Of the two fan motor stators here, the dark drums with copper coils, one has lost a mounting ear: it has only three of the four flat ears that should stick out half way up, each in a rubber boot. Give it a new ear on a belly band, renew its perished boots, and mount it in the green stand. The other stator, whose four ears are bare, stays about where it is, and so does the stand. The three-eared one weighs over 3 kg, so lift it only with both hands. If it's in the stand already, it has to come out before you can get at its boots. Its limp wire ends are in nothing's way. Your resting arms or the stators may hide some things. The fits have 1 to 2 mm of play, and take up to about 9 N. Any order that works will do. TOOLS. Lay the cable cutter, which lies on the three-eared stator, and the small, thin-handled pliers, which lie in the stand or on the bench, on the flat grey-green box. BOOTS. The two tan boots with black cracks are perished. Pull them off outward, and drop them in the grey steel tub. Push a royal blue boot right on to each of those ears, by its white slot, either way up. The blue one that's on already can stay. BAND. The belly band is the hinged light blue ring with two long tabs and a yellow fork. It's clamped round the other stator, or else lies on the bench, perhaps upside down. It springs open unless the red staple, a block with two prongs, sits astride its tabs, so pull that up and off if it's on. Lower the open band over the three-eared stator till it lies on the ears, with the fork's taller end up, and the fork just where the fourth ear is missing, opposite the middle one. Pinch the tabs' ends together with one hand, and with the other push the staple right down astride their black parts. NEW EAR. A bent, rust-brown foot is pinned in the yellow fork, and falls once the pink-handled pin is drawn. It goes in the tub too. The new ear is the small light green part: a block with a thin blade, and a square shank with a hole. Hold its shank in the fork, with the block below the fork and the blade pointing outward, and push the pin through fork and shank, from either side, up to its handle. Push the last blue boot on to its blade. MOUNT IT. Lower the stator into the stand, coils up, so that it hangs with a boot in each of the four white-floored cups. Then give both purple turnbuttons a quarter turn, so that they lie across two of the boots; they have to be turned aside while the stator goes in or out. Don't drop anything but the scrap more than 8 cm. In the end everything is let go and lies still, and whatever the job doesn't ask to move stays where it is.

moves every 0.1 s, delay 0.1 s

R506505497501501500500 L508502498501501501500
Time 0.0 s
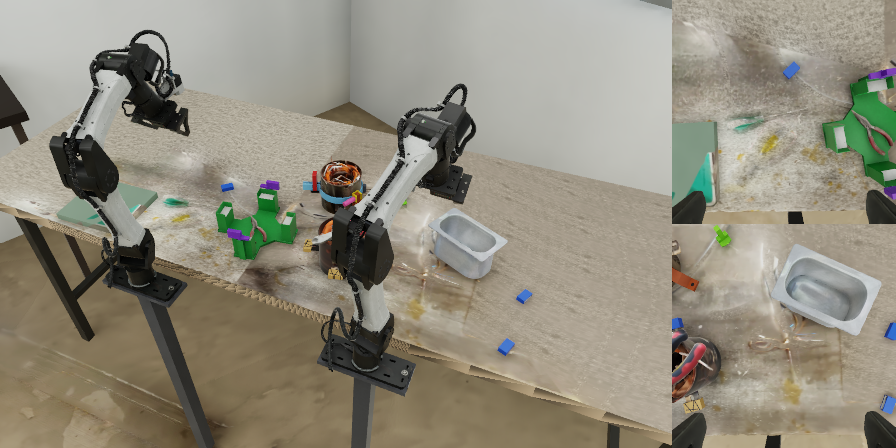C543 R558687471518589543591502459094 L394687541520589540592497461094

R512510493502502500500 L517503495502503502500
R523523482501504500491 L537508487502506502500
R530527474503504498491 L553509480503507501500
R535532466504505497488 L565509473504508499500
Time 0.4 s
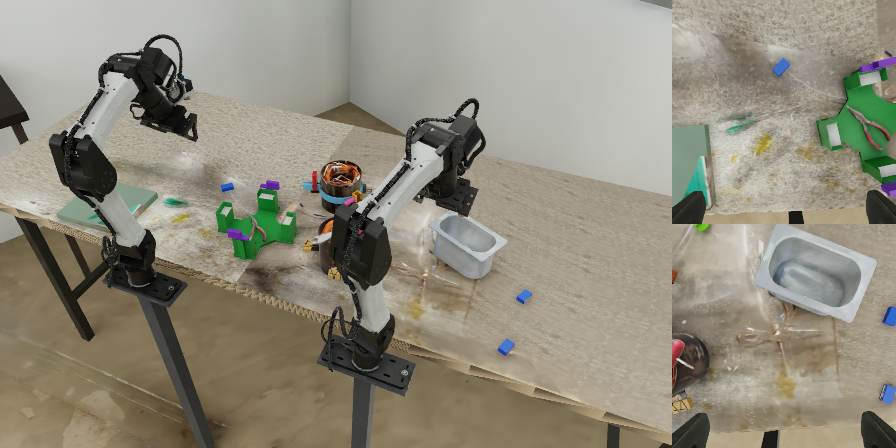C543 R563695465517591537588503453088 L403691539521590537589499454094

R539535464504504496493 L569509471504507497500
R541538464503503495489 L570510471504506496495
R543539465502502494492 L571511472503505496500
R544539465501501494489 L573513474503504497500
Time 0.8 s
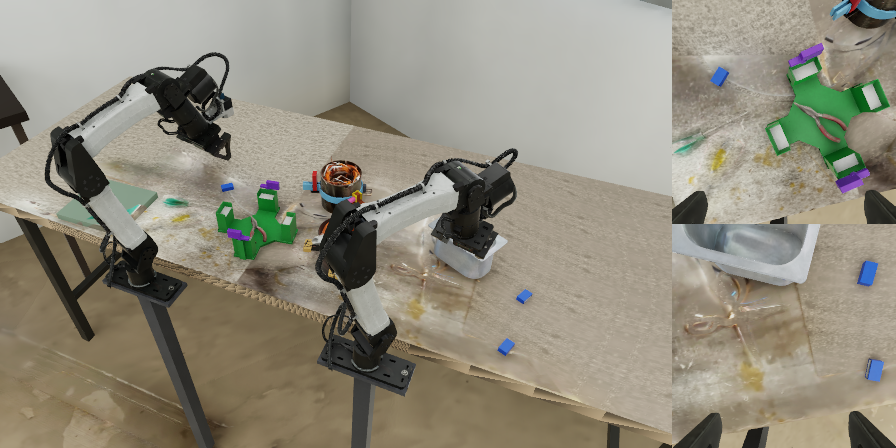C543 R573709451519593532581503442075 L424695528526590534580499439092

R547540464501502494492 L575517475502505498500
R548544463500502495489 L576517474502505497500
R548547462499502497493 L576512474502506496500
R543543466499502497491 L578507474503507494500
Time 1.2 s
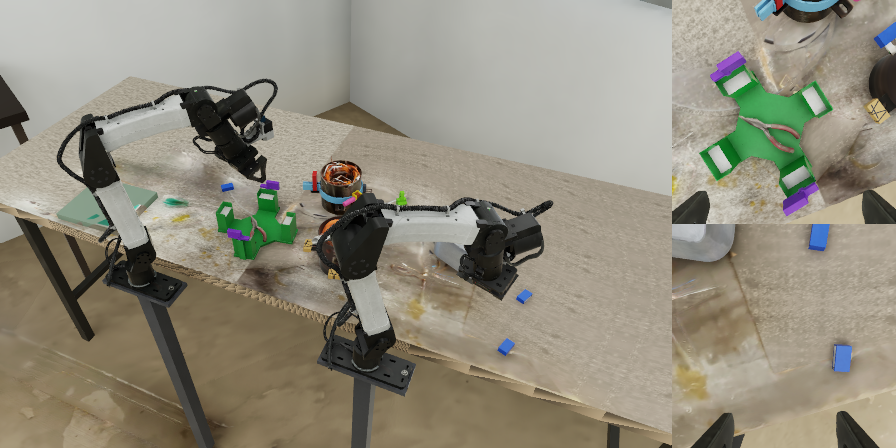C543 R587728433521594525574501433059 L451704514529591528569501428090

R540539469500502497494 L580503473503508493500
R531532477500501497493 L579504472503508493495
R525527482500501497500 L579506470503509494495
R517521491 L574507472503509495500
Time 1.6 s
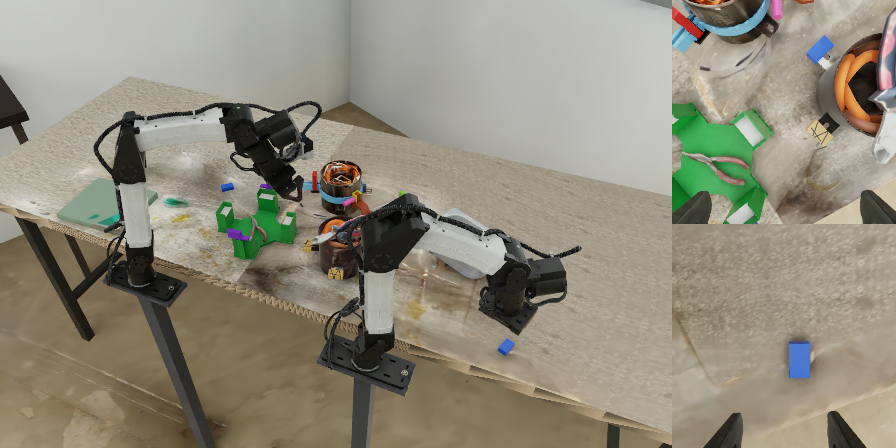C543 R597741421521595521570500429049 L476710503534591525559500419086

R512519495502498498500 L570506473503509495500
R507515500 L558505480502508495500
R504513503502498500500 L548504484503507495500
R502510505502498500500 L535505491502505496500
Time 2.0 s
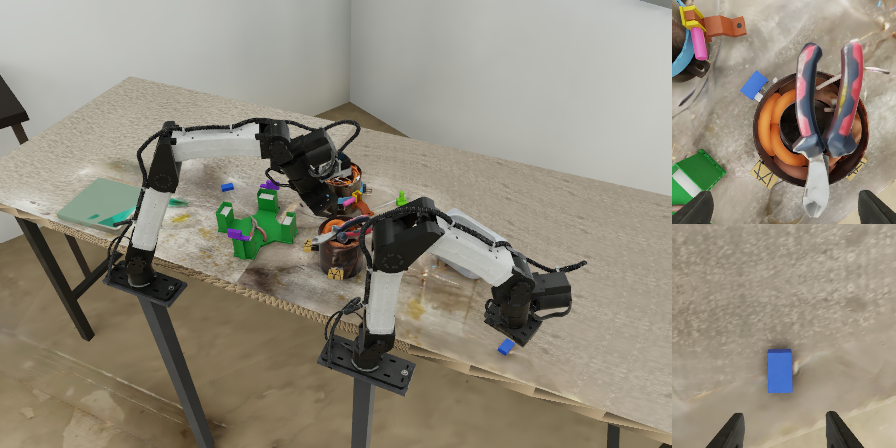C543 R600747419522595520570499429048 L496714495538590522551499414085

R501508505 L527505494502503497500
R500506504 L519506498502502497500
R499505504 L514506501502501497500
R499503504 L510505501
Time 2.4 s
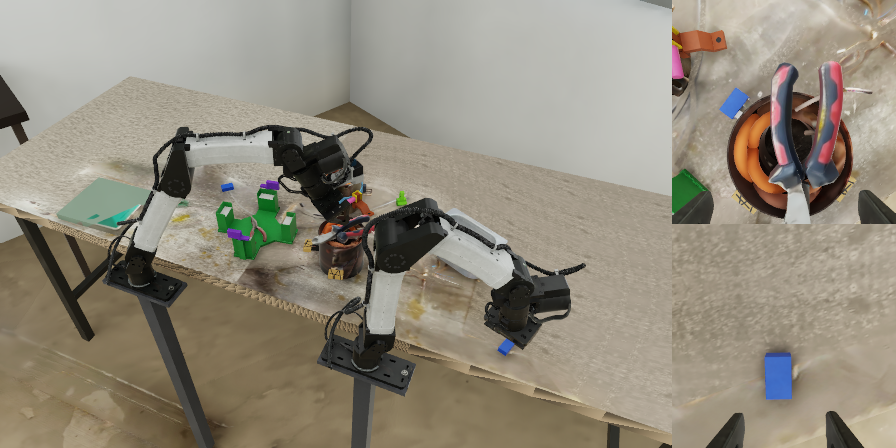C543 R601749419522595520570499429048 L504718493540589521548499412085

R499503504 L506508501502501500500
R499502503 L503509501
R499502503 L502507501
R498503503502499502500 L502507501
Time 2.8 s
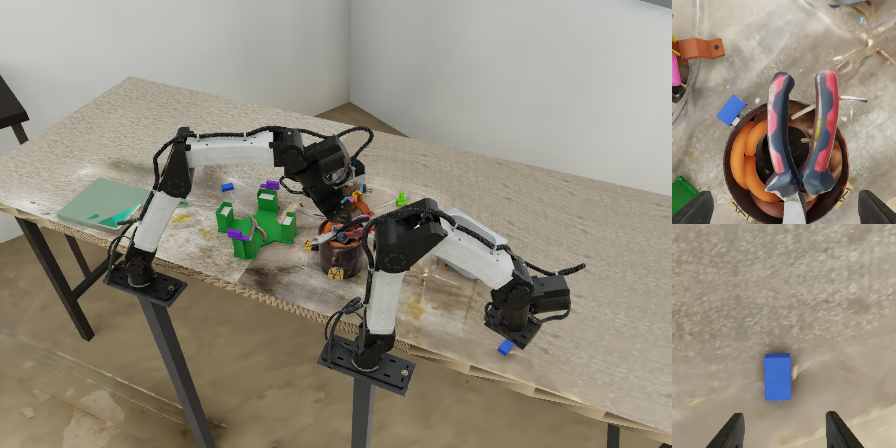C543 R601749419523595520570499429048 L505718493542588521548498412085

R498502504 L502507501
R499501503 L502507501
R499499502 L502504501
L502502500
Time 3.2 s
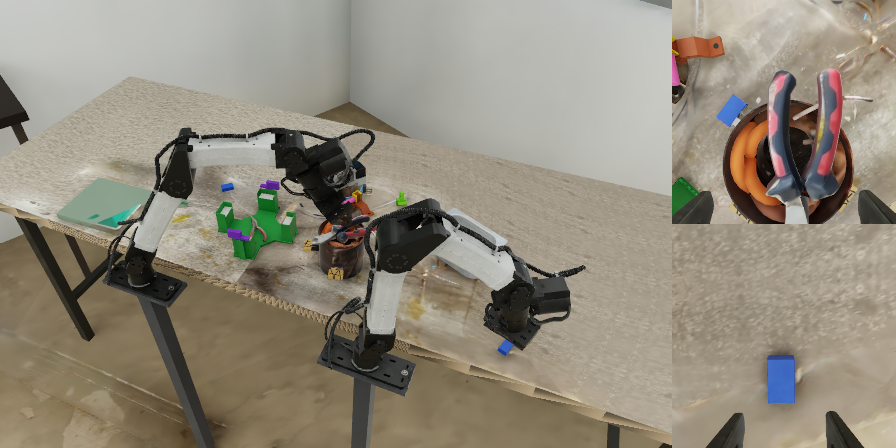C543 R600750420521595522571500429048 L505719493541589522548499412085

hold
hold
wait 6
R505507501500500498500 L508503498499502498500
R509514503500500496500 L515508497499505497500
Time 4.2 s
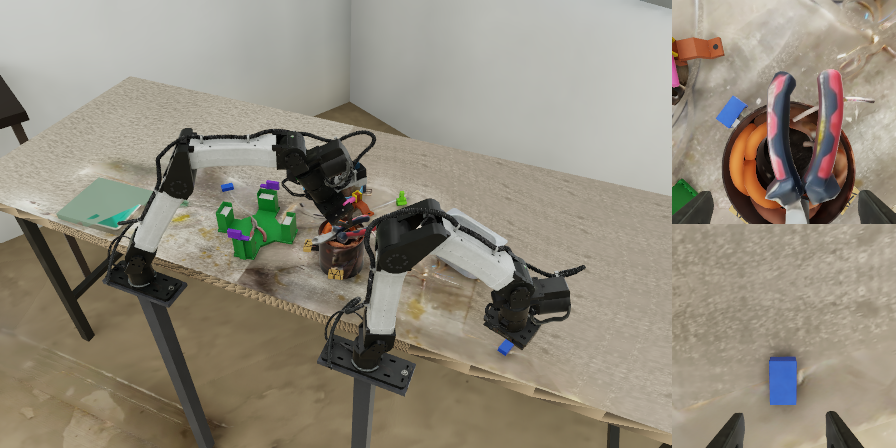C543 R600750420521595522571501429048 L506720493541588522547500412085

R507522504 L519515497499506497500
R505527505500500498500 L520521497499507498500
R504523505 L515521497499505499500
R505518504 L509521498498504500500
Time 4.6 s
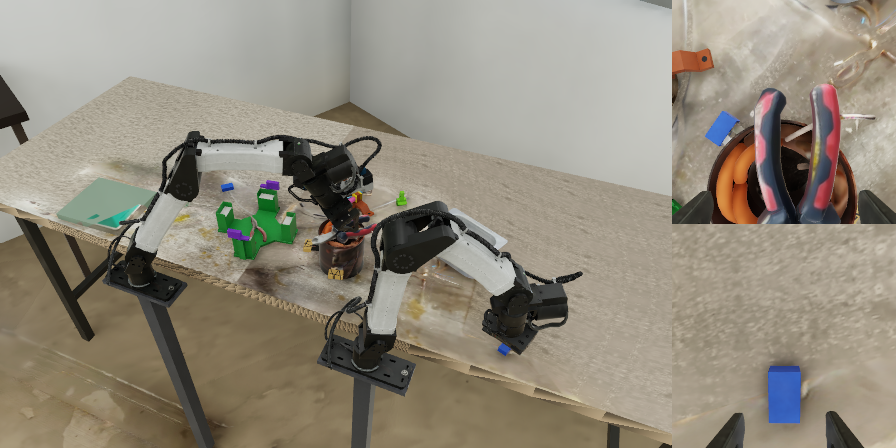C543 R600756420520595522571502430048 L511725494543587522544501410085

R504512503500501498500 L504517498498503500500
R503511503 L502515498497502500500
R502509503 L501513498497502500500
R501507502 L501511498497501501500
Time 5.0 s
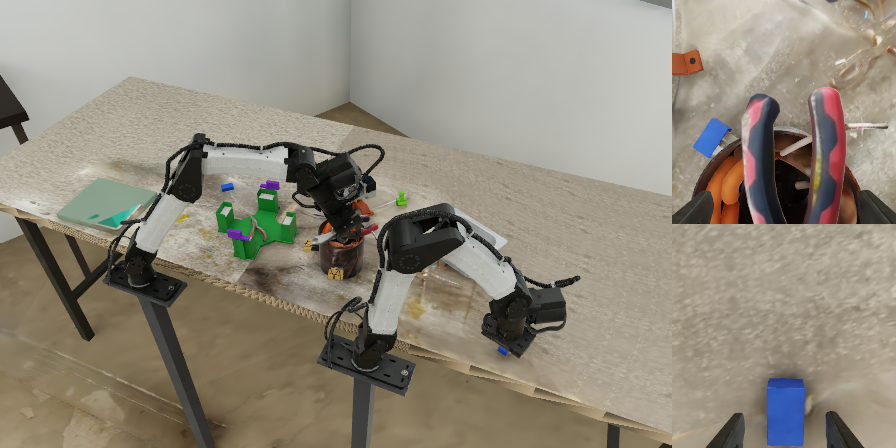C543 R601759421520595523572501430048 L512729494543587522543502410085

R501505502 L500509498497501501500
R501504502 L500507498497501501500
R501504502 L500504498497501500500
R500504502 L500503498497501500500
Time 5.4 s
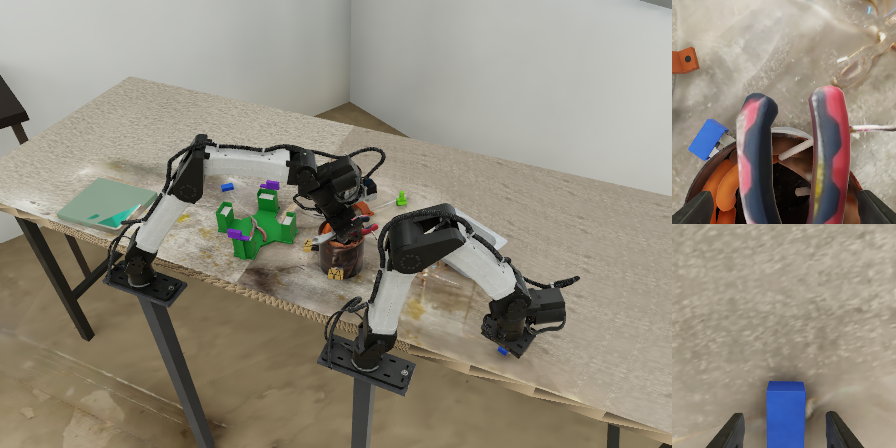C543 R601760421520595523572501431048 L512731494543588522542502409085

R500504501 L499503498497501500500
R501502500 L499504497497501500500
R502500499 L499504498497501501500
L499502498
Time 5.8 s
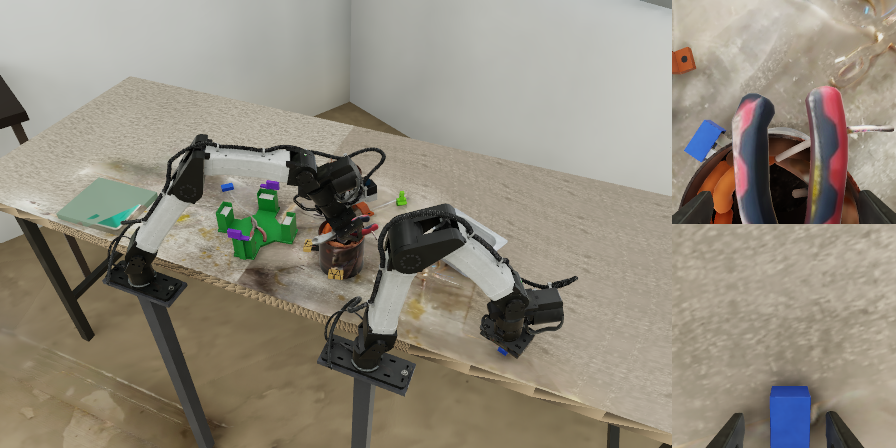C543 R601761422521595523571501430048 L513732493543588521542501409085

hold
hold
hold
hold
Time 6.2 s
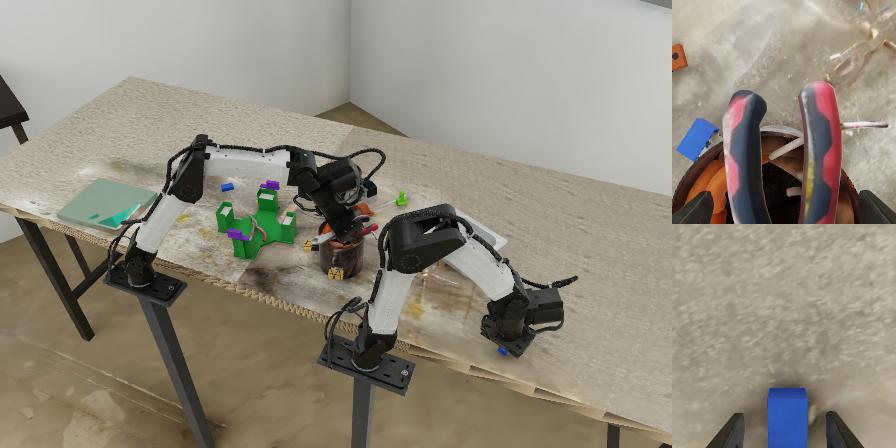C543 R601761422522595523571501430048 L513732492543588519541500409085

R499501499499500501460 L499499501500500500460
R499501499499500501460 L499499501500500500460
R499501499499500501473 L499499501500500500460
R499500499500500501480 L499499500500500500460
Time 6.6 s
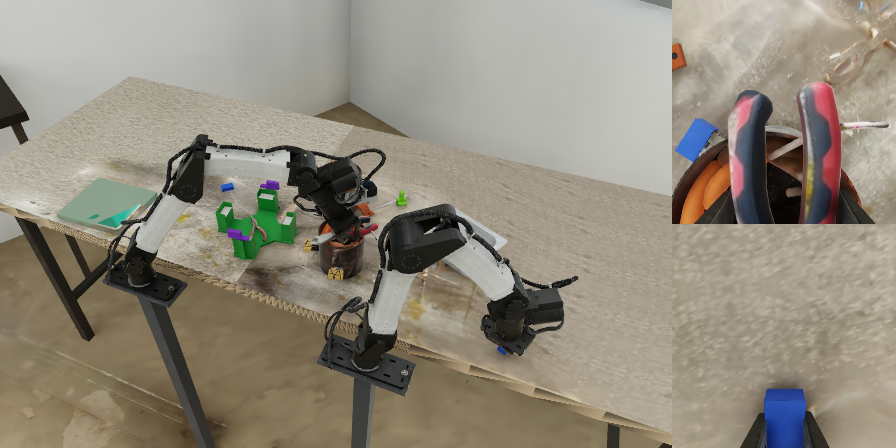C543 R601761422521595523571501430020 L513732492543588519541500409059

R500499499500500500480 L499499500500500500460
R500499499500500500480 L499499500500500500460
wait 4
R497490499499500501490 L497490500500500501490
R494480498499500502490 L494481500500500502490
R483474512498504500490 L478472507500498502490
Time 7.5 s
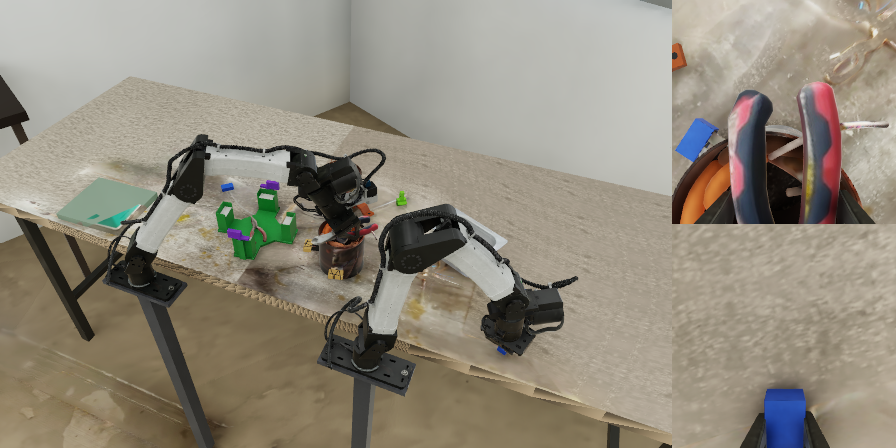C543 R601761422521595522571501430021 L512732492542589519541500409059

R472469527497508497490 L466465514501496499490
R455472543498513496490 L446468523501493499490
R441484549499518499490 L427468530501490499490
R436493546499522501490 L422469533501489498490
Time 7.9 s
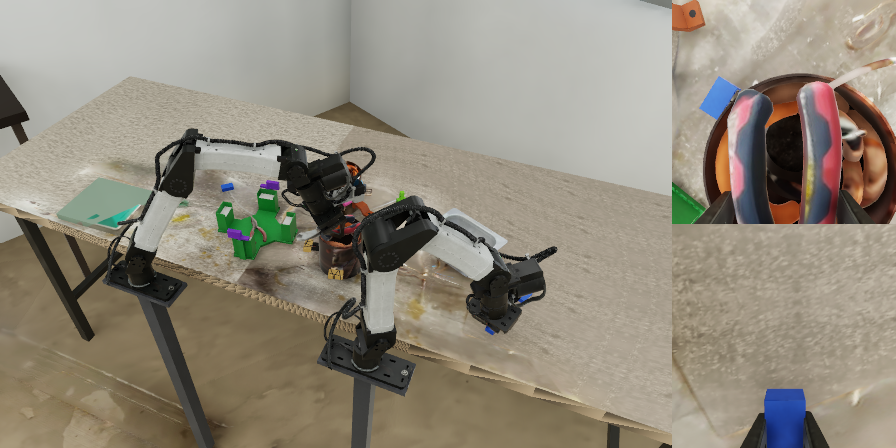C543 R592753433525595520569497428020 L499732495534592519543502410059

R437495544499526501490 L425471532501489496490
R440494544500528500490 L427476530500489495490
R443493544501529498490 L428480528500491496490
R448494542503530498490 L428482528500492495490
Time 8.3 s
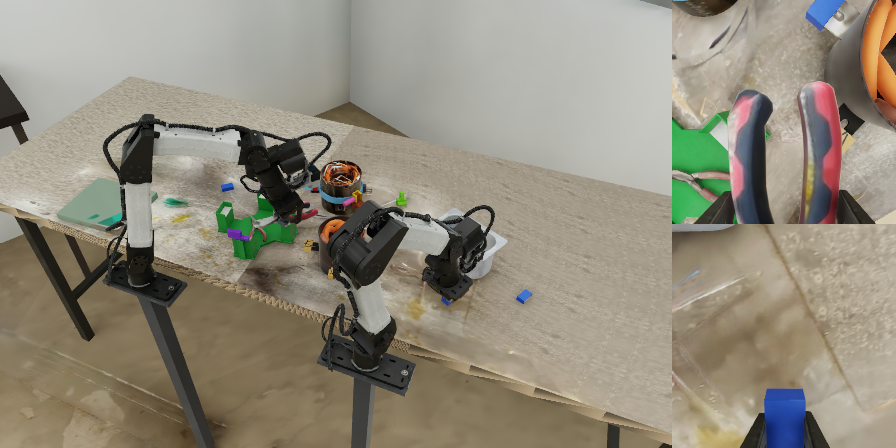C543 R569752453524596516562498421020 L470729505526594521554504416059

R454493541504530498490 L428482527500492495490
R470502532505527498490 L427484525500493495490
R483510528506523498490 L426486523500494496490
R496516515505517498490 L426489521499495496490
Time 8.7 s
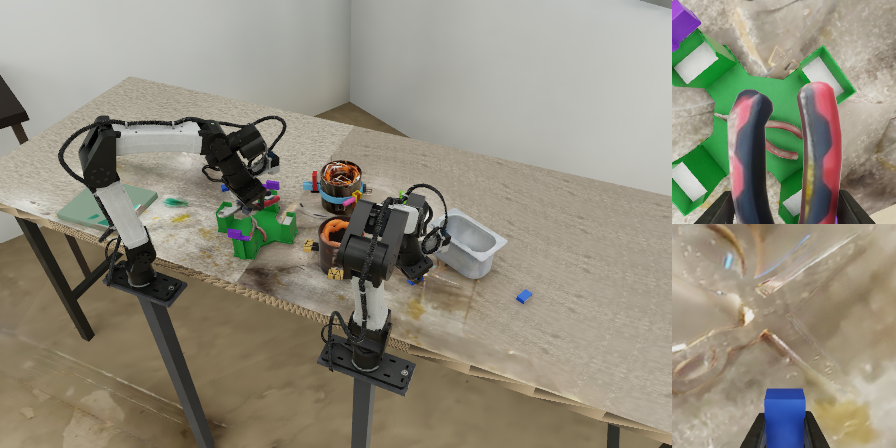C543 R553752466525596513550499414021 L448727514524594522563502423059

R504516510506512497490 L425491520499496497490
R506513505505508496490 L426492520500497496490
R505512502503505496490 L428493519500498496490
R505509502502503496490 L429493519501499496490
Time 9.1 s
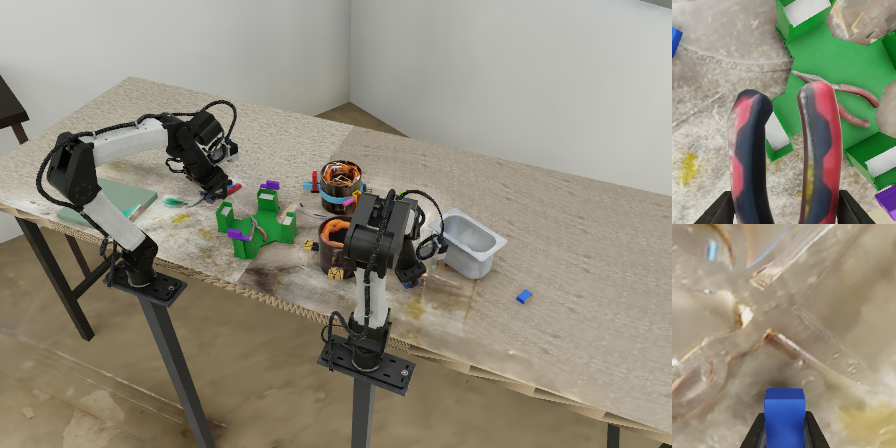C543 R550759468526596511538500408021 L418725525523594524575499433059

R505507502502502496490 L431493520502500496490
R504505502501501497490 L431495521504501496490
R504503501501501497490 L432497522506502496490
R504501501501501497490 L433501525506502497490
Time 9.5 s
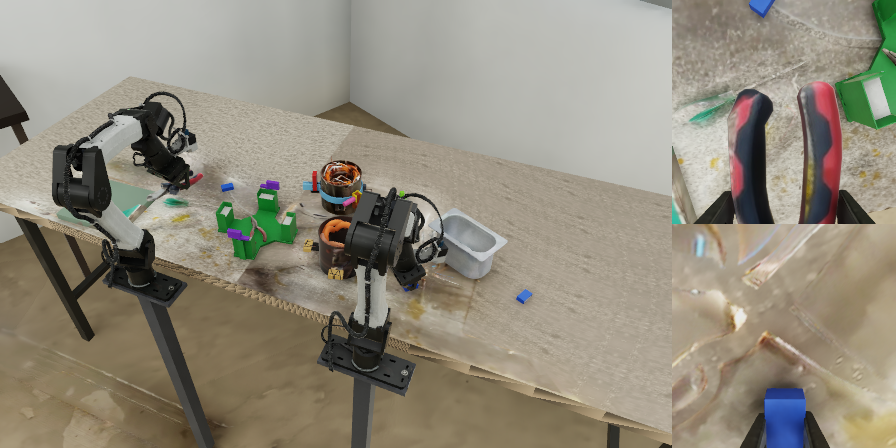C543 R550761468526596510537500407021 L390725534521594527583497444059

R504500501501501496490 L433504529507502497490
R504500501501501497490 L433504534509502498490
R504500501501501497490 L431501541514501499490
R503500501501501497490 L429502544516500500490
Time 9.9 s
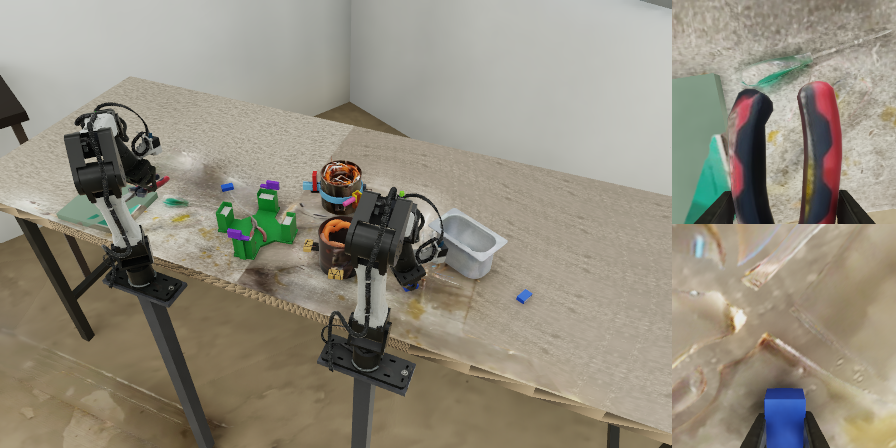C543 R551761468526596511537500407021 L365732539521595525588493452059

R502500500 L428505544516499501490
L426507543515497501490
L426507543515496501490
L429506541515496502490
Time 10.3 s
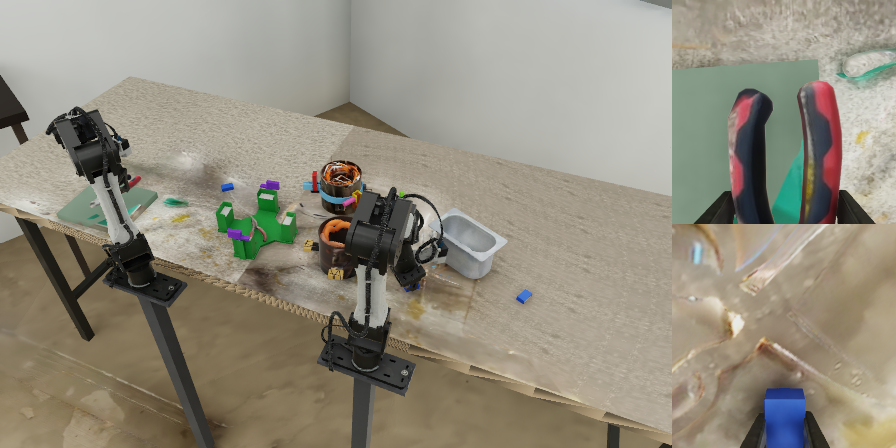C543 R551761468529595511536500407021 L340740548520593531591494459059

L433505539515495503490
L452508532513497503490
L466512527511499502490
L483512520509501501490
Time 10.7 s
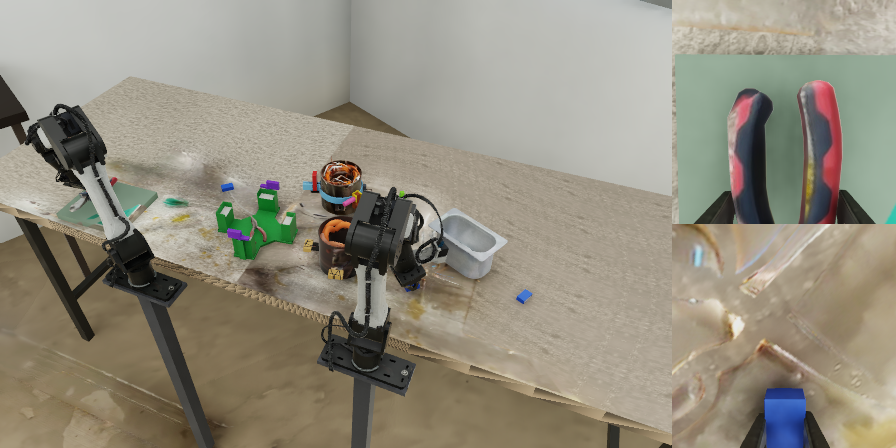C543 R552761468529595511536500407021 L321748554516591538594498466059

L491510516508501500490
L496503514508501500490
L499502511507501500490
L502504507505501498490
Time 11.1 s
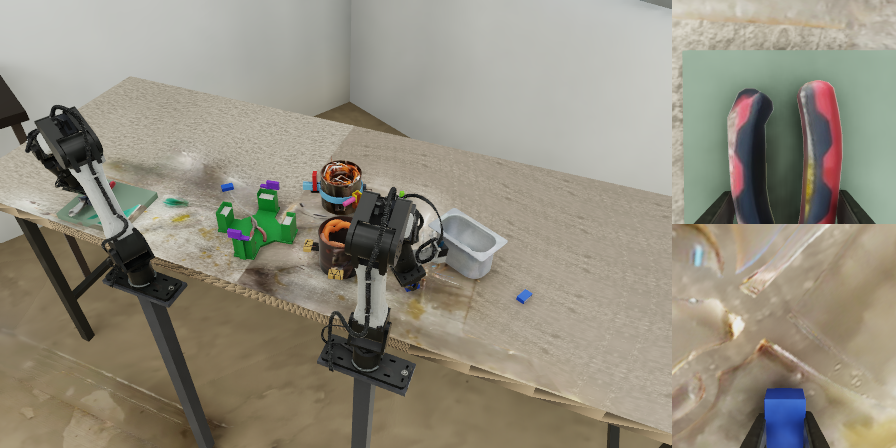C543 R551761468529595511536500407021 L317753557514591540594500466059

L504506504504501497490
L504503505504501497490
L504500505504501497490
L504499505504501497490
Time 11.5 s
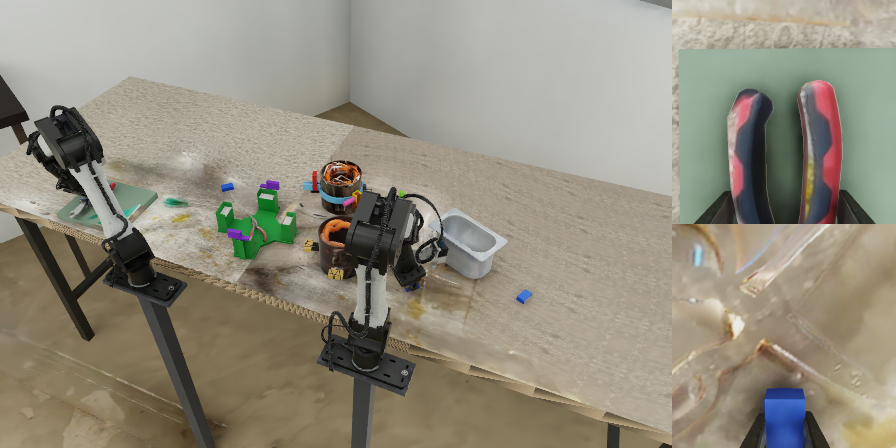C543 R551761468529595511536500407021 L317755557514590540594501465059

L504500504504501497490
L504499504504501497490
L504499504504501497490
L504500504503501497490
L503500503
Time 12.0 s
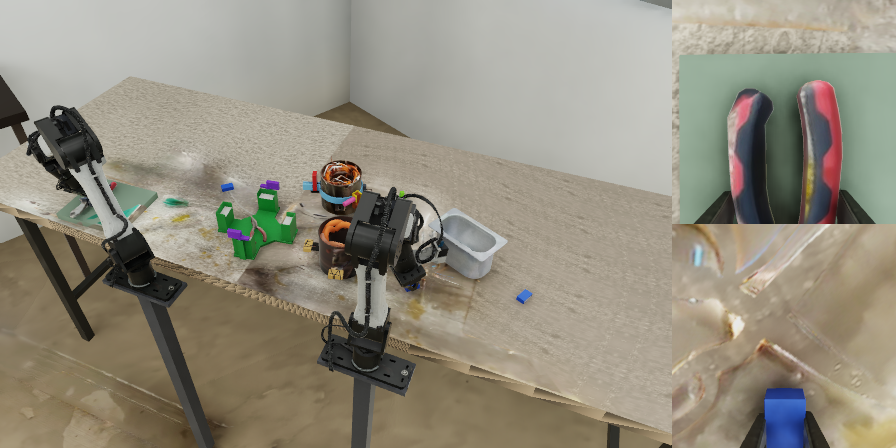C543 R551761468529595511536500407021 L318754558516589542594500465059

L502500501
hold
hold
hold
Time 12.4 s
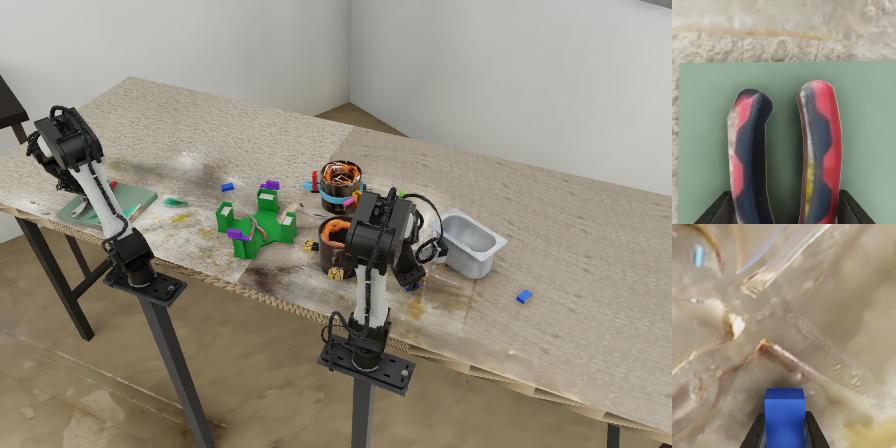C543 R552761468529595511536500407021 L318754559517588544593499464059

hold
R500500500500500500520 L500501499499500500516
R500500500500500500520 L500501499499500500516
R500500500500500500517 L500501500499500500514
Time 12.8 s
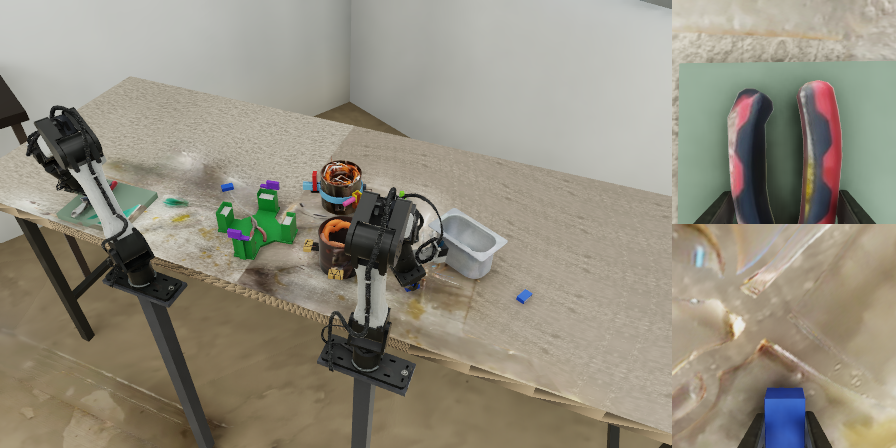C543 R552761468529595511536500407031 L318754559517588544593499464067

hold
hold
hold
R499501498499500501500 L500500498
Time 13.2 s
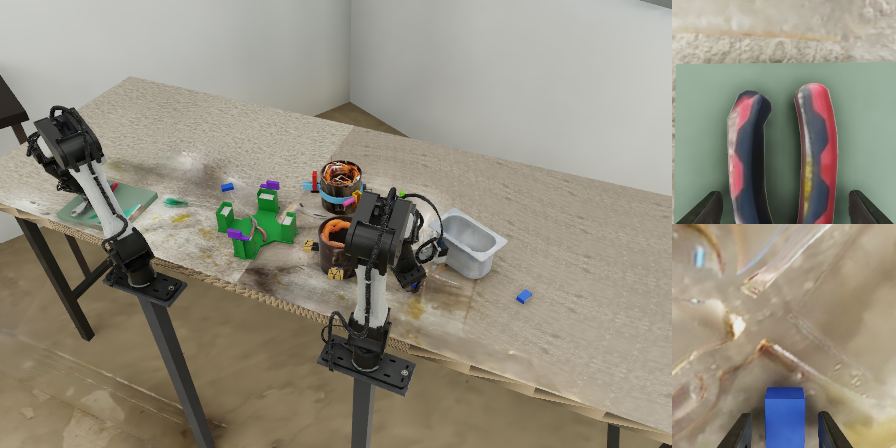C543 R552761468529595511536500407039 L319754559518588544593499464074

R498501495498500501500 L501501497498499500500
R496492492496500501500 L503492492497499499500
R495483489495500501500 L505482487496499497500
R480471489497491498500 L522469480495509498500
R468461490500482495500 L539455475496518499500
R449461491503469492510 L558447471498530502500
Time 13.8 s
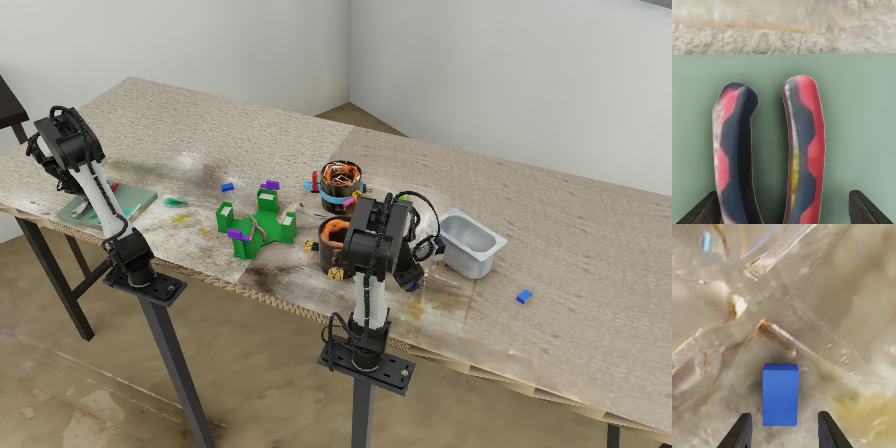C543 R547756467529595513541500409039 L322754556522589540592495461074

R440469485502461490510 L571445469499538503500
R434480479500457489511 L583455467498544503500
R436483478500456488506 L588467461496546501500
R442483482503461489507 L588477456495546501500
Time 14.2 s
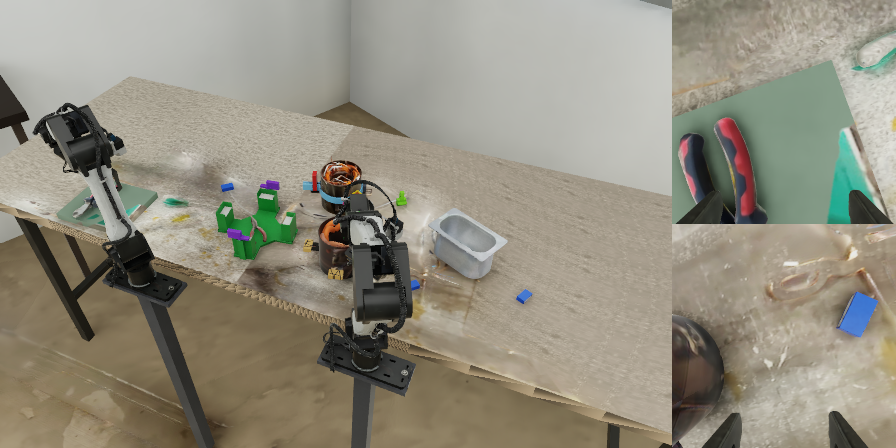C543 R528744467526590535573505431052 L337739552528590535576501435074

R448483486505465491500 L584481456496546502500
R462489491505472493505 L582484456497546503500
R472492495505477494500 L580488457497546504500
R482498500504485495500 L578492456497545505494
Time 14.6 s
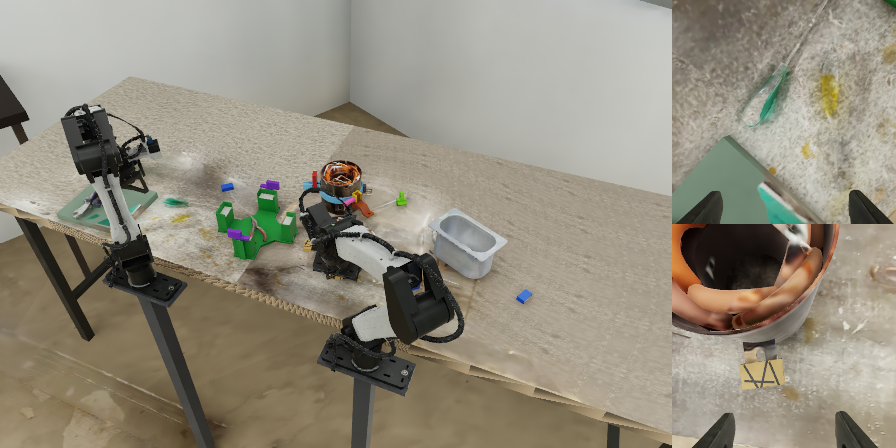C543 R506739463511586551596504471059 L365733545540590518537502407074

R487503504502492496500 L576496456497543505494
R493506507502496497500 L574498456498542505494
R498507510502499498500 L571500457498542505500
R500507510 L569503459498541505500
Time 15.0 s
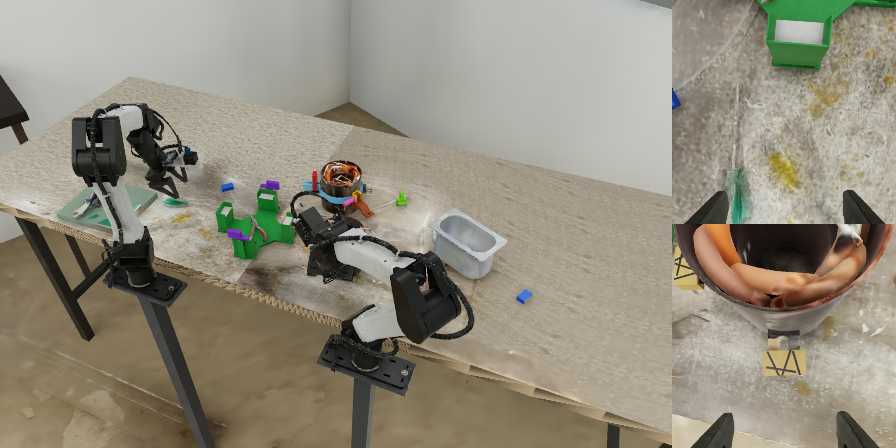C543 R501739462507585553599503483061 L398732535541591496480504402066

R501507510501500498500 L567505460498540505500
R500503509 L565510464498539505500
R500502508 L565512470500539505500
R500501507 L559510478502536503500
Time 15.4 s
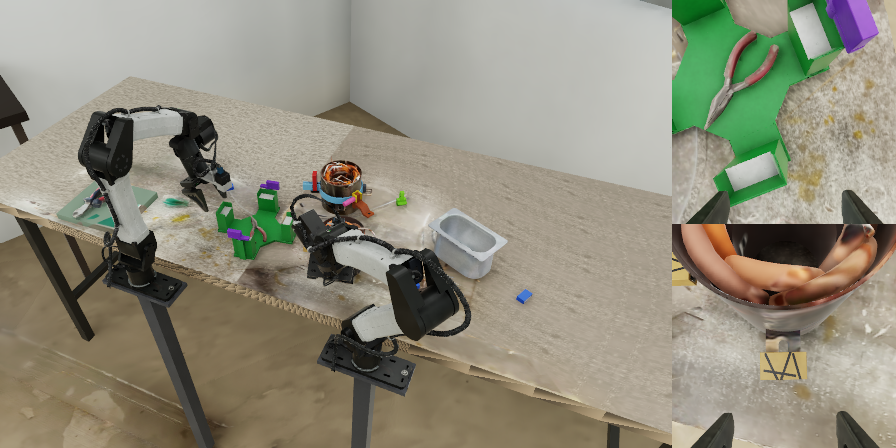C543 R501741462508585553599501484061 L424736521532591474437500422066

R500501506 L555509482503534502500
R500500506 L544508488504529501500
R500500506 L535508492504526501500
R501500506 L523509496504517501500
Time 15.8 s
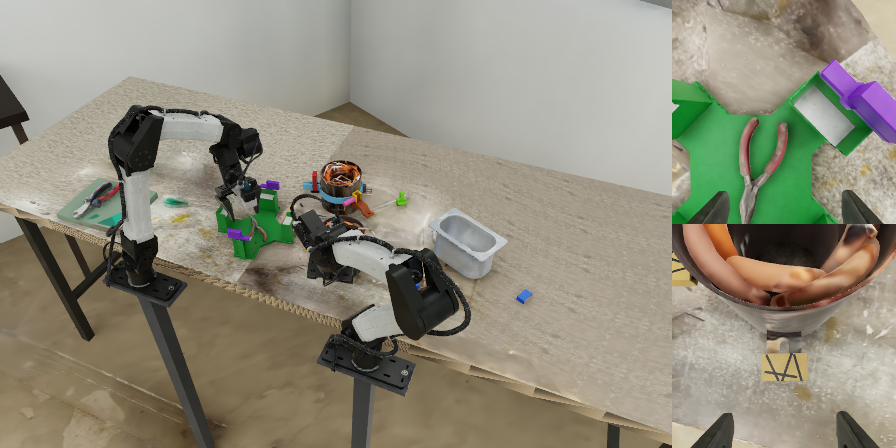C543 R501741463507585553599501484061 L444741513520591464413500450066

R501500504 L514509499504510501500
R501499503 L505508500503504501500
L500507502503502502500
L497507501502502503500
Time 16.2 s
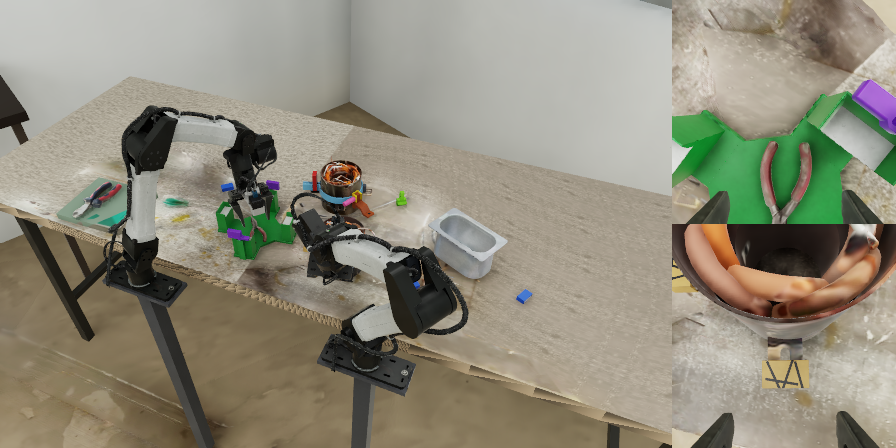C543 R501741464508584554599501484061 L449744512518591463409502460066

L494508498501501504500
L493507497501501504500
L492505496501501504500
L492504496501501505500
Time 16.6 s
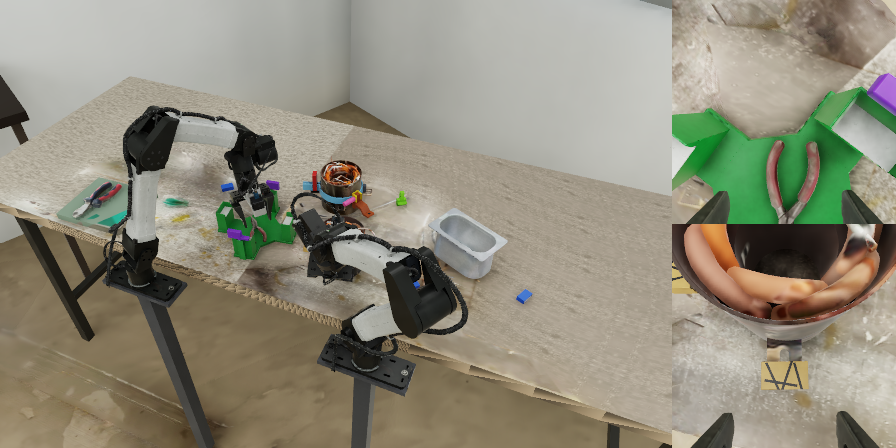C543 R501741464508584554599501484061 L450745513519591464409503460066

L492503496501501505500
L492502496500501505500
L492502496500501504500
L493502496500501504500
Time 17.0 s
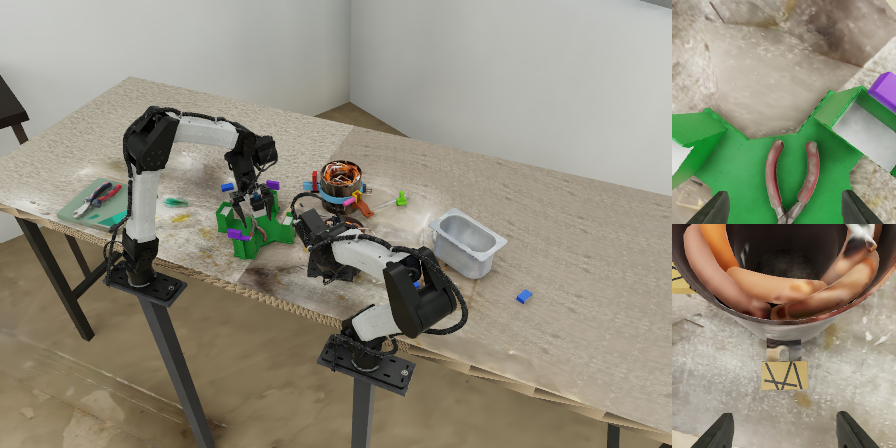C543 R502741464508584554599501484061 L450746513518592464408503460066

L493501496500501504500
L495500497
L496499497
L496499498
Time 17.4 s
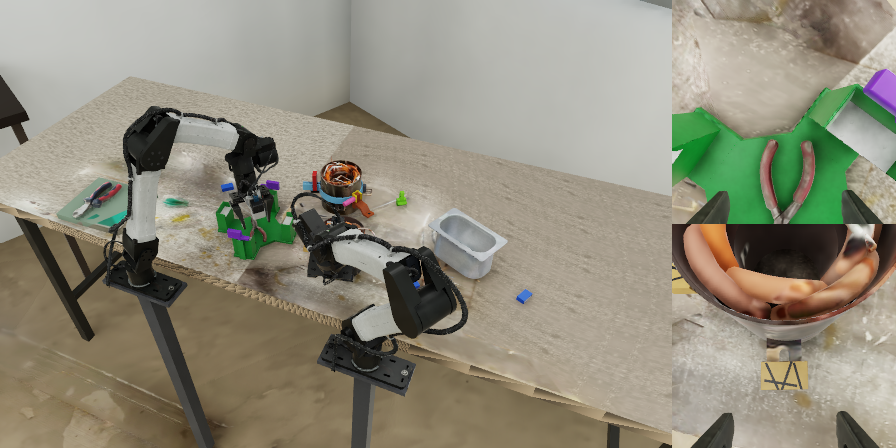C543 R502741464508584554599501484061 L449746512516592465408501461066

L497499498
L498499498
hold
hold
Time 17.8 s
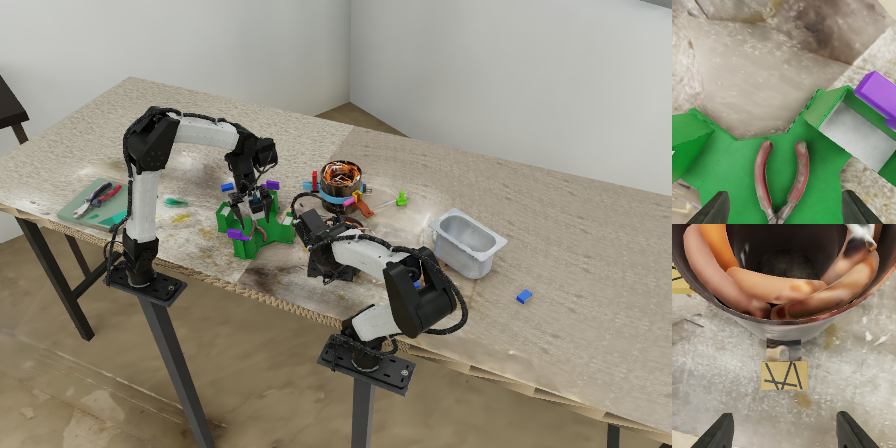C543 R502741464508584554599501484061 L448746512515592465408500461066

hold
hold
R497504509501499501500 L503506505501499498500
R495508518503499502500 L505514509501499497500
R496514519503499502500 L505522509501499497500
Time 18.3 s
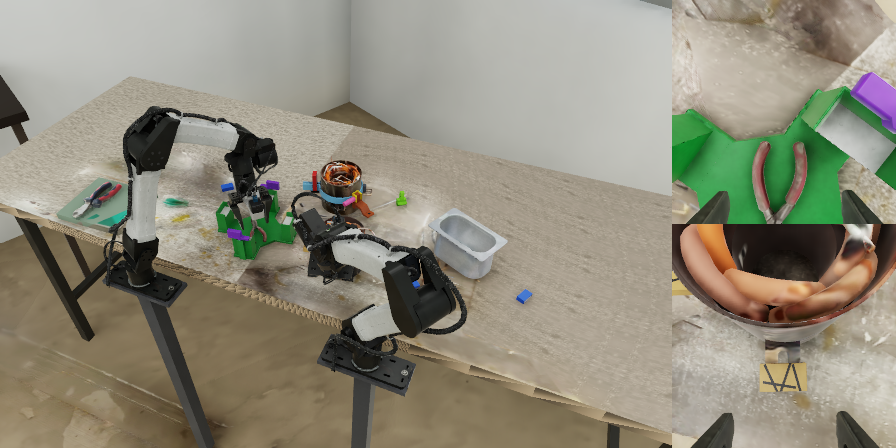C543 R502742465509584554599500483061 L448747511514592464408499461066

R496517516502498502500 L508527510502499497500
R495514511502497502500 L507526509502500497500
R494511509502496503500 L508522510502500497500
R493509506501496503500 L508517510502500496500
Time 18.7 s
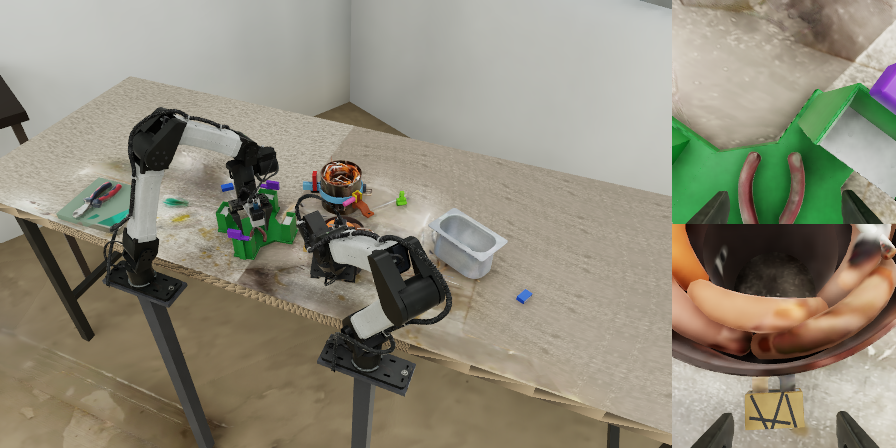C543 R504747469512584553598498481061 L447753511512592463408497461066

R494508505500497503500 L507515509502500496500
R493505503499497503500 L505513507502500497500
R493504501499497503500 L505512507502499497500
R493502500500497503500 L505509507502499497500
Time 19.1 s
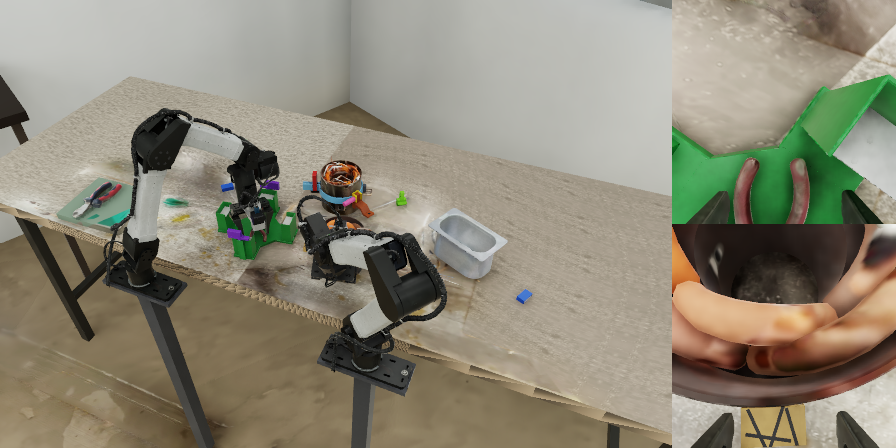C543 R504749470512584554598497482061 L447756511512592463408497461066

R493502500500497503500 L505508507502499497500
R493502500500497503500 L506506508502499497500
R494502500499497503500 L506506508502499497500
R494502500500498503500 L506506508502499497500
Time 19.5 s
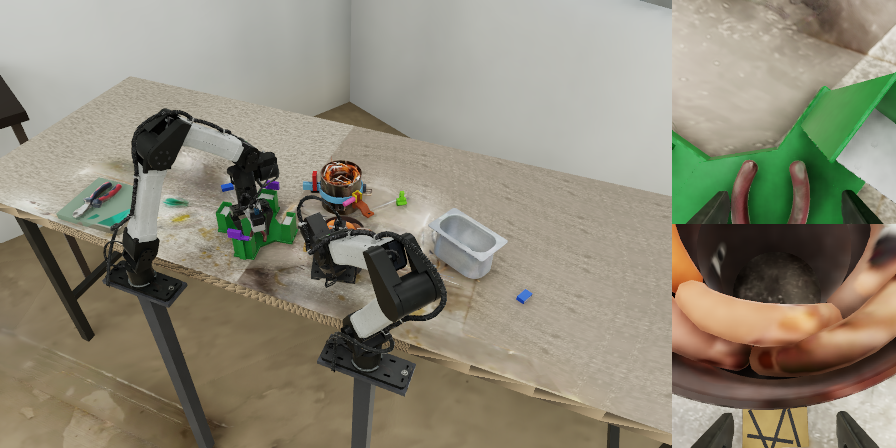C543 R504750470511584554599498483061 L447757511512592463408497461066

R496501500 L506506508502499497500
R498501500 L504505506
L503503504
L502501502
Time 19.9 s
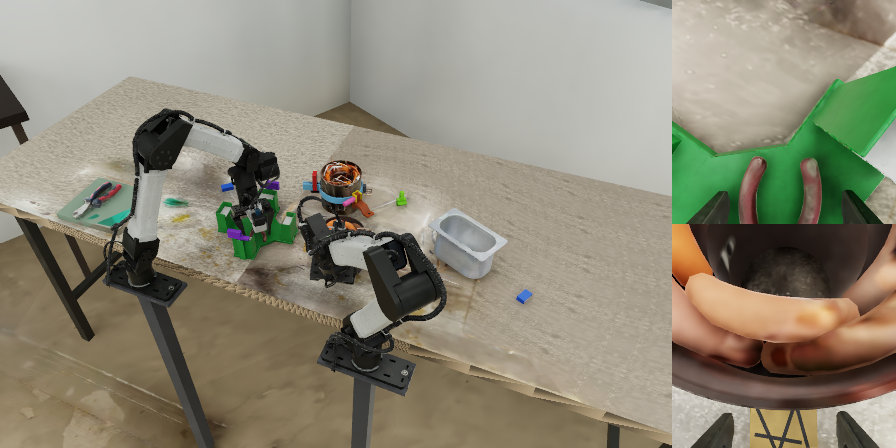C543 R502750470508584554599500484061 L448758512514592464408499461066

hold
hold
hold
hold
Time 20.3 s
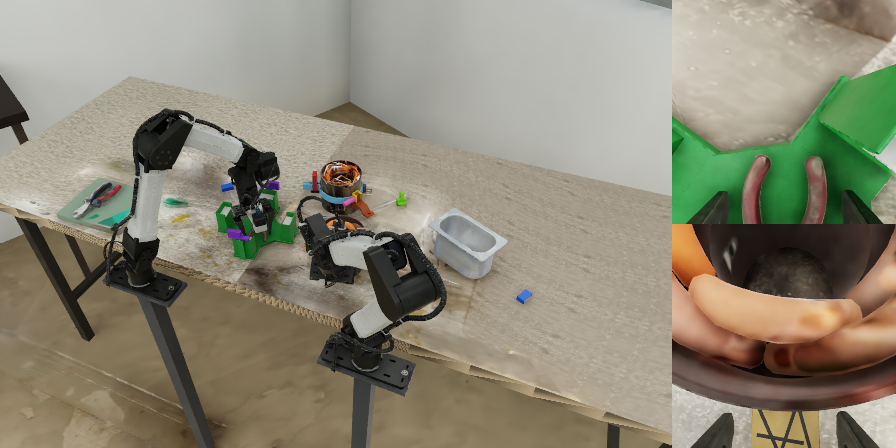C543 R502750470508584554599500484061 L449759513515592465408500461066

R500499500500500499460 L500499499499500500460
R500499500500500499460 L500499499499500500460
R500499500500500500460 L500499499499500500460
R501499500500500500465 L500499499499500500460
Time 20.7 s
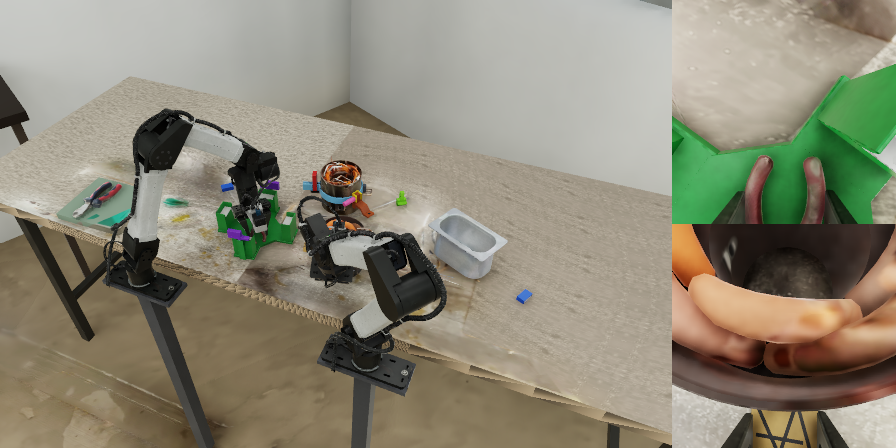C543 R502750470508584554599500484036 L449759513515592465408500461045

R501499500500500499465 L500499499499500500460
R500499500500500499465 L500499500499500500460
hold
hold
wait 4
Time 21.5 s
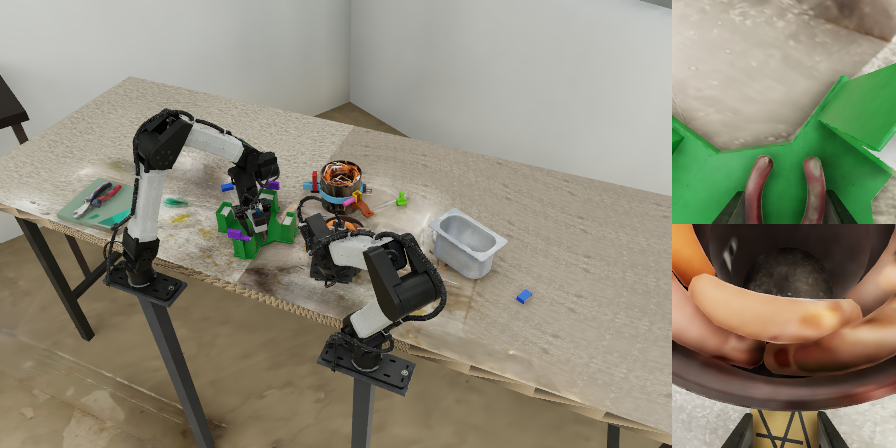C543 R502750470508584554599500484036 L449759513515592464408500460045

hold
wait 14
R501500494 L497490496499500502490
R501501489499500498490 L493480493497500503490
R500501484 L494465494498500503490
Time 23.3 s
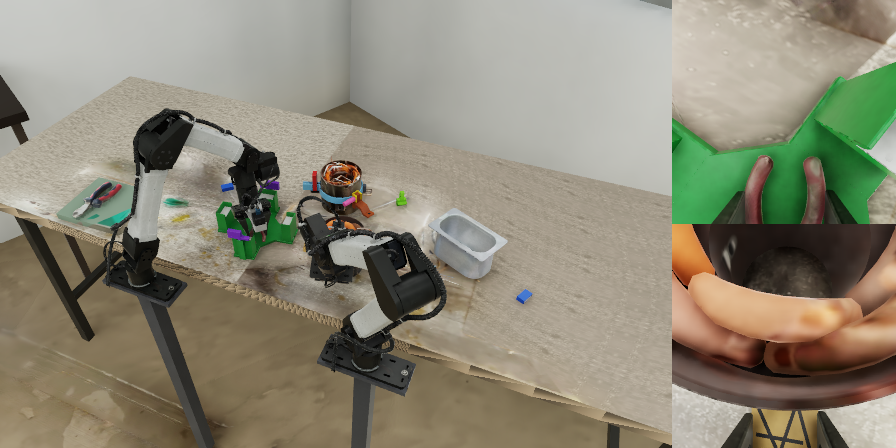C543 R502750470509584553599499485036 L448758512514592463408498461045

R499501482 L495453495
R498500481 L498450498
R498501481 L499450499502500498490
R499501484501500503490 L499459499503500497490
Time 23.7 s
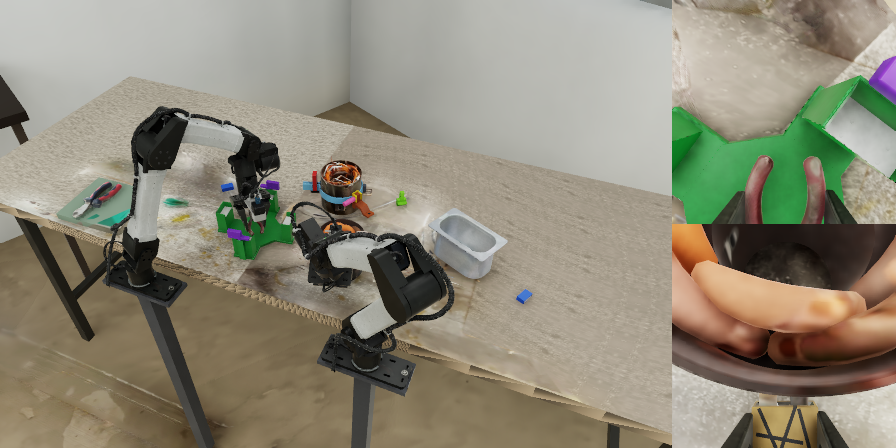C543 R502750465511585552599496485036 L448748512512591461408495461045

R499501487501500503490 L498467498503500497490
R499501489501500503490 L498474498502500498490
R498500491501501503490 L500476499503500497490
R498500493502500503490 L501478501503500497490
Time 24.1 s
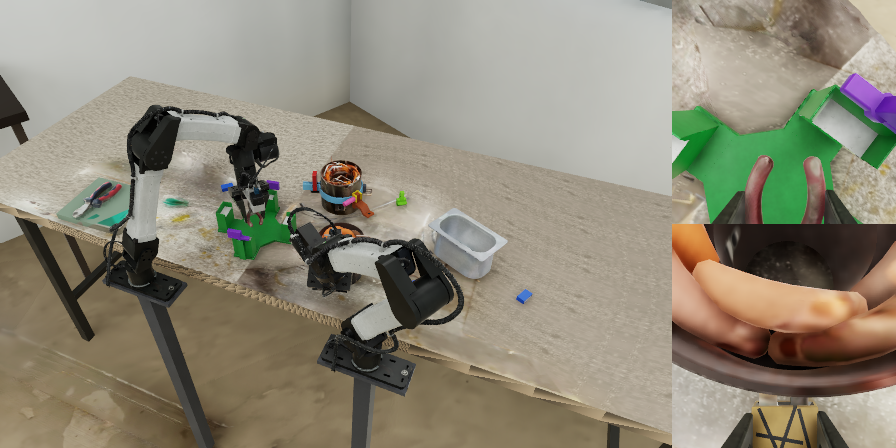C543 R501750462510585552599497485036 L448742512512591461408495461045

R498500495502500503490 L501480501504500496490
R498500497502500503490 L501482500504500496490
R498500498501500503490 L501485500504500496490
R499500498 L501485500503500497490
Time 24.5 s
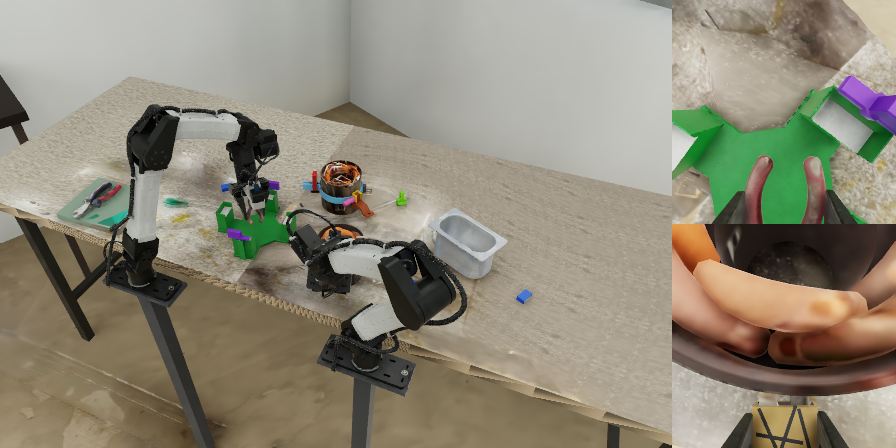C543 R501750461510585552599497485036 L448740513512591461408496461045

R498500498 L501486500503500497490
R498500498 L501486500503500496490
R498500499 L501488500503500497490
R498500500 L501492500502500498490
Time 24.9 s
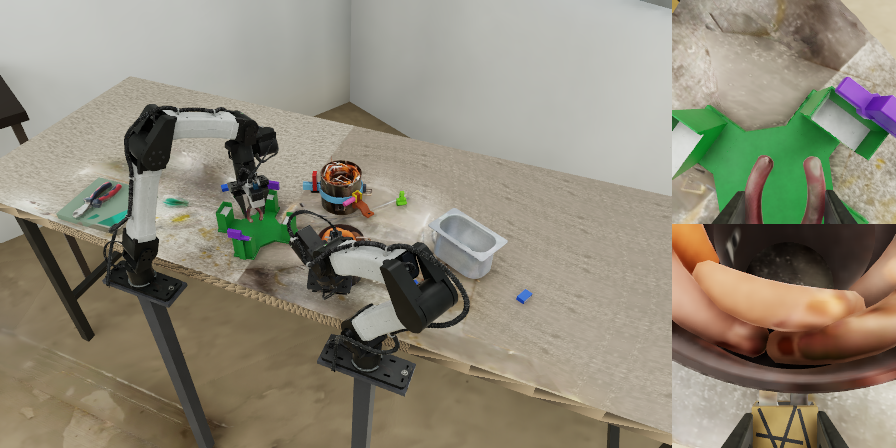C543 R501750461509584553599498485036 L449737513514592463408498461045

R498500500 L500498500
R498500500
R498500500
R498500500
R498500500
R498500500
R498500500
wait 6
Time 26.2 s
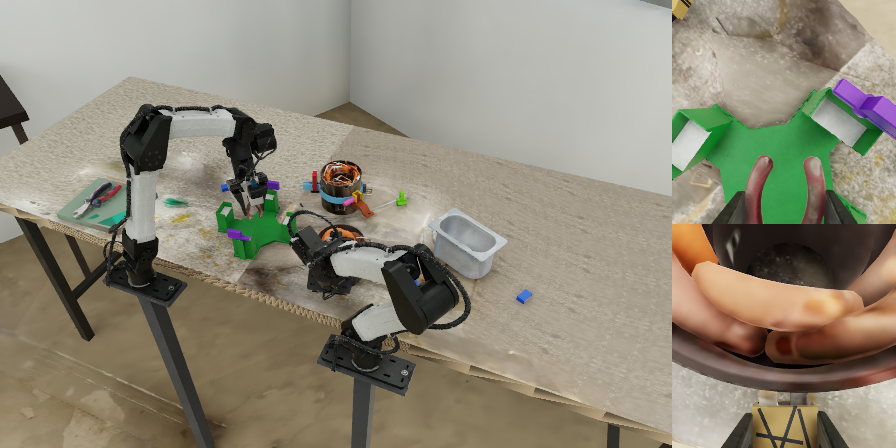C543 R501750461509584553599499485036 L448736513515592464408500461045

L492501505501494500490
L484501510502488499490
L462501518503474500490
L446497524504462501490
L434495529505454501490
L429495531505450502490
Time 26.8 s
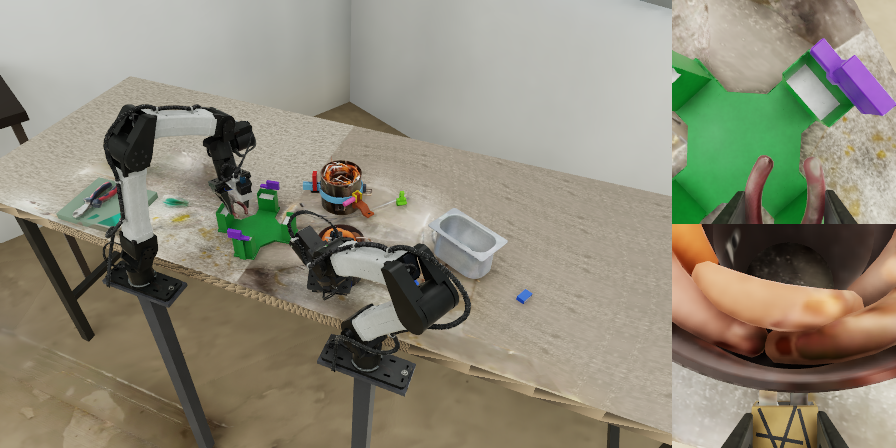C543 R501750461509584553599499485036 L435736518522592469422498437045

L426499532504447502490
L425502532504445503490
L424504534504445503490
L423504535504445503490
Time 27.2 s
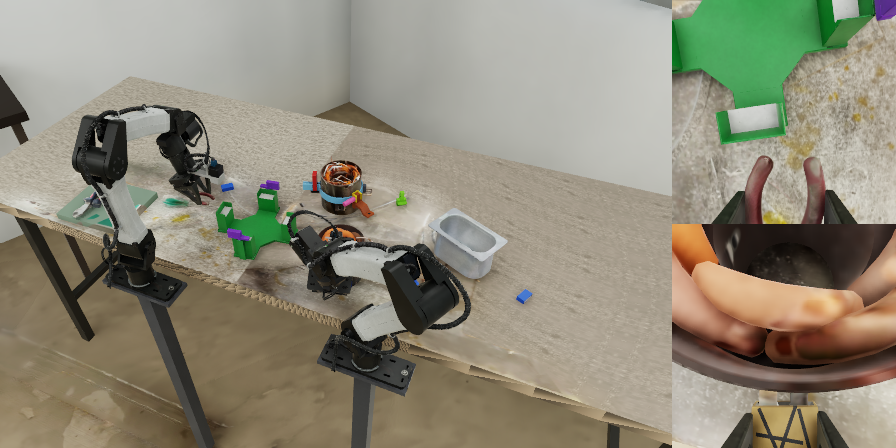C543 R501750461509584553599499485036 L409733528535593488470499405045

L421505537505444503490
L420507537505443503490
L418509538506444503490
L416511539506445503490
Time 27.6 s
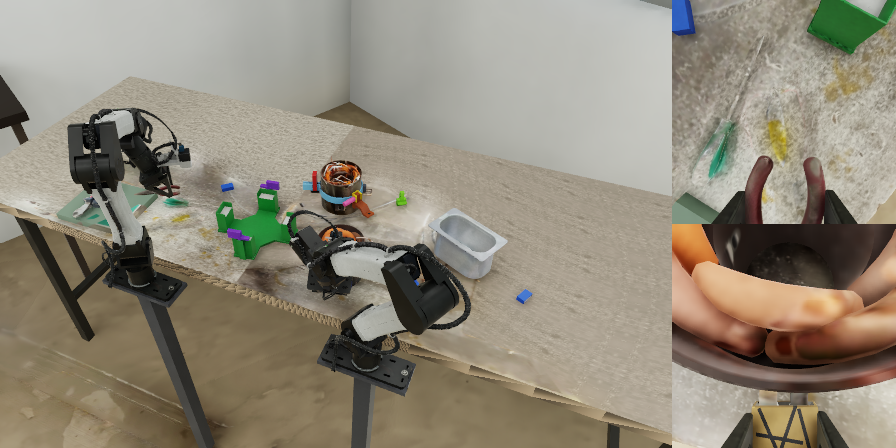C543 R501750461509584553599499485036 L382734538535593511531500405045

L415516539506446502490
L414522539506445501490
L420525537506447501490
L425525535506449501490
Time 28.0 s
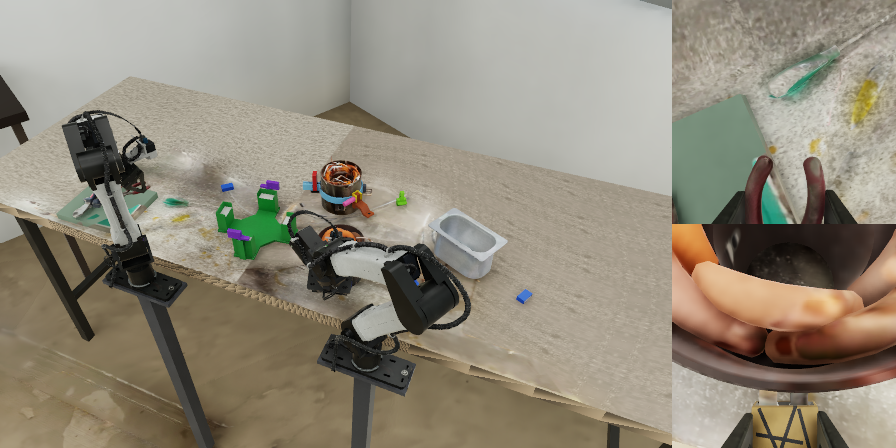C543 R501750461509584553599499485036 L357738546524592529577500437045

L445529526505463501490
L460534519503474501490
L477533511502485502490
L485530508501491503490
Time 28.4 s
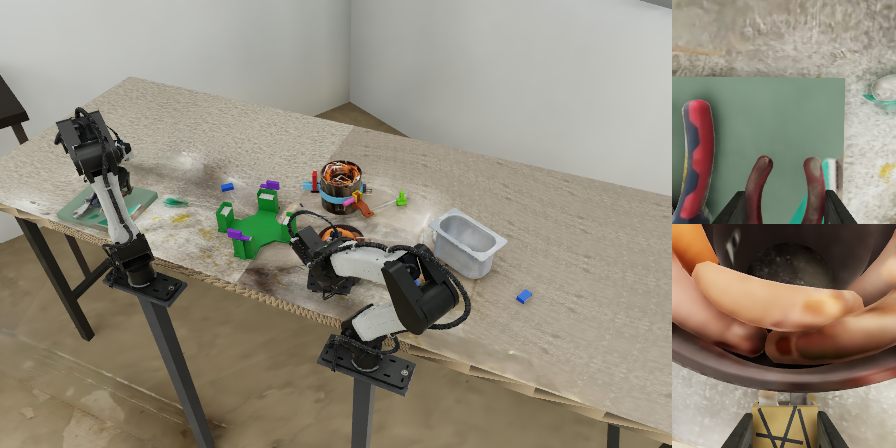C543 R501750461509584553599499485036 L343746551515592537594497467045

L488523506502495504490
L488519506502496505490
L489516505501497505490
L490515503501497504490
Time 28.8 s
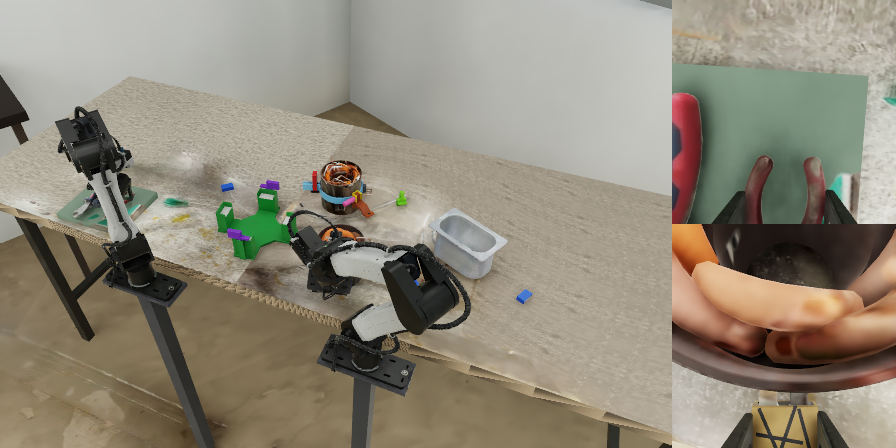C543 R501750461509584553599499485036 L342752551515592536596496471045

L490513503501497504490
L491511503501498504490
L490509503501498504490
L490508503501498505490
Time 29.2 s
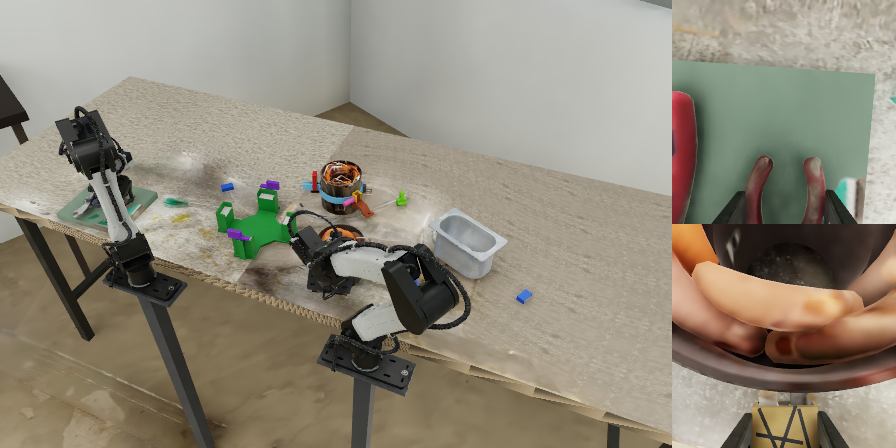C543 R501750461509584553599499485036 L342753551515592536596496471045

L490508503501498505490
L490508503501498505490
L491507503501498504490
L493504503501498503490
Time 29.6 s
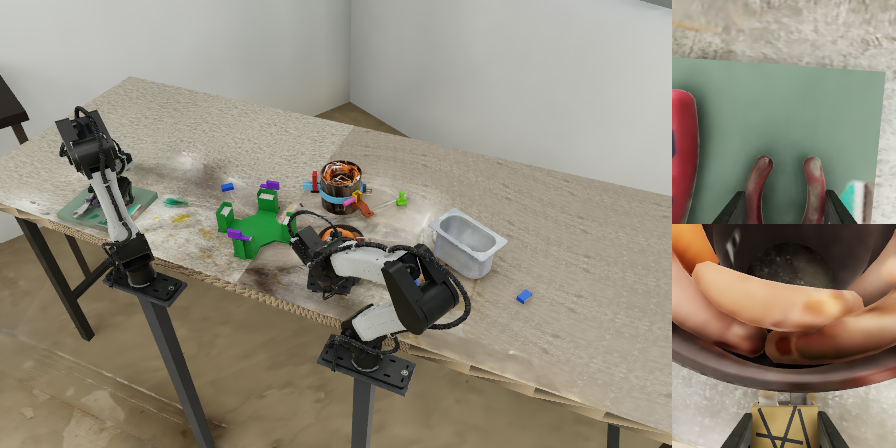C543 R501750461509584553599499485036 L341755551513592536596497472045

L495501503
L497500502
hold
hold
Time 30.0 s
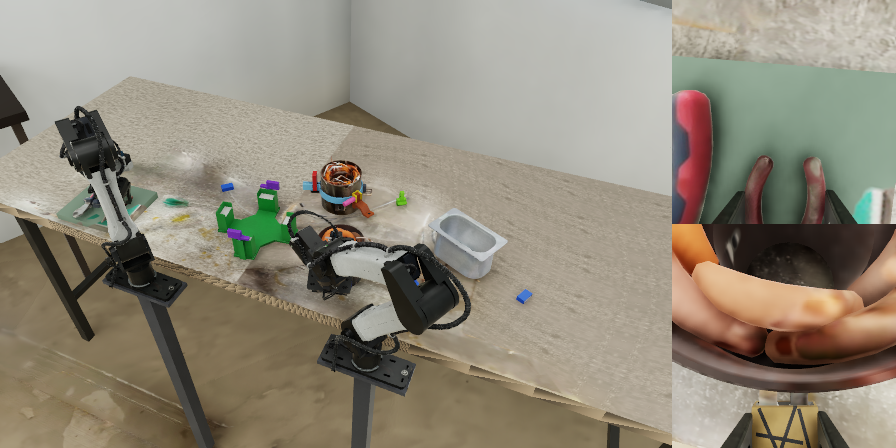C543 R501750461509584553599499485036 L339755552510592538596500473045

hold
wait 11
L501500499500500499516
L501500499500500499516
L501500499500500499515
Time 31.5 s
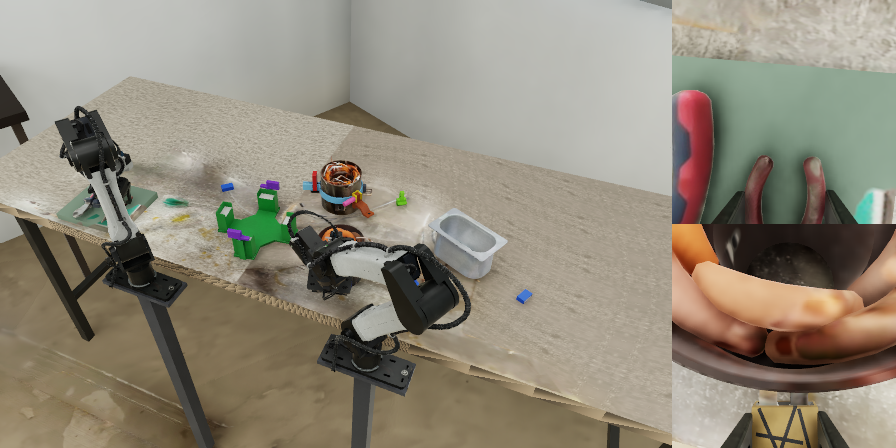C543 R501750461509584553599499485036 L339755552510592538596500473052

L502501499
L502500500
L502500500
L503501498499501499500
L504501496498501498500
L505491493497501498500
L506481490497501497500
L525470485499507498500
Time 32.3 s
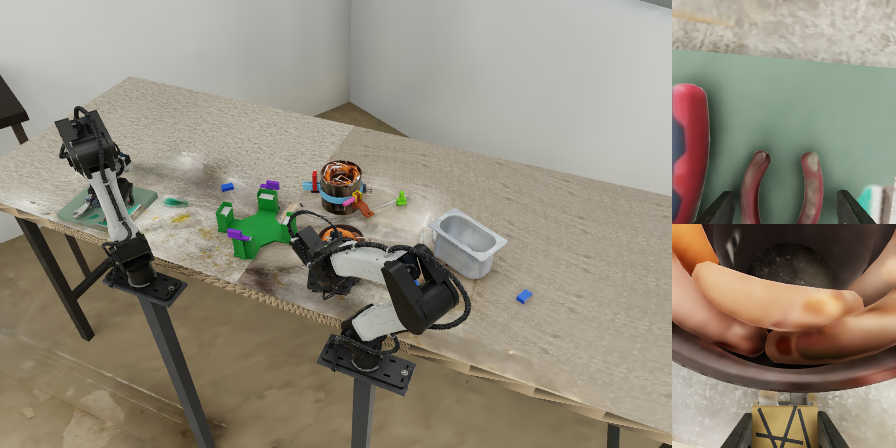C543 R501750461509584553599499485036 L340756551511593536596499474060

L544459481501513498500
L564458478504519499500
L581466474503525498500
L587478469501526497500
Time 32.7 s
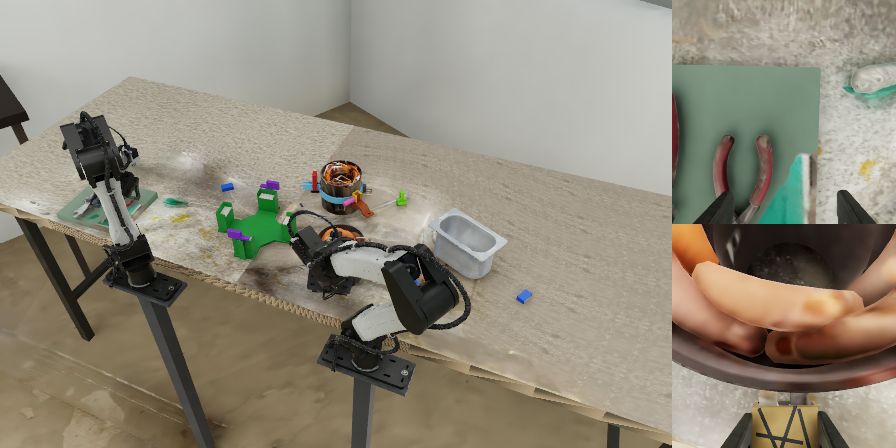C543 R501750461509584553599499485036 L352746546515592536593499464060

L585481468500526497500
L582481469501525497500
L581480471502523497500
L581482472502521497500
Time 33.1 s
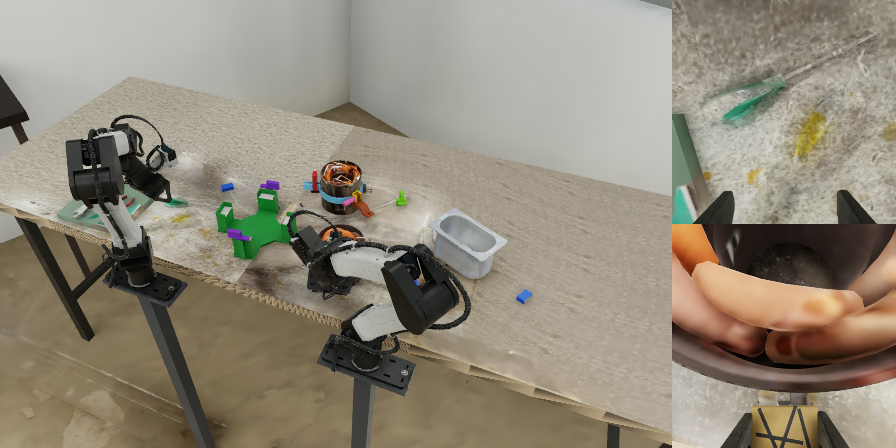C543 R501750461509584553599499485036 L377741539526592531580498440060

L581483473501520497500
L579485473501518497500
L576485475501517497500
L576483478502516497495
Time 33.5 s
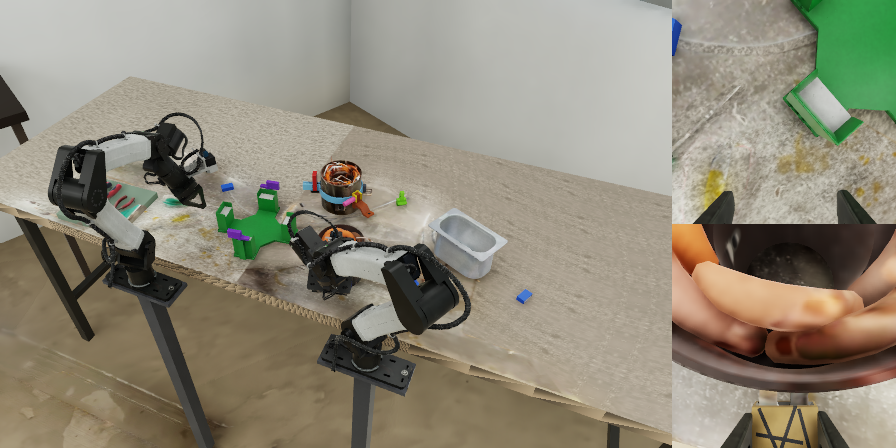C543 R501750461509584553599499485036 L410737527539590519555494417060

L579479483504516496495
L583476488505516495495
L586474489506516493500
L586474488505517493500
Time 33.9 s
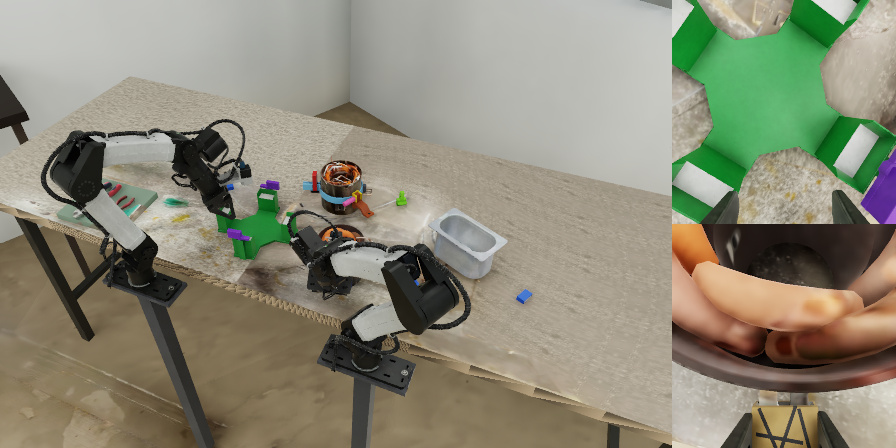C543 R501750461509584553599499485036 L431737516541591504535489407055

L587475486504518492500
L587475484503519493500
L587475481502520492500
L587475477500522493495
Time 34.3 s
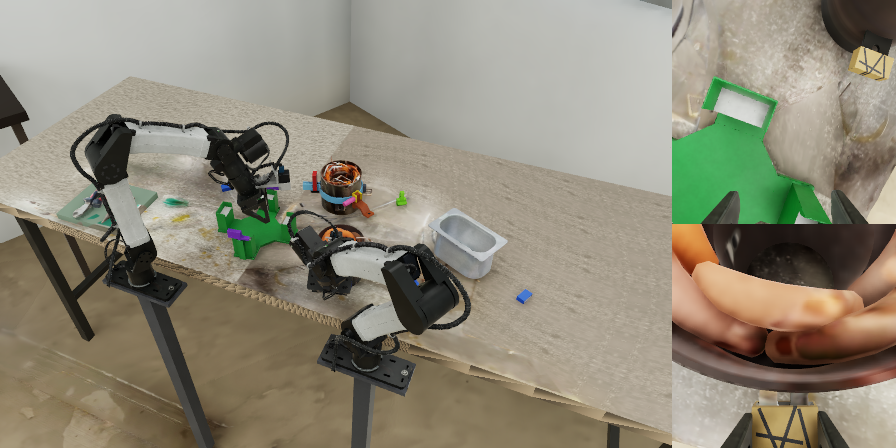C543 R501750461509584553599499485036 L457734509542590494513487402054

L583477472499523495495
L576479470498524496500
L568481469498524497500
L556484474499522497500
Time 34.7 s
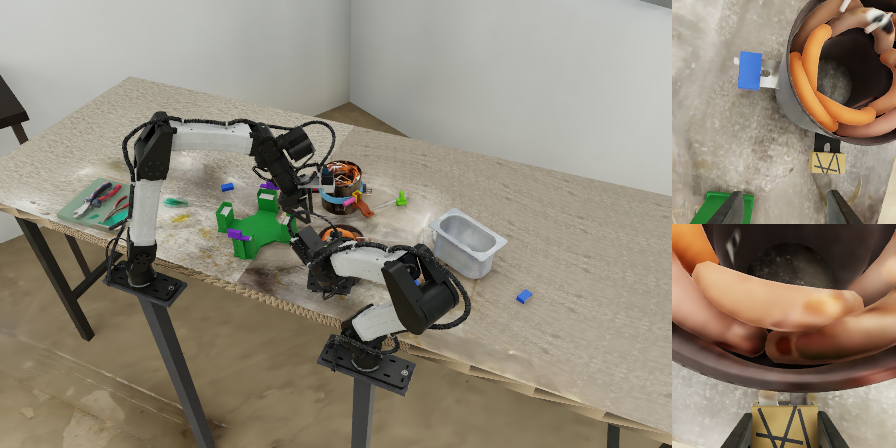C543 R501750461509584553599499485036 L489729501544588482489485402049

L548487479500520497500
L535492484501514497500
L528496487501510496500
L518499488501507497500
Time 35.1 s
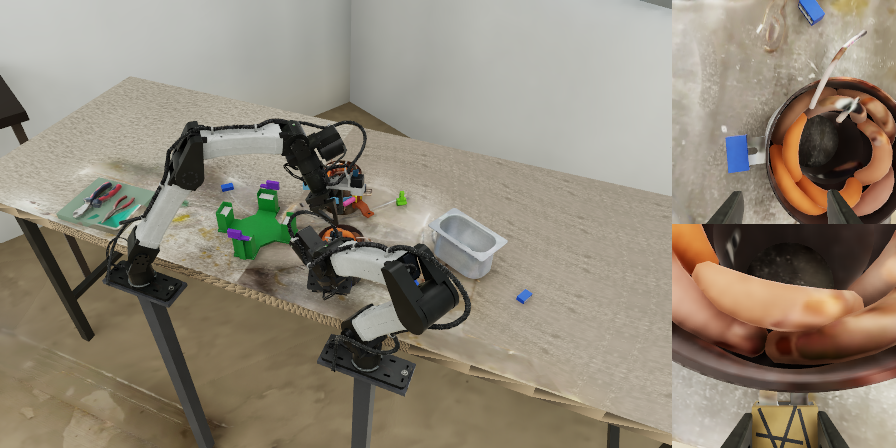C543 R501750461509584553599499485036 L506728497543587475474486405049

L515499490501505497500
L512498491501504497500
L511497492501504497500
L510495493501504497500
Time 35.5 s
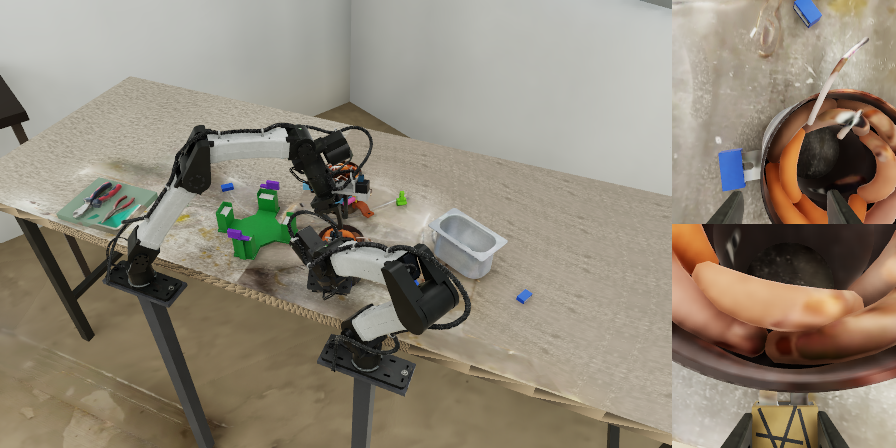C543 R501750461509584553599499485036 L508730496542587474472485405049

L509494494501503496500
L508493494501503497500
L507493494501503497500
L507493494501503497500
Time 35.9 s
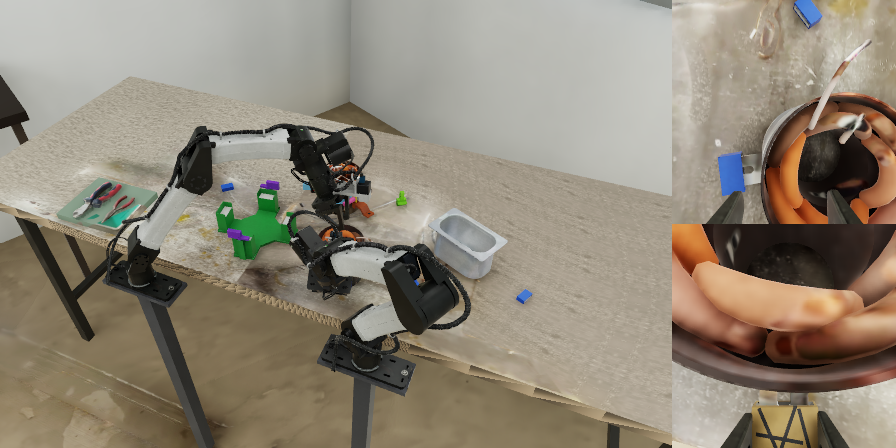C543 R501750461509584553599499485036 L509730495542587474472485405049

L507493494501503497500
L506494494501503497500
L504496496501502498500
L502499499
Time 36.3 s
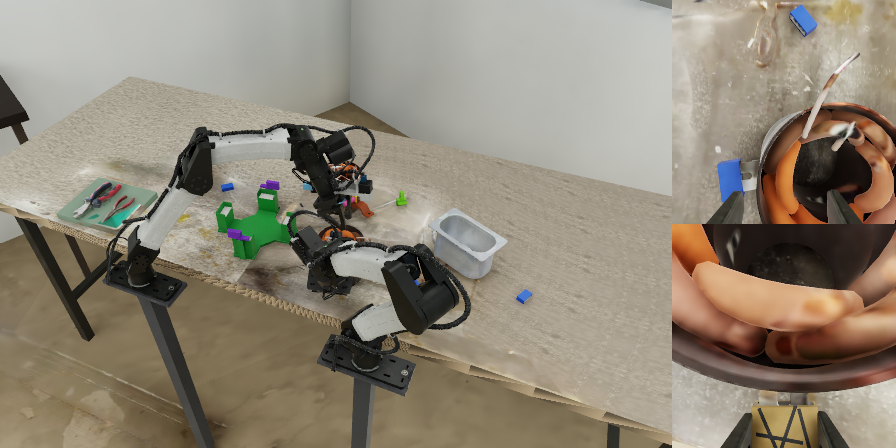C543 R501750461509584553599499485036 L511729494543586474470486406049

L501499501
hold
hold
hold
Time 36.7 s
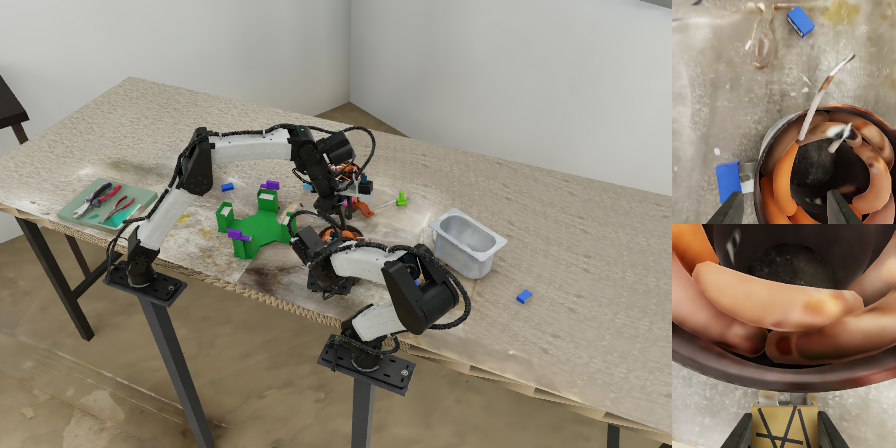C543 R501750461509584553599499485036 L511729494543586474469487406049

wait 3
L504504505500500498500
L506509509
L507517509
L506524508
L503525507
L500525505
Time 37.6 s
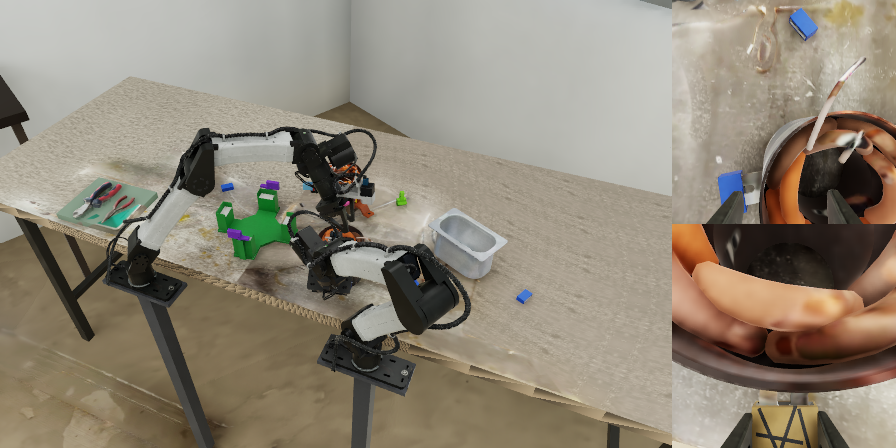C543 R501750461509584553599499485036 L512732494544586473467488406049

L500521504
L500517504
L500512504500499500500
L499511503
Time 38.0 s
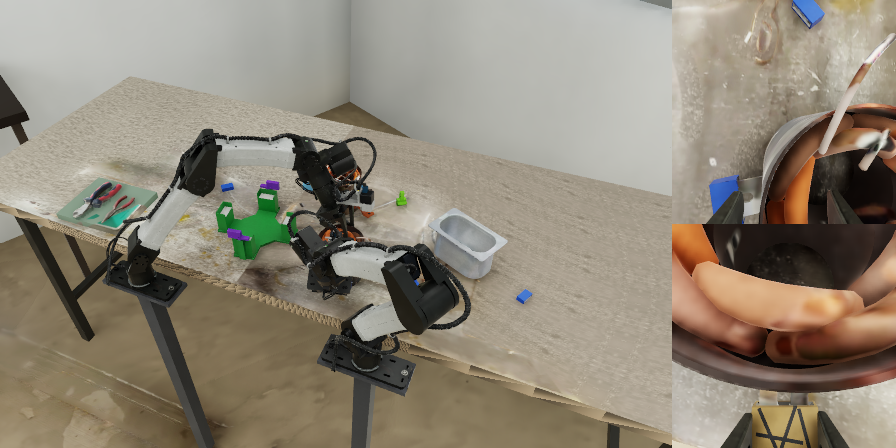C543 R501750461509584553599499485036 L512737494544586473467487406049

L498509503
L498509503
L498507503
L498506503
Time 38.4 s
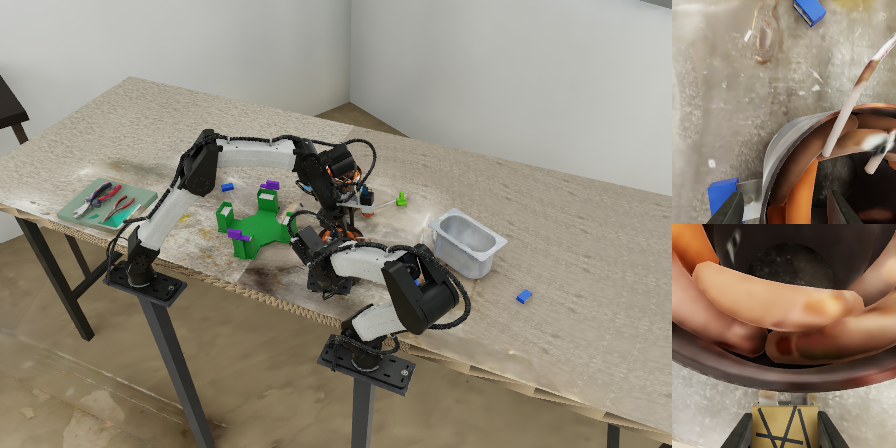C543 R501750461509584553599499485036 L512738494544586473467487406049

L498506503
L498506503
L498505503
L499502503
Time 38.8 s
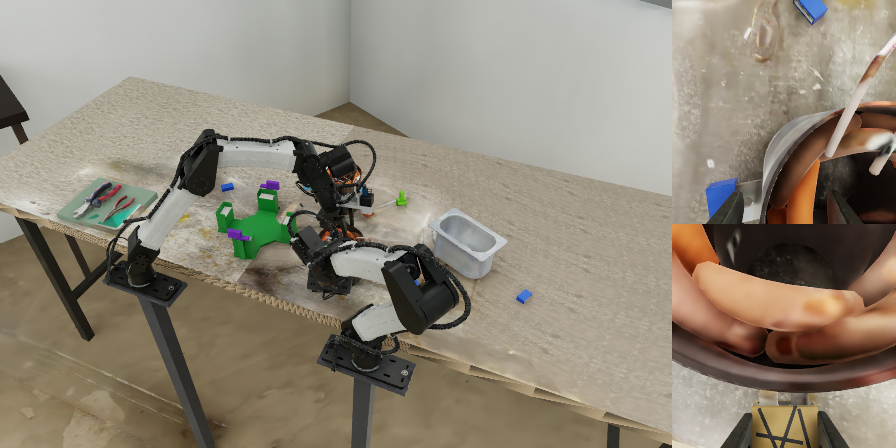C543 R501750461509584553599499485036 L512739495543586473468487406049

L499500502
hold
hold
hold
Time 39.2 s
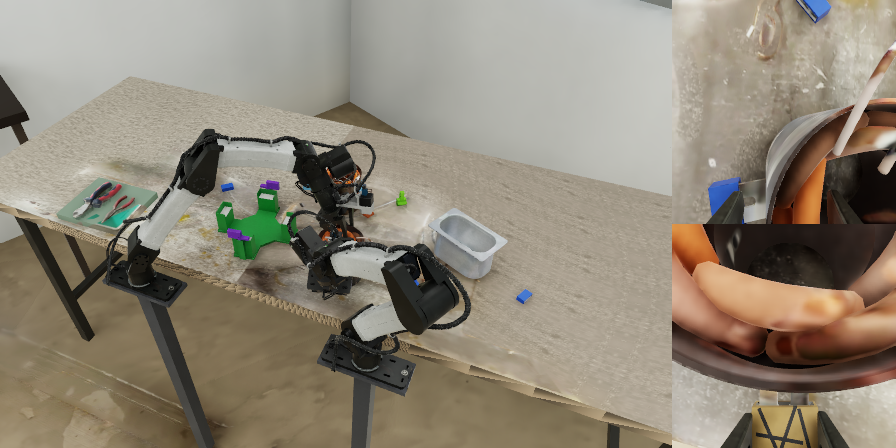C543 R501750461509584553599499485036 L512740495544586473468487406049

hold
L499500500500500501460
L499499500500500501460
R502501499 L499501505503500501469
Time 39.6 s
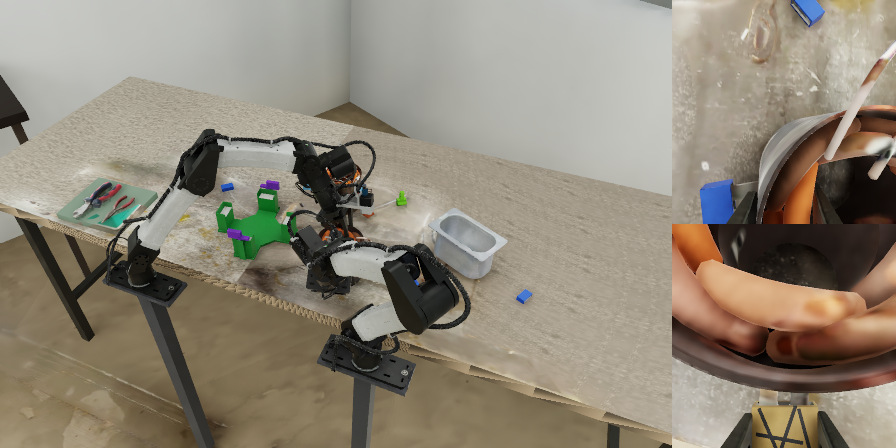C543 R499750461506584554599502486036 L512740494544585471468485406031

R510501497499502495490 L498501505503501501471
R510501497499502495490 L498501504502500501471
R510501497499502495490 L498501504502500501471
R510501497499502495490 L498501504
R510501497499502495490 L498501504
R510501497499502495490 L498501503
R510501497499502495490 L498501503
R510501497499502495490 L498501503
R509500497500502496490 L498501503
R509500498500502496490 L498501503
R508500498500502496490 L498501503
R507501496500501497490 L499500507502499500490
R506501494500501497490 L500500511503497500490
R505501493 L501499515503496499490
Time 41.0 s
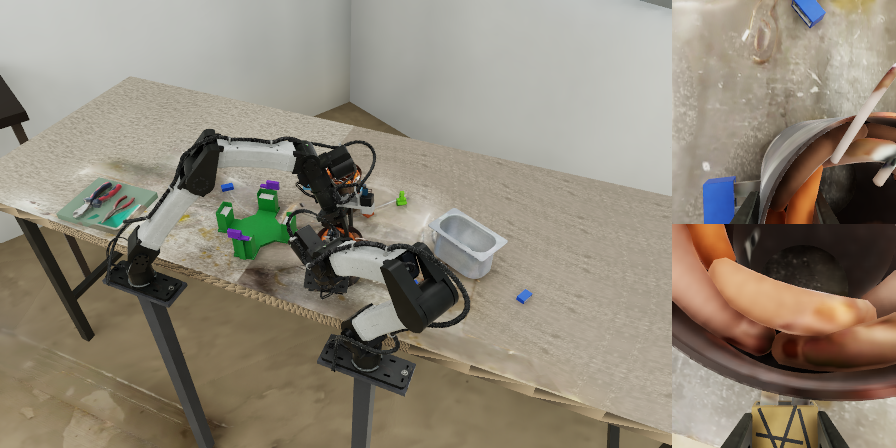C543 R498750462505584554599503487036 L512740494544585471468485406030

R503501491499501499490 L502499518503495499490
R501502490 L502499521504493499490
R499502489498501502490 L503498524504492499490
R498503488498500503490 L503498526504492498490
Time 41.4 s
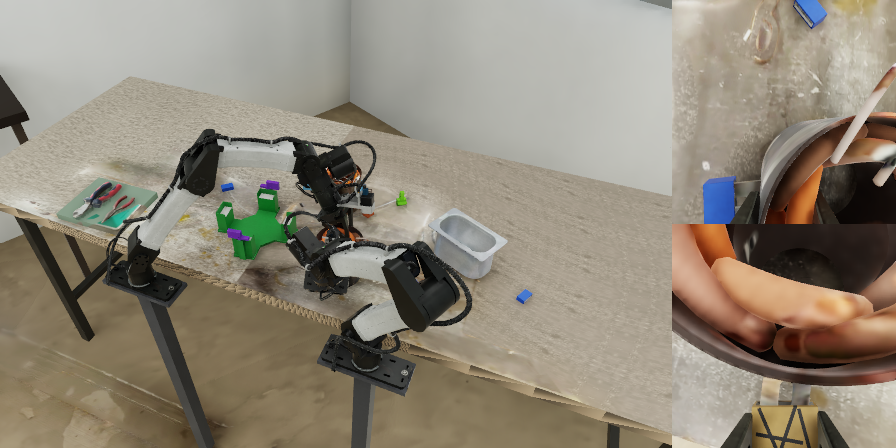C543 R499750461507583556599501486036 L512739494544585471470484406030

R496503488497499503490 L504498528504491498490
R496503489497498504490 L504498530504491498490
R496504489497498504490 L504498531505490498490
R496504489496498504490 L504498531505490498490
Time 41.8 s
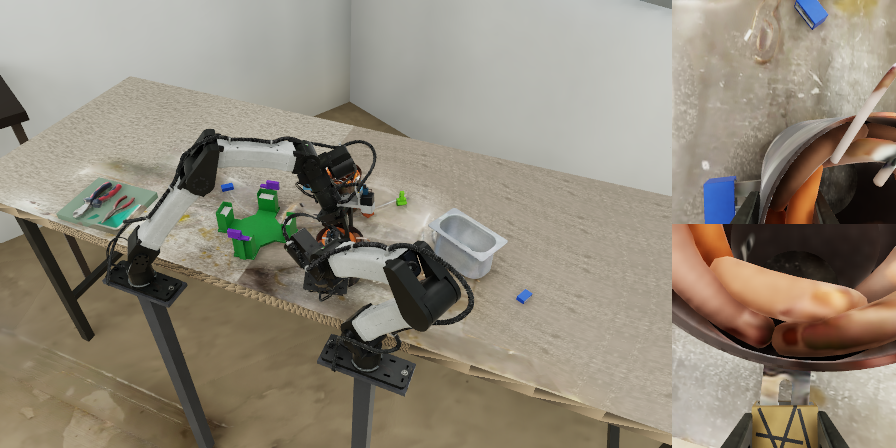C543 R499749461508582556599501485036 L513739494544585471470484406030

R495504489496498504490 L504498530505491498490
R495505490496498504490 L504498530505491498490
R495505490496497504490 L504498530505491498490
R495505490496497504490 L504498530505491498490
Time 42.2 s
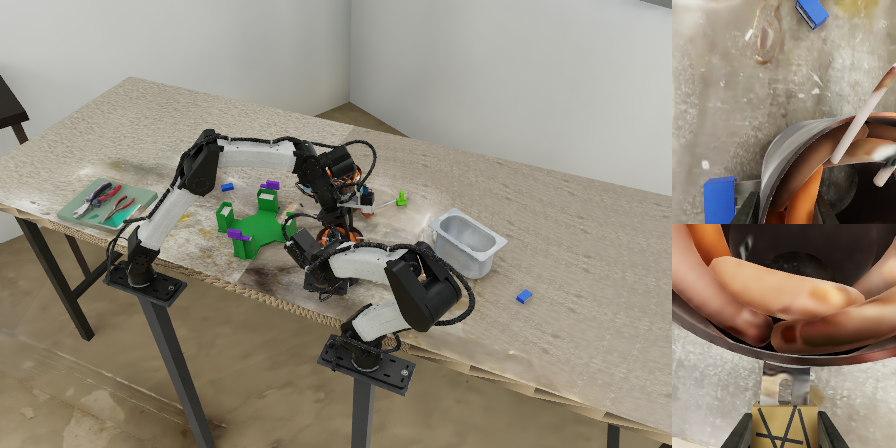C543 R499749461509582557599501484036 L513739494545585471471483406030

R495505490496497504490 L504498530505491498490
R495505490496497504490 L504498530505491498490
R495505490496497504490 L504498530505491498490
R495507487494497504490 L504498530505491498490
R496510484492496503490 L504498530505491498490
R496512481491496503490 L504498530505491498490
R497515478489496503490 L504498530505491498490
R497517476488496503490 L504498530505491498490
R498520474487495503490 L504498530505491498490
R499522472485495502490 L504498530505491498490
R500523474485496502490 L504498530504491498490
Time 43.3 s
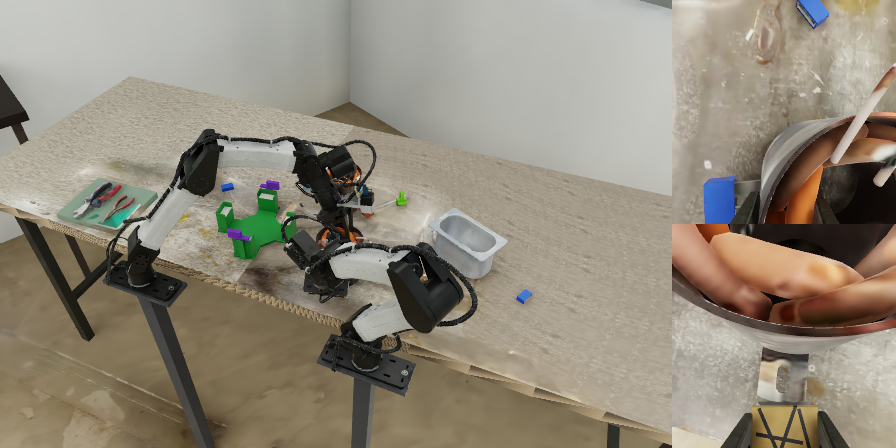C543 R499750459508583555599500486036 L513739495544585472469485406030

R501525474486497501490 L504498531502488499490
R501525475486497501490 L504498529502488498490
R501524474487497501490 L504498528502489498490
R501522475488498501490 L504498528502489499490
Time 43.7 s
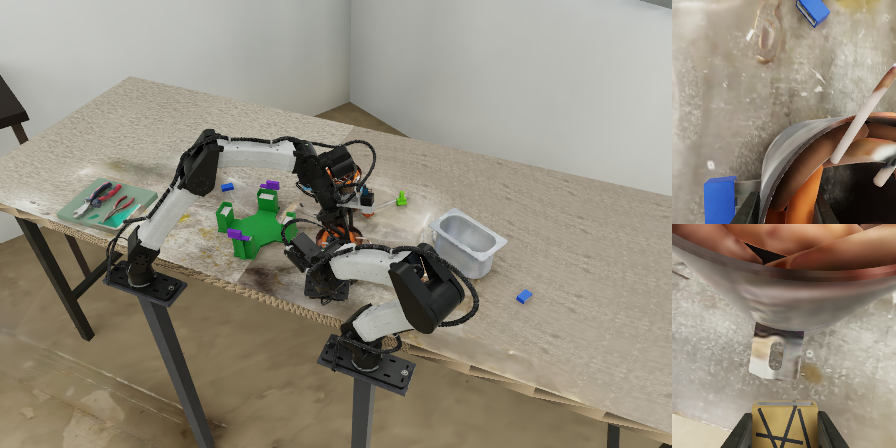C543 R499751456507586551599499487036 L513739495544585473469486406030

R499520475490498501490 L504498528502489498490
R498518477491499502490 L504498528502489498490
R500518480491500502490 L504498528502489498490
R503517483491500501490 L504498528502489498490
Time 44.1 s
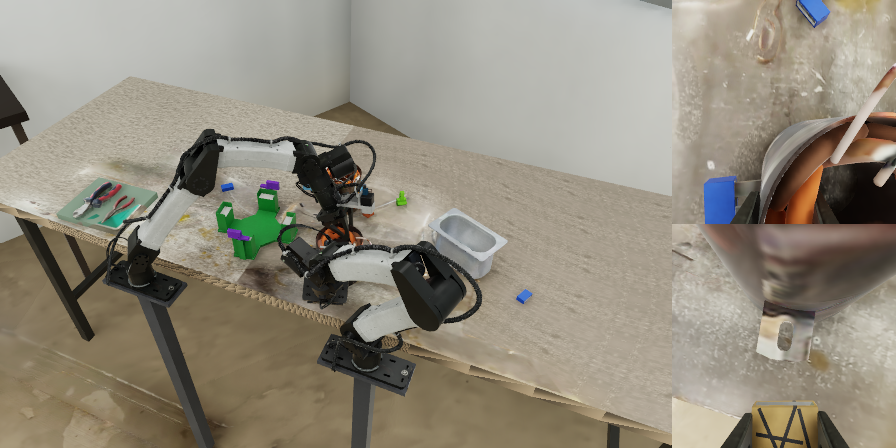C543 R498752453506587549599499489036 L513739495544585473469486406030

R504517484492500501490 L504498528502489498490
R504517484492500501490 L504498528502489499490
R504517484492499501490 L504498528502489498490
R501513487492499501490 L504498528502489498490
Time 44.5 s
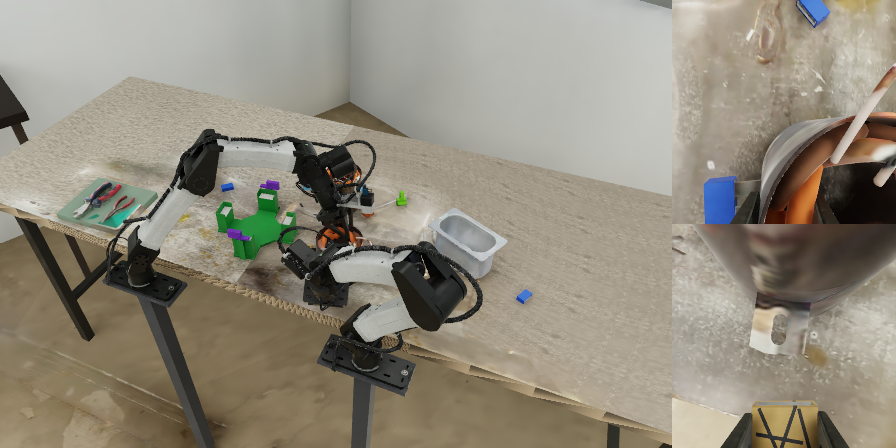C543 R499754452507588548599499488036 L513739495544585473469486406030

R499508491494499502490 L504498528502489498490
R498504495497499502490 L504498528502489498490
R499503497 L504498528502489498490
L504498528502489499490
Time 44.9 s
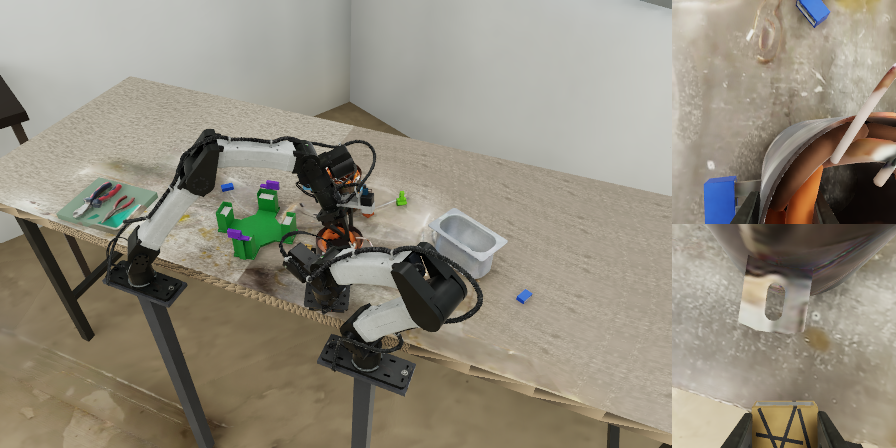C543 R499756449505590543599500489036 L513739495544585473469486406030

L504498528502489498490
L504498528502489498490
L504498528502489498490
R505490497498500497490 L503497521500491499490
R510481492496500495490 L503496513498492499490
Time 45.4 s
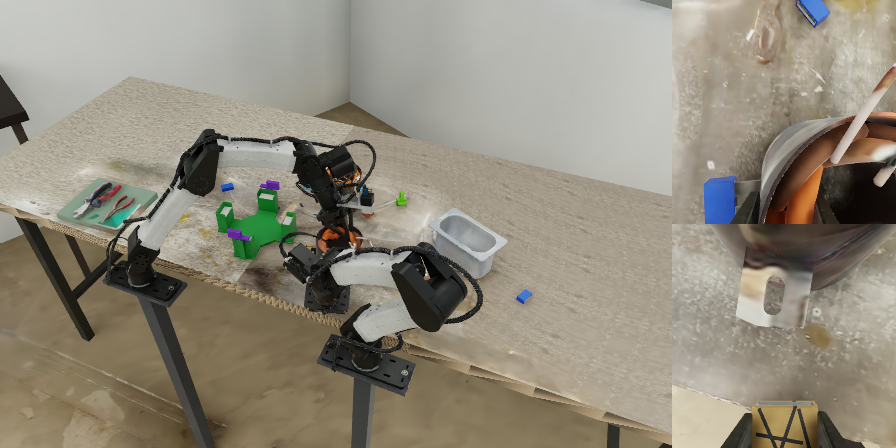C543 R499757449505590542599500489036 L513739495544585473469486406030

R510463495496500497490 L503494508497493499490
R507447500497501501490 L503493503495495499490
R517441513499504506490 L502492499494496499490
R531442521500505508490 L502491495493496499490
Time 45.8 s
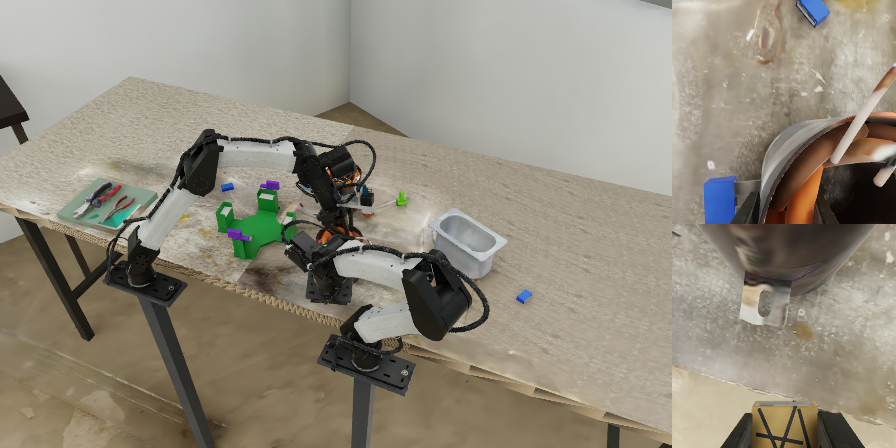C543 R501746449505591541599501486036 L513739495544585473469486406030

R547447531503505507490 L502491492493497499490
R550448536506500505490 L502490490492498499490
R556454543509497502490 L502490488492498499490
R560458549512495499490 L502490487491498499490
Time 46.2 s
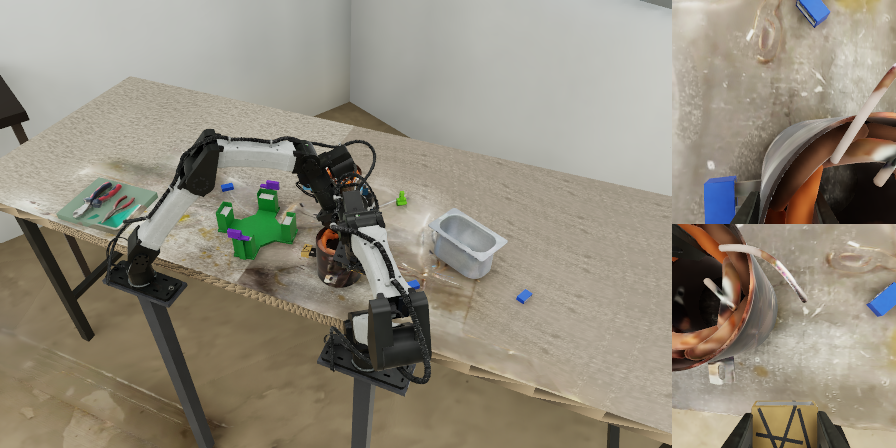C543 R517731457506590543593510465036 L513739495544585473469486406030

R565468554514495495490 L502490487491498499490
R570470561518495492490 L502490488492498499490
R576472565521497488490 L502490488492498499490
R582473566522500485490 L502490488492498499490
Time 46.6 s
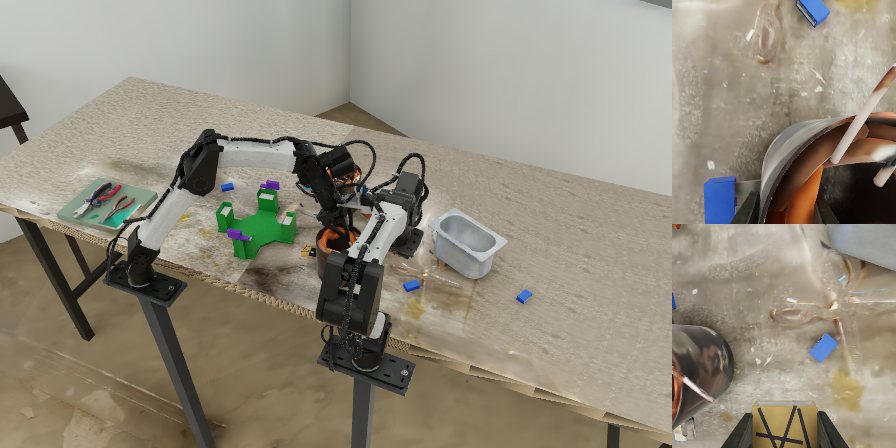C543 R542726468511589544588511454036 L513739495544585473469486406030

R585474566523502482490 L502490488492498499490
R588475565522504480490 L502490488492498499490
R585477561520505480490 L502490488492498499490
R583478557518506479490 L502491489492498499490
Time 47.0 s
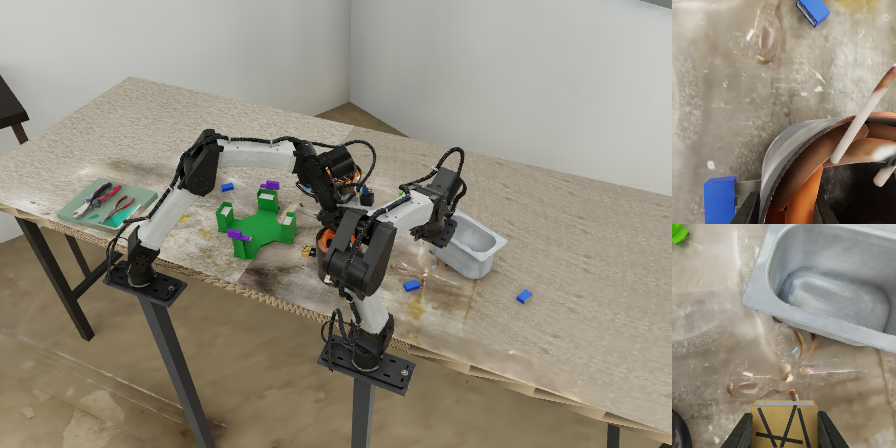C543 R566728481522583550585508448036 L513739495544585473469486406030

R571479549516505479490 L501491490492498499490
R562482542514505480490 L501491491492498499490
R546487532511503484490 L501491491493499499490
R536491525509502487490 L501491490494500499490
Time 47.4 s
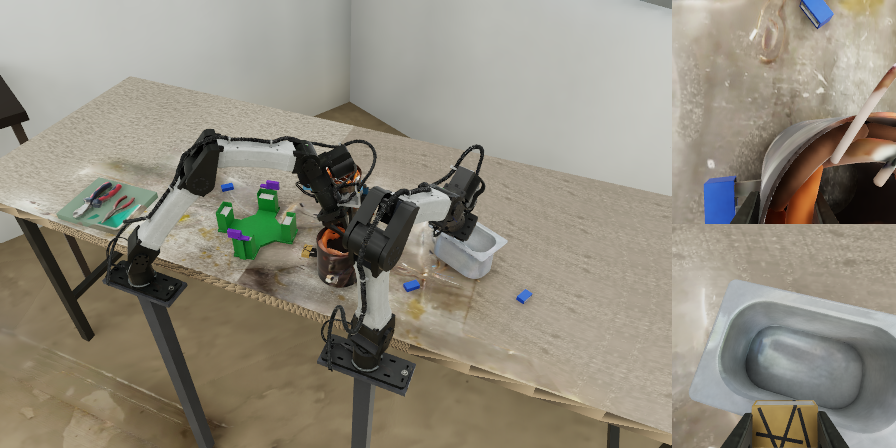C543 R581731491532577554583505444036 L513739495545585473471485405030

R528491520508501489490 L500492491494501498490
R523493516507500490490 L501492491495502498490
R519495512505500492490 L501492491495503498490
R516499509504500493490 L500492491495503498490
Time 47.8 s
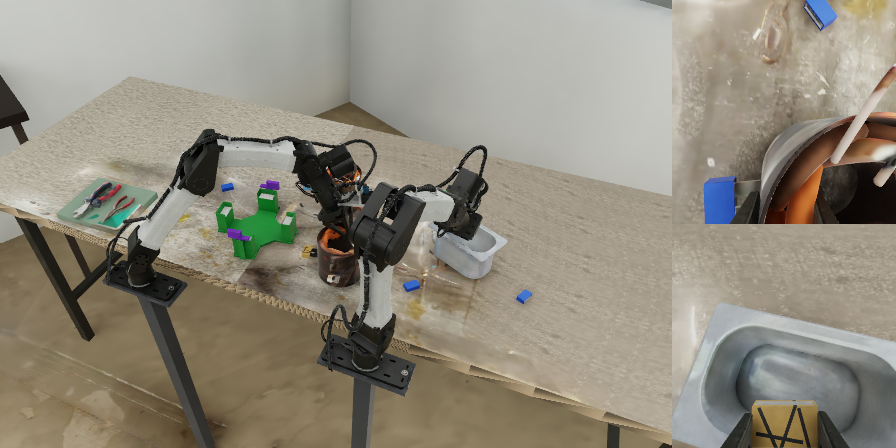C543 R585732494536574556582504443036 L513739495545585473474484405030

R514499508503500494490 L501492491495503498490
R514499507503500494490 L501492491495503497490
R514497508503500494490 L501491492495503497490
R514496508503500494490 L501492491495503497490
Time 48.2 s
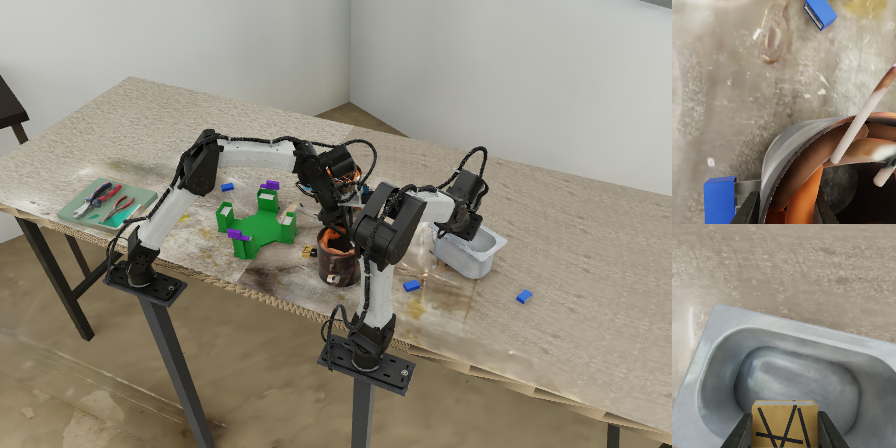C543 R585733494536574557582504443036 L513739495545585473474484405030

R514496508503500494490 L501492491495503497490
R514496508503500494490 L501492491495503497490
R512495507503500494490 L501492491495503498490
R510492506503500495490 L501492491495503498490
R506492505503500496490 L501492492495503497490
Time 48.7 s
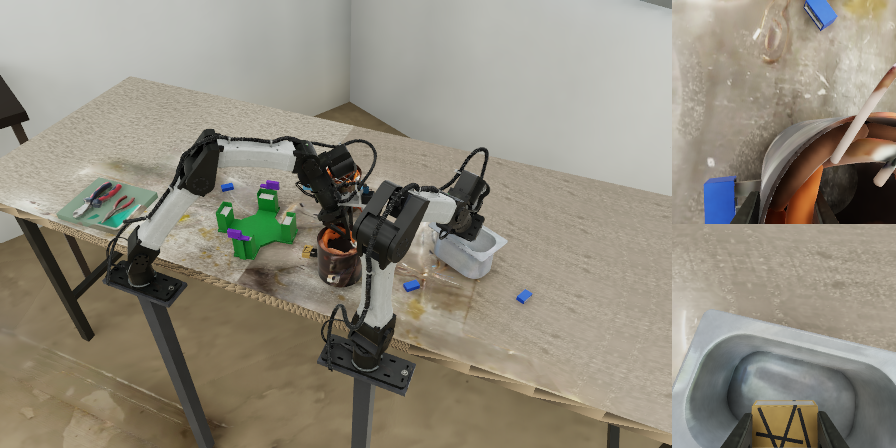C543 R588733495538573557582502443036 L513739495545585473474484405030

R504495503502500498490 L501492491495503498490
R502497502 L501492491495503498490
L501492491495503498490
L501492491495503498490
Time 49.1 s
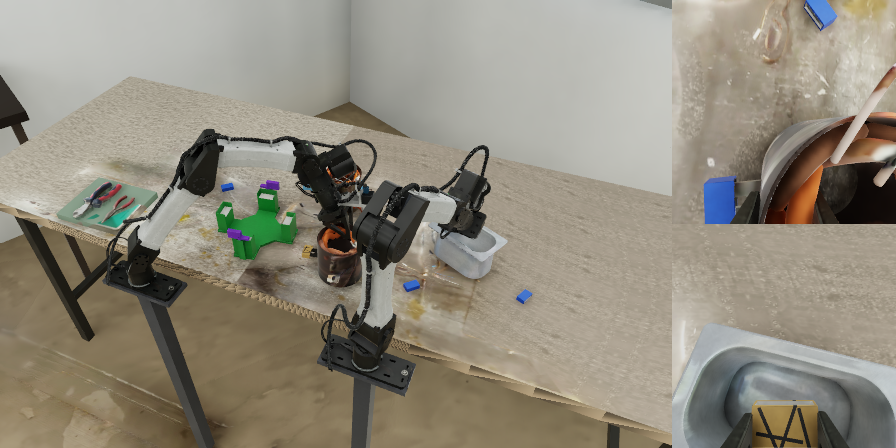C543 R589732496540571558582501443036 L513739495545585473474484405030

L501493491495503498490
R500500501500500500522 L501495494497502498490
R500499501500500500522 L501498497498501499490
R499501499499500501520 L500500498
R497502498 L500501499499500499490
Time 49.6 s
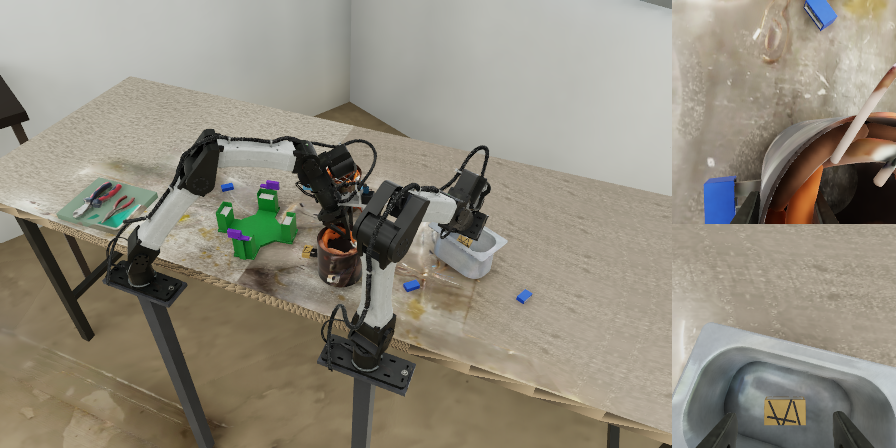C543 R589732496540571558582501443057 L513739495545585473474484405030

R497495493497500502500 L500502500
R497488488494501503500 L499503500500500500490
R507488475491518511500 L499503499
R516489464490534518500 L499503499
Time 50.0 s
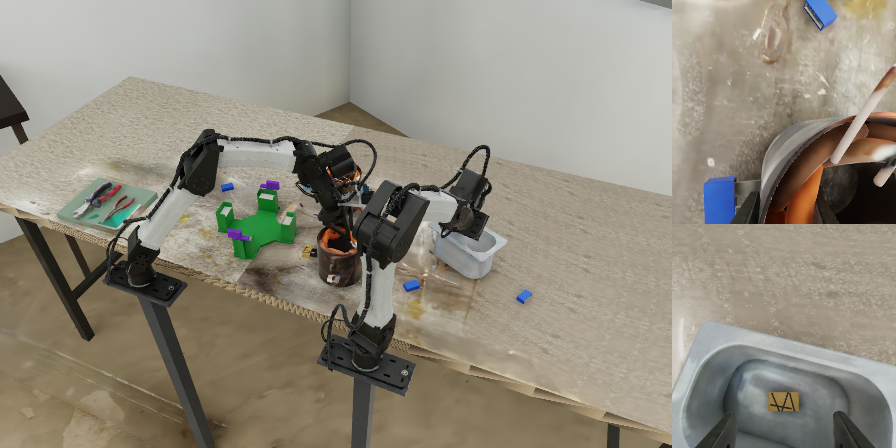C543 R590731495540572556581500442057 L513739495545585473474484405030

R524498452490550523500 L499503500
R527513443488560528500 L499503500
R524524437487567527500 L499503500
R521524436487570524500 L499503500
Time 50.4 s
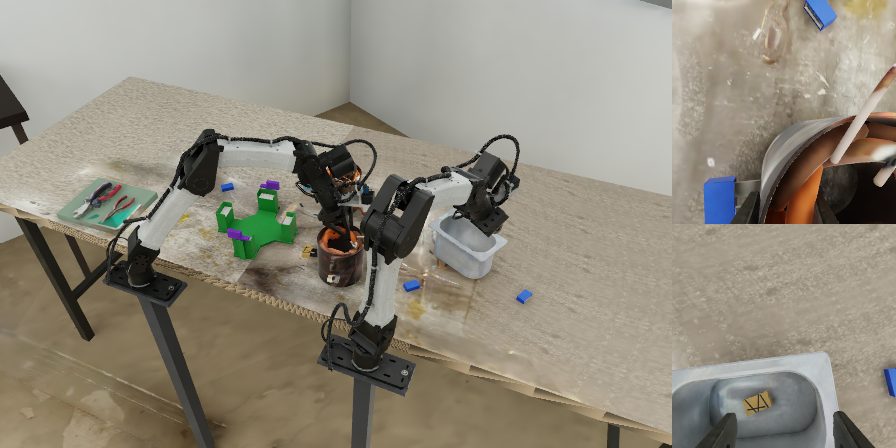C543 R601725487548581534549508413057 L513739495545585473474484405030

R519524437488572517500 L499503500
R521524437488573511500 L498504499
R518530441488571504505 L498504499
R514535446487568500505 L498503500
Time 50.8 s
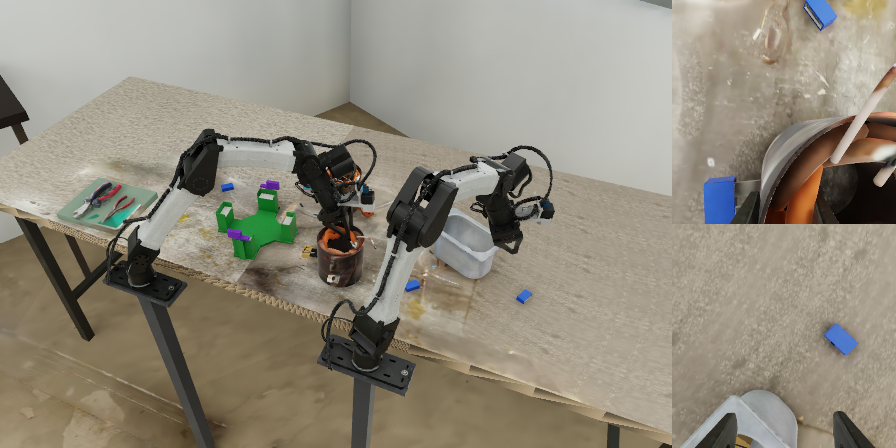C543 R614732475546589497482506402058 L513739495545585473474484405030

R506532457489558497500 L499503500
R503526467490549495500 L499503499
R499519473493534496500 L500503499
R499516476495522497500 L499503500
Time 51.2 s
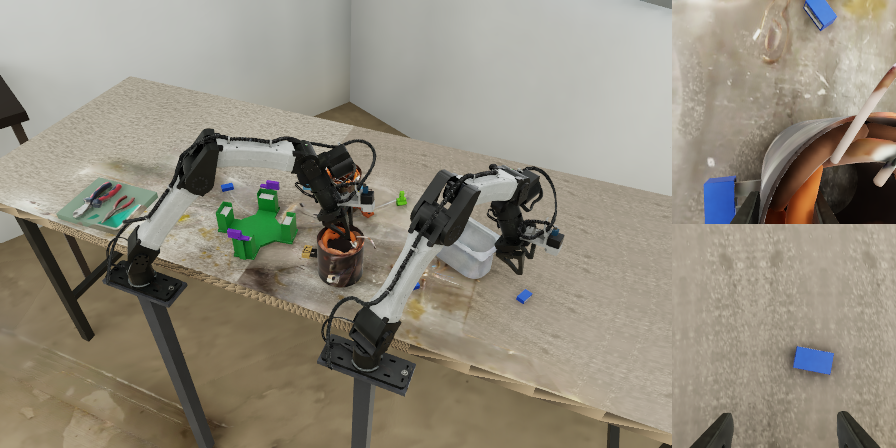C543 R621744468540587470435504424061 L513739495545585473474484405030

R493513476494512500500 L499503500
R492514478493507502500 L500503500
R489515481492505504500 L500503499
R489513484492503504500 L500502500
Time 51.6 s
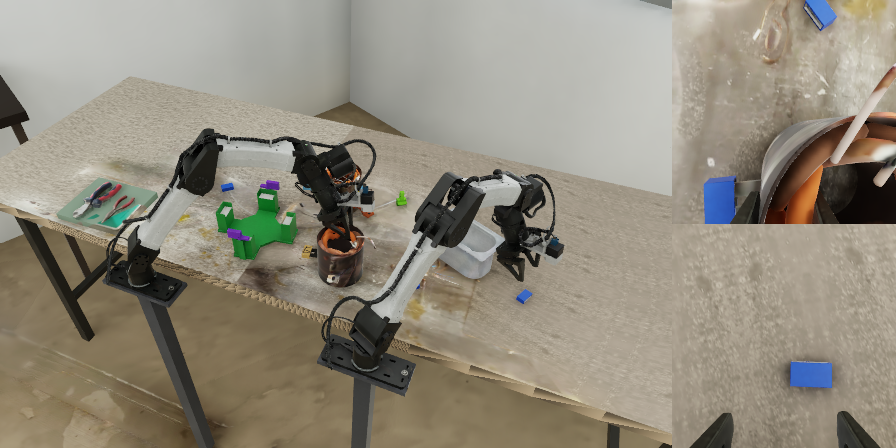C543 R623747465539586466426507433061 L513739495545585473474484405030

R489511484492503504500 L500502500
R489511484492503504500 L500502500
R489510484492503505500 L500502500
R489509484492502505500 L500502500
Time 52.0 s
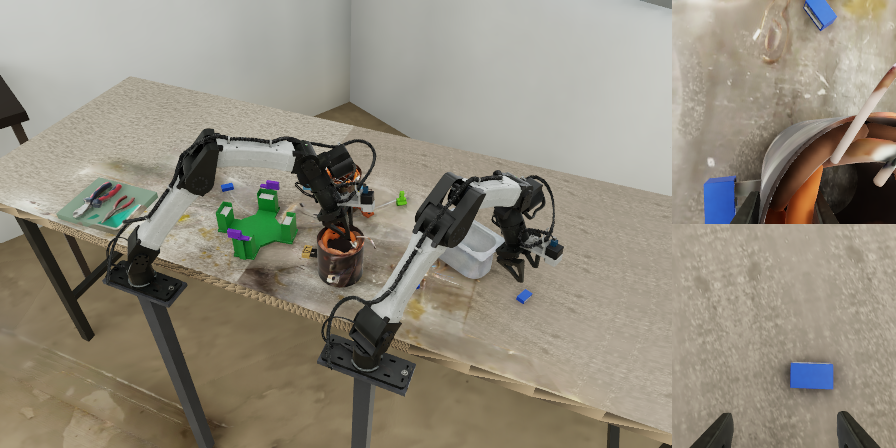C543 R623747465539586466426508433061 L513739495545585473474484405030

R489509484492502505500 L500502500
R489508485492502504500
R489507486493502504500
R489506488494502504500
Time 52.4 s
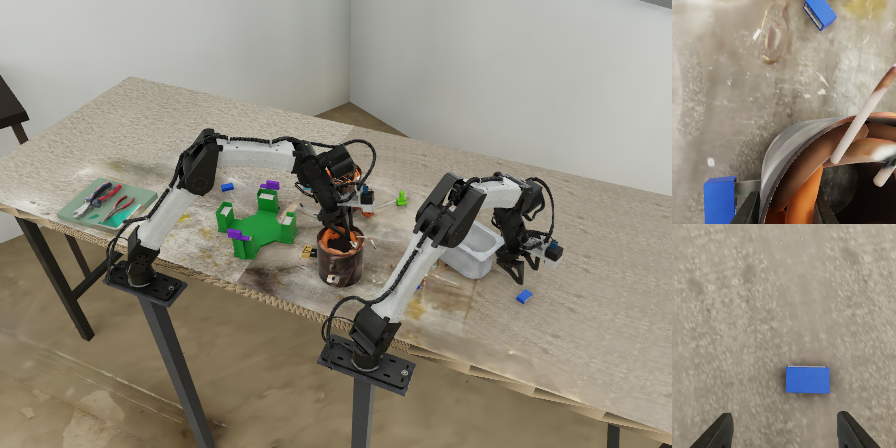C543 R622748464538585464425506434061 L513739495545585473474484405030

R491502491495501504500
R493500494497500503500
R496500497
R498499499
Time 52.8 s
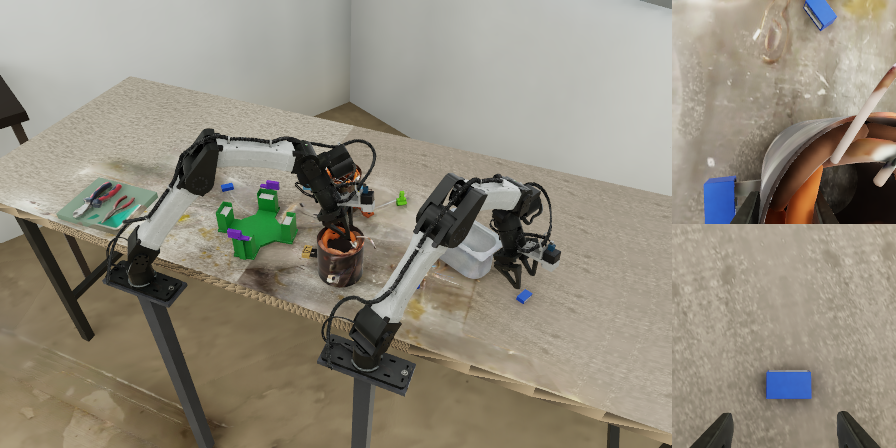C543 R620750461535585460424501435061 L513739495545585473474484405030

hold
hold
hold
hold
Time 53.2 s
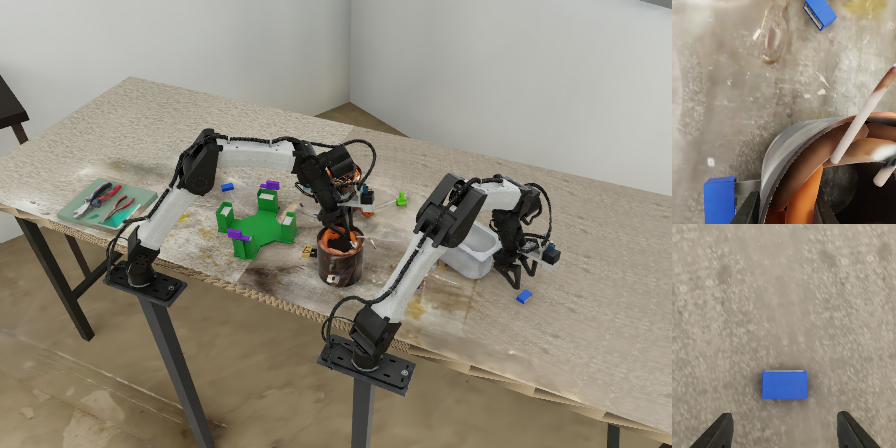C543 R620750461535585459424500435061 L513739495545585473474484405030

R505507500501500499500
R510515498502499497500
R511522497502499498500
R513525498503499497500
R514520503503499496500
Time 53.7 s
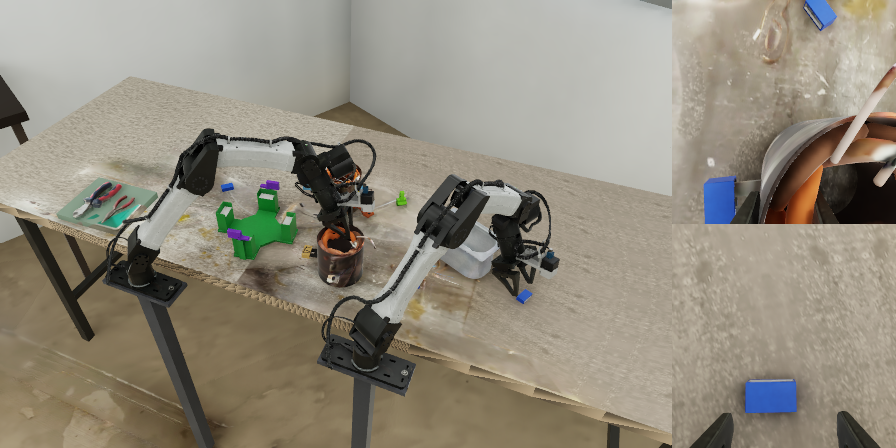C543 R619754458533585458424497436061 L513739495545585473474484405030

R512517505503498497500
R511513507503498497500
R509511506502498498500
R509508506502498498500
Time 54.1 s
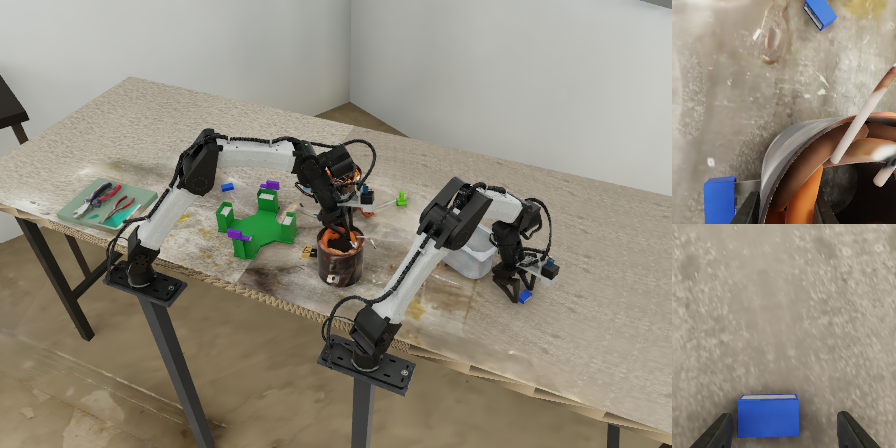C543 R620758457533585458424497436061 L513739495545585473474484405030

R508506506502498498500
R508504506503499497500
R508503506503499497500
R508503506503499497500
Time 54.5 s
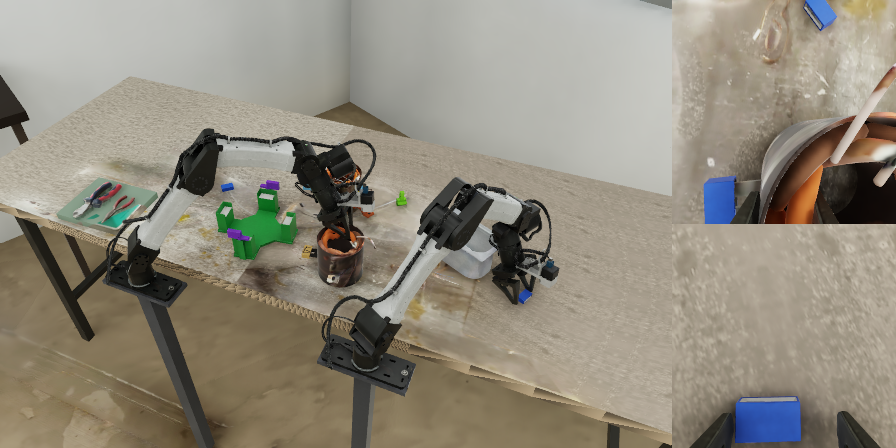C543 R620760457532585457424497435062 L513739495545585473474484405030

R508502506503499497500
R507502505502499498500
R505502503
R503502502
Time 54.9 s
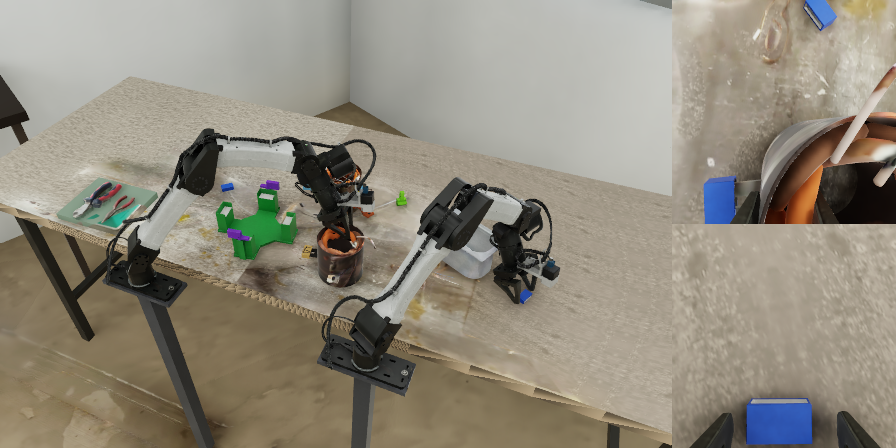C543 R621760458534585459424499435062 L513739495545585473474484405030

R502500502
R501499502
R501498502
R501498502
R501498502
R501498502
R501498502
hold
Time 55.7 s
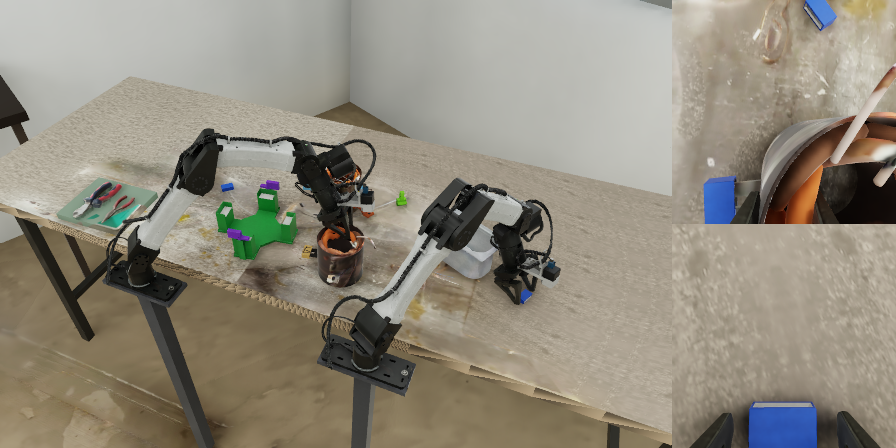C543 R622761458535585459424499435062 L513739495545585473474484405030

hold
hold
hold
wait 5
R498501499500500500460
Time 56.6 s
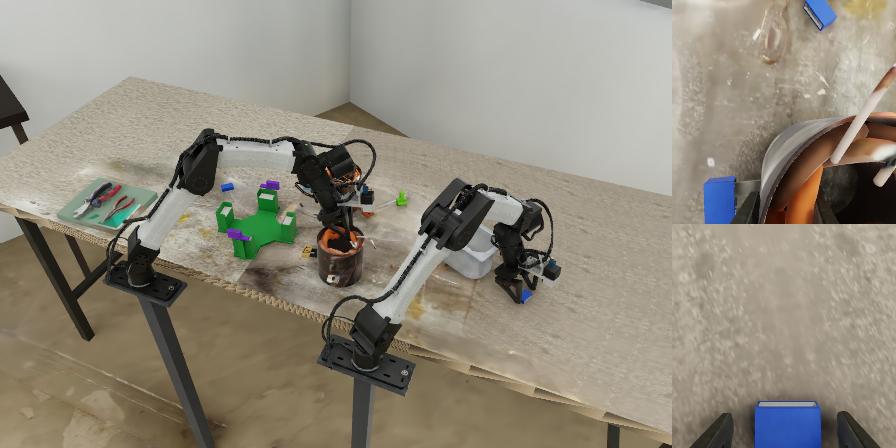C543 R622760458535585460424500435062 L513739495545585473474484405030

R498501500500500500460
R498501499500500500460
R499501499500500500465
R499501499500500500465
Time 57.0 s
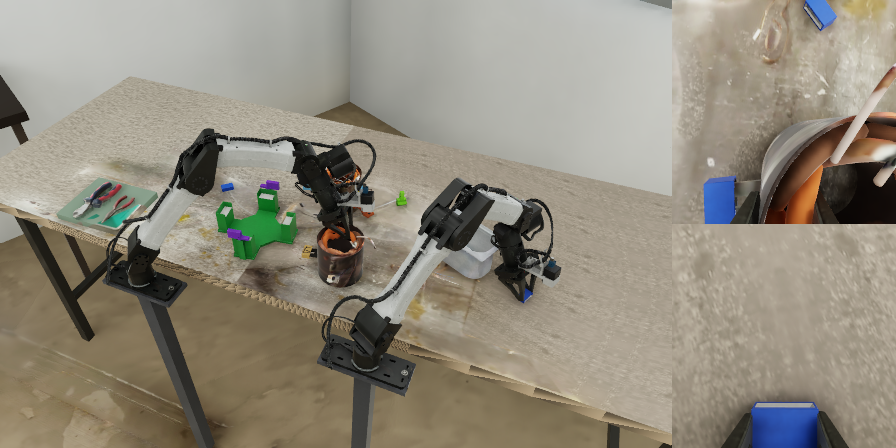C543 R622760458535585460424500435036 L513739495545585473474484405030

R499501499500500500465
hold
hold
hold
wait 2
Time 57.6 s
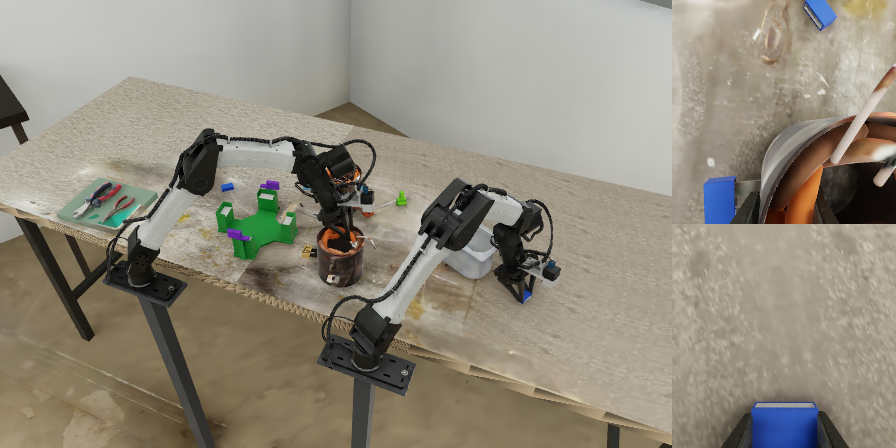C543 R622761458534585459424499435036 L513739495545585473474484405030

R498489499 L501501500501500500490
R496478498499500501490 L501501500502500499490
R491460501501495500490
R486441503502490499490 L499502499
R468427503504478497490 L499502499
R451423504504469496490 L499502499
R432440503503459497490 L499502499
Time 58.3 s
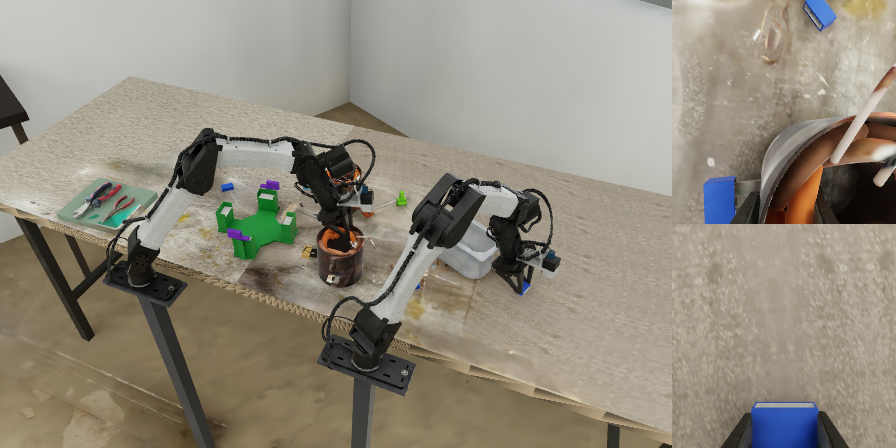C543 R619751457537585463429500430036 L513739495546585474474485405030

R430456506503453496490 L499502499
R425476503501452498490 L499502499
R424485502500452499490 L499502499
R424489501500453499490 L499502499
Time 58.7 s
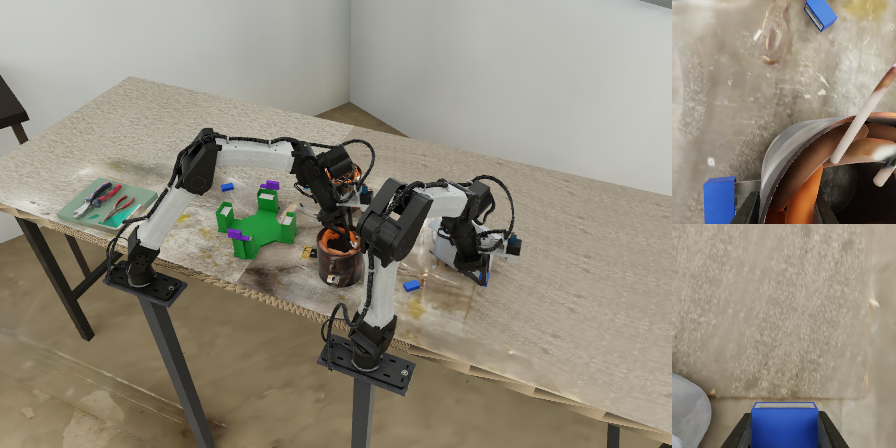C543 R588738453548586483470498405036 L513739495546585474474485405030

R422491498500454499490 L499502499
R423491495499456499490
R421493490497457499490
R421496486495459499490
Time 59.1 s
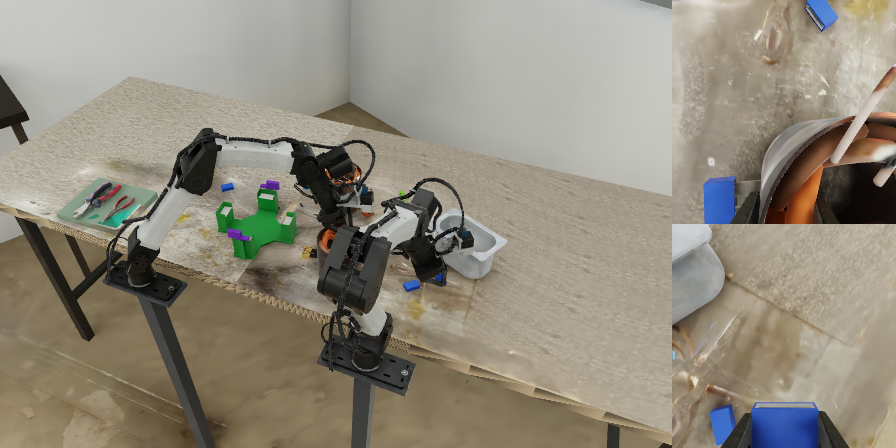C543 R562736453551585509519499402036 L513739495546585475474486404030

R422498483495460498490
R424498484497462498490
R427498487500465497490
R426502489503467499490
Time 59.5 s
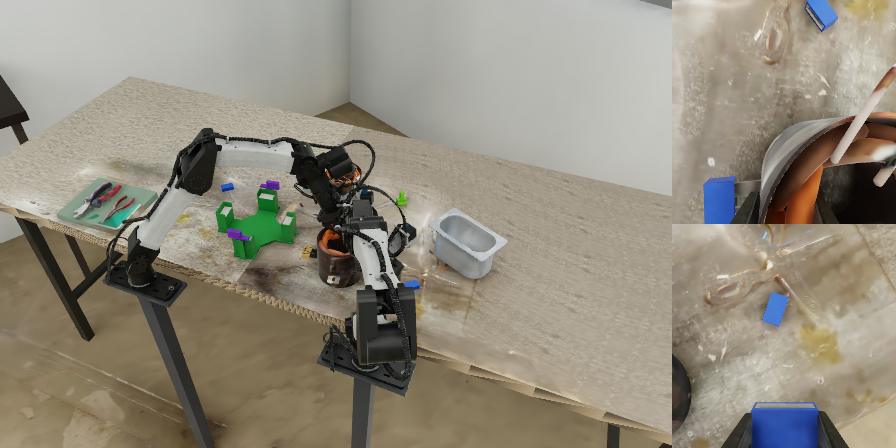C543 R532735452539586534569498427036 L513739495546585475474486404030

R425507492506470502490
R434517494506476503490
R442524497506481505490
R456524505507487506490
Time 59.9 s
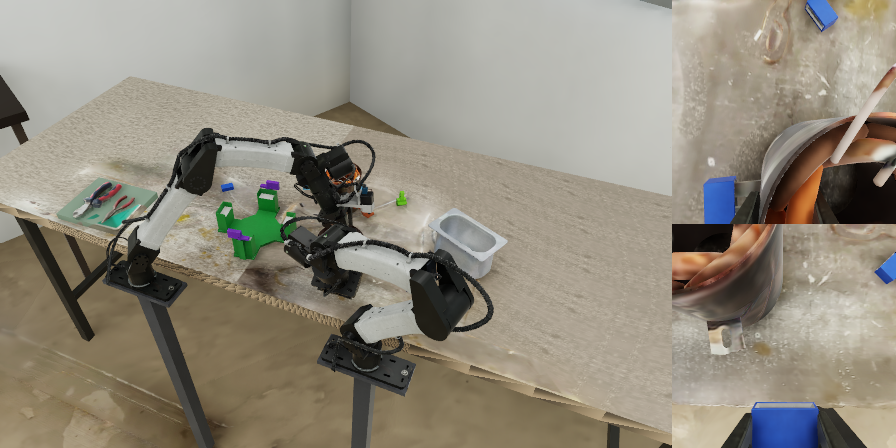C543 R506741448520586546594497465036 L513739495546585475474486404030

R463520511508488507490
R477512518507494506490
R488507522506497504490
R494501522505498502490
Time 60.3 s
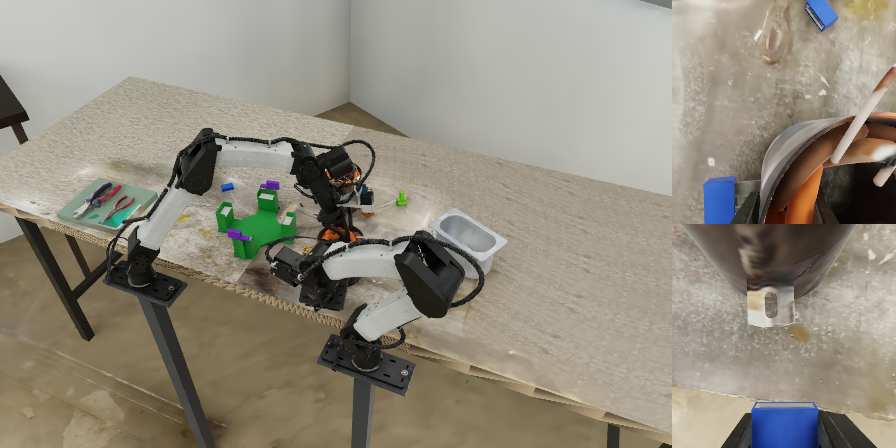C543 R499750449514586548597498476036 L513739495546585475474486404030

R498498519504498501490
R497496515503497501490
R498496512502498500490
R497497509502498501490
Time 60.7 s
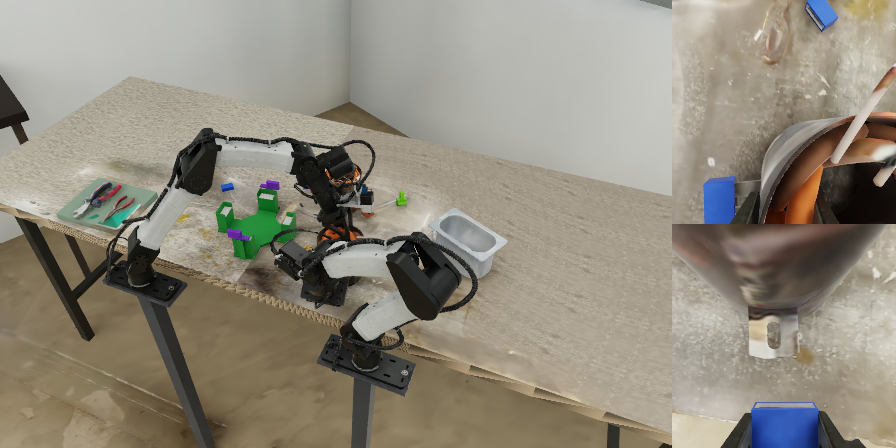C543 R500751453515585550597497476036 L513739495546585475474486404030

R496497506502498501490
R495496505502498502490
R495496505502499502490
R495496504502499503490
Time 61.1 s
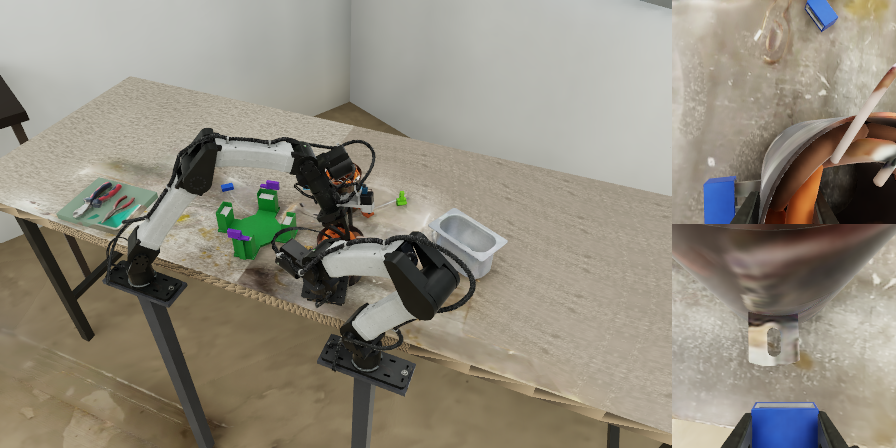C543 R500751454515585550597496477036 L513739495546585475474486404030

R495496504502500503490
R496496504502500503490
R497496503
R498496503
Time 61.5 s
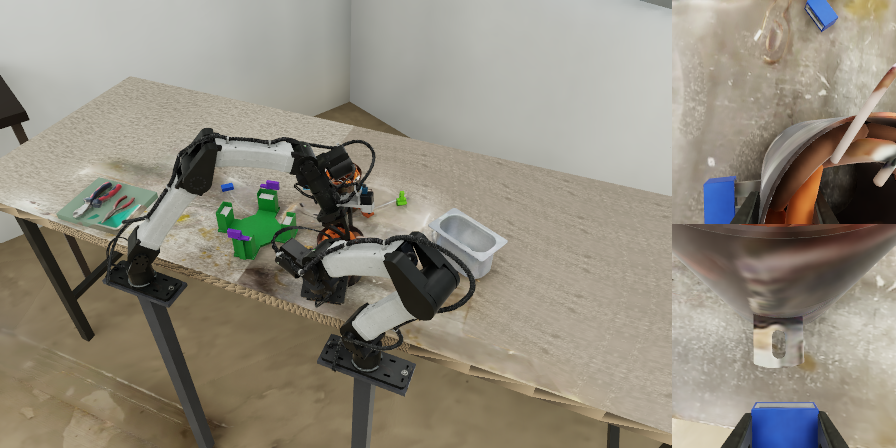C543 R499751454514585550597497477036 L513739495546585475474486404030

R498497502
R498498501
R499498501
R499499500
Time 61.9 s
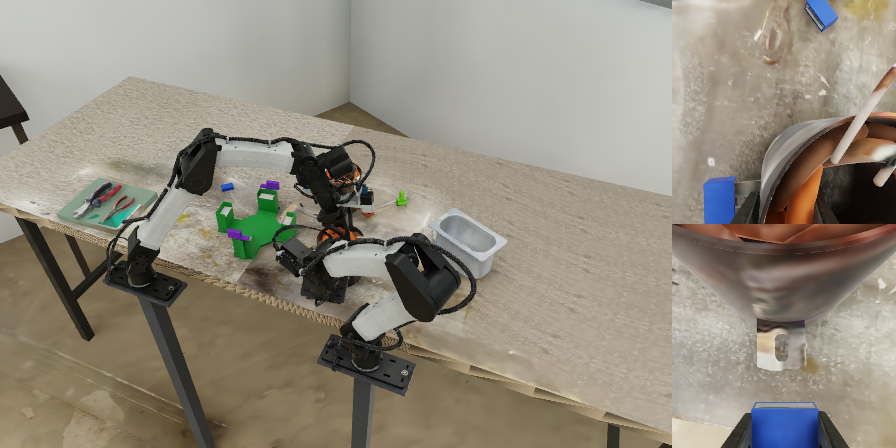C543 R499751455513585551597498477036 L513739495546585475474486404030

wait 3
R498498504500499500490 L497504509506499502490
R498498507501498501490 L495507519511497503490
R499498509 L494508522513496504490
R499498510 L493508525514496504490
R499498508 L494507521512497503490
R500499507500498499490 L495506518510498503490
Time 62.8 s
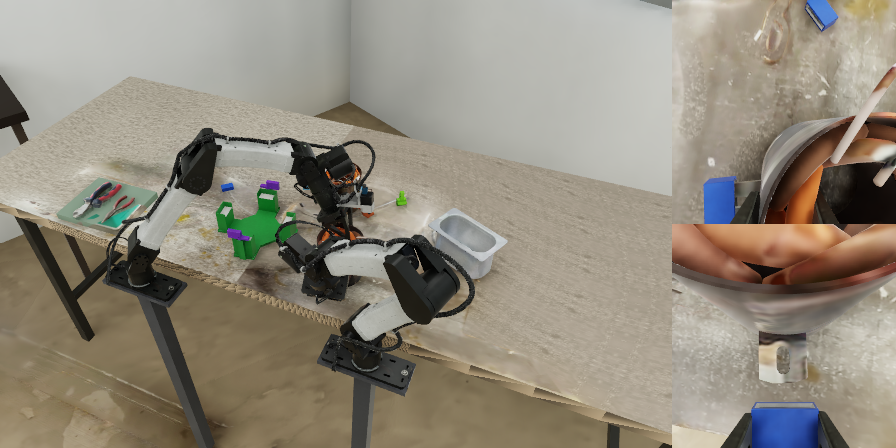C543 R499750457512585552597499478036 L513739495546585475474486404030

R499499504 L496506516509498503490
R499499503 L496505514508498502490
R498499502 L497504513507498502490
R499499502 L497504512506499502490
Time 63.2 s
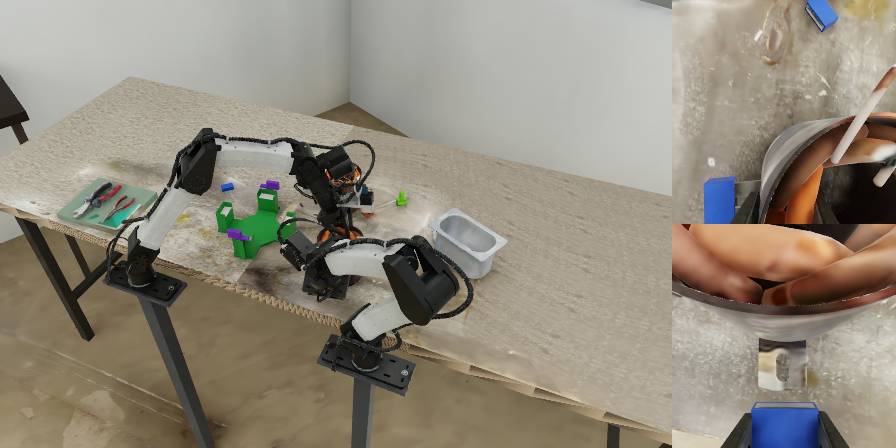C543 R500750458512585552598499479036 L513739495547585475474486404030

R499499502 L497503510505499502490
R499499502 L498503508504499501490
R498499502 L499501503502500501490
R498499502 L500499499499500500490
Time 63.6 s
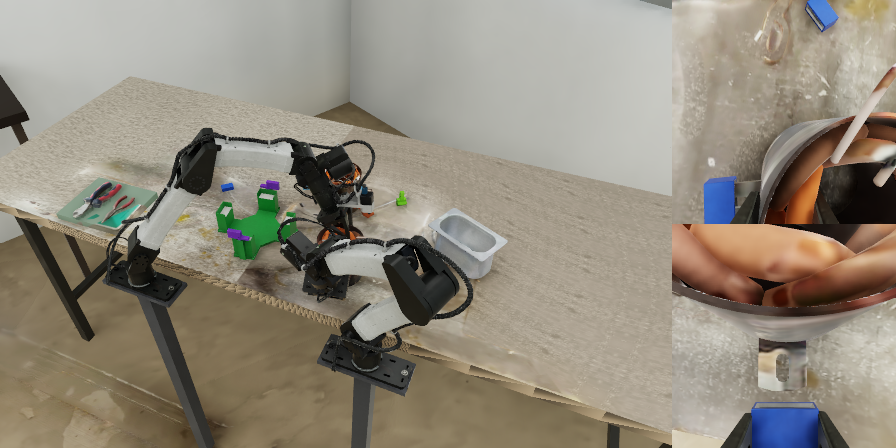C543 R500750458512585552598498479036 L513739495547585475474486404030

R498499502
R499499502
hold
hold
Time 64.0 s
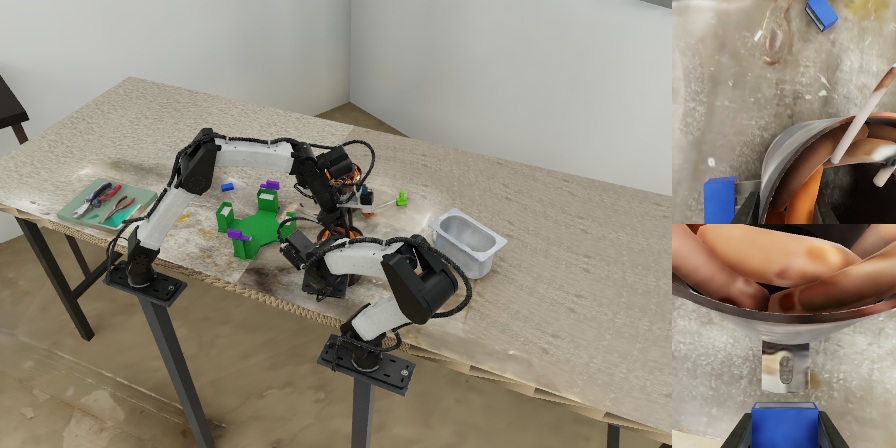C543 R499750458512585552598499479036 L513739495547585475474486404030

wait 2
R500500502
R500501505500499501490
R500501506
R500501506
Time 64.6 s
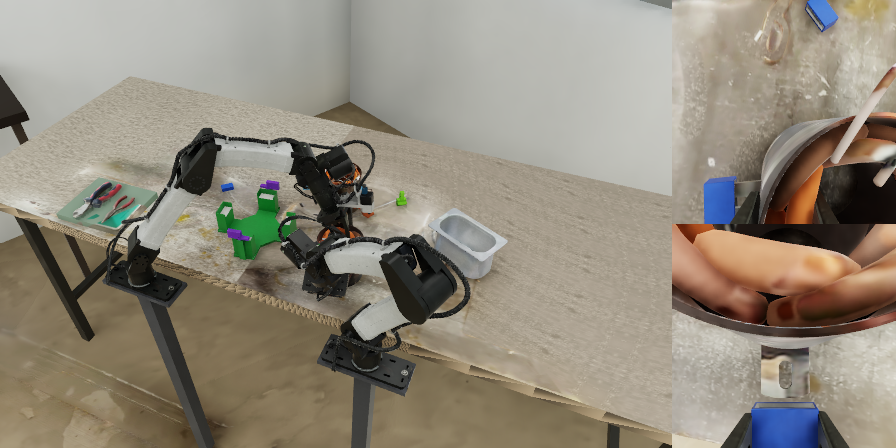C543 R500750459512585552598499479036 L513739495547585475474486404030

R499501504
R500501504
R501500504
R501500505500500499490
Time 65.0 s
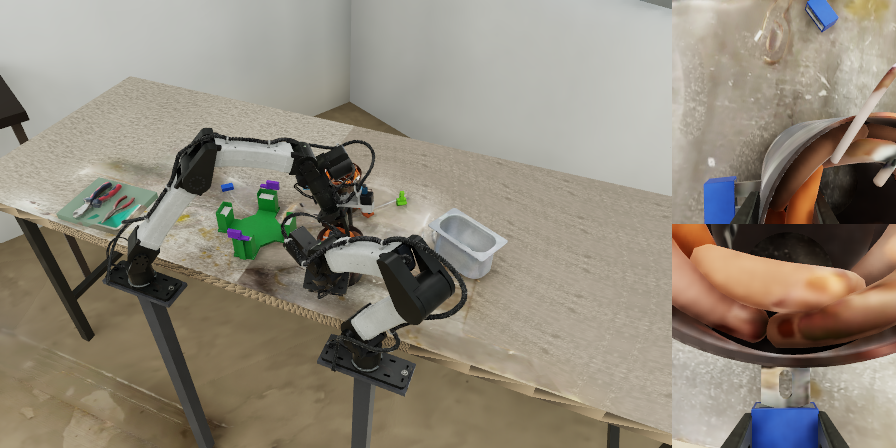C543 R500750460511585551598499480036 L513739495547585475474486404030

R501500504
R500499503
R500499502
hold
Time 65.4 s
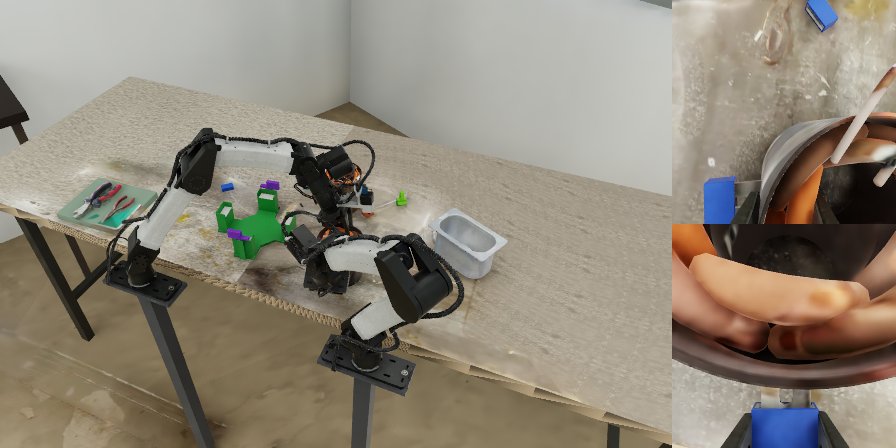C543 R500750461512585551598499480036 L513739495547585475474486404030

hold
R500497505503501500490 L499500497
R500495508504501501490 L499500495498501500490
R500494510506502501490 L498501494
R499492512507502501490 L498501492498502501490
R499491514508502501490 L497501491497502501490
R499489517509503501490 L497501490497502501490
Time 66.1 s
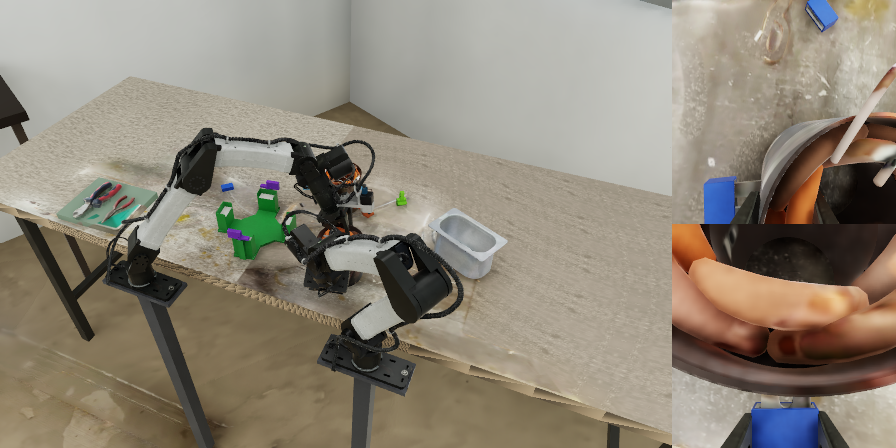C543 R500750461512585551598499480036 L513739495547585475474486404030

R499488518510503501490 L497502490497502501490
R498487520510503501490 L497502490497502501490
R498487519510503501490 L497502490497502501490
R498486519511503501490 L497502490497502501490
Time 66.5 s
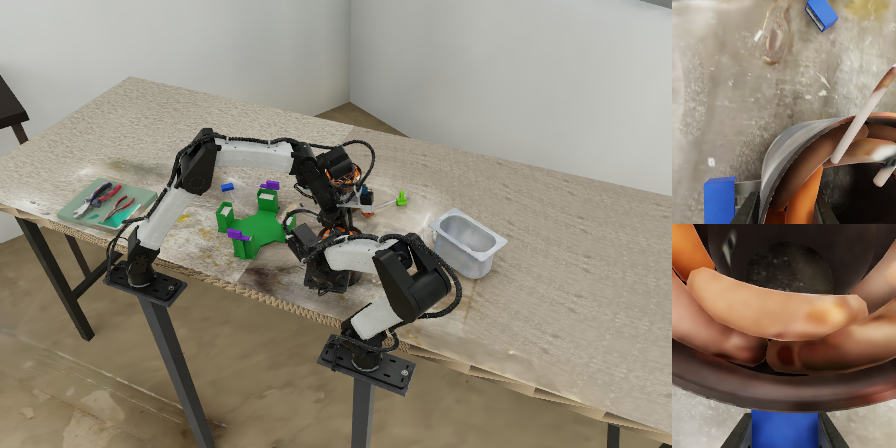C543 R500750462512585551598499479036 L513739495547585475474486404030

R498486517510502501490 L497502490497502501490
R498486517510502501490 L497502490497502501490
R498486517510502501490 L497502490497502501490
R498486516510502501490 L497502490497502501490
R498486516510502501490 L497502490497502501490
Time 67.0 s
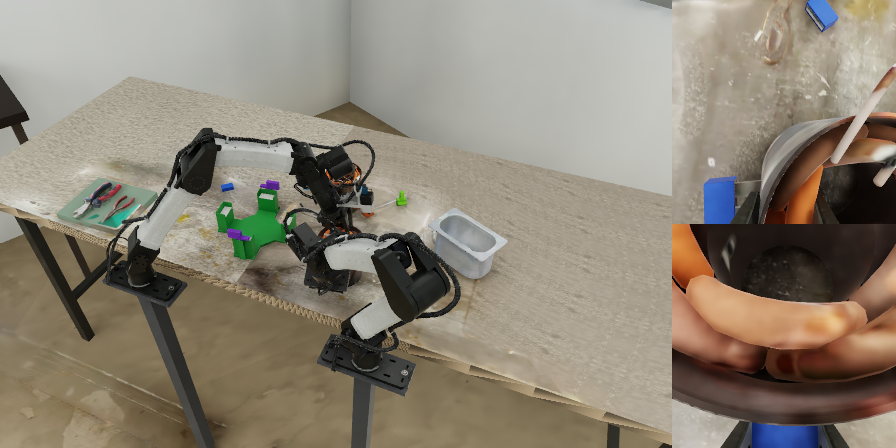C543 R500750463512585551598499479036 L513739495547585475474486404030

R498486516510502501490 L497502490497502501490
R498486516510502501490 L497502490497502501490
R498487516510502501490 L497502490497502501490
R498487516510502501490 L497502490497502501490
R498487516510503501490 L497502490497502501490
R498491510506501501490 L498500497499501501490
R498495504503500500490 L499499503500499500490
R498497502502500500490 L499499503
R498499501500499500490 L499499502
R498499500 L499499502
R499500499 L499499502
L499499502
L499499502
R499500499500499500516 L499499502
R499500499500499500516 L499499502
R499500499500499500515 L499499501
R500504493496499499500 L499499501
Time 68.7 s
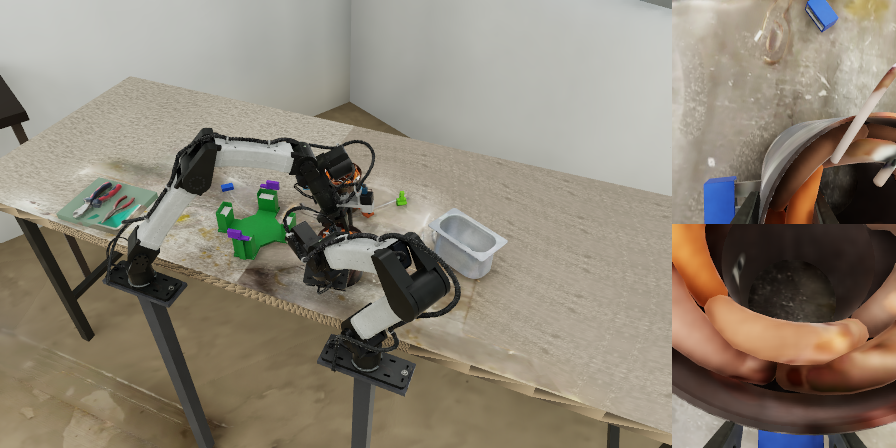C543 R500749465511583555598500479051 L513739495547585475474486404030

R502507490494499499500 L499499501
R503507490494499499500 L499499502
R505508488493500498500 L499499502
R506509486492499497500 L500499502
R507501482492499496500 L501498502501498499490
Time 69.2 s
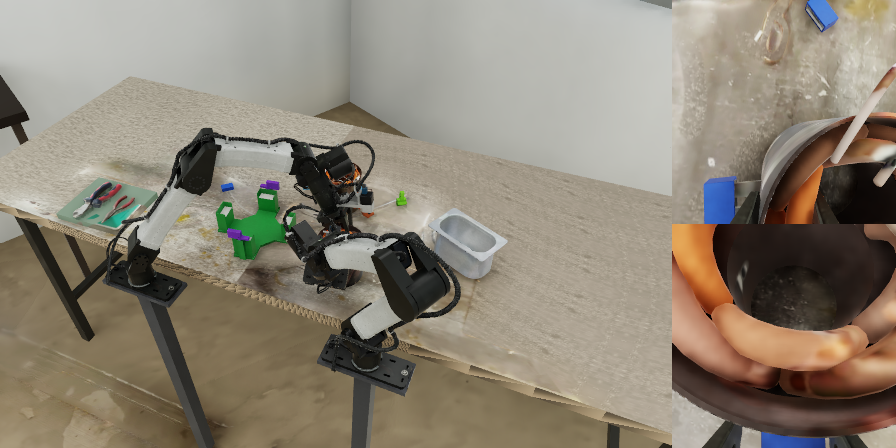C543 R500749465512583555598500479051 L513739495547585475474486404030

R507493479492500496500 L503497502501497498490
R507479478492499499500 L505496504502493497490
R508471479492499500500 L506495507502489497490
R516467482492496502500 L507494509502484497490
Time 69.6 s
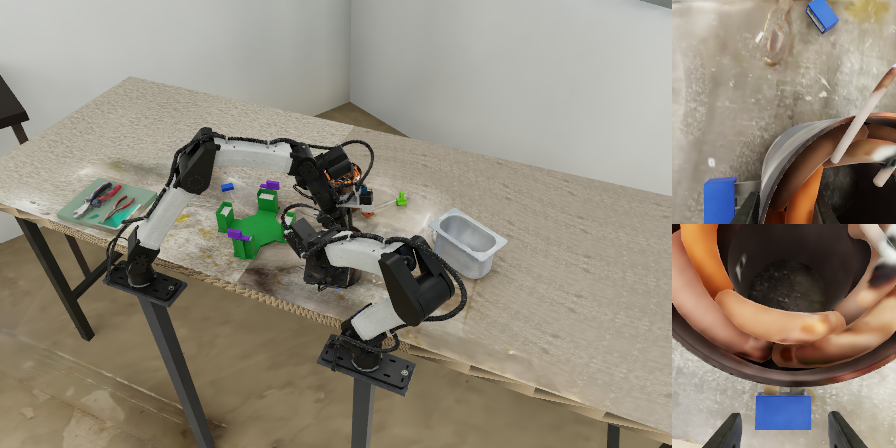C543 R500744462512584553598498481051 L513739495548584476475486404030

R523468484491492502500 L507493511502480497490
R526473486491490500496 L506494512502476498490
R521478488492487499500 L505494512502475498490
R512487489492486498500 L504494511501475499490
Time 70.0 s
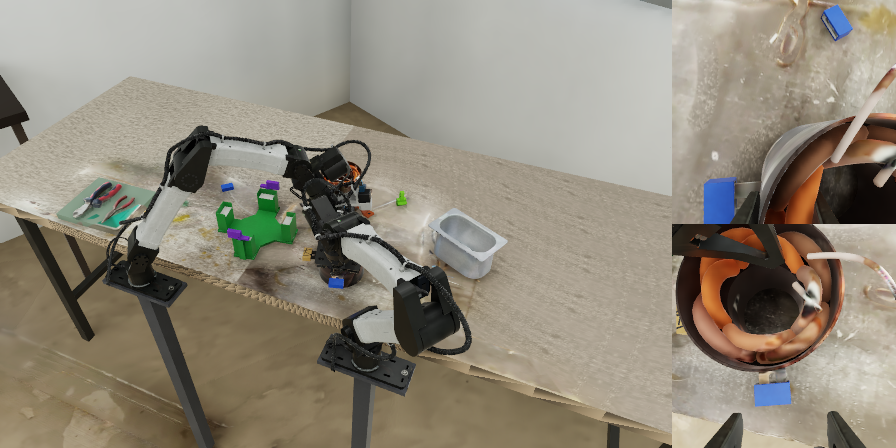C543 R507730462508584554598503481049 L512739496552583481486486402030

R509491490493488498500 L504494511501475499490
R504495491494489499500 L504494510501477499490
R502496493495491500500 L503494509500478499490
R500497494495493501500 L502495508500481500490
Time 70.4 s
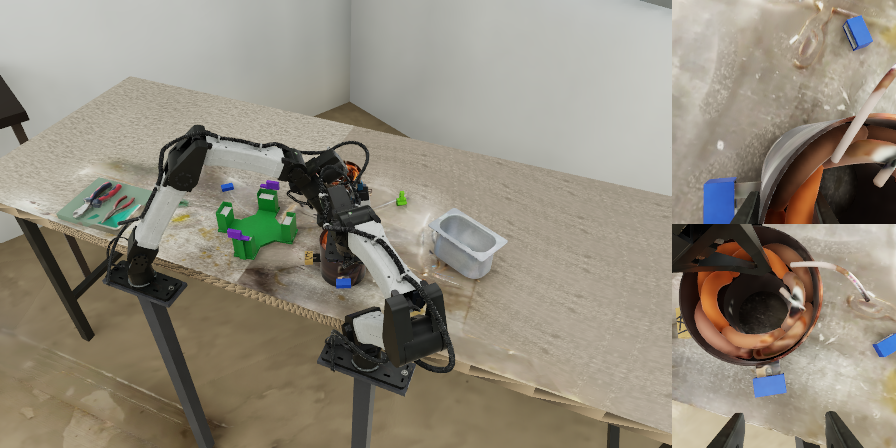C543 R512725461506585552599500488048 L511739497554583489500486401030

R499497494496494501500 L501495507499483500490
R498499495497496501500 L499497507499487501490
R497502495497497501500 L497499507499489503490
R497503495497498502500 L497499507499490503490
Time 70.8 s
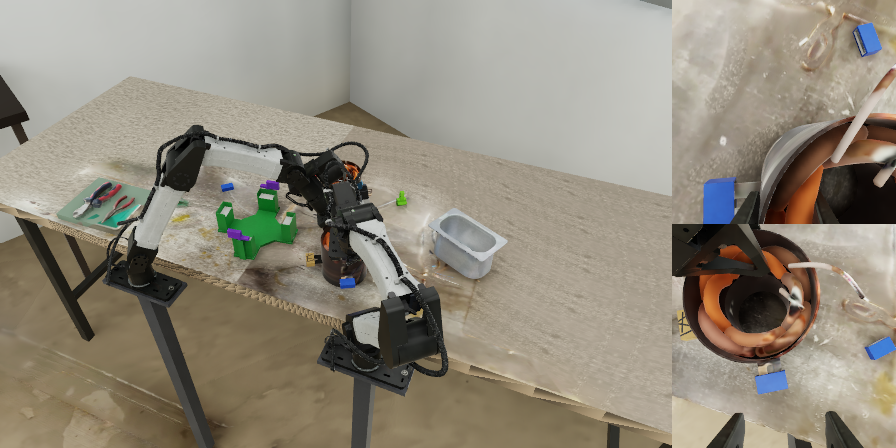C543 R513723461506585552600498491048 L511739497555583492507486401030

R496503496497498502500 L497498507499490502490
R496502496497498502500 L497498507499490502490
R496502496497498502500 L497499507499490503490
R497502496497498502500 L497498506499490502490
R497502497 L497498507499490502490
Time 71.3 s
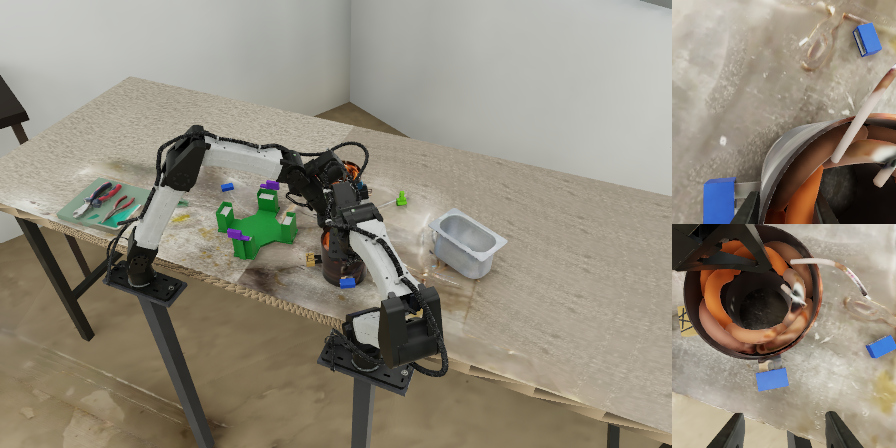C543 R513724461505586551600499493048 L511739497555583492507486401030

R499501499 L497499506499491502490
R499500500 L497499505500492502490
L497499505500494502490
L497499505501496502490
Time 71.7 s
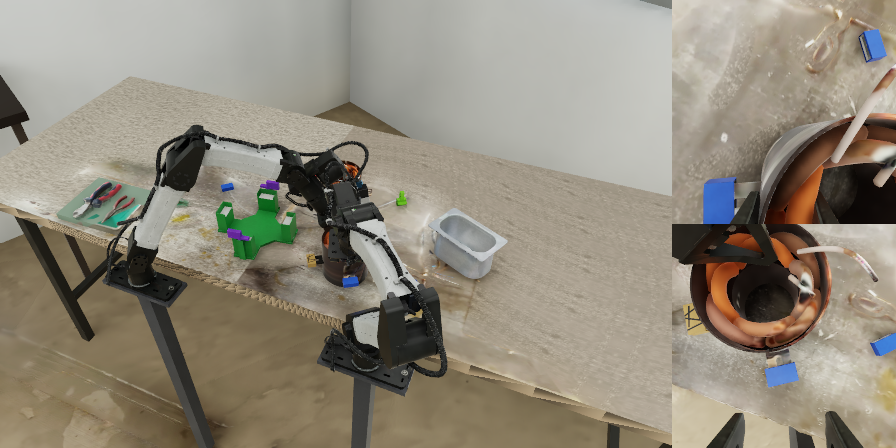C543 R512724460503587550600500494048 L511739497555583493513484402030

L497499504502498502490
L497499504
L497499504
L497499504
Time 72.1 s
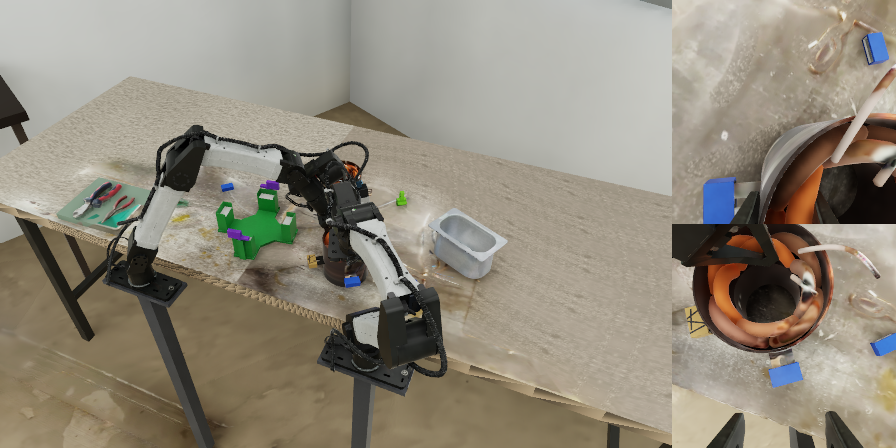C543 R512724460503587550600500494048 L511739497555584494515483403030

L498499504
L498499503
L498499502
L498499502
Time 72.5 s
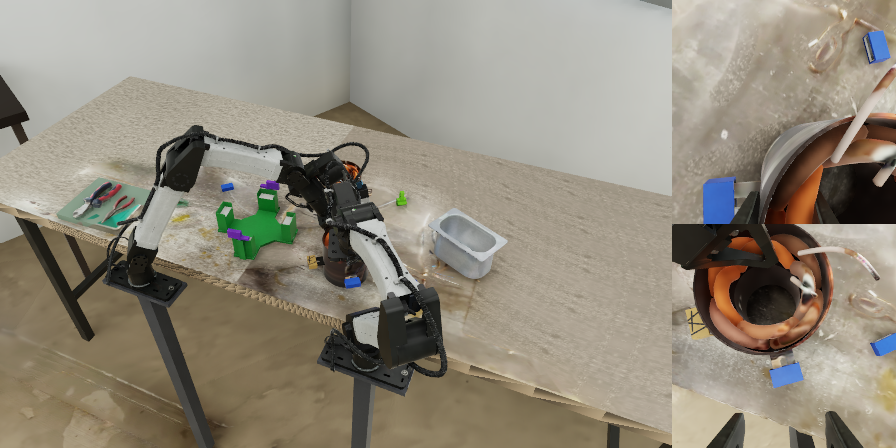C543 R512724460503587550600500494048 L511739497554584495516485402030

L499499502
L504496505504502498490
L508494508507502496490
L510493509509503495506
L512492511510503494500
L512492512510503494514
L513491512510503493500
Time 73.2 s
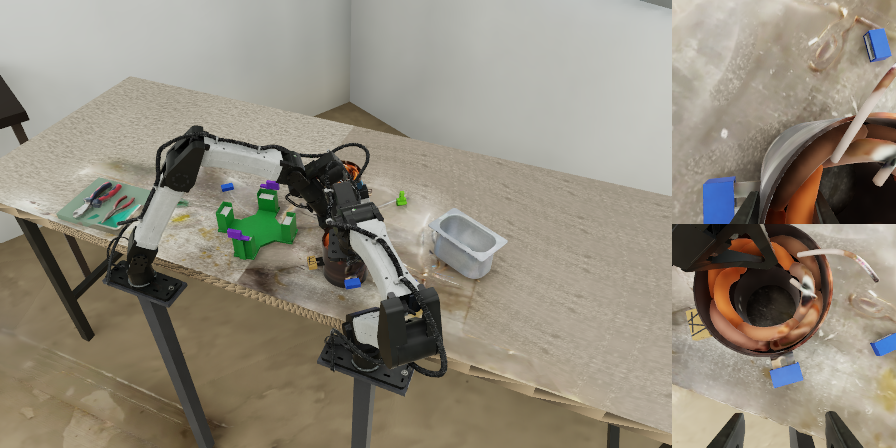C543 R512724460503587550600500494048 L511740496553585496516485402032

L514491512511504493514
L515491513512506492506
L512482513511506492500
L508473513510506493500
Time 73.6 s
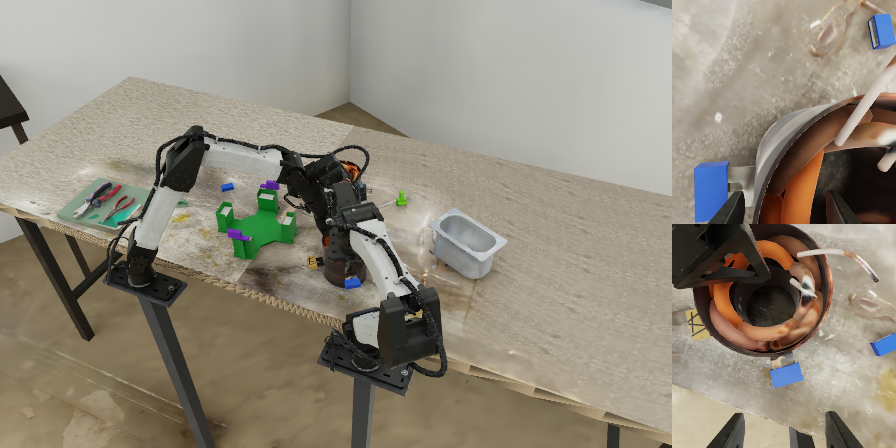C543 R512724460503587550600500494048 L508741495549587493519482403048

L505458512510505491500
L506445512511505488500
L498438504517504481500
L493434497522502474500
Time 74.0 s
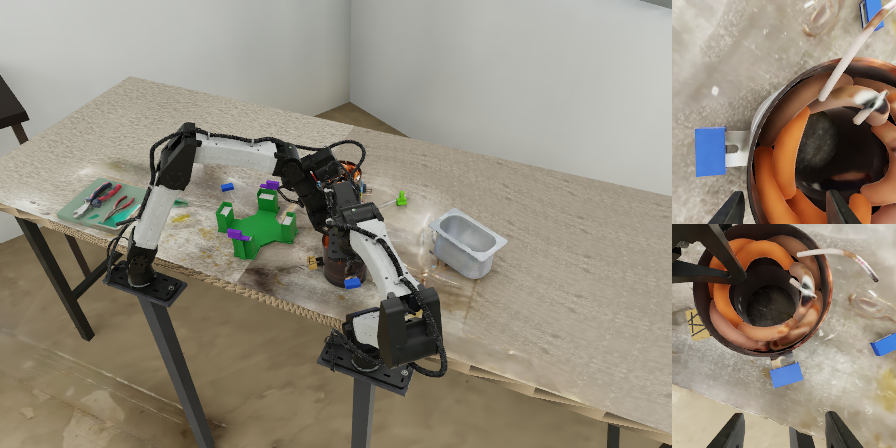C543 R512724460503587550600500494048 L502735493545589490521479405048

L480449487525501471513
L479462481527499469513
R497500501501500502500 L488487484527499469508
R495499502502499503500 L499502492525497469500
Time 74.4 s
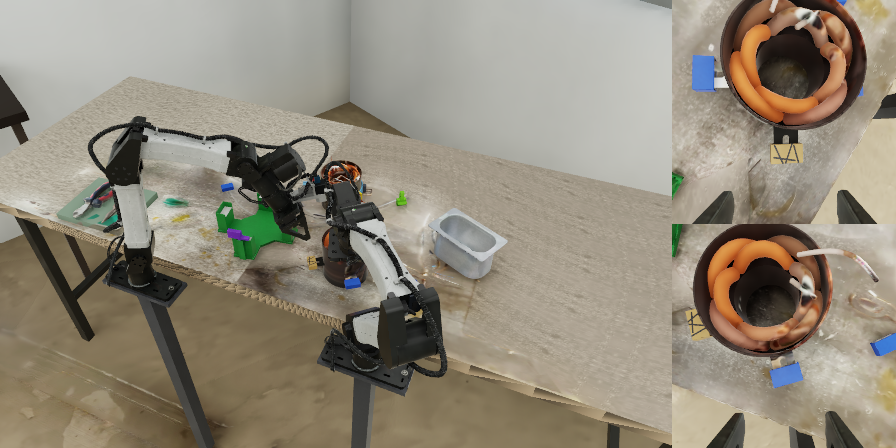C543 R512724460503587550600500494048 L482727482552585495520483403061

R495498516503495506500 L512509502523497471500
R495497529504492509500 L520507506521497472500
R503496551505488511500 L531496509519499473500
R505496567506482511500 L537488511517500475500
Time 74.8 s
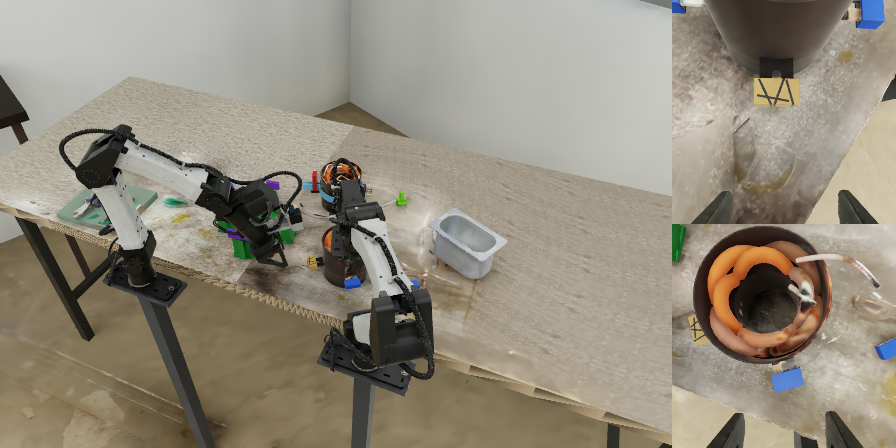C543 R513724461500587550600504493048 L470740476554584502521489403062

R508498569507479508500 L542480515516501476500
R507498563508478506500 L542481517516501478500
R504498549509482503500 L538485517516501481500
R503498540509488500500 L535490517516501483500
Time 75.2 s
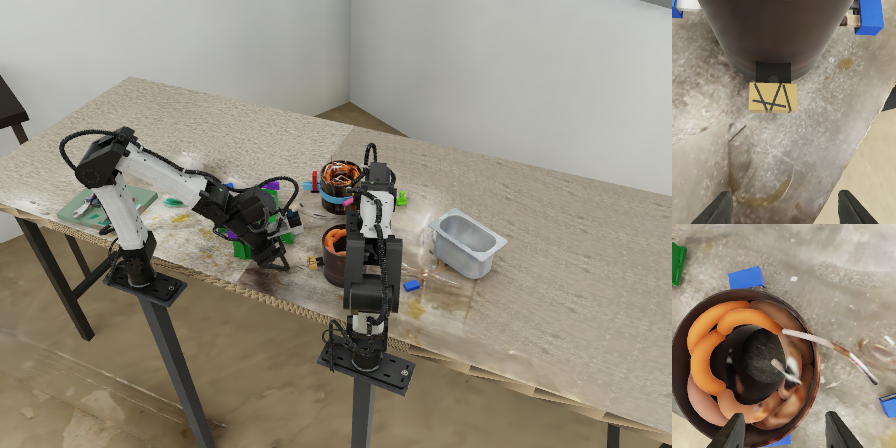C543 R518728478487589544599513502048 L471742475559581504521489403062

R499502528507491500500 L533489517515501484500
R497505521505494500500 L531487517515501484500
R497504516504496501500 L531484516515501484500
R497503514504497501500 L531484515516502483500
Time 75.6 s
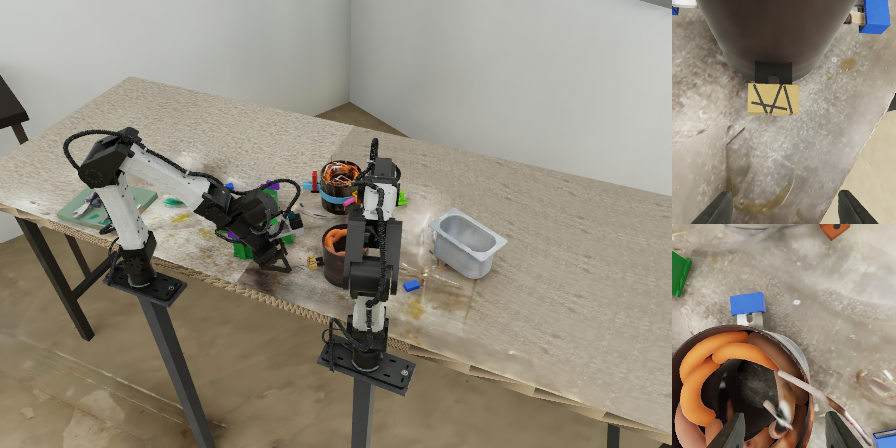C543 R519729486483588545599513511048 L472744475558581504522489403062

R497502511504498501500 L531484515516502483500
R497501509503498501500 L531484516516502483500
R497501508503498501500 L530482515515502484500
R498502507502498501500 L530478513513502484500
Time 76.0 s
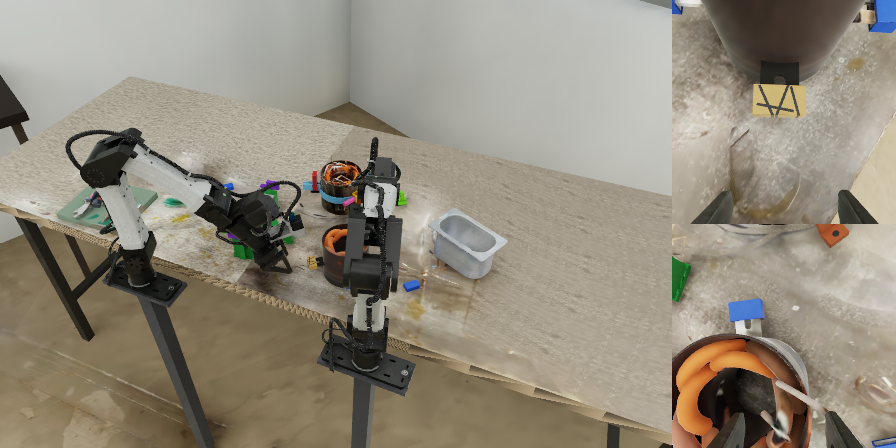C543 R519729487483587546599513511048 L473746477559581507522492403062

R498502507502498501500 L529475510511502484500
R498502507502498501500 L526476507508502485500
R498501506502498501500 L523478503505502486500
R498500504 L520482501503502488500
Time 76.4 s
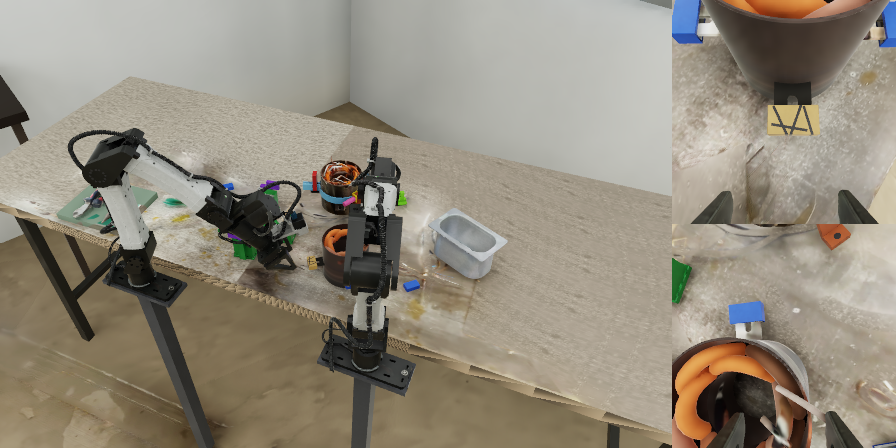C543 R519730489483587547598513512048 L476744479562577513521500402062

R499500502 L516485499501501490500
R499501500 L512489499500501493500
L508492498499500495500
R500502498 L505495498499500497500
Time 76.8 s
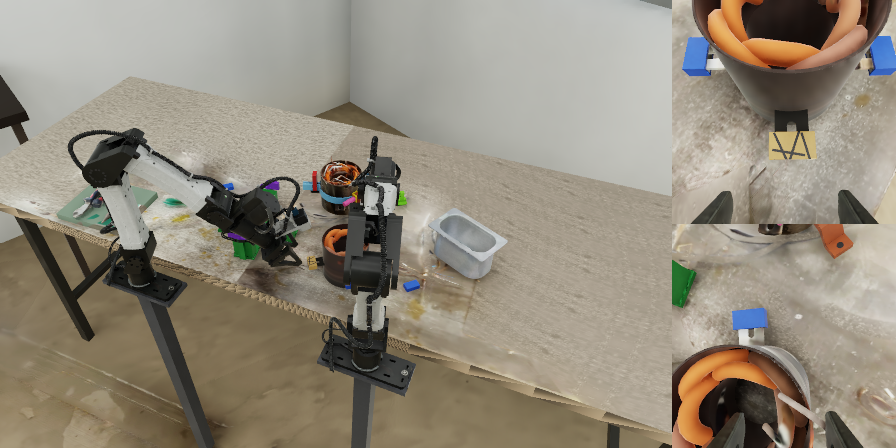C543 R519729490482586548598513514048 L479741480568572514520501402062

R500502498 L502498498
R500502498 L501499498
R500502498
R500502498
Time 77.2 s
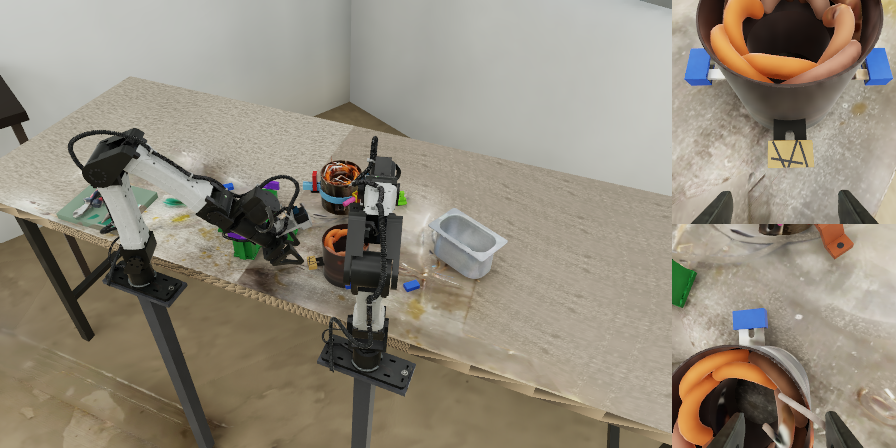C543 R519729490482586548598513514048 L480740480570570514520500402062

R500502498
R500502498
R500502498
R500502498
R500502498
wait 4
R501506503502500500500 L506506501499500499500
R501512505503500500500 L513511502500500498500
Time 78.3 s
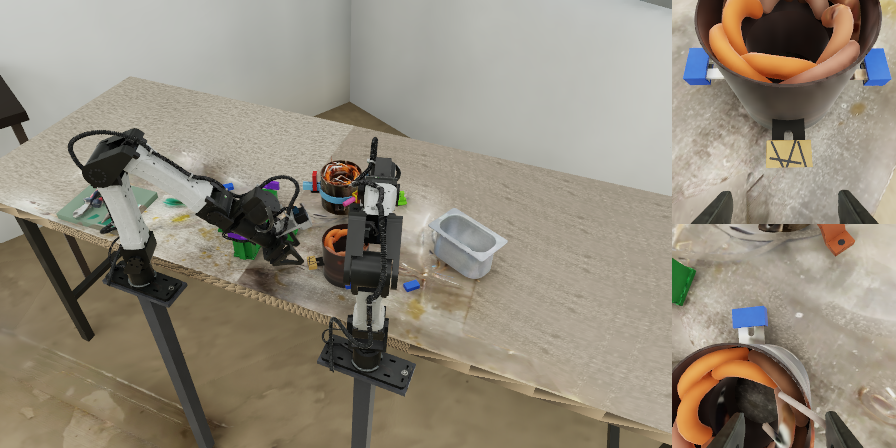C543 R519730489481586547598513514048 L480740480570570514520500402062

R501517505 L517516502
R501517506503499500500 L518514503500499497500
R501514507 L517507503500499496500
R501512506502499500500 L516502503499499495500
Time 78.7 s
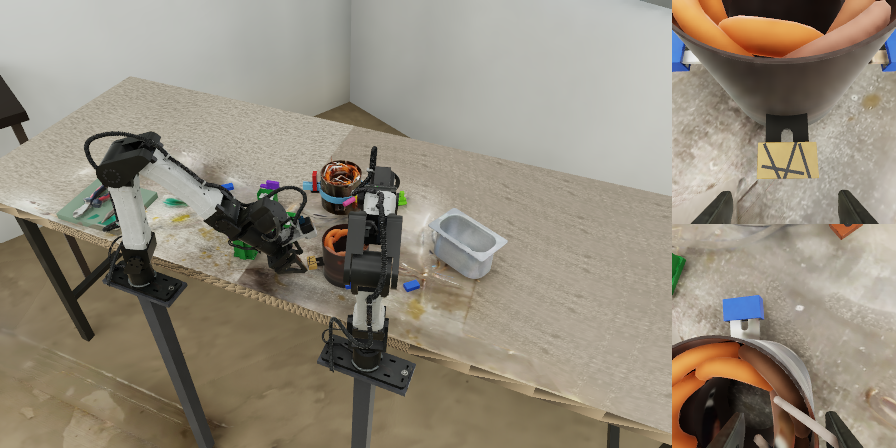C543 R518736488481586547598514514048 L482747480567573514520501402062

R501508505 L515497503499499495500
R501506504501500500500 L514495504500499495500
R501503504 L512493503500499495500
R501501504 L512490503500499495500
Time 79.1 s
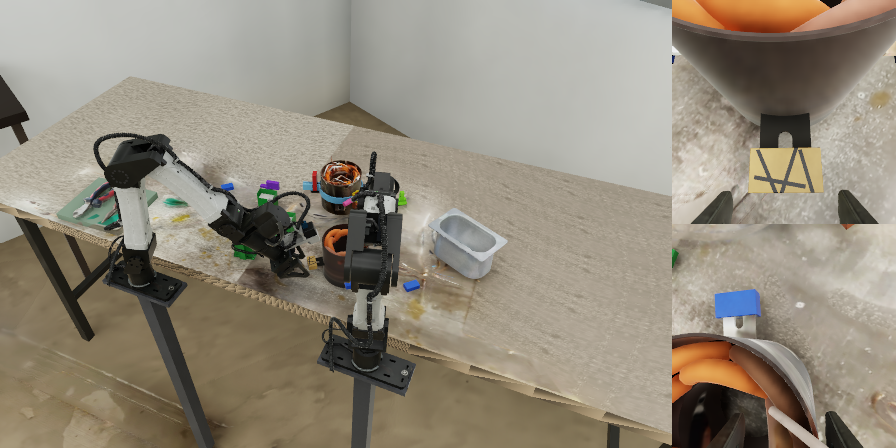C543 R518740488481586547598514515048 L483752480566574514520501402062

R501500504 L511489503500499495500
R501500504 L511489504500499495500
R501500503 L511489504500499495500
R501500503 L510489504500499495500
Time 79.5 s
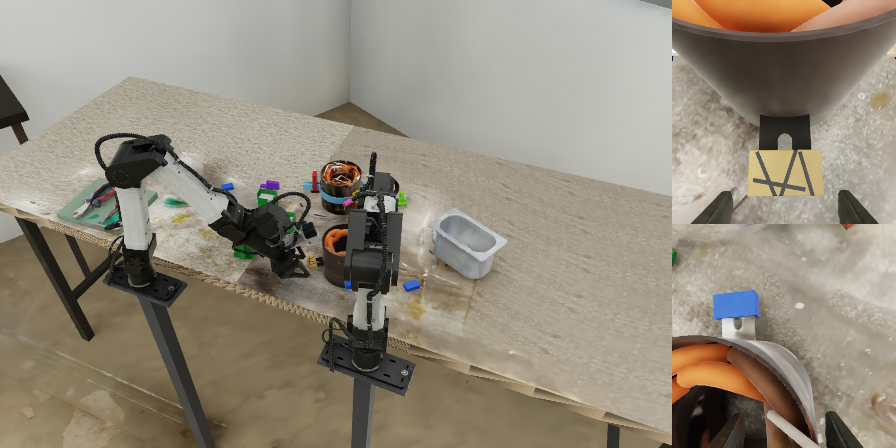C543 R518740489481586547598514515048 L484752480566573514520500402062

R501499502 L509490502500499496500
L506493501
L504496501
hold
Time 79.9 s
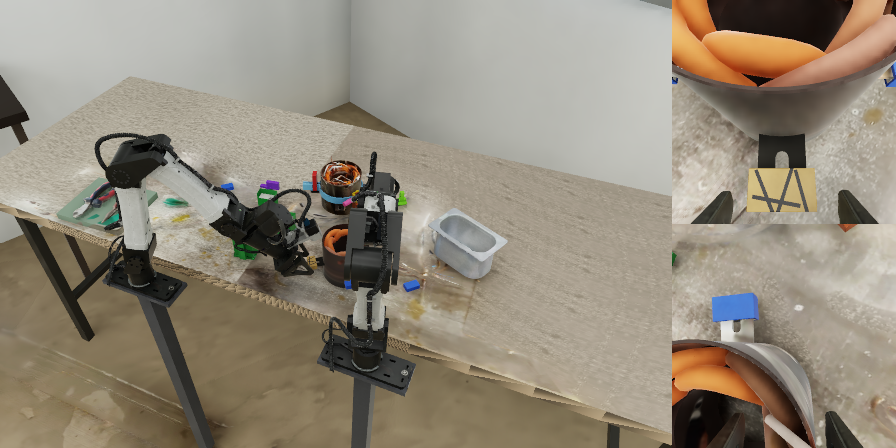C543 R518740489481586547598514515048 L486749480569571514521499402062

hold
hold
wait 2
R500500500500500500476 L499501501500500500460
R500500500500500500476 L499501501500500500460
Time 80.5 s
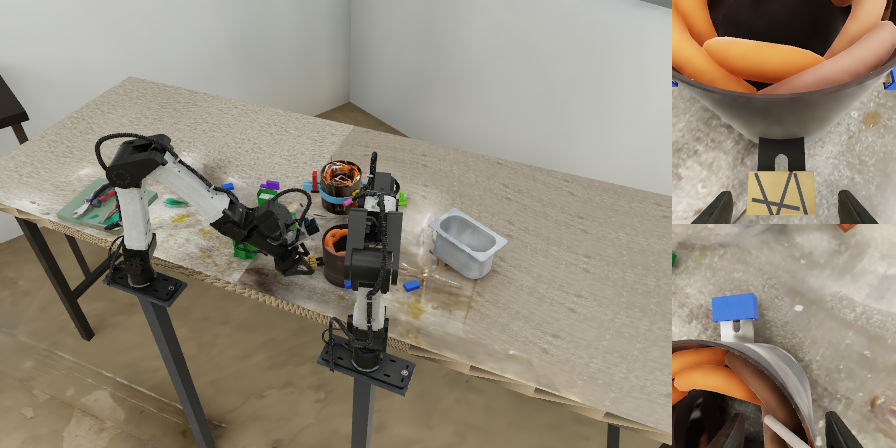C543 R519740489481586547598514515042 L486749480569571514521499402052

R500500500500500500488 L499500501500500500460
R498499500500500501494 L499500499500501500465
R498499500500500501494 L499500499500501500465
R498499500500500501494 L499500500500501500465
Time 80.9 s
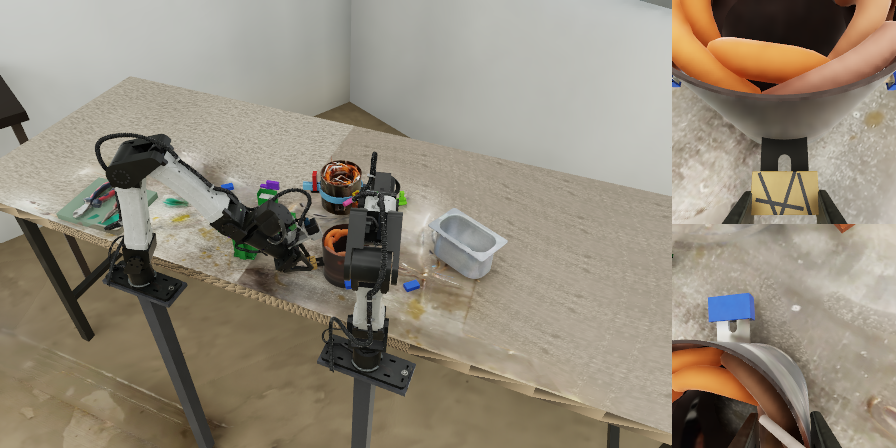C543 R519740489482586547598513515030 L486749480569571515521500402036

R498499500500500501504
R498499500
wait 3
R501499501500501499500 L494505498500501503490
R504499502501502498500 L489509496500501505490
R507499503501502497500 L485513495500501507490
R509498503501503497500 L481516495500501509490
R509498504502503496500 L477515494500501508490
R509498504502503496500 L473514495500501507490
R505498503501502497500 L471513495500501507490
R501499501501500499500 L471512494500501507490
R499499501 L474511494500500507490
R497500500500500500500 L476509493500501506490
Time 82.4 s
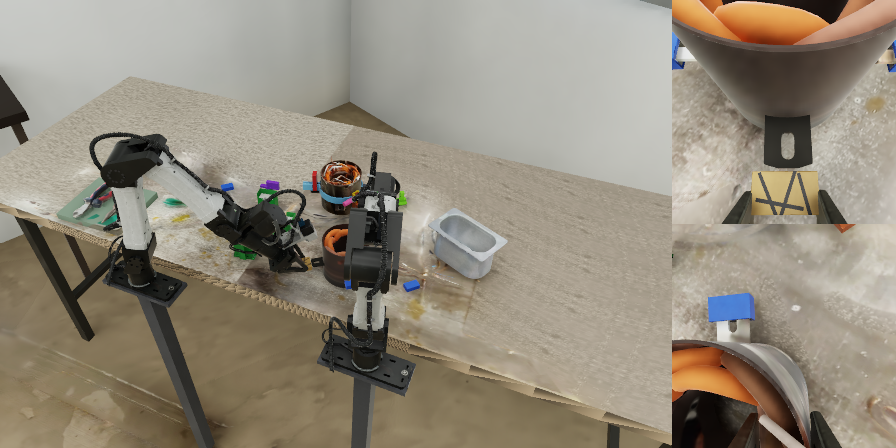C543 R519740489482586547598513515030 L482751480568572514521500402036

L482503494500501504490
L486501495
L488502495
L488503495500500503490
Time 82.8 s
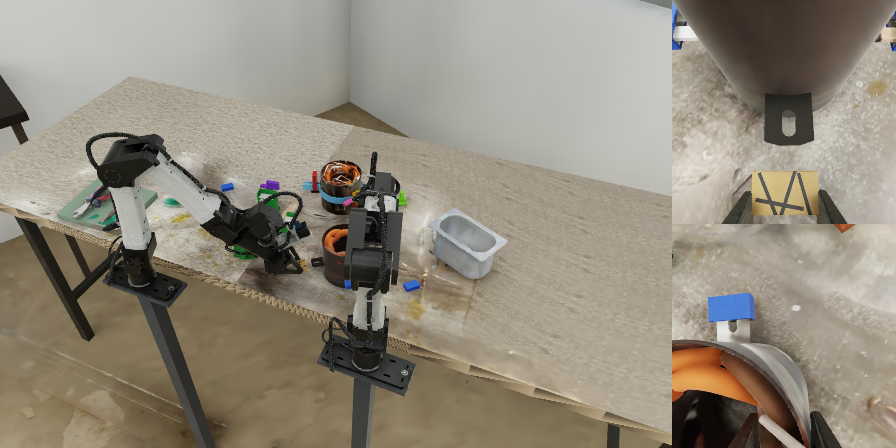C543 R519740489482586547598513515030 L480751479567573514520500402036

L488503495500500503490
L489503495500500503490
L491502497
L494502499
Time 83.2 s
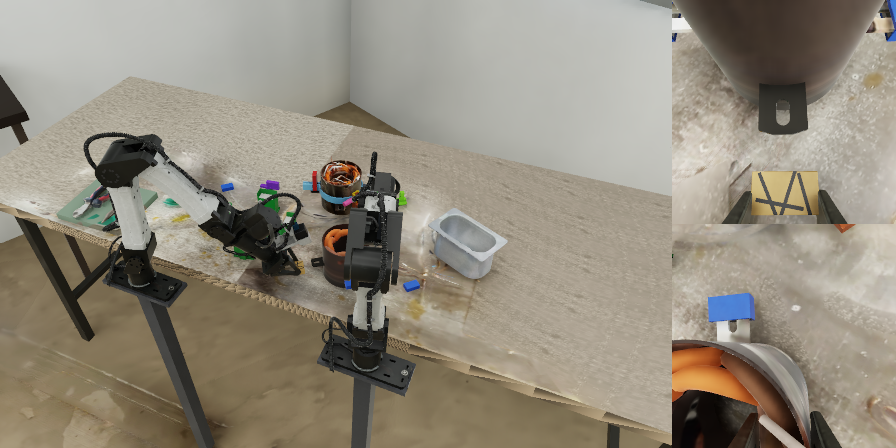C543 R519740489482586547598513515030 L478752478567573513520500402036

L495502501
L497502501
L499501502
hold
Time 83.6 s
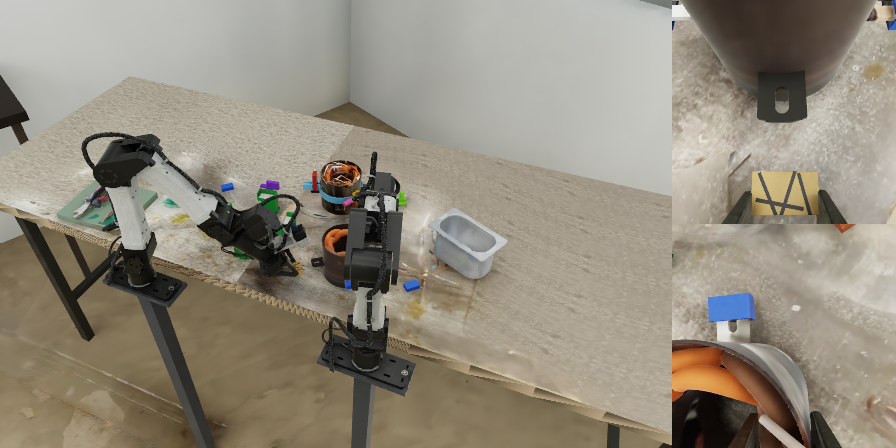C543 R519740489482586547598513515030 L477752478565575513520500402036

hold
hold
hold
R502499500500500499508 L495499500500500497490
R505498499500501498500 L490499499500500494490
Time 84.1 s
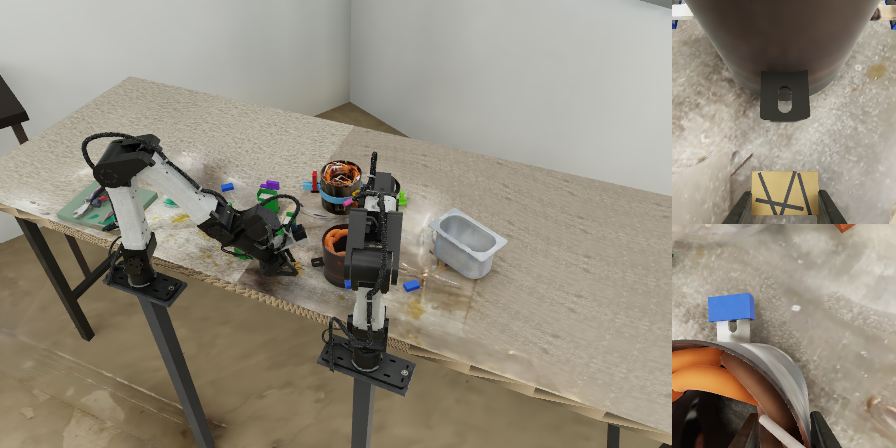C543 R519740489482586547598512515030 L476752478565575514520501402036

R506498499500501497514 L483501498500500492490
R506497499501501497500 L484499497500499490490
R506498497500500497512 L492500497500500490490
R505499496499500498505 L500501498499500491490
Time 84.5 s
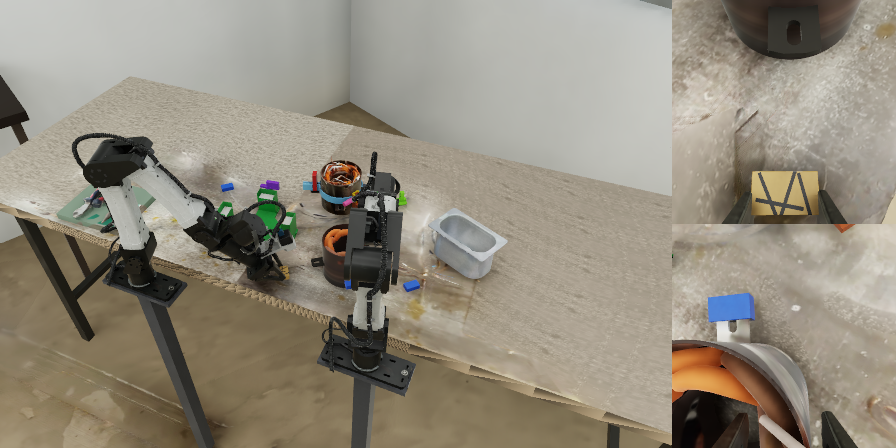C543 R519740489482586547598513515044 L467756478565574514520501402036

R505491491497500498500 L507501499499500493490
R504483487496500499500 L509501499499500494490
R504471485497500499500 L508504499500500496490
R504461486 L505509499
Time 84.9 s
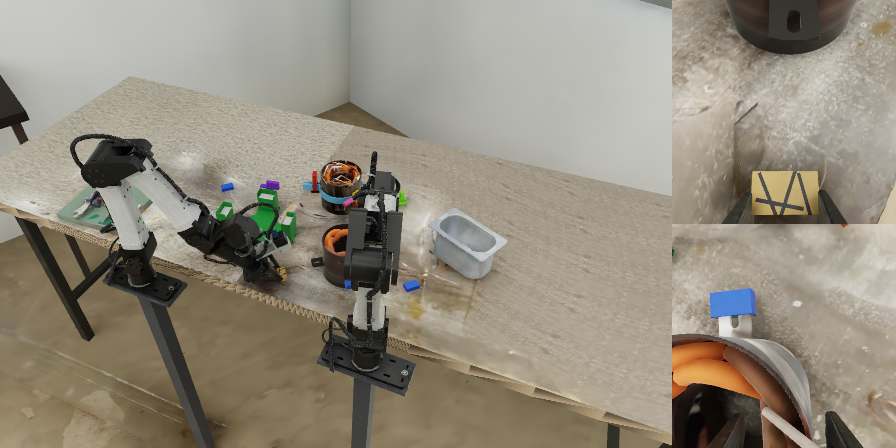C543 R519740488482587546598513514048 L466757477568572514520500402036

R502464486500500499500 L503509499
R501471484 L503506500500500499490
R500483483497499499500 L504503500
R501487484 L505502500
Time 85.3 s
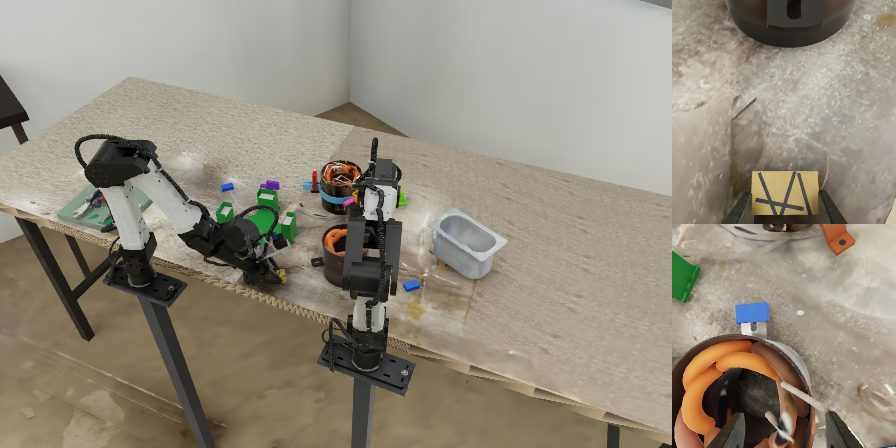C543 R518728487481585548598513515048 L466759477568572514520500402036

R502488487499500499500 L505502500
R502488489 L505502500
R503489491 L505502500
R503491493 L504502500
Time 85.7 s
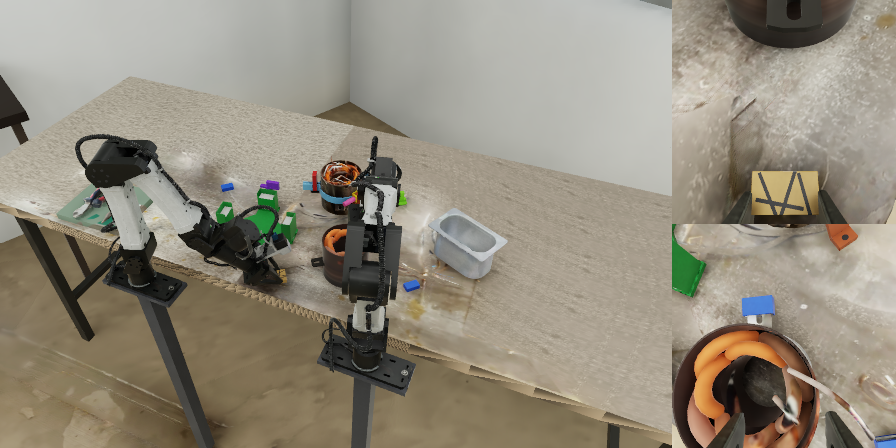C543 R518727485481586547598514515048 L466759477568571514520500402036

R504493494 L503500500
R504493494 L503499500
R504493495
R504493495
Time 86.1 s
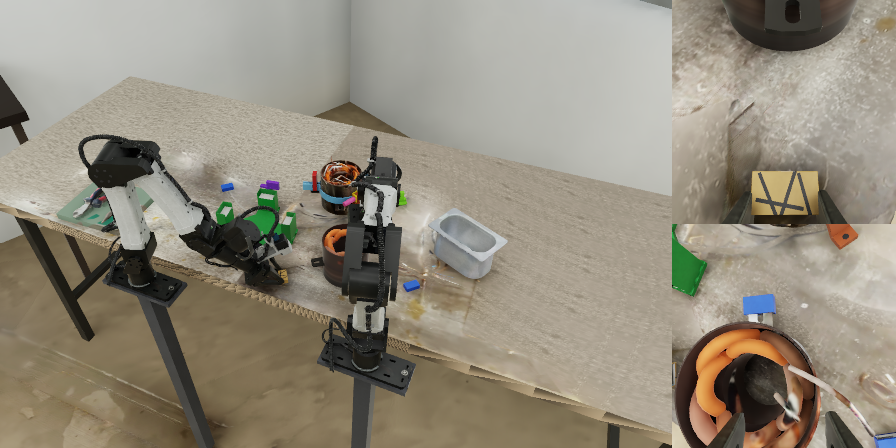C543 R518726485480586547598514515048 L467759477569571514520500402036

R503493496
R502496496
R502499497
R502501498
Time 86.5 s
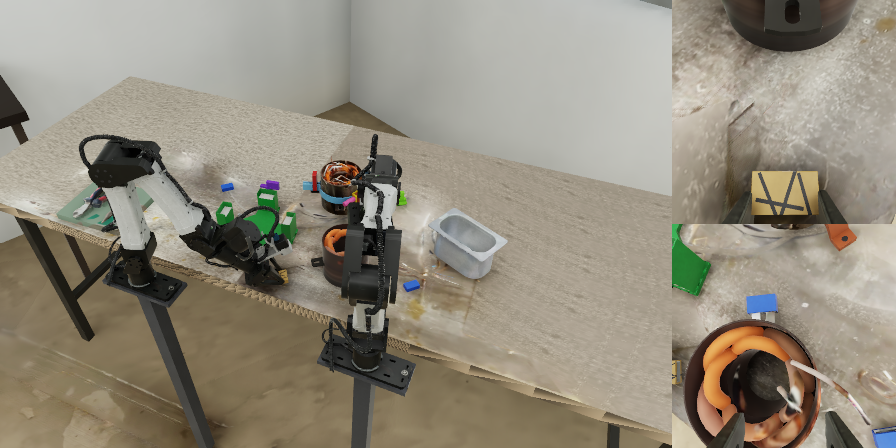C543 R518724484480586548598514515048 L467759477569571514520500402036

R503501500
R503501501
R503500501
R502501501
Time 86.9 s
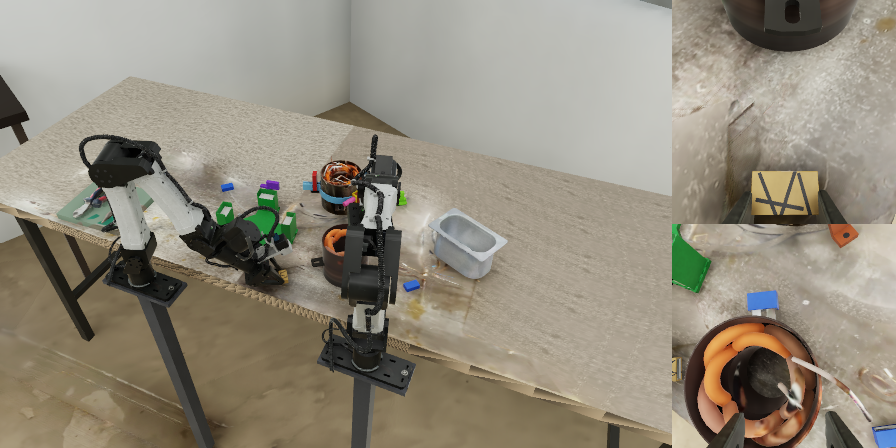C543 R518724483480586547598514516048 L467759477569571514520500402036

R502500501
R502500501
hold
hold
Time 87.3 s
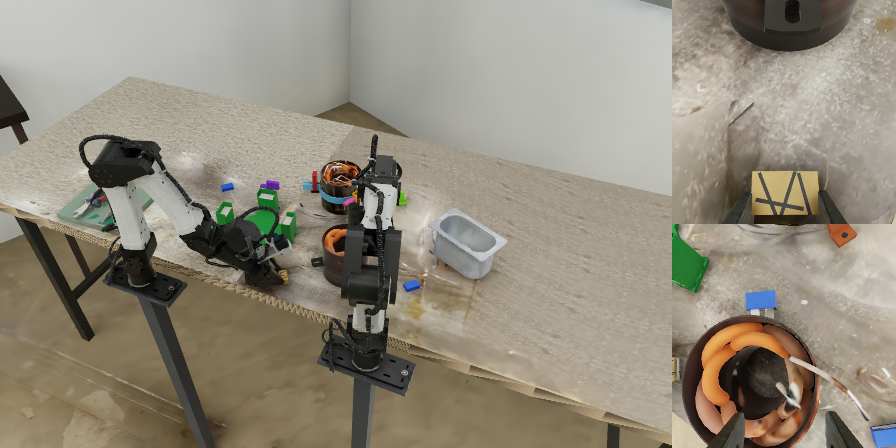C543 R518724483481586547598513516048 L467759477569571514520500402036

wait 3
L500500500500500500519
L500500500500500500519
L500500500500500500517
hold
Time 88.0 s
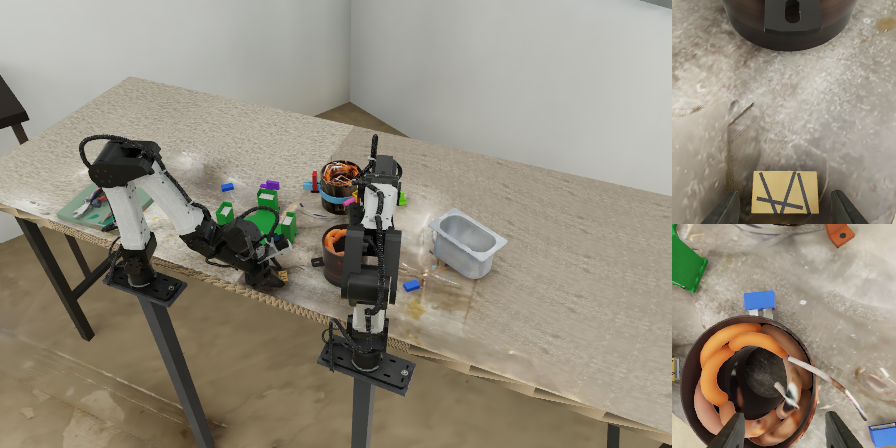C543 R518724483481586547598513516048 L467759477569571514520500402054

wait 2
L497502500500500502500
L495504500500500503500
R501501501 L487497501501499506500
R502501500500501499500 L478490503502498508500
R494502498499501497500 L474464512502489507500
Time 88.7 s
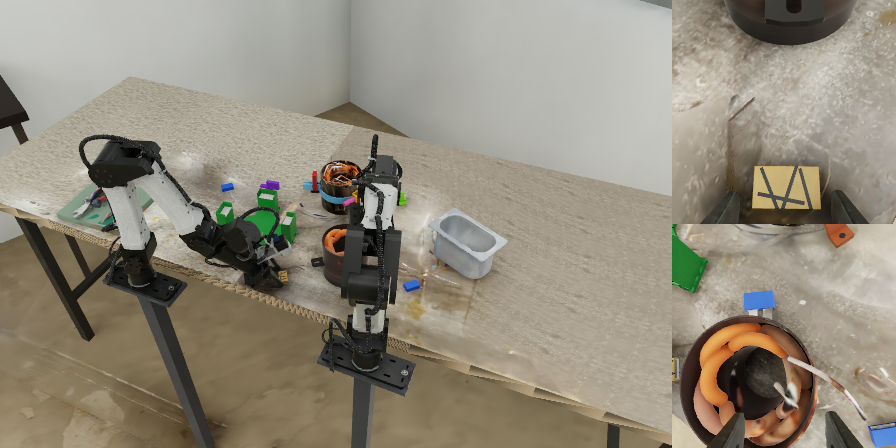C543 R518724483482586547598513515048 L465760478567573515521501402054

R486502496499501495500 L474439520502481505500
R466501492498501494500 L472428534501471505500
R450500488498503494500 L464432546500465508500
R435499486498504495500 L452456562498459510500
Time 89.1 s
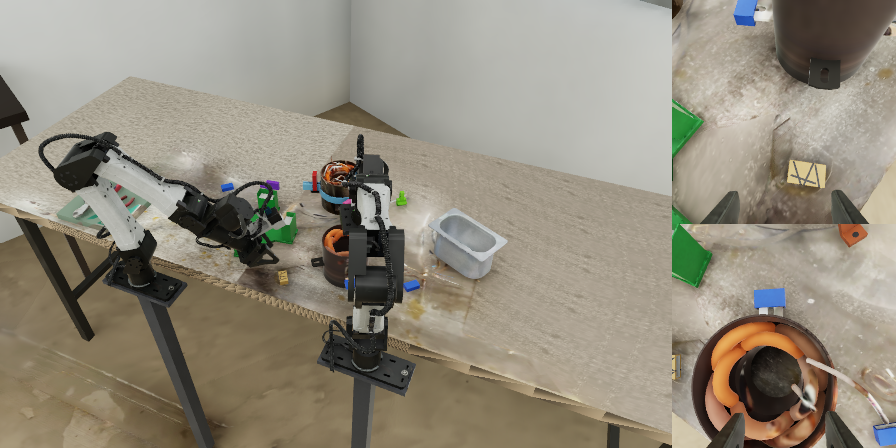C543 R511725483485588545598507519048 L463738483566570526537499407054

R431499486498507496500 L445474574497455510500
R432511488498508497500 L443490580497455508500
R434526490497510498500 L447493579497458504500
R447543491495510498500 L450494579499460501506
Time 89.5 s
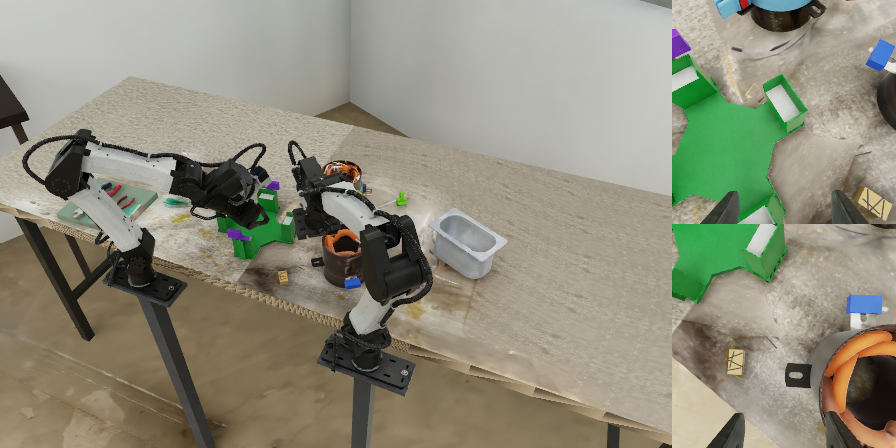C543 R485725477485589542596504527048 L451728506546574549574499433054

R455547496497509499500 L453493579501462500506
R469543499499509499500 L454495578502463501505
R477542498499507498500 L454496579502463502500
R486536498500506499500 L457498579504461501500
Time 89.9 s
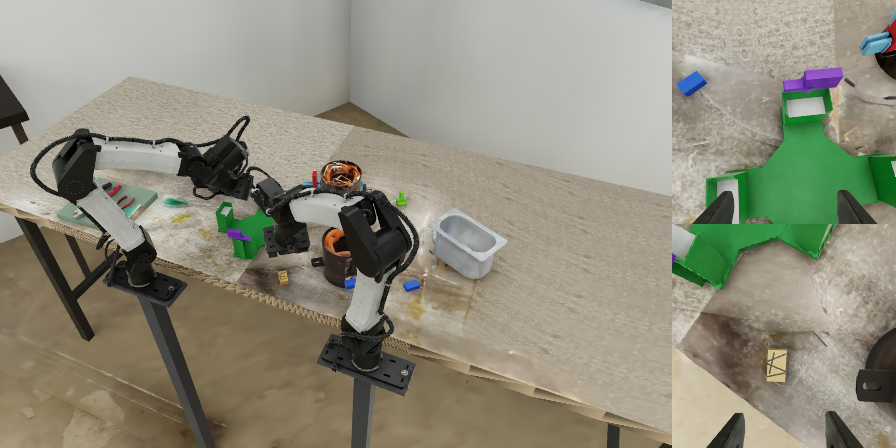C543 R471736475488592537597502525048 L437727530524574563594498466060

R492531499500505499500 L459500580506459500500
R499526500500505499500 L465514571507462499500
R502523501500504498500 L468525564508466498500
R504521499500503498500 L475532547507471498500
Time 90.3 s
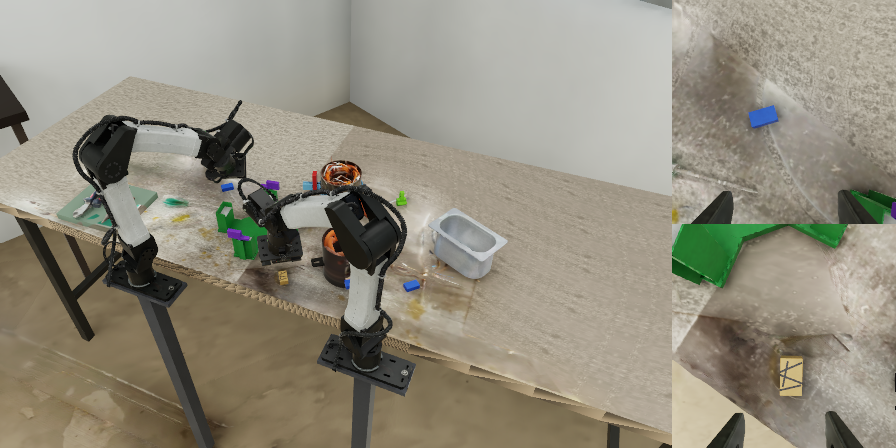C543 R467744475490592537598502522048 L424731555494574567600501507061

R506520498500503497500 L482532535507474498500
R506517497499502497500 L491522526507483497500
R506515496499502497500 L494515520506489497500
R506514496499502497500 L494508515505494498500
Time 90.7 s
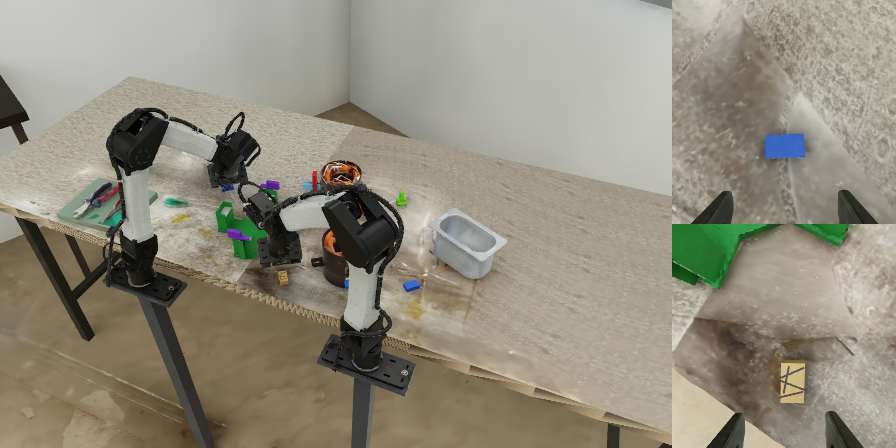C543 R466746475490592537598503521048 L417746566477573565595501533061

R506513495499502497500 L493506511503496500500
R506513495499502497500 L492506507502497501500
R507514495499502497500 L492508503500498502500
R506511496499502497500 L492506501500498503500
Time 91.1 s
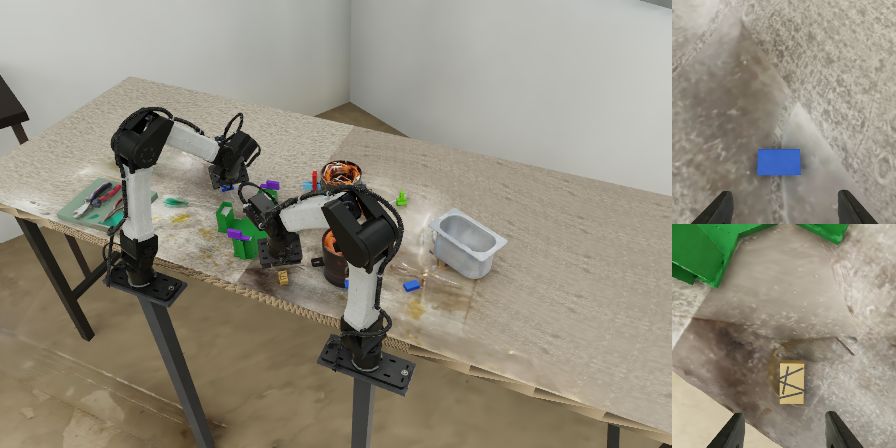C543 R466747475490592537598502521048 L417748569477571566594498535061

R503506498 L492506500499498503500
L492505499499499503500
L492504499499499503500
L492504498499499503500
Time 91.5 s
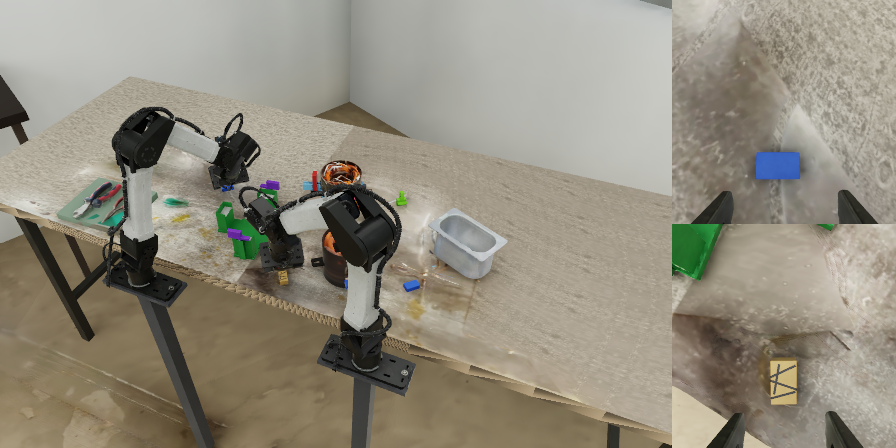C543 R468749474493593536598500519048 L417749570477571566593497536061

L492504498499499503500
L493504498499499503500
L494504497499499503500
L495504497499499503500
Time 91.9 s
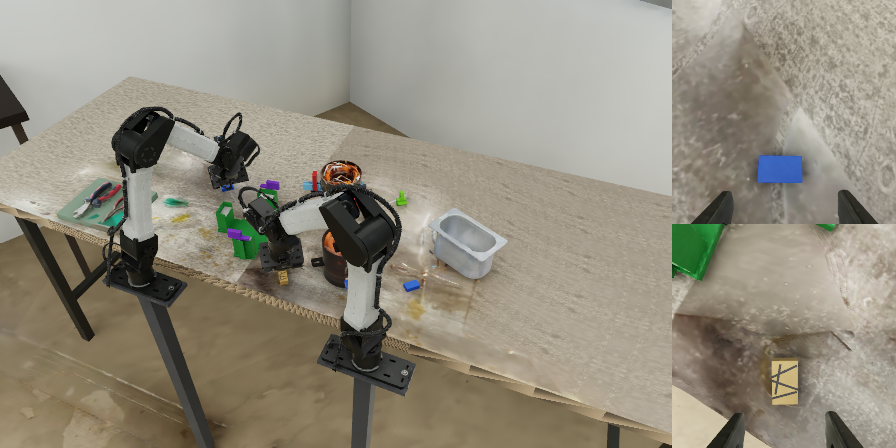C543 R468749474493593537598500519048 L416748570476571566593497537061

L496504497
L498503497
L499502498
hold
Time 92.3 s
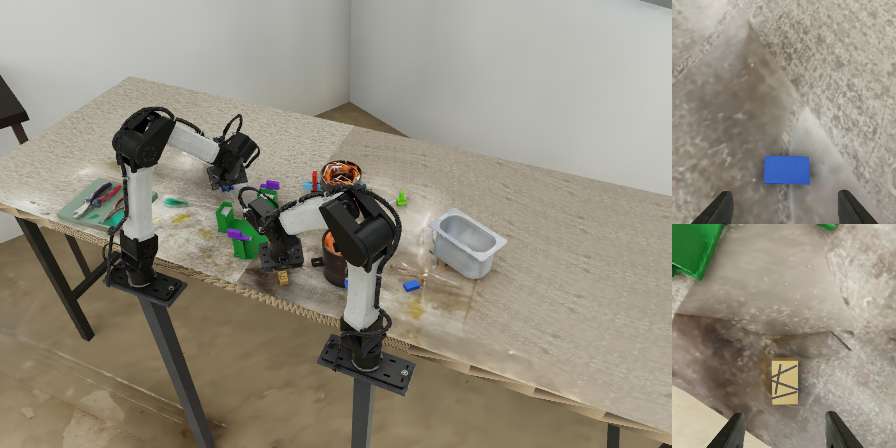C543 R468749474493593537598500519048 L415749570474570566593499537061

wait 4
R497508504501500501500 L501507503501501499500
R494516509502500503500 L502514508502501498500
R494523510502499502500 L501520510502502498500
R495523510 L500521512502502498500
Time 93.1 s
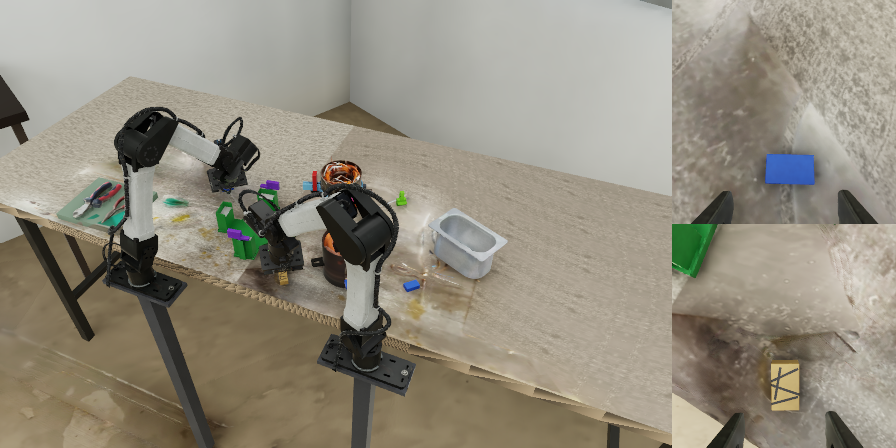C543 R468753474493593536598500519048 L414753569473571565593501537061

R495517510502499502500 L501514511502502498500
R495512509 L503509511502502497500
R496508508501499502500 L505506509502503497500
R498507506 L504505507502503497500
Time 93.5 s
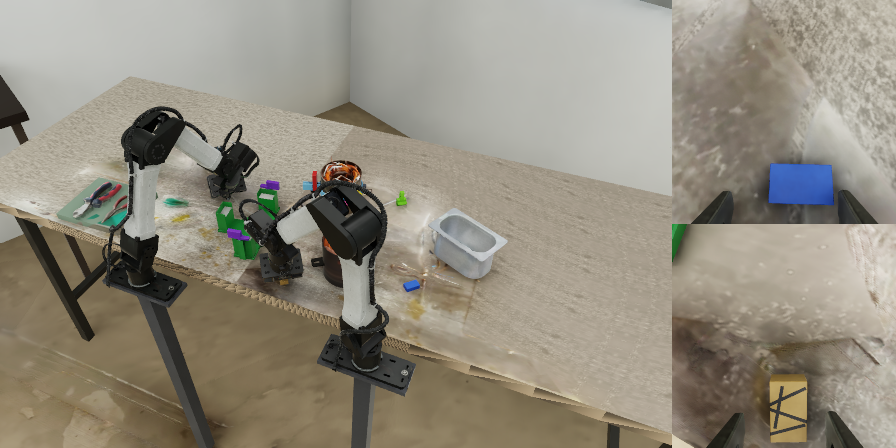C543 R467760475493593536598499519048 L413759571472571565593503538061

R499504505 L504504505501503497500
R500502504 L505502505501502497500
R500500504 L506500505501502496500
R500500505 L506499505501502496500
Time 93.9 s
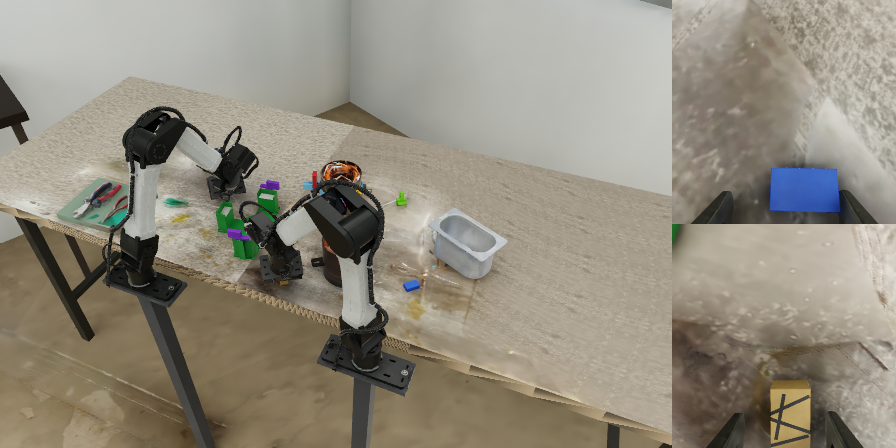C543 R467761475493593536598500519048 L412760571472571565593503537061

R500500504 L506499505501502496500
R500500504 L506499505501502496500
R499500503 L506499504501502497500
L505499503
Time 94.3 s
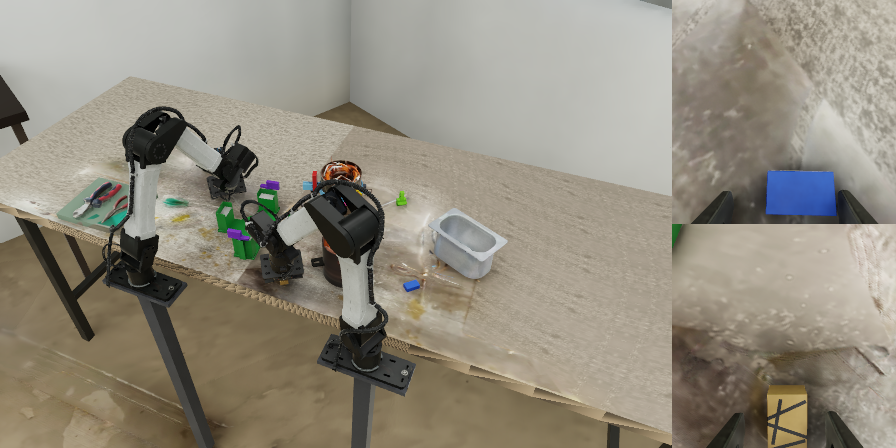C543 R467761476493593537598500519048 L413760572473571566593502537061

R498500500 L503500502
R498500499 L502500501
hold
hold
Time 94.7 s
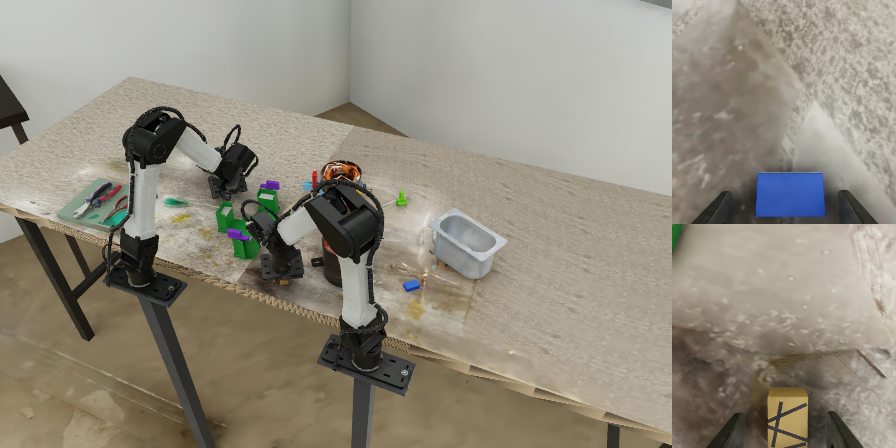C543 R467761476492593537598500520048 L414760572475571566594500535061

hold
hold
R500499501500500499460 L499500500500500500460
R500499501500500499460 L499500500500500500460
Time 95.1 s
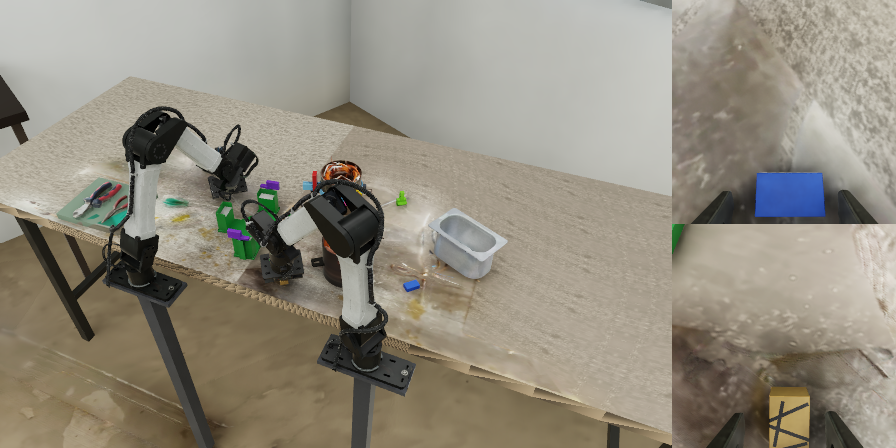C543 R467761476492593536598501520048 L414760572475571566594500535061

R500499501500500499473 L500500500500500500460
R499499501500500500480 L499500499500500500465
R499498501500500500480 L499500499500500500465
R499498501500500500480 L499500499500500500465
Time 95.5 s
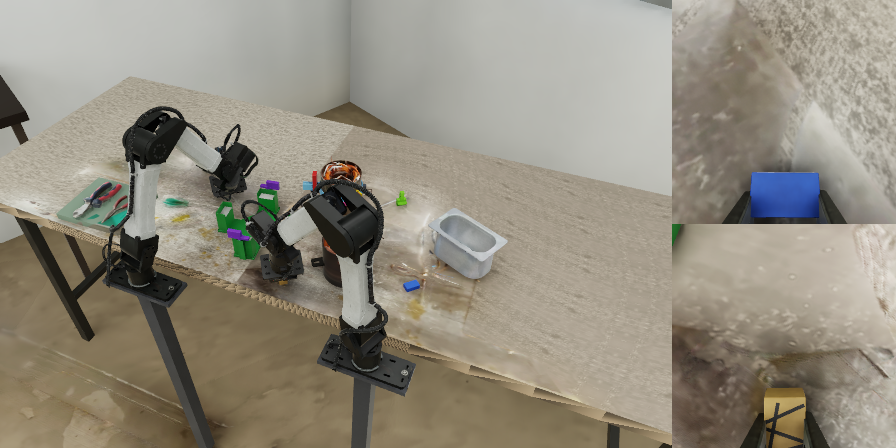C543 R467762476492593536598500520020 L414760572475571566594500535036

R499498501
R499498501
hold
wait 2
R502501499 L501498501
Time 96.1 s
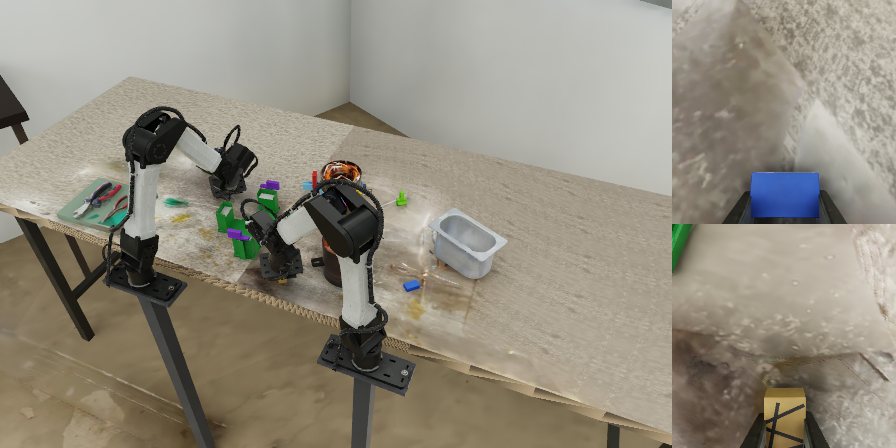C543 R467761477492593537598501520020 L413760572475571566594500535036

R502501498
R502501498
R502501498
R502501499
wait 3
R505492495498500497490 L500491497498500501490
R509484490496500495490 L498483493496500502490
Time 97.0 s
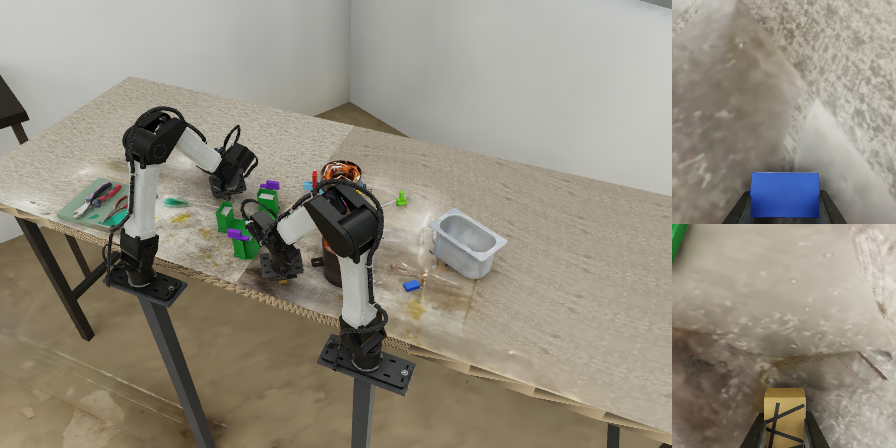C543 R467761476492593536598500520020 L413760572475571566594500535036

R516462492497503497490 L505463484495507501490
R521443495499505499490 L513443477495514500490
R528424501503510503490 L526429466497523498490
R534419503505513505490 L535429454497530498490
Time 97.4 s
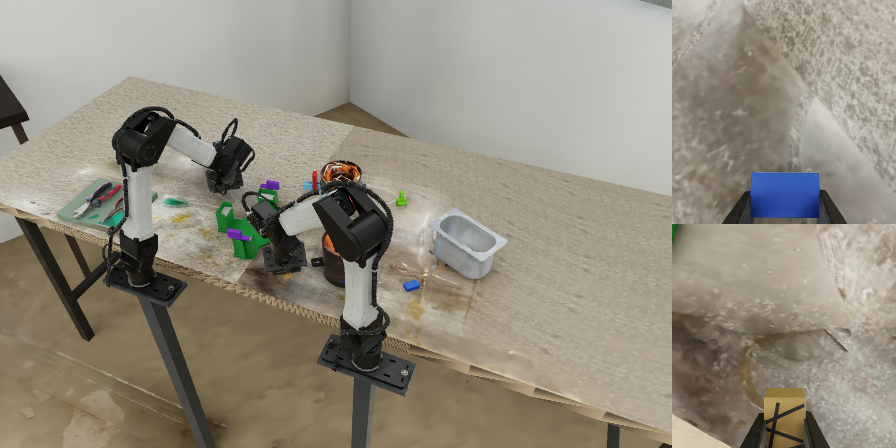C543 R471751475496594533598498518020 L414750569479573566596500529036

R546429504506515505490 L543450438496537500490
R556439506506516506490 L543472427495541503490
R567456509507516505490 L541494419494541505490
R570466513509514506490 L541503418494540506490
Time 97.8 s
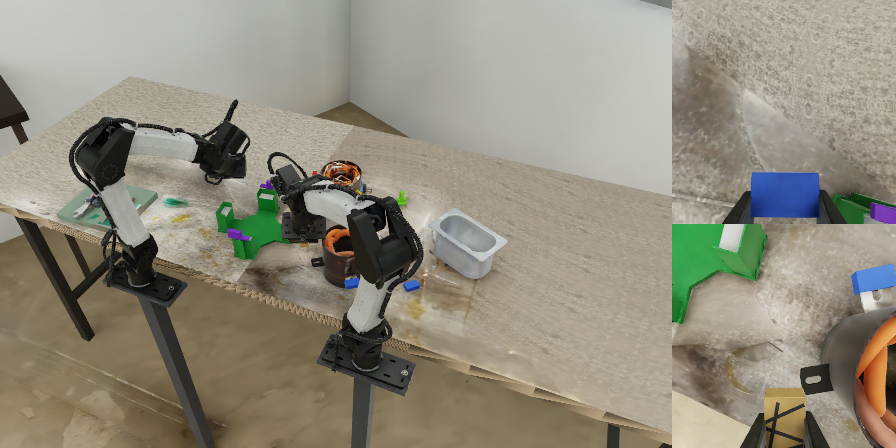C543 R486729480496591542600504500020 L429731553508571570600495494036

R572478514511511504490 L542504419496538505490
R573488513511509502490 L543502420498537503490
R573496514511507500490 L543501420499536501490
R572494520514506499490 L543500421499535500490
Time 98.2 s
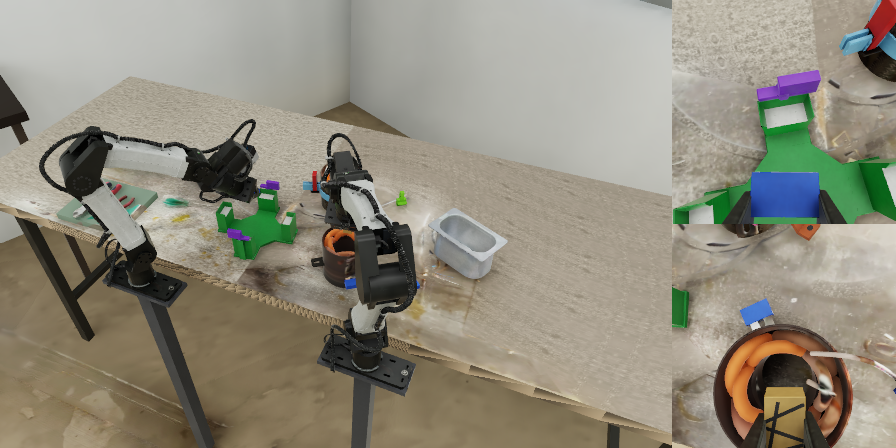C543 R514723483504588548597507478020 L445731528533573560589498454036

R572489525516505497490 L545498421500536498490
R574486527518505495490 L547497422501537496490
R576486529518506492490 L549501423501538493490
R579488530516507490490 L552505424502538491490
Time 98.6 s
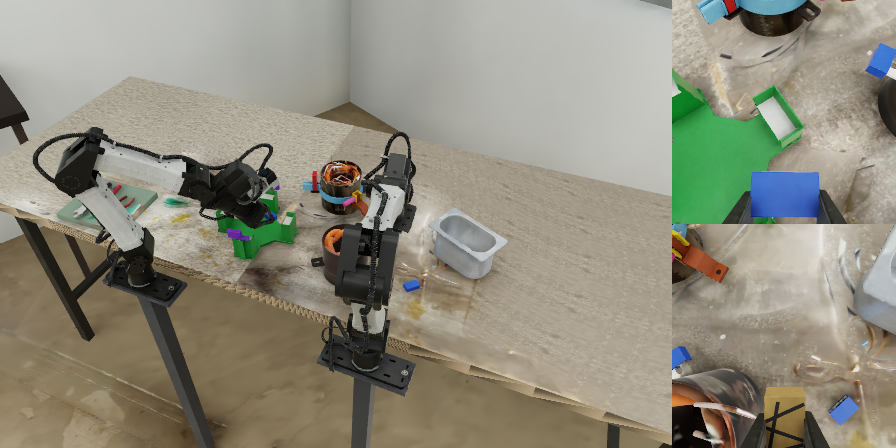C543 R541723486514584553593508463020 L459731503554573542564498423036

R580488530516508488490 L546520434502535493490
R582484531516510487490 L539531443502532494490
R579479532516508486490 L530533461502524496490
R575477532516506487490 L526528472502519496490
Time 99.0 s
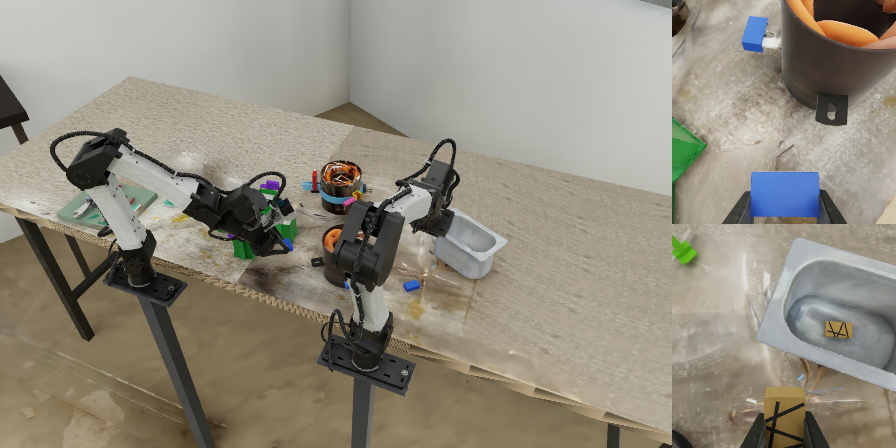C543 R567727488527581552586504450020 L471741484566572523534498406036

R563480529515504487490 L525516484501512496490
R552485525513504488490 L524510493501508496490
R534490522511501490490 L521503496500505497490
R524493520510499492490 L521498497499503496490
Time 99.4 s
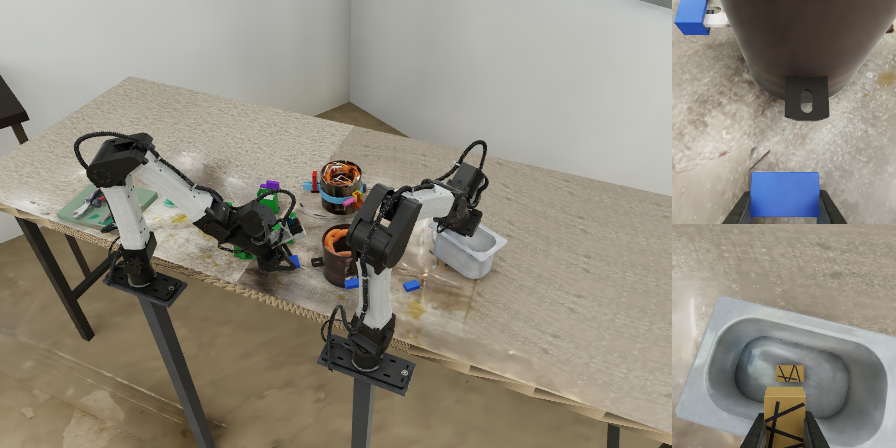C543 R585729492536577553582501443020 L475750481566573517524501403036

R516493517509499493490 L522491497499503495490
R511494515509499494490 L523487498499502494490
R507496513507498495490 L520487498499502494490
R504500510506498496490 L516489497499501495490
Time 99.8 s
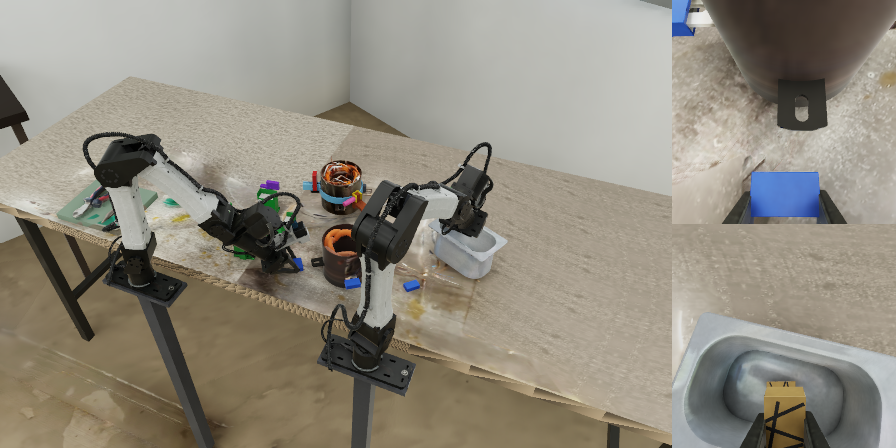C543 R589730494538575554582500442021 L478752481566573517523502403036

R503501509505498497490 L514490497499501496490
R502499508505499497490 L513491497499501496490
R503496509506499497490 L513491497499501496490
R503495509506499496490 L512492497499501496490
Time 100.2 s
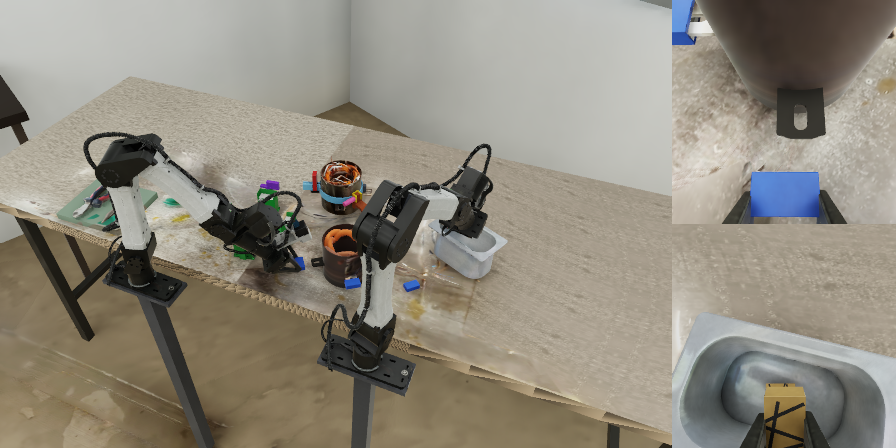C543 R589731494539575554582500443021 L479751481566573517523502403036

R503495508506499497490 L510493497499501496490
R503495508506499497490 L507494497499501497490
R503494508505499497490 L504497498
R503494507505499497490 L502498499
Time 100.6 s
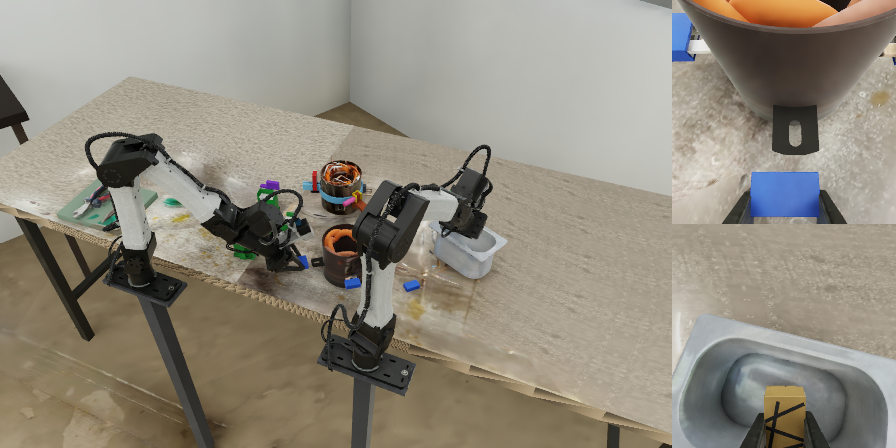C543 R589732494539573556582500443021 L481749480569571516522501402036

R502495506503499498490
R501497503
R500498502
hold
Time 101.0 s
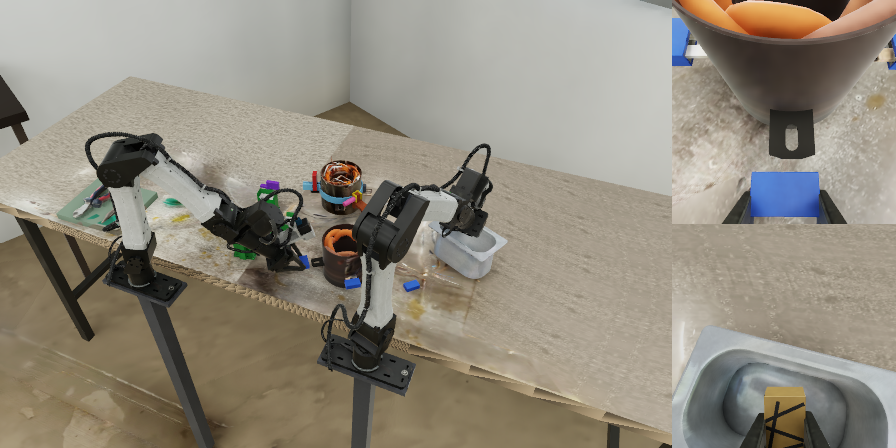C543 R590731496540571558582500443021 L481749480569571515522500402036

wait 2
R500500500500500500522 L500502497
R500500500500500500522 L501503493
R499501499499500501518 L502503496
R498503498 L503502499
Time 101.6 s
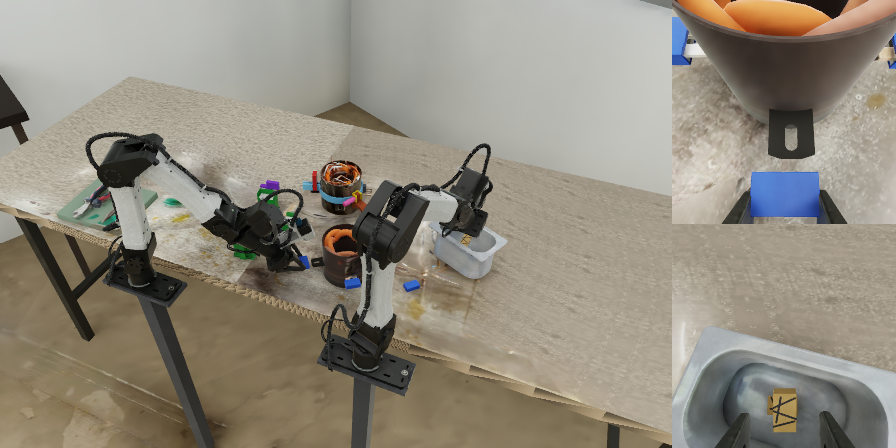C543 R590730496540571558582500443041 L481749480569571515521500402036

R494493500499499502500 L504500500
R490483502499498503500 L503498500
R470482516501484503500 L502498501
R449482530503470503500
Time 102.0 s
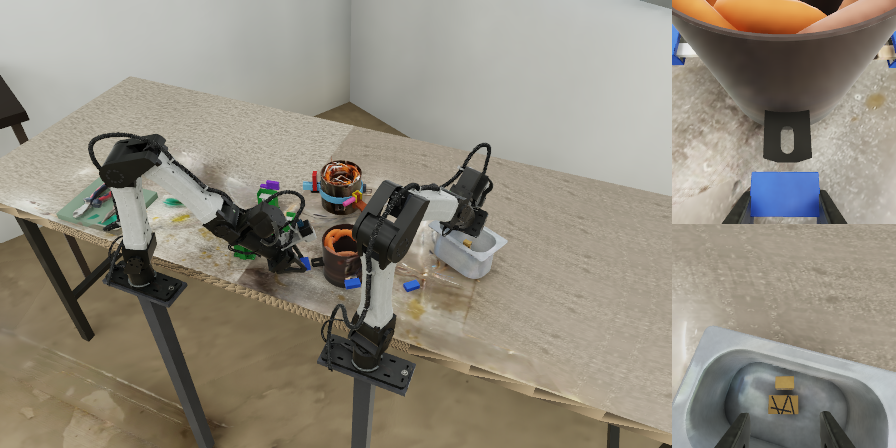C543 R589729497539571559583501445041 L482750480569571515521500402036

R428493539503458502500
R419500542503452502500
R417505542504450501500
R418512541504450501500
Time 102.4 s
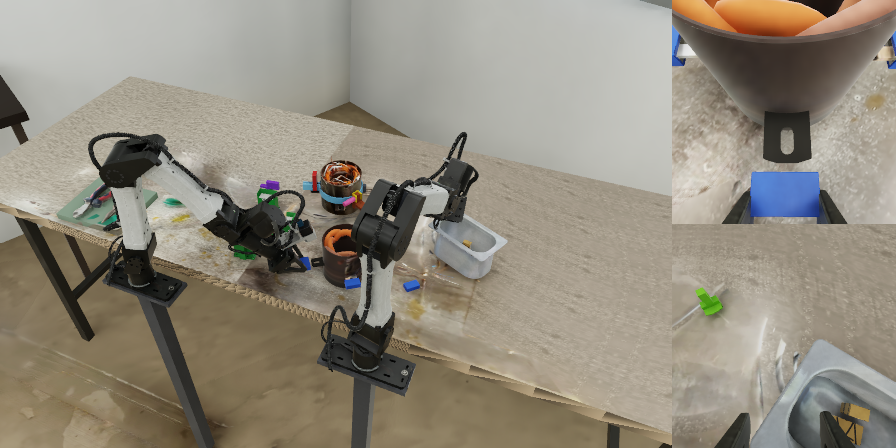C543 R570728509512569572598504480041 L482750480569571515521500402036

R418513540506450501505
R420509541509451501505
R426505539512455501500
R432503536513458501500
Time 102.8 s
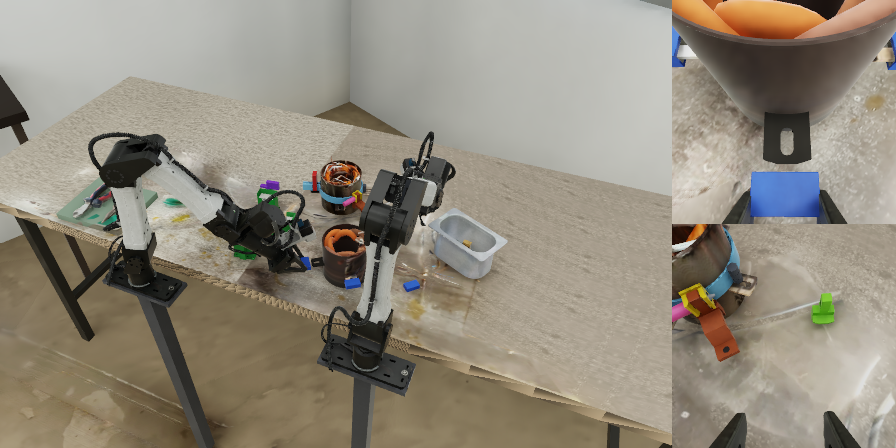C543 R545736522474566570596507529046 L482750480569571515521500402036

R445502530513464501500
R457502527513470500500
R470503520510480499500
R478505516507489499500
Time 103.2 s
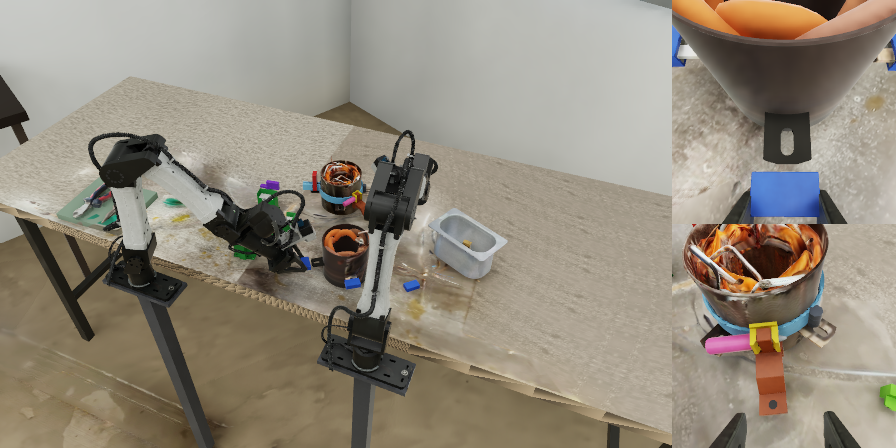C543 R529739532451560564580502559046 L482750480569571515522500402036

R484505510504494500500
R488504508502496501500
R492505505
R493506503
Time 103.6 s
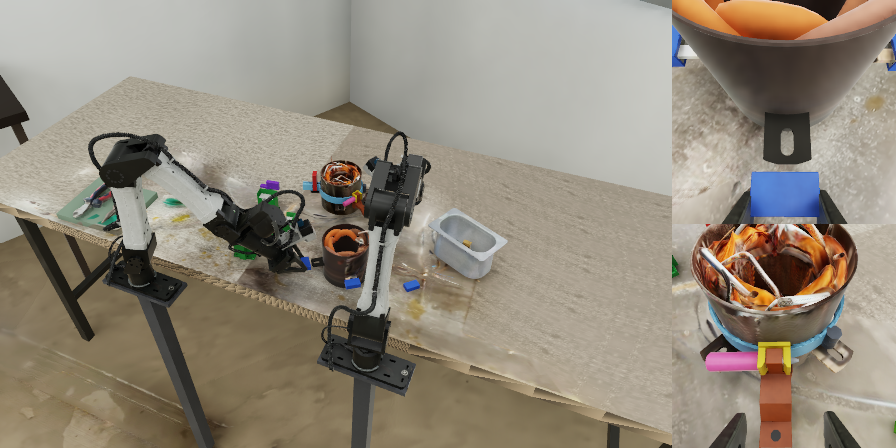C543 R525742535448558563577499564046 L482750480569571515522500402036

R493503502
R493501501
R493501500499498502500
R494501499498498502500
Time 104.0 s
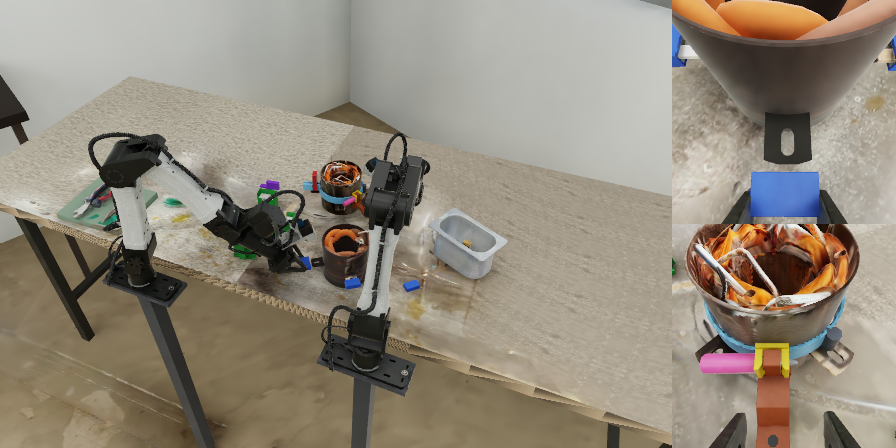C543 R525742536448557564577498564046 L482750480569571515522500402036

R494502499498498502500
R494501499498499502500
R496500499
R498499499
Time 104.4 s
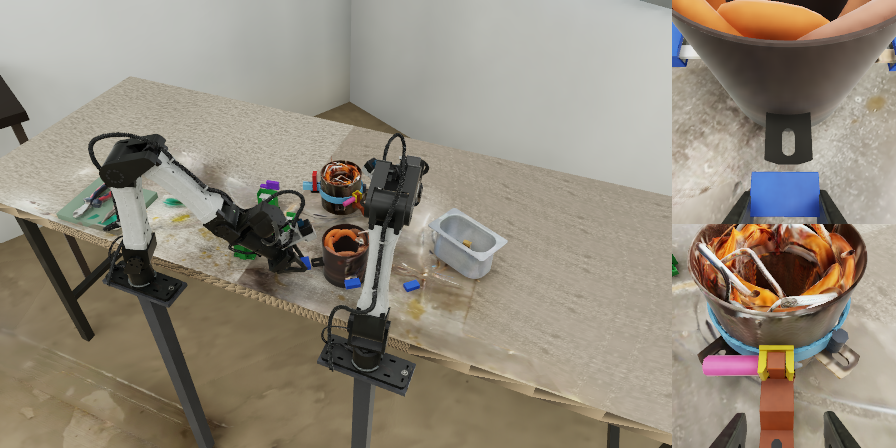C543 R524743536447557563576498565046 L482750480569571515522500402036

hold
hold
R500502497
R500503497
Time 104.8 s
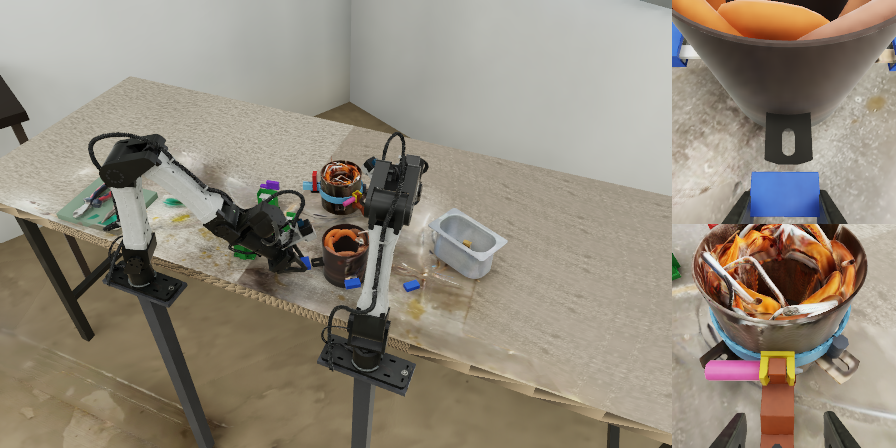C543 R524742537447557563575498566046 L482750480569571515522500402036

R500502498
R500502498
hold
hold
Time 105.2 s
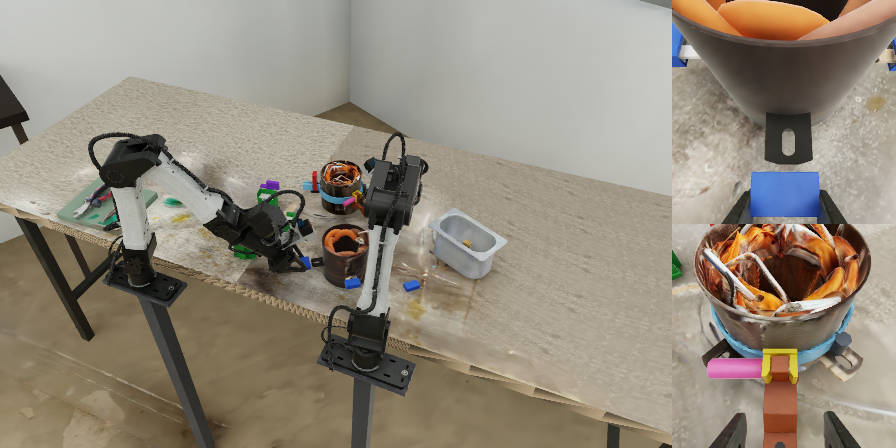C543 R524743536446557562575499566046 L482750480569571515522500402036

hold
L501501497
L502501495
L504501497
L505500500
L505500503
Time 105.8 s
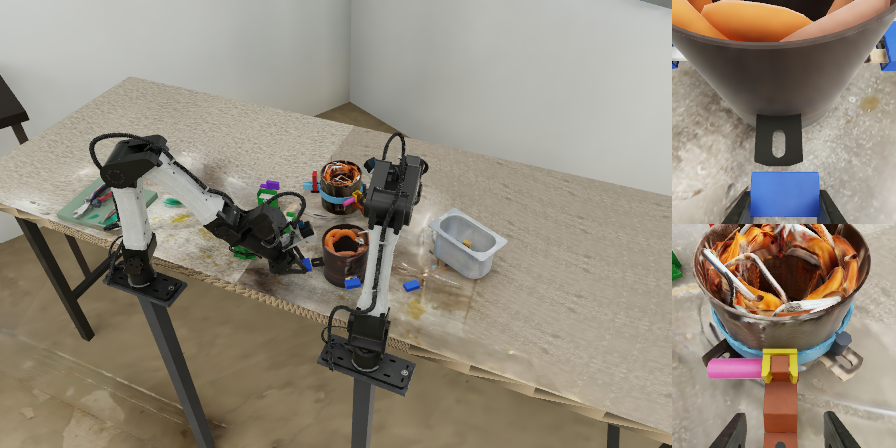C543 R524743536446557562576500565046 L483750478569571515521500402036

L504500504
L503501504
L504501504
L504501504
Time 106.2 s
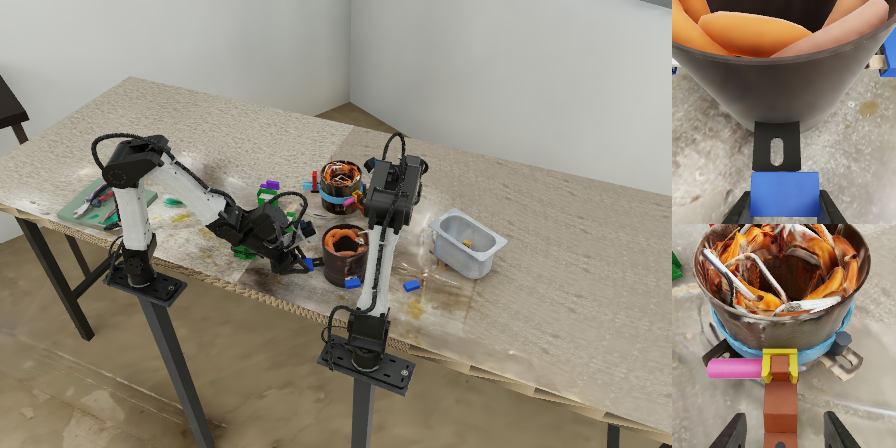C543 R524743536446557562576500565046 L484750478569571515521500402036

L504501503
L504501502
L503501502
L503501502
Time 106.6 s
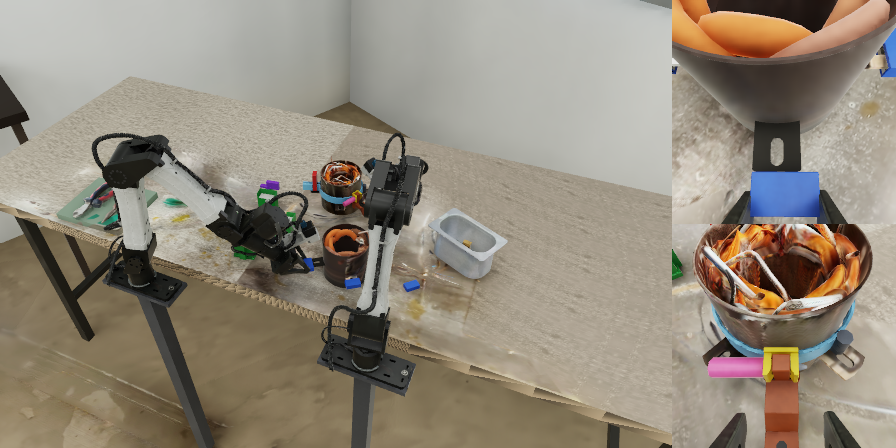C543 R523743536446557562576500565046 L484750478569571515521500402036

L503500502
L503500502
L503501502
L500501500
L497500498
L495501498
L493501499
L493501499
L493501499
L493502499
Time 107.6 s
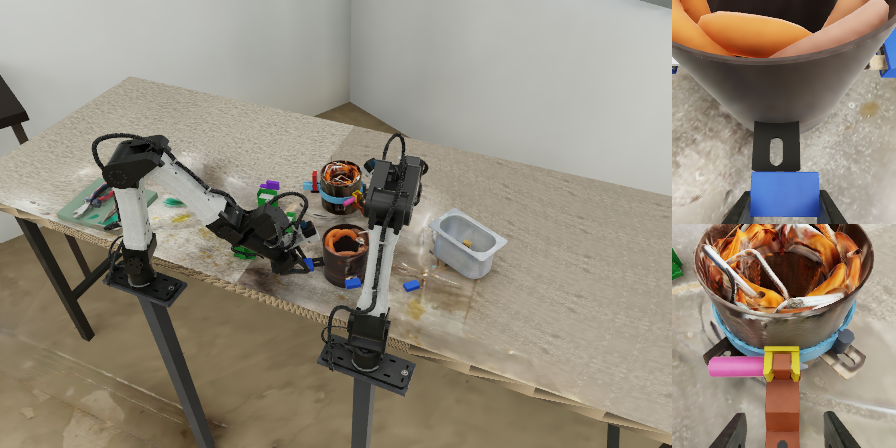C543 R523743536446557562576500565046 L484750478569571515522500402036

L493502500
L494501502
L496500504
L500497504
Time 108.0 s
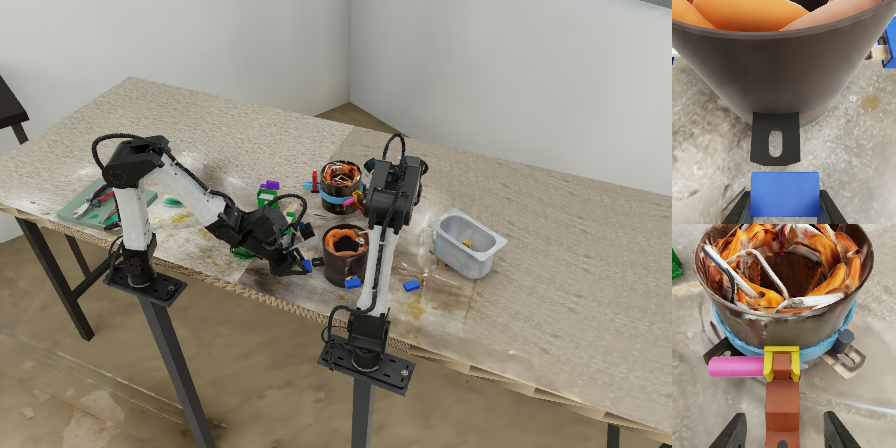C543 R523743536446557562576500565046 L483751478568571515522500402036

L501497505
L501497503
L501497502
L501497502
L501497502
L501497502
L501497502
L501497502
L501497501
L501497500
L501498499
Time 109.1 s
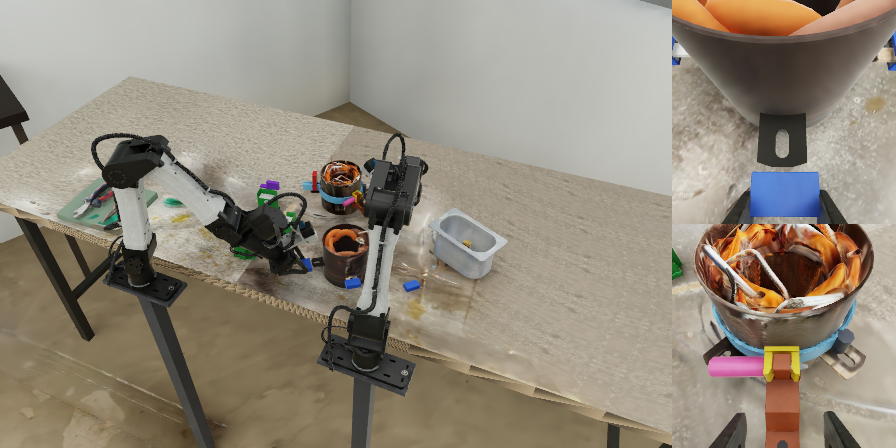C543 R523743536446557562576500565046 L483750479569571516522500403036

hold
hold
hold
hold
L501500501
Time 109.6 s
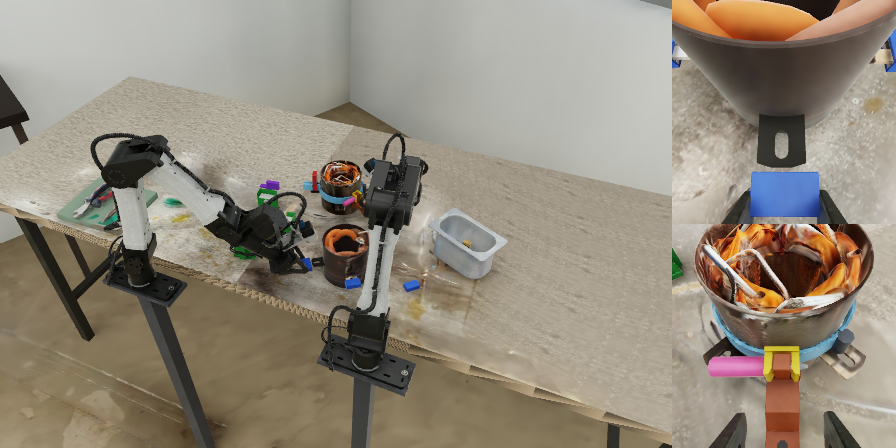C543 R523743536446557562576500565046 L483750479569571516522500402036

hold
L502499502
L503499502
L504499501
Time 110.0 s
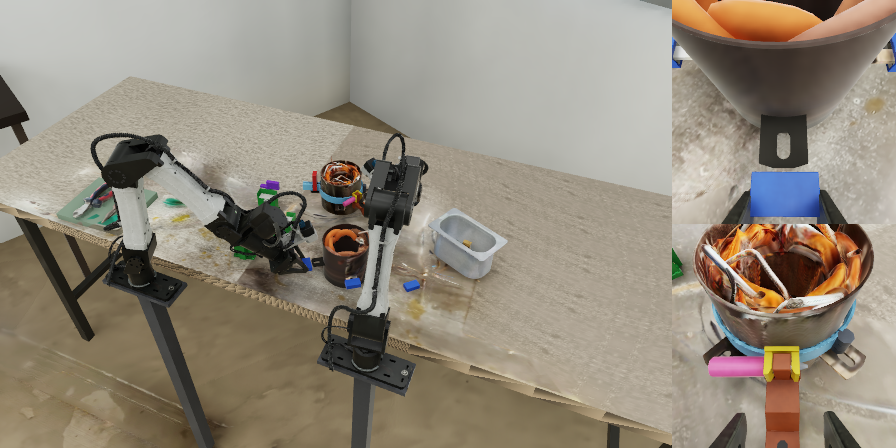C543 R523743536446557562576500565046 L483750479569571515522500402036

L505499501
L506499500
L507499501
L507500501
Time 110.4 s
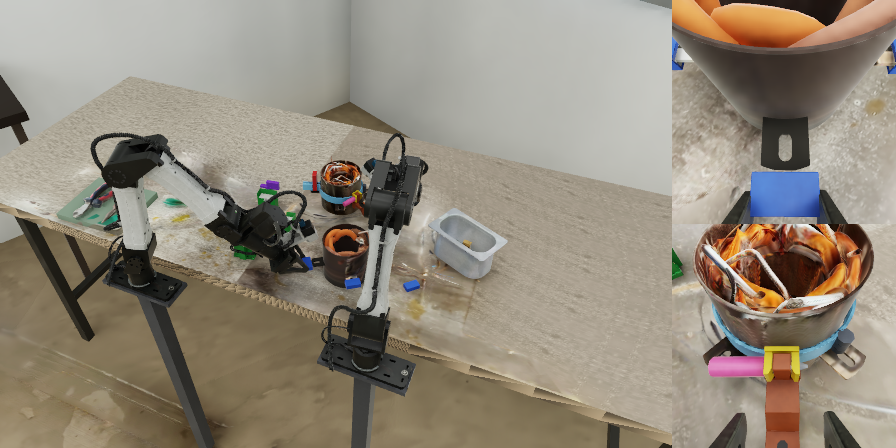C543 R523743536446557562576500565046 L484750480569571515522500402036

L506501501
L506502501
L506501501
L506501501
L506501501
L506501501
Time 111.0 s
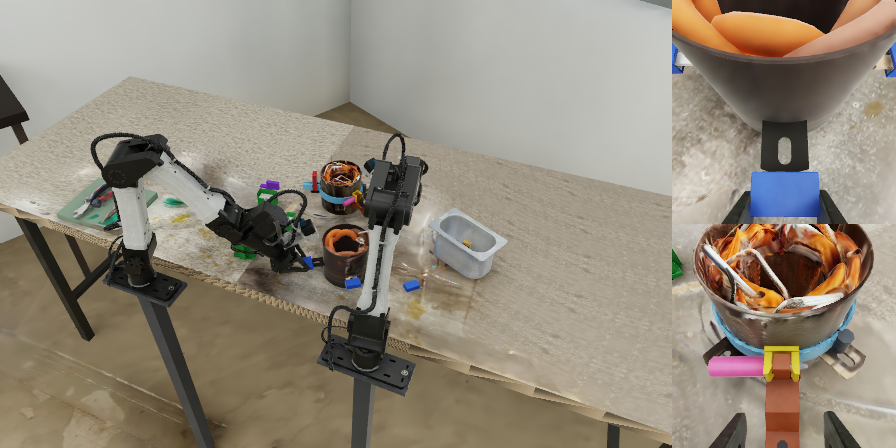C543 R523743536446557562576500565046 L484749480569571515521500402036

L505502501
L505501501
L503501501
hold
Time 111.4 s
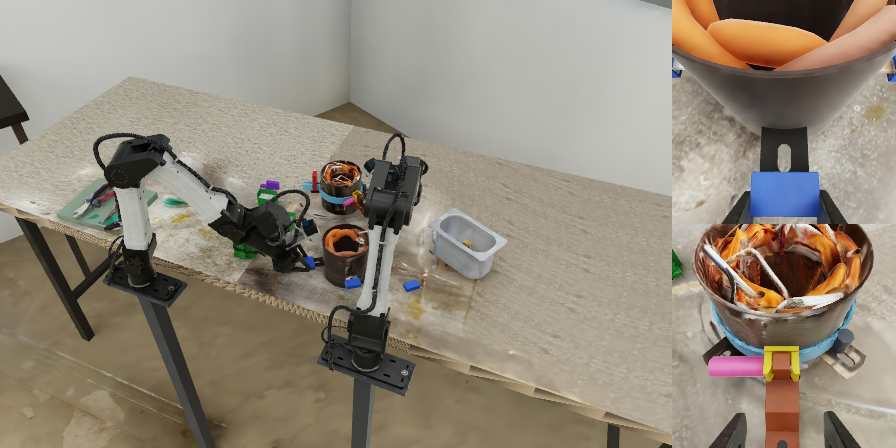C543 R523743536446557562576500565046 L485750480569571515521500402036

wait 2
R499503505502500500500 L503499501500499499490
R497508508503500499500 L505496501500499497490
R494514510 L507494501500499497490
R491521509 L509492501500500496490
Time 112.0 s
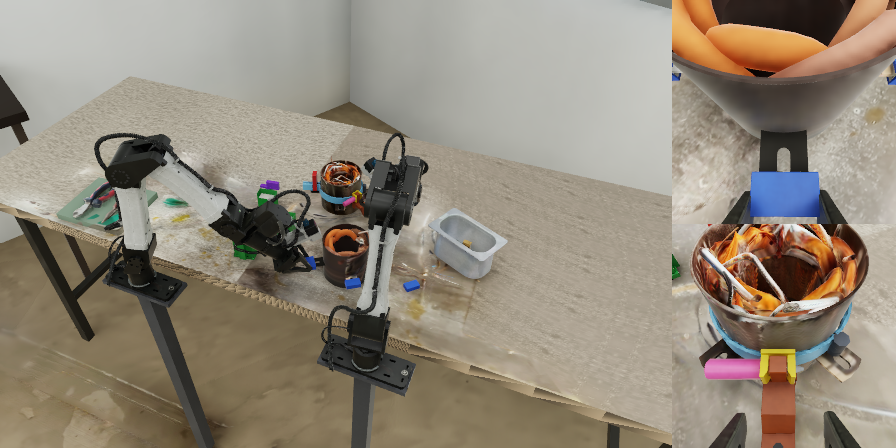C543 R524743537447556563576498565046 L486750480569571515522500402036

R490525507499500502500 L510490501500500495490
R492526504497500502500 L511489501500500495490
R494522503497501502500 L510488501500500495490
R495518503 L511487501500499495490
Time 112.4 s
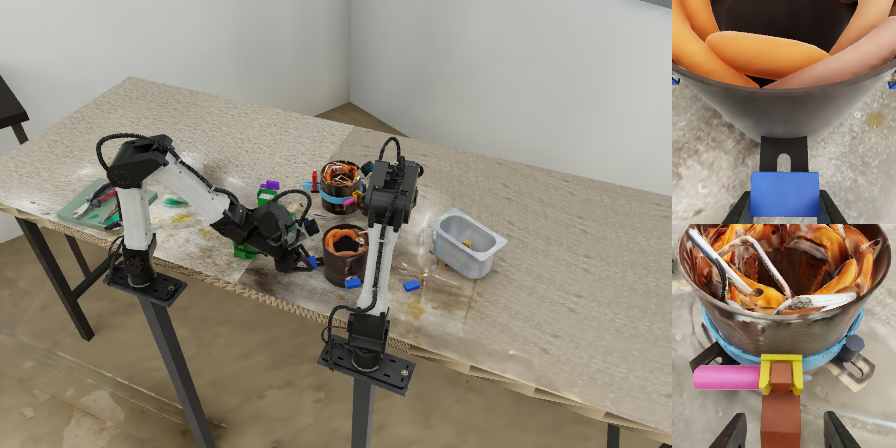C543 R522747538447556563575498566046 L486750480569570515522500402036

R495515502 L510487501500500495490
R495514501 L510487501500500495490
R496513501 L510488501500500495490
R496513501 L510488501500499495490
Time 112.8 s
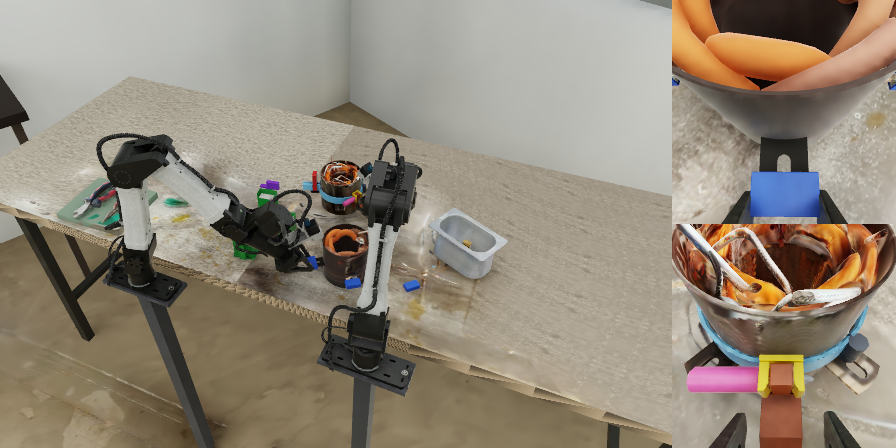C543 R521748539447556564576498565046 L487750480569570515522500402036

R496512501 L510487501500499495490
R497512501 L510487501500500495490
R497511500 L510488501500500495490
R499506500 L510488501500500495490
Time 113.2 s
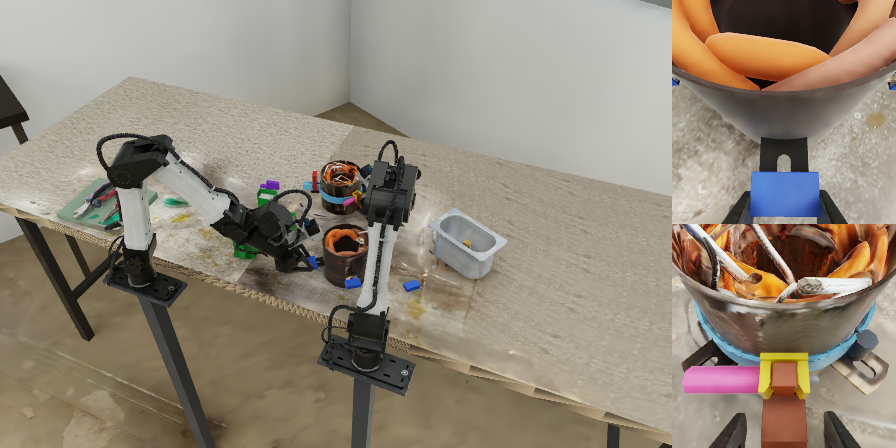C543 R521750539447556563576499565046 L487750480569570515522500402036

L510487501500500495490
L510487501500500495490
L510487501500499495490
L510487501500499495490
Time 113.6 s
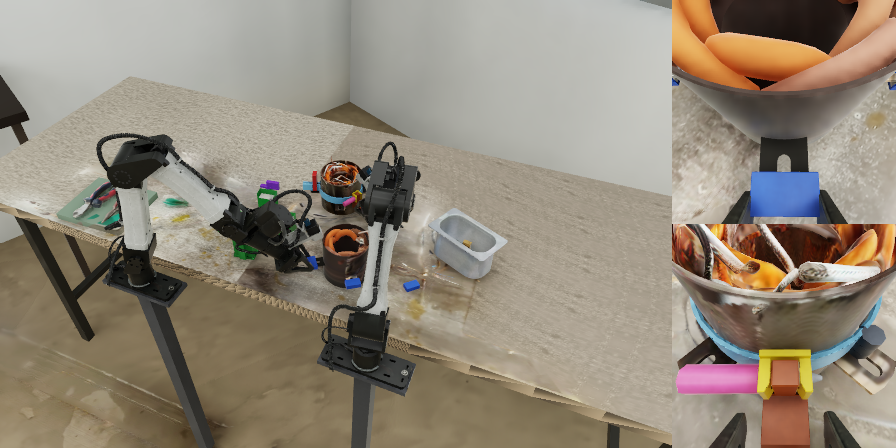C543 R520751539447556563576500565046 L487750480569570515522500402036

L507492501500500497490
L504496500500500499490
L502497500
L501499499500500500490
L500500499
L500501499500500501490
L500500499
hold
L500500499500500501516
L500500499500500501516
L500500499500500501515
L497503499
L494506499
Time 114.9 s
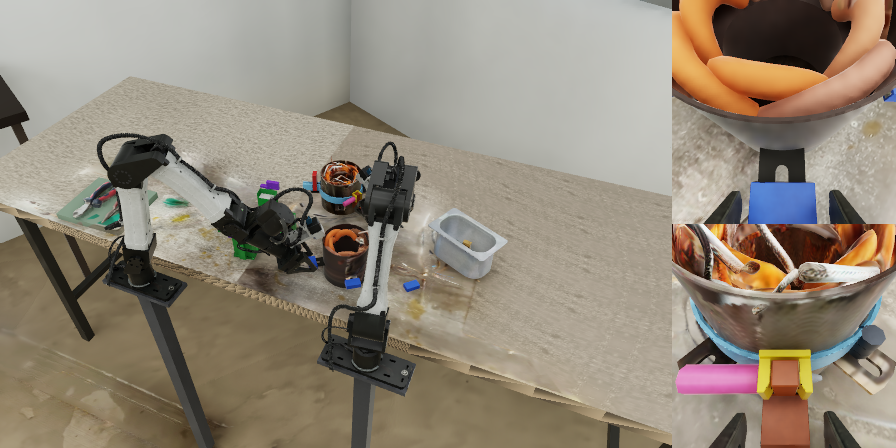C543 R520751539447556563576500565046 L488748480570569515522499402051

L494506499
L493507500500500503500
L492508500500500504500
L485501498500500505500
L478493496500501505500
L470481505501498502500
L464468515502495498500
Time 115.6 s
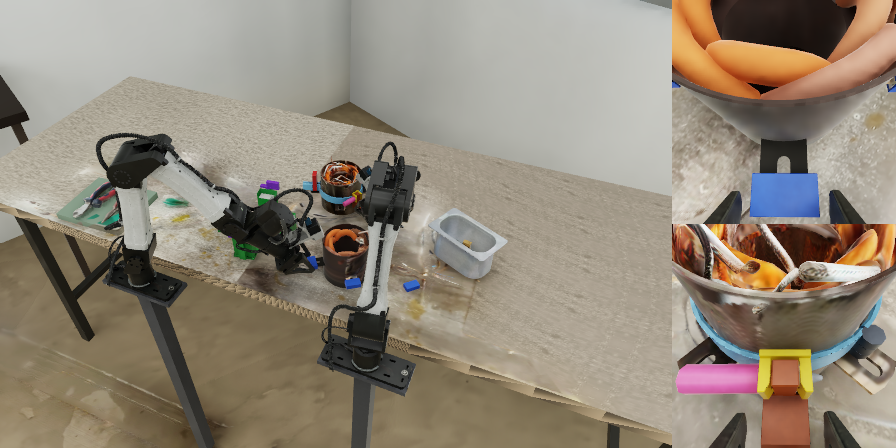C543 R520751539447556563576500565046 L486748480569571515522500402052

L459461537504490492500
L457461556506485489500
L478472576510480487493
L504478582512477485493
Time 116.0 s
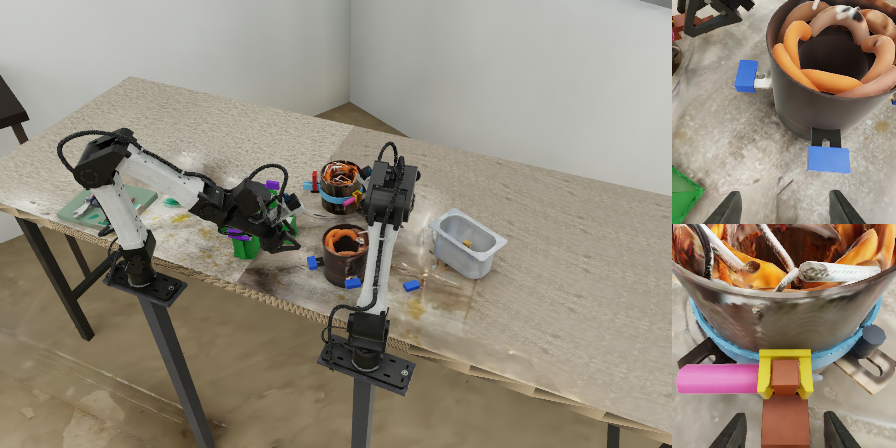C543 R520751539447556563576500565046 L478736488574564521528499404052

L533490575512478486487
L548497569511479488490
L558491562511482487488
L559485559511482485492
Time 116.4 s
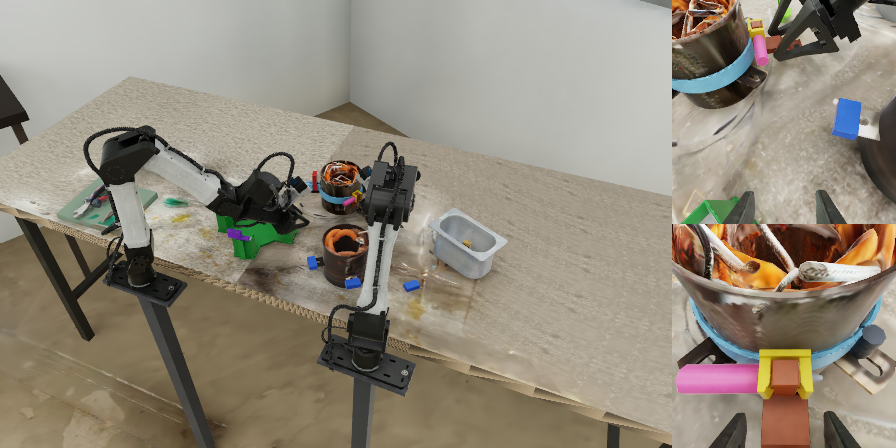C543 R520751539447556563576500565046 L484738514570556544551505414034

L549485551510484486491
L540490542508486489495
L527495530505490492500
L520497524503494494500
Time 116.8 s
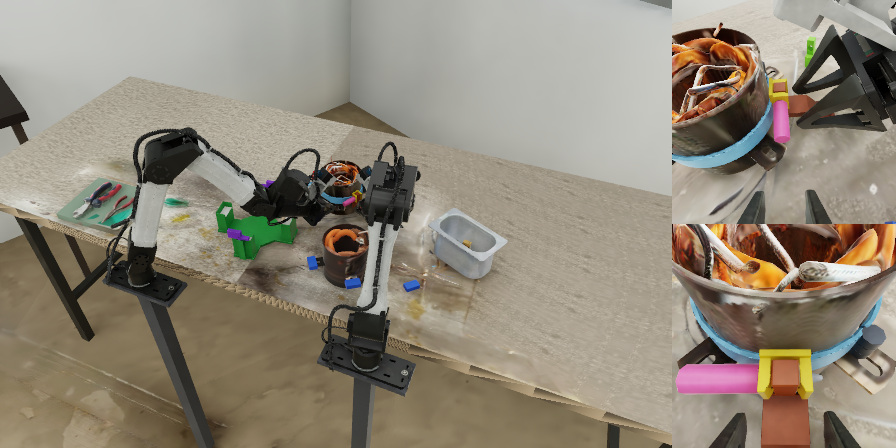C543 R520751539447556563576500565046 L501739527568546557561507421024

L512498518502496495500
L508499516502496496500
L506499512501497497500
L506499510501497497500
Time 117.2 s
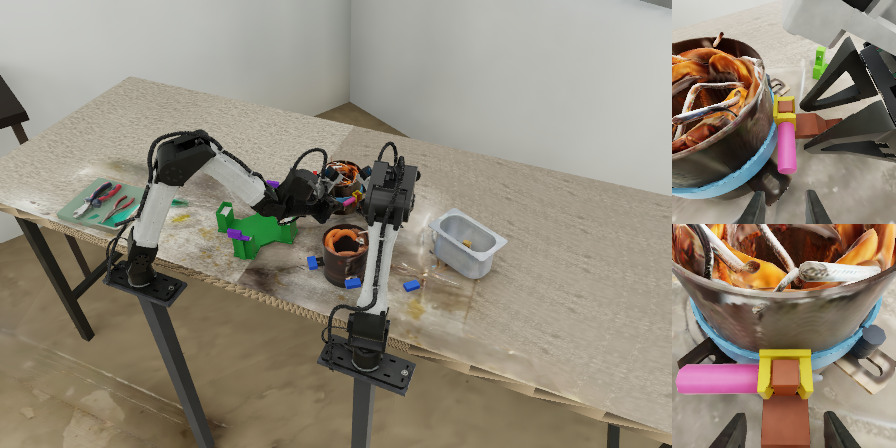C543 R520751539447556563576500565046 L504740531567544559564507423024

L504496508501497497500
L502496507501498497500
L501495506501498497500
L501495506501498497500
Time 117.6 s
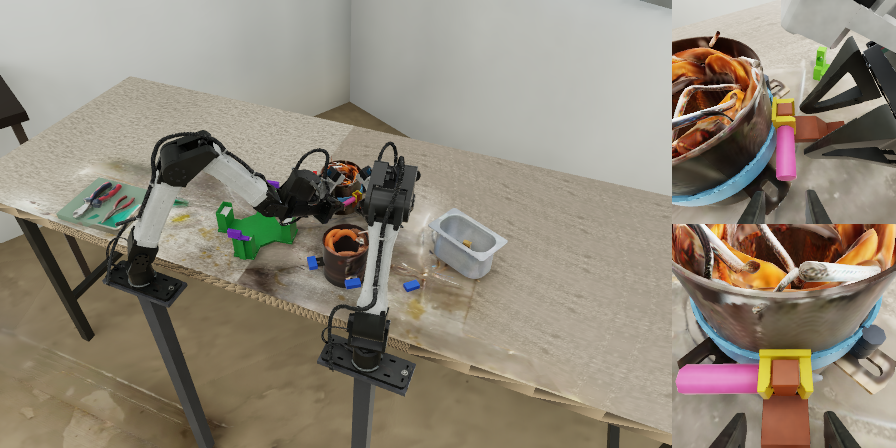C543 R520751539447556563576500565046 L505741532567544560564507423024

L501496506501498497500
L501496506501498497500
L501496505501498498500
L500497504
L500497502
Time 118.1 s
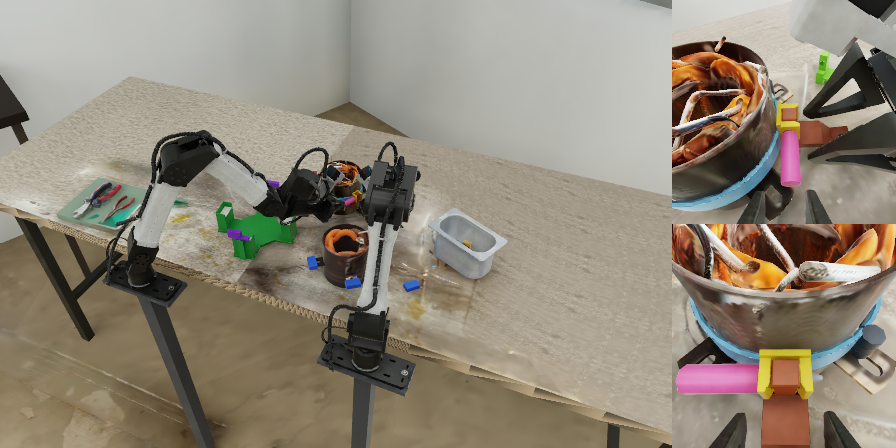C543 R520751539447556563576500565046 L506741533567543560565506424024

hold
hold
hold
hold
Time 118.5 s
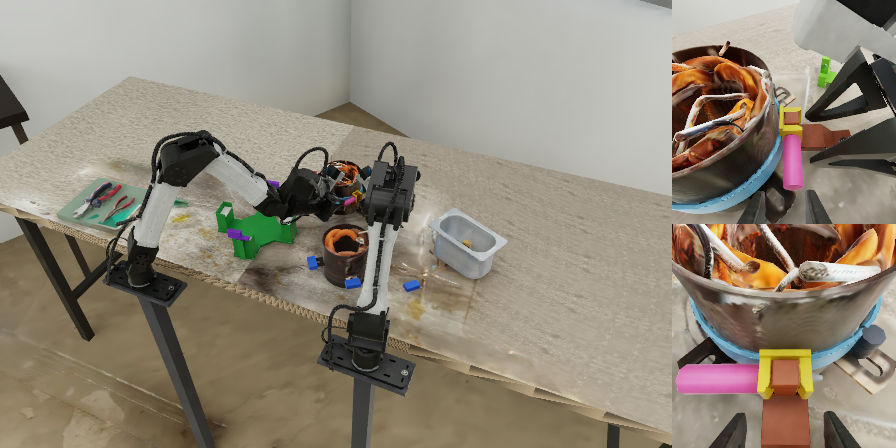C543 R520751539447556563576500565046 L506740534567542561565506425024

hold
L503505501
L507509503499501501500
L509513505
L509515506498501503500
L507513505498502503500
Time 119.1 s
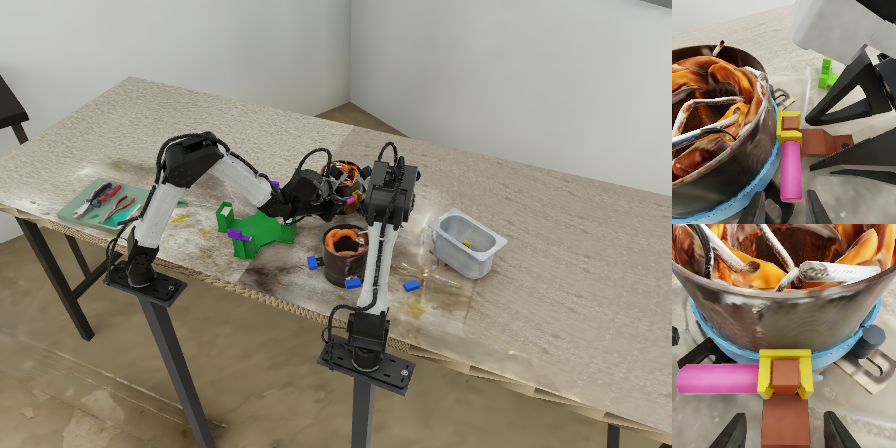C543 R520751539447556563576500565046 L507741535567542562566506425024

L507511503498502503500
L505512500498502503500
L504513498498503504500
L501514496497503504500
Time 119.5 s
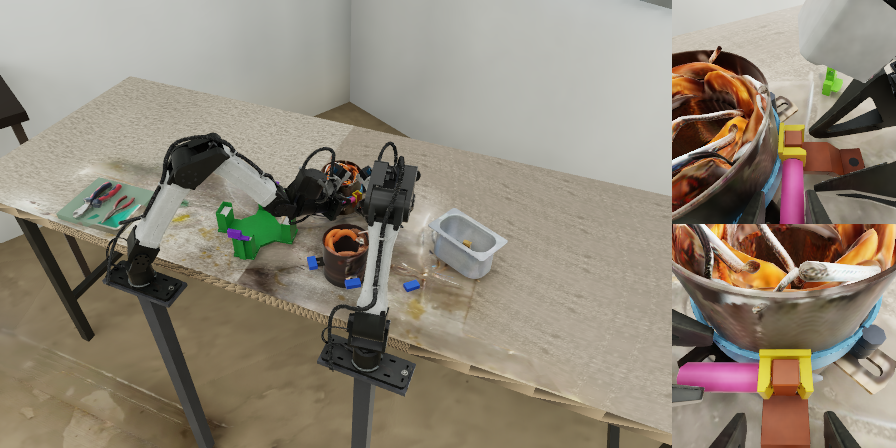C543 R520751539447556563576500565046 L510742538566541563567506426024

L499512496497503504500
L499513496497503504500
L498513496498503504500
L498512496498503504500
L498512497498502504500
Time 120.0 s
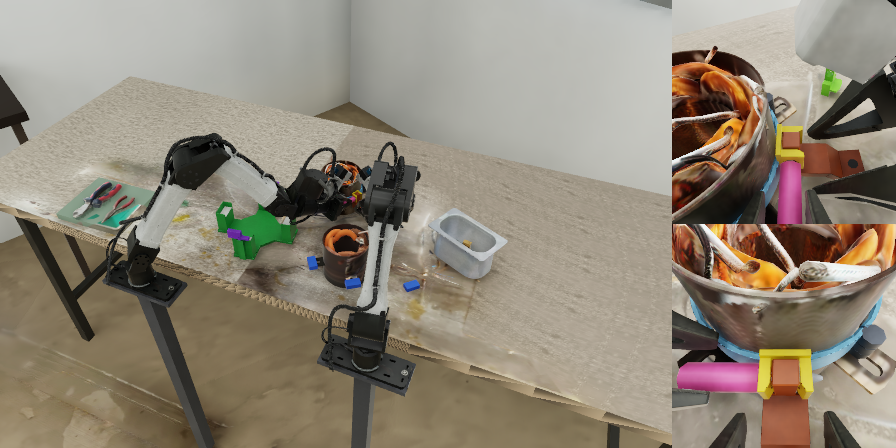C543 R520751539447557563576500565046 L511743538567541562566506425024

L498511497498502504500
L498507498499501503500
L498503499
L499501499
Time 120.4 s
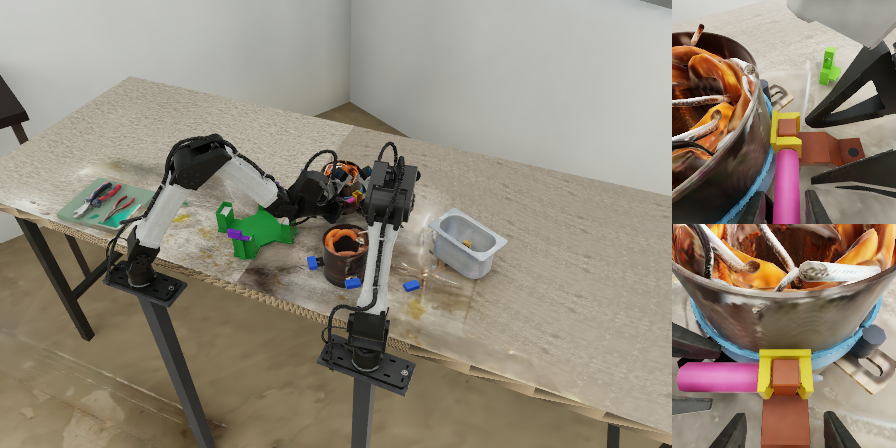C543 R520751539447557563576500565046 L510746537566544560565506424024

hold
hold
hold
R500499500500500500460 L500499499500500500476
R500500500500500500460 L500499500500500500476
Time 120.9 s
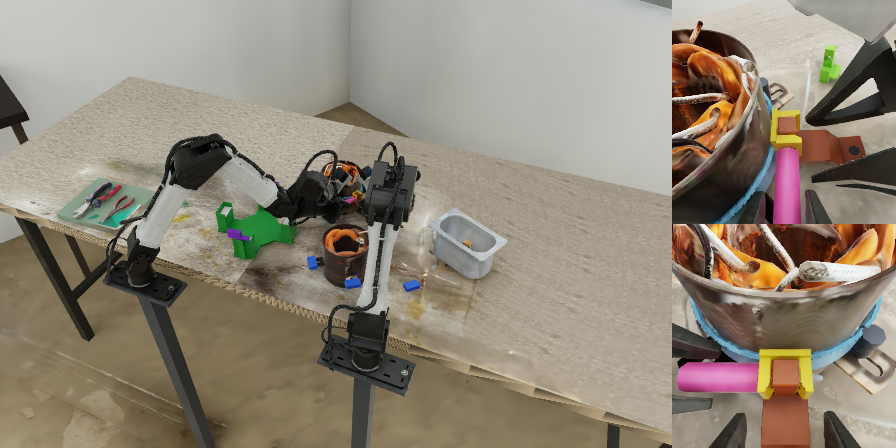C543 R520751539447557563576500565035 L510746537566545560565506424019

R500499500500500500475 L500499500500500500487
R500499500500500500475 L500499500500500500487
R500500500500500500475 L500499500500500500487
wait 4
L498499496
L495499491
L492499488
L487499488
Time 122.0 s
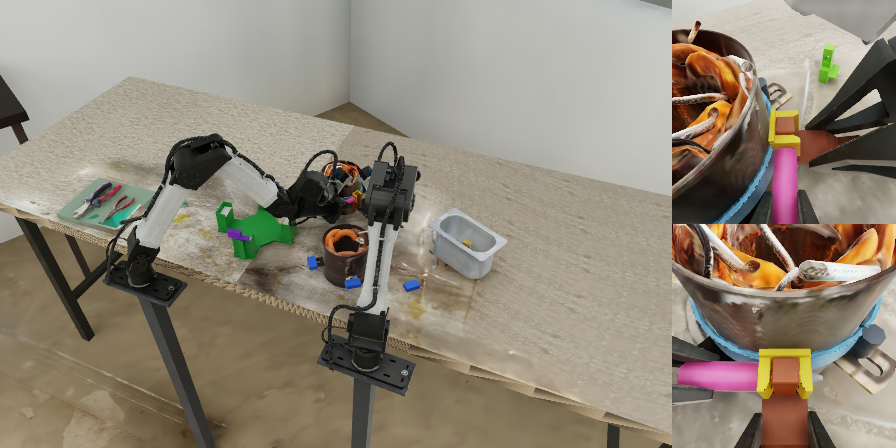C543 R520751539447557563576500565025 L510746537566545560565506424013

L483500486
L482500485
L484500486
L485500487
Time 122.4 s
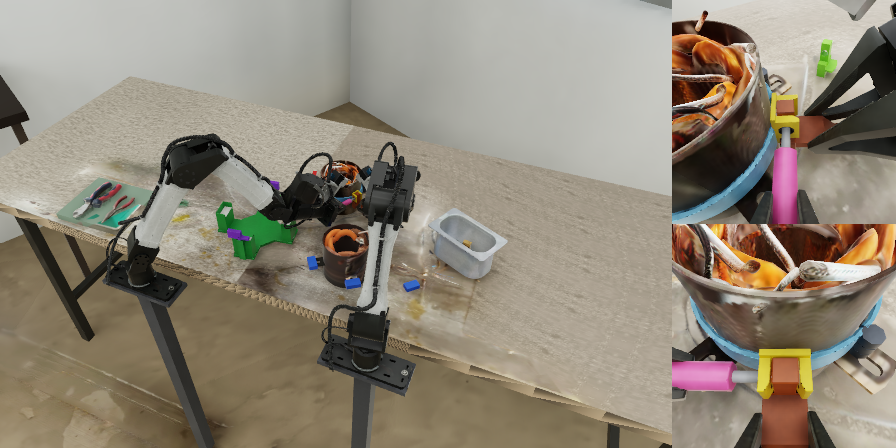C543 R520751539447557563576500565025 L507746535567544560564506424013

L487501489
L488501489499499501490
L490501491
L492500493
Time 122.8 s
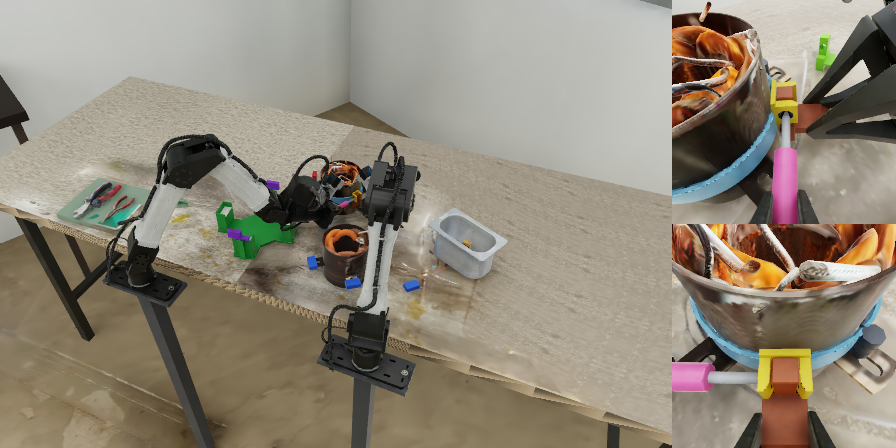C543 R520751539447557563576500565025 L505746533567544560564507423013

L493499494
L493499494
L493499494
L493499494
L495497496
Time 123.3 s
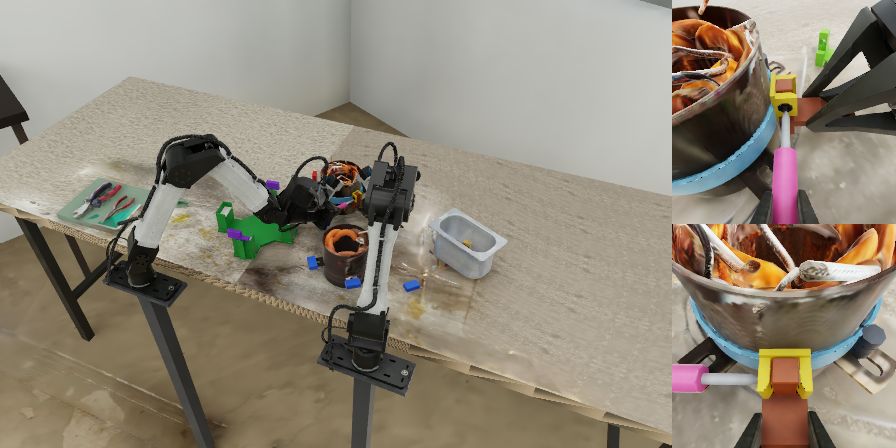C543 R520751539447557563576500565025 L504748532566546559564507423013

L500490499
L501490500
L501491501
L502492502
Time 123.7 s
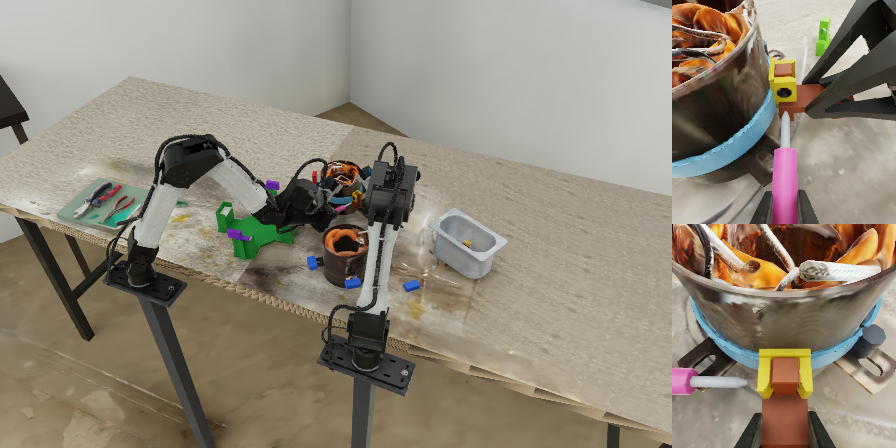C543 R520751539447557563576500565025 L503748531565547559564507424013

L502495501
L502497501
L502497501
L502497501
L502497501
L502497500
L502497501
L502498501
L502498501
L502498501
L501498500
L501498500
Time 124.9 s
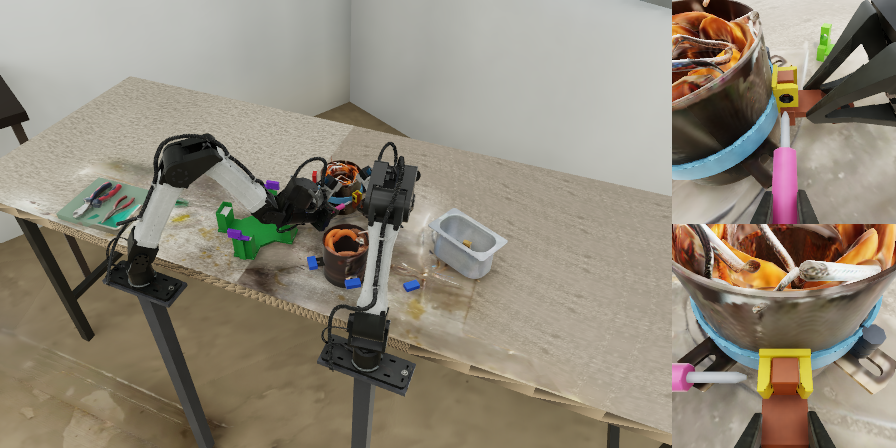C543 R520751539447557563576500565025 L503747531565546560565507424013

hold
hold
hold
hold
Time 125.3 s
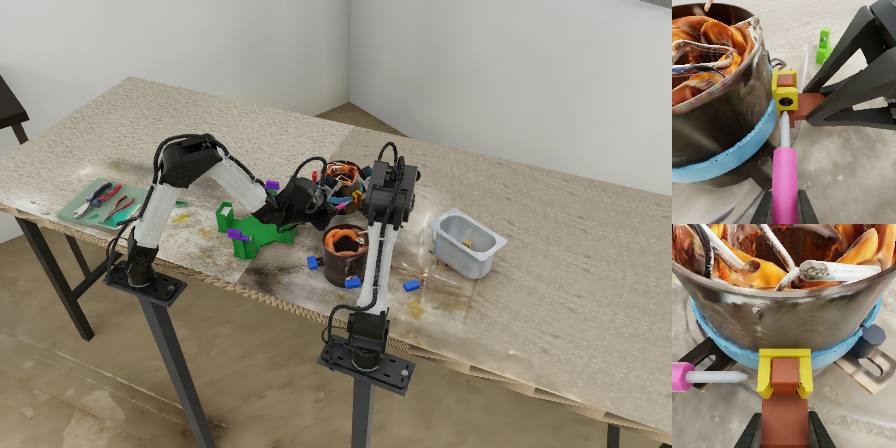C543 R520751539447557563576500565025 L503747531566545560565506424013

hold
R504500494499500501490
R509501489
R513498479496500502490
R515492471494500502490
R527471464492503499490
R537449462493506495490
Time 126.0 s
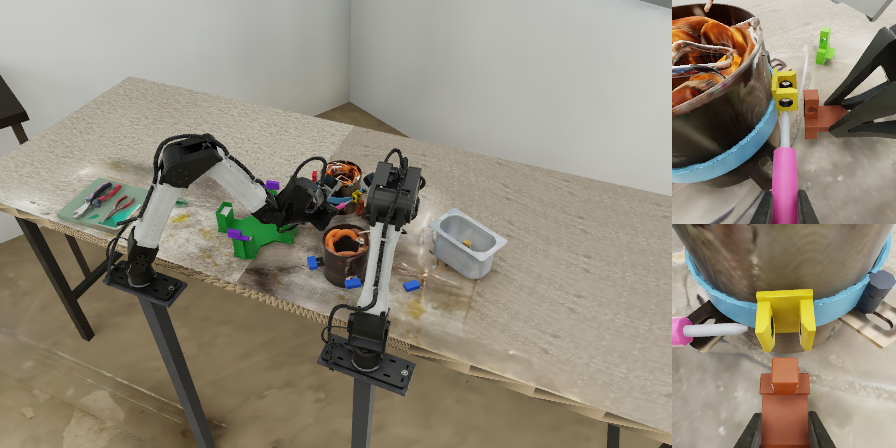C543 R524755532447561560578505563025 L503746531566545560565506424013

R551437459491509490490
R561439457488511486490
R568450454482512485490
R570461448478513485490
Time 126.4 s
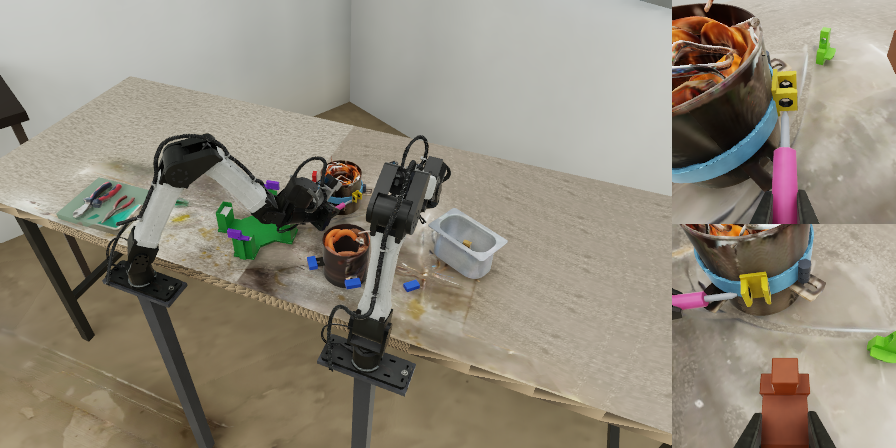C543 R541738523459569560584503554025 L503746531566545560565506424013

R569472441474511487490
R568476437473510488490
R563479440474507491490
R559488443473505494490
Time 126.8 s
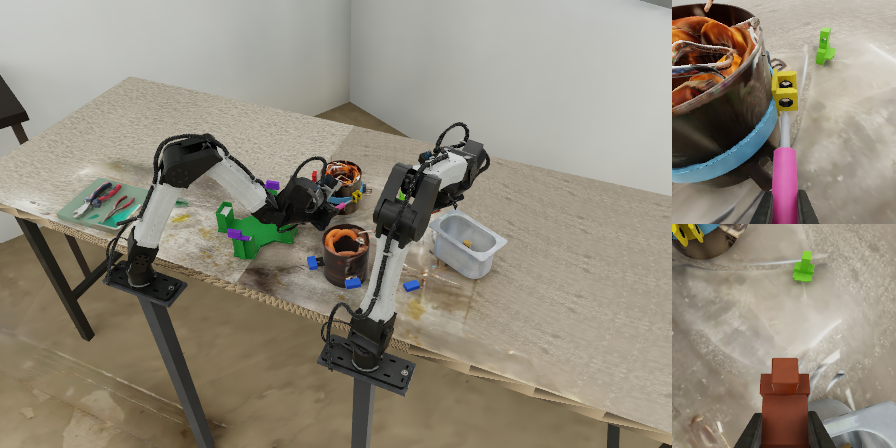C543 R566726510479583552591498540026 L503746531566545560565506424013

R549498453476503497490
R542501461479502498490
R528505472486500499490
R520509482492499499490
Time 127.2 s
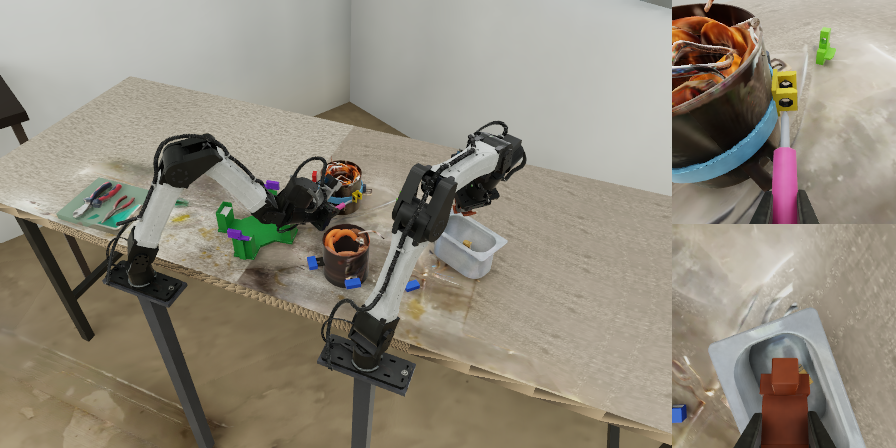C543 R586723500488592538594498535026 L503746531566545560565506424013

R508513486494499500490
R504513491496499500490
R500513492496499501490
R500514491496500501490
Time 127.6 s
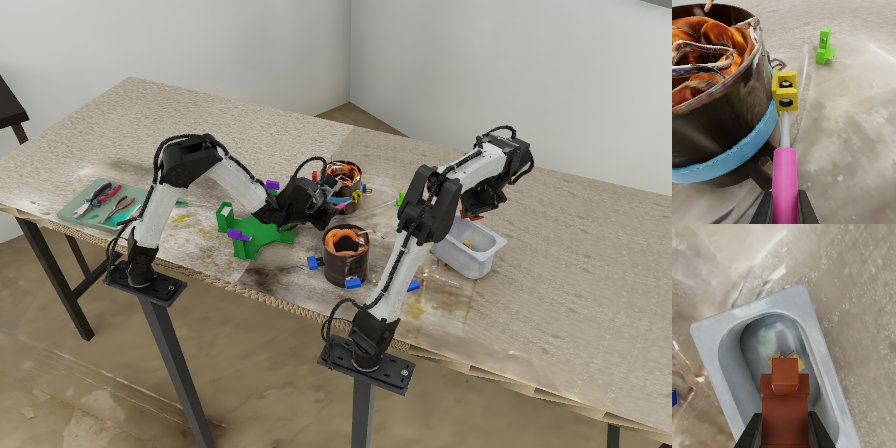C543 R588725498488593535594499535026 L503746531566545560565506424013

R501509493497500500490
R503505495
R505501497
R505501497
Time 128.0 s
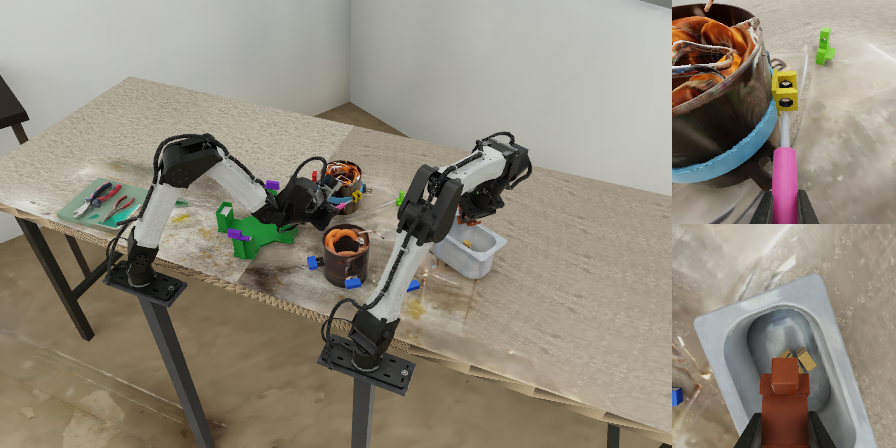C543 R587728496486594532594502535026 L503746531566545560565506424013

R505501497
R505501497
R504500497
R504500498
R502500498
hold
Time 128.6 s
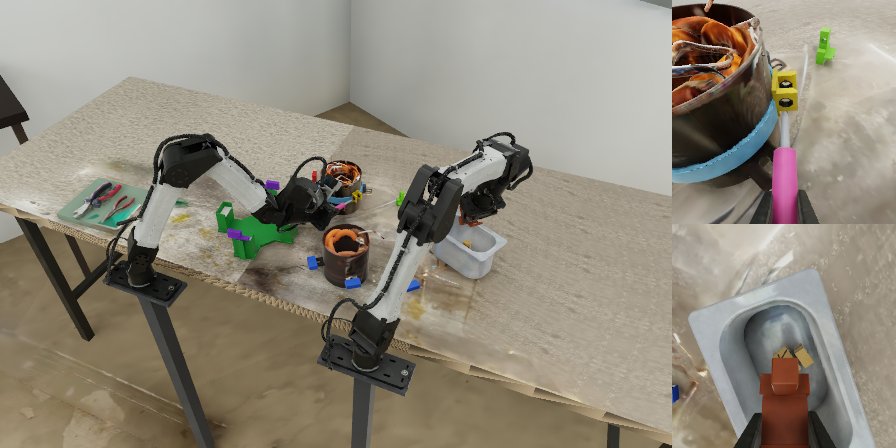C543 R588728496487594532594501535026 L503746531566545560565506424013

hold
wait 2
R500500500500500500522
R500500500500500500522
R500500500500500500519
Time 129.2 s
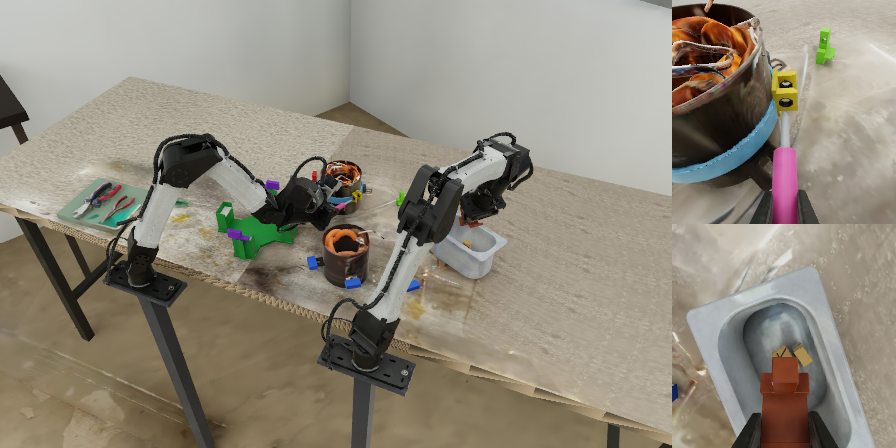C543 R588728495487594532594501535037 L503746531566545560565506424013

hold
hold
hold
R498500499499500501500
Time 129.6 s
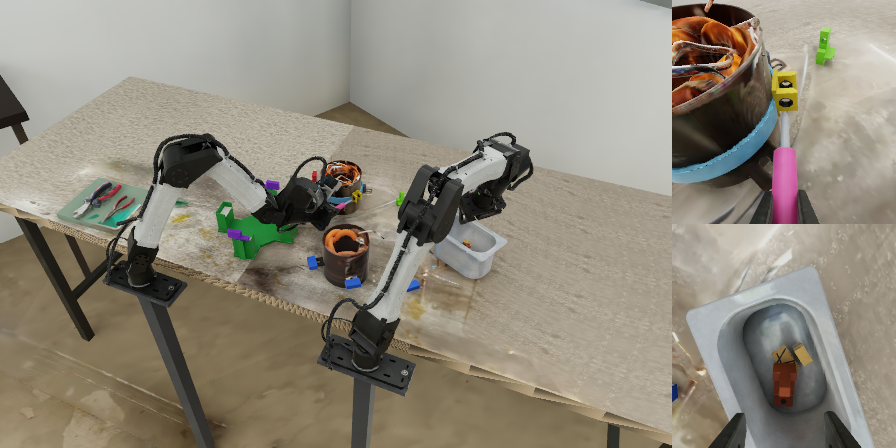C543 R588728495487594532594501535046 L503746531566545560565506424013

R496501497498500502500
R499488505501500500500
R502476512504499498500
R489478538513502496500
R472489557520504497500
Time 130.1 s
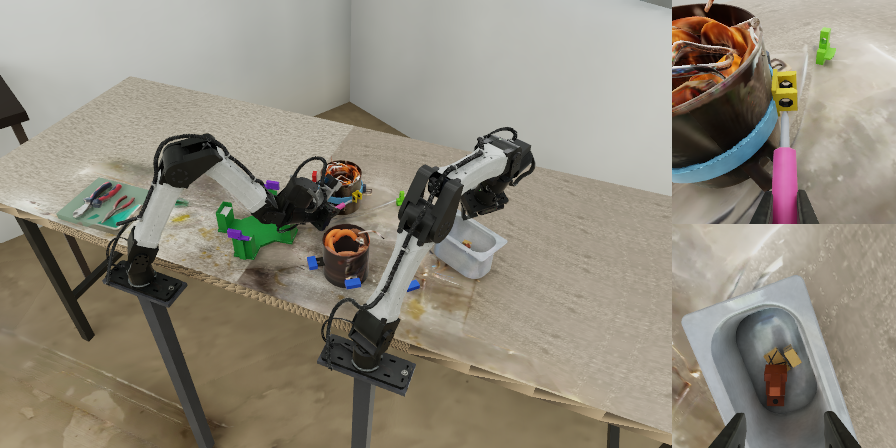C543 R590724498491593535594496535046 L503746531566545560565506424013

R451504572525506502500
R445498585532506503500
R451491590539507505500
R457488592542508507500
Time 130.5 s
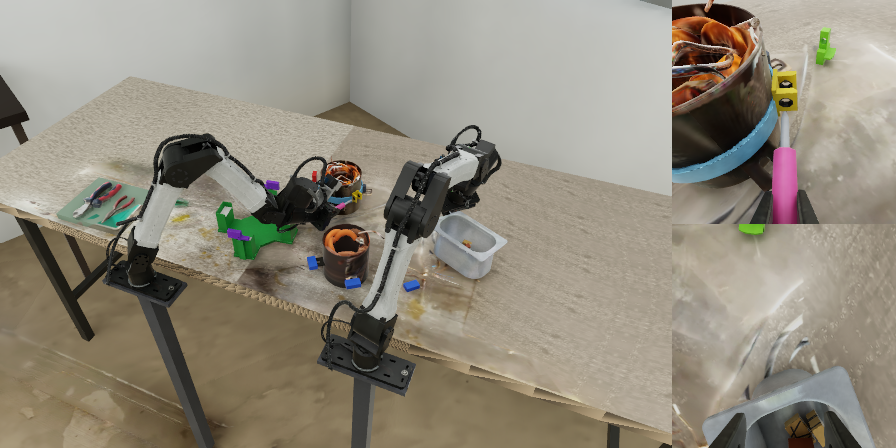C543 R574734514489588546594494533046 L503746531566545560565506424013

R461493586541506510505
R462496583539504511505
R469501570533501512505
R475512558527500513500
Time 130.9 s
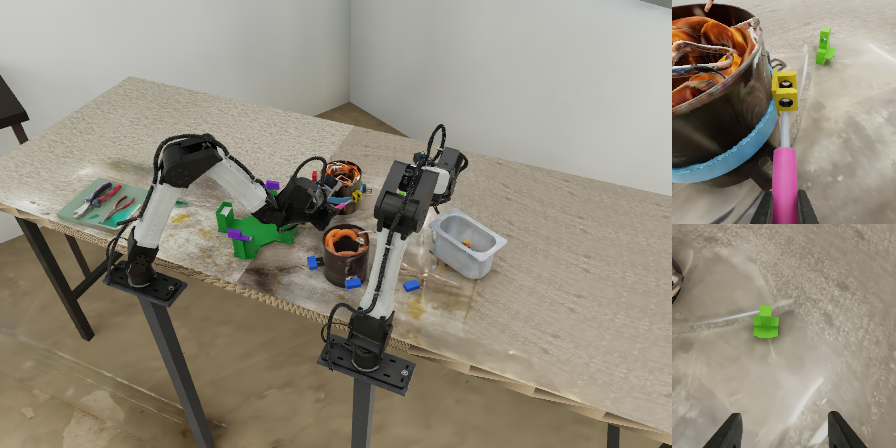C543 R561740535487570571596493526051 L503746531566545560565506424013

R482516540517500511500
R486514529511500508500
R487505523508500505500
R488502519507499504500
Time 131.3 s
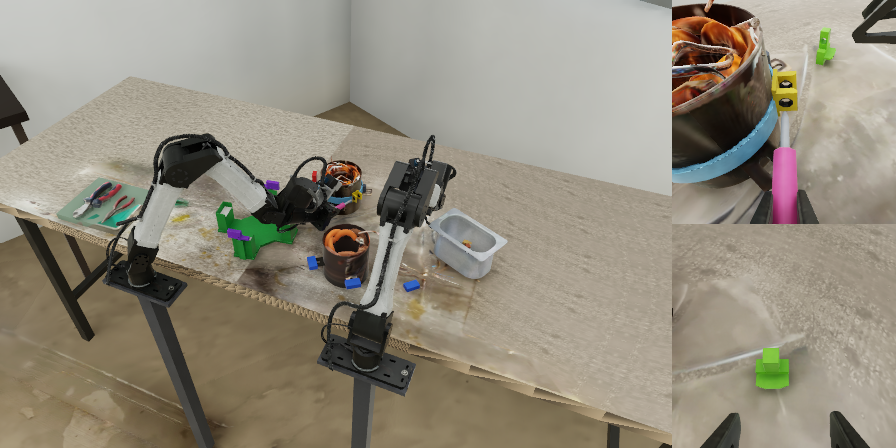C543 R557749545483560578597498523053 L503746531566545560565506424013

R489501515505498503500
R491502513504498503500
R492499512504498502500
R493496512505498502500
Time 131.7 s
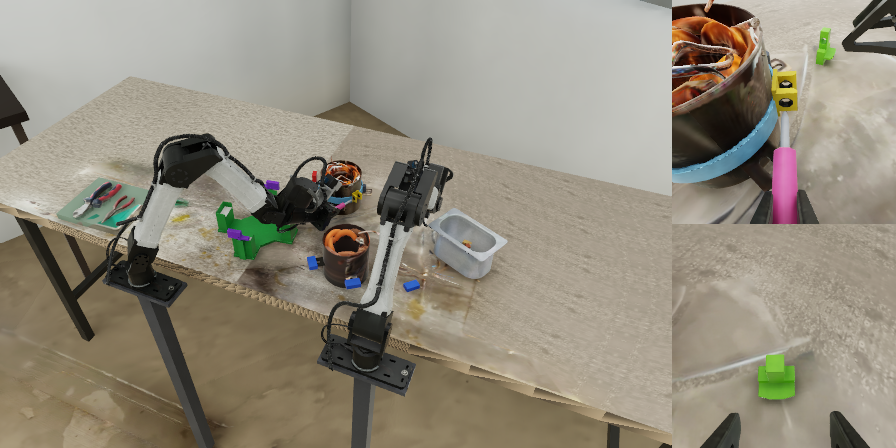C543 R556752546482559578597499523053 L503746531566545560565506424013

R493492512505498502500
R493492512506498502500
R493492512505498502500
R492492512505498502500
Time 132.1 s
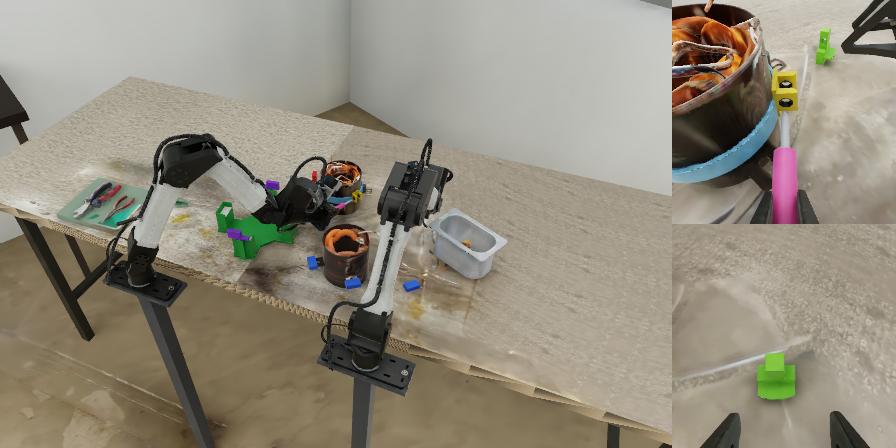C543 R556752546482560578597500522053 L503746531566545560565506424013

R493493510504498501500
R495493508504499501500
R499493505
R501496503
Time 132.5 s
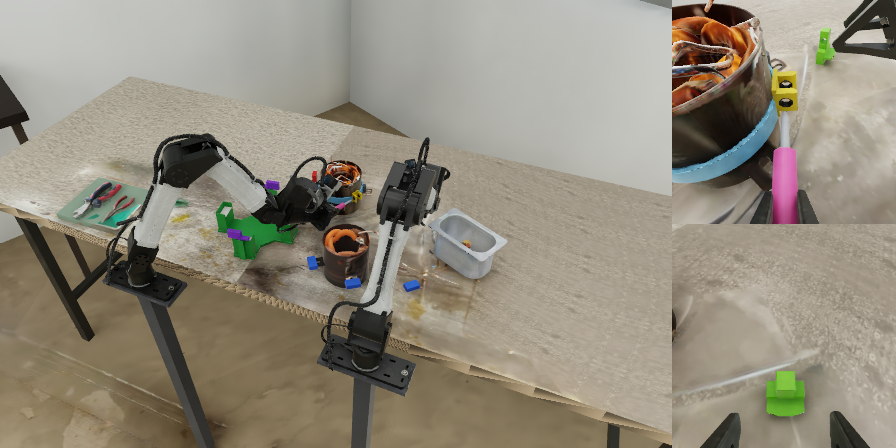C543 R553751549480556580597500524053 L503746531566545560565506424013

R502498501
hold
R501502499
R501502499
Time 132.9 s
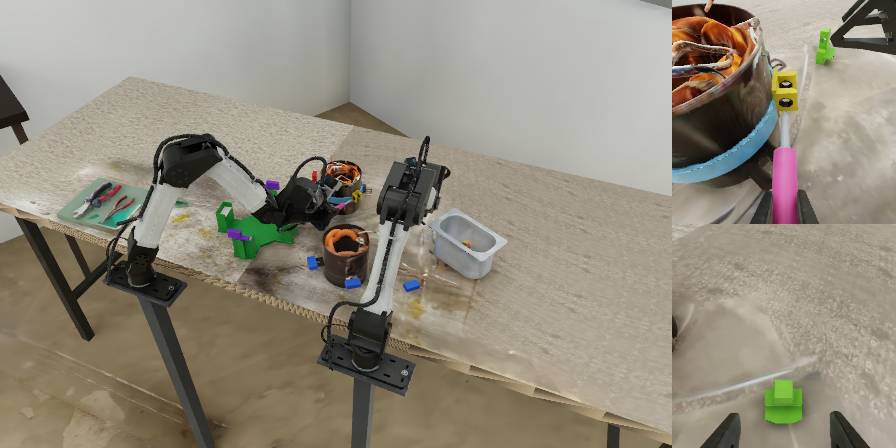C543 R553750550480555581597500524053 L503746531566545560565506424013

R501502499
R501502499
R501502499
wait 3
R500508502500500499500
R500515506501500499500
R499521508
R497521510
R497513510501500499500
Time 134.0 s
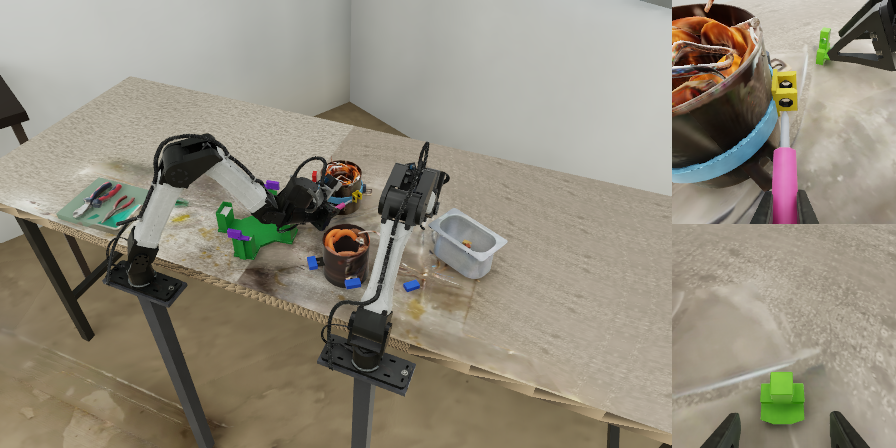C543 R554757550479556580597501524053 L503746531566545560565506424013

R497506511
R498501510
R499501508
R499501506
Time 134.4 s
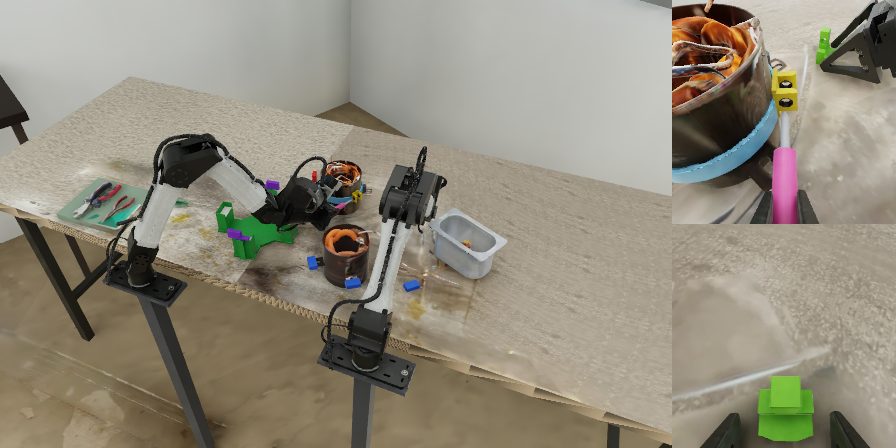C543 R553761552479556580597501525053 L503746531566545560565506424013

R500500505
R500499504
R500499503
R499499503
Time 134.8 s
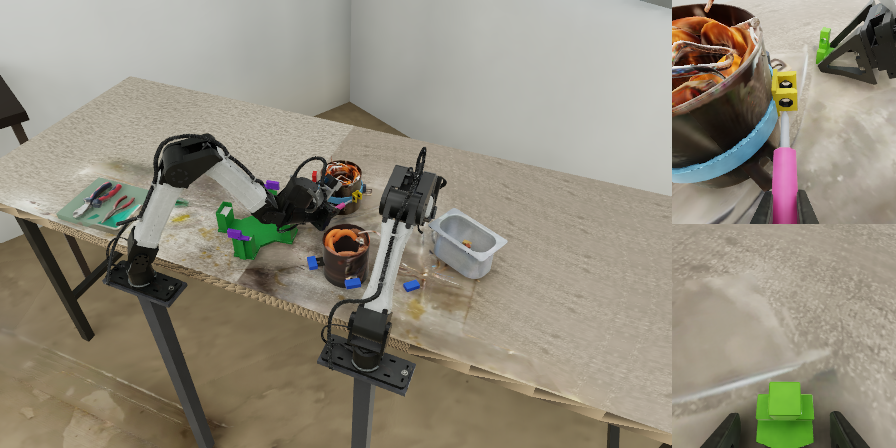C543 R552761552479555580597501525053 L503746531566545560565506424013

R499499503
R500499502
R501499502
R502499501
hold
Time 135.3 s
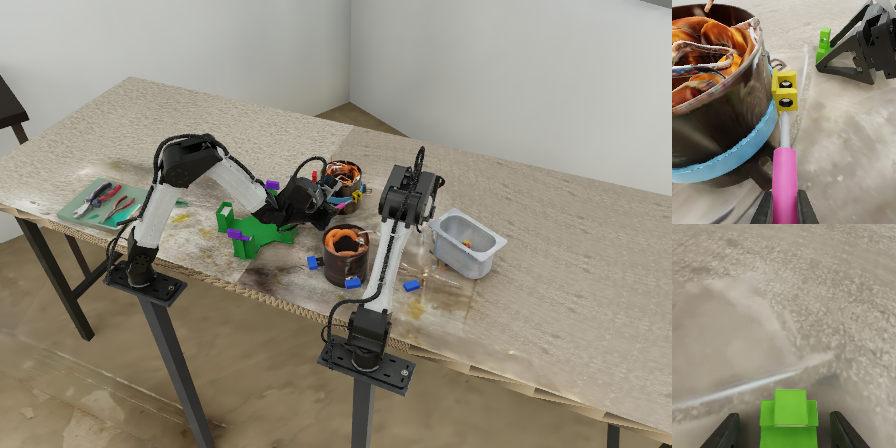C543 R552761553479555581597500525053 L503746531566545560565506424013

hold
hold
hold
R500500499499500500460
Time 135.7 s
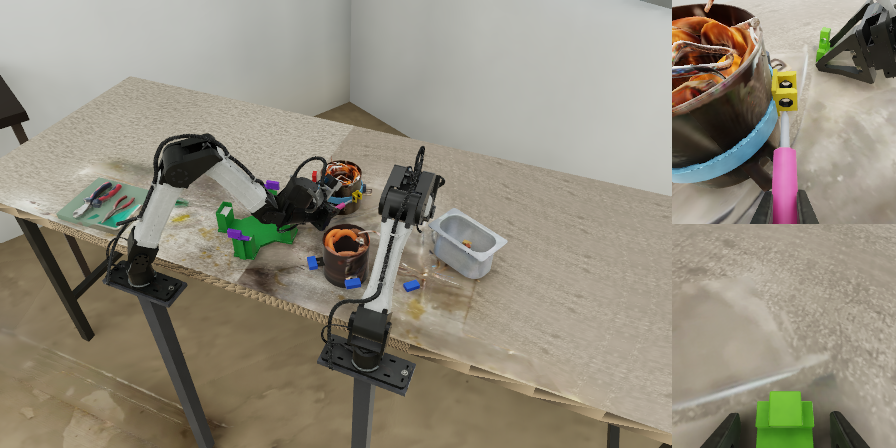C543 R552761553480555581597500524053 L503746531566545560565506424013

R500500499499500500460
R500500499499500500467
R500500499499500500473
R499500499499500500473
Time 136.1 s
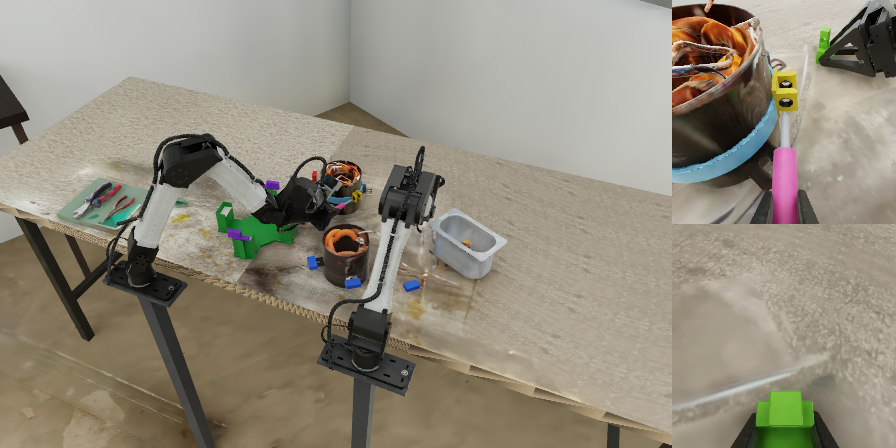C543 R553761553480555581597500524028 L503746531566545560565506424013

R499500499499500500473
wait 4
R498493497498499501490
R496486495497498503490
R483475485497492503490
R470463476498485503490
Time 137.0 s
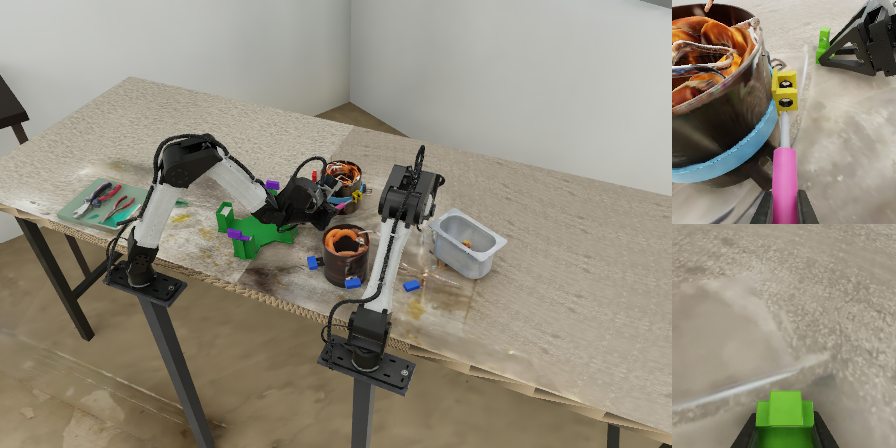C543 R552761553480557580597501524028 L503746531566545560565506424013

R451463462500475502490
R437468452503467501490
R435481450504466501490
R440491453504468501490
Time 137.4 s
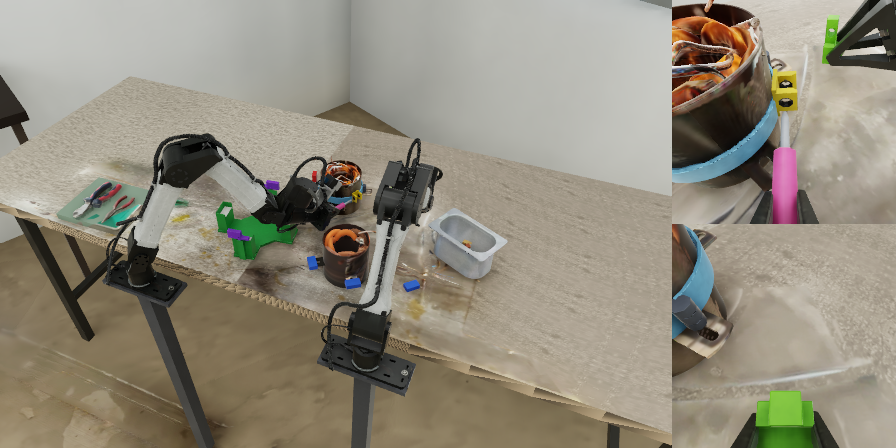C543 R541752545465558574591502541028 L503746531566545560565506424013

R452496467504475500490
R461496478505481500490
R471496490505488500490
R477498497504492501490
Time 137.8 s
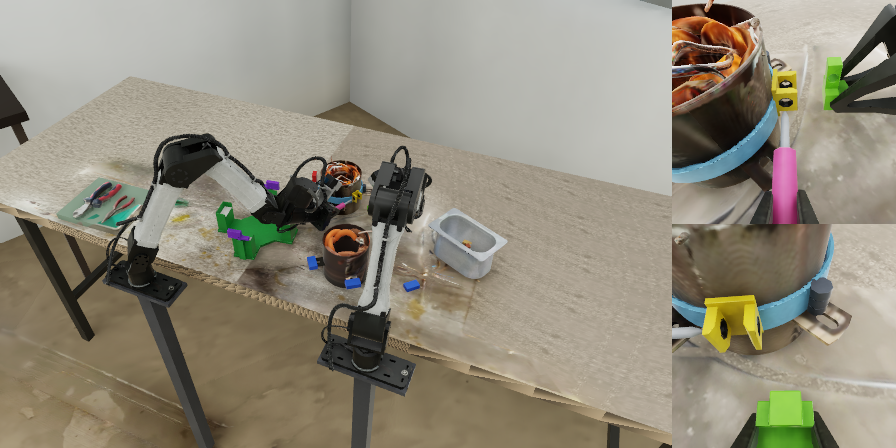C543 R528754537451558565580501560028 L503746531566545560565506424013

R484496500504495501490
R487496502504496501490
R490496503504497502490
R492496503503497502490
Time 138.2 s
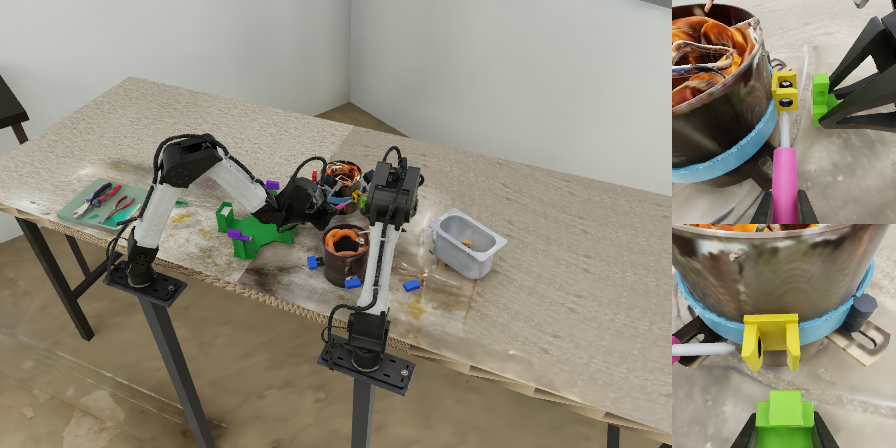C543 R523754537448558563578500563028 L503746531566545560565506424013

R494497503503498502490
R496497502503498502490
R497497502503498502490
R498497502503499502490
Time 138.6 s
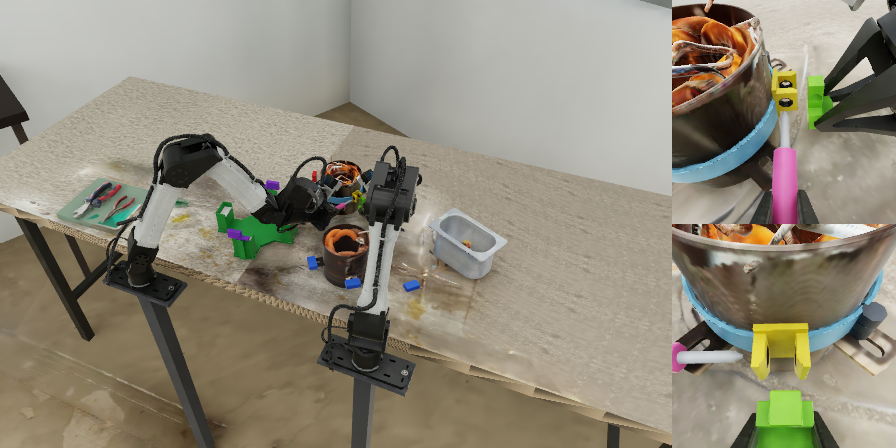C543 R522754537448557563577500564028 L503746531566545560565506424013

R498497502503499502490
R498497502503499502490
R497498501502498502490
R497499500
R497501499
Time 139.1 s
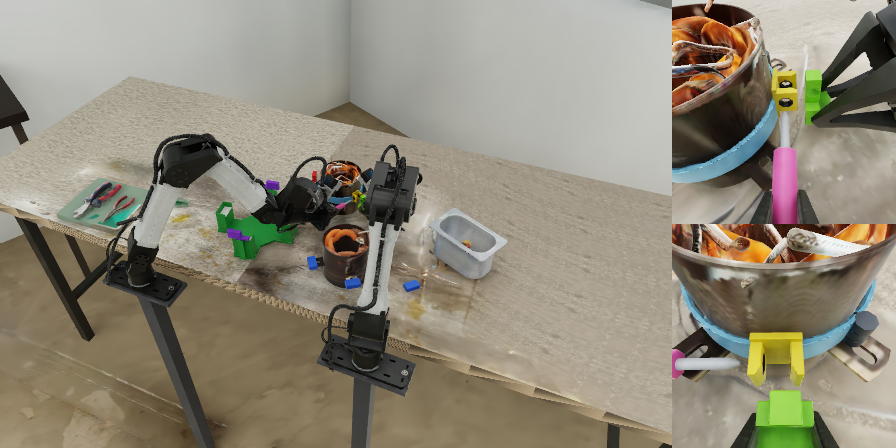C543 R522753538448556564577498564028 L503746531566545560565506424013

R499501499
hold
hold
hold
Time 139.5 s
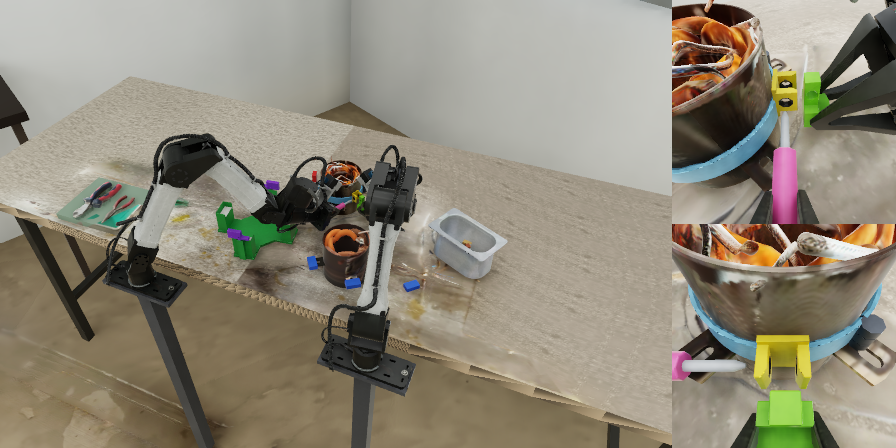C543 R521752538446555564576500565028 L503746531566545560565506424013

hold
R499502502500501499490 L502500502
R498502505500502498490 L503501503500499501490
R496502507 L505500503
R494501508 L506500504500498500490
R495500510 L506499504
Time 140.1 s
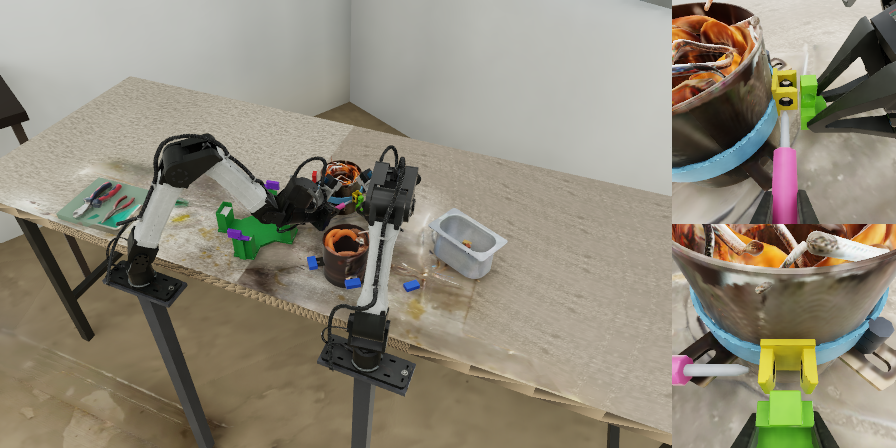C543 R520753538445554563576500565028 L503747531566546560565506424013

R497499511500503498490 L507499504
R496498511 L506500503
R495499509 L505501503
R497499506 L505501503
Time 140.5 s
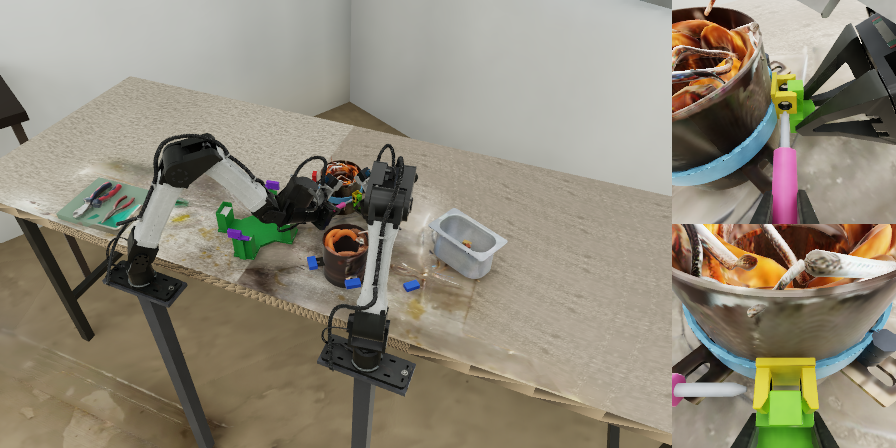C543 R519753540446555564576500565028 L503746531566545560565506424013

R498500504 L505501503
R499500503 L504503503
R499500504 L501507502
R499500503 L499509501
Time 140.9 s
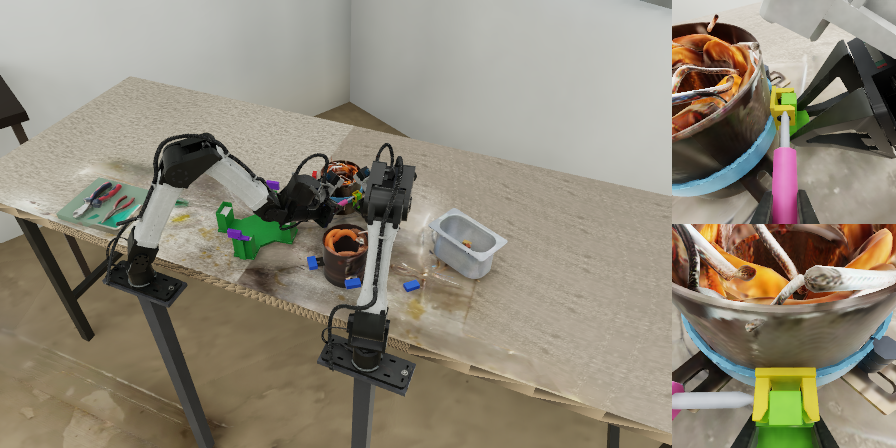C543 R518753541446555564576500564028 L505744531566544561566506425013

R499500503 L499508501
R499500503 L499505501
R500500502
hold
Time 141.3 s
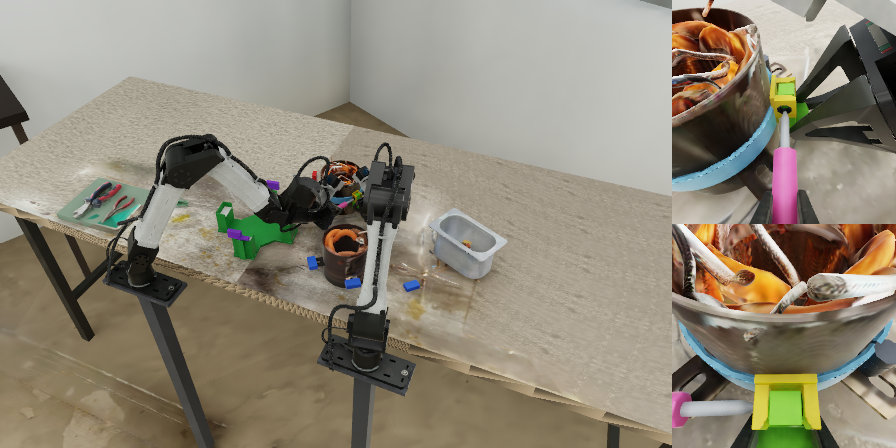C543 R518753541447555564577499564028 L505746531565545561566507425013

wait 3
L501500503
R501499500 L502500506
L502501507
L503502506
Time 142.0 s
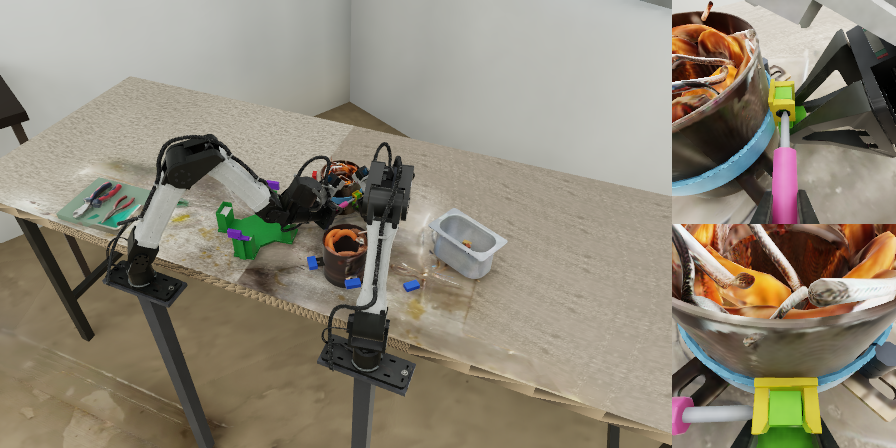C543 R518753542447555564577499564028 L505746532565545561566506425013

L504502506
L506501507
L506501507
L504502505
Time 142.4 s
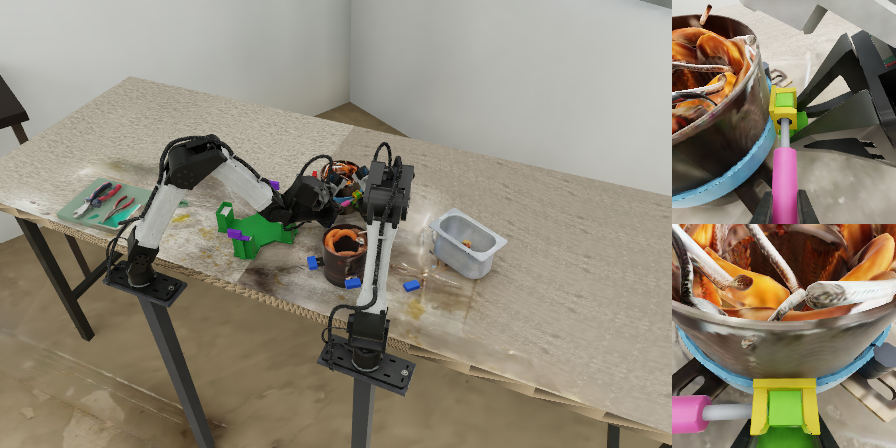C543 R518753542447555565577499564028 L507746533565545562567506426013

L505502506
L507502507
L508501508
L508501508
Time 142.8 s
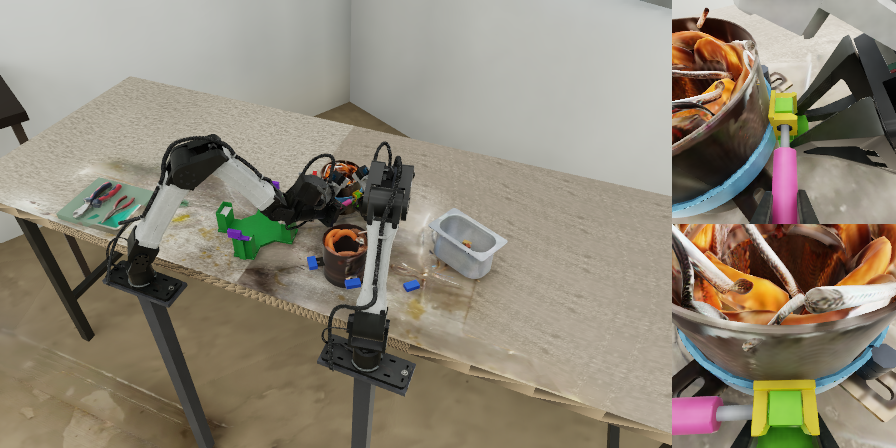C543 R518753542448555565577499564028 L508746534564545562567506426013

L507501507
L505501506
L505501506
L506500507
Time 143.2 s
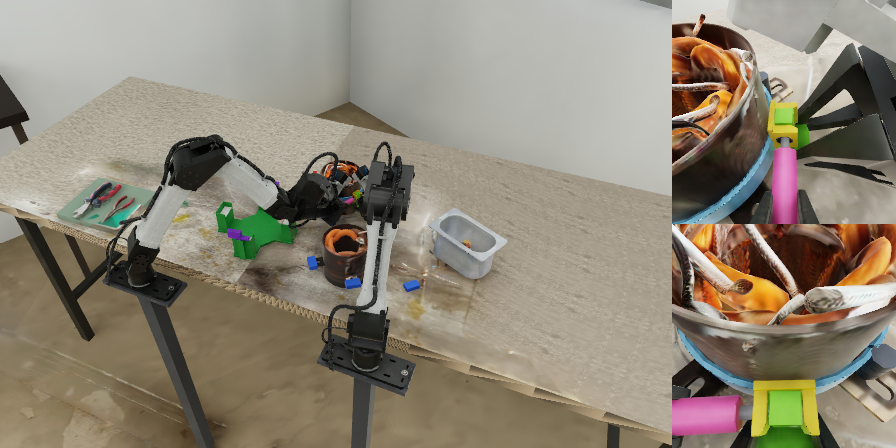C543 R518753542448555565577499564028 L510746536564545562567507426013

L505500507
L504500506
L503501505
L503500504
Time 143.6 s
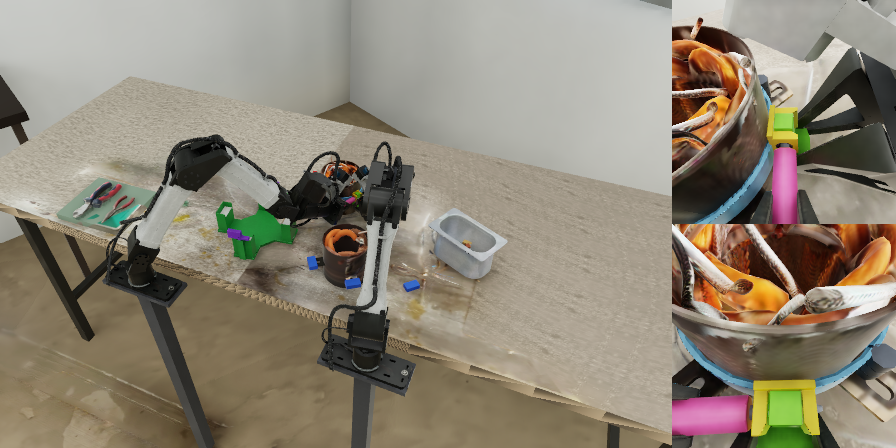C543 R518753542448555565577499564028 L510746536563545563568507427013

L502501504
L502501503
L501501502
hold
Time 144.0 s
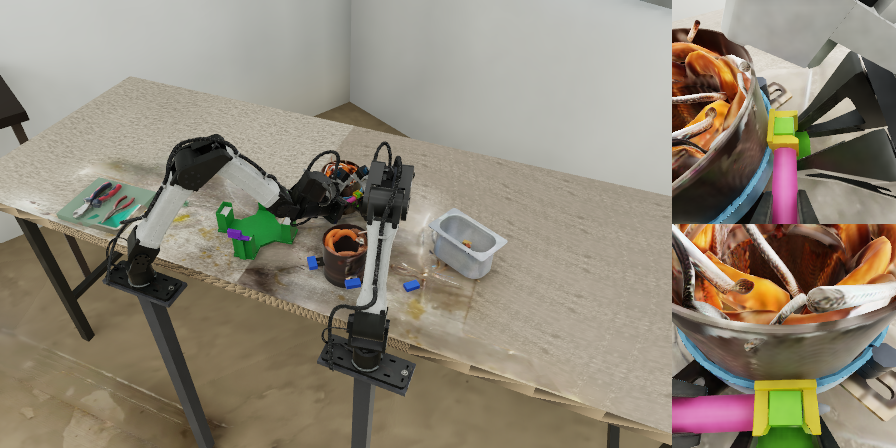C543 R518753542448555565577499564028 L511746537564545562567506426013

hold
R500501499500499500514 L500501498
R500501499500499500509 L500501495
R499501498499499500508 L501501495500500500514
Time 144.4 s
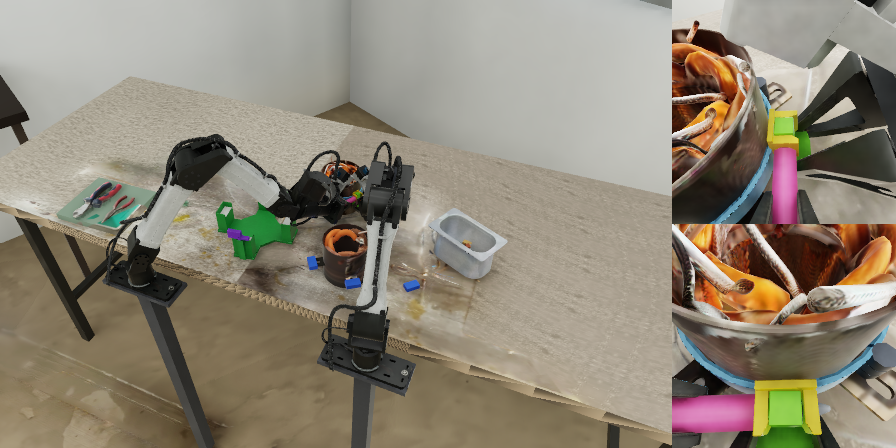C543 R518753542448555565577499564029 L511746537564545561566507425013

R498501497 L501500495500501500509
R504497491499499501500 L500501496500500500507
R511491485499500501500 L500500496
R516486473499500501500 L494495491499500501500
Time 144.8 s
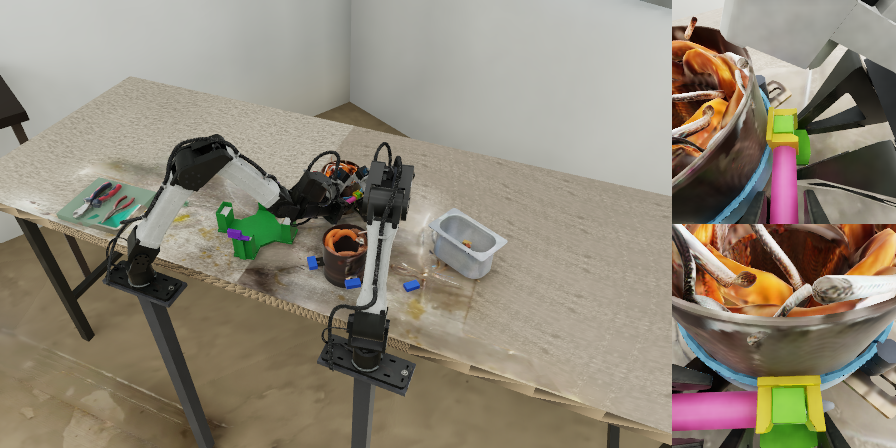C543 R518754541448556564577500563037 L511746537564546561566507425022

R522477465500501500500 L489490486499500503500
R526474450500503499505 L483483480497503506500
R526478438499504498505 L478475475496505510500
R525486425496505499508 L478450478494511512500
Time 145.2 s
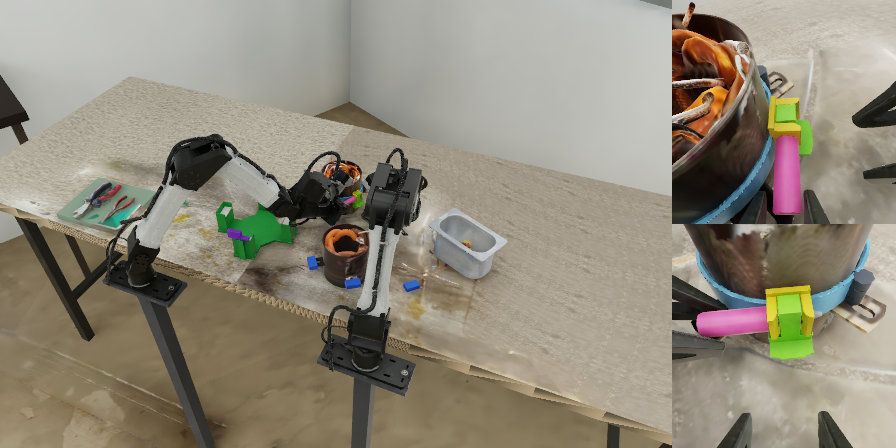C543 R526751528452560564581503559040 L509747536563549560566508425022

R525491421495505499506 L481431482493517514500
R523492419494505500508 L467434499492522515500
R521492418494505501505 L451443516491525515500
R519492419494505501507 L432468529491525514500
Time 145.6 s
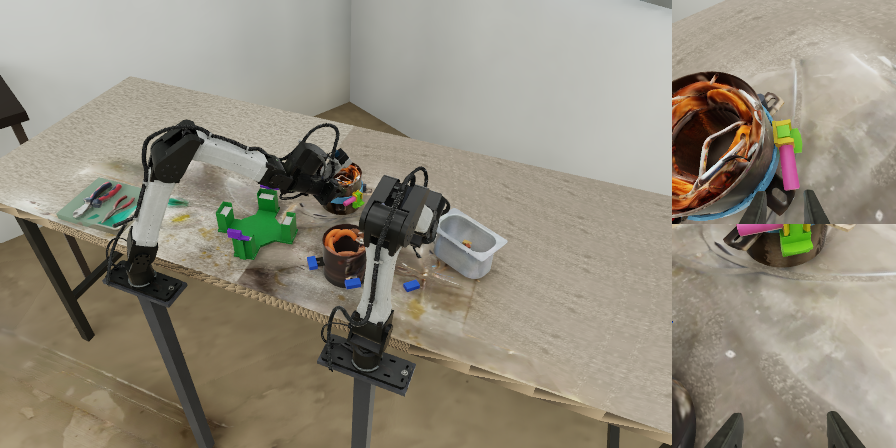C543 R537749503460565565587505549051 L505728536566558548553509416022

R517493419494504501505 L429486529491527511500
R514494425495503501507 L434496522491529506500
R511494432496501500505 L440495515492531500500
R507496445498499499505 L448494512495527496500
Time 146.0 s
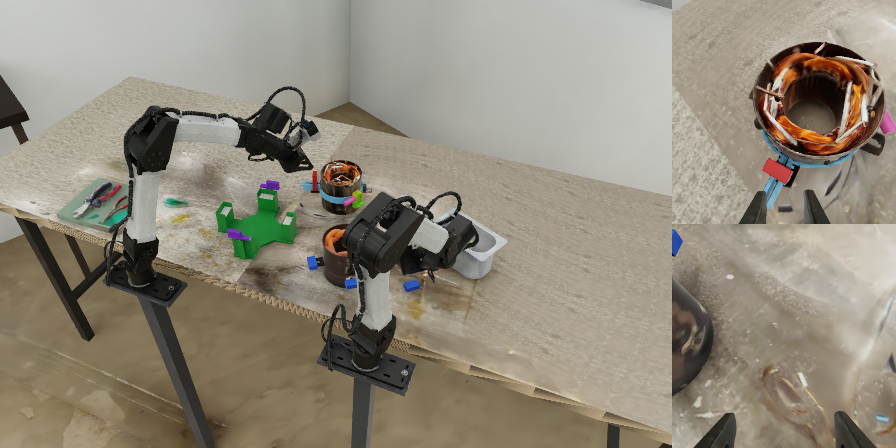C543 R548747482470569566593504538058 L484724555565568535541507409022

R504497456499499498500 L455494512498523493500
R499501471501497499500 L467498506500520493500
R498504481502496499500 L476504502499517494500
R493506492503495500500 L486510496498515496500
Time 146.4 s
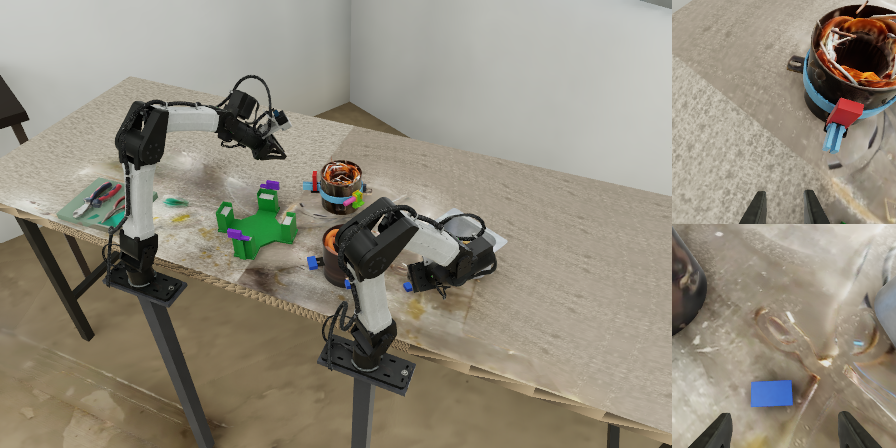C543 R555747466477572565595500533063 L464725569573565522526504404022

R490508499502495501500 L490513493497512497500
R488508501502496503500 L494509491497510498500
R491507503502497503500 L495504491497508498500
R493504503502498502500 L497503490497506499500
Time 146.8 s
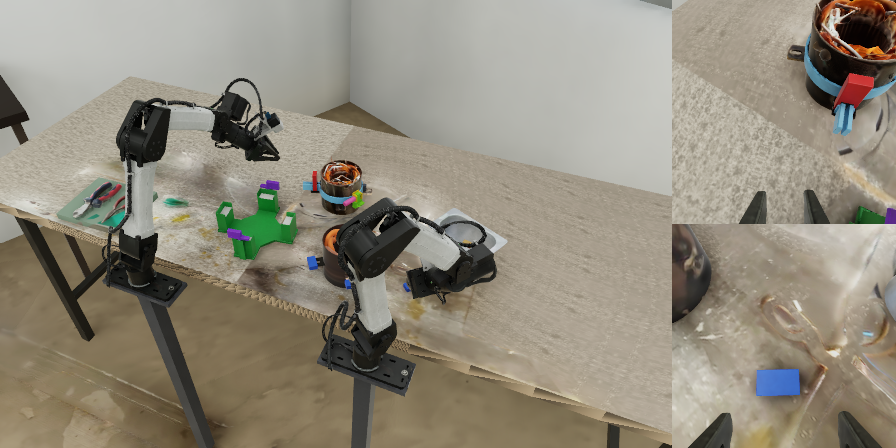C543 R554749464476573565594500534063 L460728571576563517519504402022

R494502503502498502500 L498503490496505499500
R495500503503498502500 L500503488496504499500
R495500503503498502500 L501502487496504499500
R495500503503498502500 L502501487496504500500
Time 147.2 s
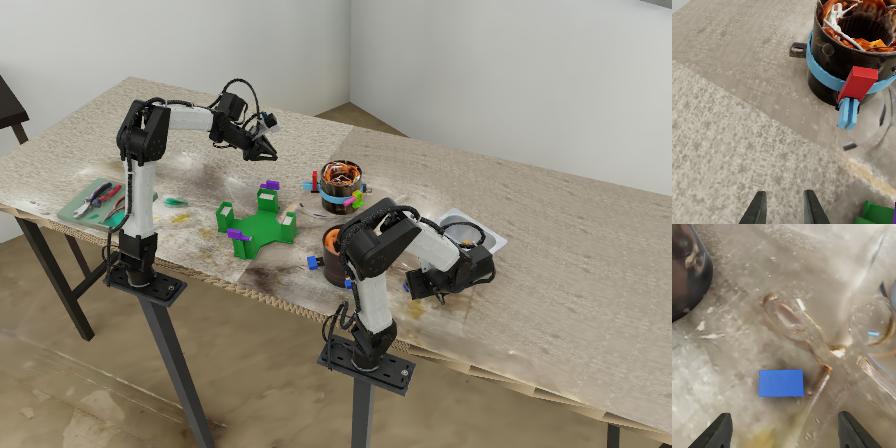C543 R554750464476573564594500535063 L458729573577562516517504402022

R495500503502498502500 L502502486496503500500
R495499503502498502500 L502502486495503500500
R496499502 L502502486495503500500
R498499502 L502502487495503500500
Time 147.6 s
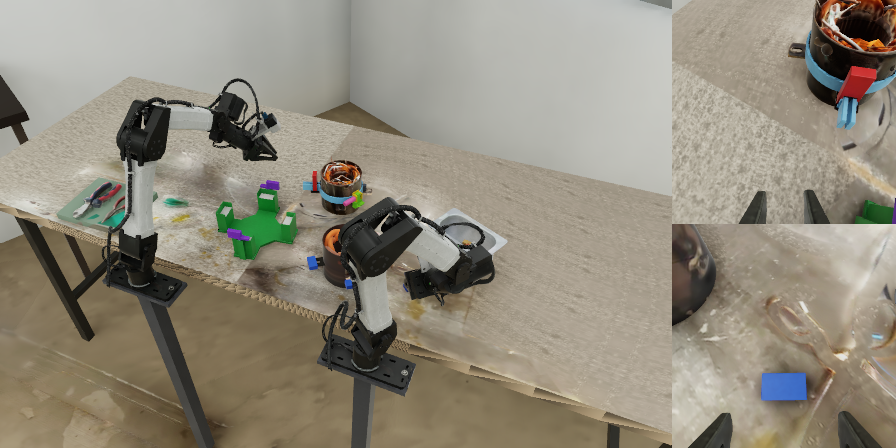C543 R553750465474572565593501536063 L458729572577562515516504401022

L501501490497502500500
L501500493
L500500496
L500500497
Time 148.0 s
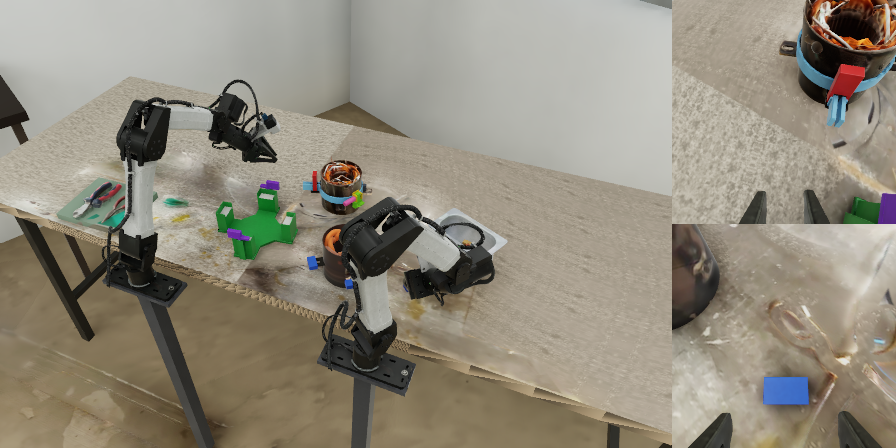C543 R552750465473571566593502536063 L458729571577562512515501401022

L500500498
L500500498
L500500498
L500500498
hold
L500498499
L500497500
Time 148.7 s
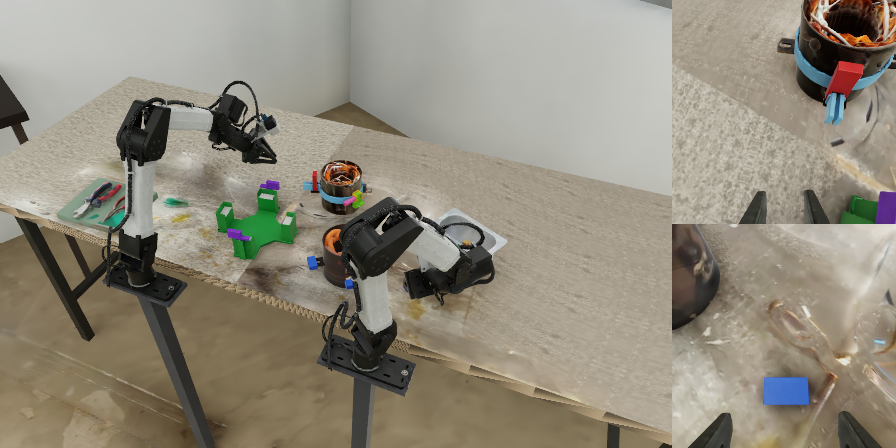C543 R552750465473571566593502537063 L458730570577563511515500401022

L501497500
L501496500
L501496500
L500496501
L500496501
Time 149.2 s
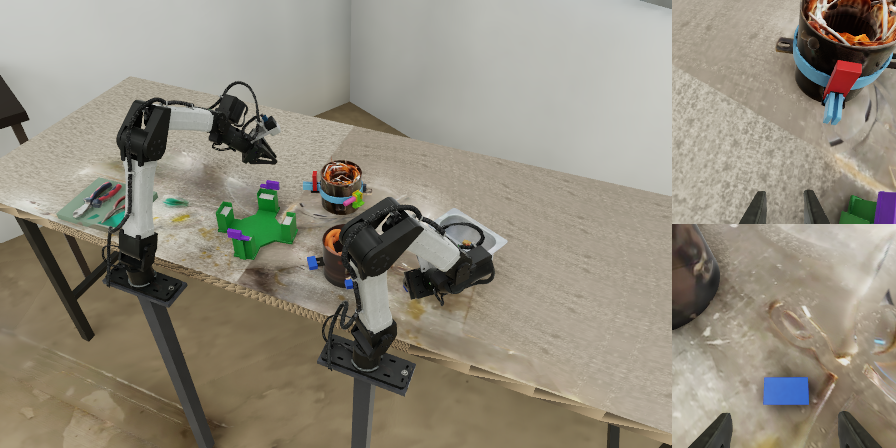C543 R552750465473571566593502537063 L458730570577563511514500401022

L500497501
L500497501
hold
hold
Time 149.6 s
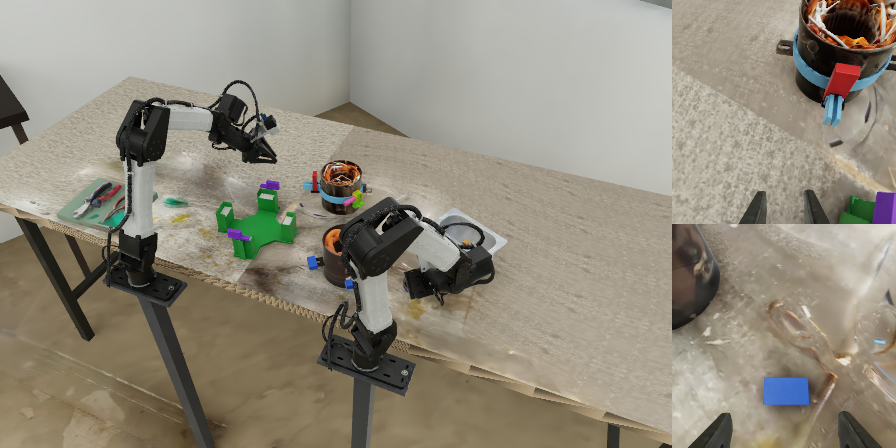C543 R552750465473571566593502537063 L458730570577563511514500401022

hold
R503507505501500497500
R506515511503500495500
R503522511502500496500
R500525510501501499500
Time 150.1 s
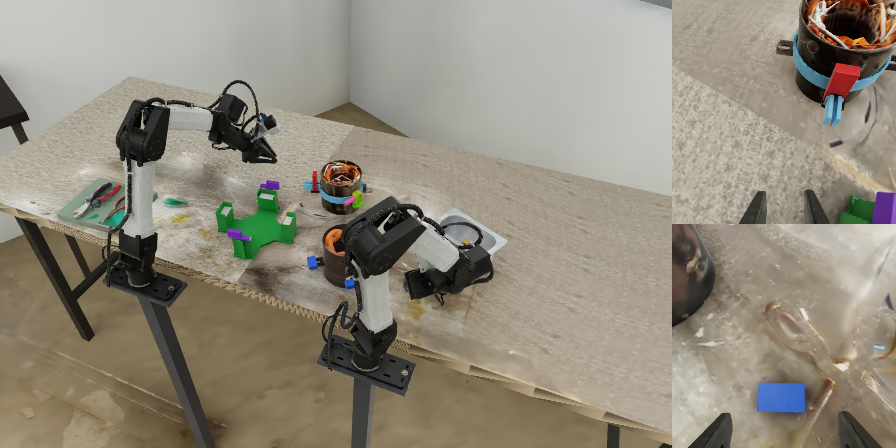C543 R552752467473570566592499538063 L458730570577562511514500401022

R500519507500502500500
R501515506
R500511503499503500500
R498510501498503501500
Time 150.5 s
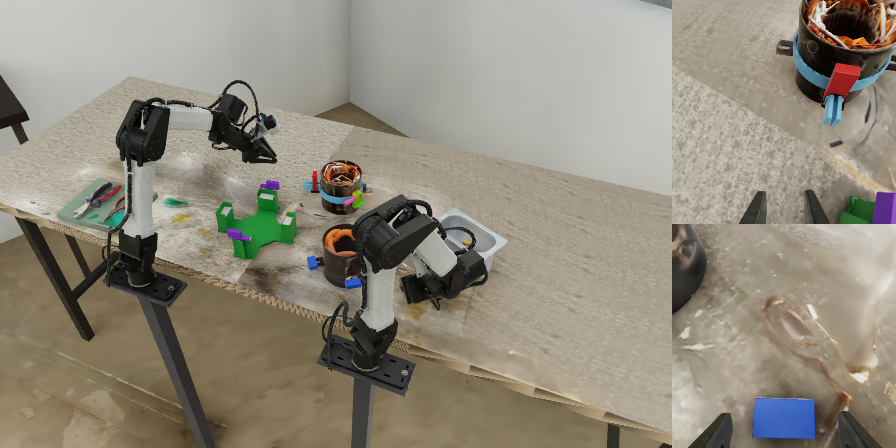C543 R551758469473570566592499539063 L458730570577562511514500401022

R499507499498502501500
R500505498498502501500
R501504498
R501503498
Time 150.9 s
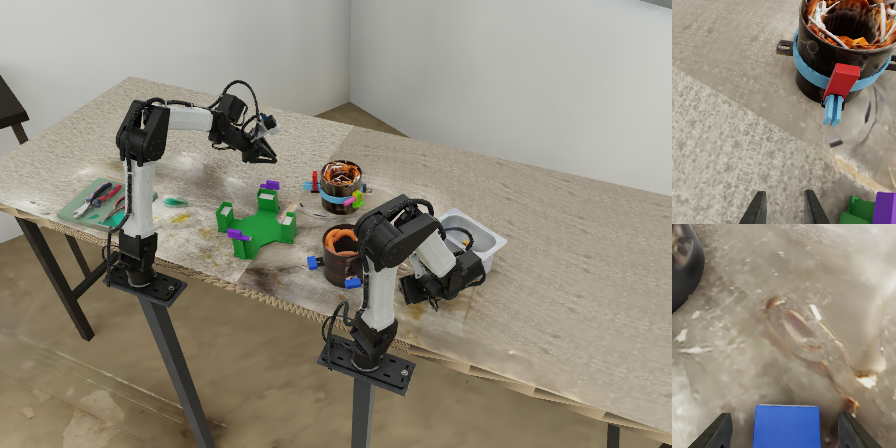C543 R550760470472570566592500539063 L458730570577562511514500401022

R501503498
R501503498
R501503498
R501503498
R500503498
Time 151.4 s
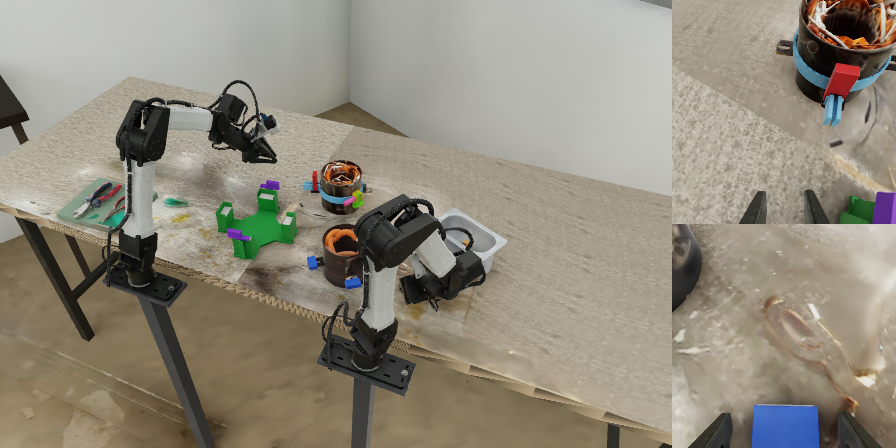C543 R551760470473570566593501538063 L458730570577562511514500401022

R500502499
hold
hold
hold
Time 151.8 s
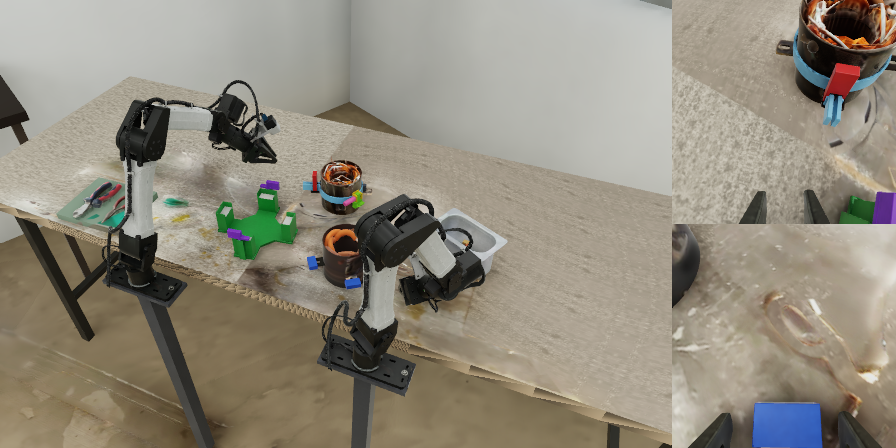C543 R551761469473571565593501537063 L458730570577562511514500401022

R500500500500500500460
R500500500500500500460
R500500500500500500460
R499500499500500501465
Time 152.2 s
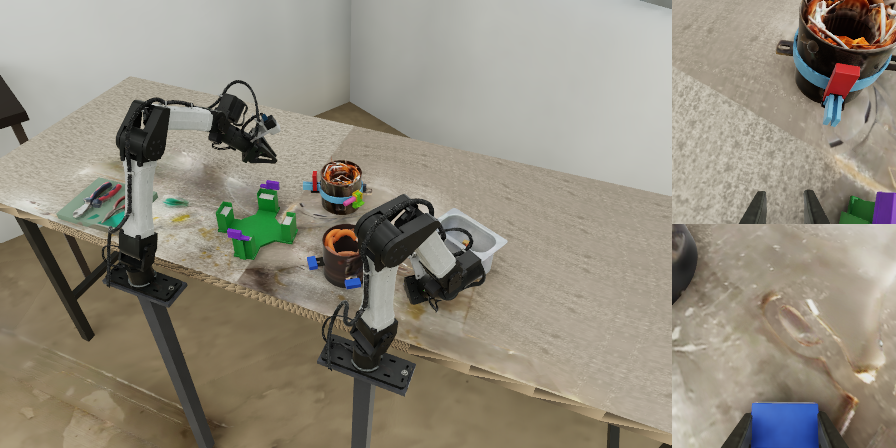C543 R551761470473571566593500537036 L458730570577562511514500401022

R499500499500500501465
R499500499500500501465
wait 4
R497490499499500501490
R494480497498500503490
R491465517499497501490
R491452538501494497490
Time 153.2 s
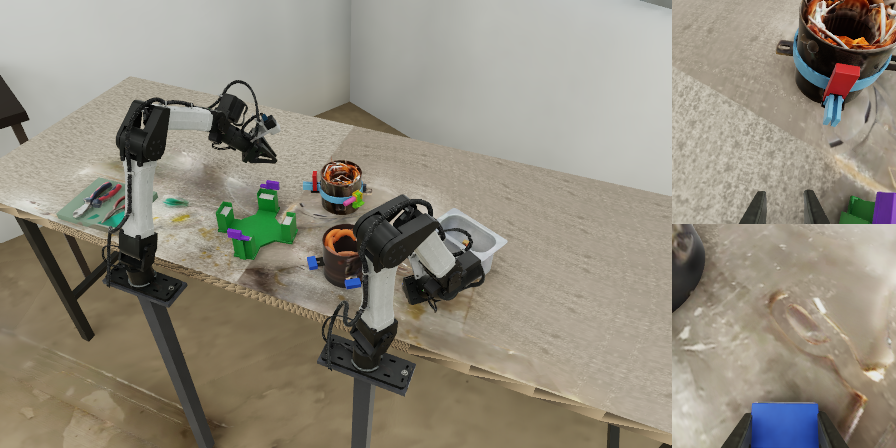C543 R550760469472571565593503537036 L458730570577562511514500401022

R487451563503491496490
R483457572502492497490
R479471576500493499490
R478484579499494501490
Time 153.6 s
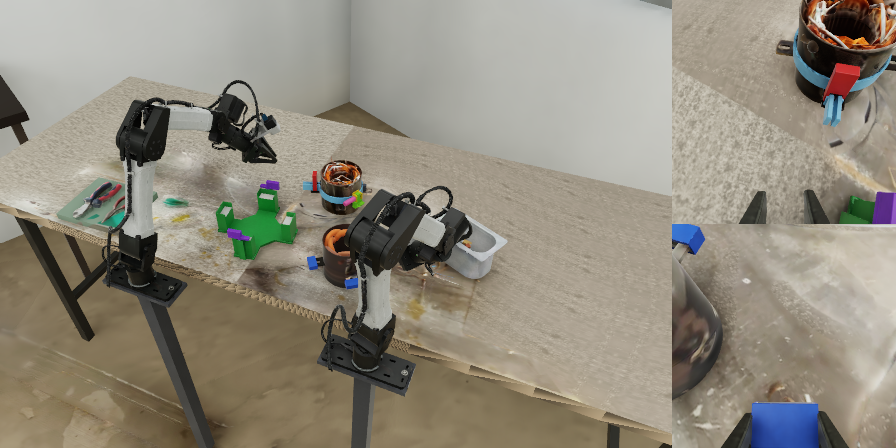C543 R544747485466570563587498550036 L458730570577562511514500401022

R479495580499494501490
R480499583502494499490
R484501578504494498490
R486503572505494497490
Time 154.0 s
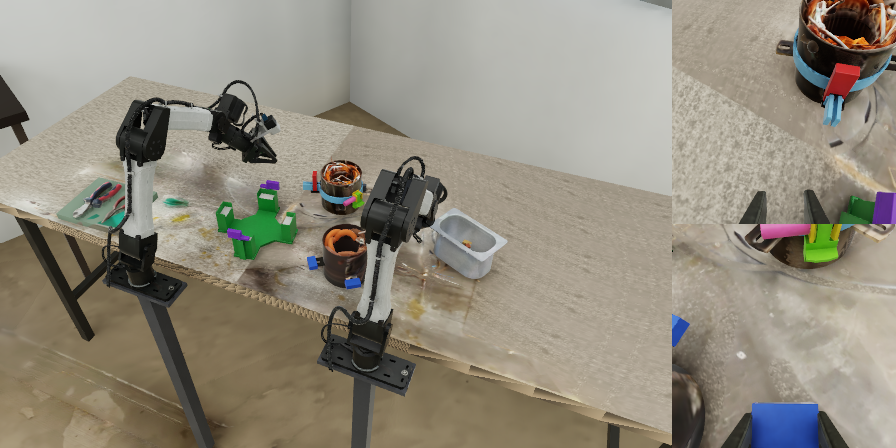C543 R532748511454571553579504562036 L458730570577562511514500401022

R490502559505496497490
R492502550506498497490
R493500538506500497490
R493499533506501497490
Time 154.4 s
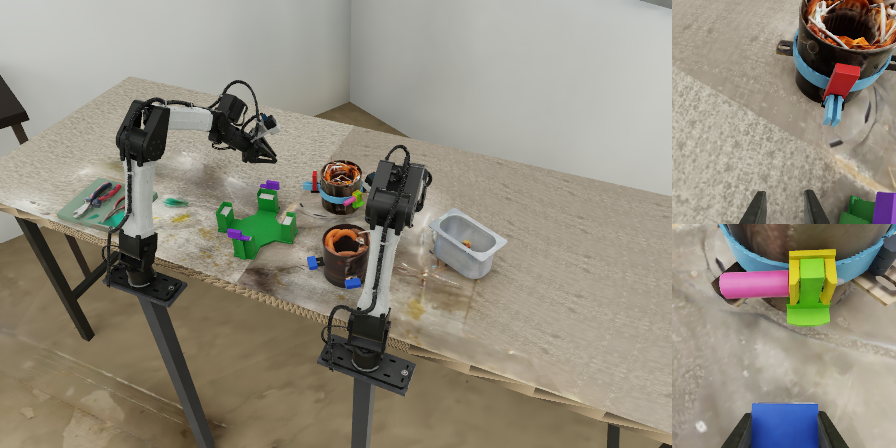C543 R527752526451571550574505567036 L458730570577562511514500401022

R495496528505502497490
R496493526505502497490
R498490524506502497490
R500490522506502498490
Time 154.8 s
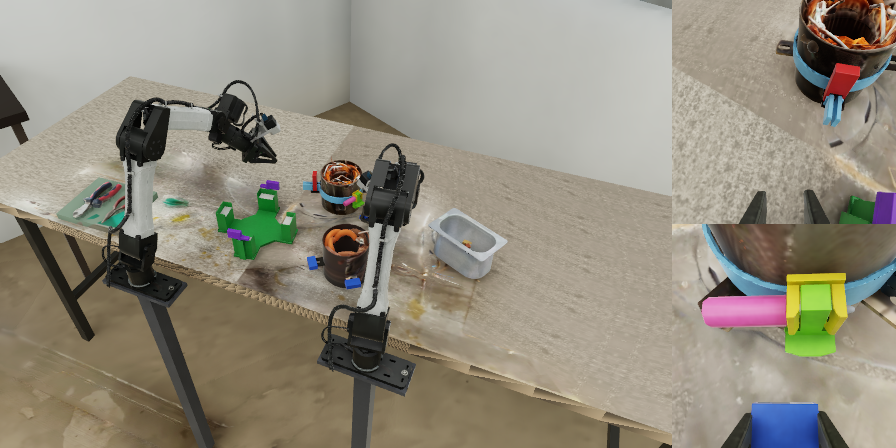C543 R523754530451572549574505567036 L458730570577562511514500401022

R501491520506501498490
R503491518506501498490
R503491517506501497490
R503491516506501497490
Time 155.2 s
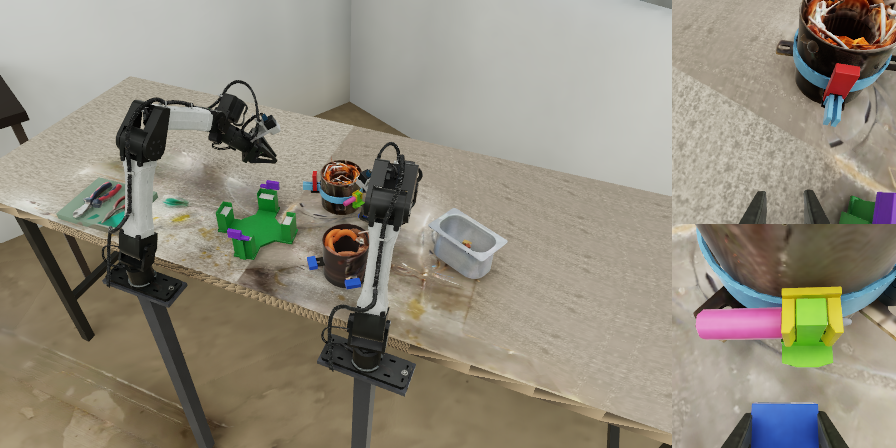C543 R523754531451572549575505566036 L458730570577562511514500401022

R503491516506501497490
R502492514505501498490
R502495509503501498490
R501498505
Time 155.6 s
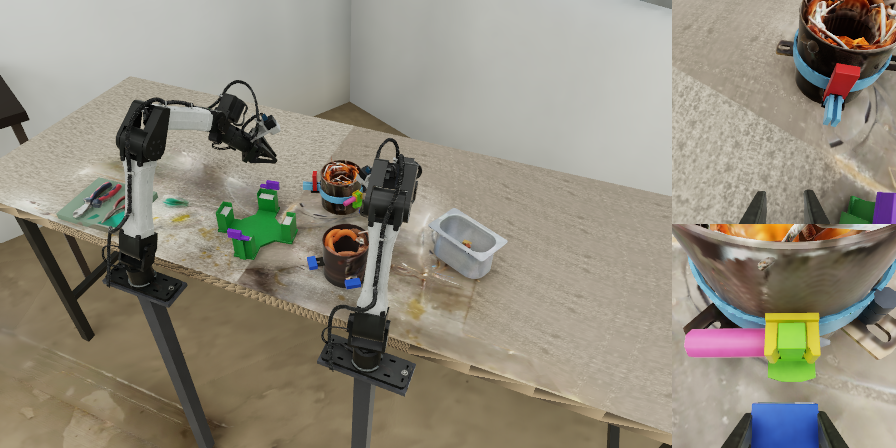C543 R523752534452571552575502566036 L458730570577562511514500401022

hold
hold
hold
hold
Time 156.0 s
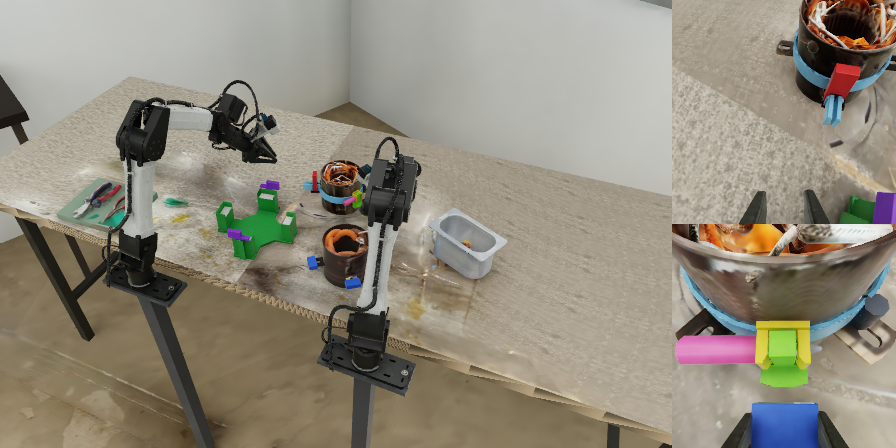C543 R524752536453571553575500566036 L458730570577562511514501401022

hold
R498500502500499501490
R496500504
R494500504
R493500503
R494500503
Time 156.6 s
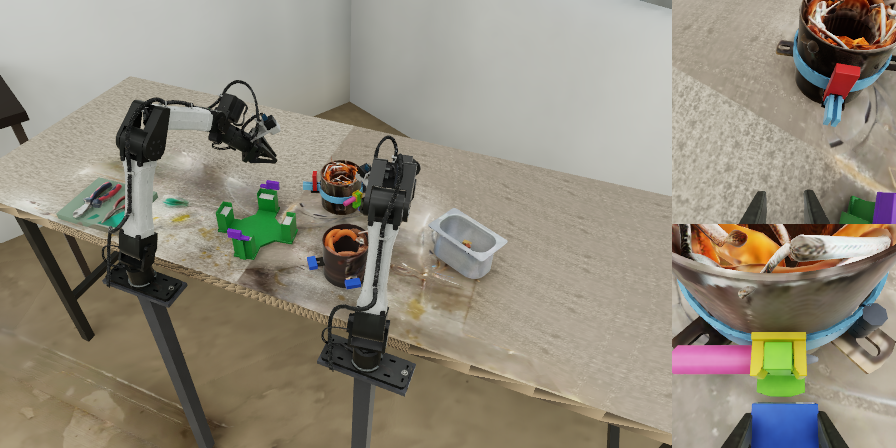C543 R523752537453570553575500566036 L458730570577562511514501401022

R496500503
R497501503
R497501502
R498501501
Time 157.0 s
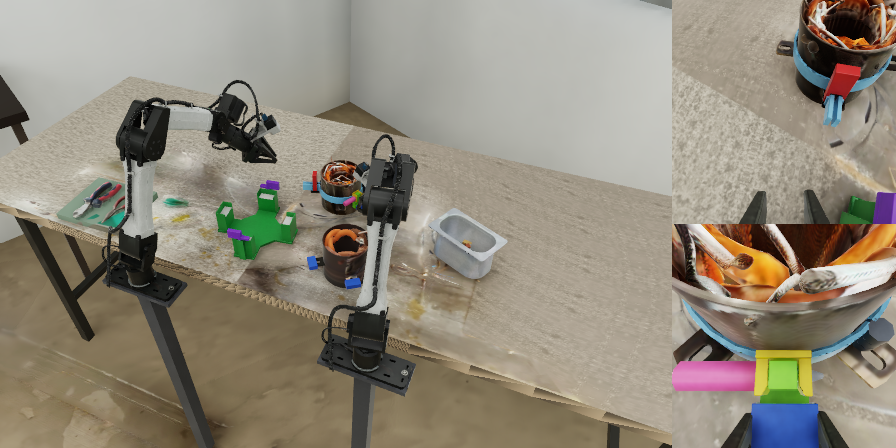C543 R521751538453570553575500566036 L458729570577562512514501401022

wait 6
R497499502501499500490
R495497505502498501490
R493496506503498501490
R492495507503498501490
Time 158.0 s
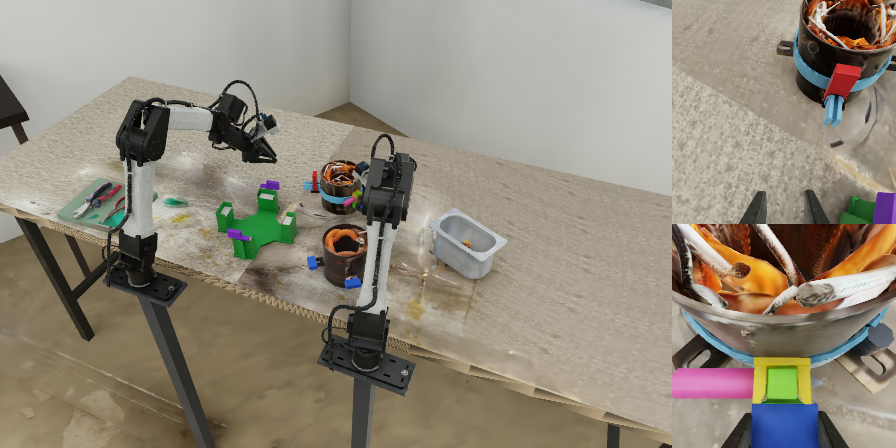C543 R521751539453570553575500566036 L458729570577562512514501401022

R492494506503498501490
R494494505503498501490
R494494505503498501490
R494494505503498501490
R494494505503498501490
R494494505503498501490
R494494505503498501490
R494494505503498501490
R494494505503498501490
R494494505503498501490
R498496503502499501490
R501498501501500500490
R502499500
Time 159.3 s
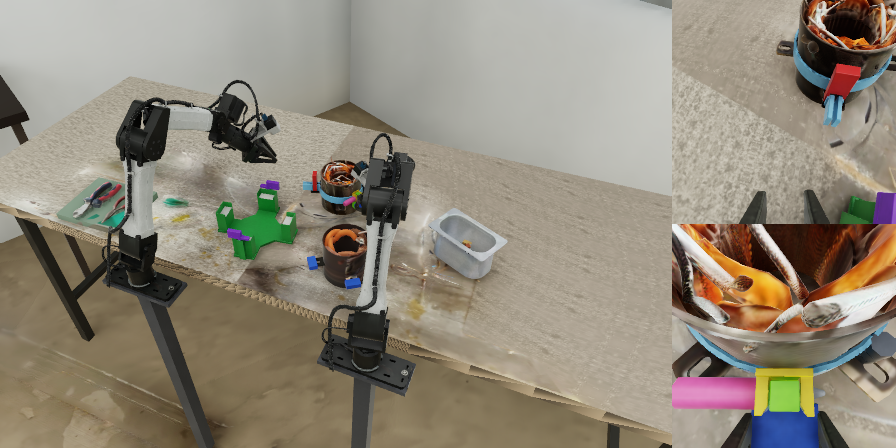C543 R520751539452570553575500566036 L458729570577562512514501401022

R503500499500500500490
R502500499500500500517
R502500500500500500517
R502500499500500500515
R502500497499500501500
R506492490498500501500
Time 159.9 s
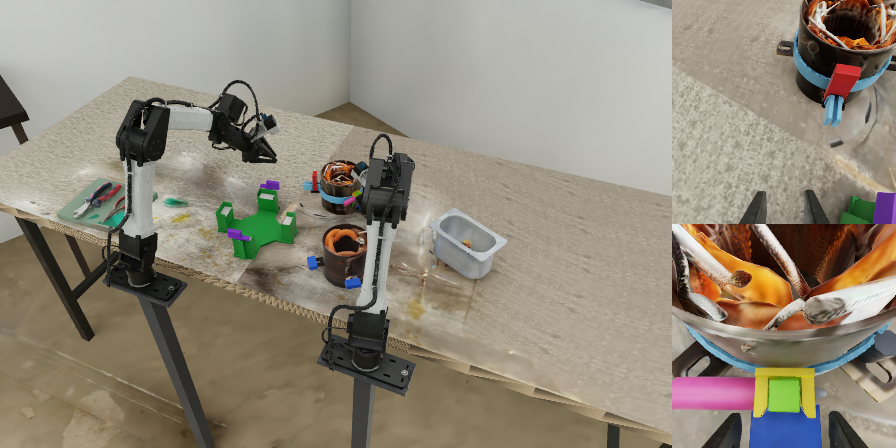C543 R520752539452570553575501566052 L458729570577562512514501401022

R510485483496500501500
R511473478493503499500
R510460475491505496500
R503434486490513492500
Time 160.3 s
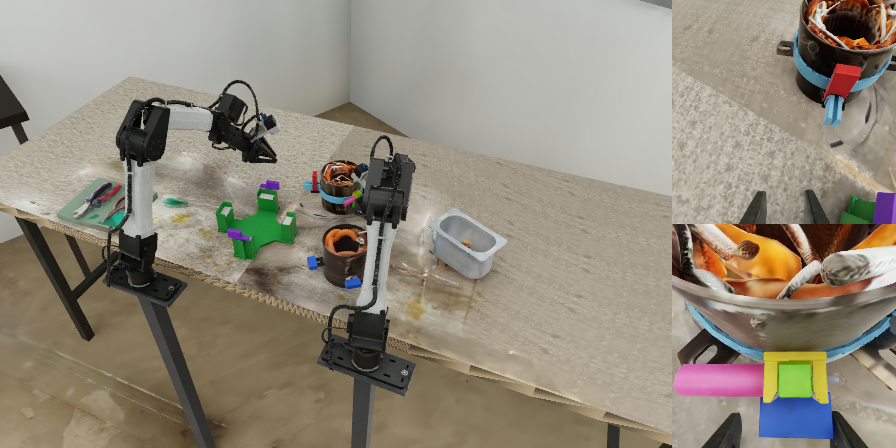C543 R520753537452572550575504566052 L458729570577562512514501401022

R496415497490520489500
R479408510492528489500
R465414512492532491500
R454438518494537495484
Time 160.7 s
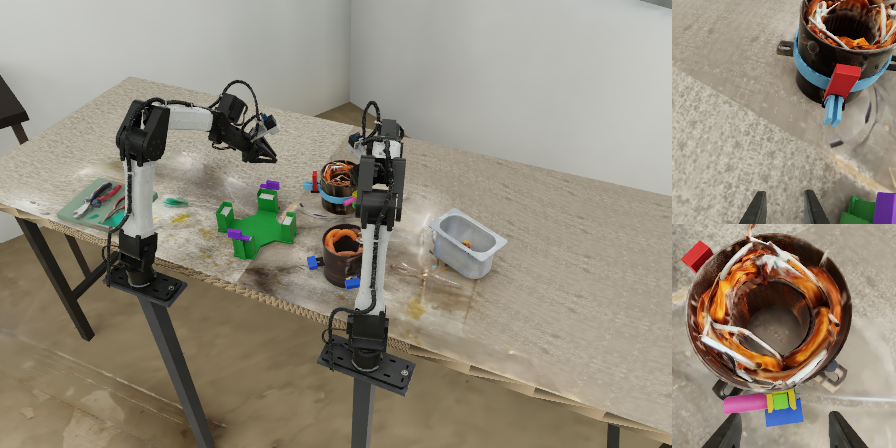C543 R516728543468578554585498553052 L458729570577562512514501401022

R452458525497541497484
R453492533500543502479
R455517537502544505487
R474536525502538507493
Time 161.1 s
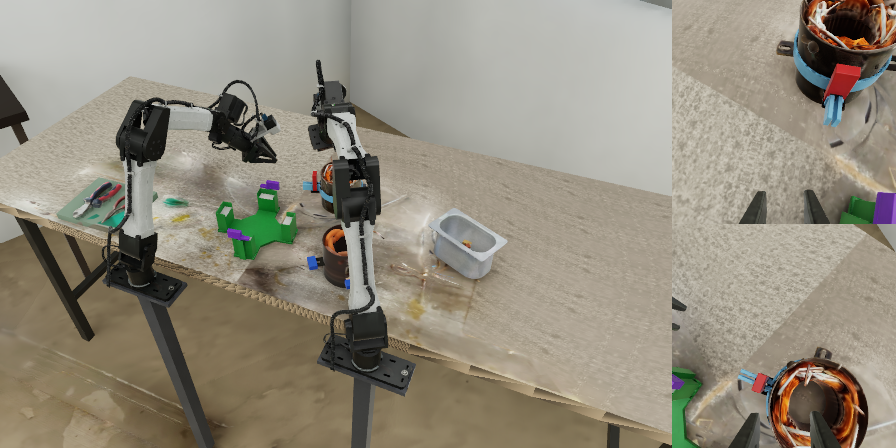C543 R494708555483573566595495530030 L458729570577562512514501401022

R492537517505532507500
R509530507505523505500
R517523506505517503500
R516510505505511502500
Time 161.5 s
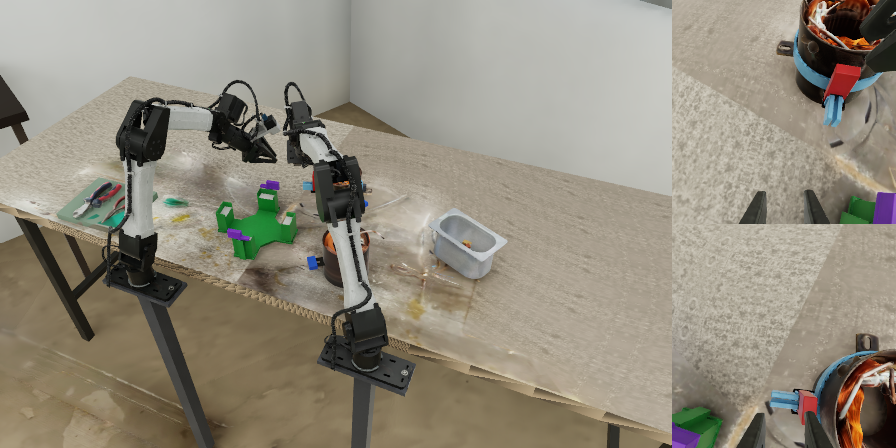C543 R482726558498576565600500503023 L458729570577562512514501401022

R513502504505507501500
R512498504505505500500
R512497502504505499500
R513495501504504499500
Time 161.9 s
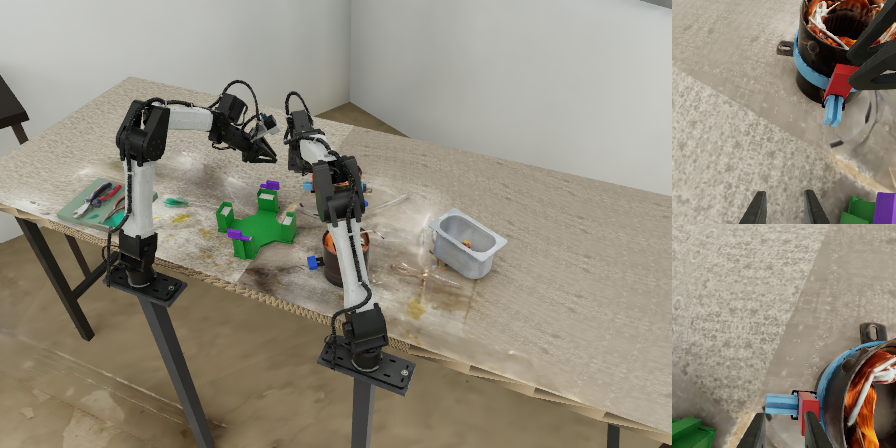C543 R482731558500576565600502498023 L458729570577562512514501401022

R513492501504504499500
R513491501503504499500
R512487501504504499500
R512487502504504499500
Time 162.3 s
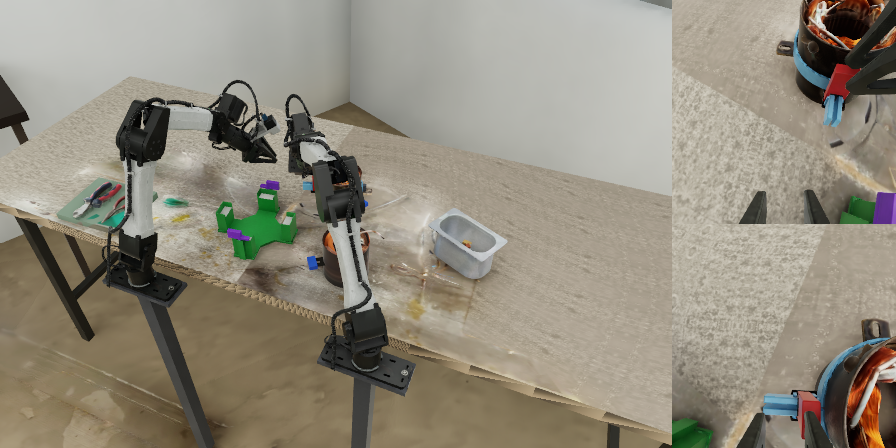C543 R482733558500576565600502498023 L458729570577562512514501401022

R512487502504503499500
R511487501503503499500
R510487500503502499500
R507485500503502500500
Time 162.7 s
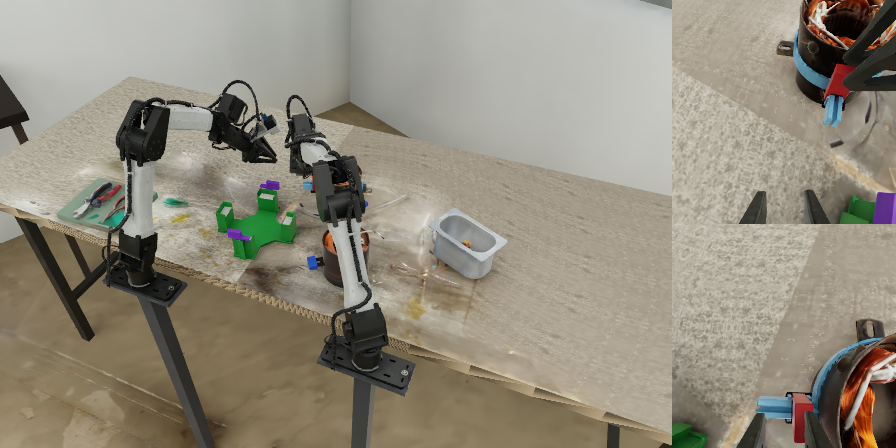C543 R484733558502576566600501496023 L458729570577562512514501401022

R503487500
R500492501
R499499500
R499502500
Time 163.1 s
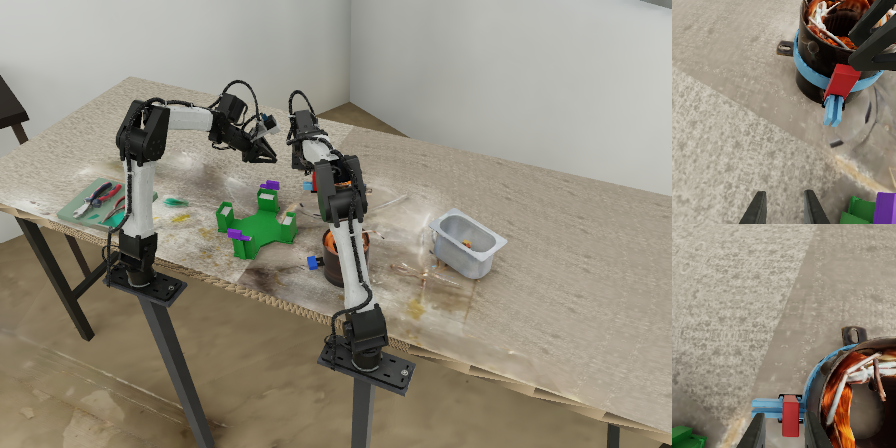C543 R486729559503573568600501494023 L458729570577562512514501401022

R499503500
R499502500
R499502500
R499502500
R499502500
R499502500
R499502500
R499502500
R499502500
R499502500
R499502500
R499502500
R502506502
R504510504499501499500
R505515504
R505520505
R505525505
R504530504
R503534501497501499500
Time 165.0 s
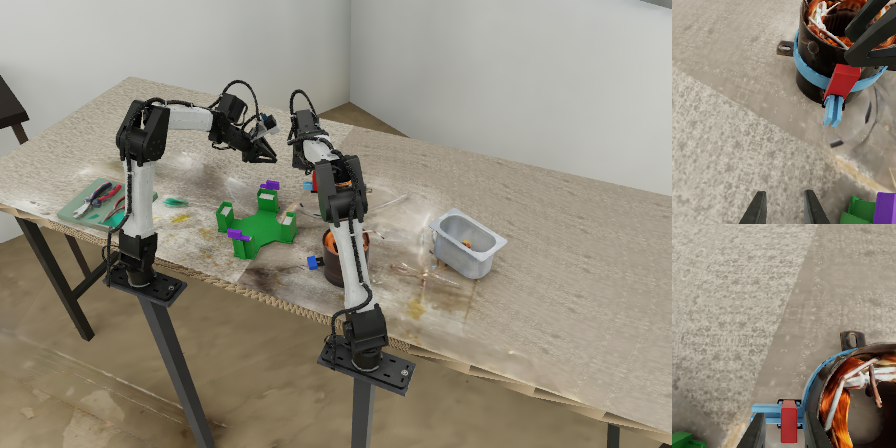C543 R486729560503572569600502494023 L458729570577562512514501401022

R503534501496501499500
R503532500496501499500
R503532500496501498500
R503530499496501498500
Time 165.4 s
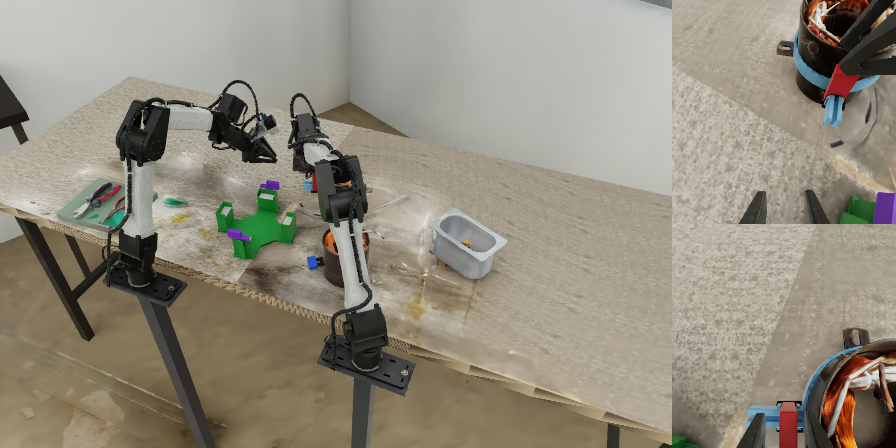C543 R486732560503572569600502493023 L458729570577562512514501401022

R503528499496501498500
R503526499496501499500
R503526499496501498500
R503526499496500498500
R503526499496500498500
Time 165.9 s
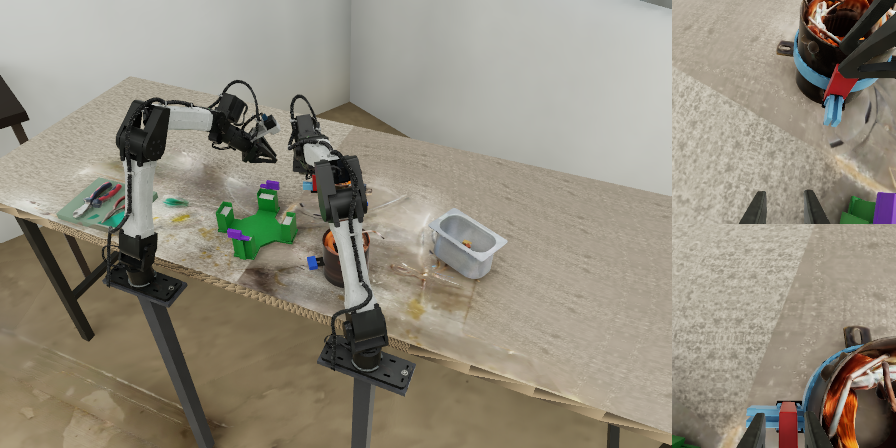C543 R486733560503573569600502493023 L458729570577562512514501401022

R503524499496500498500
R503515499
R504505500
R503500500
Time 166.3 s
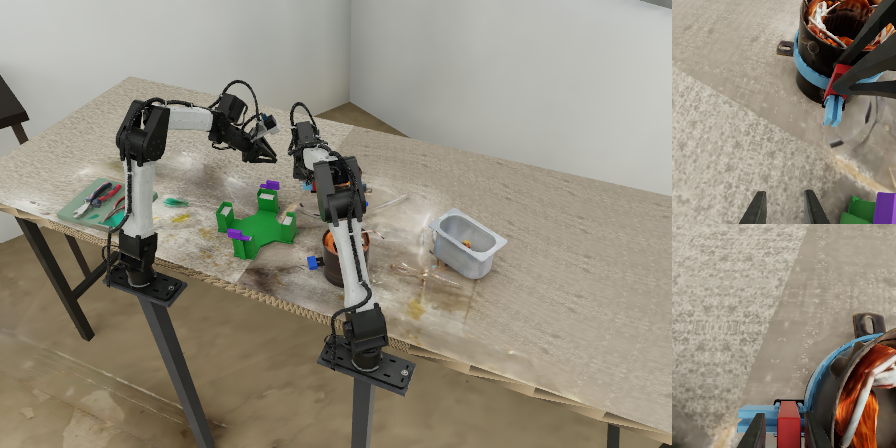C543 R486739559504575566600501493023 L458729570577562512514501401022

R503499500
R503499500
R503499500
R503499500
R503499500
R503499500
R503499500
R503499500
R503499500
R503499500
R503499500
R503499500
R502499500
R502499500
R502499500
R502499500501501500477
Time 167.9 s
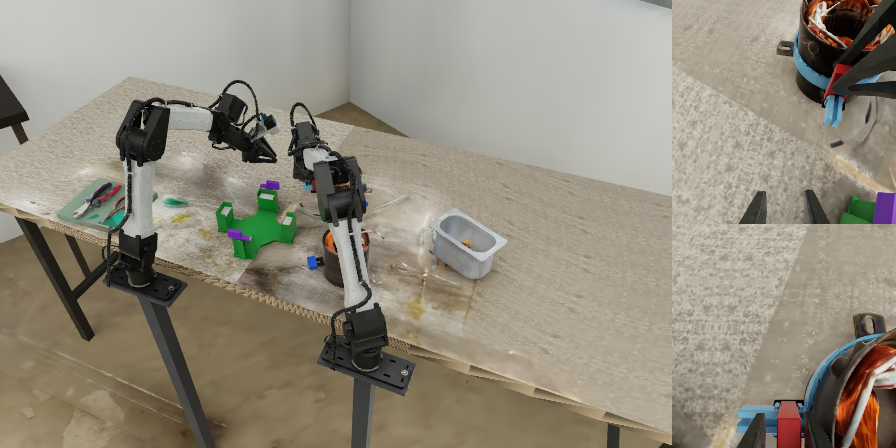C543 R486739559504575566600501494023 L458729570577562512514501401022

R502499500501501500477
R498499500500500501489
R498499499500500501489
R498499500500500501489
R498499499
R498499500
R498499500
R498499500
R498499500
R498499500
R498499500
R498499500
hold
hold
R498499500
R499499500
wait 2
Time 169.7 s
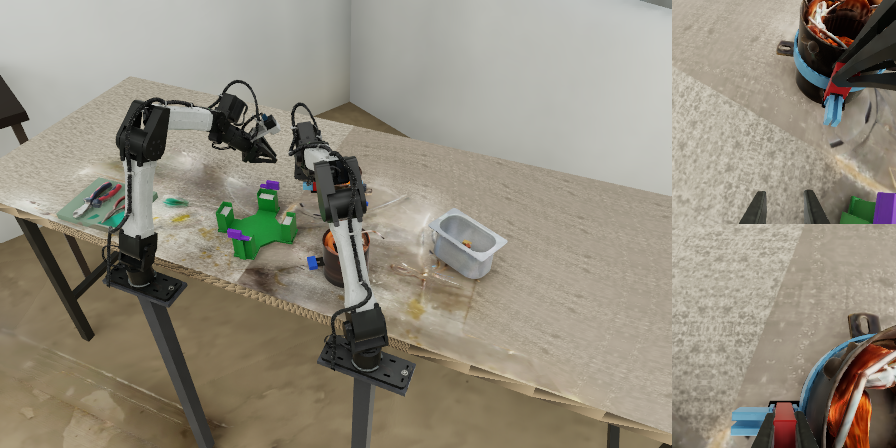C543 R487739560505575566600501492011 L458729570577562512514501401022

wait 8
R499493502503500500490
R498486505505500501490
R498479508507500501490
R498473510509500502490
R498466512511501502490
R498460514513501503490
R498453515514501503490
R498447516515501503490
R498440516516501503490
R498433516517501503490
R498427517518501504490
R498422518519501504490
R498421518520501504490
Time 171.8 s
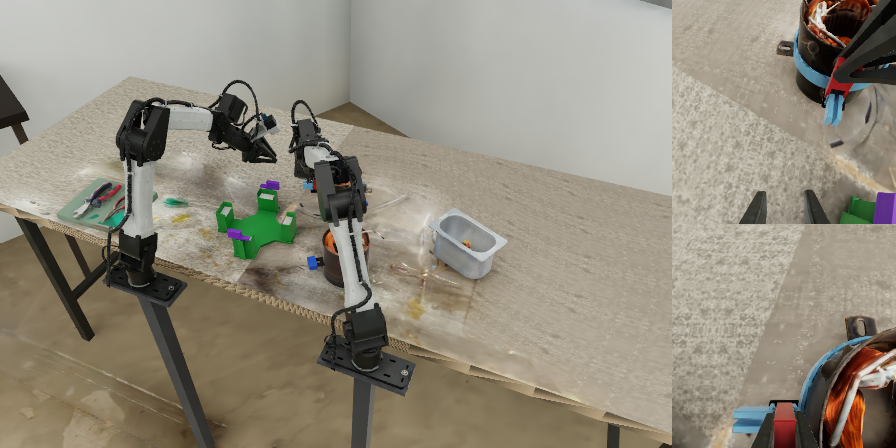C543 R487737560505575566600501492011 L458729570577562512514501401022

R497421518521501504490
R497422519521501505490
R497421519522501505490
R497429516520501504490
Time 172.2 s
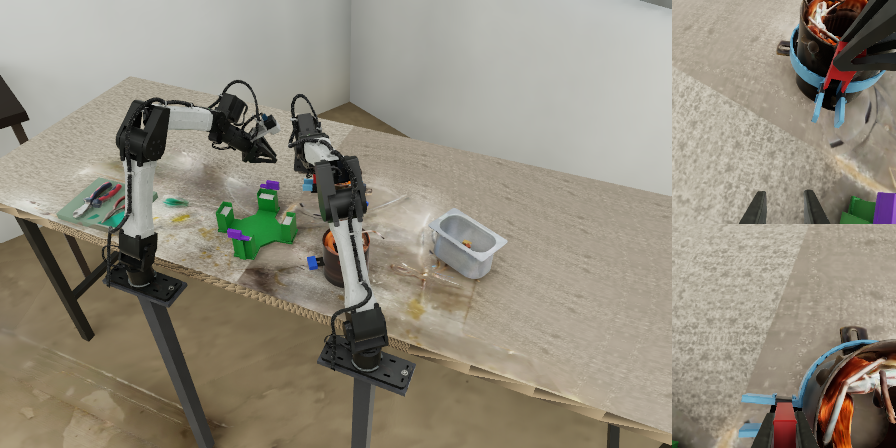C543 R488731562504572569600502492011 L458729570577562512514501401022

R496448509515500503490
R494463507511500502490
R494468505509499502490
R494468505509499502490
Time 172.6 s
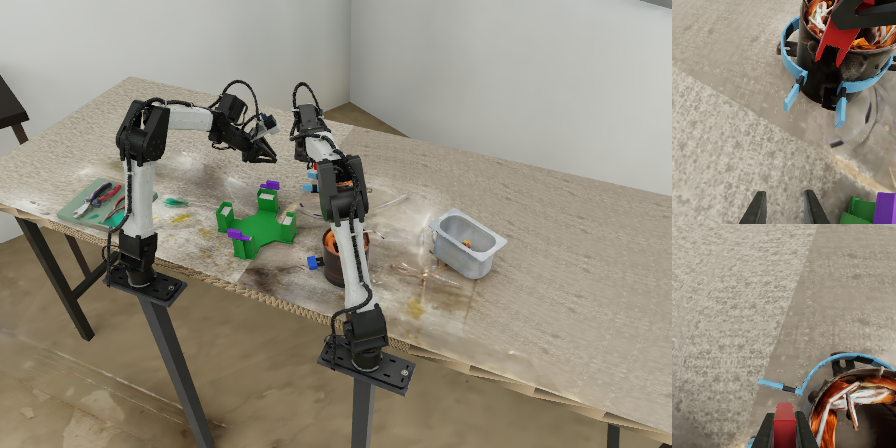C543 R488723564505567574600503491011 L458729570577562512514501401022

R494468505509499502490
R494469505509499502490
R495473504507499502490
R496481502505499502490
R498492501
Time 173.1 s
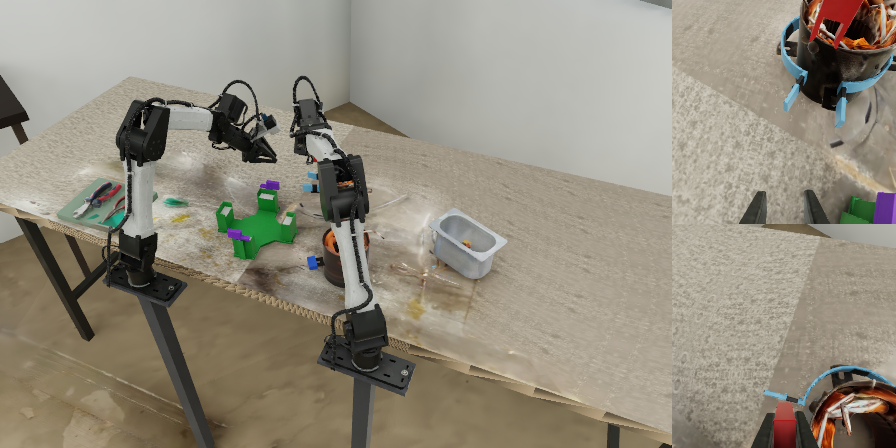C543 R488717565504563578599505491012 L458729570577562512514501401022

R499503499
R499509499
R499510499
R499509499
R499509499
R499509499
R499509499
R499509499
R499509499
R499509499
R499509499
R500509499
R500508499
R500508499
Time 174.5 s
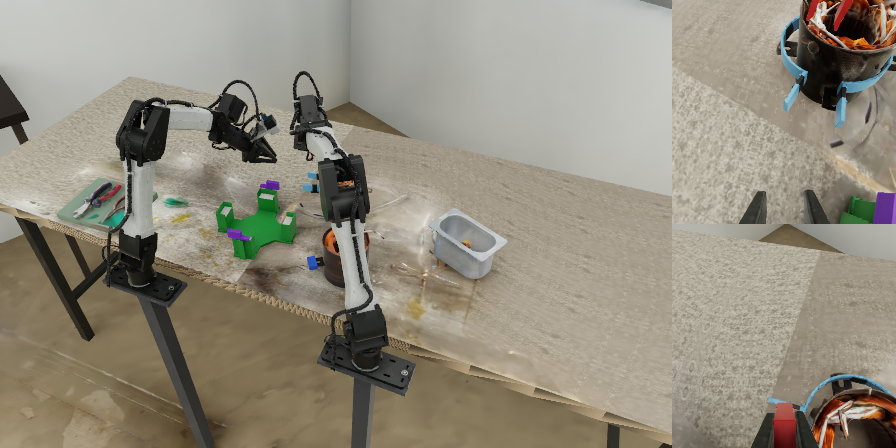C543 R488713566503560580599507491012 L458729570577562512514501401022

R499507499
R500506499
R500505500
R500504500
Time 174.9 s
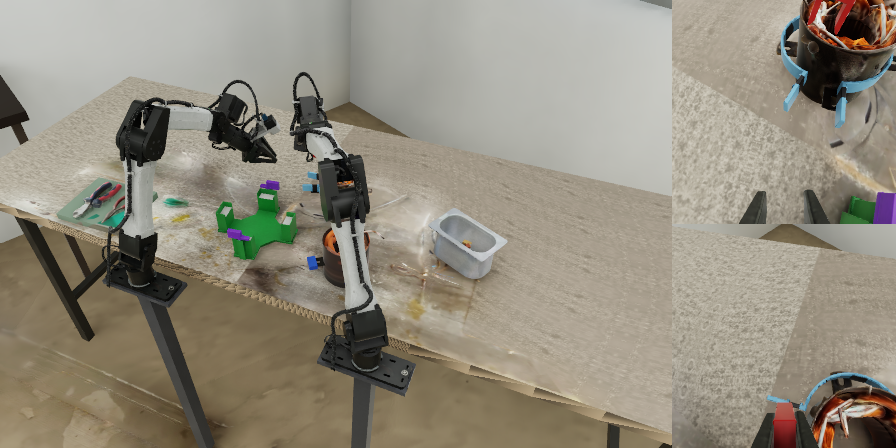C543 R488714566503560580599507491012 L458729570577562512514501401022

R500504500
R503505486494498496490 L508506494497507500505
R507506472488496493490 L517511489493513500505
R513497449481491489490 L530518490493522499505
R519478430479486487490 L539530487491529498500
R522455416481481488490 L537536486491529498500
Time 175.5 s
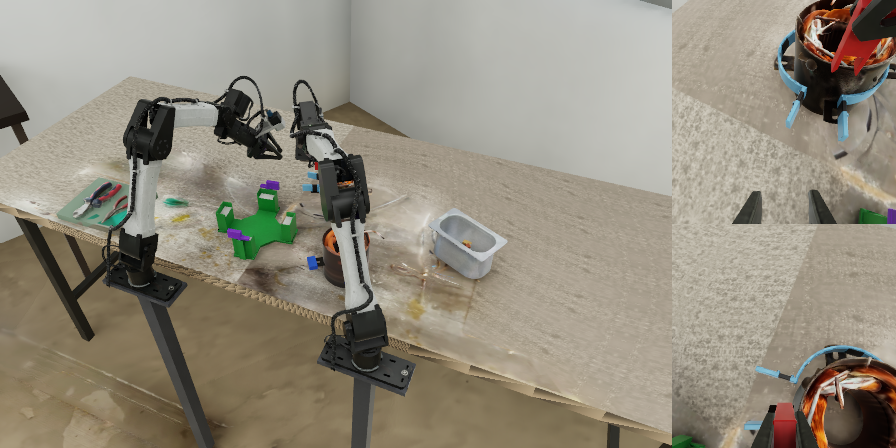C543 R489721558504572570600498496012 L465728572579561505504503400028

R524441409483479490490 L531534485492527498500
R527447407484478492490 L522525484494521497500
R527463406483477494490 L517518486495517497500
R525481403483475497490 L511516485494513498500
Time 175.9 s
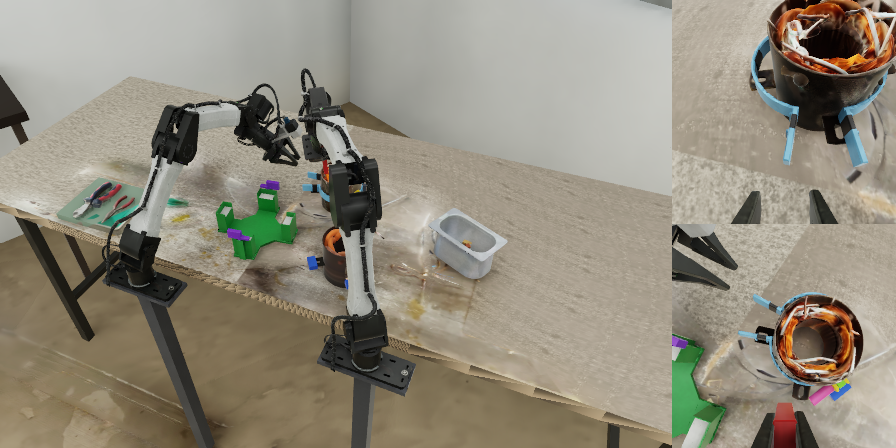C543 R496706534499581558598491516011 L476735574580559487481503402029

R523489404484474500490 L510516487494511498500
R520492405488474503490 L507518486493509499500
R518492407493474507490 L506519486492508500500
R515500409497474510490 L504518486492506500500
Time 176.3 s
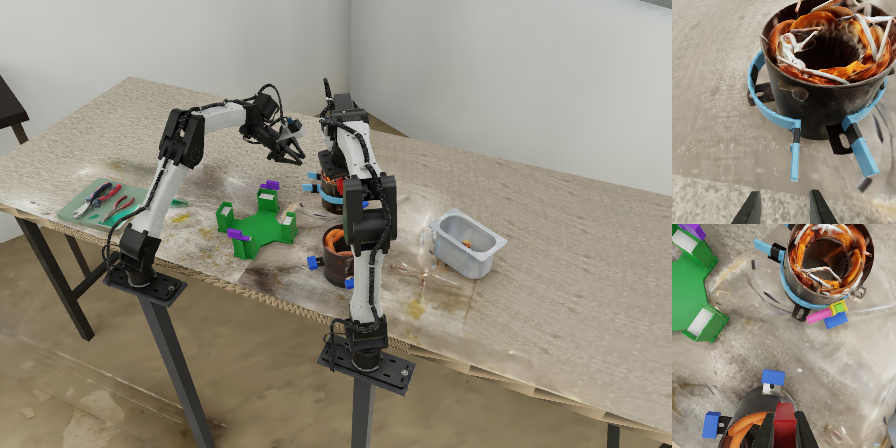C543 R504704511490589545593493535011 L479735575580557483474508404029

R514507412501474512490 L503516486492505500500
R511520417505475513490 L501516486492504501500
R508528421508476513490 L501516486492504501500
R505533429510478512490 L501516487492503501500
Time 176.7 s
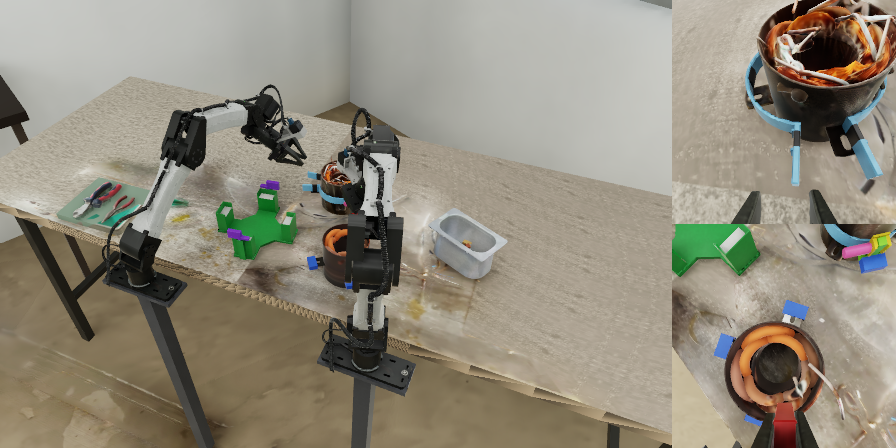C543 R514711481471588539585504553011 L480736575580557481472509404029

R503533438513480511490 L501516487491503501500
R500528449514483509490 L501514488492503501500
R497523457513484507490 L500510492494502501500
R493513467512486505490 L499502496
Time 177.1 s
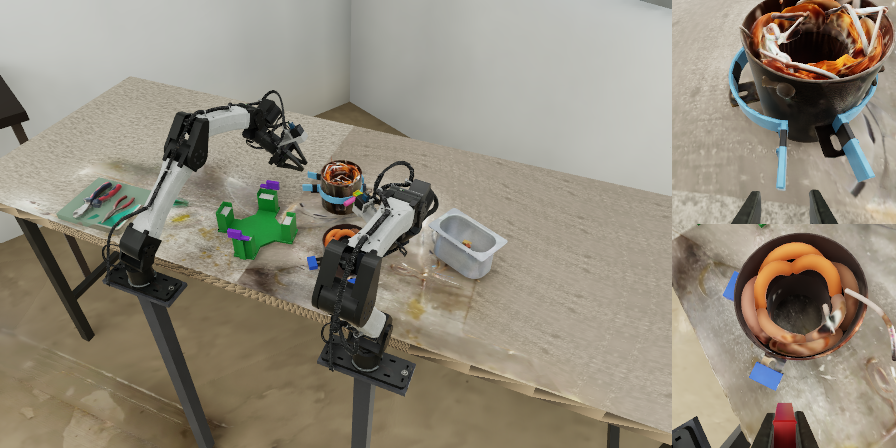C543 R521725462461582542579507561011 L480740572579556476469502405029

R491509474511488505490 L499497499
R488504480509490504490 L500496501
R487501483507491504490 L500497501
R487498487506493504490 L500497502
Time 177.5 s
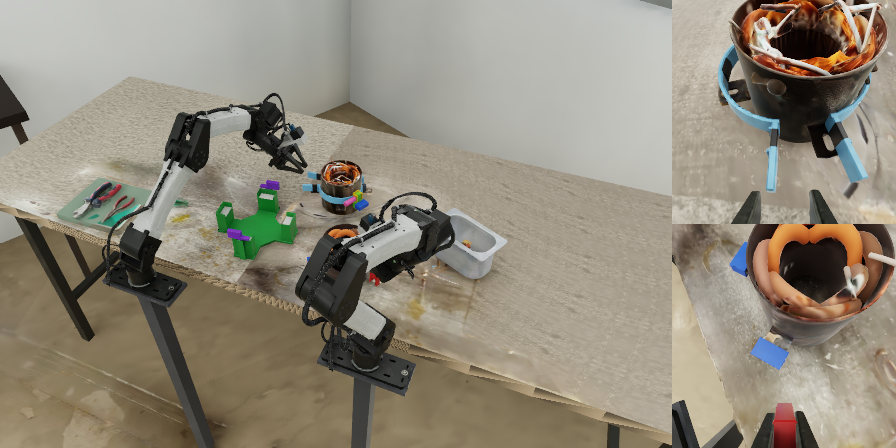C543 R523730456458578546575502566011 L480741571579556474468500405029

R487497488504495505490 L500497502
R486496490503497506490 L500497501
R485495491501498506490
R484494492501498507490
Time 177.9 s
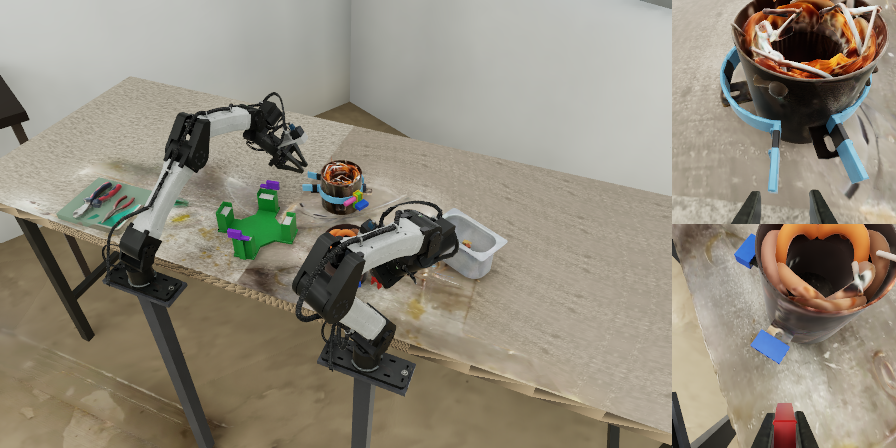C543 R524731454457577547572497570011 L480740571579556474468501405029

R484494493500499507490
R484494493500499508490
R484494493499500508490
R486494493499500507490
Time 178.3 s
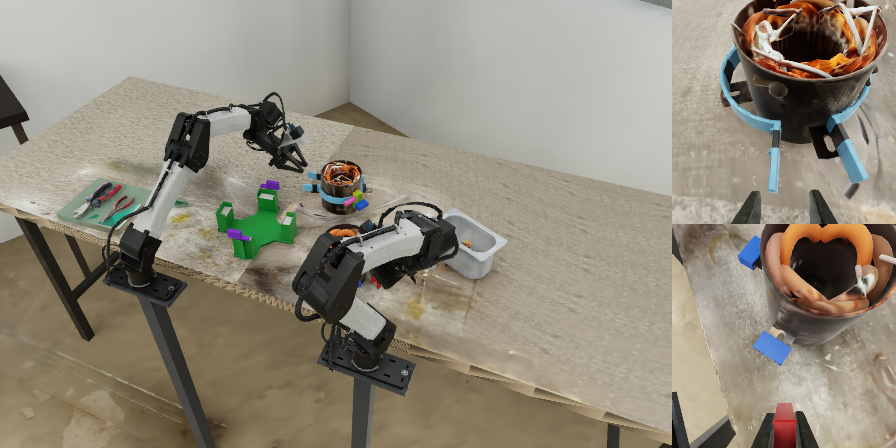C543 R523731454456576548571497571011 L480740571579556474468501405029

R489495494499500505490
R493497495499500504490
R496499497
hold
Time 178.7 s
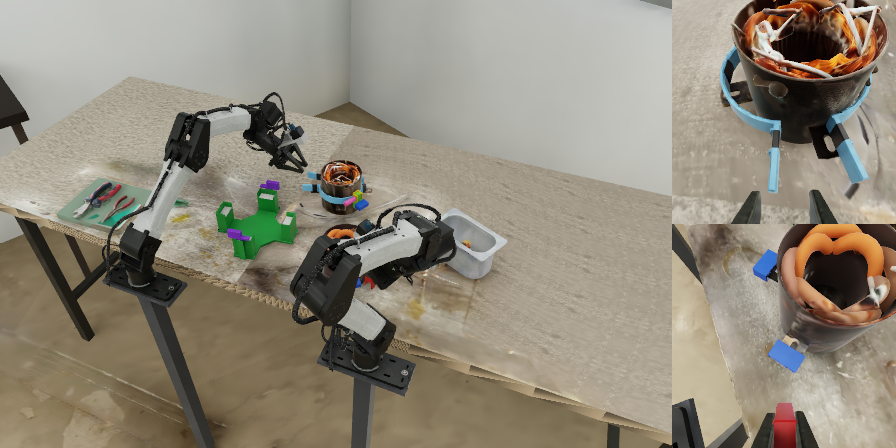C543 R520730453452574548571500571011 L480740571579556474468501405029

hold
hold
hold
hold
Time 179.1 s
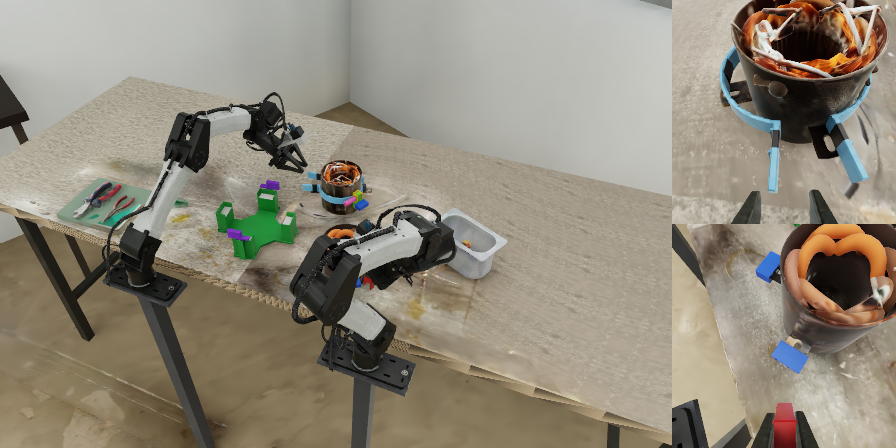C543 R520730452452574547571501571012 L480740571579556474468500405029

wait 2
L499498501
L505504503502500499506
L510509505503499498506
L513514503503499498500
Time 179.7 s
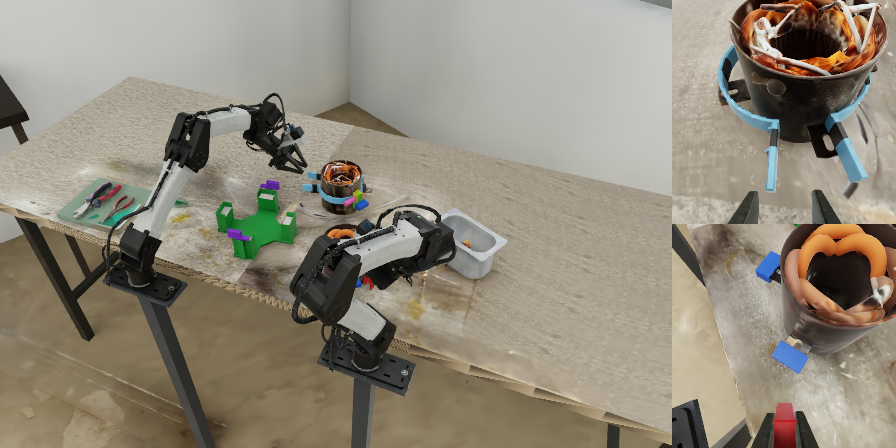C543 R520730452451574547571501571012 L480741571579556474468500405031

L516518501501499499500
L515516499
L514515500
L510518500
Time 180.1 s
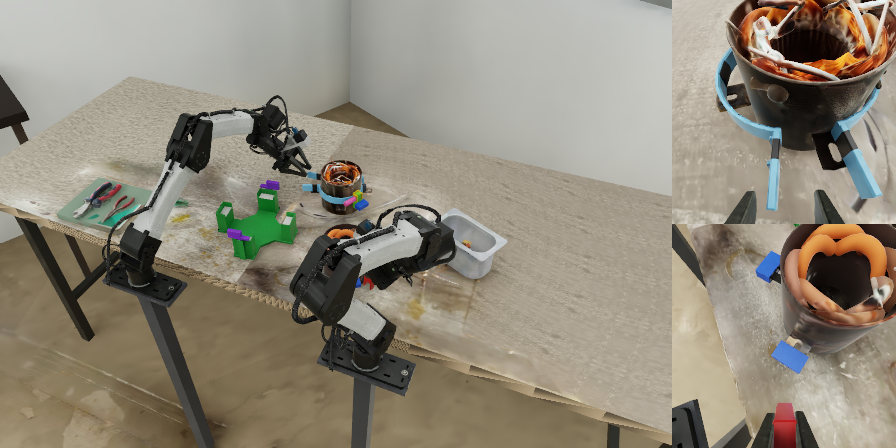C543 R520730452451574547571501571012 L483743570580555475469502405034

L508518501499499501500
L506516502
L505514503
L505514503
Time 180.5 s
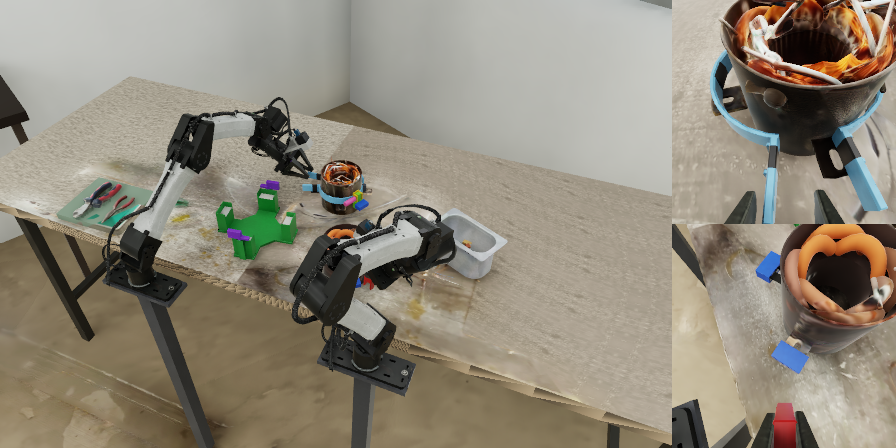C543 R520730452451574547571501571012 L485744569580554474469501405034

L505514503
L505514503
L504514503
L503513503
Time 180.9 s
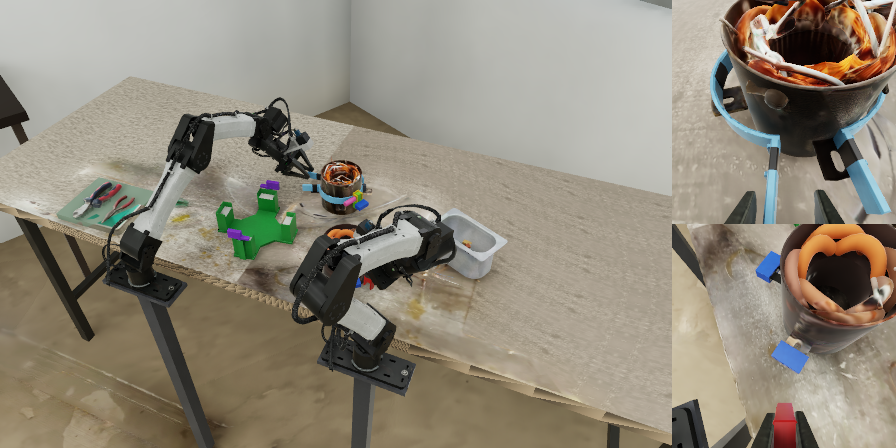C543 R520730452451574547571501571012 L485745569580554474469501405034

L502508503
L501501503
L501496503
L501496502
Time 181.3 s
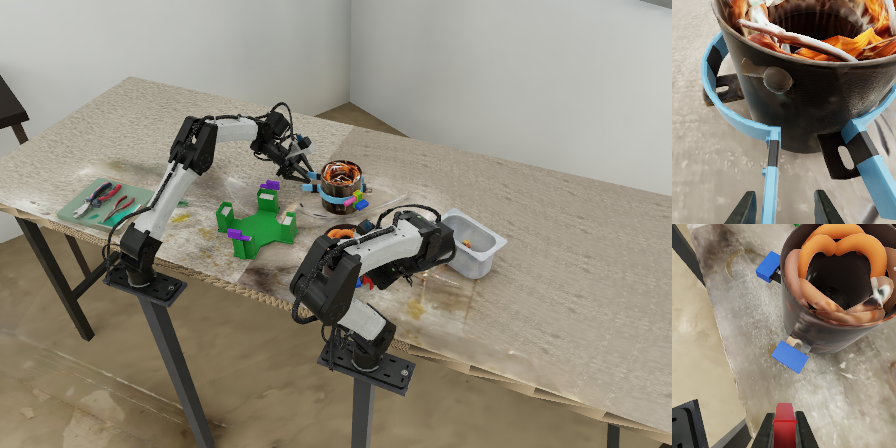C543 R520730452451574547571501571012 L486748570579555474469500405034

L500497500
hold
hold
hold
L499500499500500501466
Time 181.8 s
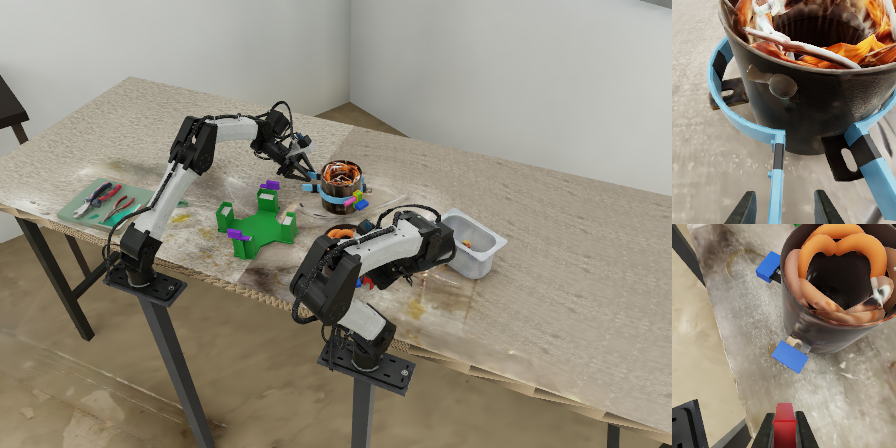C543 R520730452451574547571501571012 L486747570580555475469501405034

L499500499500500501466
L499499499500500500487
L499499499500500500495
L499500499500500500495
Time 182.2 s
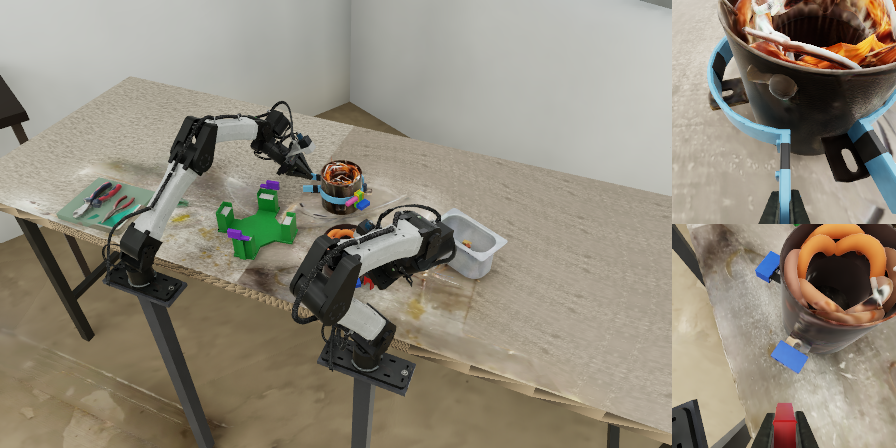C543 R520730452452574547571501571012 L486747570580555475469501405006

L499500499500500500495
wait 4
L500493499503498499495
L502487498505495498495
L500478494505492498495
L501468493505489499495
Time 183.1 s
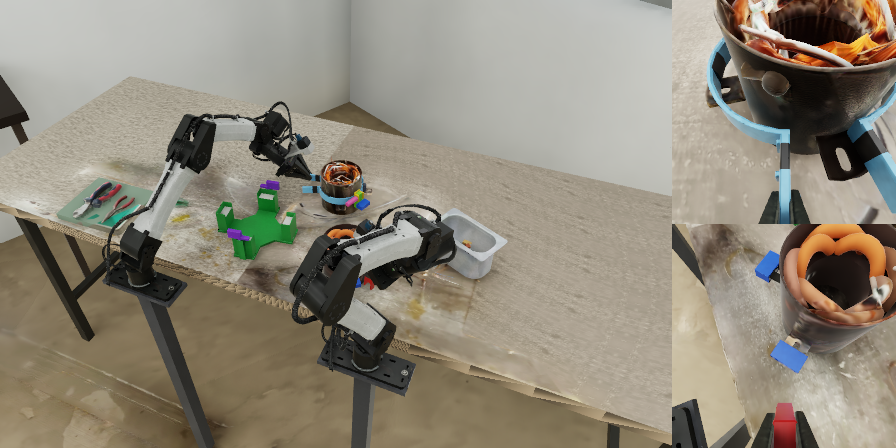C543 R520730452452574547571501571012 L485747569580555477472501404006

L501459493504487499495
L501450495504486498495
L501443497504485497495
L500436499504484495495
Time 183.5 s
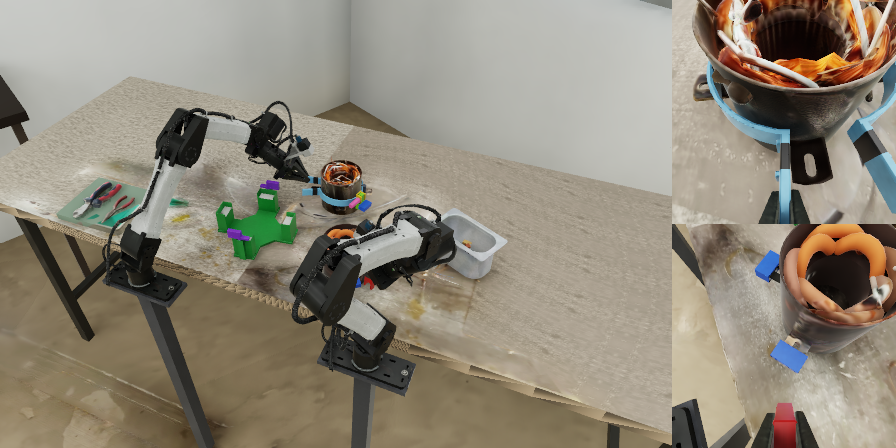C543 R520730452452574547571501571012 L483745563579560486484499401006

L500425499504483493495
L499416500505482493495
L498414493504480495495
L496416487503477498495
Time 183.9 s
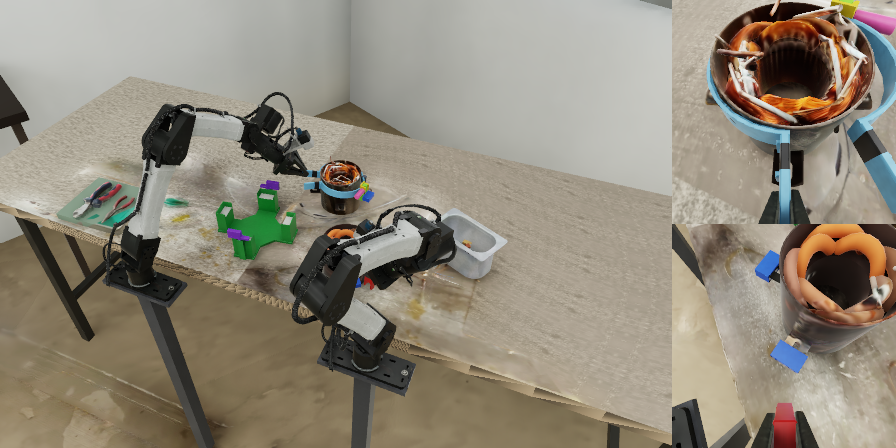C543 R520730452452574547571501571012 L483734559577563499500498400006

L497434464499475505495
L498454444495474512495
L504469427496473512495
L506476423498472511495
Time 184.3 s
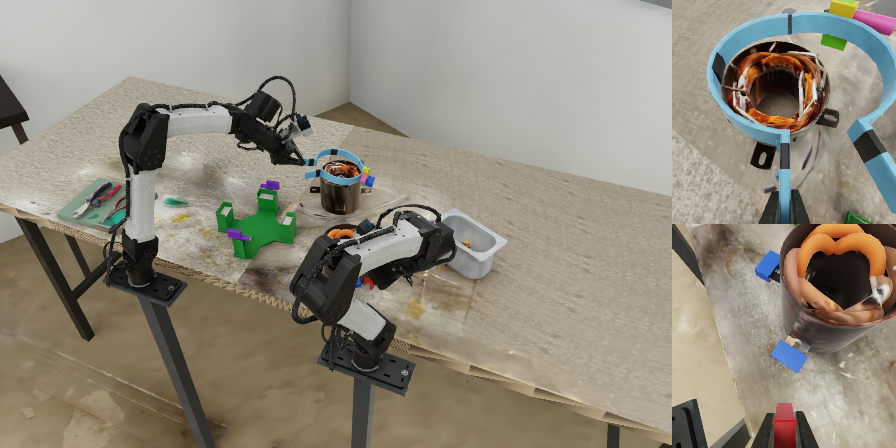C543 R520730452452574547571501571012 L481719549571569513520498402006

L504477429504468506495
L504472439509465500495
L504474443513463493495
L506472445517463487495
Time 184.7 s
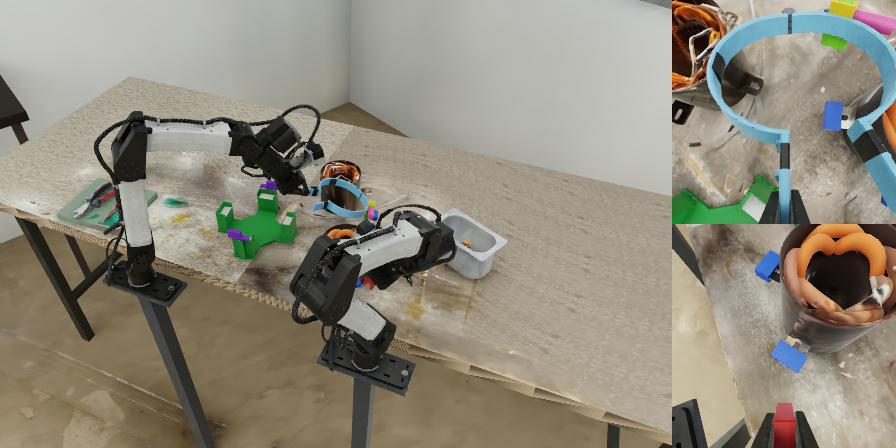C543 R520730452452574547571501571012 L484720512553582524538503408006

L508472446519464479495
L509476442520467474495
L509479447518469469495
L513480453517471465495
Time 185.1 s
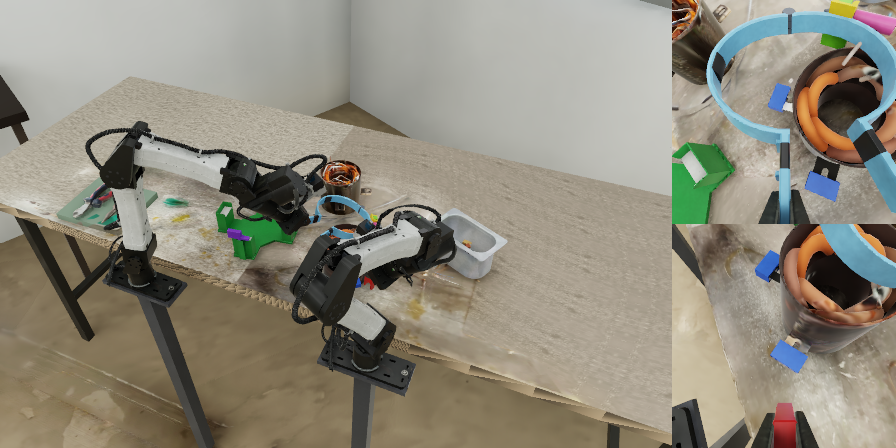C543 R520730452452574547571501571012 L485720484551572546556513418006

L516488468513475466495
L515494477510480468495
L512496493506484474495
L511497503505487480495
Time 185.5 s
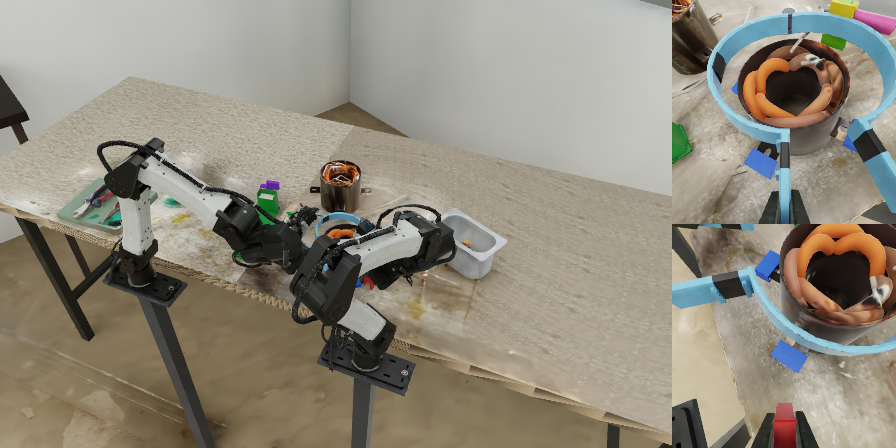C543 R520730452452574547571501571012 L486725466557559557566508426006

L511493510505489483495
L510491511505490486495
L508489512506491488495
L508488512507492489495
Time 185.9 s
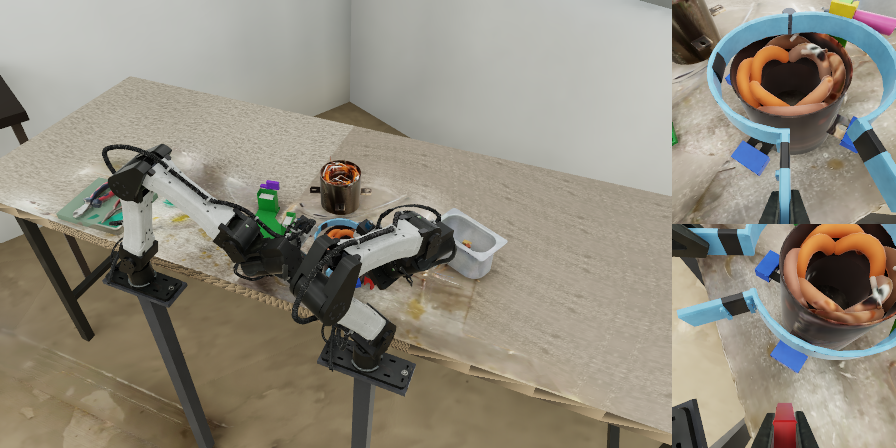C543 R520730452452574547571501571012 L486730465558556559570504428006

L507486512507492490495
L507485512507493491495
L507485511507493491495
L507484511507493491495
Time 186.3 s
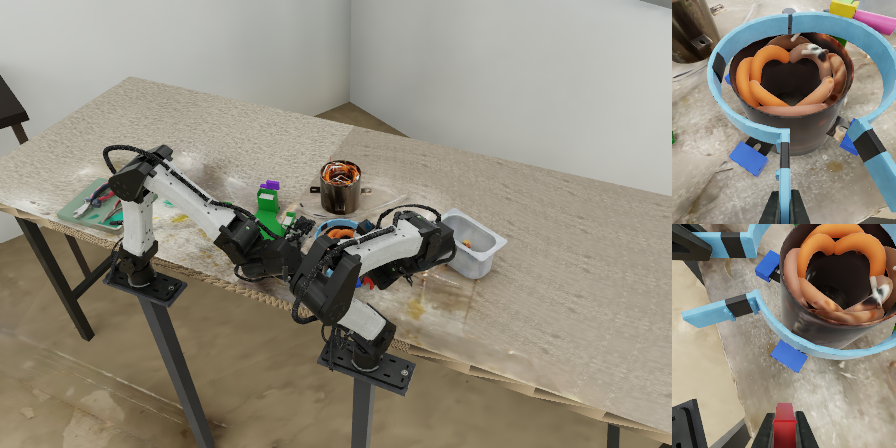C543 R520730452452574547571501571012 L487730465558555559570503429006

L507484511507493491495
L507484511507493491495
L506484510507494492495
L504484509506494493495
L503485508505495494495
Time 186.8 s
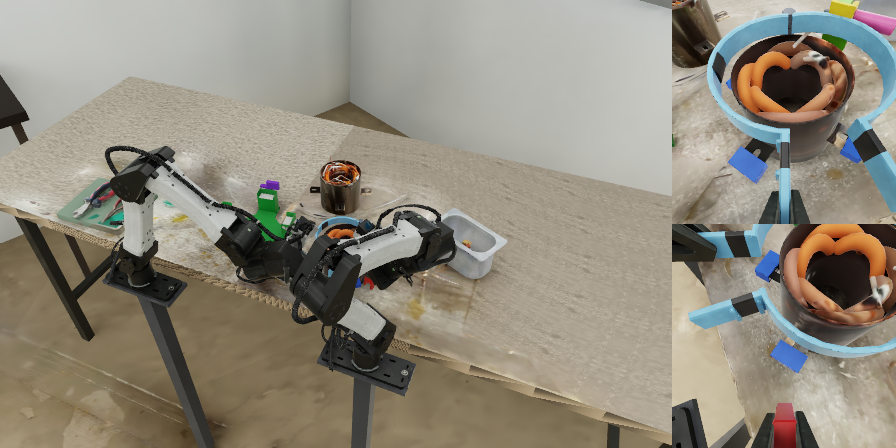C543 R520730452452574547571501571012 L488730466559552562572502430006

L502488506503496496495
L502491503502498497495
L502493501
L502496500
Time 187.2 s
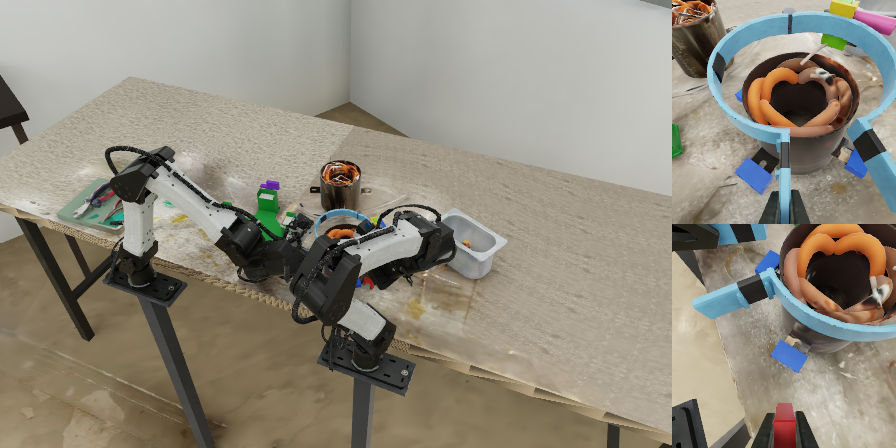C543 R520730452452574547571501571012 L488728468558548566574502433006

L502497500
hold
hold
hold
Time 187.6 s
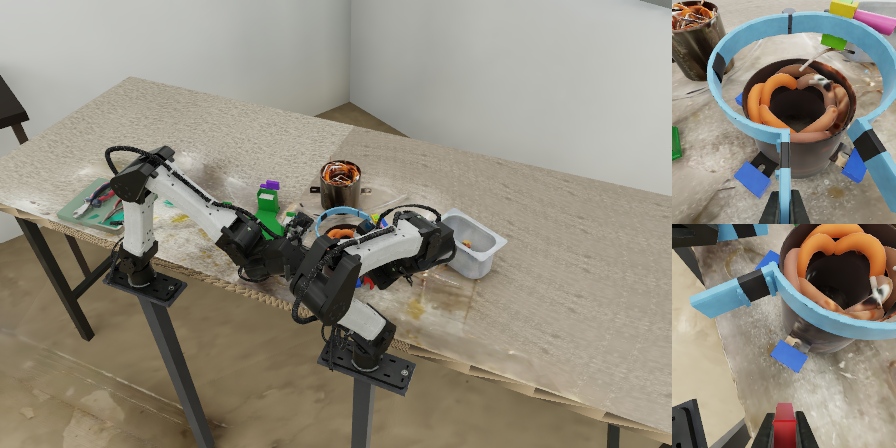C543 R520730452452574547571501571012 L488726468559546566574501433006

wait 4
L500505499
L501508499500499500495
L501513498
L501517499
L501517499
L499516499
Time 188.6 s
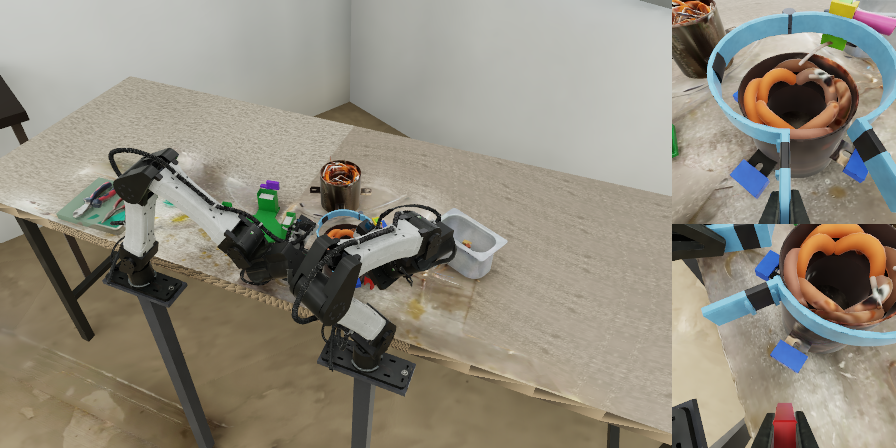C543 R520730452452574547571501571012 L489729468558547566575502433006

L498517501
L496520504499499502495
L494521506498499504495
L493522507497499506495
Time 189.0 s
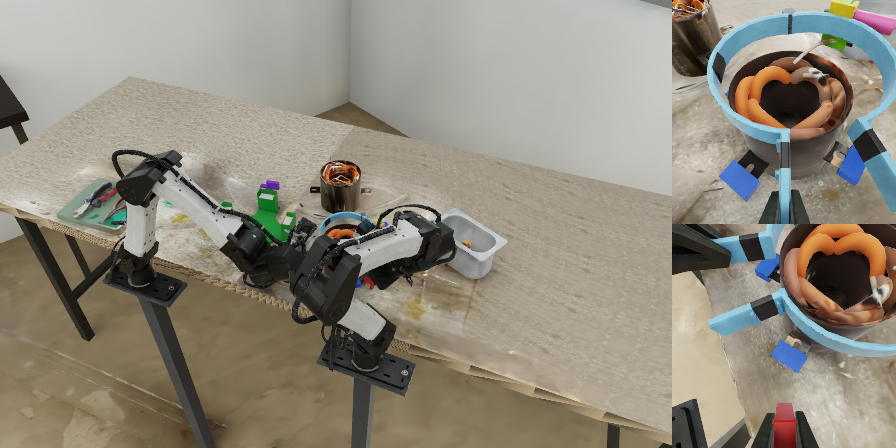C543 R520730452452574547571501571012 L491730467559546566575499433006

L493521505495500507495
L493521502494501508495
L494523500493501508495
L495525498493501508495
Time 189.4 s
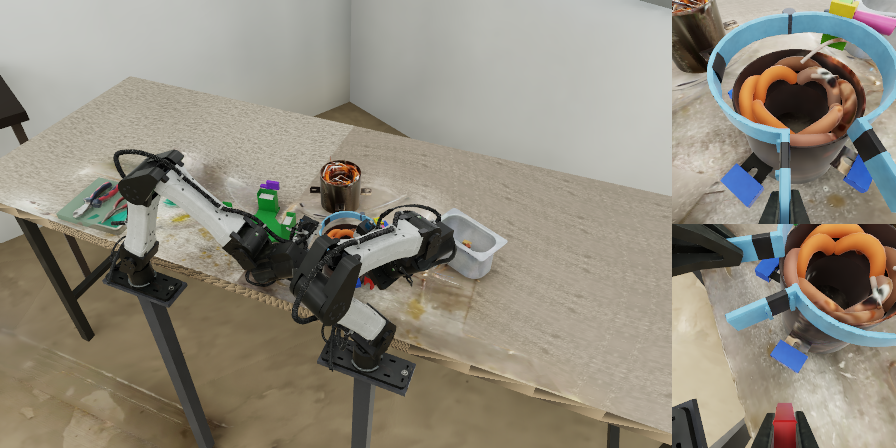C543 R520730452452574547571501571012 L491731470558548566576498435006

L495531498493502507495
L495537497495502507495
L493544497495502508495
L492550497496503509495
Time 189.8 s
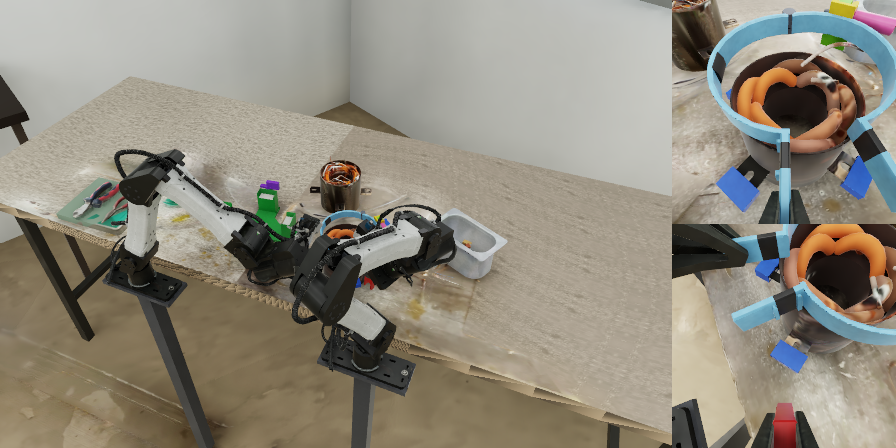C543 R520730452452574547571501571012 L492731470558547566577494436006

L488554497496503511495
L485557497496504514495
L483559497496505516495
L481562497496505518495
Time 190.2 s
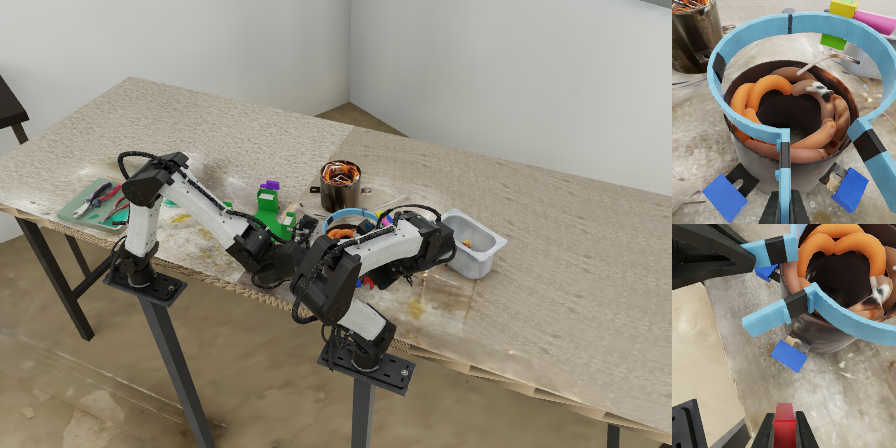C543 R520730452452574547571501571012 L494731470560543568578489438006

L480562497496506520495
L479561496496506521495
L478561496496506522495
L478561496496506522495
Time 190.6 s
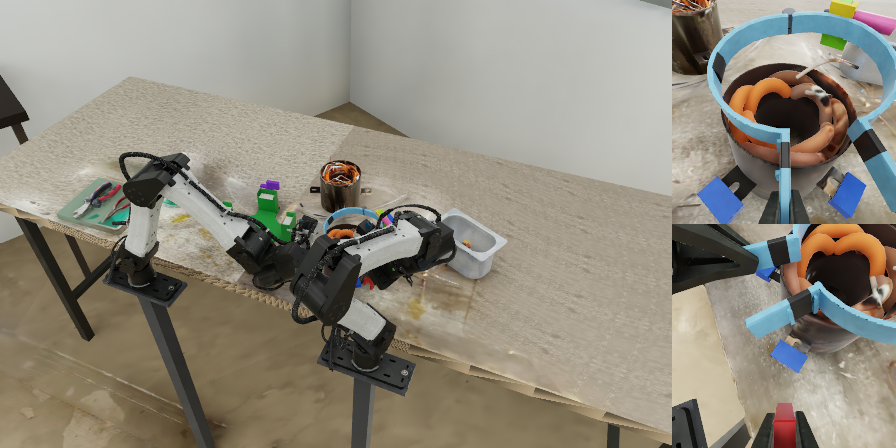C543 R520730452452574547571501571012 L495732470560541568578487439006

L478561496496506522495
L478561496496506522495
L478561496496506522495
L478561496496507522495
L476555497496507523495
L474548498497506525495
L474539498497506525495
L475530498497506524495
L475522498497506523495
L476513498496506521495
L477505498496505519495
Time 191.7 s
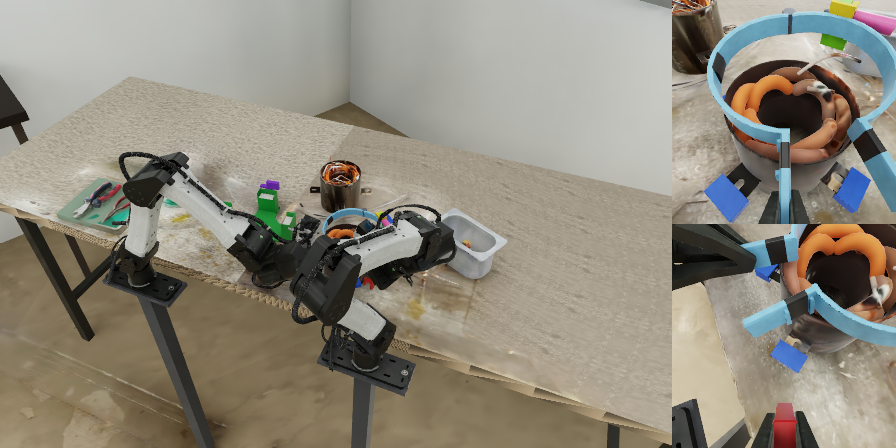C543 R520730452452574547571501571012 L494731470558545568578492438006

L480496498496505516495
L484490498496504512495
L486483498496503508495
L489480498496502505495
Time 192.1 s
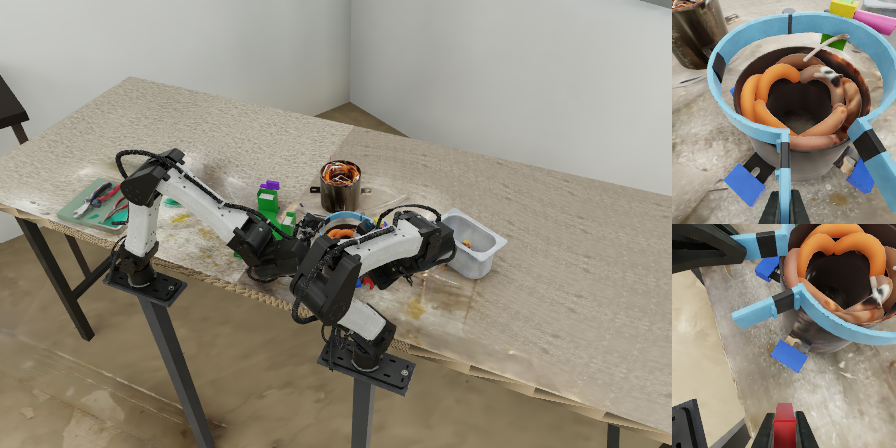C543 R520730452452574547571501571012 L491731470554552566577501436006

L491477499497502502495
L493478499497501500495
L493480499497501500495
L494484499497501500495
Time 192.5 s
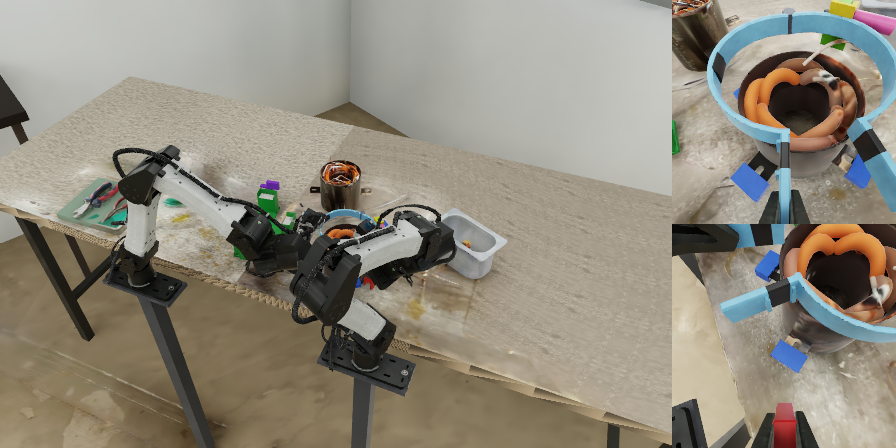C543 R520730452452574547571501571012 L491728470554554565576502435006

L493487499497501500495
L493488499497501500495
L493488499497501500495
L493488499497501500495
L493488499497501500495
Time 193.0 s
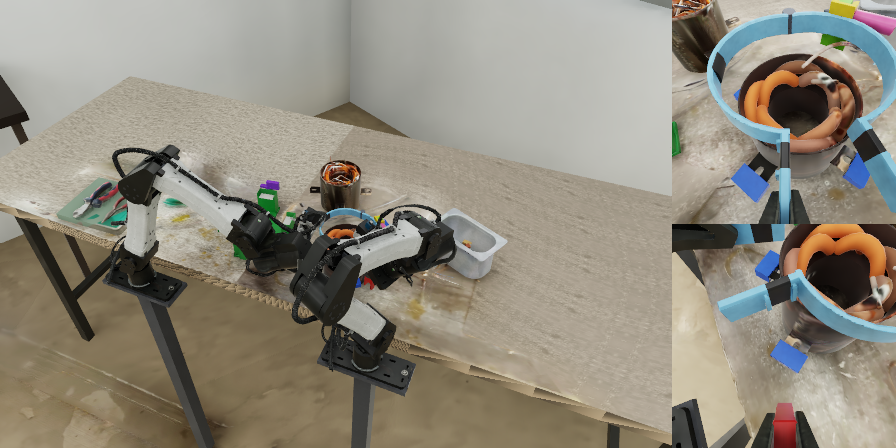C543 R520730452452574547571501571012 L491727470554554565576502435006

L494489500
L497493500
hold
L500503499
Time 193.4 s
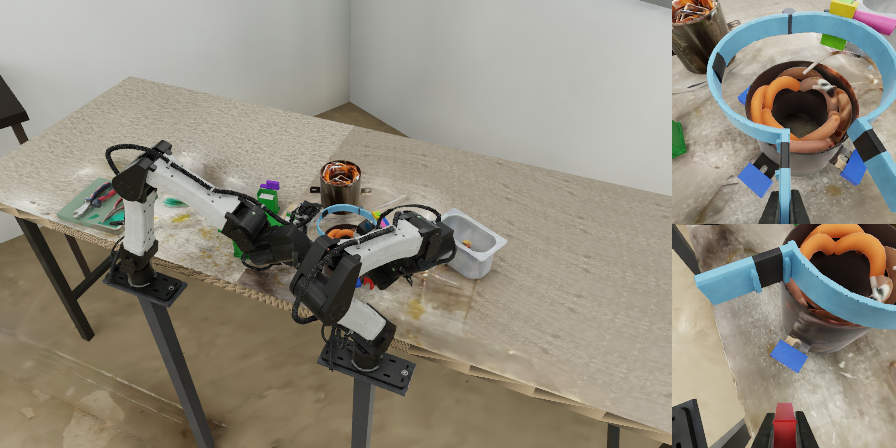C543 R520730452452574547571501571012 L489723470555555563576500435006

L500504499
L501503500
L501502500
L501502500
L501502500
L501502500
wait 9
L502503498502500497495
L503505495503500495495
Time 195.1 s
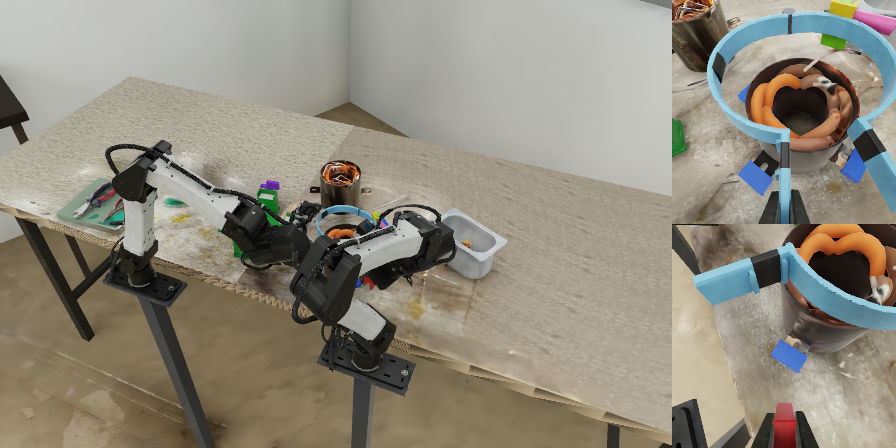C543 R520730452452574547571501571012 L489723470555556563576500435006

L503509495505500494495
L499516497507500495495
L495522497509500497495
L494523495509501499495
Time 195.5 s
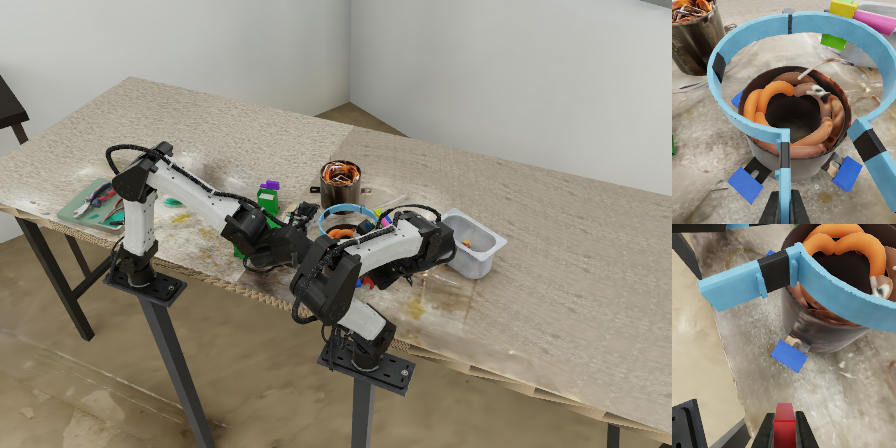C543 R520730452452574547571501571012 L491724469558551564576495435006

L495521496508501500495
L496519497507501500495
L495518499506501501495
L494519500505501502495
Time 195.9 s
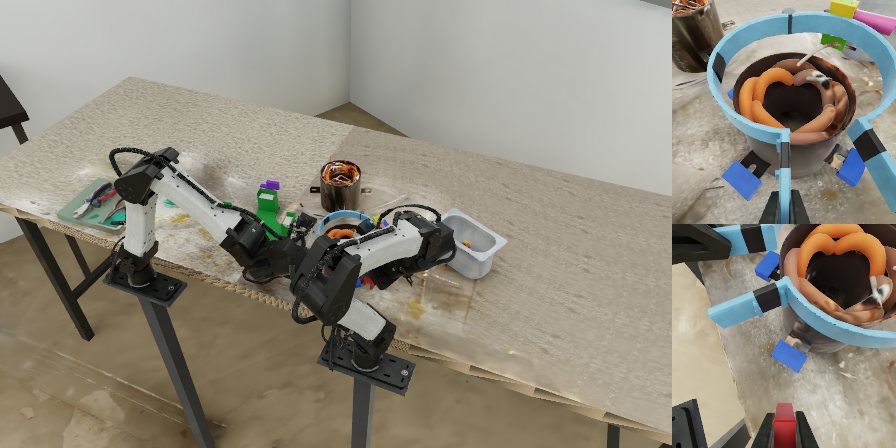C543 R520730452452574547571501571012 L490729468559548565575496434006

L494519502504501504495
L495519504503500505495
L495518505502500506495
L494517504500501507495
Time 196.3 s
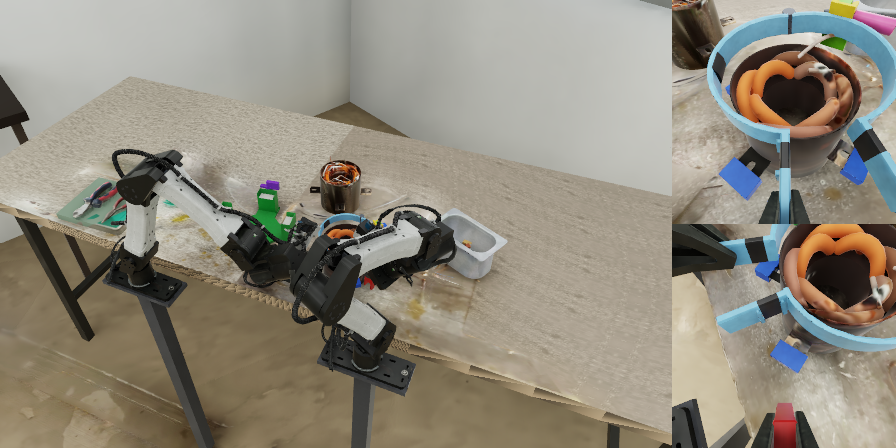C543 R520730452452574547571501571012 L490732468558548565575498434006

L495515503498501506495
L495514502497501507495
L496516502496501506495
L497518502496500505495
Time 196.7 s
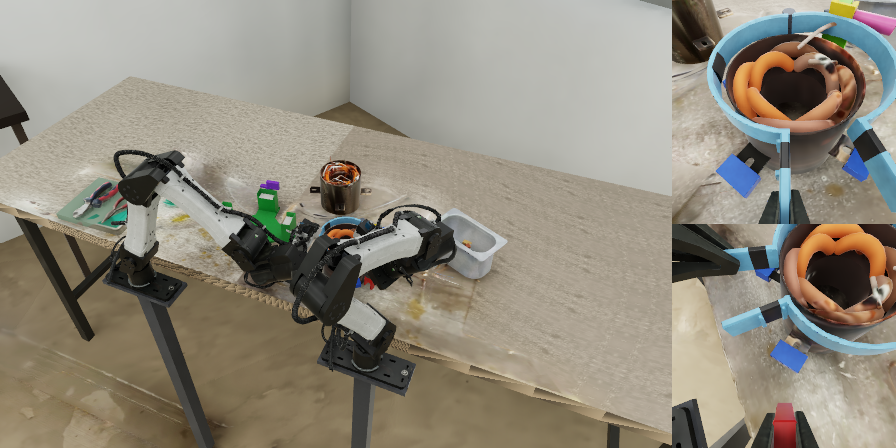C543 R520730452452574547571501571012 L490734468558551564575498434006

L498522502497500503495
L498526502
L498528502
L497530503
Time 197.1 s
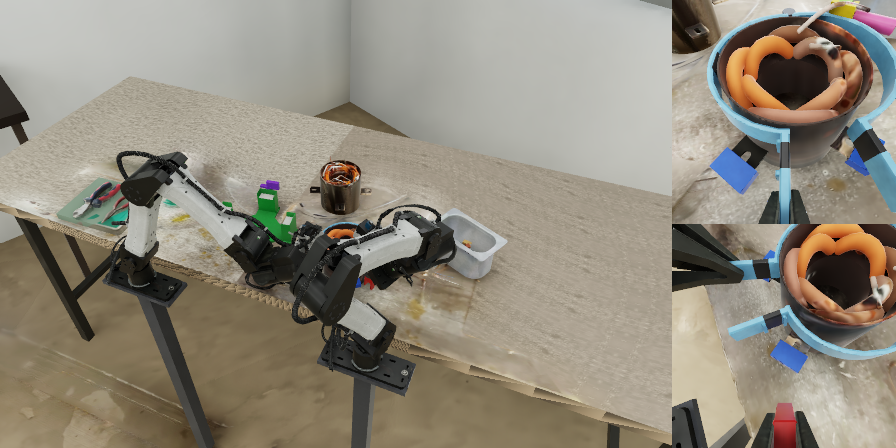C543 R520730452452574547571501571012 L491738468557554562574498433006

L495528504500499502495
L495526504
L494521504
L494519504501499502495
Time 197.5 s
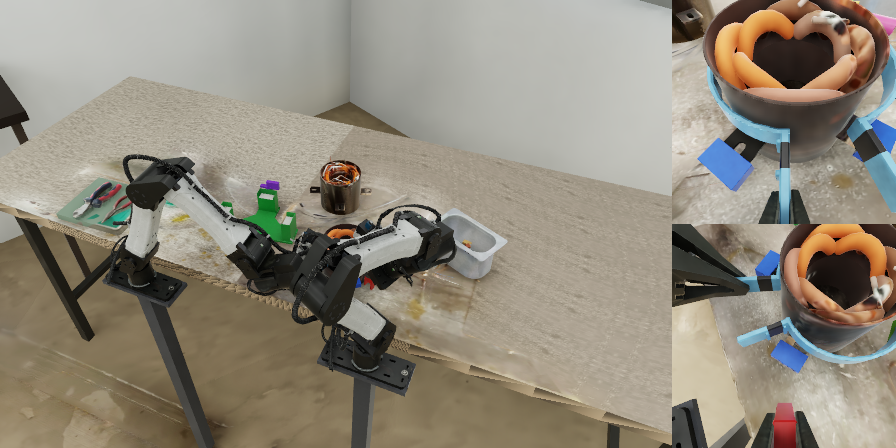C543 R520730452452574547571501571012 L491743468556554562575499433006

L493516504
L493515504
L493512504
L493512504
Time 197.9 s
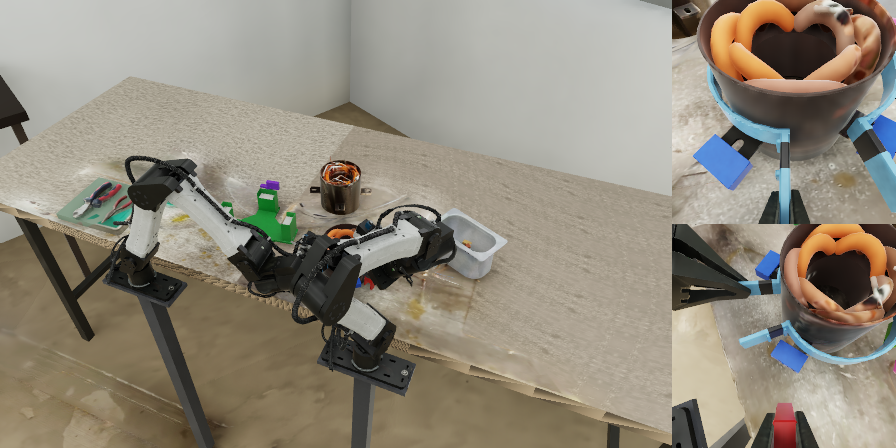C543 R520730452452574547571501571012 L491745468556555562575499433006

L493511504
L494510504
L496506502
L498503501
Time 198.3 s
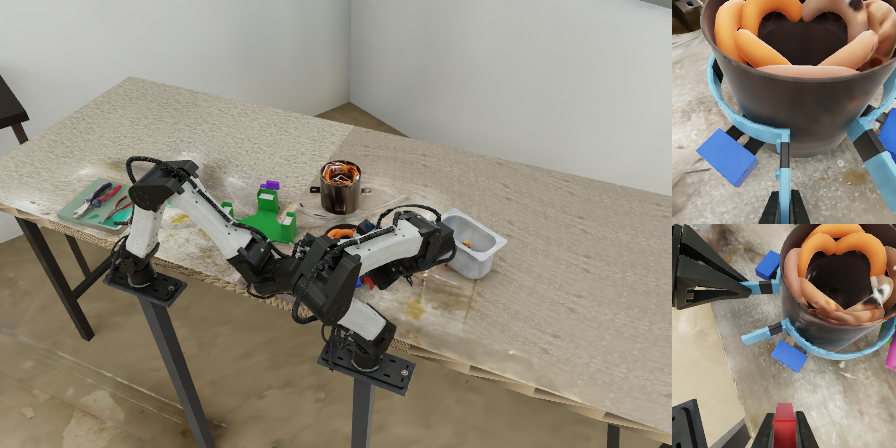C543 R520730452452574547571501571012 L490747469555555563575500434006

L498503501
L498503501
L498503501
L498502501
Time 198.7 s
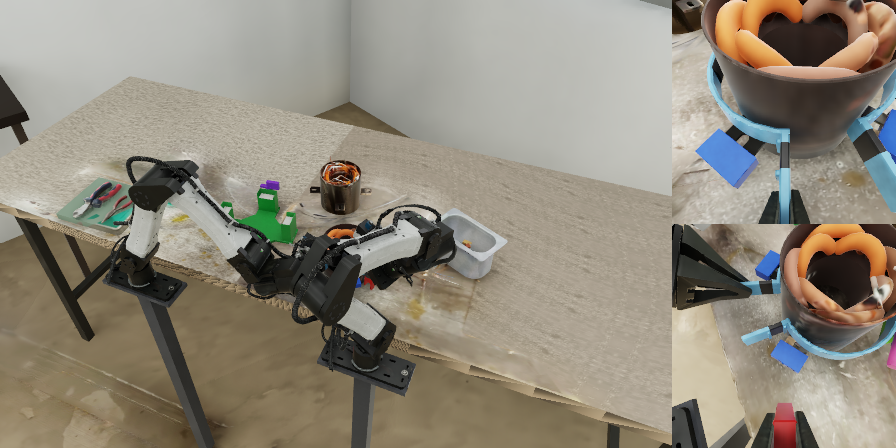C543 R520730452452574547571501571012 L490747469556554563575499434006

L498502500
L498502500
L498502500
L498502500
L498502500
L498502500
L498502500
L498502500
L498502500
L498502500
L498502500
L498502500
L498502500
L498502500500501501519
L498502500500501501519
L499502499499501501514
L502499498
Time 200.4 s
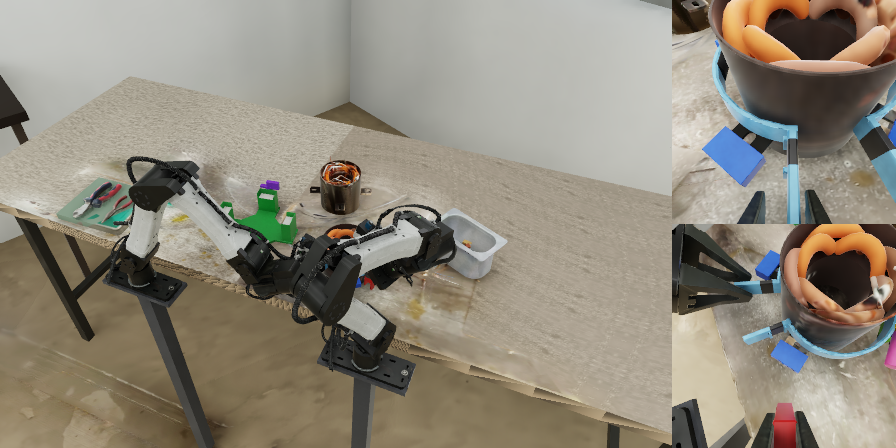C543 R520730452452574547571501571012 L489748470555554564576501434024

L503498497
L503498498
L501499499499501501500
L500500499500501502500
L492495492
L485489485501501504500
L484484479503505507500
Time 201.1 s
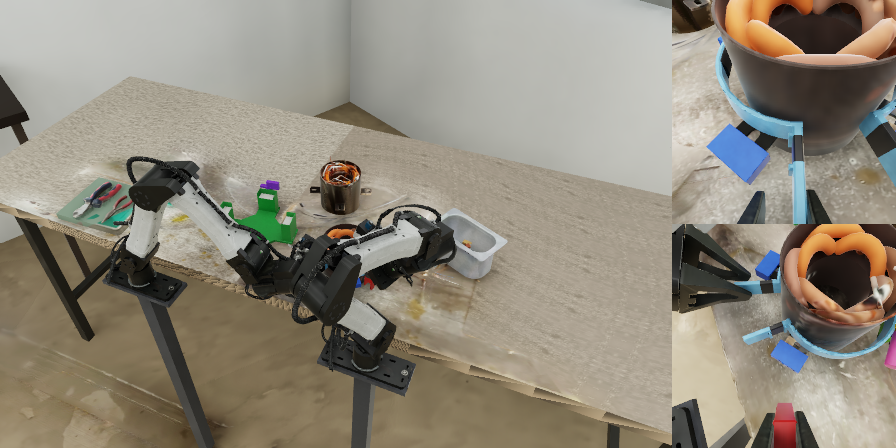C543 R520730452452574547571501571012 L487748470553555564576503435024

L487476474506509510500
L495472479514518519511
L502471486521526528511
L504474491527534537514
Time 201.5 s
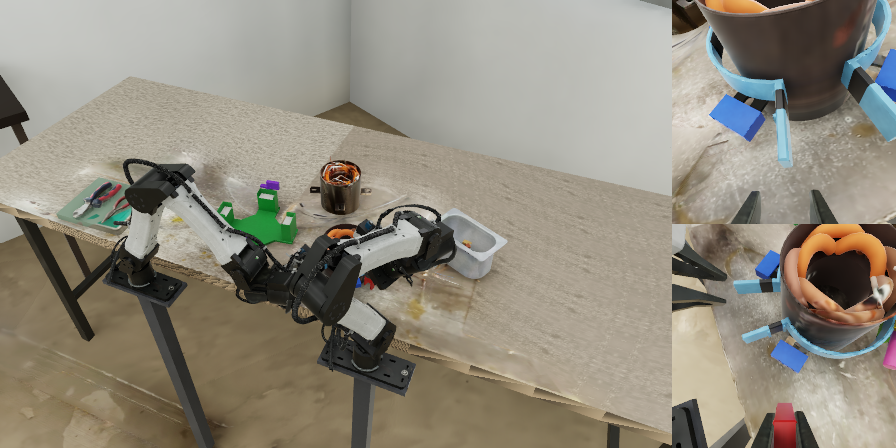C543 R520730452452574547571501571012 L484747464551558563566521428032

L503479492530539543509
L503483491531542546513
L503486490531543548509
L504488490530545549513
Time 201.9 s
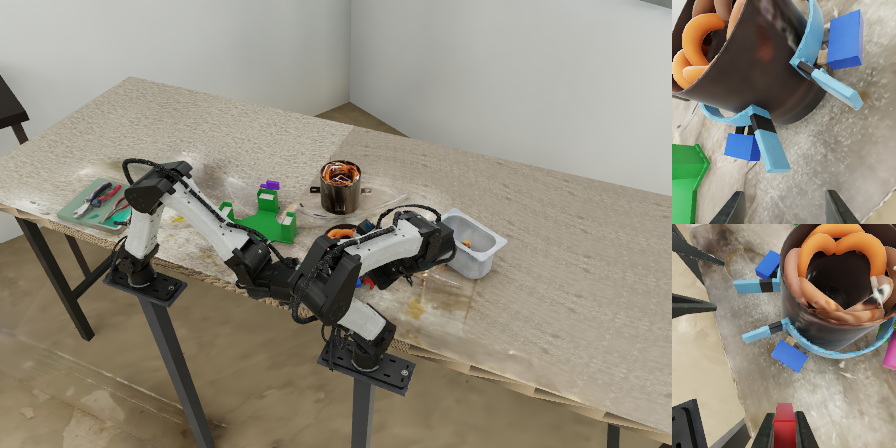C543 R520730452452574547571501571012 L485743463549560564523561425049

L504492490530545550509
L503496490530546552512
L503500491530547552508
L502503492529548553513
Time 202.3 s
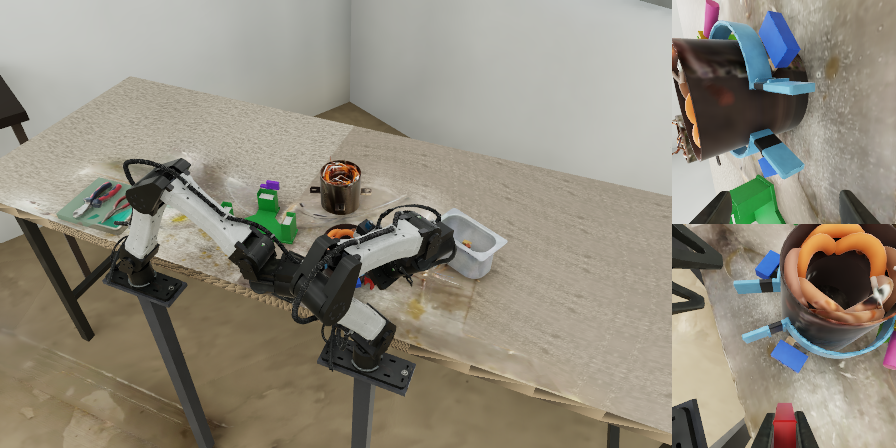C543 R520730452452574547571501571012 L488739460547563562463578449065

L501503492529548553509
L502502491527549552513
L503502492527549552508
L502503493524547549511
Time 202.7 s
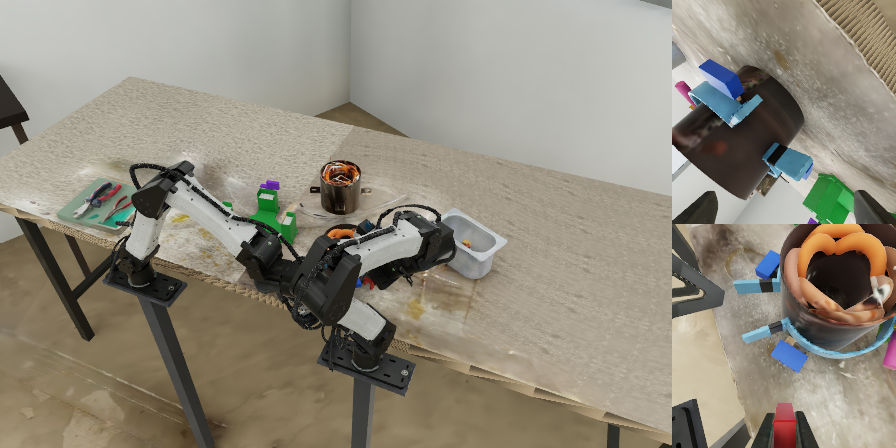C543 R520730452452574547571501571012 L490739458543566561417556498082

L502504494522544546507
L504505496518537538507
L506505496514531530500
L510511500508521520500
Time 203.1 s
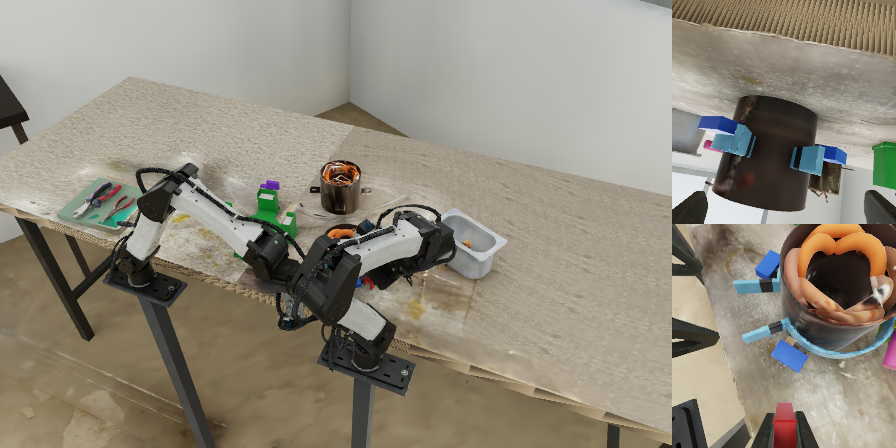C543 R520730452452574547571501571012 L492739456540569561410517540093

L514516504503513512500
L515519508500507507500
L515518509498505504500
L512514506498504502500
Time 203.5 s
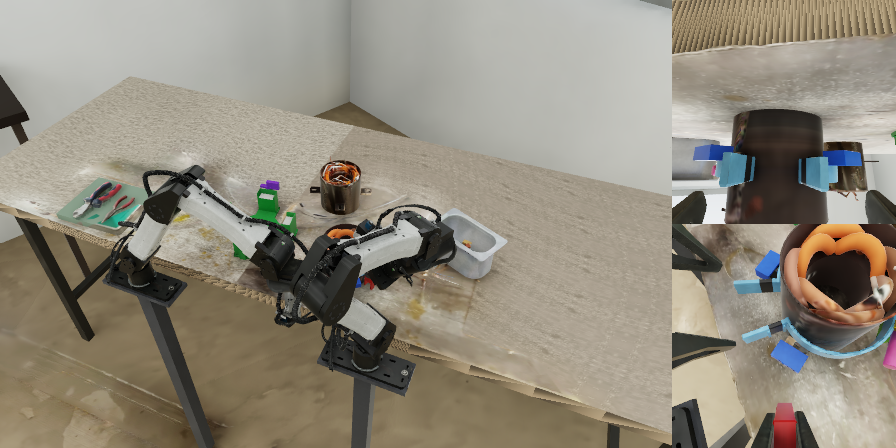C543 R520730452452574547571501571012 L493744459537570561414501551093

L509513504498504502500
L504514502498503503500
L502514503498503504500
L501513501498502504500
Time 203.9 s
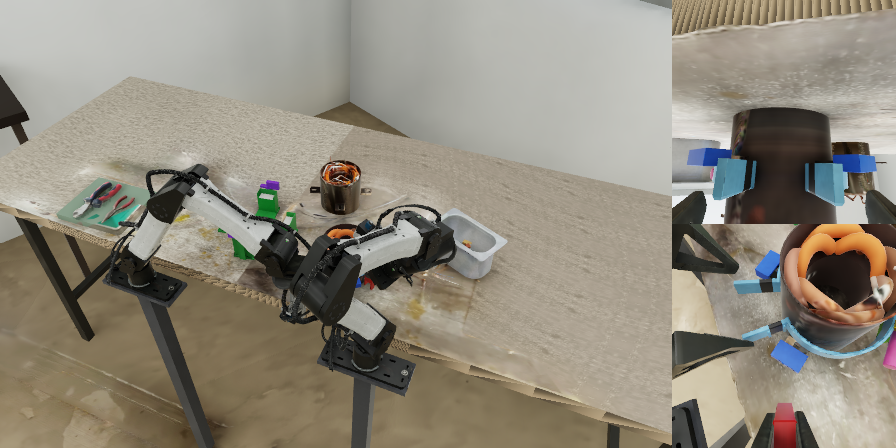C543 R520730452452574547571501571012 L496744462538569561415502552093

L500512499498502503500
L500511497497502503500
L500511496497502503500
L500511496497502503500
L500511497498502503500
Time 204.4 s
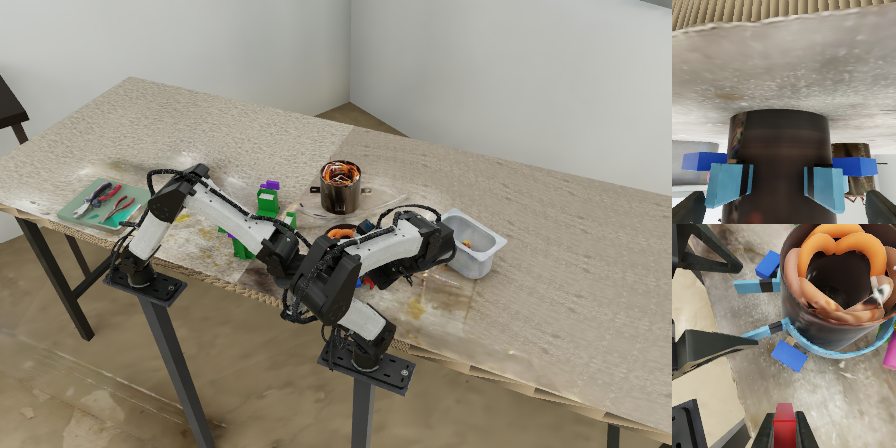C543 R520730452452574547571501571012 L496745463538570561415501552093

L500509497498502502500
L500506498
L500503499
hold
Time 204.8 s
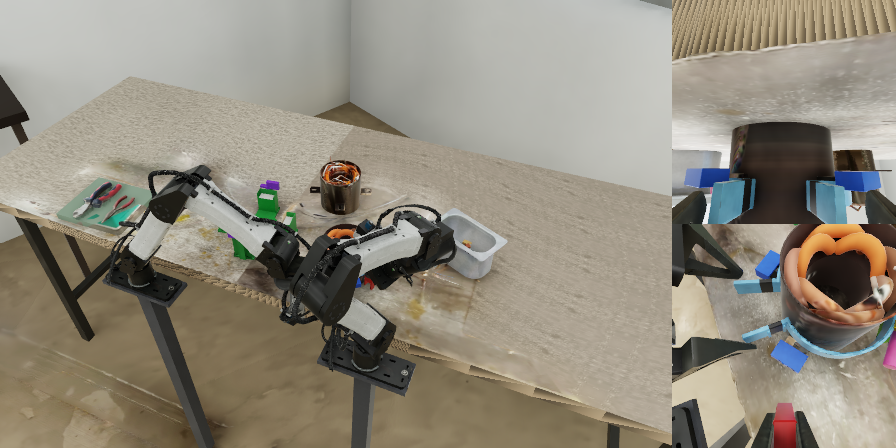C543 R520730452452574547571501571012 L496748462537572559416500554093

hold
hold
hold
R495499509501497498490 L499500501500500500460
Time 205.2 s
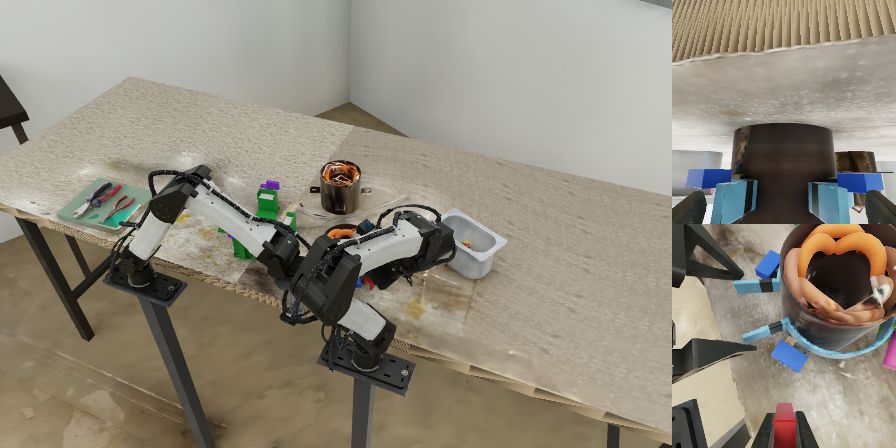C543 R520730452452574547571501571012 L496748462538572559416500554093

R489498517503493496490 L499500501500500500460
R477496527504489496490 L500499500500500500460
R470494533504489496490 L500498501501499500466
R470493532503491497490 L501497499501500499476
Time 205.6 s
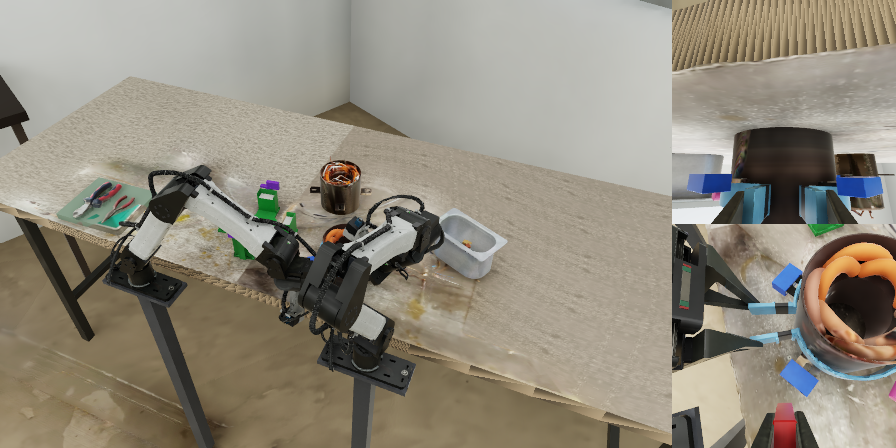C543 R513730456446574540560500580012 L496748461538573558416500555037

R475493531502494498490 L502497499501500499492
R485495528 L502497499
R490496527504503498490 L502497499
R495497523504504498490 L502497499
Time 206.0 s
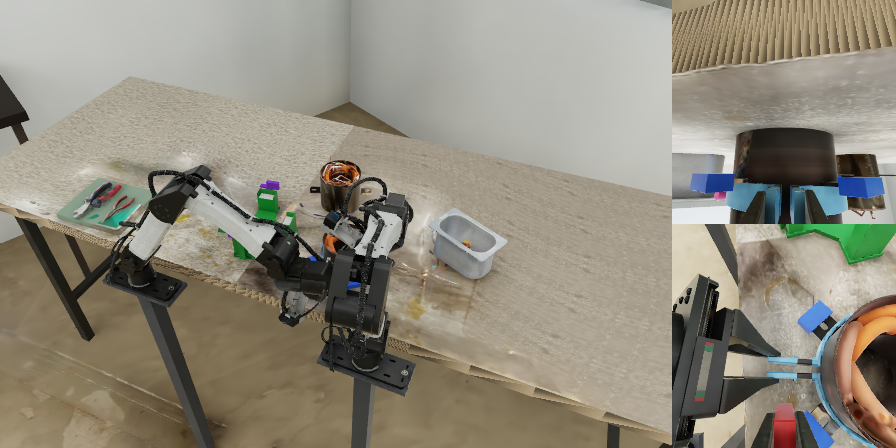C543 R502730460441575531550503587012 L496748461538573557416500555022

R497498519504504499490 L502497499
R498500514503504499490 L502497499
R498501511502503499490 L502497499
R499502509502502498490 L502497499
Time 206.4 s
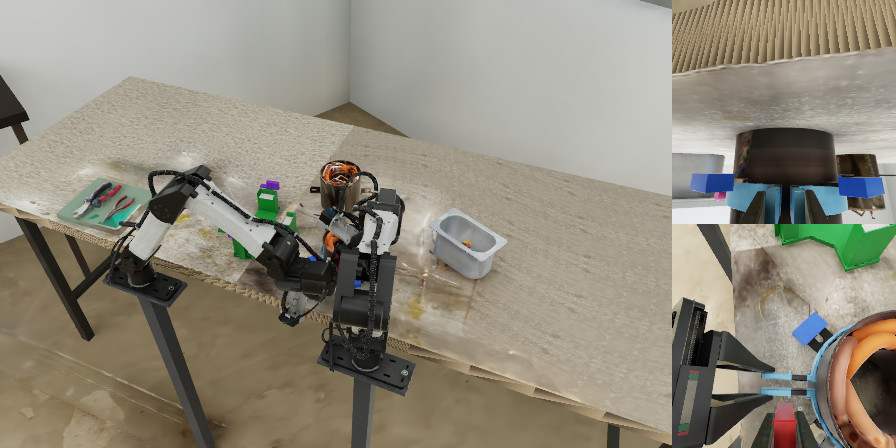C543 R500730463441574532551504586012 L496748461538573557416500555022

R501502508502502498490 L502497499
R502502508502502498490 L502497499
R503502508503502498490 L502497499
R503502508503502498490 L502497500
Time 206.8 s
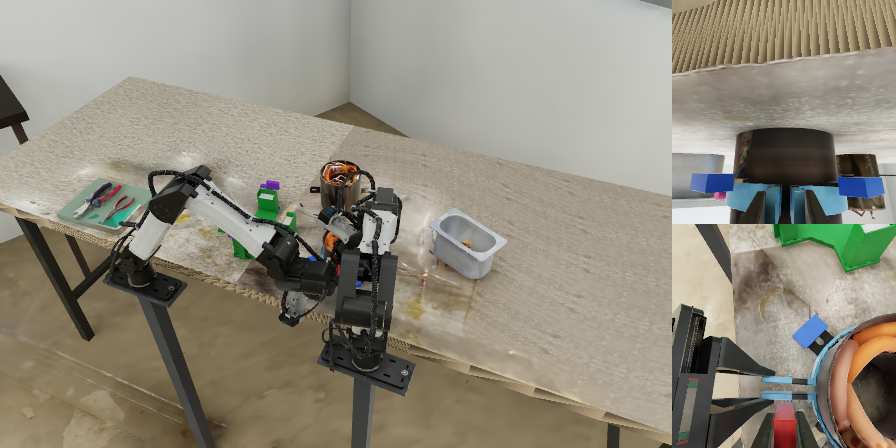C543 R499730464441574532552504585012 L496748461538573557416500555022

R502502507503501498490 L502497500
R502501506503501498490 L502498500
R501500504 L502498500
R501500502 L502498500
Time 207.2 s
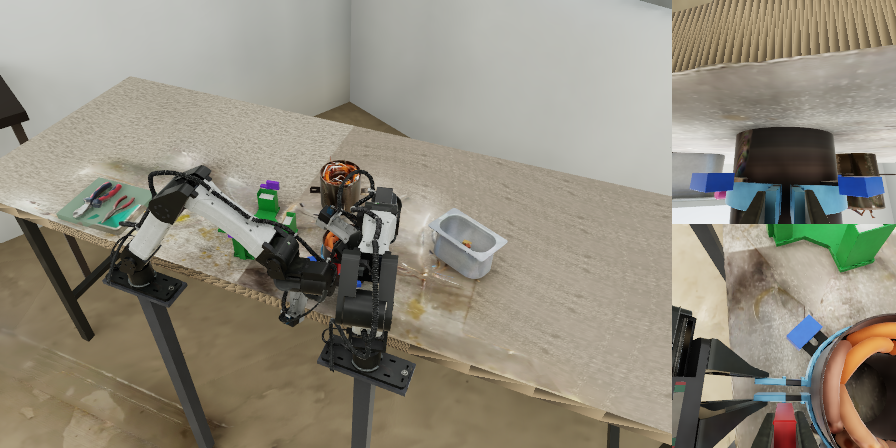C543 R500730465443575534553502585012 L496748461538572558416500555022

L502498500
L502498500
L501498500
L501498500
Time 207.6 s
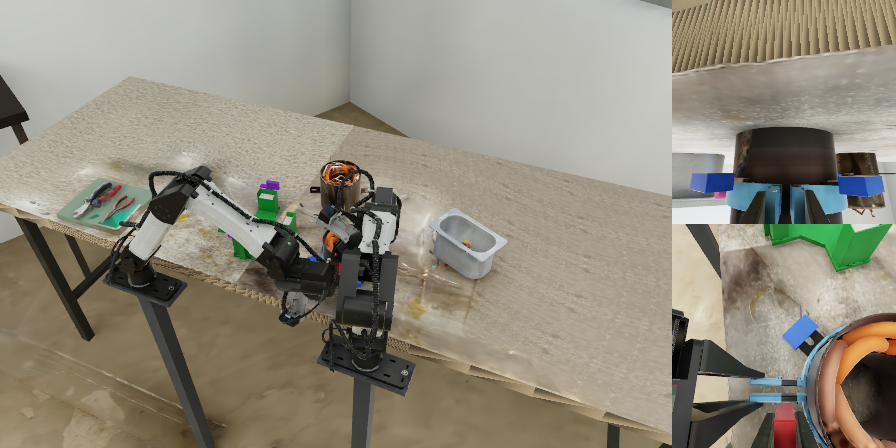C543 R500731466443575535553501585012 L496748461538572558416500555022

hold
hold
hold
hold
hold
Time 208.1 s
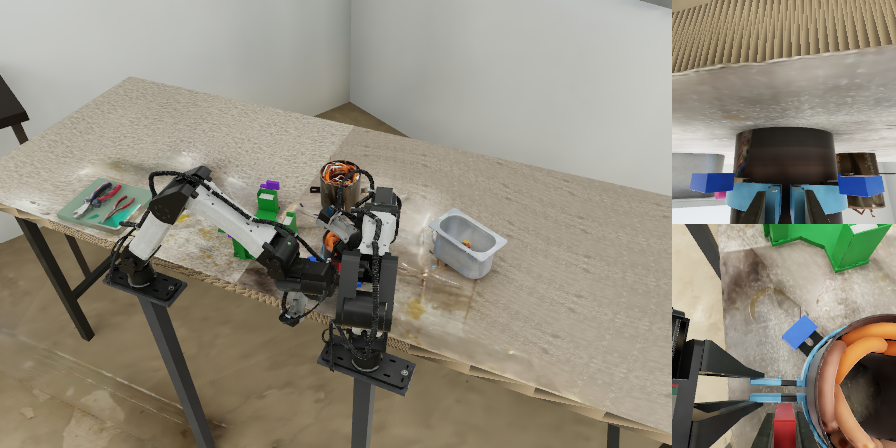C543 R500730466443575535553501585012 L496748461538572558416500555022

hold
R498501503 L500499500
R497502507500500499490 L500500500501499500500
R496503508
R497505509 L500500500
R498506507499502499490 L500500501500498499478
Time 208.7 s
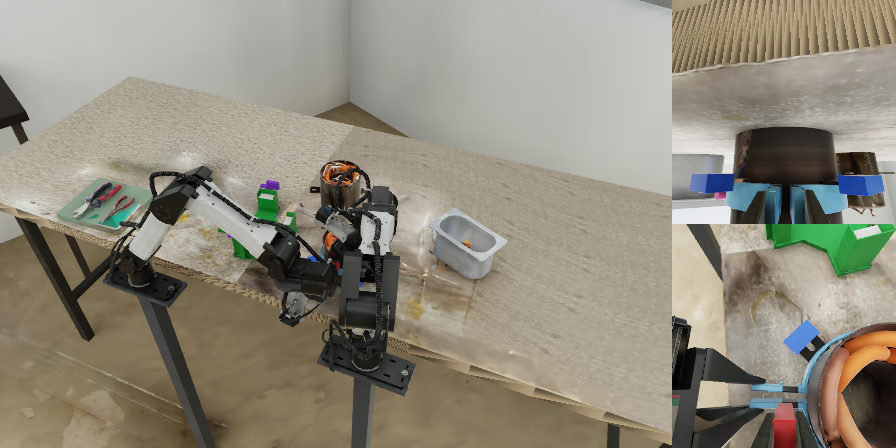C543 R499730466443575535552500585012 L496748461537572558416499555022

R498506506498502499490 L500500501500499499478
R499504505498502499490 L501500500499499499487
R500503504 L501501499499499499487
R501503504 L501501499499499499487
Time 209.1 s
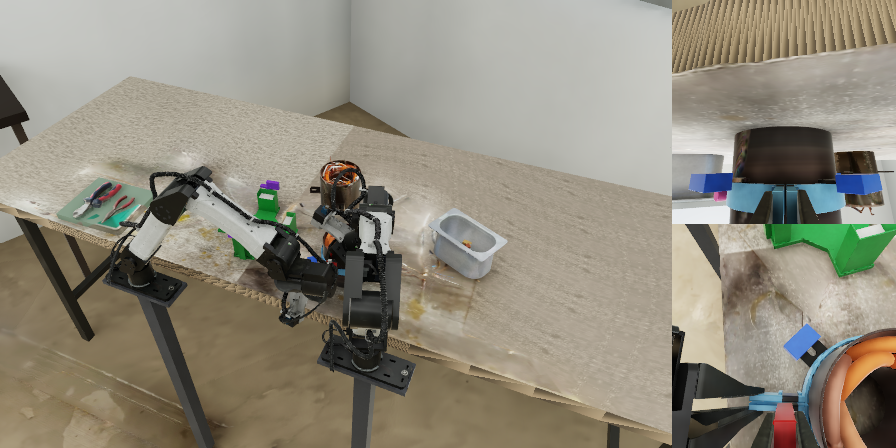C543 R497731467444575534552500585012 L496748461537572559416498554014

R502502504
R502502504
R502502504
R501501503
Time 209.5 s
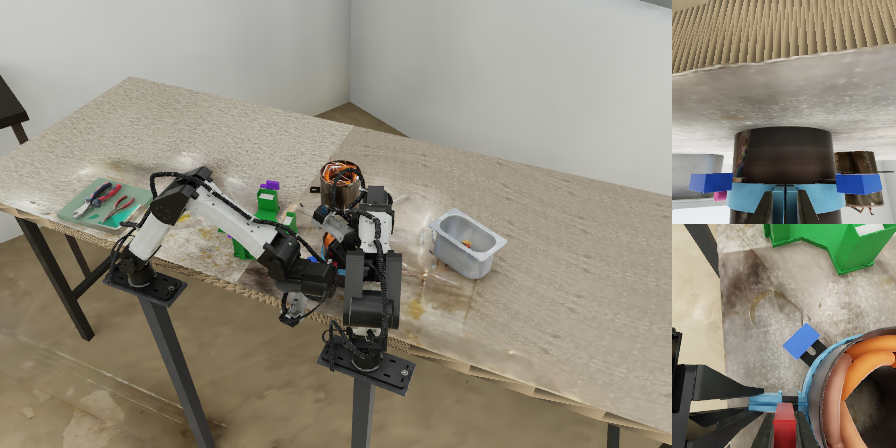C543 R497732467444576534553501585012 L496748461537572559416498554014

R501500503
R501499502
hold
hold
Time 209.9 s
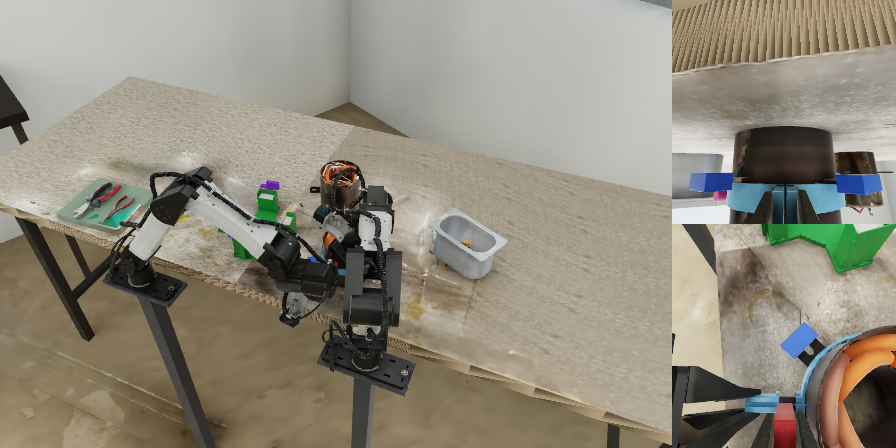C543 R498732467445576534553501585012 L496748461537572559416499554014

hold
R499499504
R498499507502501501490
R497499508
R496499508
R496502504
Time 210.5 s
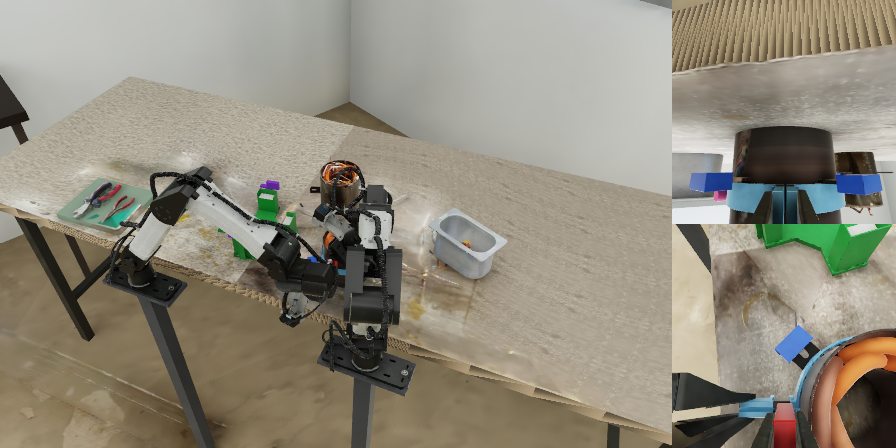C543 R497732469445575536554500584012 L496748461537572559416499554014

R497504501499500500490
R498504499
R498504498
R499504498
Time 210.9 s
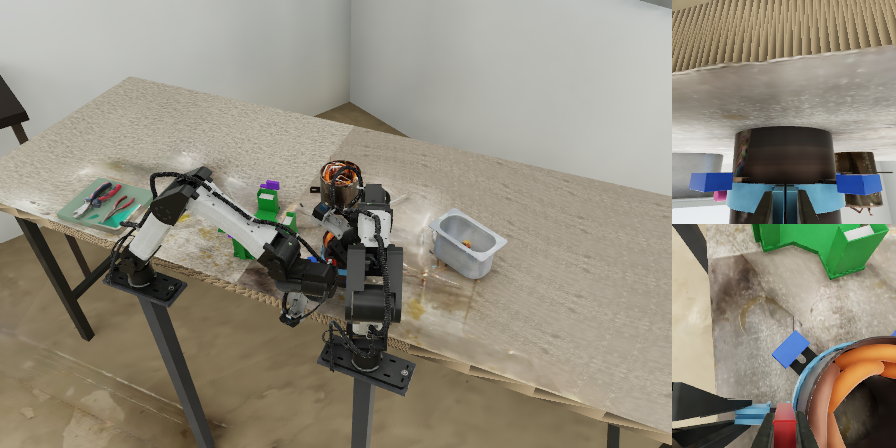C543 R497732470445575536555500584012 L496748461537572559416499554014

R499503498
R499504498
R499503498
R499503498
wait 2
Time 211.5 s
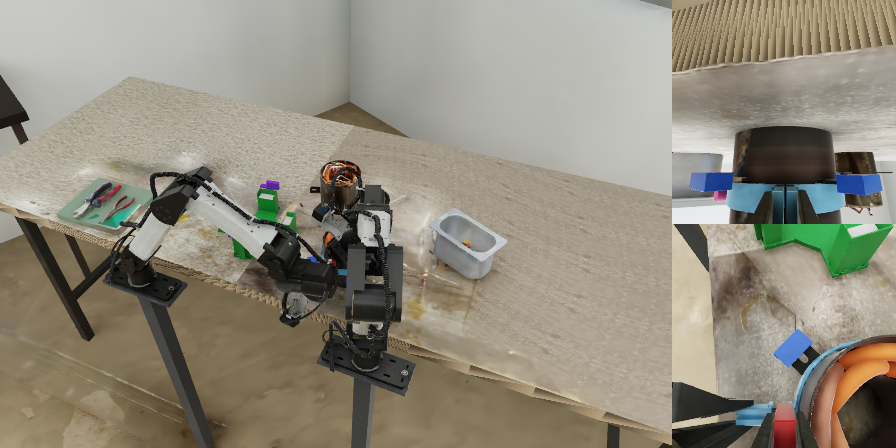C543 R497733470445576535554501584012 L496748461537572559416499554014

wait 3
R500502501
R501504502501500501490
R501505501
R501505500
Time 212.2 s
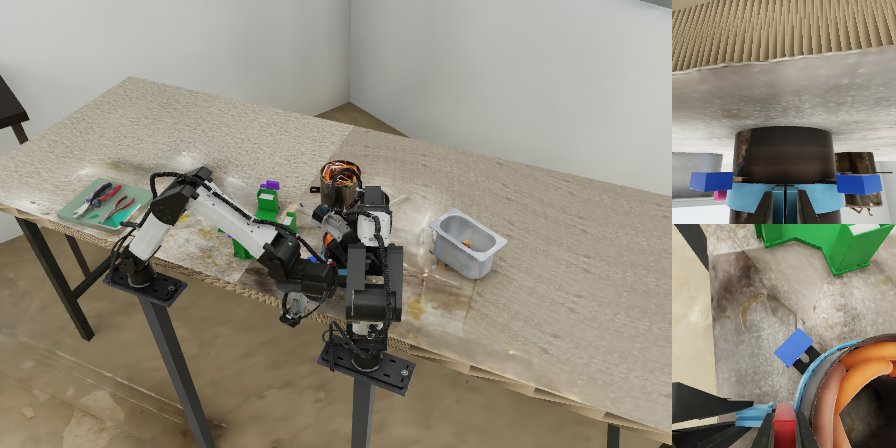C543 R497734470445576535554501584012 L496748461537572559416499554014

R499503500
R498503498500499500490
R498504498
R498505498
R499507498
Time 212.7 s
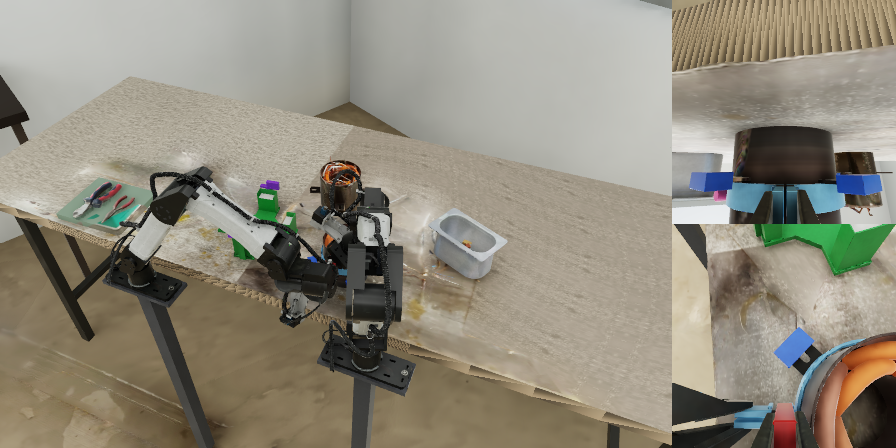C543 R497735470445575535554500584012 L496748461537572559416499554014

R500509498
R500509498
R500508498
R500508498
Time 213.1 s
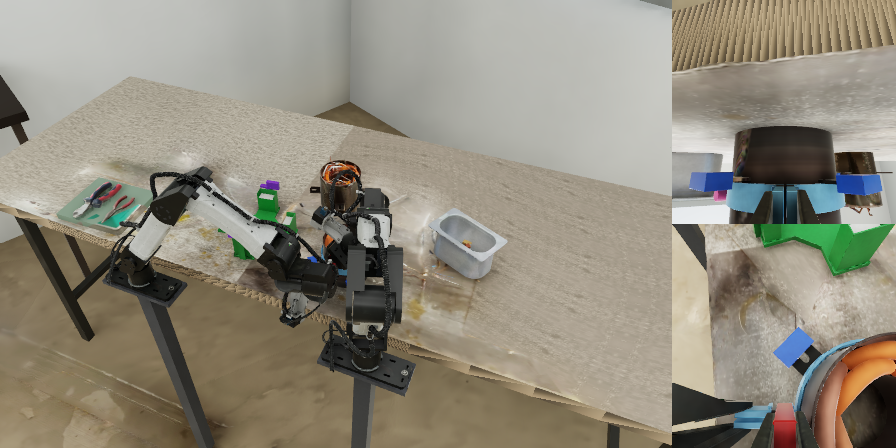C543 R496735470445575536555500584012 L496748461537572559416499554014

R500508498
R500508498
R500508498
R500508498
R500508498
R500506497
R500503496498499500490
R500501497
R500499498
R500500498499499500490
hold
R500501498
R500502498
R500502498
R500502498
R500502498
R500502498
R500502498
R500502498
R500502498
R500502498
R500502498
R499499497
R498497496
R498496496
R498496496
R498496496
R498496497
R498496496
R498496497
R498496498
R499495499
R500495501
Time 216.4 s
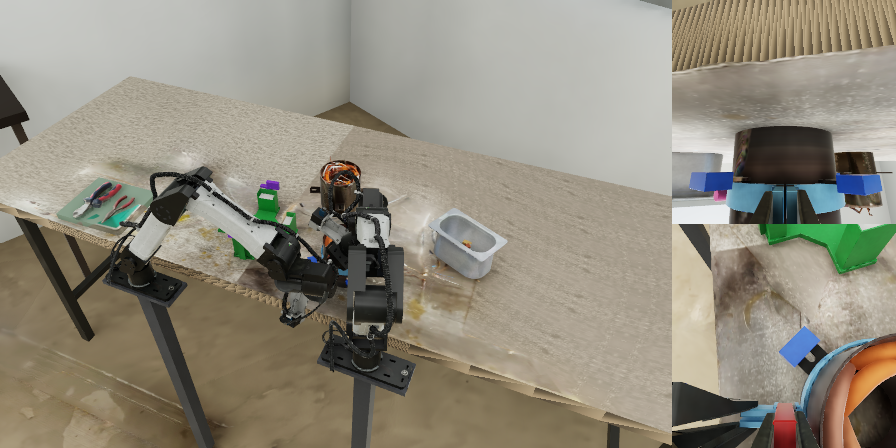C543 R496735469445576534554501584012 L496748461537572559416499554014

R500495502
R500497501
R500498501
R500498501
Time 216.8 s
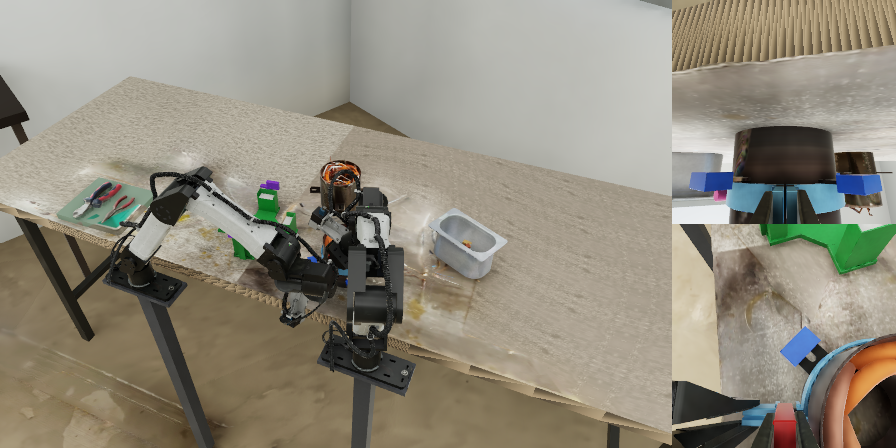C543 R496734468445576534554501584012 L496748461537572559416499554014

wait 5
R501500503
R502500504
R501502504
R501503504
R501504504
R501506503
R501506503
R500506503
R500506503
R500506503
R500506503
R500506503
R500506502
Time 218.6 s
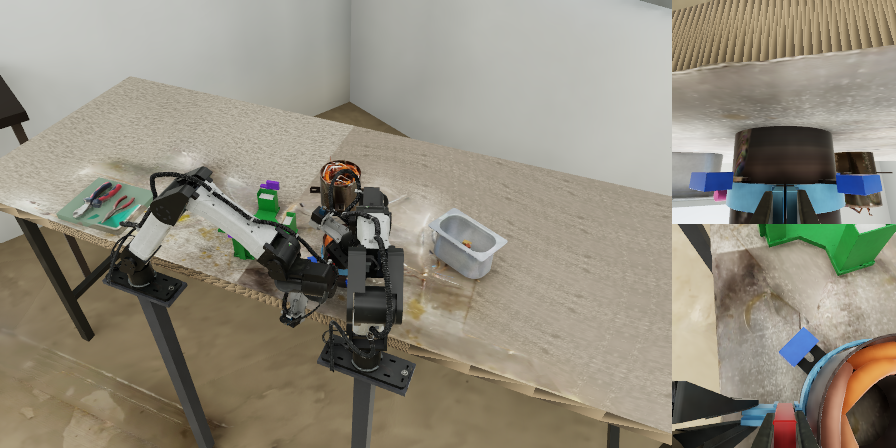C543 R496734469445576535554501584012 L496748461537572559416499554014

R500505501
R500504500
R500502500
hold
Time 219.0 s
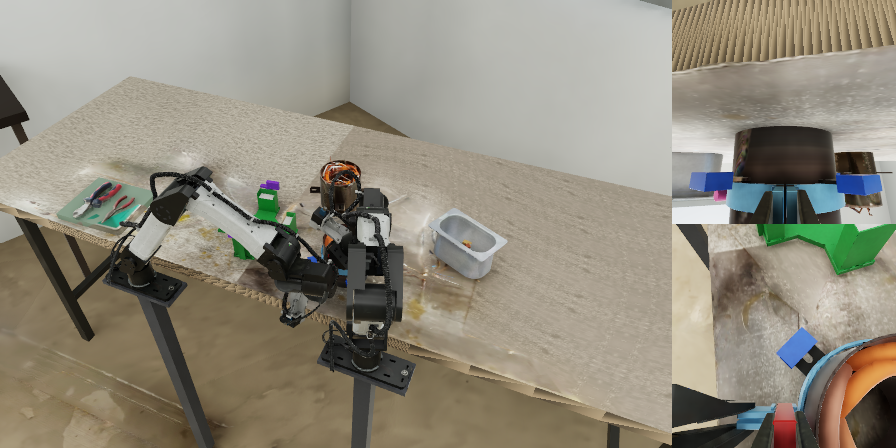C543 R496735469444576535554501584012 L496748461537572559416499554014

hold
hold
R501502500
R501505500
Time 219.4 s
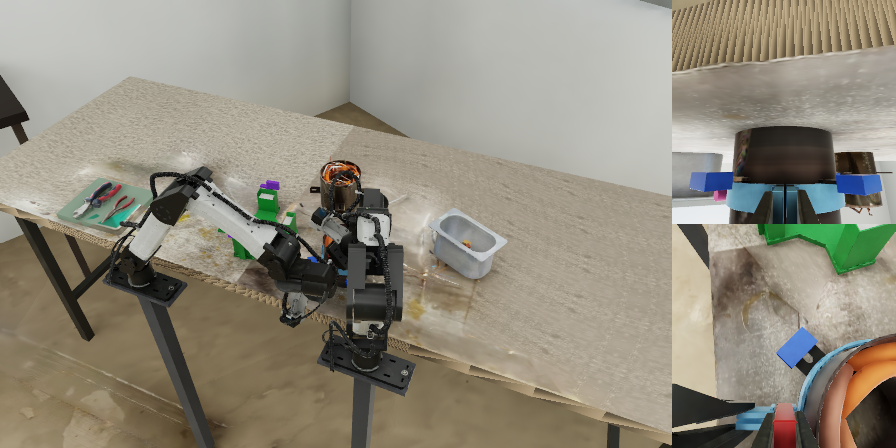C543 R496735469444576535553501584012 L496748461537572559416499554014

R501507499499501500490
R501508498
R501508498
R501507499499501499490
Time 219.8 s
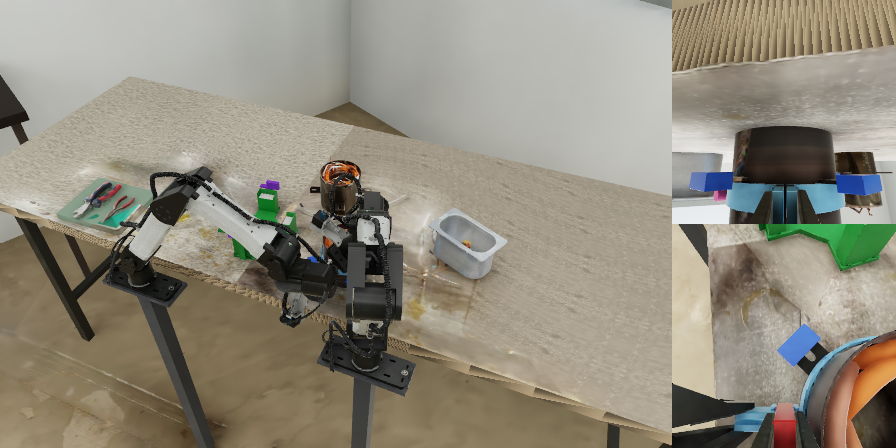C543 R496738469444575534553501585012 L496748461537572559416499554014

R502506498
R502506498498501499490
R502506497497501499490
R502506497497501499490
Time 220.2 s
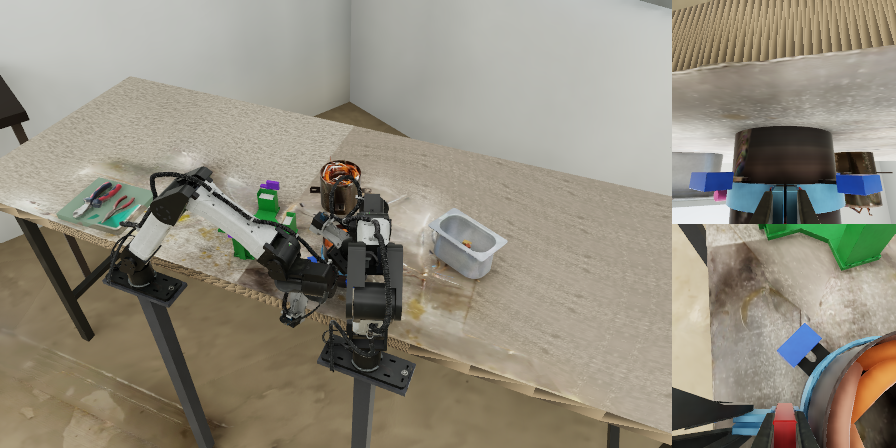C543 R496738469444575535553501585012 L496748461537572559416499554014

R502506497497501498490
R502506497497501498490
R502506497497501498490
R502506497497501498490
R502506497497501498490
R502506497497501498490
R502504498498501499490 L500500500500500500514
R501502499499500500490 L500500500500500500513
L498500501501500501511
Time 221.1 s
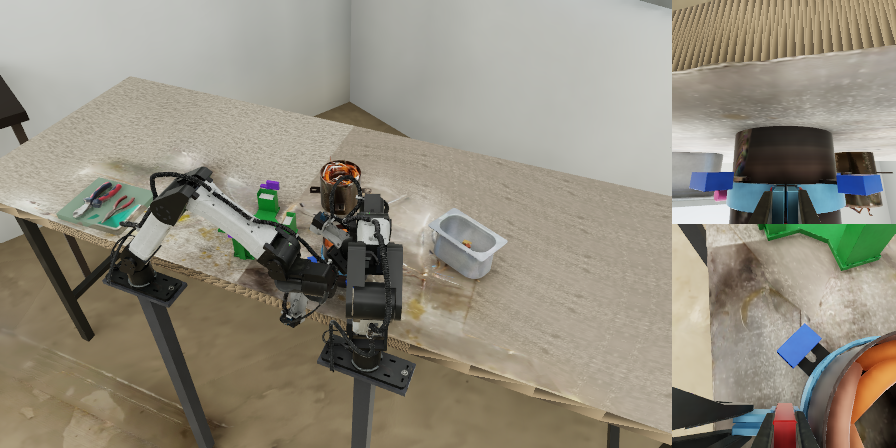C543 R496738469444575535553501585012 L496748461537572559416500554015

R500501499500499500490 L493501503502500504500
R500501499500499500514 L488494497502500505500
R500501499500499500506 L483488492502500506500
R500502497498499500500 L474479493496496503500
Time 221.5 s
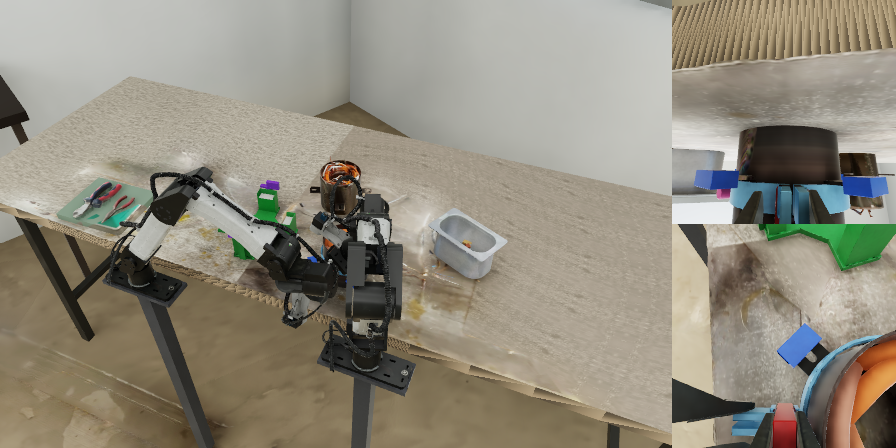C543 R496739469443575534553502585017 L497748460538572558415502553026

R501500497499500499500 L468470492490492500500
R503491491496500500500 L454460511478480493500
R505482486494501500500 L441451532468468487500
R513473487495492494507 L430447548463459485500
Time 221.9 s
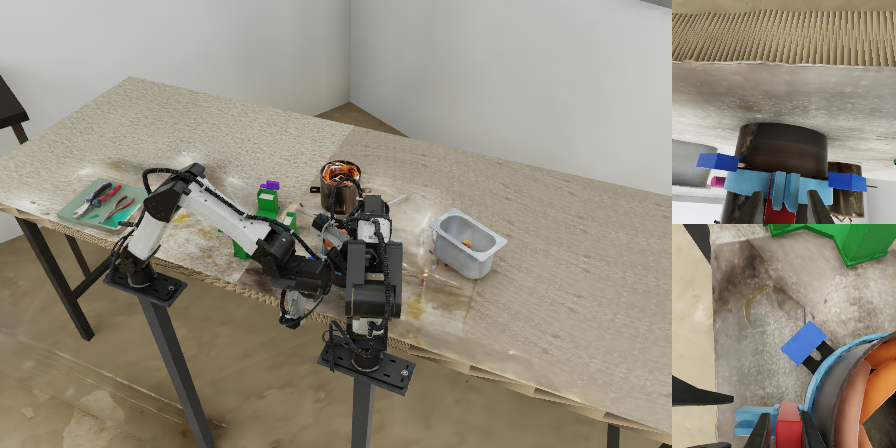C543 R496739468443575533553503585017 L492744458538576552411516542026

R517465490498482489507 L429450557460453485500
R523469496501466485516 L434460551459453487500
R527477499503454483513 L438470542458454488500
R524485501505452485514 L456474542457455489509
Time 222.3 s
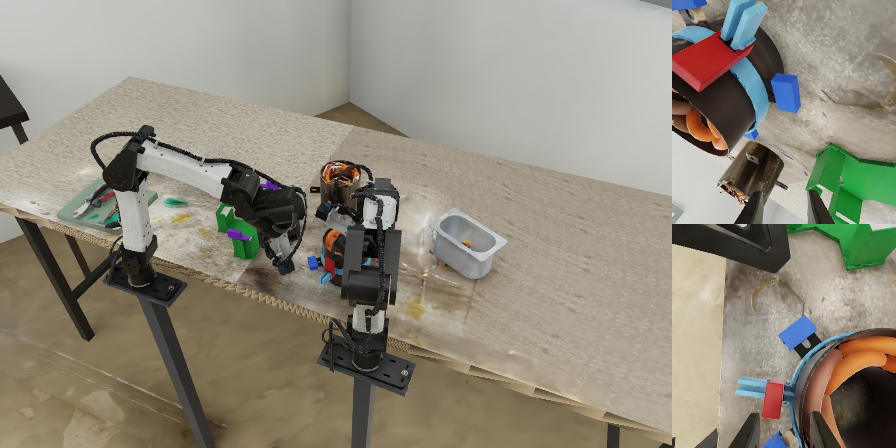C543 R502730470445580524537498593033 L478726479537585538412545487026

R516490494505454488508 L472474544457455488509
R509495490504464492506 L506480539457455488516
R507497491503473495500 L536480529458456485511
R501500490500483497500 L558492507456457484506
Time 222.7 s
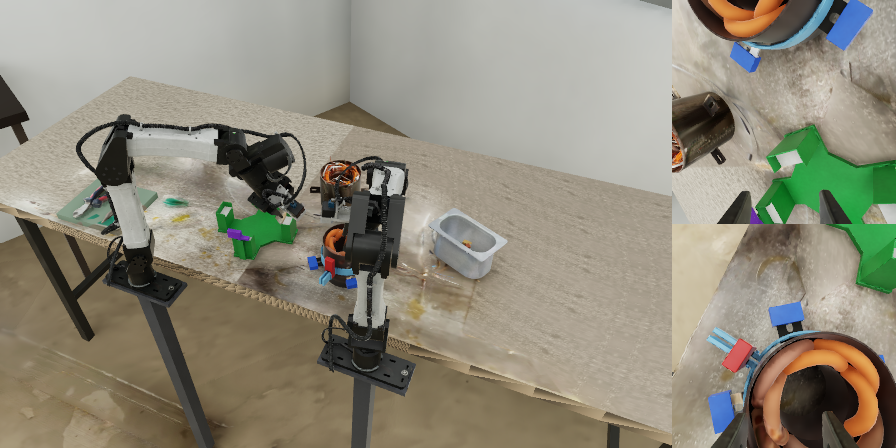C543 R507729476447584510497486599045 L475718501539589524443543430043

R497501489498490498500 L562507491454457486500
R494500487496494498500 L558512478456459488500
R494501487495497498500 L558507476459460488500
R495501486494498499500 L546501477465466489500
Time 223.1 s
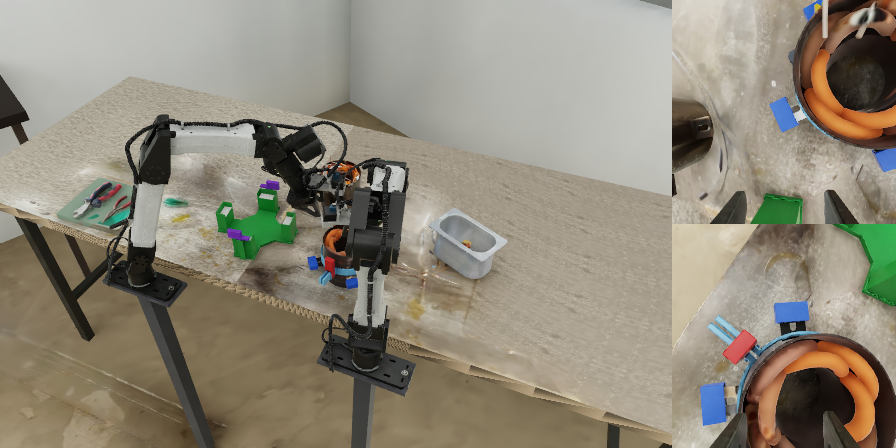C543 R507729476447585508487483598045 L496724504545589508485516402046

R497501486494499499500 L536498479471472491500
R499500487495500499500 L524498484480482495500
R499500488495500499500 L520497488487490497500
R499499489495500499500 L515497490492496498500
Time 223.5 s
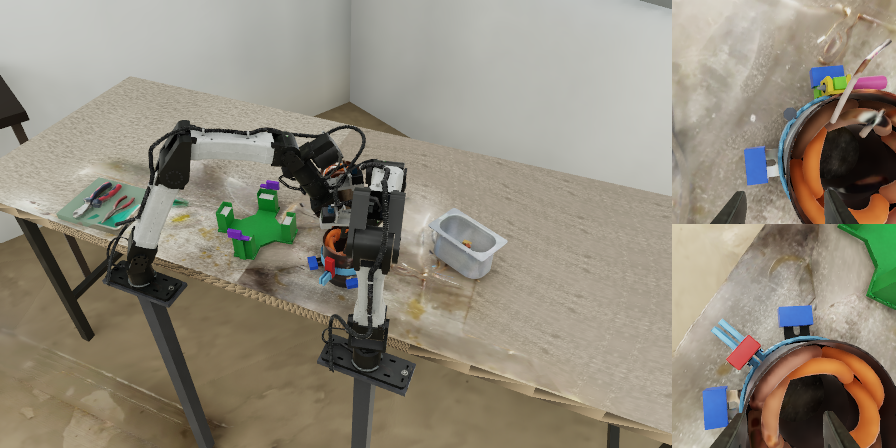C543 R506730475447585507486484598045 L507728501550586501514493401046

R499498489495500499500 L510498490495499499500
R499498489495500498500 L505497490496501500500
R499498490496499499500 L504495490497502500500
R499498490496499499500 L502493491497502500500
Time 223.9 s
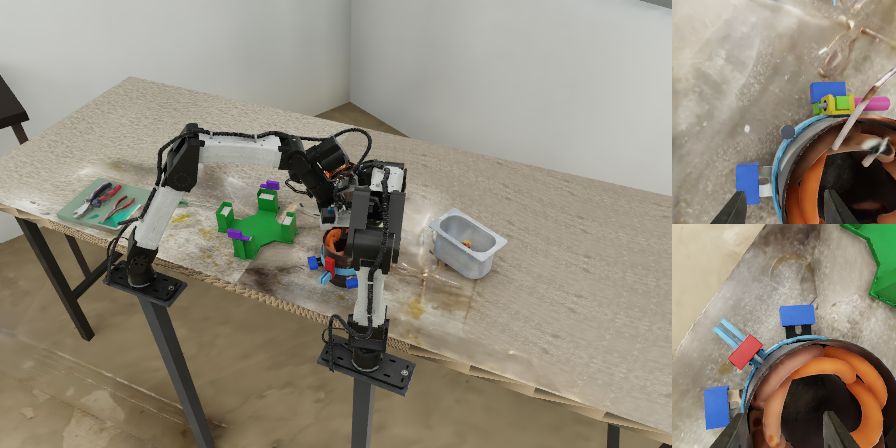C543 R506730475448585506486484598045 L510731500551586500518490402046

R499497491496500500500 L500493491498503500500
R499497494 L499493490498503500500
R499497497 L499493490498503500500
R499497500 L499493490498503500500
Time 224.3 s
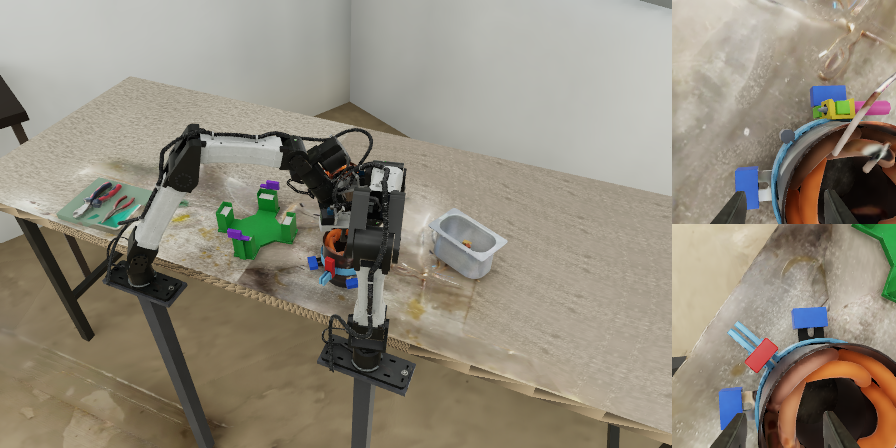C543 R506730472448585502486489598045 L511731501551586500518489402046

R500497502 L499493491498503500500
R500498502 L498493492498502500500
R501498503 L497495494
R500498503 L495498496
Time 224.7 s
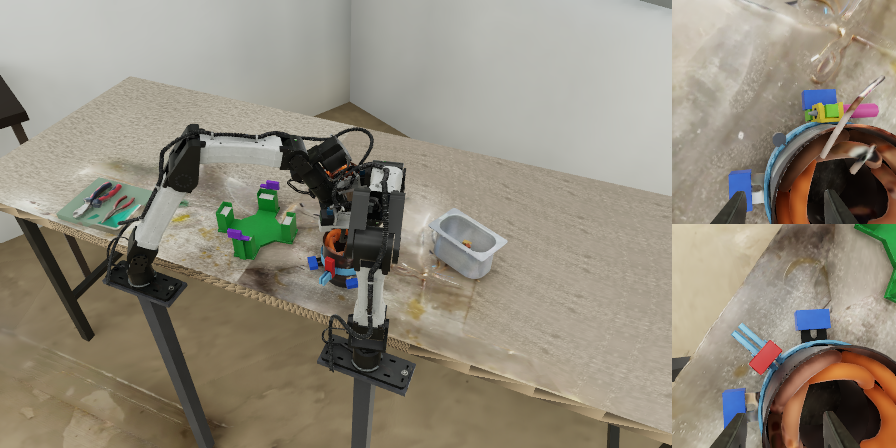C543 R506730472448585502485489598045 L512730499552585499517488402046

R500498503 L495498498
R500499502 L496498499
R500499502 L497497500
L498497500
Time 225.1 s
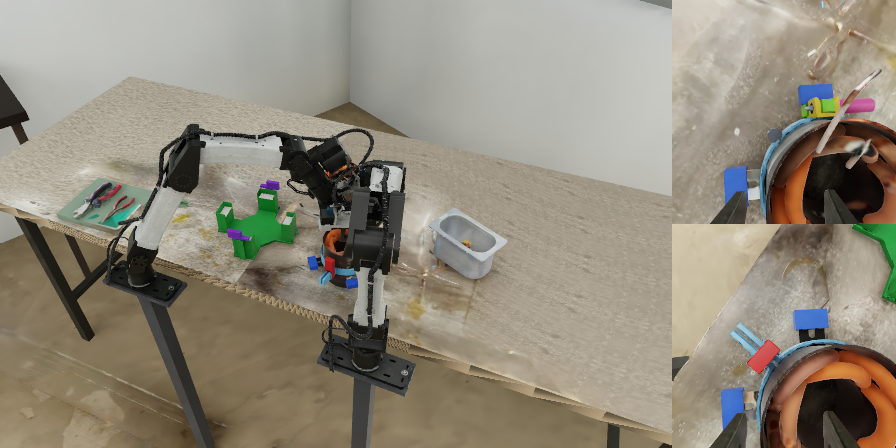C543 R506730472448585502485489598045 L511730498551586497516487402046

L499496501
L500496501
L500496500
L500496501
L500496501
L500496501
L500496501
L500496501
L500496501
L500496501
L500497500
L500497500
L500497500
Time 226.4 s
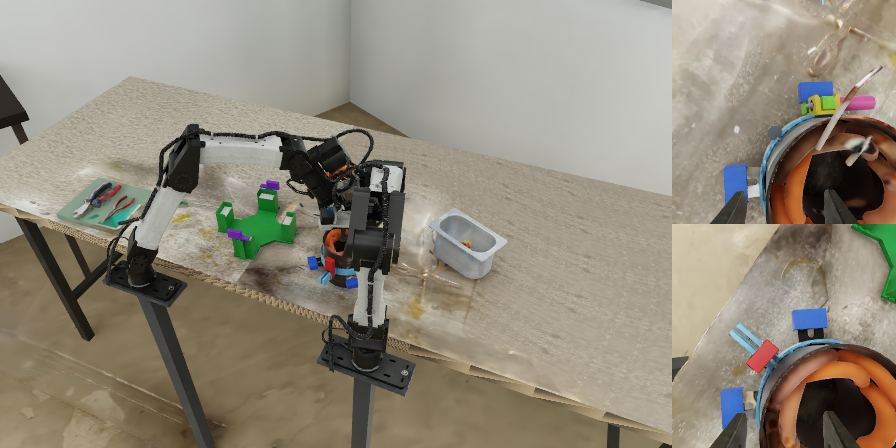C543 R506730472448585502486489598045 L511730498550586497516487402046

hold
hold
hold
hold
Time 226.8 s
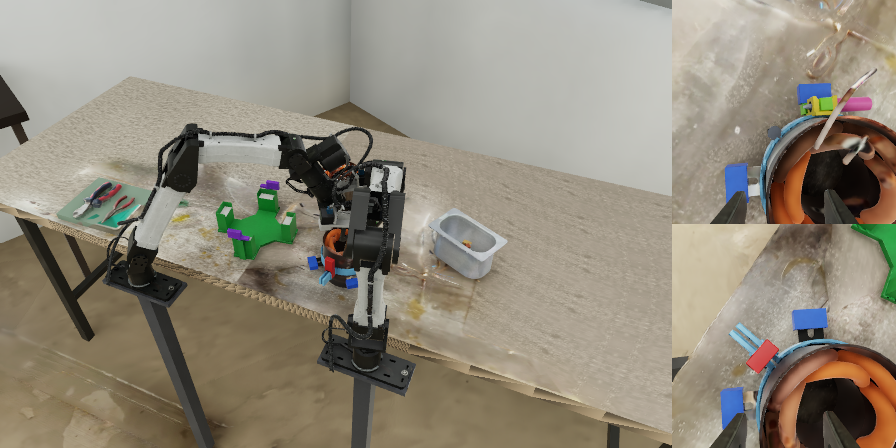C543 R506730472448585502486488598045 L511729498551586497516487402046

R501508503502500499500 L502507499500501499500
R501516506504500499500 L504512498501501497500
R501522505503500499500 L503520497500501498500
R501527501 L502526496
R501525499 L503524497
R501522498499501500500 L503521497500501499500
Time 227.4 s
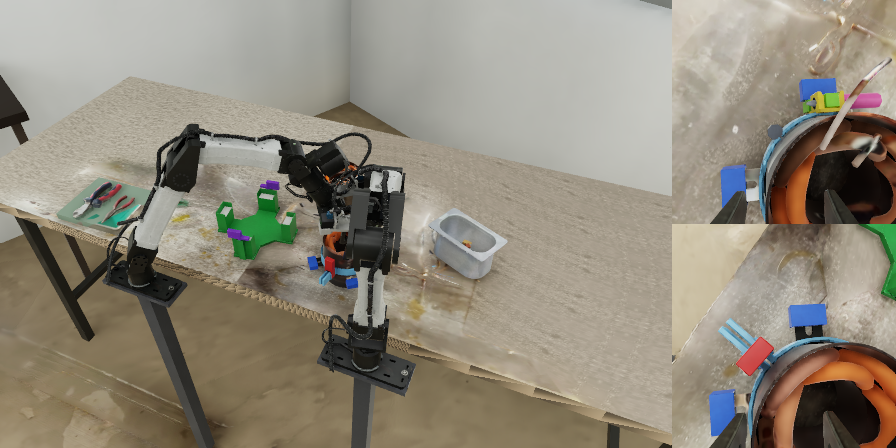C543 R506734473449586505485486598045 L510733498551586497516487402046

R501519497 L502517497500501500500
R501517497497501500500 L501516497
R501515496 L501515497
R501512497 L500515497
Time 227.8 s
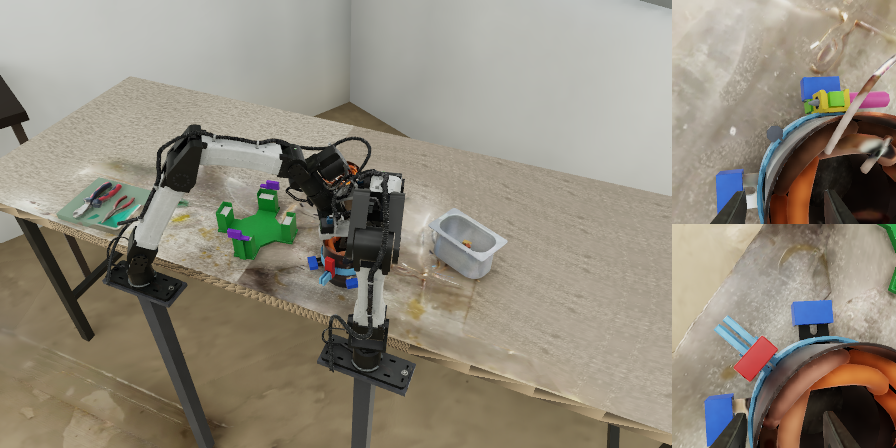C543 R506737473449586505486485598045 L511735498552585497516487402046

R500512496497500500500 L501512497
R500512496497500500500 L500512497
R501512496497500500500 L500512497
R501511496497500500500 L500512497
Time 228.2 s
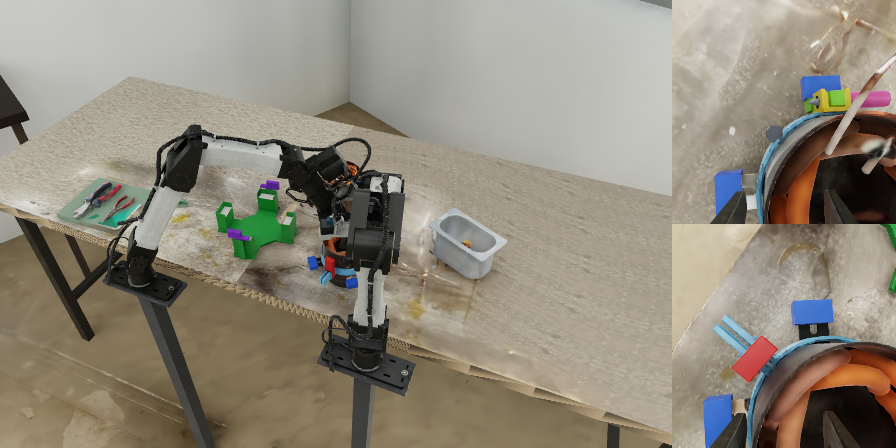C543 R506737473449586506486485598045 L511736498552585497516487402046

R501507498 L500511498
R501504499 L501508499
L501506500
L500505500
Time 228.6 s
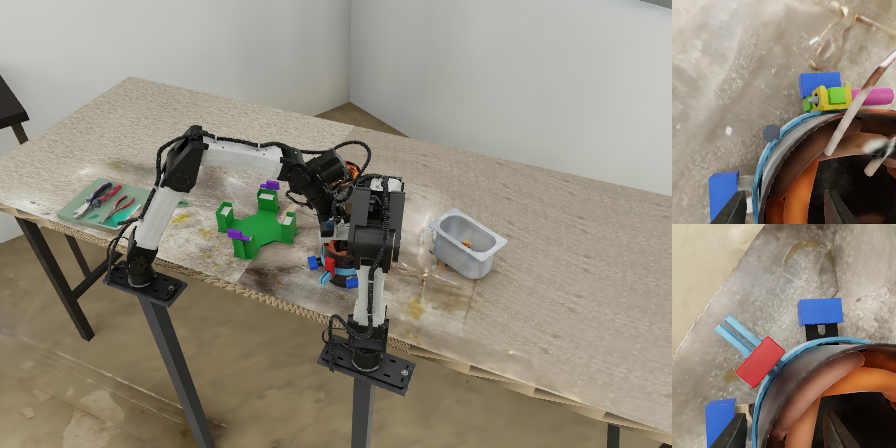C543 R506739472448586504486487598045 L511737497552585497515487402046

L499506500
L499506500
L499505500
L500504500
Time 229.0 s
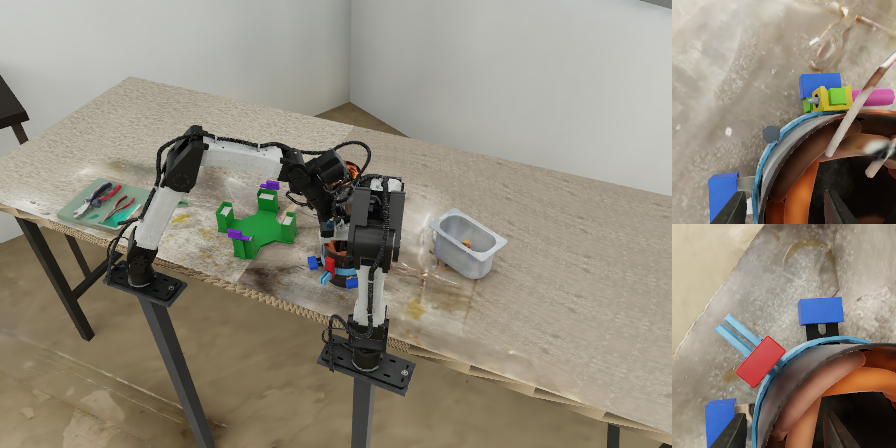C543 R506740472449586504486487598045 L511738497552585497515487402046

L500504500
L500504500
L500504500
L500504500
L500503500
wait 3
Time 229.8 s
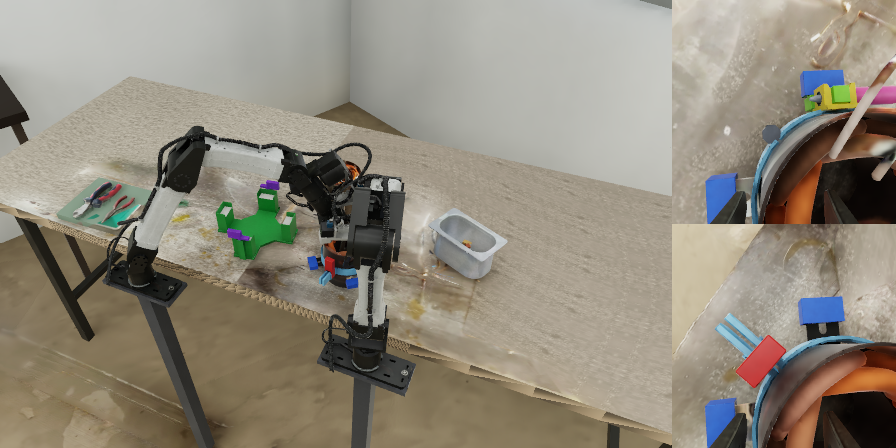C543 R506740472449586504486487598045 L511739497551586497515487402046

hold
R500500500500500500460 L500499500500500500460
R500500500500500500460 L500499500500500500460
R500500499500499500469 L500498500500500500472
R500500499500498500470 L500499500500500500472
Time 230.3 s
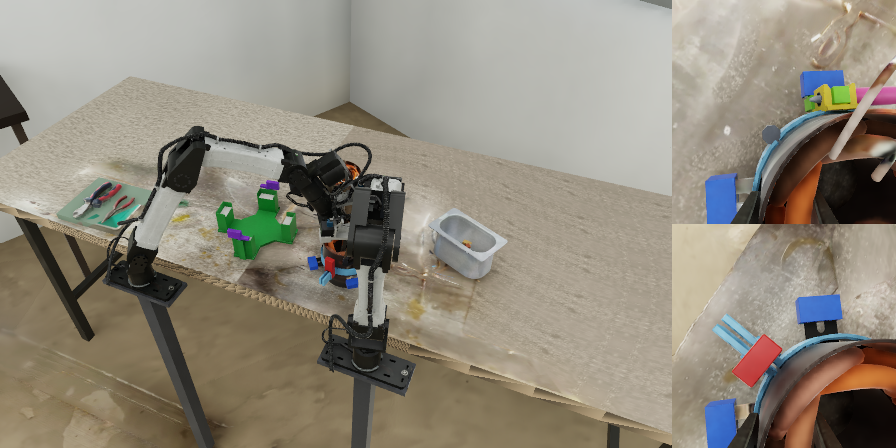C543 R506740472449586504488488599031 L511739497551586497516487402029

R500500499501498500470 L500499500500500500472
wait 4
R496494501501501504490 L507485502501499495490
R492488504501504507490 L514472504503499490490
R491487504501504508490 L515470505503498489490
R490485505502503508490 L519462504503499486490
R489484506503503509490 L523453504503500483490
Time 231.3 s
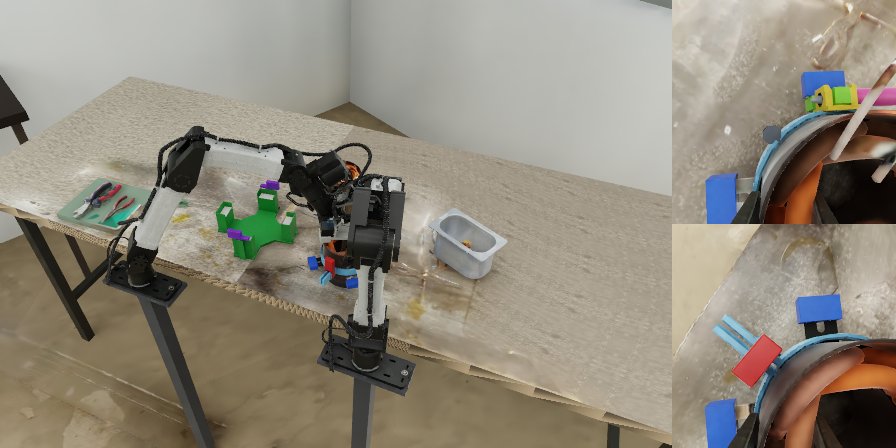C543 R506740472449586504488488599030 L511739497551586498517487402029

R488481507504502509490 L526445504504501480490
R487479508505502510490 L529437504504501477490
R488480507505502510490 L529438504504501478490
R488480508505502509490 L528439504504501478490
R488481507505501509490 L528439504504501478490
R488481507505501509490 L528440504504502478490
R489481507505501509490 L528440504504502478490
R489481507505501509490 L528440504504502478490
R488481507505501509490 L528440504504502478490
R488482507505500509490 L528440504504502478490
R489481507505500508490 L528441503504502479490
R489481507505500508490 L527442503504502479490
R489481506505500508490 L527442503503502479490
R490480506505500507490 L526443503503502480490
R492481505504500506490 L524448503503502482490
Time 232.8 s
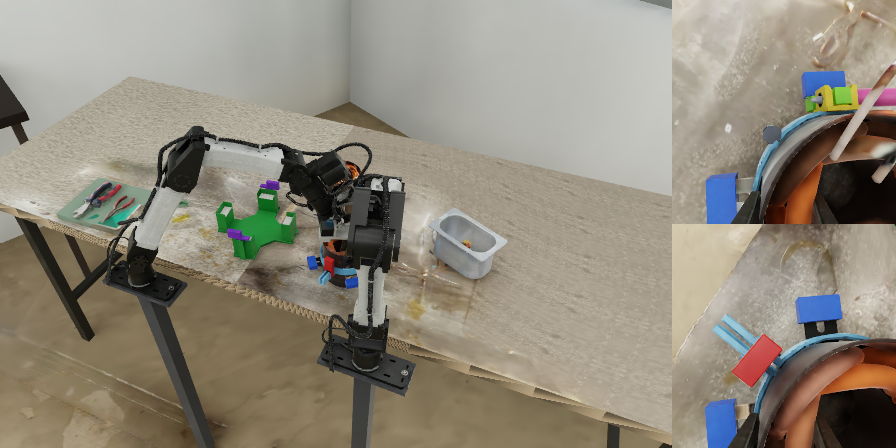C543 R506739472448585504488488599030 L510739497550586498517487402029

R493483505504500505490 L522454502503502483490
R494484504503500504490 L521458502502502484490
R495485503503500503490 L520462501502502486490
R496484502503500503490 L518463501502502487490
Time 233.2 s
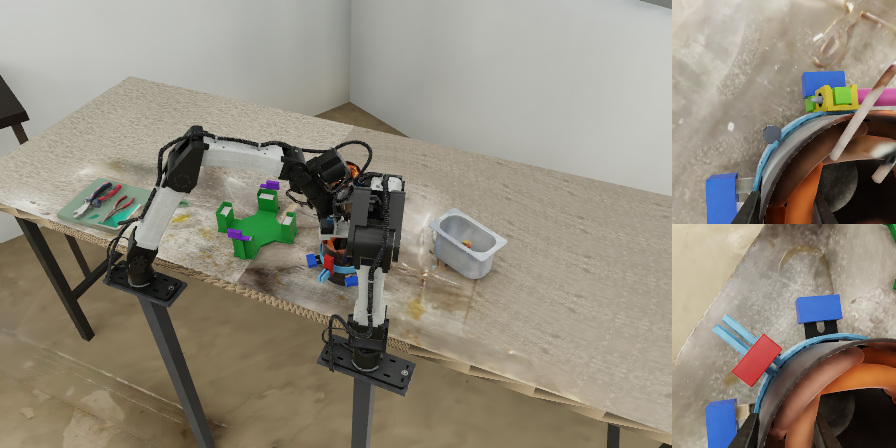C543 R506738473447585504488488599030 L510737497550587498517488402029

R496484502502500503490 L517465500502502487490
R497485502 L517468500501502488490
R498485502502500501490 L516470500501502489490
R498486501 L514474500501502490490
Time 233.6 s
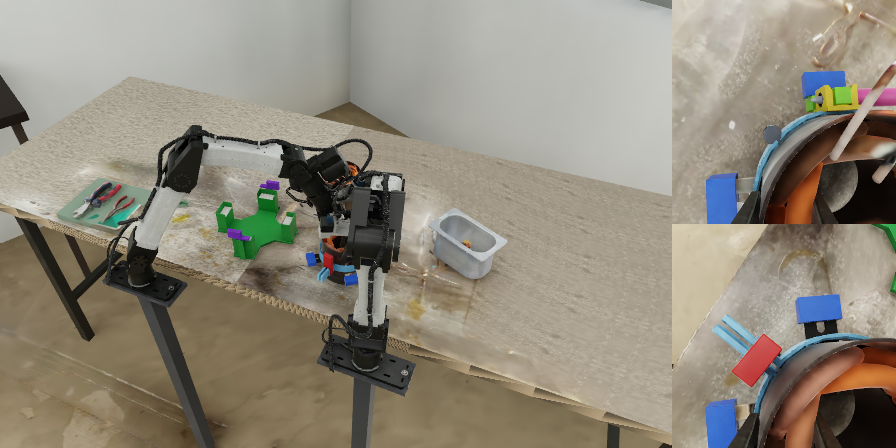C543 R505737473446584504488489599030 L510736497549587498517488402029

R499488501502500500490 L513478499501501491490
R500490501 L512480499501501492490
R500491501 L511483499501502493490
R500492501502500499490 L510486499501502494490
R500492501 L510486499501502493490
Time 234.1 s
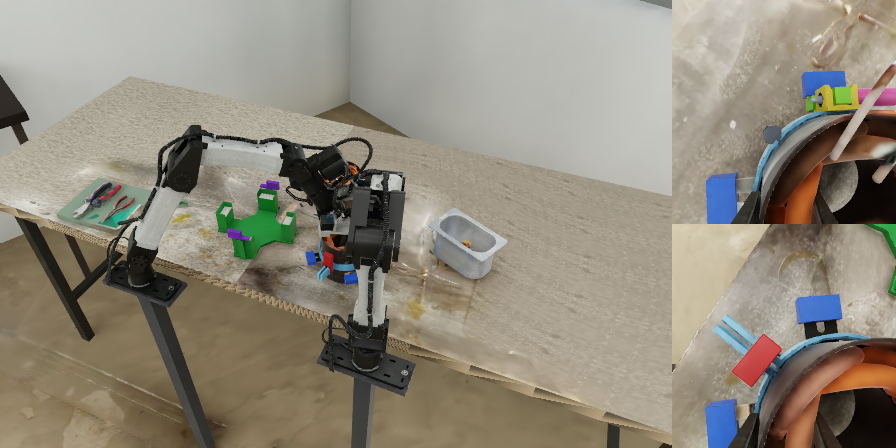C543 R505736473446584503488489599030 L510735497549587498517488402029

R501493500 L510488499500501494490
R501493500 L509490498500502494490
R501493500 L509490499500502494490
R501493500 L509490499500502494490
R501493500 L509490499500501495490
R501493500 L509489498500502494490
R501493500 L509490498500502494490
R501494500 L509490499500501495490
R501494501 L508491500501501495490
R500496502 L507491501501501495490
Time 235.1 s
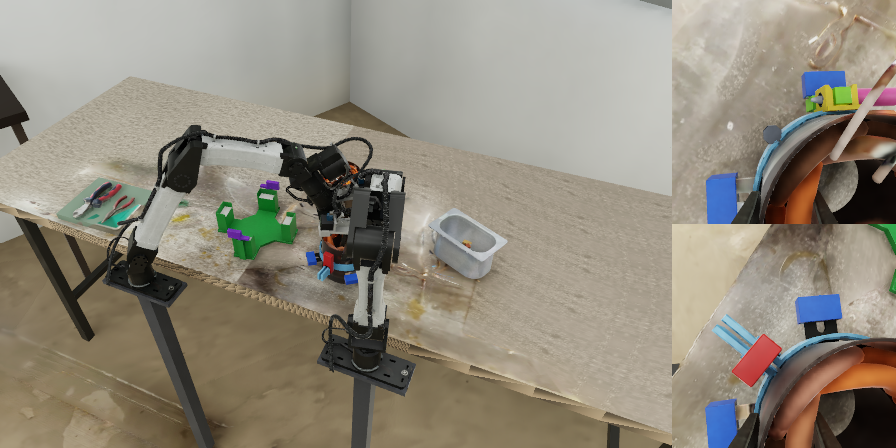C543 R506735472447585503489489599030 L510735497550587497517487402029

R499497503 L506493501501501496490
R498498503 L505495501501500497490
R498498503 L505495500501501497490
R498498503 L504495501501500497490
R492490508502500501490 L496490502500502499490
R485483512503502501490 L488485503499505500490
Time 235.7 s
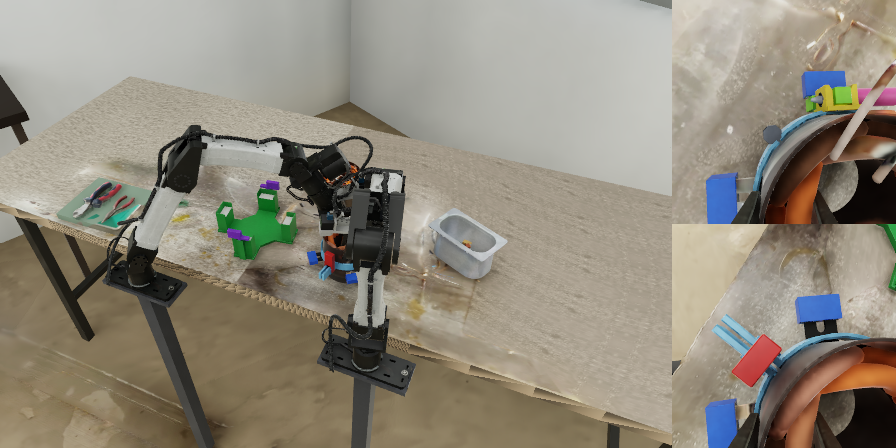C543 R506735472448586504489489599030 L511734497551586497516487402029

R477473518504504501490 L481477506498507501490
R470465524506505503490 L473470507498508502490
R466460528508506505490 L469465509498509502490
R465458529509506505490 L468464508498509502490
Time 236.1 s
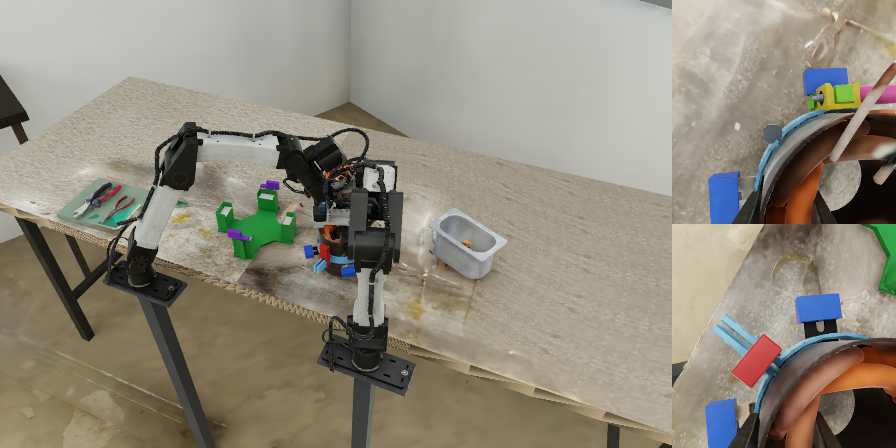C543 R502729475452588504493492599030 L508729499551586494511487401028

R464460531510507505490 L468468506497510502490
R464462532510507505490 L467471505496510502490
R471471528510505505490 L474481500495508502490
R469474532510505505490 L472486502495508503490
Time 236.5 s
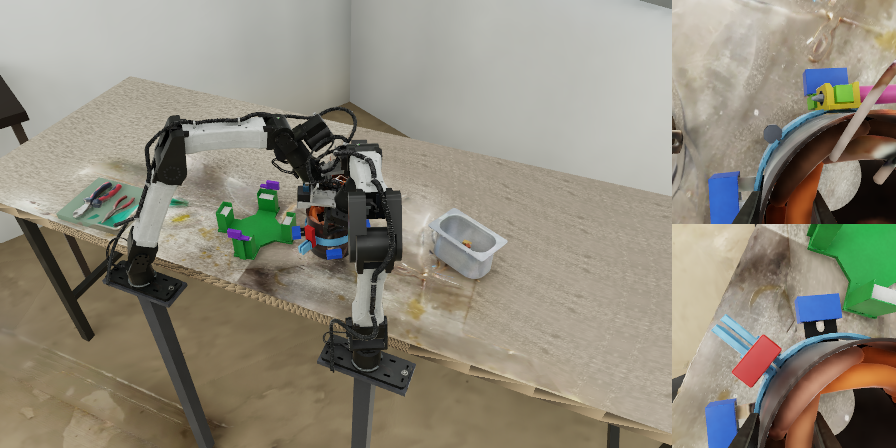C543 R494720480453588509500490599030 L501719504551586492504489401028

R465476537511505505490 L469489506494509502490
R469479538512504505490 L472492506495508502490
R462480544513504506490 L466495511495508503490
R457482549514504507490 L462499514495508504490
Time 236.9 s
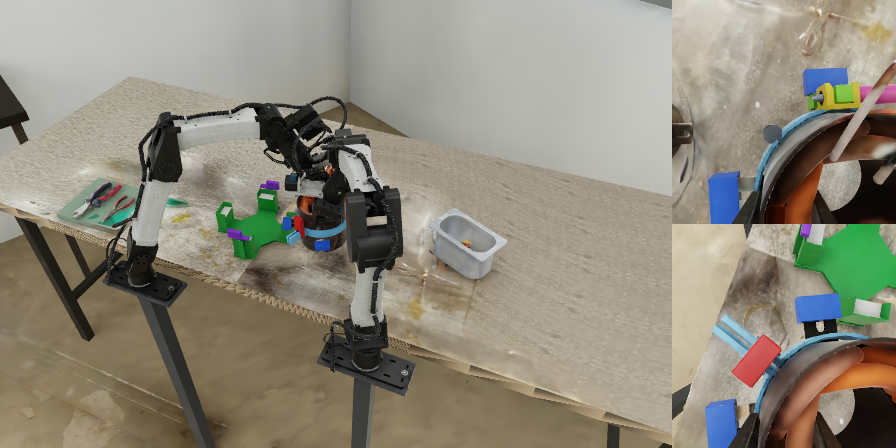C543 R488715482454588511507491599030 L497715506551585488497488401028

R462485546514504506490 L466502511495507504490
R457487549515504507490 L461504513495507504490
R453487550515505507490 L457507513495508504490
R460488544514503506490 L463508508493506504490
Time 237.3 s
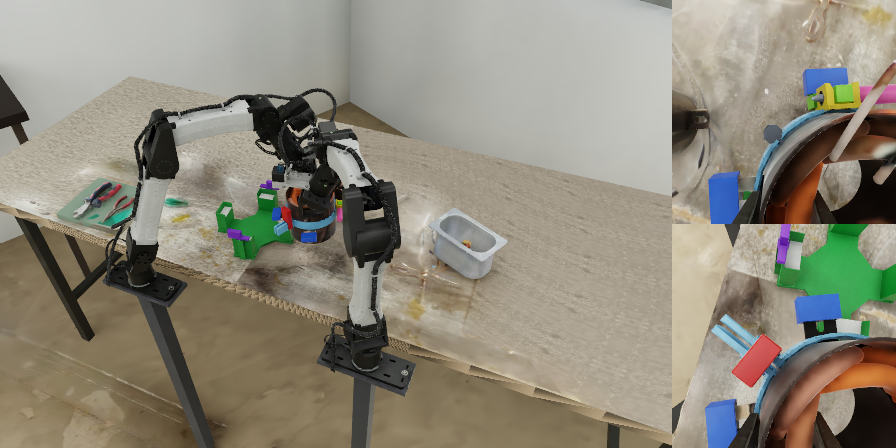C543 R480713488455588515513490599030 L490713511550585486491489401028

R456489546513504507490 L458510508493507505490
R453489546513505507490 L455511509492507505490
R448488548512507506490 L450512510491509505490
R443488550512507507490 L445512511491509506490
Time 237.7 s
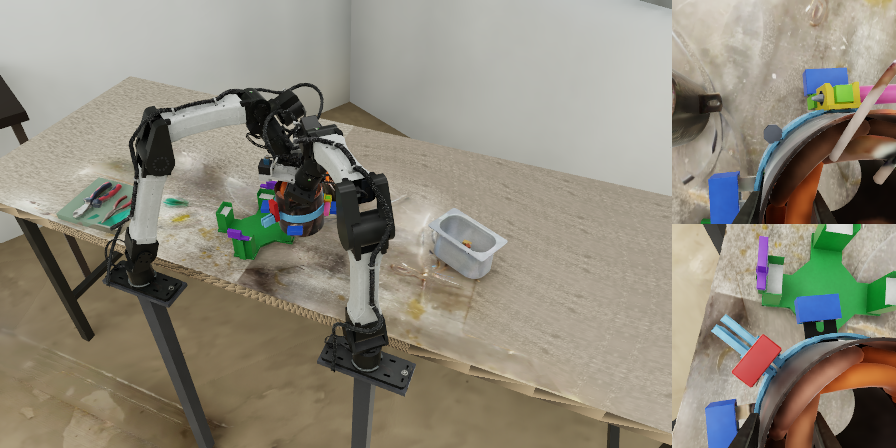C543 R472713495456588518518489598030 L483712517550585483486489402028

R442488550512508507490 L442512510490510506490
R443489548511508506490 L442513508490510506490
R444489545510509506490 L443514505489510506490
R445489543509510506490 L444515502488511506490
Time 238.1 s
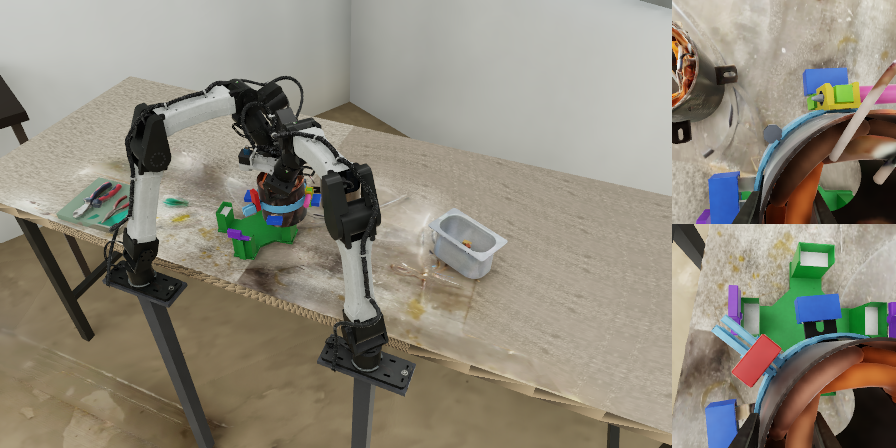C543 R459713504456587522524488596030 L472711526548586482480490403028

R447490539509510506490 L448515501488511506490
R451490535508510507490 L453515498489511505490
R460489530508509507490 L462515493489510505490
R466494525507507507490 L471517493490509504490
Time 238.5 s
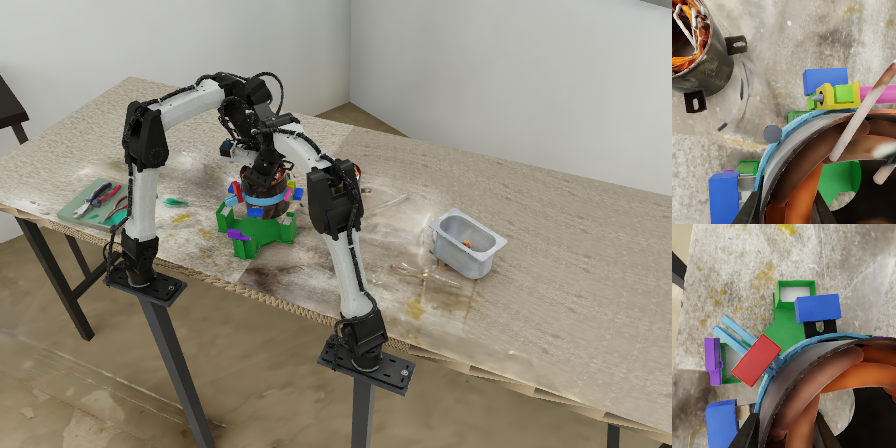C543 R448713511457587525529487595030 L462712532547586480475491404028

R471497521507506506490 L478520492491508503490
R475498518507505506490 L482520490491507503490
R477502515506504506490 L484522490490506503490
R478505514505503506490 L485524490490505503490
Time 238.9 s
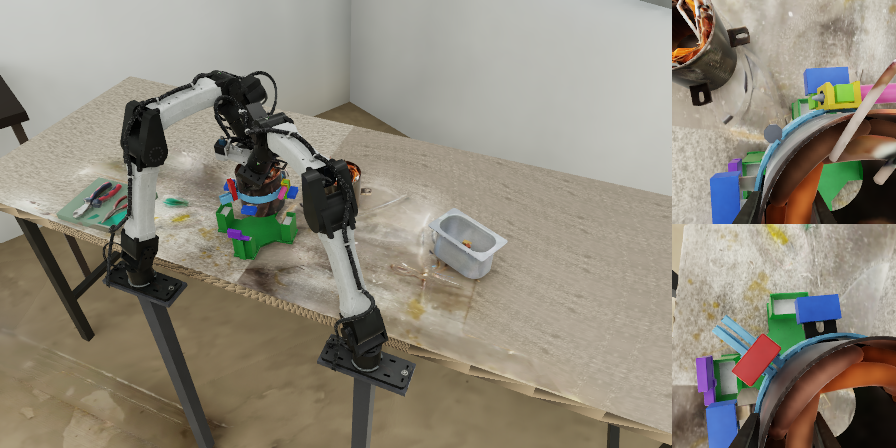C543 R444714514458587527533487594030 L458712535547586481472494404028

R479507513505503506490 L486525491491505503490
R479507513505502505490 L486525492491505502490
R479508512505502505490 L486524491491504503490
R480509511504502505490 L485523491491504503490
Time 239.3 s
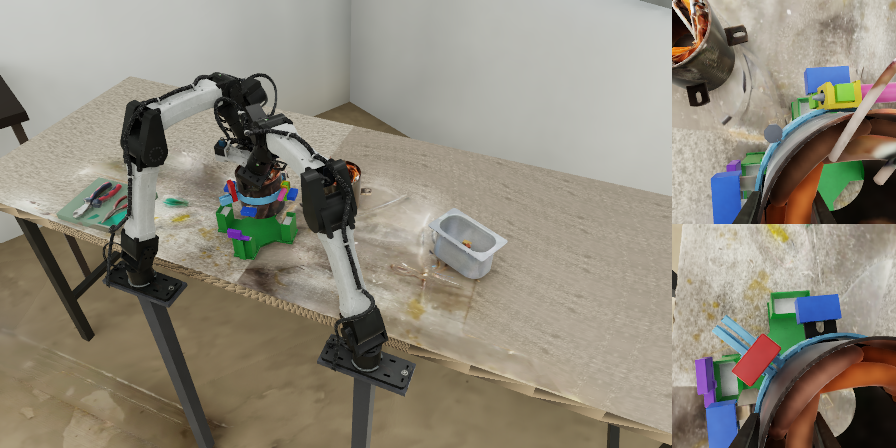C543 R443715514458587526533488593030 L458713535547586480470494405028

R481511510504502505490 L485522491491504503490
R481509510505501505490 L485521491491503503490
R481508509505501505490 L485520491491503503490
R481506509505501505490 L485518491491503503490
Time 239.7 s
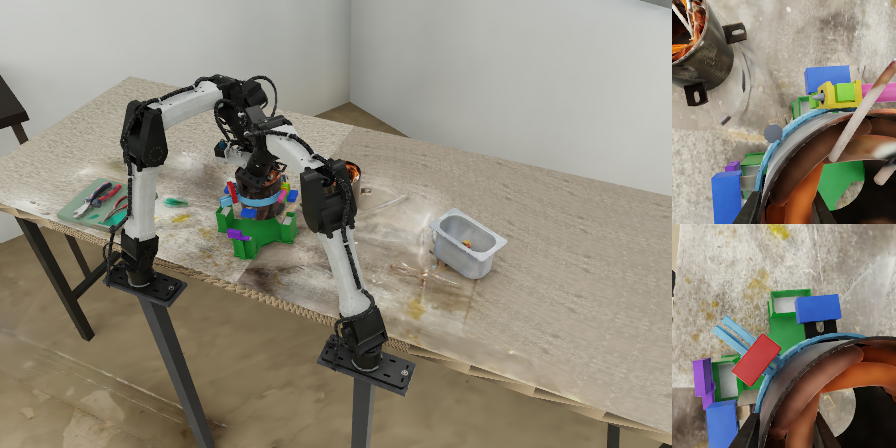C543 R443717515458587526534489593030 L458715535546586480470494405028

R481505509505501505490 L485517490491503503490
R481505509505501505490 L485516490491503503490
R481505509505501505490 L485516490491503503490
R481505509505501505490 L485516490491503503490
R481505509505501505490 L485516490491503503490
R481505509505501505490 L485516490491503503490
R477500512507501506490 L485519493495502504490
R474495514509500508490 L486522496498502506490
R471489519510500510490 L486524495500502507490
R468483523512501512490 L486525493502502508490
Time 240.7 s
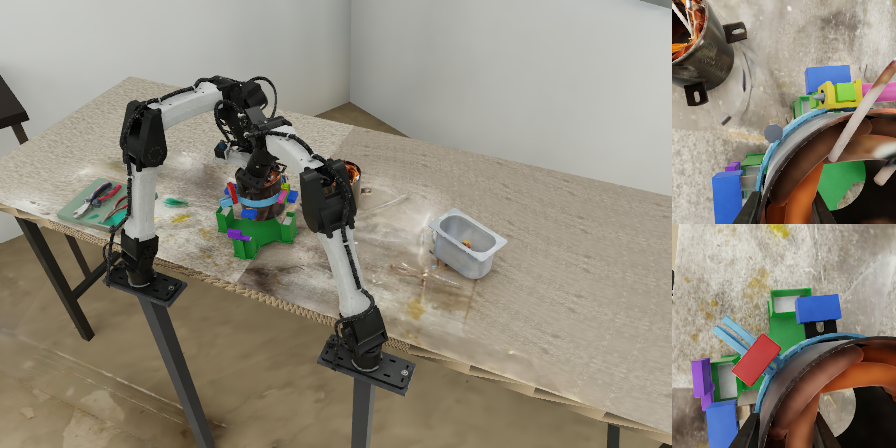C543 R443717515459587526534489593030 L458716535547586480470495405027

R468482523512501512490 L486524493502501508490
R469480522512501512490 L485522491499501508490
R469477521513501513490 L485520489496501508490
R470477521513501513490 L485518487495501508490
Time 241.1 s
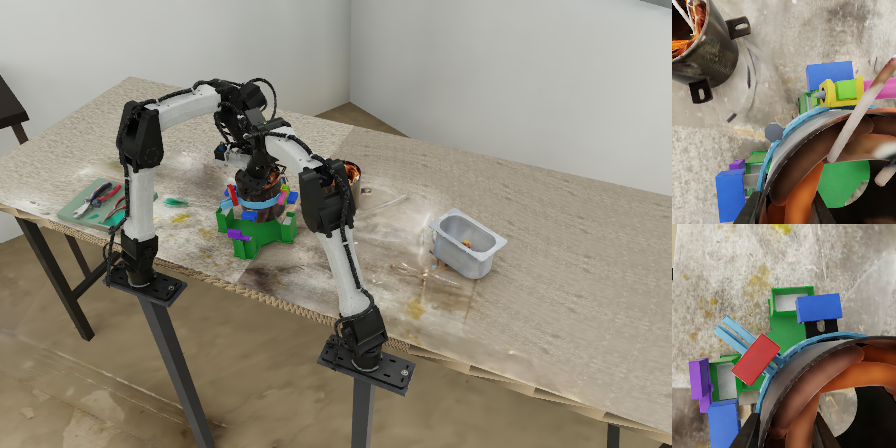C543 R443719515459588525533489594029 L458717536546587485469500405027

R470478520513501512490 L484518487494501507490
R470478519514501512490 L484517486493500507490
R470479519514501512490 L483516485492500507490
R471480518514501511490 L484516485492500507490
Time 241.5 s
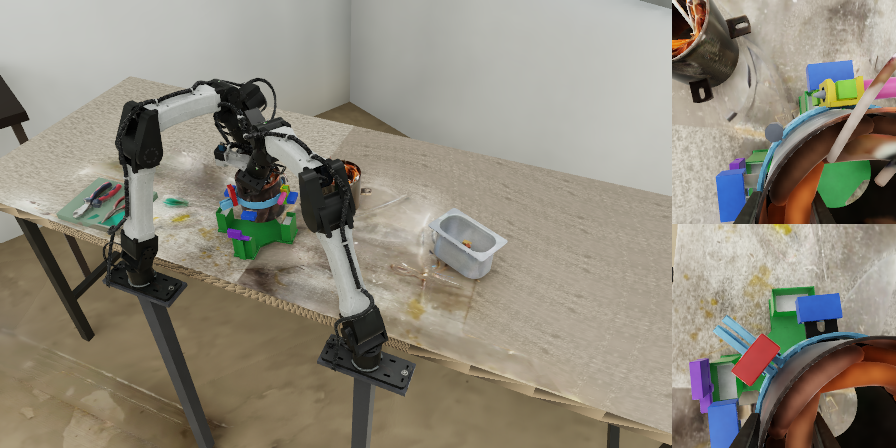C543 R443719515459588525533489594029 L458717535546587485469500405027

R471481517514500511490 L483515484491500507490
R471482516514500511490 L483514484491499507490
R471482515514500511490 L483514484492499507490
R472483515514500511490 L483514483491499507490
R472483514513500510490 L484513483491500506490
R473483513513500510490 L485511482490500506490
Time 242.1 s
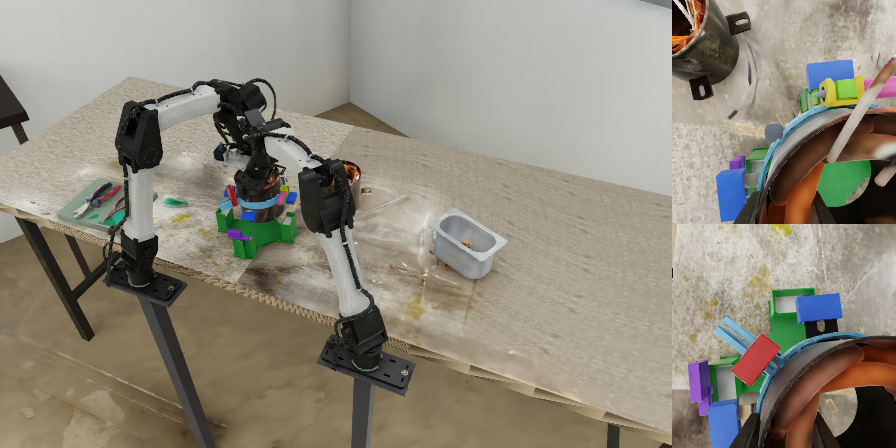C543 R443719515459588525533489594029 L457717536545588486469501405027

R474483513513500510490 L485510481489500505490
R475484512512501509490 L486509481489500505490
R476485511512501509490 L487508481488500504490
R477487510511501508490 L487506482488500503490
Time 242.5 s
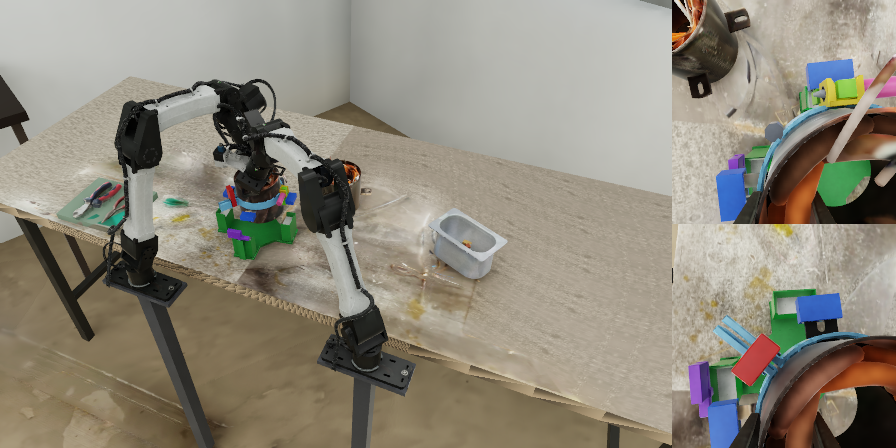C543 R442720515459588525533489594029 L457718536545588486469501405027

R478490508510501508490 L487505482487500503490
R479491507510501507490 L488504482487500503490
R479490506509501507490 L488504482487500502490
R480490506509501507490 L489504481487500502490
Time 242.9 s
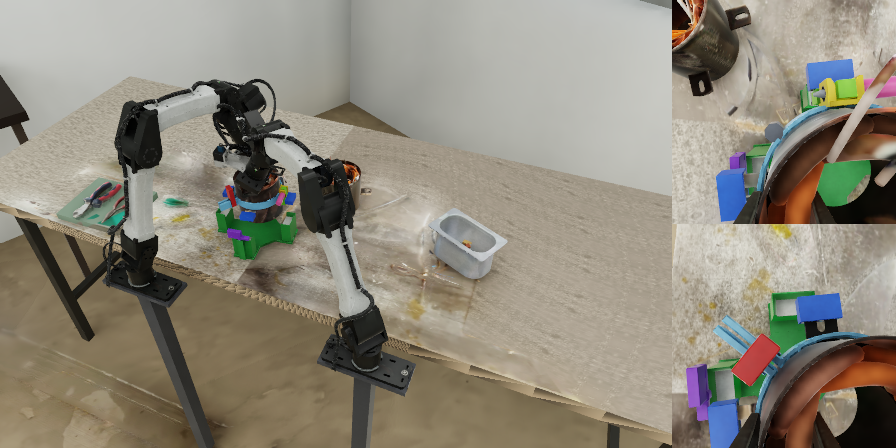C543 R442720515458587525533488594029 L456718536544589487469501405027

R481490505509501507490 L489504481486500502490
R481490505509501507490 L489503481486500502490
R480489505509500507490 L489503481486500502490
R481489504508500506490 L490503480486500502490
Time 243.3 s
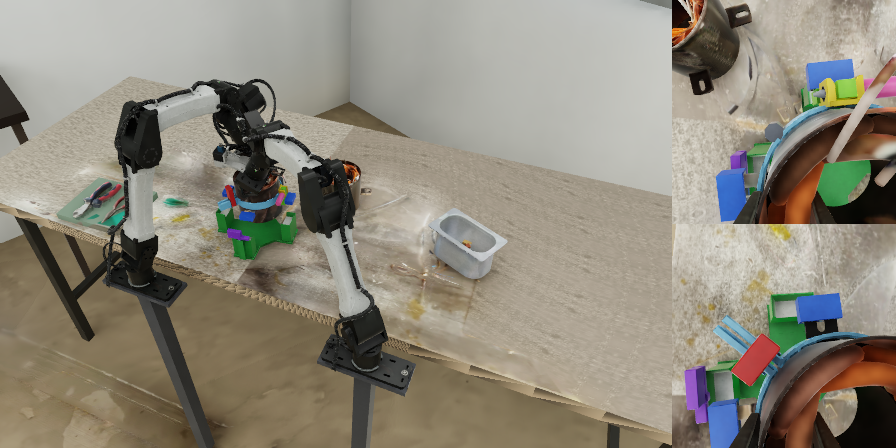C543 R442720515458587526533488594029 L456718536544589487469502405027

R481489504508500506490 L490503480486500502490
R481489504508500506490 L490503480486500502490
R478485503508499508490 L492505480486499499490
R475482502509498509490 L494506481487498497490
R475482502509498510490 L495507481487498496490
R473479503509497511490 L494507480487497496490
R472476506510496513490 L494507480488496495490
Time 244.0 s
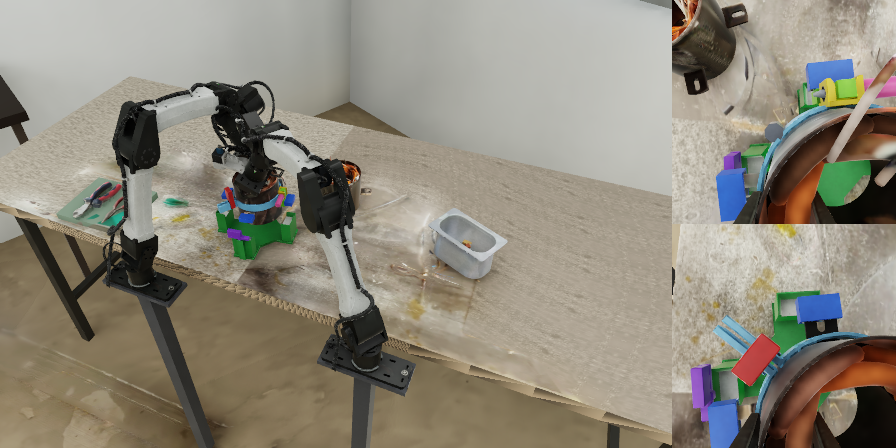C543 R441721514458588524532489594029 L456719535545588486470500405027

R471473508511496514490 L495506480488496495490
R471472511512497515490 L495505480488496496490
R471472514512498515490 L495505480488497496490
R473472517513500515490 L497504482489499496490
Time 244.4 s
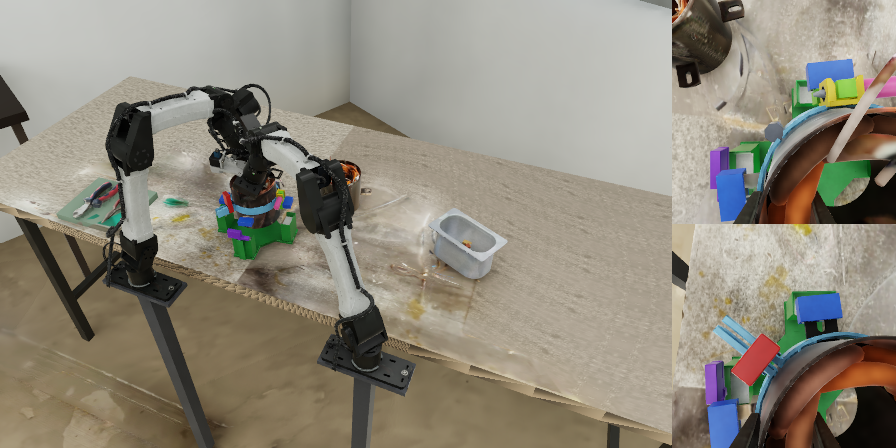C543 R440721511458588521528491596029 L454720533546588487474499403027

R473471518513501515490 L499504483489500496490
R474471520513502516490 L500504484489501497490
R474471520512502516490 L500503484489501497490
R475471520513502516490 L500503484489501497490
R475471520513502515490 L500503484489501497490
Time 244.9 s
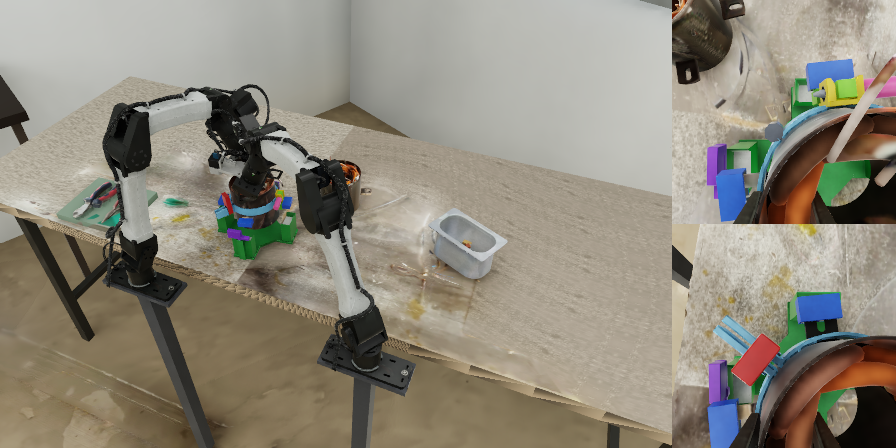C543 R440722510458589520526491596029 L453720532547588487476499403027

R476471520513502515490 L501502485490501496490
R478468522514501514490 L503499486490500496490
R479468524514501514490 L504497488491500495490
R481467525515501513490 L505495490492500495490
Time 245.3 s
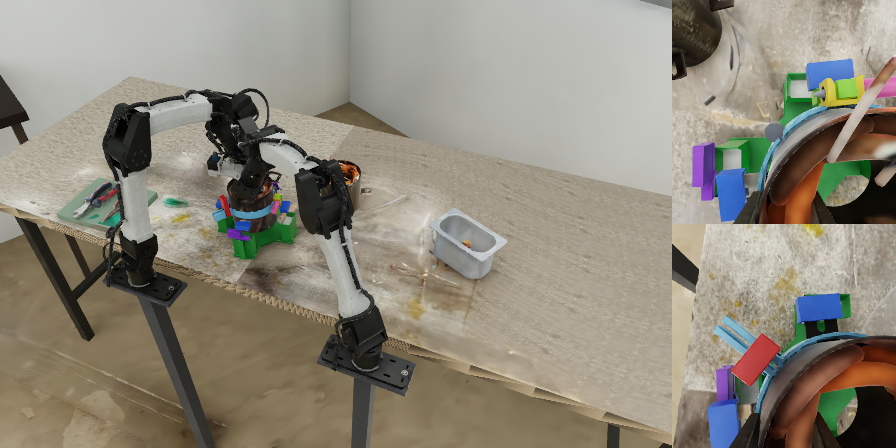C543 R438723509457588518527494596029 L452722531545588485475496403027

R481467526515501513490 L505494491493500495490
R482467526515501513490 L506494491493499495490
R482468526516500512490 L506494491493499495490
R482468526515500512490 L506495492493500495490
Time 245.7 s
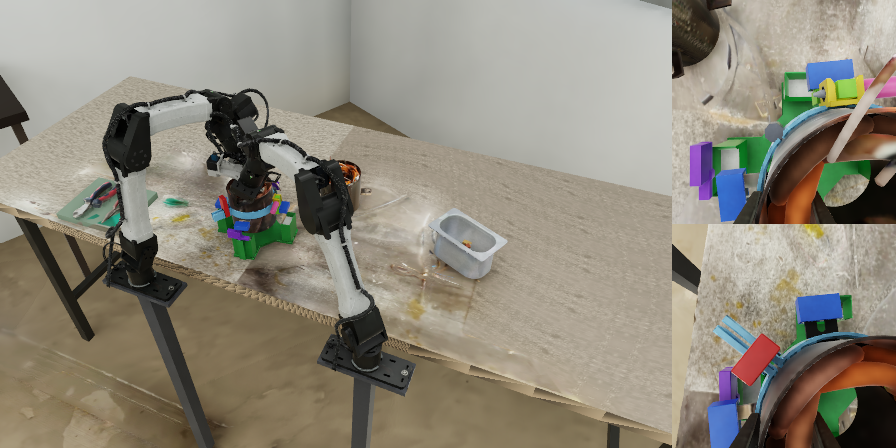C543 R438723509456588518527494596029 L451722531545588484475496403027

R483469526515500512490 L507495492493500495490
R483470526515501512490 L507496492493500495490
R483470526515500512490 L507496492493500494490
R483471526515500511490 L508496492493500494490
R484471525515500511490 L508496492493500494490
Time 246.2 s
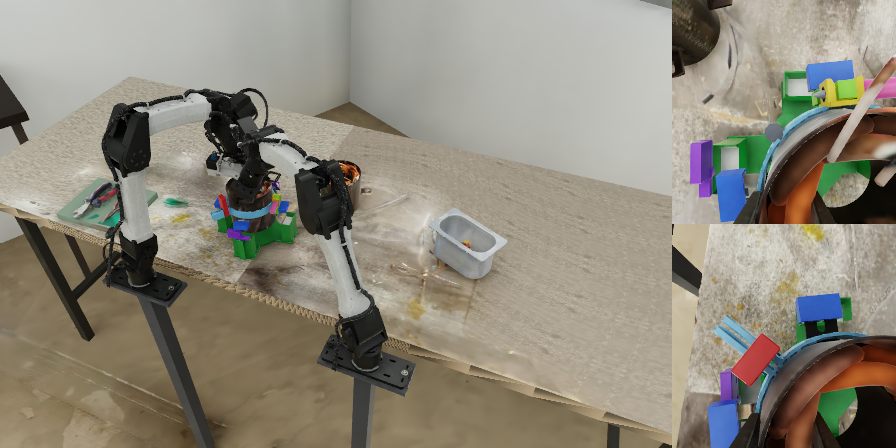C543 R438722509456588518527494596029 L451722531545588484475496403027

R484471525514501511490 L508497491493501495490
R484472525514500511490 L508497491493501495490
R484472524514500511490 L509497491493501495490
R484472524515500510490 L509497491494501495490
R484472524515500510490 L509496491494501495490
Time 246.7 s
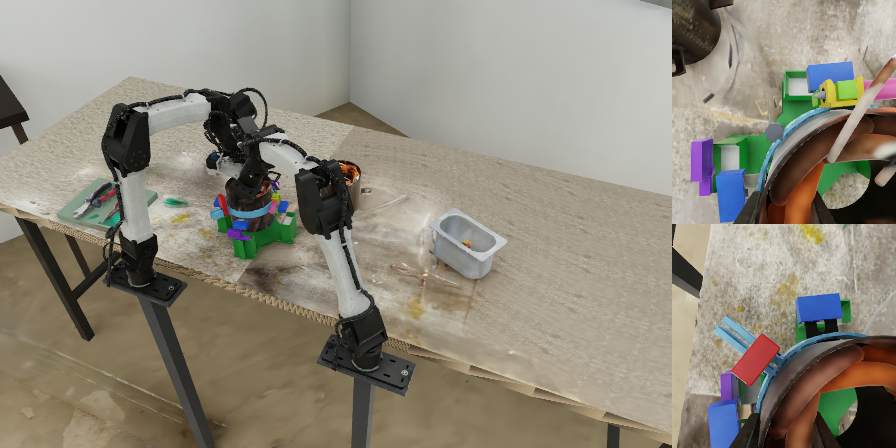C543 R437722509455587518527494596029 L451722531545588484476495403027

R484473524515500510490 L509496491494501494490
R487476522513502509490 L508497494495502497490
R488479519512503508490 L506498497496502499490
R492483518510504506490 L506498500498503502490
R494486517508505504490 L505498502500504504490
R495489517508505503490 L505500503501505504490
R496495517506505501490 L505503506502505505490
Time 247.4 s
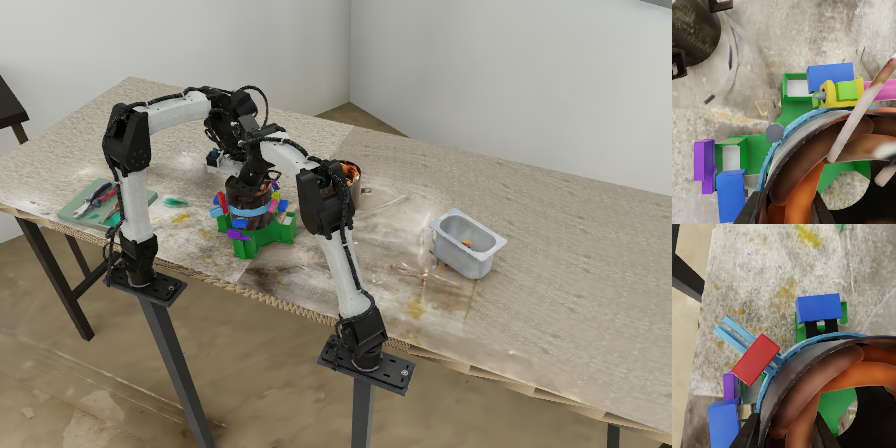C543 R437720509454587519529494596029 L451720530544588484475496403027

R498500516504506500490 L505505508503506506490
R499502515504506499490 L505506508503506506490
R499505515503505499490 L505507509504505506490
R498507514503505499490 L505507509505506505490
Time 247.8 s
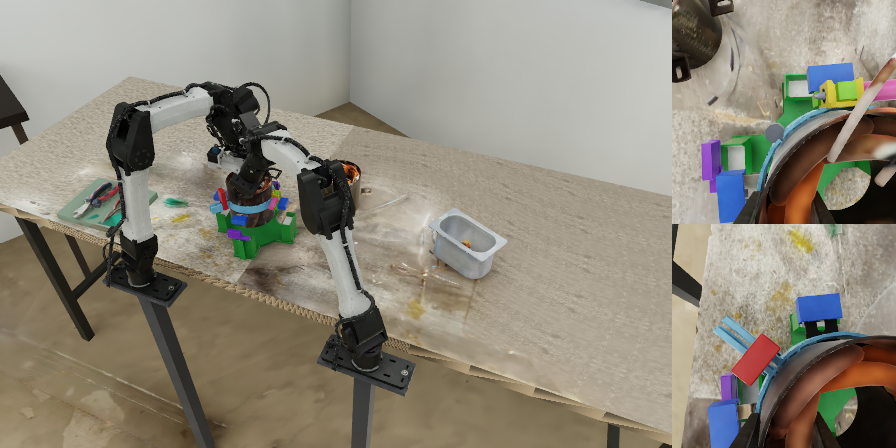C543 R438719510453586521531494595029 L452718531543589484473496404027

R498508513503505500490 L505508508504505504490
R499509512503505501490 L504508508504505503490
R499509511503505500490 L504508508504505503490
R498510511503505500490 L504509508504505503490
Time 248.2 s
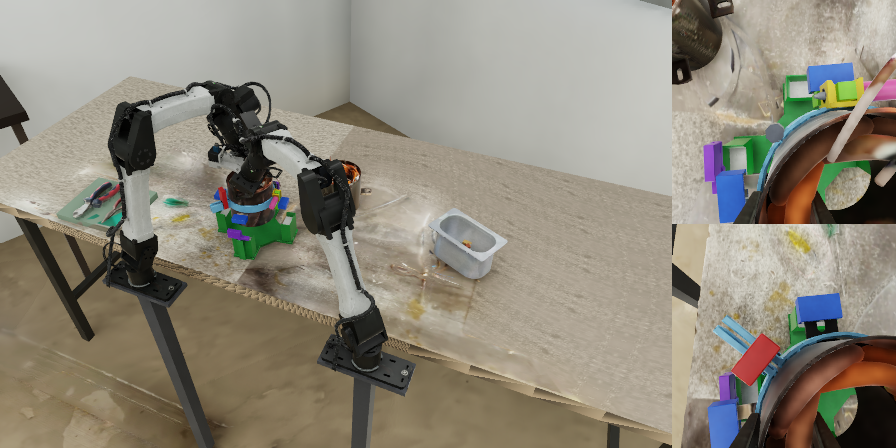C543 R438718510453586521532494595029 L452718532543589484472496404027

R498510511503505500490 L504508508504505503490
R498510511503505500490 L504508508504505503490
R499510511503504500490 L503508507504504502490
R498509510504503500490 L502508507504503502490
R497507508504502500490 L500506506504502502490
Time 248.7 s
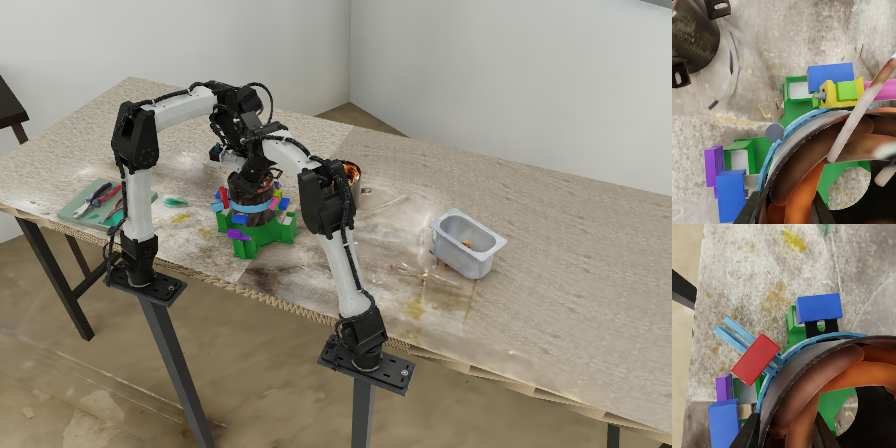C543 R438719511453585522535495594029 L453719532541589482469495405027

R497505508504501499490 L500503506504501502490
R497503507504500499490 L499501505504500501490
R497502506504499499490 L498500505503499501490
R496501506504499500490 L497501505503499502490
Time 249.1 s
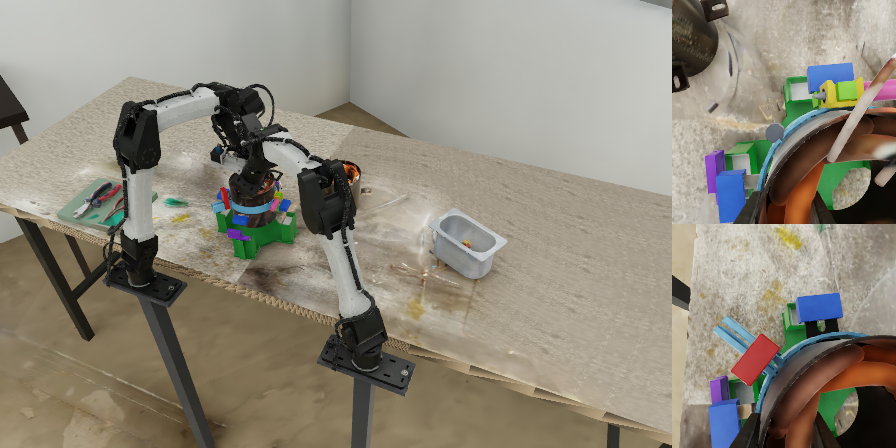C543 R439720512454586523537495593029 L454720532541589482467496406027

R496501505503498500490 L497501503502499502490
R495501505503498500490 L497501503502499502490
R495500504503498500490 L497501502
R496500504503498500490 L497501502
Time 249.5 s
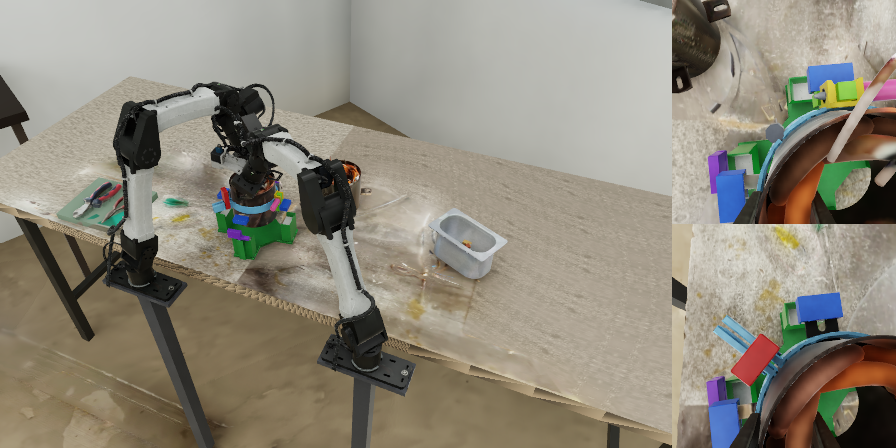C543 R439720512454586524537494593029 L454720533542589483467497406027

R495501505503498501490 L497502502
R495502506503498501490 L497502502
R495505506503498501490 L496503502
R495507506503498501490 L497504502
R496508505503498501490 L497506501
R497509504 L498507499
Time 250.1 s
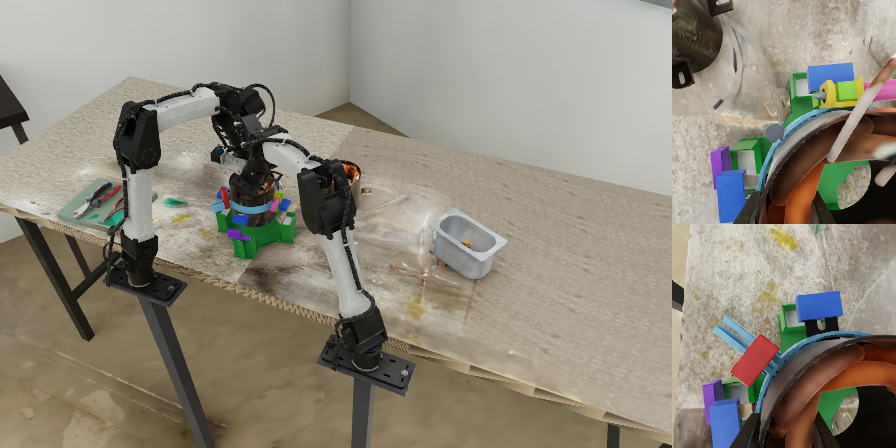C543 R438721513454585525537493592029 L454720534540590485467499405027

R498509501 L499507497
R499509499 L499507494497500498490
R499507498 L500505493496500498490
R500505497 L500503493496500498490
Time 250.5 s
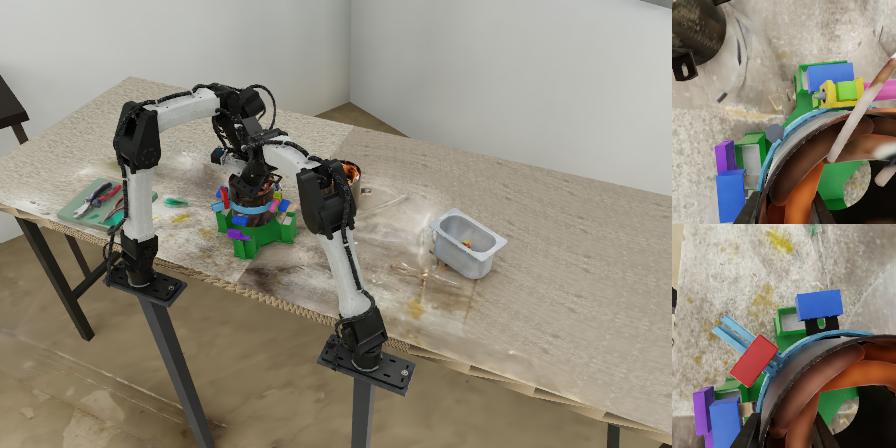C543 R438723514453584527538491592029 L453721535538592487468500405027

R500504497 L500502493496500498490
R500504497 L500502493496500498490
R500503497 L500502493496500498490
R500503497 L500502492496500497490
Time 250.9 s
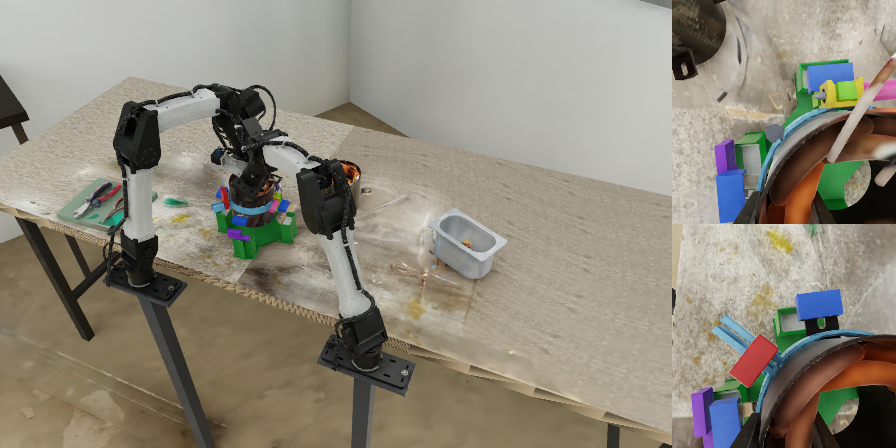C543 R438723515453584527538491592029 L453722535538592488468501405027

R500503497 L501502492496500497490
R500503497 L501502492496500497490
R501504493498498498490 L502501490495500496490
R502505491497498497490 L503500488494501495490
R503506489496498496490 L504500486494501495490
R504506486496498496490 L505500484493501494490
R504506483495498495490 L505500481492501494490
R504506482495498495490 L505499480492500494490
R503504483496498496490 L504498481493500494490
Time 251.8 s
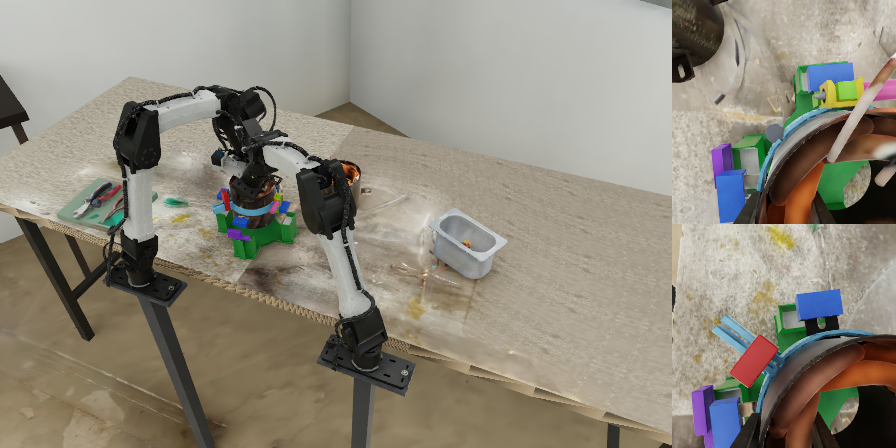C543 R438724514454585527538492592029 L453723535539591487468500405027

R502503485497498496490 L502497483494500495490
R501502486497498497490 L501496485494500495490
R500500487498498497490 L500494485495500495490
R500500487498498497490 L501493485495500495490
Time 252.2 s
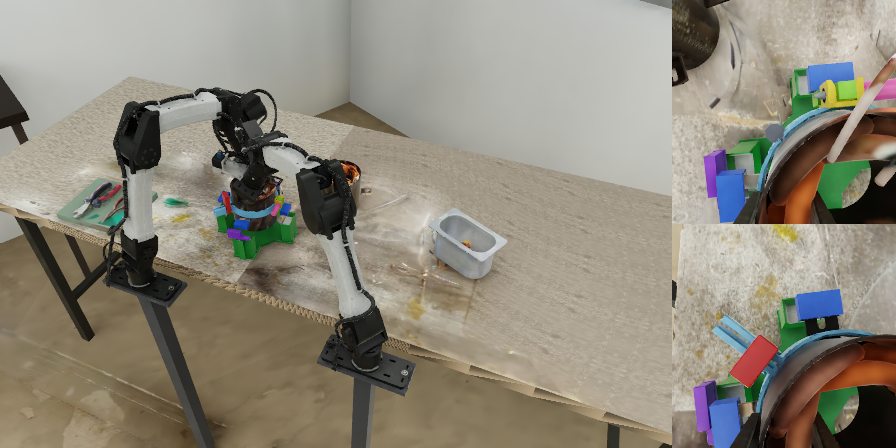C543 R439725513455586525538493592029 L454724534539591485467499405027

R500499488498498497490 L501493485495500495490
R500499489498498498490 L500493486495500495490
R500498489498498498490 L500493486495499495490
R500498489498498498490 L500492487495499495490
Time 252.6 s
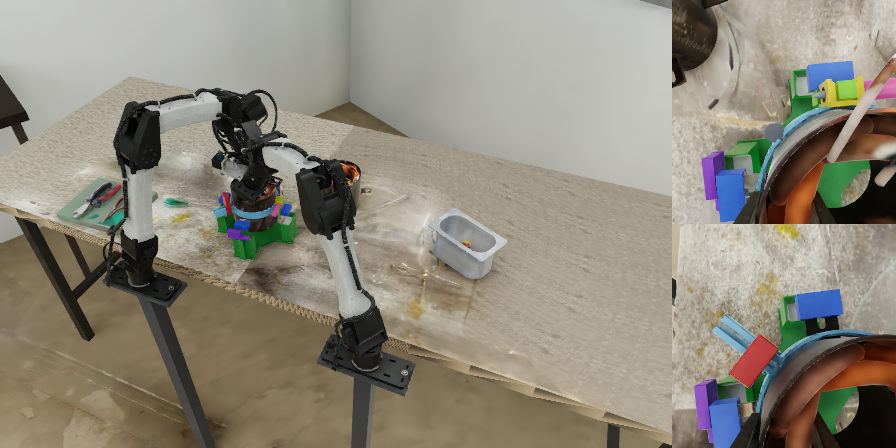C543 R439725513456586525538493592029 L454724533539591485467498406027

R500498489498498498490 L500492487495499495490
R500498490498498498490 L500492487495499495490
R499498490498498498490 L500492487495499495490
R498499491499498499490 L500494488495499496490
R497500492 L499496489495499496490
R496502493500497500490 L498498489496499496490
R496504493 L498501490496499497490
R496505493 L498502490496499497490
R496504493 L498500490496499497490
R496503493499498500490 L498499490495499497490
R497503493 L497499490495499497490
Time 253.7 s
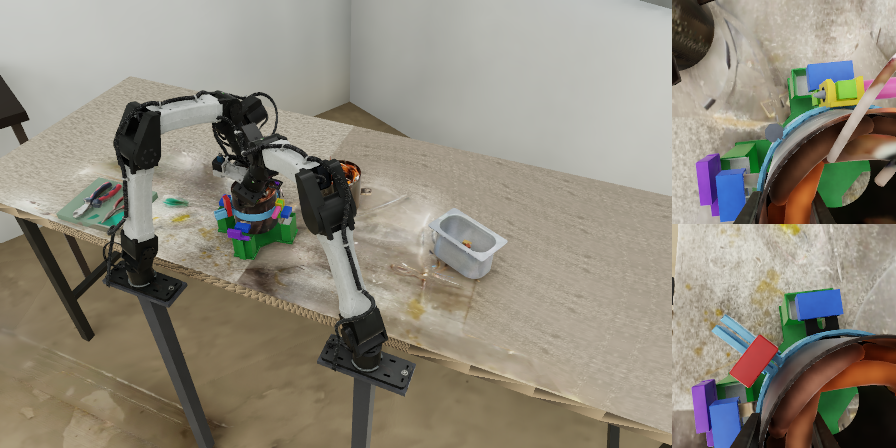C543 R439727512456586525538493592029 L454726533539591485467498406027

R496503493 L497498490495499497490
R496503492 L497498490495499497490
R496502492 L497498490495499497490
R497502492 L497497490495499497490
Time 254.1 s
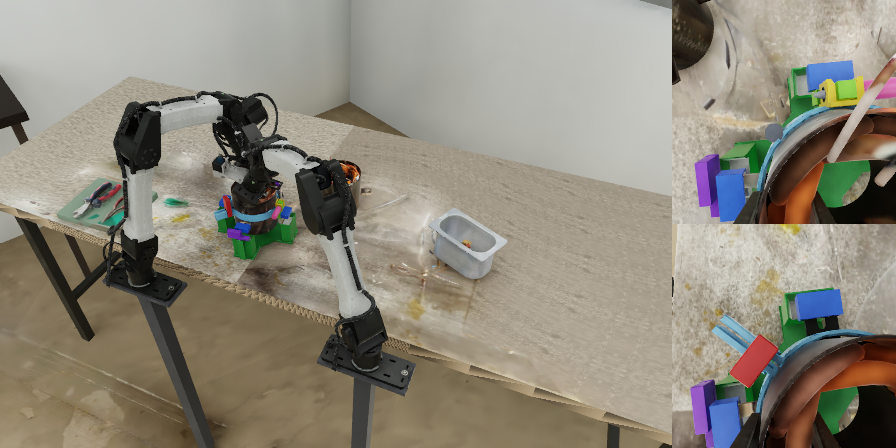C543 R439727512456586525538493592029 L454726533539591485467498406027

R497501492 L497497490495499497490
R497501492 L497497490495499497490
R497501492 L497497490495499496490
R497501492 L497497489495499496490
R495501494500497500490 L496498491496499497490
R494500496501497501490 L494498493496499498490
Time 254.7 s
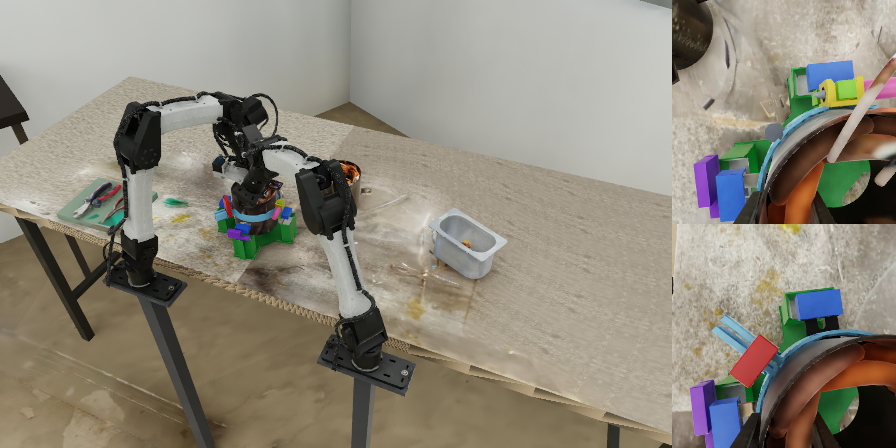C543 R439728512456586525538493592029 L454727533539591485467498406027

R493501496 L494497494497499498490
R493501496 L494498494497499498490
R494502496 L494498494496499498490
R494502495 L494498493496499497490
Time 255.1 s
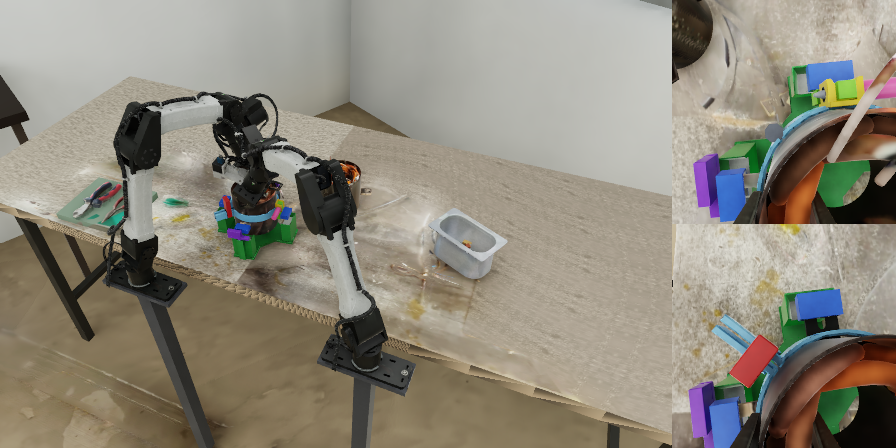C543 R439728512455586525538493592029 L454727533538591485467499406027

R495502495 L494498493496499497490
R495502494 L495498492496499497490
R495501494 L495497493496499497490
R495500494 L495496493496499497490
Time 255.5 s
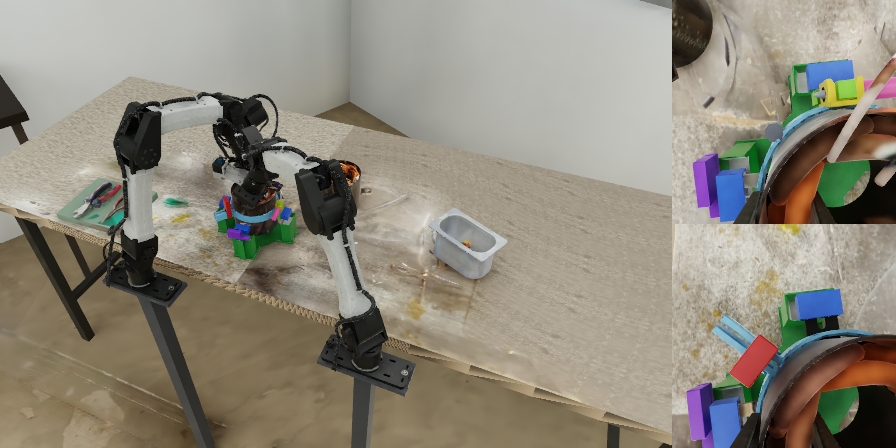C543 R439729513455586525538492592029 L454727533538591485467499406027

R495500494 L495496492496499497490
R495500494 L495496492496499497490
R495500494 L495496492496499497490
R495500494 L495496492496499497490
R494500495 L495497493496499497490
R493501497501498501490 L494498494497499497490
R492503497501497501490 L494500495497499497490
R492504498501498502490 L494501495497499498490
R492505498501498502490 L494502495497499498490
R492506497501497502490 L494502495497499497490
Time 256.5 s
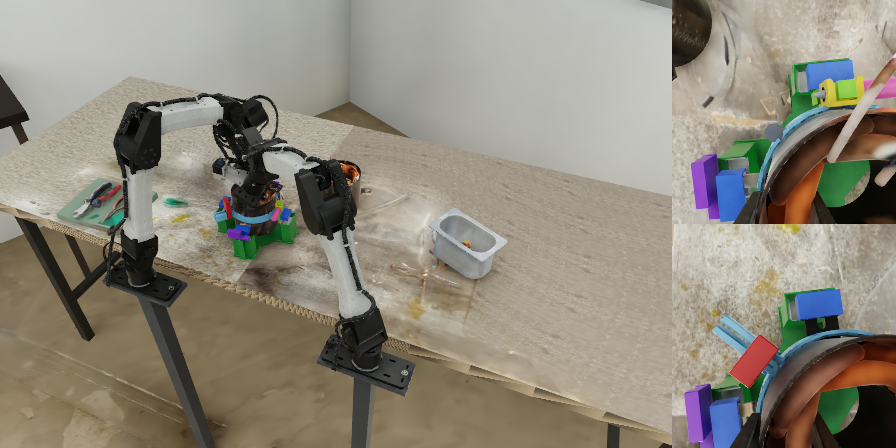C543 R439729513455586526538492592029 L454728533538591486467499406027

R493507496 L495503495497499497490
R493507496 L495503494497499497490
R493506496 L495503494496499497490
R494506496 L495503494496499497490
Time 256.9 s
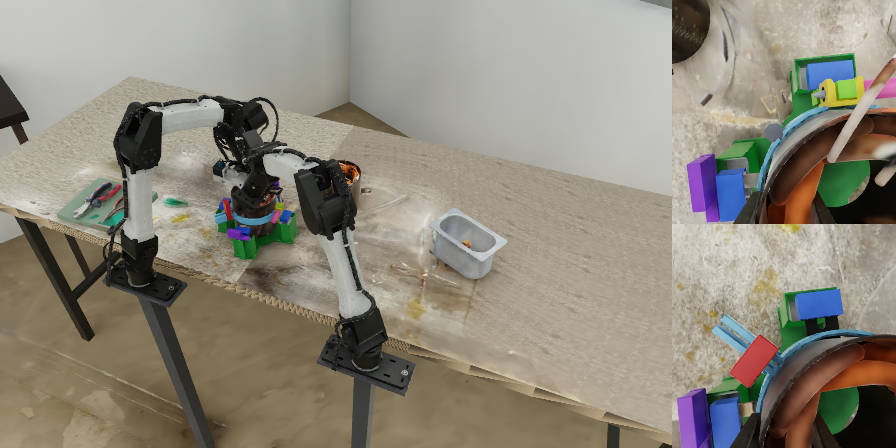C543 R439731513455585526538492592029 L454730533537592486467499406027

R494506496 L495502494496499497490
R494506496 L495502494496499497490
R494506495 L495502493496499497490
R495506494 L495502492496499497490
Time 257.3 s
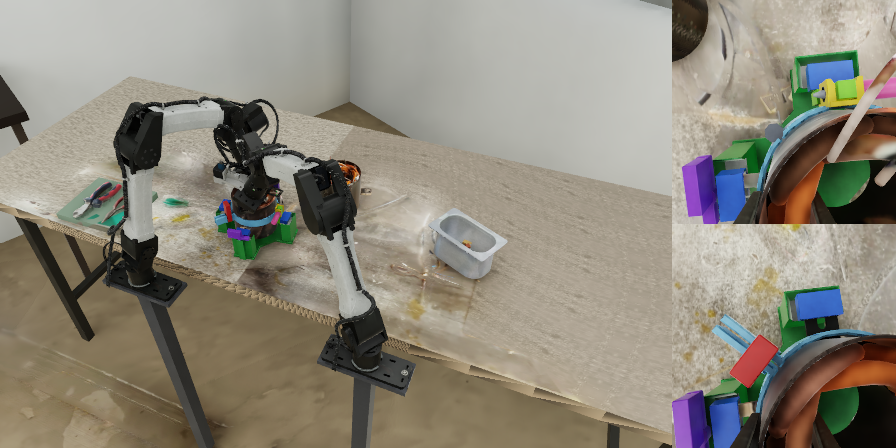C543 R438733513454585526538492592029 L453731533537592486467500406027

R495505494 L495501492496499497490
R495502495 L495499493496499497490
R495501495 L495497493496499497490
R495500495 L495496493496499497490
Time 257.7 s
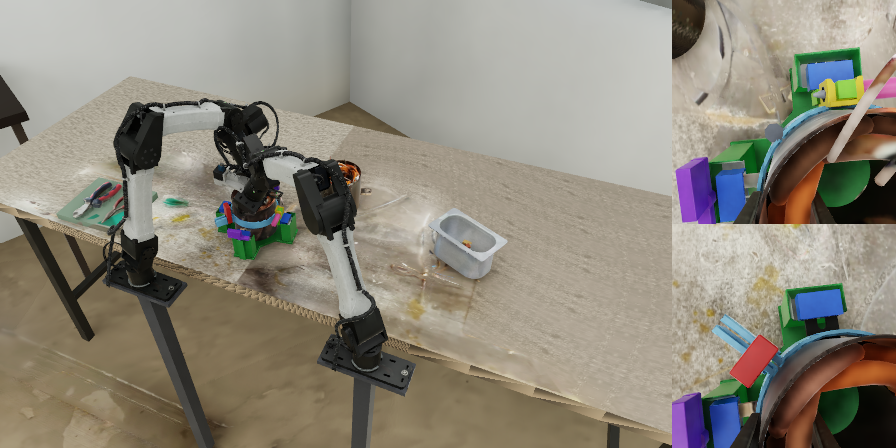C543 R438734513454585526538492592029 L453733533537592486467500406027

R495500495 L495496493496499497490
R495500495 L495496493496499497490
R495500495 L495496493496499497490
R495500495 L495496493496499497490
R495501495 L495498493496499497490
R495503496500498500490 L496499494496499496490
R495505496 L496501494497499496490
R495507496 L496503494497499496490
R495508496 L496504494497499496490
R495507497 L496503495497498496490
R495507497 L495503495497498497490
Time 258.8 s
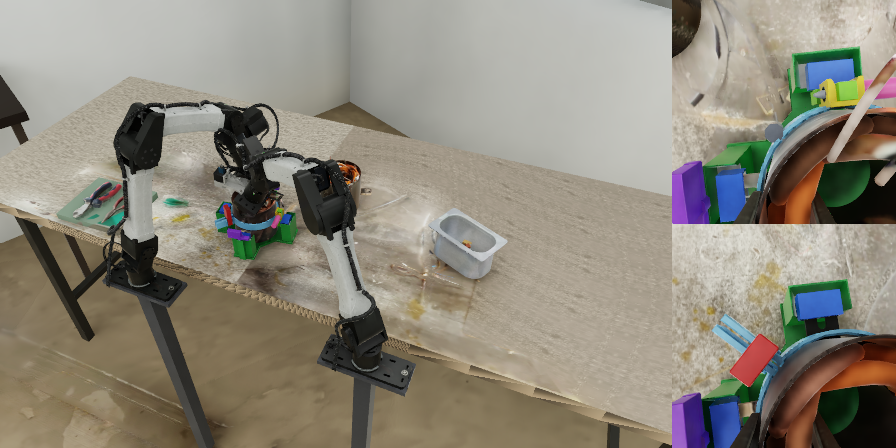C543 R438735512455585526538492592029 L453734533537592486467499406027

R496509496 L495504494497499497490
R496509496 L495504494497499497490
R496509496 L495504494497499497490
R496509497 L495505495496499497490
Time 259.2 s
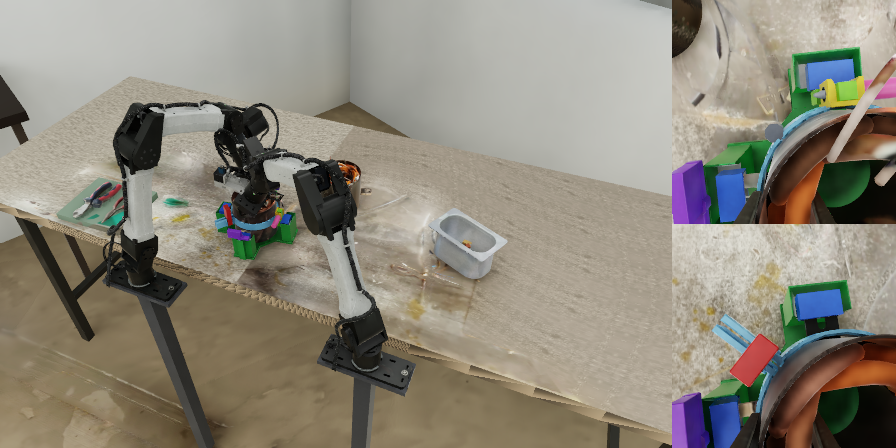C543 R438735512454585527538492592029 L453734533537592487467500406027

R496509497 L495505495496499497490
R495509496 L495505495496499497490
R495509496 L495505495496499497490
R496509496 L495505495496499497490
R496509497 L495505495496499497490
R497512497 L493507490494499499490
R499515497498499499490 L490510485492500500490
R501518498 L488512482491500501490
R503520498497500498490 L486514479489500503490
R503521498497500498490 L486514478489500503490
R504523498496500497490 L485515476488501504490
R505524499496501497490 L484516474487501504490
R506526499495501497490 L483518471486501505490
R507528499495501497490 L482519469485502506490
R509530500494502496490 L481521467484502507490
R509531500494502496490 L480521466484502507490
R509531500494502496490 L480521466484502507490
R509531500494502496490 L480521466484502507490
R509531500494502496490 L480521466484502507490
R509531500494502496490 L480521466484502507490
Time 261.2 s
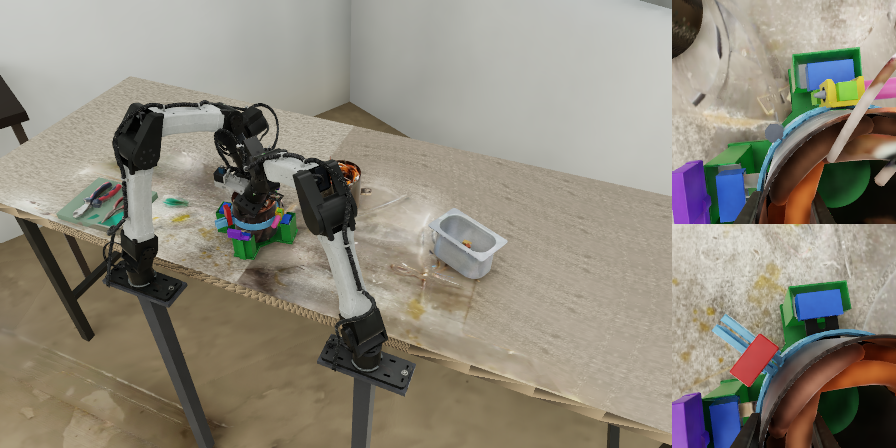C543 R438735512454585527538491592029 L454734533538592487467500406027

R509531500494502496490 L480521467484502507490
R509531500494502496490 L481521467484502508490
R509531500494502496490 L481521467484503508490
R509531500494502496490 L481521467484503508490
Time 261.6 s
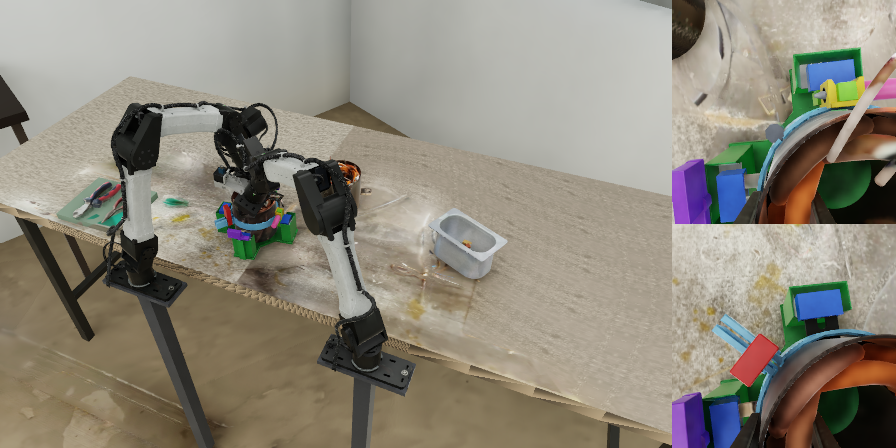C543 R438735512454585527537491592029 L453734533539591488468501405027

R510532502494503496490 L482521471486502508490
R510533503494503497490 L482521474487502508490
R510533505495503497490 L483521477489502508490
R510533505495503497490 L483521478489502508490
R511535507495503497490 L483520480491501508490
R512536509495504497490 L484520483492501508490
R513537509495504497490 L484520484493501508490
R512537509495504497490 L484520484492501508490
R513537508495504496490 L484519483492501508490
R513537508495504496490 L484519483492501508490
R513537508495504496490 L484519483492501508490
R513537508495504496490 L484519483492501508490
R513537508495504496490 L485519483492501508490
R513537508495504496490 L485519483492501508490
R513537508495504496490 L485519483492501508490
R513537508495504496490 L485519483492501508490
R513537508495504496490 L485519483492501508490
R513537508495504496490 L485519483492501508490
R513537508495504496490 L485519483492501508490
R515538504493503495490 L486518484492501508490
R517539501491503494490 L486517485491501508490
R518540498490502493490 L487517486491501508490
R519540496489502493490 L488516486491501508490
R520540494488501492490 L489515489491500508490
R522541491487500491490 L491514491491500507490
R522541490487500491490 L492513492491500507490
R521540492488500491490 L492513492491500507490
R521539493488500491490 L492513492491500507490
R521539493488500491490 L492513492491500507490
R521539493488500491490 L492513492491500507490
R521539493489500491490 L491513492492500507490
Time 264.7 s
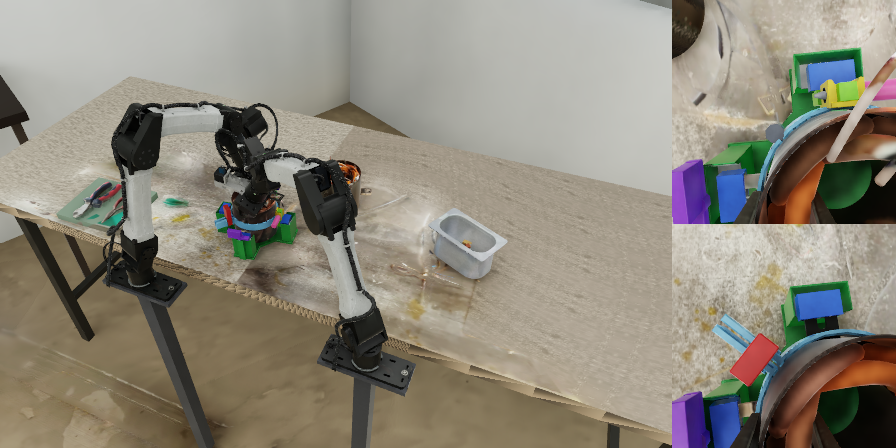C543 R438735512453585526537492592029 L453734533538592487468500405027

R520539493489500491490 L491513492492500506490
R520539493489500490490 L491512492492500506490
R520539493489500490490 L491511492493500506490
R520539493490500490490 L491511492493500506490
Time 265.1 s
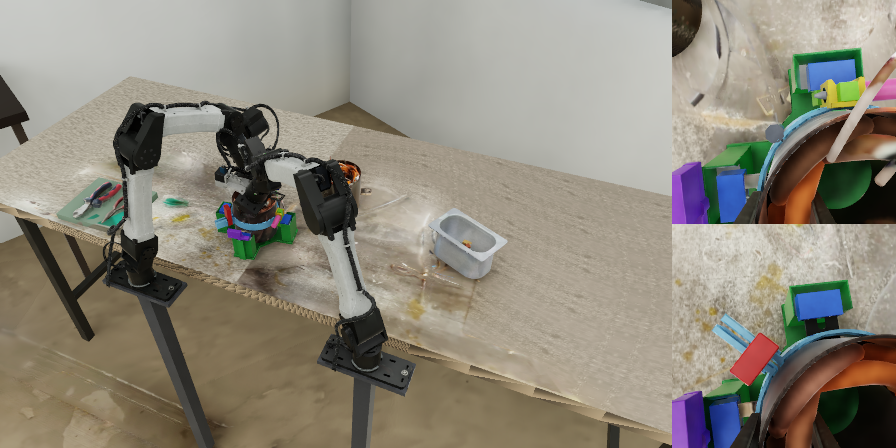C543 R439735512453584526538493592029 L454734533537592486467499405027

R520539493490500490490 L490511492493499505490
R520539493490500490490 L490510492493499505490
R520539493490500490490 L490510492493499505490
R520539493490500490490 L491510492493499505490
R520539493490500490490 L490510492494499505490
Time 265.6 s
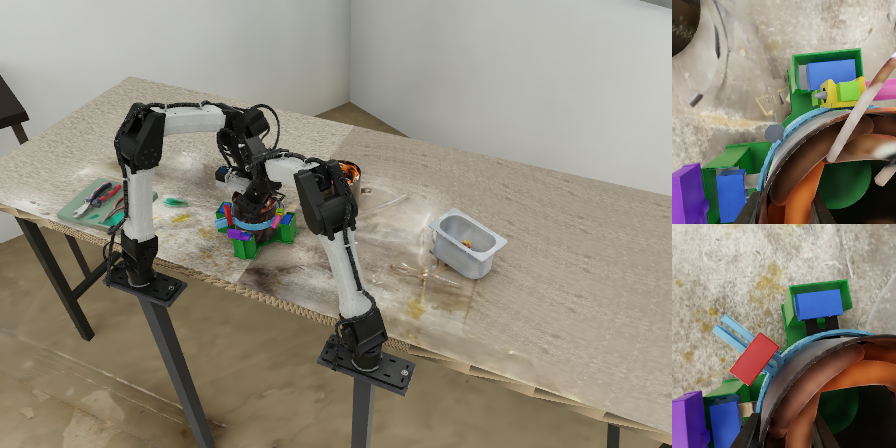C543 R439735512453584525538494592029 L454735533537592486467499406027

R519539493490500490490 L490510492494499505490
R519539493490499489490 L490510492494499505490
R521539494490500489518 L489510489493499505520
R522539495490500490518 L487511486493499506520
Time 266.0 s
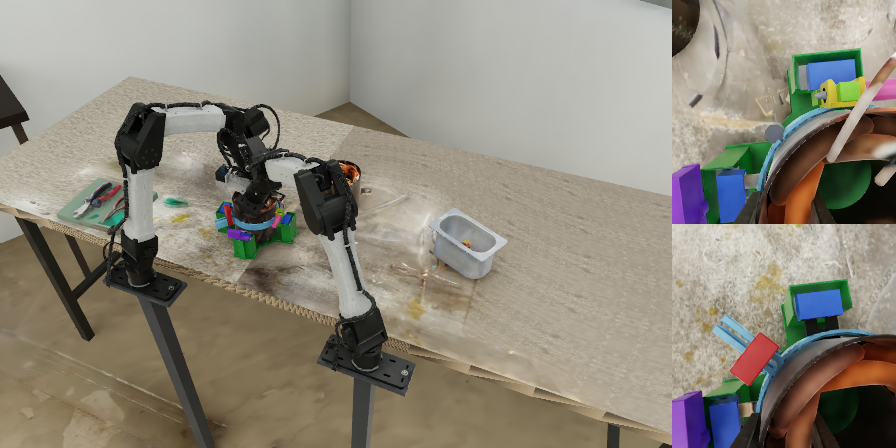C543 R439735512452584525538494592029 L454735533537592485467498406028

R523539494490500489516 L486511485493499507517
R531567489483502482500 L488509482494501507500
R538607485474504474500 L489509482495501507500
R541630483469505470500 L489509483495501507500
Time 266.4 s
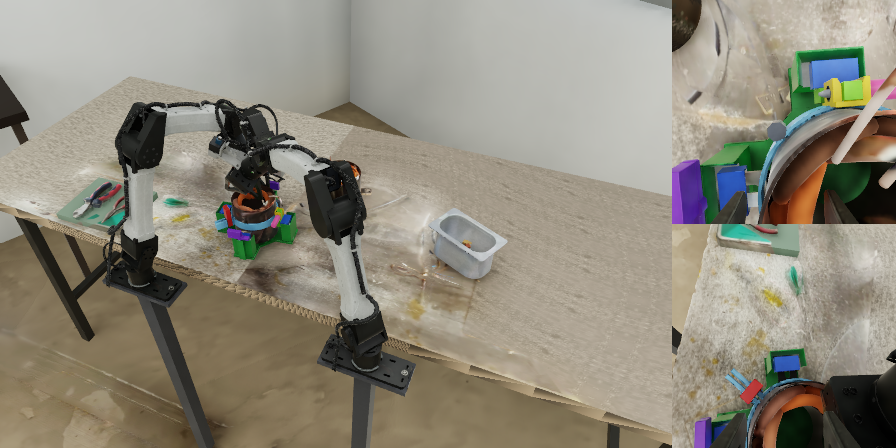C543 R433711516438568538536482592045 L453735533538591484469496405046

R542633482468506469500 L489510483496501508500
R542633482468506469500 L489510484496501508500
R541632481468506470500 L489509487496501507500
R538626481469505471500 L492506491498501506500
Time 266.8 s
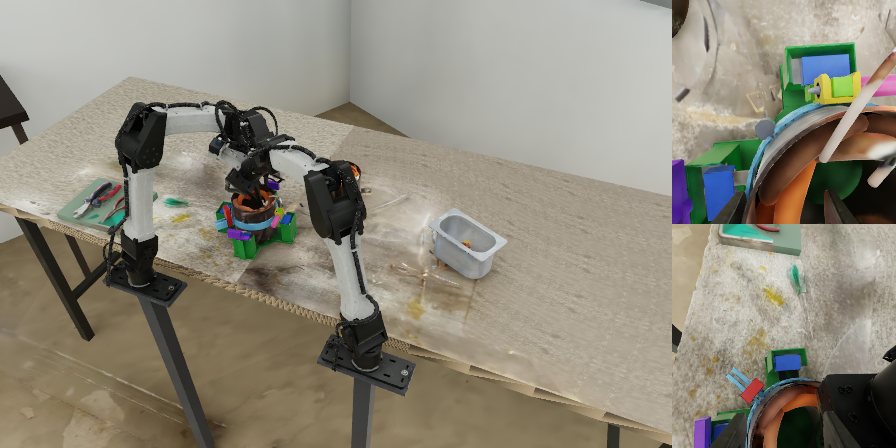C543 R434714516439570537535482592045 L452736531536591481469493405046

R535609482471505474500 L494504494500501504500
R528586481476504479500 L494504494499501504500
R523568483480503483500 L496501494499501503500
R520557485483503486500 L498499492
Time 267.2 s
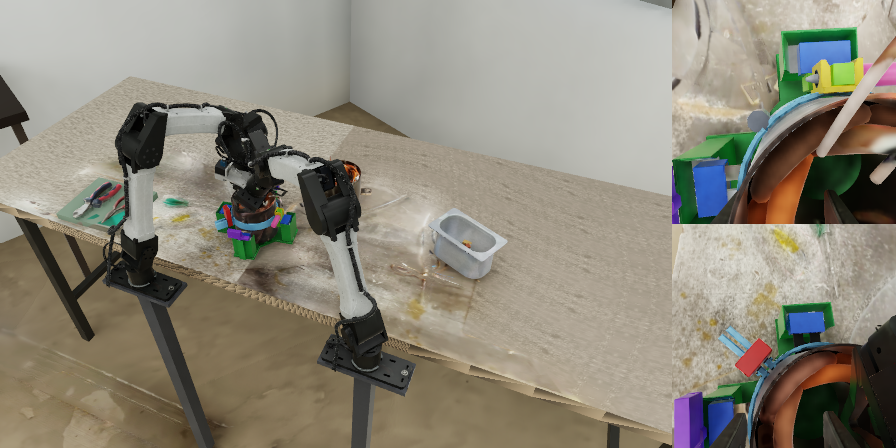C543 R438730514448580529534489593045 L450738531534592482469492405046

R516545485485503489500 L496494492
R510528482487502492500 L495489492497500501500
R508511482490502495500 L495480496497501500500
R508502480490502495500 L494471500498501499500
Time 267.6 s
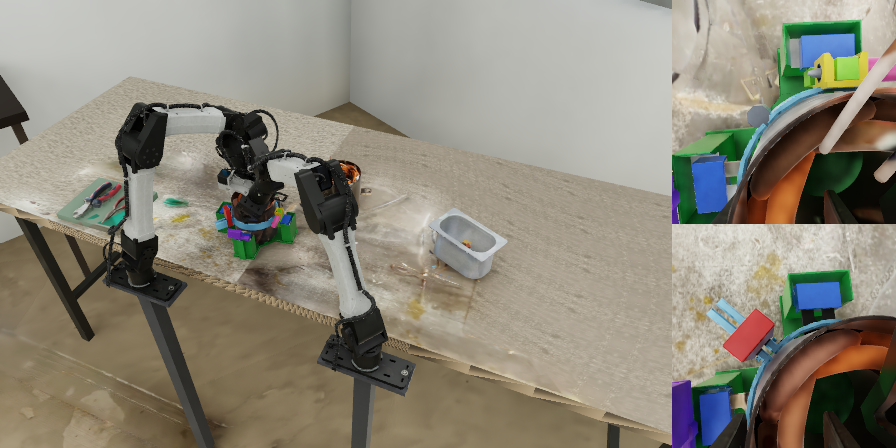C543 R441737513454585525534492594045 L450738532532593483470492405045

R507488478491502496500 L494462504499501498500
R507476476492502497500 L496457507500502497500
R506463474493501499500 L498457511502501495500
R503452473495500502500 L499459514503501494500
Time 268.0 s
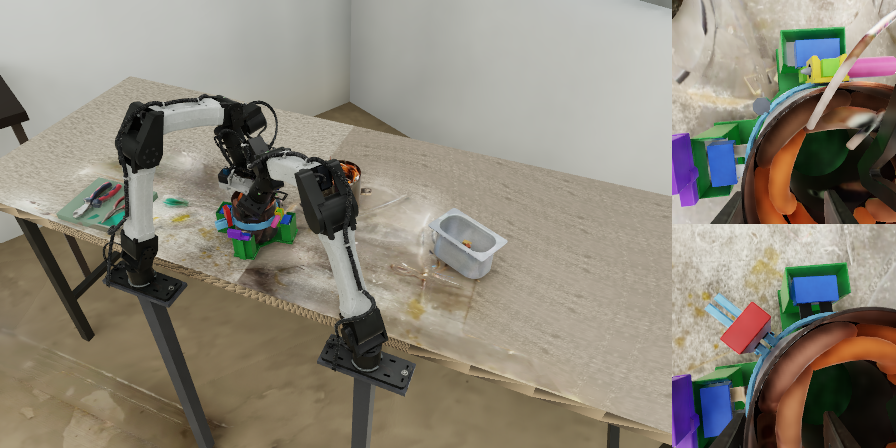C543 R442736512457587524536492593046 L449730532530594482469492405046

R499447475498500504500 L501467518504501493500
R495446480501499505500 L504471521506500492500
R493457485501499505500 L506480519505501493500
R493468487500498505500 L506488516504500494500
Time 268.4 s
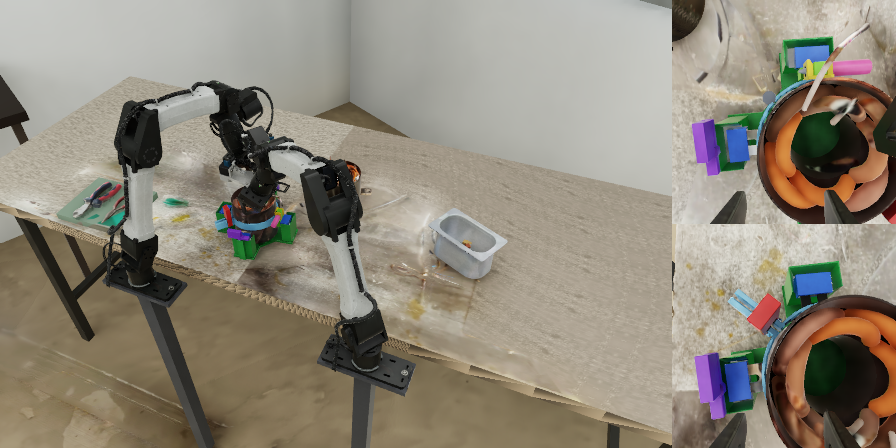C543 R444727509458587524538493592046 L448721534531594483469493405046

R493477486499498504500 L506492515504500494500
R493479487499498504500 L507493515504500494500
R493478487499498504500 L507493516504500494500
R493478487499498504500 L507493515504500494500
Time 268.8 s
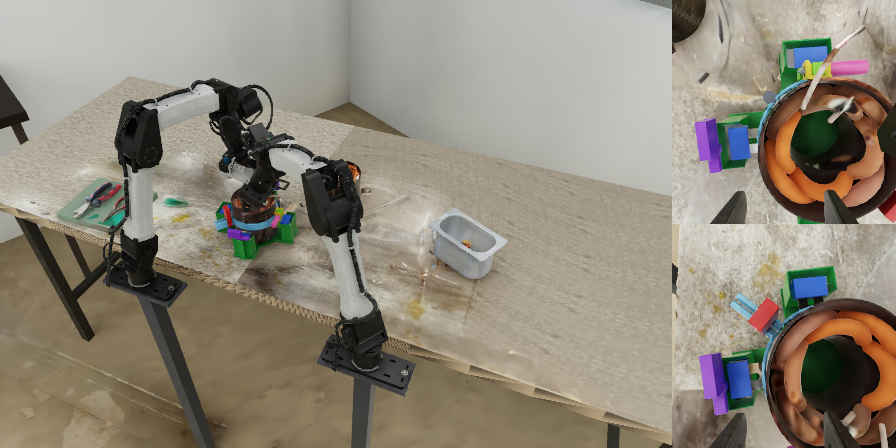C543 R445726509458587524539493592046 L448720534531594483468493405046

R492479489500497504500 L506494514504500494500
R492482491501497504500 L506495511504500495500
R493490494500498503500 L506496508504500496500
R496499496 L506497506503500497500
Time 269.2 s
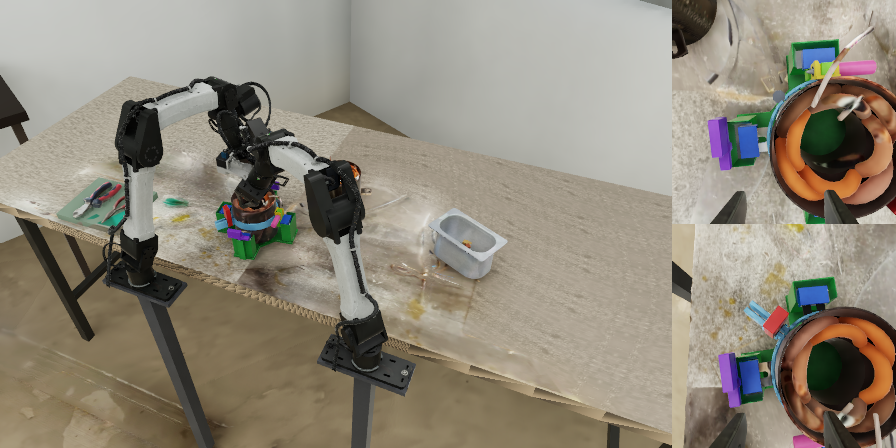C543 R443720507455586525538493592046 L448719536534593484469495405046

R498503499 L504498504502500498500
R499504500 L503498503
R499504501 L501499501
R500504501
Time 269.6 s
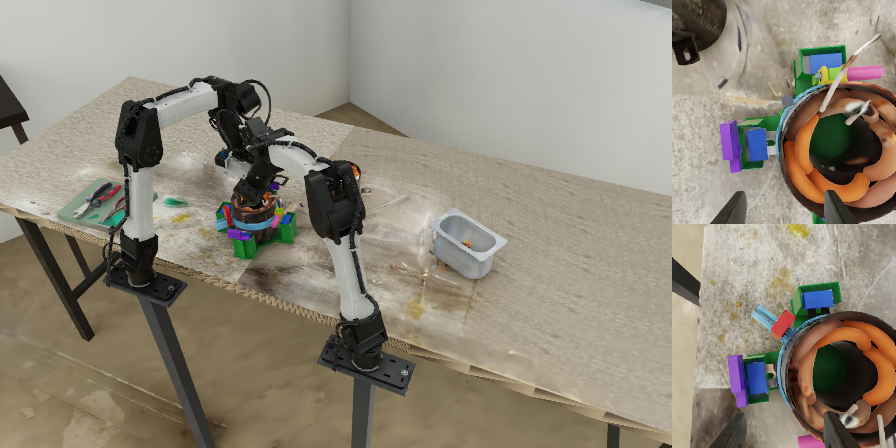C543 R443719506454586524537494593046 L449719537536592486468498405046

R500504501 L499502499
R500504501 L499502499
R500504501 L499502499
R500504501 L499502499
R500504501 L499502499
R500503501
R500503501
R500503501
R500503501
R500503501
R500503501
R490503507504507506482 L510503505500502499500
R479502512508514512482 L521505511501504497500
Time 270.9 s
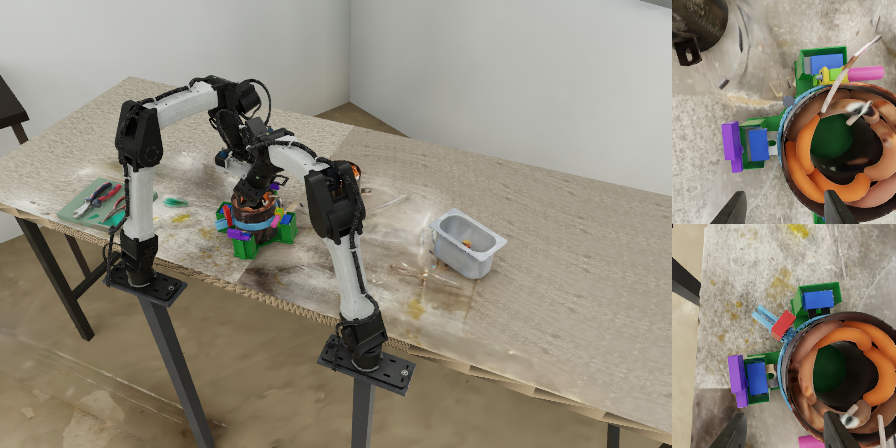C543 R443719506454585524538494592042 L449719537536592486468498405046

R473506507508521516469 L529511518502506495464
R471498504510527520478 L533513521504508493464
R477490504509523518484 L527514515504507493472
R484487507508517514500 L520513509504506495490
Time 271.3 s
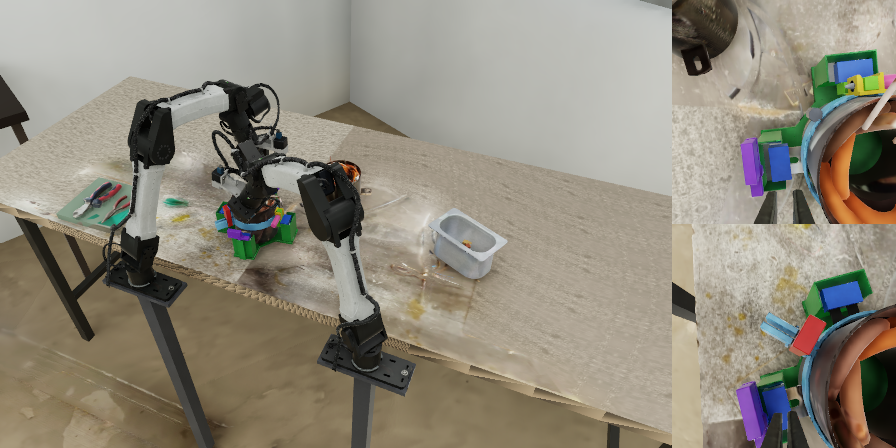C543 R436732502452583529552500586002 L455725543537592484465498406005

R491485513508512510500 L512509503503504496500
R498489511507508506500 L507509499502503498500
R501491509506506504500 L504510496
R502492507506504503500 L503509495499502500500
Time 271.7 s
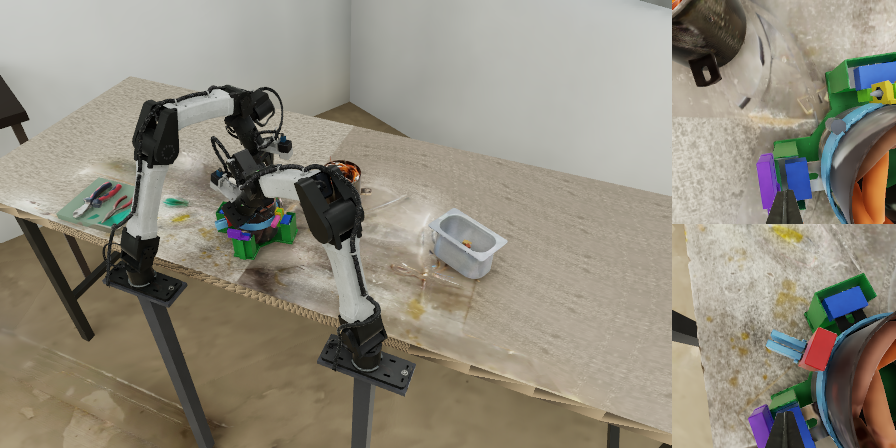C543 R433733502450579534560503580000 L458728545539591485463501407000

R501490507506503502500 L503505495
R501489507506503502500 L503503495
R501487507506502502500 L503503495
R501487507506502502500 L503503495
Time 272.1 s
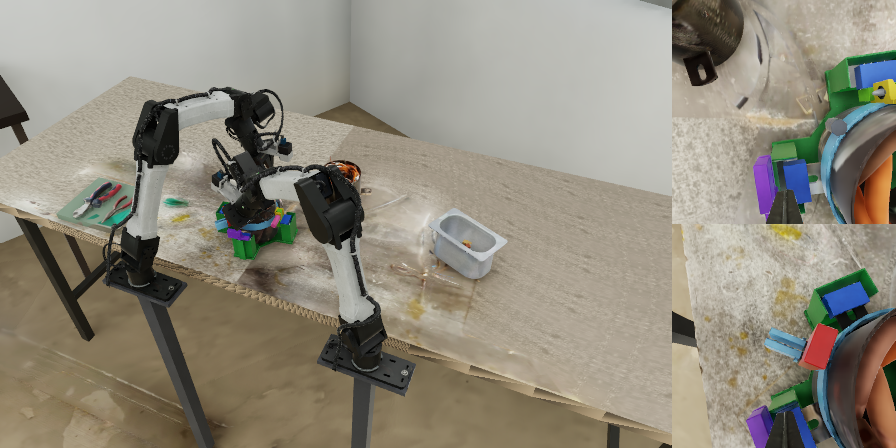C543 R433734502450579535561504579000 L458730545538591485463500407000

R501487507506502502500 L503503495
R501487507506502502500 L503503495
R502488506505502502500 L502502495
R502489504504502501500 L501502497
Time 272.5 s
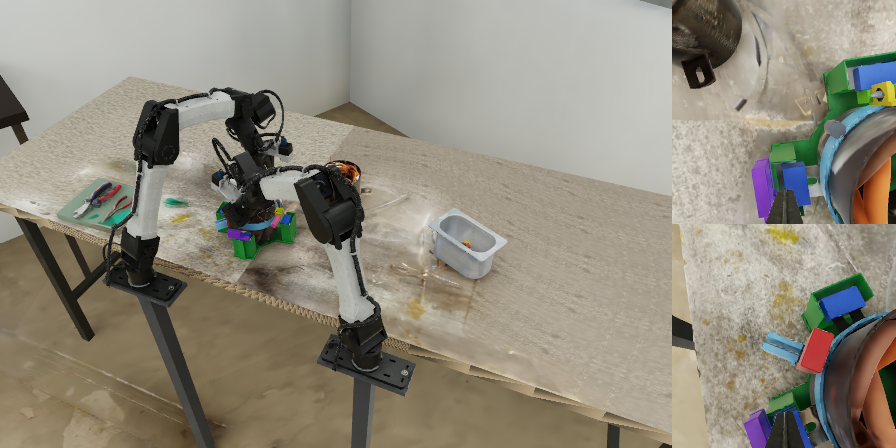C543 R433734503450578536561502579000 L458730544538591484462500408000

R501490503503501501500
R500494502
hold
hold
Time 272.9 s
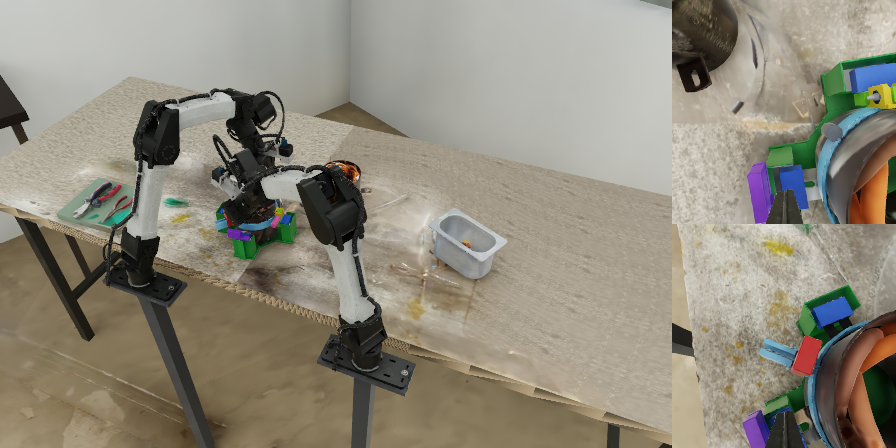C543 R433731504449576539562501579000 L459730544538591484461500408000

hold
R499506501501500501500 L502506502501500499500
R498511503 L505513504
R499517502 L505517503
R499520501 L504517503
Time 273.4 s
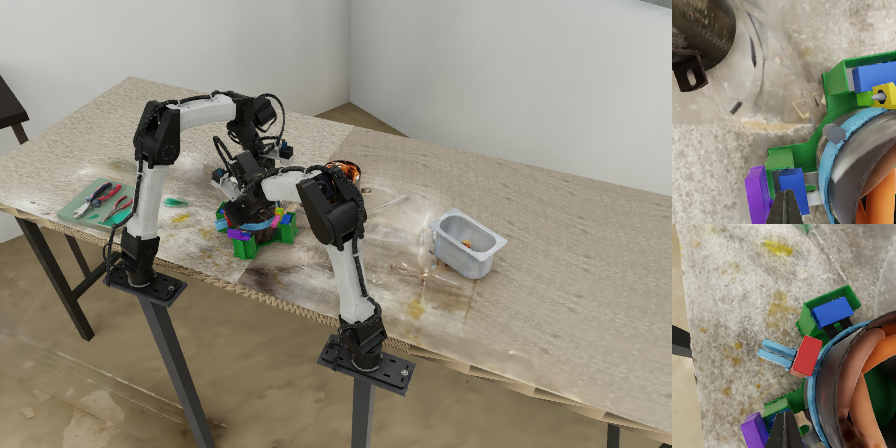C543 R433732504448576540562500579000 L459733544538591483461500408000

R499520501 L503513501
R499520501 L503509502
R499518501 L503505502
R500519501498500498500 L502504501501500499500
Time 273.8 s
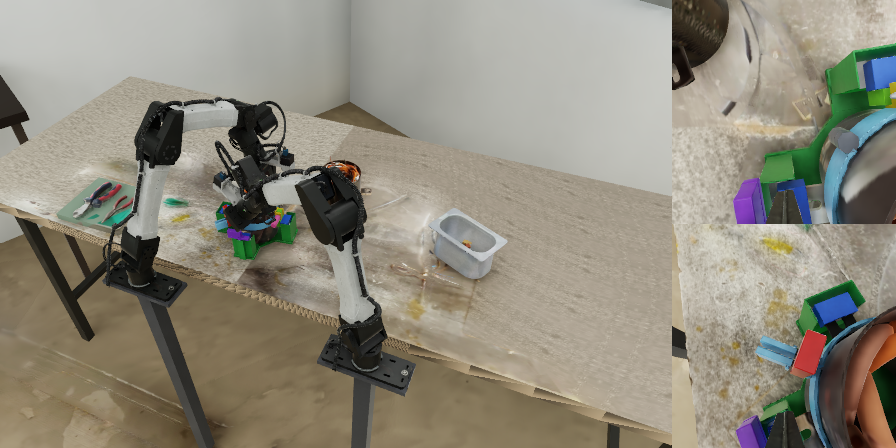C543 R433735504448575541562500579000 L459738544538591483461499408000

R498519495497500497500 L502502506500499500500
R496519491497500497500 L502500511
R493520485496500497500 L505499516501498501500
R491520481495500496500 L507493522503498500500
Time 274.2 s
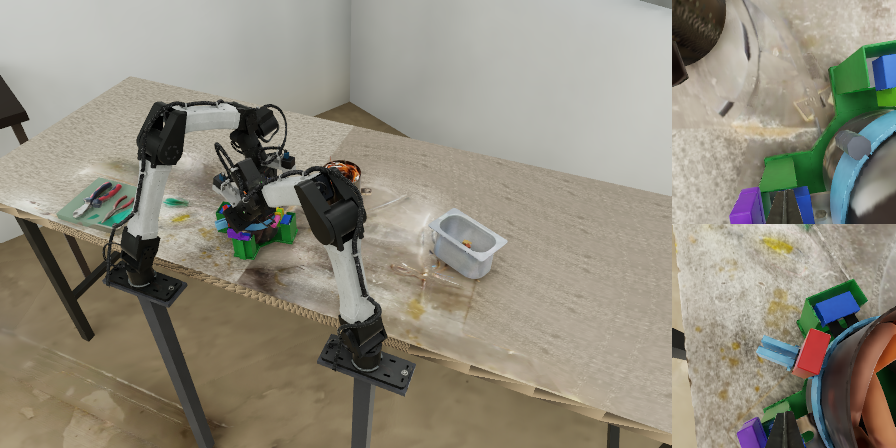C543 R432736503448575541562500578000 L459741544537591482461497408000

R494518479496500496500 L505492526504498500500
R498517478496501496500 L504493532506498500500
R503519474495500496500 L502493536507498499500
R508520471494500495500 L499494540509498498500
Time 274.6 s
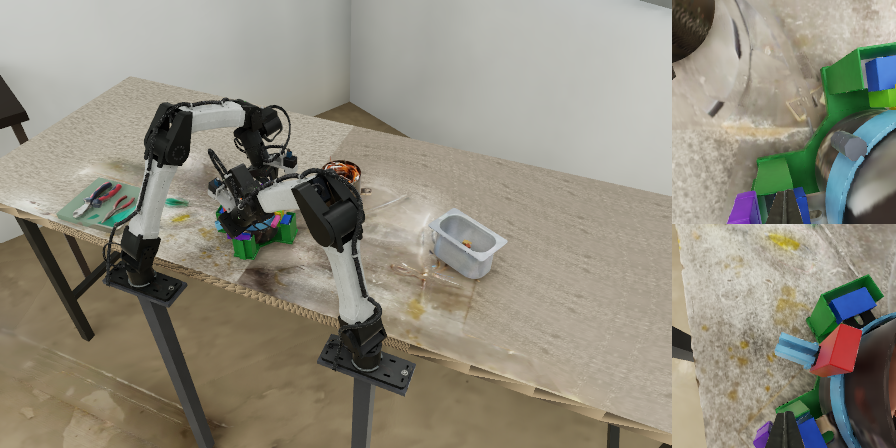C543 R430737500449574544563498577000 L459741543533591475461489409000

R511520474493500495500 L497494542511498497500
R513521478493500494500 L495495545513498497500
R513522481493500493500 L494495546515498497500
R513523482493500493500 L493496547515497498500
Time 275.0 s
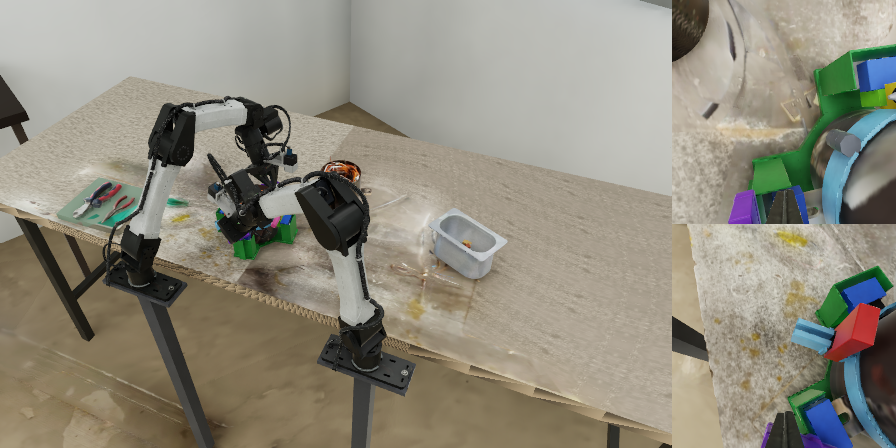C543 R431736496448574544564498577000 L459741543533590470460485410000

R512523483493500493500 L494498546516497498500
R511523485492500493500 L495499545516497499500
R510523485492499493500 L495500544516497499500
R510524485492499492500 L495500543516497499500
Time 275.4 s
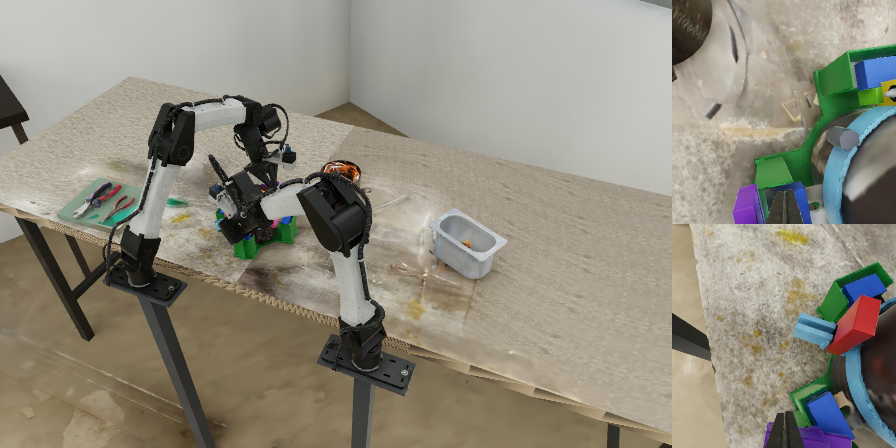C543 R432736495448573544564499577000 L459740544534589469460485410000

R507517487492498493500 L500493538515497498500
R503509488493498494500 L505486533514498497500
R501500489493498495500 L506478532514498497500
R500490491494497495500 L506471529513498497500
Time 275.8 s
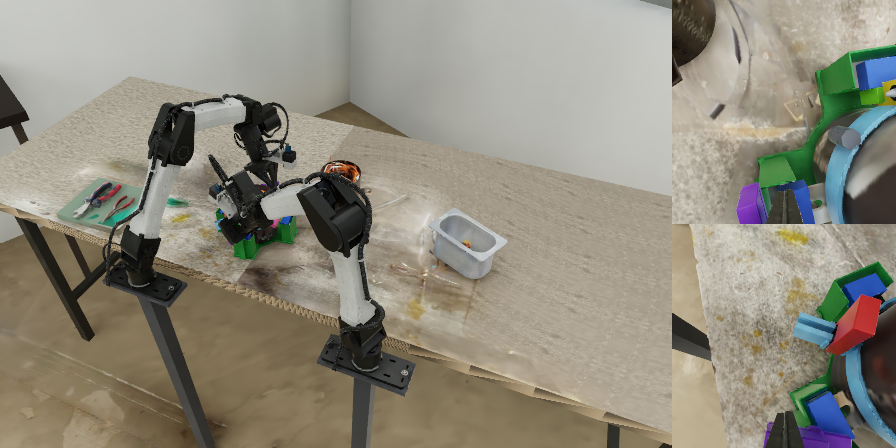C543 R432736495448573544564499577000 L459739545535589470459486410000

R499485493495498497500 L502473524511498499500
R499481494496498498500 L498477518508498500500
R500484493497498498500 L494483512505498502500
R500486493497498499500 L492487508502498504500
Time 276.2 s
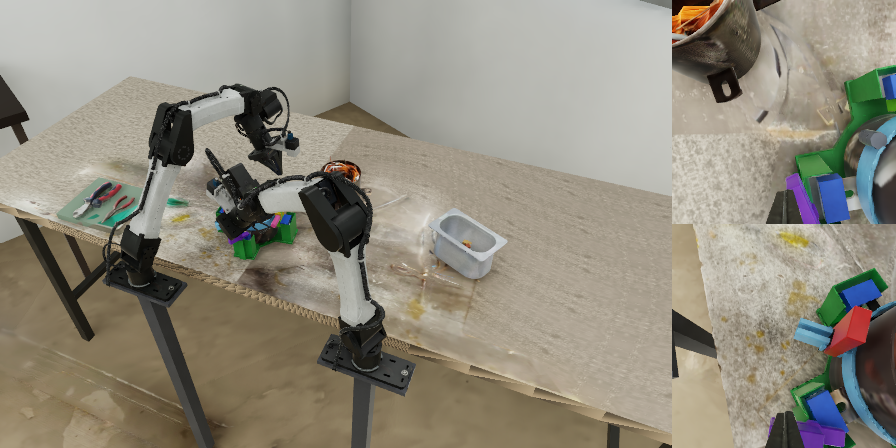C543 R431732494450575542564499577000 L464731552541589481459500409000

R499488494497498499500 L491489507502497504500
R498490495498498499500 L490490506502497504500
R498492495498498499500 L489493504501498504500
R498494495497498499500 L490493505501498504500
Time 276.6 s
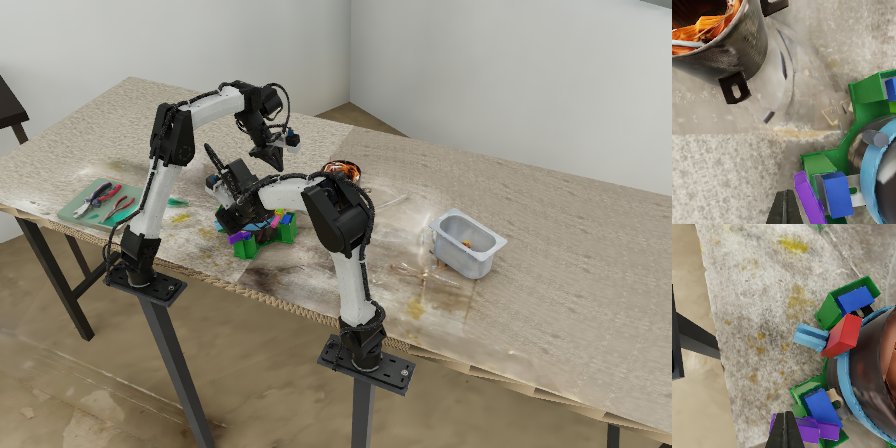C543 R431729494450575543564499577000 L464729552542589482459501409000

R499495494497498499500 L490493505502498504500
R498495495498498499500 L490494505502497504500
R498496494498498499500 L490495505502497504500
R498497494498498499500 L490495505501498504500
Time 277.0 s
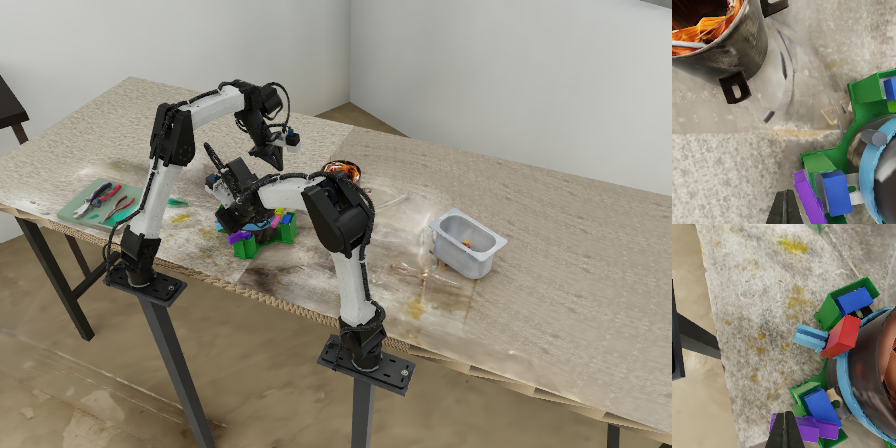C543 R431729494450575542564499577000 L464728553541589482459501409000

R498497495 L491494504501498503500
R499498496 L494495503
R500499497 L496500500
R499500498
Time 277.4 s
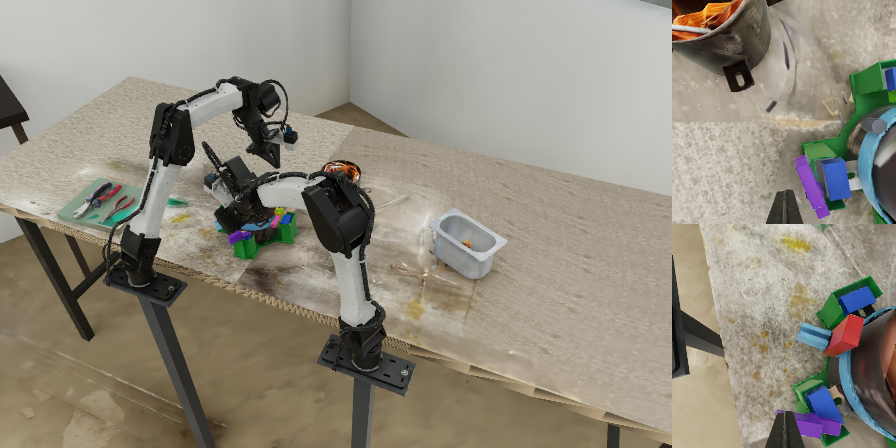C543 R431728493450576541563499578000 L462727554539590484460501408000

hold
hold
hold
hold
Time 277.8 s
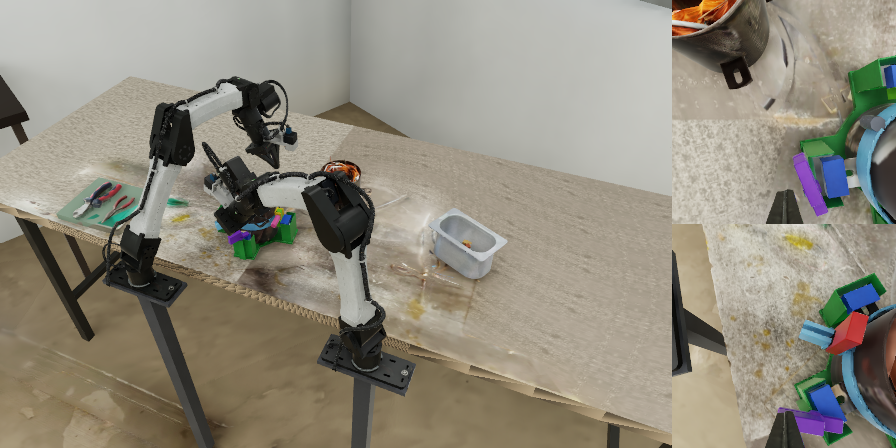C543 R431728493450577540563500578000 L462727554539591484460500408000

R494502509 L506503495502500498500
R489506518501501502500 L511507489504500497500
R485515523 L511513482504499497500
R484532524 L514508478506500495500
R489542518 L514502486507500494500
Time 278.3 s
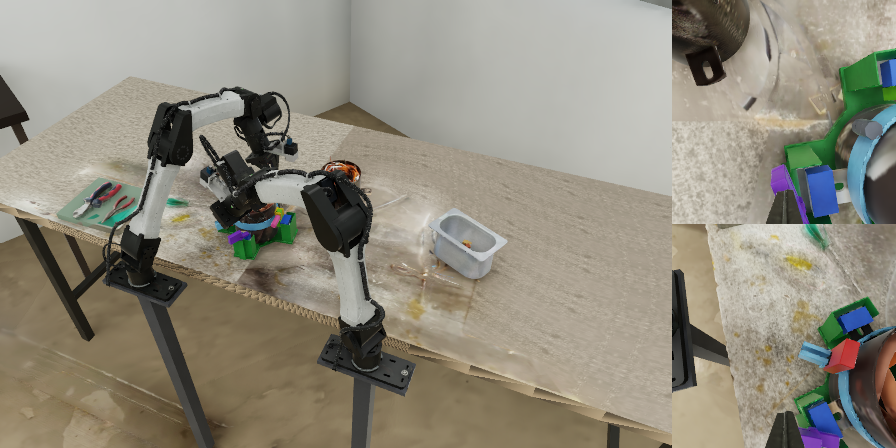C543 R428725496447574541562500578000 L461735549535591480461495408000

R493540513 L511501496507499494500
R497530510 L508502504506499494500
R499530508 L506503504505499496500
R502535505499501498500 L505499504504499496500
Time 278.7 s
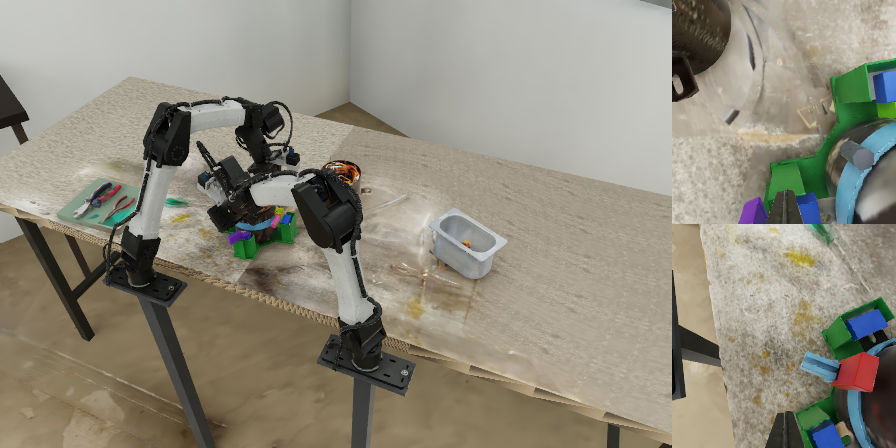C543 R425730498448575541562501578000 L462739545536591480460496408000

R503536504498501497500 L505498504504499496500
R504535500497500496500 L502497508505499497500
R506536495496500495500 L500496513505498497500
R509536491496500494500 L500495518506498498500
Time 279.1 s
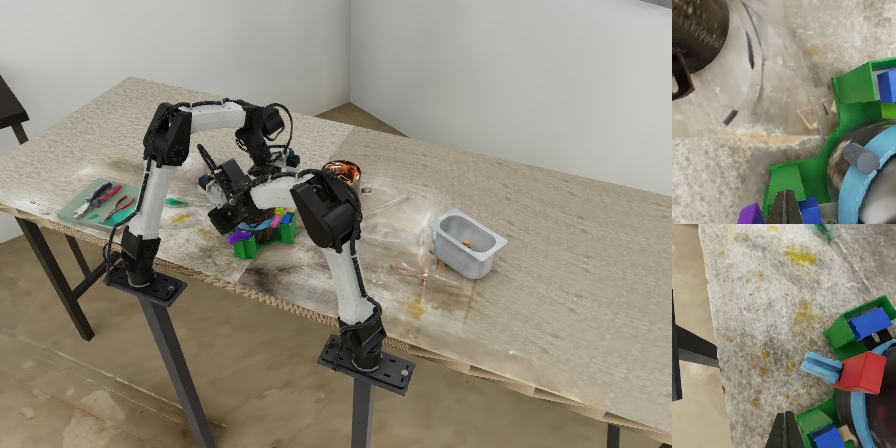C543 R425732498447574541562501578000 L462740544536591480461496408000

R511535490496501494500 L500495522506498498500
R511530490497502495500 L498496526506498499500
R510524489498502496500 L495498529505498500500
R512518493500503497500 L491503526503499502500
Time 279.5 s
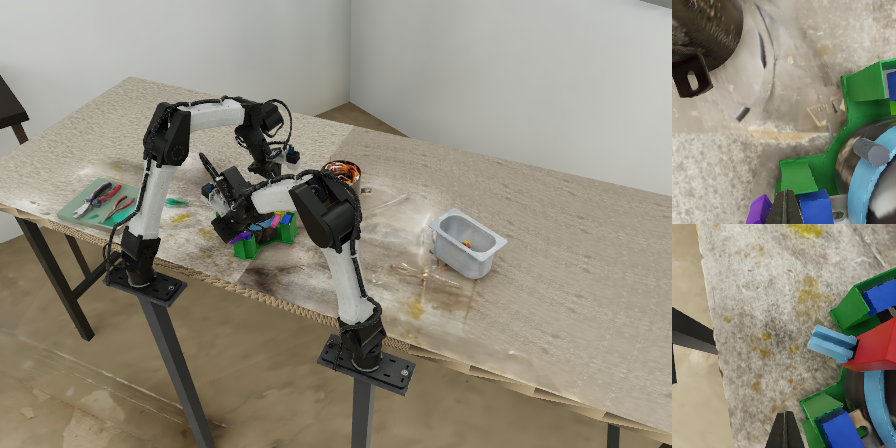C543 R427738495450578538562501579000 L462738548538591483462499408000

R515515496500504497500 L487507521501500503500
R517516498499504496500 L486508516500500503500
R516517498499504496500 L486509513500501503500
R515517499499504496500 L488509511499501503500
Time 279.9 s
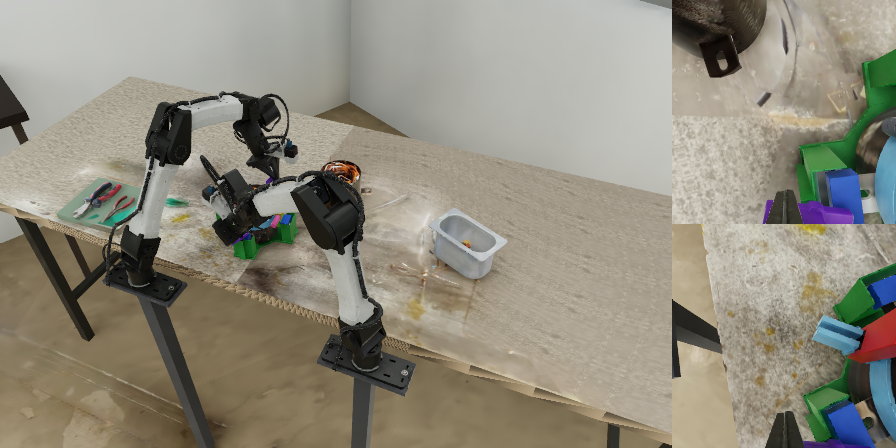C543 R428738493449577538561501579000 L460738554538591485463500407000

R514517499499504496500 L490508510499501503500
R513518500498504496500 L491509508
R513518500498504496500 L491509507
R508511499499503497500 L491509506
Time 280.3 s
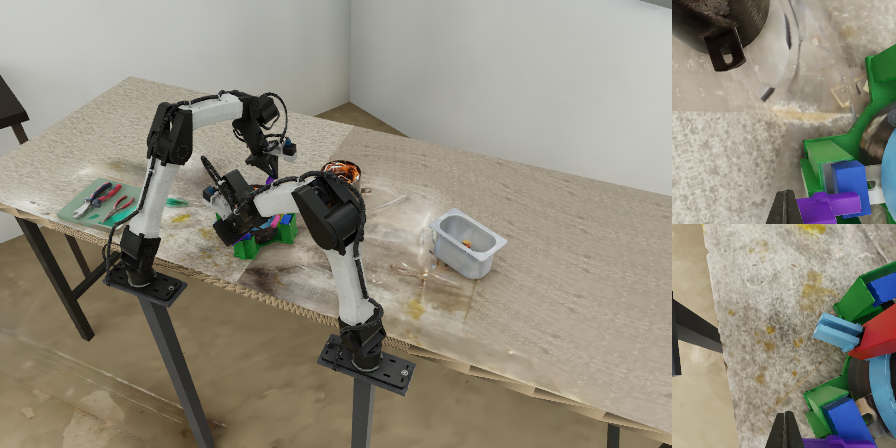C543 R429738493449577538561501579000 L460738555538591484463500407000

R502504498499502498500 L491509505
R499494498 L497502501499501501500
R496484499500501499500 L503496497498502500500
R496479500 L505487496
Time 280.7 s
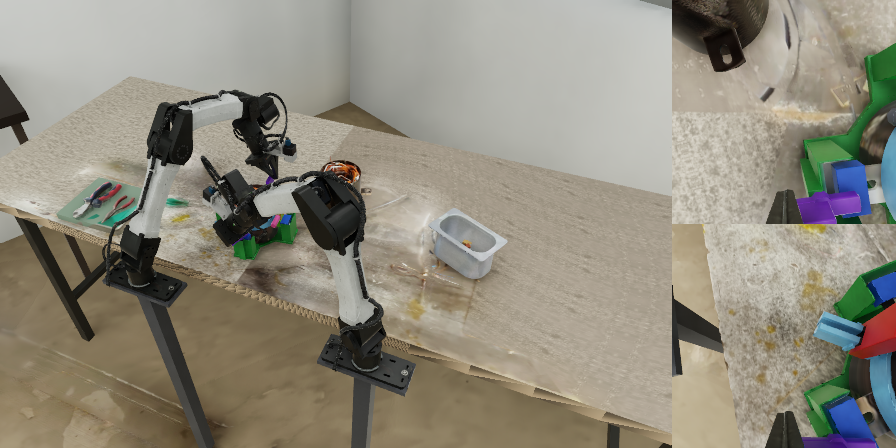C543 R429738492449577538561501579000 L460738555538591484462500407000

R498476502 L507478495
R501480502 L507476495500502498500
R502484502501502500500 L505479495
R502488502 L503486495
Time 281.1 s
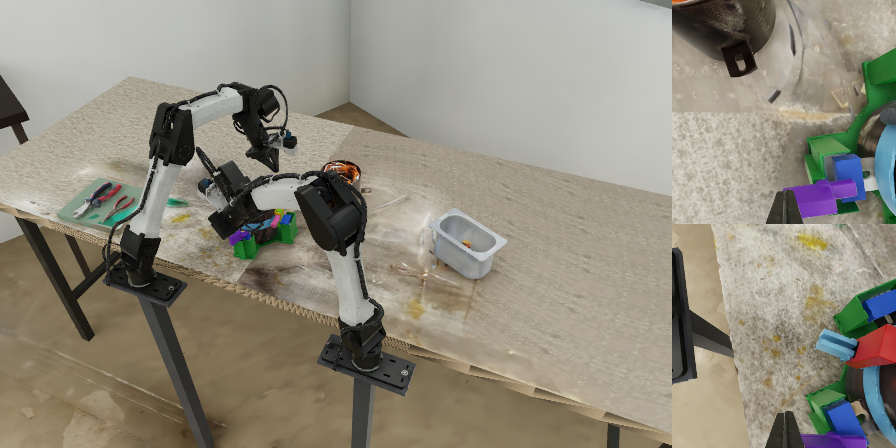C543 R427731492448577538561501580000 L460732556538591485462500407000

R502490503 L504487496
R501491503 L505491496499501499500
R500492504 L505494496
R501494503 L505497496
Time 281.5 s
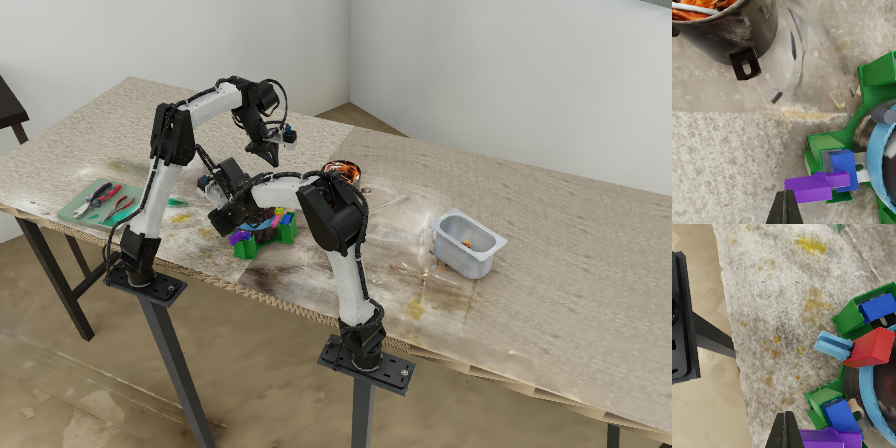C543 R427729492448577538561501580000 L460728556538591485462501407000

R501495503 L505497497
R501495503 L505498497
R501495504 L505499497
R501495503 L505499497
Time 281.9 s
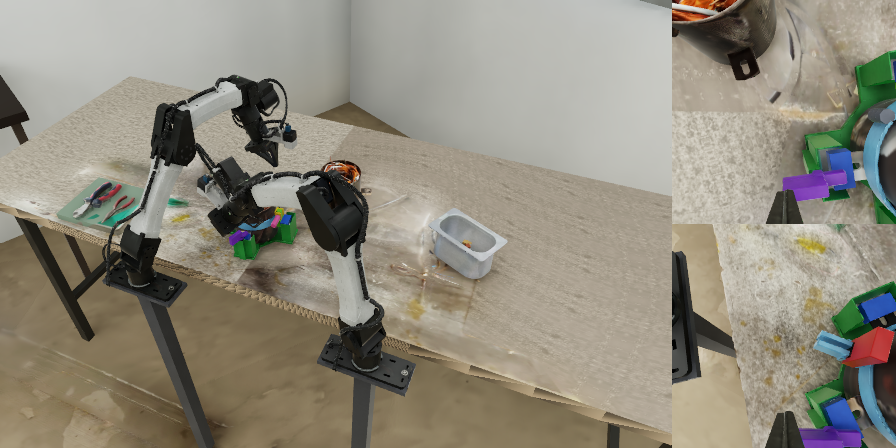C543 R427729492449577538561501579000 L460727556538591484462500407000

R501497503 L505499497
R501499502 L505499498
L505499498
L504499497
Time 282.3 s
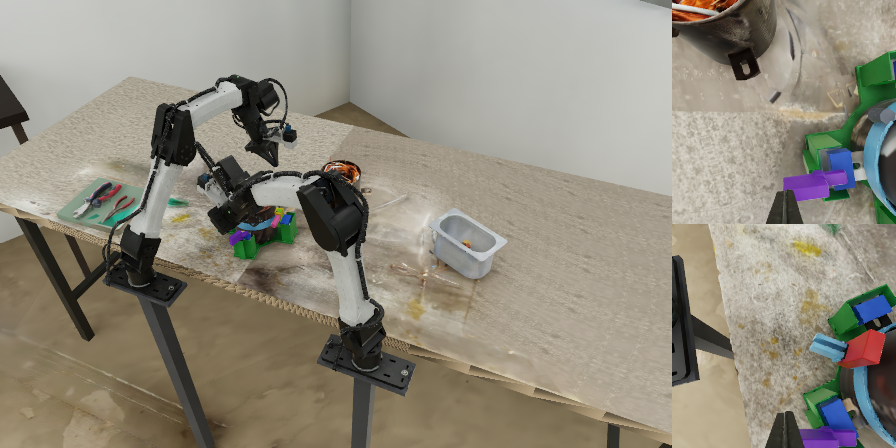C543 R427728493449577539562501579000 L461727557538591485462500407000

L503499497
L503499497
L502499498
L501499499
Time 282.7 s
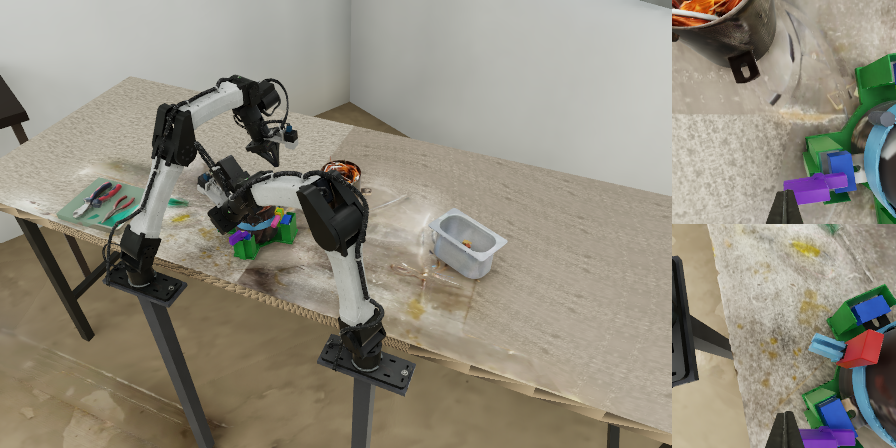C543 R427728493449577539562501579000 L461727556538591484461500408000

hold
hold
hold
hold
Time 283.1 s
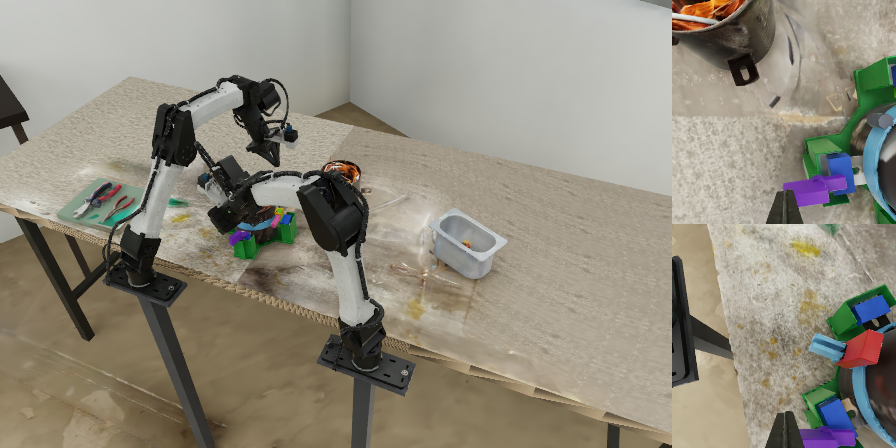C543 R427728493449577539562501578000 L462727556539591484461500408000

hold
R507507496494502493500 L491493501500498500500
R513515493487504485500 L483485501498495501500
R513518494483505480500 L466472506499490501514
R513530494479506476500 L452459512500486500512
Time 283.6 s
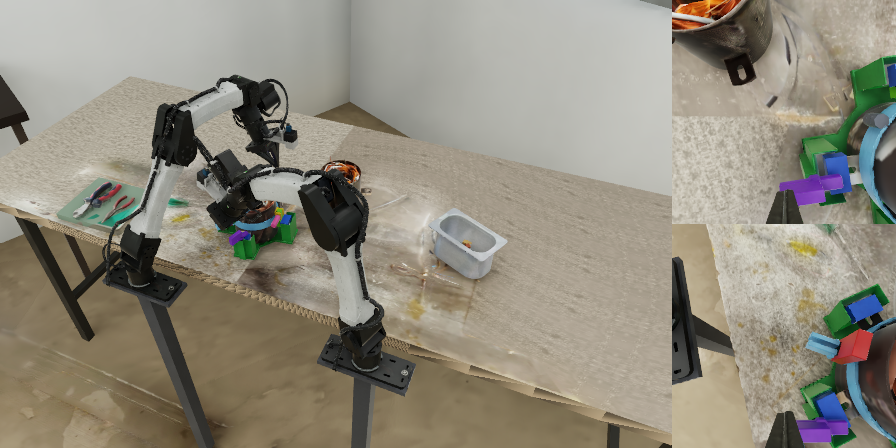C543 R427723493452579538563501577000 L460727555538591482462498408002

R517544490475507472500 L441455519502483499531
R520548486473507470500 L437453520505483498522
R516544490477506474500 L445459514505486498525
R512541495481506478500 L454468508504489499514
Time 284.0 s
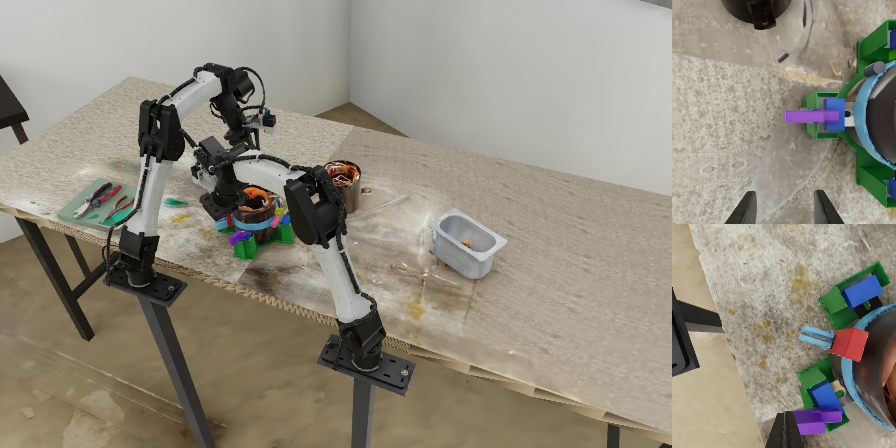C543 R427725496468591528568502573000 L443719563540591489479497402037

R509543496486504485500 L466479503502493500514
R507546497491503490500 L474485500501495500507
R509546494492502491500 L481486499502497500507
R509546494493501492500 L484485498503498499500
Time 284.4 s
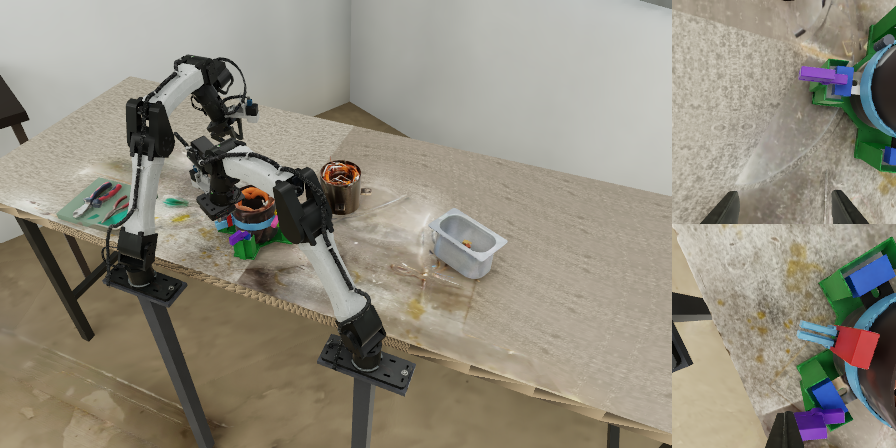C543 R427729496477595521571502571000 L433715567541591493488497401055

R507541497495501493500 L485484498503499499500
R506540497495501494500 L486484498504499499500
R508535495495501493500 L489484497504499499500
R511533492494501493500 L493484496504500499500
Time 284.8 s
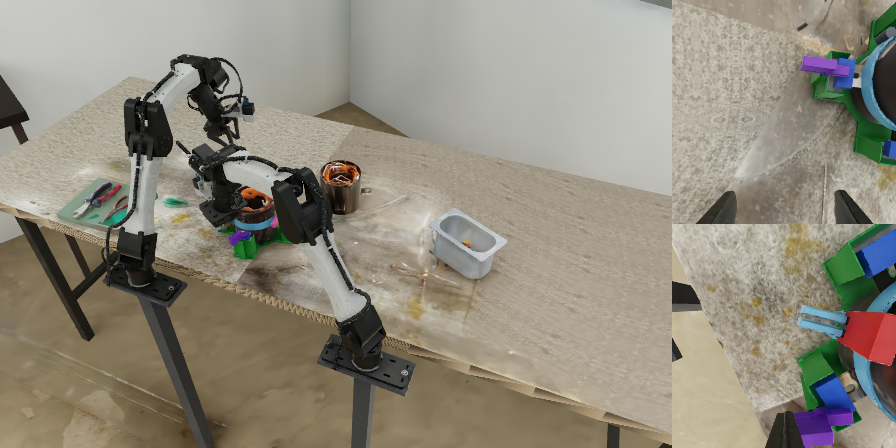C543 R429734495480596518571501570000 L430715568541591493490497401057

R514532490494500492500 L494484496504500499500
R516530488494500491500 L494485496504500499500
R517525489495501492500 L494485496504500499500
R519520491496501493500 L495487496503500499500
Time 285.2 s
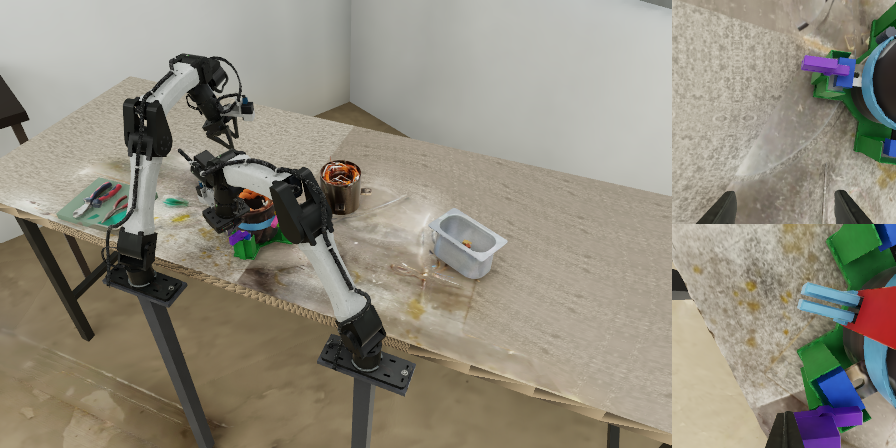C543 R431738493484598515572501570000 L430714568542591494490498401057

R519518491497501493500 L496493497
R522516490496501493500 L498501498
R521516489496501492500 L499505499
R521516489496501492500 L500505500
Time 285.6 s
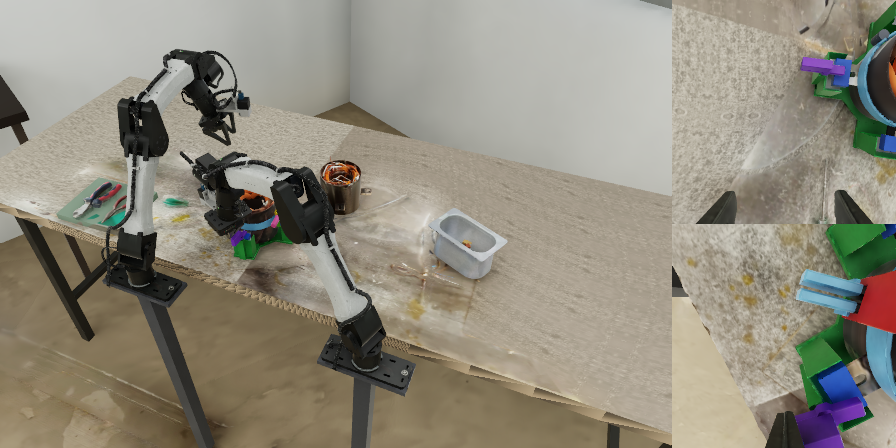C543 R432739492484598516572500570000 L428710567542590497490501401057

R519516490496501492500 L500503501
R517516491496501493500 L500503501
R517516491496501493500 L500502501
R517516490495501493500 L501502501
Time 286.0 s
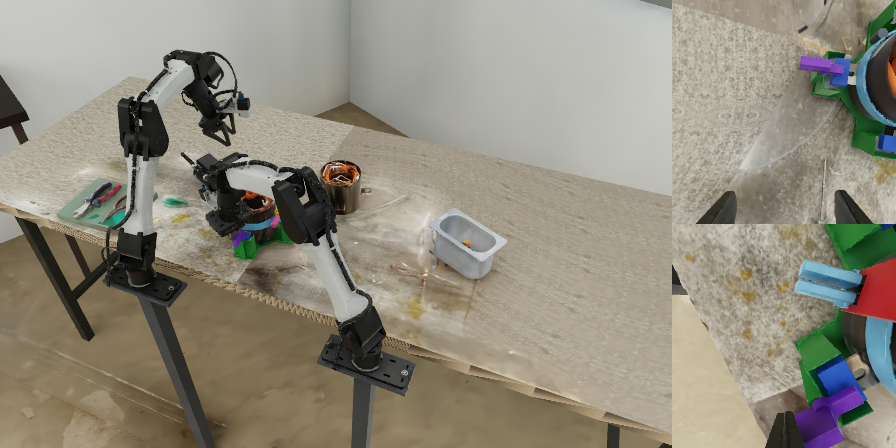C543 R433739491485598516572500570000 L428710566542591496490501401057

R507508492497500496500 L501502501
R497500494498499499500 L501502501
R496486495501499502500 L501502501
R496471498505499506500 L501502501
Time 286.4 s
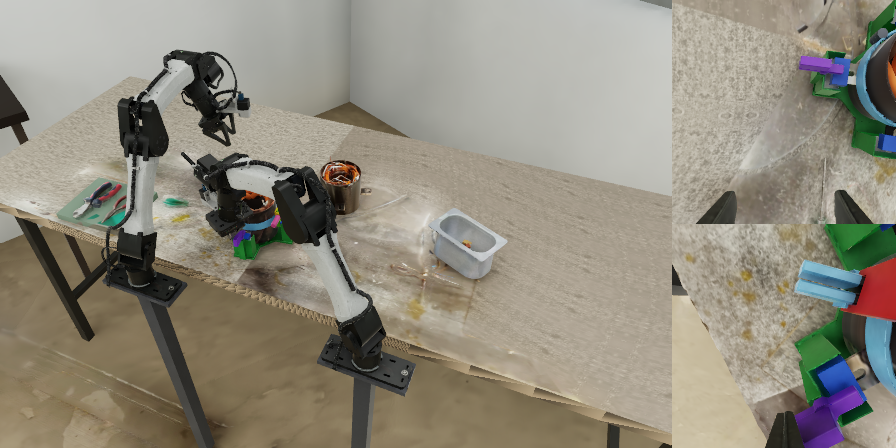C543 R433739491484597516572500570000 L428710566542591496490501401057

R500466498506499507500 L501502501
R505464497506500507500 L501502501
R507476496504500505500 L501502501
R507491496502500502500 L501502501
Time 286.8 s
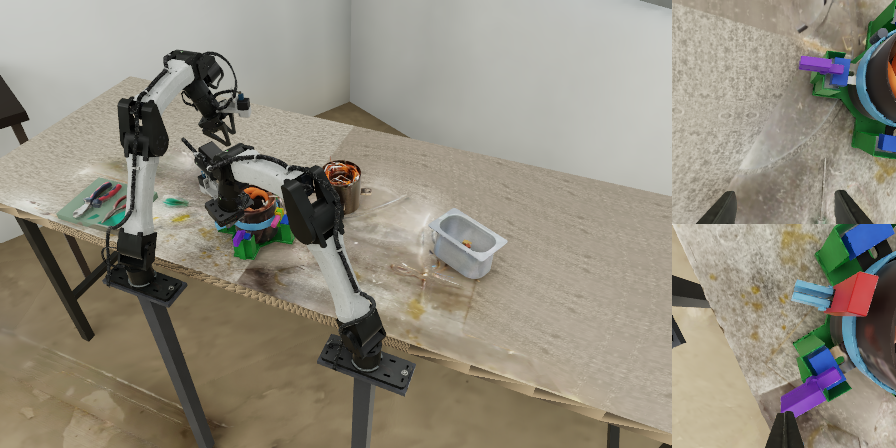C543 R433727491477595523572501570000 L428710566542591496490501401058

R504501497 L501502501
R503503498500499500500
R502502499
R501502499
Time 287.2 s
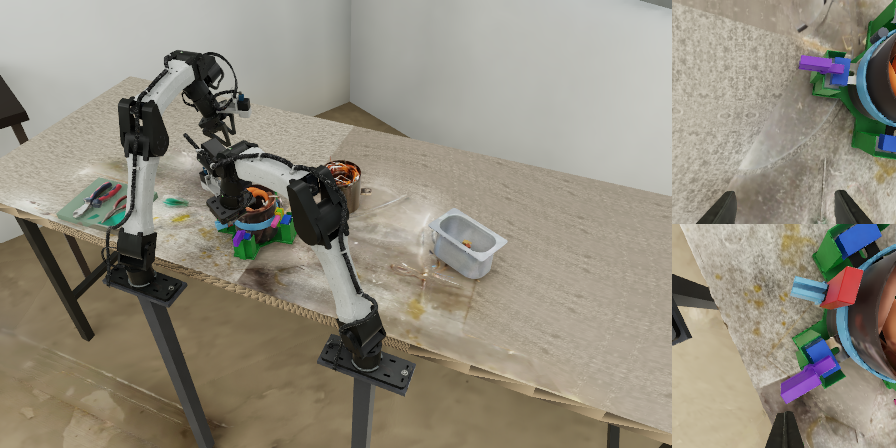C543 R435725490476594523572501570000 L428711566542591496490500401058

R500502499
R500503500
R500503500
R500503500
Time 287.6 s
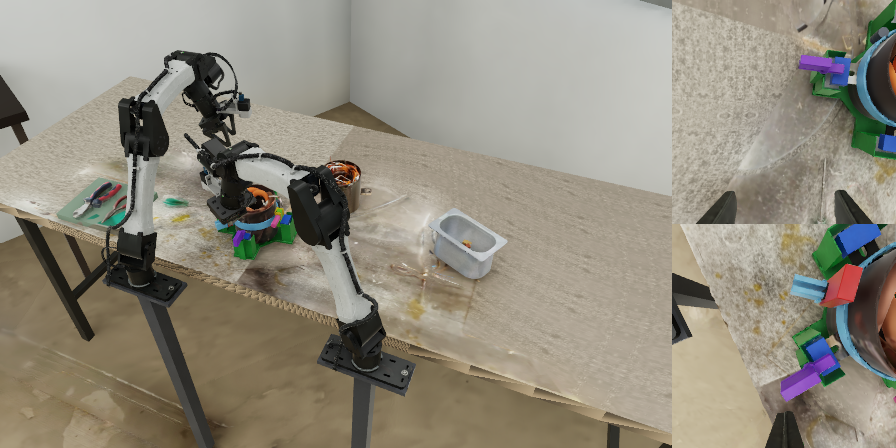C543 R435725490476594523572501570000 L428711567542591496490500401058

R499502500
R498500501
R497499502
R497499502
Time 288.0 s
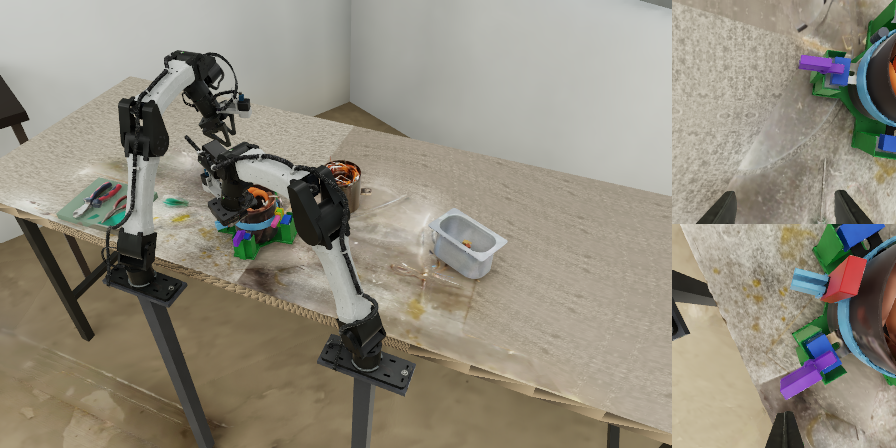C543 R435726489477595523572501570000 L428711567542591496490500401058

R498499501
hold
hold
hold
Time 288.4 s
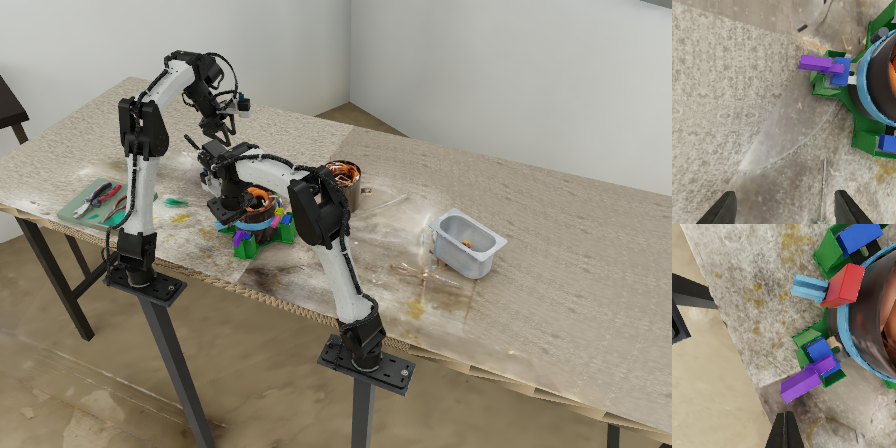C543 R435726490476594524571501570000 L428711567542591496490500401058

hold
R507495501501502501500
R514489503502503502500
R531478507505507504514
R543470512507510506506
R558472515509512507522
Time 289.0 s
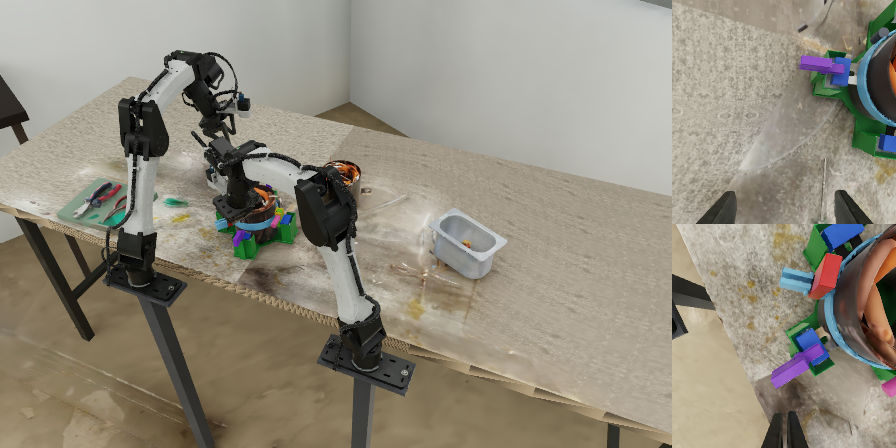C543 R441722490475593527574501568005 L428711567542591496490500401058

R564478516510513508517
R562489514508512506528
R555494513507510505517
R540497511505507504518
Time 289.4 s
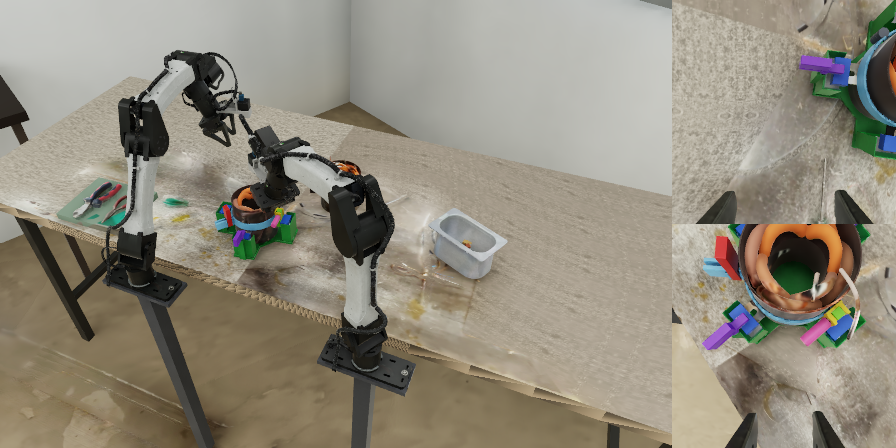C543 R463714493474588539583500555037 L428711567542591496490500401058

R531500508504504503510
R520499507503502503510
R515500506502501503505
R509500505501500503506
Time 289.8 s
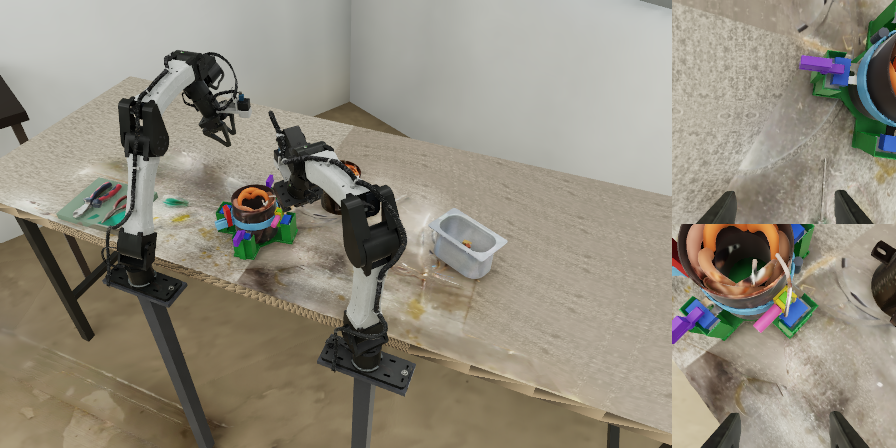C543 R476713495476586545587499549054 L428711567542591496490500401058

R506501504501500503500
R504501503
R503501503
R501500503
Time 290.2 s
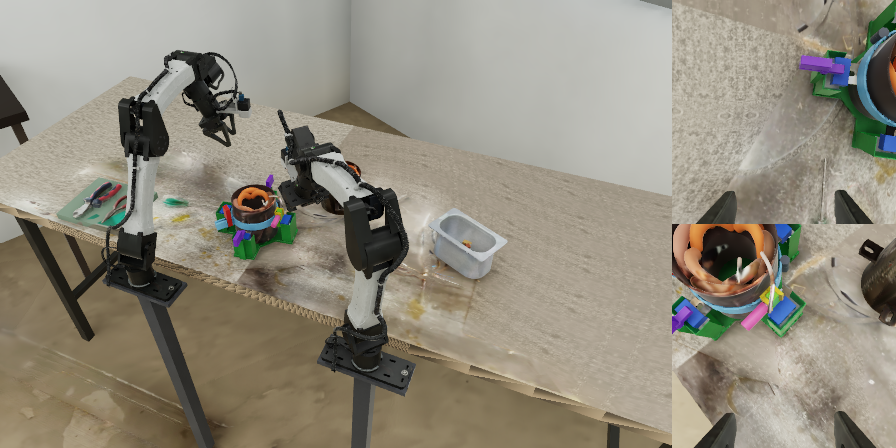C543 R479713496476585546588499547058 L428711567542591496490500401058

R498501502
R496501502
R496502502
R496501502
R496501502
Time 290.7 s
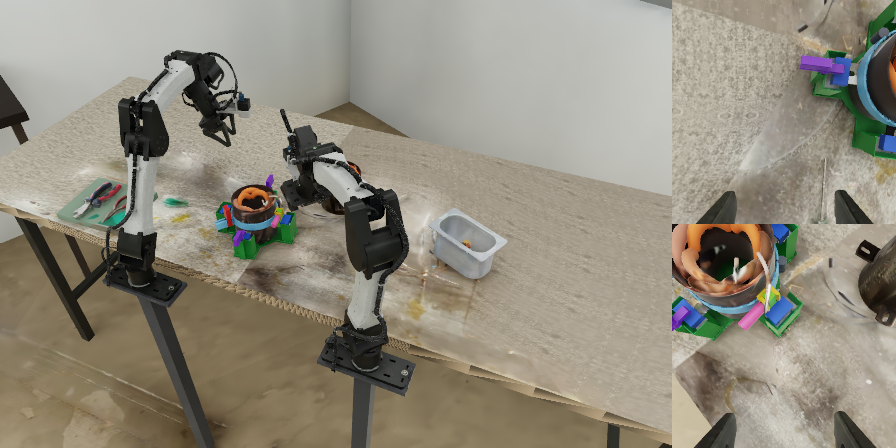C543 R480713496476585547588499548058 L428711567542591496490500401058

R497502502
R498502502
R499502502
R500503501
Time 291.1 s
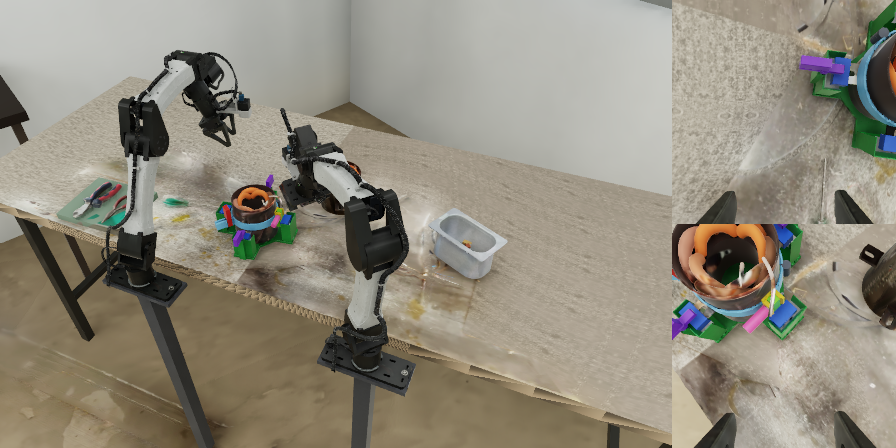C543 R479713496474584547588500548058 L428711567542591496490500401058

R500503501
R500503501
R500503500
R500503500
R500503500
R500503500
R500503500
R500503500
hold
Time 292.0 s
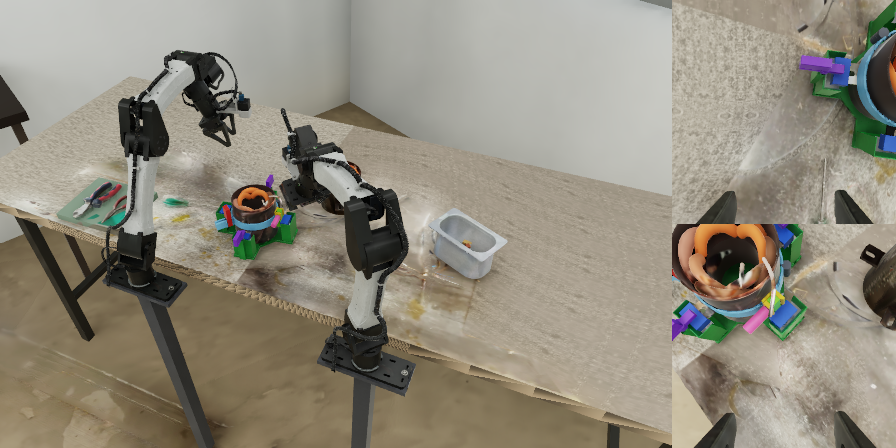C543 R479713496474585547588501548058 L428711567542591496490500401058

hold
hold
hold
hold
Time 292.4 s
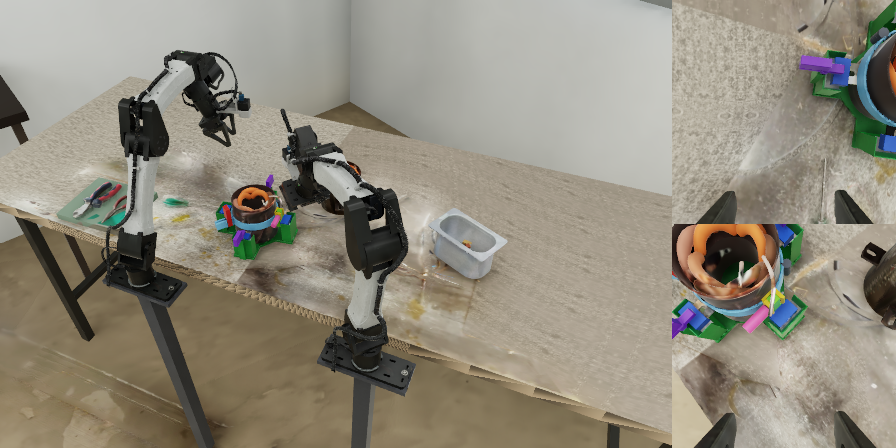C543 R479713496474585546588501548058 L428711567542591496490500401058

hold
hold
hold
hold
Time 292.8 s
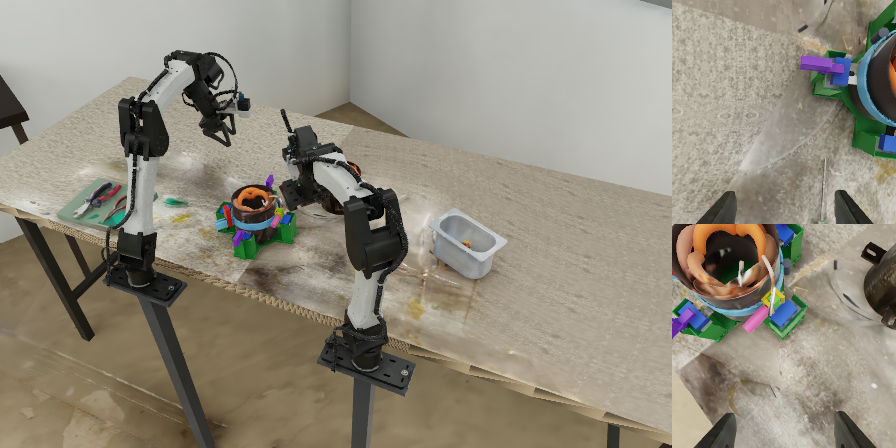C543 R479713496474585546588501548058 L428711567542591496490500401058

hold
hold
hold
hold
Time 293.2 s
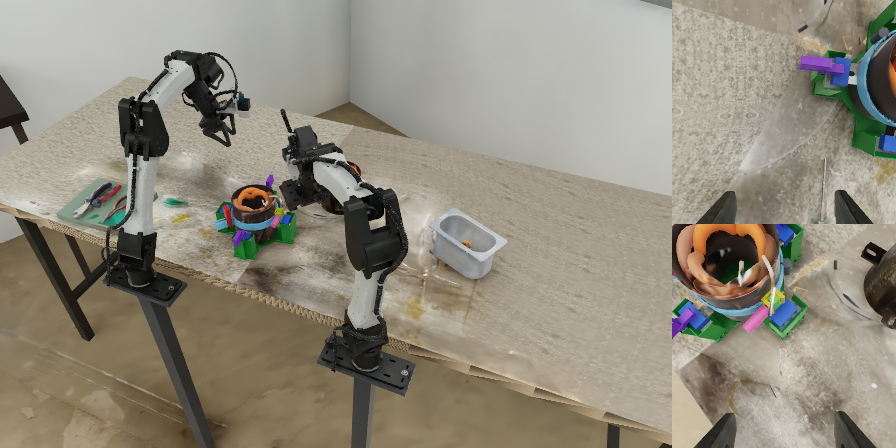C543 R479713496474585546588501548058 L428711567542591496490500401058

done
